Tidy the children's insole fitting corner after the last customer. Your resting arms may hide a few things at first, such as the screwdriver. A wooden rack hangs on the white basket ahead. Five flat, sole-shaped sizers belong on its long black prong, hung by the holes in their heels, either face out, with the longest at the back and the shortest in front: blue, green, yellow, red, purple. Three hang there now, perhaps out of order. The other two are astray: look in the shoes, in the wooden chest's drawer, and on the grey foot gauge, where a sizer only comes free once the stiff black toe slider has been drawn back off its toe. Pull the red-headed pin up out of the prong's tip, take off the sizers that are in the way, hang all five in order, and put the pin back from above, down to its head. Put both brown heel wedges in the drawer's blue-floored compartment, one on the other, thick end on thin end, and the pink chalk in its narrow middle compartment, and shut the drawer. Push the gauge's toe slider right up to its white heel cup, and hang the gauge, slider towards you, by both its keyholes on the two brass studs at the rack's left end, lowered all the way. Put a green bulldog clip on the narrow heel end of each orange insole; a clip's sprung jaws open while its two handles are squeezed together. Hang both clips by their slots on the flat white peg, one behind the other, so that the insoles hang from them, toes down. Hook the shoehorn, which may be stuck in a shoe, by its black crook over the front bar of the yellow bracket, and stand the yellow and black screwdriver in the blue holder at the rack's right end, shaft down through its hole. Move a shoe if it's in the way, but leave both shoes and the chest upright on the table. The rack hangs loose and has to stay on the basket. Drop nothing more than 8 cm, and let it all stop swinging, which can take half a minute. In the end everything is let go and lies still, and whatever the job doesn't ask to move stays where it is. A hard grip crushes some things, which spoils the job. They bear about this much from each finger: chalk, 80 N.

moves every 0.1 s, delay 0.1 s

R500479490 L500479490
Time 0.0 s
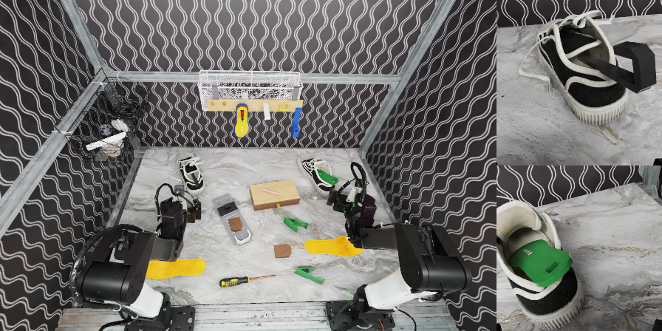C549 R598685381513536592597515481096 L442689372495539592600509502095

R500458480 L500459480
R492448470495493496463 L498439472498502500500
R485455465488487492463 L495440468494503501500
R477488466476480487481 L492454467483507502500
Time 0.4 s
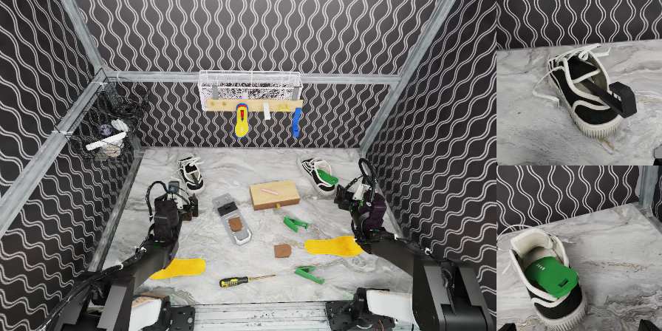C549 R597669375512532594598514483068 L442671367496532595600507502095

R471515467469475483500 L489467464474512503500
R467533467466470482500 L487473461469516500500
R464535467467467482500 L492474457468520496500
R461526467472464484500 L502492464474518495500
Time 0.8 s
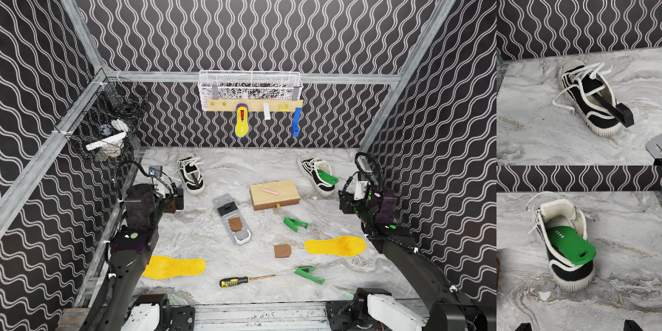C549 R591668367499552586600497503059 L434649360500543590600508496095

R459519469475462485500 L513509473481515495500
R460519468477460487500 L517523482486512496500
R460520467477459489500 L513517489491508498500
R460518465479458492500 L508507494496505499500
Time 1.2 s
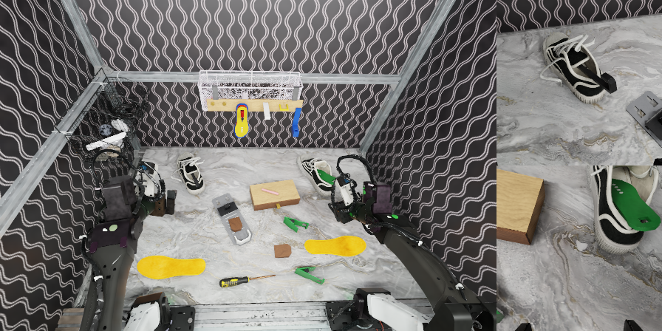C549 R580673359482572567591487539059 L434648353511557581599502485095

R459516464480457494500 L506503497498504499500
R458514463482457497500 L503500499
R458513462483457500500 L502498500
R469508470488468501500 L501497501
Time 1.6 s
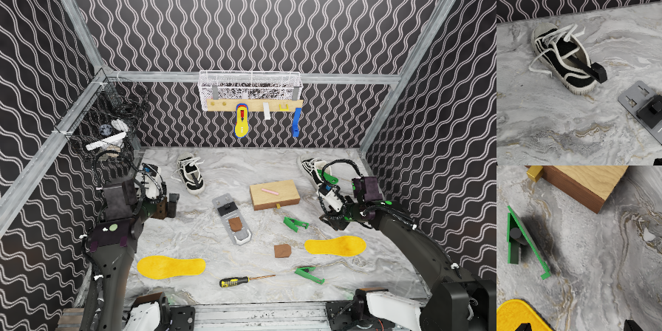C549 R569679351466585541568492573059 L436650352515560579598500481095

R481502479492480502500 L500497501
R490497487496489502500 L499496501
R492496492498493503500 L499497501
R493496494498495503500 L499497501
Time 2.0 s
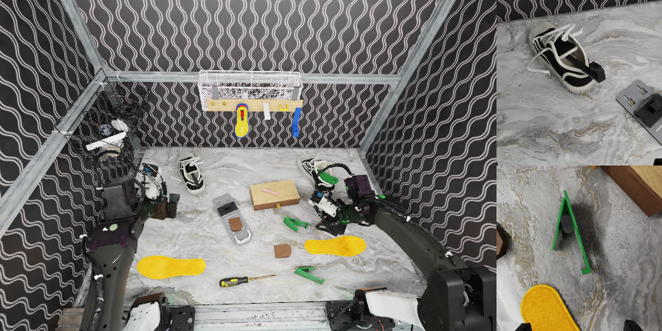C549 R565681346460588528553497584059 L436650352516560579598500481095

R494497495498496503500 L499497501
R495497497498497502500 L500497501
R496498498 L500497501
R498499499 L500497501
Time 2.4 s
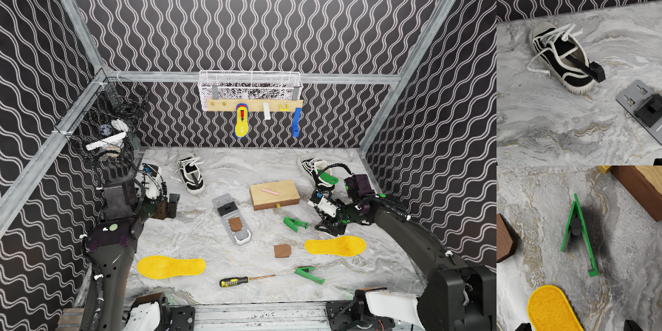C549 R564680345458587525550500586059 L436650352516560579598500481095

L499497501
L499498501
L499498501
hold
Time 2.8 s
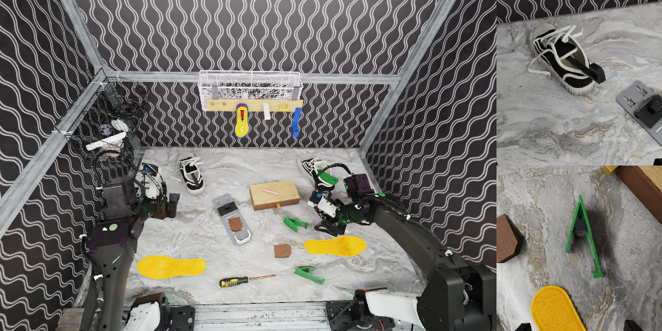C549 R563680344457587524550501587059 L436649352516559579598500481095

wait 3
R494513504
R487526508501499500500
R484535510
R484542511
R486539515502502500500
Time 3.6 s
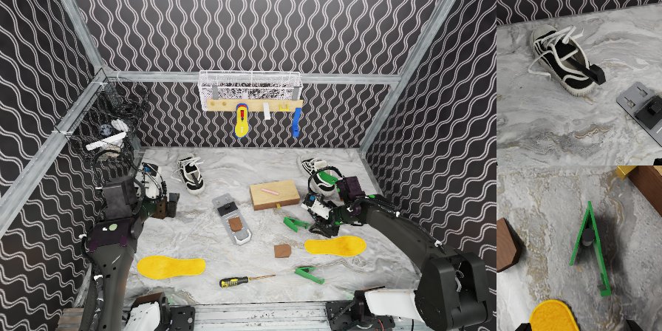C549 R559687345456587521546502589059 L436649352515559579598500481095

R487535517503502499500
R492525515503503499500
R494520513503503499500
R495519511503503499500
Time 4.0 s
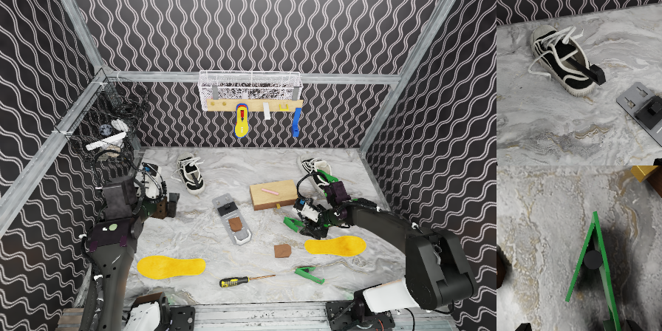C549 R554696348455587520545502589059 L436649352515559579598500481095

R495521507502503498500
R496521505501503498500
R498517504501503498500
R500515504501504499500
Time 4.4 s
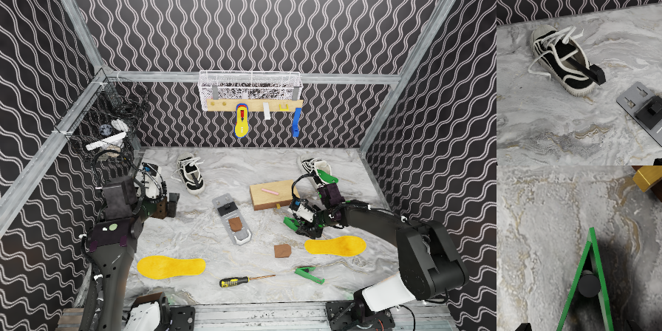C549 R551701351454586521544501590059 L436649352515559579598500481095

R500514503501503498500
R500515501500503498500
R500515501500503498500
R501514501500503498500
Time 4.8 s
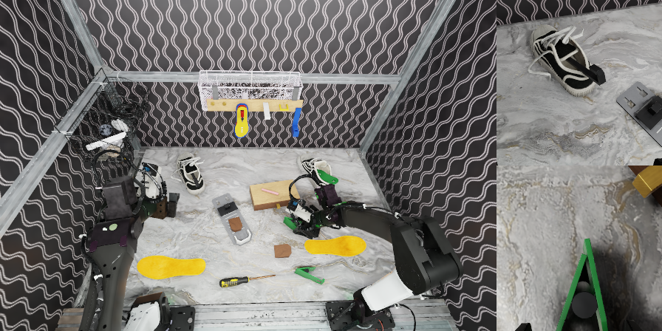C549 R550703352454586522544500590059 L436649352515559579598500481095

R503511500499503498500
R503509499499503498500
R504507498499503498500
R504506498500503498500
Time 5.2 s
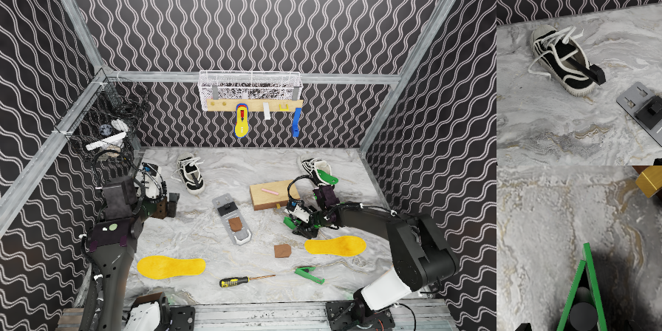C549 R549705352454586522545501590059 L436649352515559579598500481095

R504506498500503498500
R504507498500503498500
R503506498
R502503499
hold
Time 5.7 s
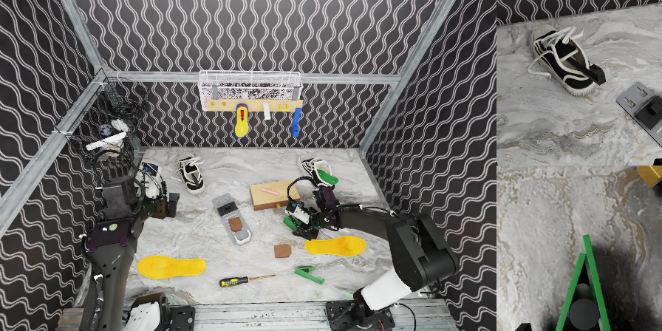C549 R550706352456587523546500589059 L436649352515559579598500481095

hold
hold
hold
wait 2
R500500500500500500465
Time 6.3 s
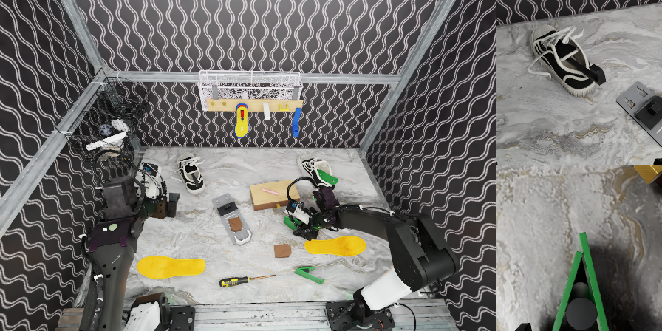C549 R550707352457587523547500588059 L436649352515559579598500481095

R500500500500500500465
R500500500500500500482
hold
hold
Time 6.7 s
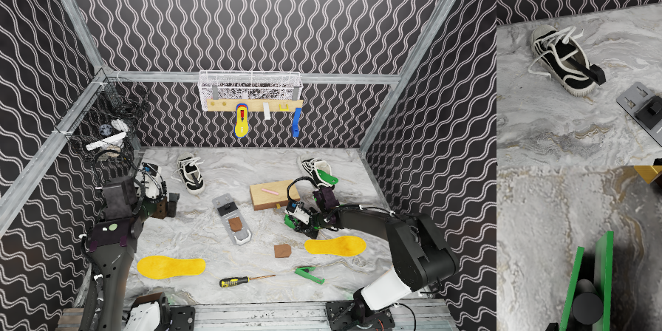C549 R550707352457587523547500588026 L436649352515559579598500481095

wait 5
R499485499
R498471498499501500500
R486459489494510497500
R473451484490519493500
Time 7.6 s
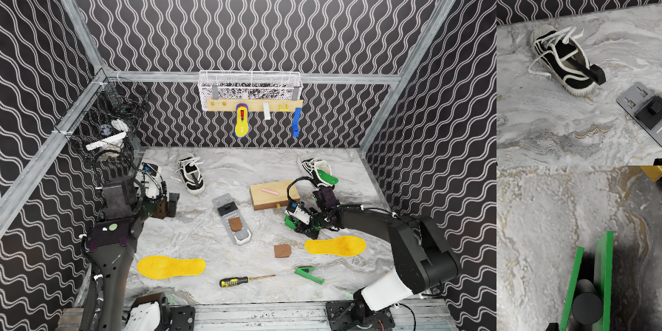C549 R549704351457588522548501588025 L436649352515559579598500481095

R462460474488530491500
R464472468487540488500
R469488465491548488500
R470493469497552490500
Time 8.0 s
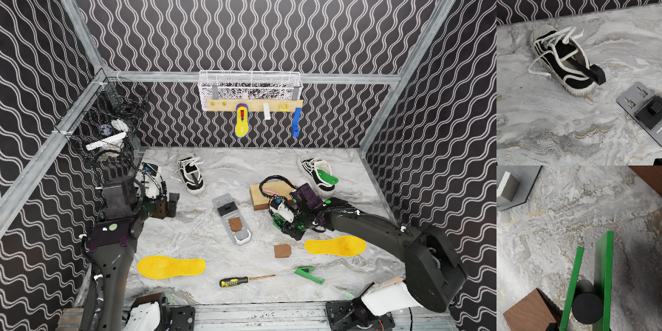C549 R533691342468592522563504578025 L436649352515559579598500481095

R469503474505554495500
R468510479511555499500
R472518487515550504500
R473521495518545509500
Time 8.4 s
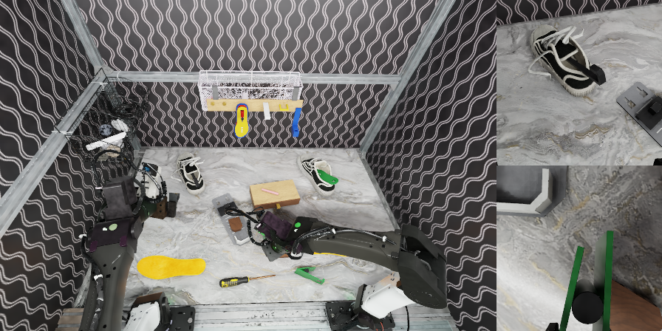C549 R520695327486594531588497547025 L436649352515559579598500481095

R483521508517533510500
R492522514513523508500
R499518515509514505500
R499513514508509503500
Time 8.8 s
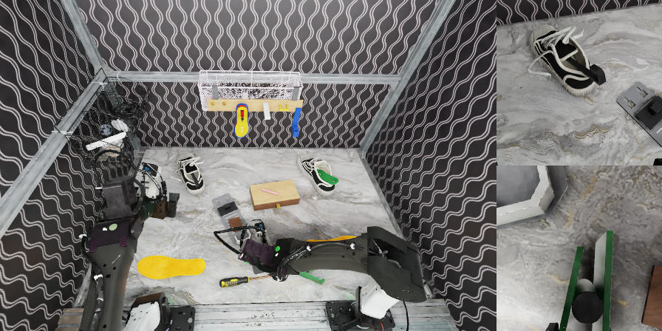C549 R515704324492590543598499522025 L436649352515559579598500481095

R499506513507506502500
R500501512506504501500
R502500510505503500500
R503500509504503499500
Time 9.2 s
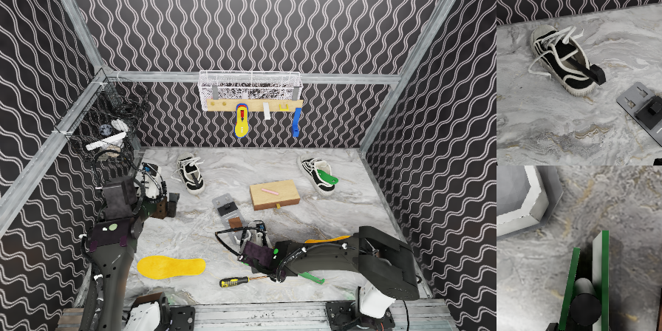C549 R514706325490588546598502517025 L436649352515559579598500481095

R505500509504503498500
R505499509504503498500
R503499507503502498500
R502499505
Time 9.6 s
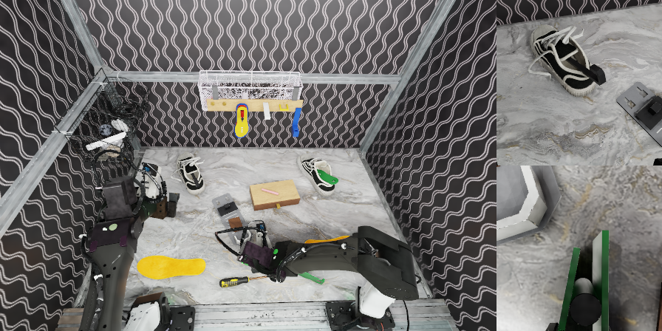C549 R514707326491588547599501516025 L436649352515559579598500481095

R501499504
R500499503
R500499502
R499499501
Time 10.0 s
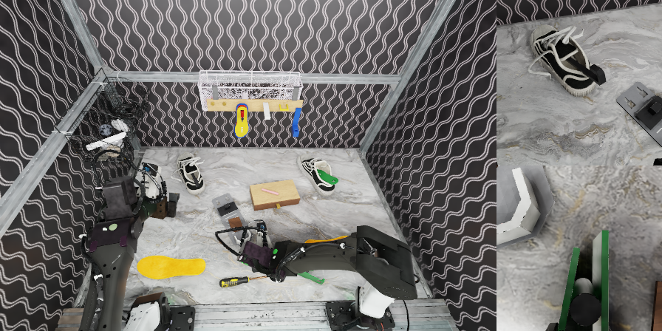C549 R515707327493587549599500515025 L436649352515559579598500481095

R499499500
R498499500
R498499500
R498499500
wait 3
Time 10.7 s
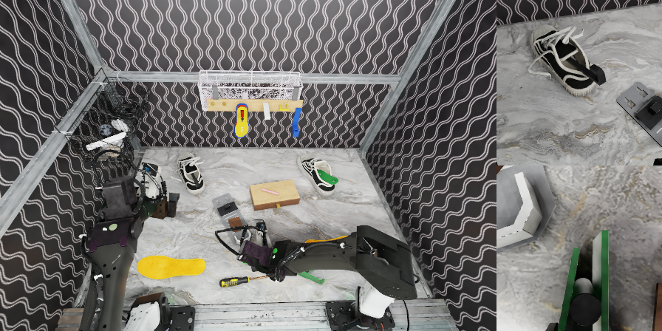C549 R514706327492587549599500515025 L436649352515559579598500481095

R500500499500500500526
R500500499500500500526
R500500499500500500514
hold
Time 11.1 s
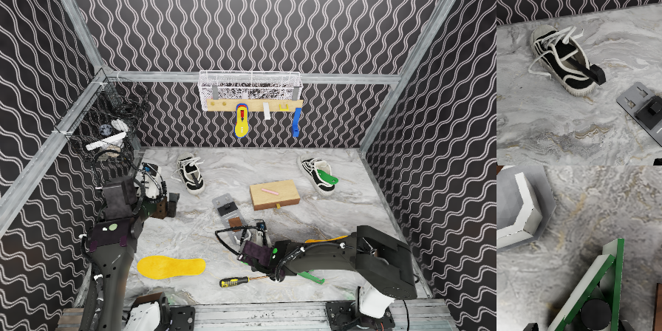C549 R514706327492587549599500515051 L436649352515559579598500481095

hold
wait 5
R502490494
R503479488
R504468487500500500489
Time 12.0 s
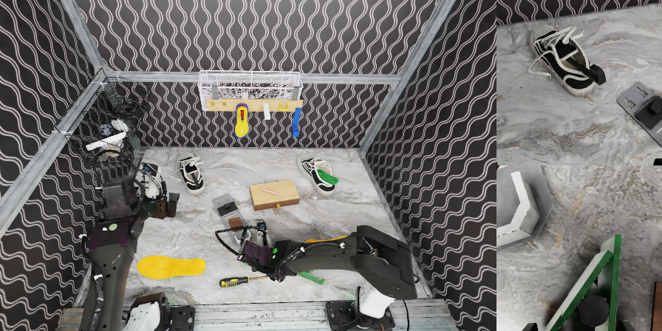C549 R515706327494587549599499514051 L436649352515559579598500481095

R504459488501500502489
R514452506502500503494
R524450521503500502500
R532454537505500501500
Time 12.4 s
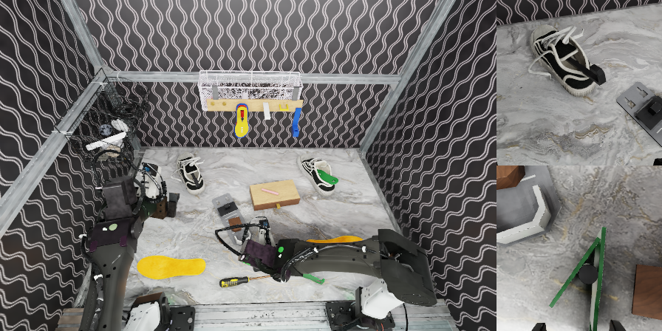C549 R516695325491587549599502514041 L436649352515559579598500481095

R534459547506498500500
R534472551507496499500
R532480552508494499500
R528493553510493499500
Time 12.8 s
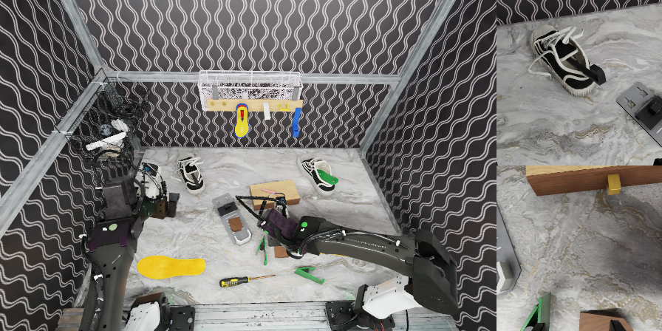C549 R529683342494583555600502508041 L436649352515559579598500481095

R525504553511492499500
R512506535508491500500
R498501520506491501500
R488498508504491502500
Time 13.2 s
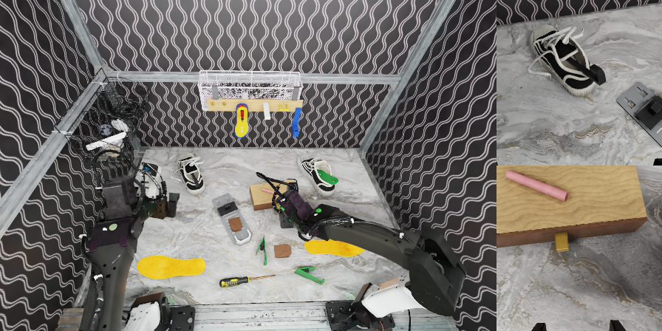C549 R539684357497579562600498507041 L436649352515559579598500481095

R489500502502493502500
R491502500501494502500
R492503499500495502500
R494503498500496502500
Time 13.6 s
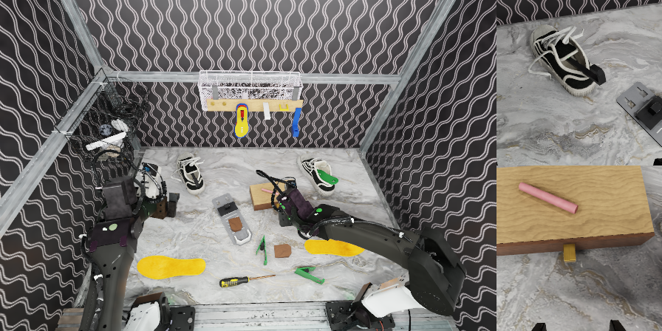C549 R538683358494577563599499511041 L436649352515559579598500481095

R496501499
R498501499
hold
hold
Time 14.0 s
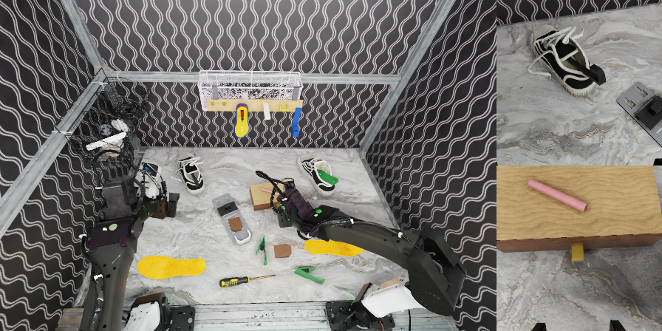C549 R537684358491577563599500514041 L436649352515559579598500481095

hold
hold
R499510509
R497521519500498500500
R497524521
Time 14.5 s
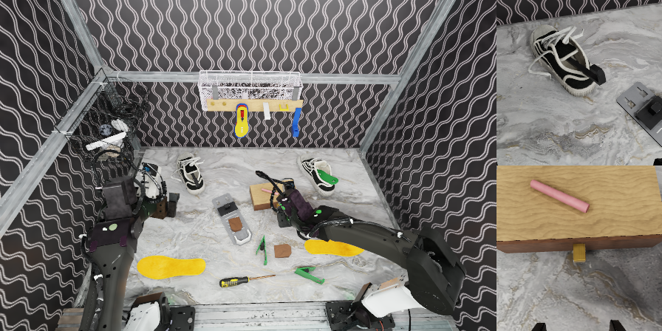C549 R536685358490577563599501515041 L436649352515559579598500481095

R498527525500498499500
R497522526502498501500
R496521527502497501500
R497513520502498502500
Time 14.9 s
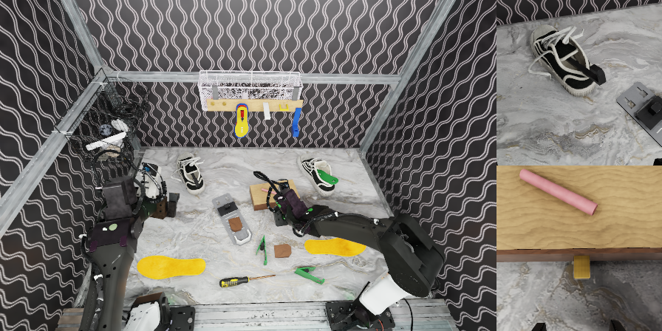C549 R535694364490578561599499517041 L436649352515559579598500481095

R497509518502499502500
R496507517502499502500
R498510517
R498509516
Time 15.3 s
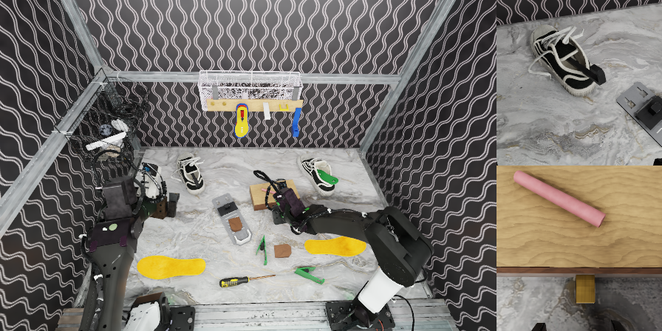C549 R534699368488578561598500519041 L436649352515559579598500481095

R498504516
R497501516503501502500
R497500516503501502500
R497501516502501501500
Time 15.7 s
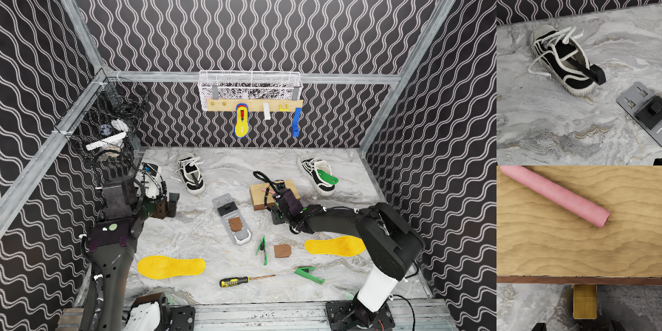C549 R534703370488578561598499520041 L436649352515559579598500481095

R498501516
R499499514
R500497511
R500496509
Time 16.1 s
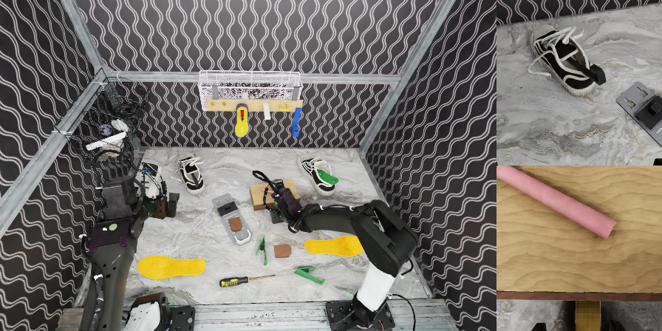C549 R533704372488578561598499520041 L436649352515559579598500481095

R500496509
R500497509
R500497509
R500497508
R500499504
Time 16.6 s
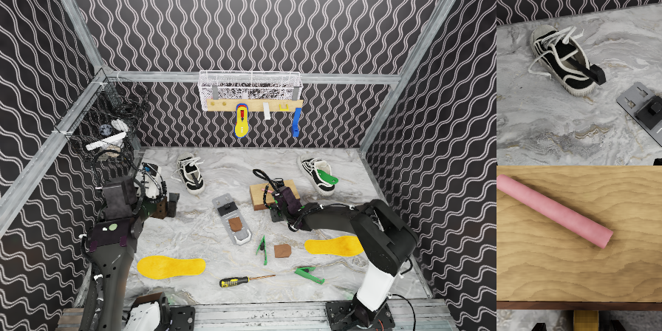C549 R533703373488577562598500519041 L436649352515559579598500481095

R500500502
hold
hold
hold
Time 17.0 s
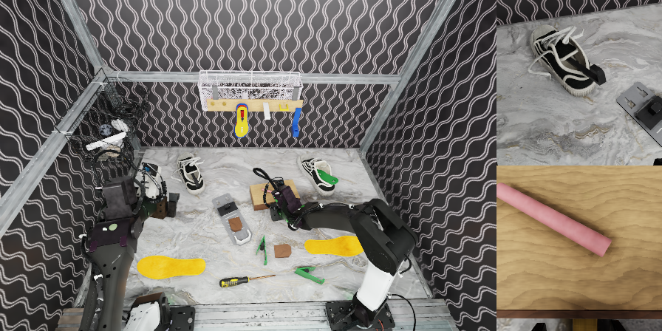C549 R533703374488577562598500519041 L436649352515559579598500481095

hold
R500500500500500500469
R500500500500500500469
R500500500500500500484
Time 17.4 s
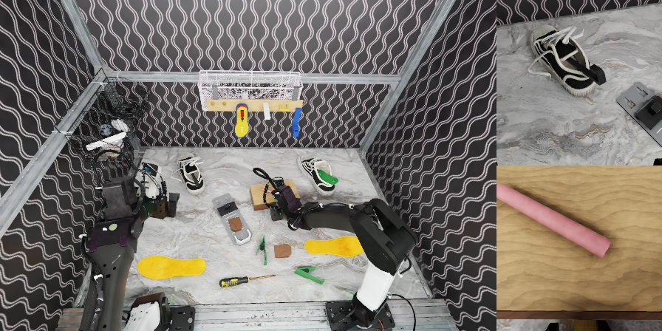C549 R533703374488577562598500519020 L436649352515559579598500481095

R498500499500499501495
R498500499
R498500499
R499500499500500501505
hold
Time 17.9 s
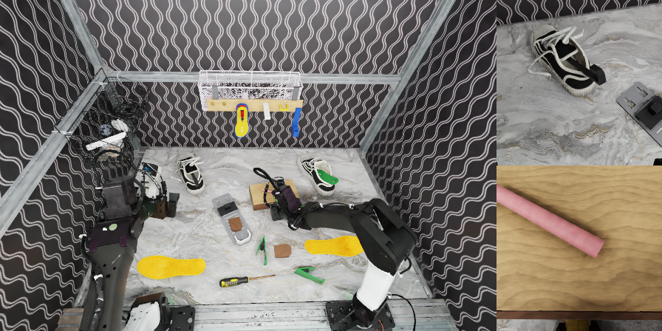C549 R533703374489577563598500518014 L436649352515559579598500481095

hold
hold
R501500490
R502500481
R505500473
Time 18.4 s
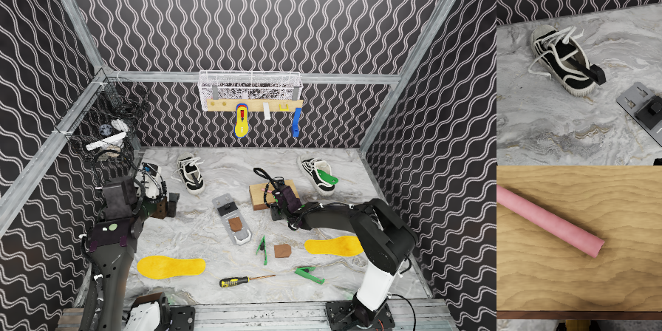C549 R534703374488577563598500518014 L436649352515559579598500481095

R507500466
R507501465
R506501465
R506500468
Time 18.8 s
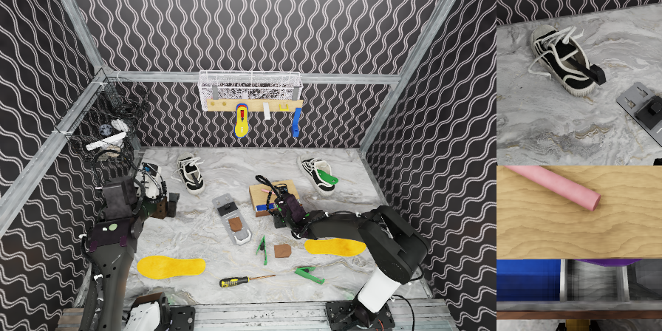C549 R535703366487576563598500519014 L436649352515559579598500481095

R506501471
R505501475
R504500481
R503500483
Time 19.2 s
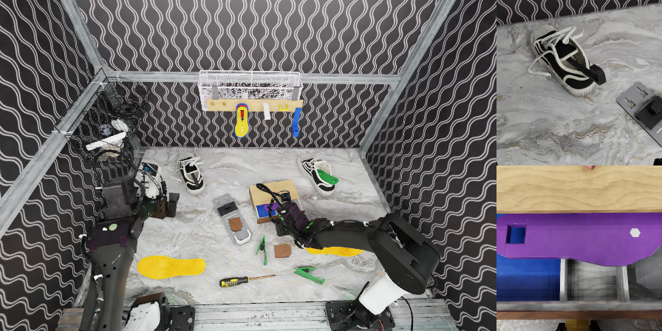C549 R537703359487576564598500519014 L436649352515559579598500481095

R503500484
R503501482
R503501482
R503500482
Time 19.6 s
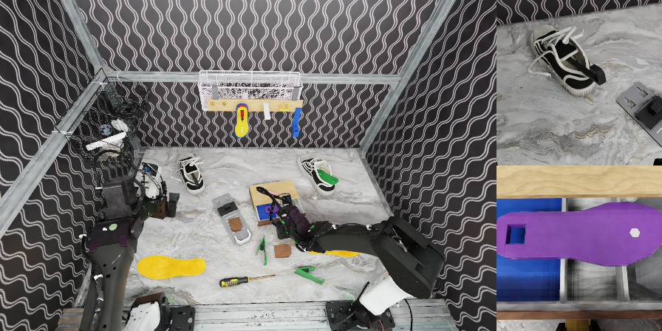C549 R537703356488576564598500519014 L436649352515559579598500481095

R503501483
R503501486
R502501489
R502500490
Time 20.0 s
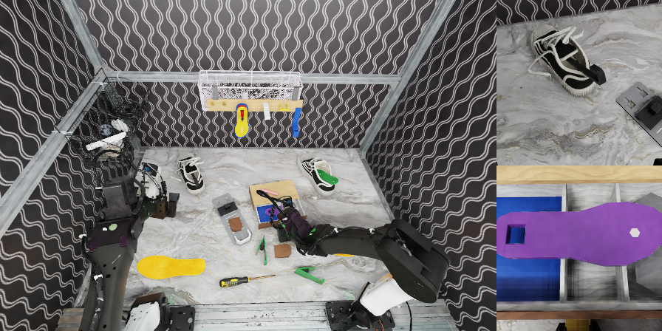C549 R538703354488576564598500519014 L436649352515559579598500481095

R502501490
R502501491
R502500491
R502501493
R502500495
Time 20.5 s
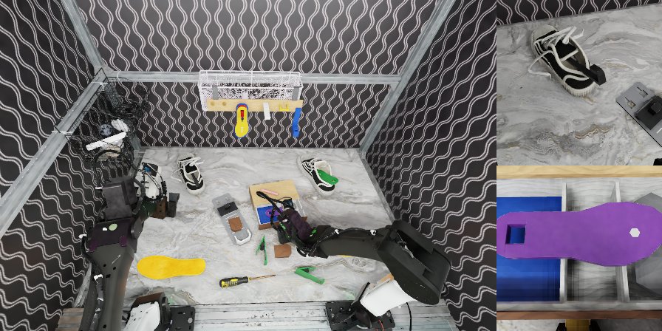C549 R538703353488576563598500518014 L436649352515559579598500481095

R501501497
R501501498
hold
hold
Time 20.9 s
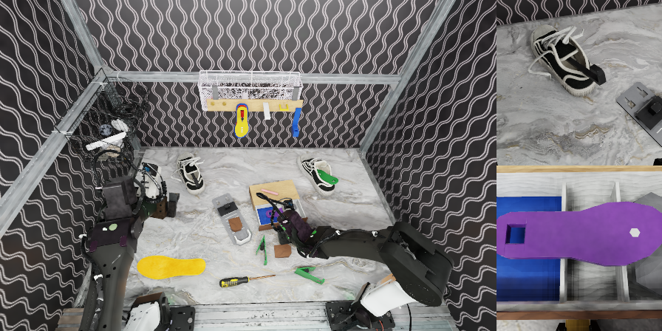C549 R538703352488577563598500518014 L436649352515559579598500481095

hold
R501501500500500499520
R501501500500500499520
R501499501501500499512
R501499503
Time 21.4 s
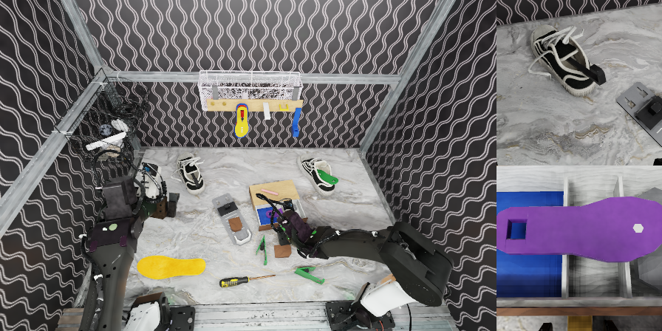C549 R538704351488578562598501519033 L436649352515559579598500481095

R501499503
R501499503
R501499503
R501499503
R501499502
R501499502
R501499502
R501499502
hold
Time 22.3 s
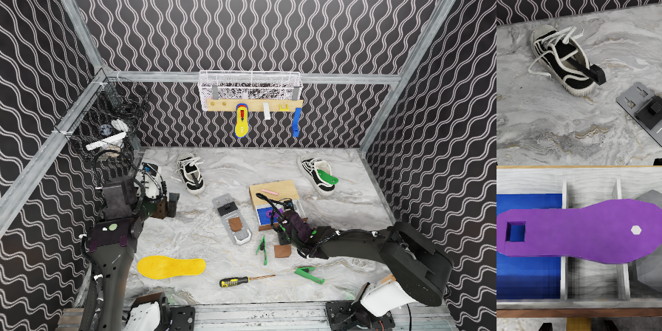C549 R538703351488577563598500518033 L436649352515559579598500481095

hold
hold
R501491493499499500500
R502481486499499499500
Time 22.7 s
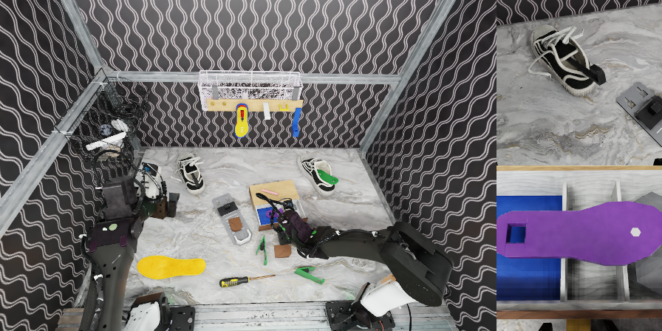C549 R538703352488577563598500519033 L436649352515559579598500481095

R500470490496491492520
R497465496493483485520
R494467506489475479510
R494471507486470477500
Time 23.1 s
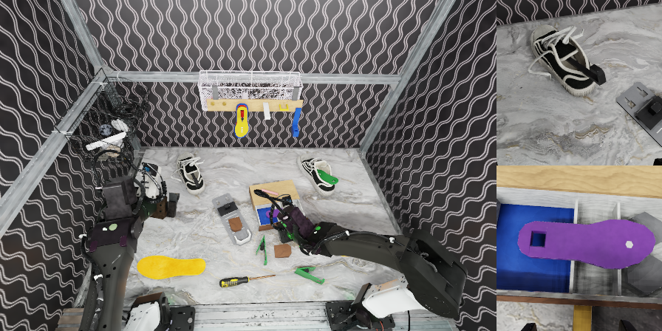C549 R536693351487577562596494527053 L436649352515559579598500481095

R499481505483466475500
R500489501480464474500
R500493499479461476500
R499492499479460478500
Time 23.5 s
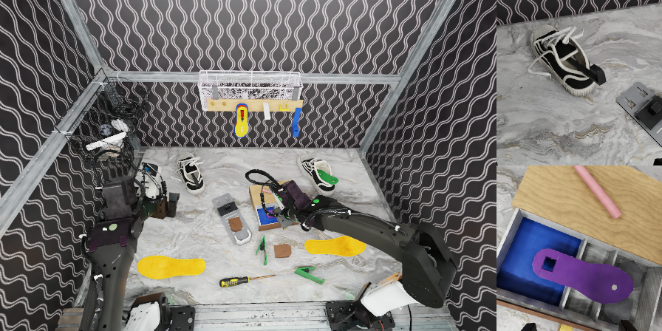C549 R533682358489585552581478554053 L436649352515559579598500481095

R500493498479459481500
R500493497478458484500
R501496496478457487500
R501497495478457489500
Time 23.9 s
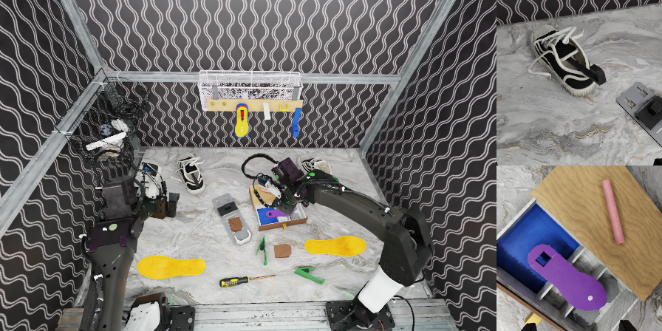C549 R532677364490593536552474581053 L436649352515559579598500481095

R502500492478456493500
R501502491478456495500
R502504490478455499500
R502505489479455502500
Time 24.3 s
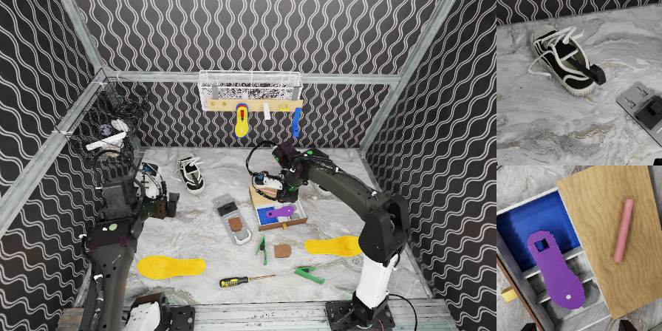C549 R532675369488597519514483597053 L436649352515559579598500481095

R501506484482467503500
R500505480485479503500
R498503478488488502500
R497501483490494503500
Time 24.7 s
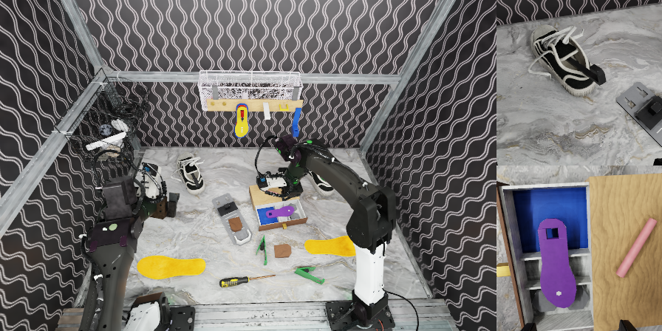C549 R534676369485599506485492599053 L436649352515559579598500481095

R496501486492497503500
R496502488492498503500
R497502489493499502500
R498502493495500501500
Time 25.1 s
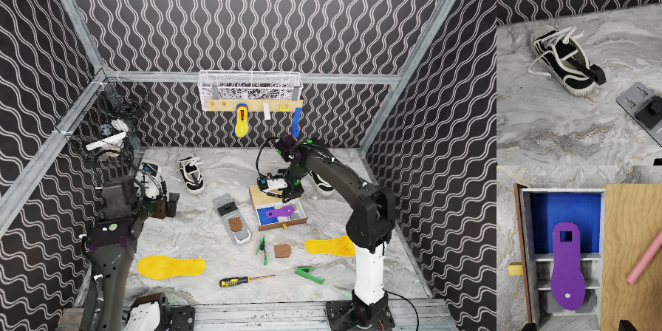C549 R533676367484599501481496598053 L436649352515559579598500481095

R499501495497500500500
R500499498
hold
hold
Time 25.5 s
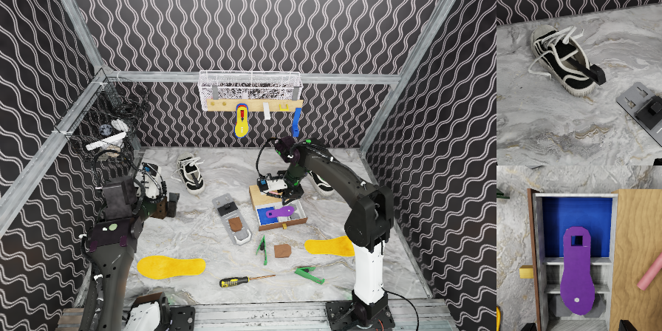C549 R533676365483599497480500598053 L436649352515559579598500481095

hold
hold
R497515500
R495530499
R495536499
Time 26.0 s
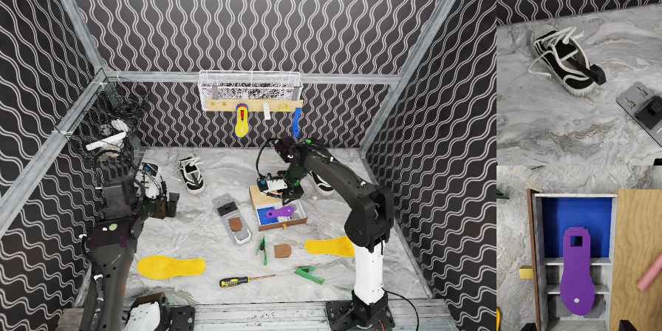C549 R533678365483599496480500598053 L436649352515559579598500481095

R492538500
R488534503504501502500
R488534502504502501500
R490523503504502501500
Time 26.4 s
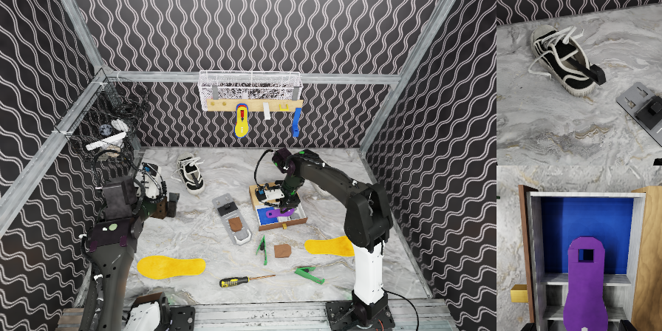C549 R532690363484599494480503598053 L436649352515559579598500481095

R491520505504502501500
R493520505503502501500
R495522502
R495521500
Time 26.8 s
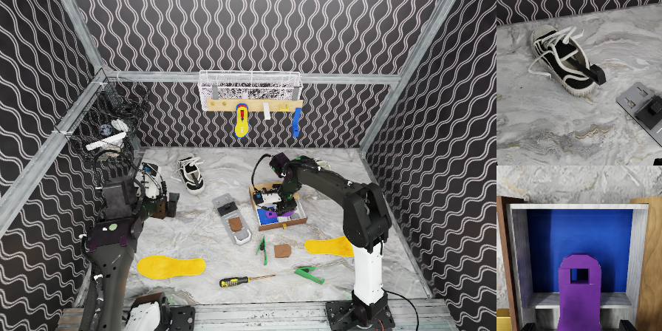C549 R530695364483598497481500598053 L436649352515559579598500481095

R495518499
R495515499
R496514499
R497515498
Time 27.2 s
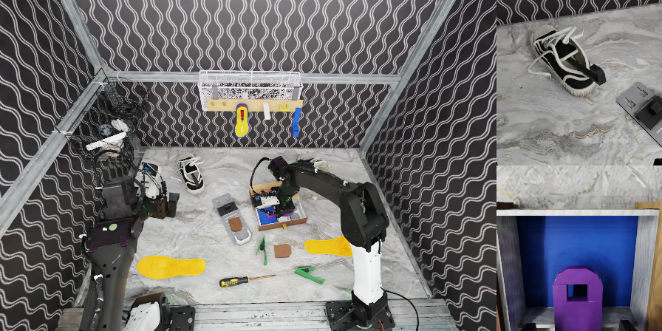C549 R529699364483598497481499598053 L436649352515559579598500481095

R497516498
R497513497
R498510498
R498507498
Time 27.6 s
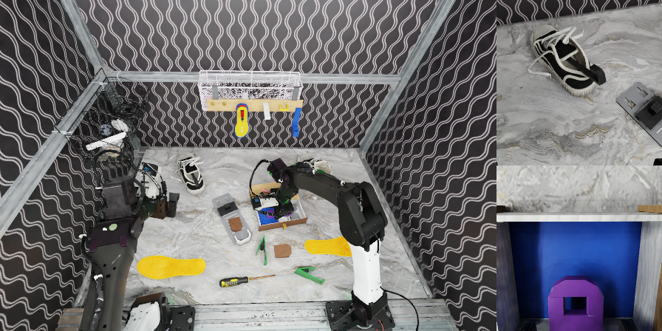C549 R529702365482598497481499598053 L436649352515559579598500481095

R499506497
R499506497
R499506497
R500505497
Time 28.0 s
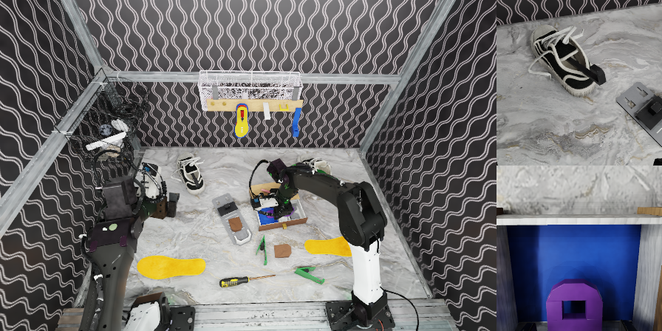C549 R528702364482598498481499598053 L436649352515559579598500481095

R500503499
hold
hold
hold
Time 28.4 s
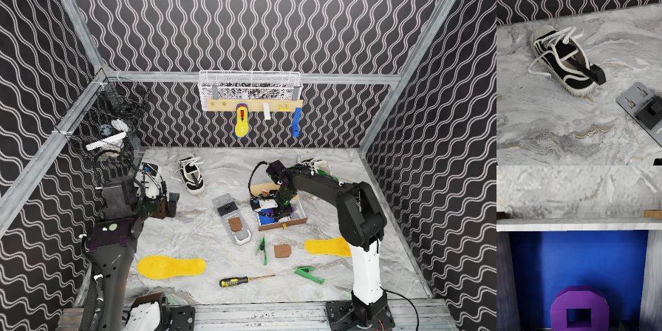C549 R528703364482598497482499598053 L436649352515559579598500481095

R501500500500500499468
R501501500500499499468
R501500500500499499484
R501500500500499500490
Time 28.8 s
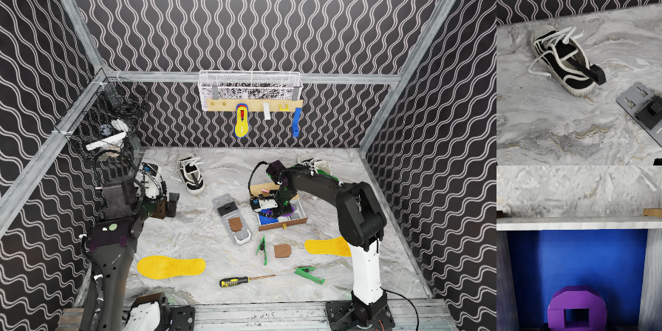C549 R528703364483599498482499598032 L436649352515559579598500481095

R500500500500500500490
R500500500500500500490
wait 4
R500485499
R501470499
R496457499500503499490
R491448499500506499490
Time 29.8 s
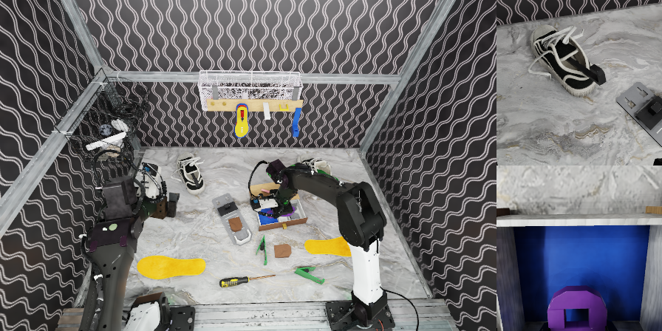C549 R528701364484599497482500598032 L436649352515559579598500481095

R476457493499519498490
R464471486496530496490
R457488480495540494490
R454499480494545493490
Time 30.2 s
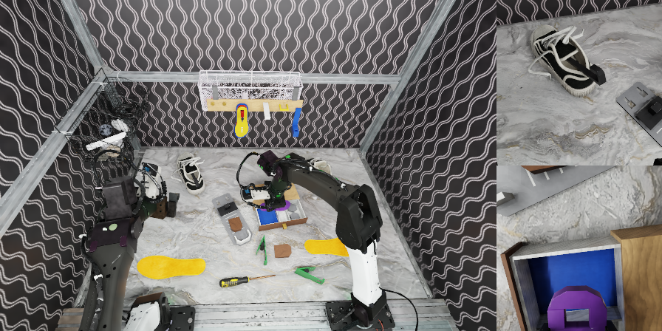C549 R519689363485599500497499600032 L436649352515559579598500481095

R457505480496549494490
R458503481498551495490
R458501479500552496490
R456499479502553498490
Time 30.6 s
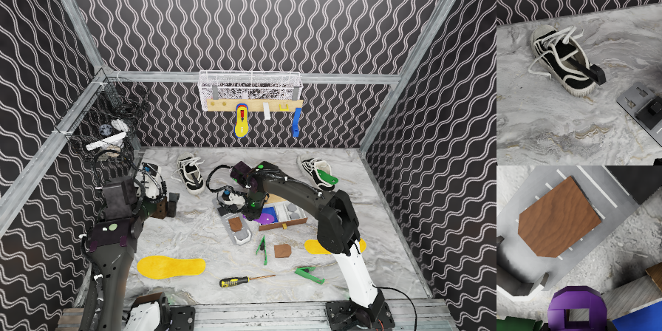C549 R502692355492600501536502593032 L436649352515559579598500481095

R456501475503553499490
R458502473504553500490
R459502470505553501490
R460502469506553502490
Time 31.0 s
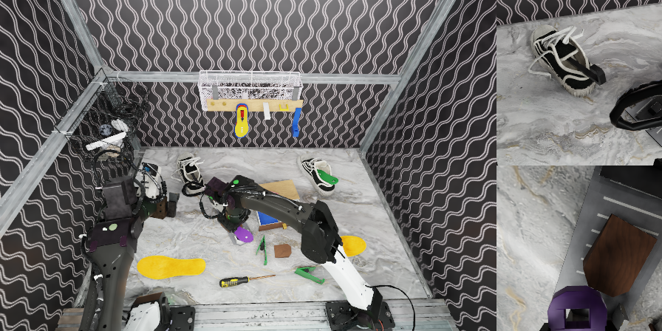C549 R487695345496600505573500568032 L436649352515559579598500481095

R466507471506549504490
R471513474506545504490
R483521487505533503490
R491528500505523503490
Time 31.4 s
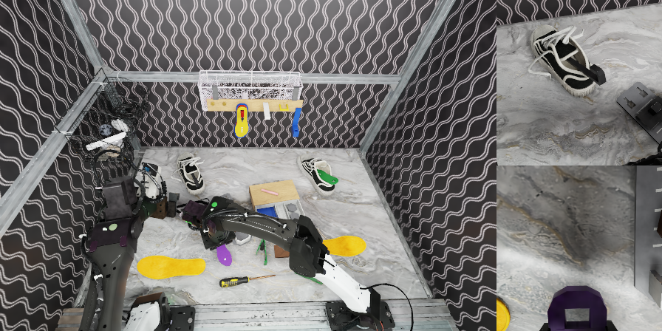C549 R476699332499600510594498533032 L436649352515559579598500481095

R496525509505514503490
R497520512505509503490
R493511513505506504490
R493509512505504504490
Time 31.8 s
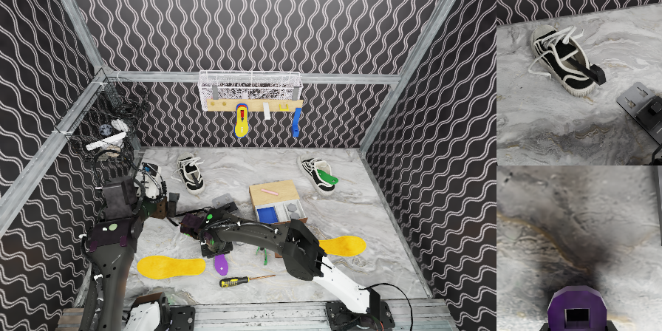C549 R475708330501599511598497521032 L436649352515559579598500481095

R496507511504503503490
R499504510503503502490
R499500510503503502490
R500500509503503501490
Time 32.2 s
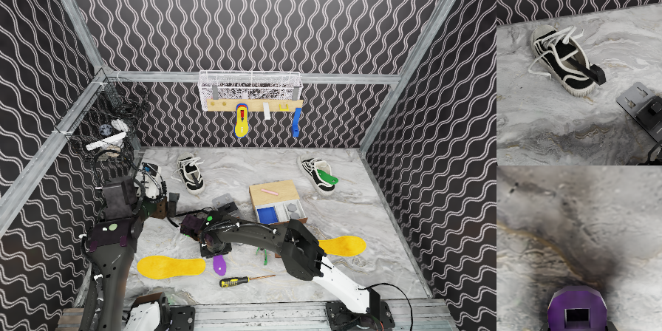C549 R474710330499599512598499520032 L436649352515559579598500481095

R499500509503502501490
R500500509503502501490
R500500509503502501490
R500500508503502501490
R500500507
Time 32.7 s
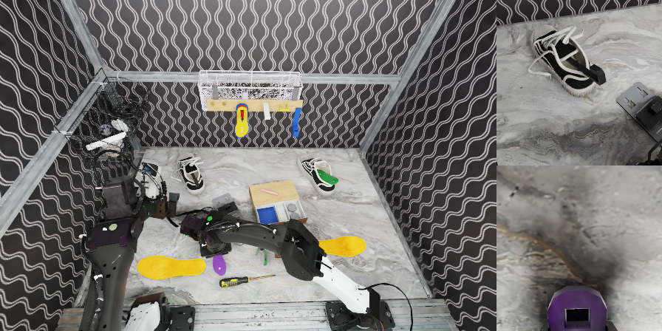C549 R474710331498599513598499519032 L436649352515559579598500481095

R500500506
R501500505
R501500504
R502500503
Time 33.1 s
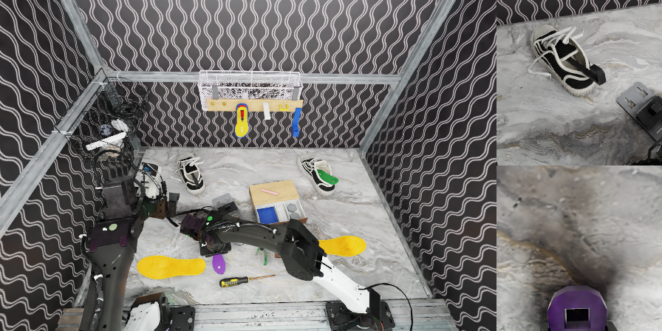C549 R474710332498599514598500518032 L436649352515559579598500481095

R502500502
hold
R502500500
R502500500499500499520
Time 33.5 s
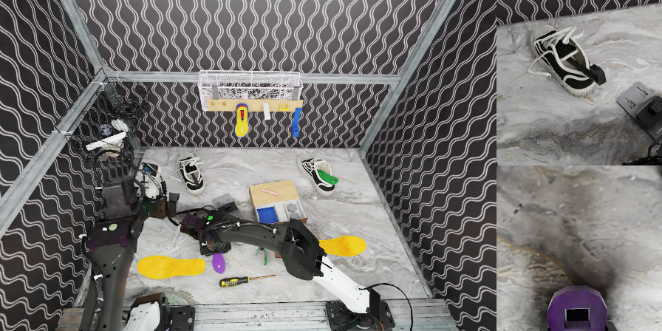C549 R474710332497599515598500518032 L436649352515559579598500481095

R502500500499500499520
R502500500499500499514
R502500498
R500500495
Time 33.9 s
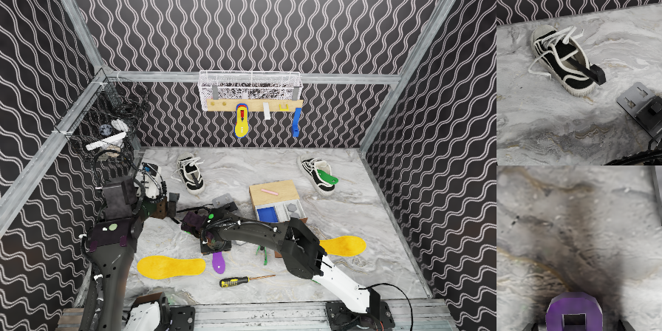C549 R474710334497599515599501517051 L436649352515559579598500481095

R500500495
R500500495
R501500497
R501500498
R501500498
R500500498
R498500499
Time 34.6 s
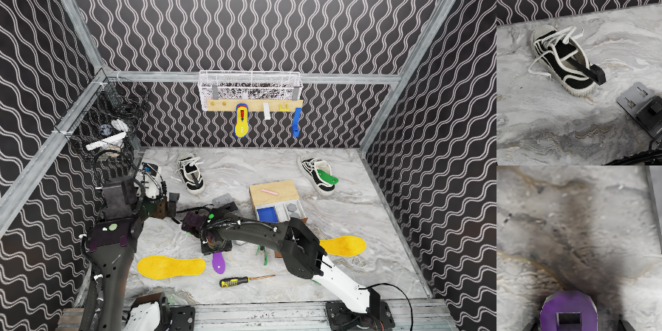C549 R475710334498599514599499517051 L436649352515559579598500481095

R497500499
R498500499
R497500499
R498500499
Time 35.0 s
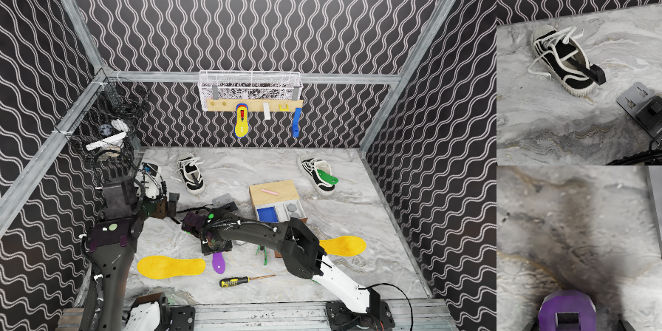C549 R475710334498599514599499517051 L436649352515559579598500481095

R498500499
R498500499
R498500499
R498500499
hold
R499488497
R500475495
R503464498500499501515
R509456502500499501515
R527458518500498501508
R541455533500496502500
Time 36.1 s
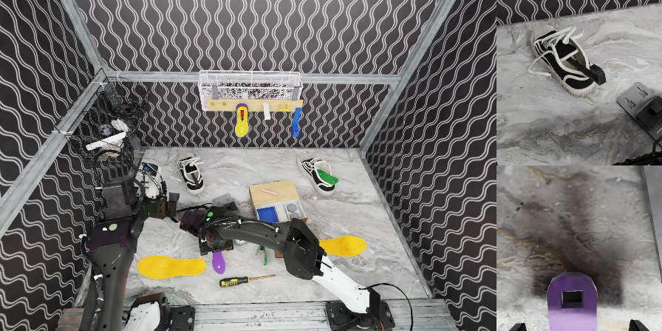C549 R475706332499599513598499518066 L436649352515559579598500481095

R553454547501495504500
R556458555503494505500
R555464551503492505500
R551469545504490505500
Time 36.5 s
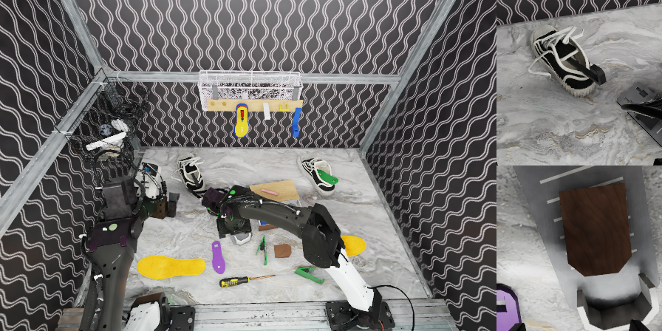C549 R492697345500599510598498519066 L436649352515559579598500481095

R550470541504489506500
R551469540505488506500
R554467540506488506500
R556467540507489506500
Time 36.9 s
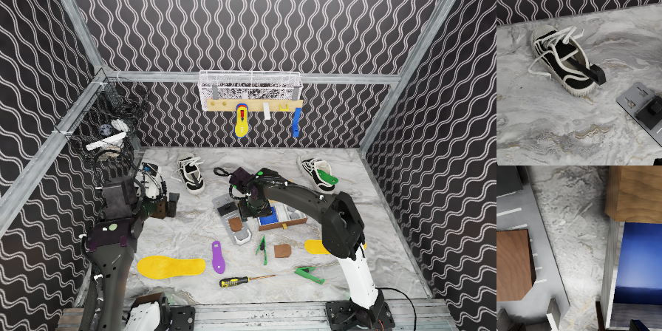C549 R509693358497599510597501525066 L436649352515559579598500481095

R558469536507488505500
R558470534507488504500
R559470532508488504500
R560470530509488504500
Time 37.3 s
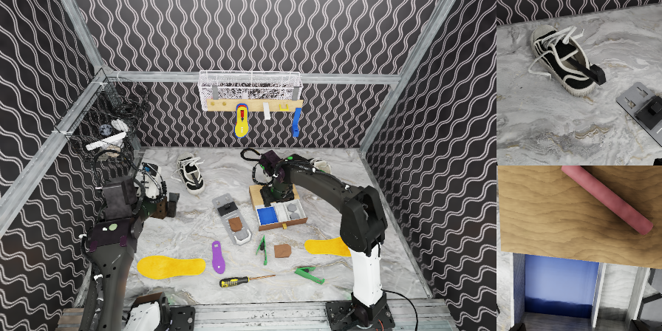C549 R529688370494599512595502531066 L436649352515559579598500481095

R561470527509488503500
R562470526510488502500
R562470524510488501500
R562471522510488501500
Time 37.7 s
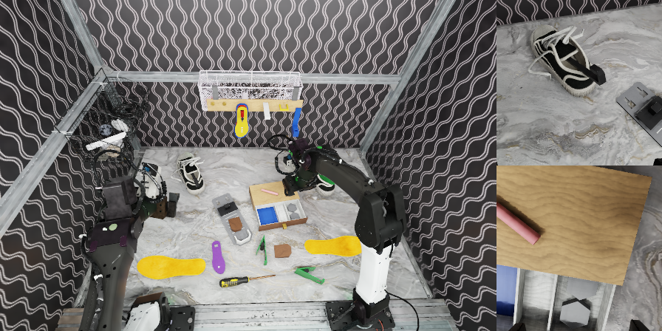C549 R549683380491598516593502536066 L436649352515559579598500481095

R563470519510487500500
R563468518511487500500
R564464517513487499500
R564462516513487499500
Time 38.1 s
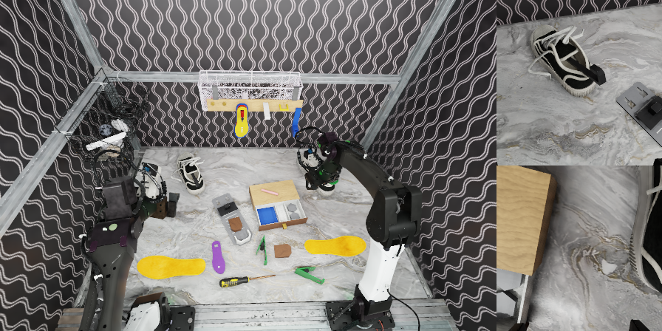C549 R571681387491598519590500543066 L436649352515559579598500481095

R564461514514487497500
R564462512513488496500
R542470506510490497500
R519476502507491499500
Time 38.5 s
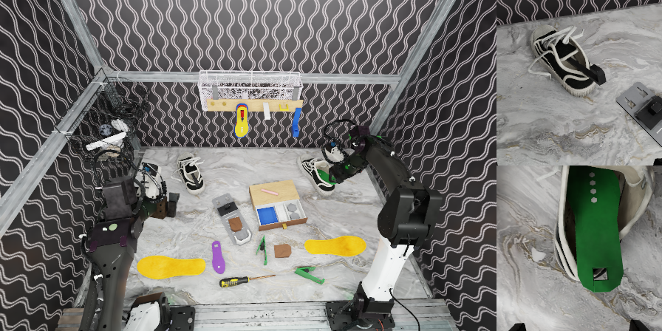C549 R593675392492596528587493548066 L436649352515559579598500481095

R502484500505493500500
R495485500504494501500
R496485500504496501500
R497485500504497501500
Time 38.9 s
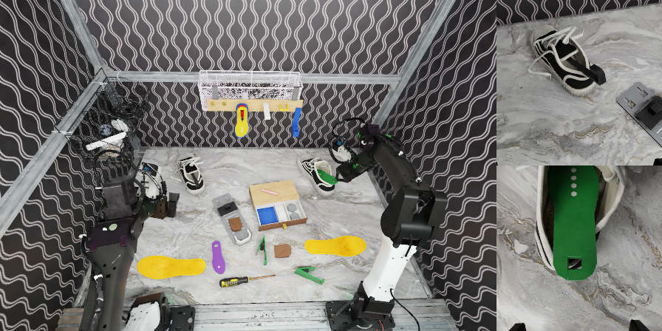C549 R597673392492595529585492552066 L436649352515559579598500481095

R498486500504498501500
R499487500504499500500
R499488500503500500500
R500492500
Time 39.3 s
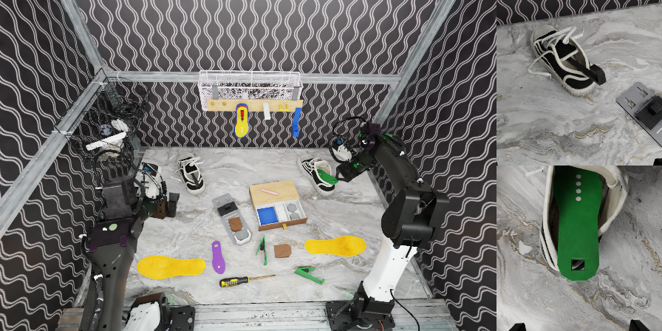C549 R596671392490595531584491554066 L436649352515559579598500481095

R500498501
R500502500
R501503500
R501503500
R500503500
R500502500
R501503500
R501502500
R500502500
R500502500
R501502500
R500502500
R500502500
R500502500
R501502500
R498516505
R496530511
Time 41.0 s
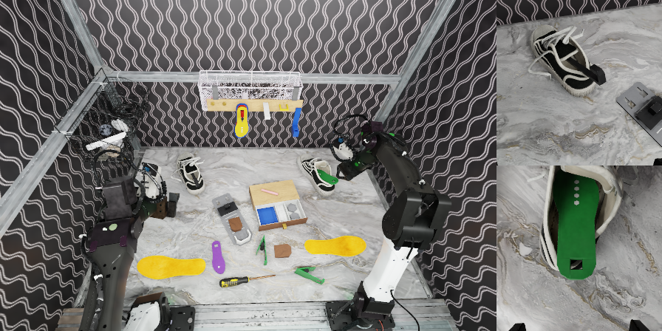C549 R596669392490594532584490554066 L436649352515559579598500481095

R494541515
R494539515
R496535515501501500500
R498528514
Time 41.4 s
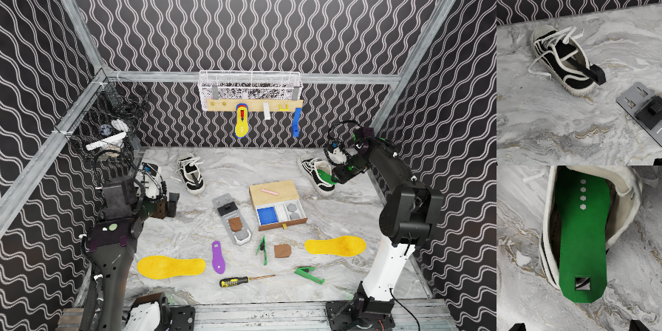C549 R594679394489595530583492555066 L436649352515559579598500481095

R499525513
R499524512
R499523510
R499521507
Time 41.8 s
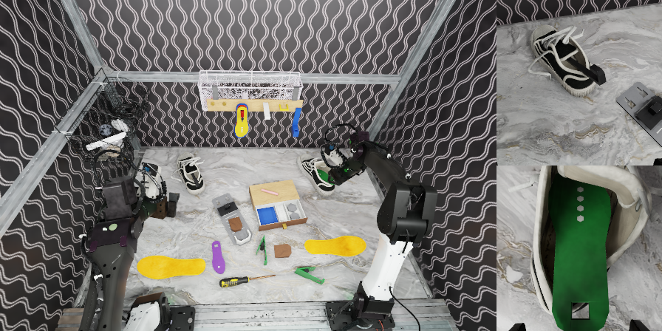C549 R593684397489594532584491554066 L436649352515559579598500481095

R499519506
R500518505
R500518505
R500519504
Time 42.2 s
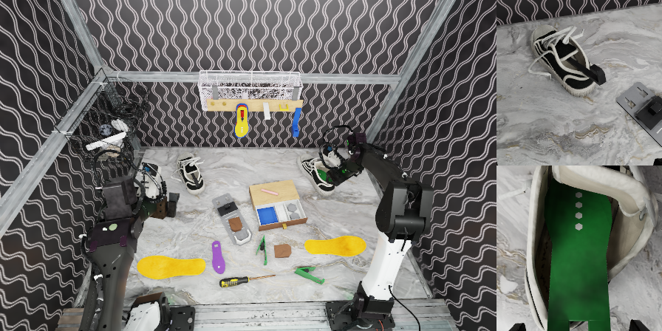C549 R592687399489594533584491554066 L436649352515559579598500481095

R500517503
R500515501
R500512500
R500511500
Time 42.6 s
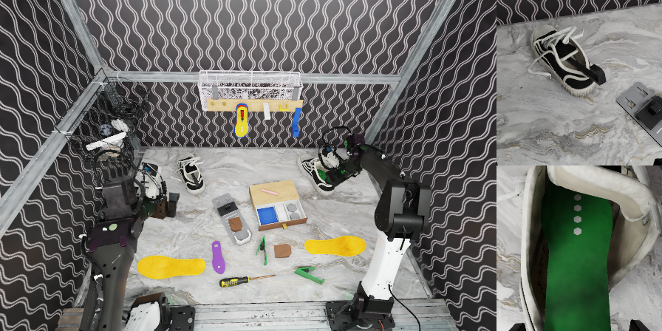C549 R592689400489594533584491554066 L436649352515559579598500481095

R500511500
R501511499
R501510499
R501506499
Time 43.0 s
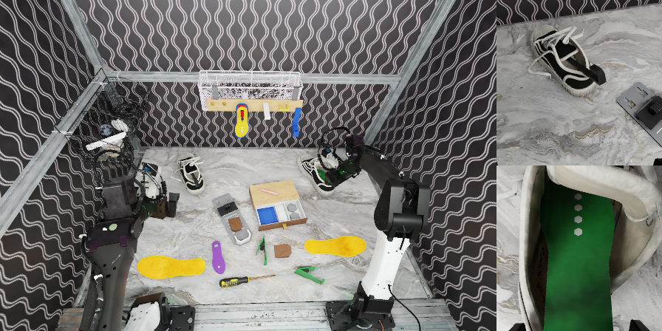C549 R592691400489594533584491554066 L436649352515559579598500481095

hold
hold
hold
hold
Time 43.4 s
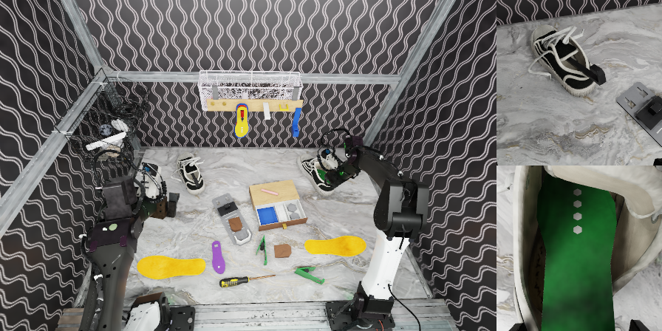C549 R592692400490594533584490553066 L436649352515559579598500481095

hold
R500500500500500501466
R499500500500500501466
R500499501500500500483
R502499501500500500489
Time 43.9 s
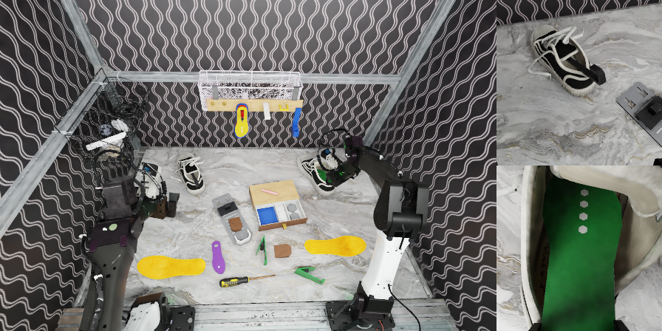C549 R592692400489594532584491553044 L436649352515559579598500481095

R502499501500500500489
R501499501500500500489
hold
hold
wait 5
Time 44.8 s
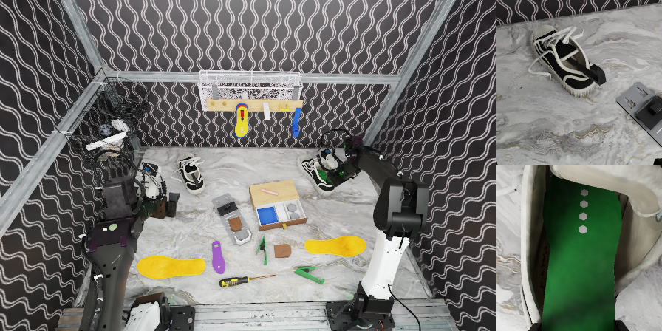C549 R592692400489594532584492553044 L436649352515559579598500481095

hold
R504492495
R507485489
R508479483
R511472477
R512465473
R511463473
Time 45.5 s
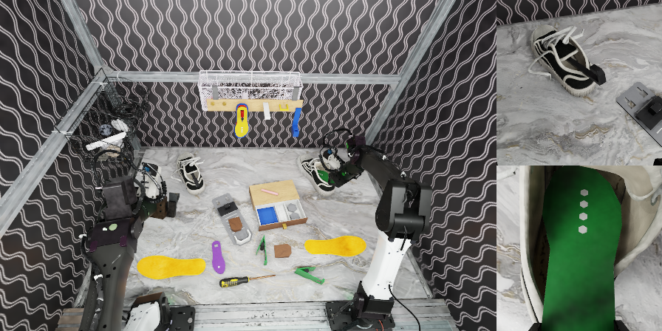C549 R594689397490595531584492553044 L436649352515559579598500481095

R508462474
R507463473
R503457474
R500449477
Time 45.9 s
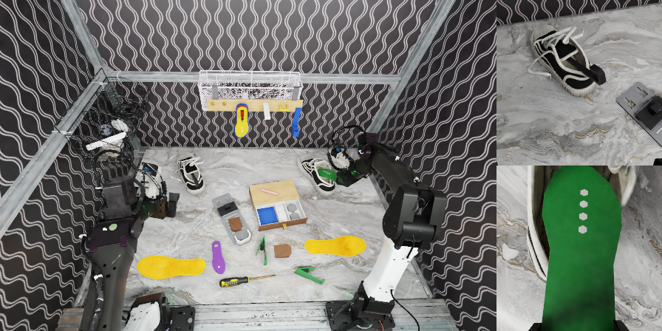C549 R598681391491595531585491552044 L436649352515559579598500481095

R487443479503495502490
R476441478504493503490
R453458473504487505490
R433475473504482507490
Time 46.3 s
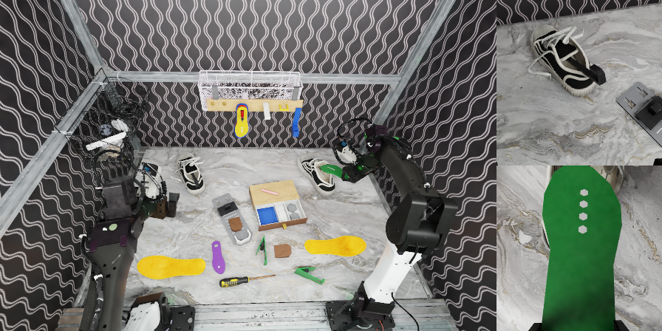C549 R597668387490594532584490554044 L436649352515559579598500481095

R419490473504479508490
R418498475504478509490
R423499481506480510490
R425497485508481511490
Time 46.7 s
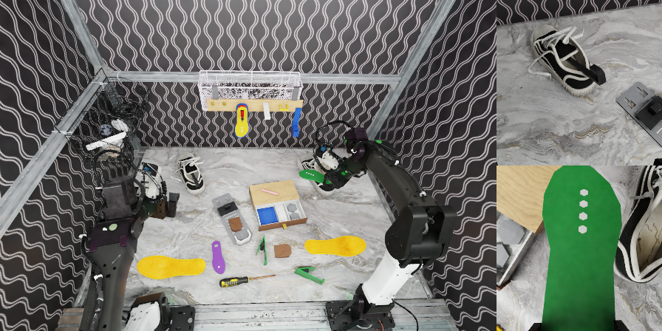C549 R573667379479594528571495570044 L436649352515559579598500481095

R425496485509481511490
R424496485509482512490
R423497485508482513490
R424498485507482513490
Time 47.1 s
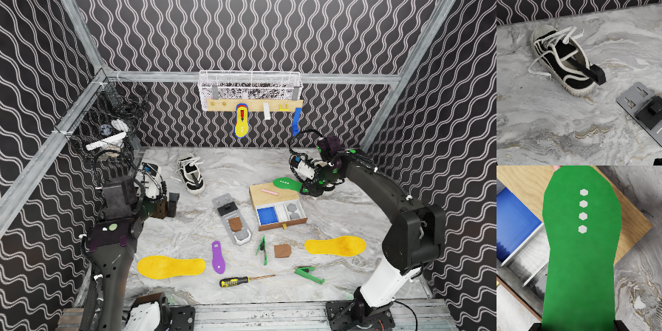C549 R550672373467591525554497584044 L436649352515559579598500481095

R424499485506482513490
R424504485505482513490
R424511485502482513490
R425517484501482512490
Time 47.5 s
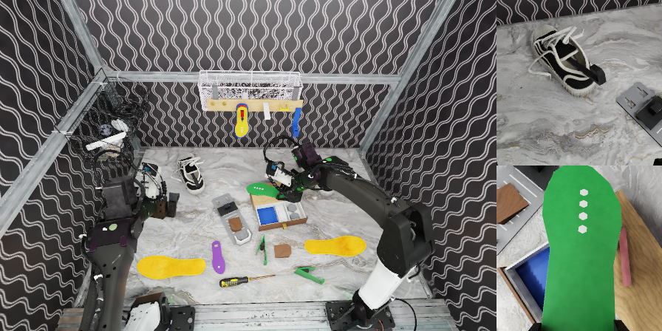C549 R527673368455586522536496593044 L436649352515559579598500481095

R425517484500482512490
R424513484501481513490
R423509485502481514490
R422506487503481515490
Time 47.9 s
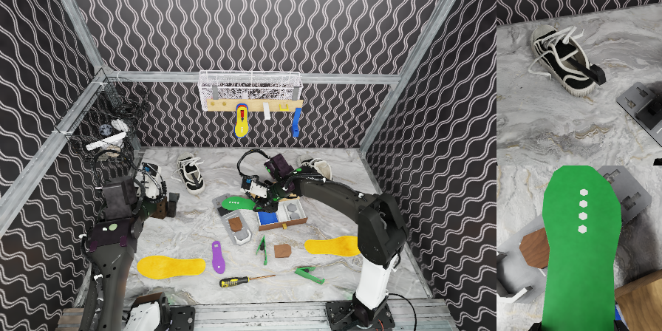C549 R506683361447584509518500598044 L436649352515559579598500481095

R422506486502480515490
R423507485502480514490
R424509484501479514490
R425510482501479513490
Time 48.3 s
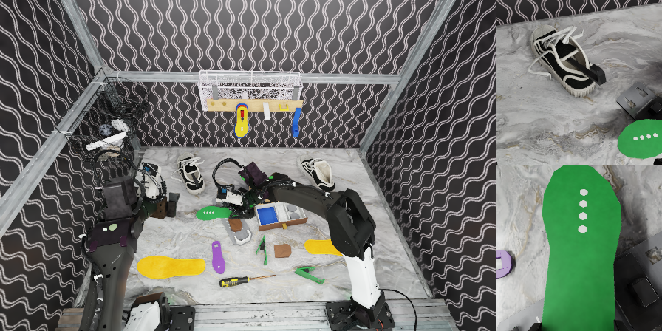C549 R483691357439579499500501600044 L436649352515559579598500481095

R428513481500478513490
R431516479499478512490
R452520482499483510490
R473523485498489507490
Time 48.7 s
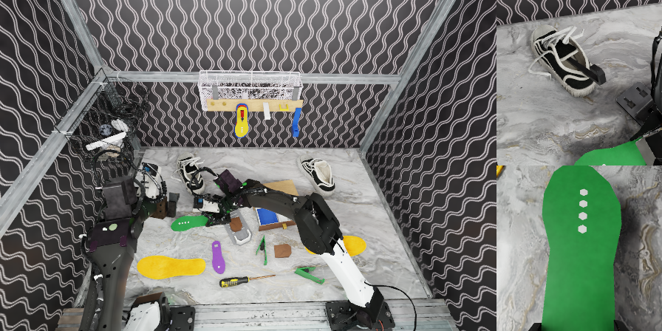C549 R461699354434574487481500598044 L436649352515559579598500481095

R491518488498493505490
R494511494500495506490
R495508495500496505490
R496509495499496505490
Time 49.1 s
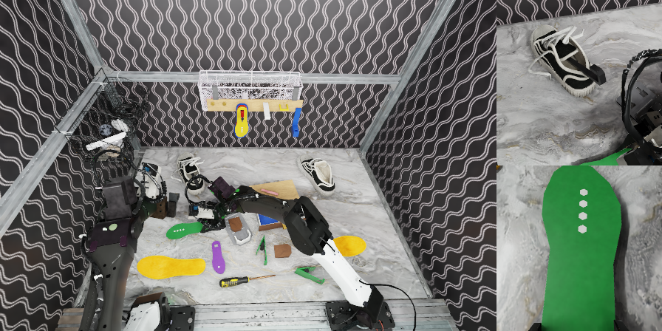C549 R457706352433573483477500597044 L436649352515559579598500481095

R497507494499497504490
R498504494499497504490
R498501494499497503490
R498499494498497503490
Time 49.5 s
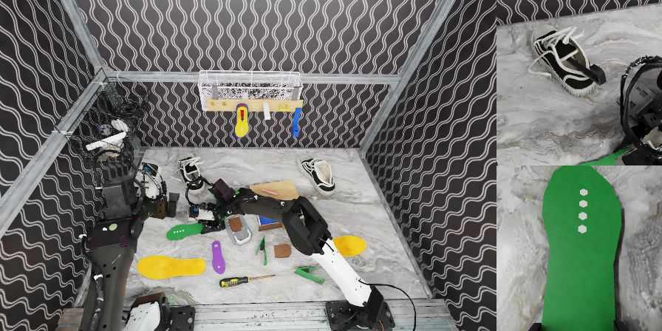C549 R457709352432572484476500597044 L436649352515559579598500481095

R498499494498497503490
R498499494498497503490
R499499494499497502490
R499500495
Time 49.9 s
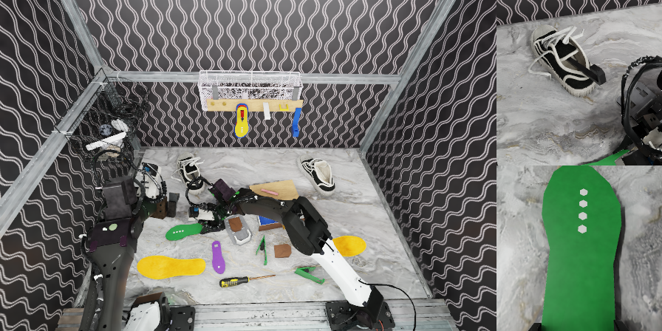C549 R456708351432571482475500597044 L436649352515559579598500481095

R500500497
R499499498
hold
hold
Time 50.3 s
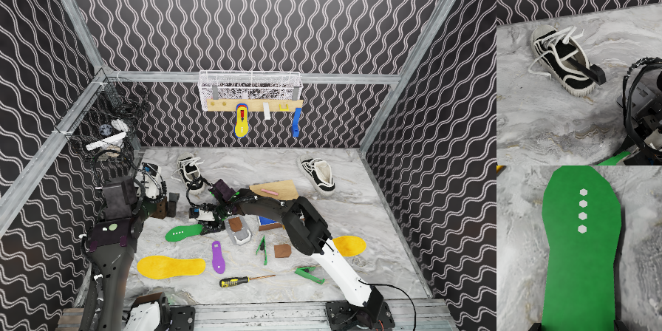C549 R456708350431570481474500596044 L436649352515559579598500481095

hold
R500500500500500500518
R500500499500500500518
R500500500500500500513
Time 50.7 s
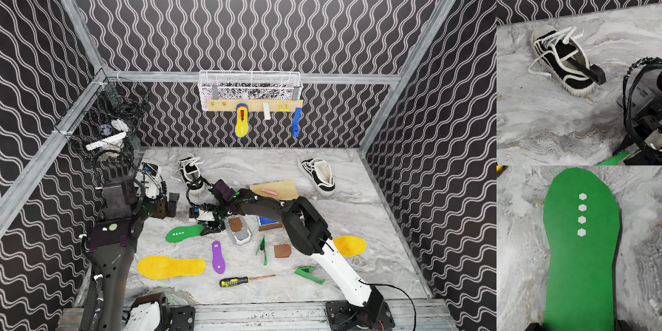C549 R456708350431570481473500596054 L436649352515559579598500481095

hold
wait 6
R510492502
R518483504
R526473508501502500475
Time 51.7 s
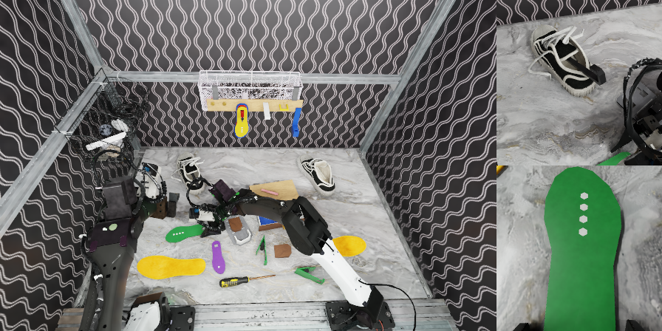C549 R457709350431570480473500596061 L436649352515559579598500481095

R530464511502504500475
R534446524509512503487
R534429534516519507493
R532416543523527511493
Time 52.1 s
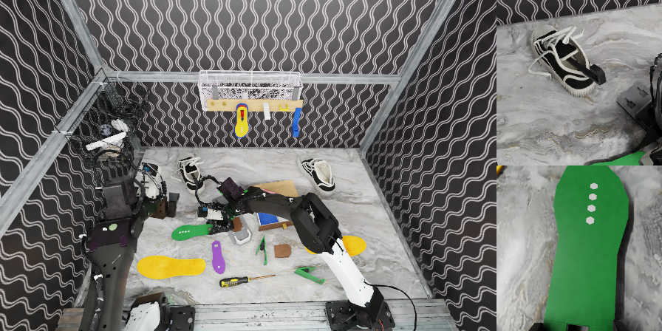C549 R467705350433572483477502597044 L436649352515559579598500481095

R527409552527532515493
R525411557527537519490
R527414559526539521490
R530416558524541524490
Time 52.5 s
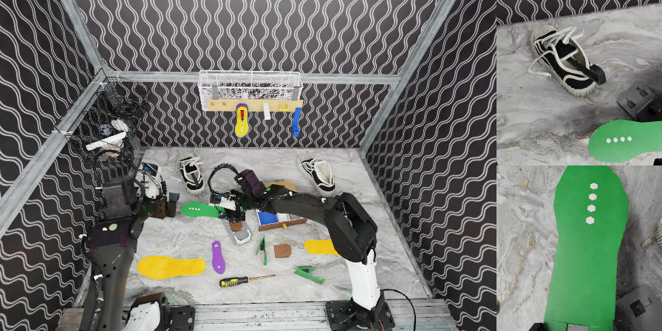C549 R477685359426566515502480598044 L436649352515559579598500481095

R531412558523541527490
R533408557522541530490
R534403556522540533490
R537402552521539536490
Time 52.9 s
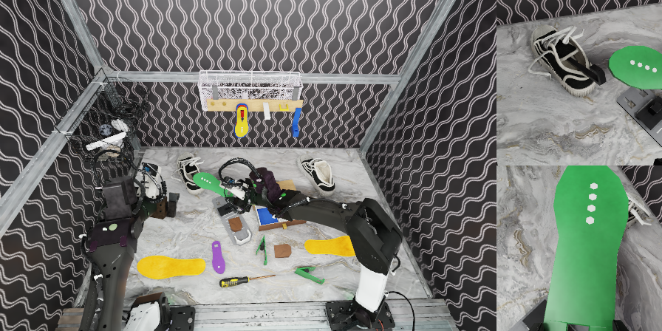C549 R485670371428548550539468587044 L436649352515559579598500481095

R540402549521538539490
R543402546520536541490
R545402543520535543490
R547401540520533545490
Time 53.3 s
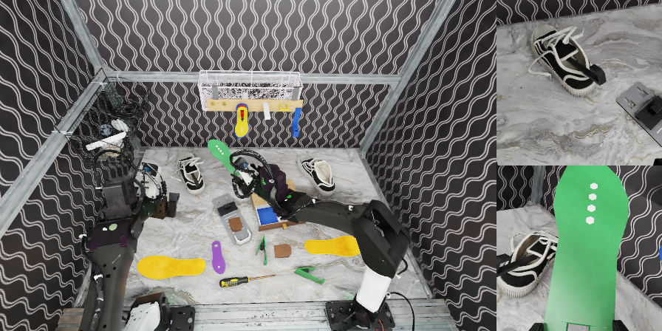C549 R492653383438521576571472565044 L436649352515559579598500481095

R548403537519532546490
R537421533515524537490
R525440529512516527490
R516460525508510517490
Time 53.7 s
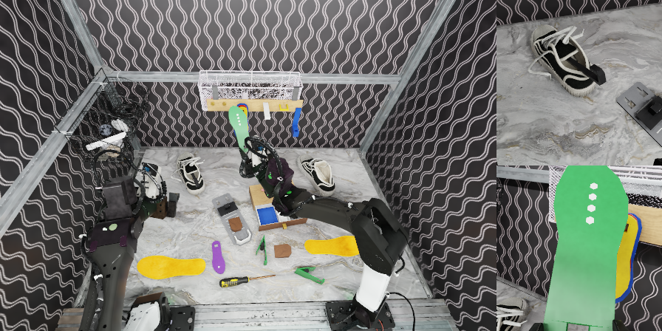C549 R499634393456493590590491543044 L436649352515559579598500481095

R511471523506507512490
R508474523505506510490
R508473523504506509490
R507474523504505508490
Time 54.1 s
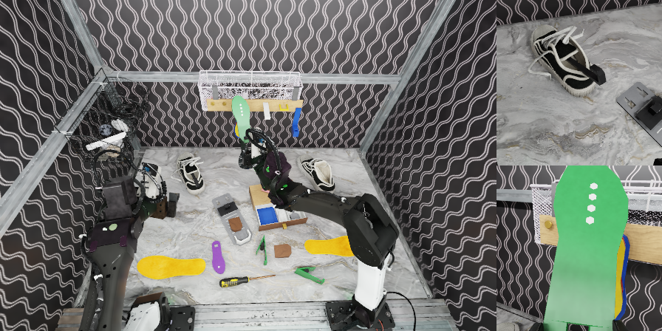C549 R499631399460488591592495540044 L436649352515559579598500481095

R507476522503505507490
R508481517502504506490
R510484511502504506490
R511485507502504506490
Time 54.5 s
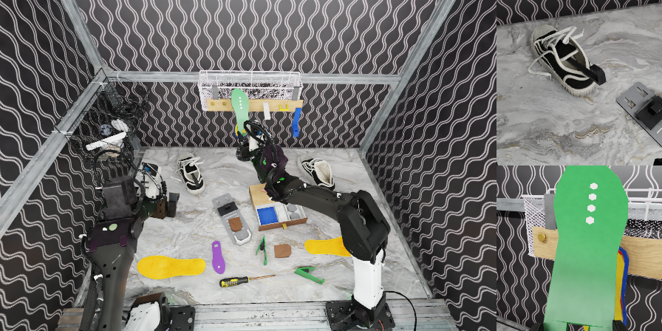C549 R498628404461487591592497539044 L436649352515559579598500481095

R511483506503504506490
R511483506503504506490
R511483506503504506490
R510485505503503505490
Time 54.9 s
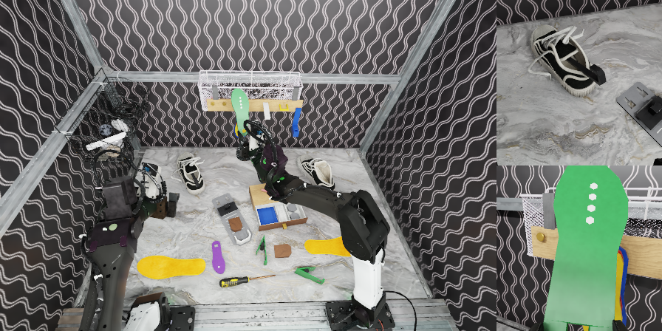C549 R498628405462487591592497538044 L436649352515559579598500481095

R507488503502503504490
R504492501502502503490
R502494500
R501496499
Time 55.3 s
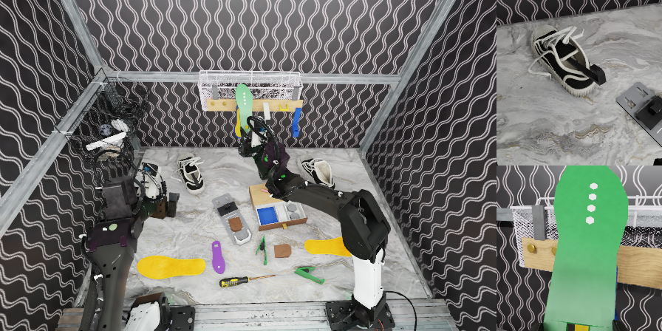C549 R500625406464484592593500536044 L436649352515559579598500481095

R500498499
hold
hold
hold
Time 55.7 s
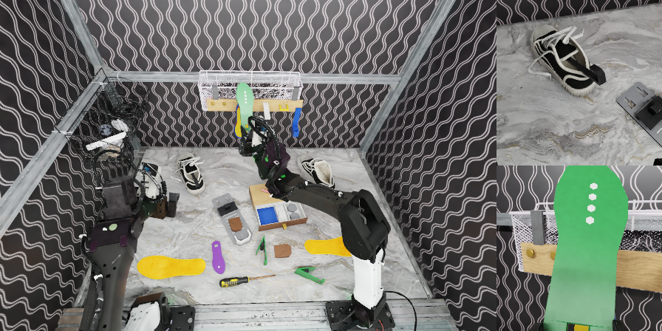C549 R500624406465483592593501536044 L436649352515559579598500481095

hold
R496496513
R494493524
R494492530
R497502522497500497490
R495508518496498496490
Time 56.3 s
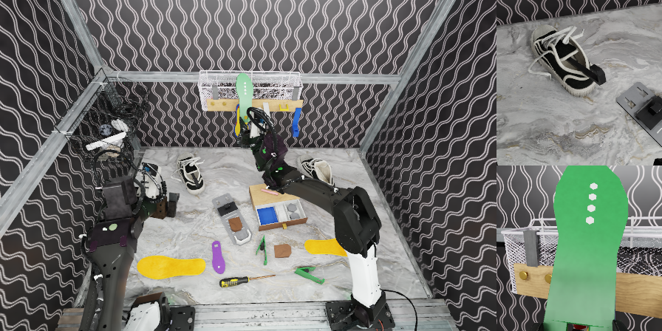C549 R500619413467479592594502534044 L436649352515559579598500481095

R491510516496497496490
R490509517496497497490
R492510515496498497490
R493510513496498497490
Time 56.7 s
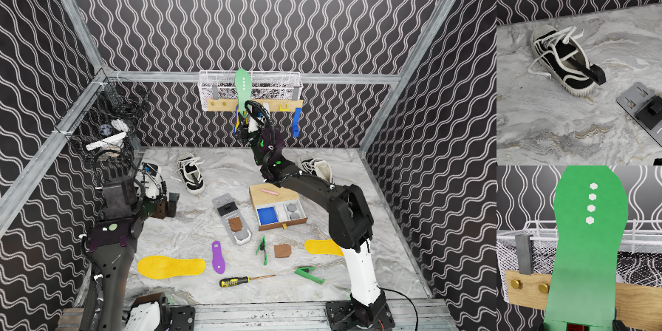C549 R498618418467479592594502534044 L436649352515559579598500481095

R494509511496498497490
R494508510497498497490
R495508510497498497504
R495508511497498497500
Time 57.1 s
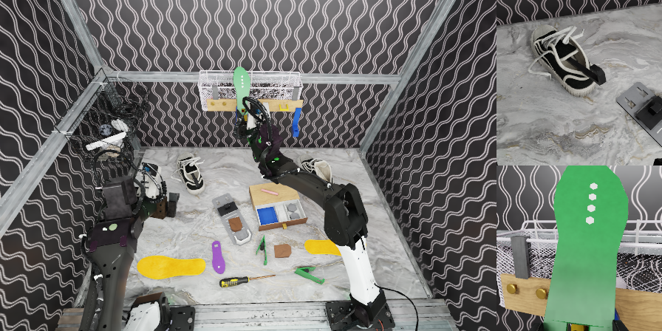C549 R497618421467480592594502534044 L436649352515559579598500481095

R495509508497498497490
R497512507496498497490
R497515505496498497490
R498515505496498497490
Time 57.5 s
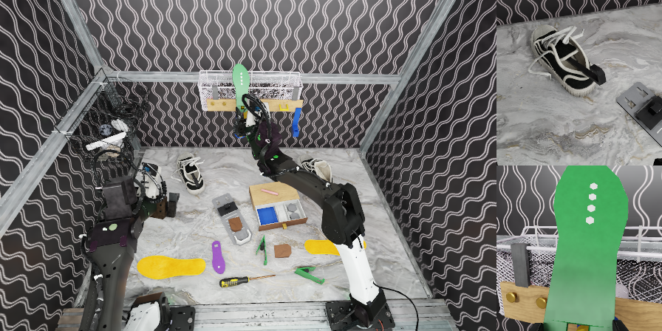C549 R496616422467479592594502534044 L436649352515559579598500481095

R497515505496499496490
R498515505496499497490
R498515504496499497490
R499515504496499497490
R499515504496500497490
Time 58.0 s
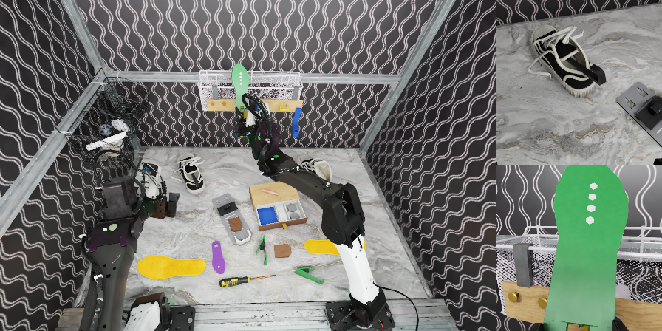C549 R496616422466479592594502535044 L436649352515559579598500481095

R499515504496500497490
R499515504496500497490
R499515504496500497490
R499515504496500497490
R499515504496500497490
R499515504496500497490
R499515504496500497490
R499515504496500497490
R499515504496500497490
R499515504496500497490
R499515504496500497490
R499515504496500497490
R499515504496500497490
R499515504496500497490
R499511504496500497490
R499507504496500497490
R499503503496500497490
R500500503497500498490
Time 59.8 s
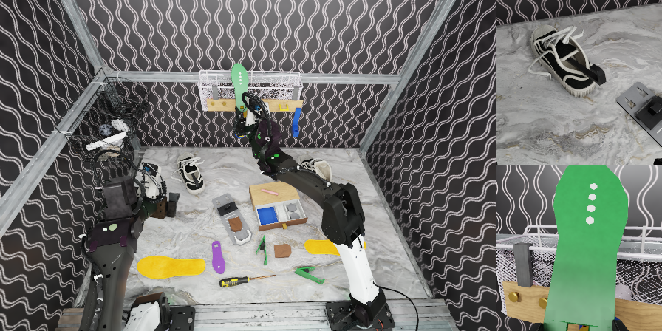C549 R496616422465480592593501536044 L436649352515559579598500481095

R500497502497500498490
R501494501
R501491500
R501488499
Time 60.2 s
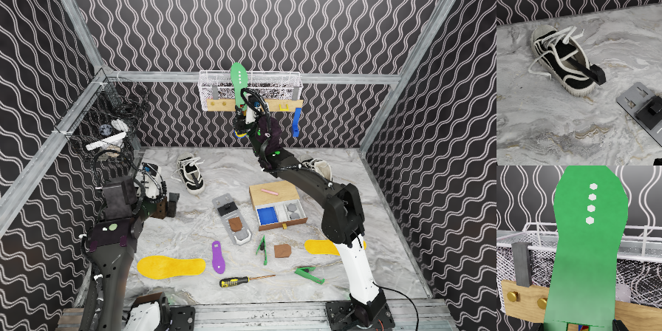C549 R496615423465484592593500536044 L436649352515559579598500481095

R500484498
R500480497
R500476496503500502490
R500475495503500502490
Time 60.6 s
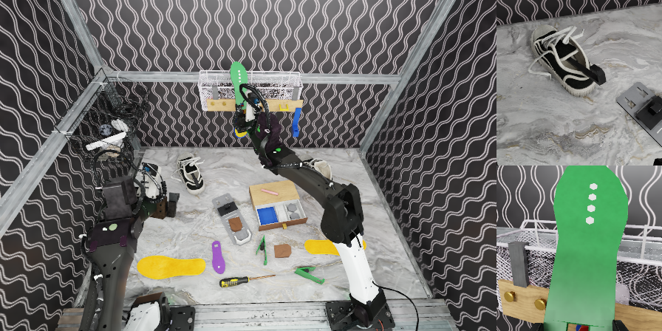C549 R496614424465486593593499536044 L436649352515559579598500481095

R500475495503500502490
R500476495503500502490
R500481495503500502490
R500485495502500502490
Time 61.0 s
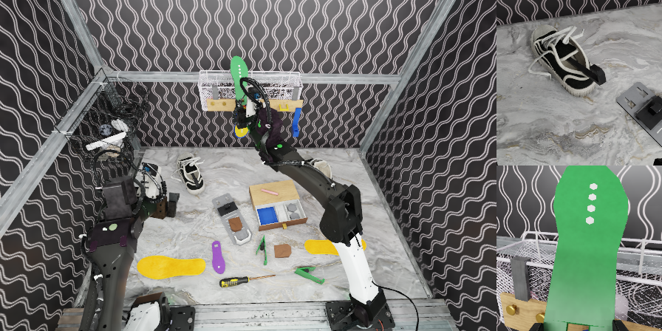C549 R496610424465486592593500536044 L436649352515559579598500481095

R500489495
R500487495503500502490
R500486495504500503490
R500485495504500503490
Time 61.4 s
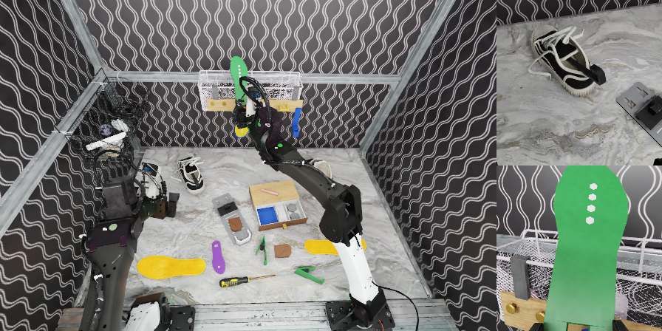C549 R496610424465487593593499536044 L436649352515559579598500481095

R500485495504500503490
R501486495504500503490
R501486496503500502490
R502489497502500502490
R502491497
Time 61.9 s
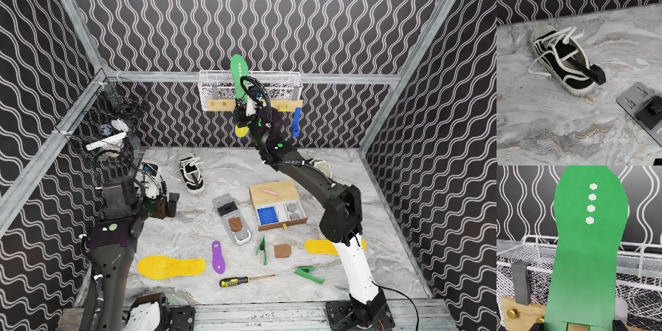C549 R496608424465485592593500536044 L436649352515559579598500481095

R502495498
R501496498
R501496498
R501496498
R501496498
R501497498
R501497499
R501497499
R501497498
R501497499
R501497499
R501498499
R501498499
R501498499
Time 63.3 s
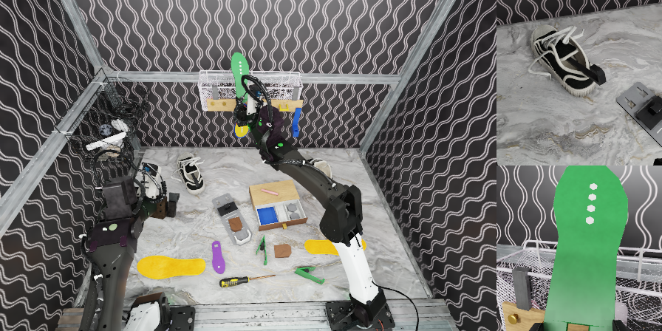C549 R496607423465483592593501536044 L436649352515559579598500481095

hold
R500502500
R500504501
R499504501
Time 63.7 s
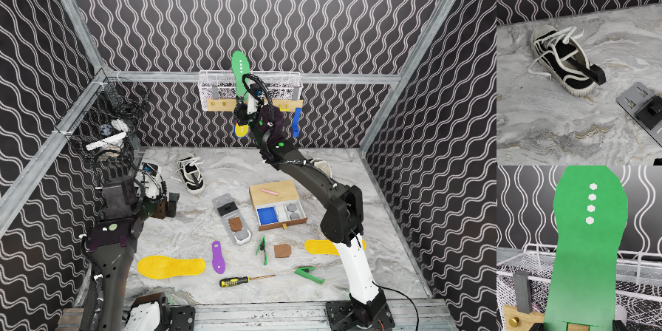C549 R496606423465483592593501536044 L436649352515559579598500481095

R502493497501501500490
R505482493503501502490
R510481483503500502490
R513482474504500502490
R513492467503500501490
R510498465504500501490
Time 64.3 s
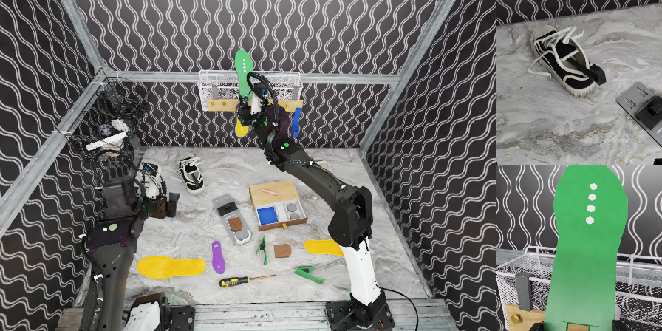C549 R500603418465483592593501536044 L436649352515559579598500481095

R502517464501496496490
R496533464499493491490
R490546466497490485490
R485552467497487481490
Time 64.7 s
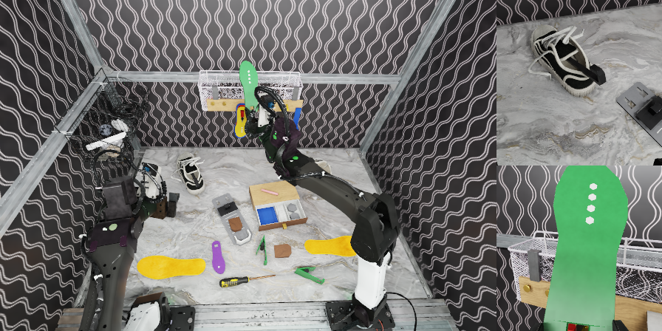C549 R504609406462487592592498538044 L436649352515559579598500481095

R480554466497484479490
R477555465496482478490
R475555464496480478490
R475558463495479477490
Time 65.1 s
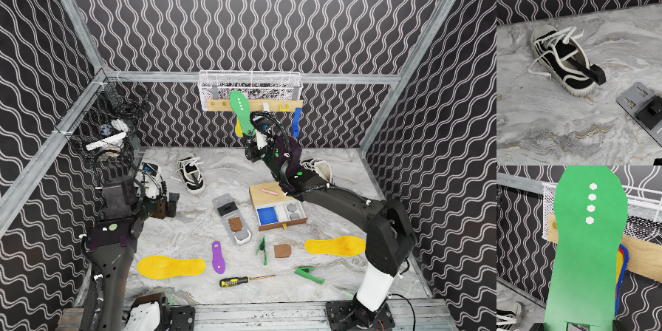C549 R501625396449502586585484551044 L436649352515559579598500481095

R474562462494478477490
R473565462492477477490
R472566461492476477490
R472567460491475477490
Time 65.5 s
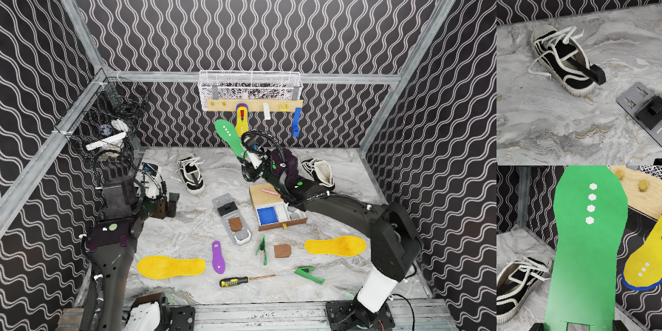C549 R496641386436520574569472567044 L436649352515559579598500481095

R471568459491474478490
R470570459489472478490
R467577459487471478490
R465583459486470477490
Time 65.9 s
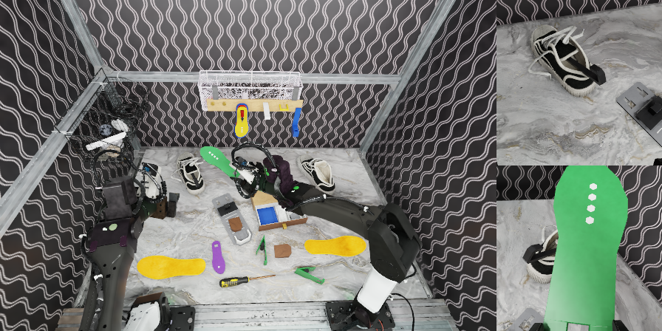C549 R489655375426537556546467582044 L436649352515559579598500481095

R462579459485468479490
R461572458484467481490
R459564459483466483490
R458562458481466484490
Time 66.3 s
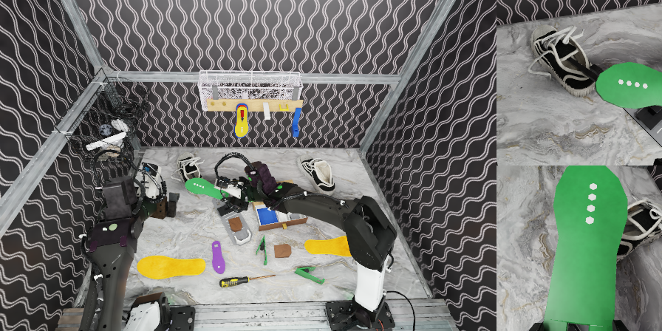C549 R478673365423557529516473595044 L436649352515559579598500481095

R457560458479465485490
R458560457477465486490
R468562460478470488490
R479565462479475489490
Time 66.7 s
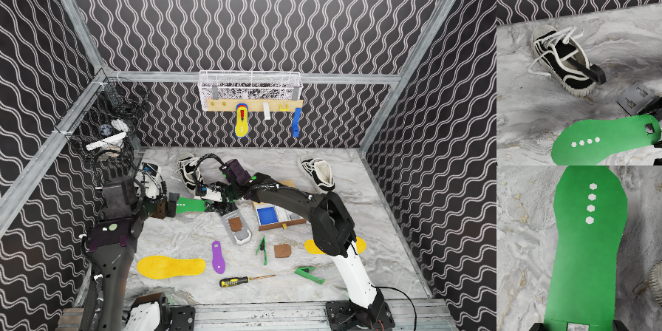C549 R461683360425566499485484598044 L436649352515559579598500481095

R495567466482483490490
R502565473486488492490
R506556477489492494490
R503548481492494497490
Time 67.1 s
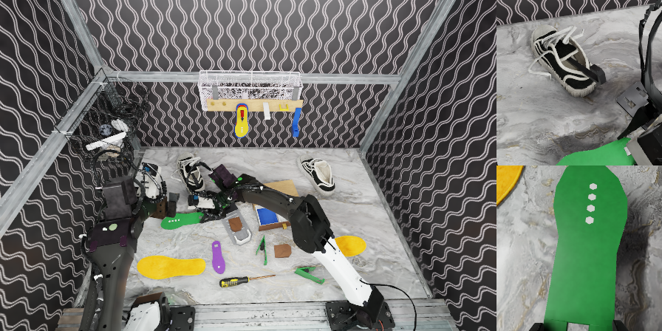C549 R457695355431570483472496596044 L436649352515559579598500481095

R502545483493494497490
R501543485494495498490
R500537486494495499490
R501534486494495498490
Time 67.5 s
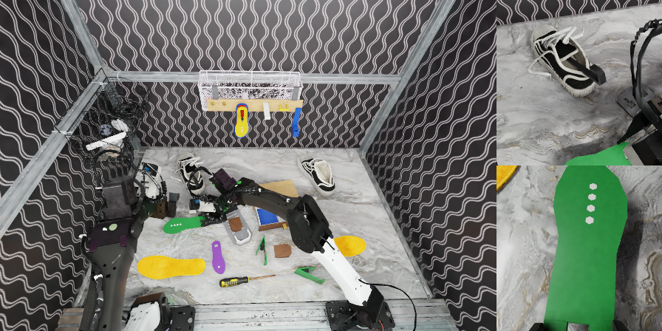C549 R458700354432571481471498596044 L436649352515559579598500481095

R501531486494495498490
R501530485494495498490
R501530485494495498490
R501530485493495498490
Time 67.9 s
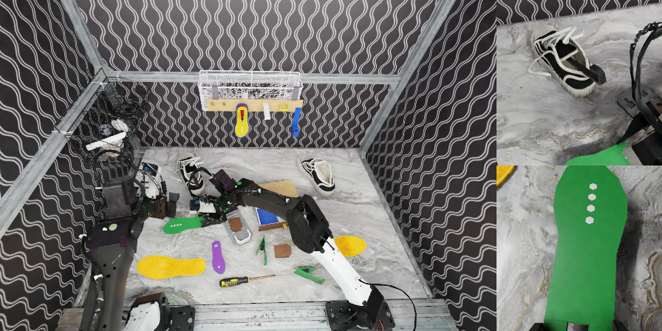C549 R458701354432571481471497596044 L436649352515559579598500481095

R502529486494496497490
R502520489495497498490
R502507493498498499490
R501499497
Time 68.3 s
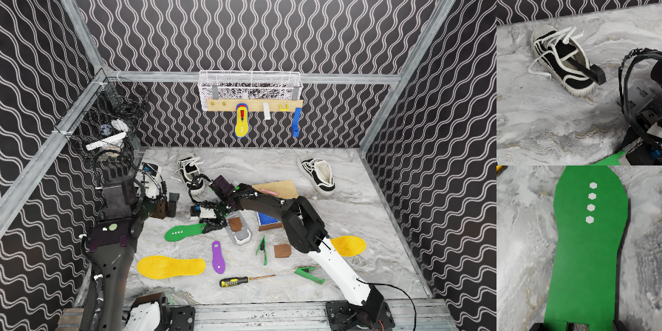C549 R458708351434571475467503594044 L436649352515559579598500481095

R501499499
hold
hold
hold
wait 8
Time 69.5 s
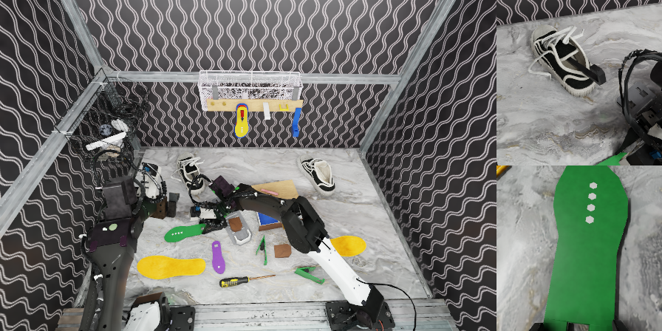C549 R458708351434570474466503594043 L436649352515559579598500481095

hold
hold
R500499501500501500520
R500499501500501500520
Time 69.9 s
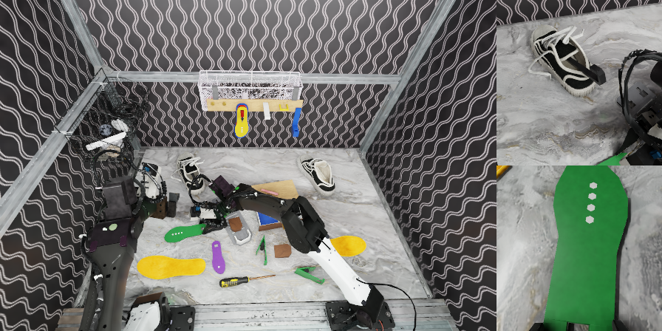C549 R458708351434571474466504594046 L436649352515559579598500481095

R499499501501501501514
R499499503
R499499503
R500499503
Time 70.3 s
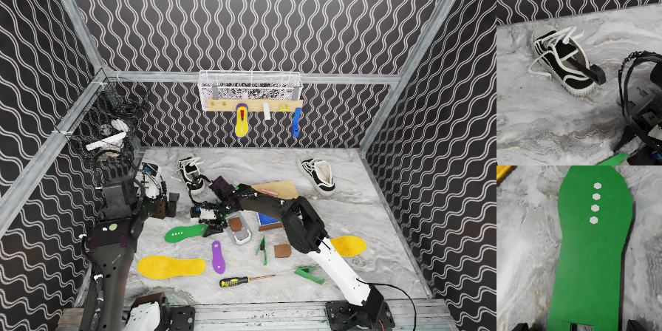C549 R458708350434570473466504594062 L436649352515559579598500481095

R500499502
R500499502
R501499502
R501499502
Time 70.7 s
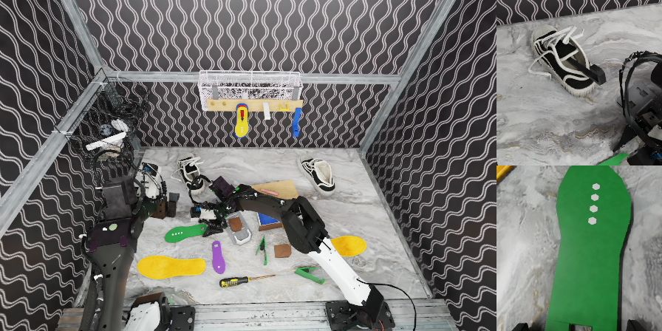C549 R458708350434570474466503594062 L436649352515559579598500481095

R501499502
hold
hold
hold
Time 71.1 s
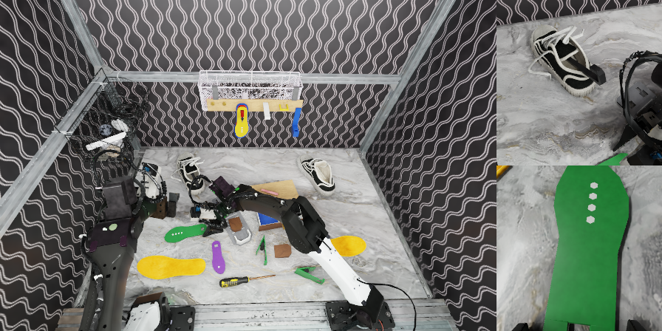C549 R458708351434570475467503594062 L436649352515559579598500481095

hold
R503487500
R506475500
R508463501
R509455503501501501500
R514447510506506503500
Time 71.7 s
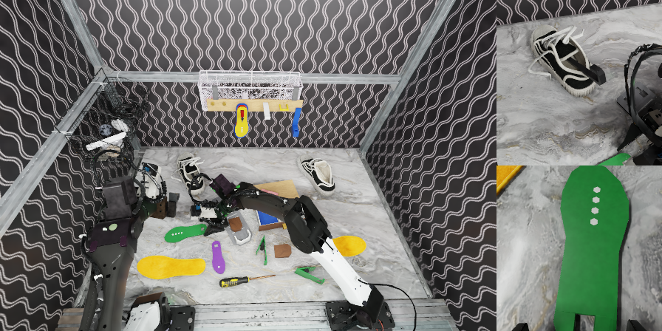C549 R460704350435572475467504594062 L436649352515559579598500481095

R520442518510511504500
R527438529515519507500
R527435540519525510500
R527437546521529513474
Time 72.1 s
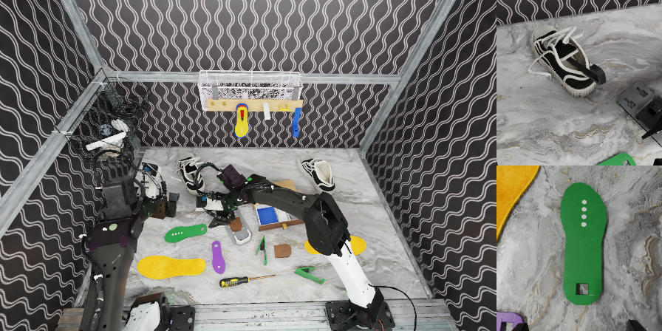C549 R468687352432573488478496598062 L436649352515559579598500481095

R525436549522532516474
R524435551522533518486
R525432552522534521500
R525428553521535524500
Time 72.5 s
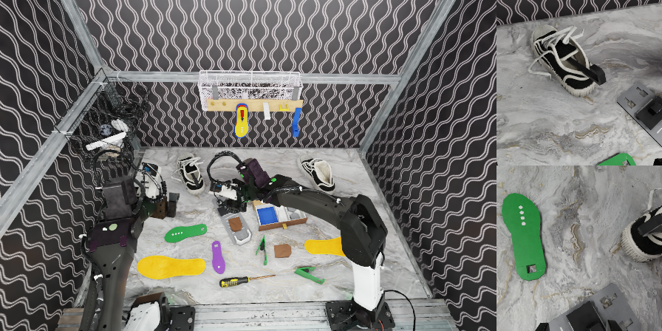C549 R478671362427565523509477597037 L436649352515559579598500481095

R527426551520535526500
R528425550520534529500
R530424548519533531500
R532424547518532533500
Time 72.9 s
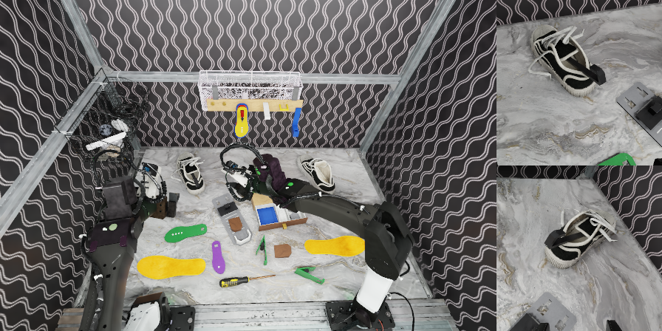C549 R487654374429544556545467583037 L436649352515559579598500481095

R534422545518532535500
R535421542518530537500
R537421539518529538500
R539422536518527539500
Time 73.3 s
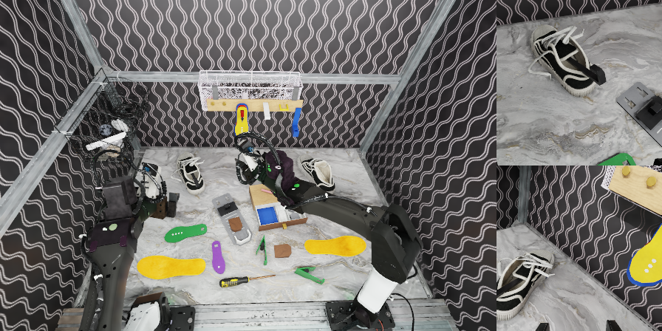C549 R495638386441517579575475561037 L436649352515559579598500481095

R540423535518526540500
R527440532514519531500
R513457530511512521500
R503477527507506512500
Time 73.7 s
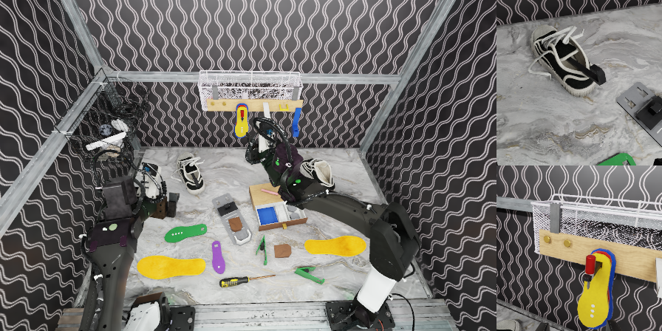C549 R504619395460490591592495540037 L436649352515559579598500481095

R497489526504503506500
R496493525503502504500
R495493525503501503500
R494495525
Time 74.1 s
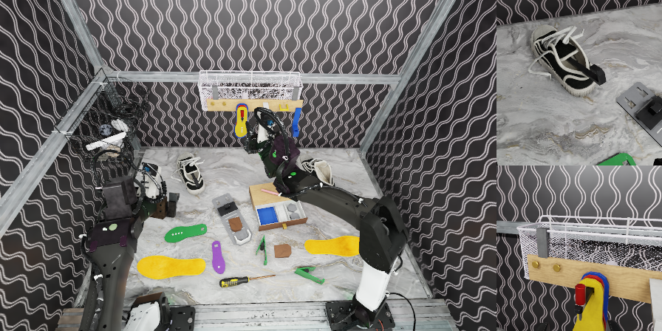C549 R504615401464485592593500536037 L436649352515559579598500481095

R493498526
R494501520
R496503514
R496504509
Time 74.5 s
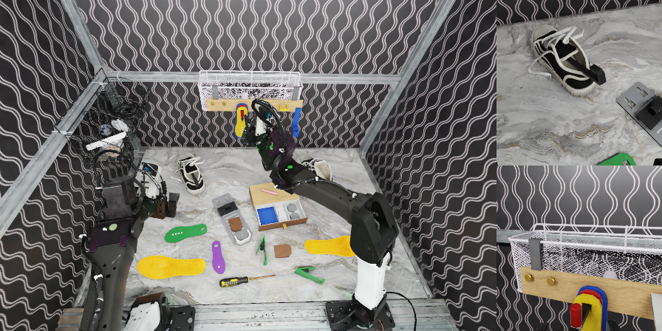C549 R503613406466484592594501535037 L436649352515559579598500481095

R497502508
R497501508
R497501508
R497501506
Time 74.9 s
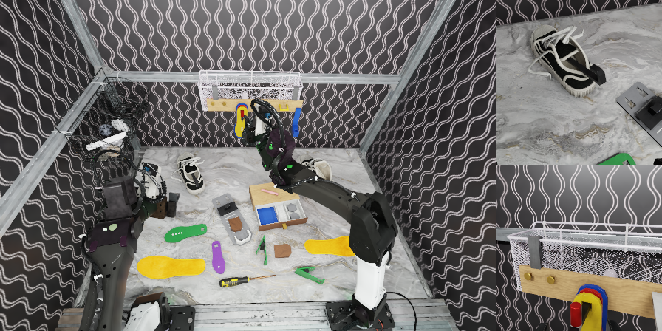C549 R502613407465484593594501535037 L436649352515559579598500481095

R498500503
R499497501
R500494500
R501494500
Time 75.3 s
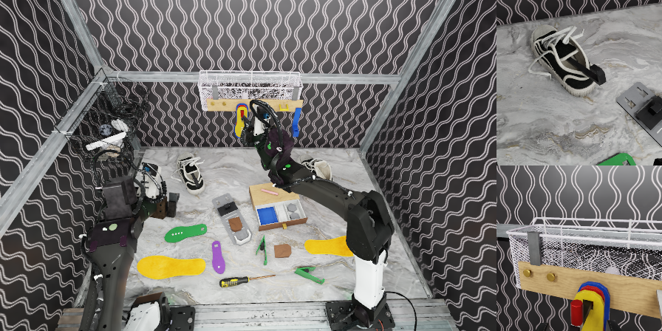C549 R502615408465485592593500536037 L436649352515559579598500481095

R501497500
hold
hold
R500502500
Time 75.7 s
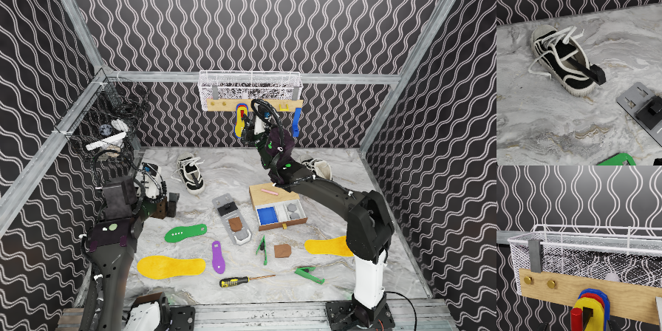C549 R502613408465482592593501536037 L436649352515559579598500481095

R500502500
R500502500
R500502500
R500502500
R500502500
R500502500
R500502500
R500502500
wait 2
R498512505
R495522510
R492528517
R491529521
R494515516
R495496514503500502500
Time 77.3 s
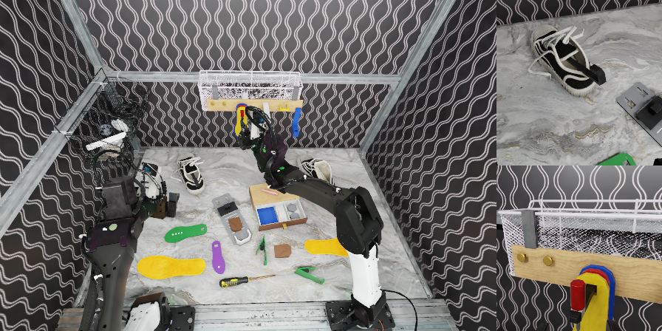C549 R499625413465487593594499535037 L436649352515559579598500481095

R496482513504500503500
R495480514504500503500
R496489510
R496500509
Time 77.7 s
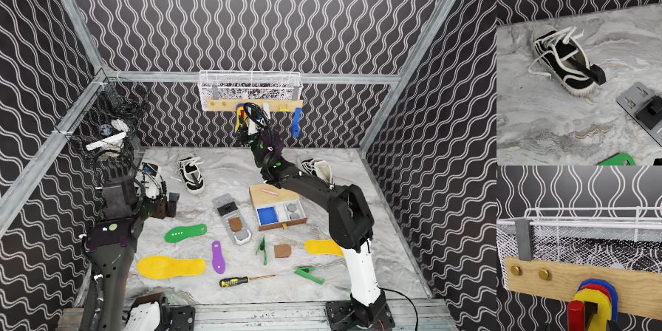C549 R498621418466482592594501534037 L436649352515559579598500481095

R495504509
R495502510
R496500510
R496499509
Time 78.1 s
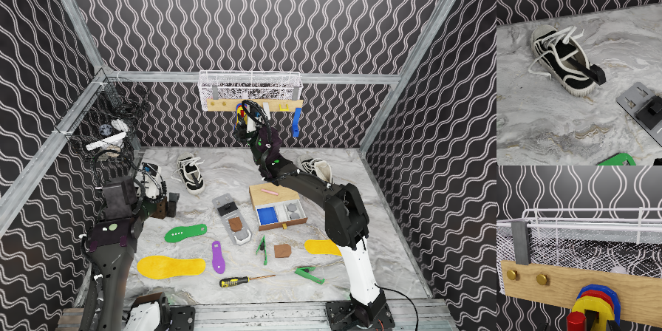C549 R497622420466482593594501534037 L436649352515559579598500481095

R495498509
R496500507
R497501505
R498503502
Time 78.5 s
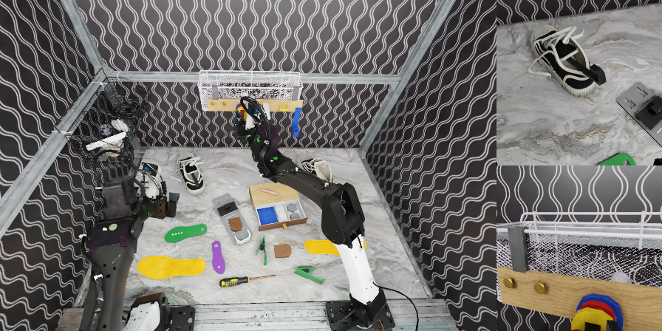C549 R496621422466482593594501534037 L436649352515559579598500481095

R498502502
R498501501
R498501501
hold
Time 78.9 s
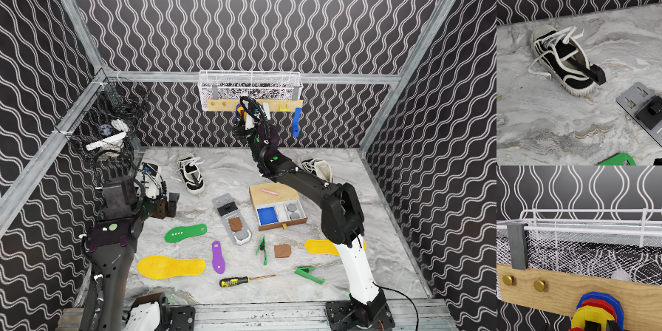C549 R496621423466483593594500534037 L436649352515559579598500481095

hold
hold
hold
hold
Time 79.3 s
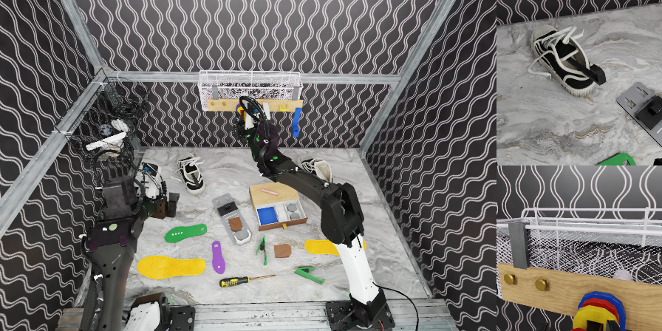C549 R495621423466484592594500535037 L436649352515559579598500481095

R500499500500500500473
R500499500500500500473
R500499500500500500487
hold
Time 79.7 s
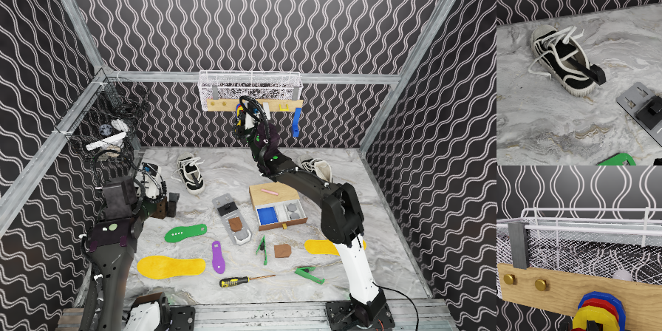C549 R495621423466484592594500535012 L436649352515559579598500481095

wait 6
R500496500
R501492500
R501488500
R501485500
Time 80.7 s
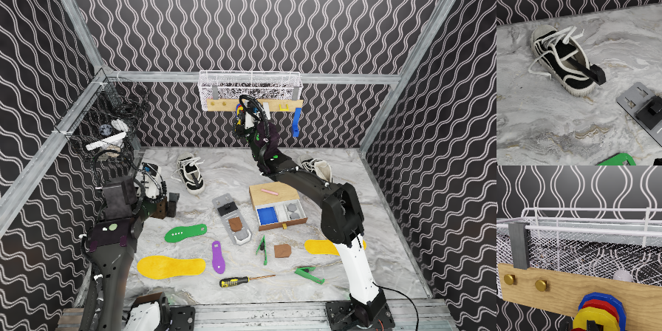C549 R495621423465485593594500535012 L436649352515559579598500481095

R501481499
R502477499503500502500
R502474498504500503500
R502480499502500502500
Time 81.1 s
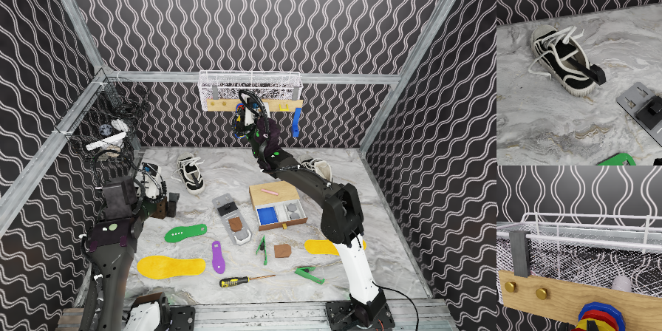C549 R495617423465485593594500535012 L436649352515559579598500481095

R501488500
R500491500
R500496501
R500502501
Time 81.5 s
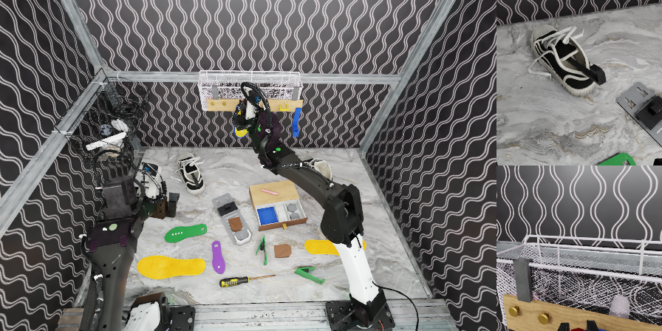C549 R496610423466482592594501535012 L436649352515559579598500481095

R500506501
R499507502
R500506501
R500505501
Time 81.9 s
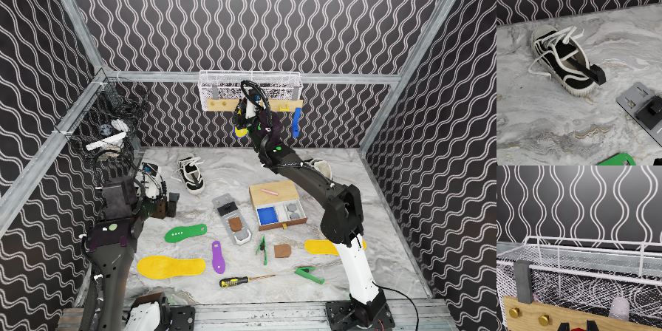C549 R496610423465483592594501535012 L436649352515559579598500481095

R500504501
R500503501
R500503501
R500503500
R500502500
R500502500
R500502500
R500502500
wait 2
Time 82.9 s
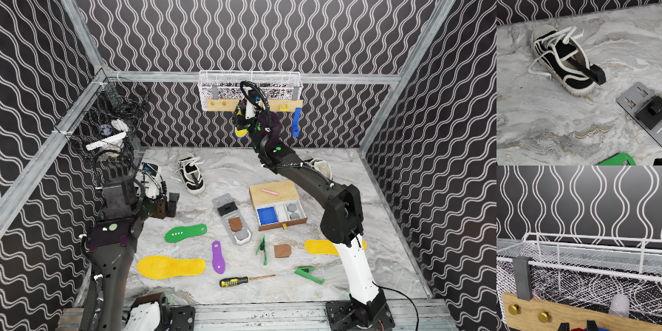C549 R496611423465484592594501535012 L436649352515559579598500481095

hold
hold
hold
R503488496502500501488 L517498517507499504461
R506477492504500502488 L535496534513499508461
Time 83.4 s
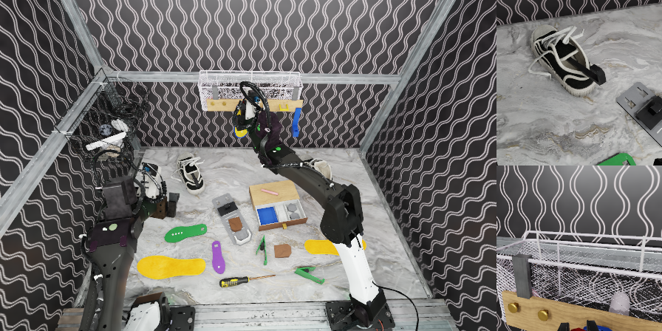C549 R495611423465484592594501535012 L436649352515559580598501481086

R509469487505500503489 L548494549519498510479
R512460481506500504490 L542490557523492508500
R516460473507500504490 L536483560528488505500
R518459465508500505490 L534478561531486502500
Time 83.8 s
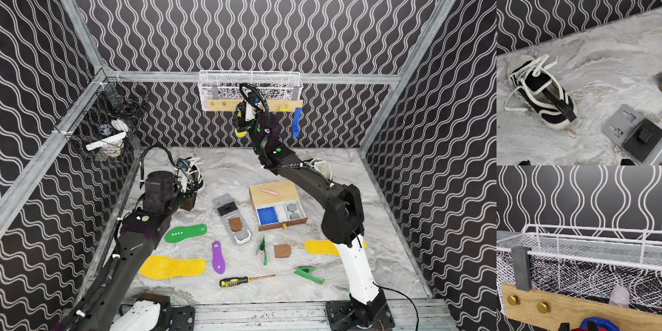C549 R496613422465486593594500535012 L455652365516551584595514473056

R519462460508500505490 L536471560533486499500
R518464461509500506490 L539470559533488496500
R527469458508501505490 L540467557533488492500
R535472455507501504490 L542460557534489488500
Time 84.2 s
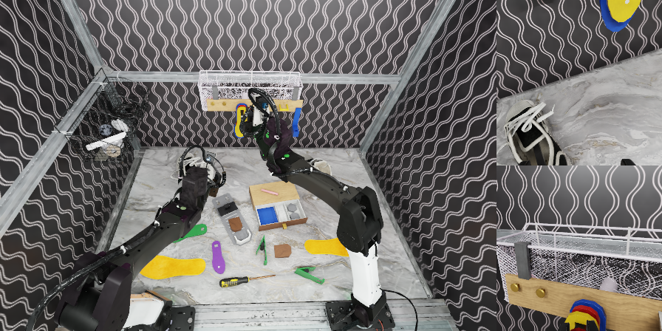C549 R502613414465486593594500535012 L470655383508533594596523483056

R548474451507502504490 L545453556535490485500
R557469451508502504490 L545453554534491482500
R563470452508503504490 L545458551531492480500
R566473455507503504490 L544464548528493479500
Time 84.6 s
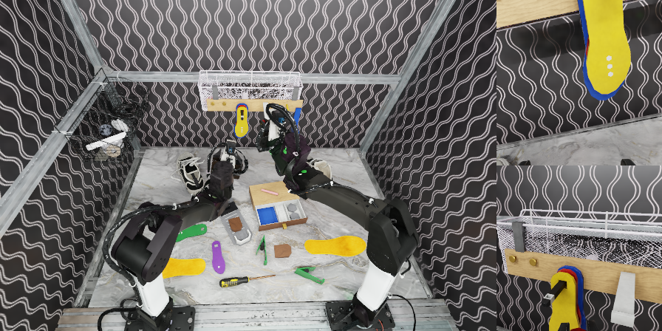C549 R516616401466488593594499534012 L487650403504506600598517495056

R563478455506502503490 L527471529521494484500
R559483455505501503490 L510479512513496489500
R557486456504500502490 L498485499507497493500
R556489456503500502490 L497487499505498494500
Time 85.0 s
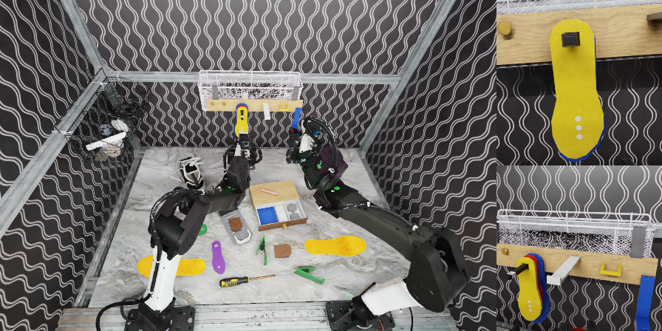C549 R538615389471487595596499529012 L497645413500488599600506500056

R556493456501499501490 L499491500503498496500
R554498457500499500490 L499493500503499497500
R533499470 L500495500502499498500
R510499483499496500490
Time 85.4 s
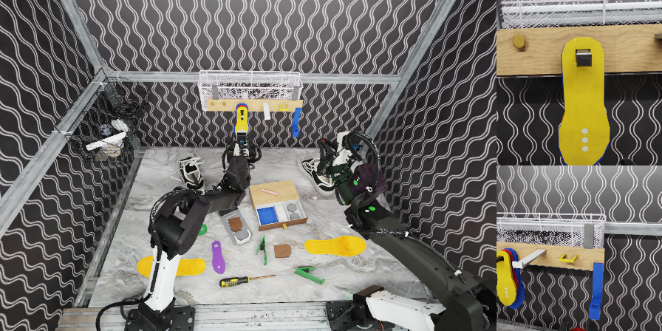C549 R559614376475485596597500525012 L495643412498484599600502503056

R495500494499495500490 L502501500
R494502497498496500490 L501503501
R496499497 L501504501
R496498497 L501504501
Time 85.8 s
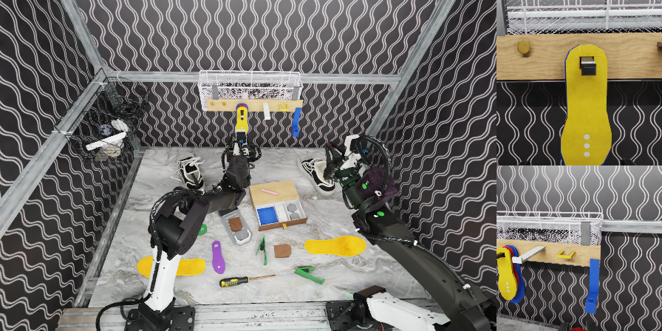C549 R560615374473487595596500528012 L495641412497483598600501504056

R498496497 L501504501
R499495497 L501503501
R499494497 L500502500
R500494497
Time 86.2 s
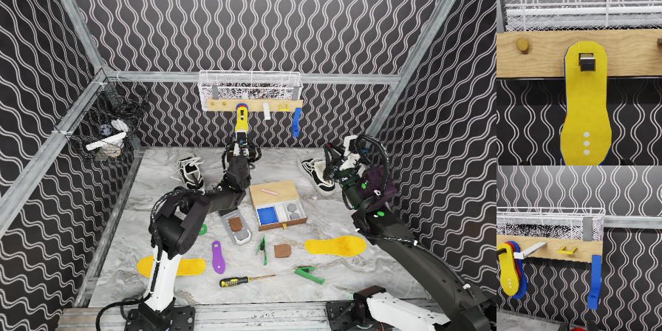C549 R560616374472488595596501528012 L495642413497483599600501504056

R500494497
R500495498
R499496499
R499497500
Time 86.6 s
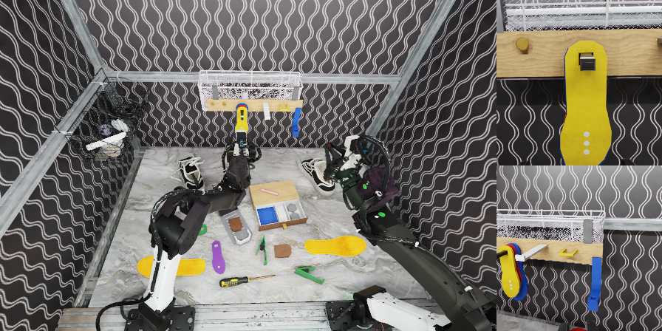C549 R560615374472487595596501529012 L495642413497483599600501504056

R500497500
R501497500
R501497500
R501497500
R501498500
R501498500
R501498500
R501498500
hold
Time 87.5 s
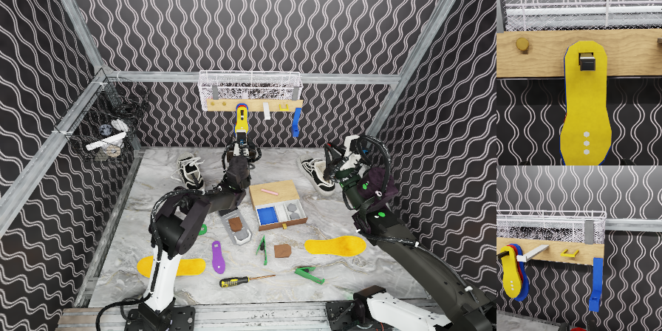C549 R560614374471487595596501529012 L495642413497483599600501504056

hold
hold
L501497515
L502494528500501500500
L504491536
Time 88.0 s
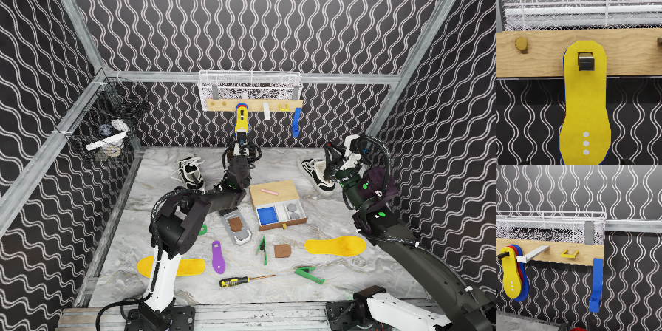C549 R560614374471487595596501529012 L496642414497483599600501503056

L499495530
L498499526
L500500523
L502498522
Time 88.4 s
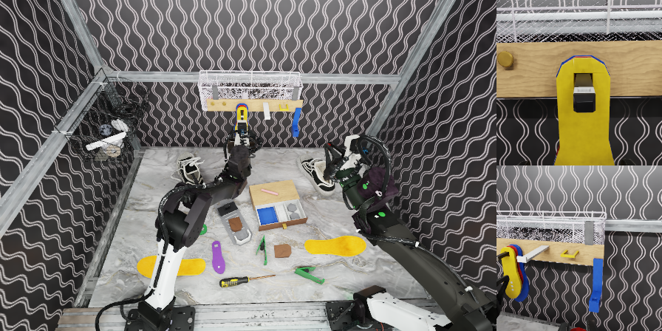C549 R560614374471487595596501529012 L496639423497483598600501503056

L500499520
L498499517
L498500515
L498500514
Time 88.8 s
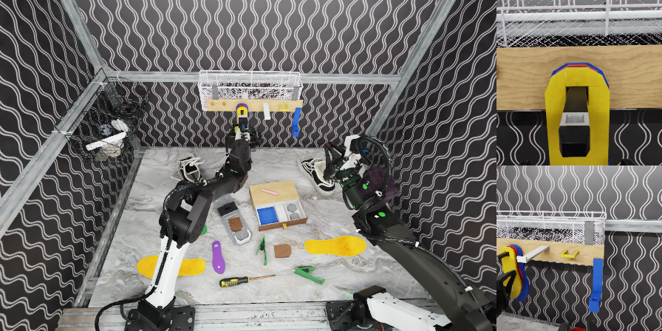C549 R560614374471487595596501529012 L497638428498483599600502503056

L499499514
L498499514
L498499512
L497499509
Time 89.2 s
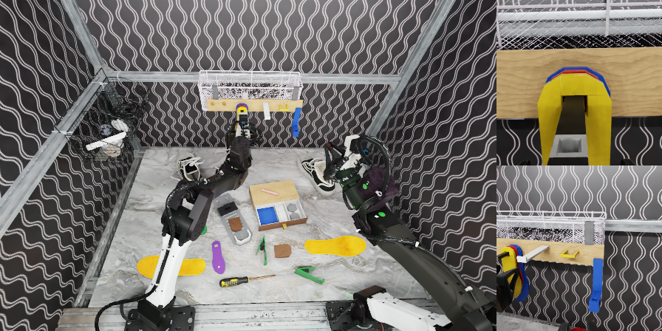C549 R560614374471487595596501529012 L497638431498483599600502502056

L497500507
L497500505
L497499505
L497499505
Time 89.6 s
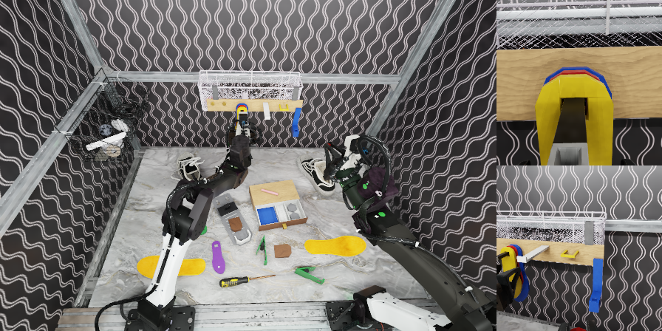C549 R560614374471487595596501529012 L497638432498484599600502502056

L497499505
L497499504
L498500502
hold
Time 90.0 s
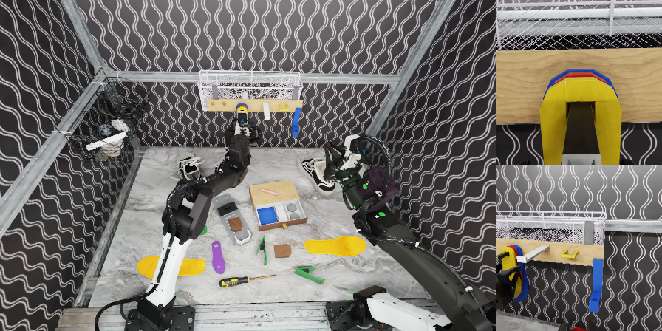C549 R560614374471487595596501529012 L496638433498484599600501502056

hold
hold
L501500500501500499472
L501499500501500499472
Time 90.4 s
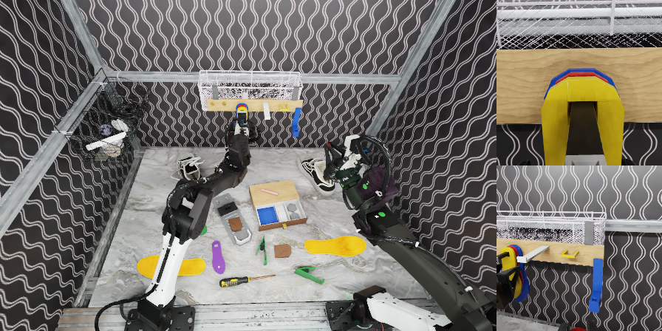C549 R560614374471487595596501529012 L496638433498484599600501502050

L501499500501500500485
L500499500501500500489
L500499499501500500489
L500499499501500500489
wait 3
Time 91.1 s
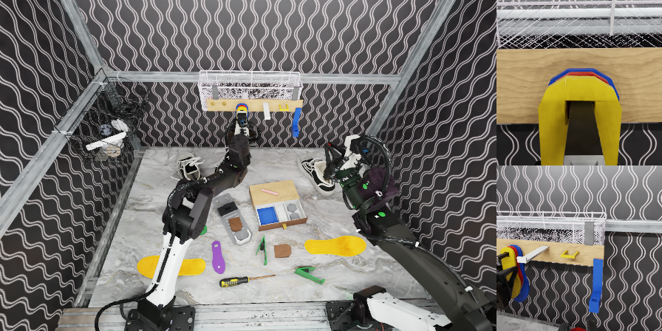C549 R560614374471487595596501529012 L496638433498483599600501502040

hold
L500499493
L500498487
L500499479
L499498473
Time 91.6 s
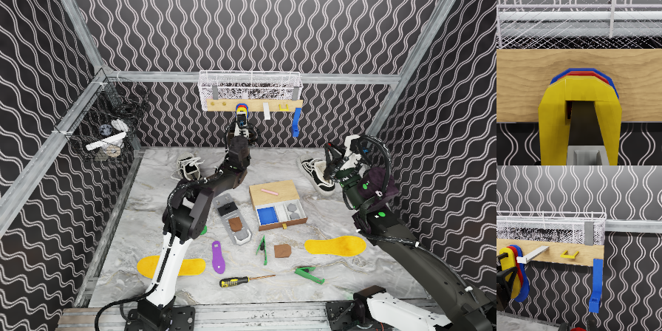C549 R560614374471487595596501529012 L496638432499481598600500501040

L498498470497498501490
L498498470497498501490
L498498469497498501490
L498498469498498501490
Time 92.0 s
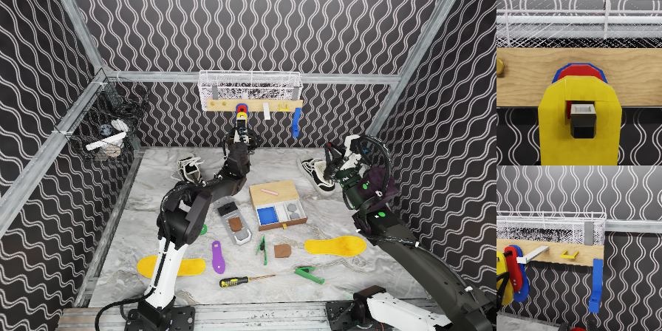C549 R560614374471487595596501529012 L496638424499481598600499501040

L496498464497498503490
L495498459497498504490
L482499450491497514490
L470492443488497521490
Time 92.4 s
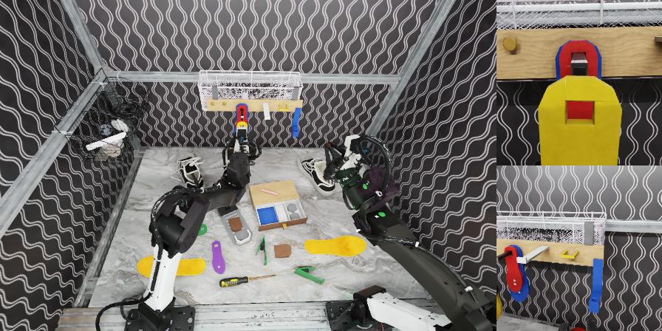C549 R560614374471487595596501529012 L496643413500487599600504500040

L460488440485498528490
L458490442482500531490
L458507447478502534490
L458526452472503537490
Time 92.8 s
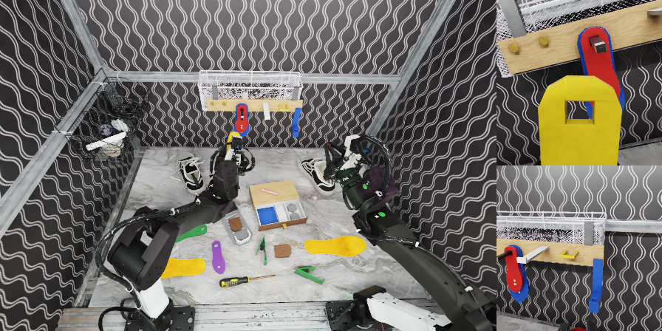C549 R560614374471487595596501529012 L486639395502500600597526498040

L459541455468505538490
L460547455465507537490
L460551455463510535490
L459553455461511533490
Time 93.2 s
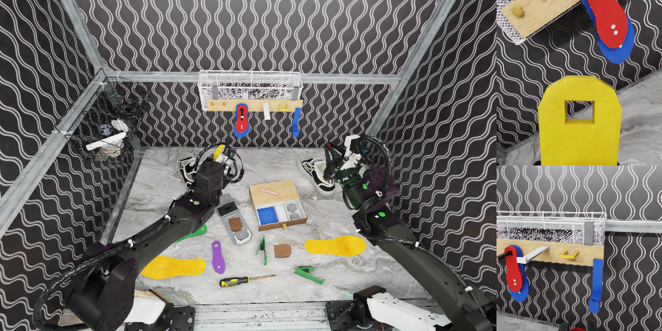C549 R560614374471487595596501529012 L474644382501527596584552484040

L460556458460513530490
L462552460460515527490
L464549464461518522490
L466549466460519518490
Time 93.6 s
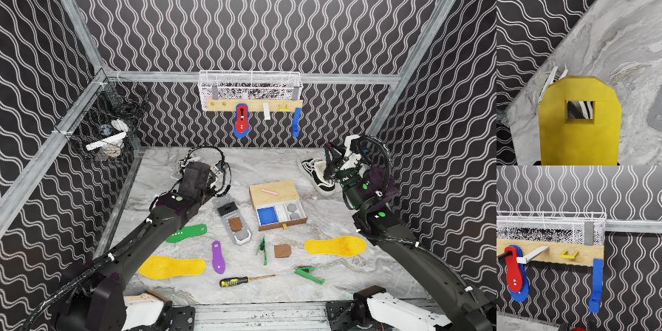C549 R560614374471487595596501529012 L462659373498561579565561454040

L469556472459521513490
L472562474457522509490
L475565479458523503490
L478563484459523499490
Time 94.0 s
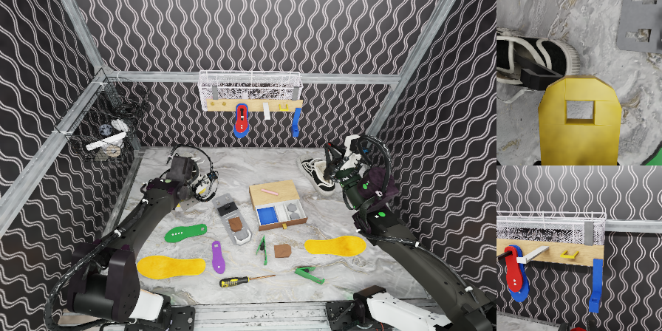C549 R560614374471487595596501529012 L449677369499587549550543424040

L484560489463522494490
L488556493467520491490
L496545489477515491490
L502535486486511493490
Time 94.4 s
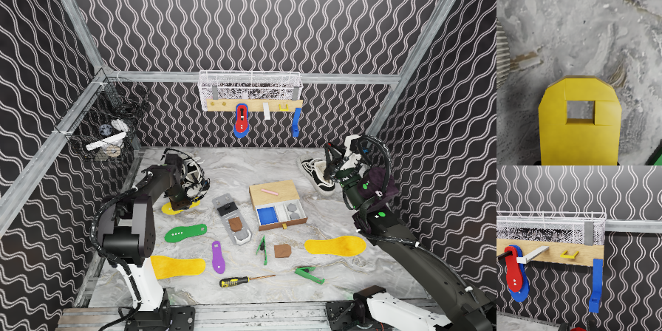C549 R560614374471487595596501529012 L441699371508599514537510408040

L506520484493507495490
L506515485495505497490
L504515486495503498490
L503516486495502498490
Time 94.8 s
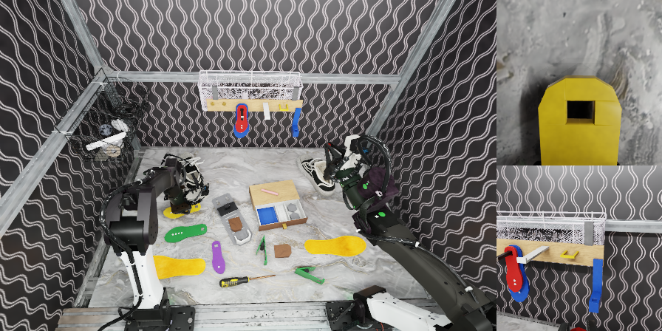C549 R560614374471487595596501529012 L441706371513599509532505405040

L503511485495501498490
L503506485495501498490
L503503486495501498490
L503502486494501498490
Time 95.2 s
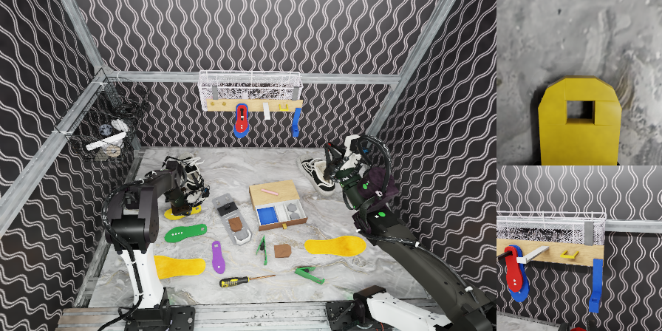C549 R560614374471487595596501529012 L442709371513599509531505405040

L503502484494501498490
L503502484494501498490
L502502486495501499490
L501501488495501499490
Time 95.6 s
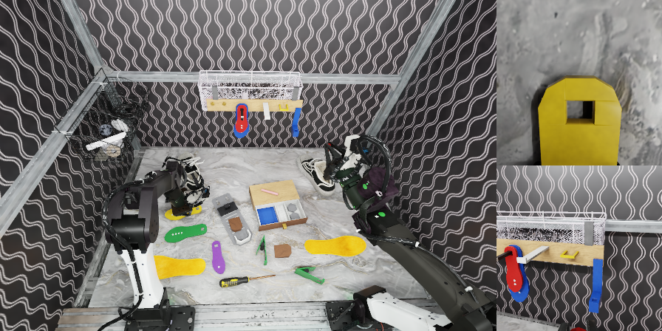C549 R560614374471487595596501529012 L442709370514599509531504405039

L501500490496500500490
L500500492497500500490
L500500496
L500500498
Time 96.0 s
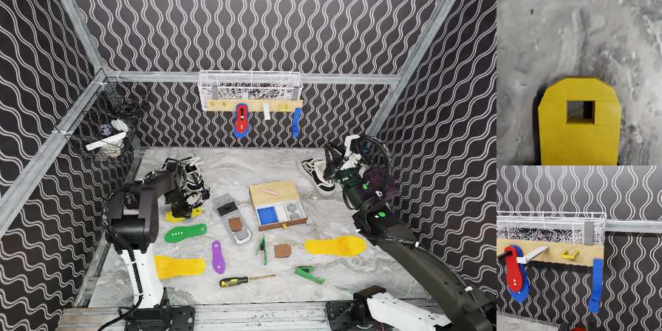C549 R560614374471487595596501529012 L442710368515599506530501405039

hold
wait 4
L499500499500500500516
L499500499500500500516
L499500500500500501512
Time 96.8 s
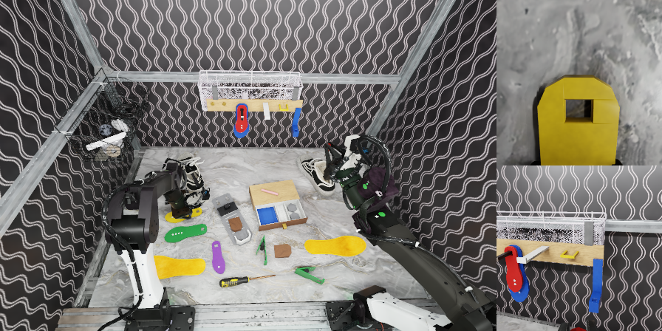C549 R560614374471487595596501529012 L443710367515599504530500405048

L499500504
L499500504
L499500504
L499500504
L499500504
L499500504
L498500504
L499500504
L499500504
L499500504
L499500504
L498483501
L496466499
L496450498
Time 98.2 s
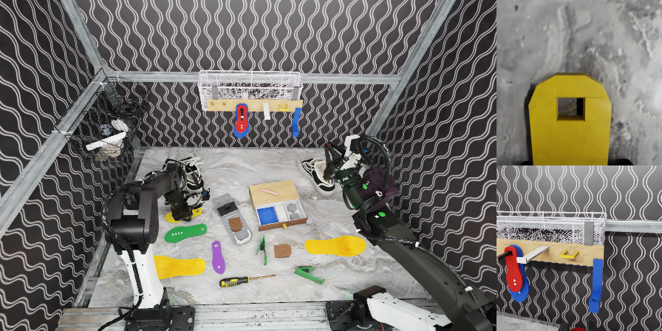C549 R560614374471487595596501529012 L442709366514599503530498405054

L496437499503500499500
L498433501506499500500
L501437499506498500500
L512439505512495503500
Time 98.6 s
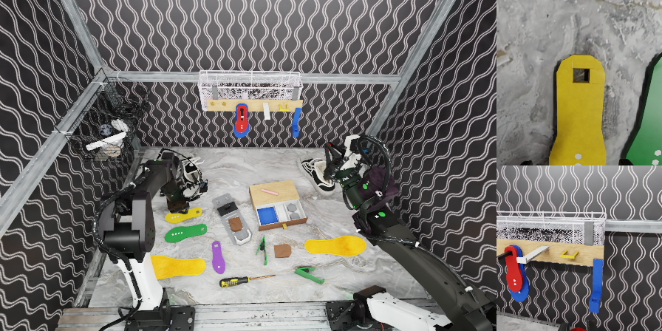C549 R560614374471487595596501529012 L442693367513599507530502405054

L523437514519491506500
L534438525528487505500
L538439534535483503500
L535444542540479499500
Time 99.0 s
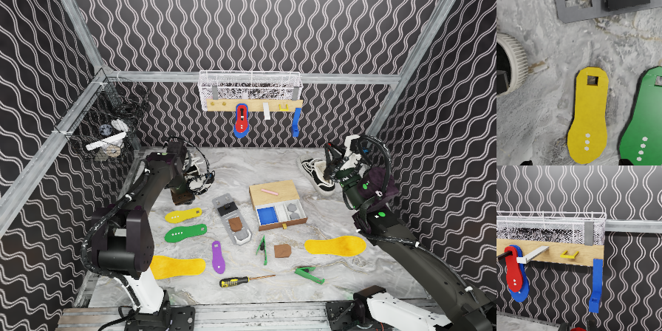C549 R560614374471487595596501529012 L449677369506597523533520408054

L533449545541477495500
L532453546542477490500
L533451549543477486500
L533448548544478481500
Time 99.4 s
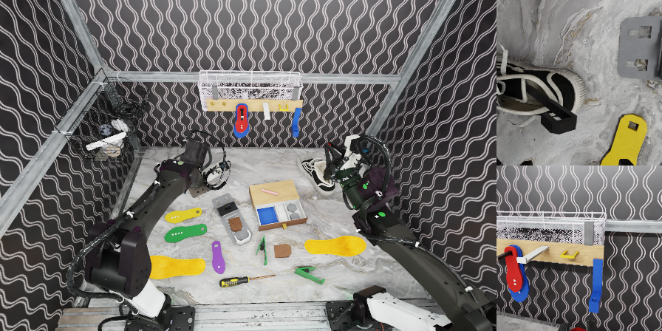C549 R560614374471487595596501529012 L461667377499584554546548425054

L534443549546479477500
L534442547546481472500
L534440545546482469500
L534440544544484466500
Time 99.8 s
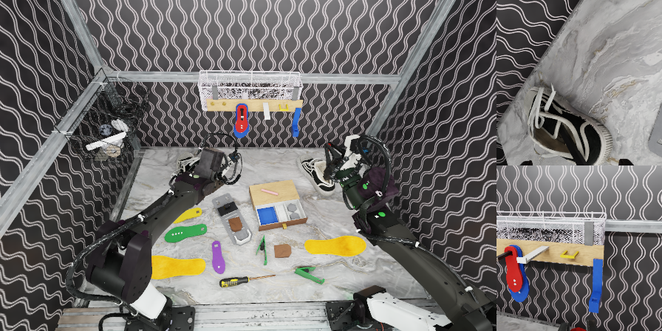C549 R560614374471487595596501529012 L472661388499561579563561453054

L534444542543486464500
L533452539540488462500
L531454535538490460500
L530453532537492458500
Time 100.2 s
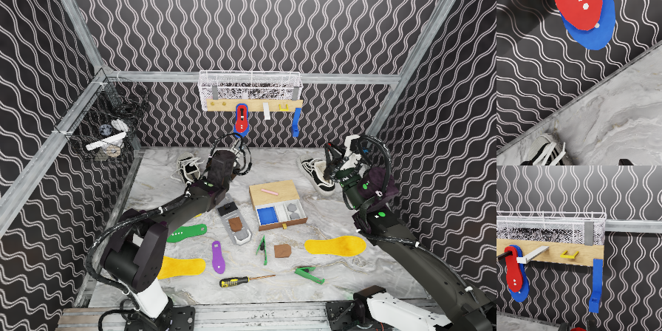C549 R560614374471487595596501529012 L483654399501532595582553481054

L529451528537494456500
L529449527537495455500
L529445525537497453500
L518447515530498463500
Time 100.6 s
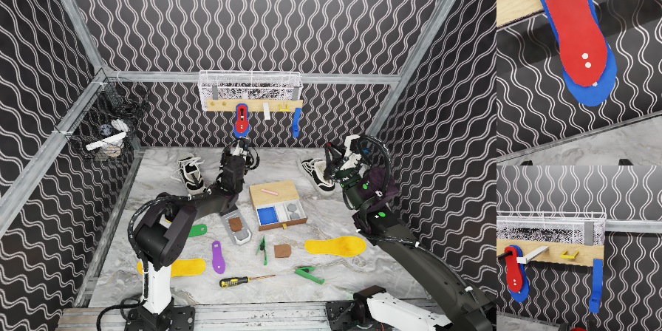C549 R560614374471487595596501529012 L493653409501507600596528497054

L506453505522499474500
L498458499516499483500
L499464498513500487500
L500470499510500490500
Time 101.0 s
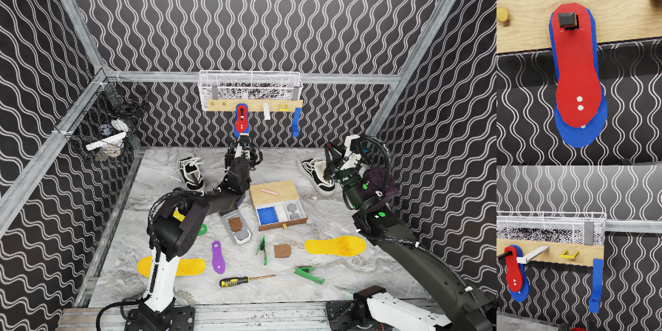C549 R560614374471487595596501529012 L496648412499492600600509501054

L500474499509500492500
L500478500507500494500
L500486499505501496500
L500494499502501498500
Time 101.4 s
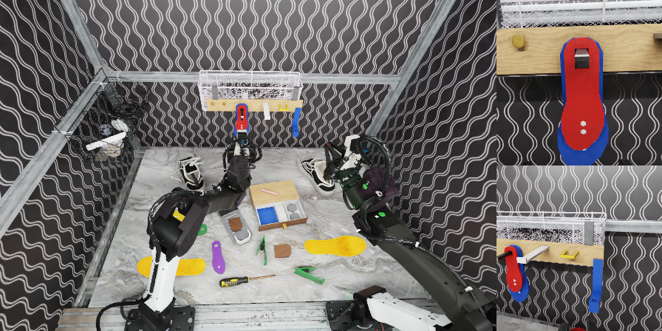C549 R560614374471487595596501529012 L496642412497485599600502503054

hold
hold
hold
hold
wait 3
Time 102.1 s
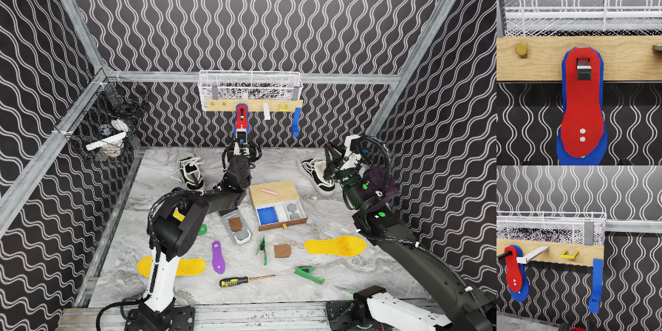C549 R560614374471487595596501529012 L496641412498484599600500502054

hold
hold
hold
L500499515
L499495529500500501500
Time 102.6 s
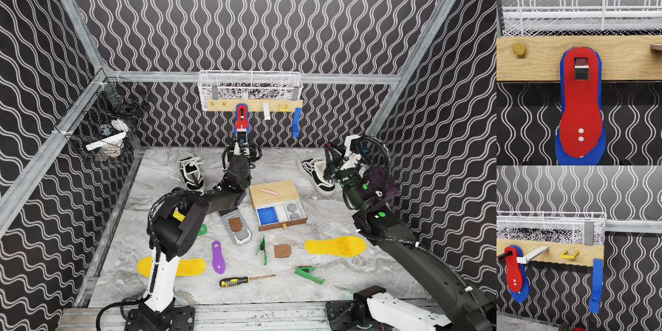C549 R560614374471487595596501529012 L496641412498484599600501502054

L499494531
L497500537
L498509537498500502500
L501510537498501502500
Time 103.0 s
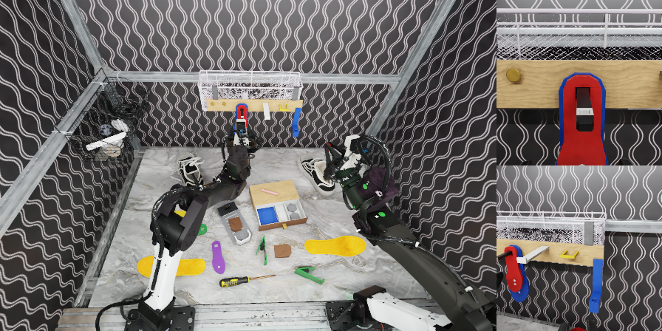C549 R560614374471487595596501529012 L496635420498481598600499502054

L500512526497501502500
L499511522497501501500
L500508520
L500506522
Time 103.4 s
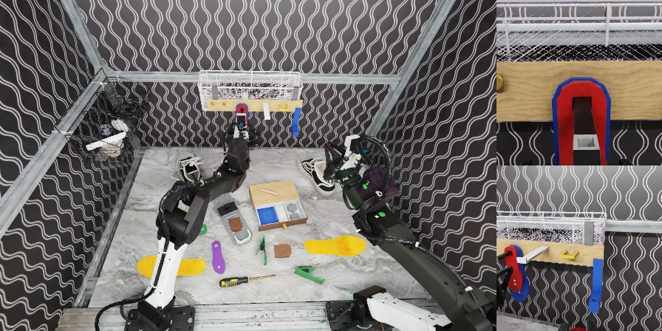C549 R560614374471487595596501529012 L496635427500481598600500500054

L498509521
L498511518
L498512517
L498511516
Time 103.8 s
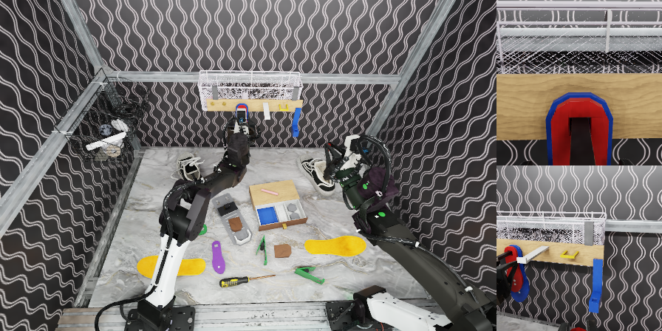C549 R560614374471487595596501529012 L496634431500481598600500500054

L498510516
L497510515
L497511512
L497511510
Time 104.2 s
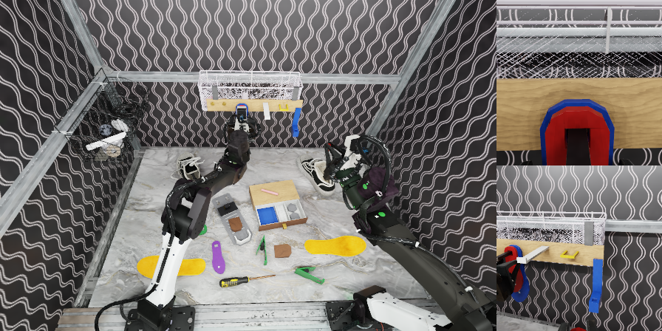C549 R560614374471487595596501529012 L497633434500482598600500500054

L497511508
L497511508
L497510508
L497510508
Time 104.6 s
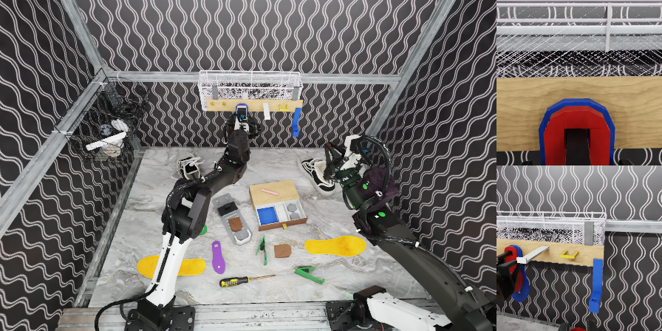C549 R560614374471487595596501529012 L497634434500482598600500500054

L497510506
L497507504
L499501501
L500498500
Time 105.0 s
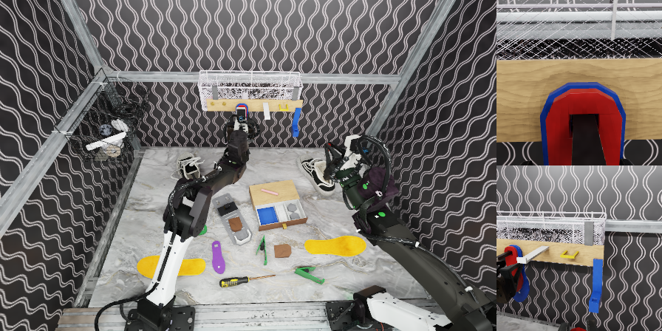C549 R560614374471487595596501529012 L496637436500484599600501500054

L500498499
L500498499
hold
hold
L500499499501500500470
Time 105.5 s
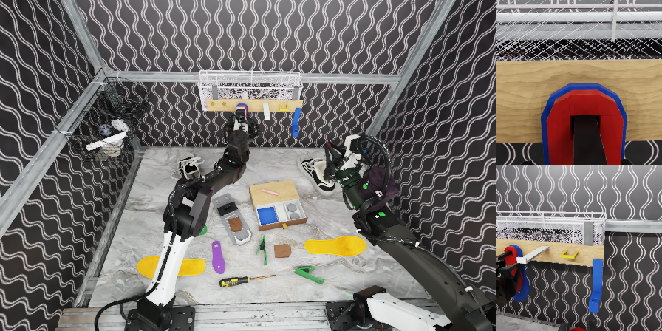C549 R560614374471487595596501529012 L496637436500483599600501501054

L500499499501500500470
L500499499501500500484
L500499499501499500489
L500499499501499500489
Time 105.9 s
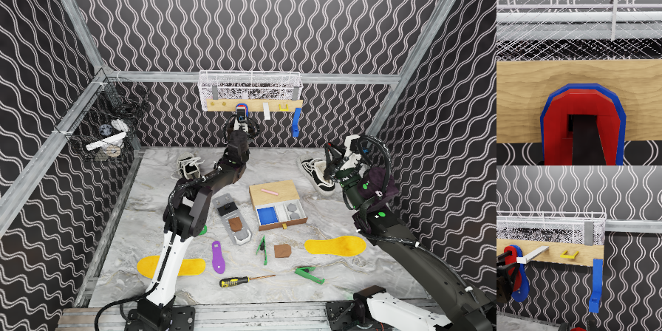C549 R560614374471487595596501529012 L496637436500483599600501500036

L500499500500499500489
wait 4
L501498493
L500497487
L499498479
L497498473
L497497470
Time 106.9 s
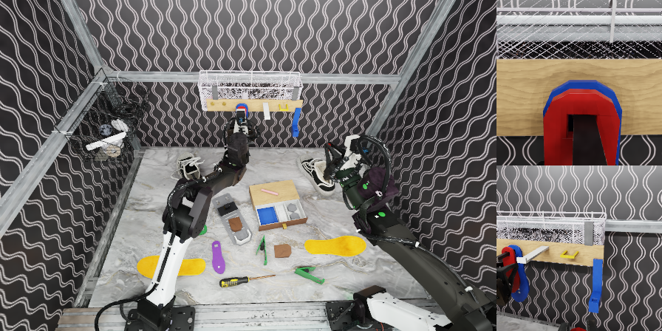C549 R560614374471487595596501529012 L496637433500482598600500500036

L497497470
L497497470
L497497469
L497497467
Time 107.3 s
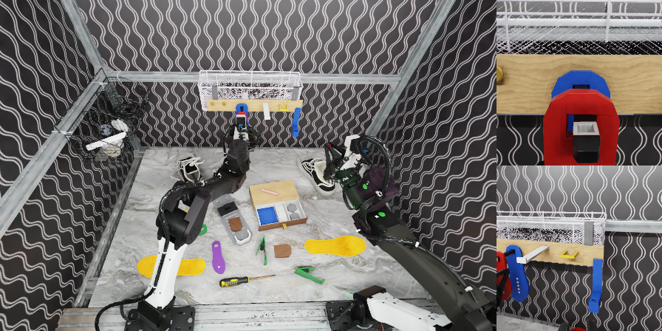C549 R560614374471487595596501529012 L496637425499482598600499500036

L497497466
L491502460497499504490
L484505455495498506490
L468506451490496508490
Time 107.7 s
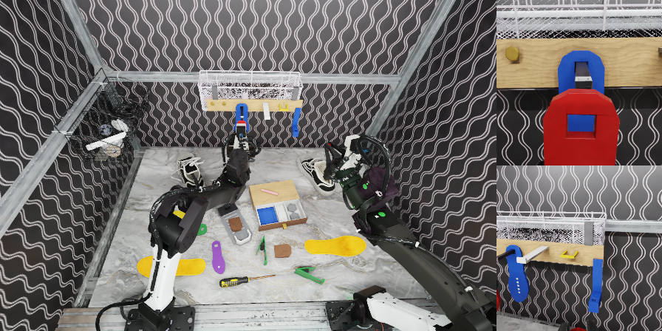C549 R560614374471487595596501529012 L495641415499487599600502501036

L457503450488495509490
L449508451484494510490
L447519454480494511490
L444533458476493511490
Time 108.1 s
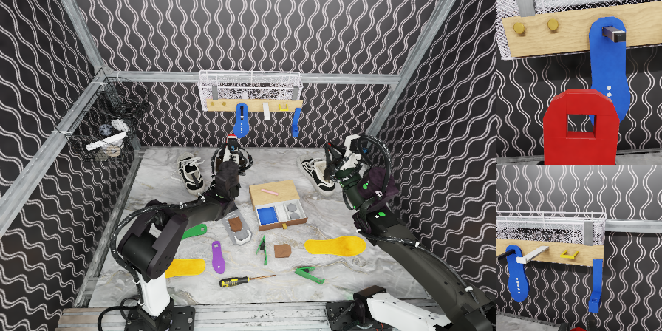C549 R560614374471487595596501529012 L485644399497499600599511504036

L443542459472493511490
L443547458470493509490
L442549456468493507490
L441551456467493505490
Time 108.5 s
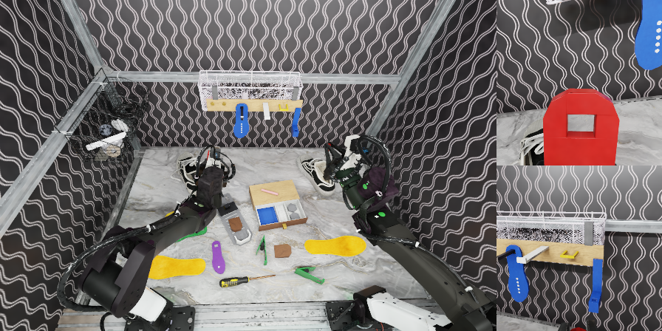C549 R560614374471487595596501529012 L467652387487522597597521508036

L442555455465493503490
L443558455463493500490
L444559454462493498490
L444559453462493494490
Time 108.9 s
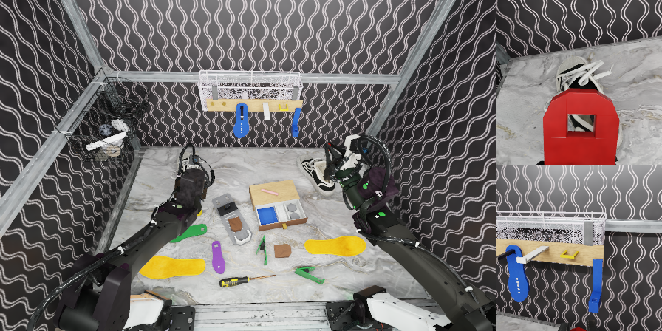C549 R560614374471487595596501529012 L449663376478548585596526510036

L447556453463493491490
L449551456464492488490
L452546459465492485490
L453545465466492482490
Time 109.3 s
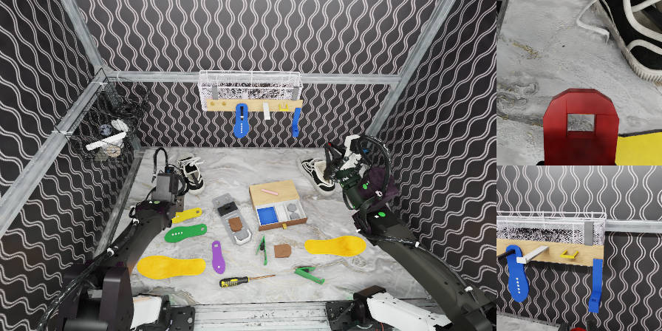C549 R560614374471487595596501529012 L428679365473576559596522515036

L454547465466492480490
L458549467468492478490
L462547469470492476490
L481543476479496482490
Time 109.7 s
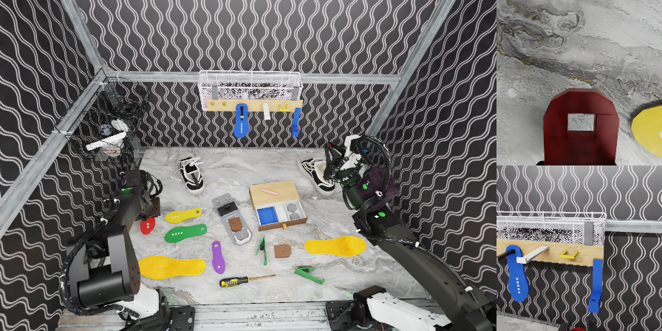C549 R560614374471487595596501529012 L408693358482594529596511526036

L498537481487500487490
L511527485493503492490
L512522488496503494490
L509520490497502496490
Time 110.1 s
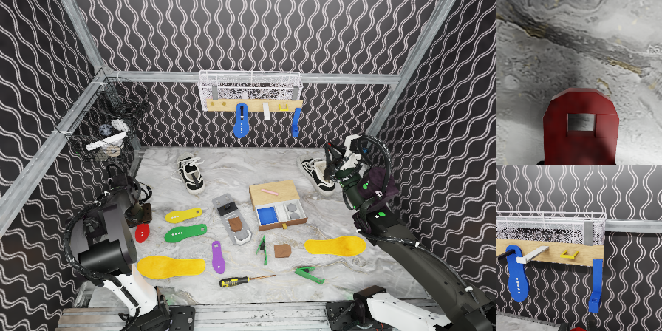C549 R560614374471487595596501529012 L402704355491598517596503529036

L508519490497502496490
L508513491497502497490
L508509490497501497490
L508506489497501497490
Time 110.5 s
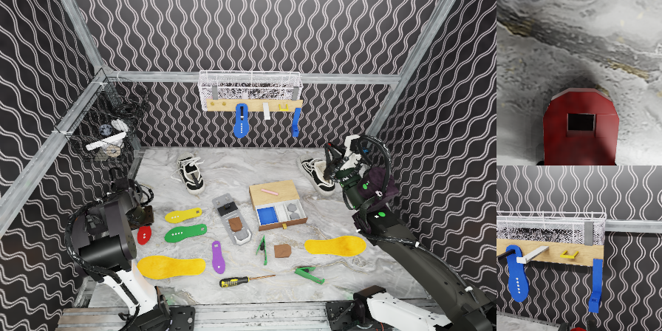C549 R560614374471487595596501529012 L403708355492598517596503528036

L508505488497501497490
L508506487496501497490
L508505487496501497490
L507503489497501497490
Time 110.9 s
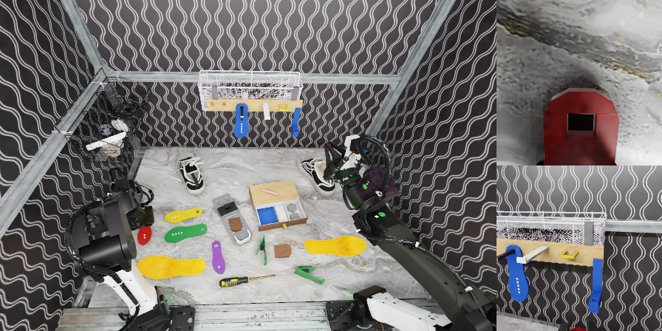C549 R560614374471487595596501529012 L403709355492598517596503528036

L505501492497501497490
L504499495
L503499496
L502499498
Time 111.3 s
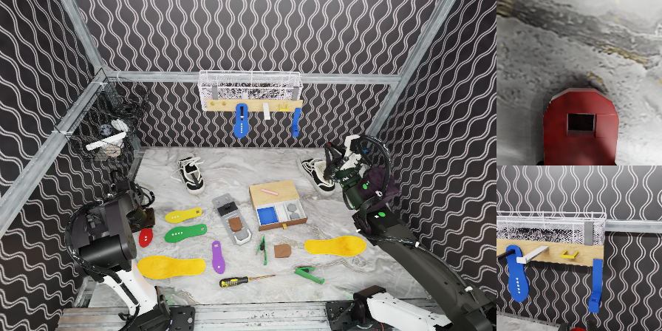C549 R560614374471487595596501529012 L404710353495599515596501528036

L500498499
hold
hold
hold
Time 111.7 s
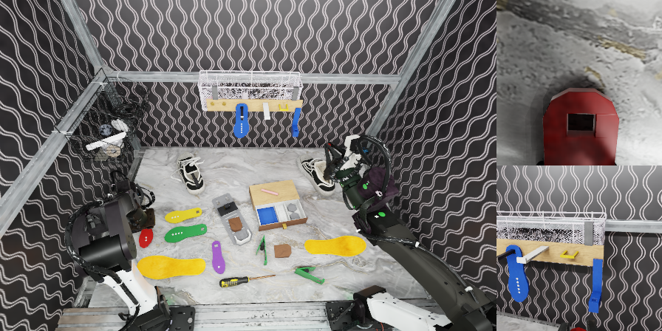C549 R560614374471487595596501529012 L405710353496599514596500527036

L500498501
L499498502
L499498503
L499498503
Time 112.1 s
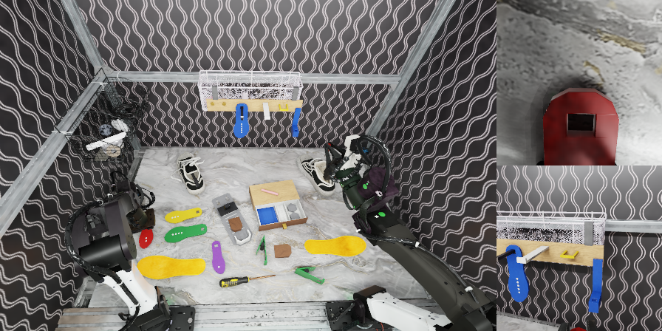C549 R560614374471487595596501529012 L405710352496599513596500527036

L498498503
L498498503502499501516
L498499503502500501516
L499499503502500501512
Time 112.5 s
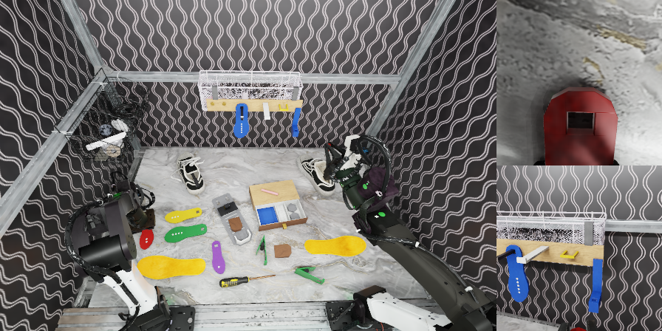C549 R560614374471487595596501529012 L405710352496599513596500527045

L499499503
L499499502
hold
hold
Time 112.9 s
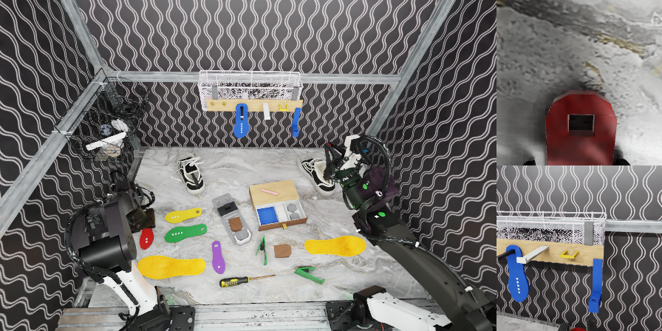C549 R560614374471487595596501529012 L405709353496599514596500527051

hold
L500502498
L501502498
L501502498
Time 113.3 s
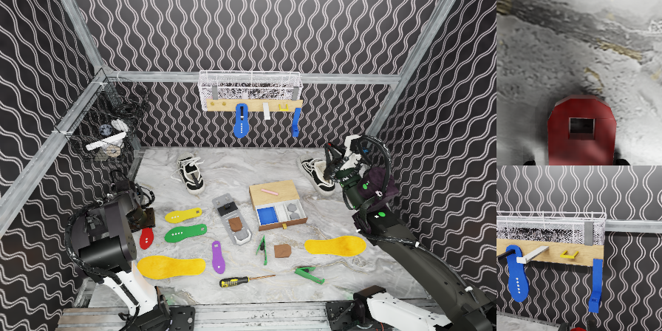C549 R560614374471487595596501529012 L405709353495599515596501527051

L501502498
L500502498
L500502498
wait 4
L500488498
L501476496
L505466492499503500513
L508459490500507500513
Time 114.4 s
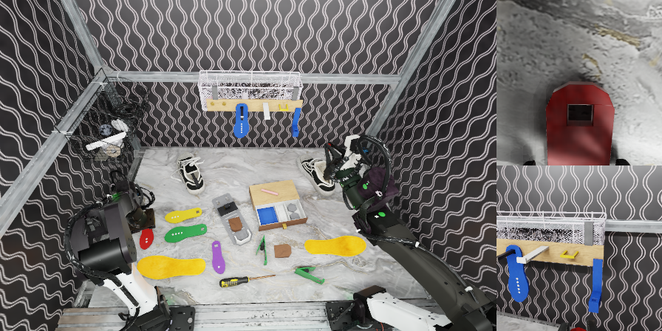C549 R560614374471487595596501529012 L405707351496599514596500527054

L518464482498519501507
L528471472496530500500
L536480469495538500500
L539487468494542499500
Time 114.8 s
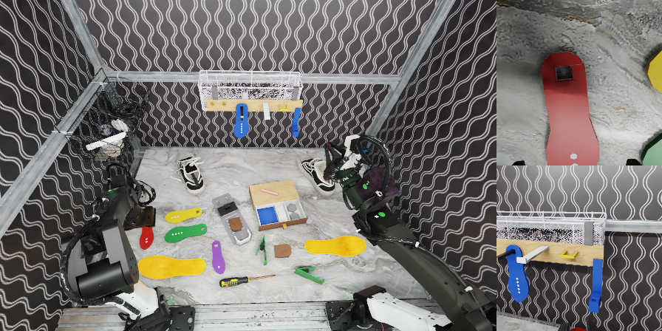C549 R560614374471487595596501529012 L410695348495598517599503510063

L539491472493544499500
L538491477494545498500
L536490483495545498500
L536490486496545498500
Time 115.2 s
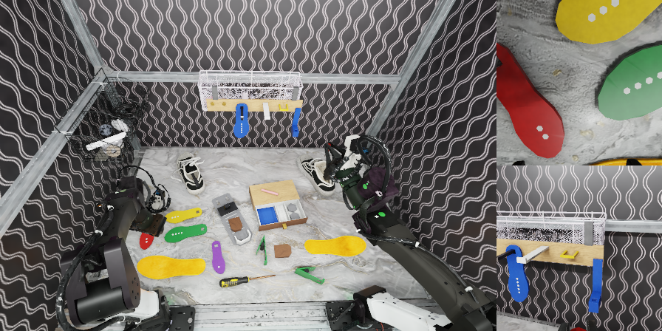C549 R560614374471487595596501529012 L421691342501599514595504468063

L535488492497545498500
L534485498498545497500
L532482507500544497500
L531483511500544496500
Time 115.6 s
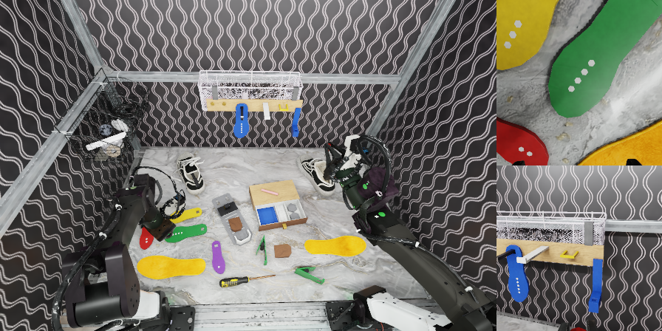C549 R560614374471487595596501529012 L431688340506599510572503431063

L531486514498544496500
L531488516498544496500
L522491510498532496500
L514495502497519497500
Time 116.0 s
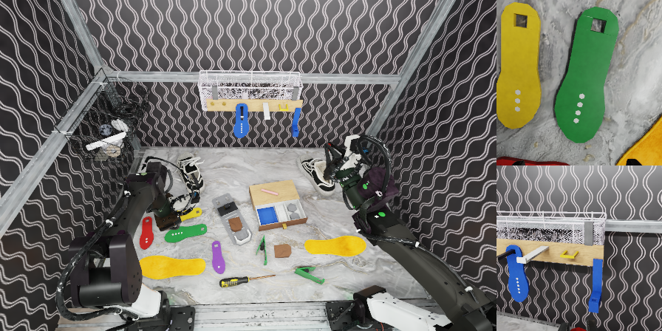C549 R560614374471487595596501529012 L439683347511599509537504407063

L507499495496510497500
L505499496496505497500
L504499498497503497500
L505499499497502497500
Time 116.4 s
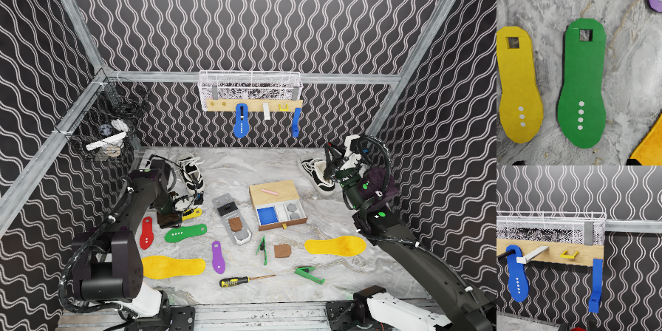C549 R560614374471487595596501529012 L441682347512599506526503404063

L504499499498501497500
L503500499
L502500499
hold
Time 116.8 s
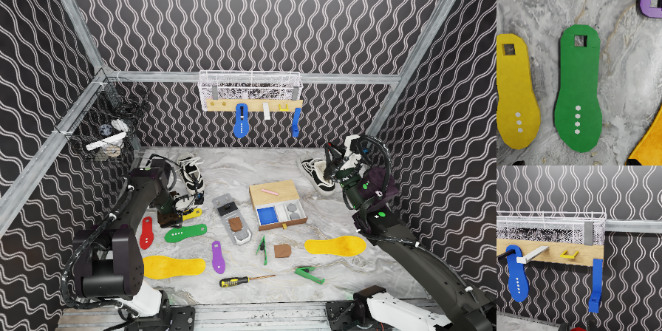C549 R560614374471487595596501529012 L442682347515599504525501403063

hold
hold
hold
L502515502500501501500
L505529504
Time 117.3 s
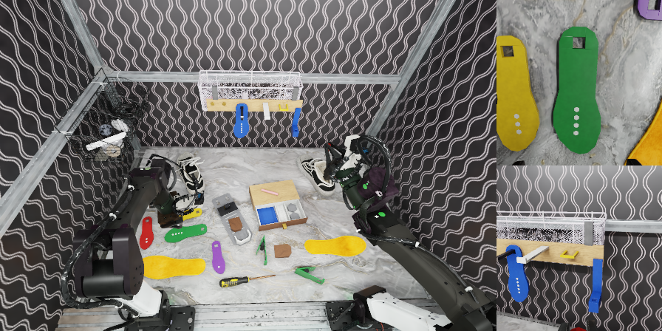C549 R560614374471487595596501529012 L442682347515599504525500403063

L506537505500502500500
L507544505500502500500
L507542508502502500500
L508539509503502500500
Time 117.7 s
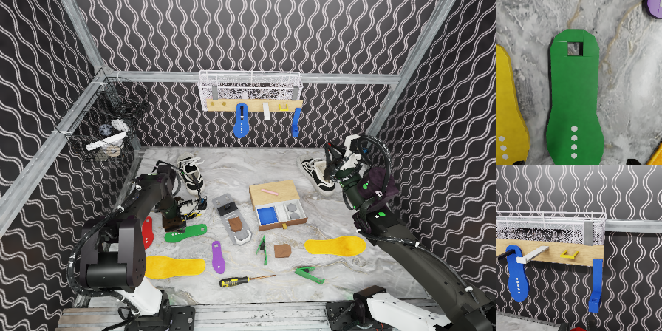C549 R560614374471487595596501529012 L444693347515599501523498403063

L506527509504501500500
L505522508504500500500
L504520506503500500500
L504522503
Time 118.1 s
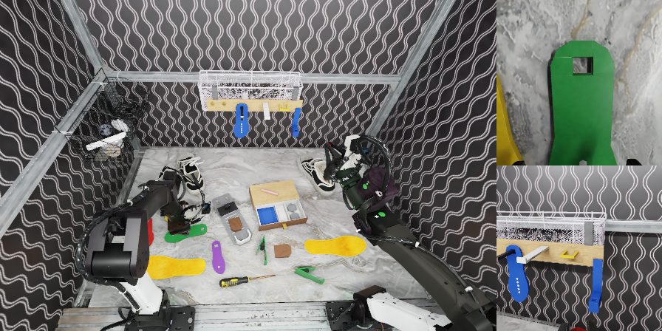C549 R560614374471487595596501529012 L446701349515599503520500402063

L503521501
L503518500
L502515500
L503514499
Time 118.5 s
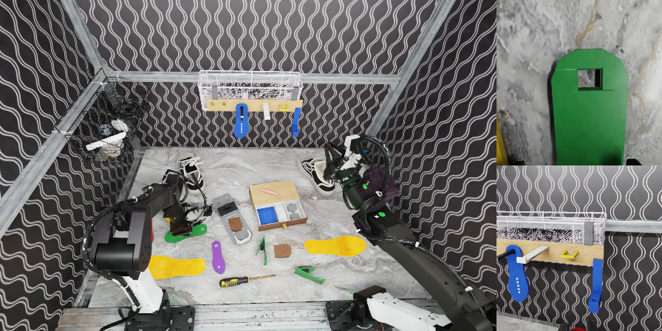C549 R560614374471487595596501529012 L447706350515599503519500402063

L502515498
L502515498
L502513497
L502509497
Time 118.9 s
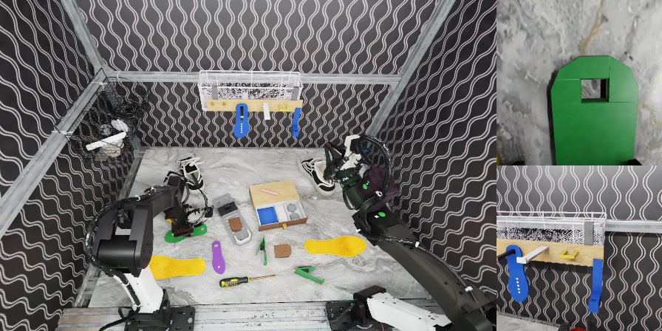C549 R560614374471487595596501529012 L447709351515599503519500402063

L501507497
L500506496
L500506496
L500506495
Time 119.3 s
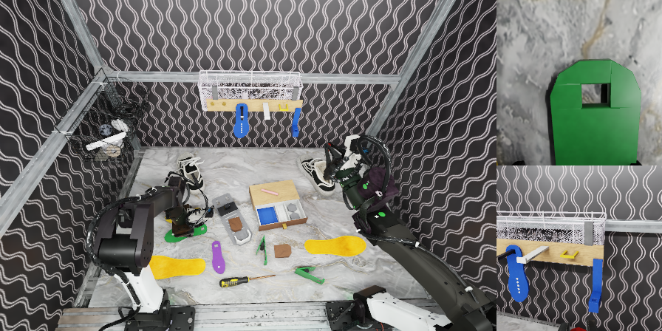C549 R560614374471487595596501529012 L447710351515599504519501402063

L500505496
L500505495
L500505494
L500505494499499501469
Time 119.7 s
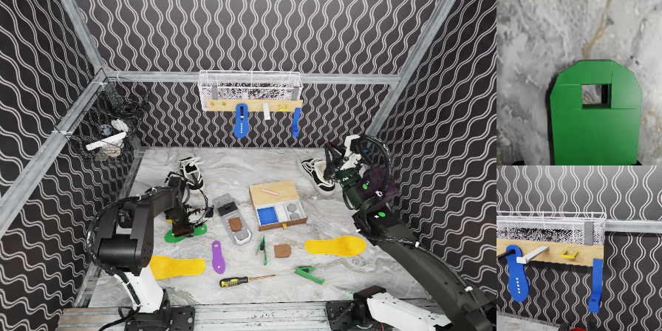C549 R560614374471487595596501529012 L447710351515599504520501402063

L500505494499500501469
L500505495499500501483
L499505495499500501489
L499505495499500501489
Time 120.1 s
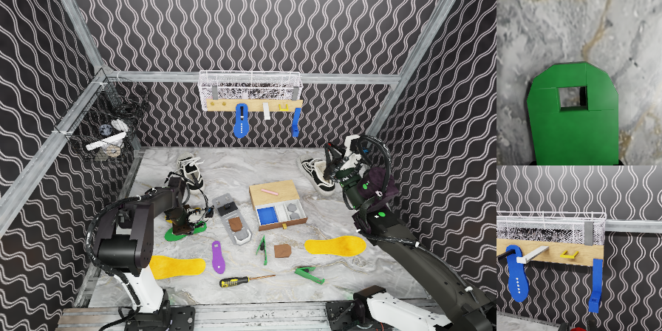C549 R560614374471487595596501529012 L447710351516599504521501402044

L499505495499500501489
L499505495
L499505495
L499505495
L499505495
L499505495
L499505495
L499505495
L499505495
L499490495
L499476495
L504460501502498502490
L508445509507495504490
L519435525517488507490
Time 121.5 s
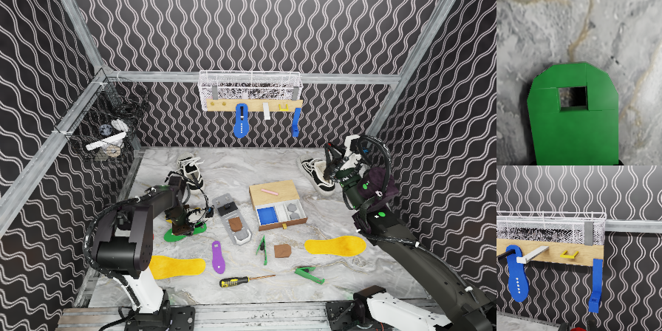C549 R560614374471487595596501529012 L449706350515599503521500402044

L525435532523482509490
L528437537527476507490
L527437543531471504490
L524435548535467498490
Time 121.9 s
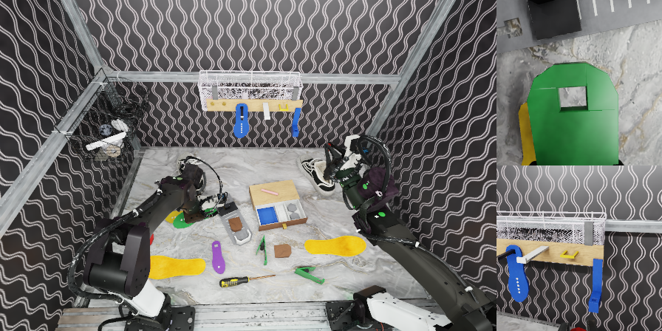C549 R560614374471487595596501529012 L460689357507597523530520407044

L525431553538466494490
L525427555540466488490
L526423556542467484490
L526422555542468479490
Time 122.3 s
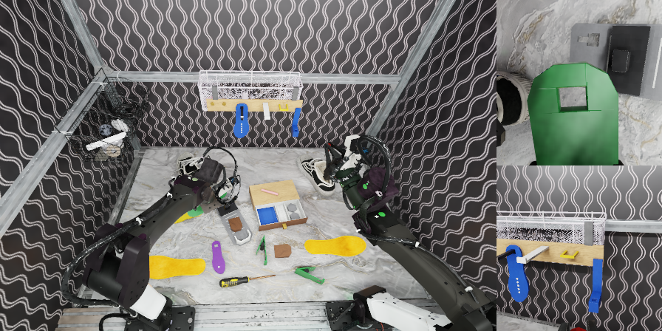C549 R560614374471487595596501529012 L470677368500587550552542426044

L526420554542470476490
L526418553541471471490
L526420552540473469490
L526423550538475466490
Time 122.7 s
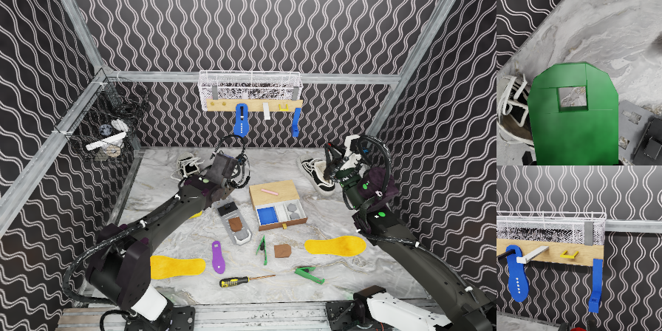C549 R560614374471487595596501529012 L480662380500567575575549456044

L525424547536477464490
L524422545535478461490
L524419544535480458490
L517430543530483464490
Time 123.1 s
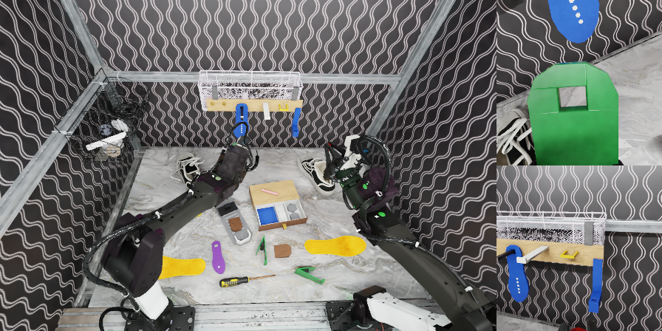C549 R560614374471487595596501529012 L489650393500545589593533483044

L510443543525487471490
L501458541519490480490
L497468539514493487490
L491471528512494491490
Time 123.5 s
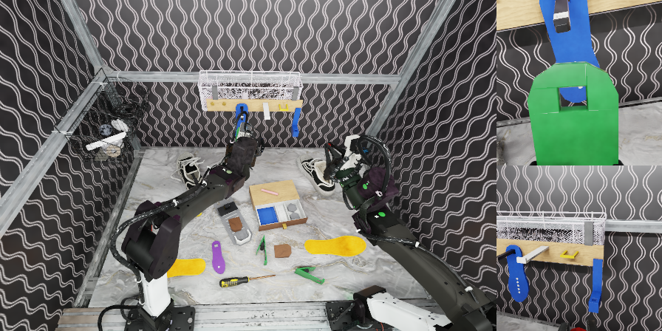C549 R560614374471487595596501529012 L496643404501531595599514495044

L491469517511495492490
L494467508510496493490
L496467506510497494490
L496468506510497494490
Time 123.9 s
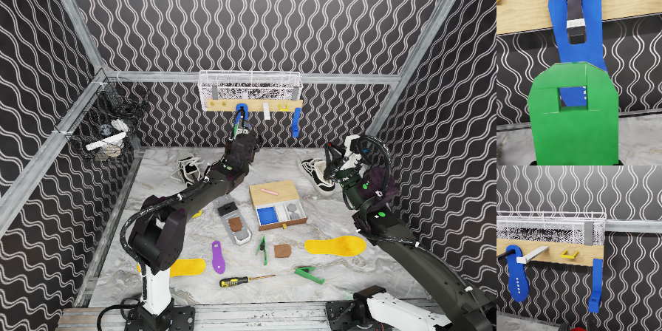C549 R560614374471487595596501529012 L495643408499529596599512498044

L496469506509497494490
L496472505508497495490
L495479504506497496490
L494490502503497498490
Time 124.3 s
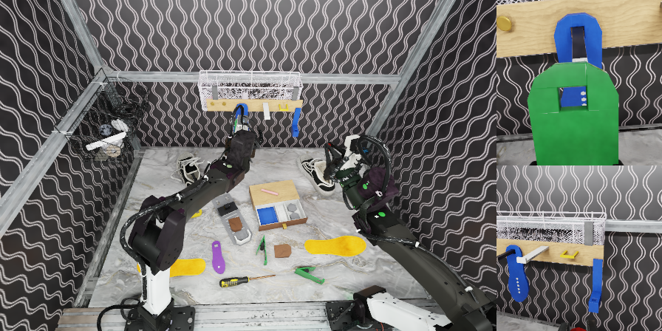C549 R560614374471487595596501529012 L495637410499523597600508499044

L495497500
L497499499
L499500499
hold
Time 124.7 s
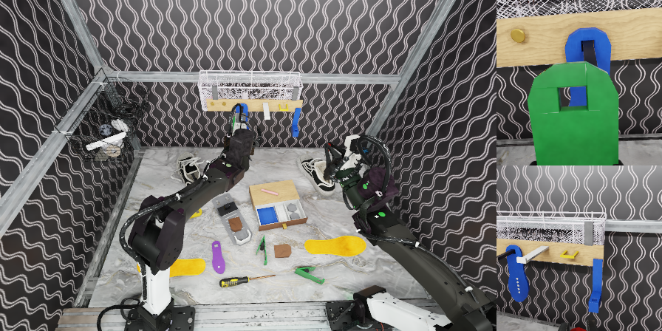C549 R560614374471487595596501529012 L494635410497521598600506501044

hold
L502500501
L504501504
L506501506
L507505508498500501490
L507512507496500502490
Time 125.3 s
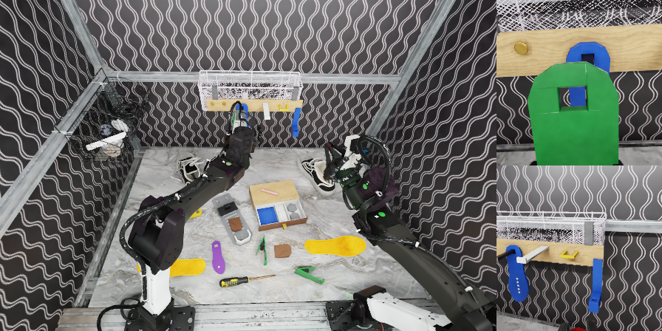C549 R560614374471487595596501529012 L494632411497518598600505502044

L507518507495500503490
L507519507495500503490
L507517506495501503490
L506516504496501503490
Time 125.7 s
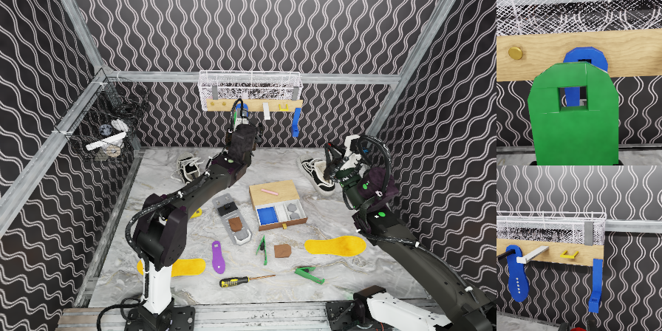C549 R560614374471487595596501529012 L495632413497519598600505502044

L505514502496501503490
L504514501496501502490
L504514501496501502490
L504514502496501502490
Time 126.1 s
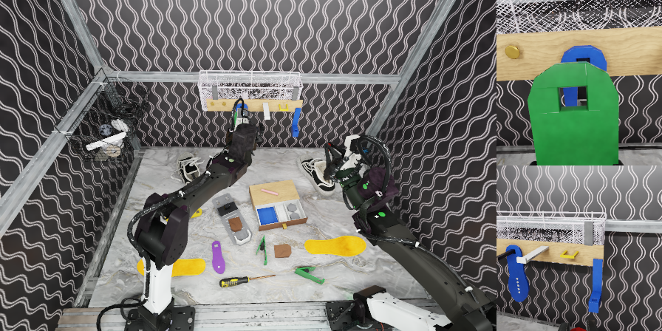C549 R560614374471487595596501529012 L495633413497520598600505502044

L504512502497501502490
L504509501
L503504499
L502500499
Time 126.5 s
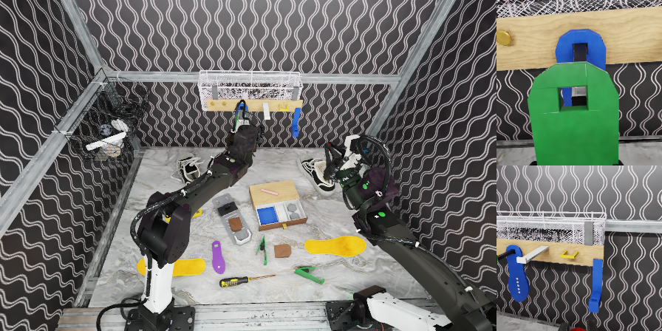C549 R560614374471487595596501529012 L496636414496523597600507502044

L502499499
L502499499
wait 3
L499502499499500501490
L499505498498500502490
L498506498497500502490
L498509497496500503490
L498510497495500503490
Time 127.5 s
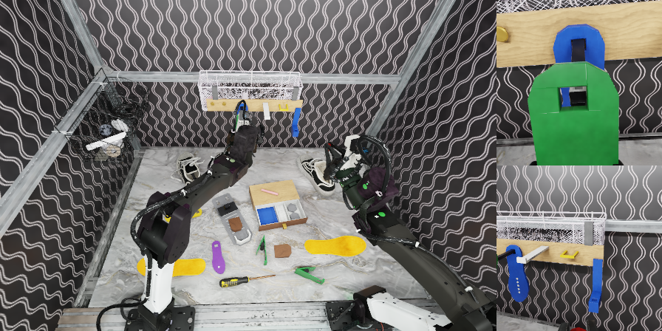C549 R560614374471487595596501529012 L496637414497524597600508502044

L498510497496500503490
L497510497495500503490
L497511497495499504490
L497512496494500504490
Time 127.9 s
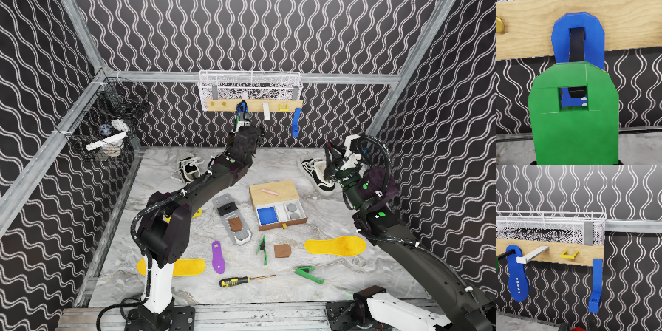C549 R560614374471487595596501529012 L496639414496526596600509501044

L497512496495500504490
L497512497495499504490
L497512496495500504490
L497512496495499504490
L498512499498500502490
L499513502500500501490
L499513503
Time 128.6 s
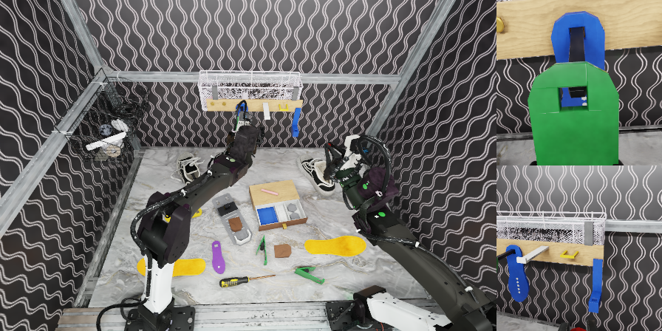C549 R560614374471487595596501529012 L496639414496527596600509501044

L501513505503500500490
L503514507504501499490
L503514508504501499490
L503513510506501499490
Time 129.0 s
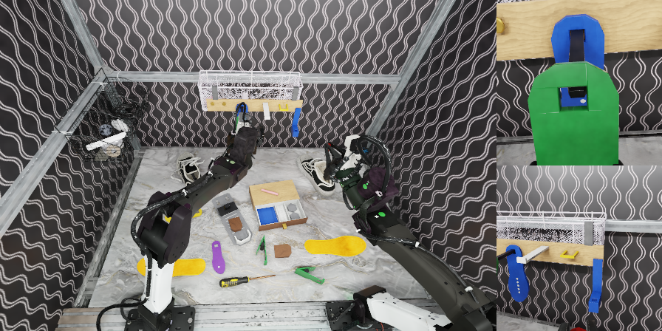C549 R560614374471487595596501529012 L496639414497523597600507501044

L503513511507501499490
L502513511506501499490
L500512512508500500490
L499511512509500501490
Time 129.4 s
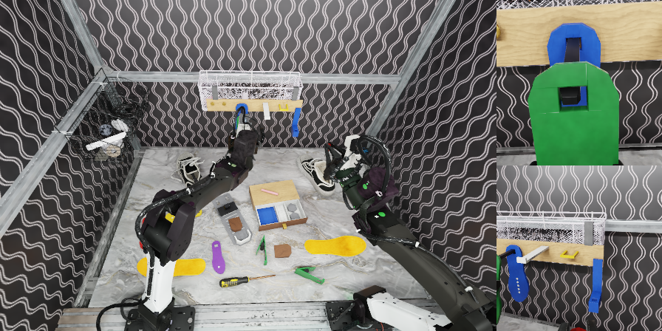C549 R560614374471487595596501529012 L497639416498517599600504502044

L499510512510500502490
L499509512510500502490
L499508512511501502490
L499507511511501502490
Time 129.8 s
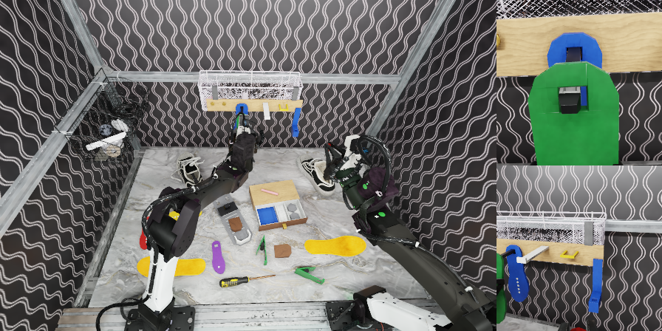C549 R560614374471487595596501529012 L497639419497507600600504502044

L499506511509501502490
L499506511507501502490
L499505510506501502490
L499505511505501501490
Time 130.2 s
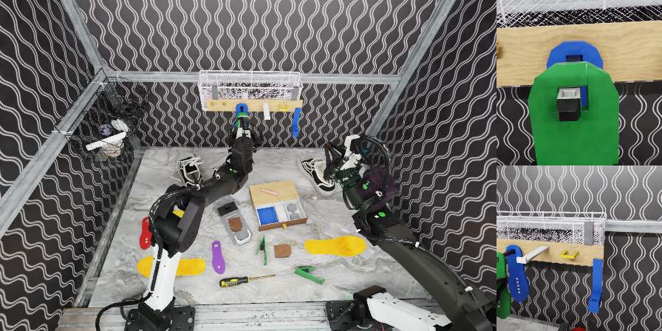C549 R560614374471487595596501529012 L497640421497499600600504503044

L499504512505501501490
L499504512504501501490
L499504513504500502490
L499504513504500502490
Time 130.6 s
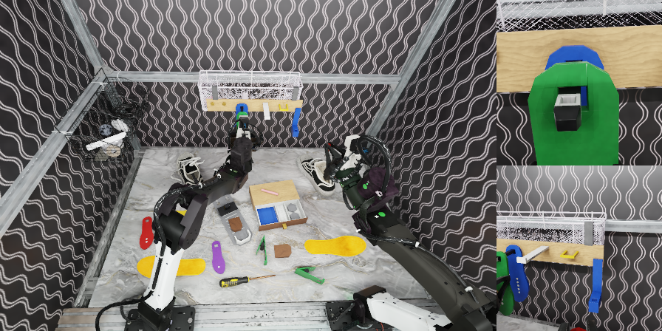C549 R560614374471487595596501529012 L497640424498495600600504503044

L499504513504500501490
L499503512504501501490
L500503512504501501490
L499503512504501502490
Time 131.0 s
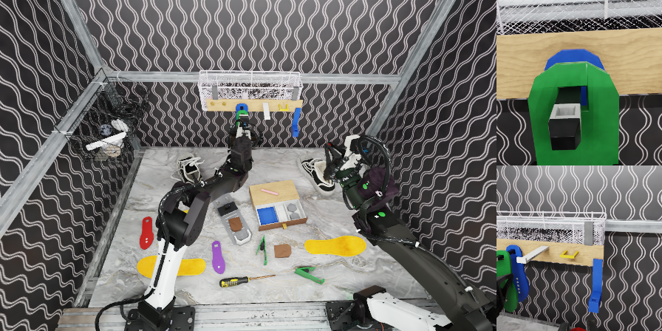C549 R560614374471487595596501529012 L497640427497492600600504503044

L499502512505501502490
L499502512505501501490
L500502511505501501490
L500502512505501501490
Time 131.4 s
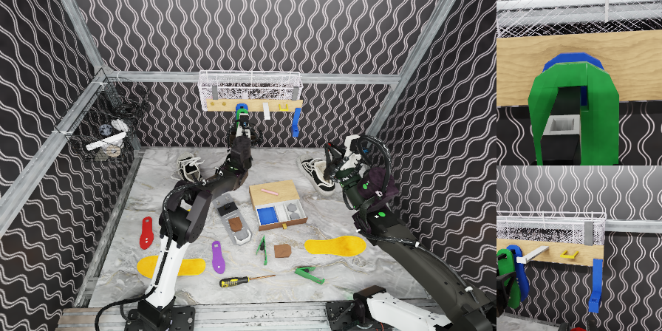C549 R560614374471487595596501529012 L497640429497489599600505503044

L500501512505501501490
L500501511505501501490
L499501508504501501490
L499501505503501501490
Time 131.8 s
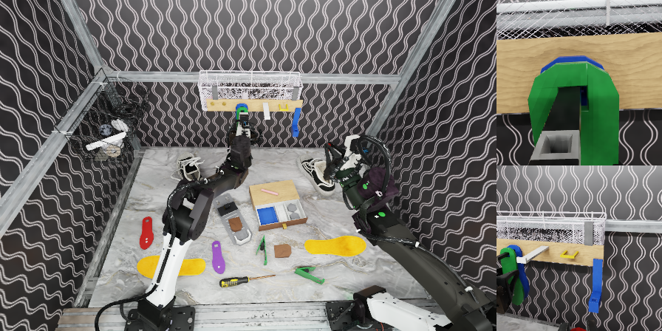C549 R560614374471487595596501529012 L497640432497486599600504503044

L499501504
L500501503
L500501503
L499501503
L499501503
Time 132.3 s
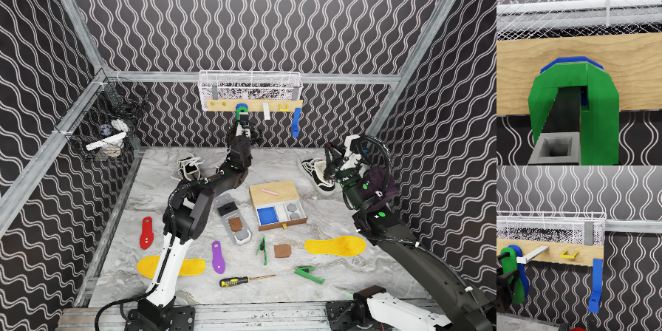C549 R560614374471487595596501529012 L497640432498485599600505503044

L500501502
hold
hold
hold
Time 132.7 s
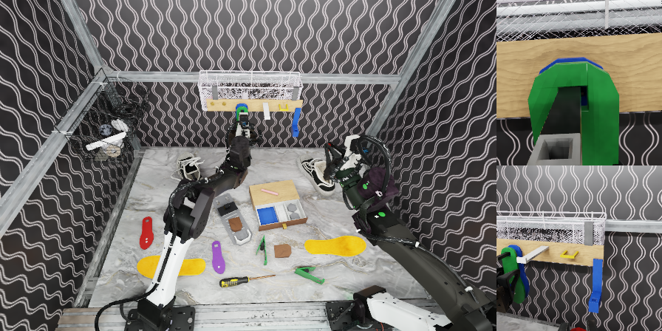C549 R560614374471487595596501529012 L497640433498483599600505502044

hold
L500501500500500500514
L500501500500500500514
L500501500500500500511
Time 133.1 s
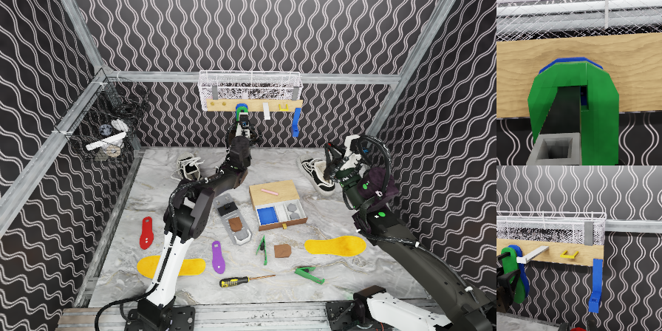C549 R560614374471487595596501529012 L497640433499483599600505502051

hold
L499497499
L499497499
L499497499
L499497499
L499498499
L499498499
L499498499
L499498499
L499498499
L499498499
L499498499
L499498500
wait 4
L499499487
L499499474
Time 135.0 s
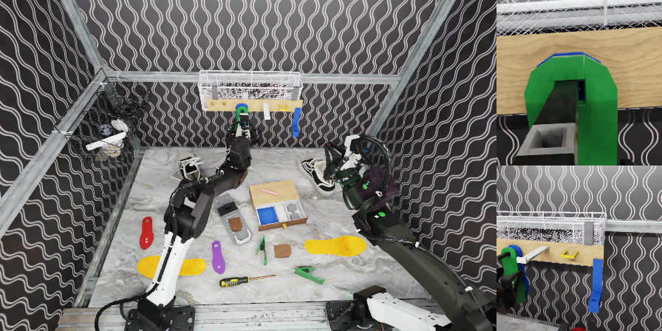C549 R560614374471487595596501529012 L497641433499483599600505502056

L499498463500499501500
L500485457
L499478454501500503500
L495479453498500507500
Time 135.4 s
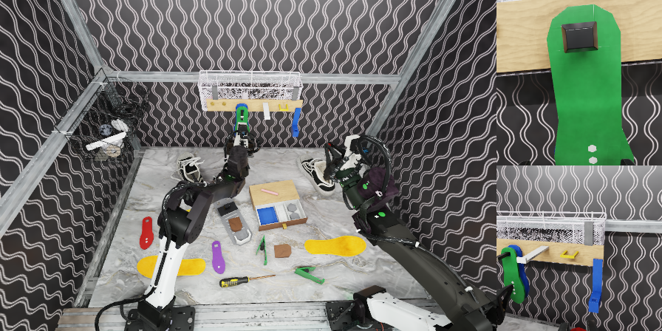C549 R560614374471487595596501529012 L495646424498488599600509503056

L483486457491500517500
L476494462485500526500
L471506468478501532500
L468517473474502536500
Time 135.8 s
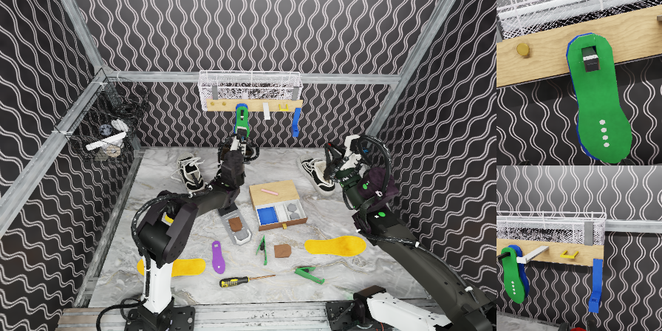C549 R560614374471487595596501529012 L490640409500495600597524501056

L468529475469504537500
L468539473465506537500
L468546470461509536500
L467547467460511534500
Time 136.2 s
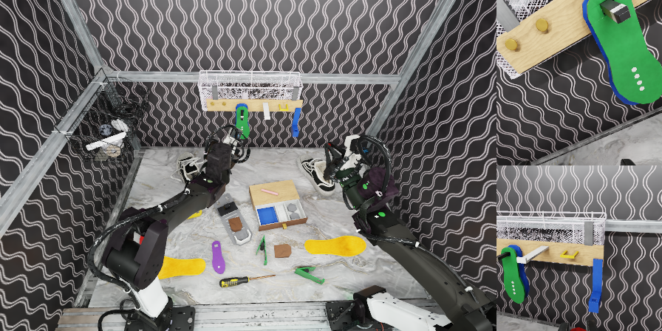C549 R560614374471487595596501529012 L479641402498520598585552491056

L466544464459513531500
L466540462459515527500
L464540458458517523500
L463542455457518519500
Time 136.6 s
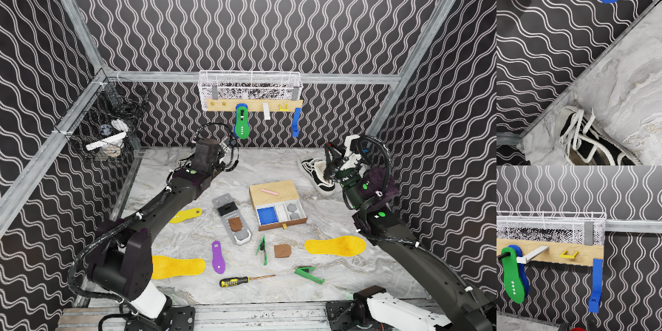C549 R560614374471487595596501529012 L467652394496554584566565461056

L463546451455520515500
L464548449454521511500
L465555448453523505500
L465561446451523500500
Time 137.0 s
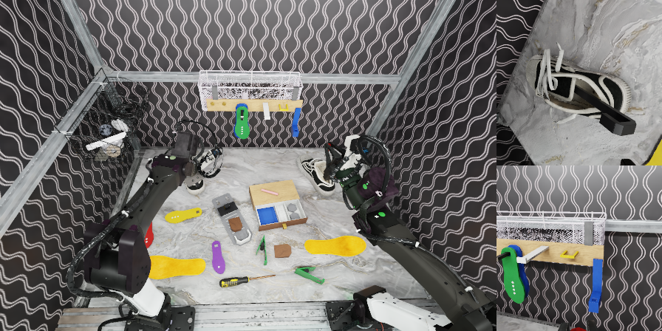C549 R560614374471487595596501529012 L452661384497581558550552431056

L466563443452523494500
L469559443454523488500
L485539454467518489500
L501519467479513491500
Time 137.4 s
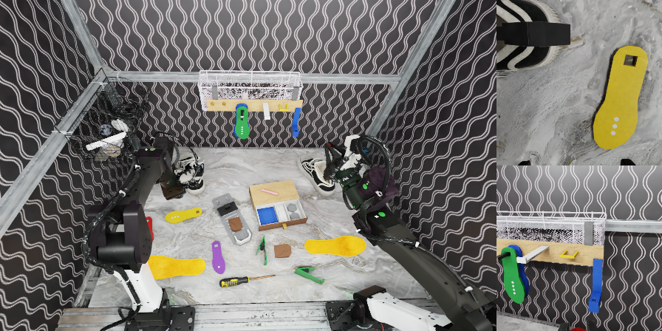C549 R560614374471487595596501529012 L436680372506598519539515409056

L512503478489509493500
L515498485493506494500
L512498488494504495500
L511498489494503496500
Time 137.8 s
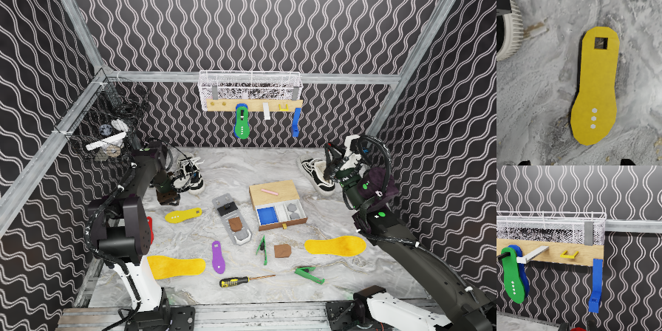C549 R560614374471487595596501529012 L435683368511599510533506406056

L508499491495502497500
L505501493496501498500
L502503495497500499500
L500503497
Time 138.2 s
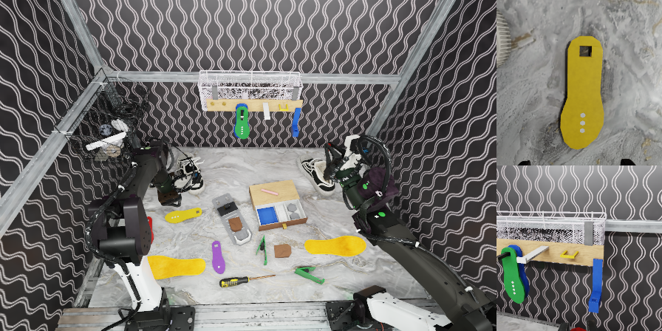C549 R560614374471487595596501529012 L438682366514599506530502405056

L500503499
L500503500
L499502501
hold
hold
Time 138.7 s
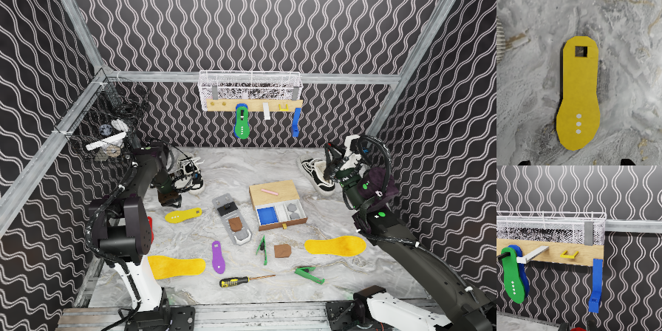C549 R560614374471487595596501529012 L438682366515599505530500405056

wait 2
L502515501
L505530502500501500500
L506536501
L507540504501502500500
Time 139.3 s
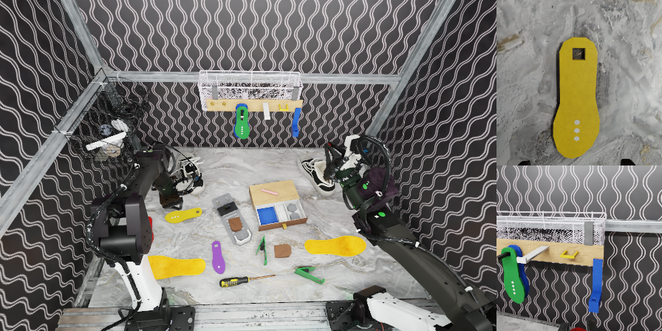C549 R560614374471487595596501529012 L439687365515599504530499404056

L506537508503502500500
L506535509503502500500
L504524509503502500500
L503520507503501500500
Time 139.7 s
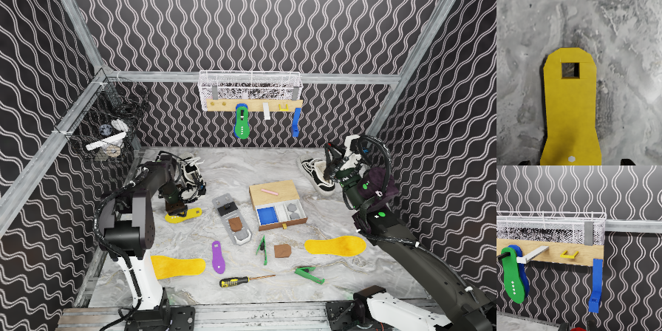C549 R560614374471487595596501529012 L441699365515599502527498404056

L503517506503500500500
L503518503
L503517502
L502515502
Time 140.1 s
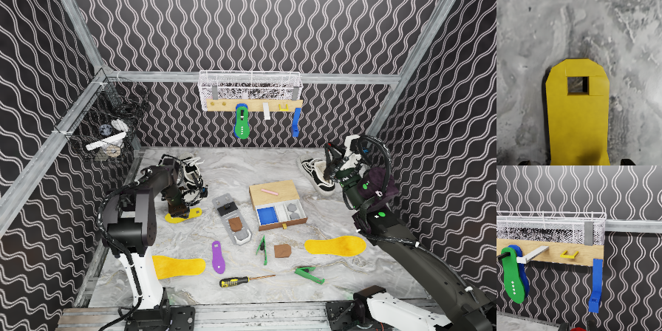C549 R560614374471487595596501529012 L441704367515599504526499404056

L502512502
L502512501
L502512500
L502513500
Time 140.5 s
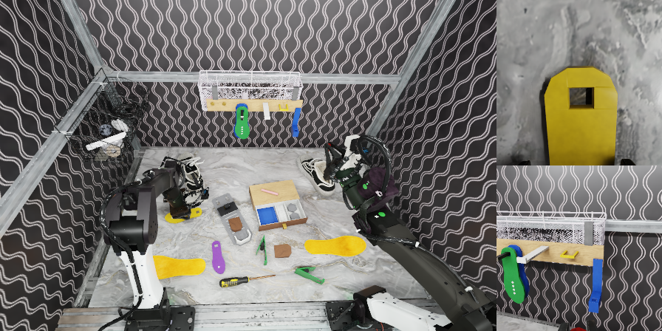C549 R560614374471487595596501529012 L442707367515599504526500403056

L502510500
L501507499
L501504499
L500503498
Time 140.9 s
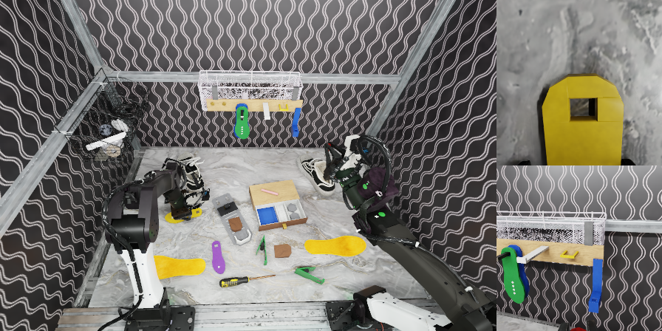C549 R560614374471487595596501529012 L442710368515599505526501403056

L500503498
L500503497
L500502498
L500502498
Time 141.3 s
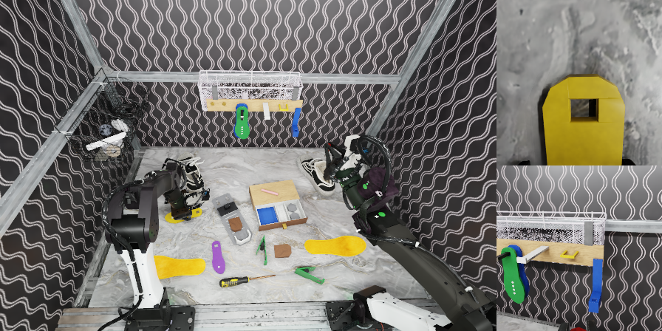C549 R560614374471487595596501529012 L442710368515599505526501404056

L500502498
L500502498499500500472
L500502497499501500472
L500502498499501501484
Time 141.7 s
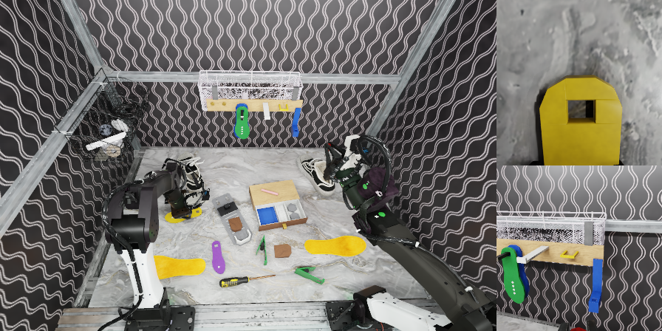C549 R560614374471487595596501529012 L442710368515599505527501404042

L500502498499501501489
L500502498499501501489
L500502498499501501489
L500502498
L500502497
L500502497
L500502498
L500502498
L500502498
L500502498
L500502498
L500487497
L500472497
L503455493503498503490
L506439491508495505490
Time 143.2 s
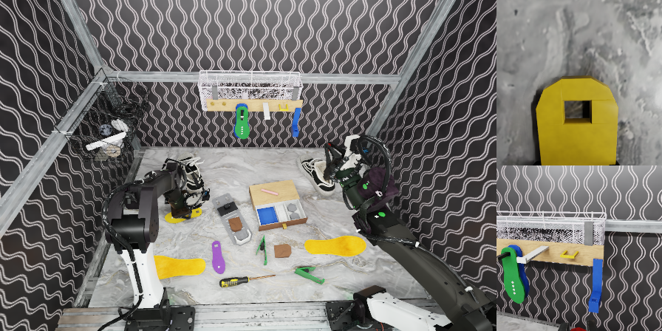C549 R560614374471487595596501529012 L443709366515599503527498404039

L514426490520487508490
L520425485527480509490
L524431488531474507490
L524433500535470503490
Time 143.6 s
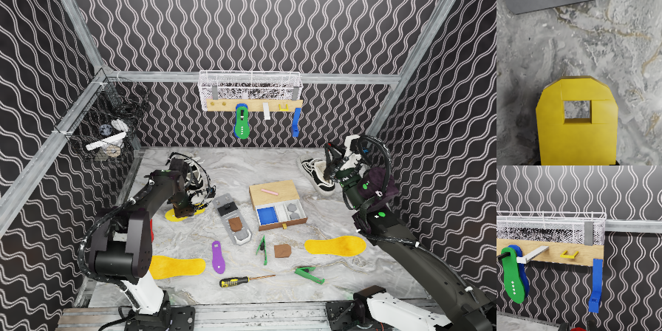C549 R560614374471487595596501529012 L450690360508598519534515407039

L524434517537467497490
L524434525539466492490
L525433534539466486490
L527432538540467482490
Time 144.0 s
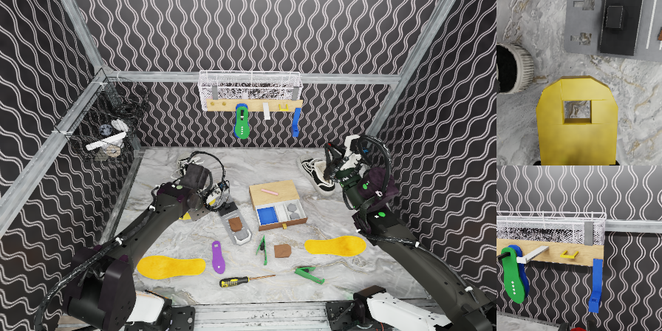C549 R560614374471487595596501529012 L462675359500588548554541426039

L528429545540468477490
L531424550541470473490
L533420557541472468490
L536418562540474465490
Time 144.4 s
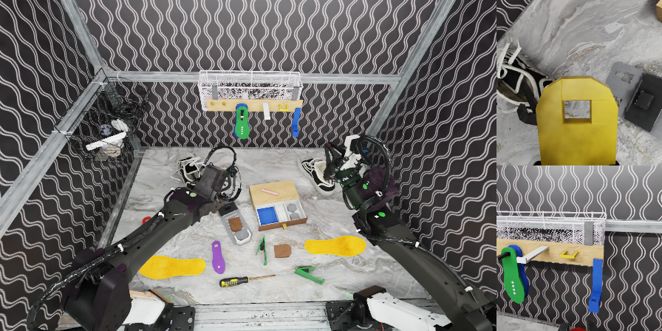C549 R560614374471487595596501529012 L473664368498570571575548455039

L537417564539476463490
L537416564538478461490
L536417565536481460490
L534418565534483460490
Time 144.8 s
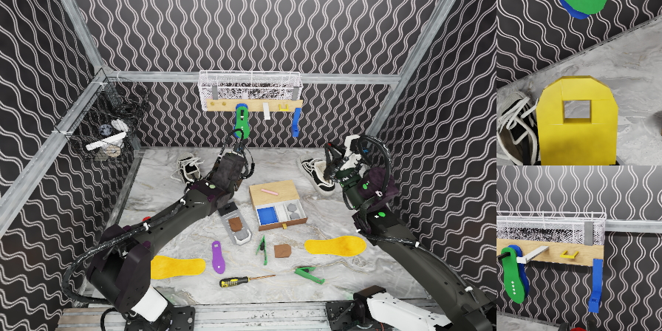C549 R560614374471487595596501529012 L486652386499548587593533483039

L523430557528487467490
L513442547523490474490
L502456539517493483490
L497464538514494488490
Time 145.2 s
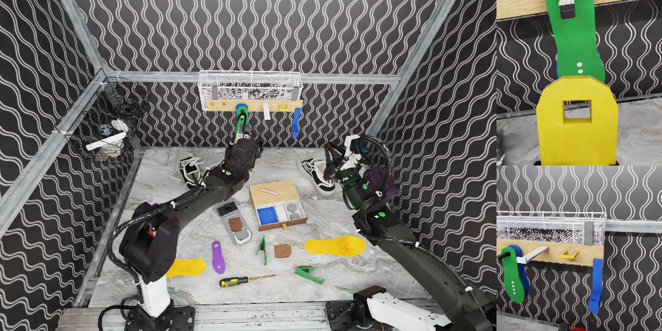C549 R560614374471487595596501529012 L496643402501532595599511495039

L493466529512495491490
L493466518510496493490
L495464508510497494490
L497462506510498494490
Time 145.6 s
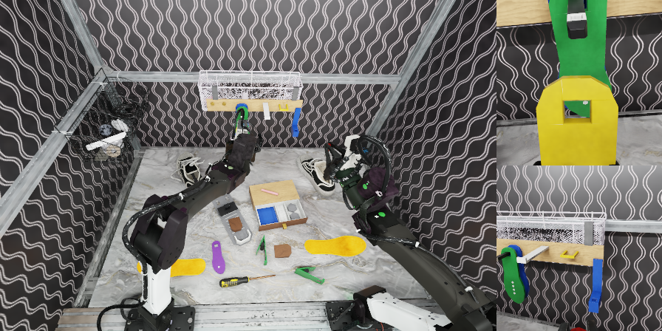C549 R560614374471487595596501529012 L495644409499530595600507499039

L496464506510497494490
L496464506510497494490
L496468505509497495490
L495478503506498497490
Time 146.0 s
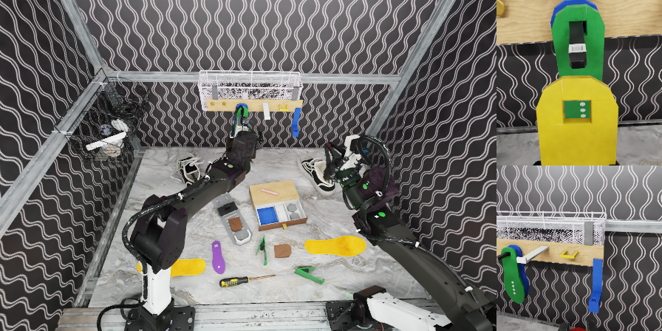C549 R560614374471487595596501529012 L496639410500525597600504499039

L494489501503498499490
L495495500
L497496499
L499497498
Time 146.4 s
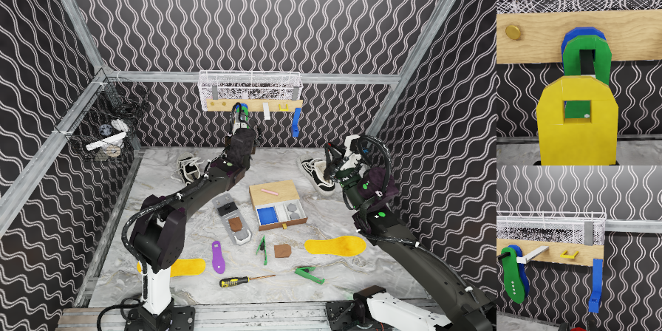C549 R560614374471487595596501529012 L495636411498522598600502501039

L500497498
L500497498
L500497499
L500497499
L500497499
L500497499
L500498499
L500498499
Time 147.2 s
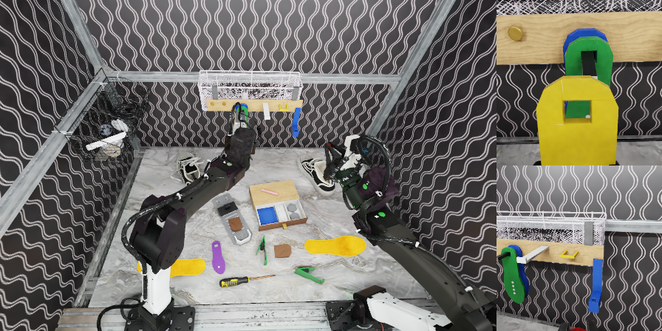C549 R560614374471487595596501529012 L494635411498522598600502502039

hold
hold
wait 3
L502502502
L504501505499500500490
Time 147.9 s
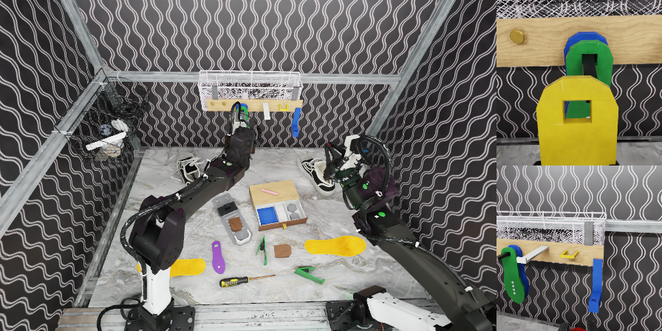C549 R560614374471487595596501529012 L494635411498521598600502502039

L505502507
L506506509498500500490
L507516511496500500490
L508523513494500501490
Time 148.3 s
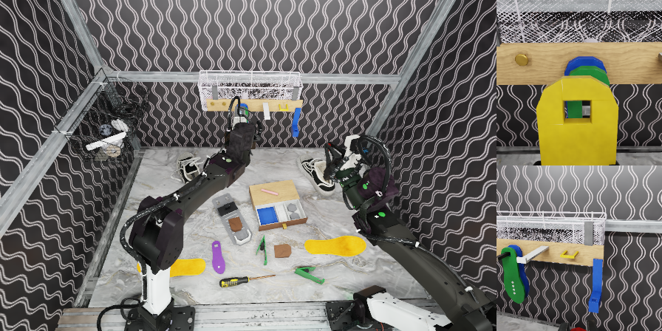C549 R560614374471487595596501529012 L495628411498518598600500502039

L507528512493500502490
L506530509494500502490
L504528507494500501490
L504526507495500501490
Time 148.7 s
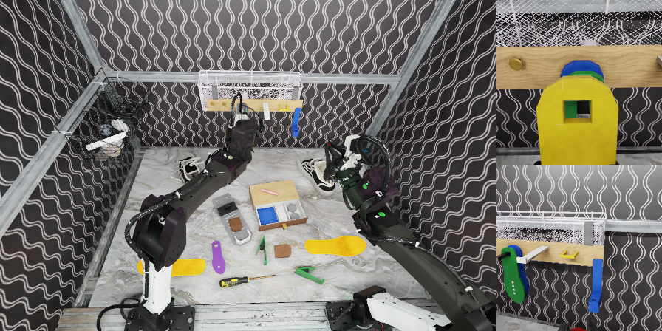C549 R560614374471487595596501529012 L496628413498519598600501502039

L504526507495500501490
L504524507496499500490
L503522506496499500490
L501514503
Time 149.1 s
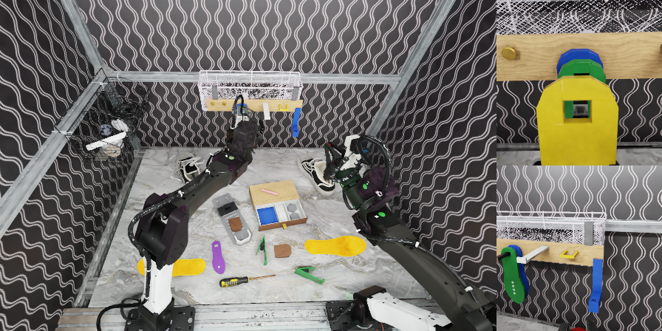C549 R560614374471487595596501529012 L496633414498522597600502502039

L500504501
L499497500
L499497500
L500497500
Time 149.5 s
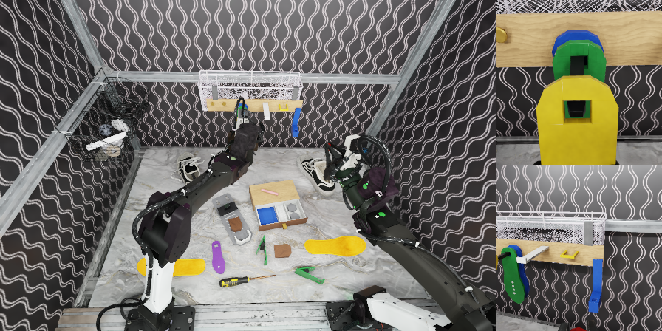C549 R560614374471487595596501529012 L497636414498524597600502502039

L500497500
L500497499
L500497499
L500497500
L500497500
L500498499
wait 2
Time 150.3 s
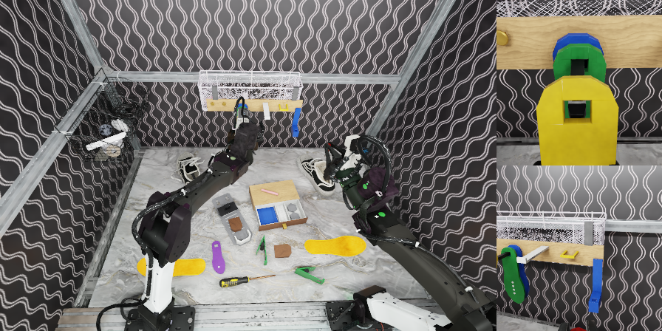C549 R560614374471487595596501529012 L497635415498524597600501502039

hold
L499503499499500501490
L498506498498500502490
L498508497497500503490
L498510497496500503490
L497512496495500504490
L497514496494500504490
L497515496494500505490
L497514496494500504490
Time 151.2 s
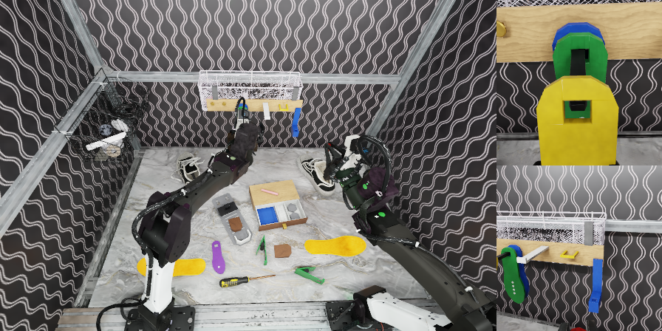C549 R560614374471487595596501529012 L496637414497527596600503502039

L497512496495500504490
L497512496495500504490
L497511496495500504490
L497512496495500504490
L498512499497500503490
L499512502499500501490
L499512503
L500512505502500500490
L501513508504500499490
L501513508504500499490
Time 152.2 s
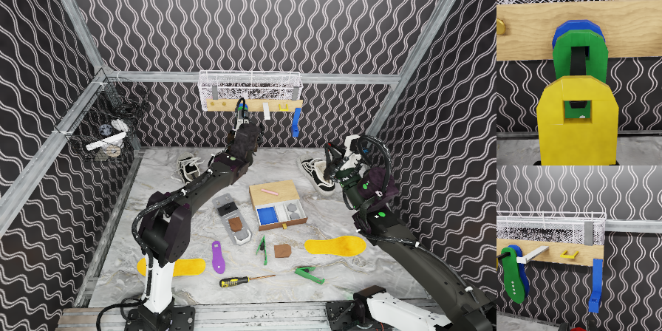C549 R560614374471487595596501529012 L496637414497526597600503502039

L501512510505500500490
L501512512506500500490
L501512512506500500490
L501511513508501500490
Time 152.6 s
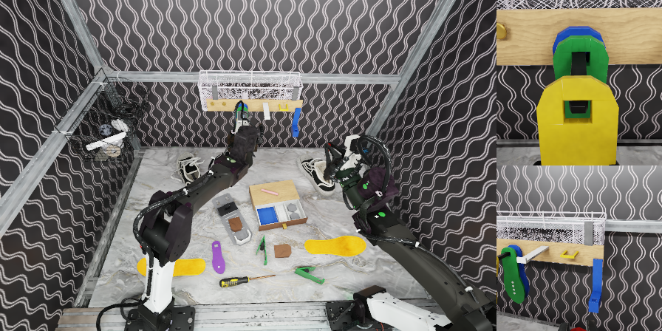C549 R560614374471487595596501529012 L496637416497521598600501502039

L501510513511501501490
L502509512510501501490
L502508513511500501490
L502507513512500501490
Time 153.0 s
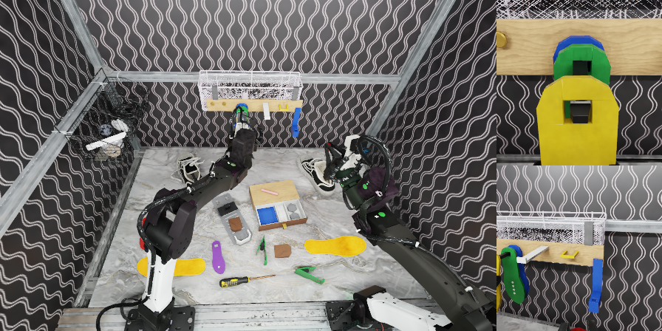C549 R560614374471487595596501529012 L496638418498513599600500502039

L502506511511501501490
L501505511510501501490
L501505511508501501490
L501505510507500501490
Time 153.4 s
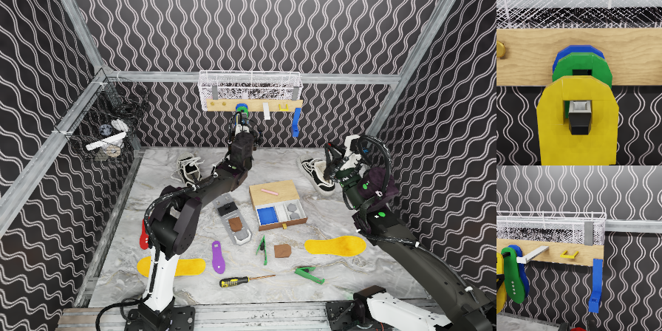C549 R560614374471487595596501529012 L496638421497504600600500503039

L501504511507500501490
L501504512507501501490
L501504511506501501490
L501503512506501501490
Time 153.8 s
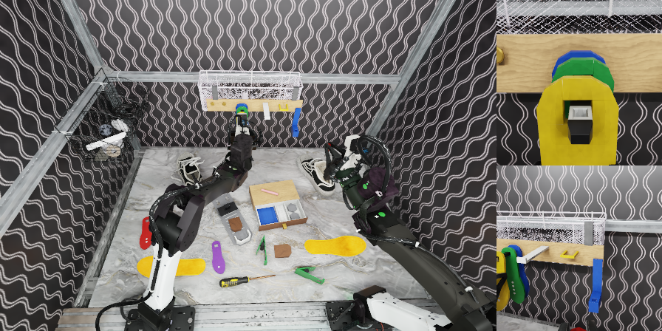C549 R560614374471487595596501529012 L496638423497498600600501503039

L501503513506501501490
L501503512505501500490
L501502512506501500490
L501502512506500500490
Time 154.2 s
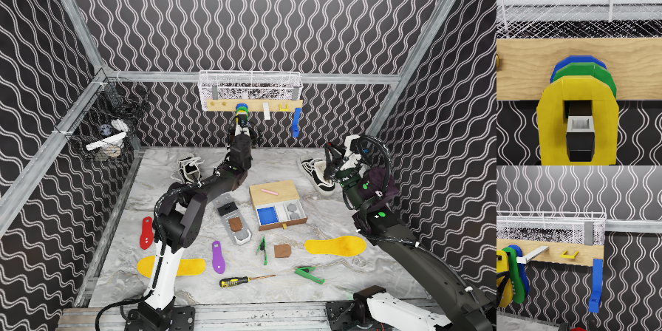C549 R560614374471487595596501529012 L496638425497495600600501503039

L501502512506500501490
L501501512506501501490
L501501512506501501490
L501501511506501501490
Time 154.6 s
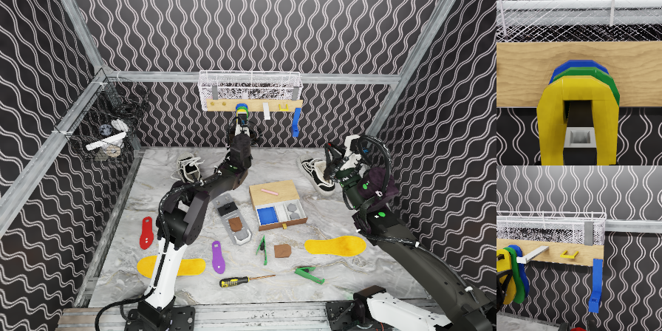C549 R560614374471487595596501529012 L496638428497491600600501503039

L501501508505501500490
L501501505504501500490
L501501504504501500490
L501501504503501500490
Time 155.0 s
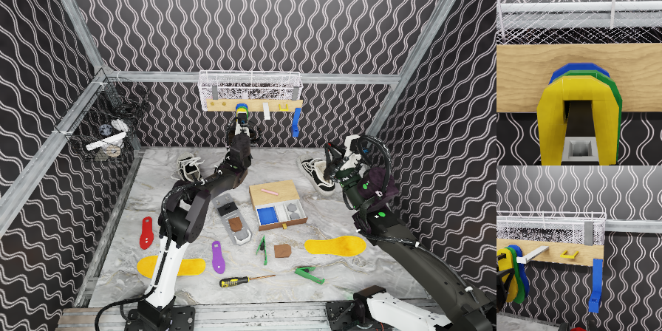C549 R560614374471487595596501529012 L496638430497489599600501503039

L501501504503501500490
L501501503
L501501502
hold
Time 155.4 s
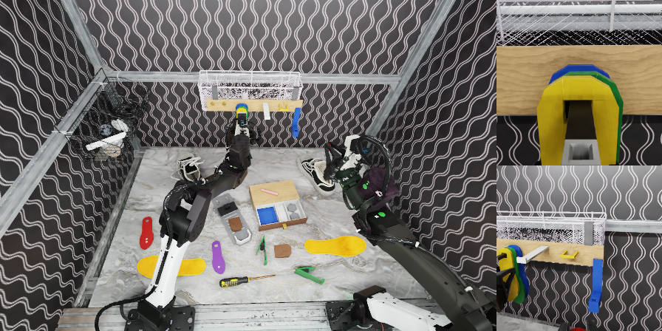C549 R560614374471487595596501529012 L496638430497487599600500503039

hold
hold
hold
L501501500500500500514
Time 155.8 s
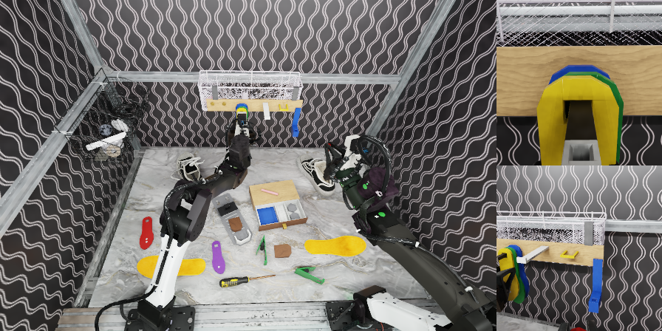C549 R560614374471487595596501529012 L496638431498486599600501503039

L501501500500500500514
L501501500500500500511
hold
hold
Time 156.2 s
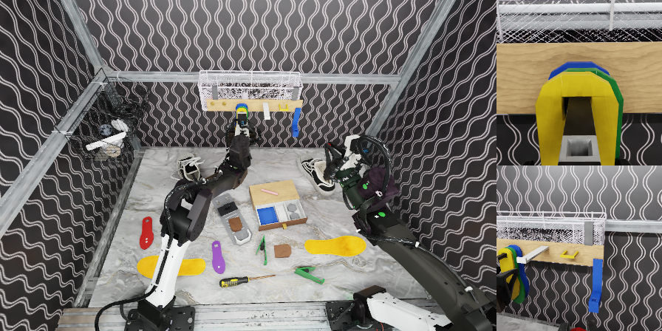C549 R560614374471487595596501529012 L496639431498486599600501503052

hold
L501498499
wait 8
L500499487
L499500474
L496501463
L496491456500499500500
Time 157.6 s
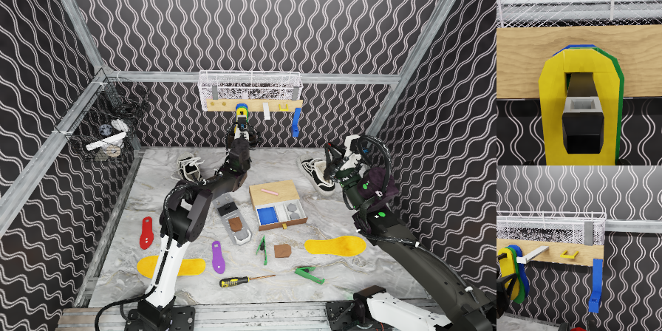C549 R560614374471487595596501529012 L496643428498489599600502503052

L491479453502499499500
L485477452502498499500
L474486445498496502500
L467496439494495504500
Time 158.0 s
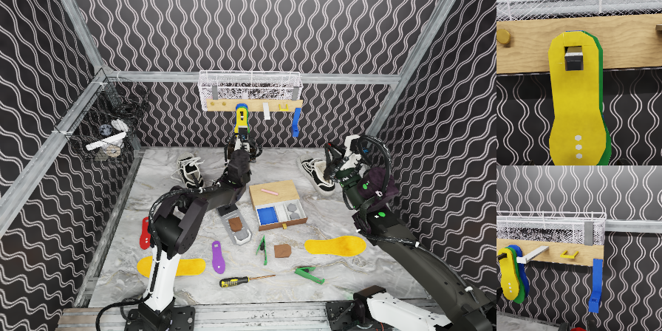C549 R560614374471487595596501529012 L496643414499491600600505501052

L460503436491494506500
L459507436489494507500
L457513438485494508500
L455521439482494509500
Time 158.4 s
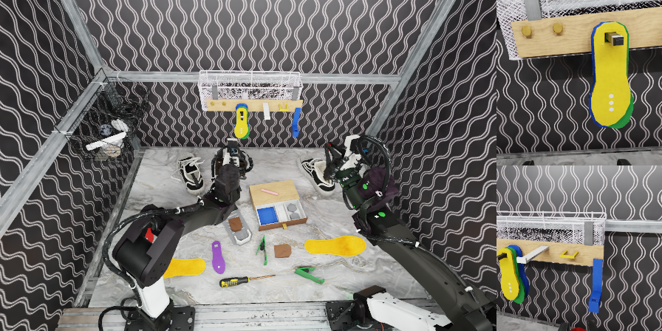C549 R560614374471487595596501529012 L485642394495499600599510505052

L454527440479494509500
L452532440477494508500
L451538440475493508500
L449543440472493508500
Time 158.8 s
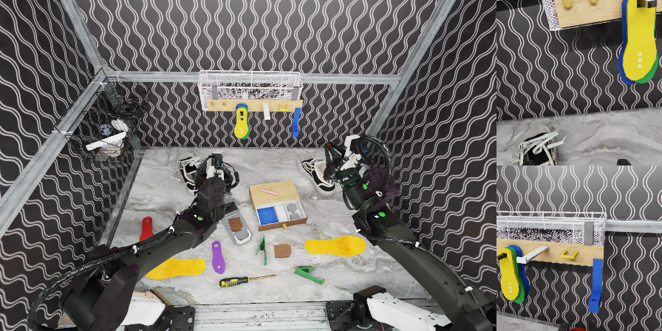C549 R560614374471487595596501529012 L472643375491512599598517507052

L447548441469492508500
L444553441467492507500
L439558443464491506500
L435560444462490505500
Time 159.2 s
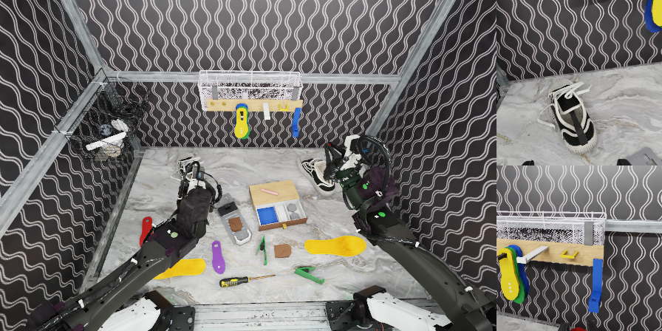C549 R560614374471487595596501529012 L459648359485533593597521508052

L434562448459490501500
L436558451457491497500
L438553460457491491500
L443549467457493487500
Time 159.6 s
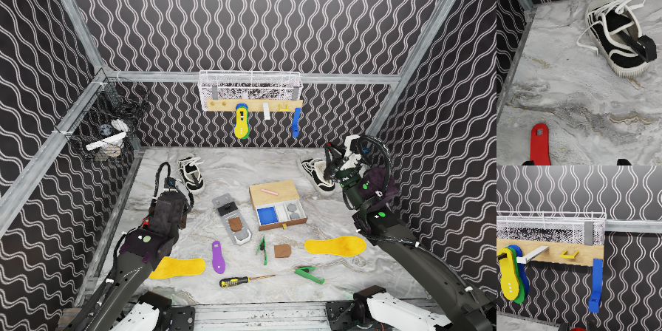C549 R560614374471487595596501529012 L435661347472562573596524515052

L451549482458494482500
L457549494459495478500
L463545508464495474500
L466538517469493473500
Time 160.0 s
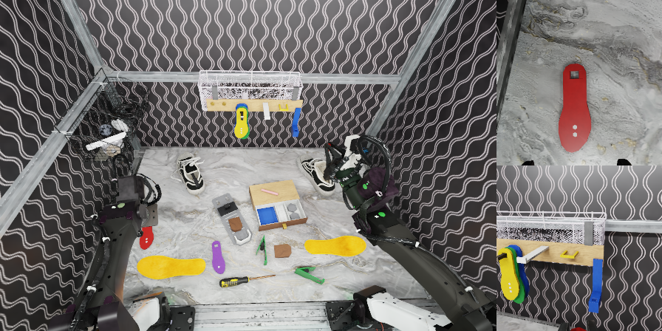C549 R560614374471487595596501529012 L413675345476590536596516524052

L483520510481496480500
L500509498489499487500
L512501483493501492500
L511498483495501495500
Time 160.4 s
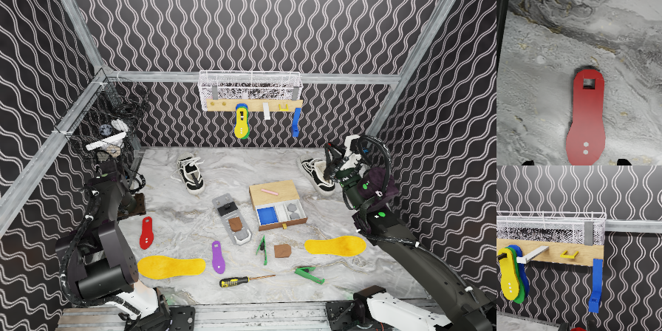C549 R560614374471487595596501529012 L404683352491598518596503528052

L509497486496500497500
L507497488497500498500
L505497490
L503498493
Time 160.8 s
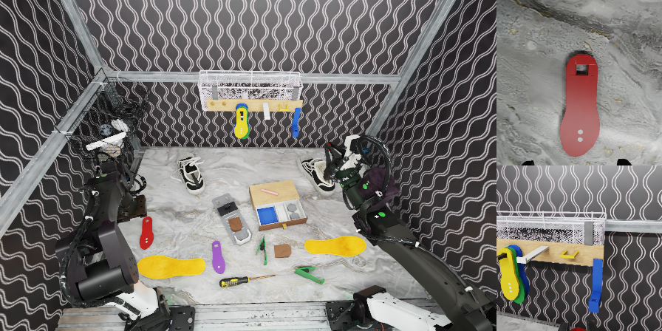C549 R560614374471487595596501529012 L406683350494599516596501527052

L502500495
L501502497
L501502499
L500502499
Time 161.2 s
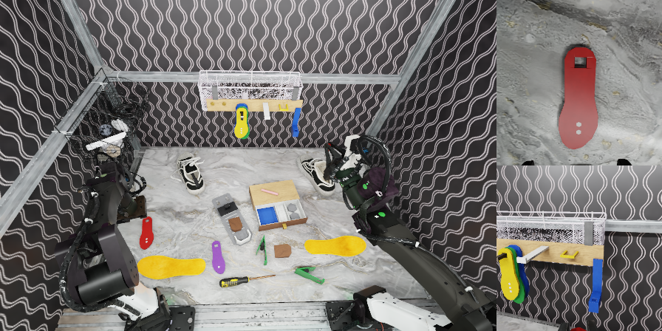C549 R560614374471487595596501529012 L406682348495599515596501527052

hold
hold
hold
hold
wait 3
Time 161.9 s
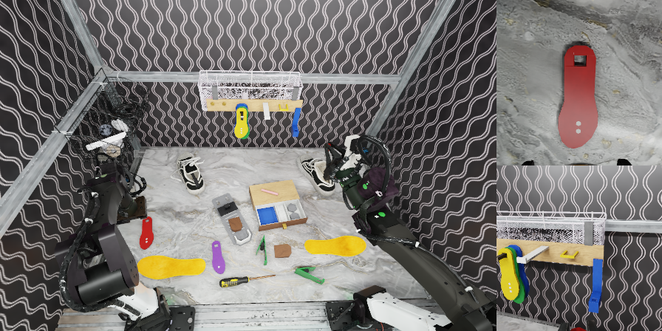C549 R560614374471487595596501529012 L406682348495599514596501527052

hold
L499515503
L498529505500501500500
L498534505
L496539509501502500500
L495540512502503500500
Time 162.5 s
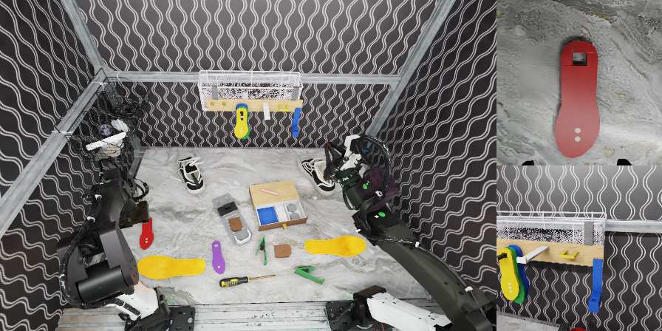C549 R560614374471487595596501529012 L407690347495599513596501527052

L496539513502503500500
L496526512502503501500
L495521512502502501500
L496519511
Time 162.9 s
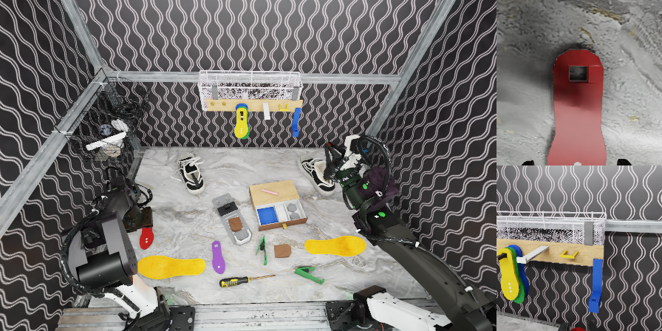C549 R560614374471487595596501529012 L406700349496599514597501525052

L497522508
L498522505
L498518504
L499516505
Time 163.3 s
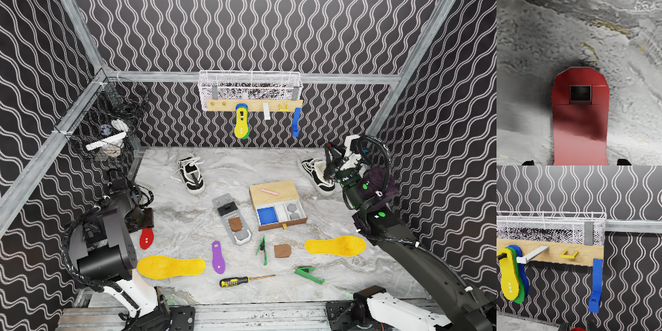C549 R560614374471487595596501529012 L405704350495599515597501525052

L499515504
L499516503
L499516502
L500514502
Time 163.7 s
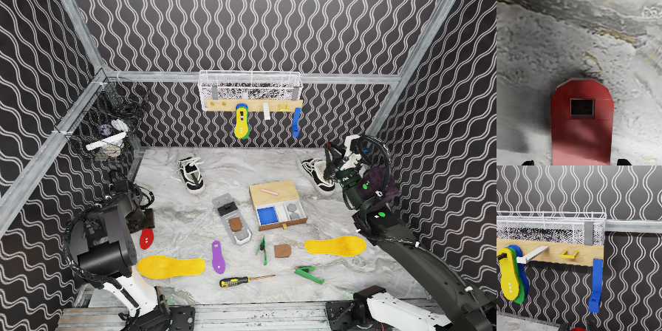C549 R560614374471487595596501529012 L405707351495599516597501525052

L500511501
L500509501
L500508500
L500508499
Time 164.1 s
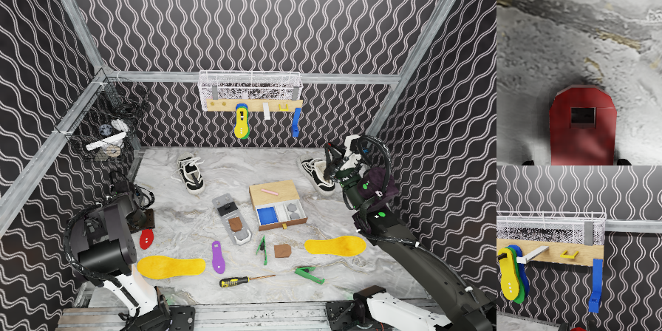C549 R560614374471487595596501529012 L405708352495599516597501525052

L501508499
L501507499
L501504500
L500502500
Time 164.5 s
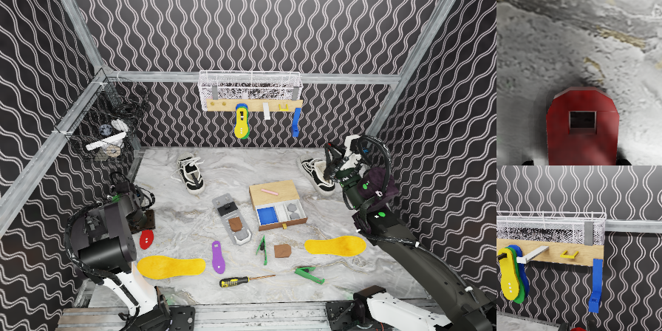C549 R560614374471487595596501529012 L405710352495599515597501525052

hold
L500502500500501500472
L500502500500501500472
L500502499499500500485
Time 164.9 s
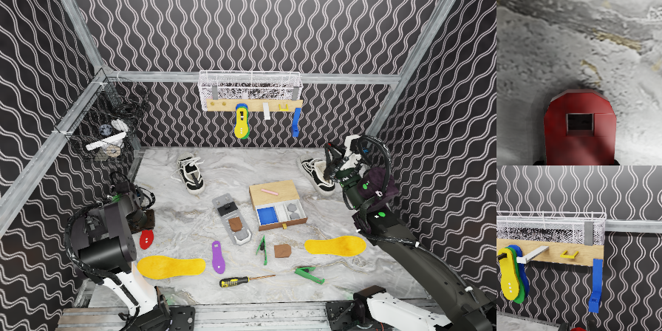C549 R560614374471487595596501529012 L405710352496599515597501524038

L500502498499500500489
L500502498499500500489
L500502498499500500489
L500502498
L500502498
L500501498
L500502498
L500502498
L500502498
L500502498
L500502498
L501487498
L501472498
L508456496502501502490
L513442496506503506490
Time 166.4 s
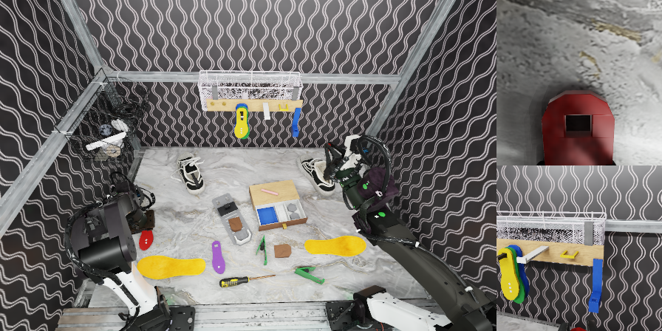C549 R560614374471487595596501529012 L405709351497599513597500524036

L529434494513506511490
L542434492517507515490
L550442490519507515490
L550447492520504514490
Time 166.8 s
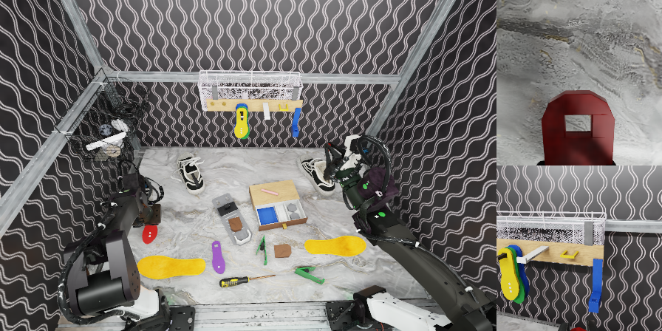C549 R560614374471487595596501529012 L417691351489595528599508512036

L545448500522501512490
L544448506524499511490
L542447514526498508490
L541446520528497506490
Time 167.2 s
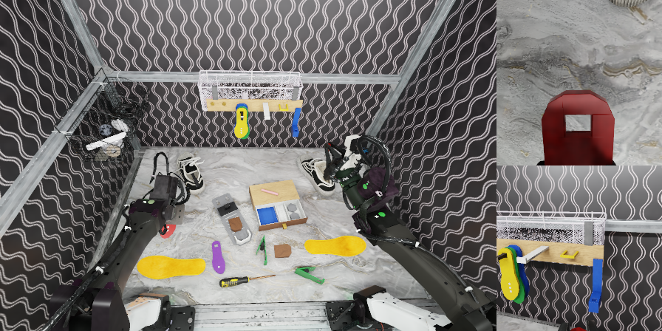C549 R560614374471487595596501529012 L437677351483587547598519501036

L540441530530496503490
L541433538533496500490
L542431545534496496490
L542433546533496494490
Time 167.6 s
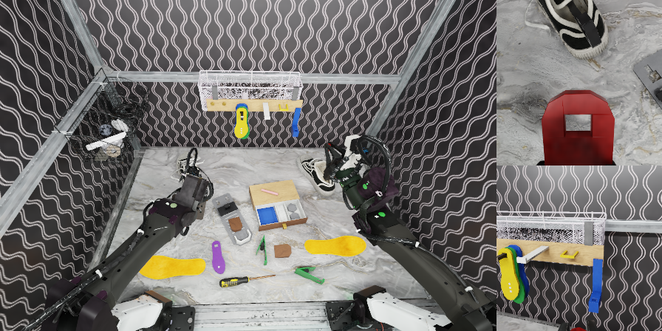C549 R560614374471487595596501529012 L454667358482574565597525498036

L542435548531496492490
L543433550531497490490
L543432552531498488490
L543431552530499487490
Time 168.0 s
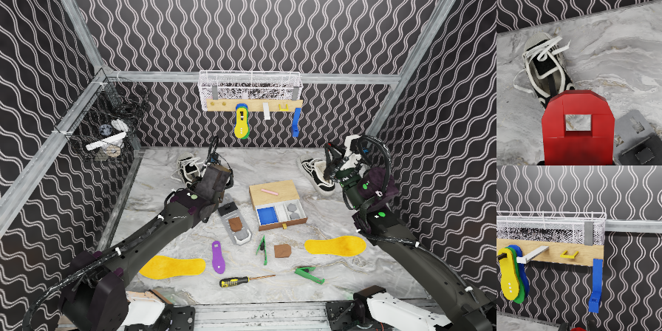C549 R560614374471487595596501529012 L469656371486558580597523500036

L544431554529500486490
L544431554528500486490
L543432555526501485490
L541434555525501485490
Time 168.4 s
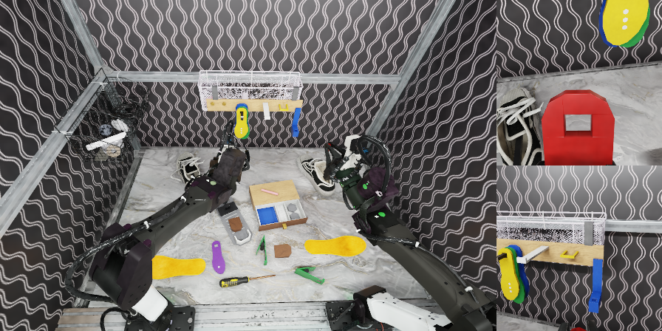C549 R560614374471487595596501529012 L484646389492543590599514501036

L529444548521501487490
L518455541517501489490
L508467534512501492490
L501472534510500493490
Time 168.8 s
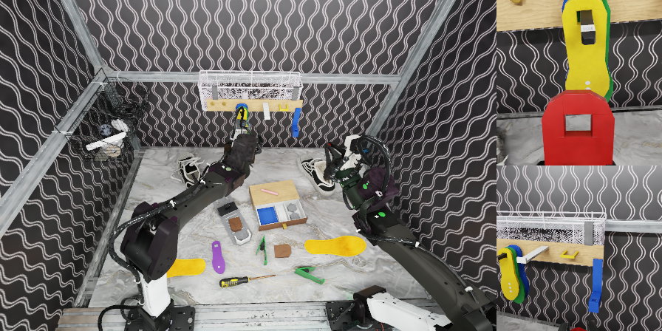C549 R560614374471487595596501529012 L494640404497531595600507500036

L497472524509499494490
L497471513508500494490
L498469504508500495490
L499466503509500494490
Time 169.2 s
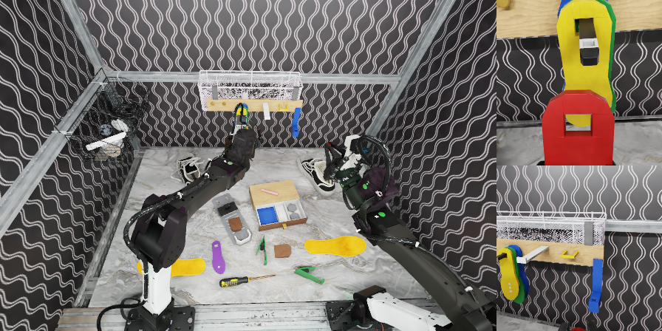C549 R560614374471487595596501529012 L494641410498531595600506501036

L498466503509499494490
L498467503509499495490
L497470502507499495490
L496479500505499497490
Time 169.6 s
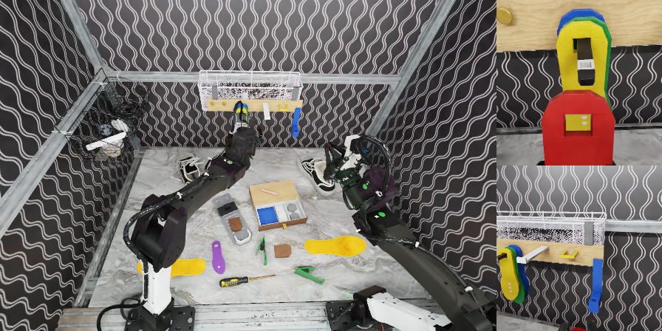C549 R560614374471487595596501529012 L495637411499527596600504500036

L496486499503499498490
L496491498
L497493497
L497493497
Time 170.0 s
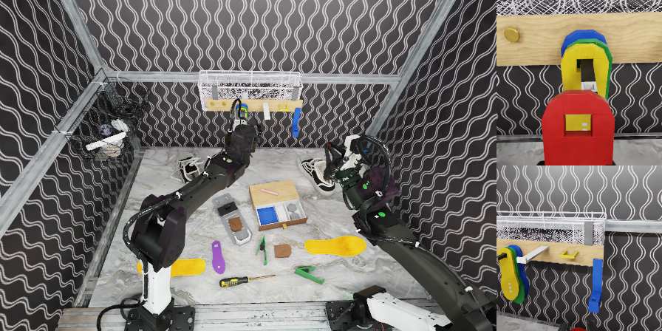C549 R560614374471487595596501529012 L495635412499524597600502501036

L498495498
L499498499
L499502500
L499504500
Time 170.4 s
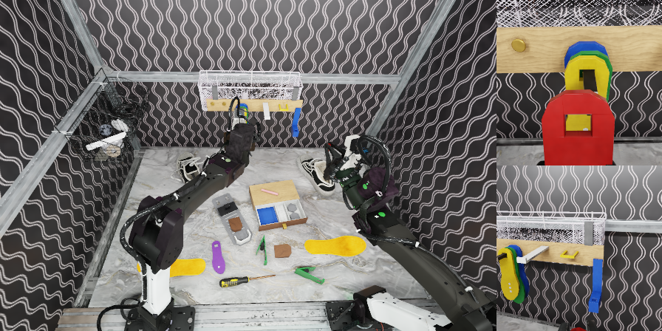C549 R560614374471487595596501529012 L494632411499523597600501501036

L499504500
L500504500
L500504500
L500504500
L500504500
L500504500
L500504500
L500504500
L500504500
L502504503
L504504506
L505505508
L506506511
L506506511
L507508512
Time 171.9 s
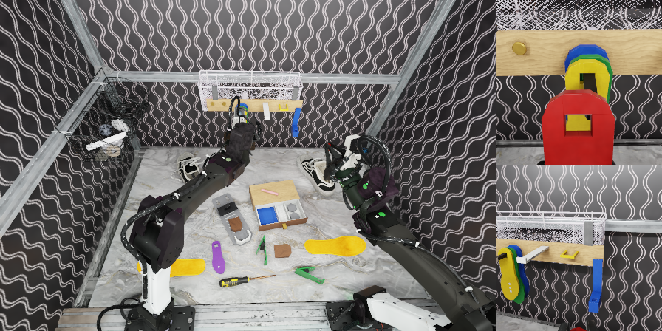C549 R560614374471487595596501529012 L494632412498522598600501501036

L508509512
L507508511500501501490
L506509508
L504508507
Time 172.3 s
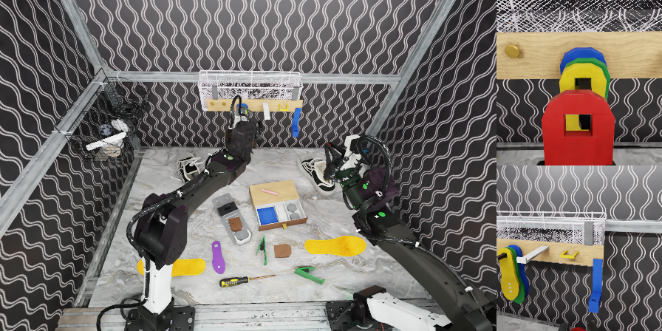C549 R560614374471487595596501529012 L495632414498522598600500502036

L505507506
L505508506
L505507506
L505507505
L504503503
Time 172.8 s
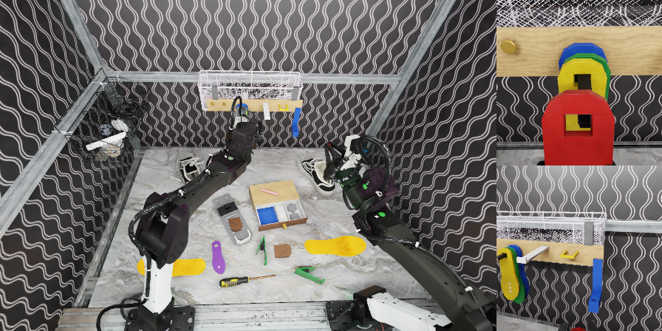C549 R560614374471487595596501529012 L496634415498522597600501502036

L502497502
L501493501
L501494500
hold
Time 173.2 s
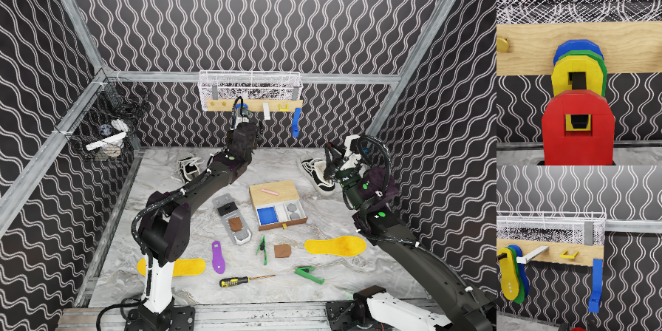C549 R560614374471487595596501529012 L496634415499522598600501501036

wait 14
L499505499498500501490
L499508498496500502490
L498510498495499503490
L498510498495499502490
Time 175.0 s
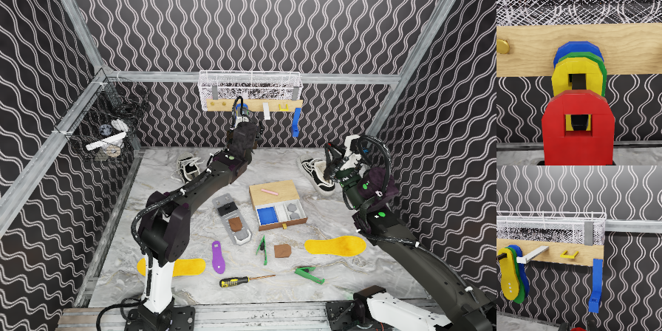C549 R560614374471487595596501529012 L496634415499523597600502501036

L499509498496500502490
L499509498496500502490
L498512497495500503490
L498513497494500503490
L498513497494500503490
L498513497494500503490
L498512497494500503490
L498513497494500503490
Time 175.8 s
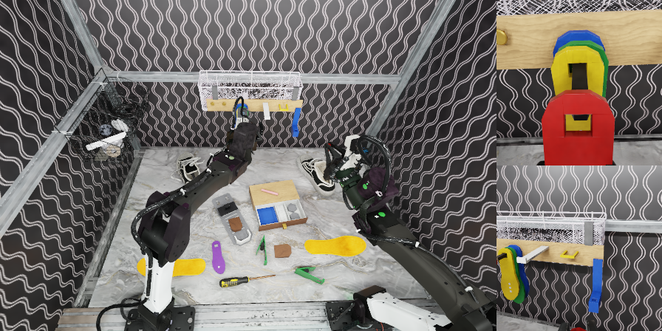C549 R560614374471487595596501529012 L496636415498525597600503501036

L499513500497499502490
L500513503500499501490
L500513503
L501513506503500499490
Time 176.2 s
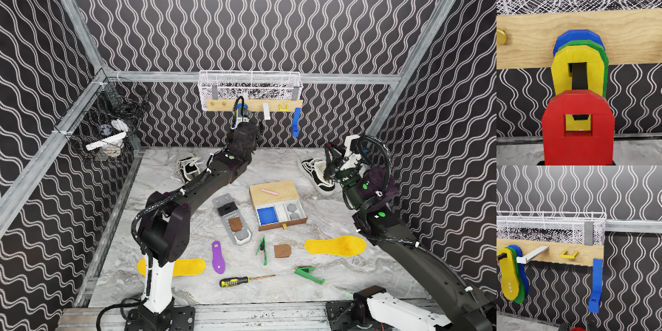C549 R560614374471487595596501529012 L496636415498525597600504501036

L502513509505500498490
L502513509504500499490
L502512511506500499490
L501512513508500500490
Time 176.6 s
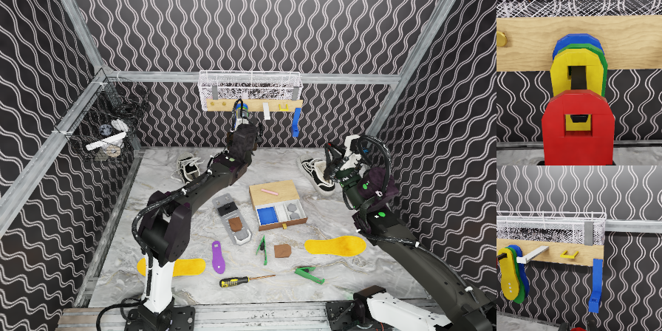C549 R560614374471487595596501529012 L496636416499521598600501501035

L501512512508499500490
L500511513510499500490
L500510513512499501490
L500509512512499501490
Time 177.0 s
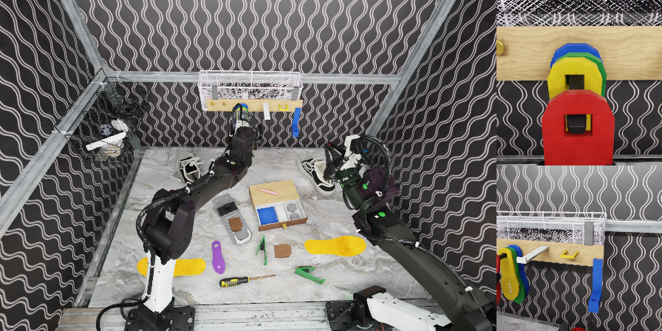C549 R560614374471487595596501529012 L497636418499513599600500501035

L499508512512499501490
L499507512511499501490
L498506511510499501490
L499505511509500501490
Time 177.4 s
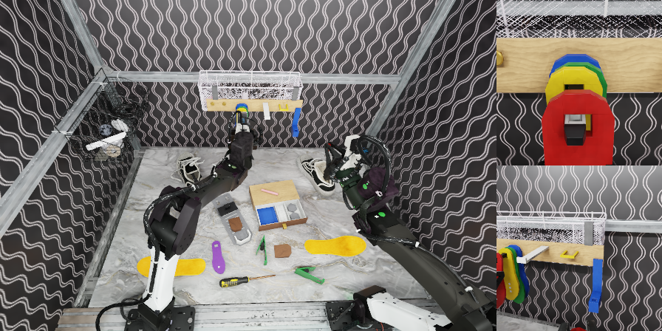C549 R560614374471487595596501529012 L497636421499502600600500501035

L499505511509500501490
L499505510508500501490
L499504511508500501490
L500503511508500501490
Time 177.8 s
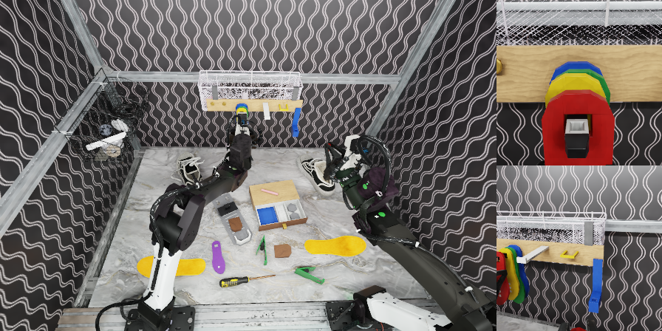C549 R560614374471487595596501529012 L497636423498495600600500502036

L500503511507500501490
L500503511507500501490
L500502512508500501490
L500502511507500500490
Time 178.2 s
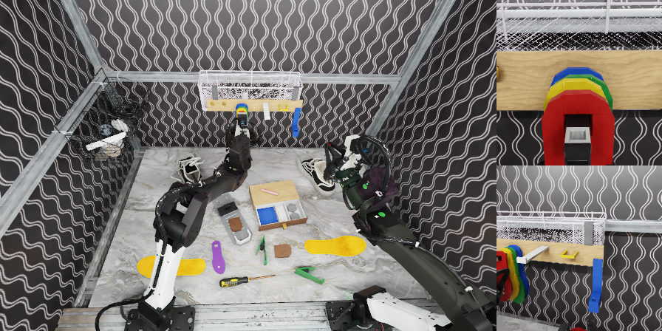C549 R560614374471487595596501529012 L496636426498489599600501502036

L500502508506500500490
L500502505504500501490
L500502504
L500502504
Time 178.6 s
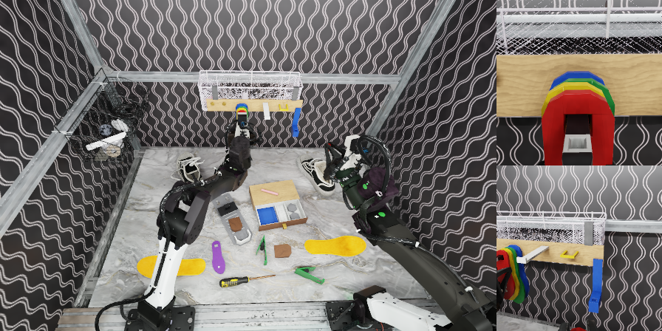C549 R560614374471487595596501529012 L496636427498486599600501502036

L500502503
L500502503
L500502501
L500502501
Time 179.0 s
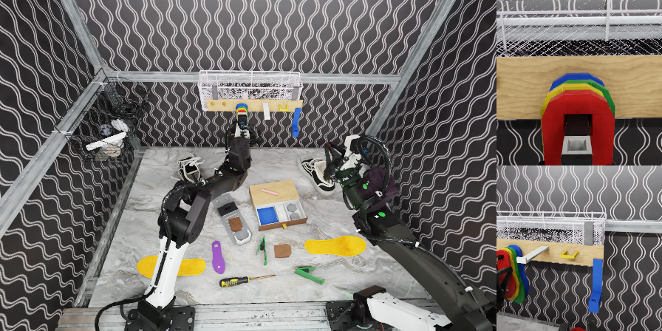C549 R560614374471487595596501529012 L496636428498483599600501502036

L500502501
L500502501
L500502500
L500502500
L500502500
L500502500
L500502500
L500502500
hold
L500502500
hold
L500502500
L500502500
L500502500
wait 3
L500502500499500500514
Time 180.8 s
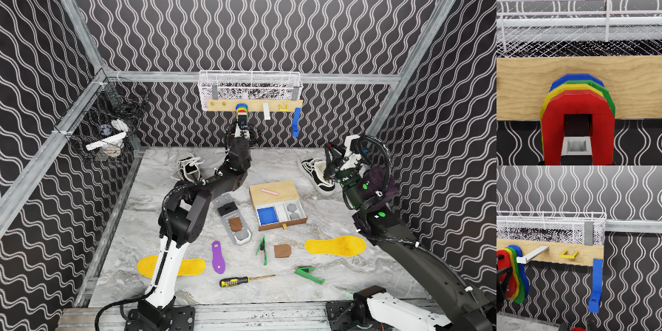C549 R560614374471487595596501529012 L496636428498483598600501502036

L500502500499500500514
L500501500499500500511
L499495499
L499491498503500497500
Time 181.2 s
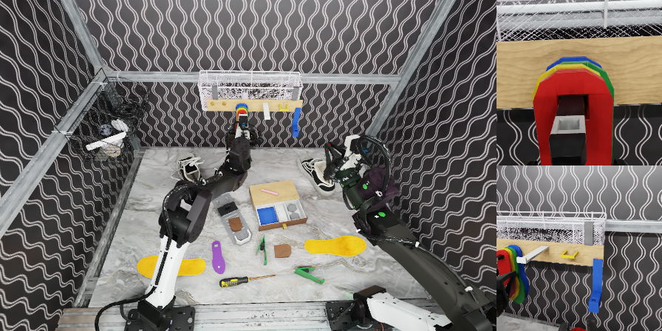C549 R560614374471487595596501529012 L497639429499487599600503502048

L499490498504500497500
L499491498503500498500
L499491498503500498500
L499492498503500498500
L499493498
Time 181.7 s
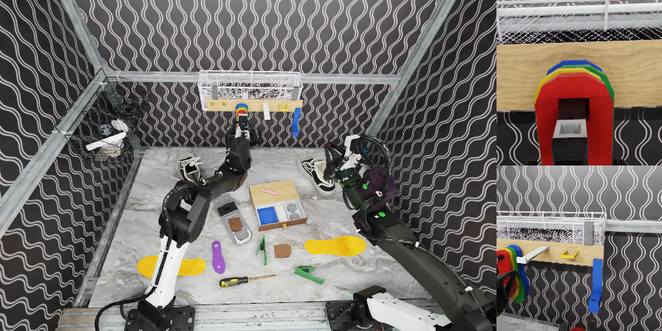C549 R560614374471487595596501529012 L497639429499485599600503502048

L499495499
L500497499
hold
hold
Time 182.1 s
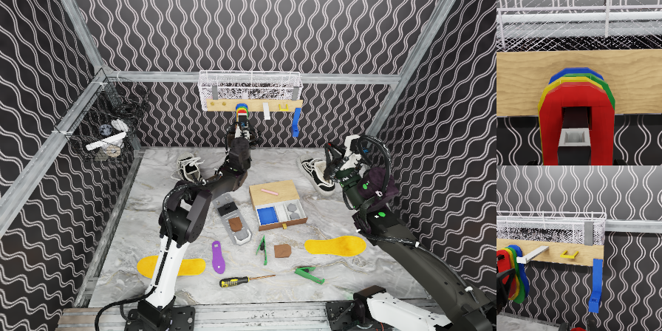C549 R560614374471487595596501529012 L497638428499484599600502502048

hold
L500499488
L500499475
L500497465499500500500
L500483459502501498500
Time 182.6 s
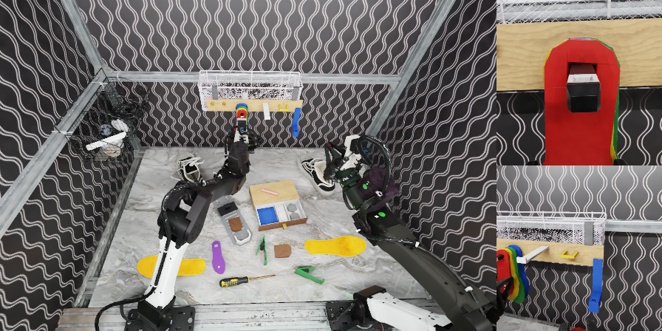C549 R560614374471487595596501529012 L495644426498488599600504502048

L499477451499504496500
L496483445495507495500
L490497441485509495500
L490510440478511496500
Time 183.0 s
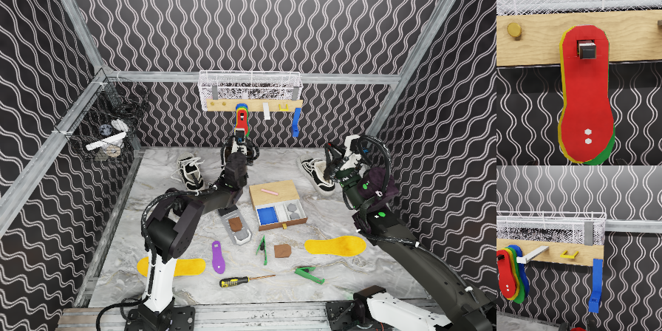C549 R560614374471487595596501529012 L494644410501494600600503499048

L491523440471512496500
L493534439466513497500
L494544437462511498500
L493551434459510499500
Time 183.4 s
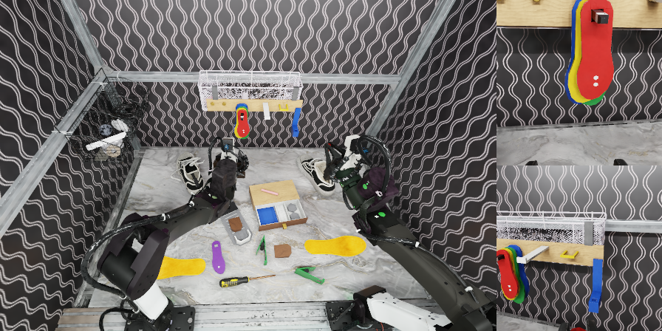C549 R560614374471487595596501529012 L488645392511516598599495490048

L491555431457507501500
L488556429456505502500
L486556426455501503500
L483555424455499504500
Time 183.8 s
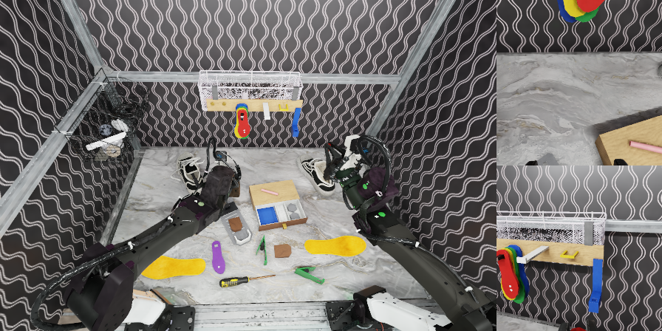C549 R560614374471487595596501529012 L486656373519549585598487486048

L481549422455495505500
L480541423457493505500
L479535423459490506500
L477533421460488508500
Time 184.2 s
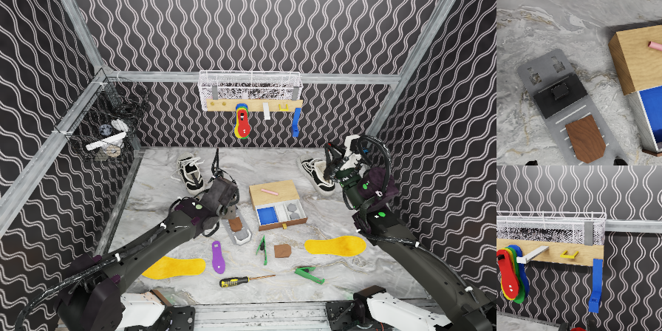C549 R560614374471487595596501529012 L482671353514580558599486496048

L475532420461485510500
L474531421461483513500
L479521443471487511500
L484511463481491508500
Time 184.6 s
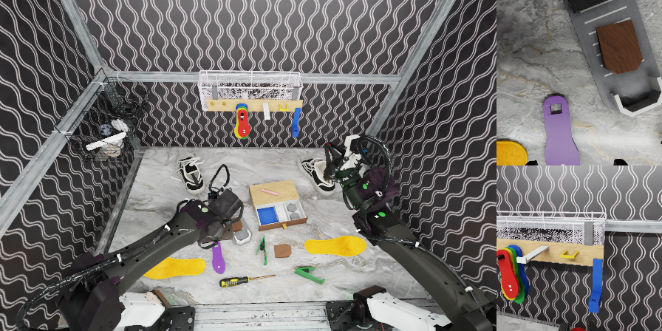C549 R560614374471487595596501529012 L478681332503596527599494512048

L490500480491495505500
L493496488495498503500
L494496491496499503500
L495495492497500503500
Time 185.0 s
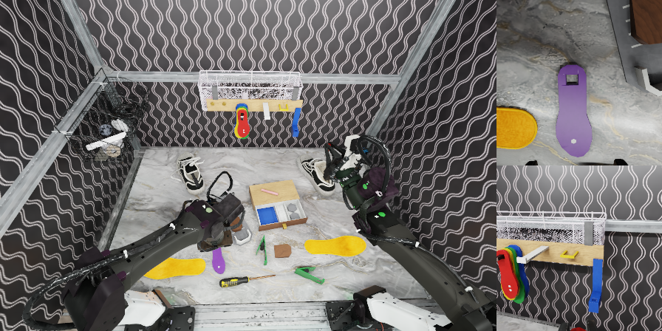C549 R560614374471487595596501529012 L476684327499598518598498518048

L496496493498500503500
L497498495
L497499497
L498499500
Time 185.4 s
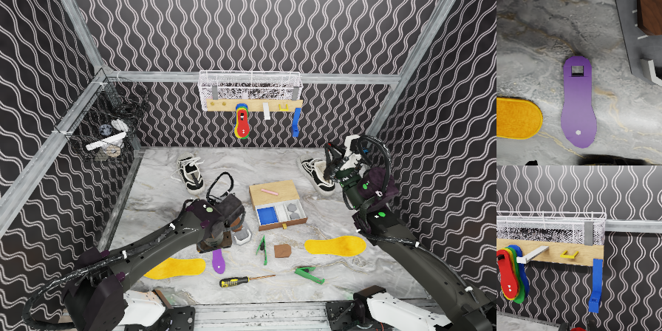C549 R560614374471487595596501529012 L475683325497599515598500519048

hold
hold
hold
hold
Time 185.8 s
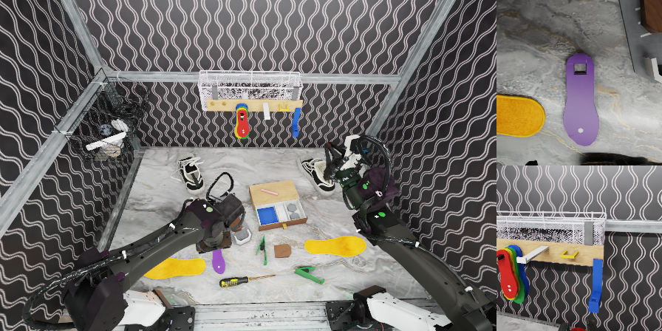C549 R560614374471487595596501529012 L475683325496599515598501519048

hold
hold
hold
hold
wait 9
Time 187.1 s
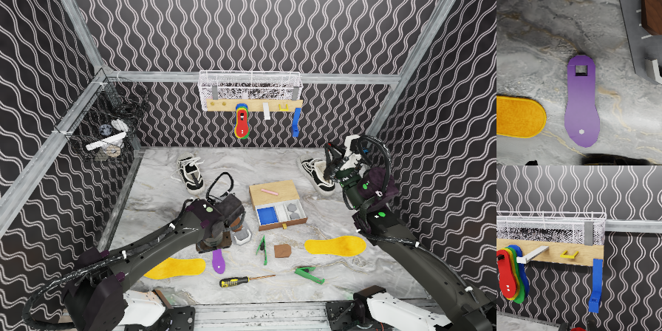C549 R560614374471487595596501529012 L475683325496599515598501519048

L500515500
L499530501
L498537501
L498544501
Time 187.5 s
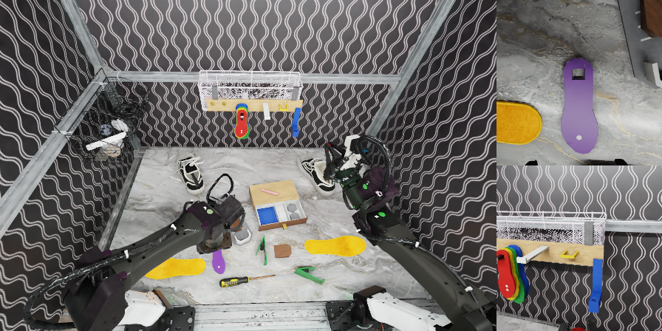C549 R560614374471487595596501529012 L475686325496599516598501519048

L501542504
L501540505
L501527505
L501522506
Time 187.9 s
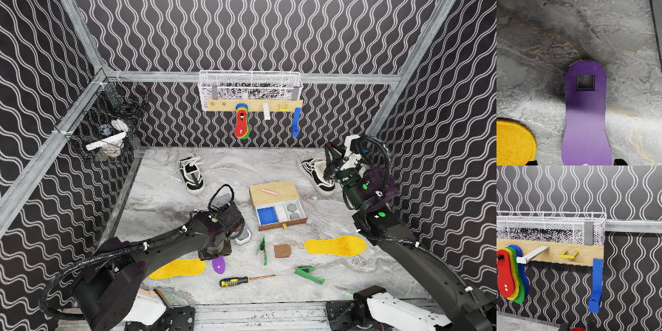C549 R560614374471487595596501529012 L475698325495599514598503518048

L500521505
L497523503499501500500
L496522501
L497518501
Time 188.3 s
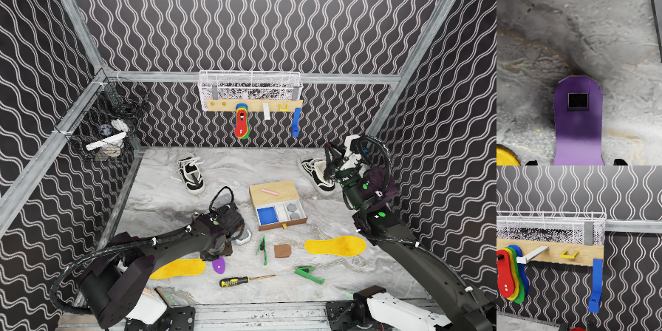C549 R560614374471487595596501529012 L475703327496599516598501519048

L497517499
L496517498
L495517497
L495516498
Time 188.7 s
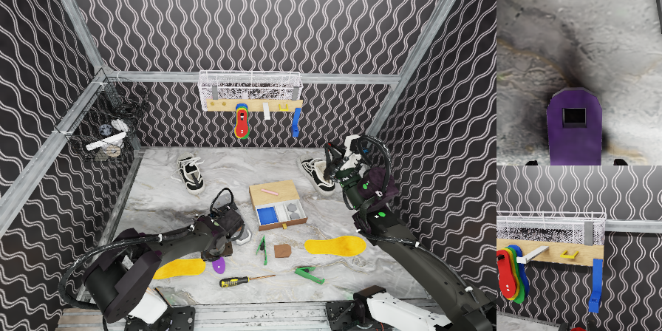C549 R560614374471487595596501529012 L476707328497599517598500518048

L495513497
L496511497
L495509495
L495508495
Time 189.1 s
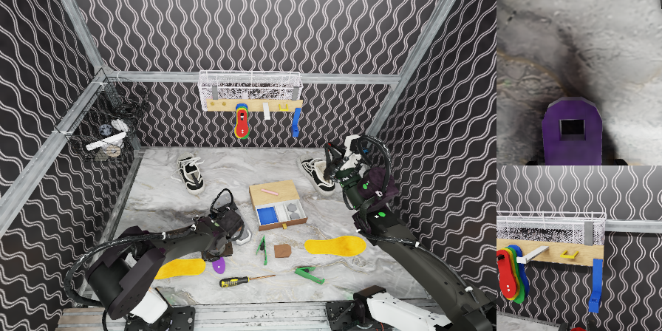C549 R560614374471487595596501529012 L476708329497598517598500518048

L494508494
L494508494
L495507494
L497504496
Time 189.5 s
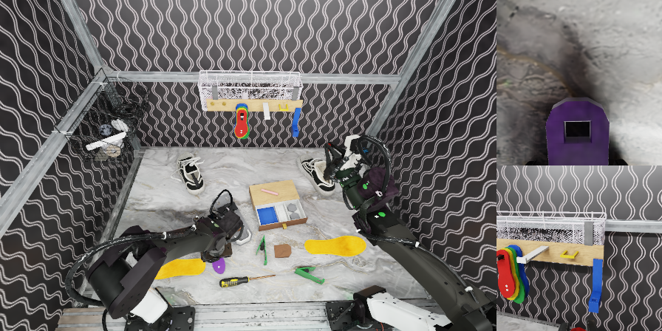C549 R560614374471487595596501529012 L475709328496599516598501518048

L498503497
L498503497
L498503497
L498503497
L498503497499500500472
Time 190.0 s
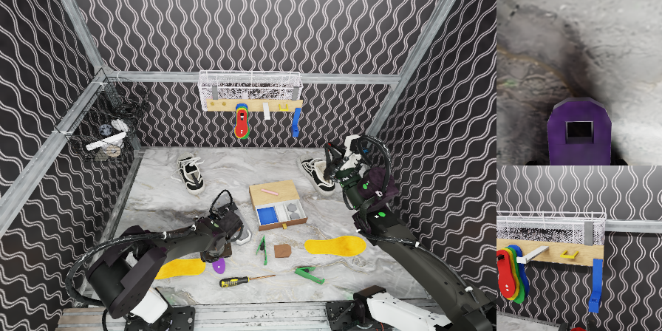C549 R560614374471487595596501529012 L475710328496599516598501518048

L498503497499500500472
L498503496499500500485
L498503496499500500489
L498503496499500500489
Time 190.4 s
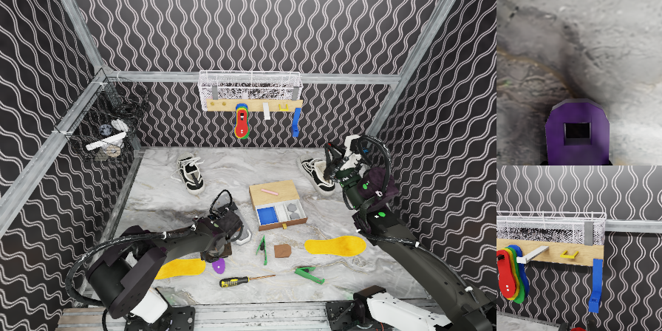C549 R560614374471487595596501529012 L475710328497599516598500518032

L498503496499500500489
L498503496
L498503496
L498503496
L498503496
L498503496
L498503496
L498503496
L498503496
L498489496
L498476496
L500462499
L503451503501501499490
L506445513506503497490
L504445518509504498490
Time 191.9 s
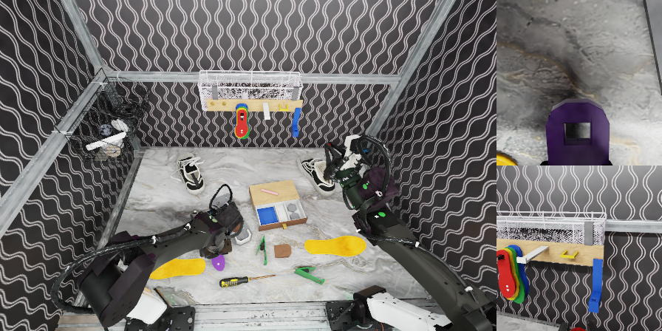C549 R560614374471487595596501529012 L476700329498598517599500517032

L505446530515507498490
L509445542521509497490
L511445551526510498490
L514442557529509497490
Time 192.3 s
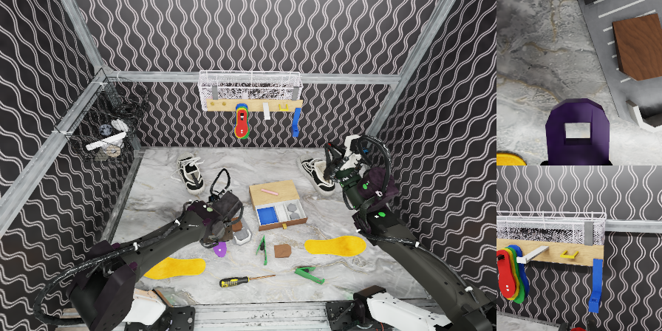C549 R560614374471487595596501529012 L477687337502596529599495510032

L517439562532509497490
L519436564534508497490
L519434565535506498490
L520434566535505499490
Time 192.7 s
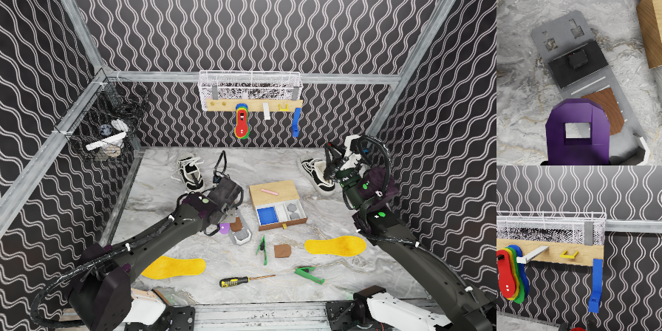C549 R560614374471487595596501529012 L481674353506585552600493500032

L520434567535503499490
L519433567535501499490
L519429566535500499490
L519425566535498499490
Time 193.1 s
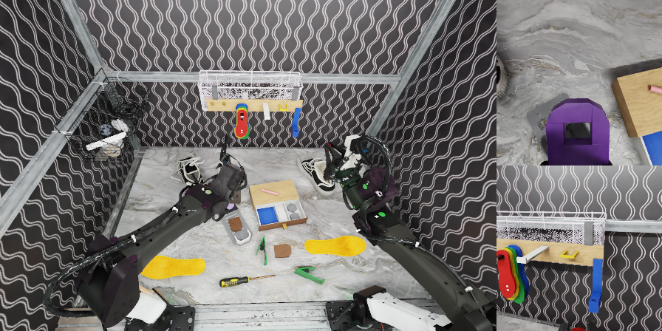C549 R560614374471487595596501529012 L486661370507569572600496494032

L518423565536497499490
L517422563536495499490
L515424562534494500490
L515423562533493499490
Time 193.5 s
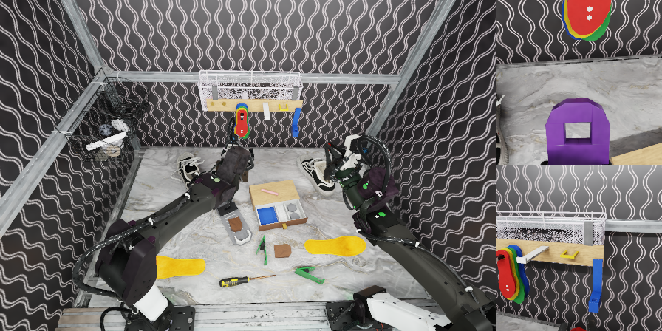C549 R560614374471487595596501529012 L491647389505548588600502494032

L510437554527494498490
L504452544521495497490
L500468536515497497490
L500475534511498496490
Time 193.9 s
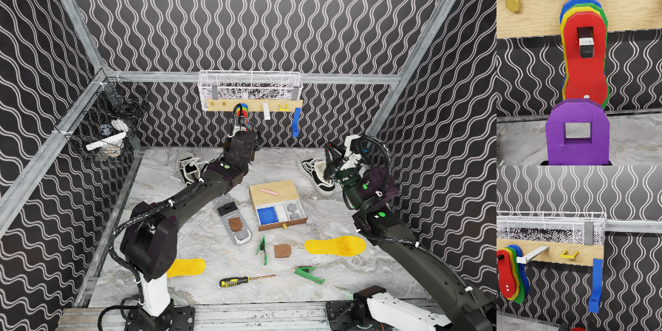C549 R560614374471487595596501529012 L494638405499530595600505499032

L502476524510499496490
L504475513509500495490
L505473505508501495490
L506471503508501495490
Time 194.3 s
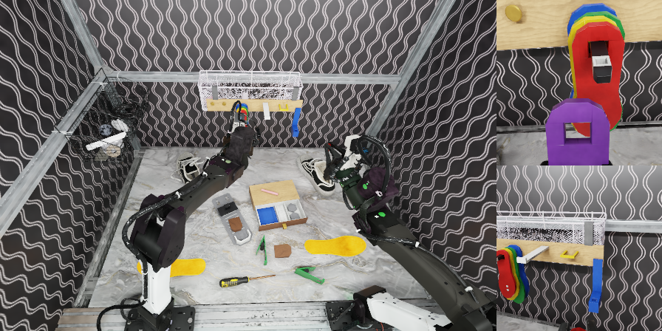C549 R560614374471487595596501529012 L493639411496529596600506502032

L506472503508502495490
L505473503508501495490
L505478502507501496490
L504484501505501497490
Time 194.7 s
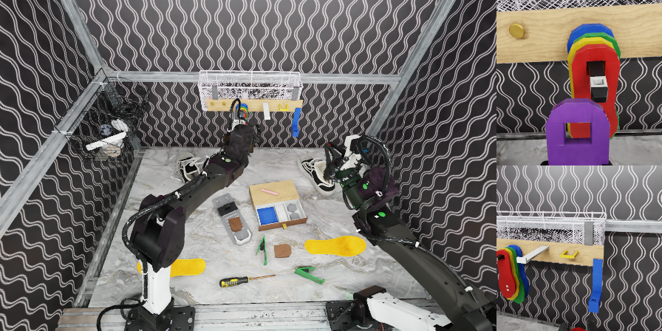C549 R560614374471487595596501529012 L493635412497525597600504502032

L503491500503501498490
L502497499
L501499499
hold
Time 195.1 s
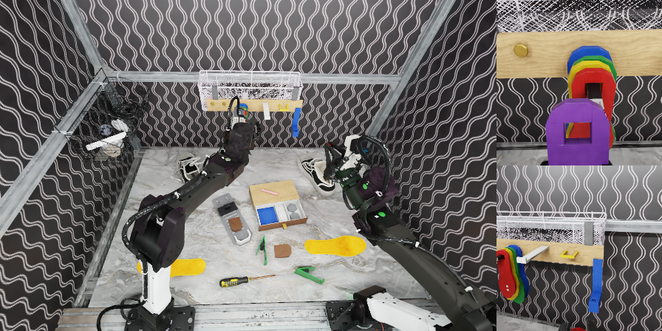C549 R560614374471487595596501529012 L494632413498521598600502502032

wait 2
L502502501
L504502504
L505503506
L506504508500500501490
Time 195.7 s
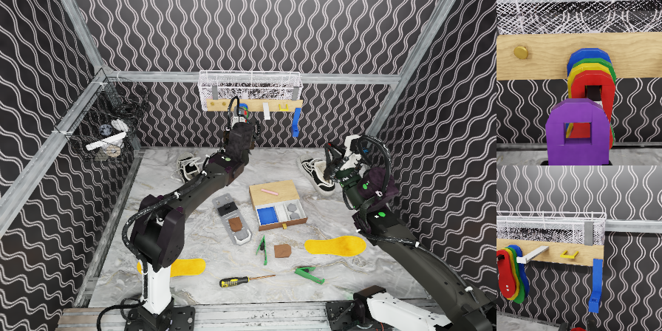C549 R560614374471487595596501529012 L494631413498520598600501502032

L505508507
L505510508
L506509508500500501490
L506507507
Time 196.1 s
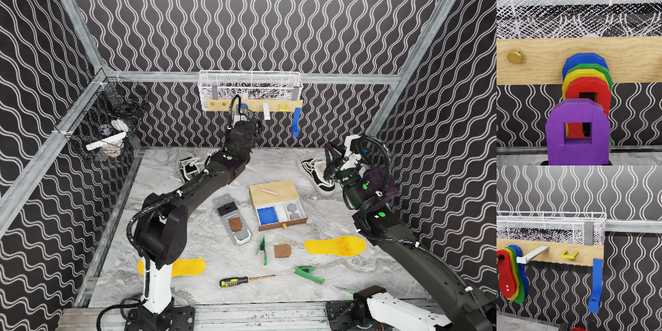C549 R560614374471487595596501529012 L495631415498520598600502501032

L504506505
L503505503
L503503503
L503503502
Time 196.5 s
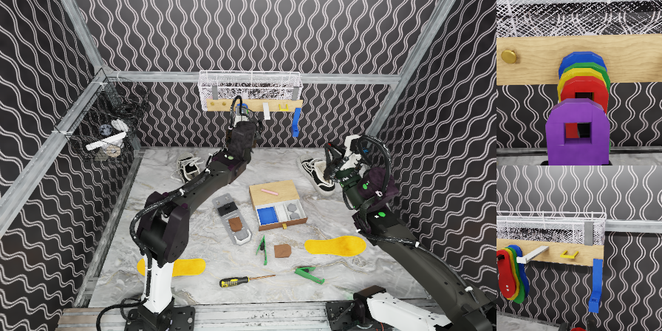C549 R560614374471487595596501529012 L495632416498520598600502501032

L503503502
L502504502
L501504502
L500503501
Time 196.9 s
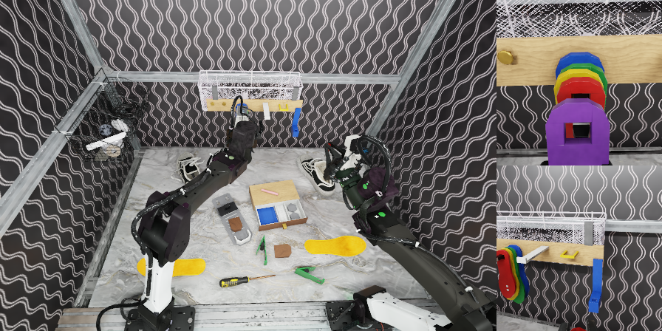C549 R560614374471487595596501529012 L496632416498520598600502501032

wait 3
L499503499499500501490
L499506499497500502490
L499509498496500503490
L498510498496500503490
L498512498495500504490
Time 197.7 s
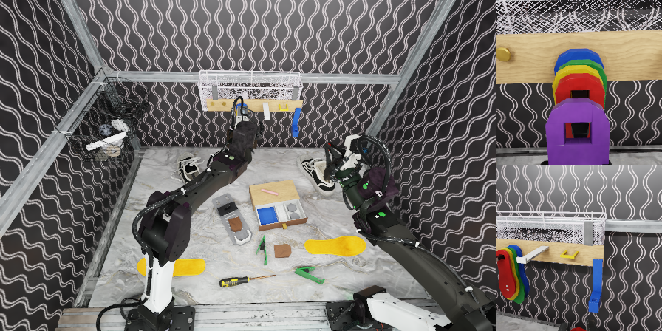C549 R560614374471487595596501529012 L496633416498520598600503501032

L498515497494500504490
L498517497493500505490
L497516497493499504490
L498513497494499503490
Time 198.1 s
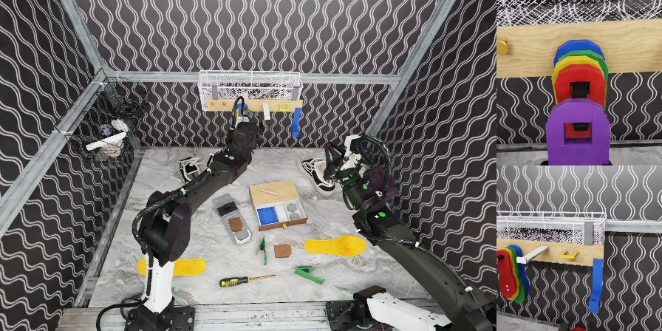C549 R560614374471487595596501529012 L496635416498523597600505501032

L498513497495500503490
L498513498495500503490
L498513498495500503490
L499513500497500502490
L500514503499500501490
L501514506501499499490
L502515508503500498490
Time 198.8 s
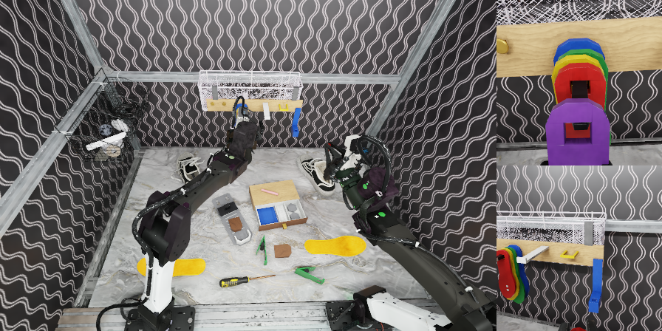C549 R560614374471487595596501529012 L496635416498523597600505501032

L502515509505500498490
L502515510507500499490
L502514507504500500490
L501512508507500501490
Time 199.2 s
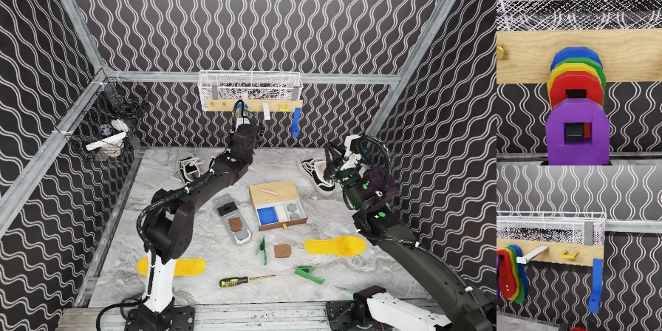C549 R560614374471487595596501529012 L497635418498516599600501502032

L501511508509501502490
L501511507509501502490
L501509508510501502490
L501508508510501502490
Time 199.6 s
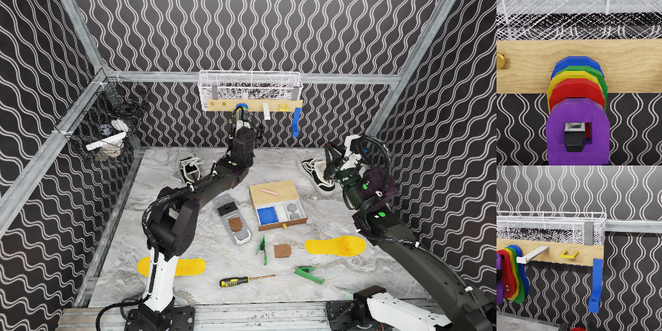C549 R560614374471487595596501529012 L497635420497506600600501503032

L501508507509501502490
L501507507509502502490
L501506508510502502490
L501505507508502501490
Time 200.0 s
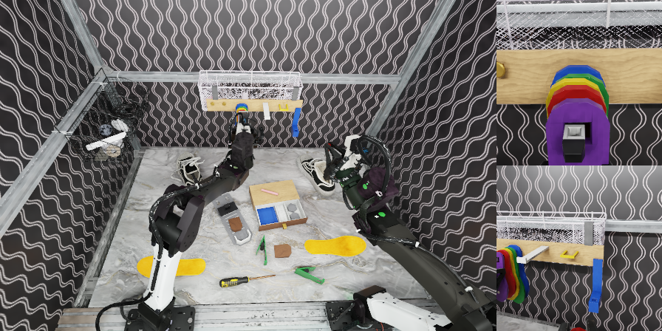C549 R560614374471487595596501529012 L497635423496496600600501504032

L501504507509502501490
L501504507509502502490
L501503507508502502490
L501503505505502502490
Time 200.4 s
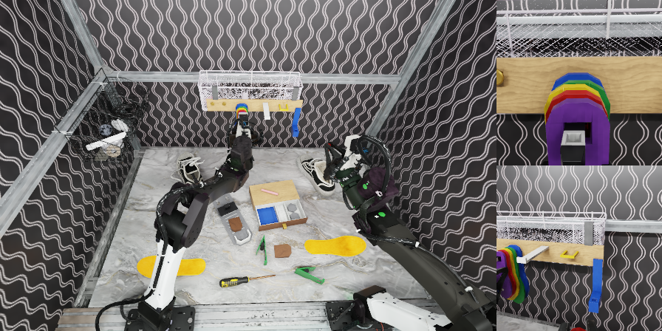C549 R560614374471487595596501529012 L497635425496487599600501504032

L501503503503502502490
L501503502
L501504502
L502504502
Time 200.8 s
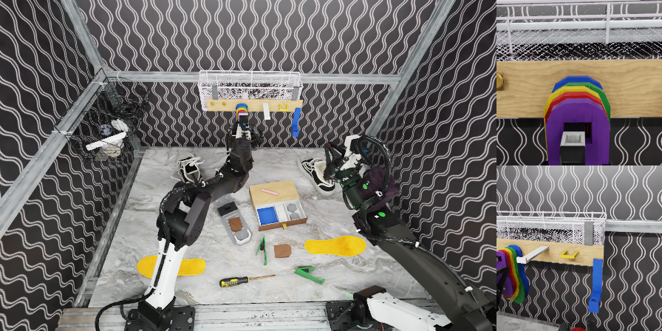C549 R560614374471487595596501529012 L497635425496484599600501504032

L502503502
L502503501
L501503501
L502504500
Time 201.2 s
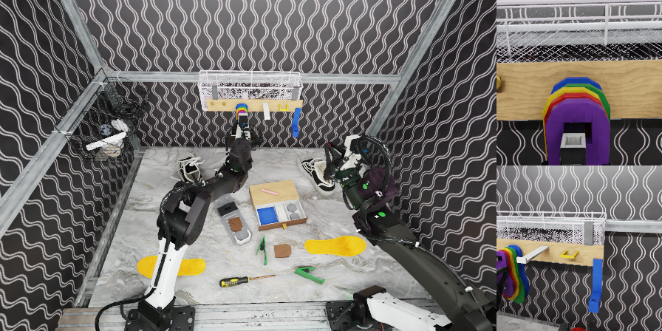C549 R560614374471487595596501529012 L497635426497483598600502503032

L501503500
L501503500
L501503500
L501503500
L501503500
L501503500
L501503500
L501503500
L501503500
L501503500
L501503500
L501503500
L500503500
L500503500
L500503500
L501503500
L500503500499500500514
L500503500499500500514
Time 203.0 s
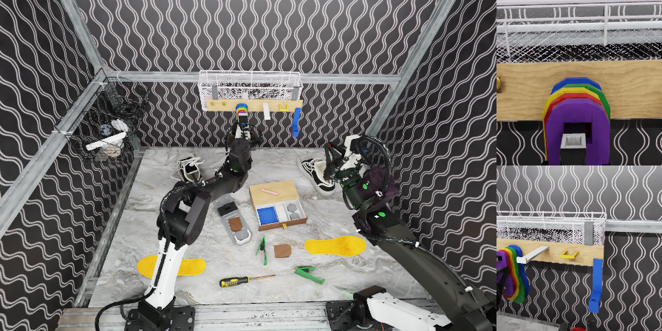C549 R560614374471487595596501529012 L497635426498482598600502502033

L499502500499500500511
L497494500
L496487499503498497500
L496486498503498497500
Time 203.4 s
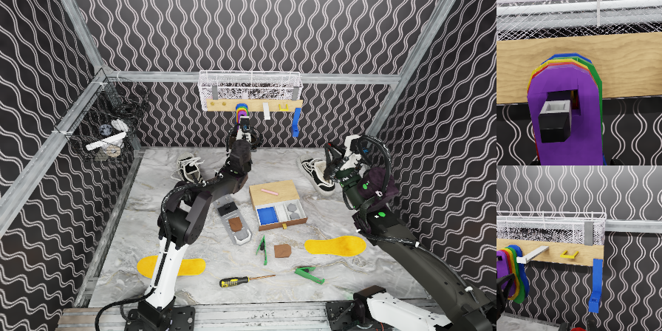C549 R560614374471487595596501529012 L498640426500487599600505501044

L496486498503498497500
L496486498503498497500
L496486499503498497500
L497487499503499498500
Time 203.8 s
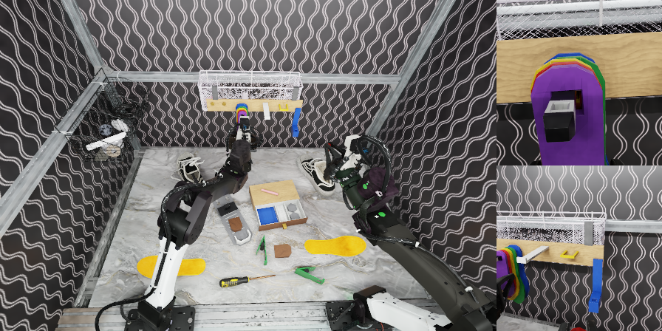C549 R560614374471487595596501529012 L497640426499487599600505502044

L498487499503500498500
L499489498503500498500
L500491498
L500492498
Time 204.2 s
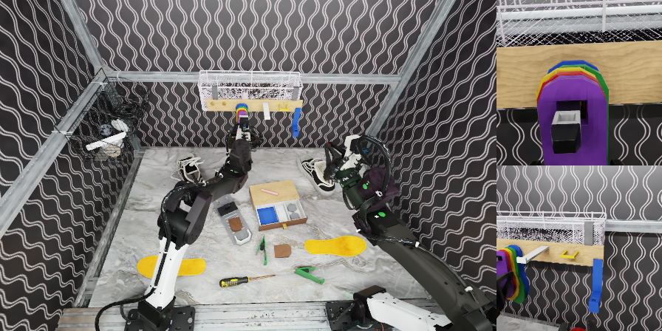C549 R560614374471487595596501529012 L497638426498485599600504503044

L499494499
L499495499
L500496499
L500497499
L500497499
L499497499
L500497499
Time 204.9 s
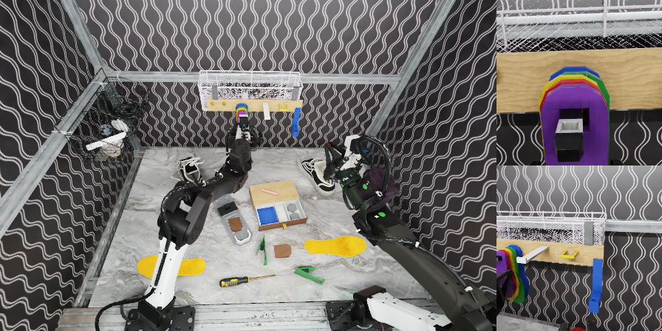C549 R560614374471487595596501529012 L497637426498484599600503503044

L500498499
hold
hold
L500502501
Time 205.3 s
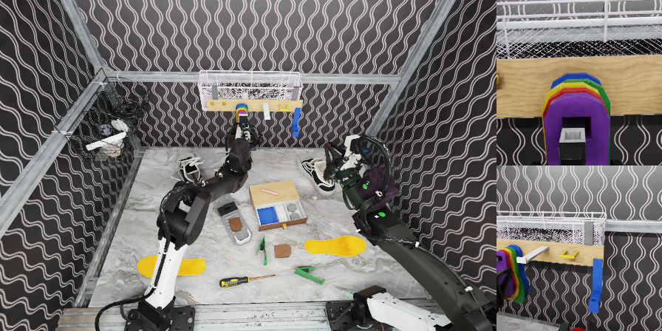C549 R560614374471487595596501529012 L497636426498483599600503503044

L500502501
hold
L501502500
L501502500
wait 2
R480498512501500500490 L500502488
R460497524501499500490 L500502475
R444494534502498500490 L494502464501506500500
R444489536504500501490 L490498460503512498500
R449481535507502502490 L482495467506524497500
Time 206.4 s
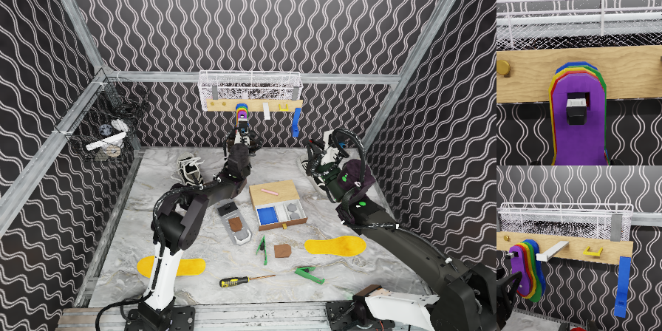C549 R545617381466491594594501534012 L496637418501485599600503500044

R450477534508502503490 L476494476509533495500
R449479535507502502490 L471496483508540496500
R448483535505502502490 L475499483506545498500
R446486535504502502490 L485500478503549501500
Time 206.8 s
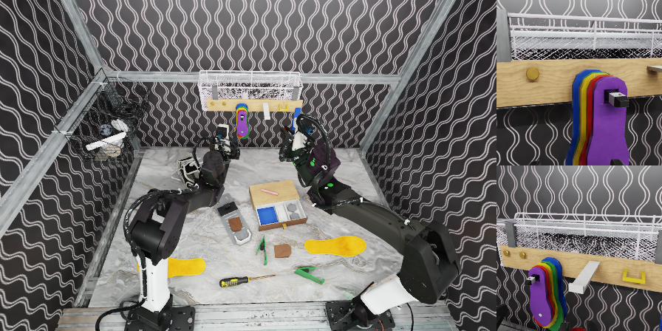C549 R526614393465486593593500536012 L484635412525478594597499474044

R445489534504501501490 L492500472501552503500
R453493534 L502503474500540504500
R461497534 L511506478499528503500
R474501531 L515506484499517502500
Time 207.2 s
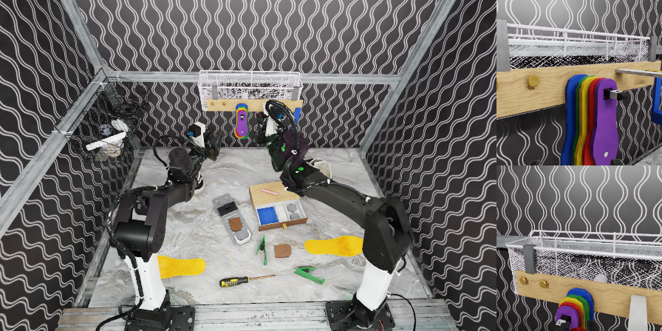C549 R508609404464481591593501537012 L475634409558476578580500441044

R482505527 L514505489499510502500
R486508525498501498490 L508505494499505501500
R488509526498501498490 L504505497499503501500
R489510527497501498490 L502504499
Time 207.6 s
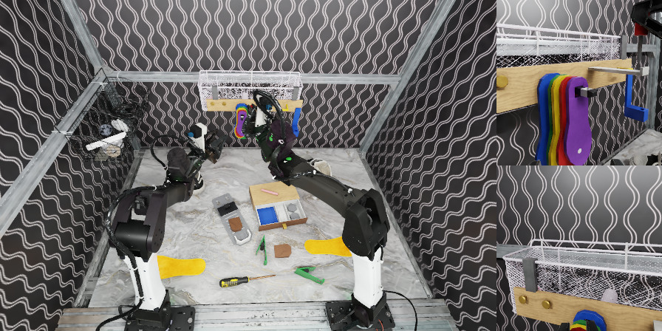C549 R502608412465479591593502536012 L479634406566477571573501432044

R489512527497500497490 L501504500
R493513524497500497490 L499504501
R496515522497500497490 L499504501
R497517516497500497490 L499504501
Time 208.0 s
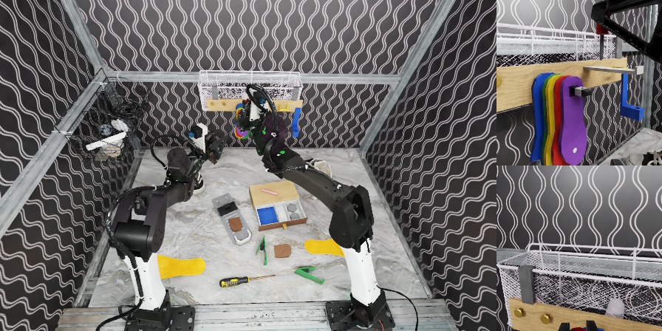C549 R498608419466479592594502535012 L480634405568477570572501431044

R496517512497500498490 L499504501
R495516510498499498490 L499504501
R496514510 L500504501
R497512508 L500503501
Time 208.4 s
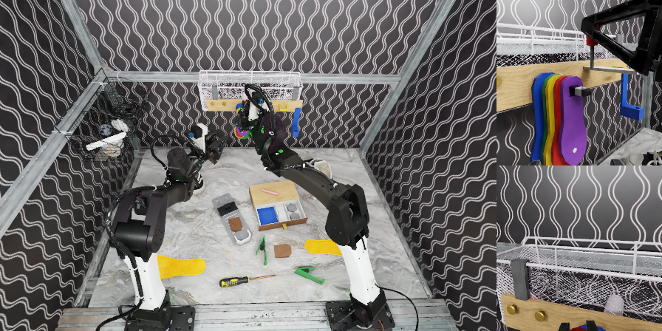C549 R498610421466481592594501535012 L480634405568477570572501431044

R498509507 L500503501
R499507506 L500503501
R499507506 L500503501
R499508506 L500503501
R499508506 L500502501
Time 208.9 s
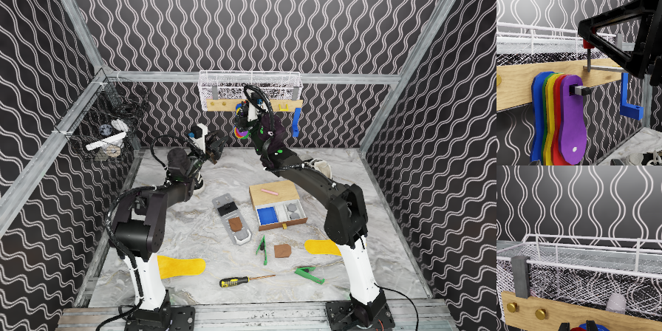C549 R497611422465481592593501536012 L480634405568477570572501431044

R499507505 L500502501
R500505503 L500502501
L500502501
L500502501
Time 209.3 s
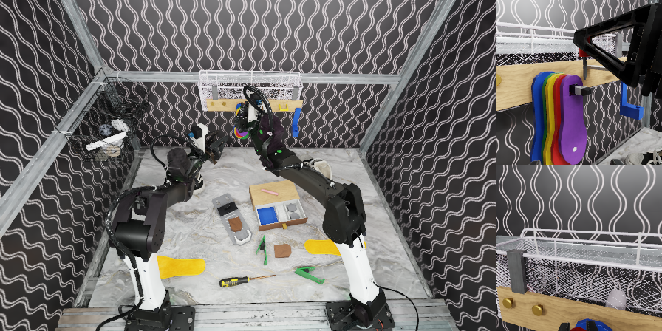C549 R497613423465482592593500536012 L480634405568477570572501431044

hold
L500502501
hold
hold
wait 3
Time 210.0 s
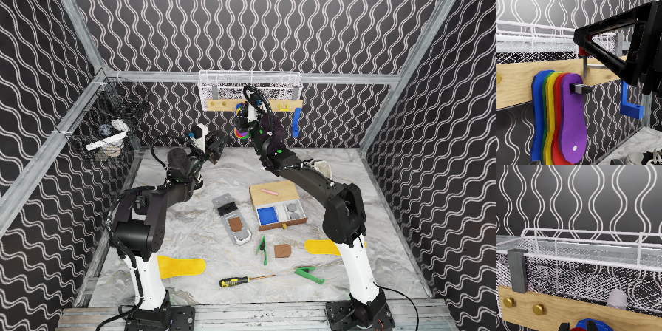C549 R497613423465482592593500536012 L480635405568478570572501431044

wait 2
R500497500
R500494500
R500492499
R500492500
R498496500
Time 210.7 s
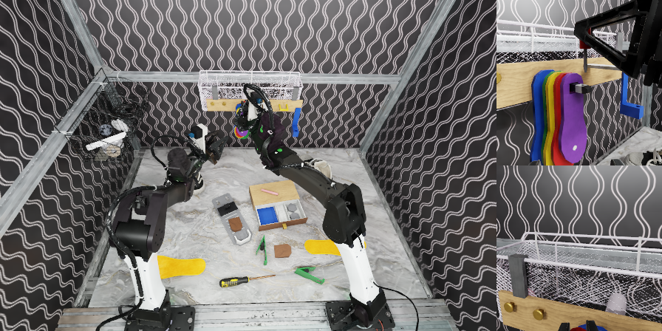C549 R497611423465482592593501536012 L480635405568478570572501431044

R496499500
R494502500
R493506500
R493510501
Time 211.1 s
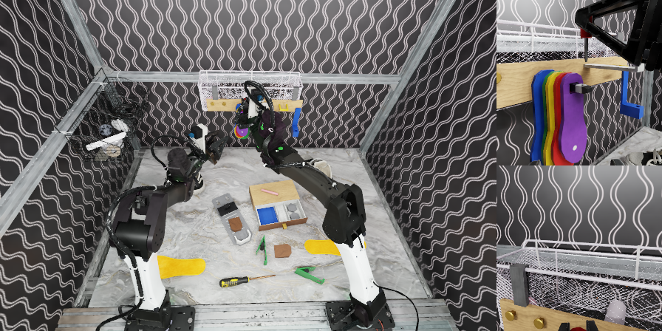C549 R497609423465480592593501536012 L480635405568478570572501431044

R495512502
R496512501
R496512501
R496511501
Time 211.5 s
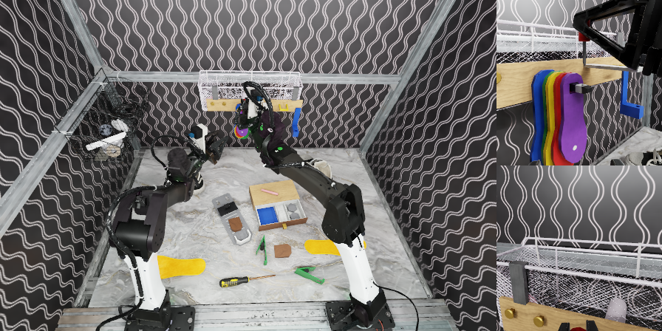C549 R497610423465481592593501536012 L480635405568478570572501431044

R496512500
R496511500
R496512500
R496511500
R496511500
R496509500
R496505500
R497503499
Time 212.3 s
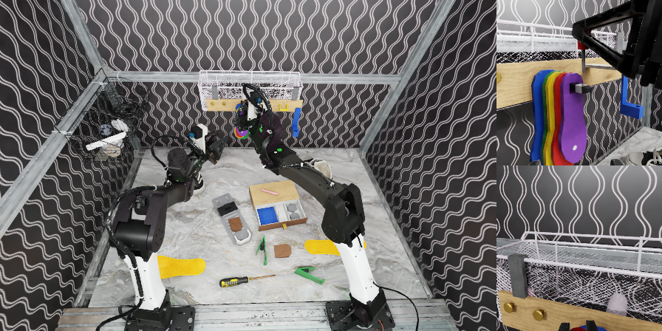C549 R497612424465482592593500536012 L480635405568478570572501431044

R498501499
hold
hold
hold
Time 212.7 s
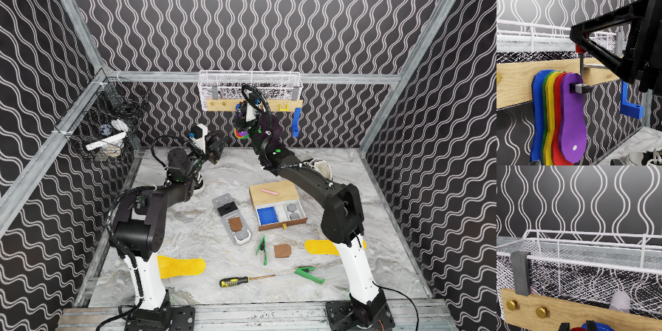C549 R496613423465482592593500536012 L480635405568478570572501431044

hold
R499500500
R498500499
R498500499
R498500499
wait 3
R499502500499500499490
R499504501
R499506501498500498490
R499508501497500498490
R499510501496500497490
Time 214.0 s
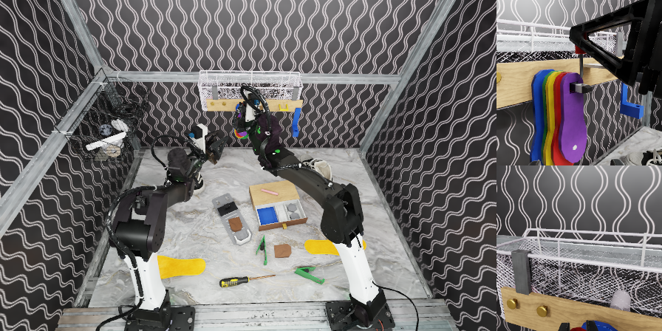C549 R495613423465482592593500536012 L480635405568478570572501431044

R499512502495500497490
R498513502494500496490
R498513502494500496490
R499511501495500497490
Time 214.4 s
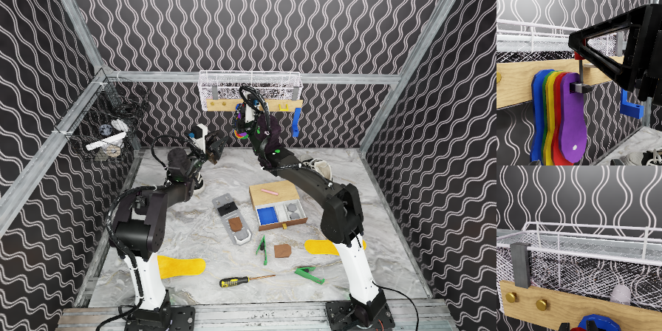C549 R495615423465485592593499536012 L480635405568478570572501431044

R499506501497500498490
R500504501
R500503501
R501502501
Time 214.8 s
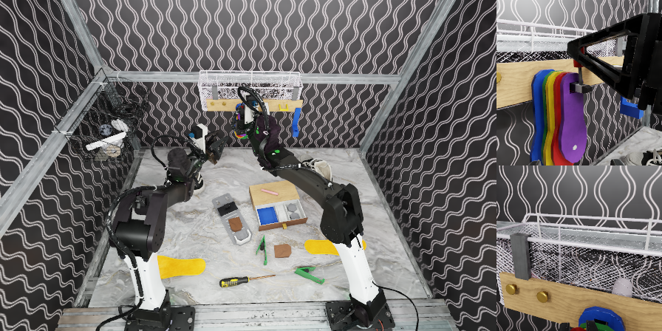C549 R495617423464487593593498536012 L480635405568478570572501431044

R500502501
hold
hold
hold
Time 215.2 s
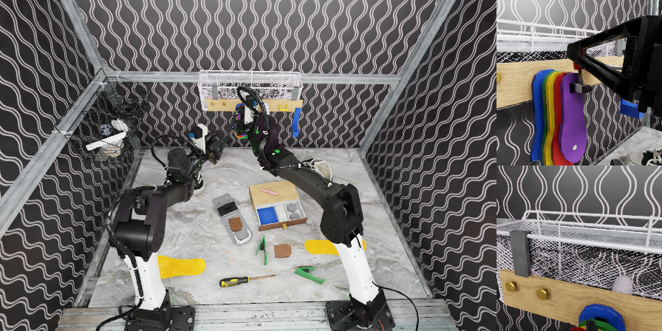C549 R495617424464489593593498536012 L480635405568478570572501431044

hold
hold
hold
hold
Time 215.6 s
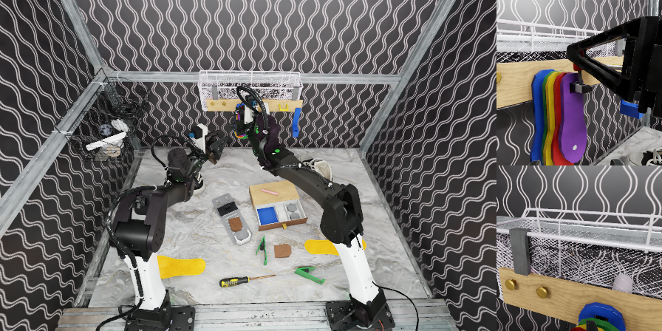C549 R495618424464490593593498536012 L480635405568478570572501431044

R501502500502500502509
R502505499503500502500
R502506499503500502500
R502508499503500502500
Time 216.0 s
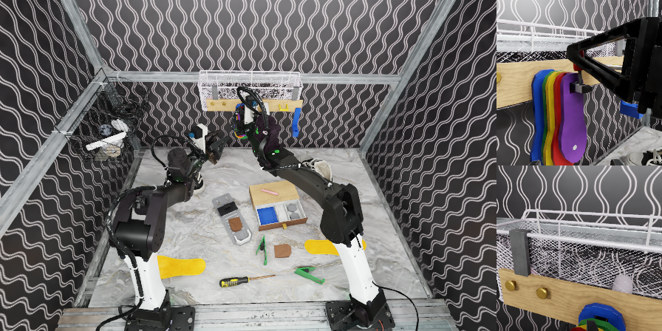C549 R495618424464488593593498536012 L480635405568478570572501431044

R502511499502500502500
R501512499
R501515499501500501500
R501517499501500501500
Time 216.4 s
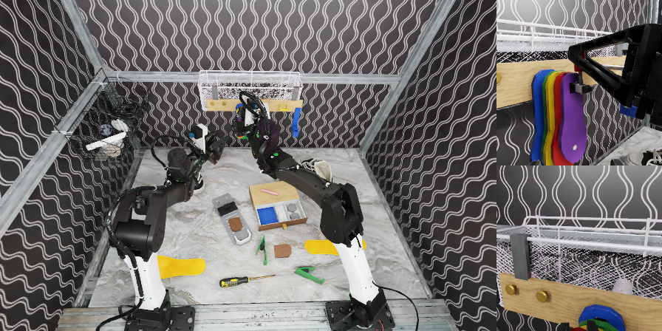C549 R495618423465483592593500535012 L480635405568478570572501431044

R501517499
R501511499
R501506500
R501505500
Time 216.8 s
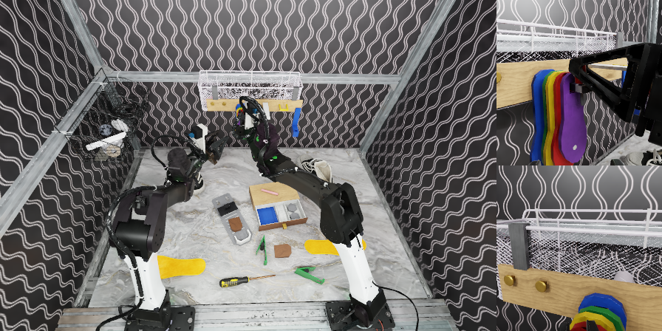C549 R495621423465483592594500535012 L480635405568478570572501431044

R501505500
R501504500
R501503500
R501504500
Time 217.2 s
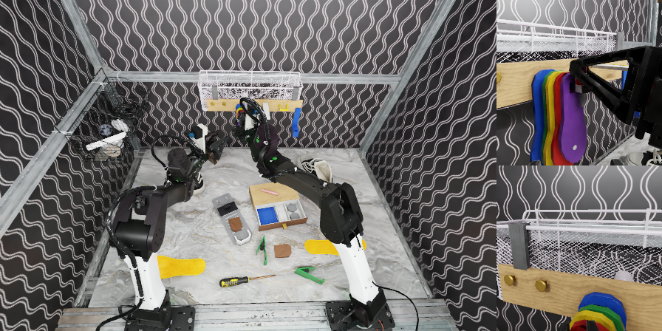C549 R495622423465482592594500535012 L480635405568478570572501431044

R501503500
R500503500
R500504501
R500503501
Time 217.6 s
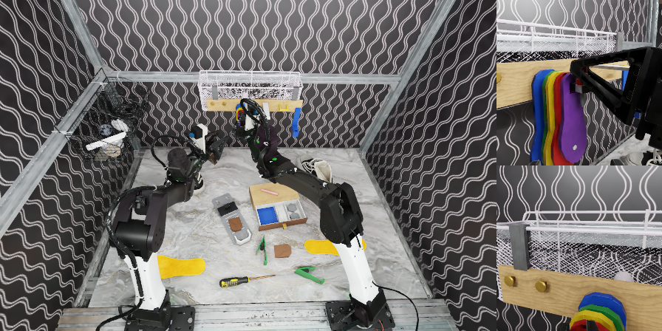C549 R495622423465481592594501535012 L480635405568478570572501431044

R500503501
R500503500
R500503500
R500503500
R500503500
R500503500
R500503500
R500503500
R500503500
R500503500
R500503500
R500503500
R500503500500500500516
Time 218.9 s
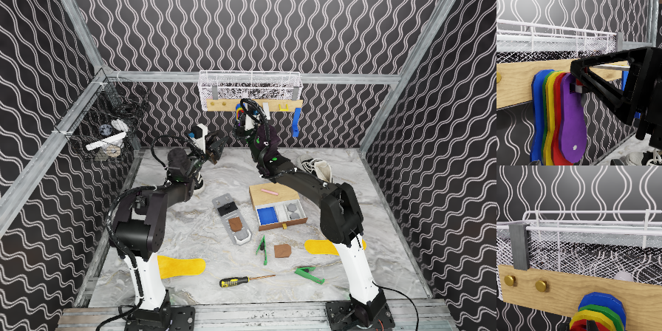C549 R495622423465481592594500535012 L480635405568478570572501431044

R500503500500500500516
R500497500501500501509
R501482498506500504500
R501477498507500505500
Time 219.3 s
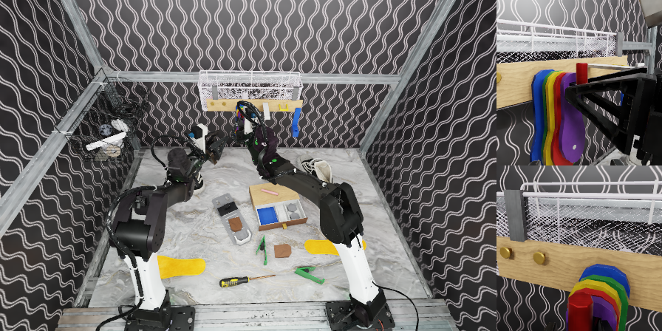C549 R495628423465489593593498535027 L480635405568478570572501431044

R502477498507500505500
R502479498506500505500
R501483498505500504500
R500489499503500502500
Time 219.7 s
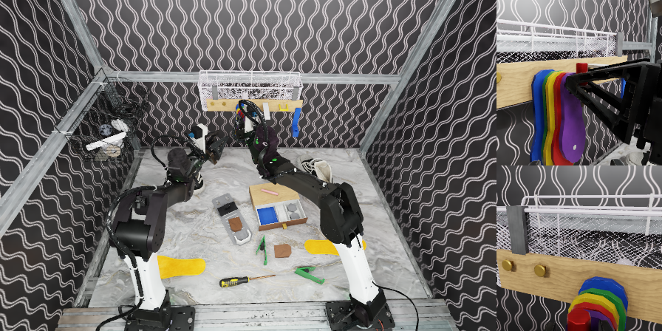C549 R495625423465484592594499535027 L480635405568478570572501431044

R500495500
hold
R500504501
R500505501
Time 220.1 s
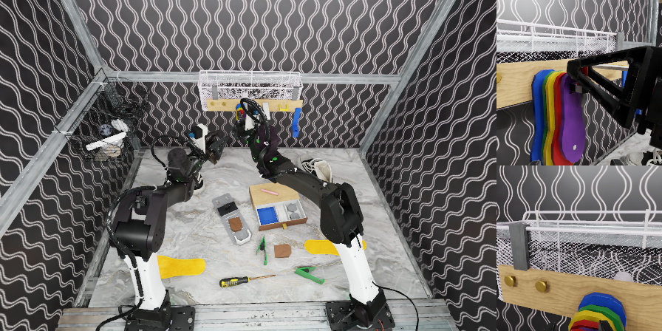C549 R495621423465481592594500535027 L480635405568478570572501431044

R499505500
R499505500
R499505501
R500504501
R500504501
R500504501
R500504501
R499504500
R499504500
R500504500
R500504501
R500503500
R500503500
R500503500
R500502500
hold
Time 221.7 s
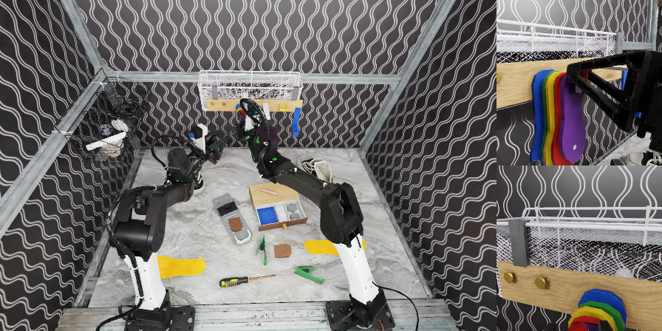C549 R495622423465482592594500535027 L480635405568478570572501431044

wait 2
R504502488
R509505476
R514501466
R516477458506500504500
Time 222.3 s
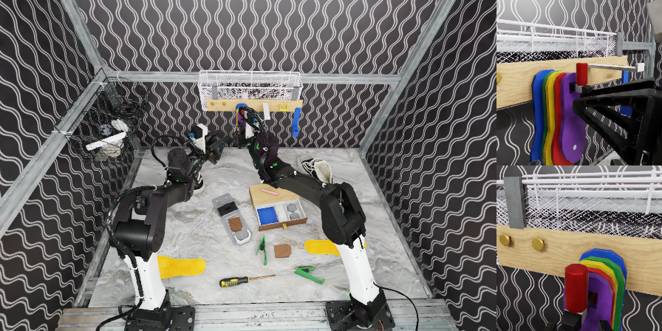C549 R497634421464491593593497535027 L480635405568478570572501431044

R522458453509501506500 L512511482492501505524
R528456451509501505500 L523523465484503510524
R543465452504503500500 L533532448478505516512
R553476455500505495500 L535530442478507520500
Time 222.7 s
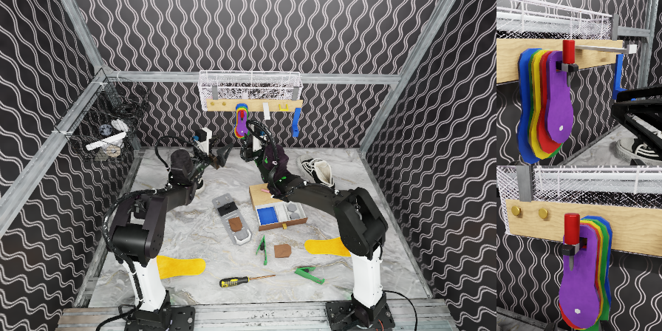C549 R504636408464494593593496536027 L484640400570488571571497430068

R561484457496506492500 L532535443478507524500
R565491460492506490500 L530548445476507527500
R568499463489506490500 L529559443474509531500
R565506463486506490500 L528563441474510534500
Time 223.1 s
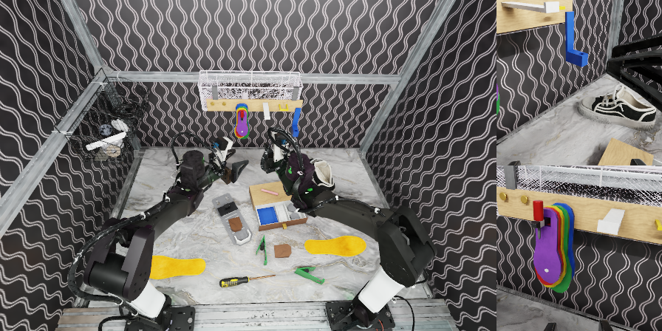C549 R522633393468502595594491532027 L498644383576515564565497424068

R562512462484504491500 L526558440477513536500
R560517460482503491500 L525548440481515537500
R560520459481502493500 L522542439484517537500
R559522458480502495500 L520543440485518538500
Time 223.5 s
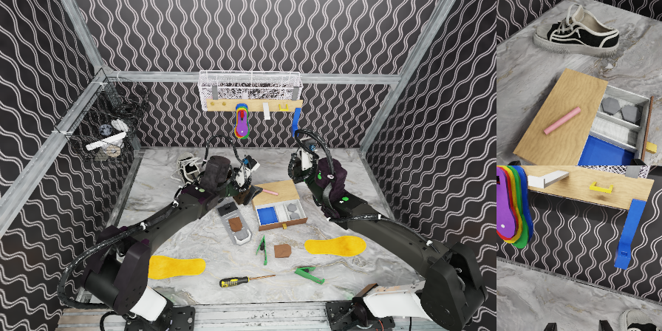C549 R544635383477518595596487526027 L511658366573552545553499415068

R557523457479501497500 L517549441485519539500
R556525456478501499500 L514553442486520540500
R555526454477500501500 L511551442487521540500
R553527453477500503500 L509545444489522539500
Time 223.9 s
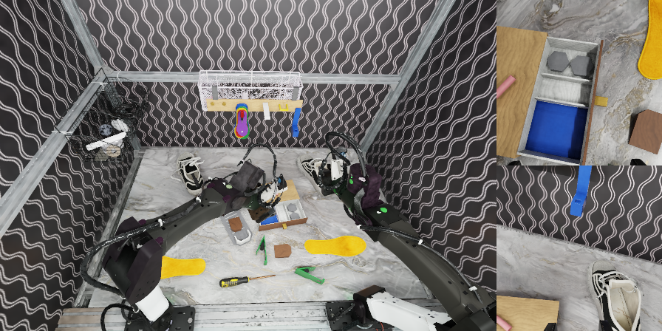C549 R566640371484536592597488521027 L523669350557579523533504406068

R551527452477499505500 L508540446491523538500
R548526451478497506500 L506537447491524537500
R525517464485495505500 L496527461493517528500
R501505478492492504500 L485517477495509519500
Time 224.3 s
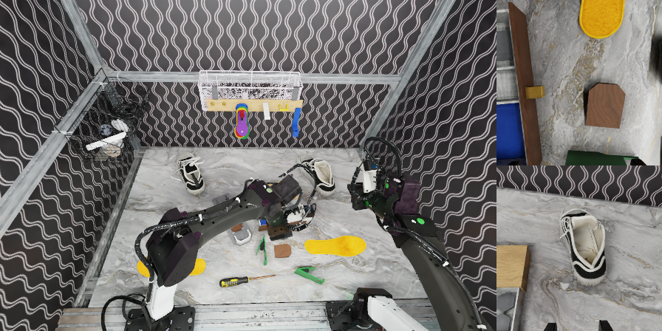C549 R589648359491555583599496513027 L533680334531595505507504400068

R484494490499489503500 L478507488496503511500
R487488495502492502500 L483501496497500506500
R491485498504494501500 L488500498498500504500
R494484499504496500500 L490499498498500503500
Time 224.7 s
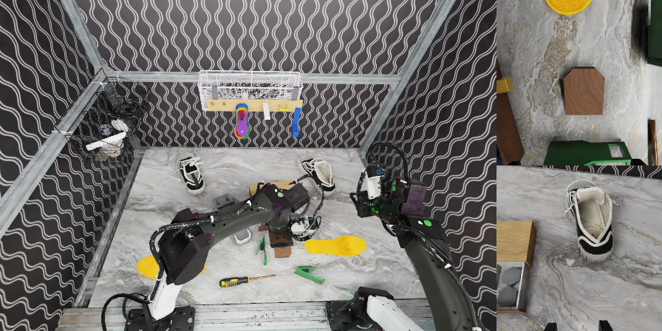C549 R589652355485561578598501518027 L531683330520598501501501400068

R496485500504497499500 L493499498
R498491500503499499500 L496498499
R499497499 L499498499
L500497499
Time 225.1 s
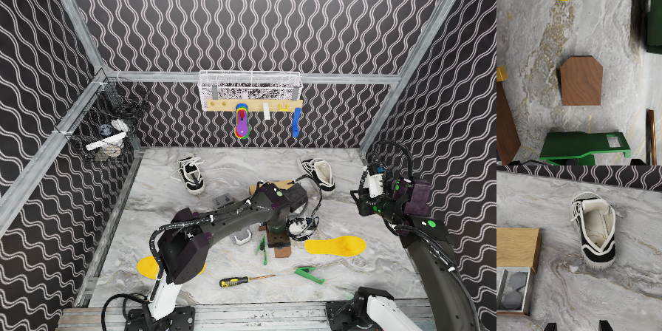C549 R588648355483558580598500521027 L528683330517598500501500400068

L501497499
R500502500 L501497500
R500502500 L502497500
R501502500 L502497500
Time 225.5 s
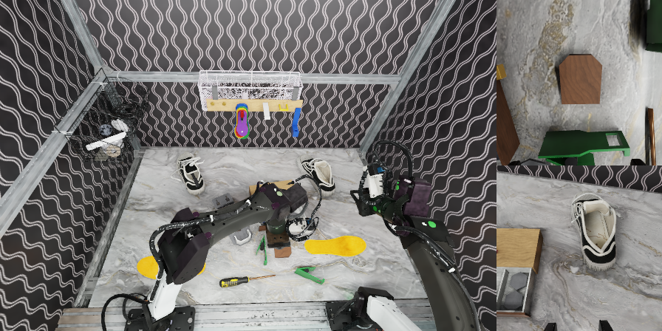C549 R587648355483557580598500521027 L528683330517599500501500400068

R501502500 L501498500
R501502500 L501498499
R501502500
R501502500
R501502500
R501502500
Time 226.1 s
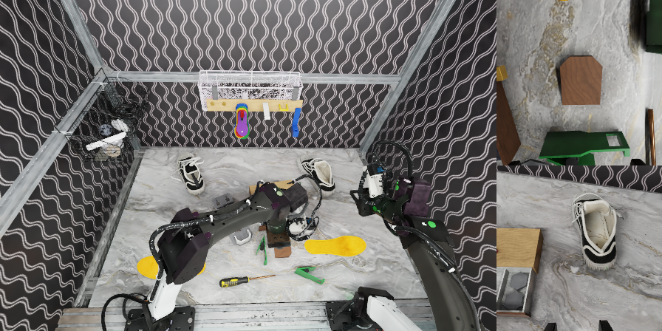C549 R587648355483558580598500521027 L529683330518598500501500400068

R501502500
R501502500
R500502500
hold
hold
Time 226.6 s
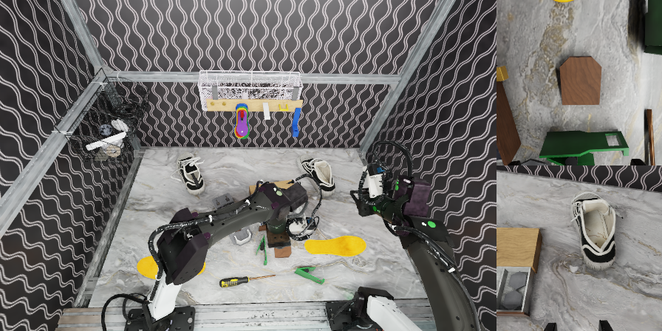C549 R588648355483558580598499521027 L529682330518598500501500400068

hold
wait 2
L505515500
L510529499
L512536498
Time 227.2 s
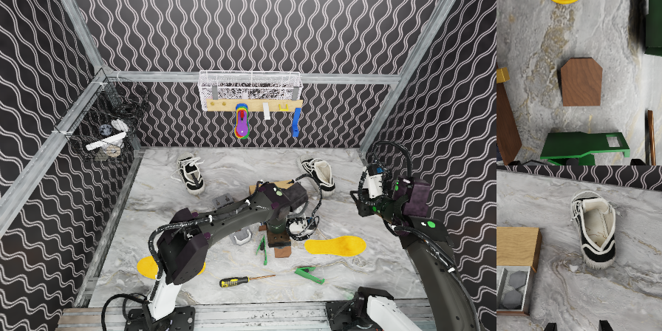C549 R588648355483558580598499521027 L529683330519598501501500400068

L514546498
L516550498
L515552498
L510541499
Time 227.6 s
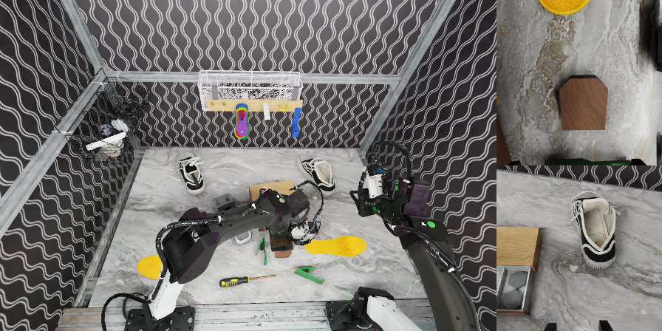C549 R587648355483558580598499521027 L533691330520598501500501400068

L507535500
L506532500
L504534498
L502535497498499503500
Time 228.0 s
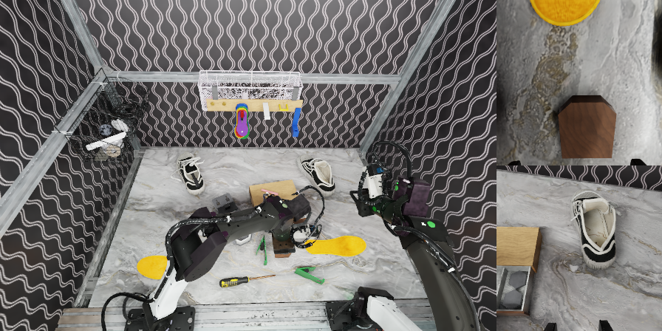C549 R587648355483558580598499521027 L536697331522598502500502400068

L501533496498499504500
L501530497498499503500
L501529497498499503500
L500529496498499504500
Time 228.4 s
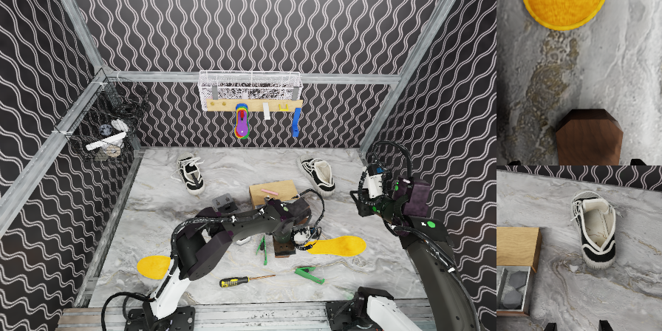C549 R587648355483558580598499521027 L537701331522598502501502400068

L499530495498499504500
L498527495498499504500
L497524495498499504500
L497522496498499504500
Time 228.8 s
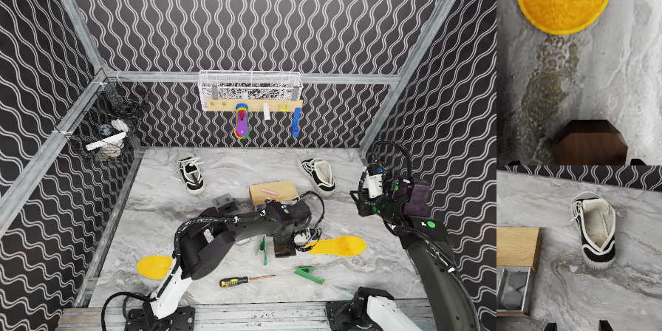C549 R587648355483558580598499521027 L538704331522597502501502400068

L496521495498499504500
L495519495498500504500
L496511497499500503500
L499503500
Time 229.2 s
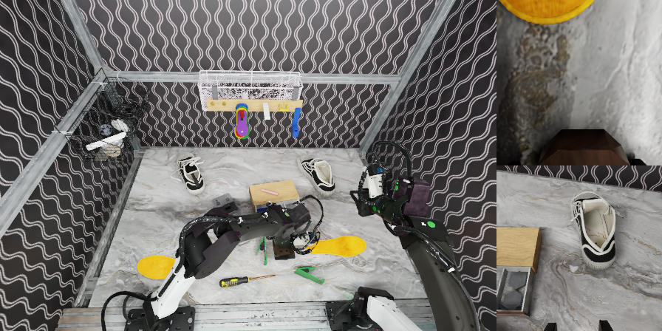C549 R587648355483558580598499521027 L537709330519598500501500400068

hold
hold
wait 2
L500499501500500501466
L500499501500500500466
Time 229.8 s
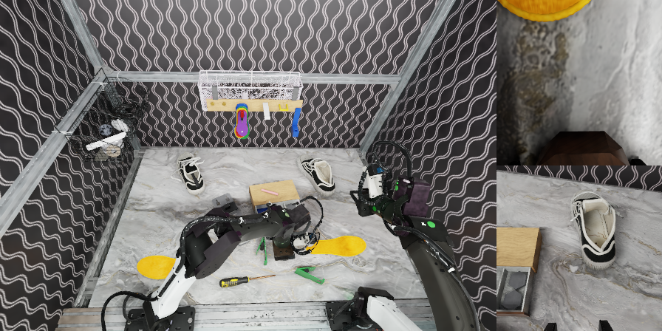C549 R587648355483558580598499521027 L537709330519598500501500400060

L500499500500500500482
L500499500500500500490
L500499500500500500490
L500499500500500500490
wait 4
L500485501
L500470501
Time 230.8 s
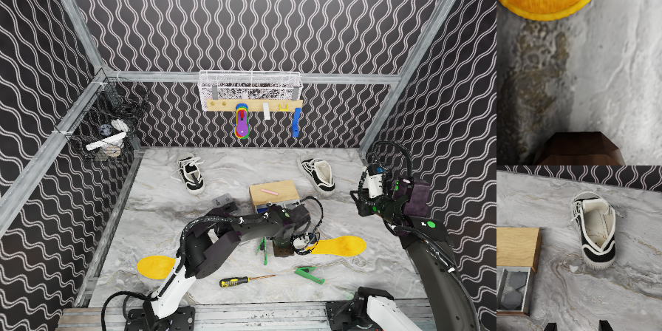C549 R587648355483558580598499521027 L537709330519598500501500400045

L497455511500498500490
L492445521501497499490
L484443535501495499490
L474444548500493500490
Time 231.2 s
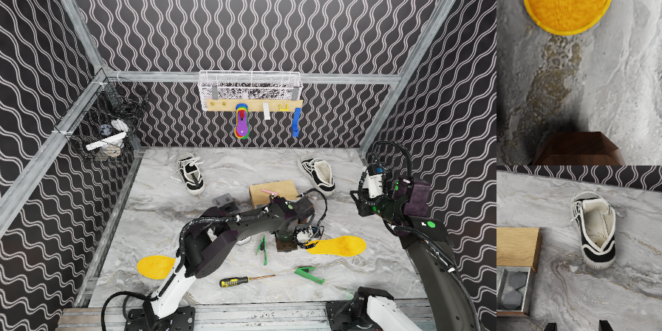C549 R587648355483558580598499521027 L538700333518598500503500400045

L469452557500492500490
L467465558499493501490
L466493555497494503490
L467515553495494504490
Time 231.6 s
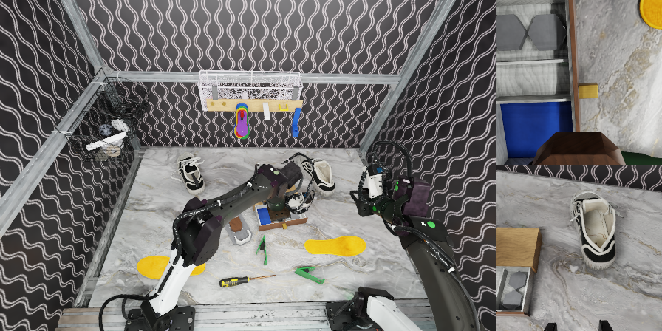C549 R587648355483558580598499521027 L530683354522597507516504401045

L476519532495498504490
L488510513496501501490
L498499499498503499490
L504493496500504498490
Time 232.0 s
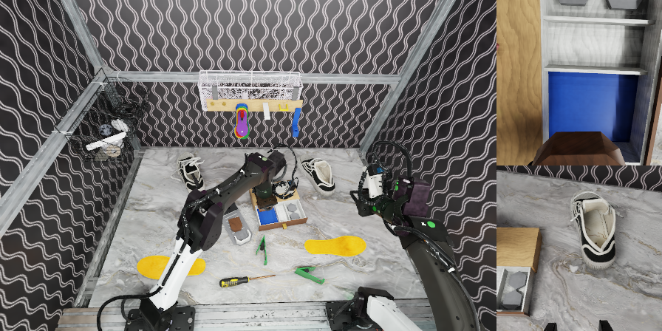C549 R587648355483558580598499521027 L521689366516599504523500403045

L505493497500503497490
L504493498500503497490
L503493499500502497490
L503494499
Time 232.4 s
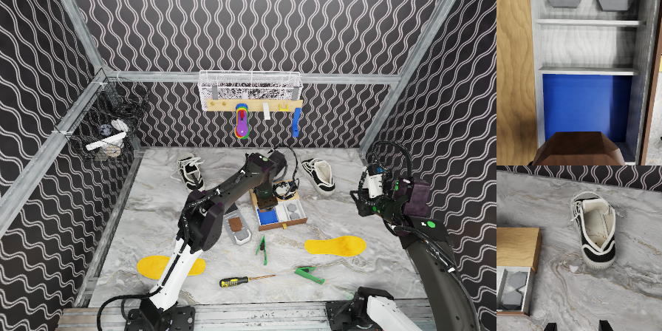C549 R587648355483558580598499521027 L522689365517599503520499402045

L501495500
L501495500
L500495500
L500496501
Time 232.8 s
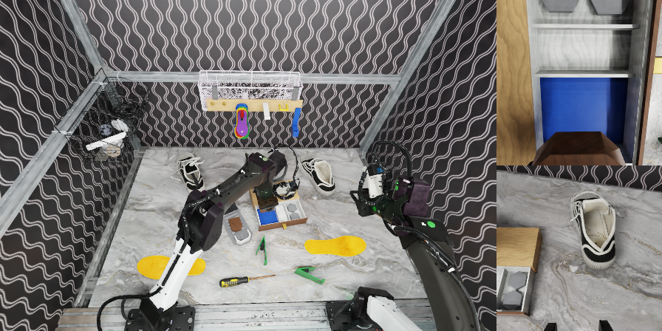C549 R587648355483558580598499521027 L522688365518598502519499402045

L500496501
L500496501
L500496501
L500496501
L500497500
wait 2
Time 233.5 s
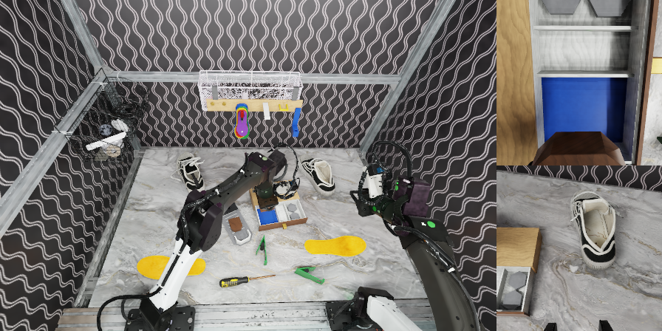C549 R587648355483558580598499521027 L522687365519598503519499402045

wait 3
L500502500
L500502500
hold
L502513499
L504524497500501501490
L506534494
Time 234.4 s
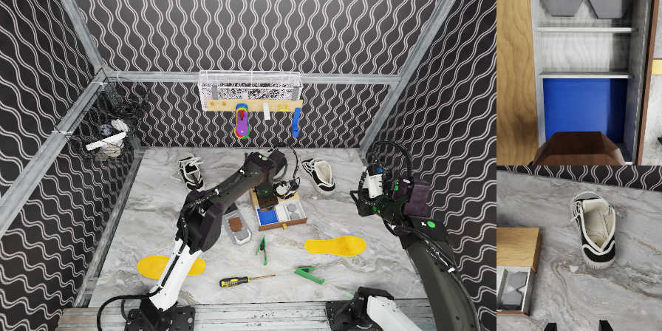C549 R587648355483558580598499521027 L523688365519598503519499402045

L508535494
L508525498
L506514503
L503507505
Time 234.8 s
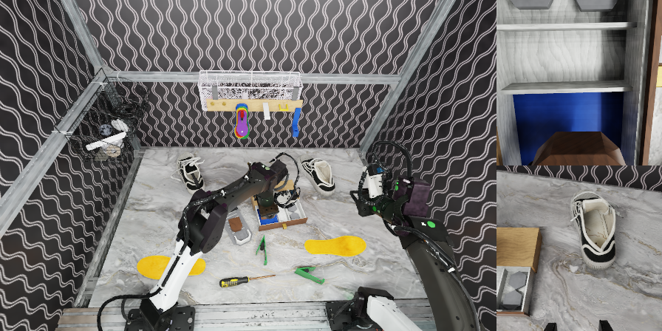C549 R587648355483558580598499521027 L524697362518598501517498401045

L500513503
L499520501
L498524500
L499523500
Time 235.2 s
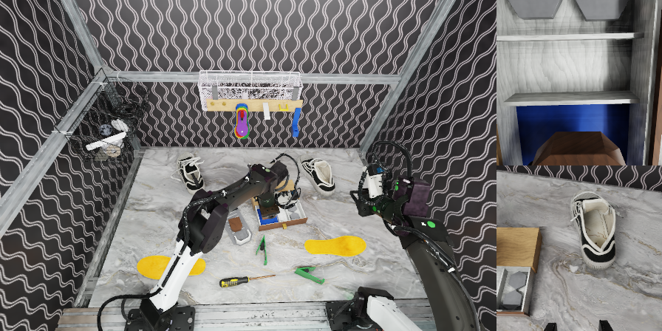C549 R587648355483558580598499521027 L525699363519598503517500401045

L499521501
L499518501
L498518501
L498519501
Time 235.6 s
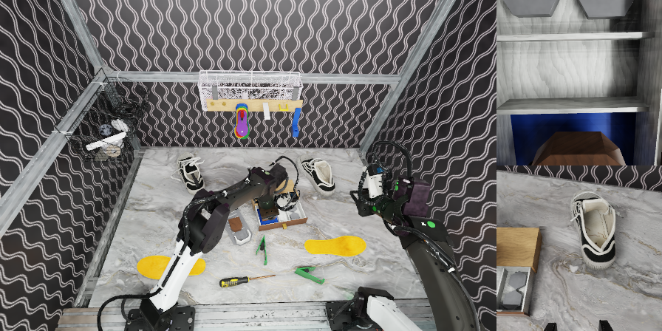C549 R587648355483558580598499521027 L525701363520598504517500401045

L497522499
L497523499
L496523499498499503490
L496520499498499503490
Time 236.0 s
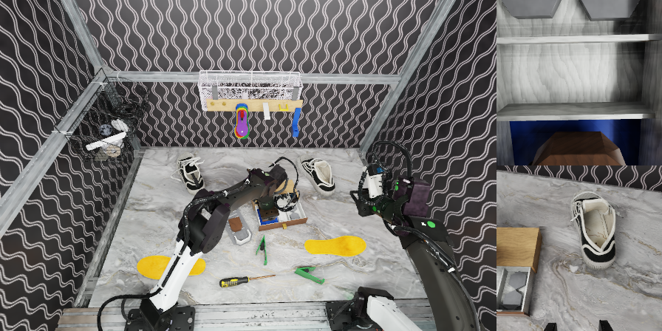C549 R587648355483558580598499521027 L526703363521598504517501401045

L497519499498499503490
L496519498498499503490
L496519497498499503490
L495519497497499504490
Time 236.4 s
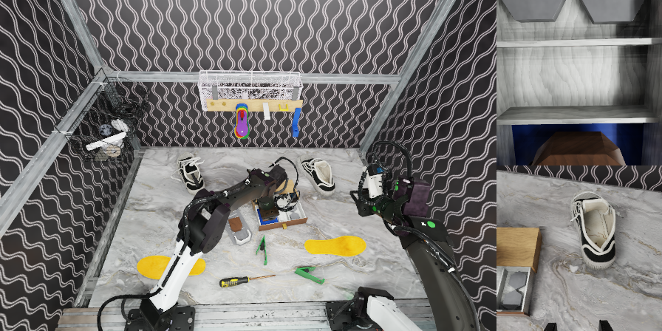C549 R587648355483558580598499521027 L526703363521598505517501401045

L496516498498499503490
L497512499498499503490
L498507500
L499503500
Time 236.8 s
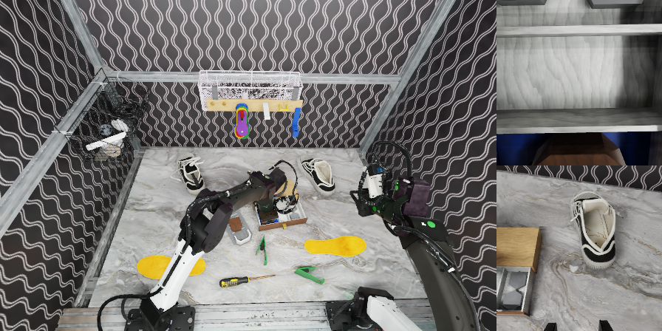C549 R587648355483558580598499521027 L525707363519598503517500402045

hold
hold
L500500500500500500514
L500500500500500500512
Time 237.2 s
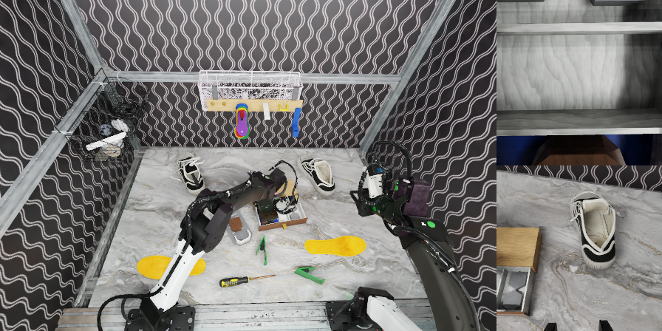C549 R587648355483558580598499521027 L525708363519598503518500402046

L500500500500500500509
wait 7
L500493499
L500487499
L500480500
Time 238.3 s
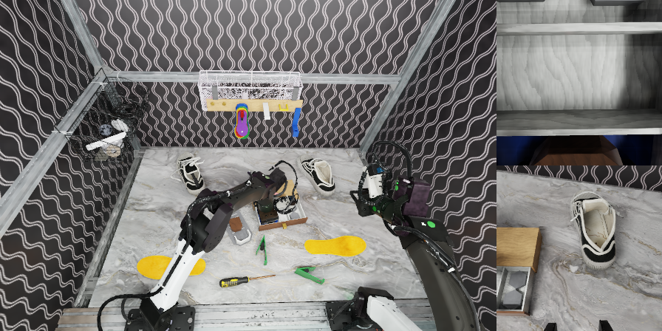C549 R587648355483558580598499521027 L525707363518598503518500402057

L501475500
L501467500
L501459500
L495455499500494499511
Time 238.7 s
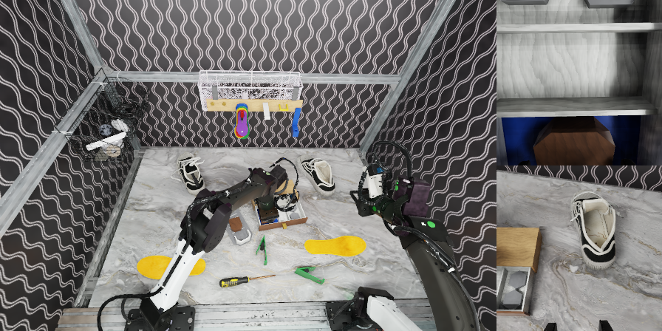C549 R587648355483558580598499521027 L525703363517599502518499402057

L490454497498487500511
L479463494496476501507
L472465494495467502500
L467467496496460502500
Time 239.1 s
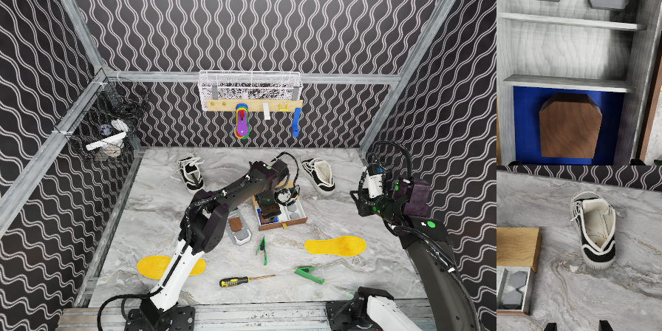C549 R587648355483558580598499521027 L523696361515599500530495405067

L464471498496457503500
L463476498496455503500
L463478497497455503500
L463478497498454504500
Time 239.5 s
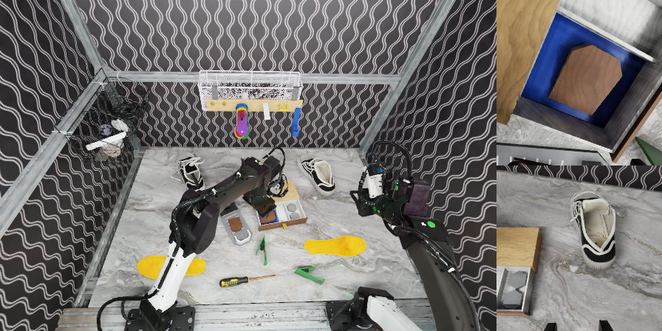C549 R587648355483558580598499521027 L514691360511599499565492425068

L464477497498454504500
L465476498499454504500
L463478497499454504500
L462479496499454505500
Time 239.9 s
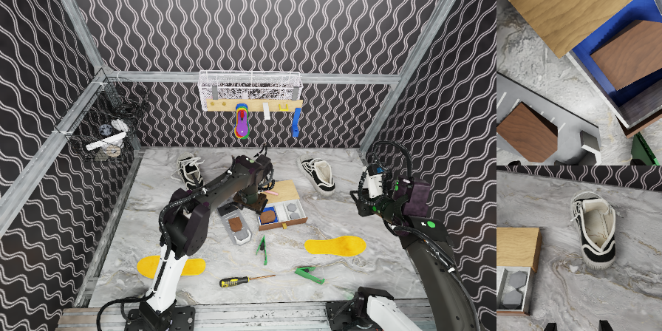C549 R587648355483558580598499521027 L505688358507600497591492460068

L462479495500454505500
L462479495500454505500
L461480494501454506500
L470482496502467505500
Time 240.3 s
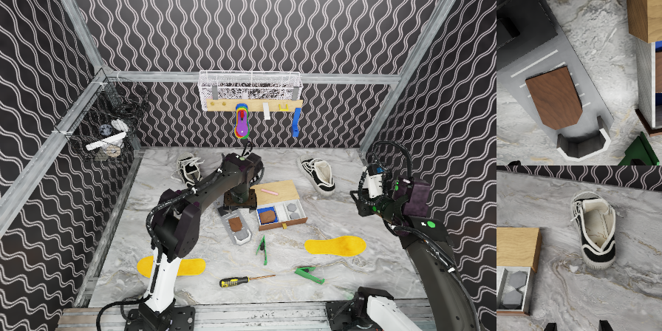C549 R587648355483558580598499521027 L495685357503600496600497503068

L480485497502479504500
L488488498503490502500
L490489498503494502500
L491489499503497501500
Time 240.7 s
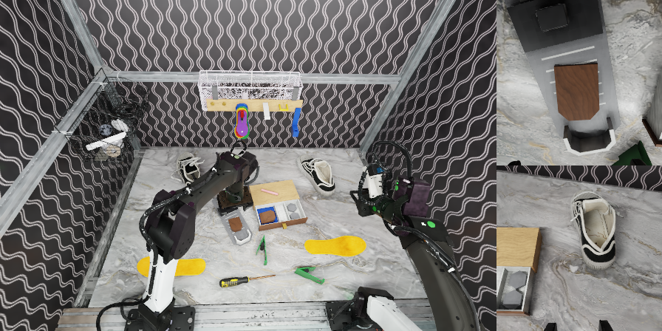C549 R587648355483558580598499521027 L491684356501600496597500524068

L491489499503498501500
L492489499503499501500
L494493500
L496498500
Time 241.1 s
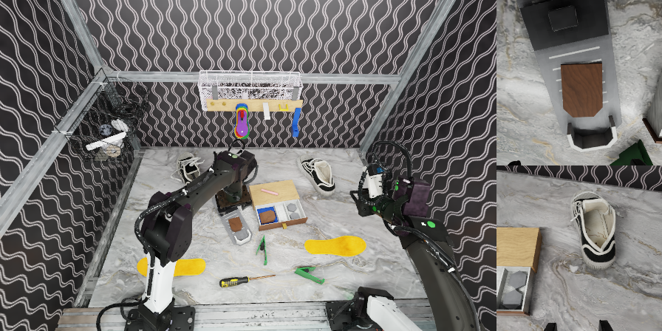C549 R587648355483558580598499521027 L490681356501600498596499527068

L498502500
L499503500
hold
hold
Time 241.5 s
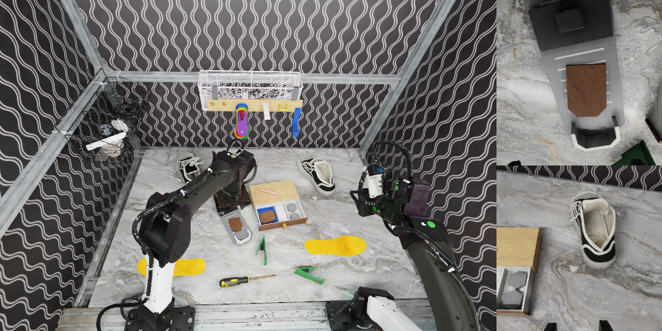C549 R587648355483558580598499521027 L489681356500600499596500527068

hold
L503516499
L504531497500499500500
L506534498
L511536501502498498500
L514533506504498497500
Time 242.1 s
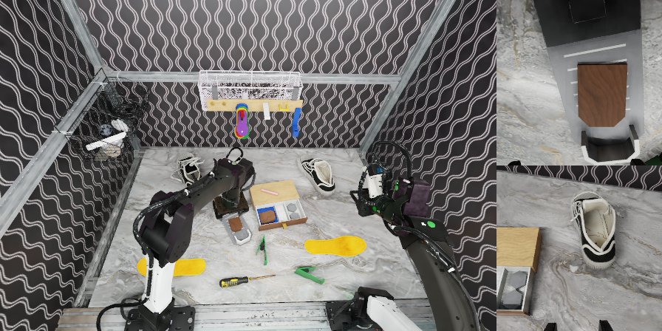C549 R587648355483558580598499521027 L487689353498600495596503528068

L514536504503498497500
L513527504503499498500
L512525505502499498500
L511524505
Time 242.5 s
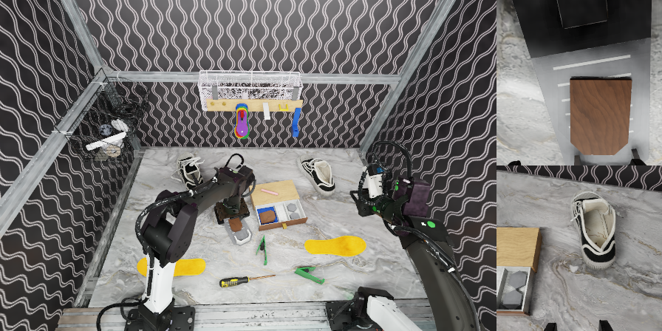C549 R587648355483558580598499521027 L488697353499600497595502530068

L509525503
L508524502
L508521501
L508519501
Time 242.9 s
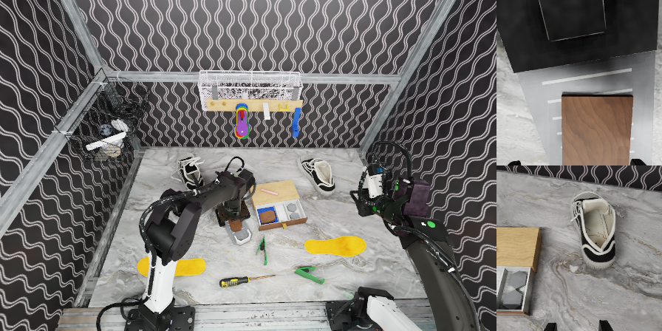C549 R587648355483558580598499521027 L489702354500600498595501531068

L507518500
L507518500
L506519500
L506516499
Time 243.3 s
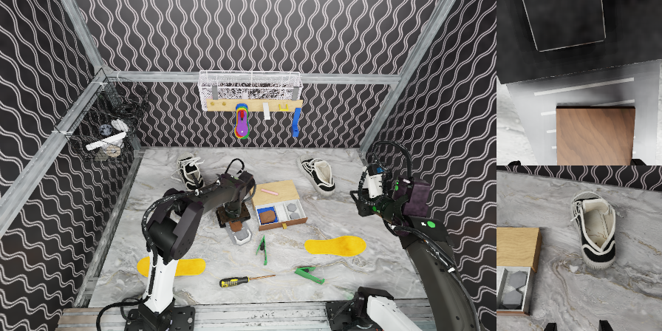C549 R587648355483558580598499521027 L489705354500600499595500531068

L506513499
L506510499
L506509499
L506509499
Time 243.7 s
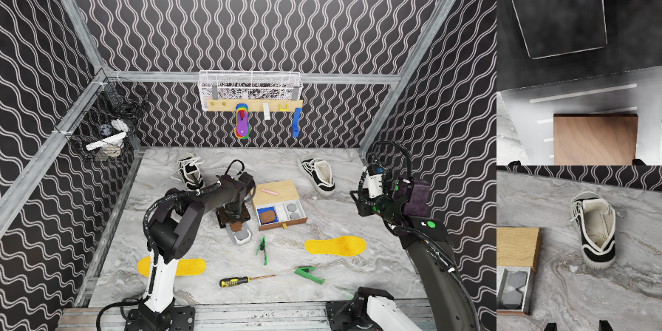C549 R587648355483558580598499521027 L489706355501600499595500531068

L506509499
L505508499
L503504500
L502500501
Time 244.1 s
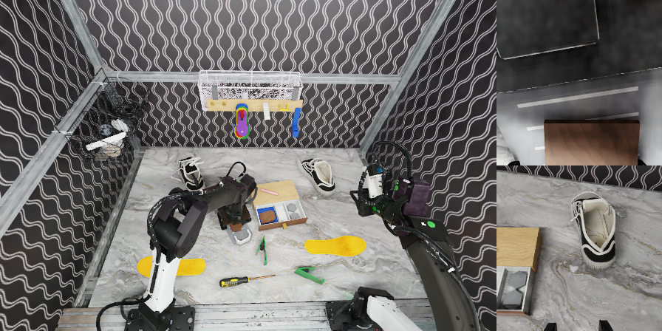C549 R587648355483558580598499521027 L490709354500600498595501530068

hold
hold
hold
L501499500500500500466
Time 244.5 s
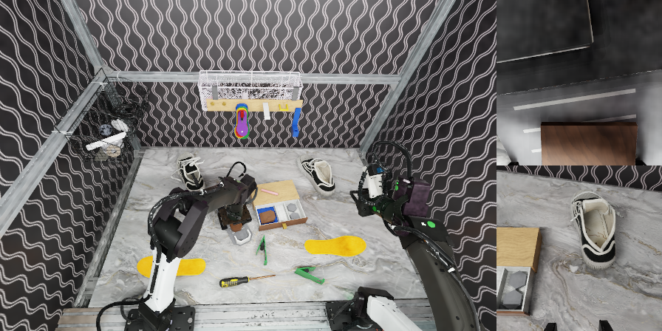C549 R587648355483558580598499521027 L491709354500600498595501530068

L501499500500500500466
L501499500500500500482
L501499500500500500490
L501499500500500500490
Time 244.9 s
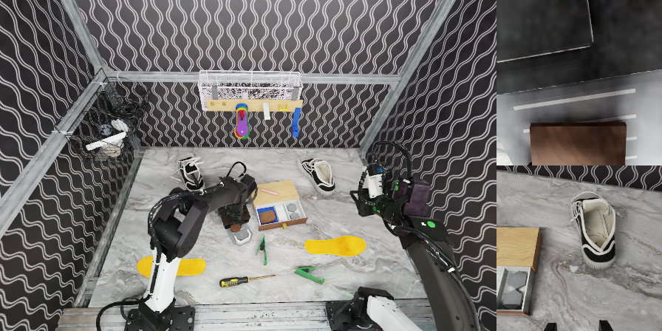C549 R587648355483558580598499521027 L491709354500600498595500531045

L500499500500500500490
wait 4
L500485500
L500472500
L501460500500502499490
L501453499501504499490
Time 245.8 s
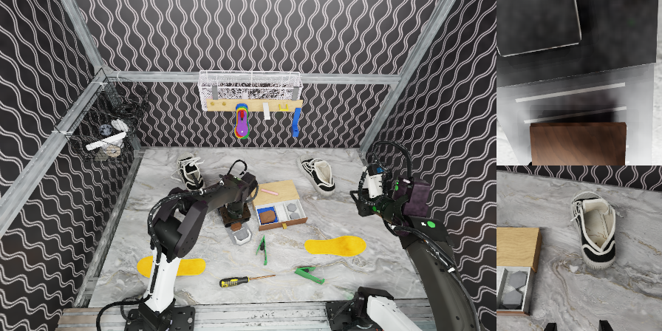C549 R587648355483558580598499521027 L491706355500600498595501531045

L506453498501515498490
L512456498502526496490
L517468499502535495490
L519478498502540495490
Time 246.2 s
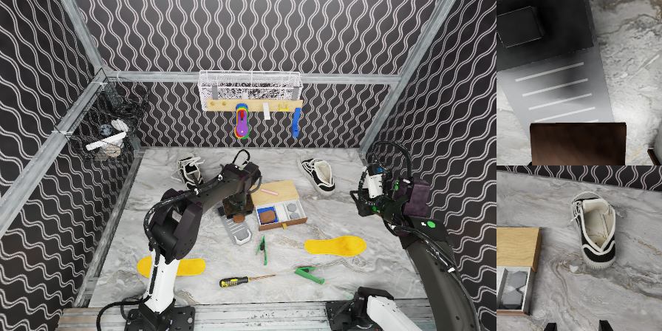C549 R587648355483558580598499521027 L495694357503600500598498518045

L520484500503543495490
L522489502504544495490
L524494503505545496490
L524497504505545496490
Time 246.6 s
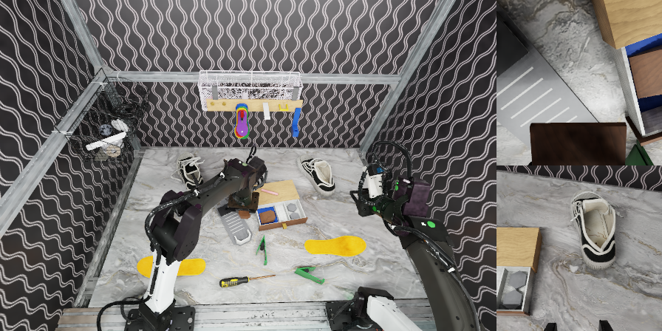C549 R587648355483558580598499521027 L501688358508600502598493480045

L525498504506546496490
L525497505506546495490
L526496505507546495490
L526495506508545495490
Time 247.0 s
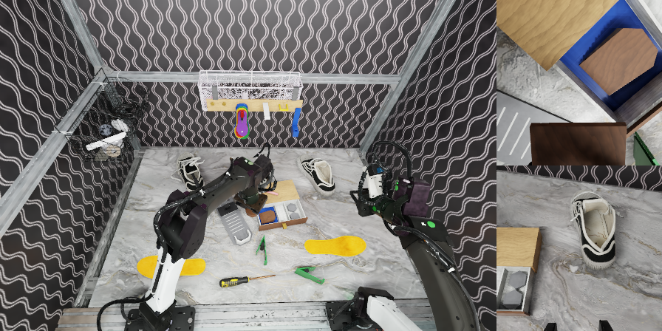C549 R587648355483558580598499521027 L508687359512599503581492442045

L526496505509545495490
L527496505509545495490
L527496505510545494490
L528496506510545494490
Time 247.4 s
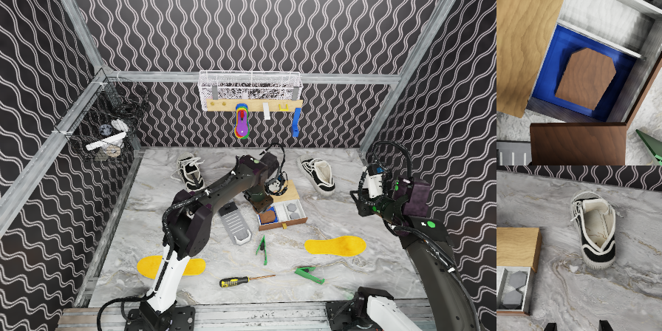C549 R587648355483558580598499521027 L516686361517598504551495414045

L520497503508534495490
L514498502505522496490
L507499500502512497490
L506499501502508497490
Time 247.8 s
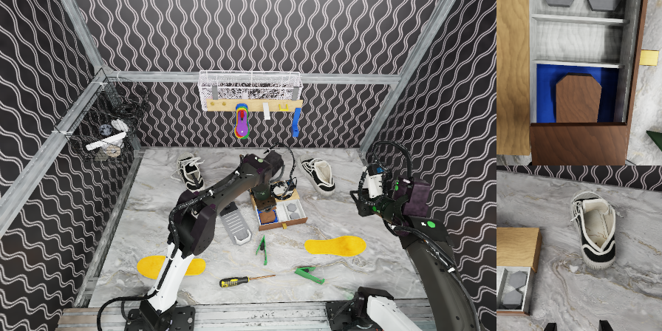C549 R587648355483558580598499521027 L520685362521598504524499403045

L506499501501505497490
L505500501501504498490
L505500502501503498490
L504500502
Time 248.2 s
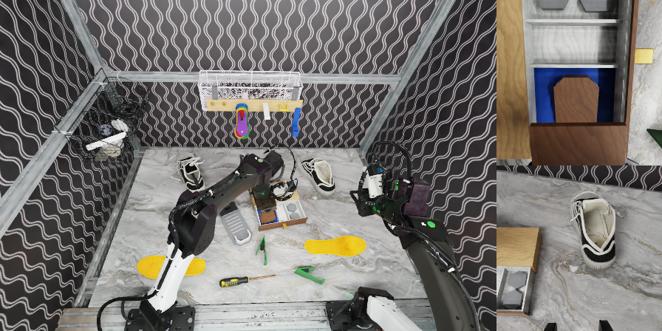C549 R587648355483558580598499521027 L521685362522598504519500402045

L504500502
L502499501
hold
hold
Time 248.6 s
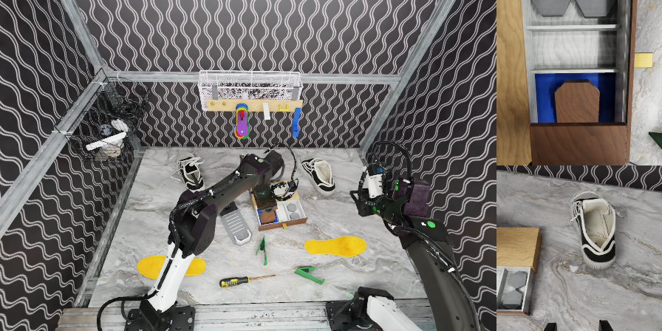C549 R587648355483558580598499521027 L522685362523597504518500402045

hold
hold
L500511500
L500522501
L500534500
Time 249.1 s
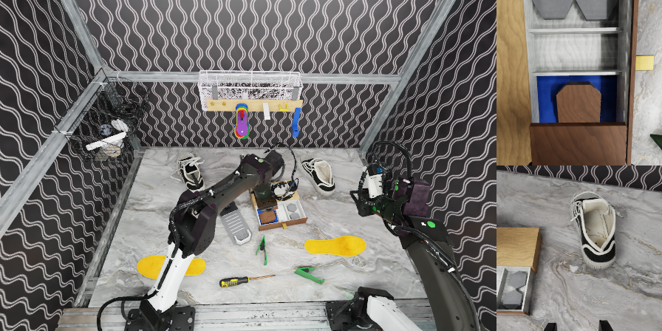C549 R587648355483558580598499521027 L522686363524597505518501402045

L499537500
L500528501
L501517502
L500508501
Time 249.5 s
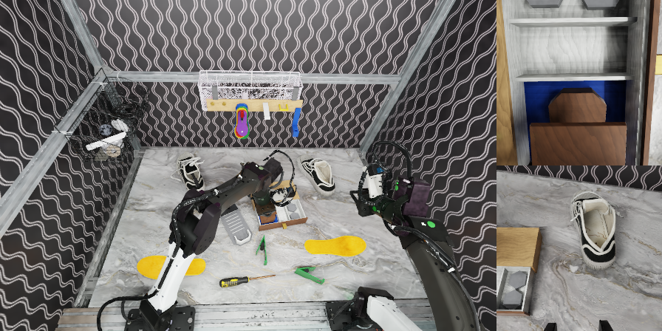C549 R587648355483558580598499521027 L522695363523597504518500402045

L499511500
L497518498
L497522497
L497523497
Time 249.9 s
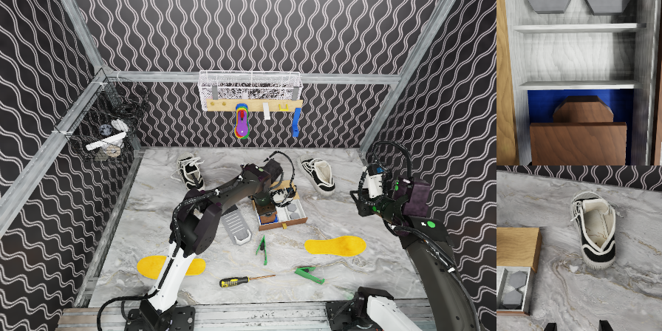C549 R587648355483558580598499521027 L523697364524597505518501402045

L497520498
L497515498
L497514497
L497514497
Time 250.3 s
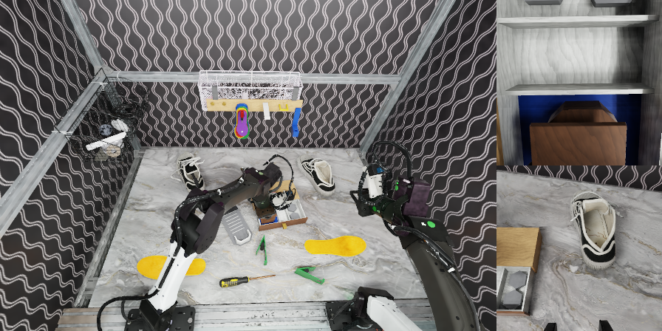C549 R587648355483558580598499521027 L523701364524597505518501402045

L496516496
L496517497
L496515496
L496512496
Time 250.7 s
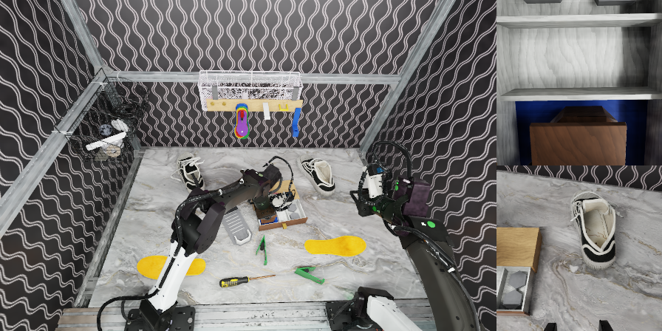C549 R587648355483558580598499521027 L523703364525597506518501402045

L496509496
L496508496
L496508496
L496508496
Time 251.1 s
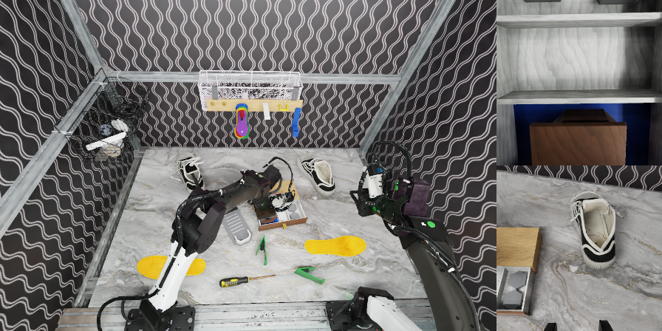C549 R587648355483558580598499521027 L523704364525597506518501402045

L496507496
L497505497
L498502498
hold
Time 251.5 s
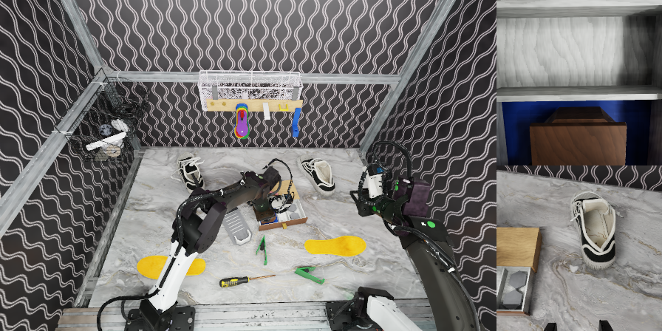C549 R587648355483558580598499521027 L522705363524597505518500402045

hold
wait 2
L499501499500499500514
L499501499499499500512
L499500500500499500509
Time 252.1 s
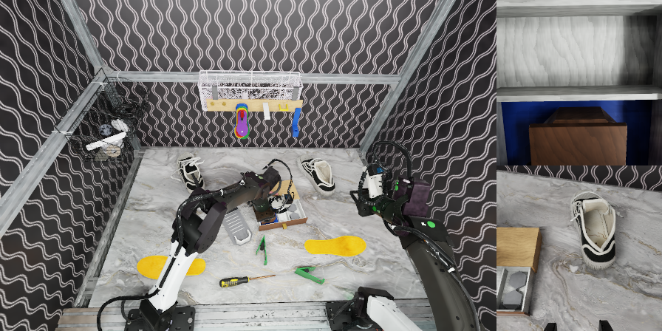C549 R587648355483558580598499521027 L522706363523597504518500402052

L501496502
L501496502
L501496502
L501496502
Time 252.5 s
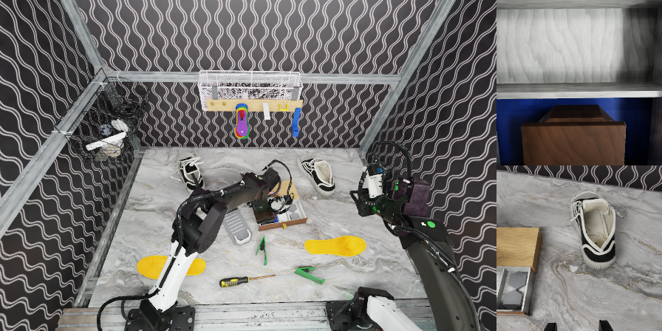C549 R587648355483558580598499521027 L522707362523597504518500402057

L501496502
L501496502
L501497502
L501497502
L501497502
L501497502
L501497502
L501497502
L501497502
L501497502
L501497502
L501497501
L501498501
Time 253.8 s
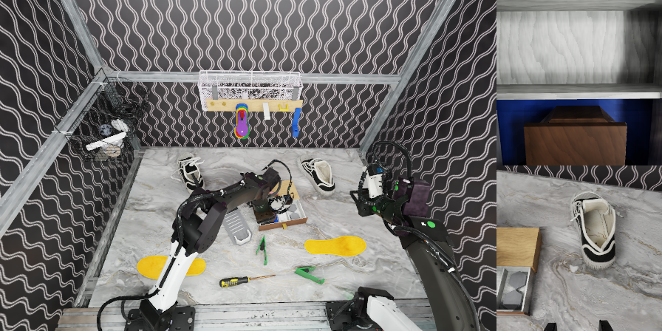C549 R587648355483558580598499521027 L522706363523597504518500402057

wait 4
L500493500
L500486500
L499480499
L498477497
L496470496
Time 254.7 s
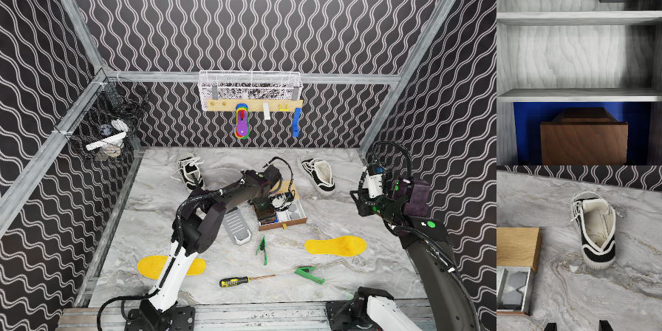C549 R587648355483558580598499521027 L523703364524597506518501402057

L496465496
L491463496496494502500
L484464496494488503500
R482508510496492496514 L474476497491477505500
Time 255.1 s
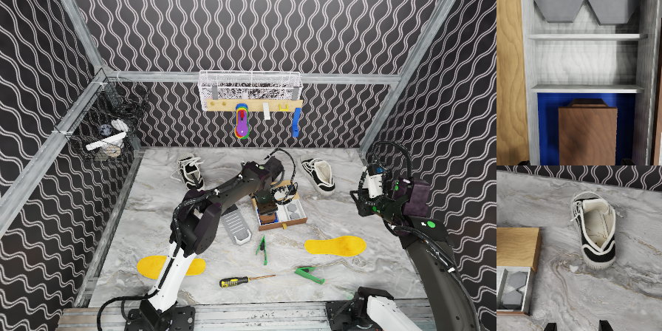C549 R587648355483558580598499521027 L524692365525596507520502402057

R464516520491484492514 L466486499489468506500
R450520528488478488507 L459493503487460506493
R451522531488477485500 L458495505488457506493
R453521528489477483500 L460493506489456505500
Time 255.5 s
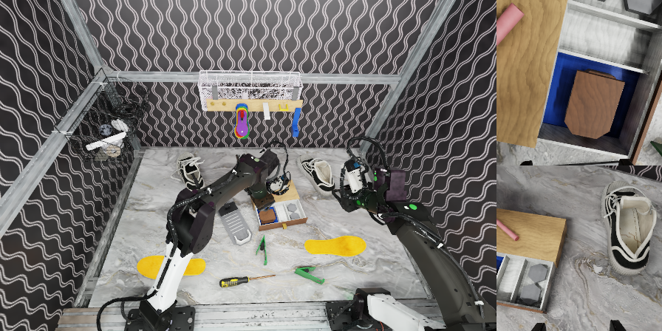C549 R574654361473567569592497539041 L516687366520598505547495412052

R454517527492476483500 L463492505490455505500
R453518527492474482500 L463491504490455505500
R453522526491472482500 L463491505491455505500
R453524525490471482500 L462491505491455505500
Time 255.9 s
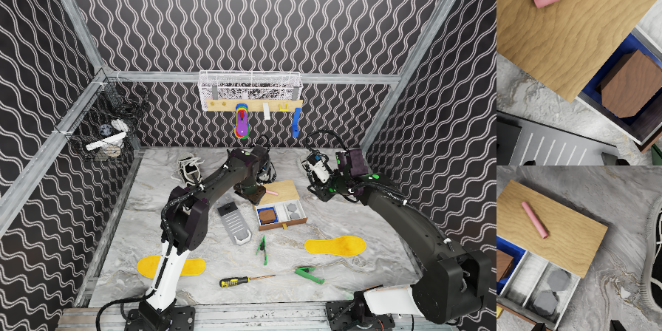C549 R556661371467578552577490563041 L506685368515599504580491440050

R453524524490470482500 L462490505492454505500
R453525521490469481500 L462490505492454506500
R453527519489468481500 L462491504492454506500
R472521507491477485500 L461492503492454506500
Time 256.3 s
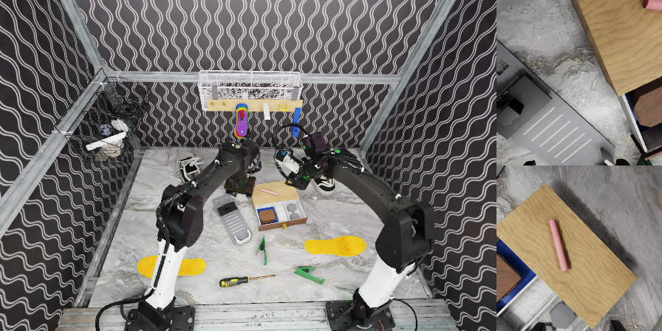C549 R537668382467587536552485584041 L497682372511599504598490480050

R491515495493486490500 L460496502492454507500
R507509486494494493500 L460498502492454508500
R508503490496497495500 L460499502492455508500
R507501494497498497500 L470504499492467507500
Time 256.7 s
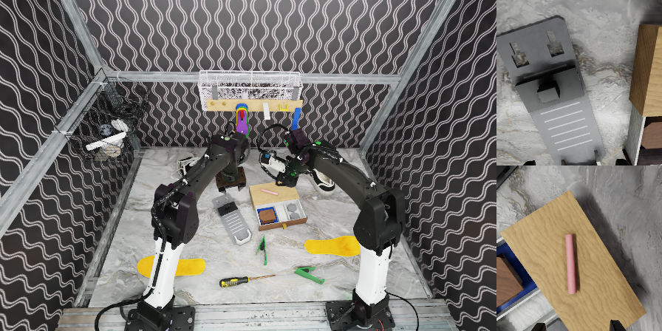C549 R531672384469591527537486592041 L487677375507600504597492524050

R506500496498499497500 L479510495492480506500
R504499497 L487515493492490506500
R502500499 L491516493493495506500
L492516494493497505500
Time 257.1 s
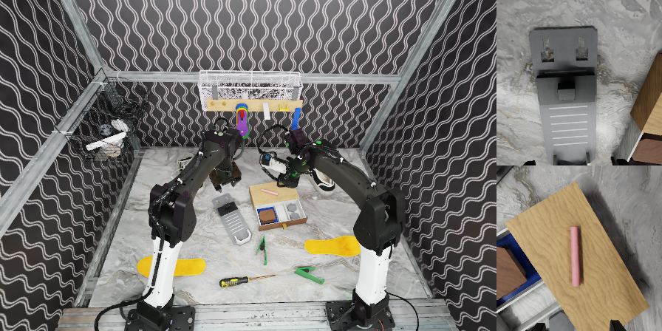C549 R532672382471593524535486593041 L483675376505600504590494544050

L493516495494498505500
L494514496494499504500
L495508497497499503500
L496502498
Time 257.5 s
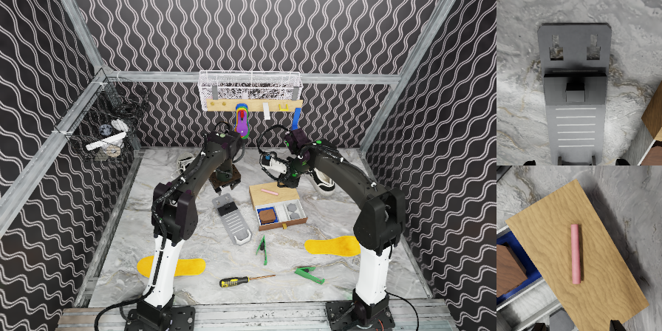C549 R532672382472593524535486593041 L482678375502600499589499546050

L498499499
L498499499
hold
hold
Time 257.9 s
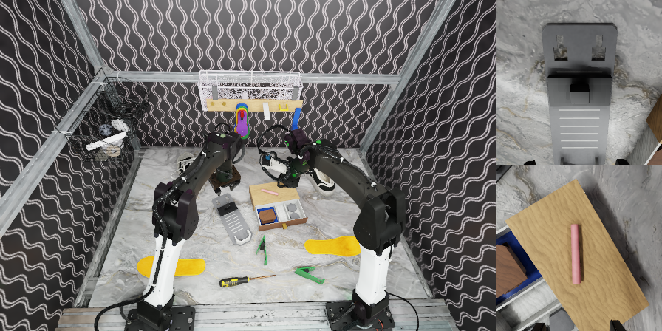C549 R532672382472593524535486593041 L481679374500600499589500546050

hold
hold
L500497500
L501496501
L501496501
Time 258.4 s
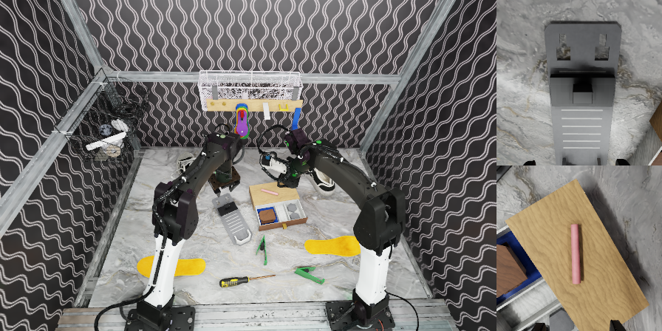C549 R532672382472593524535486593041 L481680374500600498589501546050

L501496501
L501497501
L501497501
L501496501
L501496501
L501497501
L501497501
L501498501
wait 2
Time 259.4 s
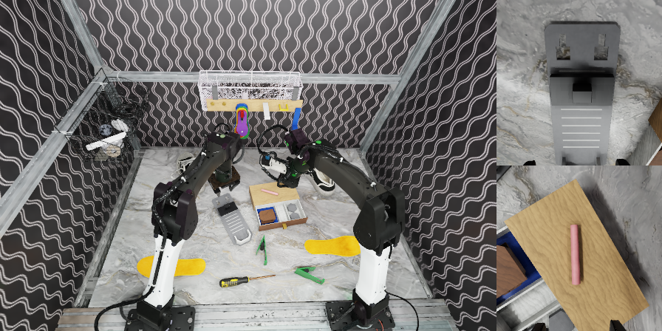C549 R532672382472593524535486593041 L481679374500600498589501546050

hold
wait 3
R496513504496500498500
R491527508492500496500
R491532507490500495500
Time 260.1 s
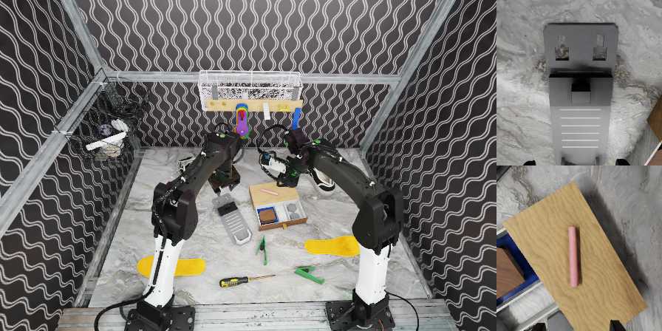C549 R531673384472593524535486593041 L481679374500600499589500546050

R492539502487500494500
R492535497487500493500
R491529498489500494500
R495520494491501495500
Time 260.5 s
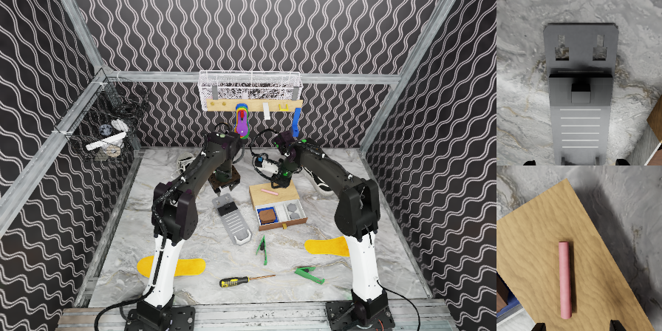C549 R528685389476596515534493594041 L481679374500600499589500546050

R498518491493501496500
R499515491494501497500
R497516493495501498500
R496518493496500498500
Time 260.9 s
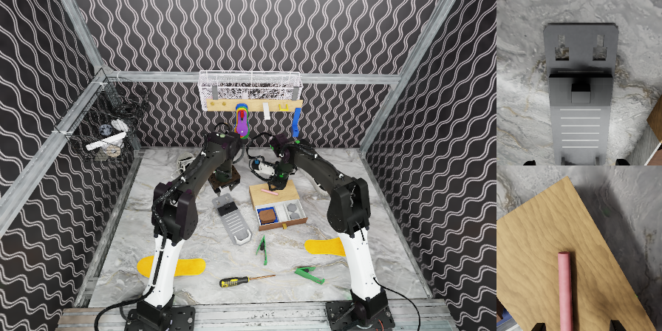C549 R527690389479597511534497594041 L481679374500600499589500546050

R496516494496500498500
R496514494497500498500
R497515494497500498500
R497515495497501498500
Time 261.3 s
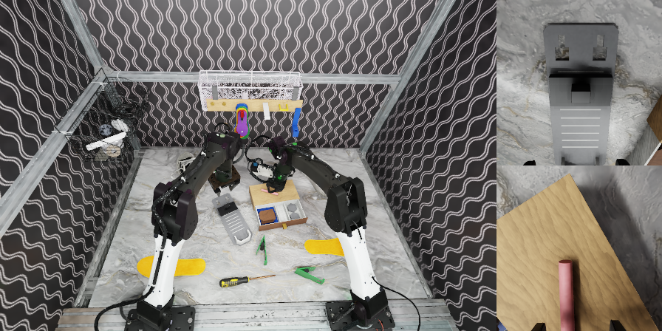C549 R526694389480597509534498594041 L481679374500600499589500546050

R497514495497501498500
R498513494497501498500
R499510493497500498500
R499507493
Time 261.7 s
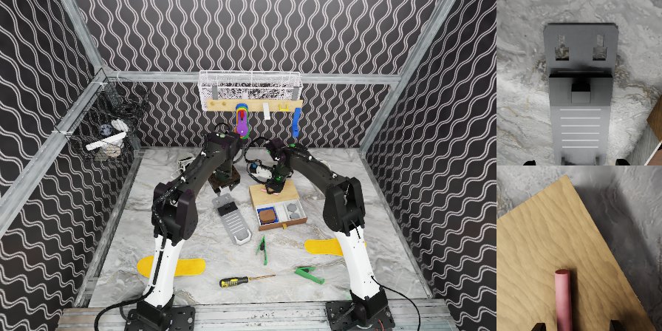C549 R526696390480598509534498594041 L481679374500600499589500546050

R499507492497500499500
R499506492497500499500
R499506492497500499500
R500506492497500499500
R500505494
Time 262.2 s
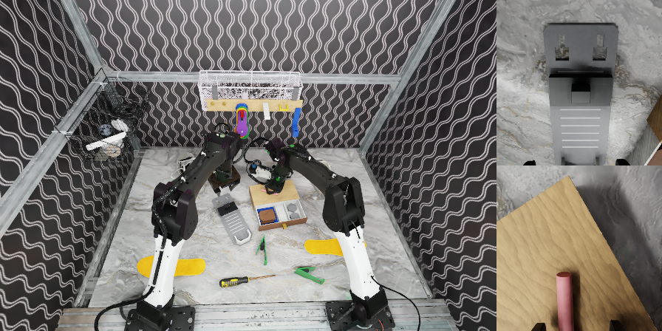C549 R525697389480598509534498594041 L481679374500600499589500546050

R501503496
hold
hold
hold
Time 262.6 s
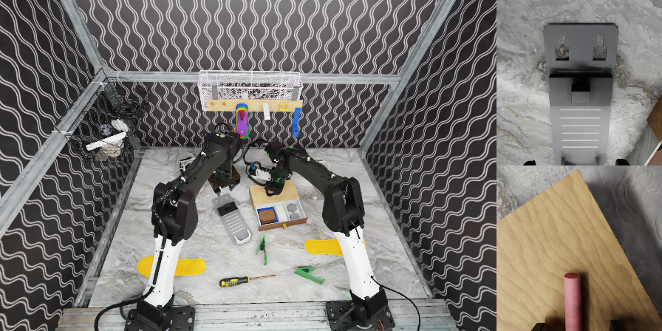C549 R525698388481598507534500594041 L481679374500600499589500546050

hold
hold
R500499499500500500466
R500499500500500500466
R500499500500500500484
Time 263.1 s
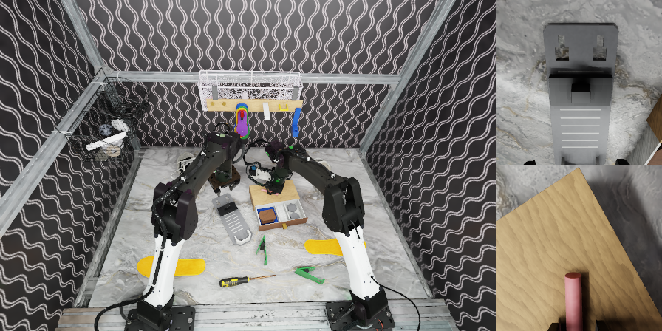C549 R525698388481598507534500594016 L481679374500600499589500546050

hold
R500498501
hold
R500498501
R499498501
R499498501
R500498501
R500498501
R499498501
hold
hold
R500498501
R500498501
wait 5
R500485500
R500472499500501500500
R505468491499512499500
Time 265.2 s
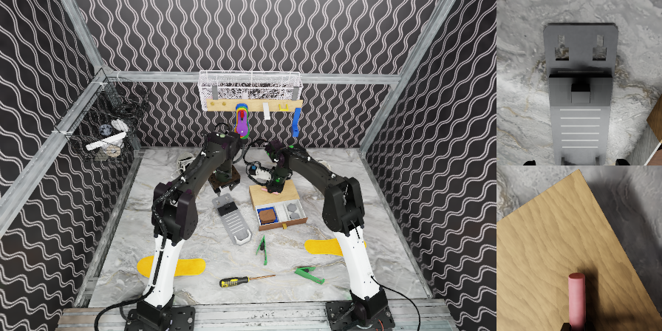C549 R525696389481598508534499594009 L481679374500600499589500546050

R511474480497522498500
R518486469495532497500
R520488467497538497500
R519489471500541498500
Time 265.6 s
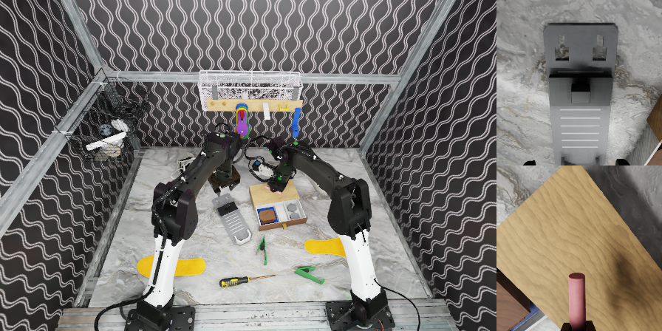C549 R528689383484599507552502585009 L481679374500600499589500546050

R517491477503543499500
R516493479505544500500
R517494480506545500500
R517494480507545501500
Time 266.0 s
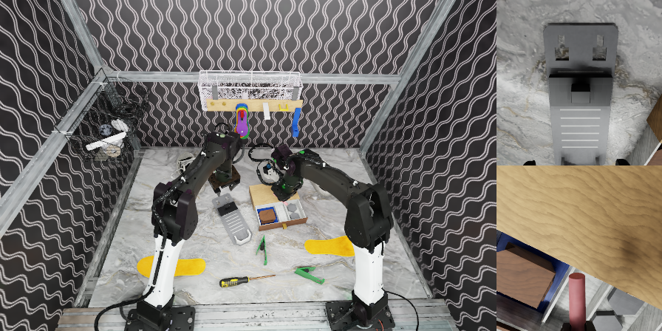C549 R534688372491599510581502559009 L481679374500600499589500546050

R517493481508546502500
R512494490507534501500
R507496499506521501500
R503498506505511500500
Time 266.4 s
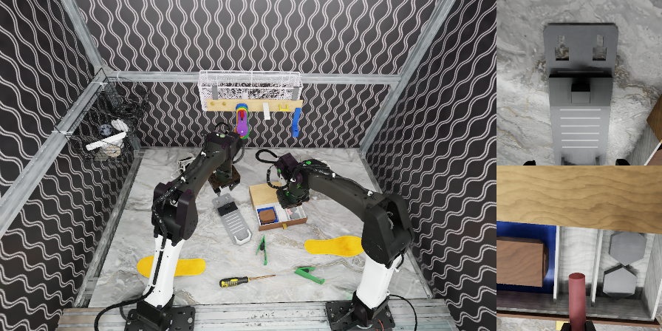C549 R539686365495599516597501525009 L481679374500600499589500546050

R504500504504506499500
R504501503503504499500
R504501502503502499500
R503500502
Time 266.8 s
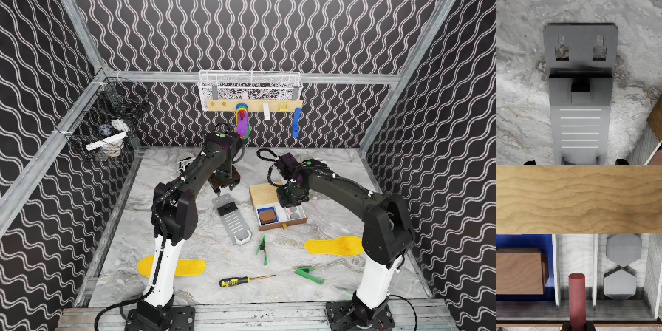C549 R539686366496598518598501518009 L481679374500600499589500546050

R502498502
R501497502
R500498500
R500500499
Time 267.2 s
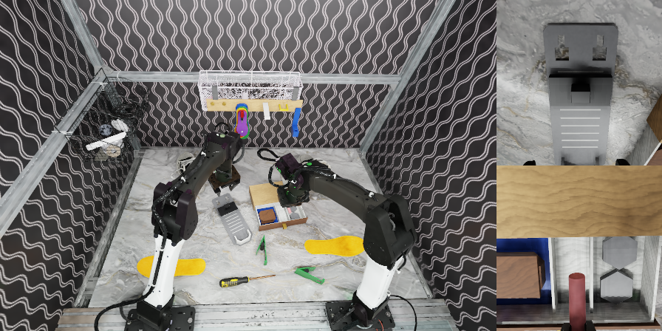C549 R539686366496598520598500517009 L481679374500600499589500546050

hold
hold
R497515501
R495528503
R495527503
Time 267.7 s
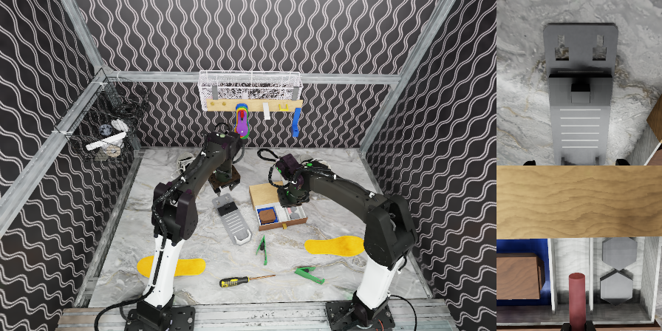C549 R540687366496598521598500517009 L481679374500600499589500546050

R494530505
R493532506
R494532504
R496531503
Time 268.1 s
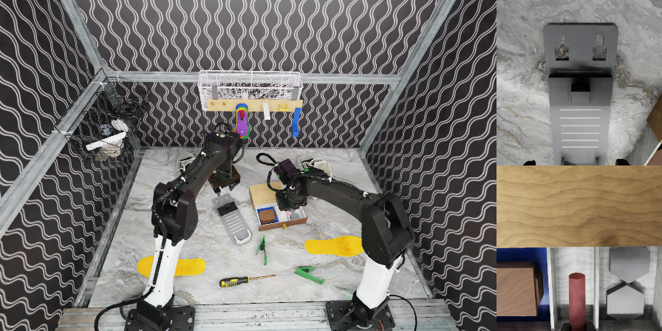C549 R539693367496598521598501518009 L481679374500600499589500546050

R497527503
R497525503
R498521502
R498520501
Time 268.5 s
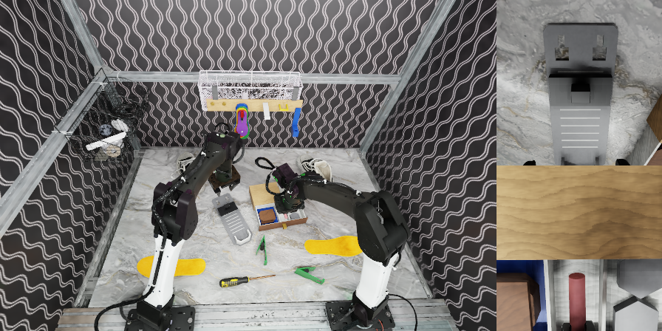C549 R538698367495597522598501518009 L481679374500600499589500546050

R499520500
R499522499
R500523499
R500523499
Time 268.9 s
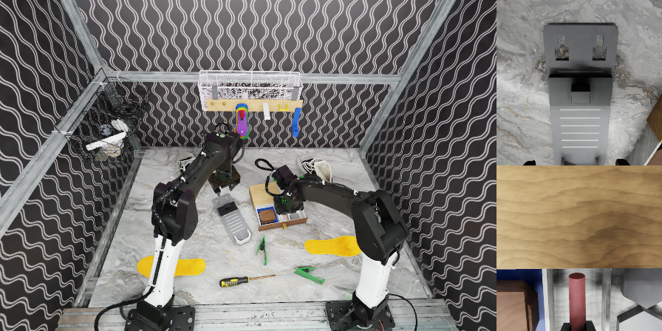C549 R538701368495597522598501518009 L481679374500600499589500546050

R499519499
R499516499
R500514499
R500514498
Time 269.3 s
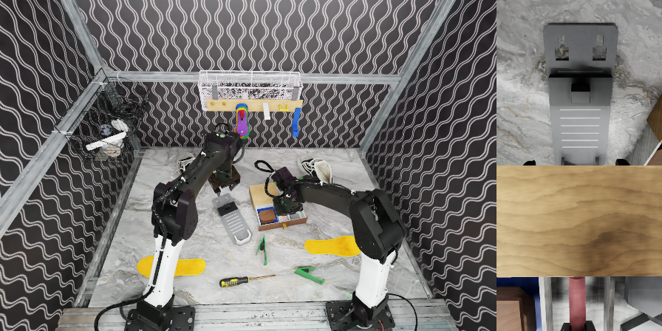C549 R538703368495597523598501518009 L481679374500600499589500546050

R500514498497500498500
R501512497497500498500
R500506498
hold
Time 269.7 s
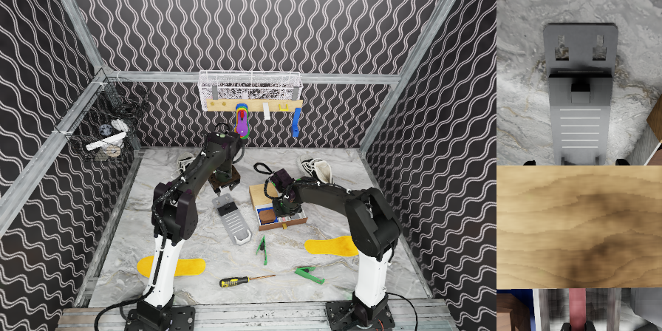C549 R538706368496598520598500518009 L481679374500600499589500546050

hold
hold
R500499500500500500506
R500499500500500500506
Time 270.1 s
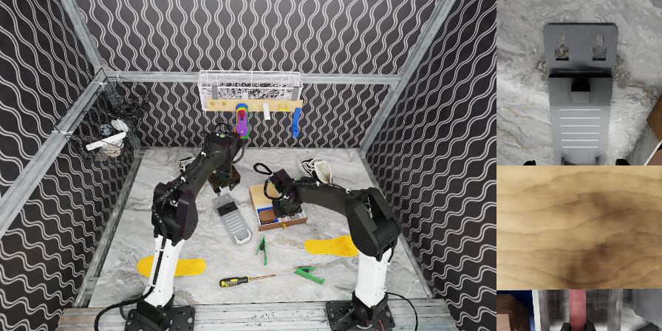C549 R538706367496598520598500518010 L481679374500600499589500546050

hold
hold
hold
hold
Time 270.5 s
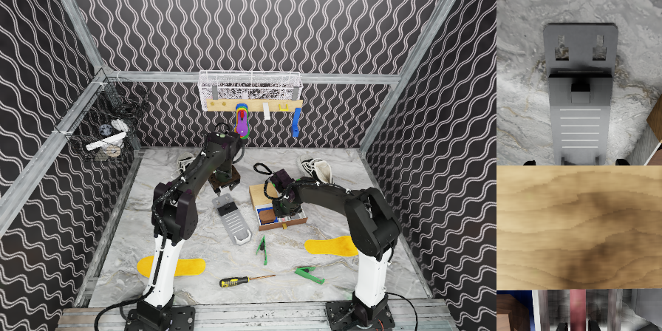C549 R538706367496598520598500518014 L481679374500600499589500546050

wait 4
R500493501
R500487501
R500480501
R499475502
R500468501
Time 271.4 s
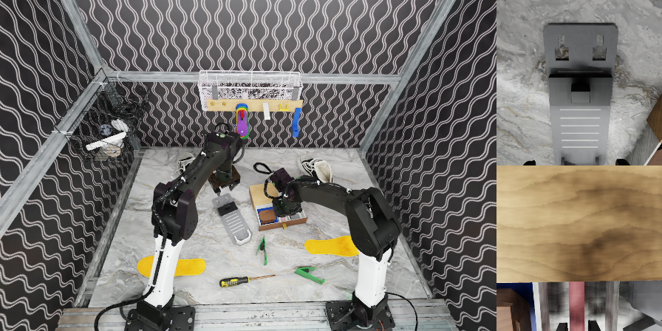C549 R538705367497598519598499518014 L481679374500600499589500546050

R500461501
R500454499504500502531
R501450496506500501531
R503452477515499500516
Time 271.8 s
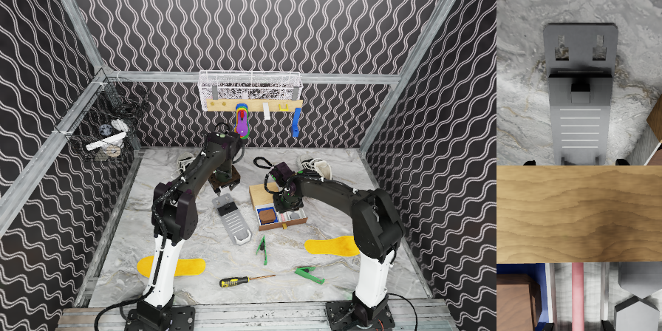C549 R537697367497598519598499518037 L481679374500600499589500546050

R504455460525498500500
R506473446533499502500
R504488450538501507500
R502509463539504512500
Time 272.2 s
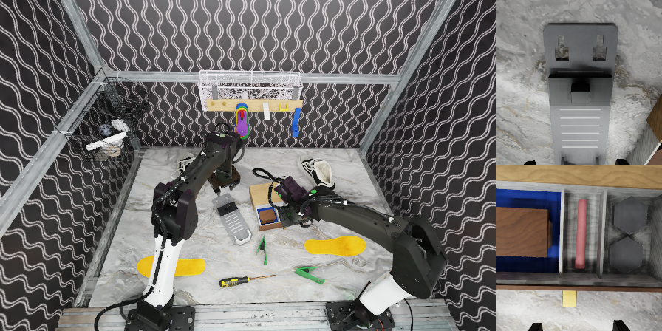C549 R540687350496592538597494524045 L481679374500600499589500546050

R499520472538507516500
R495508493530508516500
R491491510522508515500
R488476523516508514500
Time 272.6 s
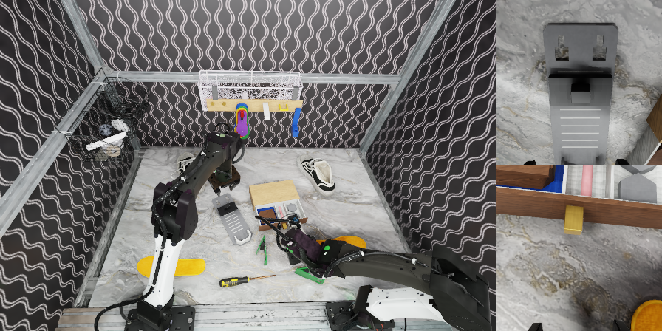C549 R543698334491579560597492525045 L481679374500600499589500546050

R491479518511506511500
R496485512507504507500
R497487509506503506500
R499490507504502504500
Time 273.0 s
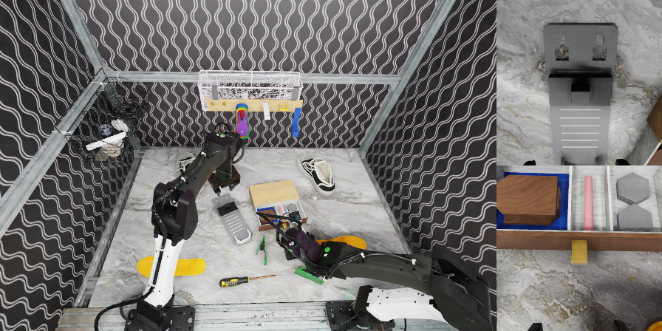C549 R540694338488573567598498520045 L481679374500600499589500546050

R500495505502501502500
R501499502
hold
hold
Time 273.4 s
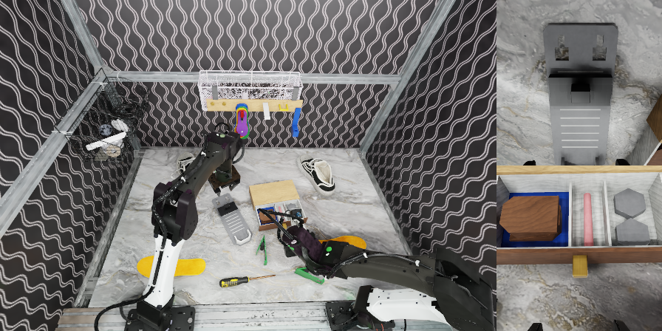C549 R540692339487570570598501518045 L481679374500600499589500546050

R501502499
R501502499
hold
hold
hold
R500502499
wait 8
R499511509
R497522520
R495528529
R490527533502499502500
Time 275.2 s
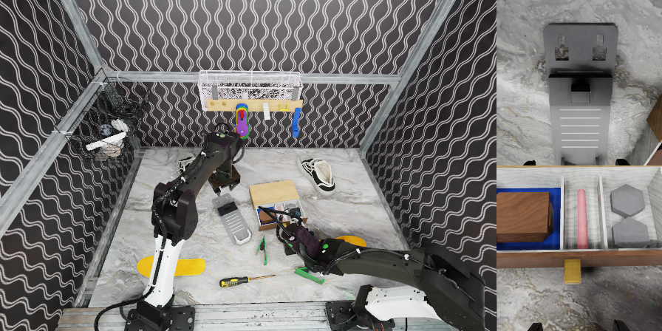C549 R541697343490573568599498517045 L481679374500600499589500546050

R485513535504498504500
R483502537505497506500
R481490540506497506500
R479485543506497506500
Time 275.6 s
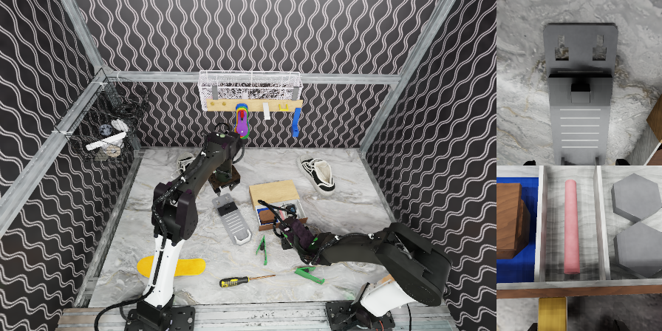C549 R541706351492574567599496516045 L481679374500600499589500546050

R480487541505497505500
R482489540504498504500
R484490537504498504500
R485490533504498504500
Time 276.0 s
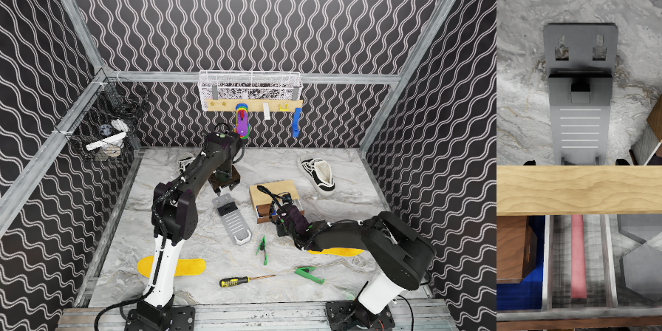C549 R538705362491573567599497516045 L481679374500600499589500546050

R487491528504498504500
R488491520504498503500
R488491518504498503500
R488491517503498503500
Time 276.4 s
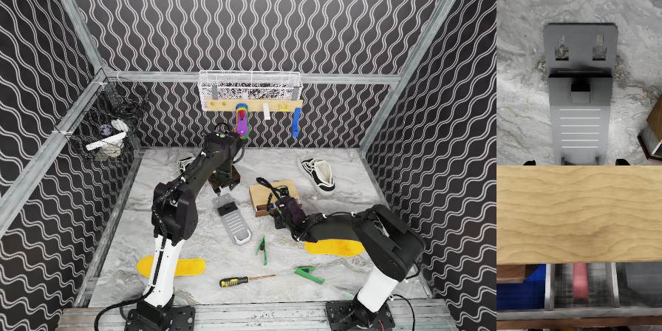C549 R537705368490573568599498517045 L481679374500600499589500546050

R489491519503499504500
R490491518503499503500
R491493516503499503500
R492494516503499502500
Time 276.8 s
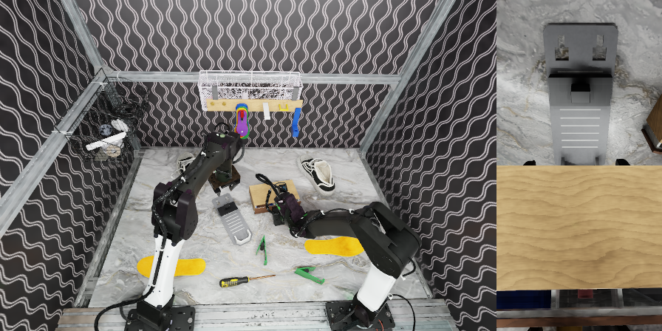C549 R535704372489572568598499518045 L481679374500600499589500546050

R492494515503499502500
R493494512503499502500
R493493509502499503500
R493494508502499503500
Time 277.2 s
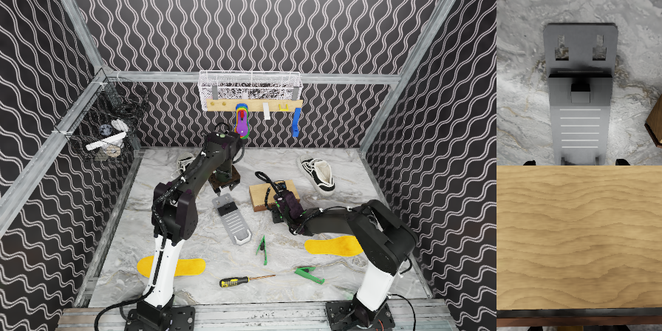C549 R535704374489572568598498518045 L481679374500600499589500546050

R493493508502500503500
R494494508503500502500
R494494507503500502500
R495495506502500502500
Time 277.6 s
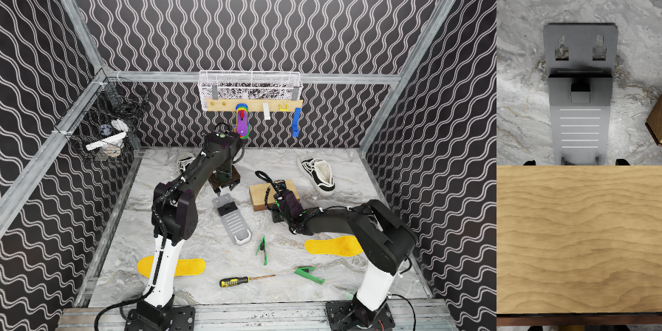C549 R534704375488572568598499518045 L481679374500600499589500546050

R495495505
R496495505
R496495504
R497496503
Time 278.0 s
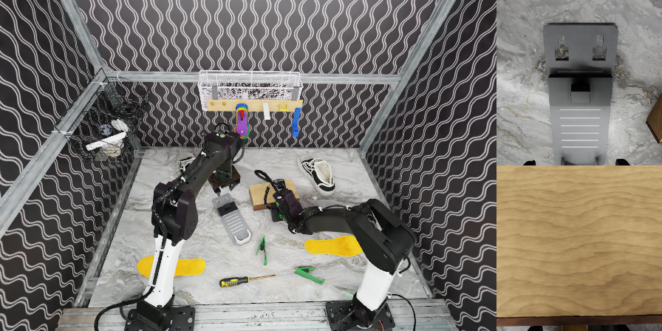C549 R534704375488572568598499518045 L481679374500600499589500546050

R498497502
R498497502
R498497502
R498497502
R498497502
R499498501
hold
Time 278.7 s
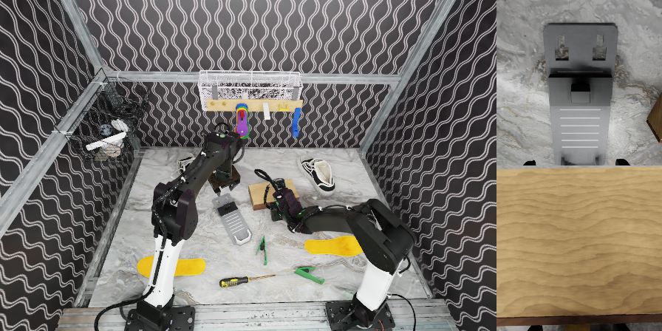C549 R533703376487571569598500518045 L481679374500600499589500546050

hold
hold
hold
L500515499
L501530498
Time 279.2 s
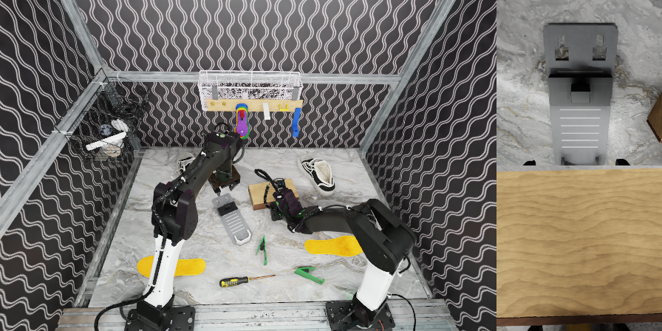C549 R533703376487571569598500518045 L481679374500600499589500546050

L501534498
L503533502
L505527507505500497500
L505527505504500498500
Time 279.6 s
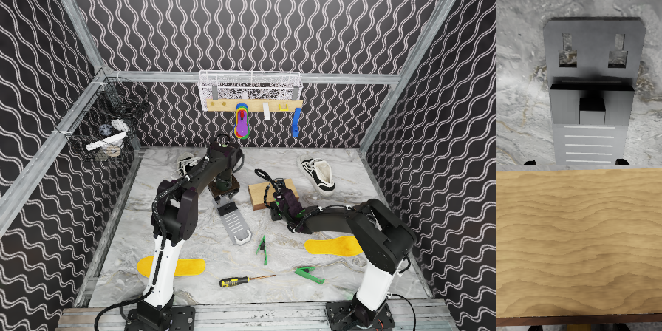C549 R533703376487571569598500518045 L480692372499600494588504546050

L505515506504500498500
L505512506504500498500
L503514504503500498500
L501518500
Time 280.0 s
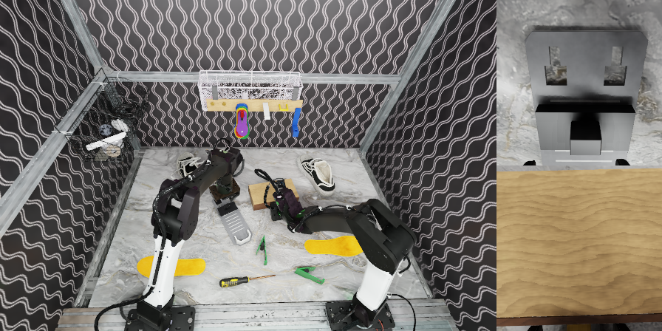C549 R533703376487571569598500518045 L481698374500600497589501546050

L501516500
L502513501
L502512501
L501513499
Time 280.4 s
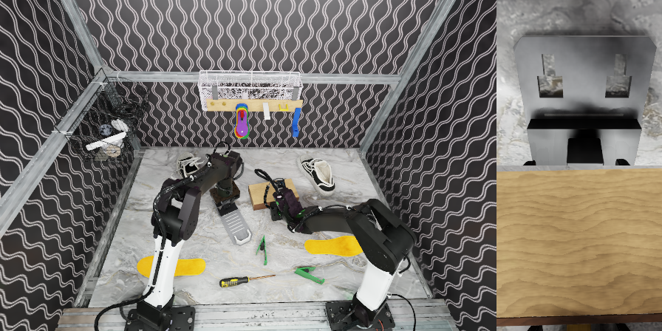C549 R533703376487571569598500518045 L481702374501600499589500546050

L500514498
L500515497
L500513497
L500510497
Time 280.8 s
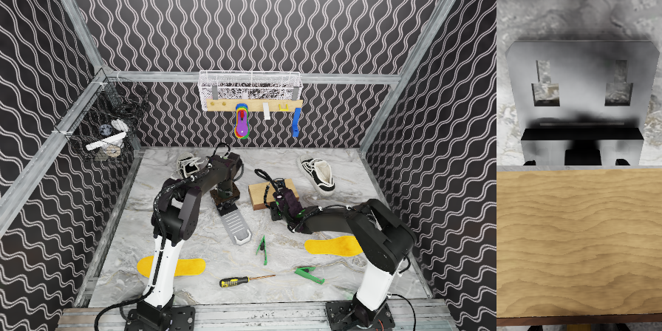C549 R533703376487571569598500518045 L481704374501600500589499546050

L500509497
L500508497
L499508496
L499509496
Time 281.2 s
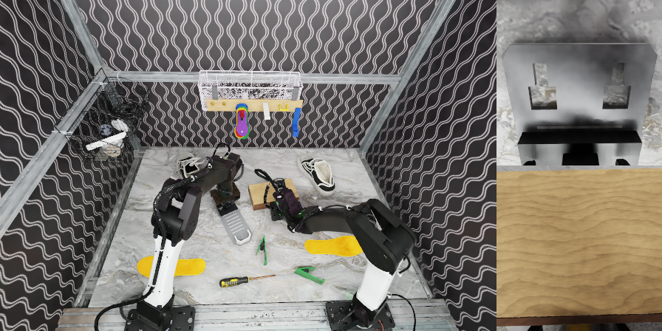C549 R533703376487571569598500518045 L481704375501600500589499546050

L499508496
L500507497
L500505498
L500502499
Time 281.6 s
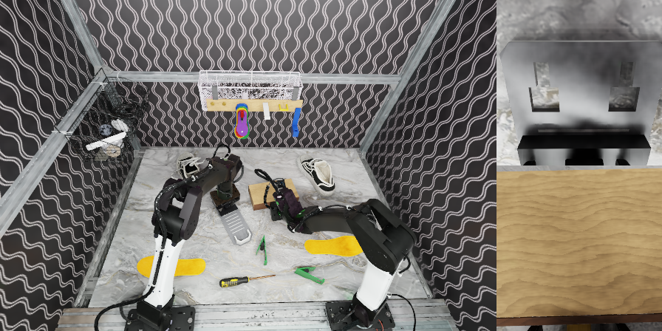C549 R533703376487571569598500518045 L481706374501600499589500546050

hold
hold
hold
L500499500500500500460
L500499500500500500460
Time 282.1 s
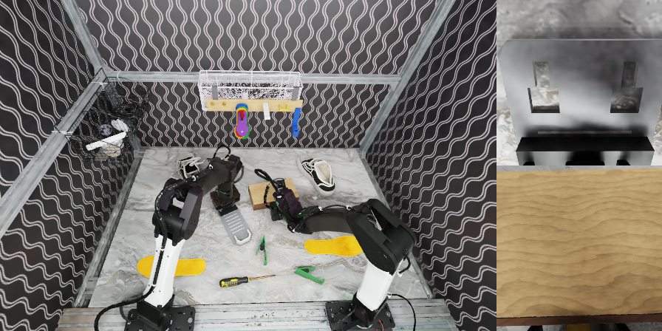C549 R533703376487571569598500518045 L481706373501600498589500546041

L500500500500500500479
L500500500500500501489
L500499500500500500489
L500500500500500500489
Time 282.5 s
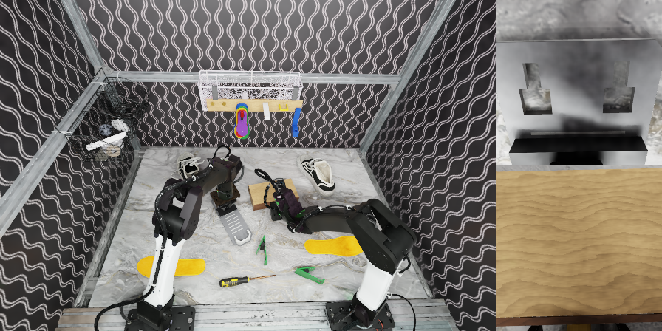C549 R533703376487571569598500518045 L481706374501600498589500546021

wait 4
R502490489 L499485500
R504480478 L499471500
R507471469 L499456500502501500490
R508472463 L498446502505502499490
R509489471496501496500 L494432501510505499490
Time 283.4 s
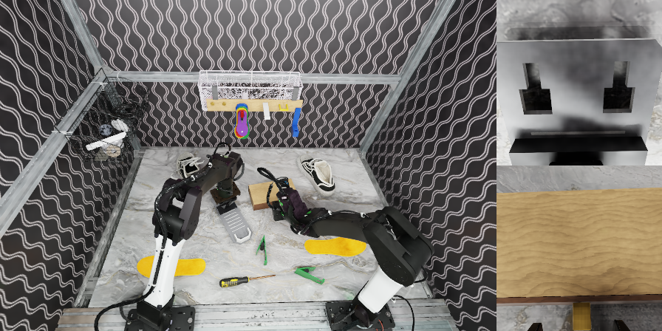C549 R533693372483567572598503519045 L481702374501600497589501546022

R511507480494502494500 L491417502516508498490
R511518487493503493500 L490404506522510497490
R510520489493502494500 L489400509526512497490
R508517491494502495500 L488403512528513499490
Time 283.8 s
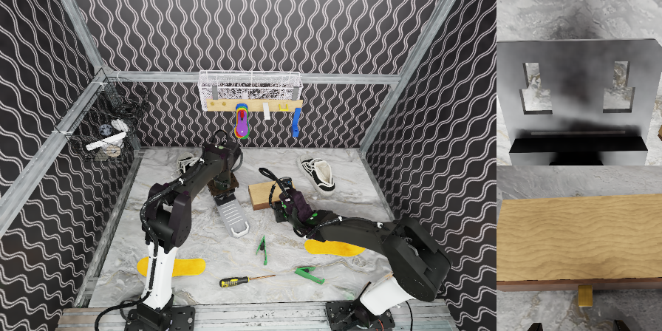C549 R534688368483566573598504519045 L480683374502600509591494541022

R507516491494501495500 L487409514528514500490
R506513493495501495500 L487412518531514502490
R504511495496501496500 L486411523534513503490
R502508497498500498500 L484410531539512504490
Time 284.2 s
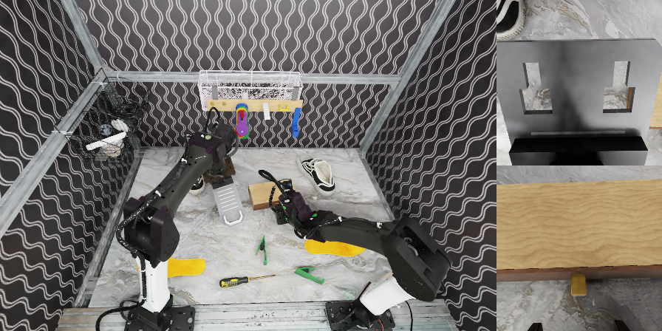C549 R535691366486569571598501518045 L478660376505595531595486526022

R500504499 L485407540544512505490
L486412549549510506490
R499498501 L488418556551509508490
R499498501 L491433563552506509490
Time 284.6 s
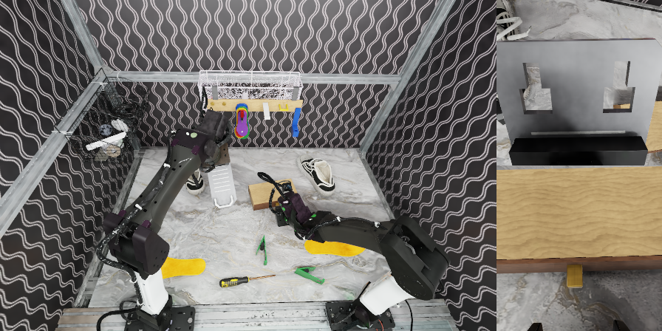C549 R536693365487571569598500518045 L475642385506580559598486510022

R499498501 L493440570554504510490
R499498501 L495451577554501510490
R499498501 L496453581556498509490
R499499501 L497451573548497505490
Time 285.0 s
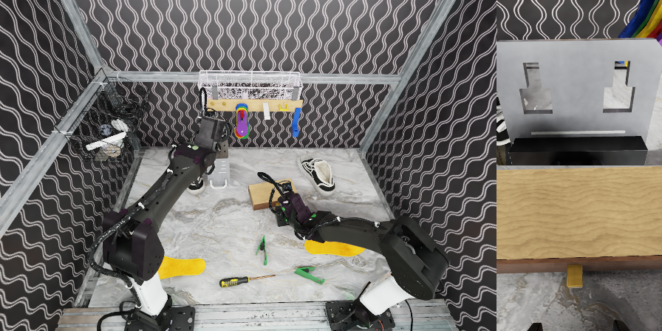C549 R536693365487571569598500518045 L474641402502556583600497500022

R499498501 L496456562538497503490
R499499501 L494456549529497500490
L493453541523498499490
L494446529521498497490
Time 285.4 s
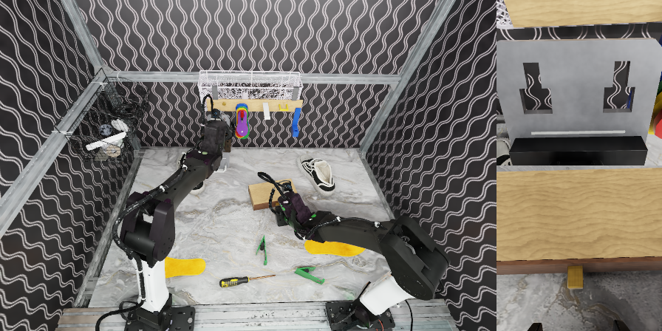C549 R536692366487571570598500518045 L474645419499539592600503500022

L495444518519499497490
L495449509517499497490
L495453507516499497490
L495455507515499497490
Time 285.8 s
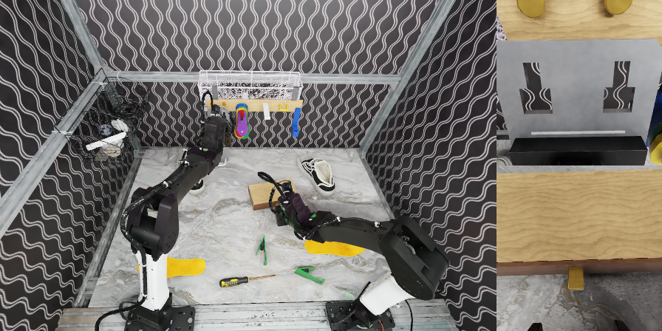C549 R536692366487570570598500518045 L474643424498534594600503501022

L495456507515499497490
L495459506514499497490
L496466504511499498490
L497476501508500498490
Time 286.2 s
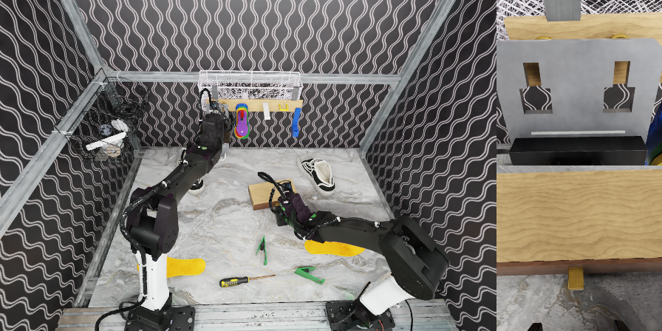C549 R536692366487570570598500518045 L473637425498527596600502501022

L499483499505500499490
L500489498503500499490
L500492497
L500494497
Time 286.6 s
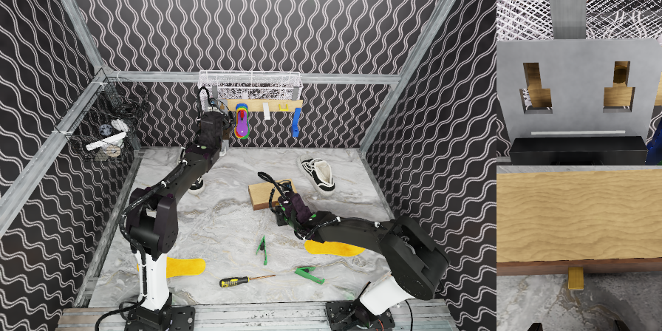C549 R536692366487570570598500518045 L473633426498523597600502502022

L500495497
L500496498
L500498498
hold
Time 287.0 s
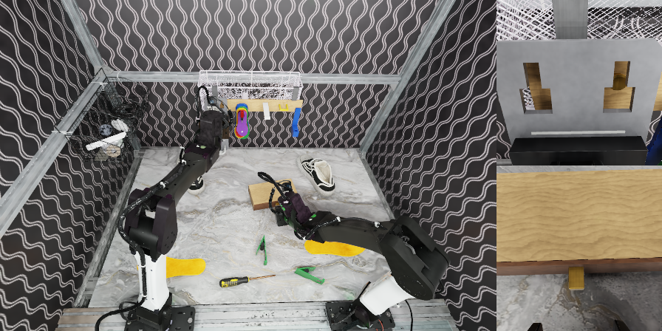C549 R536692366487570570598501518045 L472631426498521598600501502022

L501503500
L501504500
L501503500
L501503500
L501503500
L501503500
L501503500
L501503500
L503502505
L504502508
L505501511499501500490
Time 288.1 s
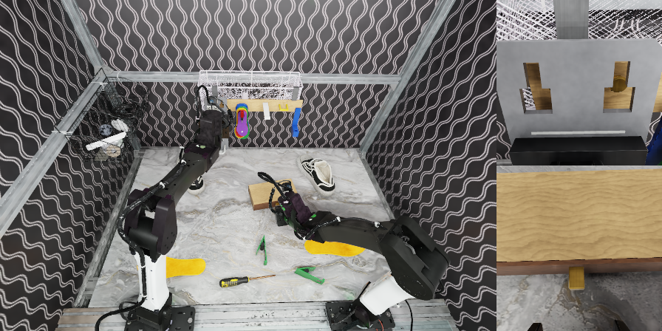C549 R536692366487570570598501518045 L472630426498521598600501502022

L505508513
L506520515496501502490
L505527515495501502490
L504529515495501502490
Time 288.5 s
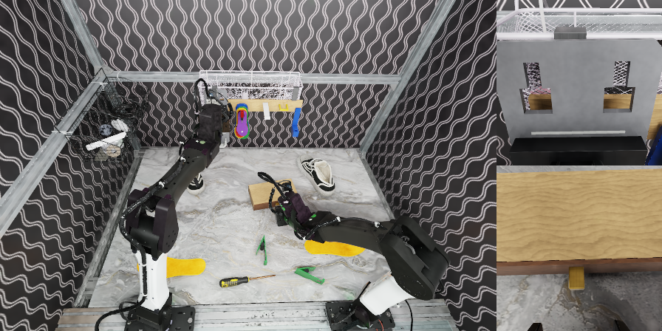C549 R536692366487570570598501518045 L473625427498517598600500502022

L503526515495501502490
L503520513496501502490
L502517511497501501490
L501518508497501501490
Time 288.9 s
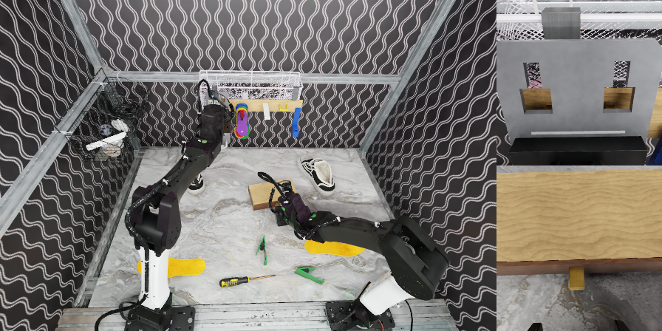C549 R536692366487570570598501518045 L474627429498519598600500502022

L501519508497501501490
L500519508497501501490
L500519508497501502490
L500517507497501501490
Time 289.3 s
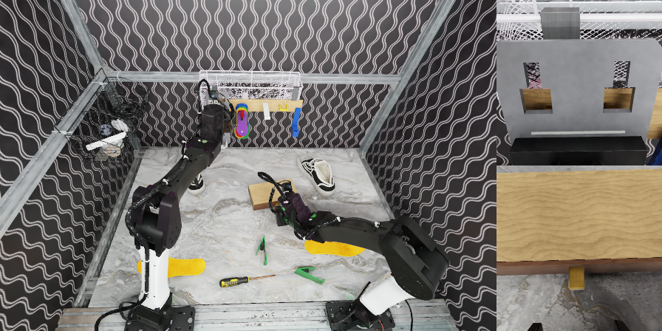C549 R536692366487570570598501518045 L474628430498519598600500502022

L500512505
L501504502
L501498500
L500497500
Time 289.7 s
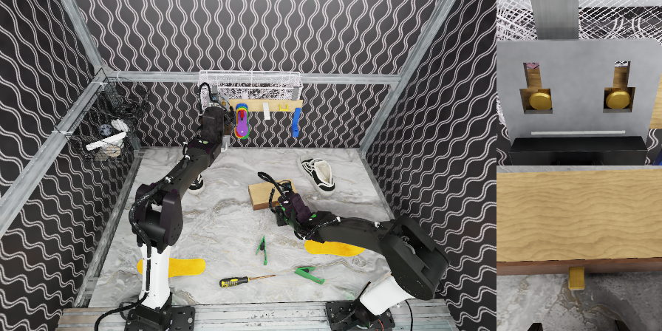C549 R536692366487570570598501518045 L474633431499522598600501501022

L500497500
L500497500
L500497500
L500497500
L500497500
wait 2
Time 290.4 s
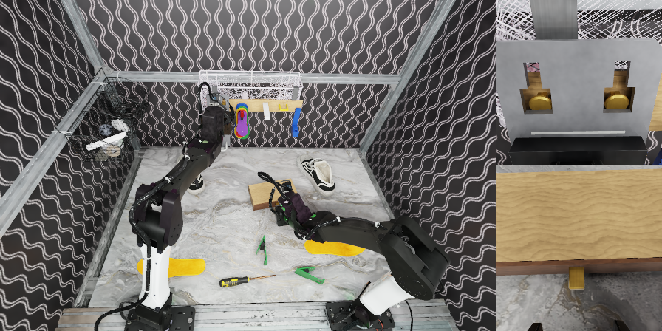C549 R536692366487570570598501518045 L474632432499522598600501501022

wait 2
L499502499499500501490
L499505499498500501490
L499507498497500501490
L499509498496500502490
L499511497495500502490
L499512497494500502490
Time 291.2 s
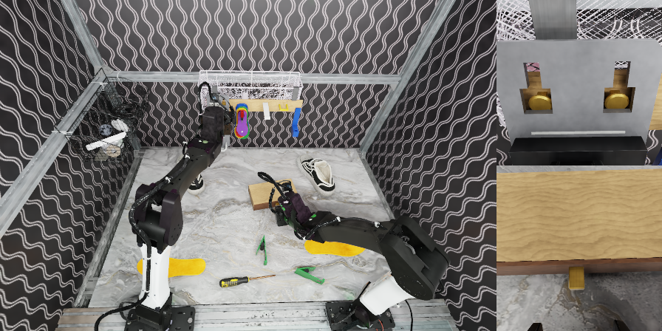C549 R536692366487570570598501518045 L474633431499522597600502501022

L499512497494500502490
L499512497494499502490
L499511497495499501490
L499511497496500501490
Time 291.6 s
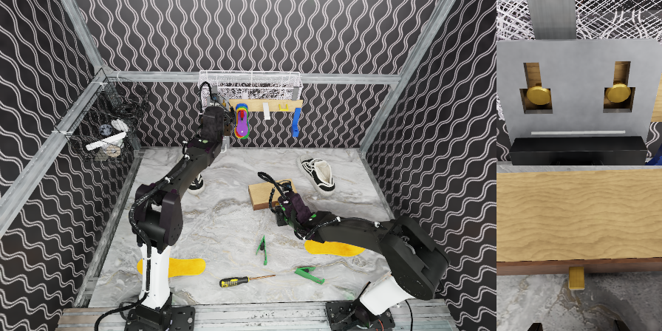C549 R536692366487570570598501518045 L474634431499525597600503501022

L499511498496500501490
L500511498496500501490
L499511498496500501490
L499511498496500501490
L500511498496500501490
L499511498496500501490
L499510498496500501490
L499510498496500501490
L499510498496500501490
L499509498497500501490
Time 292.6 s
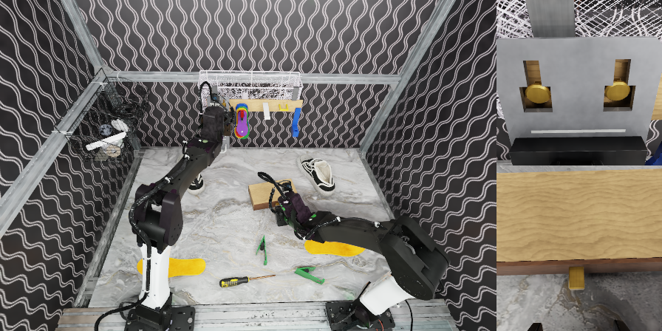C549 R536692366487570570598501518045 L474634431499526597600503500022

L499507498
L499507499
L500507499
L499506499
L499506499
L500505499
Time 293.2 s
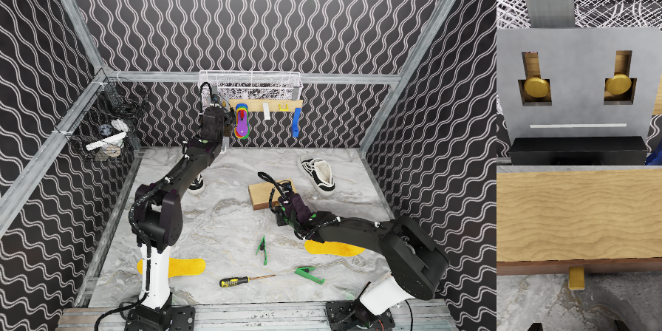C549 R536692366487570570598501518045 L474635431499527596600503500022

L500504500
L500503500
L500503500
L500503500
L500502500
L500502500
L500502500
L500504501500500500490
L500505502502500499490
L501507502503500499490
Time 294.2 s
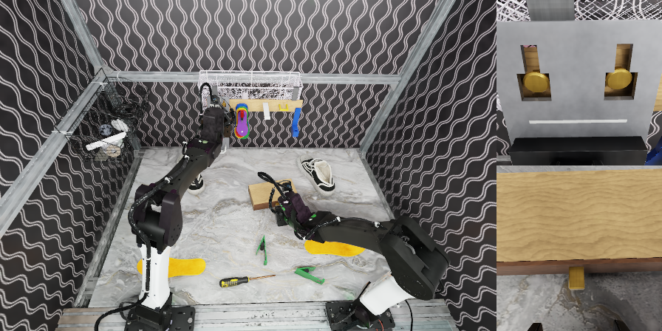C549 R536692366487570570598501518045 L474636430499528596600503500022

L501506504505500498490
L502504506507500498490
L502503507508500498490
L501502508509500498490
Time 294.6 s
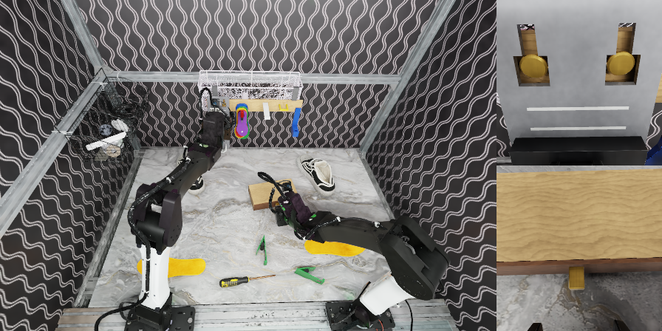C549 R536692366487570570598501518045 L474638430499525597600502500022

L501501509511500498490
L501500511513500499490
L501497512515499499490
L501496513515499499490
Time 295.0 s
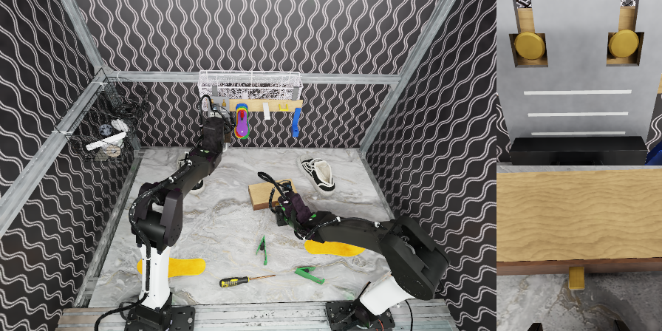C549 R536692366487570570598501518045 L474641431500519598600501500022

L501496512515500499490
L500497510513500498490
L500498509511500497490
L499498507509500497490
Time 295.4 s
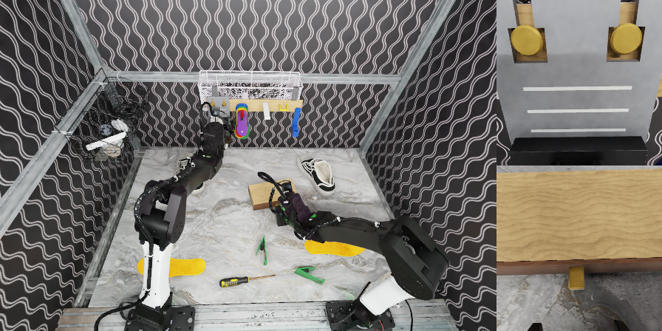C549 R536692366487571570598501518045 L474643433499510599600501501022

L499499506508500497490
L499501506507500499490
L499501506507499500490
L499498505507499501490
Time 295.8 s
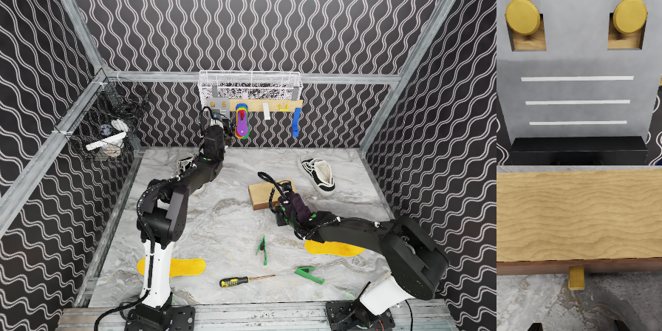C549 R536692366487571570598501518045 L474646434499509600600501501022

L499490505508500500490
L500485504509500499490
L500485504508500499490
L500485504508500498490
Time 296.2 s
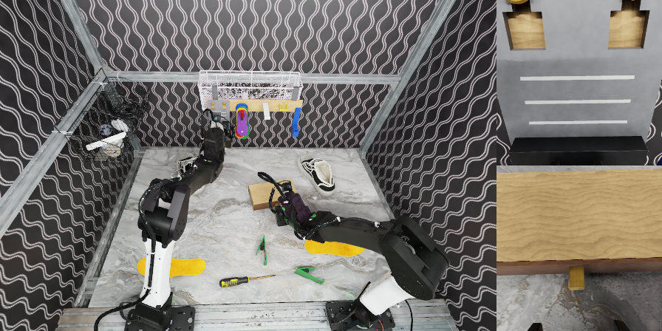C549 R536692366487571570598501518045 L473648434499509600600503501022

L501486504508500498490
L501485503508500498490
L500485502507500498490
L500485501506500499490
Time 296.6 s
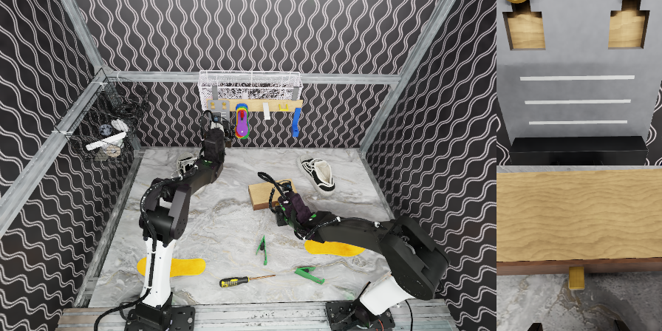C549 R536692366487571570598501518045 L474648435499507600600502501022

L500485501505500499490
L500486500505500499490
L500486500504500498490
L501487500504500498490
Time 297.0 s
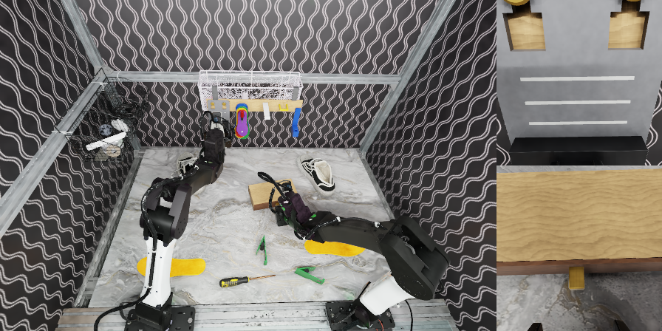C549 R536692366487571570598501518045 L473648435498506600600503502022

L501488500503501498490
L501489500503500498490
L501490500
L501492500
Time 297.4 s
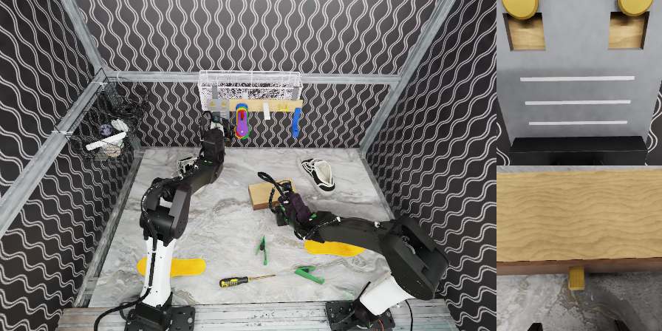C549 R536692366487571570598501518045 L473646435499504600600502501022

L501495499
L501498499
hold
hold
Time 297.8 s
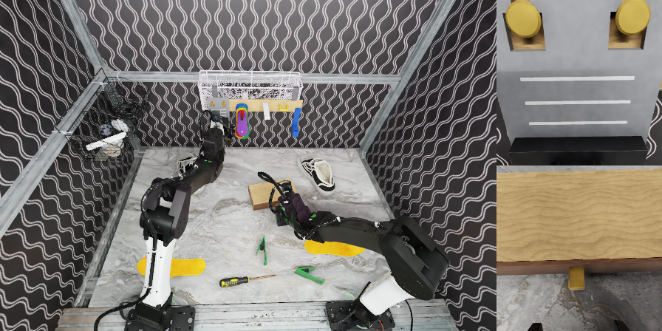C549 R536692366487571570598501518045 L473645435499502600600502501022

L501503499499501500490
L501506499498501500490
L501509498497501500490
L500512498496500500490
L500516498495500500490
L500519498494500500490
L500524498494500500490
L500530498495500500490
L500535498495500501490
L500540498495500501490
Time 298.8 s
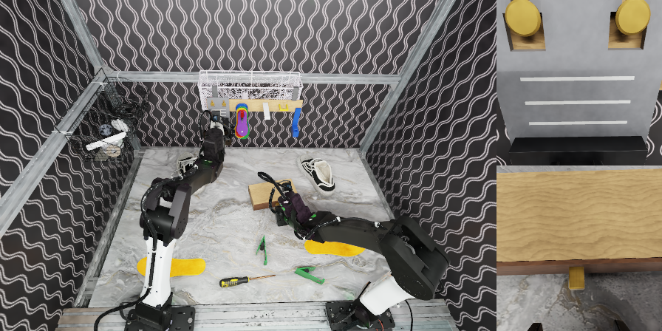C549 R536692366487571570598501518045 L474645435499502600600501501022

L500547499494500501490
L500550499495500501490
L500550499495500501490
L500557498493500502490
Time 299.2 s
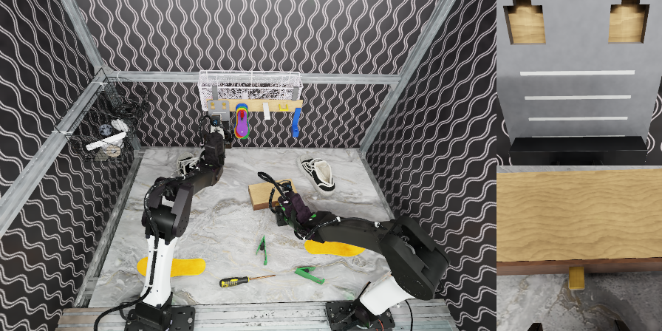C549 R536692366487571570598501518045 L474650435499500600600500501022

L500560498493500502490
L499558498493500502490
L499551498492500502490
L499548497492500502490
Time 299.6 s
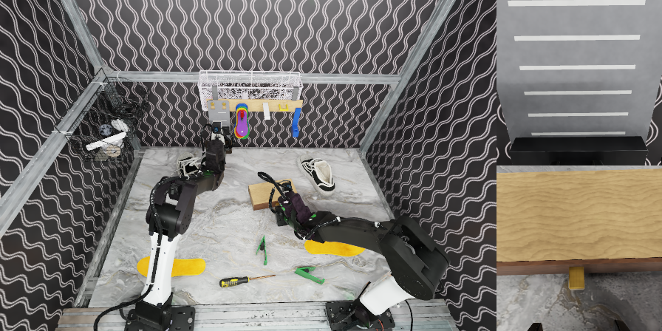C549 R536692366487571570598501518045 L474658436500500600600500500022

L499546497492500502490
L499548497492500502490
L499549497492500502490
L499546496492500502490
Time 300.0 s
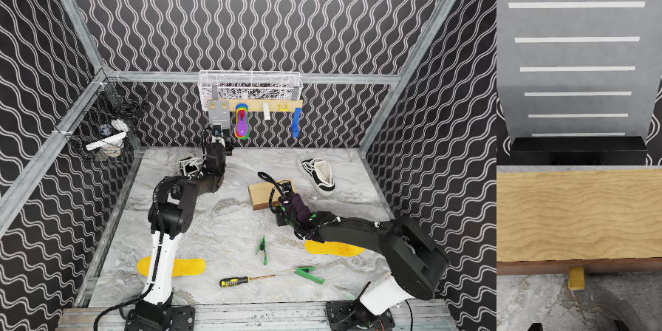C549 R536692366487571570598501518045 L474661436500499600600500500022

L499542496492500502490
L499538496492500502490
L499537496492500502490
L499536496492500502490
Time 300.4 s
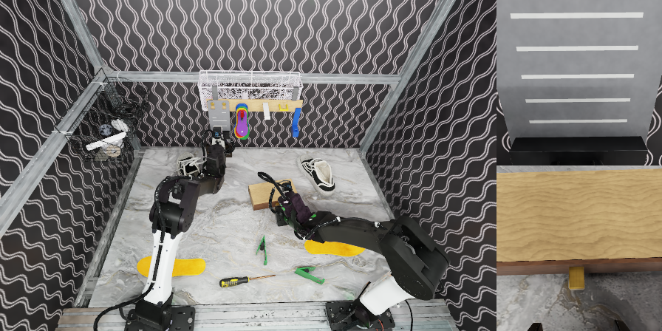C549 R536692366487571570598501518045 L474662436500499600600500500022

L499531496493500502490
L499523498494500502490
L499514499496500501490
L499514500495500501490
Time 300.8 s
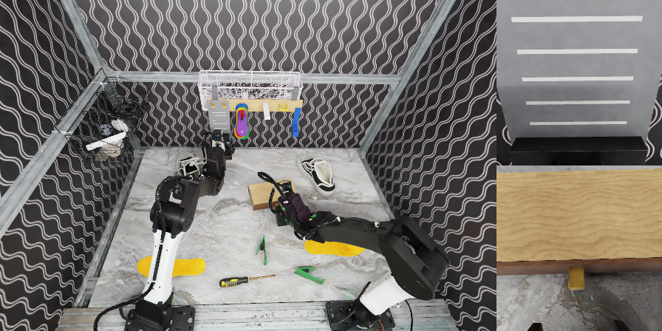C549 R536692366487571570598501518045 L474666435500501600600500500022

L500514500495500501490
L499514500495500501490
L499514500495500501490
L500514499495500501490
L499514500496500501490
L499514500496500501490
L499513500496500501490
L499513500496500501490
L499513499496500501490
L499513499496500501516
L499512500496499501516
L499511500496499502512
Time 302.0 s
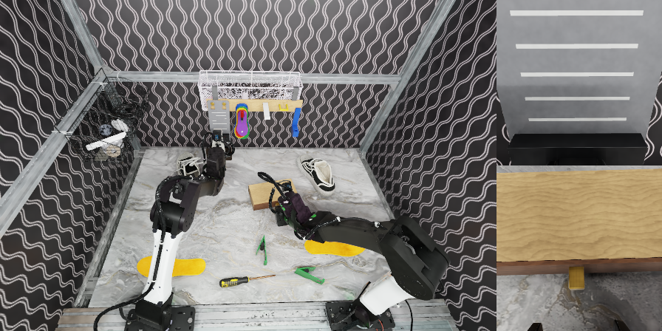C549 R536692366487571570598501518045 L474668435500504600600500500030

L500493501
L500479501506500500500
L500476501507500499500
L500476501507500499500
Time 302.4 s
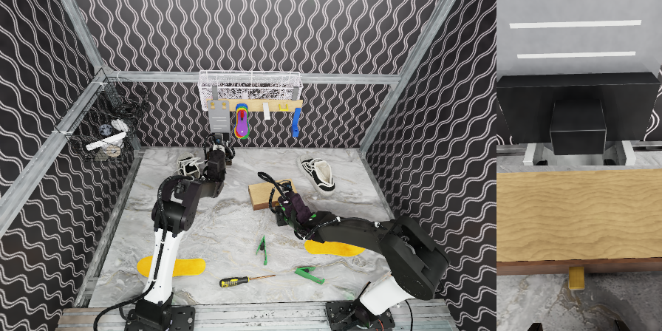C549 R536692366487571570598501518045 L474675435499511599600502500036

L500477501506500499500
L500479501505500499500
L500481501505500500500
L500483501504500500500
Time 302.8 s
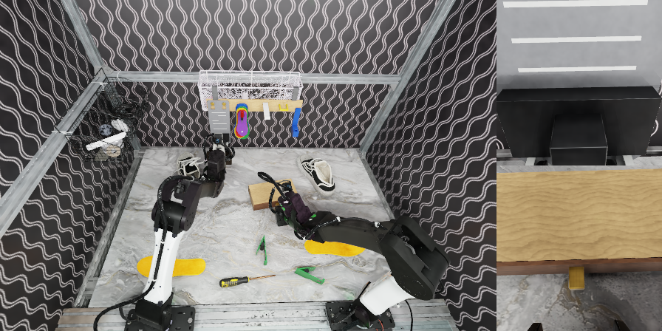C549 R536692366487571570598501518045 L474674435499508600600501500036

L500484501503500500500
L500488501
L500494500
hold
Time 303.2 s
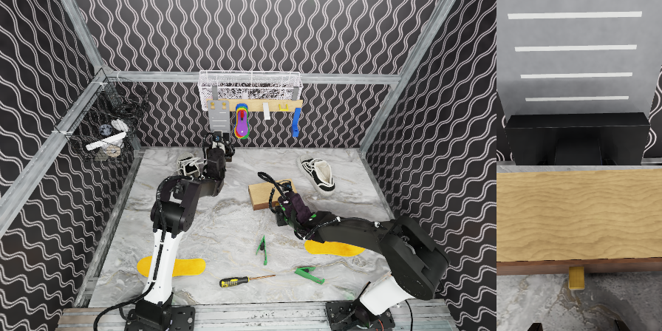C549 R536692366487571570598501518045 L474669435500504600600501500036

L500505500
L500506500
L500506500
L500506500
L500506500
L500506500
L500506500
L500506500
L500505500
L500505500
L500505500
L500504500
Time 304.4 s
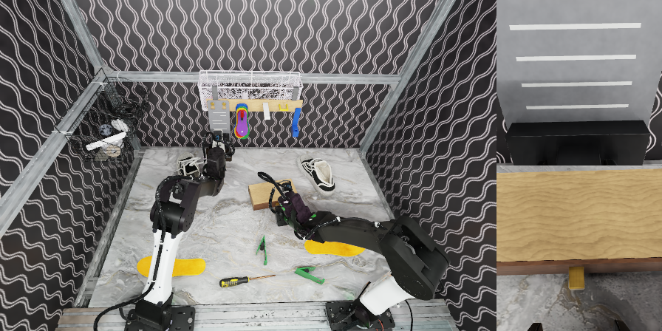C549 R536692366487571570598501518045 L474668435500505600600501500036

L500503500
L500503500
L500503500
L500503500
L500503500
L500503500
L500503500
L500503488
L500502477
L499500467499500499500
L501484464501500498500
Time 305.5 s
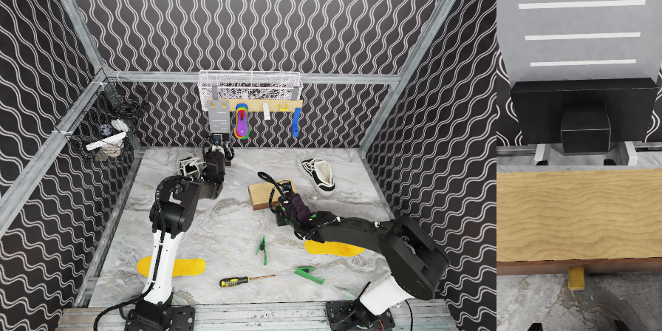C549 R536692366487571570598501518045 L472676431499511599600503501036

L500471469495500495506
L499471473487501493506
L494480479477500492500
L491497481467499492500
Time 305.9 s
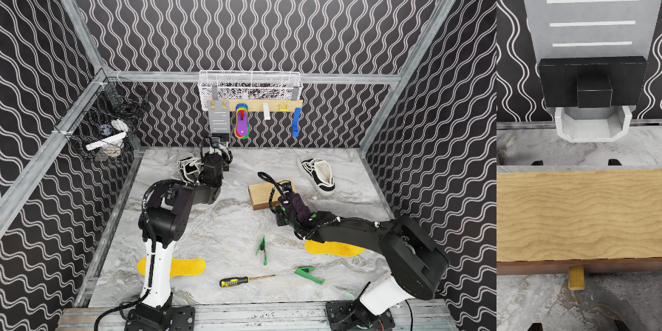C549 R536692366487571570598501518045 L471671422498519598600502502042

L486511479461497493500
L482515475457495492500
L479514463456494492500
L480509455456492491500
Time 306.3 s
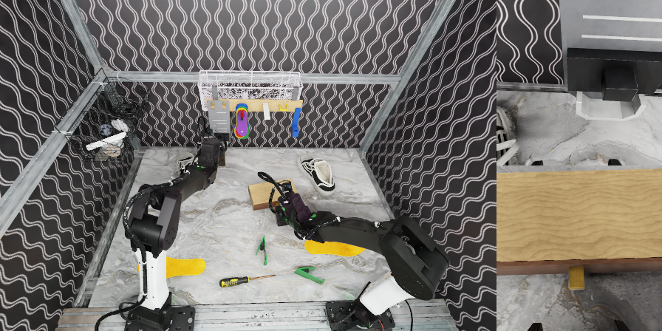C549 R536692366487571570598501518045 L467669419497549587600496506042

L479504445456490491500
L478500439456488491500
L477499432456487492500
L476502427455485493500
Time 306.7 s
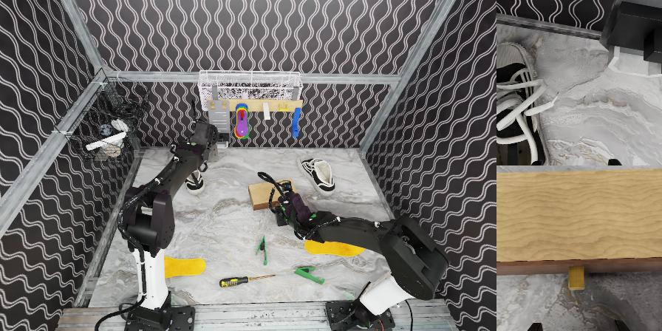C549 R536692366487571570598501518045 L460665410496577564598490517042

L477508422453484494500
L478509417451483495500
L485511432461487497500
L491511449473491498500
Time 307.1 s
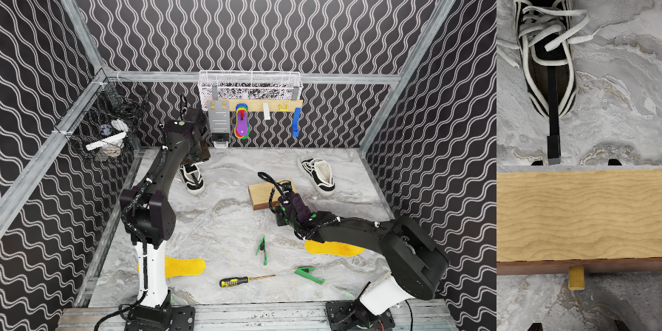C549 R536692366487571570598501518045 L454660395496594534594492534042

L497512464482495499500
L500509478488497499500
L500507485492497500500
L500506489494498500500
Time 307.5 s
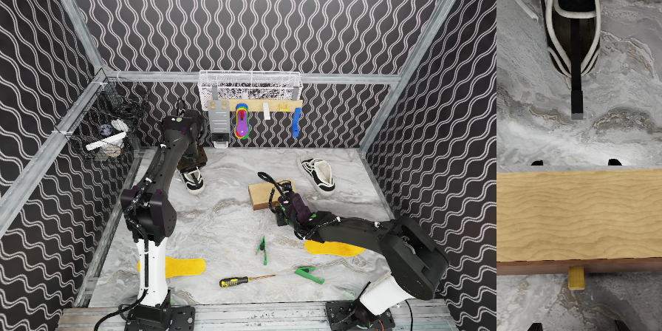C549 R536692366487571570598501518045 L452662386495598519592497539042

L500504493496498500500
L501503496
L501503498
hold
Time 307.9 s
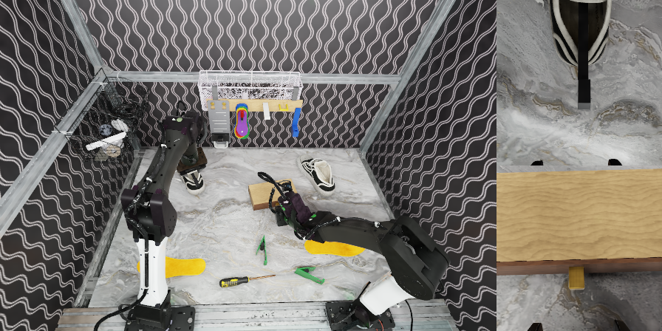C549 R536692366487571570598501518045 L452663383495599514591498541042

hold
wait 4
L501514504
L501528507500502501500
L500528507
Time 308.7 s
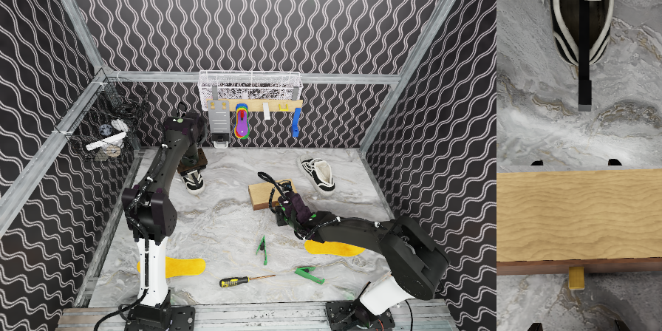C549 R536692366487571570598501518045 L452666383495599513591499541042

L501525511503502501500
L501522514505502501500
L500525512504502501500
L499515510505502501500
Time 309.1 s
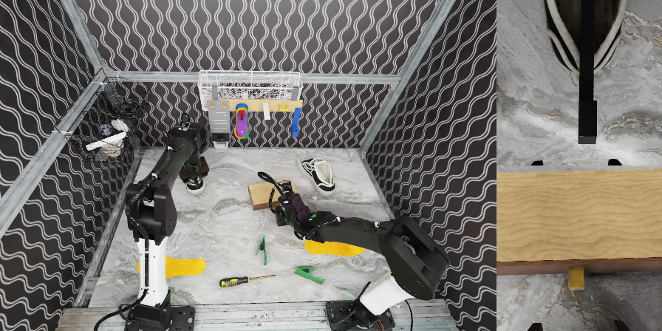C549 R536692366487571570598501518045 L452677384495599510591501541042

L499512510505502501500
L499510509504502501500
L498510508504502502500
L498509507503502502500
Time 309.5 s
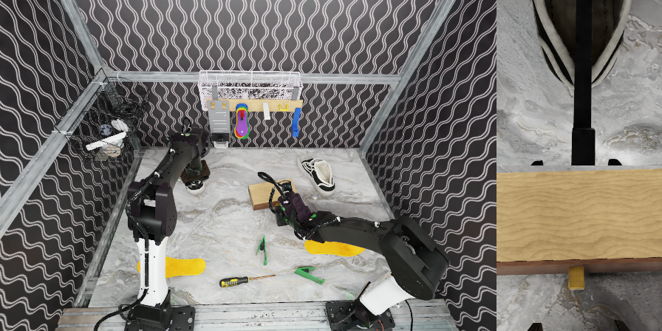C549 R536692366487571570598501518045 L452682386495599512591500541042

L497509506502502502500
L497508505502502502500
L497511504501502502500
L497513503501503502500
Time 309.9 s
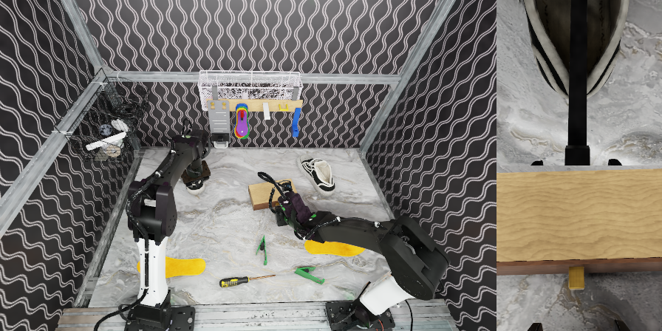C549 R536692366487571570598501518045 L453684387495599513591499541042

L497510503501503502500
L498508503501502502500
L498504503
L497503502
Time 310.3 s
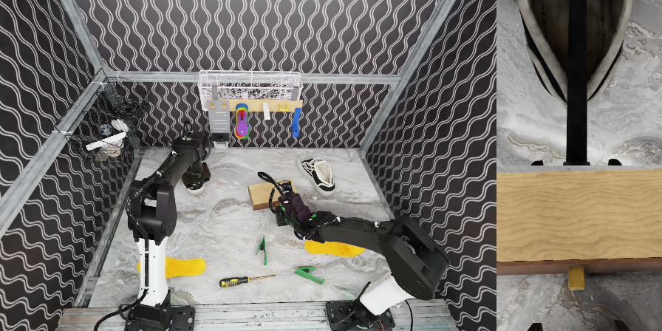C549 R536692366487571570598501518045 L453686388495599514591499541042

L497504501
L497504501
L497503500
L498502500
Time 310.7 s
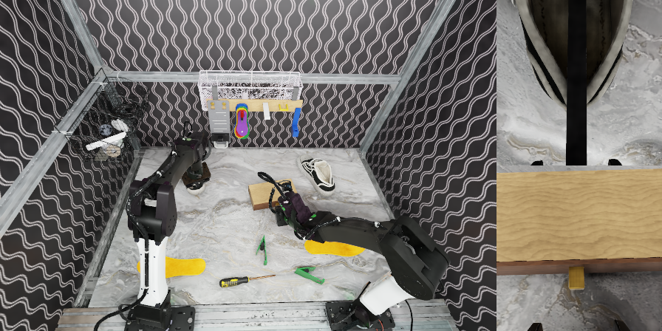C549 R536692366487571570598501518045 L452687388494599515592499540042

L499502500
hold
hold
hold
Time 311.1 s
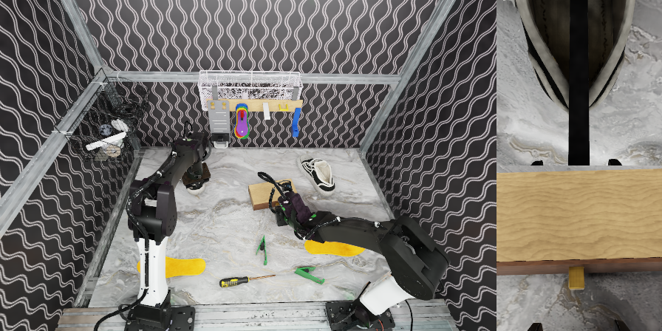C549 R536692366487571570598501518045 L452687388493599515592500539042

hold
L500500500500500500460
L500500500500500500460
L500500500500500500481
L500500499500500500489
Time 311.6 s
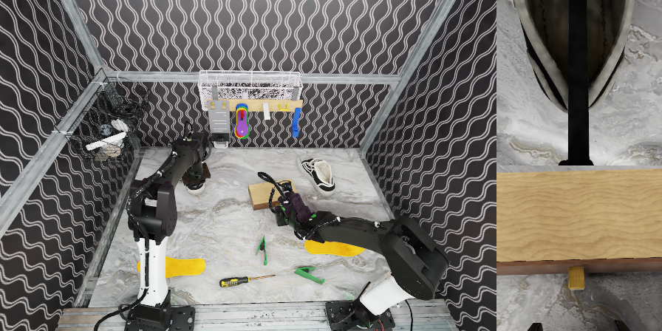C549 R536692366487571570598501518045 L452687388493599515592500539011

L500500499500500500489
L500500499500500500489
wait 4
R496494501502495503500 L503495492
R493488502504490506500 L506492485
R489482502507484509500 L508488479
R487476505509482511500 L509484474
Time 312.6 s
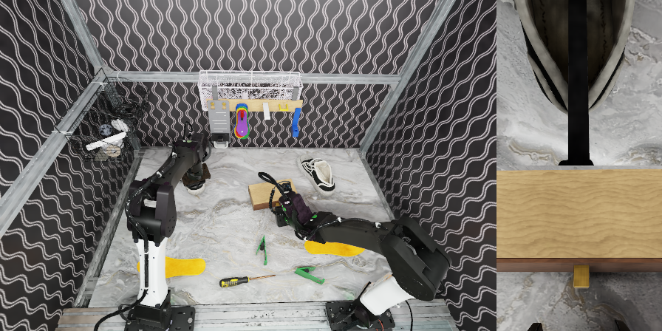C549 R535692365482570569597502523045 L452688388493598517592500539011

R484474506511480512500 L512480468497499499490
R481473506513479512500 L512478467497499498490
R481474504514479511500 L512478467497499498490
R481472504516478510500 L512478469498498498490
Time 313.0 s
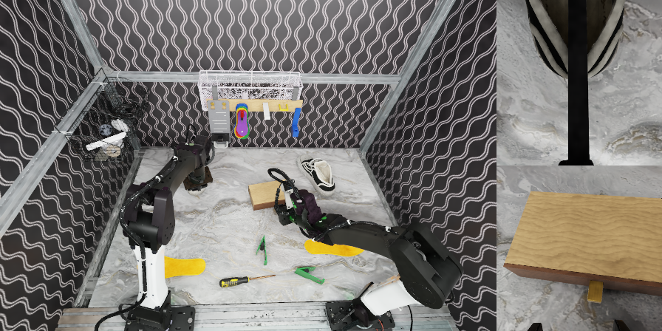C549 R533688366465563570592509538045 L455685381491598516593502538011

R481470504518479510500 L512476470498498497490
R482469504519479509500 L512475471499498497490
R482468503520479509500 L510471473499498497490
R482467503521480508500 L509468476500498498490
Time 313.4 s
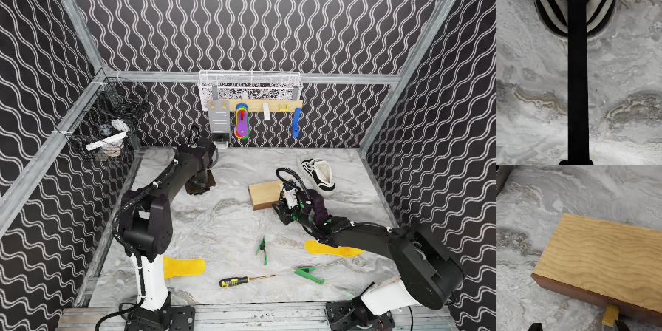C549 R530683367449552569584510554045 L458681374492599514593502537012

R483469502521480507500 L508460480501498498490
R483472501521480506500 L506452484502497498490
R485476501521481505500 L508444487503497496490
R486479500521482504500 L509441487503496494490
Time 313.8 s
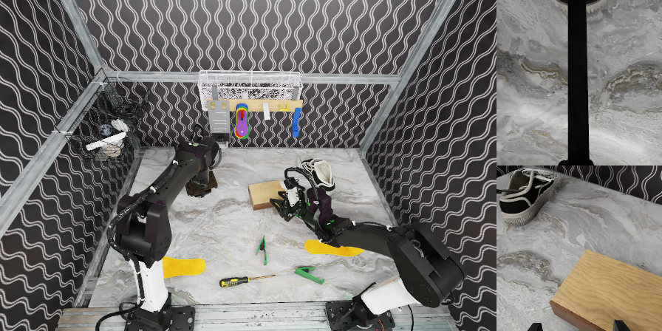C549 R527676368435536567573505568045 L460674368492599511593504537012

R486479498522482504500 L517445487501493486490
R487478498523482504500 L525449486498491478490
R487477498523483503500 L534460488494488470490
R488478498523484503500 L542470491491487464490
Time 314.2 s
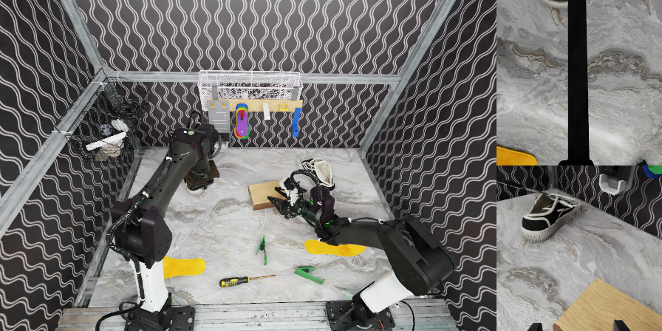C549 R524672369425523562563495578045 L466659367503599513591492541012

R488477497524484502500 L544480495487486461490
R489476498525485502500 L546484499485486459490
R489474499526485502500 L549482502484487458490
R489472500527486502500 L552477505485488456490
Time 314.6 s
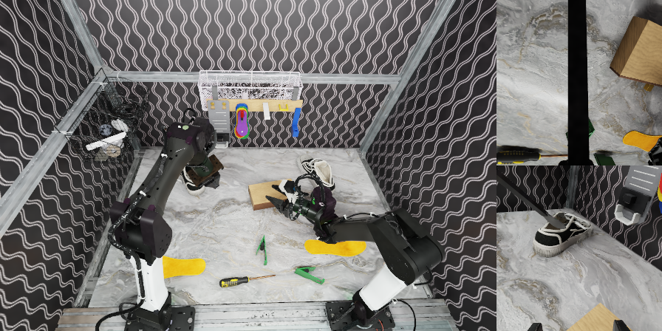C549 R521669369417511555552481583045 L477656365535594504578469554012

R490472500527486501500 L553475507484489456490
R490474499526487501500 L553475507483491455490
R491476498526487500500 L552475507481493455490
R491478498526488500500 L551474507480495455490
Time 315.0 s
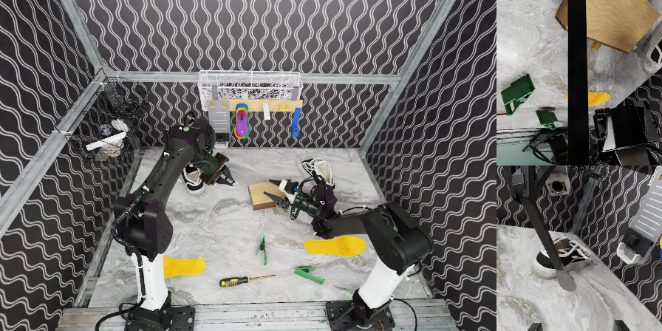C549 R519663369411499546543464583045 L491653366567574496556453568012

R494484498519491500500 L537474508486497466490
R497489497513494500500 L524475506493499477490
R499494497508496500500 L514477504498500485490
R500497499505497500500 L510480501499500489490
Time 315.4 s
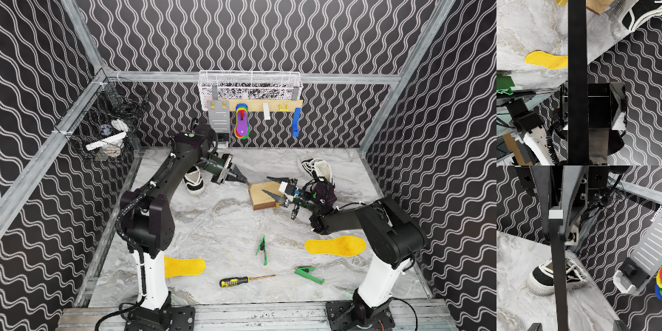C549 R517659369408492538537451579045 L500652368584554492539450577012

R500498500503498500500 L507483500499501491490
L506484499499501493490
L504486499500501494490
L503488500501501496490
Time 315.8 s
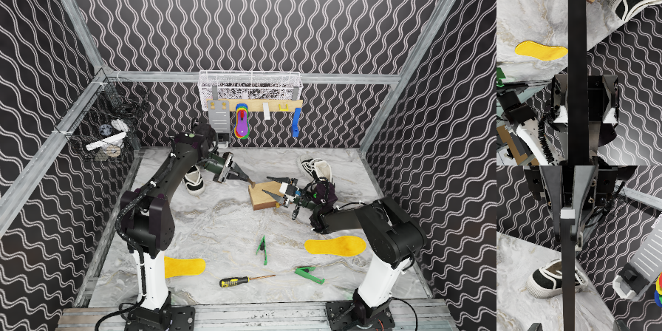C549 R517658368407491536536449578045 L501650368587549491536449578012

L502491501502500497490
L501494501
L500498500
hold
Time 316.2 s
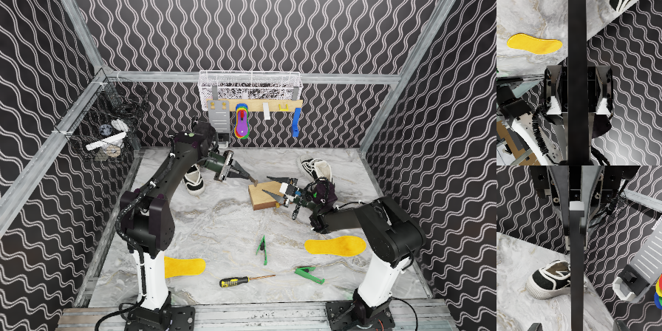C549 R517658368407491536535448578045 L502648369589546491535448578012

hold
hold
hold
hold
L499499498
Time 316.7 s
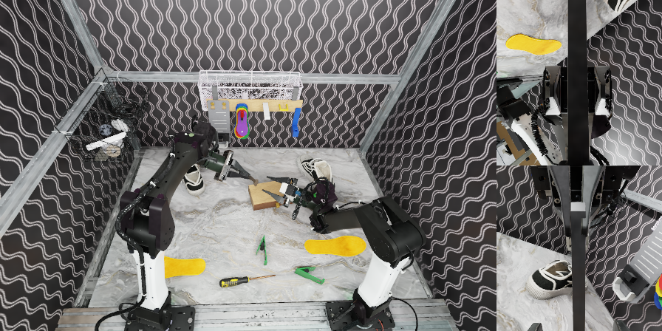C549 R517658368407491536535448578045 L502648369589545491535447578012

L499499499
hold
hold
hold
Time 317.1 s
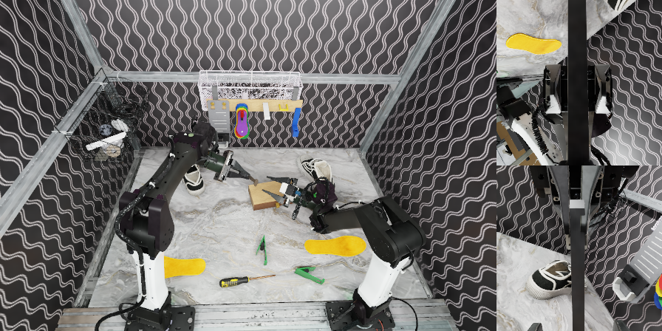C549 R517658368407491536535448578045 L502647368589545491535447577012

hold
R491499504
R482498508
R483499507
R481502506
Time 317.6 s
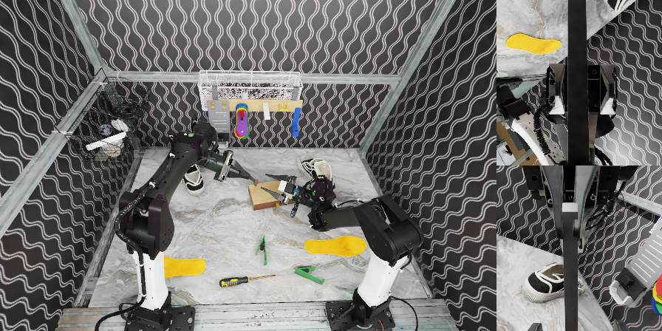C549 R515657370407489535535447577045 L502647368589545491535447577012

R481504506
R483504507
R484503506
R487504505498502498500
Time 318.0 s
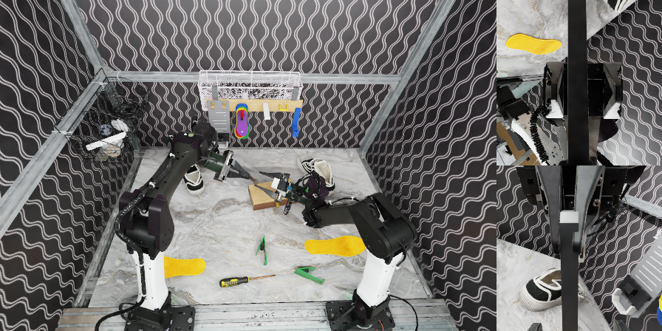C549 R510656372407489534535447577045 L502647368589546492535447577012

R487504504
R490504503
R490505503
R490505503
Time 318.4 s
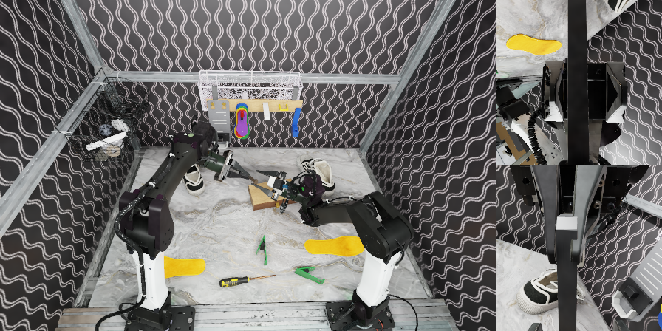C549 R507656373407490535535446577045 L502647369589546492535447577012

R488504503
R487503502
R490503502
R493504501
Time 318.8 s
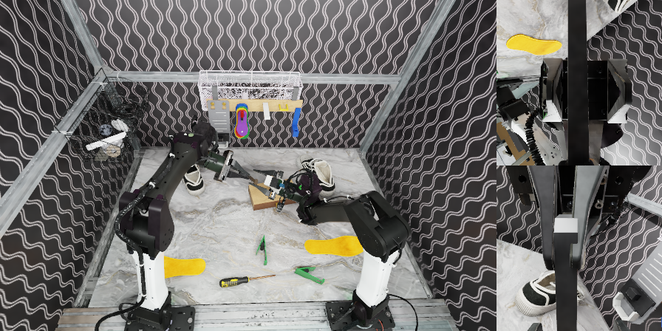C549 R505656374407490535534446577045 L502647369589546492535447577012

R496504500
R496504500
R496504499
R496504499
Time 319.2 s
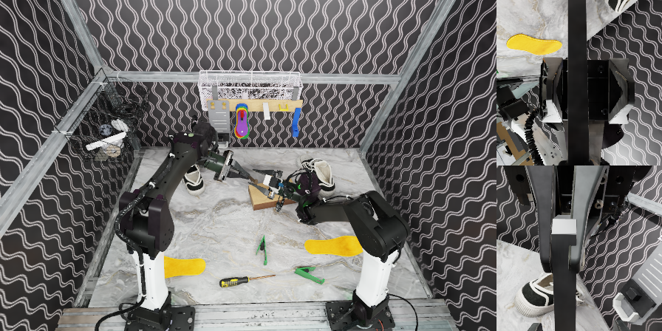C549 R504656375407491535535446577045 L502647368588546492535447578012

R496503499
R498503500
R499502500
hold
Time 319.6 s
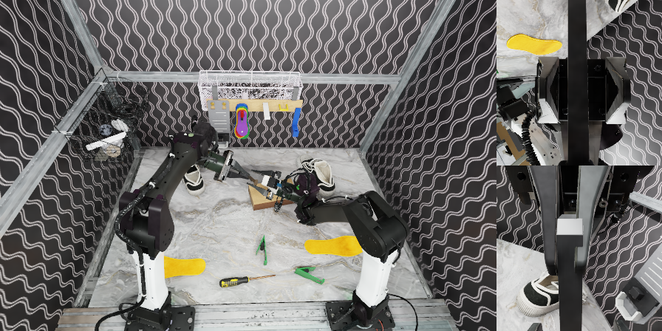C549 R503657374407492536535447577045 L502647368588546492535447578012

hold
hold
hold
R500500499500499500460
R500500499500499500460
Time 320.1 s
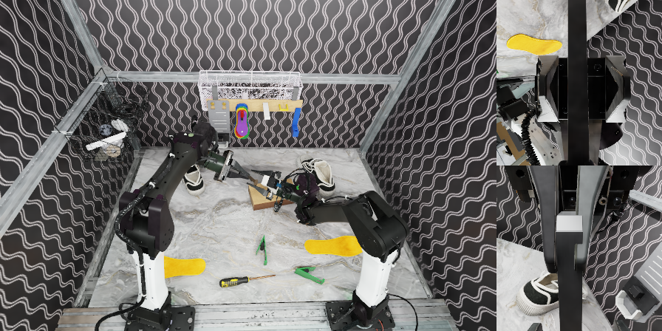C549 R503657374407492536535447577034 L502647368588546492535447578012

R500500500500499500477
R501499501500500501490
R501499501501500501490
R501499500501500501489
hold
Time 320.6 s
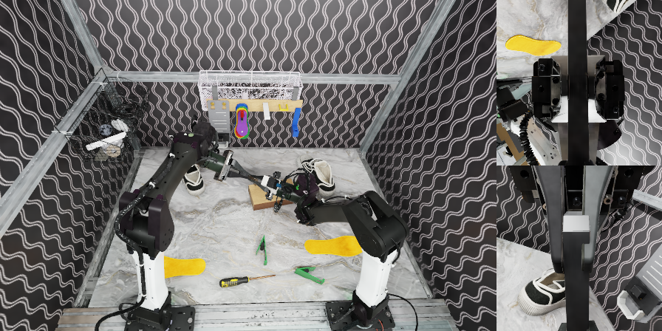C549 R503657374407492536534448578012 L502647369589546492535446577012

hold
hold
hold
hold
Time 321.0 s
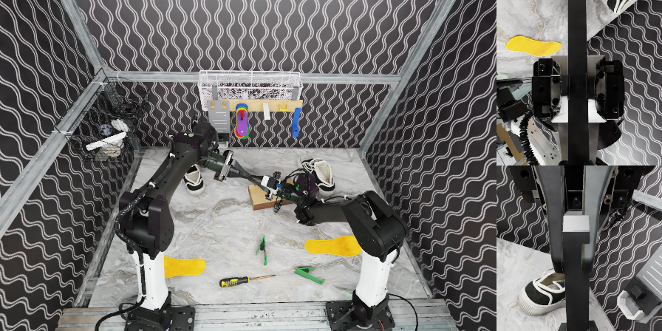C549 R503657374407492536535448578012 L502647369588546492535446577012

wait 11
L500499499499500500522
L500499499499500500522
L500499500500500500518
R500503501 L501499503
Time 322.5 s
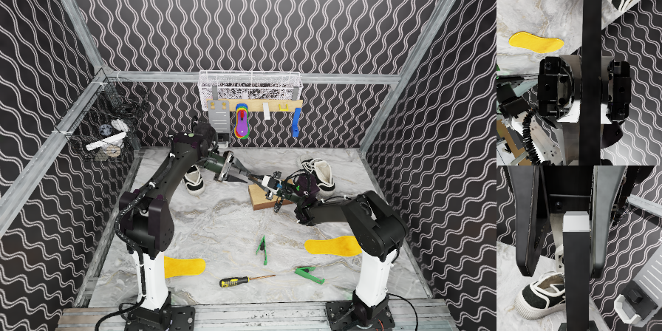C549 R503656374407489536535446577012 L502647368588546490535449579032

R500505501497500498490 L501499504
R499505501497500498490 L501499504
R499505500497500498490 L501499504
R499503500 L501499503
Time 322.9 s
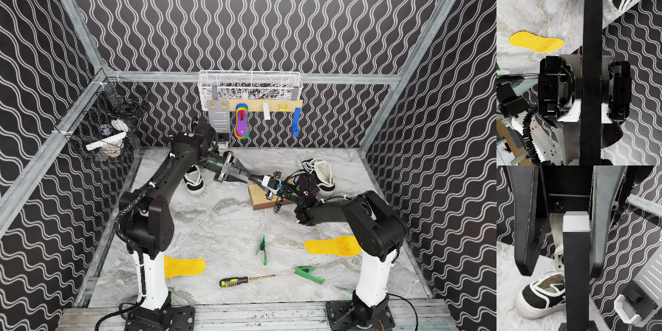C549 R503656374407490536535447577012 L502647368588546491535449578032

L500499503
L500500502
R501497500
R500496500
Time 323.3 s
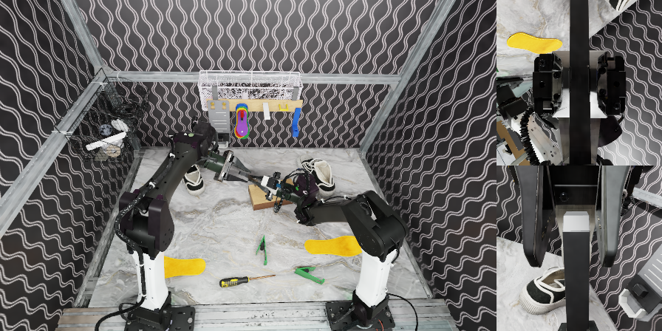C549 R503658374407493536534448578012 L502647368589546491535447578032

R500495500
R500495500
R501495500
R501495500
R500495500
R500496499
R500496500
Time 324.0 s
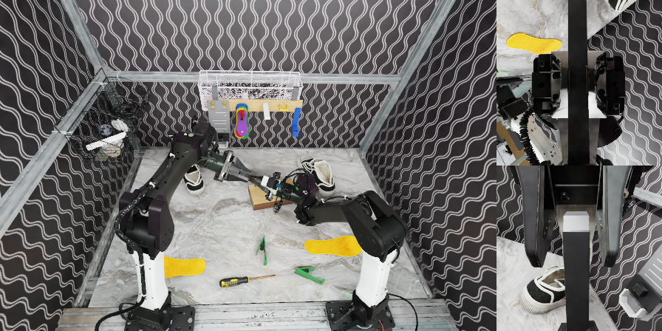C549 R503658374407493536534448578012 L502647368589546491535447578032

R500497500
R500498500
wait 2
R508500497 L489494501
R516501493 L479489502
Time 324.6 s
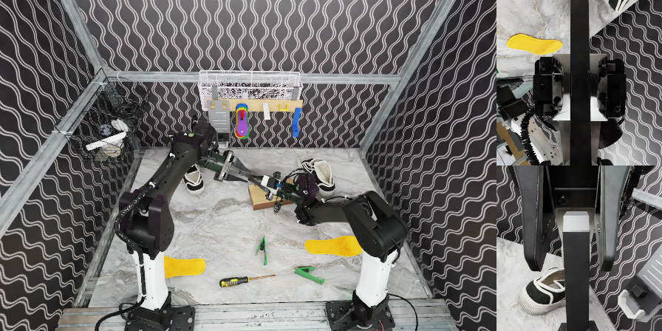C549 R503657374407492536534448578012 L502647368588546492535447577032

R526497499499506503490 L469487502502501501500
R533493508497512505490 L464493500503501502500
R534484523494522509490 L461504493512503506500
R534478535491529512490 L460510487522505509500
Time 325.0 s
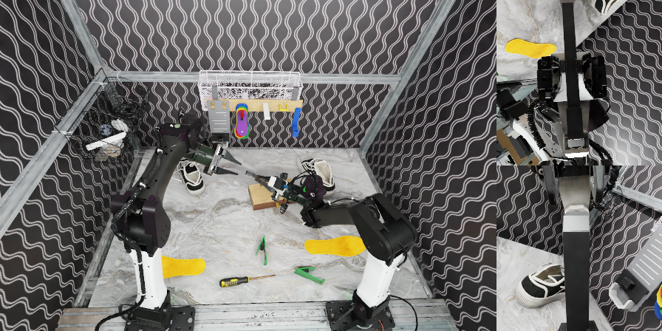C549 R510656374409491541540448576012 L492640371588547497534441574032

R534475543489534516490 L461511484531506513500
R537476548487537518490 L462504483538506515500
R538478551486538520490 L463501488542507516500
R539476553487539521490 L463505492542507518500
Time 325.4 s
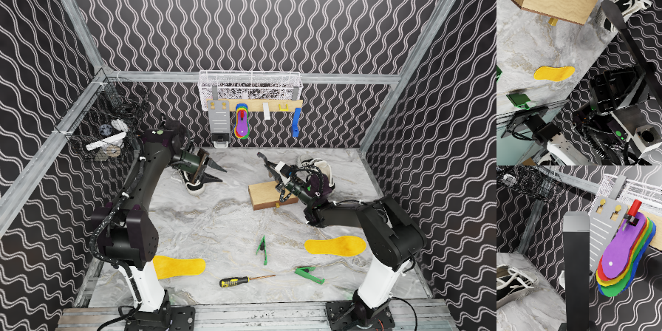C549 R519647385427484567567460563012 L480643365582557507544430556032

R538475550489538523490 L462510496541506520500
R537476548490538524490 L462512498540506522500
R537482549490536524490 L461510498540506524500
R536490552490535524490 L460508499540506526500
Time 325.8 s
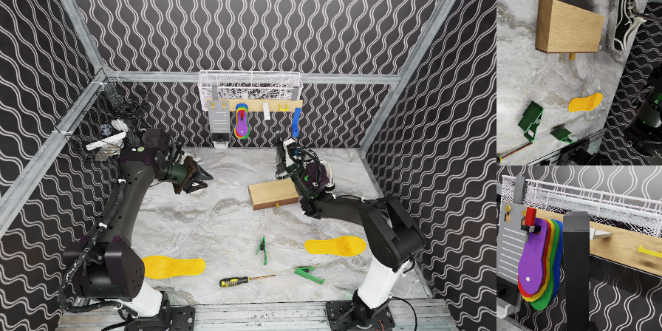C549 R529634400460476588591480536012 L469644360571565526560424526032

R527507546489527518490 L460507499539505528500
R518520538489519512490 L459507499537505530500
R509526531490511506490 L458507500536504531500
R504524529492506503490 L457507501535504533500
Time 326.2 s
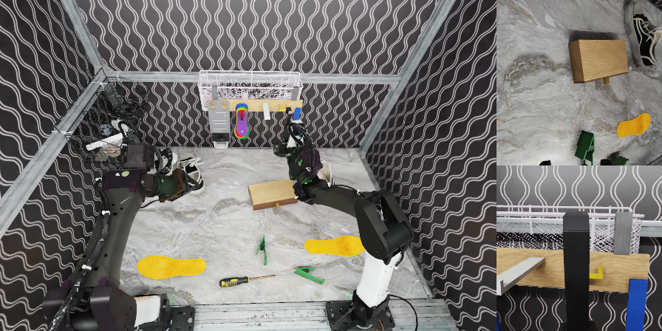C549 R536627412488475596599498512012 L458646356555569547578438499032

R502521529494503502490 L457506500533503535500
R501520529495502501490 L457504500532502536500
R503519523496501501490 L456503500530500538500
R502520516495501501490 L454503500528499539500
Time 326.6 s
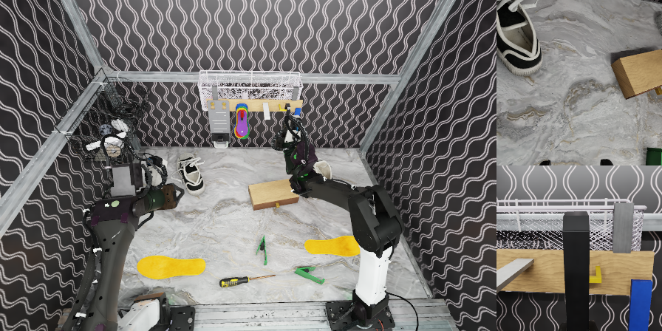C549 R536628419491476597600500509012 L446649352535567566593468484032

R500520510496501501490 L467500504520499529500
R499518509496500501490 L478498507513500519500
R498517508497500501490 L489497510508501511500
R499517508497500501490 L493500508505500507500
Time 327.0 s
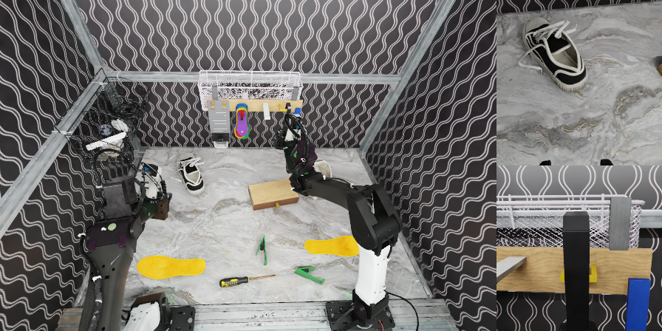C549 R536629420492477597600500509012 L438649351518561577598495481032

R499515507497500500490 L495502506503500505500
R500510504 L496503505502500503500
R501502502 L498503504
R502497501 L499502503
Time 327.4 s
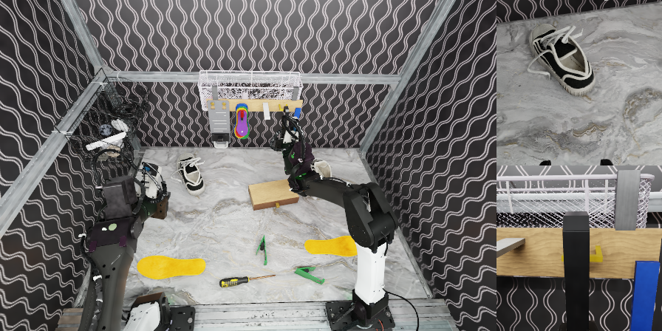C549 R536634422491481598600500509012 L437649352516560579598500481032

R501497500 L499500501
hold
hold
hold
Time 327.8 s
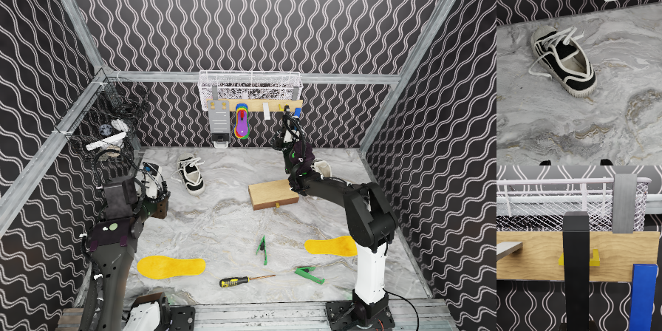C549 R536633422492480598600500509012 L436649352515559579598501480032

R499500506
R499499513
R499499519
R499503521
R498508518
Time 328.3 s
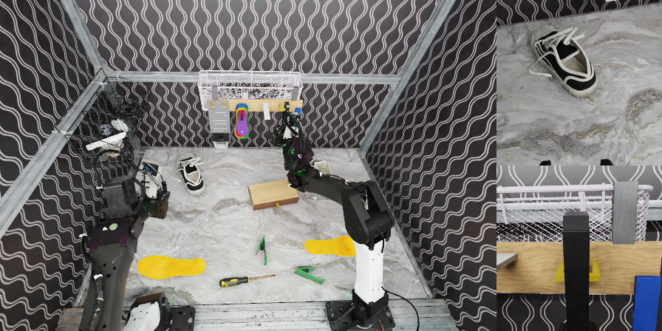C549 R536631426493478597600501507012 L436649352515559579598501481032

R496512515
R496516510
R496517507
R497517505
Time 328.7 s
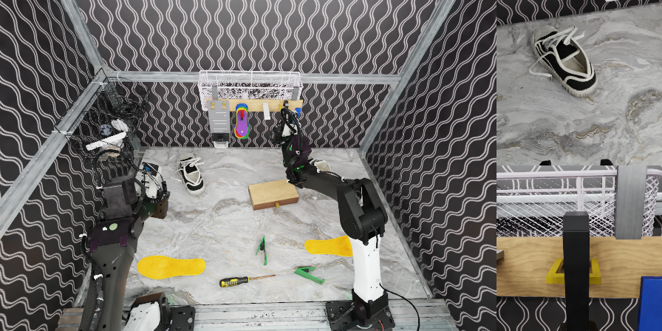C549 R536634430493480598600500507012 L436649352515559579598501481032

R497516503
R498509501
R498507500
R498507500
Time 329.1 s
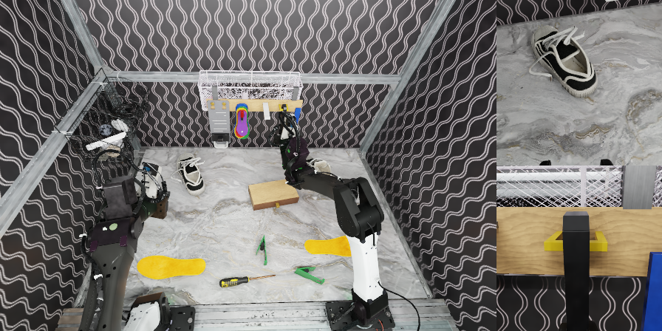C549 R536639432493482598600500507012 L436649352515559579598501481032

R498509500
R498513500
R499513500
R499513499
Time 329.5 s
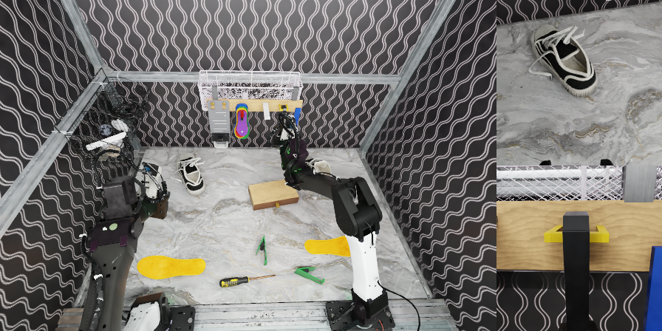C549 R536640432493481598600500507012 L436649352515559579598501481032

R499512499
R499512499
R499511499
R499511499
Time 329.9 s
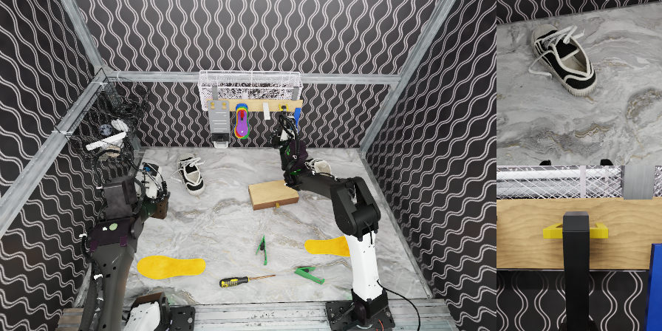C549 R536641432493479598600501507012 L436649352515559579598501481032

R499512499
R499511499
R499511500
R499511501
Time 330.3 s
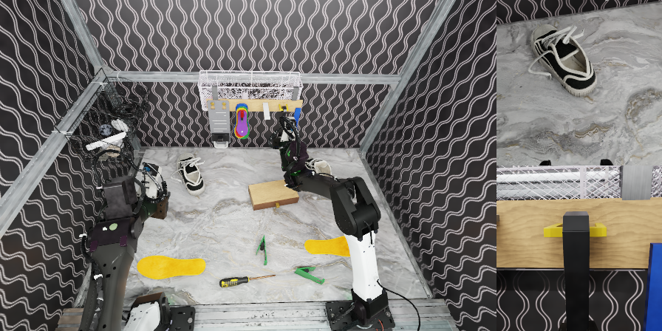C549 R536641432492478597600501508012 L436649352515559579598501480032

R499511501497500500490
R499510501497500500490
R499510501497500499490
R499510502497501499490
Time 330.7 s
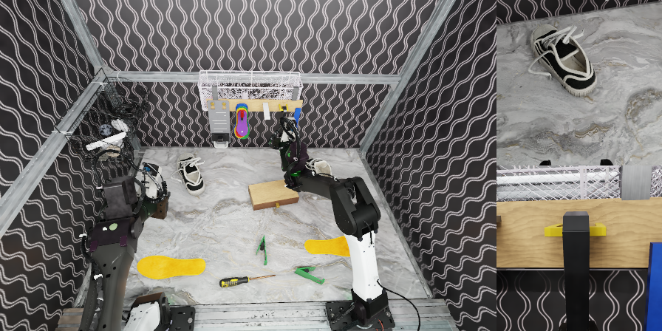C549 R536641431492477597600502509012 L436649352515559579598501480032

R499510502497501499490
R499510502497501499490
R499510502497500499490
R499509502497500499490
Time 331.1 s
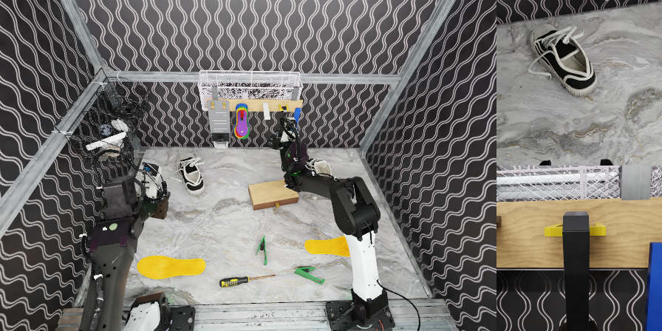C549 R536641431492477597600502509012 L436649352515559579598501480033

R499509502497500499490
R498509502497500499490
R499509502497500499490
R500508502497500499490
R500508502497500499490
R499508501497500499518
R499508501497500499518
R500506501498500499515
R502482497505501502500
R503458495511500505500
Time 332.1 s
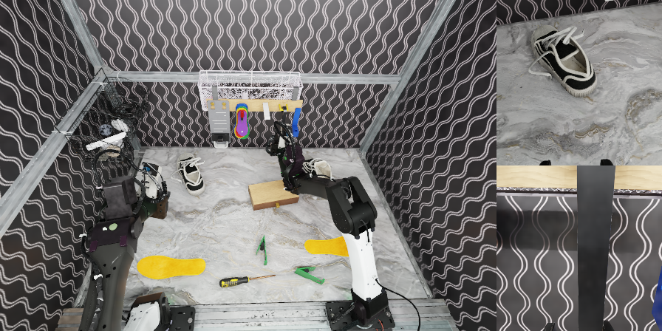C549 R535655433491491599600497509029 L436649352515559579598501480033

R503454494513500505500
R503455495513500505500
R502457494512500505500
R502463495510500504500
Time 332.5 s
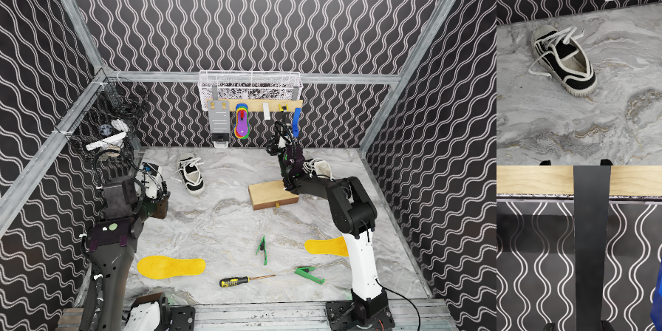C549 R535652433491487599600499509029 L436649352515559579598501480033

R501474497507500502500
R500489499
R499503501
R499510502497500498500
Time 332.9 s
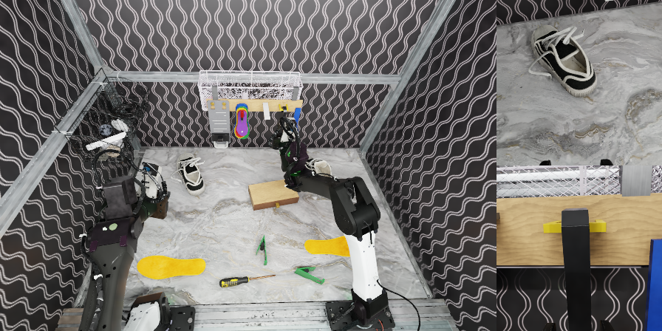C549 R536641432492478597600502509029 L436649352515559579598501480033

R499510502497500498500
R499510502497500499500
R499510502497500499500
R499510501497500499500
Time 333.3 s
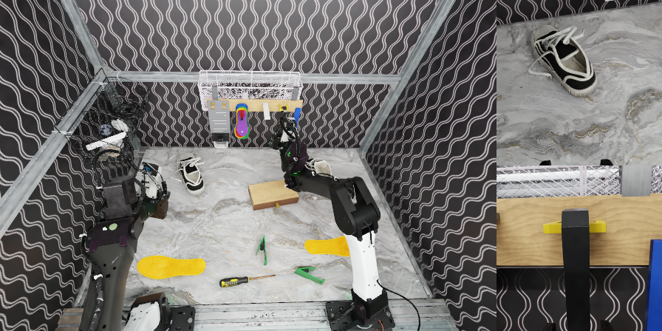C549 R536641432492478597600502509029 L436649352515559579598501480033

R500509501
R500508501
R500507501
R500506501
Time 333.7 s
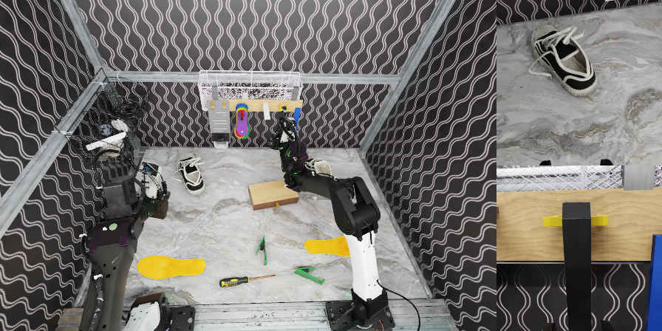C549 R536642432492479597600502509029 L436649352515559579598501480033

R500505500
R500505500
R500505500
R500504500
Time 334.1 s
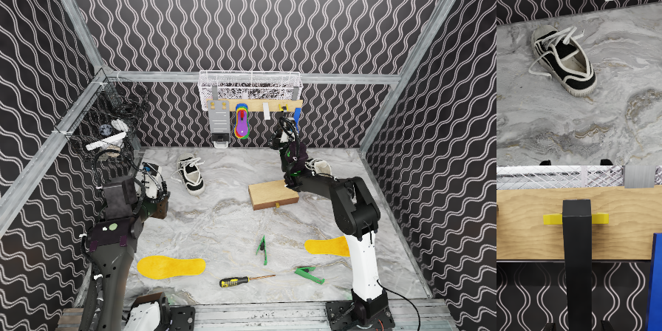C549 R535642432492479597600501509029 L436649352515559579598501480033

R500504500
R500504500
R500503500
R500502501
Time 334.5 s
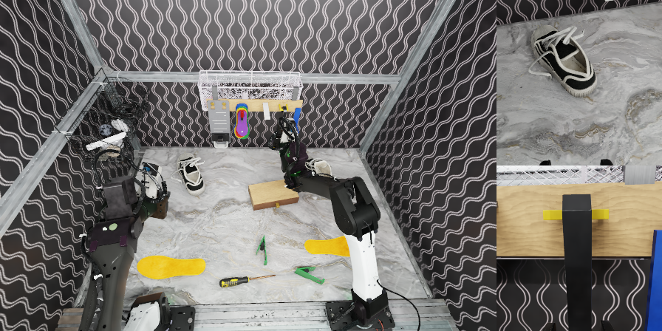C549 R536643432491480598600501509029 L436649352515559579598501480033

hold
hold
hold
hold
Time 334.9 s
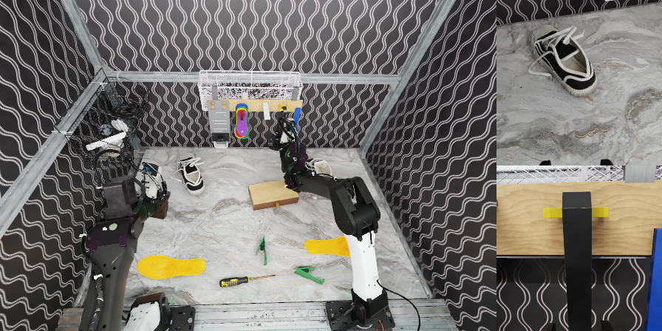C549 R536643432491480598600501509029 L436649352515559579598501480033

hold
hold
hold
hold
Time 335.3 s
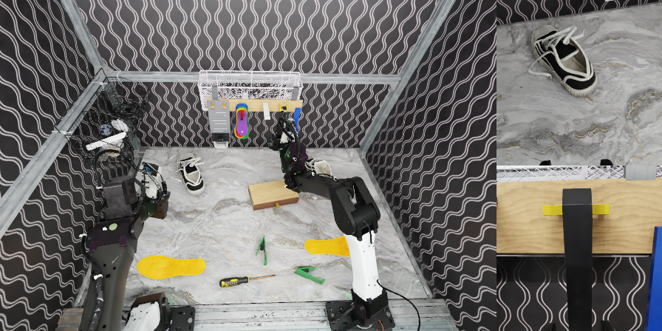C549 R535644432491480598600501509029 L436649352515559579598501480033

hold
R500498500
R500498500
R500498500
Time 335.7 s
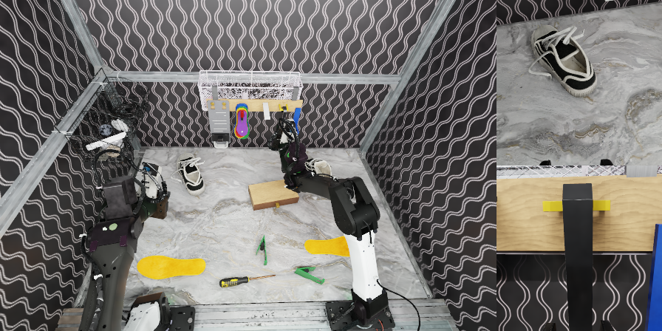C549 R535644432491481598600501509029 L436649352515559579598501480033

R500498500
R500498500
R500498500
R500498500
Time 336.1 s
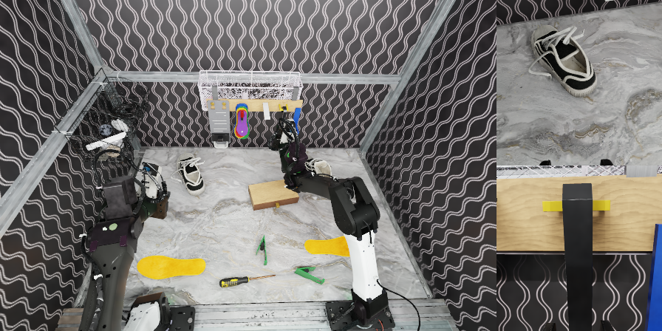C549 R535644432491481598600501509029 L436649352515559579598501480033

hold
R500498500
hold
hold
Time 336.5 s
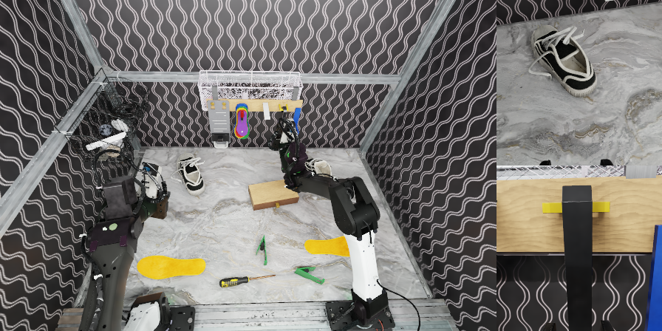C549 R535644432492480598600501509029 L436649352515559579598501480033

hold
hold
hold
hold
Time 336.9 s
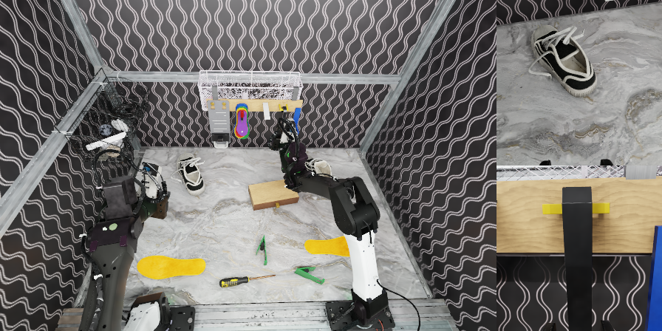C549 R535644432492480598600501509029 L436649352515559579598501480033

hold
hold
hold
hold
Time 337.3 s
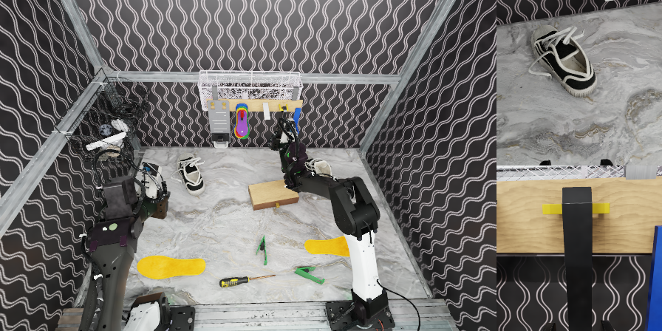C549 R535644432492480598600501509029 L436649352515559579598501480033

hold
hold
hold
hold
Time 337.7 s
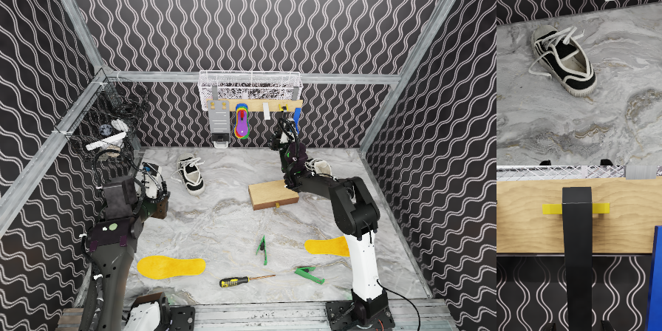C549 R535644432492480598600501509029 L436649352515559579598501480033

hold
hold
hold
hold
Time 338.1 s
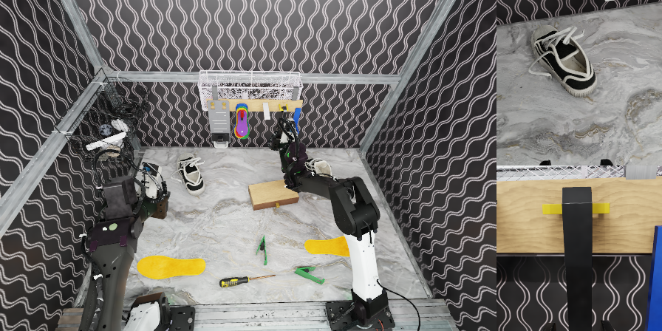C549 R535644432492480598600501509029 L436649352515559579598501480033

hold
hold
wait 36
R501503488
R502506476
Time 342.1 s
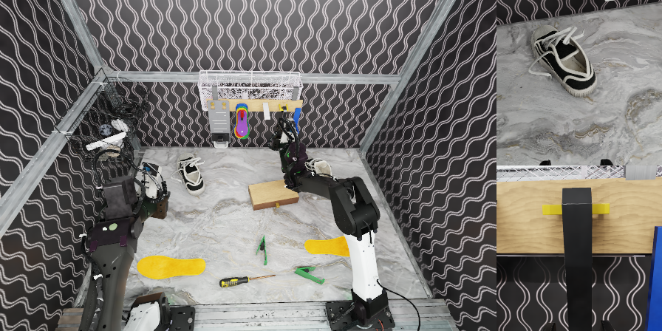C549 R536643432492480598600501509029 L436649352515559579598501480033

R503509465499500499500
R501499458
R493487449499495498526
R488484443496492495526
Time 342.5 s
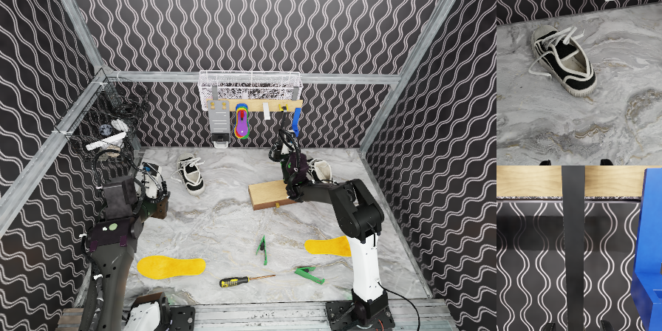C549 R537653424491487599600499509035 L436649352515559579598501481033

R480490437489487489513
R473501435483483484500
R467515433478478479500
R464528432474476475500
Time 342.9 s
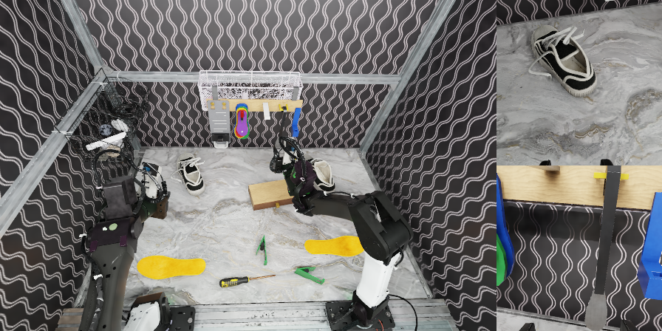C549 R532648405479496598598492521054 L436649352515559579598501481033

R465538431472475472500
R466544429470475471500
R468547426470475470500
R471548424470475469500
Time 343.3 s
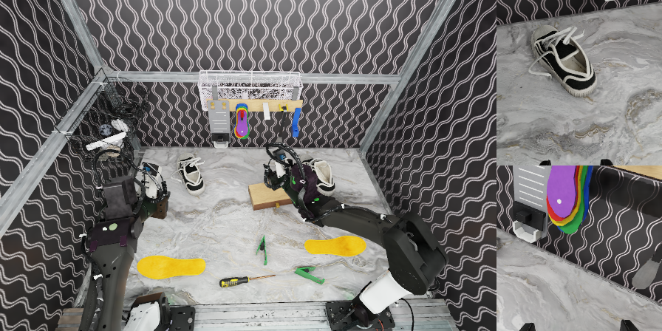C549 R521652385459523588587479545054 L436649352515559579598501481033

R473544423471474469500
R475536423473474469500
R478532421475475470500
R481532419476475470500
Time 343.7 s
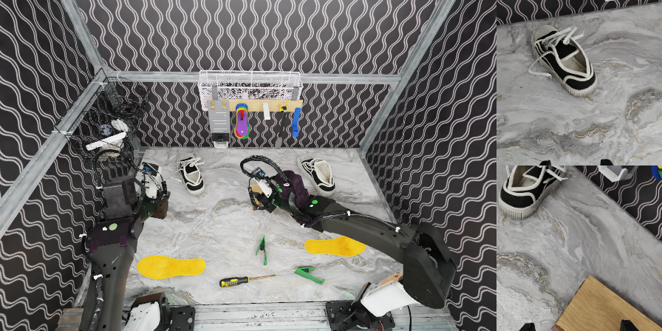C549 R509662365451555567565472571054 L436649352515559579598501481033

R483534419476475469500
R485537421475476467500
R487540421475476465500
R491540419476476465500
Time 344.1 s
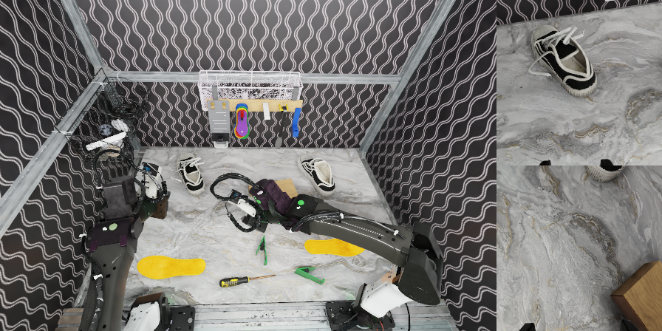C549 R498666343454578542537473589054 L436649352515559579598501481033

R495536418477477464500
R497533419478477464500
R498530421478478464500
R501528421479479463500
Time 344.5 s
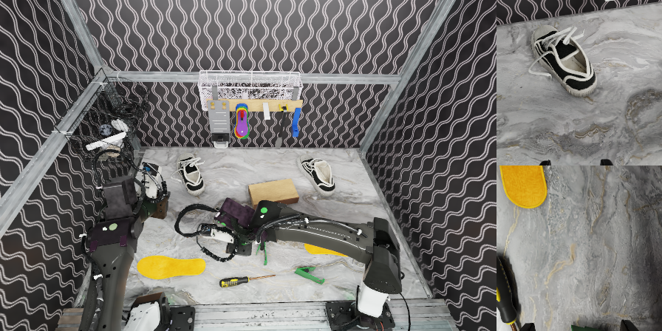C549 R487675321472594518507483598054 L436649352515559579598501481033

R512520443484485471500
R523512464489492479500
R531504482492497485500
R526500492495499490500
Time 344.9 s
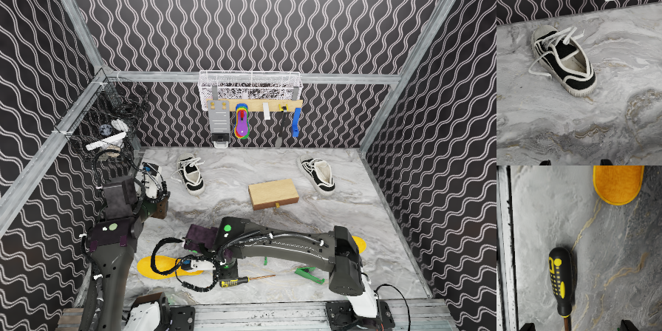C549 R483681305491600504490495599054 L436649352515559579598501481033

R519499493496499493500
R517499494496499494500
R515499495497499495500
R511498496497499496500
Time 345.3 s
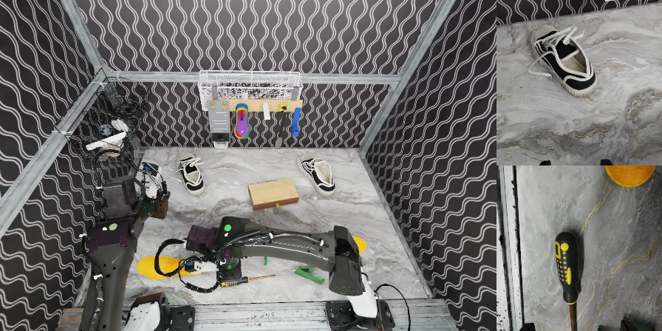C549 R486682304496600502489497599054 L436649352515559579598501481033

R507498497
R504498498
R501498499
hold
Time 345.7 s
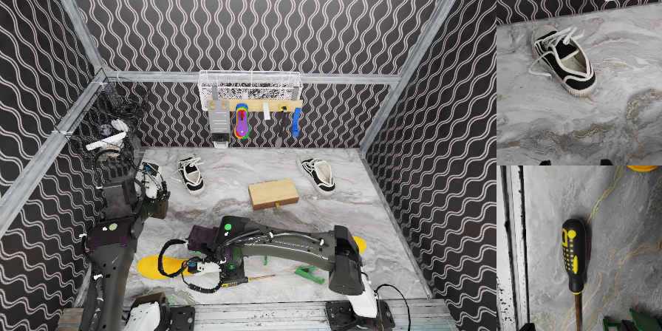C549 R488682303500600500488500599054 L436649352515559579598501481033

R499498501
R499498501
R499498501
hold
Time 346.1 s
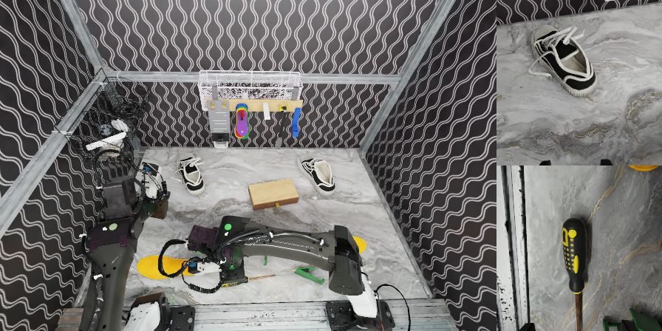C549 R488682303500600500488500599054 L436649352515559579598501481033

hold
hold
hold
hold
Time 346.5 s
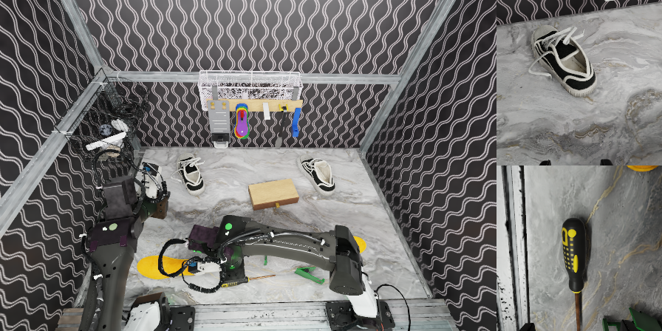C549 R488681303499600500488500599054 L436649352515559579598501481033

hold
hold
hold
hold
hold
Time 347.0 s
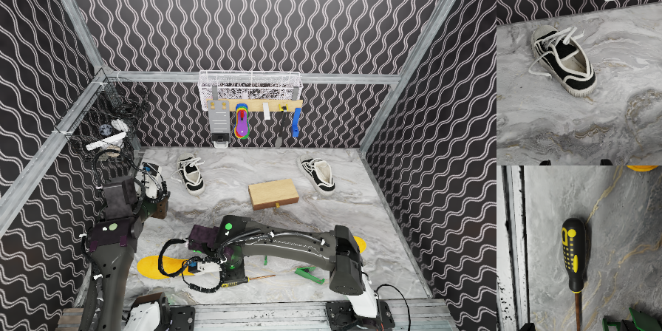C549 R488681303499600500488500599054 L436649352515559579598501481033

hold
hold
hold
hold
hold
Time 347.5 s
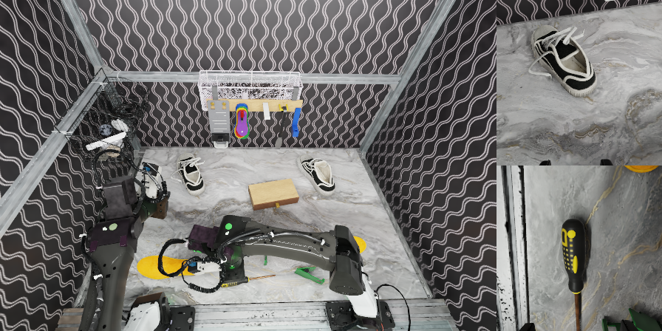C549 R488681303499600500488500599054 L436649352515559579598501481033

hold
hold
hold
hold
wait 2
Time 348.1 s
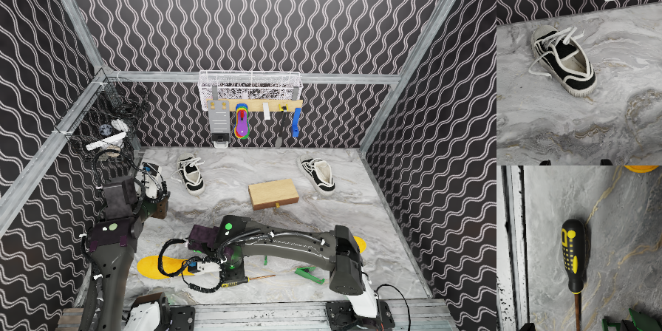C549 R488681303499600500488500599054 L436649352515559579598501481033

hold
hold
hold
hold
hold
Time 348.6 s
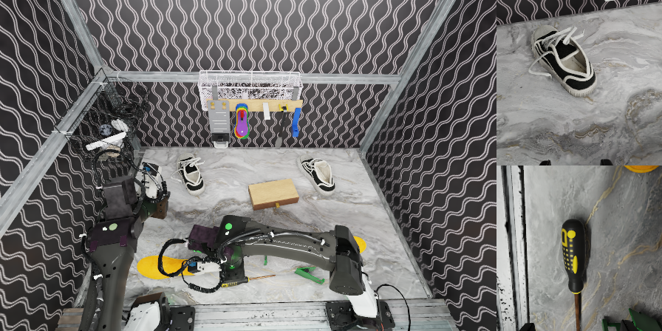C549 R488681303499600500488500599054 L436649352515559579598501481033

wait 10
R501515499
R503530498
R504535497500499499500
R502540497
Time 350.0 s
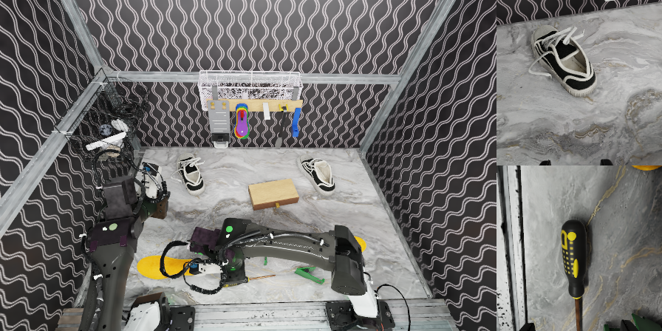C549 R490686303500600500488500599054 L436649352515559579598501481033

R498537498501498502500
R498538498501498502500
R497525498501498502500
R495521499501498503500
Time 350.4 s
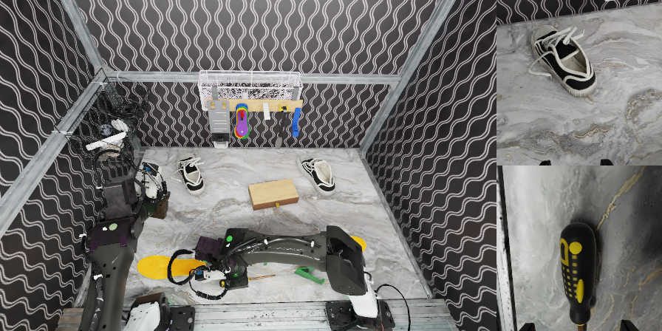C549 R491697303501600499487501599054 L436649352515559579598501481033

R496520499
R500523498
R501521497
R501520497
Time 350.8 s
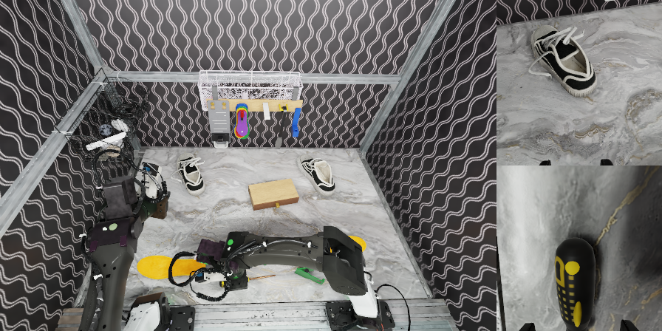C549 R490701303498600500486499599054 L436649352515559579598501481033

R502520497
R503521497500499497500
R504523497500499496500
R505524497499499496500
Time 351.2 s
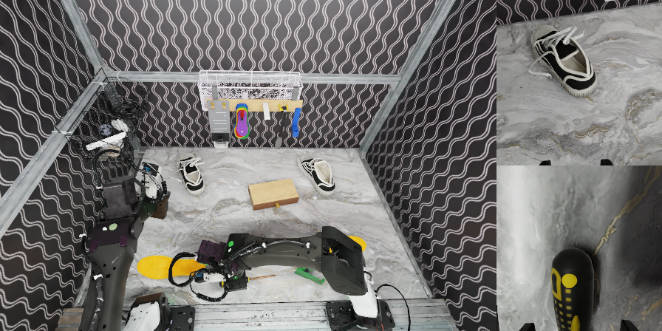C549 R489703303495600501486499599054 L436649352515559579598501481033

R506524497499499495500
R507523496499499495500
R507521495499499495500
R508519496499499495500
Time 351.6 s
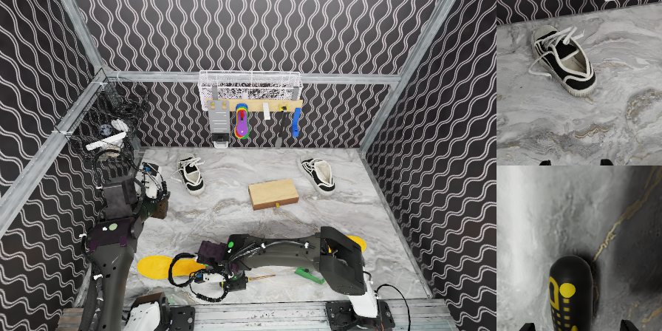C549 R489704303494600501486498599054 L436649352515559579598501481033

R508518496499499495500
R507518496499500495500
R507516496499500495500
R505511498500500496500
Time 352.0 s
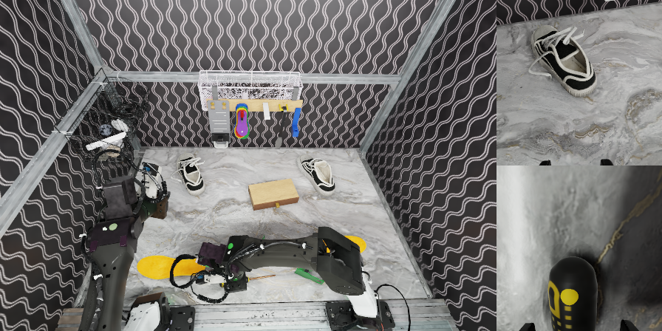C549 R490707303497600500486499599054 L436649352515559579598501481033

R502504499
hold
hold
R499499499
R499499499
R499499499
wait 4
R499499500500500500460
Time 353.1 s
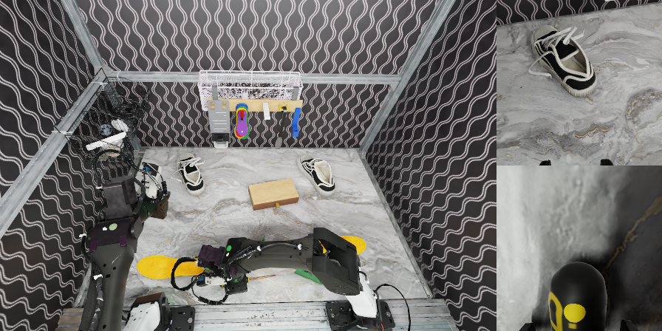C549 R490709302499600500485499599054 L436649352515559579598501481033

R499499500500500500460
R499499500500500500480
R499499500499500501489
R499499500500500501489
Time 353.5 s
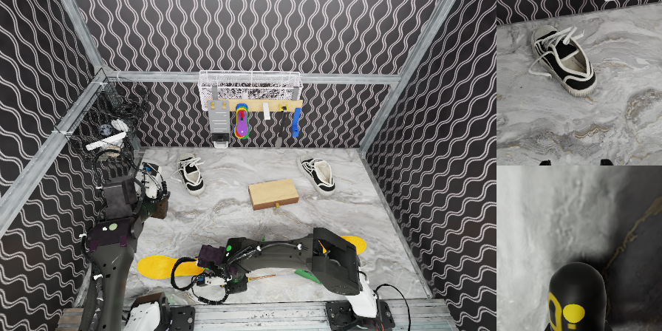C549 R490709302499600500485499599027 L436649352515559579598501481033

R500499500500500500489
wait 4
R500484500 L520501514506504498500
R500469500 L540501528511508496500
R504455508501503504490 L555502540515511493500
R510447514502506506490 L556500546517511491500
R522444531505512512490 L553495550519509490500
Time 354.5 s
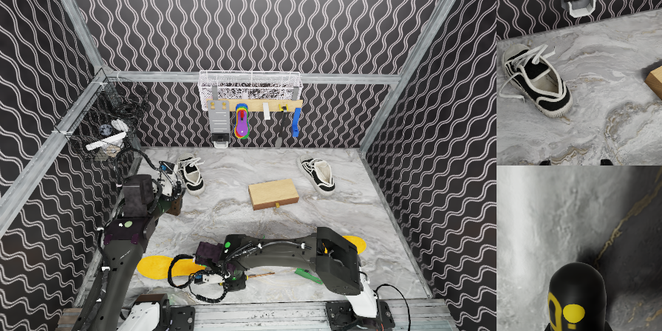C549 R489703303498600501486499599027 L450651359527553580595499469033

R528443546508517517490 L555489550521510489500
R534447557510521520490 L557485550522511489500
R531451559511522522490 L558484548523512488500
R525454558512522523490 L559484546522513487500
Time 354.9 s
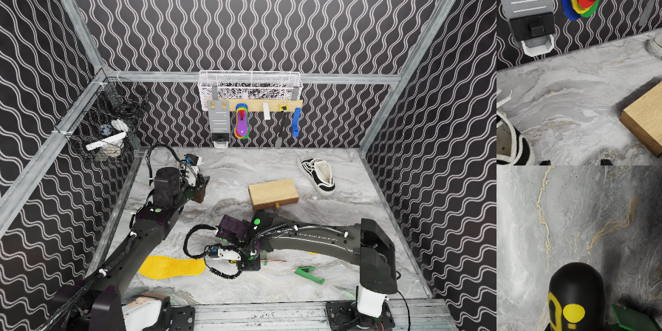C549 R499686316485599508503492600027 L467654374542539582590496456033

R523454558513522524490 L561480545523515486500
R523453559515522524490 L564474545523516485500
R523451560516522524490 L565469544524517485500
R523449560517521524490 L565469541523518485500
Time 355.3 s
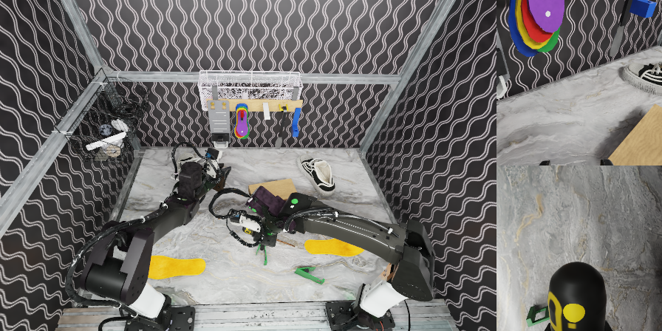C549 R509674333469592524528485595027 L486658390556523579582494443033

R523447561517521524490 L564474538522519485500
R524447561518521524490 L564479536519520485500
R524446560519521524490 L564484534518521486500
R524444560520521524490 L564487533516522487500
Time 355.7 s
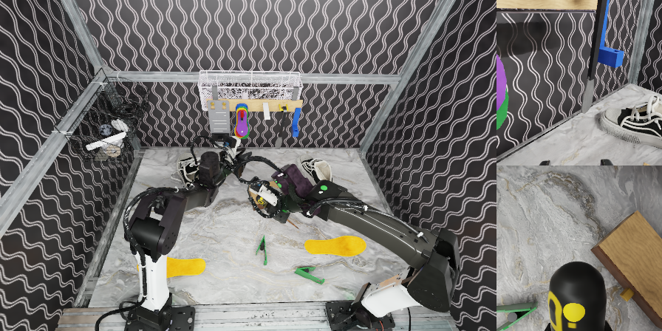C549 R518661352461581544551480583027 L505654406572500570570496429033

R525442560521521524490 L564491531515522488500
R526439561522521525490 L544495517509516491500
R527435561524521525490 L524500503504510495500
R527430561526521525490 L509502494500505498500
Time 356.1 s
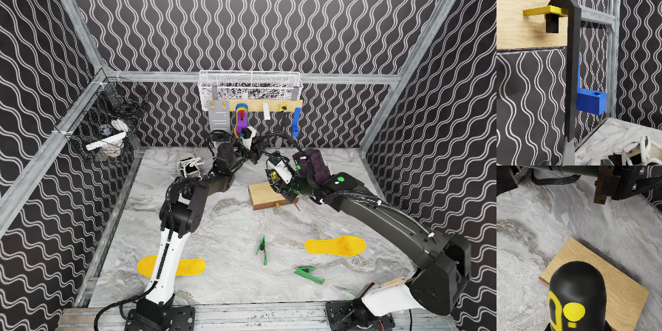C549 R527650369460567563572480567027 L522651417582483555555501417033

R528426562527521524490 L506499495501503499500
R529423563529521524490 L505501497
R530423565529521523490 L504502498
R532426564530521522490 L503502499
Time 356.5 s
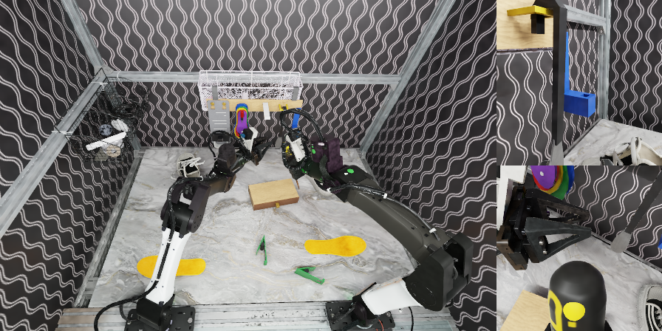C549 R536636386465547581587484547027 L523651416584482552553501415033

R533426563530521522490 L502502500
R535424561531521521490 L501503501
R536422559532521521490 L501504501
R530434552528517517490 L501505501
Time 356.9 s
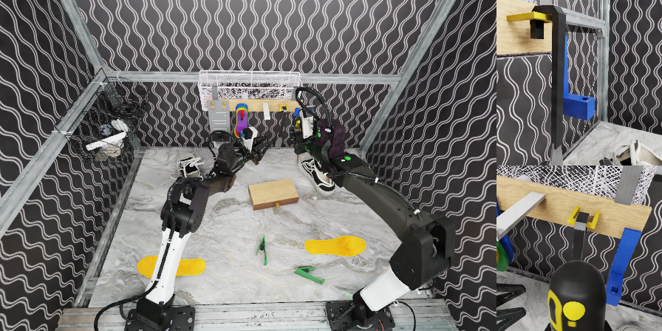C549 R544624406477525594596491526027 L523650416584481551553501415033

R524448545523512513490 L501505501
R517464537517508510490 L501504501
R512474533514505507490
R510476521512503506490
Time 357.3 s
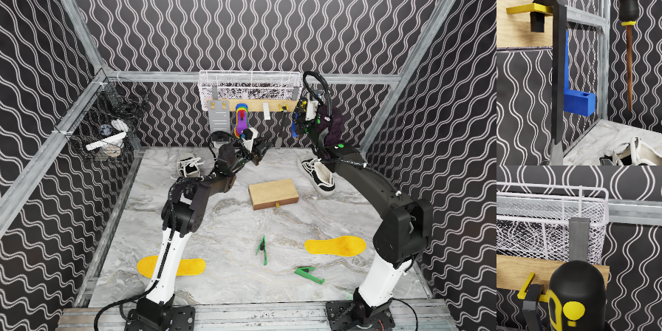C549 R549617421486511598599497515027 L523651416584482552553501415033

R509475510511502505490
R508472502510502505490
R507469501511502505490
R507470500511502504490
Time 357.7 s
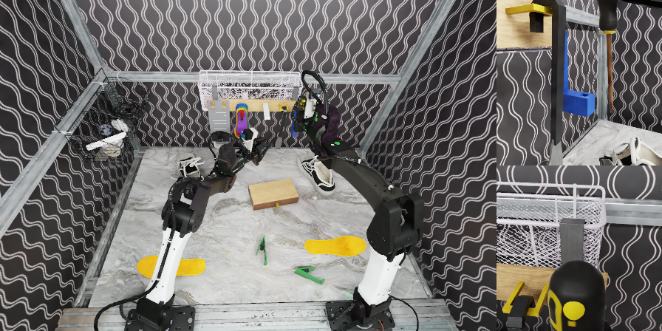C549 R549618425487510599599498514027 L523651416584481551552501415033

R508472500510502504490
R507476500509501504490
R506479500507501503490
R504483499506501502490
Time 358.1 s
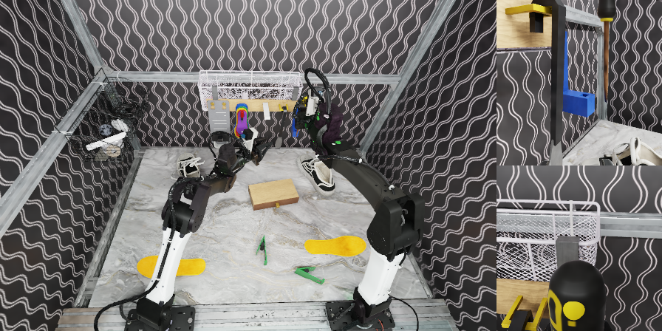C549 R550614426488505599599499513027 L523651416584481551552501415033

R501489498504500501490
R500495498
hold
hold
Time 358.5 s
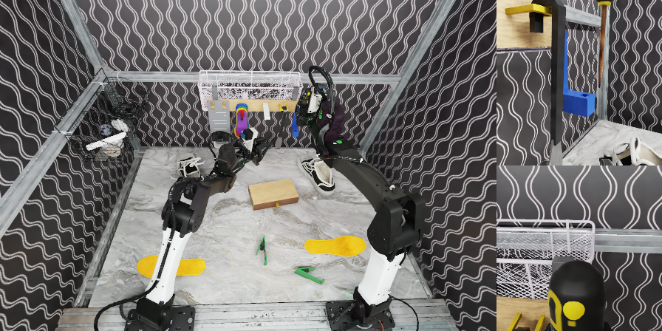C549 R551610426488500599599501512027 L523651416584481551552501415033

R500501499
R500501499
R500502499
R500502499
R500502499
hold
R500502499
R500502499
R500501499
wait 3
R500502500
R500502500
hold
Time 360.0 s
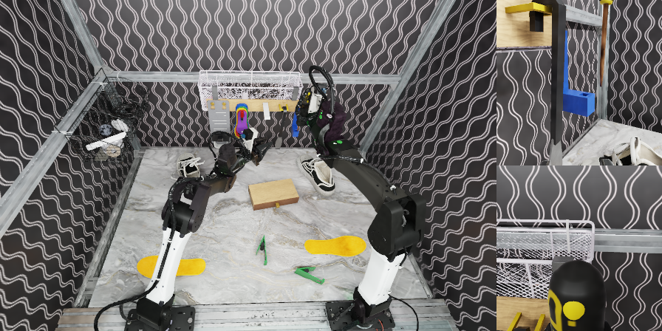C549 R551611426488500599599501512027 L523651416584482551552501415033

hold
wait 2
R500500504 L509499491501488498500
R501500507 L519499482501476496500
R501500511 L527498473501466497500
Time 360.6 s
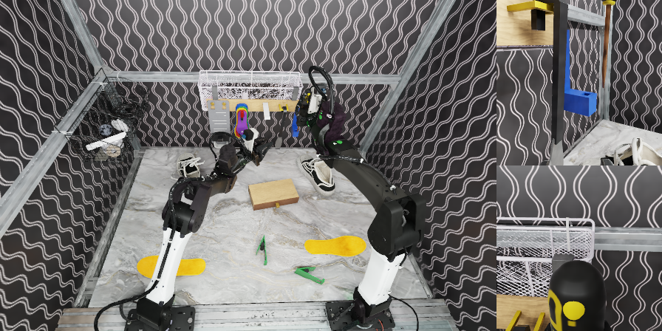C549 R551611426488501599599501512027 L525654415581482555556499417033

R502500514 L527483470504460497500
R500501516 L517466476507455497500
R498509518 L504462484507451498500
R495516518497499499490 L487469496505461498500
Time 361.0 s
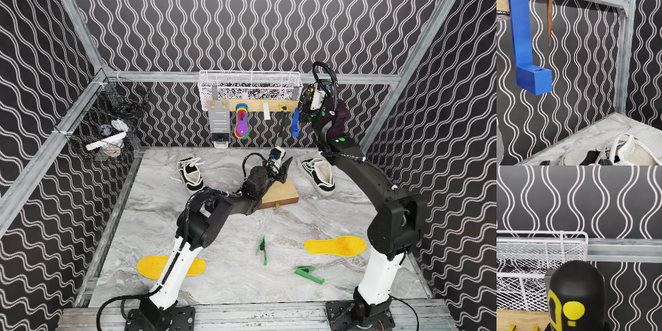C549 R553607427489498599599501511027 L544659402563486576577499436033

R495518518497499499490 L477475506504472498500
R495515515497499499490 L471479513503482498500
R496512512 L475480512503488498500
R496510510 L483480507503493498500
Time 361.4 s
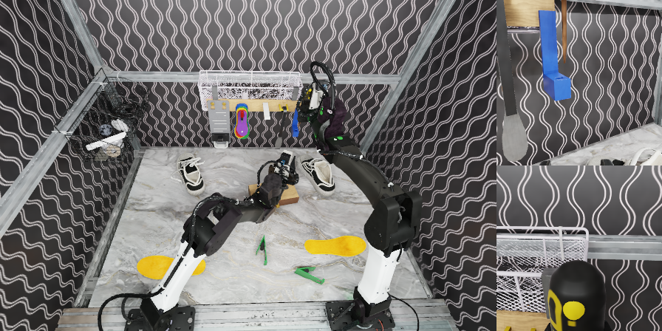C549 R552609429489500599599501511027 L543657401543485589590501457033

R496509510 L488480503503495498500
R497509510 L491480501503497498500
R497509510 L494482500503499498500
R497510508 L497487500
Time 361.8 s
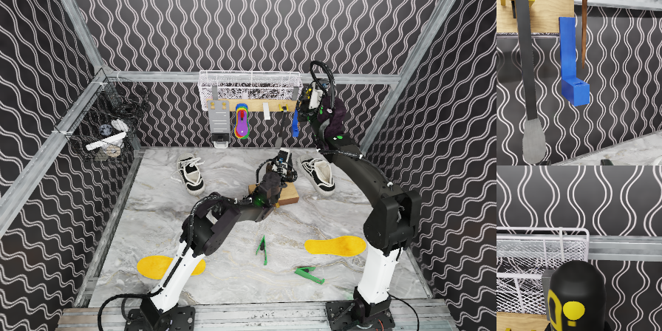C549 R552609430489500599599501511027 L540654402538483591592501462033

R498509505 L499495500
R499503502 L501501499
R499498500 L502502499
R500497500 L502503499
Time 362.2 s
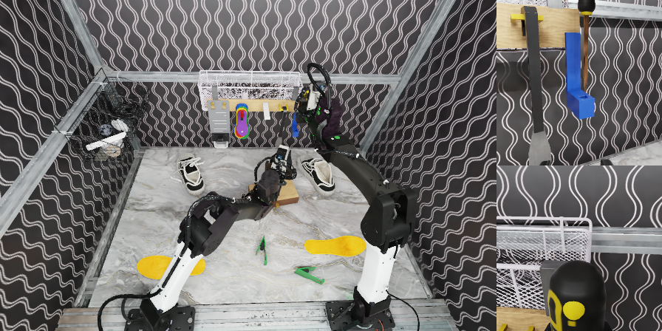C549 R551612432488502599599500512027 L539651403537481591593501462033

R500497500 L502503499
L502503499
L502503499
L502503499
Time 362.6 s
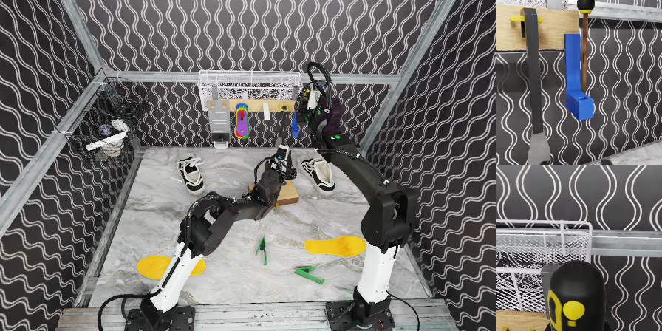C549 R551611431488501599599500512027 L539651403537481591592500462033

L501504500
L501504500
L501503500
L501503500
L501503500
L501503500
L501504500
L500503500
L501503500
L500503500
R500502500 L500503500
R499504501 L500503500
R499507501 L500503500
R499510501 L500503500
R499513501 L500503500
R499517501 L500503500
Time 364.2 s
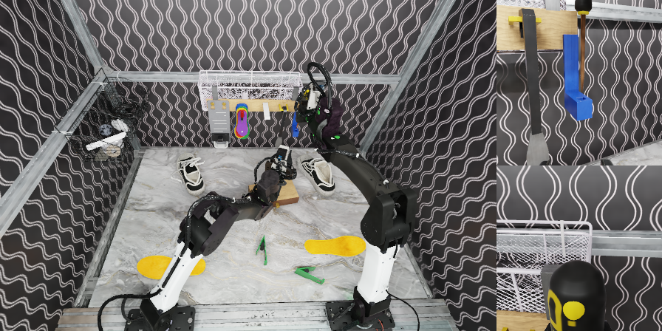C549 R551612432488501599599501512027 L539651402538481591592501461033

R499520501 L500503500
R499518500 L500503500
R499514500 L500503500
R500513500 L500503500
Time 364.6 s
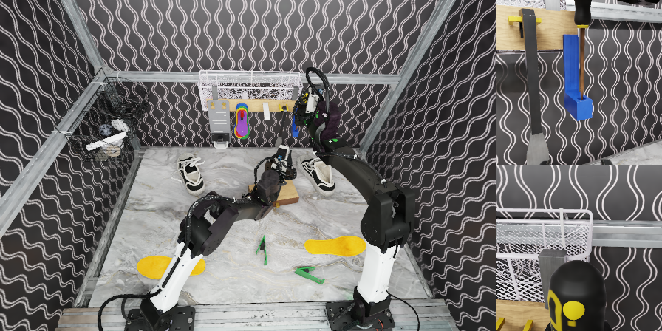C549 R551616432488501599599500512027 L539651402538481591592501461033

R499513500 L500503500
R499514499 L500502500
R500512499
R500509499
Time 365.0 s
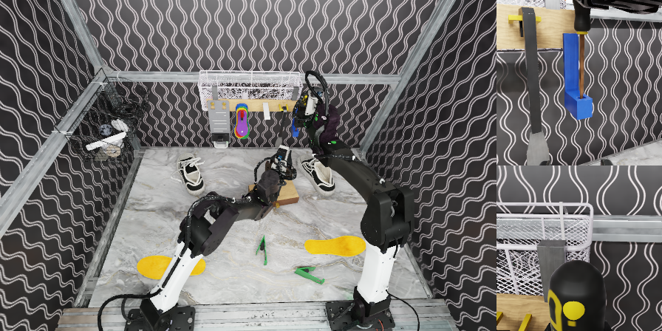C549 R551618432488501599599500512027 L539651402538481591592501461033

R500507499
R500507499
R500507499
R500506499
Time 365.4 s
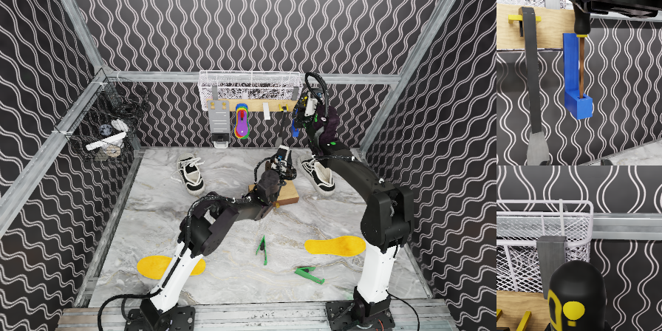C549 R551619432488501599599500512027 L539651402538481591592501461033

hold
hold
R500498499
R500498499
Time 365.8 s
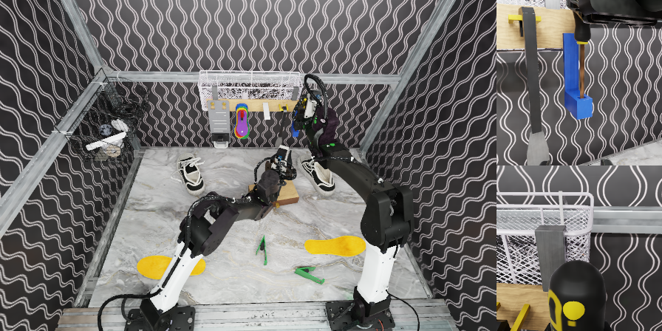C549 R551620432488501599599500512027 L539651402538481591592501461033

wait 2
R500506500
R500514500
R500520501
R499521501
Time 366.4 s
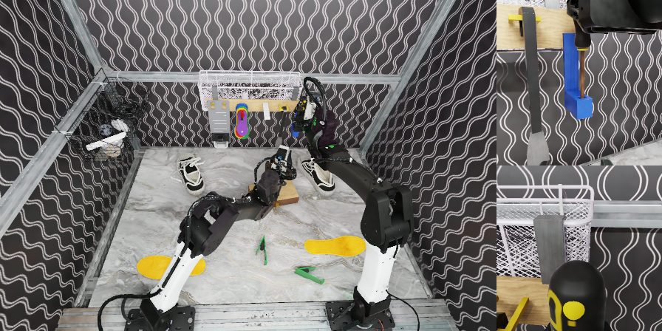C549 R551623432488502599599500512027 L539651402538481591592501461033

R499522502
R499525502
R499521503
R499523504
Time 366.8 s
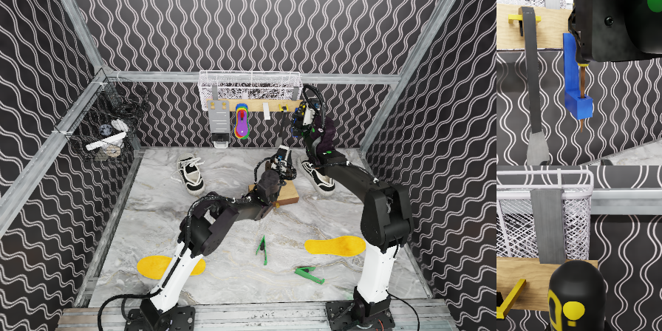C549 R551628431488499599599501512027 L539651402538481591592501461033

R499523504
R499524504
R499521504
R499519503
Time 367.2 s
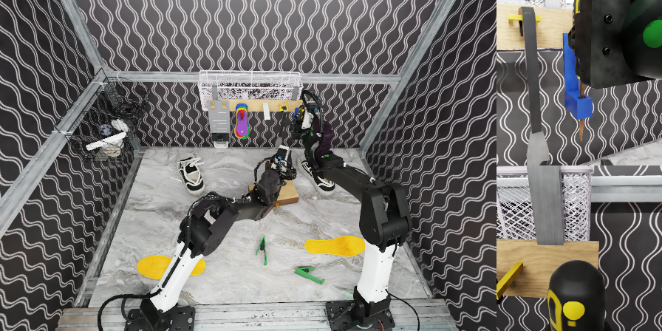C549 R551632432488499599599501512027 L539651402538481591592501461033

R499517503
R499518503
R499521503
R499522504
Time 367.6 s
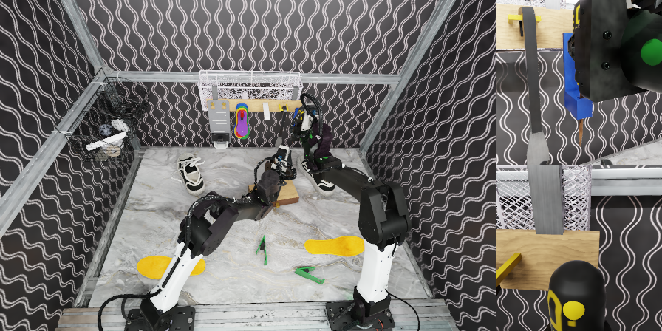C549 R551633432488498599599501512027 L539651402538481591592501461033

R499520503
R499516503
R499513503
R500512503
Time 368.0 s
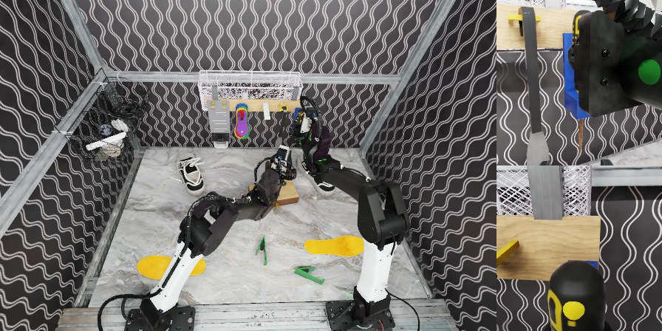C549 R551636432488499599599501512027 L539651402538481591592501461033

R500512503
R499512503
R499511502
R500508501
R500506501
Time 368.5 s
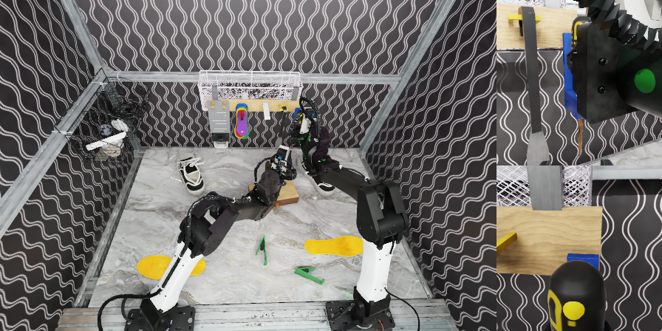C549 R551637432488499599599501512027 L539651402538481591592501461033

R500506501
R500505501
R500505501
R500505501
R500505501
R500505501
R500505500
R500505501
R500505501
R500505500
R500505500
R500505500
R500505500
R500505500
R500504500
R500504500
R500504500
R500504500499500500520
R500504500499500500520
R500502500500500500514
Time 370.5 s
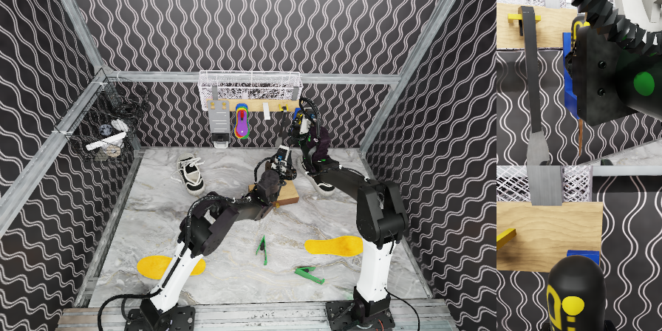C549 R551640433488502599599500512038 L539651402538481591592501461033

R500486499504500501500
R501473498507500502500
R501472498508500503500
R501472498508500502500
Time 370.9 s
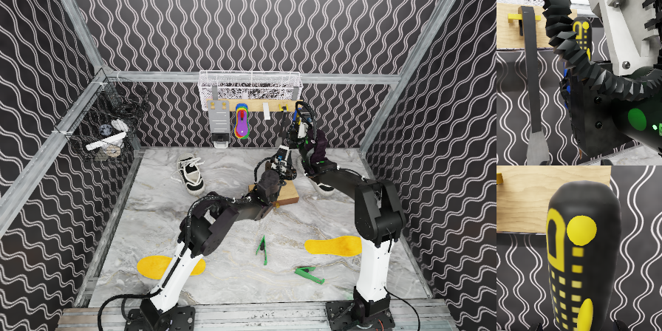C549 R551646433488508599599499512045 L539651402538481591592501461033

R501474498507500502500
R501477498506500502500
R501480498505500502500
R501483498504500501500
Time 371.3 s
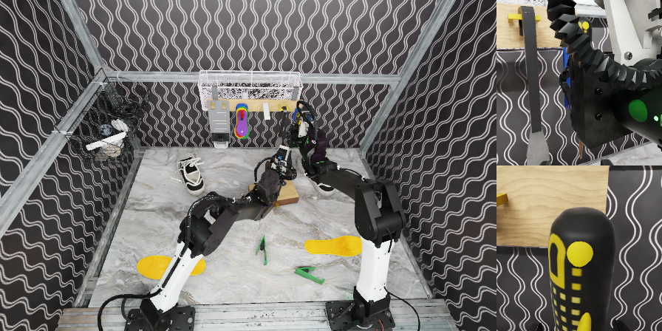C549 R551643433488504599599500512045 L539651402538481591592501461033

R500489499
R500496500
R500503501
R500505501
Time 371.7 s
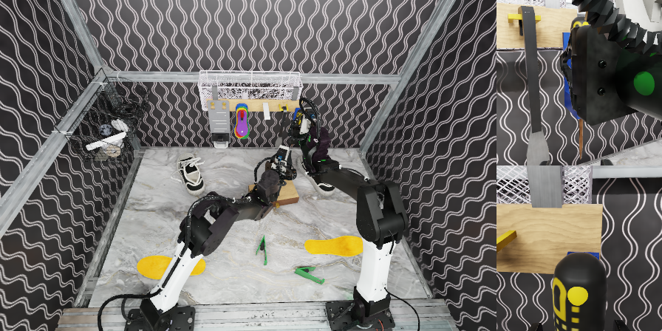C549 R551638432488499599599501512045 L539651402538481591592501461033

R500506501
R500505501
R500505501
R500505501
R500505500
R500505501
R500505501
R500505500
R500504500
R500504500
R500504500
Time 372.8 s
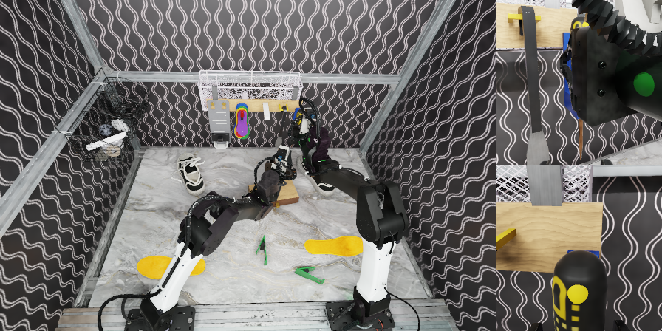C549 R551638432488500599599501512045 L539651402538481591592501461033

R500503500
R500503500
R500503500
R500503500
R500503500
R501503488 L491505479
R502503476 L482510459
R503501465499500499500 L473508443
R503487461 L472482435506500494500
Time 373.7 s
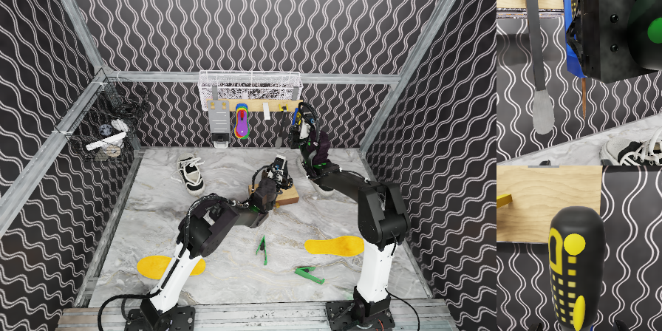C549 R552644429488506599599500512045 L535664396539491592592504461033

R505482455501499495533 L472463435505501490526
R504488450496498489533 L470462437502502489526
R503502447489495480517 L473472441490505492513
R502515447482493474500 L477484444480507494500
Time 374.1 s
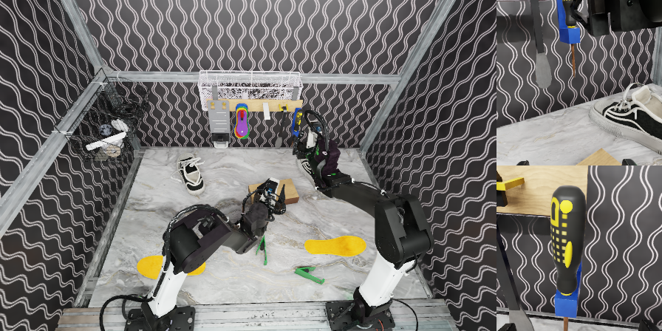C549 R556642415488510599599494512078 L528667374543496590590504458058

R503529447476491470500 L481495447471507497500
R503539446472489467500 L484509448465507502500
R502545444470486467500 L484526447460505508500
R503548441468484467500 L482539444456503513500
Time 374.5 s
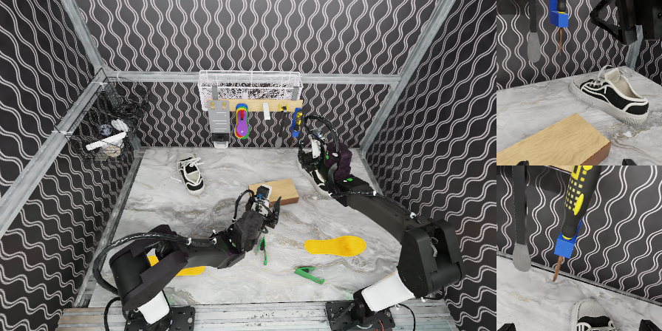C549 R559645400488530594593471521078 L523661356549515586587490452058

R503549439468481468500 L479546439455499517500
R504548436467480469500 L477542437456495519500
R505545435468478471500 L473536435460490522500
R505540434468476472500 L467533434463486524500
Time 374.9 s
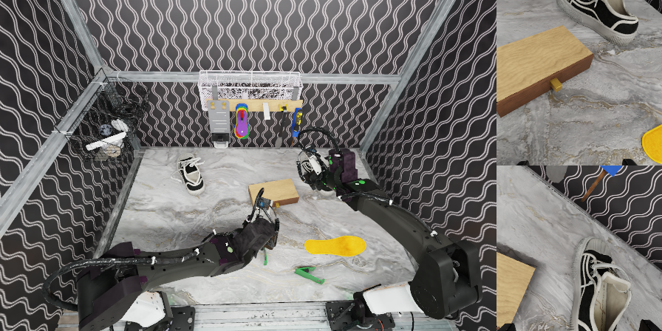C549 R562657384489560579577455545078 L521672338547555569588482455058

R505535434469474475500 L461532433468481528500
R505531434469473477500 L457533435473477531500
R506530433469472480500 L460525457482481525500
R507529432468472481500 L464512480491485517500
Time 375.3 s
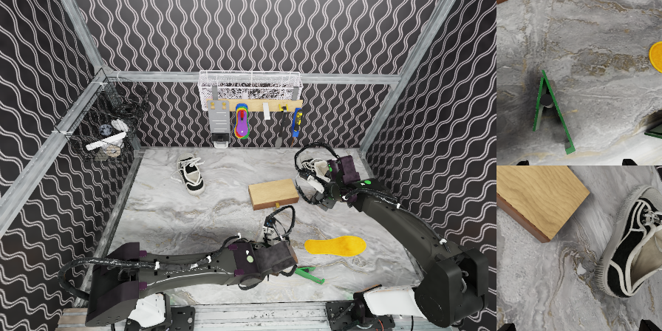C549 R565668367492583555552456573078 L518681316524583550594492468058

R507528430468471484500 L472499498498489508500
R507527430467470485500 L485492503500492503500
R507528429466469488500 L492490504502495501500
R508530427464469490500 L495489505502496500500
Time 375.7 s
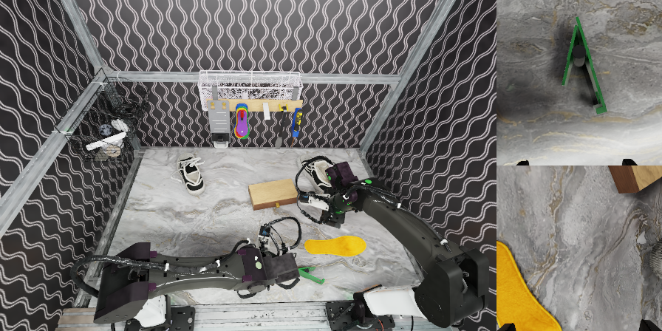C549 R569676349497596528525474593078 L511685311510588545597501477058

R506524444472477493500 L496491505502497500500
R503518459480485496500 L497493504
R500509474487491498500 L498495502
R499506481491494499500 L500496501
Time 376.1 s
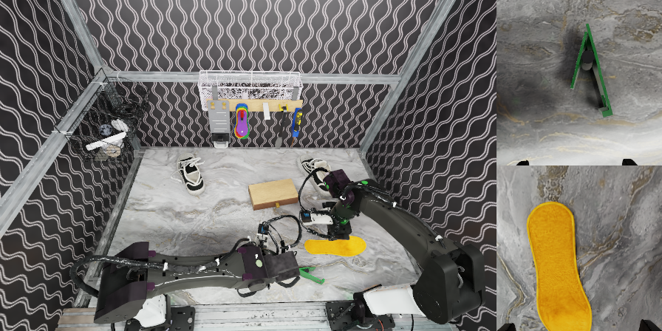C549 R571681338500600508505492600078 L510683312508588547598502480058

R498505483492496499500 L501497501
R498505484492496499500 L501497500
R499505486493497499500 L501498500
R500504491495499499500
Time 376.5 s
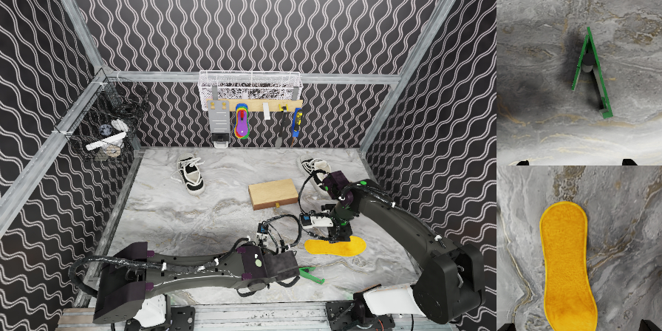C549 R570682335500600504501496600078 L510683313509588547598501480058

R500502495
hold
hold
hold
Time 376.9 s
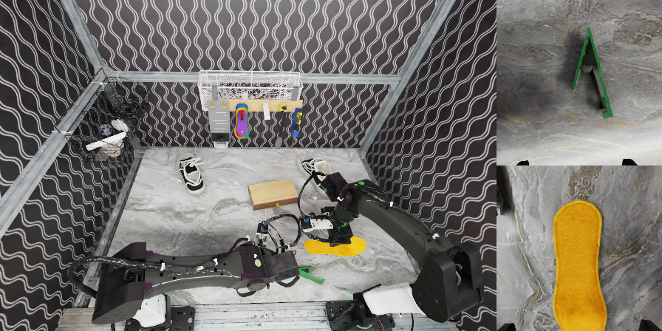C549 R570682333501600500500500600078 L510682313509588547598501480058

hold
L504513507
L508526514500499500500
L509532515
L509543515
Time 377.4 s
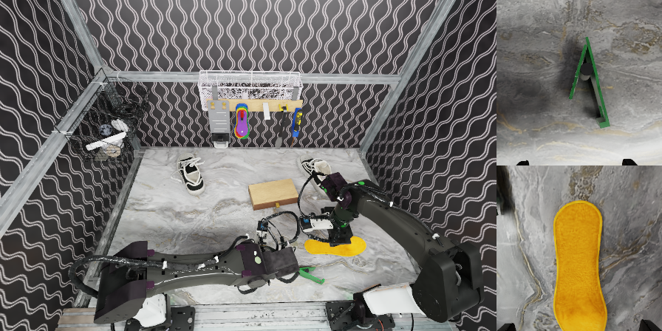C549 R570682333501600500500500600078 L511684316509587548598499482058

L510543514
L511540515499501500500
L509530509
L508527506
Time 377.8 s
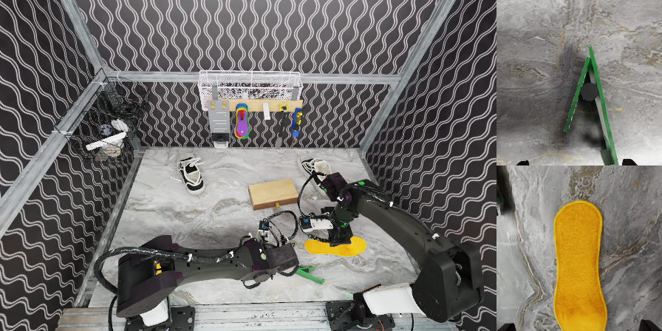C549 R570683333501600500500500600078 L513694321507587549599501484058

L506525504
L503527505
L501528503498502502500
L501525502498502502500
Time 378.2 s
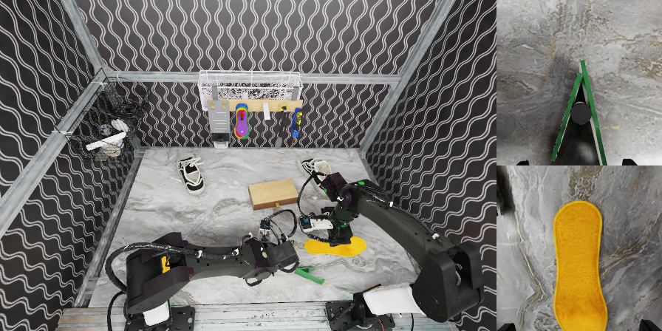C549 R570683333501600500501500600078 L515698324508586550599499484058

L501523500498502502500
L500522501498502502500
L499522501497502502500
L498522501497502502500
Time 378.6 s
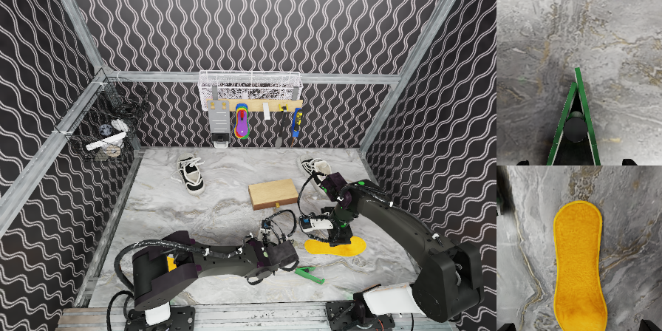C549 R570683333501600500501500600078 L516701326509586550599499484058

L498520499497502502500
L497518496497502503500
L497516495497502503500
L497516495497502503500
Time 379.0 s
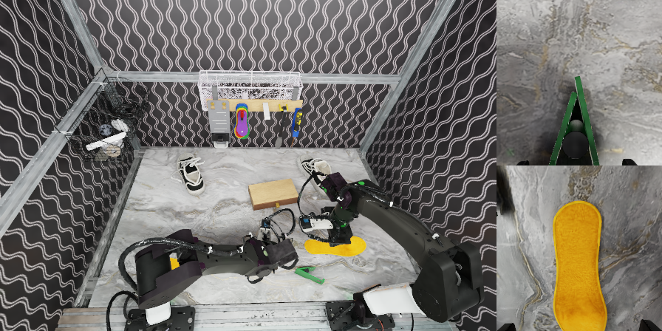C549 R570683333501600501501499600078 L516702327509586550599499484058

L497516495497502503500
L497515495497502503500
L497513495497502502500
L498508496
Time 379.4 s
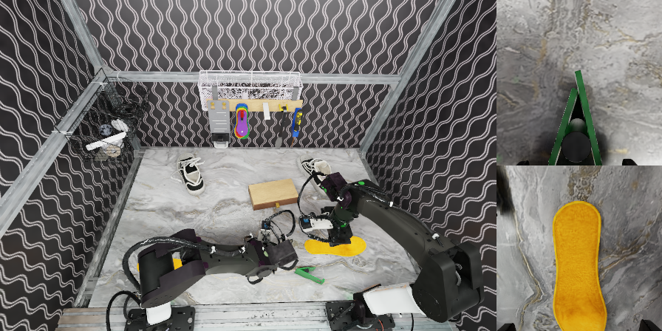C549 R570683333501600501501499600078 L516705326508587549599501483058

L500503498
hold
hold
hold
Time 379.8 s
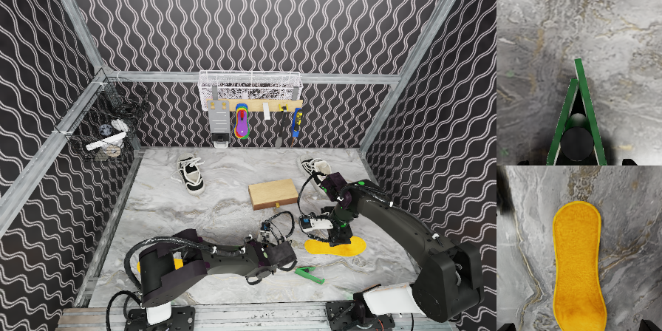C549 R570683333501600501501499600078 L515706326508588547598500482058

hold
hold
L499500500501500501460
L499500500501500500460
L499500500501500500470
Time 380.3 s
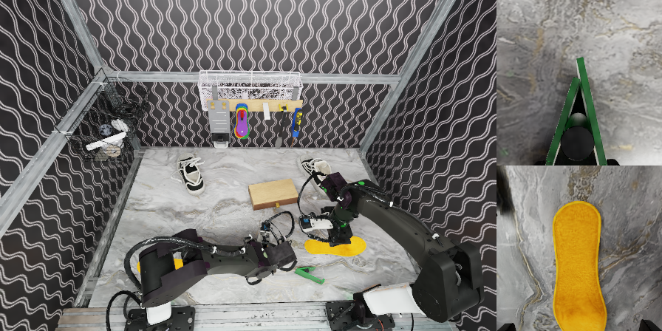C549 R570683333501600501501499600078 L515706326508588547598500482030

L499500500500500501489
L499500500500500501490
L499500500500500501490
hold
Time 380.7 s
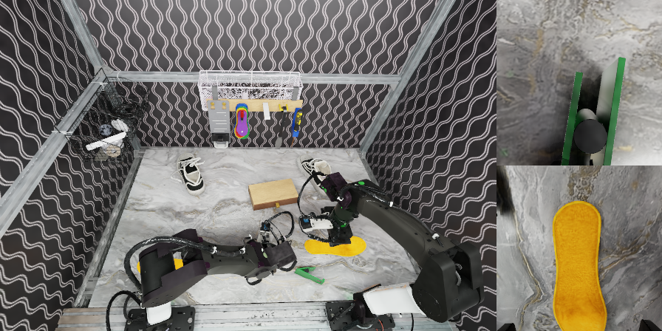C549 R570683333501600501501499600078 L515706326509587548598500482020

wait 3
L499487500
L499475500
L501462500
L503452501
L505458502502500496490
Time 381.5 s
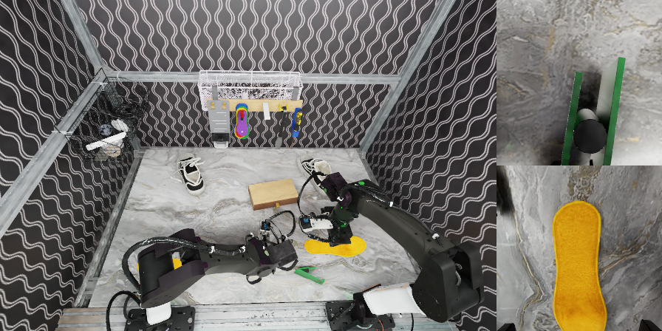C549 R570683333501600501501499600078 L514703325505589546598504482020

L504471502502500496490
L501484501
L502488501
L504488502502500496490
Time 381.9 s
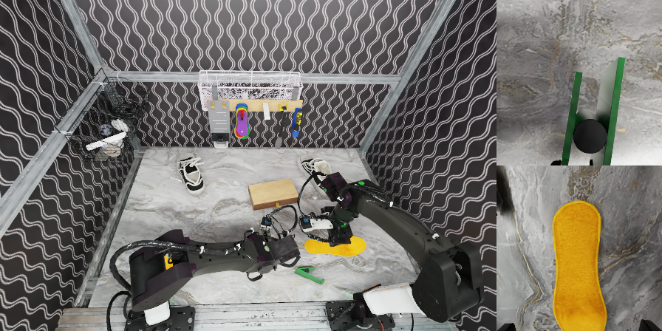C549 R570683333501600501501499600078 L514697325505588546598504482020

L505488502502500496490
L506488502502500496490
L505489502502500496490
L504493502501499497490
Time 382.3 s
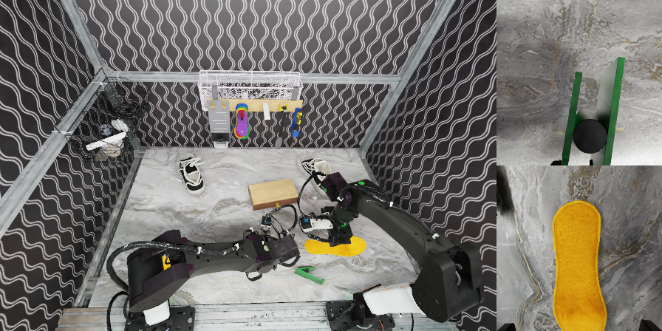C549 R570683333501600501501499600078 L514695325506588547598503482020

L503496502
L502499501
hold
hold
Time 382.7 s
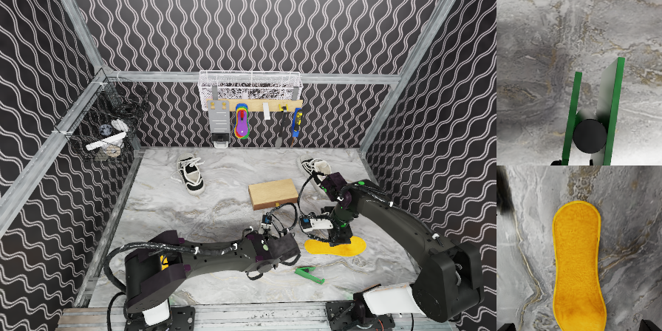C549 R570682333501600501501499600078 L515694326508588548598501482020

hold
R501515500
R502530500500499500500
R502537498
R503543498
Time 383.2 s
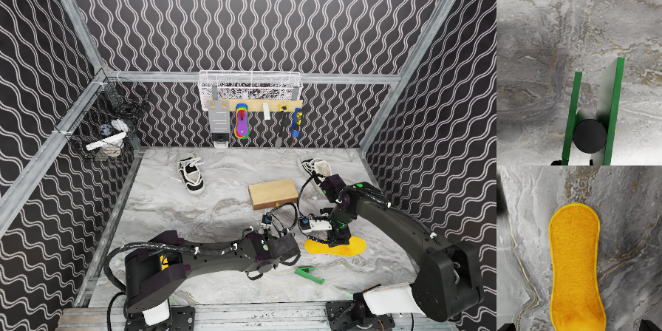C549 R570687333501600501501499600078 L515694326508588548598501482020

R502540502
R503538503501498501500
R502526503
R501522504502498501500
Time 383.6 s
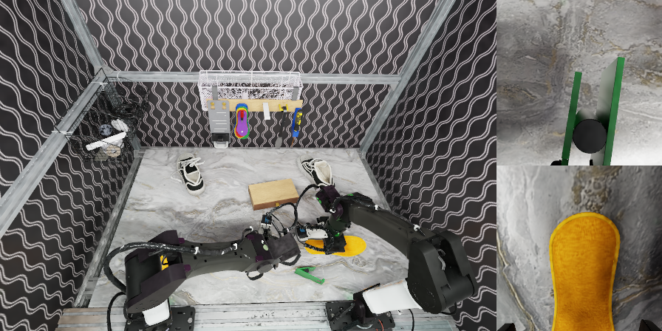C549 R571699332502600499500501600078 L515694326508588548598500483020

R502520503
R503522499
R503521498
R503517498
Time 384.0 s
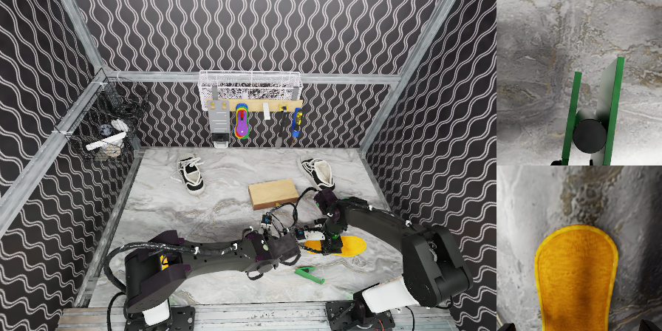C549 R570704334501600501499499600078 L515694326508587548598500483020

R503515498
R504514497
R504514496
R504515495
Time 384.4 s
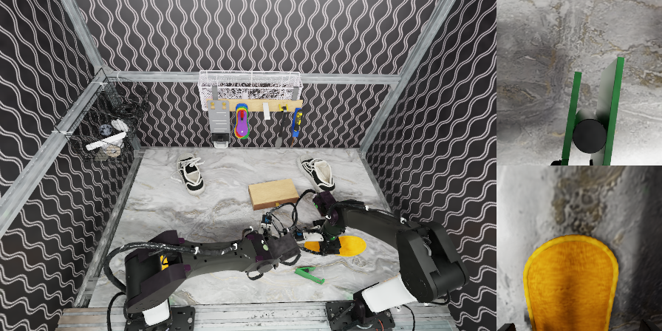C549 R570707334501600502499498600078 L515694326508587548598500483020

R504512495
R505509495
R505506495
R505506494
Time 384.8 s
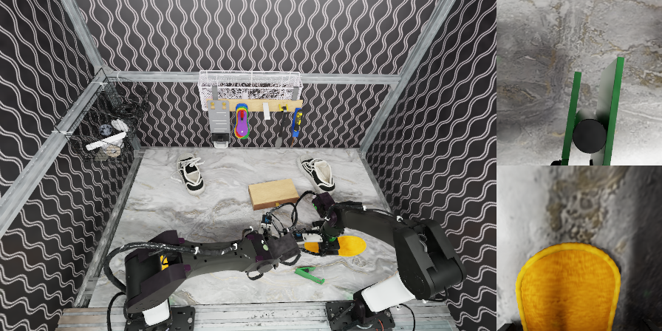C549 R570709335501600502499498600078 L515694326508587548598500483020

R505506493
R505506492
R504504494
R502502497
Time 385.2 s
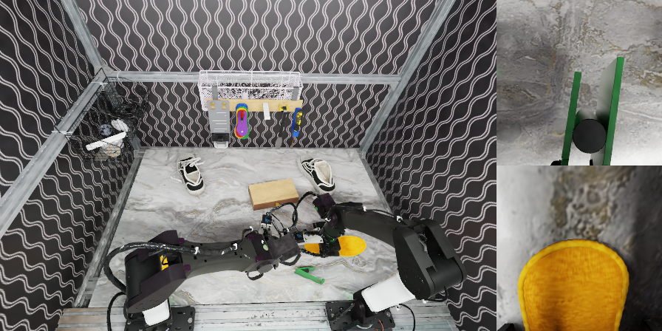C549 R571710334501600502499499600078 L515694326508587548598500483020

R502502497
R501502497
R501502497
R501502497
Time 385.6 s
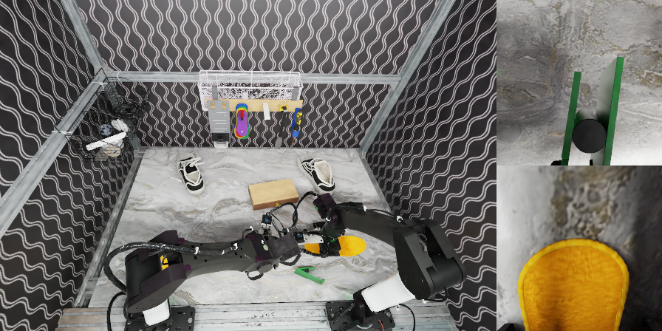C549 R571710334500600501498499600078 L515694326508588548598500483020

R501502497
R501502497499500500470
R501502497499500500470
R501502497499500500484
R501502497499501500491
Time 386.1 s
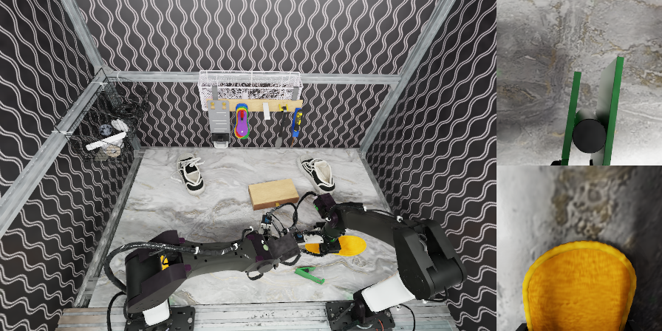C549 R571710334500600502498498600058 L515694326508588548598500483020

R501502497499501500491
R501502497499501500491
R501502497
R501502497
R501502497
R501502497
R501502497
R501502497
R501502497
R501502497
R501492497 L484487501500513496490
R501483496 L468473501499525491490
R500474497 L460459504504535487490
R497466501 L473445509510541481490
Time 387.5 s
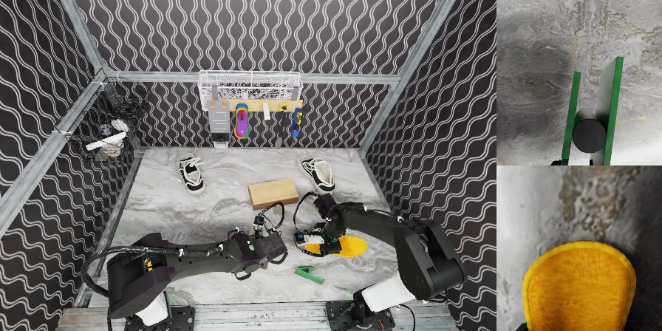C549 R572709333501600500498500600058 L505693325513589545596499473020

R484453512506506501490 L488449510517545482490
R472445517509510501490 L493457510522546486490
R462440520511515502490 L497460512527545489490
R458440521512519502490 L500457514532544489490
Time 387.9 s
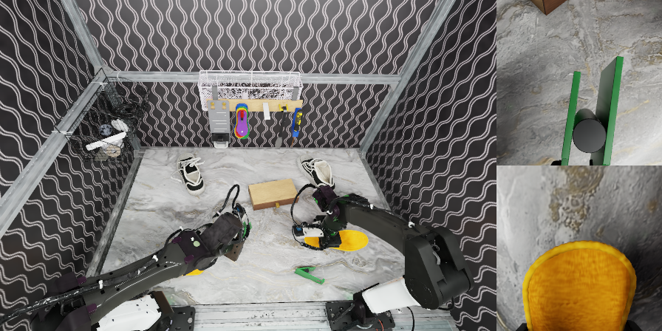C549 R567698336500600505501495600058 L493681330540579547582492444020

R459441521512523504490 L504454517537541490490
R459442520511524505490 L507452518541540491490
R460444521510525506490 L509450519544538492490
R459446521510525508490 L510448520547535493490
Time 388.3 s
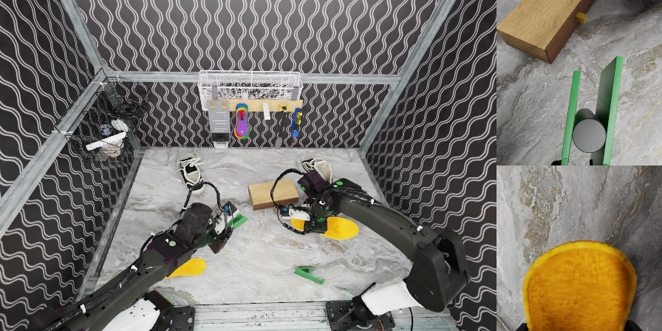C549 R552680344497598518517483597058 L488674337558563551561507421020

R459445521510525509490 L511447521550533495490
R458444522510524511490 L512447522551531496490
R458443523510524513490 L511449524553527498490
R458444522509523515490 L511448524554525500490
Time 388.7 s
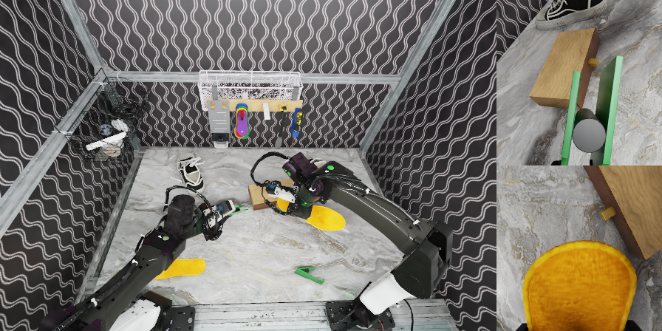C549 R538664352492596528537476590058 L487666346572543555542537417020

R472461513506518511490 L511447524555522501490
R486477506504512507490 L511446525556520502490
R497490499501508503490 L511444527558518504490
R497492500502505502490 L511440528559516505490
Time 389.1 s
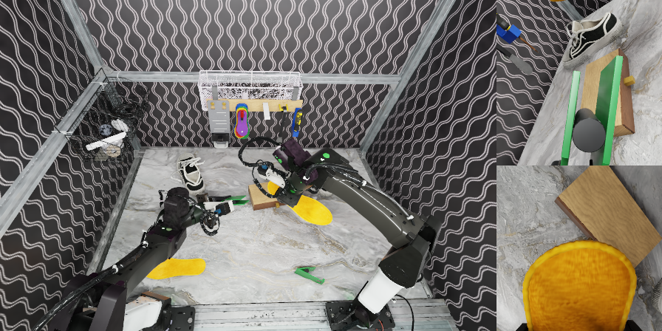C549 R530654356488593534551476583058 L488662356579525556526569432020

R496491501503504502490 L511436529561514506490
R494490502503503502490 L510437529561512506490
R494491502503502502490 L510442529559510508490
R495492502502501502490 L510447529558509509490
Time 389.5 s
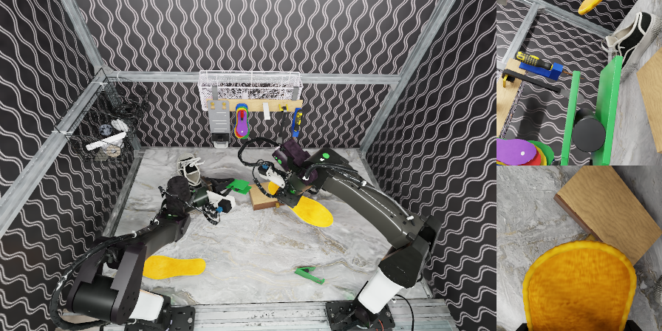C549 R530653356489593535554476581058 L490653368583506555514594468020

R498496502 L514452523554507509490
R499498501 L517458517550506509490
L519469502537505507490
L521477493527504504490
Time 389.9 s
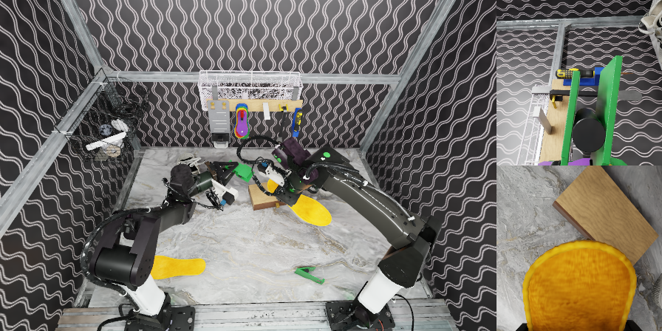C549 R529652356488592536555476580058 L493645378586493551503599510020

L522483485518504502490
L521488485513503501490
L512491490509501500490
L505492494507500500490
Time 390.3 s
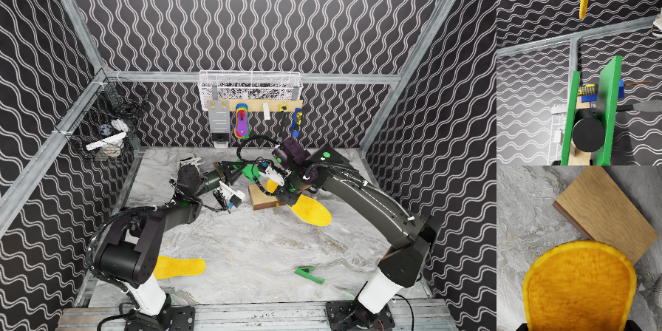C549 R529652356488592536555476580058 L500643375588489546500597524020

L501491496506500499490
L500490496506501499490
L500490496505502499490
L500491496505502499490
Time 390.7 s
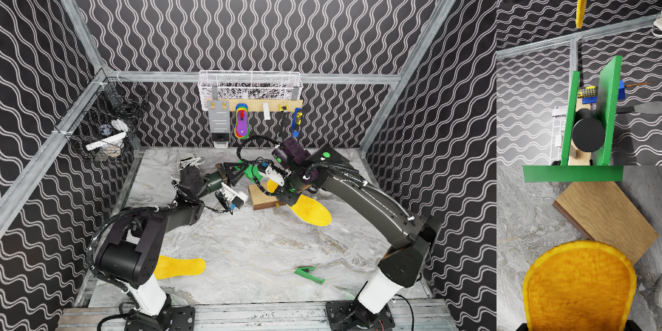C549 R529652356488592536555476580058 L501643375588488547499597525020

L501492495504502500490
L501493496503502500490
L501495497
L501495497
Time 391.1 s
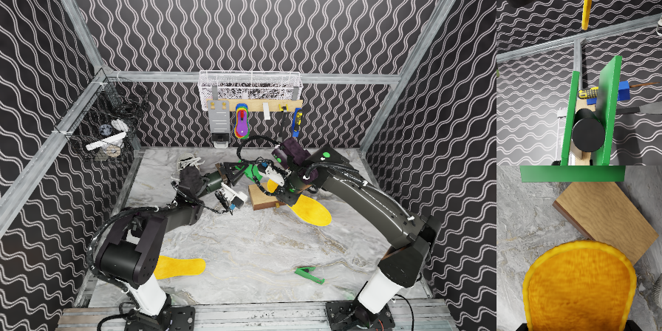C549 R529652356488592536555476580058 L501642375588487546500596528020

L500495498
L500495499
L500495499
L500495499
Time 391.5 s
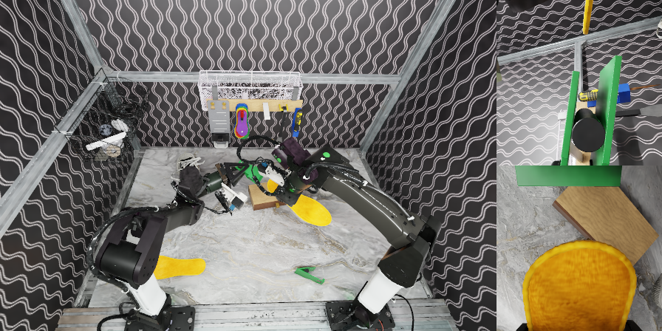C549 R529652356488592536555476580058 L501642374588487545500596528020

L500496500
L500497500
hold
hold
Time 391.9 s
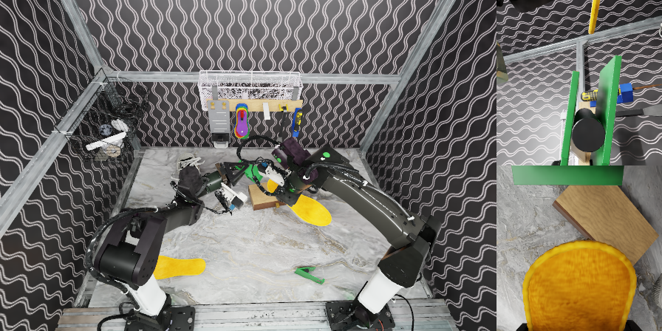C549 R529652356488592536555476580058 L501641374588486545500596529020

L503500500
L506500499
L508501499
L510502499
L509502499
L508503500
L507503500
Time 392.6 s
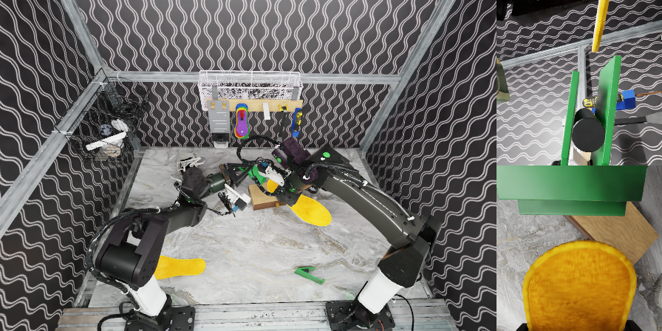C549 R529652356488592536555476580058 L505641372589486544501596530020

L507504499
L506504499
L505503498
L505504497
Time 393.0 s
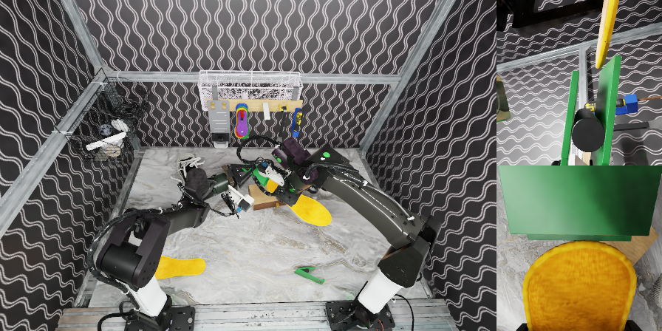C549 R529652356488592536555476580058 L507641371589486544501595530020

L506505496
L506505496
L506506494
L507506493
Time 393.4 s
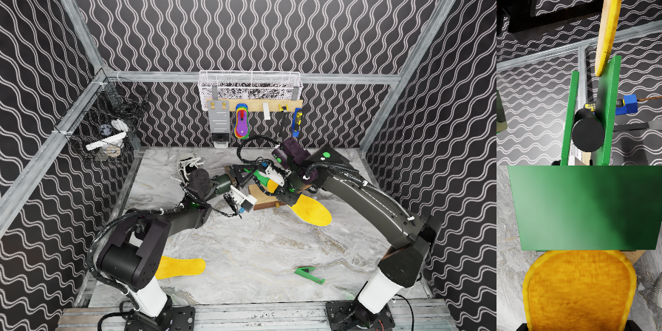C549 R529652356489592536555475580058 L509641371588486545500595530020

L507507492
L506506493
L503505495
L501504496
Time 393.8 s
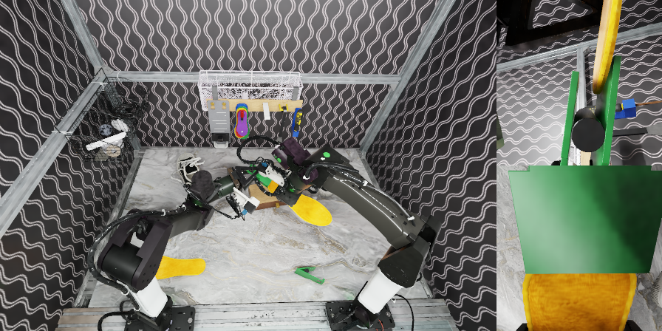C549 R529652356489592536555475580058 L511642370588486545500596529020

L501504496
L501504496
L501504496
L500503498
L499502500
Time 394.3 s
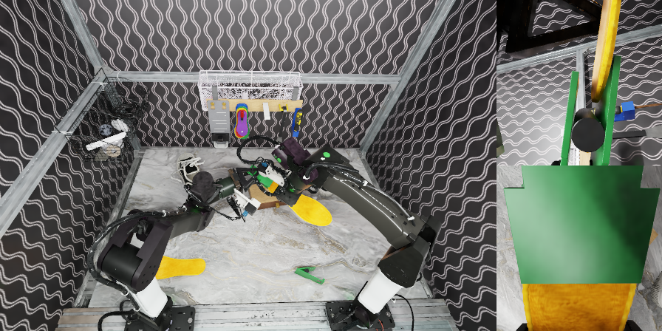C549 R529652356489592536555475580058 L511643369588487545500596529020

L498502501
L499502501
L499502501
hold
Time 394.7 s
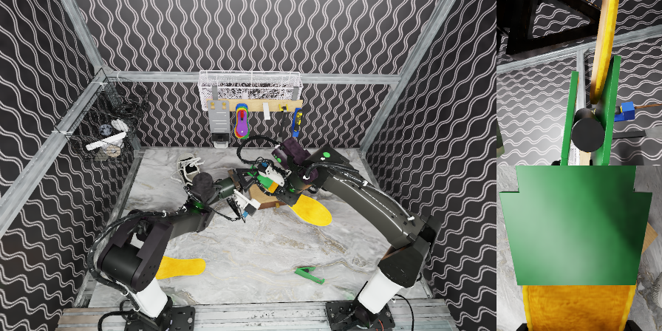C549 R529652356489592536555475580058 L511643369588486545500596529020

hold
hold
L500501501500500500528
L500501500500500500528
L500501500500500500518
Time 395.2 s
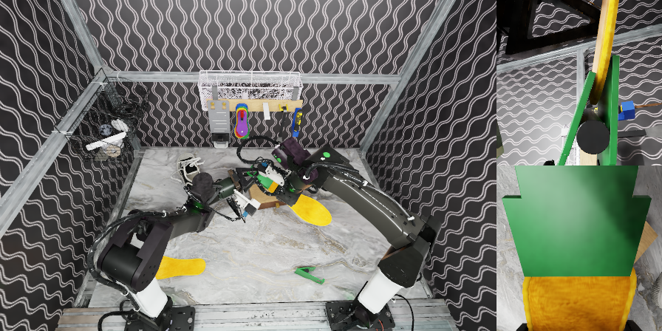C549 R529652356488592536555475580058 L511643369588486545500596530037

hold
L501502501
L501503501
L500503501
L500503501
L500503501
L501502500
L500502501
L500502501
L500502501
L501502500
L501502500
L500502501
L500502501
L500502501
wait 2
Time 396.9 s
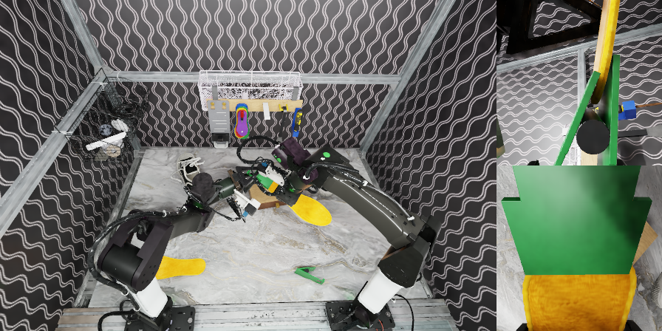C549 R529652356488592536555475580058 L511643369588486545500595530046

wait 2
L489502494
L477504489
L468503482495502497530
L464493477492504494530
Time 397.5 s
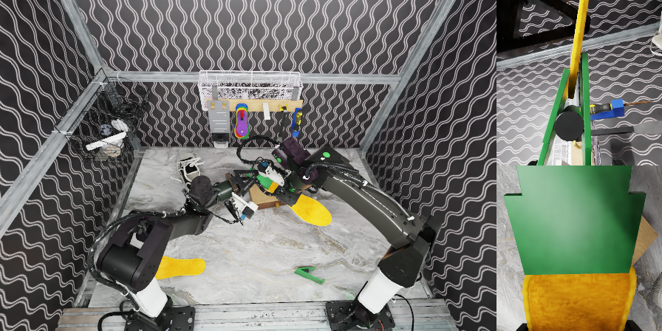C549 R529652356489592536555475580058 L508647368588489547498597526053

R496497496498506512490 L472485474483508488516
R491494491496511523490 L480481472476511483500
R487489487494515533490 L487482474469513481500
R485478487494517540490 L489484476465514480500
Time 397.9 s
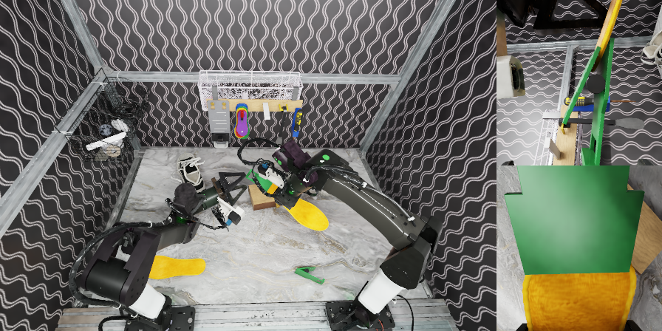C549 R528654354482593532560484579058 L499647362588489546509599507076

R480472488493517543490 L490484478463514480500
R477473488491516545490 L491485479462514481500
R474474487488514545490 L491486480461514482500
R474474487486512545490 L492486480460514482500
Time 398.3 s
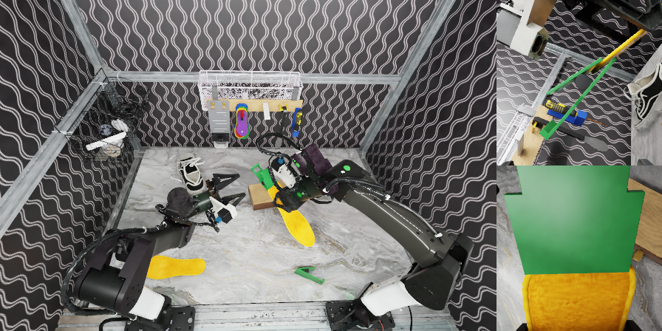C549 R526651349455585529573515567058 L496645356591487540527591469076

R473470486484509545490 L492486481460514483500
R474467485484507545490 L493487482459514484500
R474465484482503545490 L494487484459514484500
R474463483481500545490 L495488485459514485500
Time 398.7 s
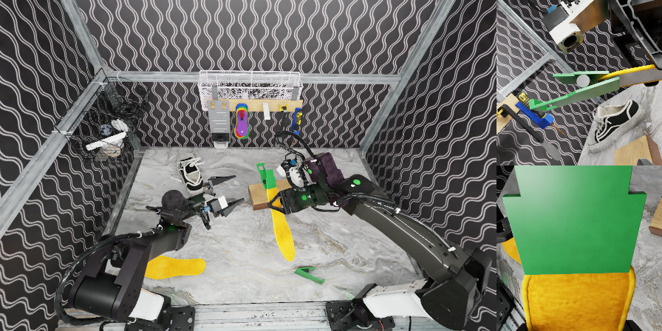C549 R521649344430568521567554551058 L494643352593487535535566433076

R474461482479495543490 L496489486459514486500
R475460479479491542490 L495488486459514487500
R476457477478486539490 L496488487459514487500
R478456474478482537490 L497487488459513488500
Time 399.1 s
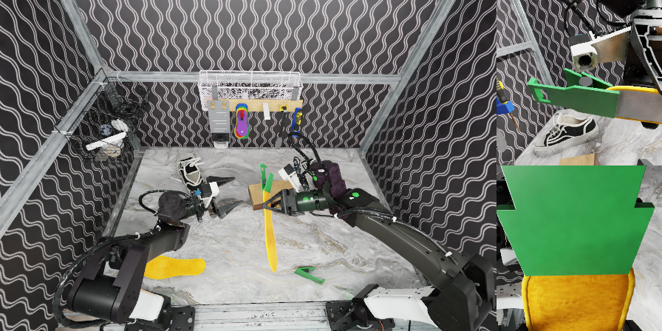C549 R514646339409542507542585532058 L493642350595487530532526409076

R485459481486485527490 L498488489459513488500
R491469488494489518490 L498487491459513489500
R496478493499494510490 L498486492459513490500
R499485496501496506490 L499486494459513490500
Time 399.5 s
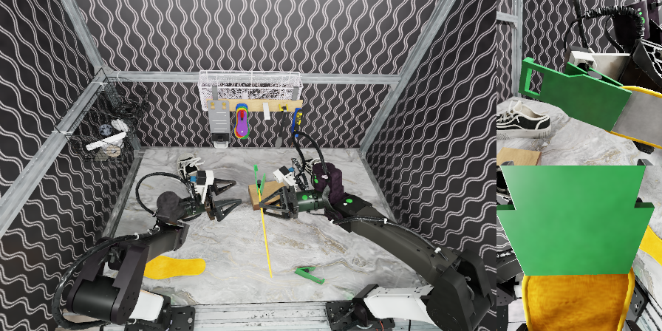C549 R510639335402519492517596520058 L493641348596487525522481404076

R500491497501497504490 L501484496460513491500
R500493498501498503490 L502483498461513491500
R500495499 L503485499460513492500
R501498500 L504487500459513493500
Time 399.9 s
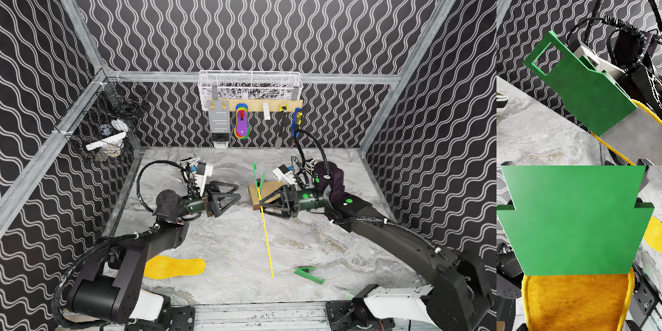C549 R510636334402515489513597520058 L494640348597486519508441420076

L505487501459513494500
L506486502459513494500
L507488503458513495500
L508490504458513496500
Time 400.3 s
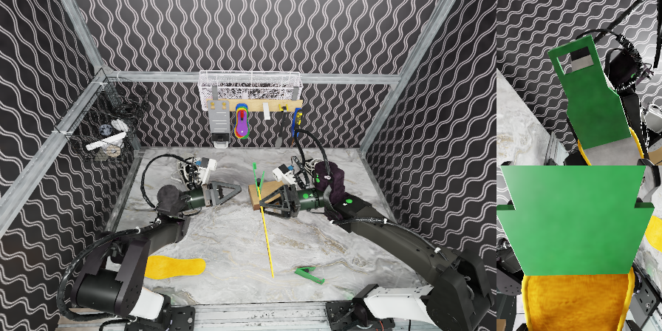C549 R510636334402515489512597521058 L495638349598486515495413451076

L506491501470510497500
L504492499483506498500
L502493497492504499500
L502493498498503500500
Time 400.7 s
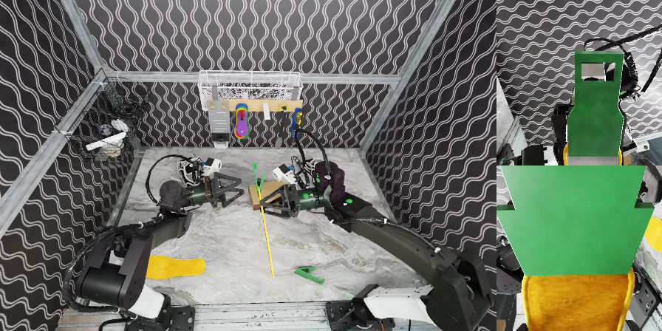C549 R510636334402515489512597521058 L496637351598486512489403480076

L502493498
L501492498
L501493498
L500495499
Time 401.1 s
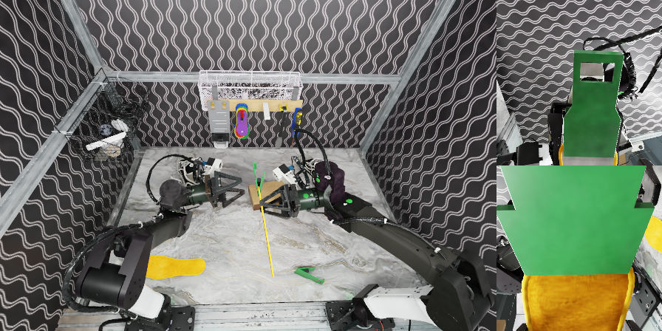C549 R510636334402515489512597521058 L497637351599486511488402483076

L500497499
L500497499
L500498499
L500498499
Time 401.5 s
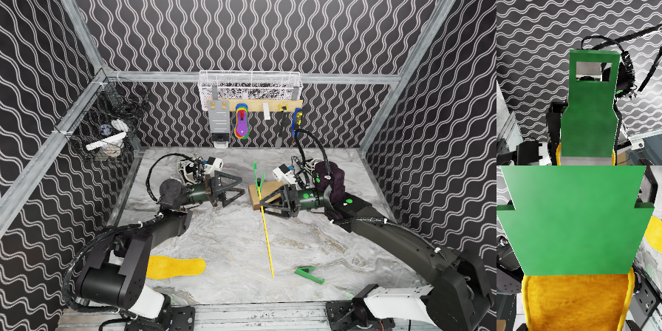C549 R510636334402515489512597521058 L497636350599487510488402482076

L510494500502499500500
L519491501503499501500
L525489502504499501500
L522492506504497501500
L515497508502495501500
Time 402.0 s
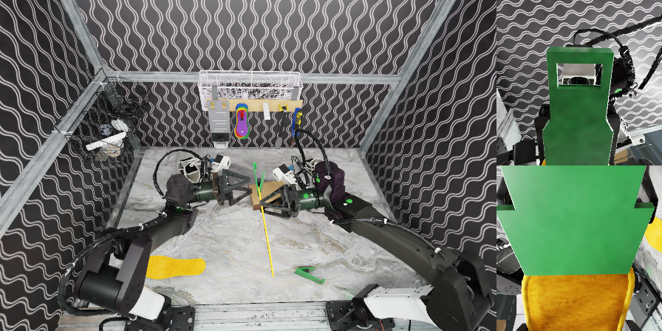C549 R510636334402515489512597521058 L503633349599487506488403480076

L511501509501495501500
L510501508501496501500
L509498507502496500500
L507499506502497500500
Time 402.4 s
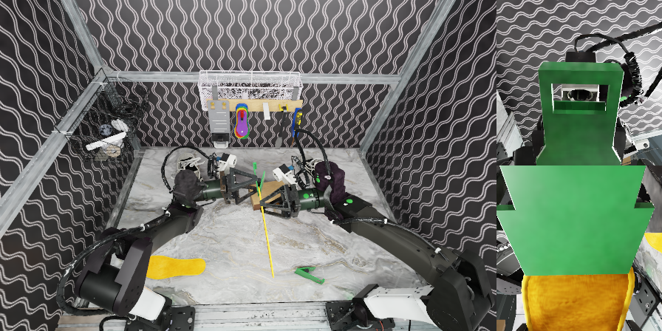C549 R510636334402515489512597521058 L508632350599488507490403480076

L506501507501497500500
L506501507501497500500
L508501507501497500500
L509503507
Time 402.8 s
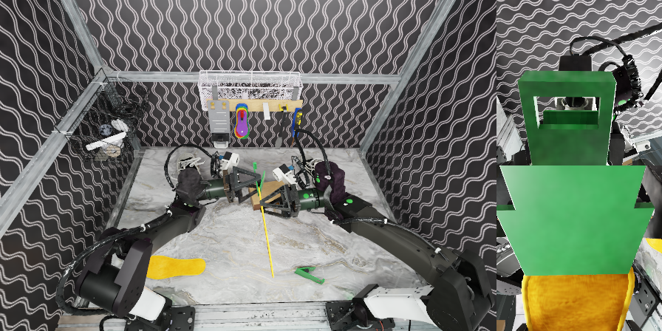C549 R510636334402515489512597521058 L510631350599488507490403479076

L507504507
L504506508
L501506508
L501506507
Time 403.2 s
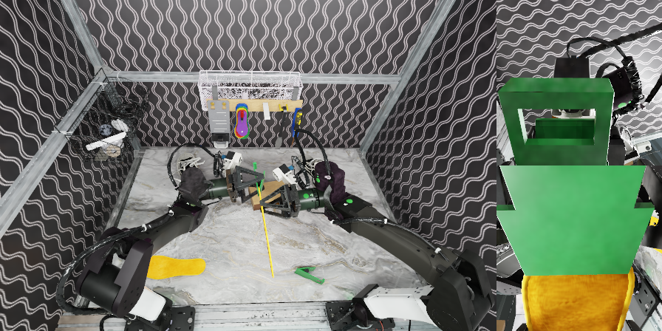C549 R510636334402515489512597521058 L512631350599488508490403479076

L501505507
L501505507
L501504505
L500502503
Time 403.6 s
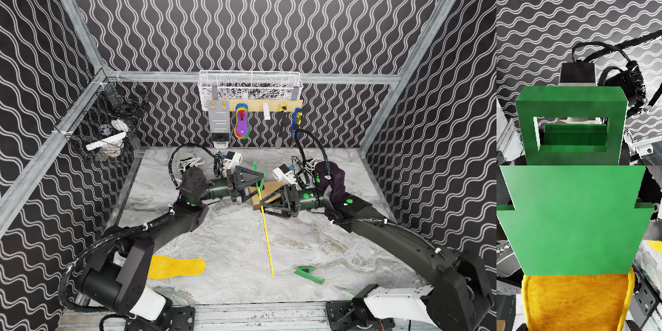C549 R510636334402515489512597521058 L512632351599488509490403479076

hold
hold
hold
hold
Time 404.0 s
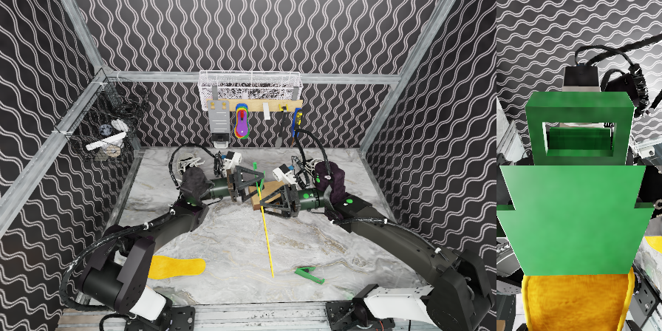C549 R510636334402515489512597521058 L512632352599488510491403478076

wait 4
L490502499
L480503498
L474504496
L473505494
L478502489
L485498487500503499500
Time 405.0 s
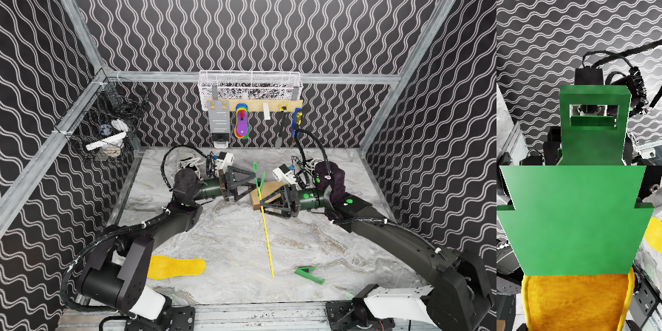C549 R510636334402515489512597521058 L505634354599489512492403479076

L487497487
L487498489
L486499490
L487499490
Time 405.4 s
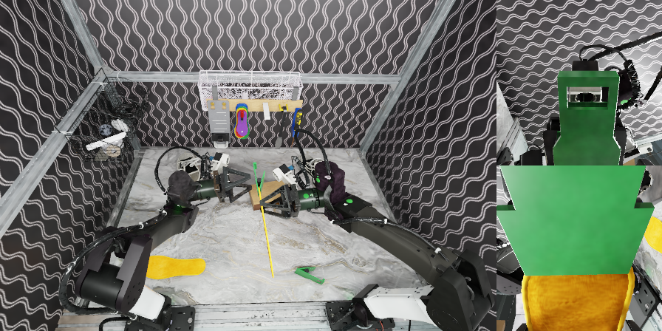C549 R510636334402515489512597521058 L502634353599488511491403478076

L487499490
L487499490
L489499491
L493499491
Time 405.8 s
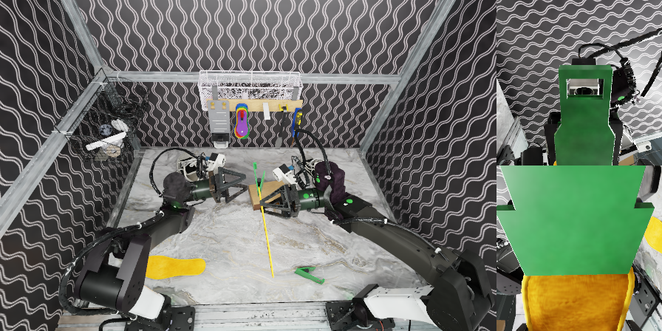C549 R510636334402515489512597521058 L499634352599488511490403478076

L496499491
L496500491
L496500492
L496500492
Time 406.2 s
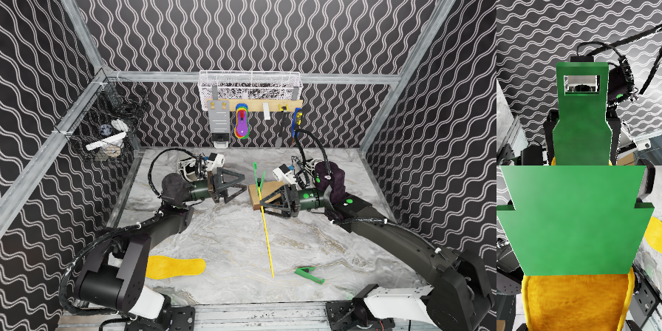C549 R510636334402515489512597521058 L498634352599488510490403478076

L497499494
L498499497
hold
hold
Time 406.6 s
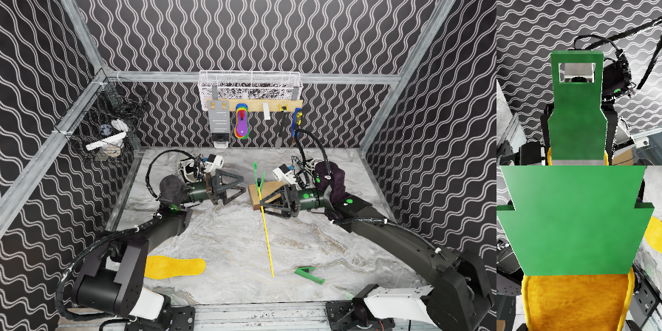C549 R510636334402515489512597521058 L497634350599488509490403478076

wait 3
L510499502
L519498503501500500500
L518498504
L521495506
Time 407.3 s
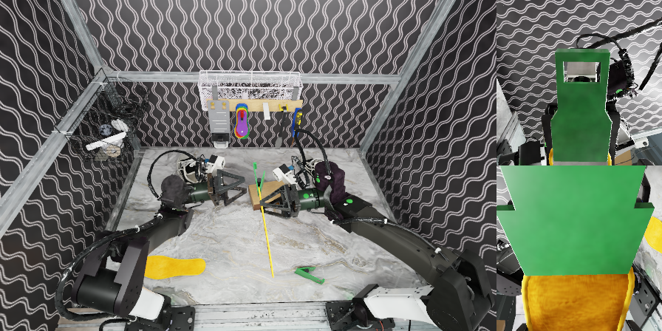C549 R510636334402515489512597521058 L499634349599488508490403479076

L520495509502498500500
L518496510502497500500
L517499510
L516501511
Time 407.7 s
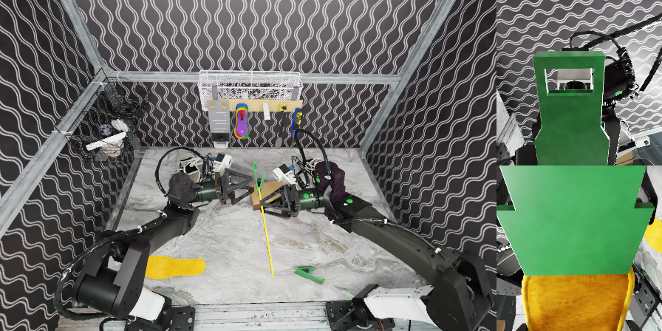C549 R510636334402515489512597521058 L504632349599487508489403477076

L515501511
L512500509
L511500508
L512500508
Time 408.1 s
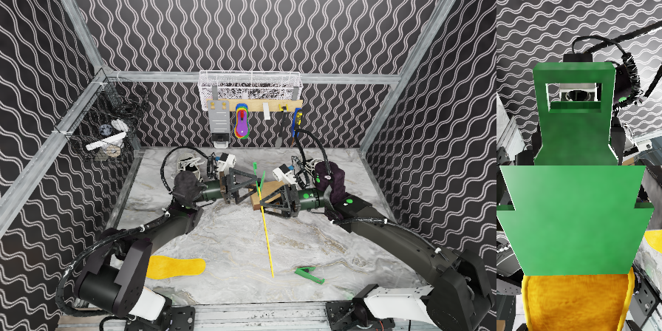C549 R510636334402515489512597521058 L507632350599488509490403478076

L514499508
L515499508
L511500508
L508500507
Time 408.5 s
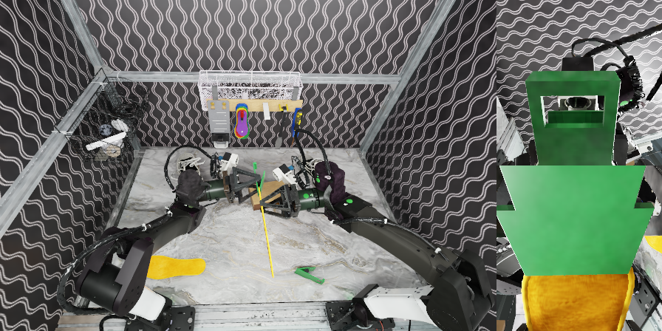C549 R510636334402515489512597521058 L510632350599487509490403478076

L506501507
L506501507
L506500506
L506500506
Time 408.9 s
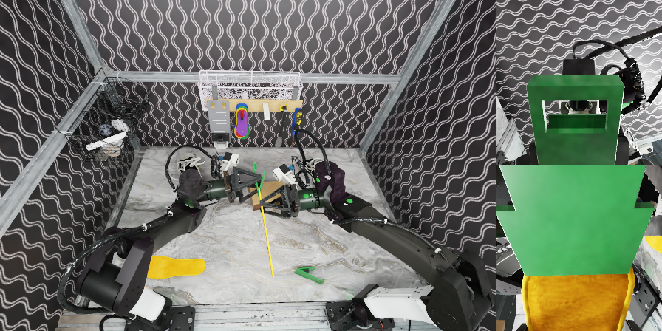C549 R510636334402515489512597521058 L510632351599488509490403478076

L505500505
L503501503
L501501501
hold
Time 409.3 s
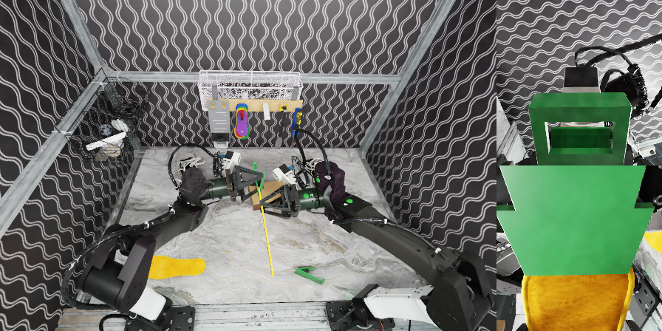C549 R510636334402515489512597521058 L511632352599488510491403477076

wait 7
L491501499
L481502498
L475504496
L472504495
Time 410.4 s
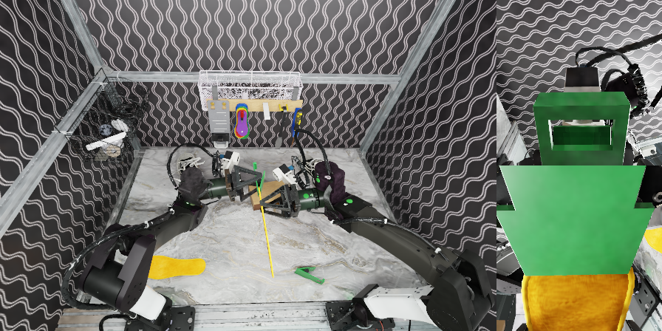C549 R510636334402515489512597521058 L509633353599488510491403477076

L476502491
L484497488501503499500
L486497488
L487498489
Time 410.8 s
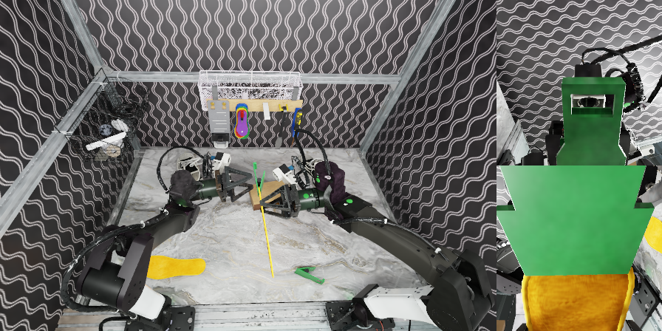C549 R510636334402515489512597521058 L503634353599488511491403478076

L486499491
L486499492
L486499492
L486499491
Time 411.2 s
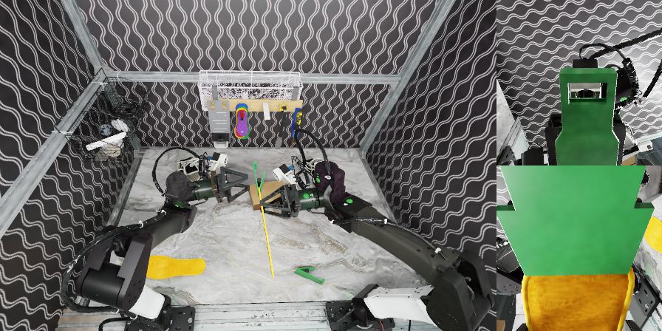C549 R510636334402515489512597521058 L500634353599488510490403477076

L488500491
L492499492
L494499492
L495499493
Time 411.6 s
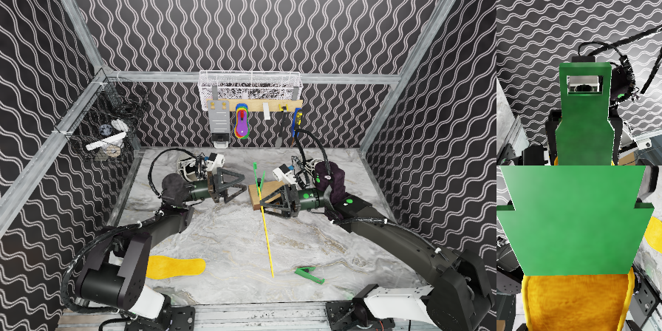C549 R510636334402515489512597521058 L498634352599488510490403477076

L495499494
L495500494
L496499495
L498499497
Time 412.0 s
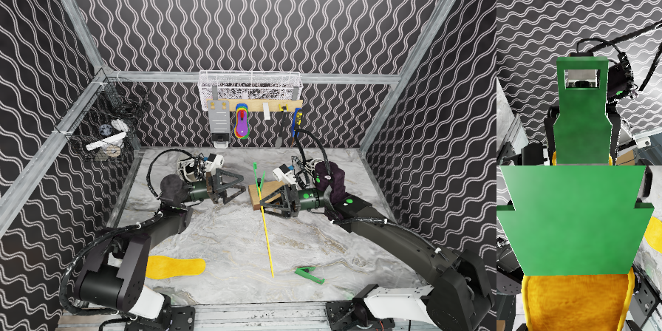C549 R510636334402515489512597521058 L497634351599488509490403477076

hold
hold
hold
hold
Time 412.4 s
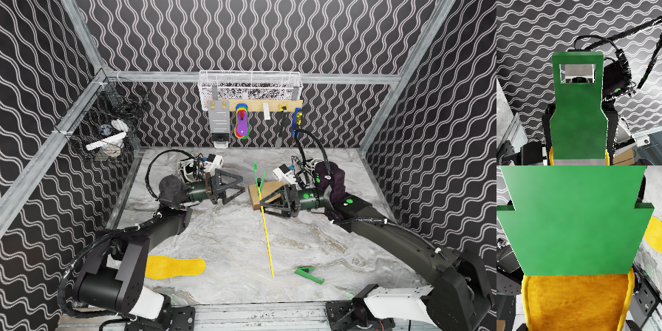C549 R510636334402515489512597521058 L497634350599487509490403477076

L510500501500499499500
L520499502500499498500
L526497503500498497500
L527498506501498498500
L520498510501497498500
L517498513501496499500
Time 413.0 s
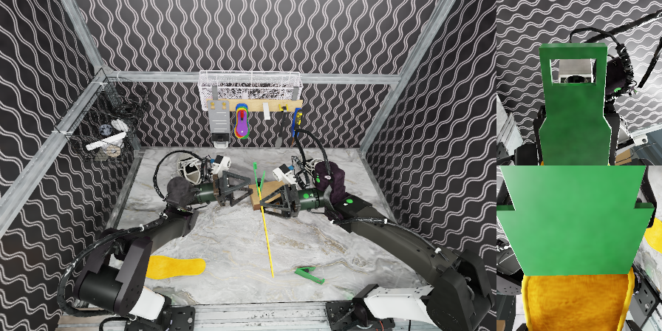C549 R510636334402515489512597521058 L503633348599485507487404477076

L516499512500497499500
L516498510
L512499510
L511500510
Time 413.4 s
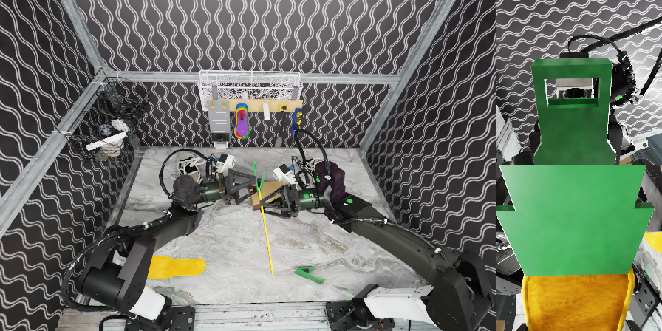C549 R510636334402515489512597521058 L507632350598484508486404477076

L512500509
L515500508
L515500508
L512500508
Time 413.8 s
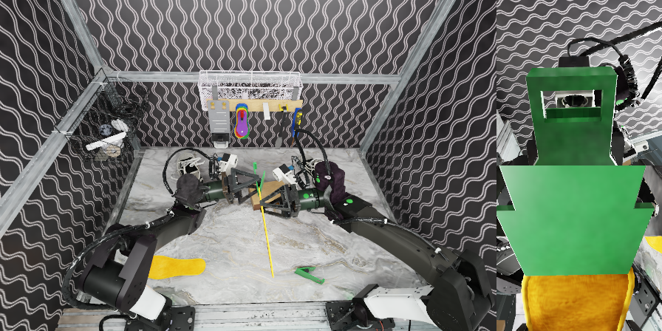C549 R510636334402515489512597521058 L509632350598484509486404477076

L508501509
L506501508
L506501507
L506501507
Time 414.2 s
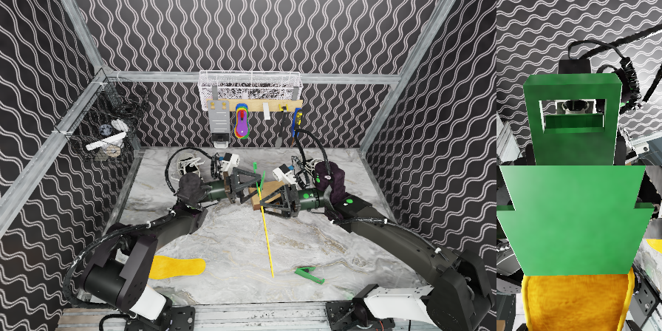C549 R510636334402515489512597521058 L510632351598484509487404477076

L506501507
L505501505
L503501503
L502500501
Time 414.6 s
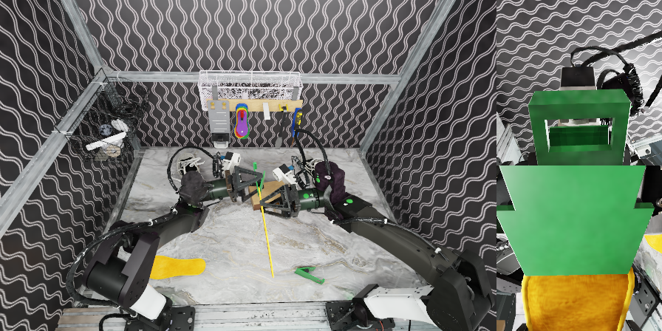C549 R510636334402515489512597521058 L511632352598484510487404477076

hold
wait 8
L490502499
L480504498
L474505496
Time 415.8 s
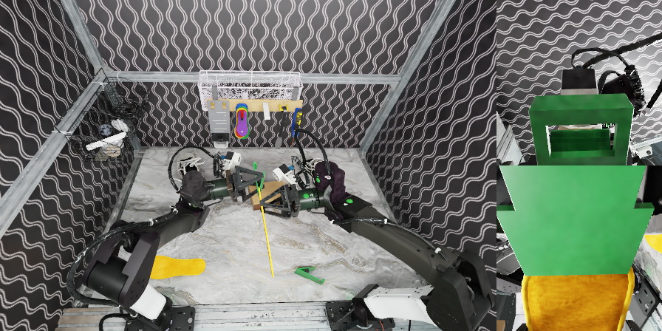C549 R510636334402515489512597521058 L511632352598484510487404476076

L472506494
L476504491
L485500489
L486499489
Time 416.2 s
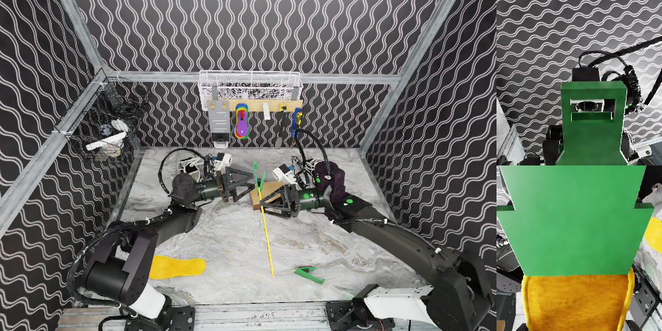C549 R510636334402515489512597521058 L504634354598485512488403477076

L487499489
L485500490
L486500490
L486499490
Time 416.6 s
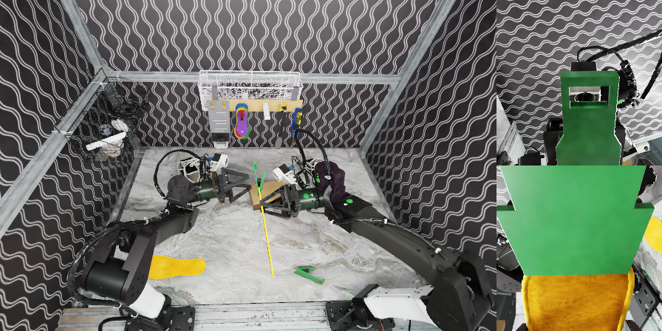C549 R510636334402515489512597521058 L501635353598484511487404477076

L486499490
L488499491
L491499491
L494499491
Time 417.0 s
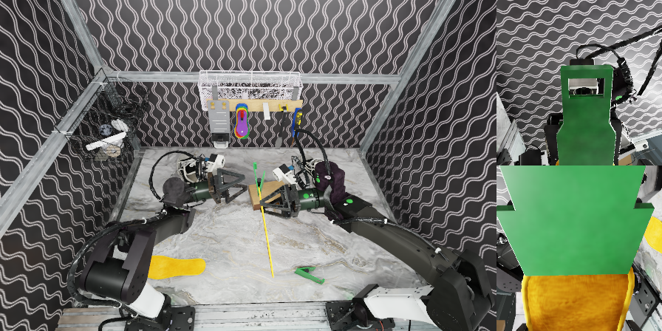C549 R510636334402515489512597521058 L499635352598484510487404476076

L495500492
L495500493
L495500493
L496499494
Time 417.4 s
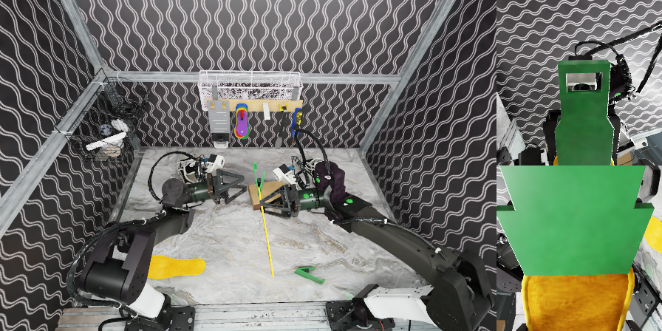C549 R510636334402515489512597521058 L498635351598484510487404477076

L498498496
L499499498
hold
hold
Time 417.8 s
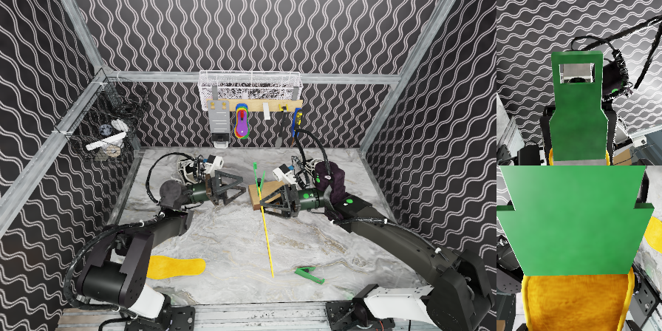C549 R510636334402515489512597521058 L497634350598484509487404476076

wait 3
L510499502
L519497503500500501500
L518497503
L521493505
L520491507
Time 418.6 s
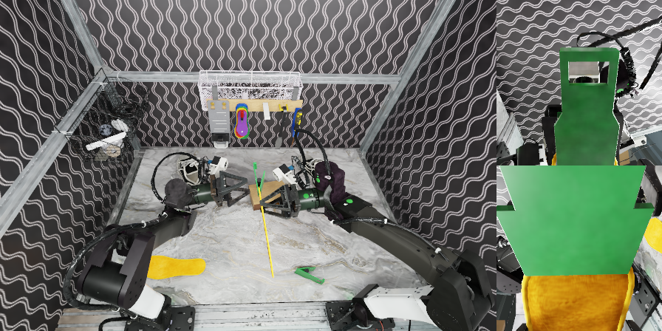C549 R510636334402515489512597521058 L501635349599485508487403479076

L517491507502498500500
L517493506
L515494507
L515494507
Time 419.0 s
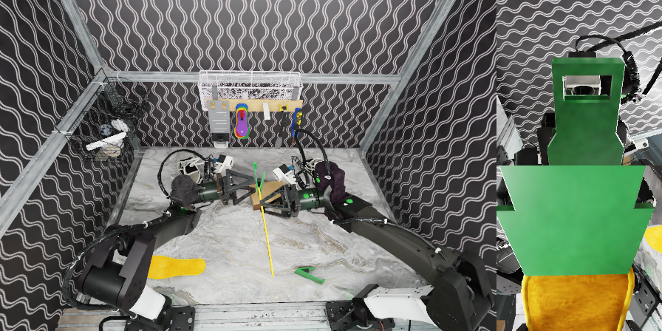C549 R510636334402515489512597521058 L505634350599486508488403479076

L512494506
L511496506
L511497507
L513496506
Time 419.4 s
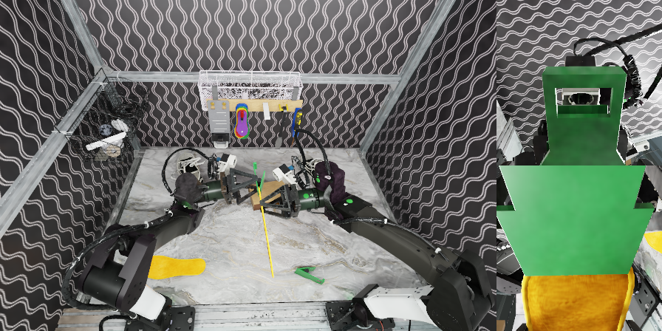C549 R510636334402515489512597521058 L508633351599486509488403478076

L514496506
L511498506
L508500507
L506501507
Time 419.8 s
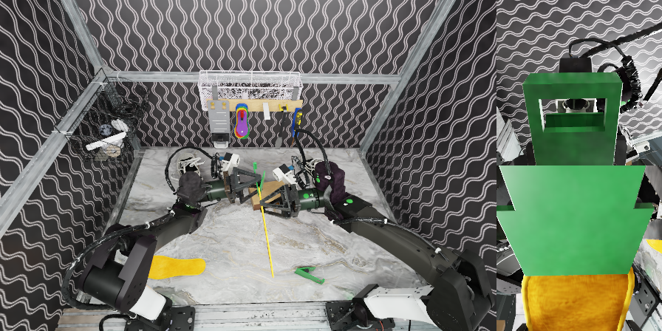C549 R510636334402515489512597521058 L510632350599485508488403477076

L506500507
L506500507
L506500506
L505501505
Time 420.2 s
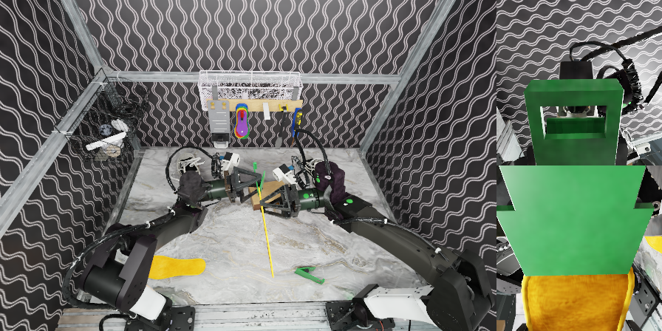C549 R510636334402515489512597521058 L510632351598485509488403477076

L503501502
L501501501
L501500500
L500499500
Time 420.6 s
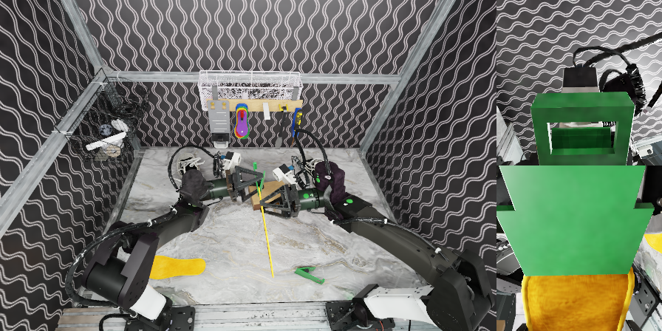C549 R510636334402515489512597521058 L511632352598486510488403477076

hold
hold
L500500500500500500460
L500500500500500500460
L500500500500500500477
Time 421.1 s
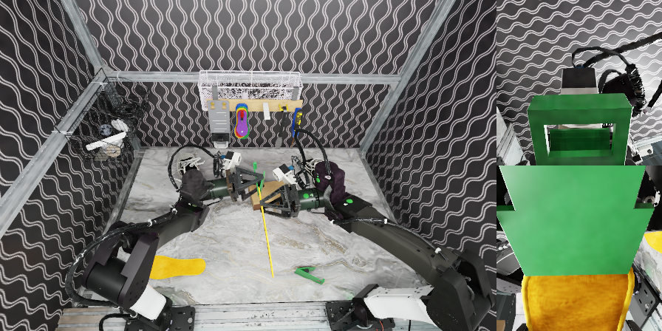C549 R510636334402515489512597521058 L511632352598486510488404476051

L500500500500500500489
L500500500500500500489
L500501500500500500489
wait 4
R499499499500500500522
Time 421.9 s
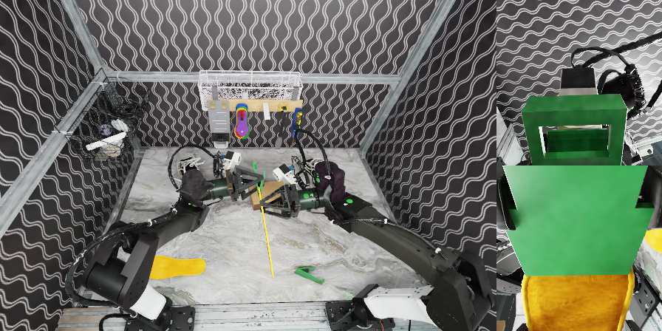C549 R510636334402515489512597521058 L511632352598485510488404476046

R499499500500500500522
R499499500500500500515
R500499500
L499498499
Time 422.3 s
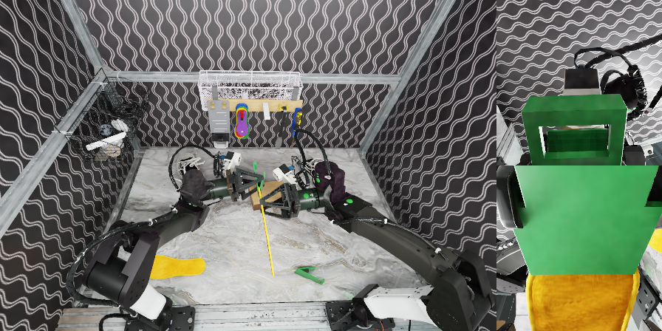C549 R510636334402515489512597521079 L512632353598486510488403477046

L499498499
L500498499
L500498499
L499498499
L500498499
L499498499
hold
L500498499
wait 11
R511499501 L490502499
R523498502 L481504499
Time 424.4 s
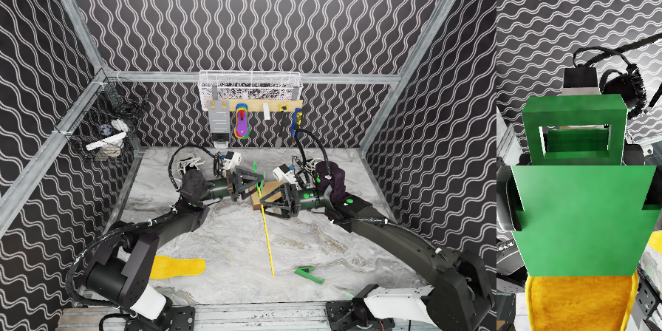C549 R510636334402515490512597521079 L512632352598486510488404476045

R533499500502500499500 L481501505505494499490
R536501496504499498500 L482498513509488499490
R538516485511500492500 L493493521514482499490
R540530476518502486500 L500491528518476500490
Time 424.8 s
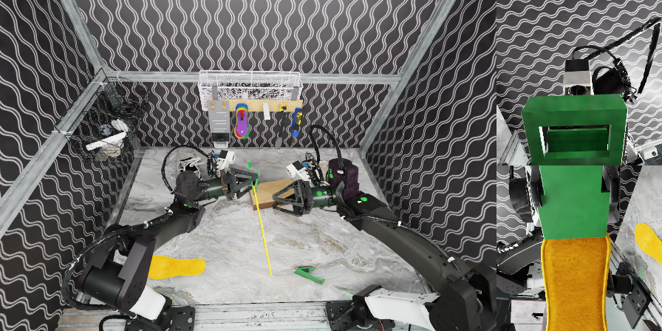C549 R520634336401517495515596524079 L507631354598484515489405470045

R540542469523502480500 L504493534519472502490
R538553468525502475500 L507494537519471504490
R537562471523500470480 L507493539519470507490
R537566474521498467480 L505494540519469509490
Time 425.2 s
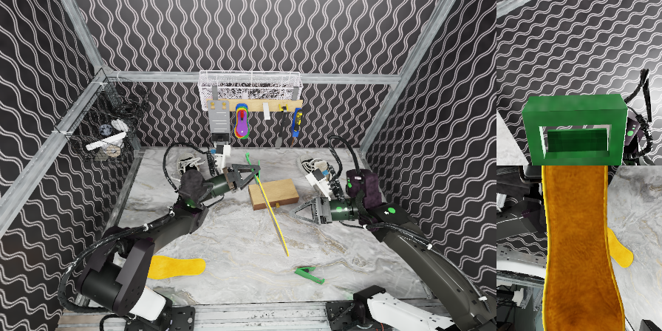C549 R532639328405531507530583547074 L509628361592481534500413451045

R537564475520494465489 L505499541518468512490
R538562473519491463500 L505505541516468515490
R538559472517487463500 L505510542514469517490
R539558472515484463500 L505515543513469520490
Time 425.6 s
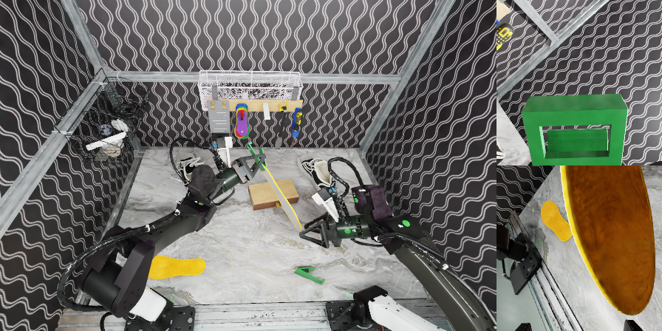C549 R542652322418556516550555567059 L512623370581480554524426437045

R538556471512481463500 L505518543511470522490
R537555471510478463500 L505519541511471523490
R537552470508476464500 L504520539510472525490
R536550470506474464500 L504521538509472526490
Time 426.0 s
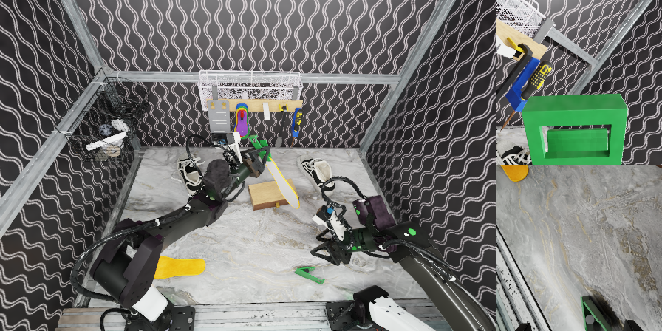C549 R552665316438577518552523582059 L514624380567485573553442439045

R536548470504472465500 L504523536508473527490
R536546470502471465500 L504524535507474528490
R528535477499479475500 L503526535506475529490
R520525483497487483500 L503527535505476530490
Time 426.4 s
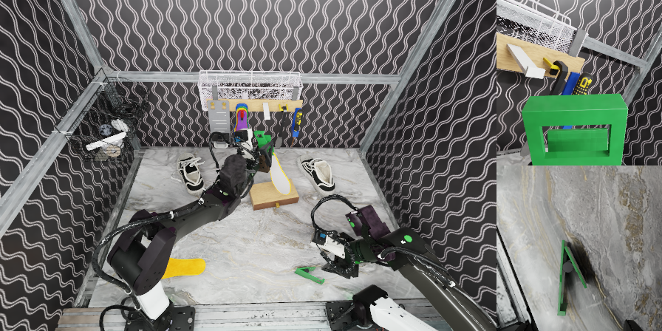C549 R560675309461591514533500594059 L517627389550492586579464450045

R513516488496493491500 L502527536504478530490
R508513489495496494500 L502528538502479529490
R506513488494497496500 L501525536501484523490
R505513488493498496500 L501522534500489518490
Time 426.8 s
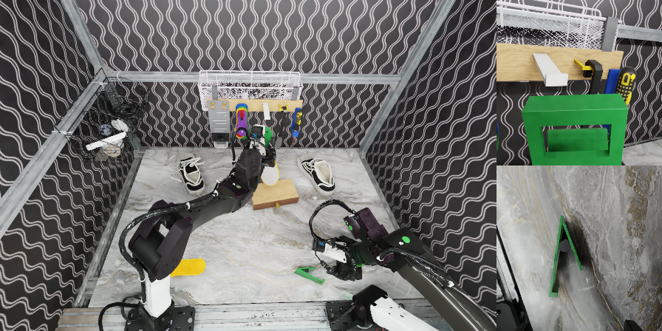C549 R563677308468594514526495596059 L518631399533497594594489467045

R504510490494498497500 L500519531498493512490
R502506494496499498500 L501515530498497507490
R500503497 L498513532498498504490
R500502498 L497515534497499503490
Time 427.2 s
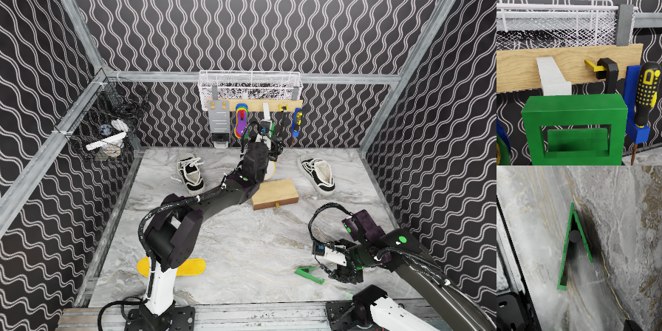C549 R564680306470595509525498597059 L520631406526499596596499474045

L498517526497500503490
L502518516497501503490
L504519508497502503490
L505517507497502502490
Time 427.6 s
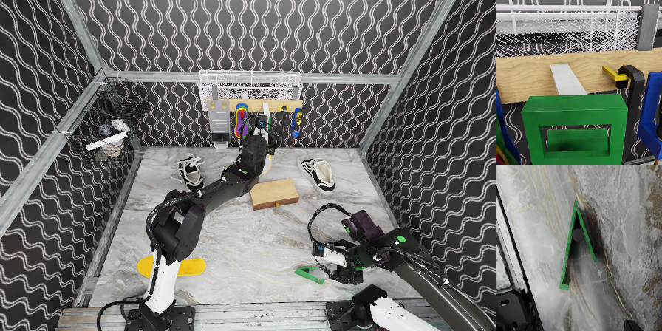C549 R564680306471595508524499597059 L518631412524499597597500476045

L505516507497502502490
L504516507497502501490
L503515505498502501490
L501510504
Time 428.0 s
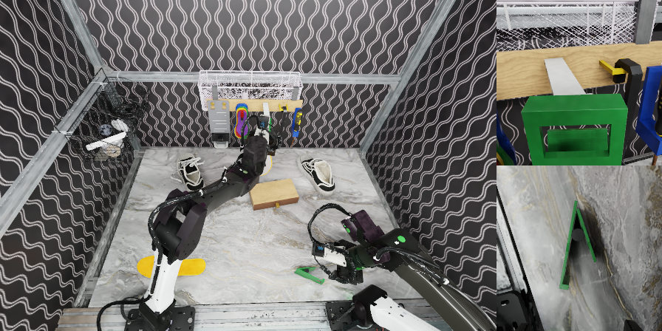C549 R564680306471595508524499597059 L519634413525501597597501475045

L499504502
L498500501
hold
hold
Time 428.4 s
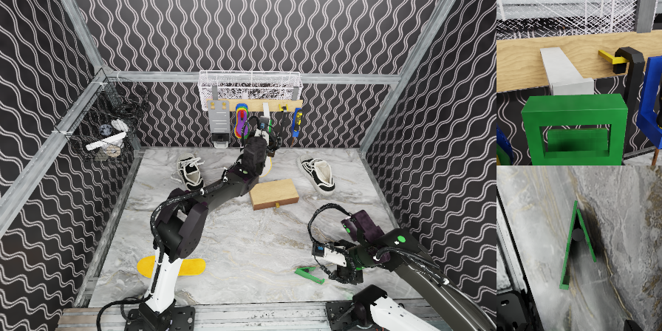C549 R564680306471595508524499597059 L519636414526502597597501474045

hold
L500496500
L500493501
L500489502
L500486503
L500489502
L500494501
L501500503
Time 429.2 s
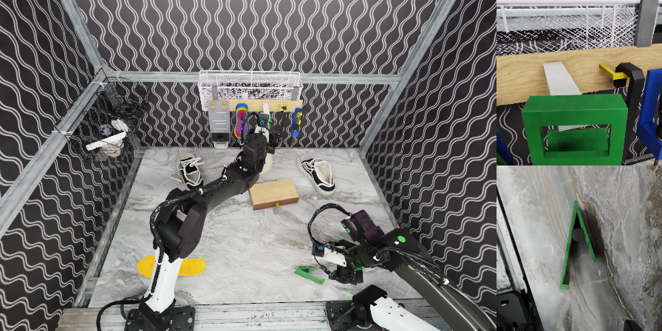C549 R564680306471595508524499597059 L519632414526501597597501474045

L501500506
L501499509
L500501510
L500502507
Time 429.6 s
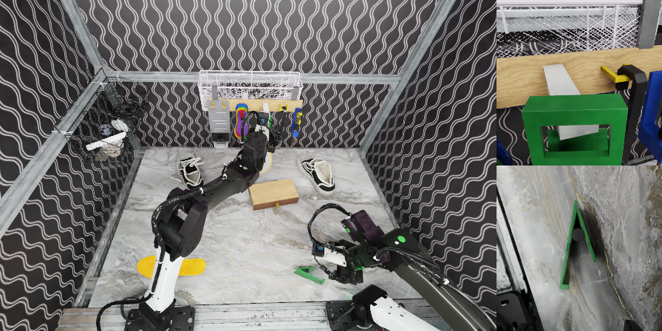C549 R564680306471595508524499597059 L519632416526501597597501474045

L501502504
L502500501
L502498501
L502498501
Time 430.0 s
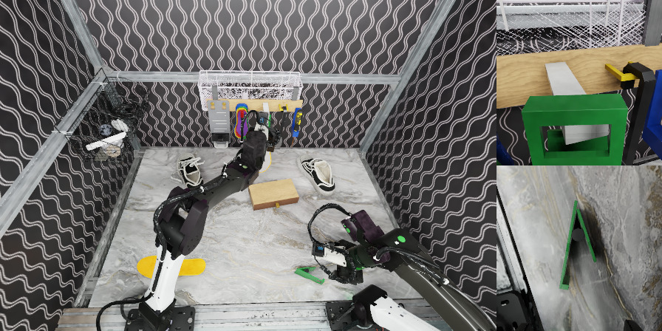C549 R564680306471595508524499597059 L518633417526501597597501474045

L502498501
hold
hold
L501502500
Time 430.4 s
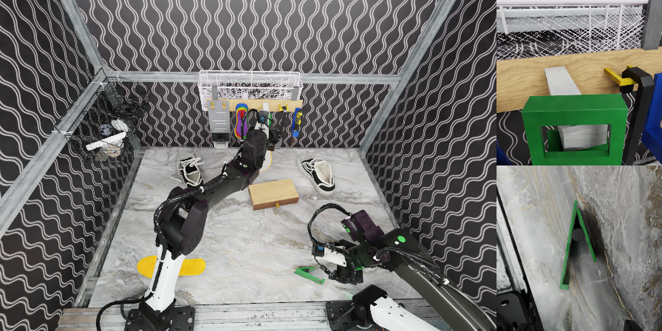C549 R564680306471595508524499597059 L519632417526501597597501474045

hold
hold
hold
hold
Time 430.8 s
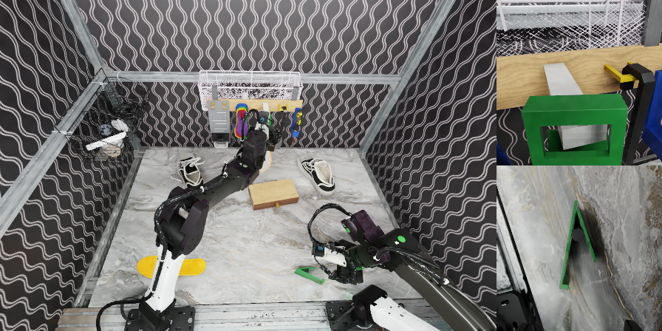C549 R564680306471595508525499597059 L519633418526502597597501474045

hold
L500504499498500502490
L500508499496500503490
L500512499495500504490
L500514499494500504490
L500510499496500503490
L500509499497500503490
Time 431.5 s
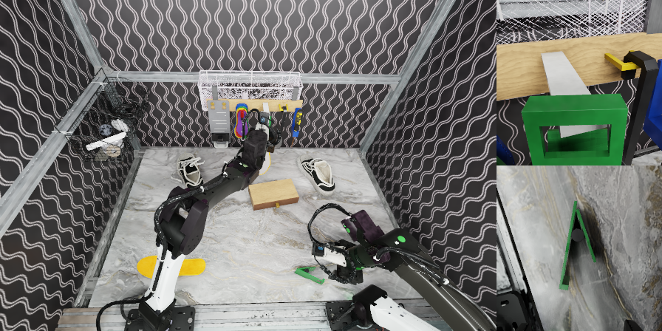C549 R564680306471595508525499597059 L519635418526506597597502474045

L500509499497500503490
L500509499497500503490
L501508500497500503490
L502508502497500503490
L504507502497499502490
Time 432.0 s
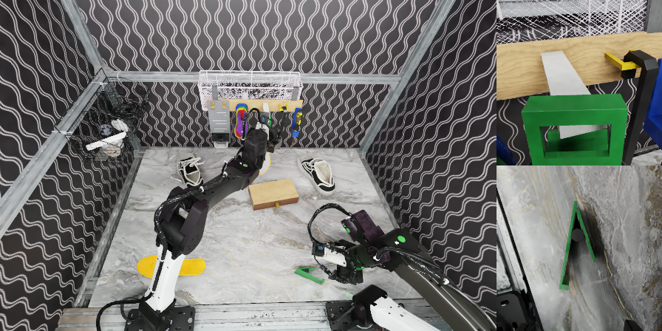C549 R564680306471595508525499597059 L519635418526507596597503474045

L506507503498498502490
L506507502498497502490
L505507503499495501490
L503507503499493501490
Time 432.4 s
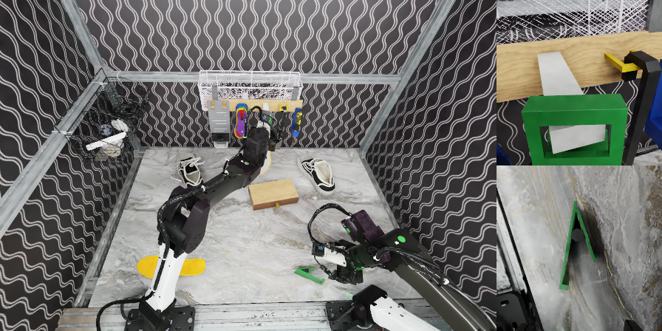C549 R564680306471595508525499597059 L520635419525508597597503475045

L501507504499492501490
L499507505498492501490
L498507506498492501490
L499507503498494501490
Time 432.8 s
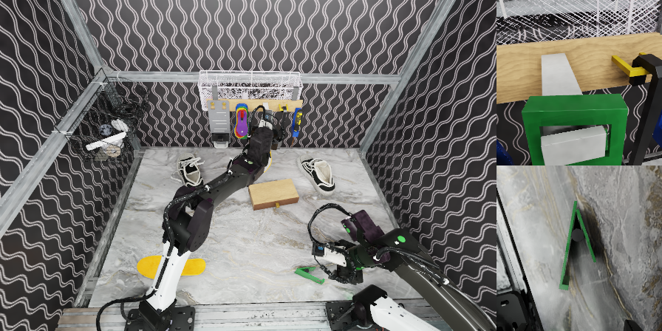C549 R564680306471595508525499597059 L520635421518508598598503482045

L499505501499496501490
L500502498
L500502499
L500502499
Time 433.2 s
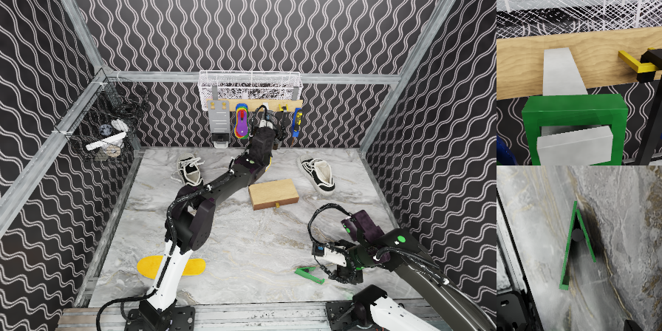C549 R564680306471595508525499597059 L520636422515509598599504484045

L500502499
L500502499
hold
hold
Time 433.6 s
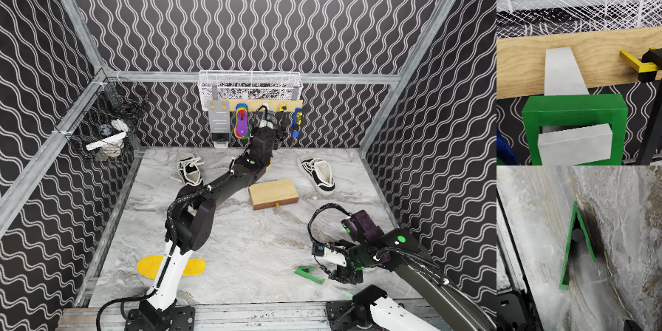C549 R564680306471595508525499597059 L520636422514509599599504485045

hold
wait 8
L500501506500499500490
L500501511501498500490
L500501516502497499490
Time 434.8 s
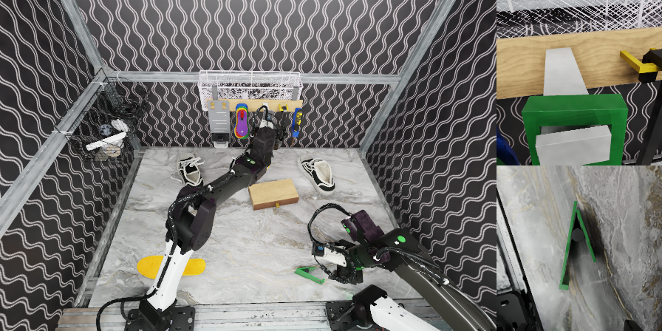C549 R564680306471595508525499597059 L520636422513508599599504487045

L500501516502498499490
L500501516502499500490
L501501515502499500490
L501501512
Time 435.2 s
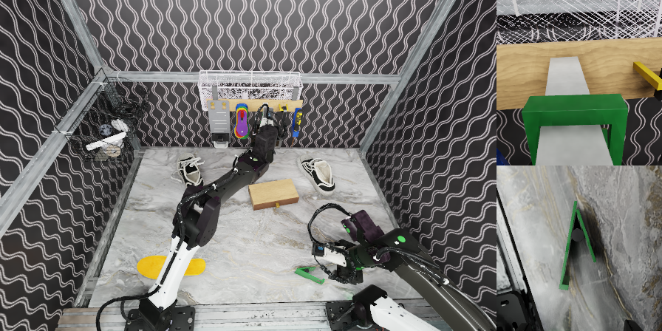C549 R564680306471595508525499597059 L520636427509505599600502491045

L500502510
L500504508501500502490
L500505509
L500507508
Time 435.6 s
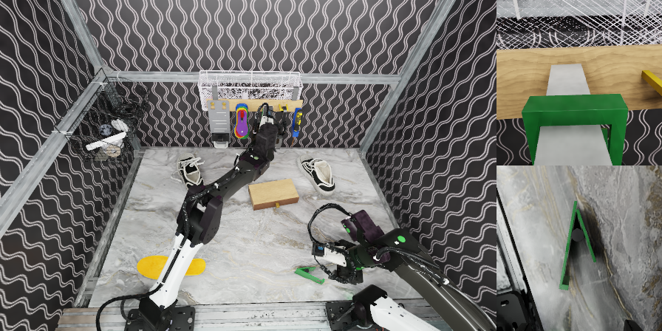C549 R564680306471595508525499597059 L520636430507504600600501493045

L500510508
L500511507
L500511506499502502490
L500511505499502503490
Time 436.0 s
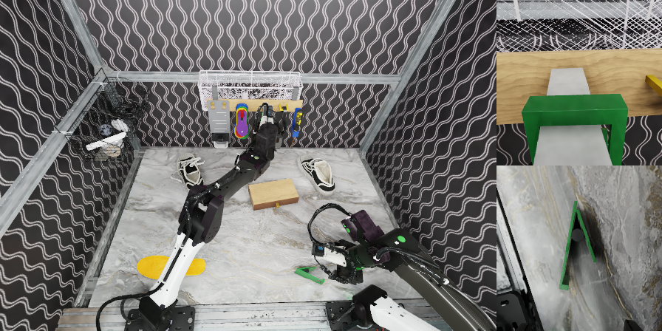C549 R564680306471595508525499597059 L520636431507502600600500493045

L500511504498502503490
L500511504498502503490
L500511504498502503490
L500511504498501503490
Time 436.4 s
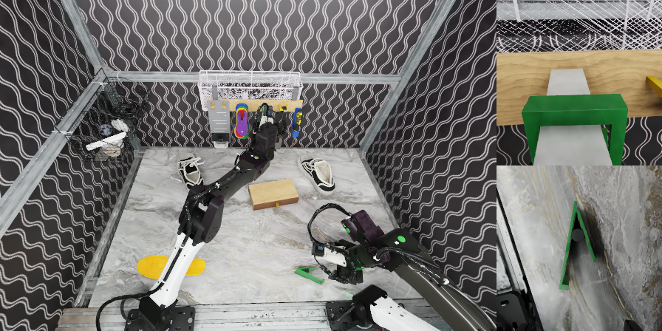C549 R564680306471595508525499597059 L520636432507502600600500493045

L500511503498501502490
L500510502498500502490
L500510501498500502490
L500510501497500502490
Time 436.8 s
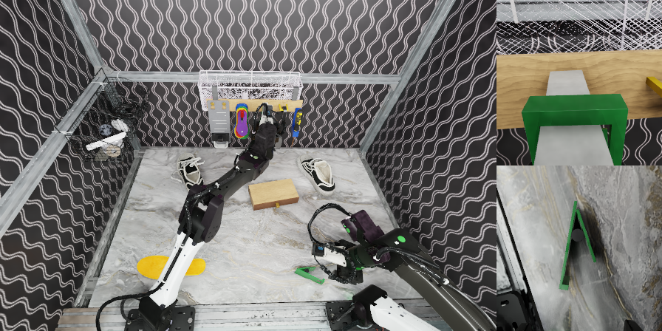C549 R564680306471595508525499597059 L520636432508501600600501492045

L500510501497500502490
L500510501497500502490
L500510501
L500510501
L500509501
L500505500498500502514
L500500500498500501514
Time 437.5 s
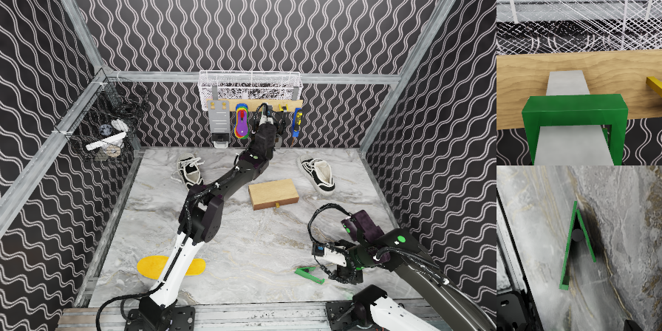C549 R564680306471595508525499597059 L520637432508502600600501492047

L500499500499500501511
L499483499503499498500
L499484498503499498500
L499484498503499497500
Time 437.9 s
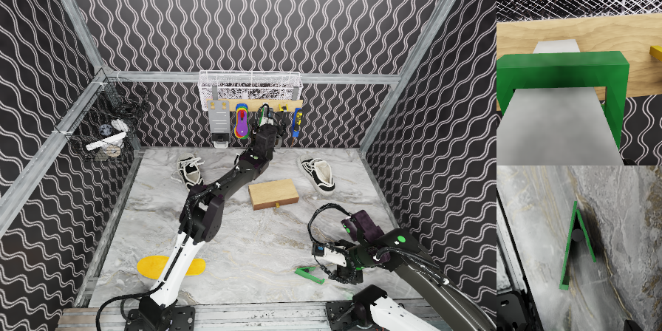C549 R564680306471595508525499597059 L520641433509507599599504491058

L498483498504499497500
L499483498504499497500
L499484498504499497500
L499484498504499497500
L499484498504499497500
L499484498504499497500
L499484498504500497500
L499485498504500497500
L500485498504500497500
L499485499503500497500
L499486499503500497500
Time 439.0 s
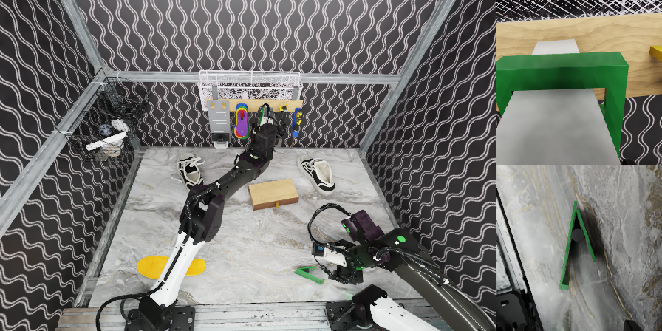C549 R564680306471595508525499597059 L520641433509507599599504491058

L499487499503500498500
L500489498503500498500
L499491499
L499493499
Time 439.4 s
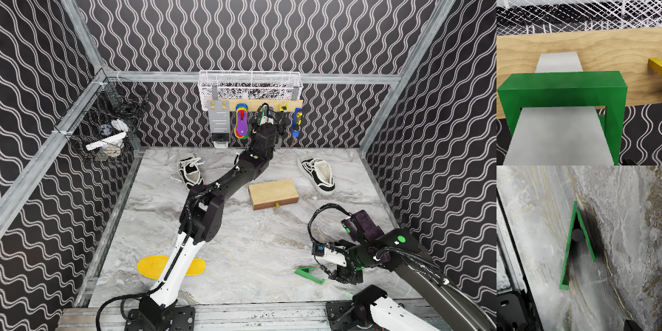C549 R564680306471595508525499597059 L520639433509505600600503491058

L499495499
L500495499
L500496499
L499496499
L499496499
L499496499
L499495494
L499494490
L498494487
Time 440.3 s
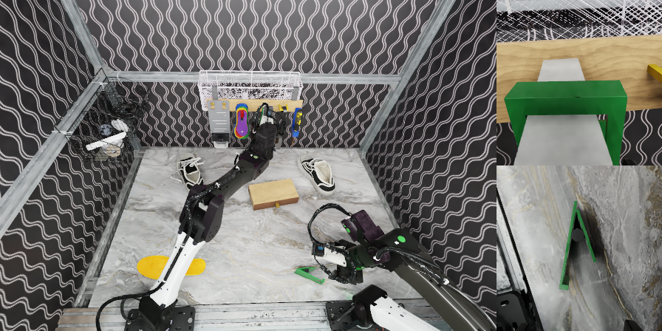C549 R564680306471595508525499597059 L520638432509504600600503491058

L497495486
L498497483
L499501482
L498502475
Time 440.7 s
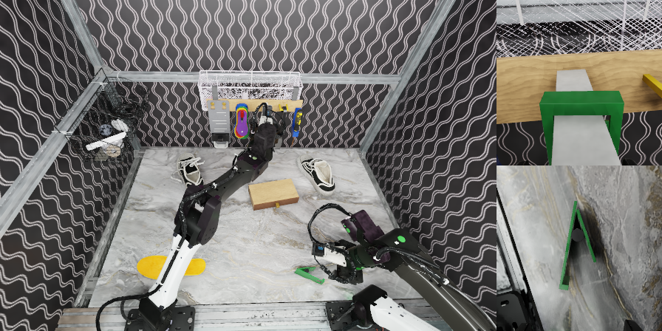C549 R564680306471595508525499597059 L519635428508503600600502492058

L497501470
L496500465
L496497463
L490501461498500504520
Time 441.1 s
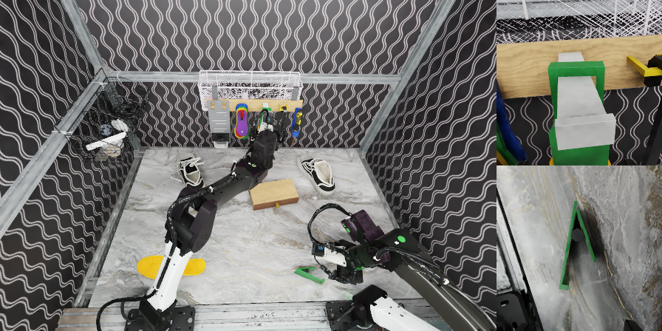C549 R564680306471595508525499597059 L518635418509504600600503491058

L484507459496500510520
L473518456490501521510
L465527455486502531500
L461536453482504538500
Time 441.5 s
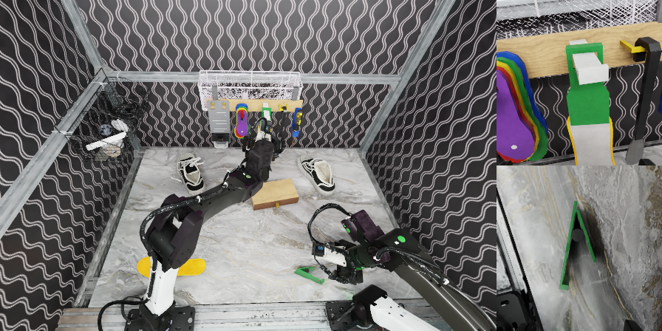C549 R564680306471595508525499597059 L513634404509509599599512489078

L459545451478505542500
L458553449475508543500
L458559447472510544500
L456562445469513543500
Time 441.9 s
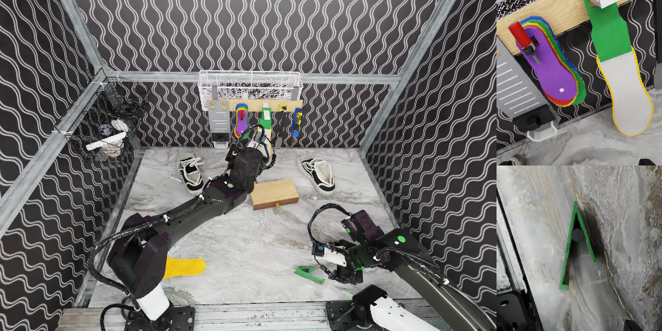C549 R564680306471595508525499597059 L500638389507528596589541482078

L456563442467514542500
L453564440466516540500
L449565438464517539500
L447566437463518536500
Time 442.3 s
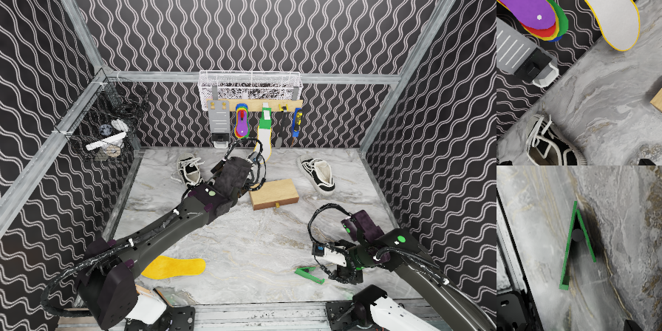C549 R564680306471595508525499597059 L489647372505552585568561458078

L447564435462519533500
L448563432461520529500
L448560430460521526500
L449557428459522522500
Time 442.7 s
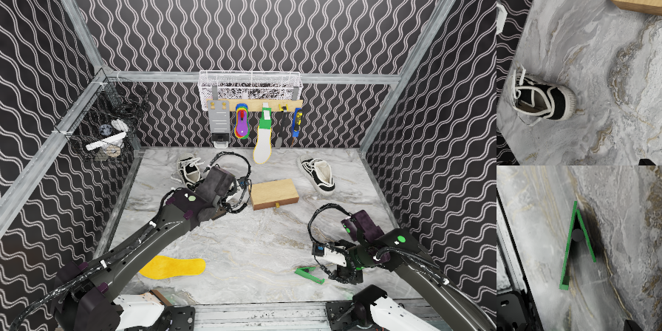C549 R564680306471595508525499597059 L474659356500575566543559432078

L449555426459523519500
L450553424458523515500
L452551422458524511500
L454548421458524507500
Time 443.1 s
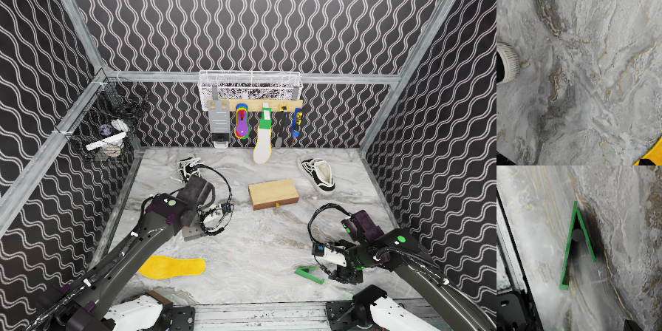C549 R564680306471595508525499597059 L458670338496592539521539410078

L456546420458525503500
L473534437467520500500
L489522455476515499500
L501512470484511498500
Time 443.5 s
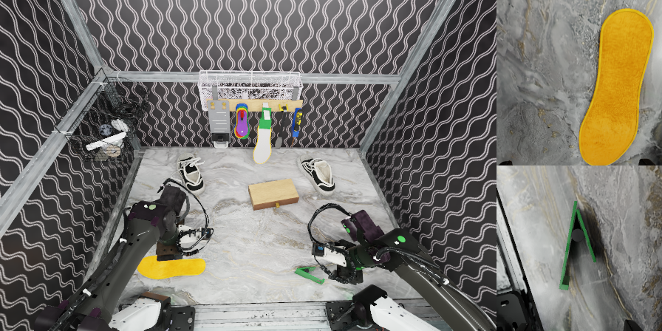C549 R564680306471595508525499597059 L445680323495599512506512401078

L502510476487506498500
L501510478488504499500
L501510479488502499500
L501509481489502499500
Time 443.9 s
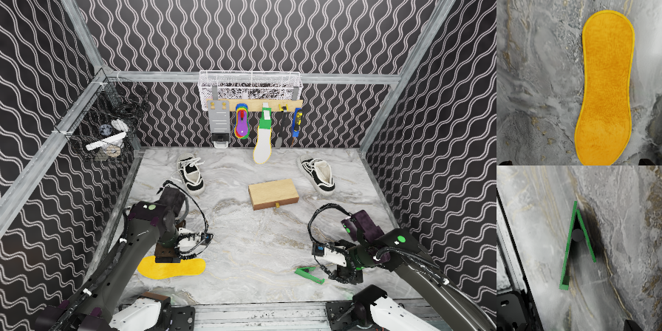C549 R564680306471595508524499597059 L446681320497600508499508400078

L500506486492500500500
L500503492495500500500
L500501497
hold
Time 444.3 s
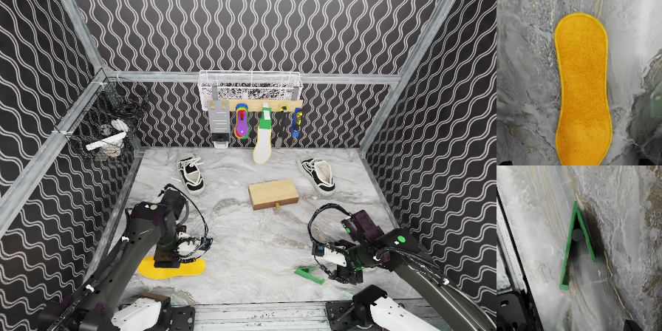C549 R564680306471595508524499597059 L446682316498600500498500400078

hold
hold
hold
R496514501
R492528502500499500500
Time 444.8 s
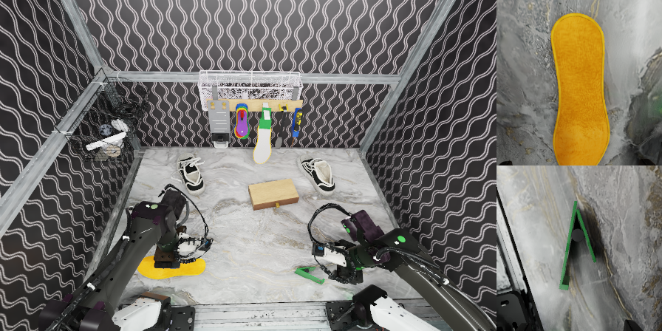C549 R564681306471595508524499597059 L446683316498600499498499400078

R491532503
R489533508501500501500
R488531512503501501500
R488532512503501501500
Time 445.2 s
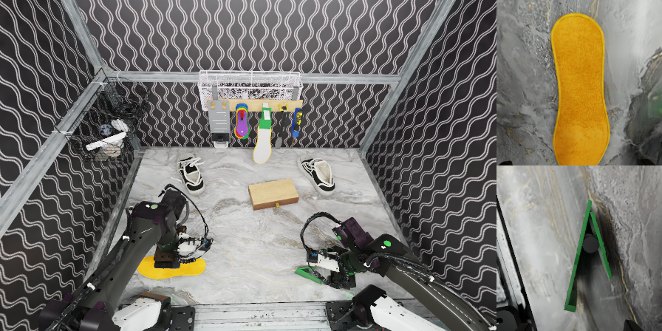C549 R562691304471596505521502598059 L446683316498600499498499400078

R491520511503501501500
R492515513504502501500
R493514512504502501500
R494517508503502500500
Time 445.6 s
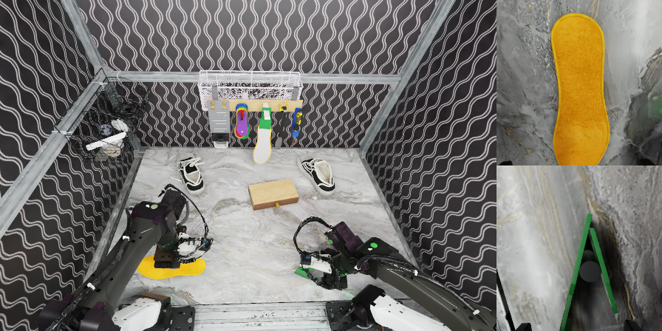C549 R559698306470595505520501598059 L446683316498600499498499400078

R496515507502502500500
R496511508503502500500
R497510508503502500500
R497510506502502499500
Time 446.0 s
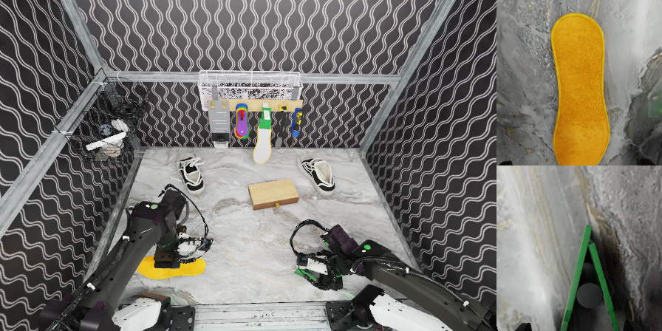C549 R557703306469595505520501598059 L446683316498600499498499400078

R498511505
R498511505
R500508505502502499500
R500505505502502499500
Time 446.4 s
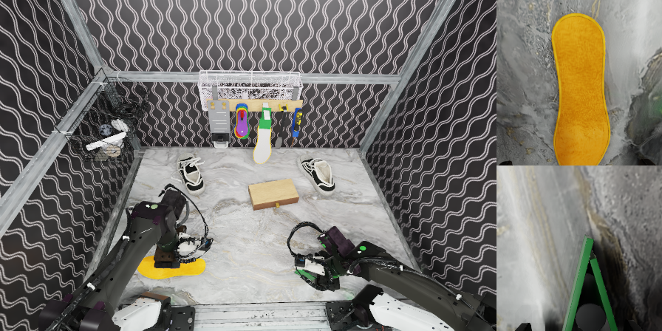C549 R556705306469595505520502598059 L446683316498600500498500400078

R501503505502502499500
R502502504
R502503503
R503503503
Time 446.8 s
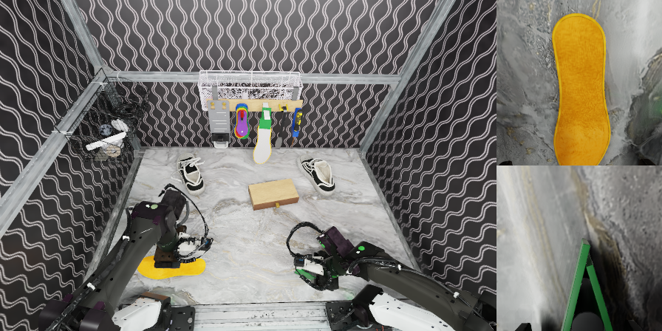C549 R556706307469595506521501598059 L446683316498600500498500400078

R503503502
R502501502
hold
hold
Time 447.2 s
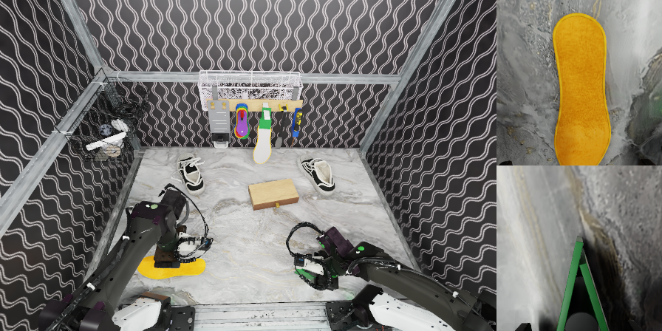C549 R556706307470595507522500598059 L446683316498600500498500400078

hold
hold
R500500500500500500460
R499500500500500500460
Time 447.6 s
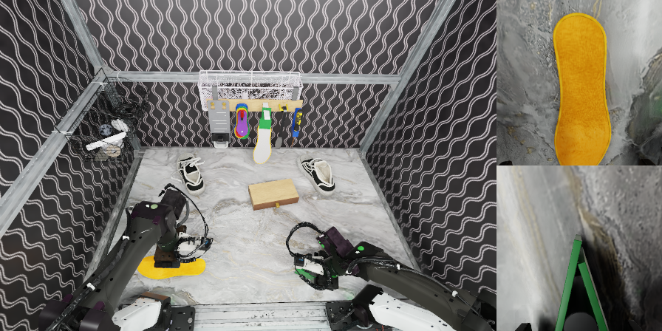C549 R557707308470595507522500598049 L446683316498600500498500400078

R499500500500500500471
R500500500500500500489
R500499500500500500491
R500500500500499500491
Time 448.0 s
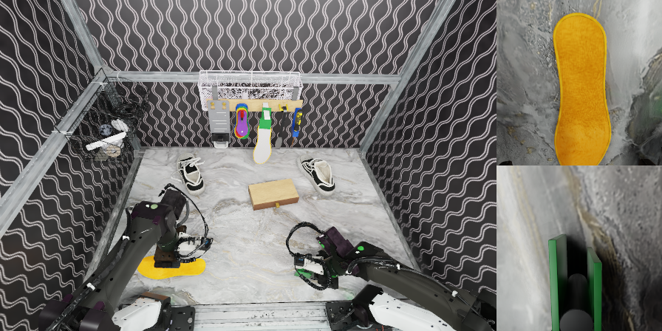C549 R557707308470595507522500597019 L446683316498600500498500400078

R500500500500499500492
hold
hold
hold
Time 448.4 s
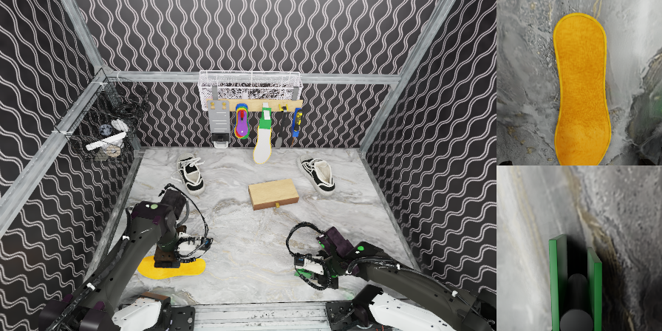C549 R557707308470595507522500597019 L446683316498600500498500400078

hold
R500487500
R500474500
R499463500
R499457500
R502472496
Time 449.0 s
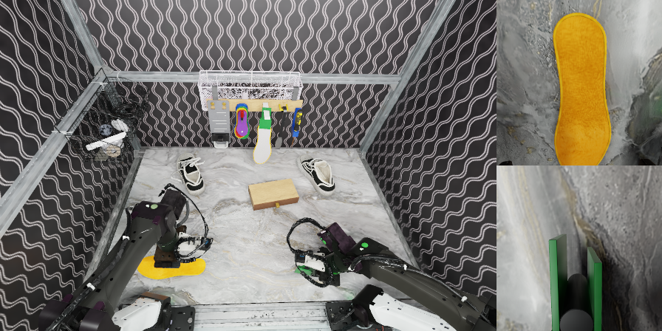C549 R556699309469595508522499598019 L446683316498600500498500400078

R504487493
R505497492497500498490
R503498495
R501497497
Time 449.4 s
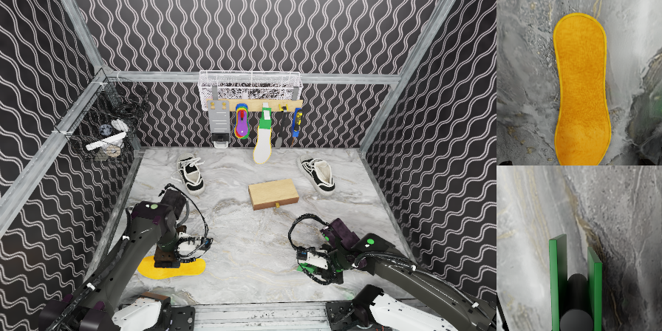C549 R556695308470595507522500598019 L446683316498600500498500400078

R500496499
R500496499
R499497500
R499497501
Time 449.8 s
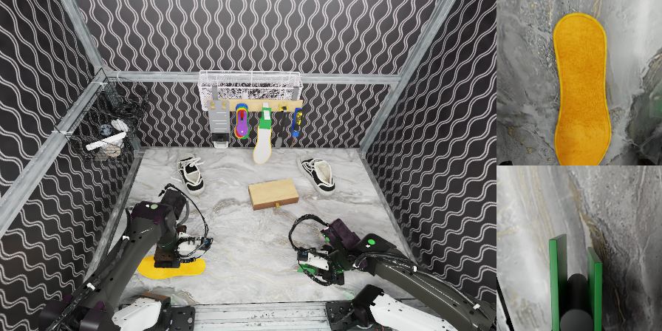C549 R557695307471595506522500598019 L446683316498600500498500400078

R499498501
hold
hold
hold
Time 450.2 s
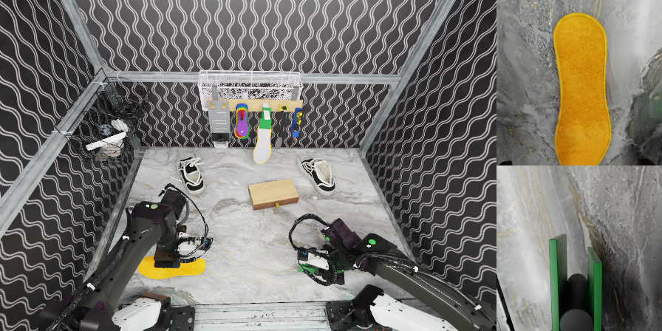C549 R557694307471595507522500598019 L446683316498600500498500400078

hold
L502515499
L505530499500499500500
L506537498
L507542498
L508539502502497499500
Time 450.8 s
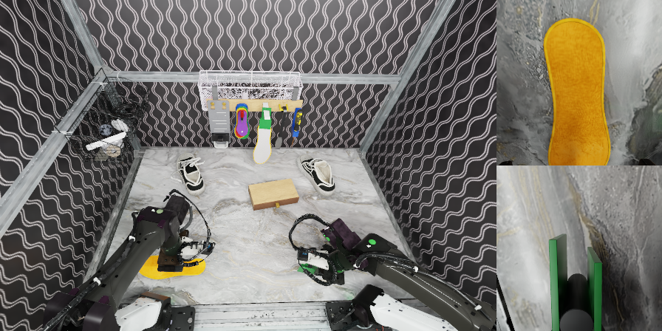C549 R557694307470595507522500598019 L447690315498600498498498400078

L507538503502497499500
L505526504502498499500
L504522504503498499500
L503521503
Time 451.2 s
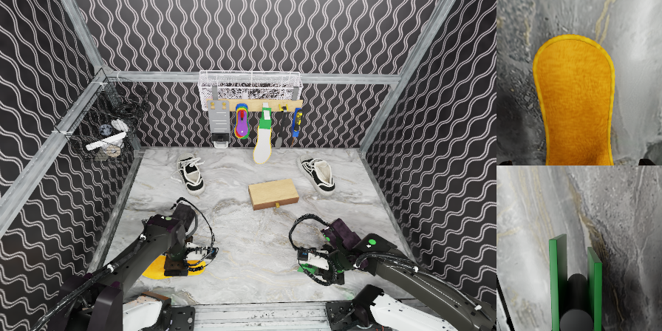C549 R557694307470595507522500598019 L449700316498600499500499400078

L502522499
L501520498
L501517499
L501515498
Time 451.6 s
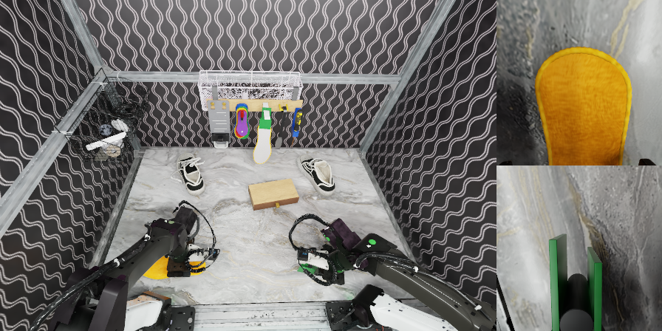C549 R557694307470595507522500598019 L449705317498600500501500400078

L500515497
L500515496
L500515496
L500512496
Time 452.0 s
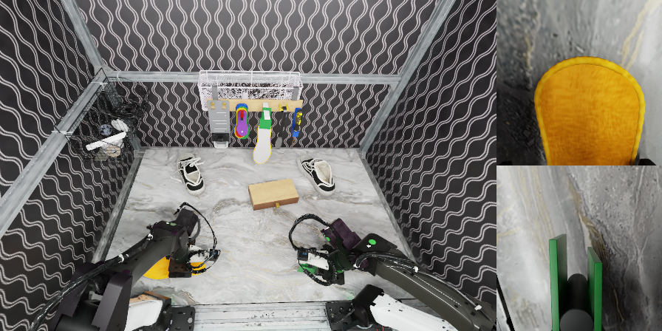C549 R557694307470595507522500598019 L450708317499600501501501400078

L499508496
L499506495
L499505494
L498505493
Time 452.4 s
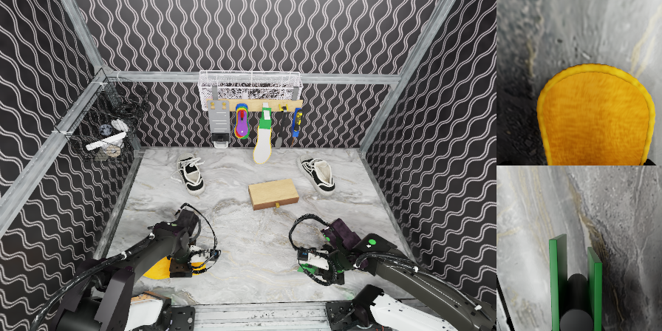C549 R557694307470595507522500598019 L450709318499600502501502400078

L498505493
L499505494
L499503496
L499503496
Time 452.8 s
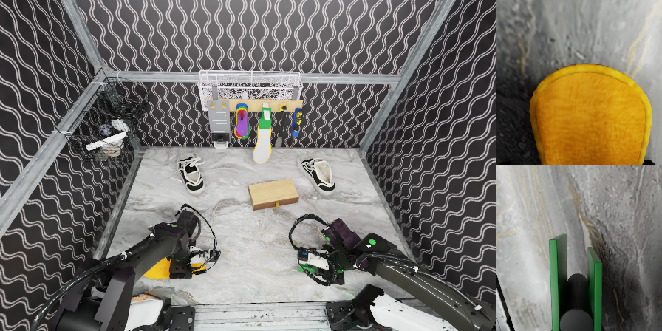C549 R557694307470595507522500598019 L450710317499600501501501400078

L499503496499500500470
L499503496499500500470
L499503498499500500484
L499502498499500500490
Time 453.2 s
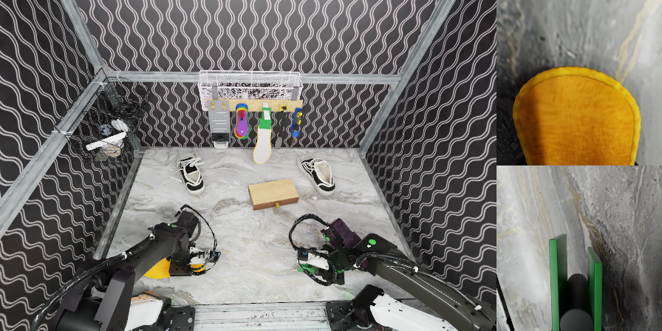C549 R557694307470595507522500598019 L450710316498600500501500400059

L499502498499500500490
L500503498499500500490
L500502498
L500502498
L499502498
L499502498
L500502498
L500502498
L500502498
L499502498
R492484511509492495490 L499493498
R485468521517483490490 L499484498
R479455530523477486490 L502475500
R483455533525477482490 L504466502500501498490
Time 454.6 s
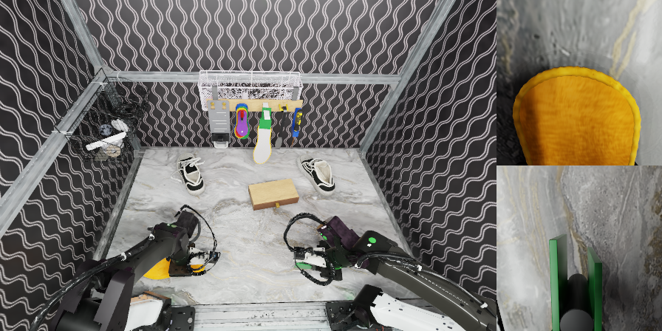C549 R552686311471595515511488599019 L449709316498600499501500400059

R488458533526477478490 L515455509498500491490
R490458533527477476490 L525448510495501485490
R490455535528477475490 L538444512491502478490
R489454537528477473490 L545445512488502473490
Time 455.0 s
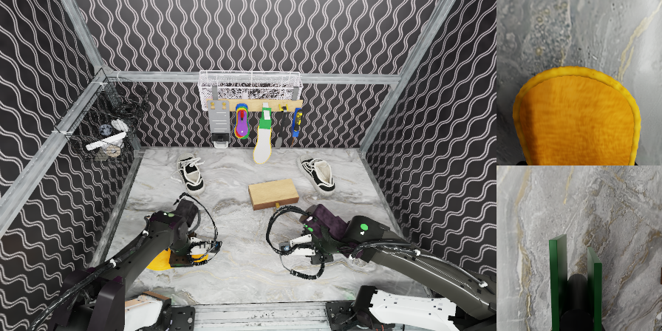C549 R542670321479591534484462591019 L454696321506600501501501400059

R489453538529477471490 L550448510486503469490
R488451539529478470490 L554448511485503467490
R488449540529479468490 L558449512486503464490
R487447541529481467490 L561449515486503462490
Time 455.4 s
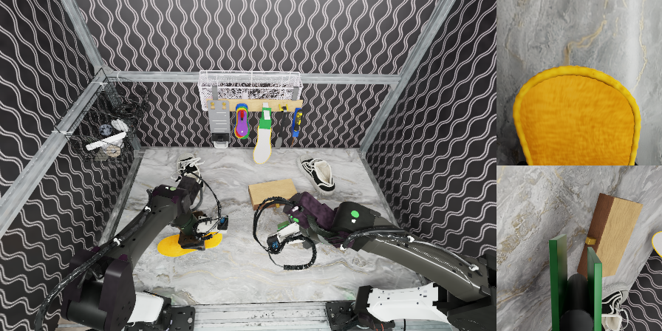C549 R534654332486581556455444570019 L468682329532594492499492400059

R486446541529483466490 L564453517485503459490
R485445541529484466490 L566454519485503457490
R484455536526487468490 L569458521486503456490
R483464532523490470490 L570459523486502454490
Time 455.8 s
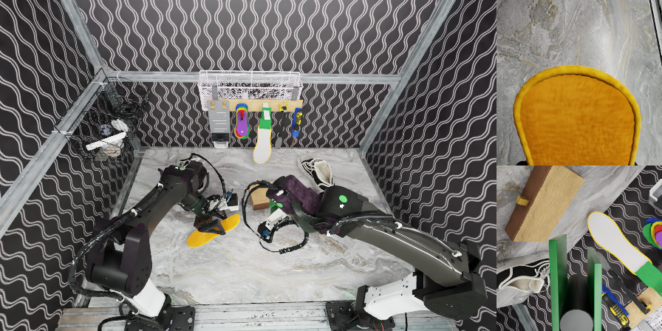C549 R526636343492565576431442543019 L485672337562575480493480402059

R485486521516494478490 L552466517491502465490
R487501513510497485490 L531471511495500476490
R491511506506499490490 L514475506499499485490
R491518503504500493490 L508478504501499489490
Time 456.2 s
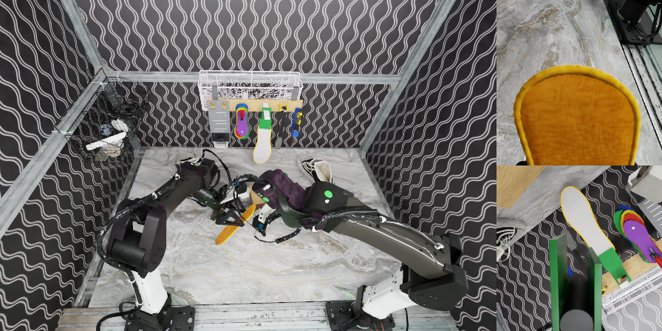C549 R521631349496554584419449529019 L499668341580553472485473405059

R494518503503501493490 L506481504501500492490
R497514504502501494490 L505483503501500493490
R499508505502502495490 L504485503501500495490
R501506504502502496490 L501491500500500497490
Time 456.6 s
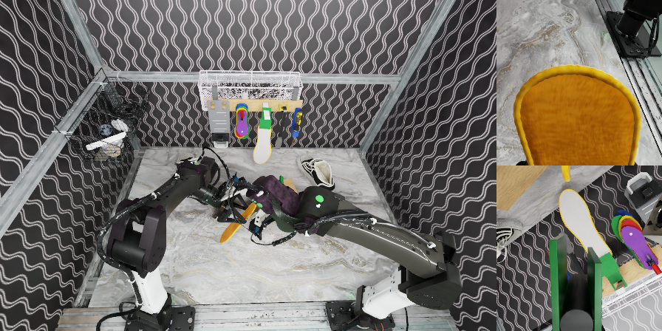C549 R519634348496553585417451527019 L501665342583549473483475405059

R501506504502502496490 L500495499
R501506504502501496490 L499498499
R501506503502501496490
R501506502501501497490
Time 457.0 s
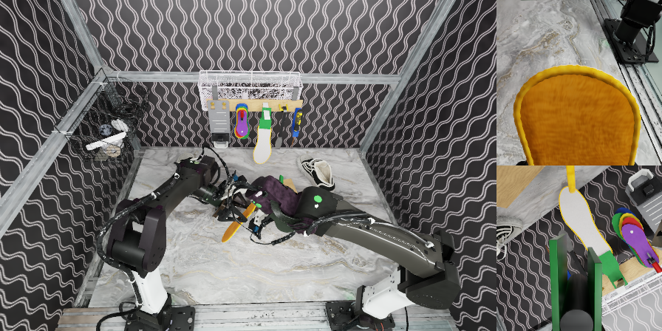C549 R519634349498552585417451528019 L501663342584547472483474405059

R501503501
hold
hold
hold
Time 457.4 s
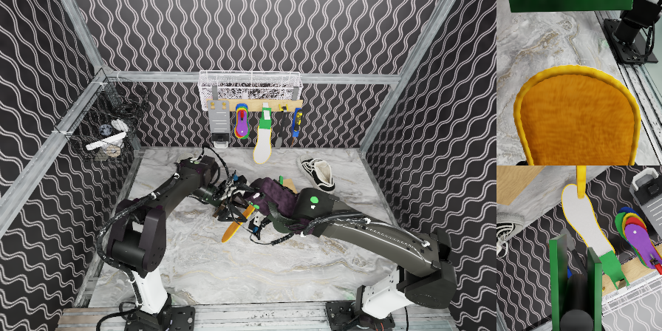C549 R519635349500551586416453528019 L501663342584547472483474405059

hold
R498502499
R496504499
R495506499
R494508499
R494509499
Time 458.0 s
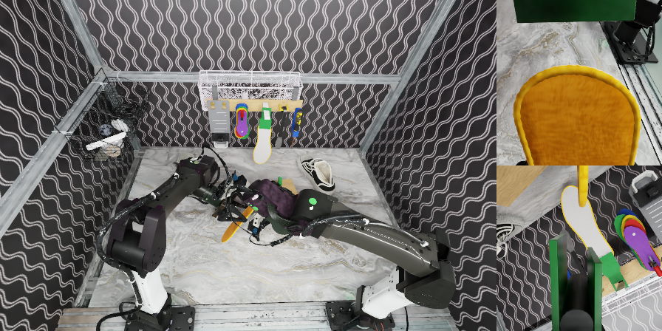C549 R518636349499551586416453527019 L501663342584547472483474405058

R494508499
R494507500
R494506500
R493505500
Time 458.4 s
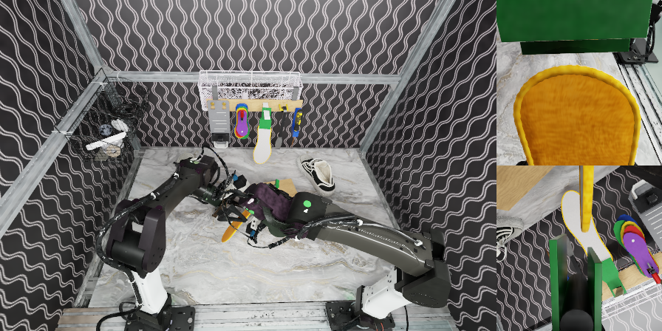C549 R516639349499551586415454527019 L501663342584547472483474405058

R493505500
R494506500
R494506500
R495504500
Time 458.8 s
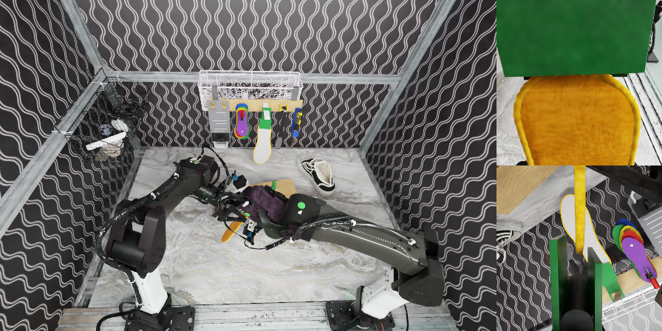C549 R514641348499552586415455527019 L501663342584547472483475405058

R495506500
R496508499
R496509499
R497507499
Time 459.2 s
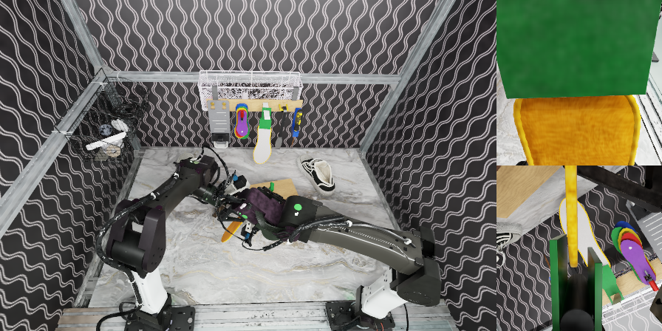C549 R513642348499551586415454526019 L501663342584547472483475405058

R497504500
hold
hold
hold
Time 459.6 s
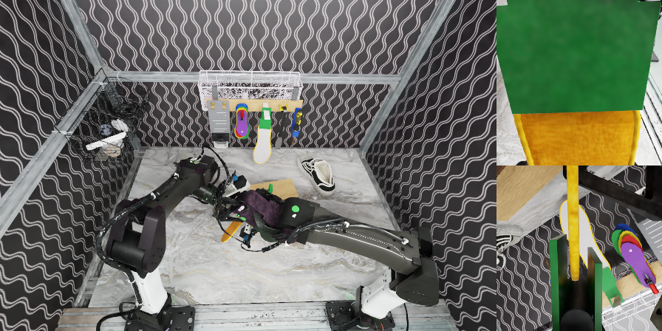C549 R513643348499551586415454527019 L501663342584547472483475405058

hold
R500501500500501501528
R500500500500500501528
R500499500500500500519
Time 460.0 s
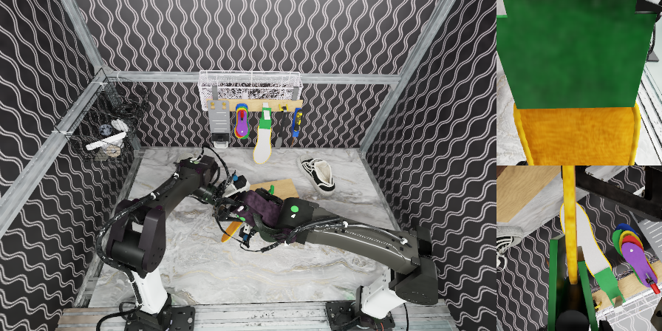C549 R512644348499551586416453527036 L501663342584547472483475405058

hold
hold
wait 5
R501494489
R501487479
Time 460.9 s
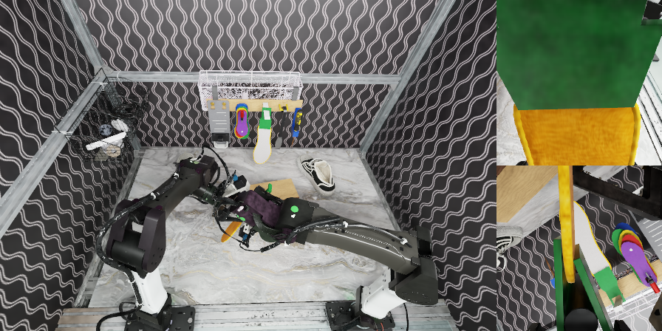C549 R512643348499551586416453527046 L501663342584547472483475405058

R504483470498502506530
R508481468496505512530
R517486472493510521515 L502494496492491501490
R523486475490513530500 L504488491484481503490
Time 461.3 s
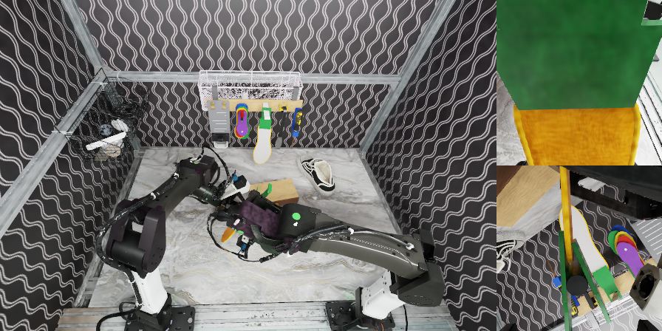C549 R511640339497553585418450529076 L501663342584547473484474405058

R525488478488515537500 L505483486476474502490
R523492480486515541500 L508481487471471500490
R518499482484514541500 L511483491467471497490
R513503484483514541500 L512486494464472495490
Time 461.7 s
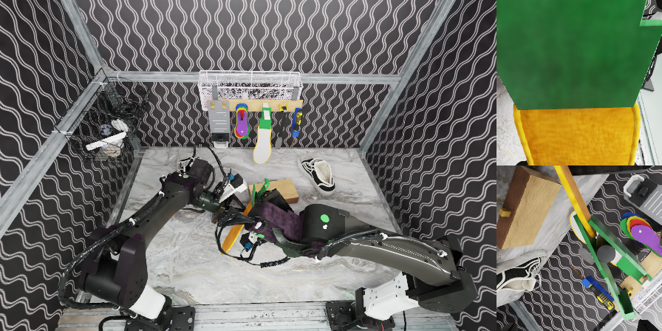C549 R518636333490558581443430543076 L500657336588544485506457410058

R509502487483514542500 L512485495462474492490
R507499489483514543500 L513481496462476489490
R505496491483514544500 L513479495462479486490
R502494492483514545500 L513477495462482484490
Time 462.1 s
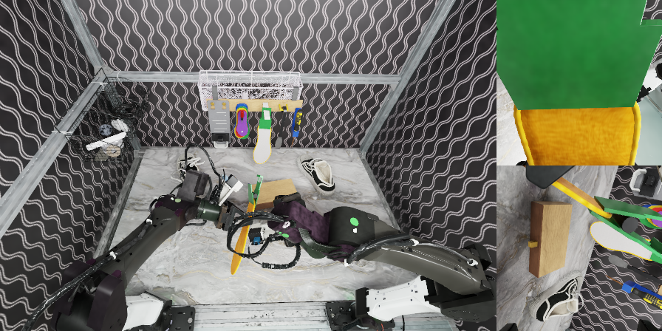C549 R523636329479564574477424560076 L502654332594535495523428435058

R500493493483513545500 L512475494461485482490
R498493494482512545500 L511473494461488481490
R497491495482511546500 L509477497473492485490
R495489496482510546500 L507481501485496489490
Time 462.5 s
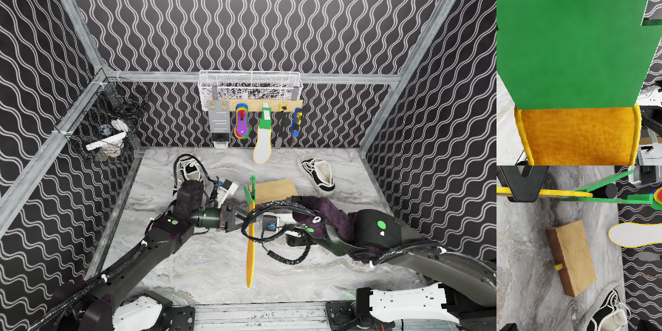C549 R527636328466565568514433572076 L505650329598520500519406471058

R493487496482509546500 L505486503494498493490
R492485497481508546500 L504493501498499496490
R491484498481506546500 L503498500
R490482498481505547500 L503500500
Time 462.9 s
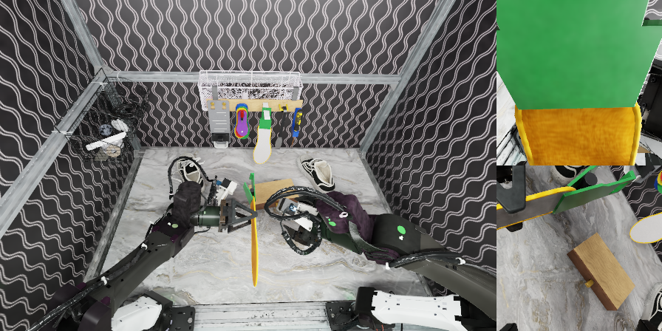C549 R529636328451561562546458578076 L505645329599513502513403481058

R489481499481503547500 L502500501
R488479499481501547500 L502500501
R488477500481499546500 L501500502
R487476500481497546500 L501502502
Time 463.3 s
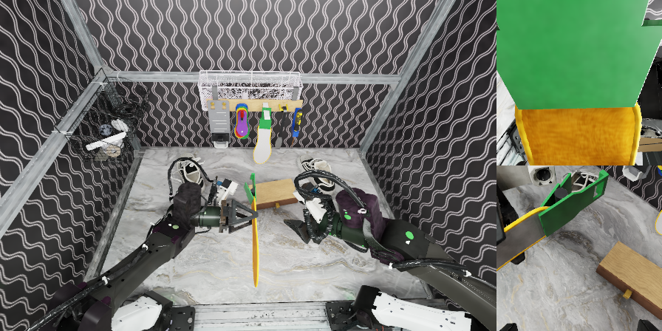C549 R531636330436551557564496576076 L506645329599512501512403480058

R486475500481495546500 L500502502
R486474500481493545500 L500503502
R486474500480490545500 L500503502
R487473501481488544500 L500502501
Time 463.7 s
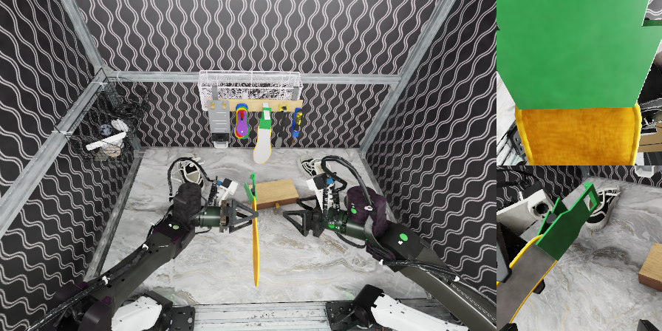C549 R530636333422537550562538569076 L506645329599512502512403480058

R487474502481485542500
R486476502481482541500
R485478503481479538500
R486482503480477536500
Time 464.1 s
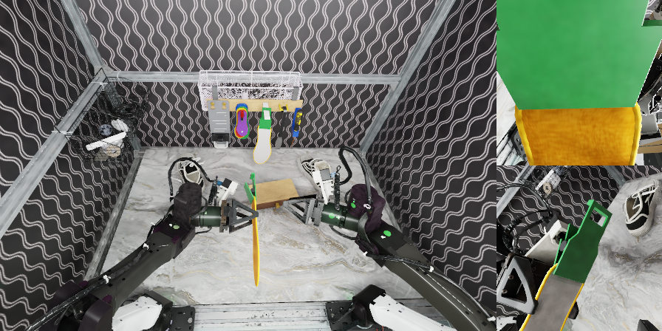C549 R528636338409517539538575555076 L506645329599512502512403480058

R484485505481474532500
R484487505482473529500
R480494507482470523500
R478501508483469518500
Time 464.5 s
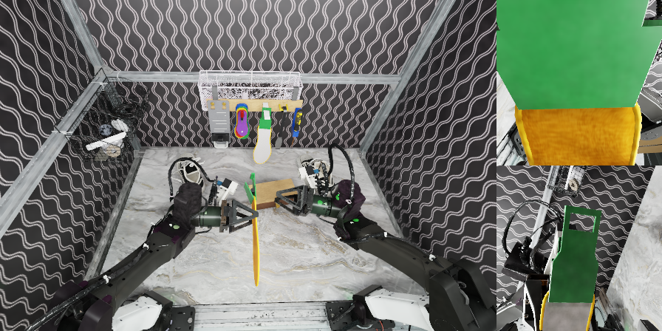C549 R522643347402501520506596528076 L506645329599512502512403480058

R486491500493476513500
R496476492504484510500
R504467483511490508500
R504472487512494506500
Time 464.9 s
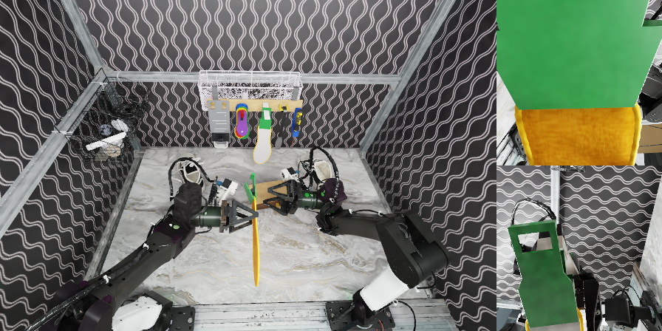C549 R516648351400492502492599507076 L506646329599512502512403480058

R504480490510496504500
R504485492509497502500
R503488494507498502500
R503491497505499501500
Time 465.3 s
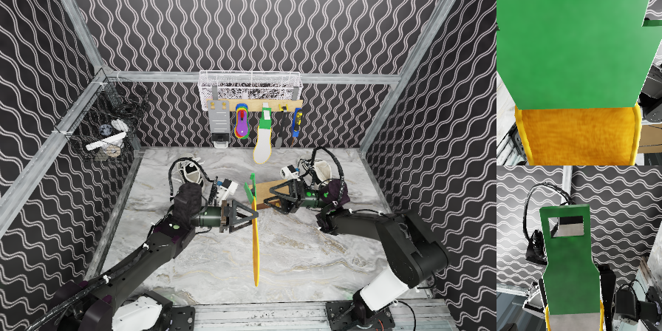C549 R516644348401488497488599512076 L506646329599512502512403480058

R502494499504500501500
R501497500
hold
hold
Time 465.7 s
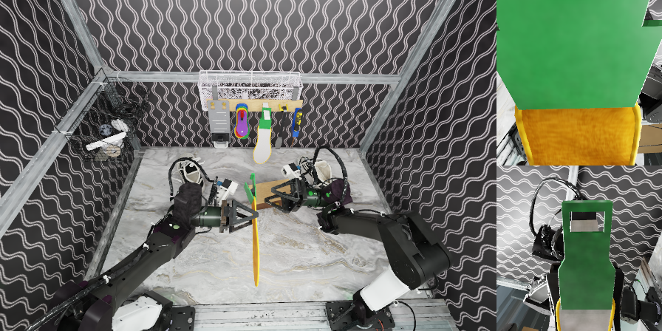C549 R517642347401487495487598516076 L506646329599512502512403480058

hold
R500501501
hold
R500501501
R500502501
R500502501
R500502501
R500501501
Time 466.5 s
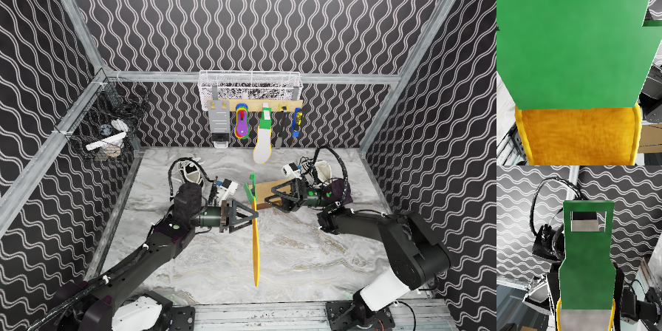C549 R517642347401487495487598517076 L506646329599512502512403480058

hold
hold
hold
hold
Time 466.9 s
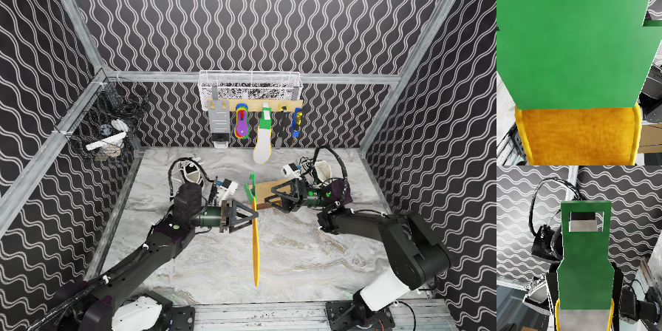C549 R517642347401488495487598517076 L506646329599512502512403480058

R491500505500500500500
R481499509500499499500
R474499510
R471503509499498499500
R477510507497498498500
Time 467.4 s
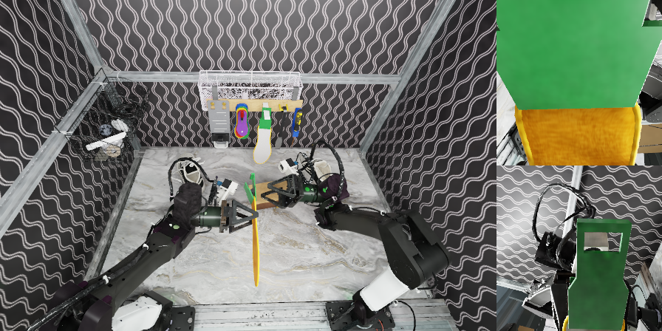C549 R513639349401487495486597520076 L506646329599512502512403480058

R481511507497499498500
R483508504
R483506502
R486507502
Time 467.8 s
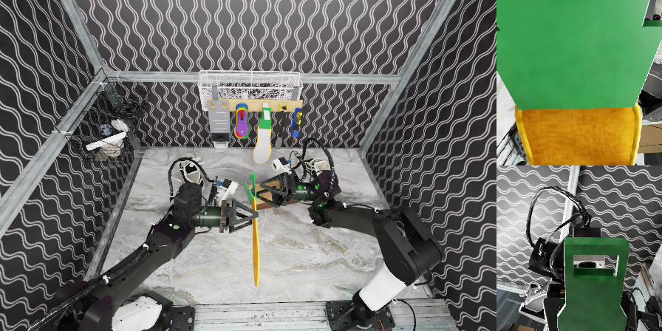C549 R508640351401488494487597519076 L506646329599512502512403480058

R487508502
R487508502
R485507501
R484506501
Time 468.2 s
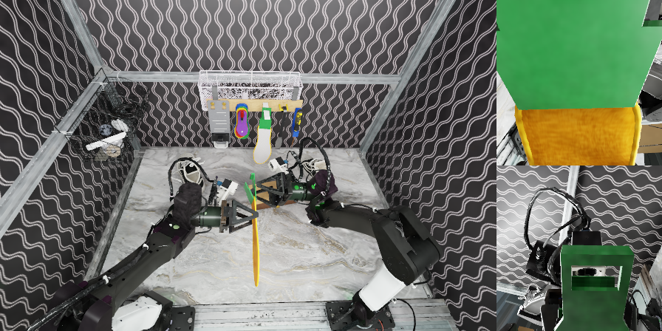C549 R506639351401488494487597519076 L506646329599512502512403480058

R487507501
R490508501
R493508501
R493508501
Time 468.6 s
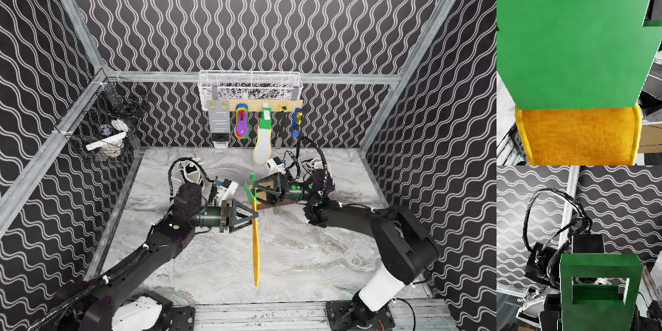C549 R504639351401488495487597519076 L506646329599512502512403480058

R493508501
R494506500
R497503500
hold
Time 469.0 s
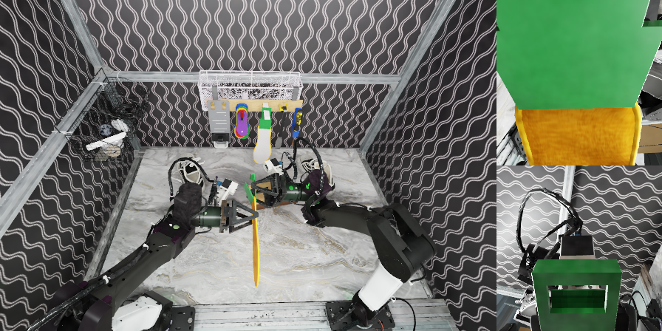C549 R502641351401489494488598517076 L506646329599512502512403480058

hold
hold
hold
hold
R500500500500500500460
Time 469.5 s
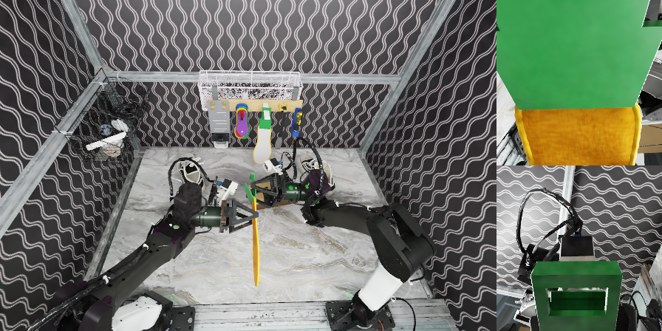C549 R502641351401489494488598517076 L506646329599512502512403480058

R500500499500500500460
R500500499500500500478
R500500500500500500489
R500500500500500500490
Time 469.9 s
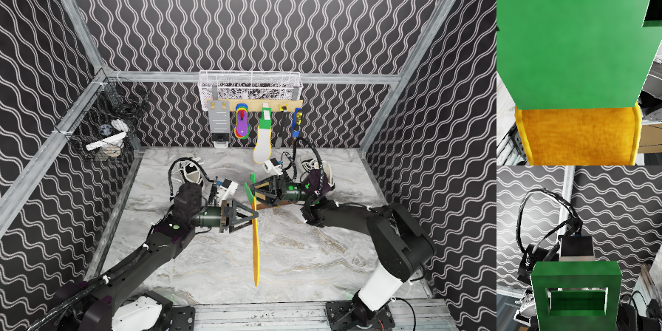C549 R502641351401489494488598517046 L506646329599512502512403480058

R500500500500500500490
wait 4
L500500500500500500522
L500500500500500500522
L500500500500500500516
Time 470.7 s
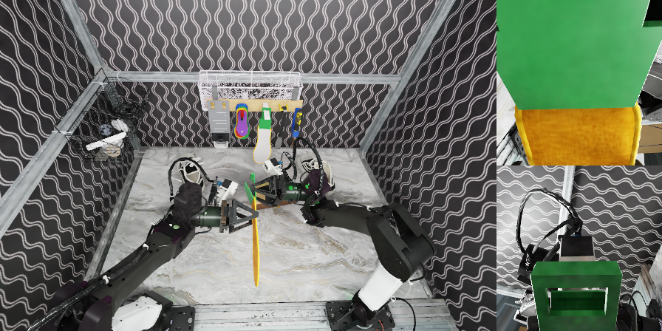C549 R502641351401489494488598517046 L506646329599512502512403480072

hold
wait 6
R510501500 L488499500
R519502501 L477498500
R523496508505506501490 L467498502503499501500
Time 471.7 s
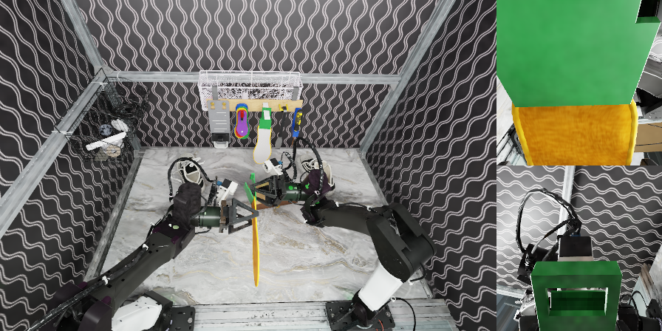C549 R503641351401489494488598517046 L505645329599512502512403479080

R524491515510512502490 L465500502504498502500
R517481521517518502490 L466503509512494504500
R511473527522523502490 L467503516520490505500
R509473532523527500490 L470503523527486507500
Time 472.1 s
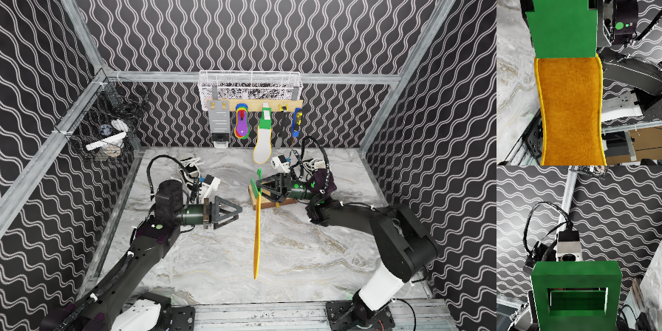C549 R507640356401488504490596526046 L493643332599512511515405471080

R508473537524530499490 L473503527530484508500
R508475538524531496490 L475505531532481509500
R509477537524531494490 L474507534532479510500
R509479534523531492490 L473508536533477511500
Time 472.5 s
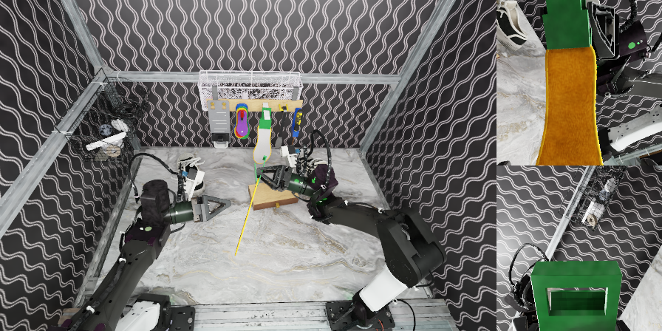C549 R509635367405487528502588548046 L485642339595513530527419448080

R510480533523531490490 L472505538533476512500
R512482532522530487490 L471502539534474513500
R514482532522530486490 L469501539534473513500
R516484530521530484490 L468500539533472514500
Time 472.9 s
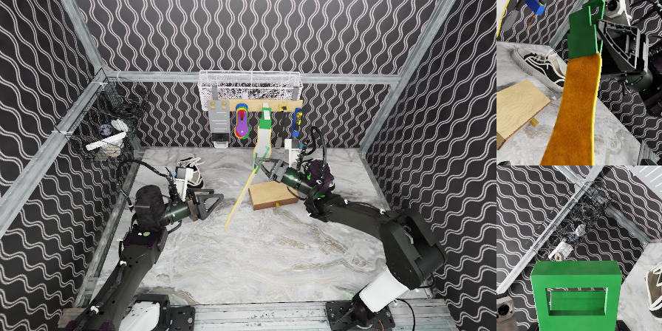C549 R509633377414489550526575561046 L477643349584510553548443434080

R516486529520529482490 L466500540532471514500
R516489528518529480490 L466499541531470515500
R517492527517528479490 L464499541530469515500
R517497527515528477490 L463497540530468516500
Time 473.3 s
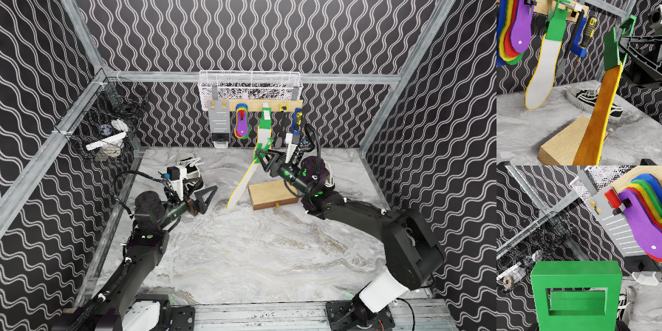C549 R512631385429491570555556562046 L470643359568502573570471435080

R518503527513527476490 L462496538530468516500
R518508527510527474490 L471495526522475512500
R518510525509526474490 L481495513514484507500
R518509526508525473490 L488493504509490503500
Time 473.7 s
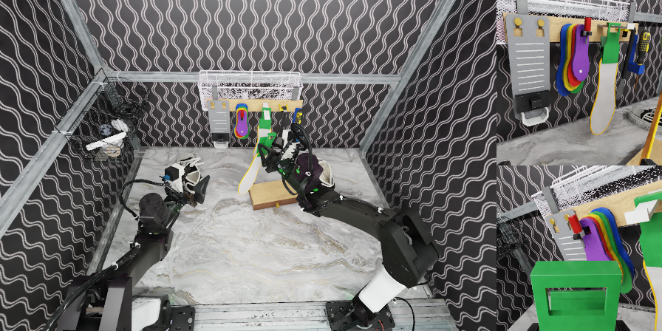C549 R515632392447496585580532551046 L461643369549492587587496451080

R518508528507524473490 L492499502504494502500
R516505529505519478490 L494505501501496501500
R513502528504515484490 L496508501499497500500
R510501527502509490490 L497508501
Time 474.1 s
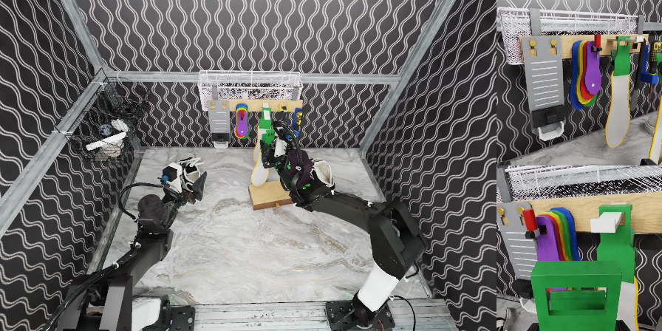C549 R518635401465500594593508535046 L459641369545486588589501455080

R509501528501506494490 L498506502
R507500528500503496490 L499505502
R509498530 L500503501
R507497521 L500502500
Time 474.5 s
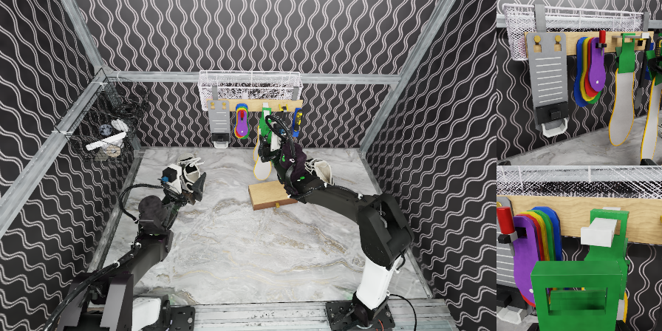C549 R518635409470501596596501530046 L458642370543487589590501457080

R505497511
R502498503
R501497502
R502496502
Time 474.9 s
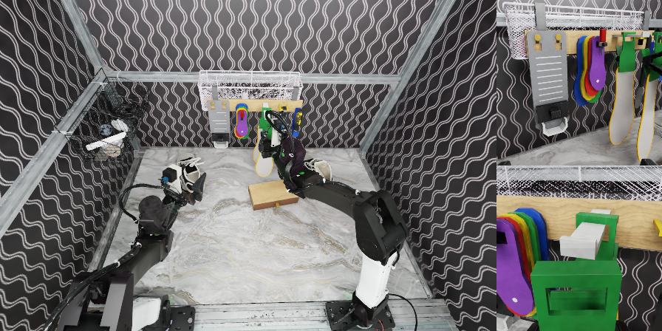C549 R519635412472502596596500528046 L458642370543487589590501457080

R502496502
R502496502
R502496501
R501497501
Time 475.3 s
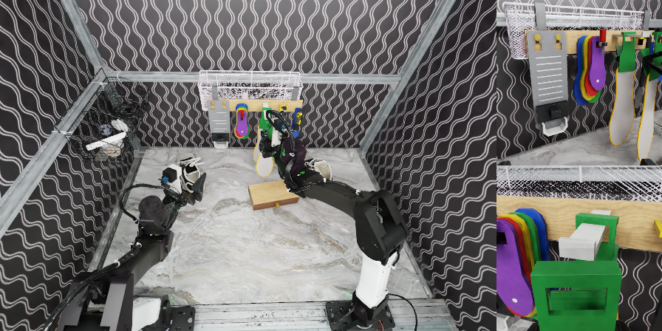C549 R519635413471502596596500529046 L458642370543487589590501457080

R500498500
R500498500
hold
hold
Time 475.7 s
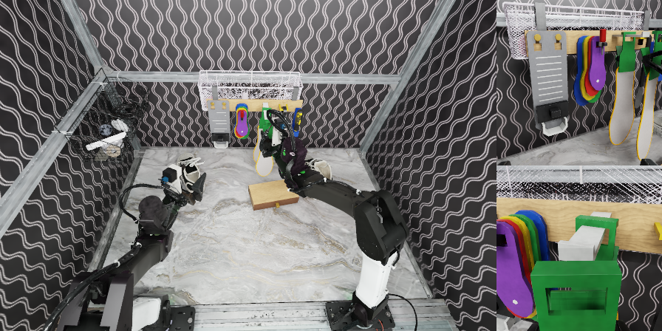C549 R519635413471501596596500529046 L458642370543487589590501457080

R499495501
R498492501
R497490502
R497493502
R497499501
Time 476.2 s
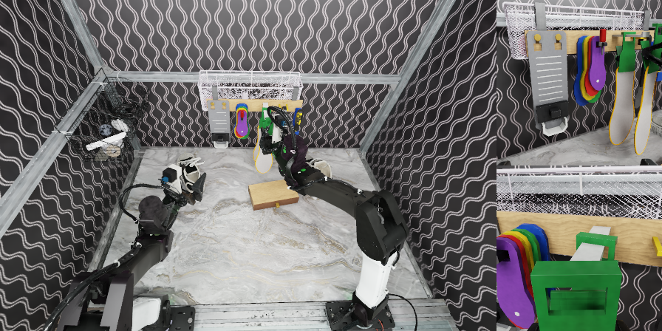C549 R519631413471499596596501529046 L458642370543487589590501457080

R498505500
R498507503
R498506505
R498506507
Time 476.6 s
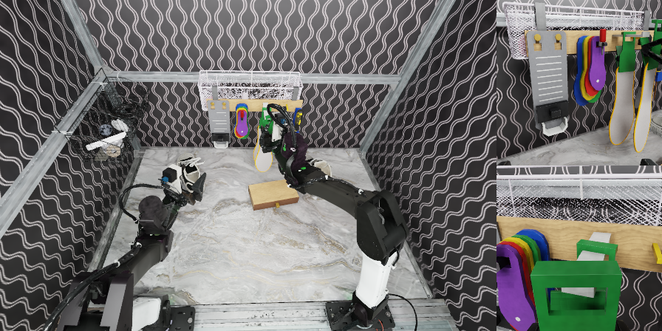C549 R519630414471499596596501529046 L458642370543487589590501457080

R499507508
R500507509
R500507509
R499507506
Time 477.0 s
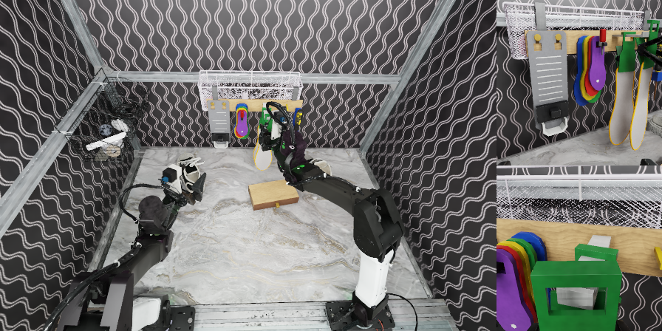C549 R519630416471499596596501529046 L458642370543487589590501457080

R499507503
R499506501
R499506501
R499506501
R499506501
R499505501
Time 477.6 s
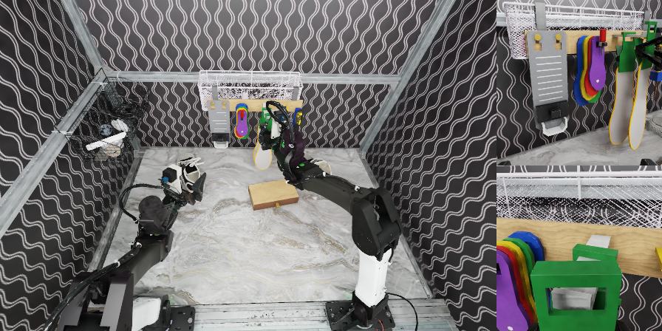C549 R519630417471500596596500529046 L458642370543487589590501457080

R499504501
hold
hold
hold
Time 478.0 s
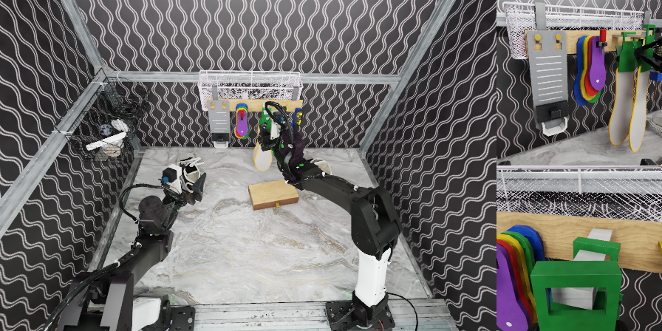C549 R518632418471501596596500529046 L458642370543487589590501457080

hold
R500504500498500499490
R500509499496500498490
R500513499495500497490
R500515499494500496490
R500511499496500497490
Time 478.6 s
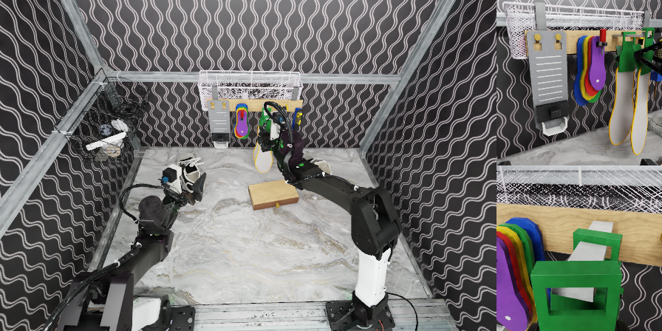C549 R518633418471504596596500529046 L458642370543487589590501457080

R500510499496500498490
R500510499497500498490
R500510499497500498490
R499509501497500498490
R498509502497500498490
R497508503497501498490
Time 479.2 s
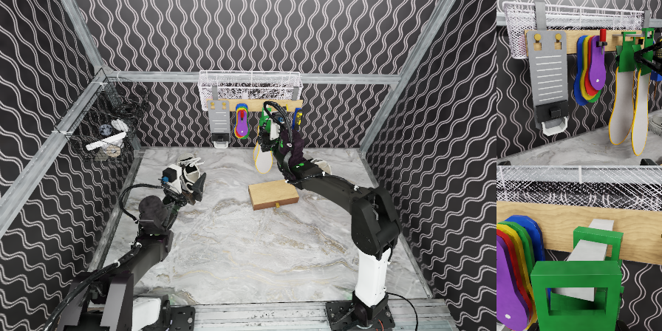C549 R518634418471505596596500529046 L458642370543487589590501457080

R495508503497502498490
R494508502497504498490
R495508503498505498490
R497508503498507499490
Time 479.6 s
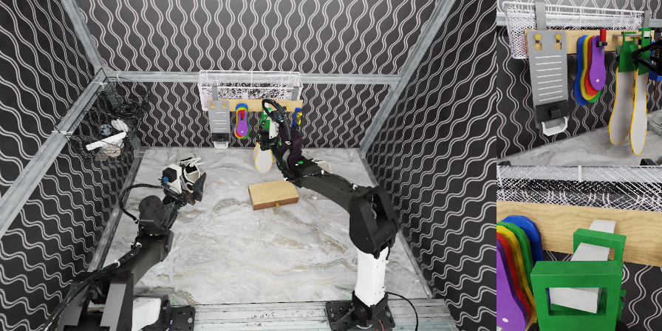C549 R518634419472506596596499528046 L458642370543487589590501457080

R498508504498508499490
R500508504498508499490
R501508504498509499490
R501505502499507499490
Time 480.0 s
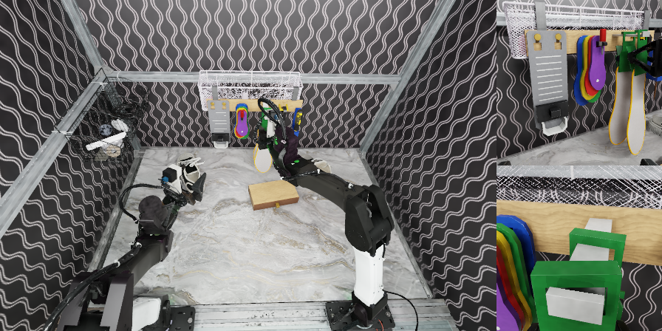C549 R518635421478507597598499522046 L458642370543487589590501457080

R500503500499505500490
R499503499
R498503499
R498503498
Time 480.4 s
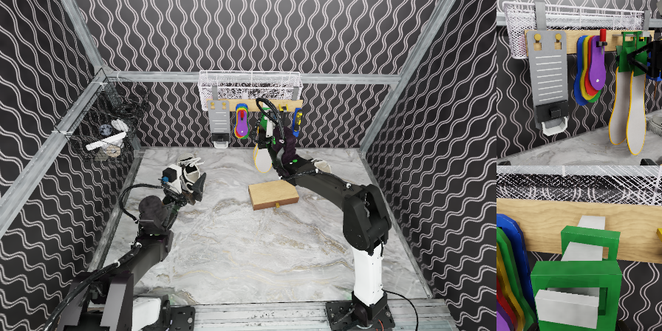C549 R518635422482508598598499518046 L458642370543487589590501457080

R497503498
R497503498
R498503499
R498503499
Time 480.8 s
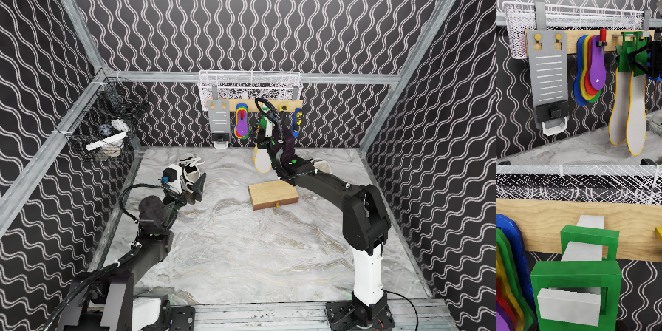C549 R518635422484508598599499517046 L458642370543487589590501457080

R498503500
R499502500
R498502500
R499502500
R499502500
R499502500
R499503500
R499502500
R499502500
R499502500
R500502500
hold
R500502500
R500502500
R500502500
R500502500
R500504501501501500490
R500506502501503500490
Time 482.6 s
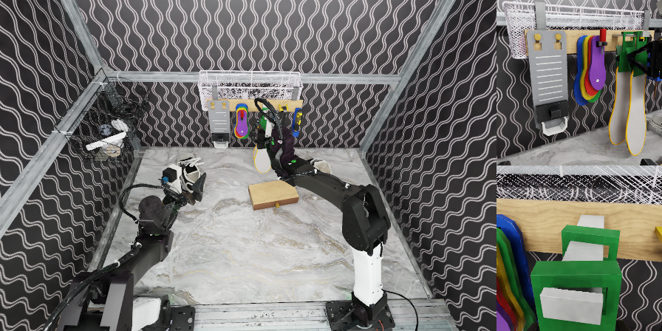C549 R518635422484508598599499516046 L458642370543487589590501457080

R500507502502505500490
R501509502502506500490
R501509502501505500490
R501509501499503499490
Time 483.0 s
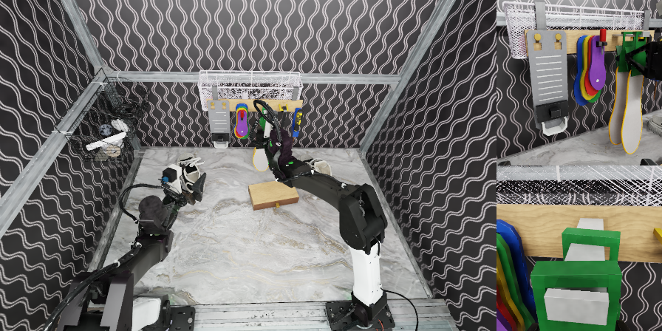C549 R517635422487504599599501513046 L458642370543487589590501457080

R502509500498502498490
R502510500497502498490
R502509500497502498490
R502509500497502498490
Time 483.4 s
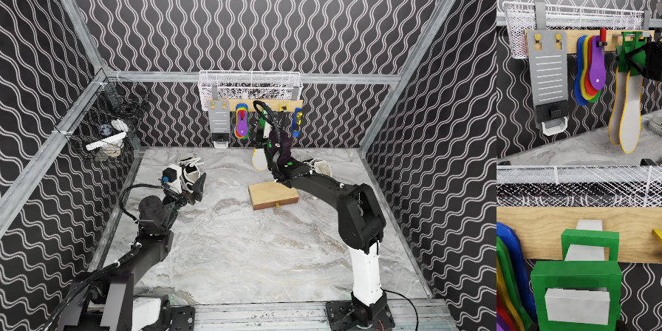C549 R517635422488503599599501512046 L458642370543487589590501457080

R502509500497501498490
R502509501497501498490
R501509501497501498490
R502509501497501498490
R501509501498501498490
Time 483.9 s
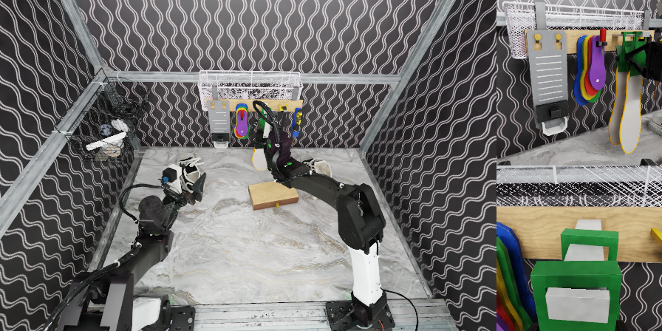C549 R517635422489503599599501511046 L458642370543487589590501457080

R501508501
R501509501
R501508501
R501508501
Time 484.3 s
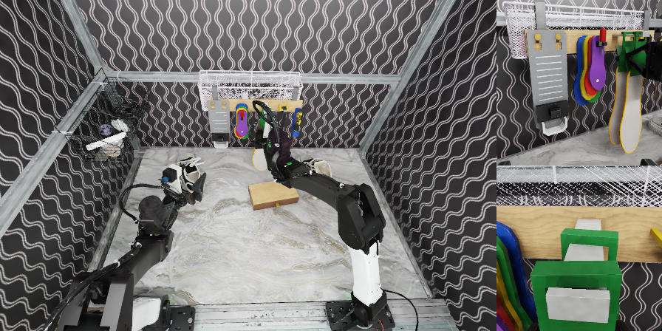C549 R517635422489503599599501511046 L458642370543487589590501457080

R501508501
R501504501498500499514
R501500501498500499514
R501498500499500500510
R501479499505500503500
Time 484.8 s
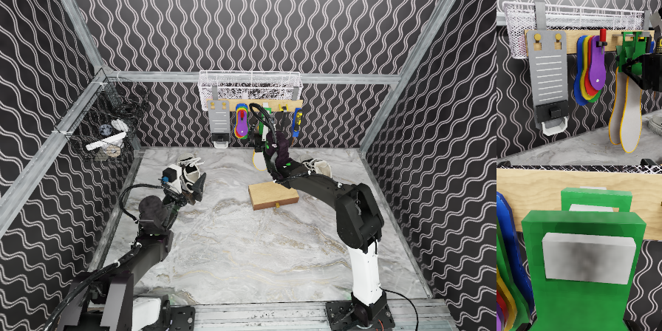C549 R517643423490512599599496511058 L458642370543487589590501457080

R502463498509500506500
R501458499511499507500
R501457499512499508500
R500455499512499508500
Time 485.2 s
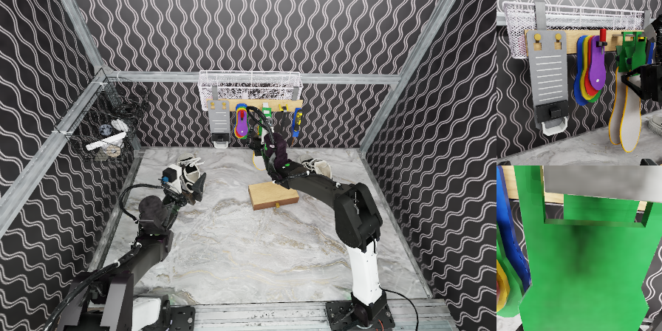C549 R518647423491516598599493510058 L458642370543487589590501457080

R500455499512499508500
R500457499512499508500
R501460498511499507500
R501467498509499506500
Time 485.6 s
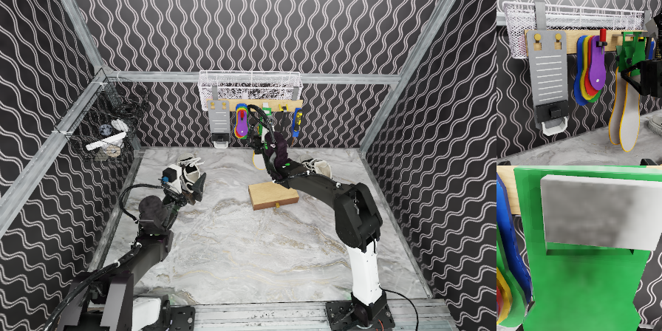C549 R517643423490512599599496510058 L458642370543487589590501457080

R501475498506499504500
R501486499503500502500
R500498500
R500506501
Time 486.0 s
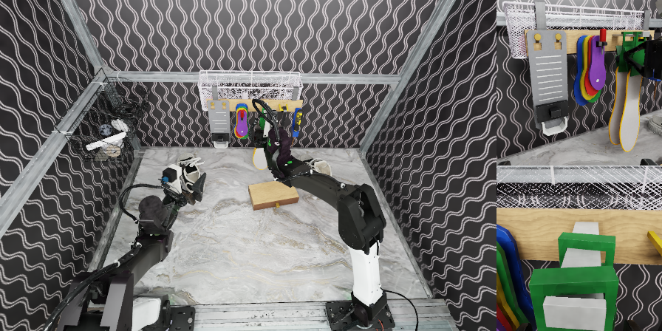C549 R518634422490504599599500510058 L458642370543487589590501457080

R500508501
R500508501
R500508501
R500508501
R500508501
R500507501
R500506501
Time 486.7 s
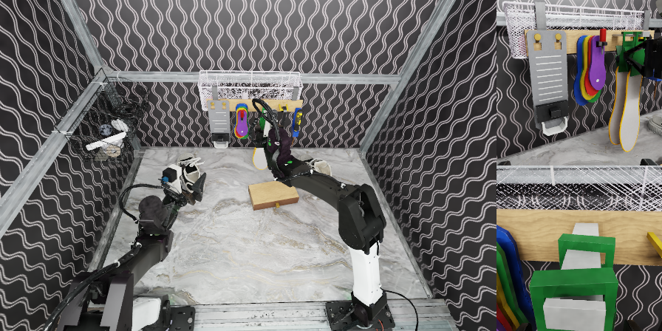C549 R518634422490504599599500510058 L458642370543487589590501457080

R500506501
R500505501
R500504500
R499504500
R500501489
R502499478
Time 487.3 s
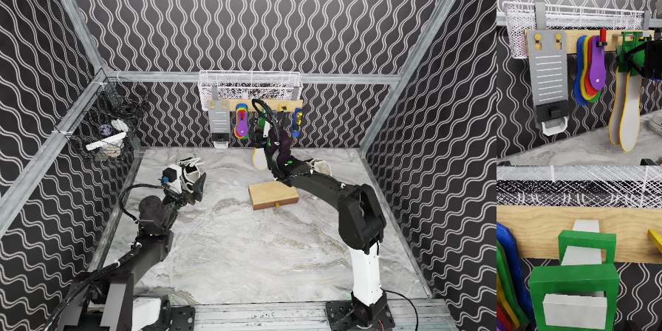C549 R518635422490505599599499510058 L458642370543487589590501457080

R504496468
R503482461503499502500
R513475453506497505500
R523478447508495506500
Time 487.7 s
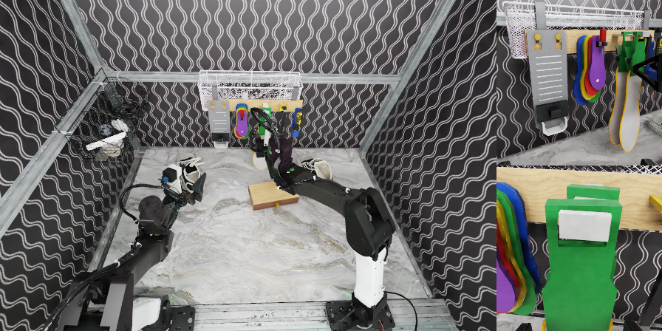C549 R519639413488510599599497513058 L458642370543487589590501457080

R533486443510493506500
R535488442512490507500
R536489443513488507500
R538488444514487507500
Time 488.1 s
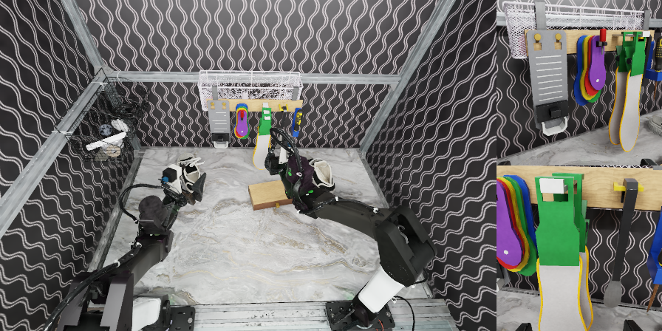C549 R529641394481507598598499519058 L458642370543487589590501457080

R538486443516486506500
R535487441516485505500
R520485460513488504500
R506483479510492503500
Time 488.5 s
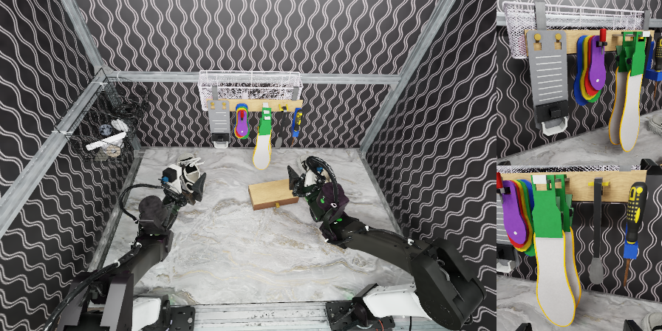C549 R544643377471498596596501530058 L458642370543487589590501457080

R496485493508494502500
R497493496505497500500
R499496497503498500500
R500499498
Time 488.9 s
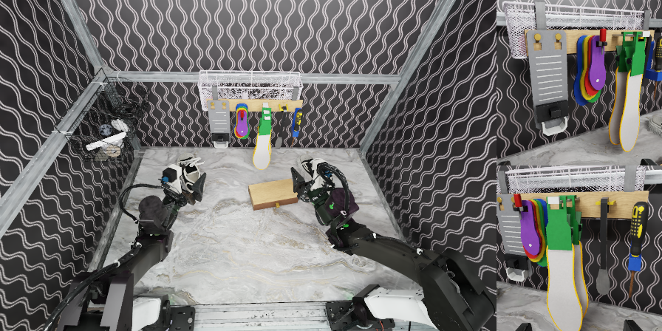C549 R544639374465491593594502535058 L458642370543487589590501457080

hold
hold
hold
hold
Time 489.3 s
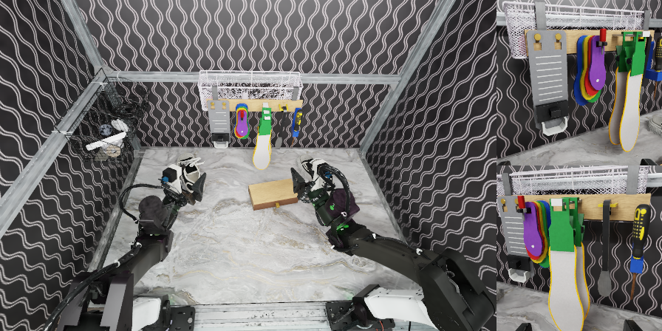C549 R544639373464490593593501536058 L458642370543487589590501457080

hold
hold
hold
hold
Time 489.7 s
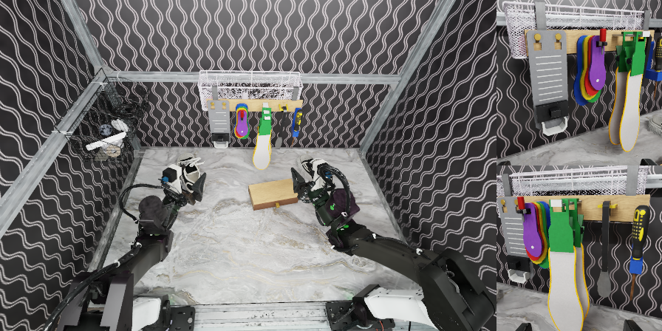C549 R544639373464490593593501536058 L458642370543487589590501457080

hold
hold
hold
hold
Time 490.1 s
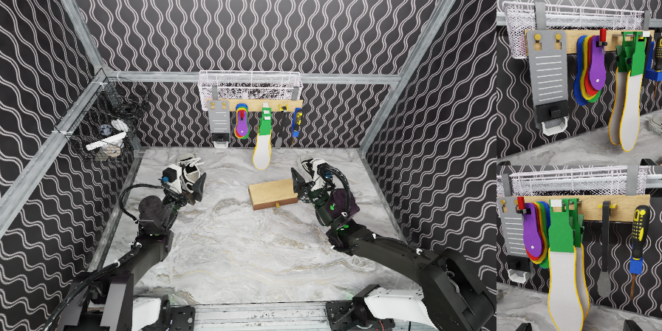C549 R544639373464490593593501536058 L458642370543487589590501457080

hold
hold
hold
hold
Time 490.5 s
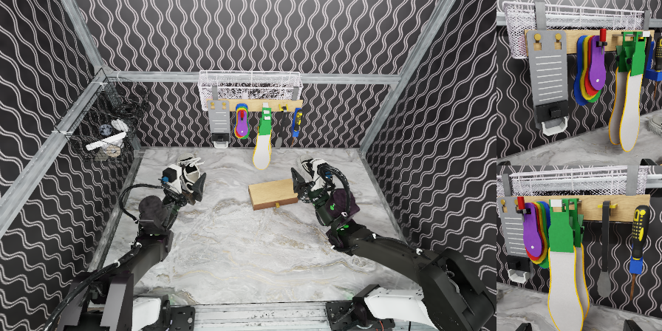C549 R544639373464490593593501536058 L458642370543487589590501457080

hold
hold
hold
hold
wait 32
done
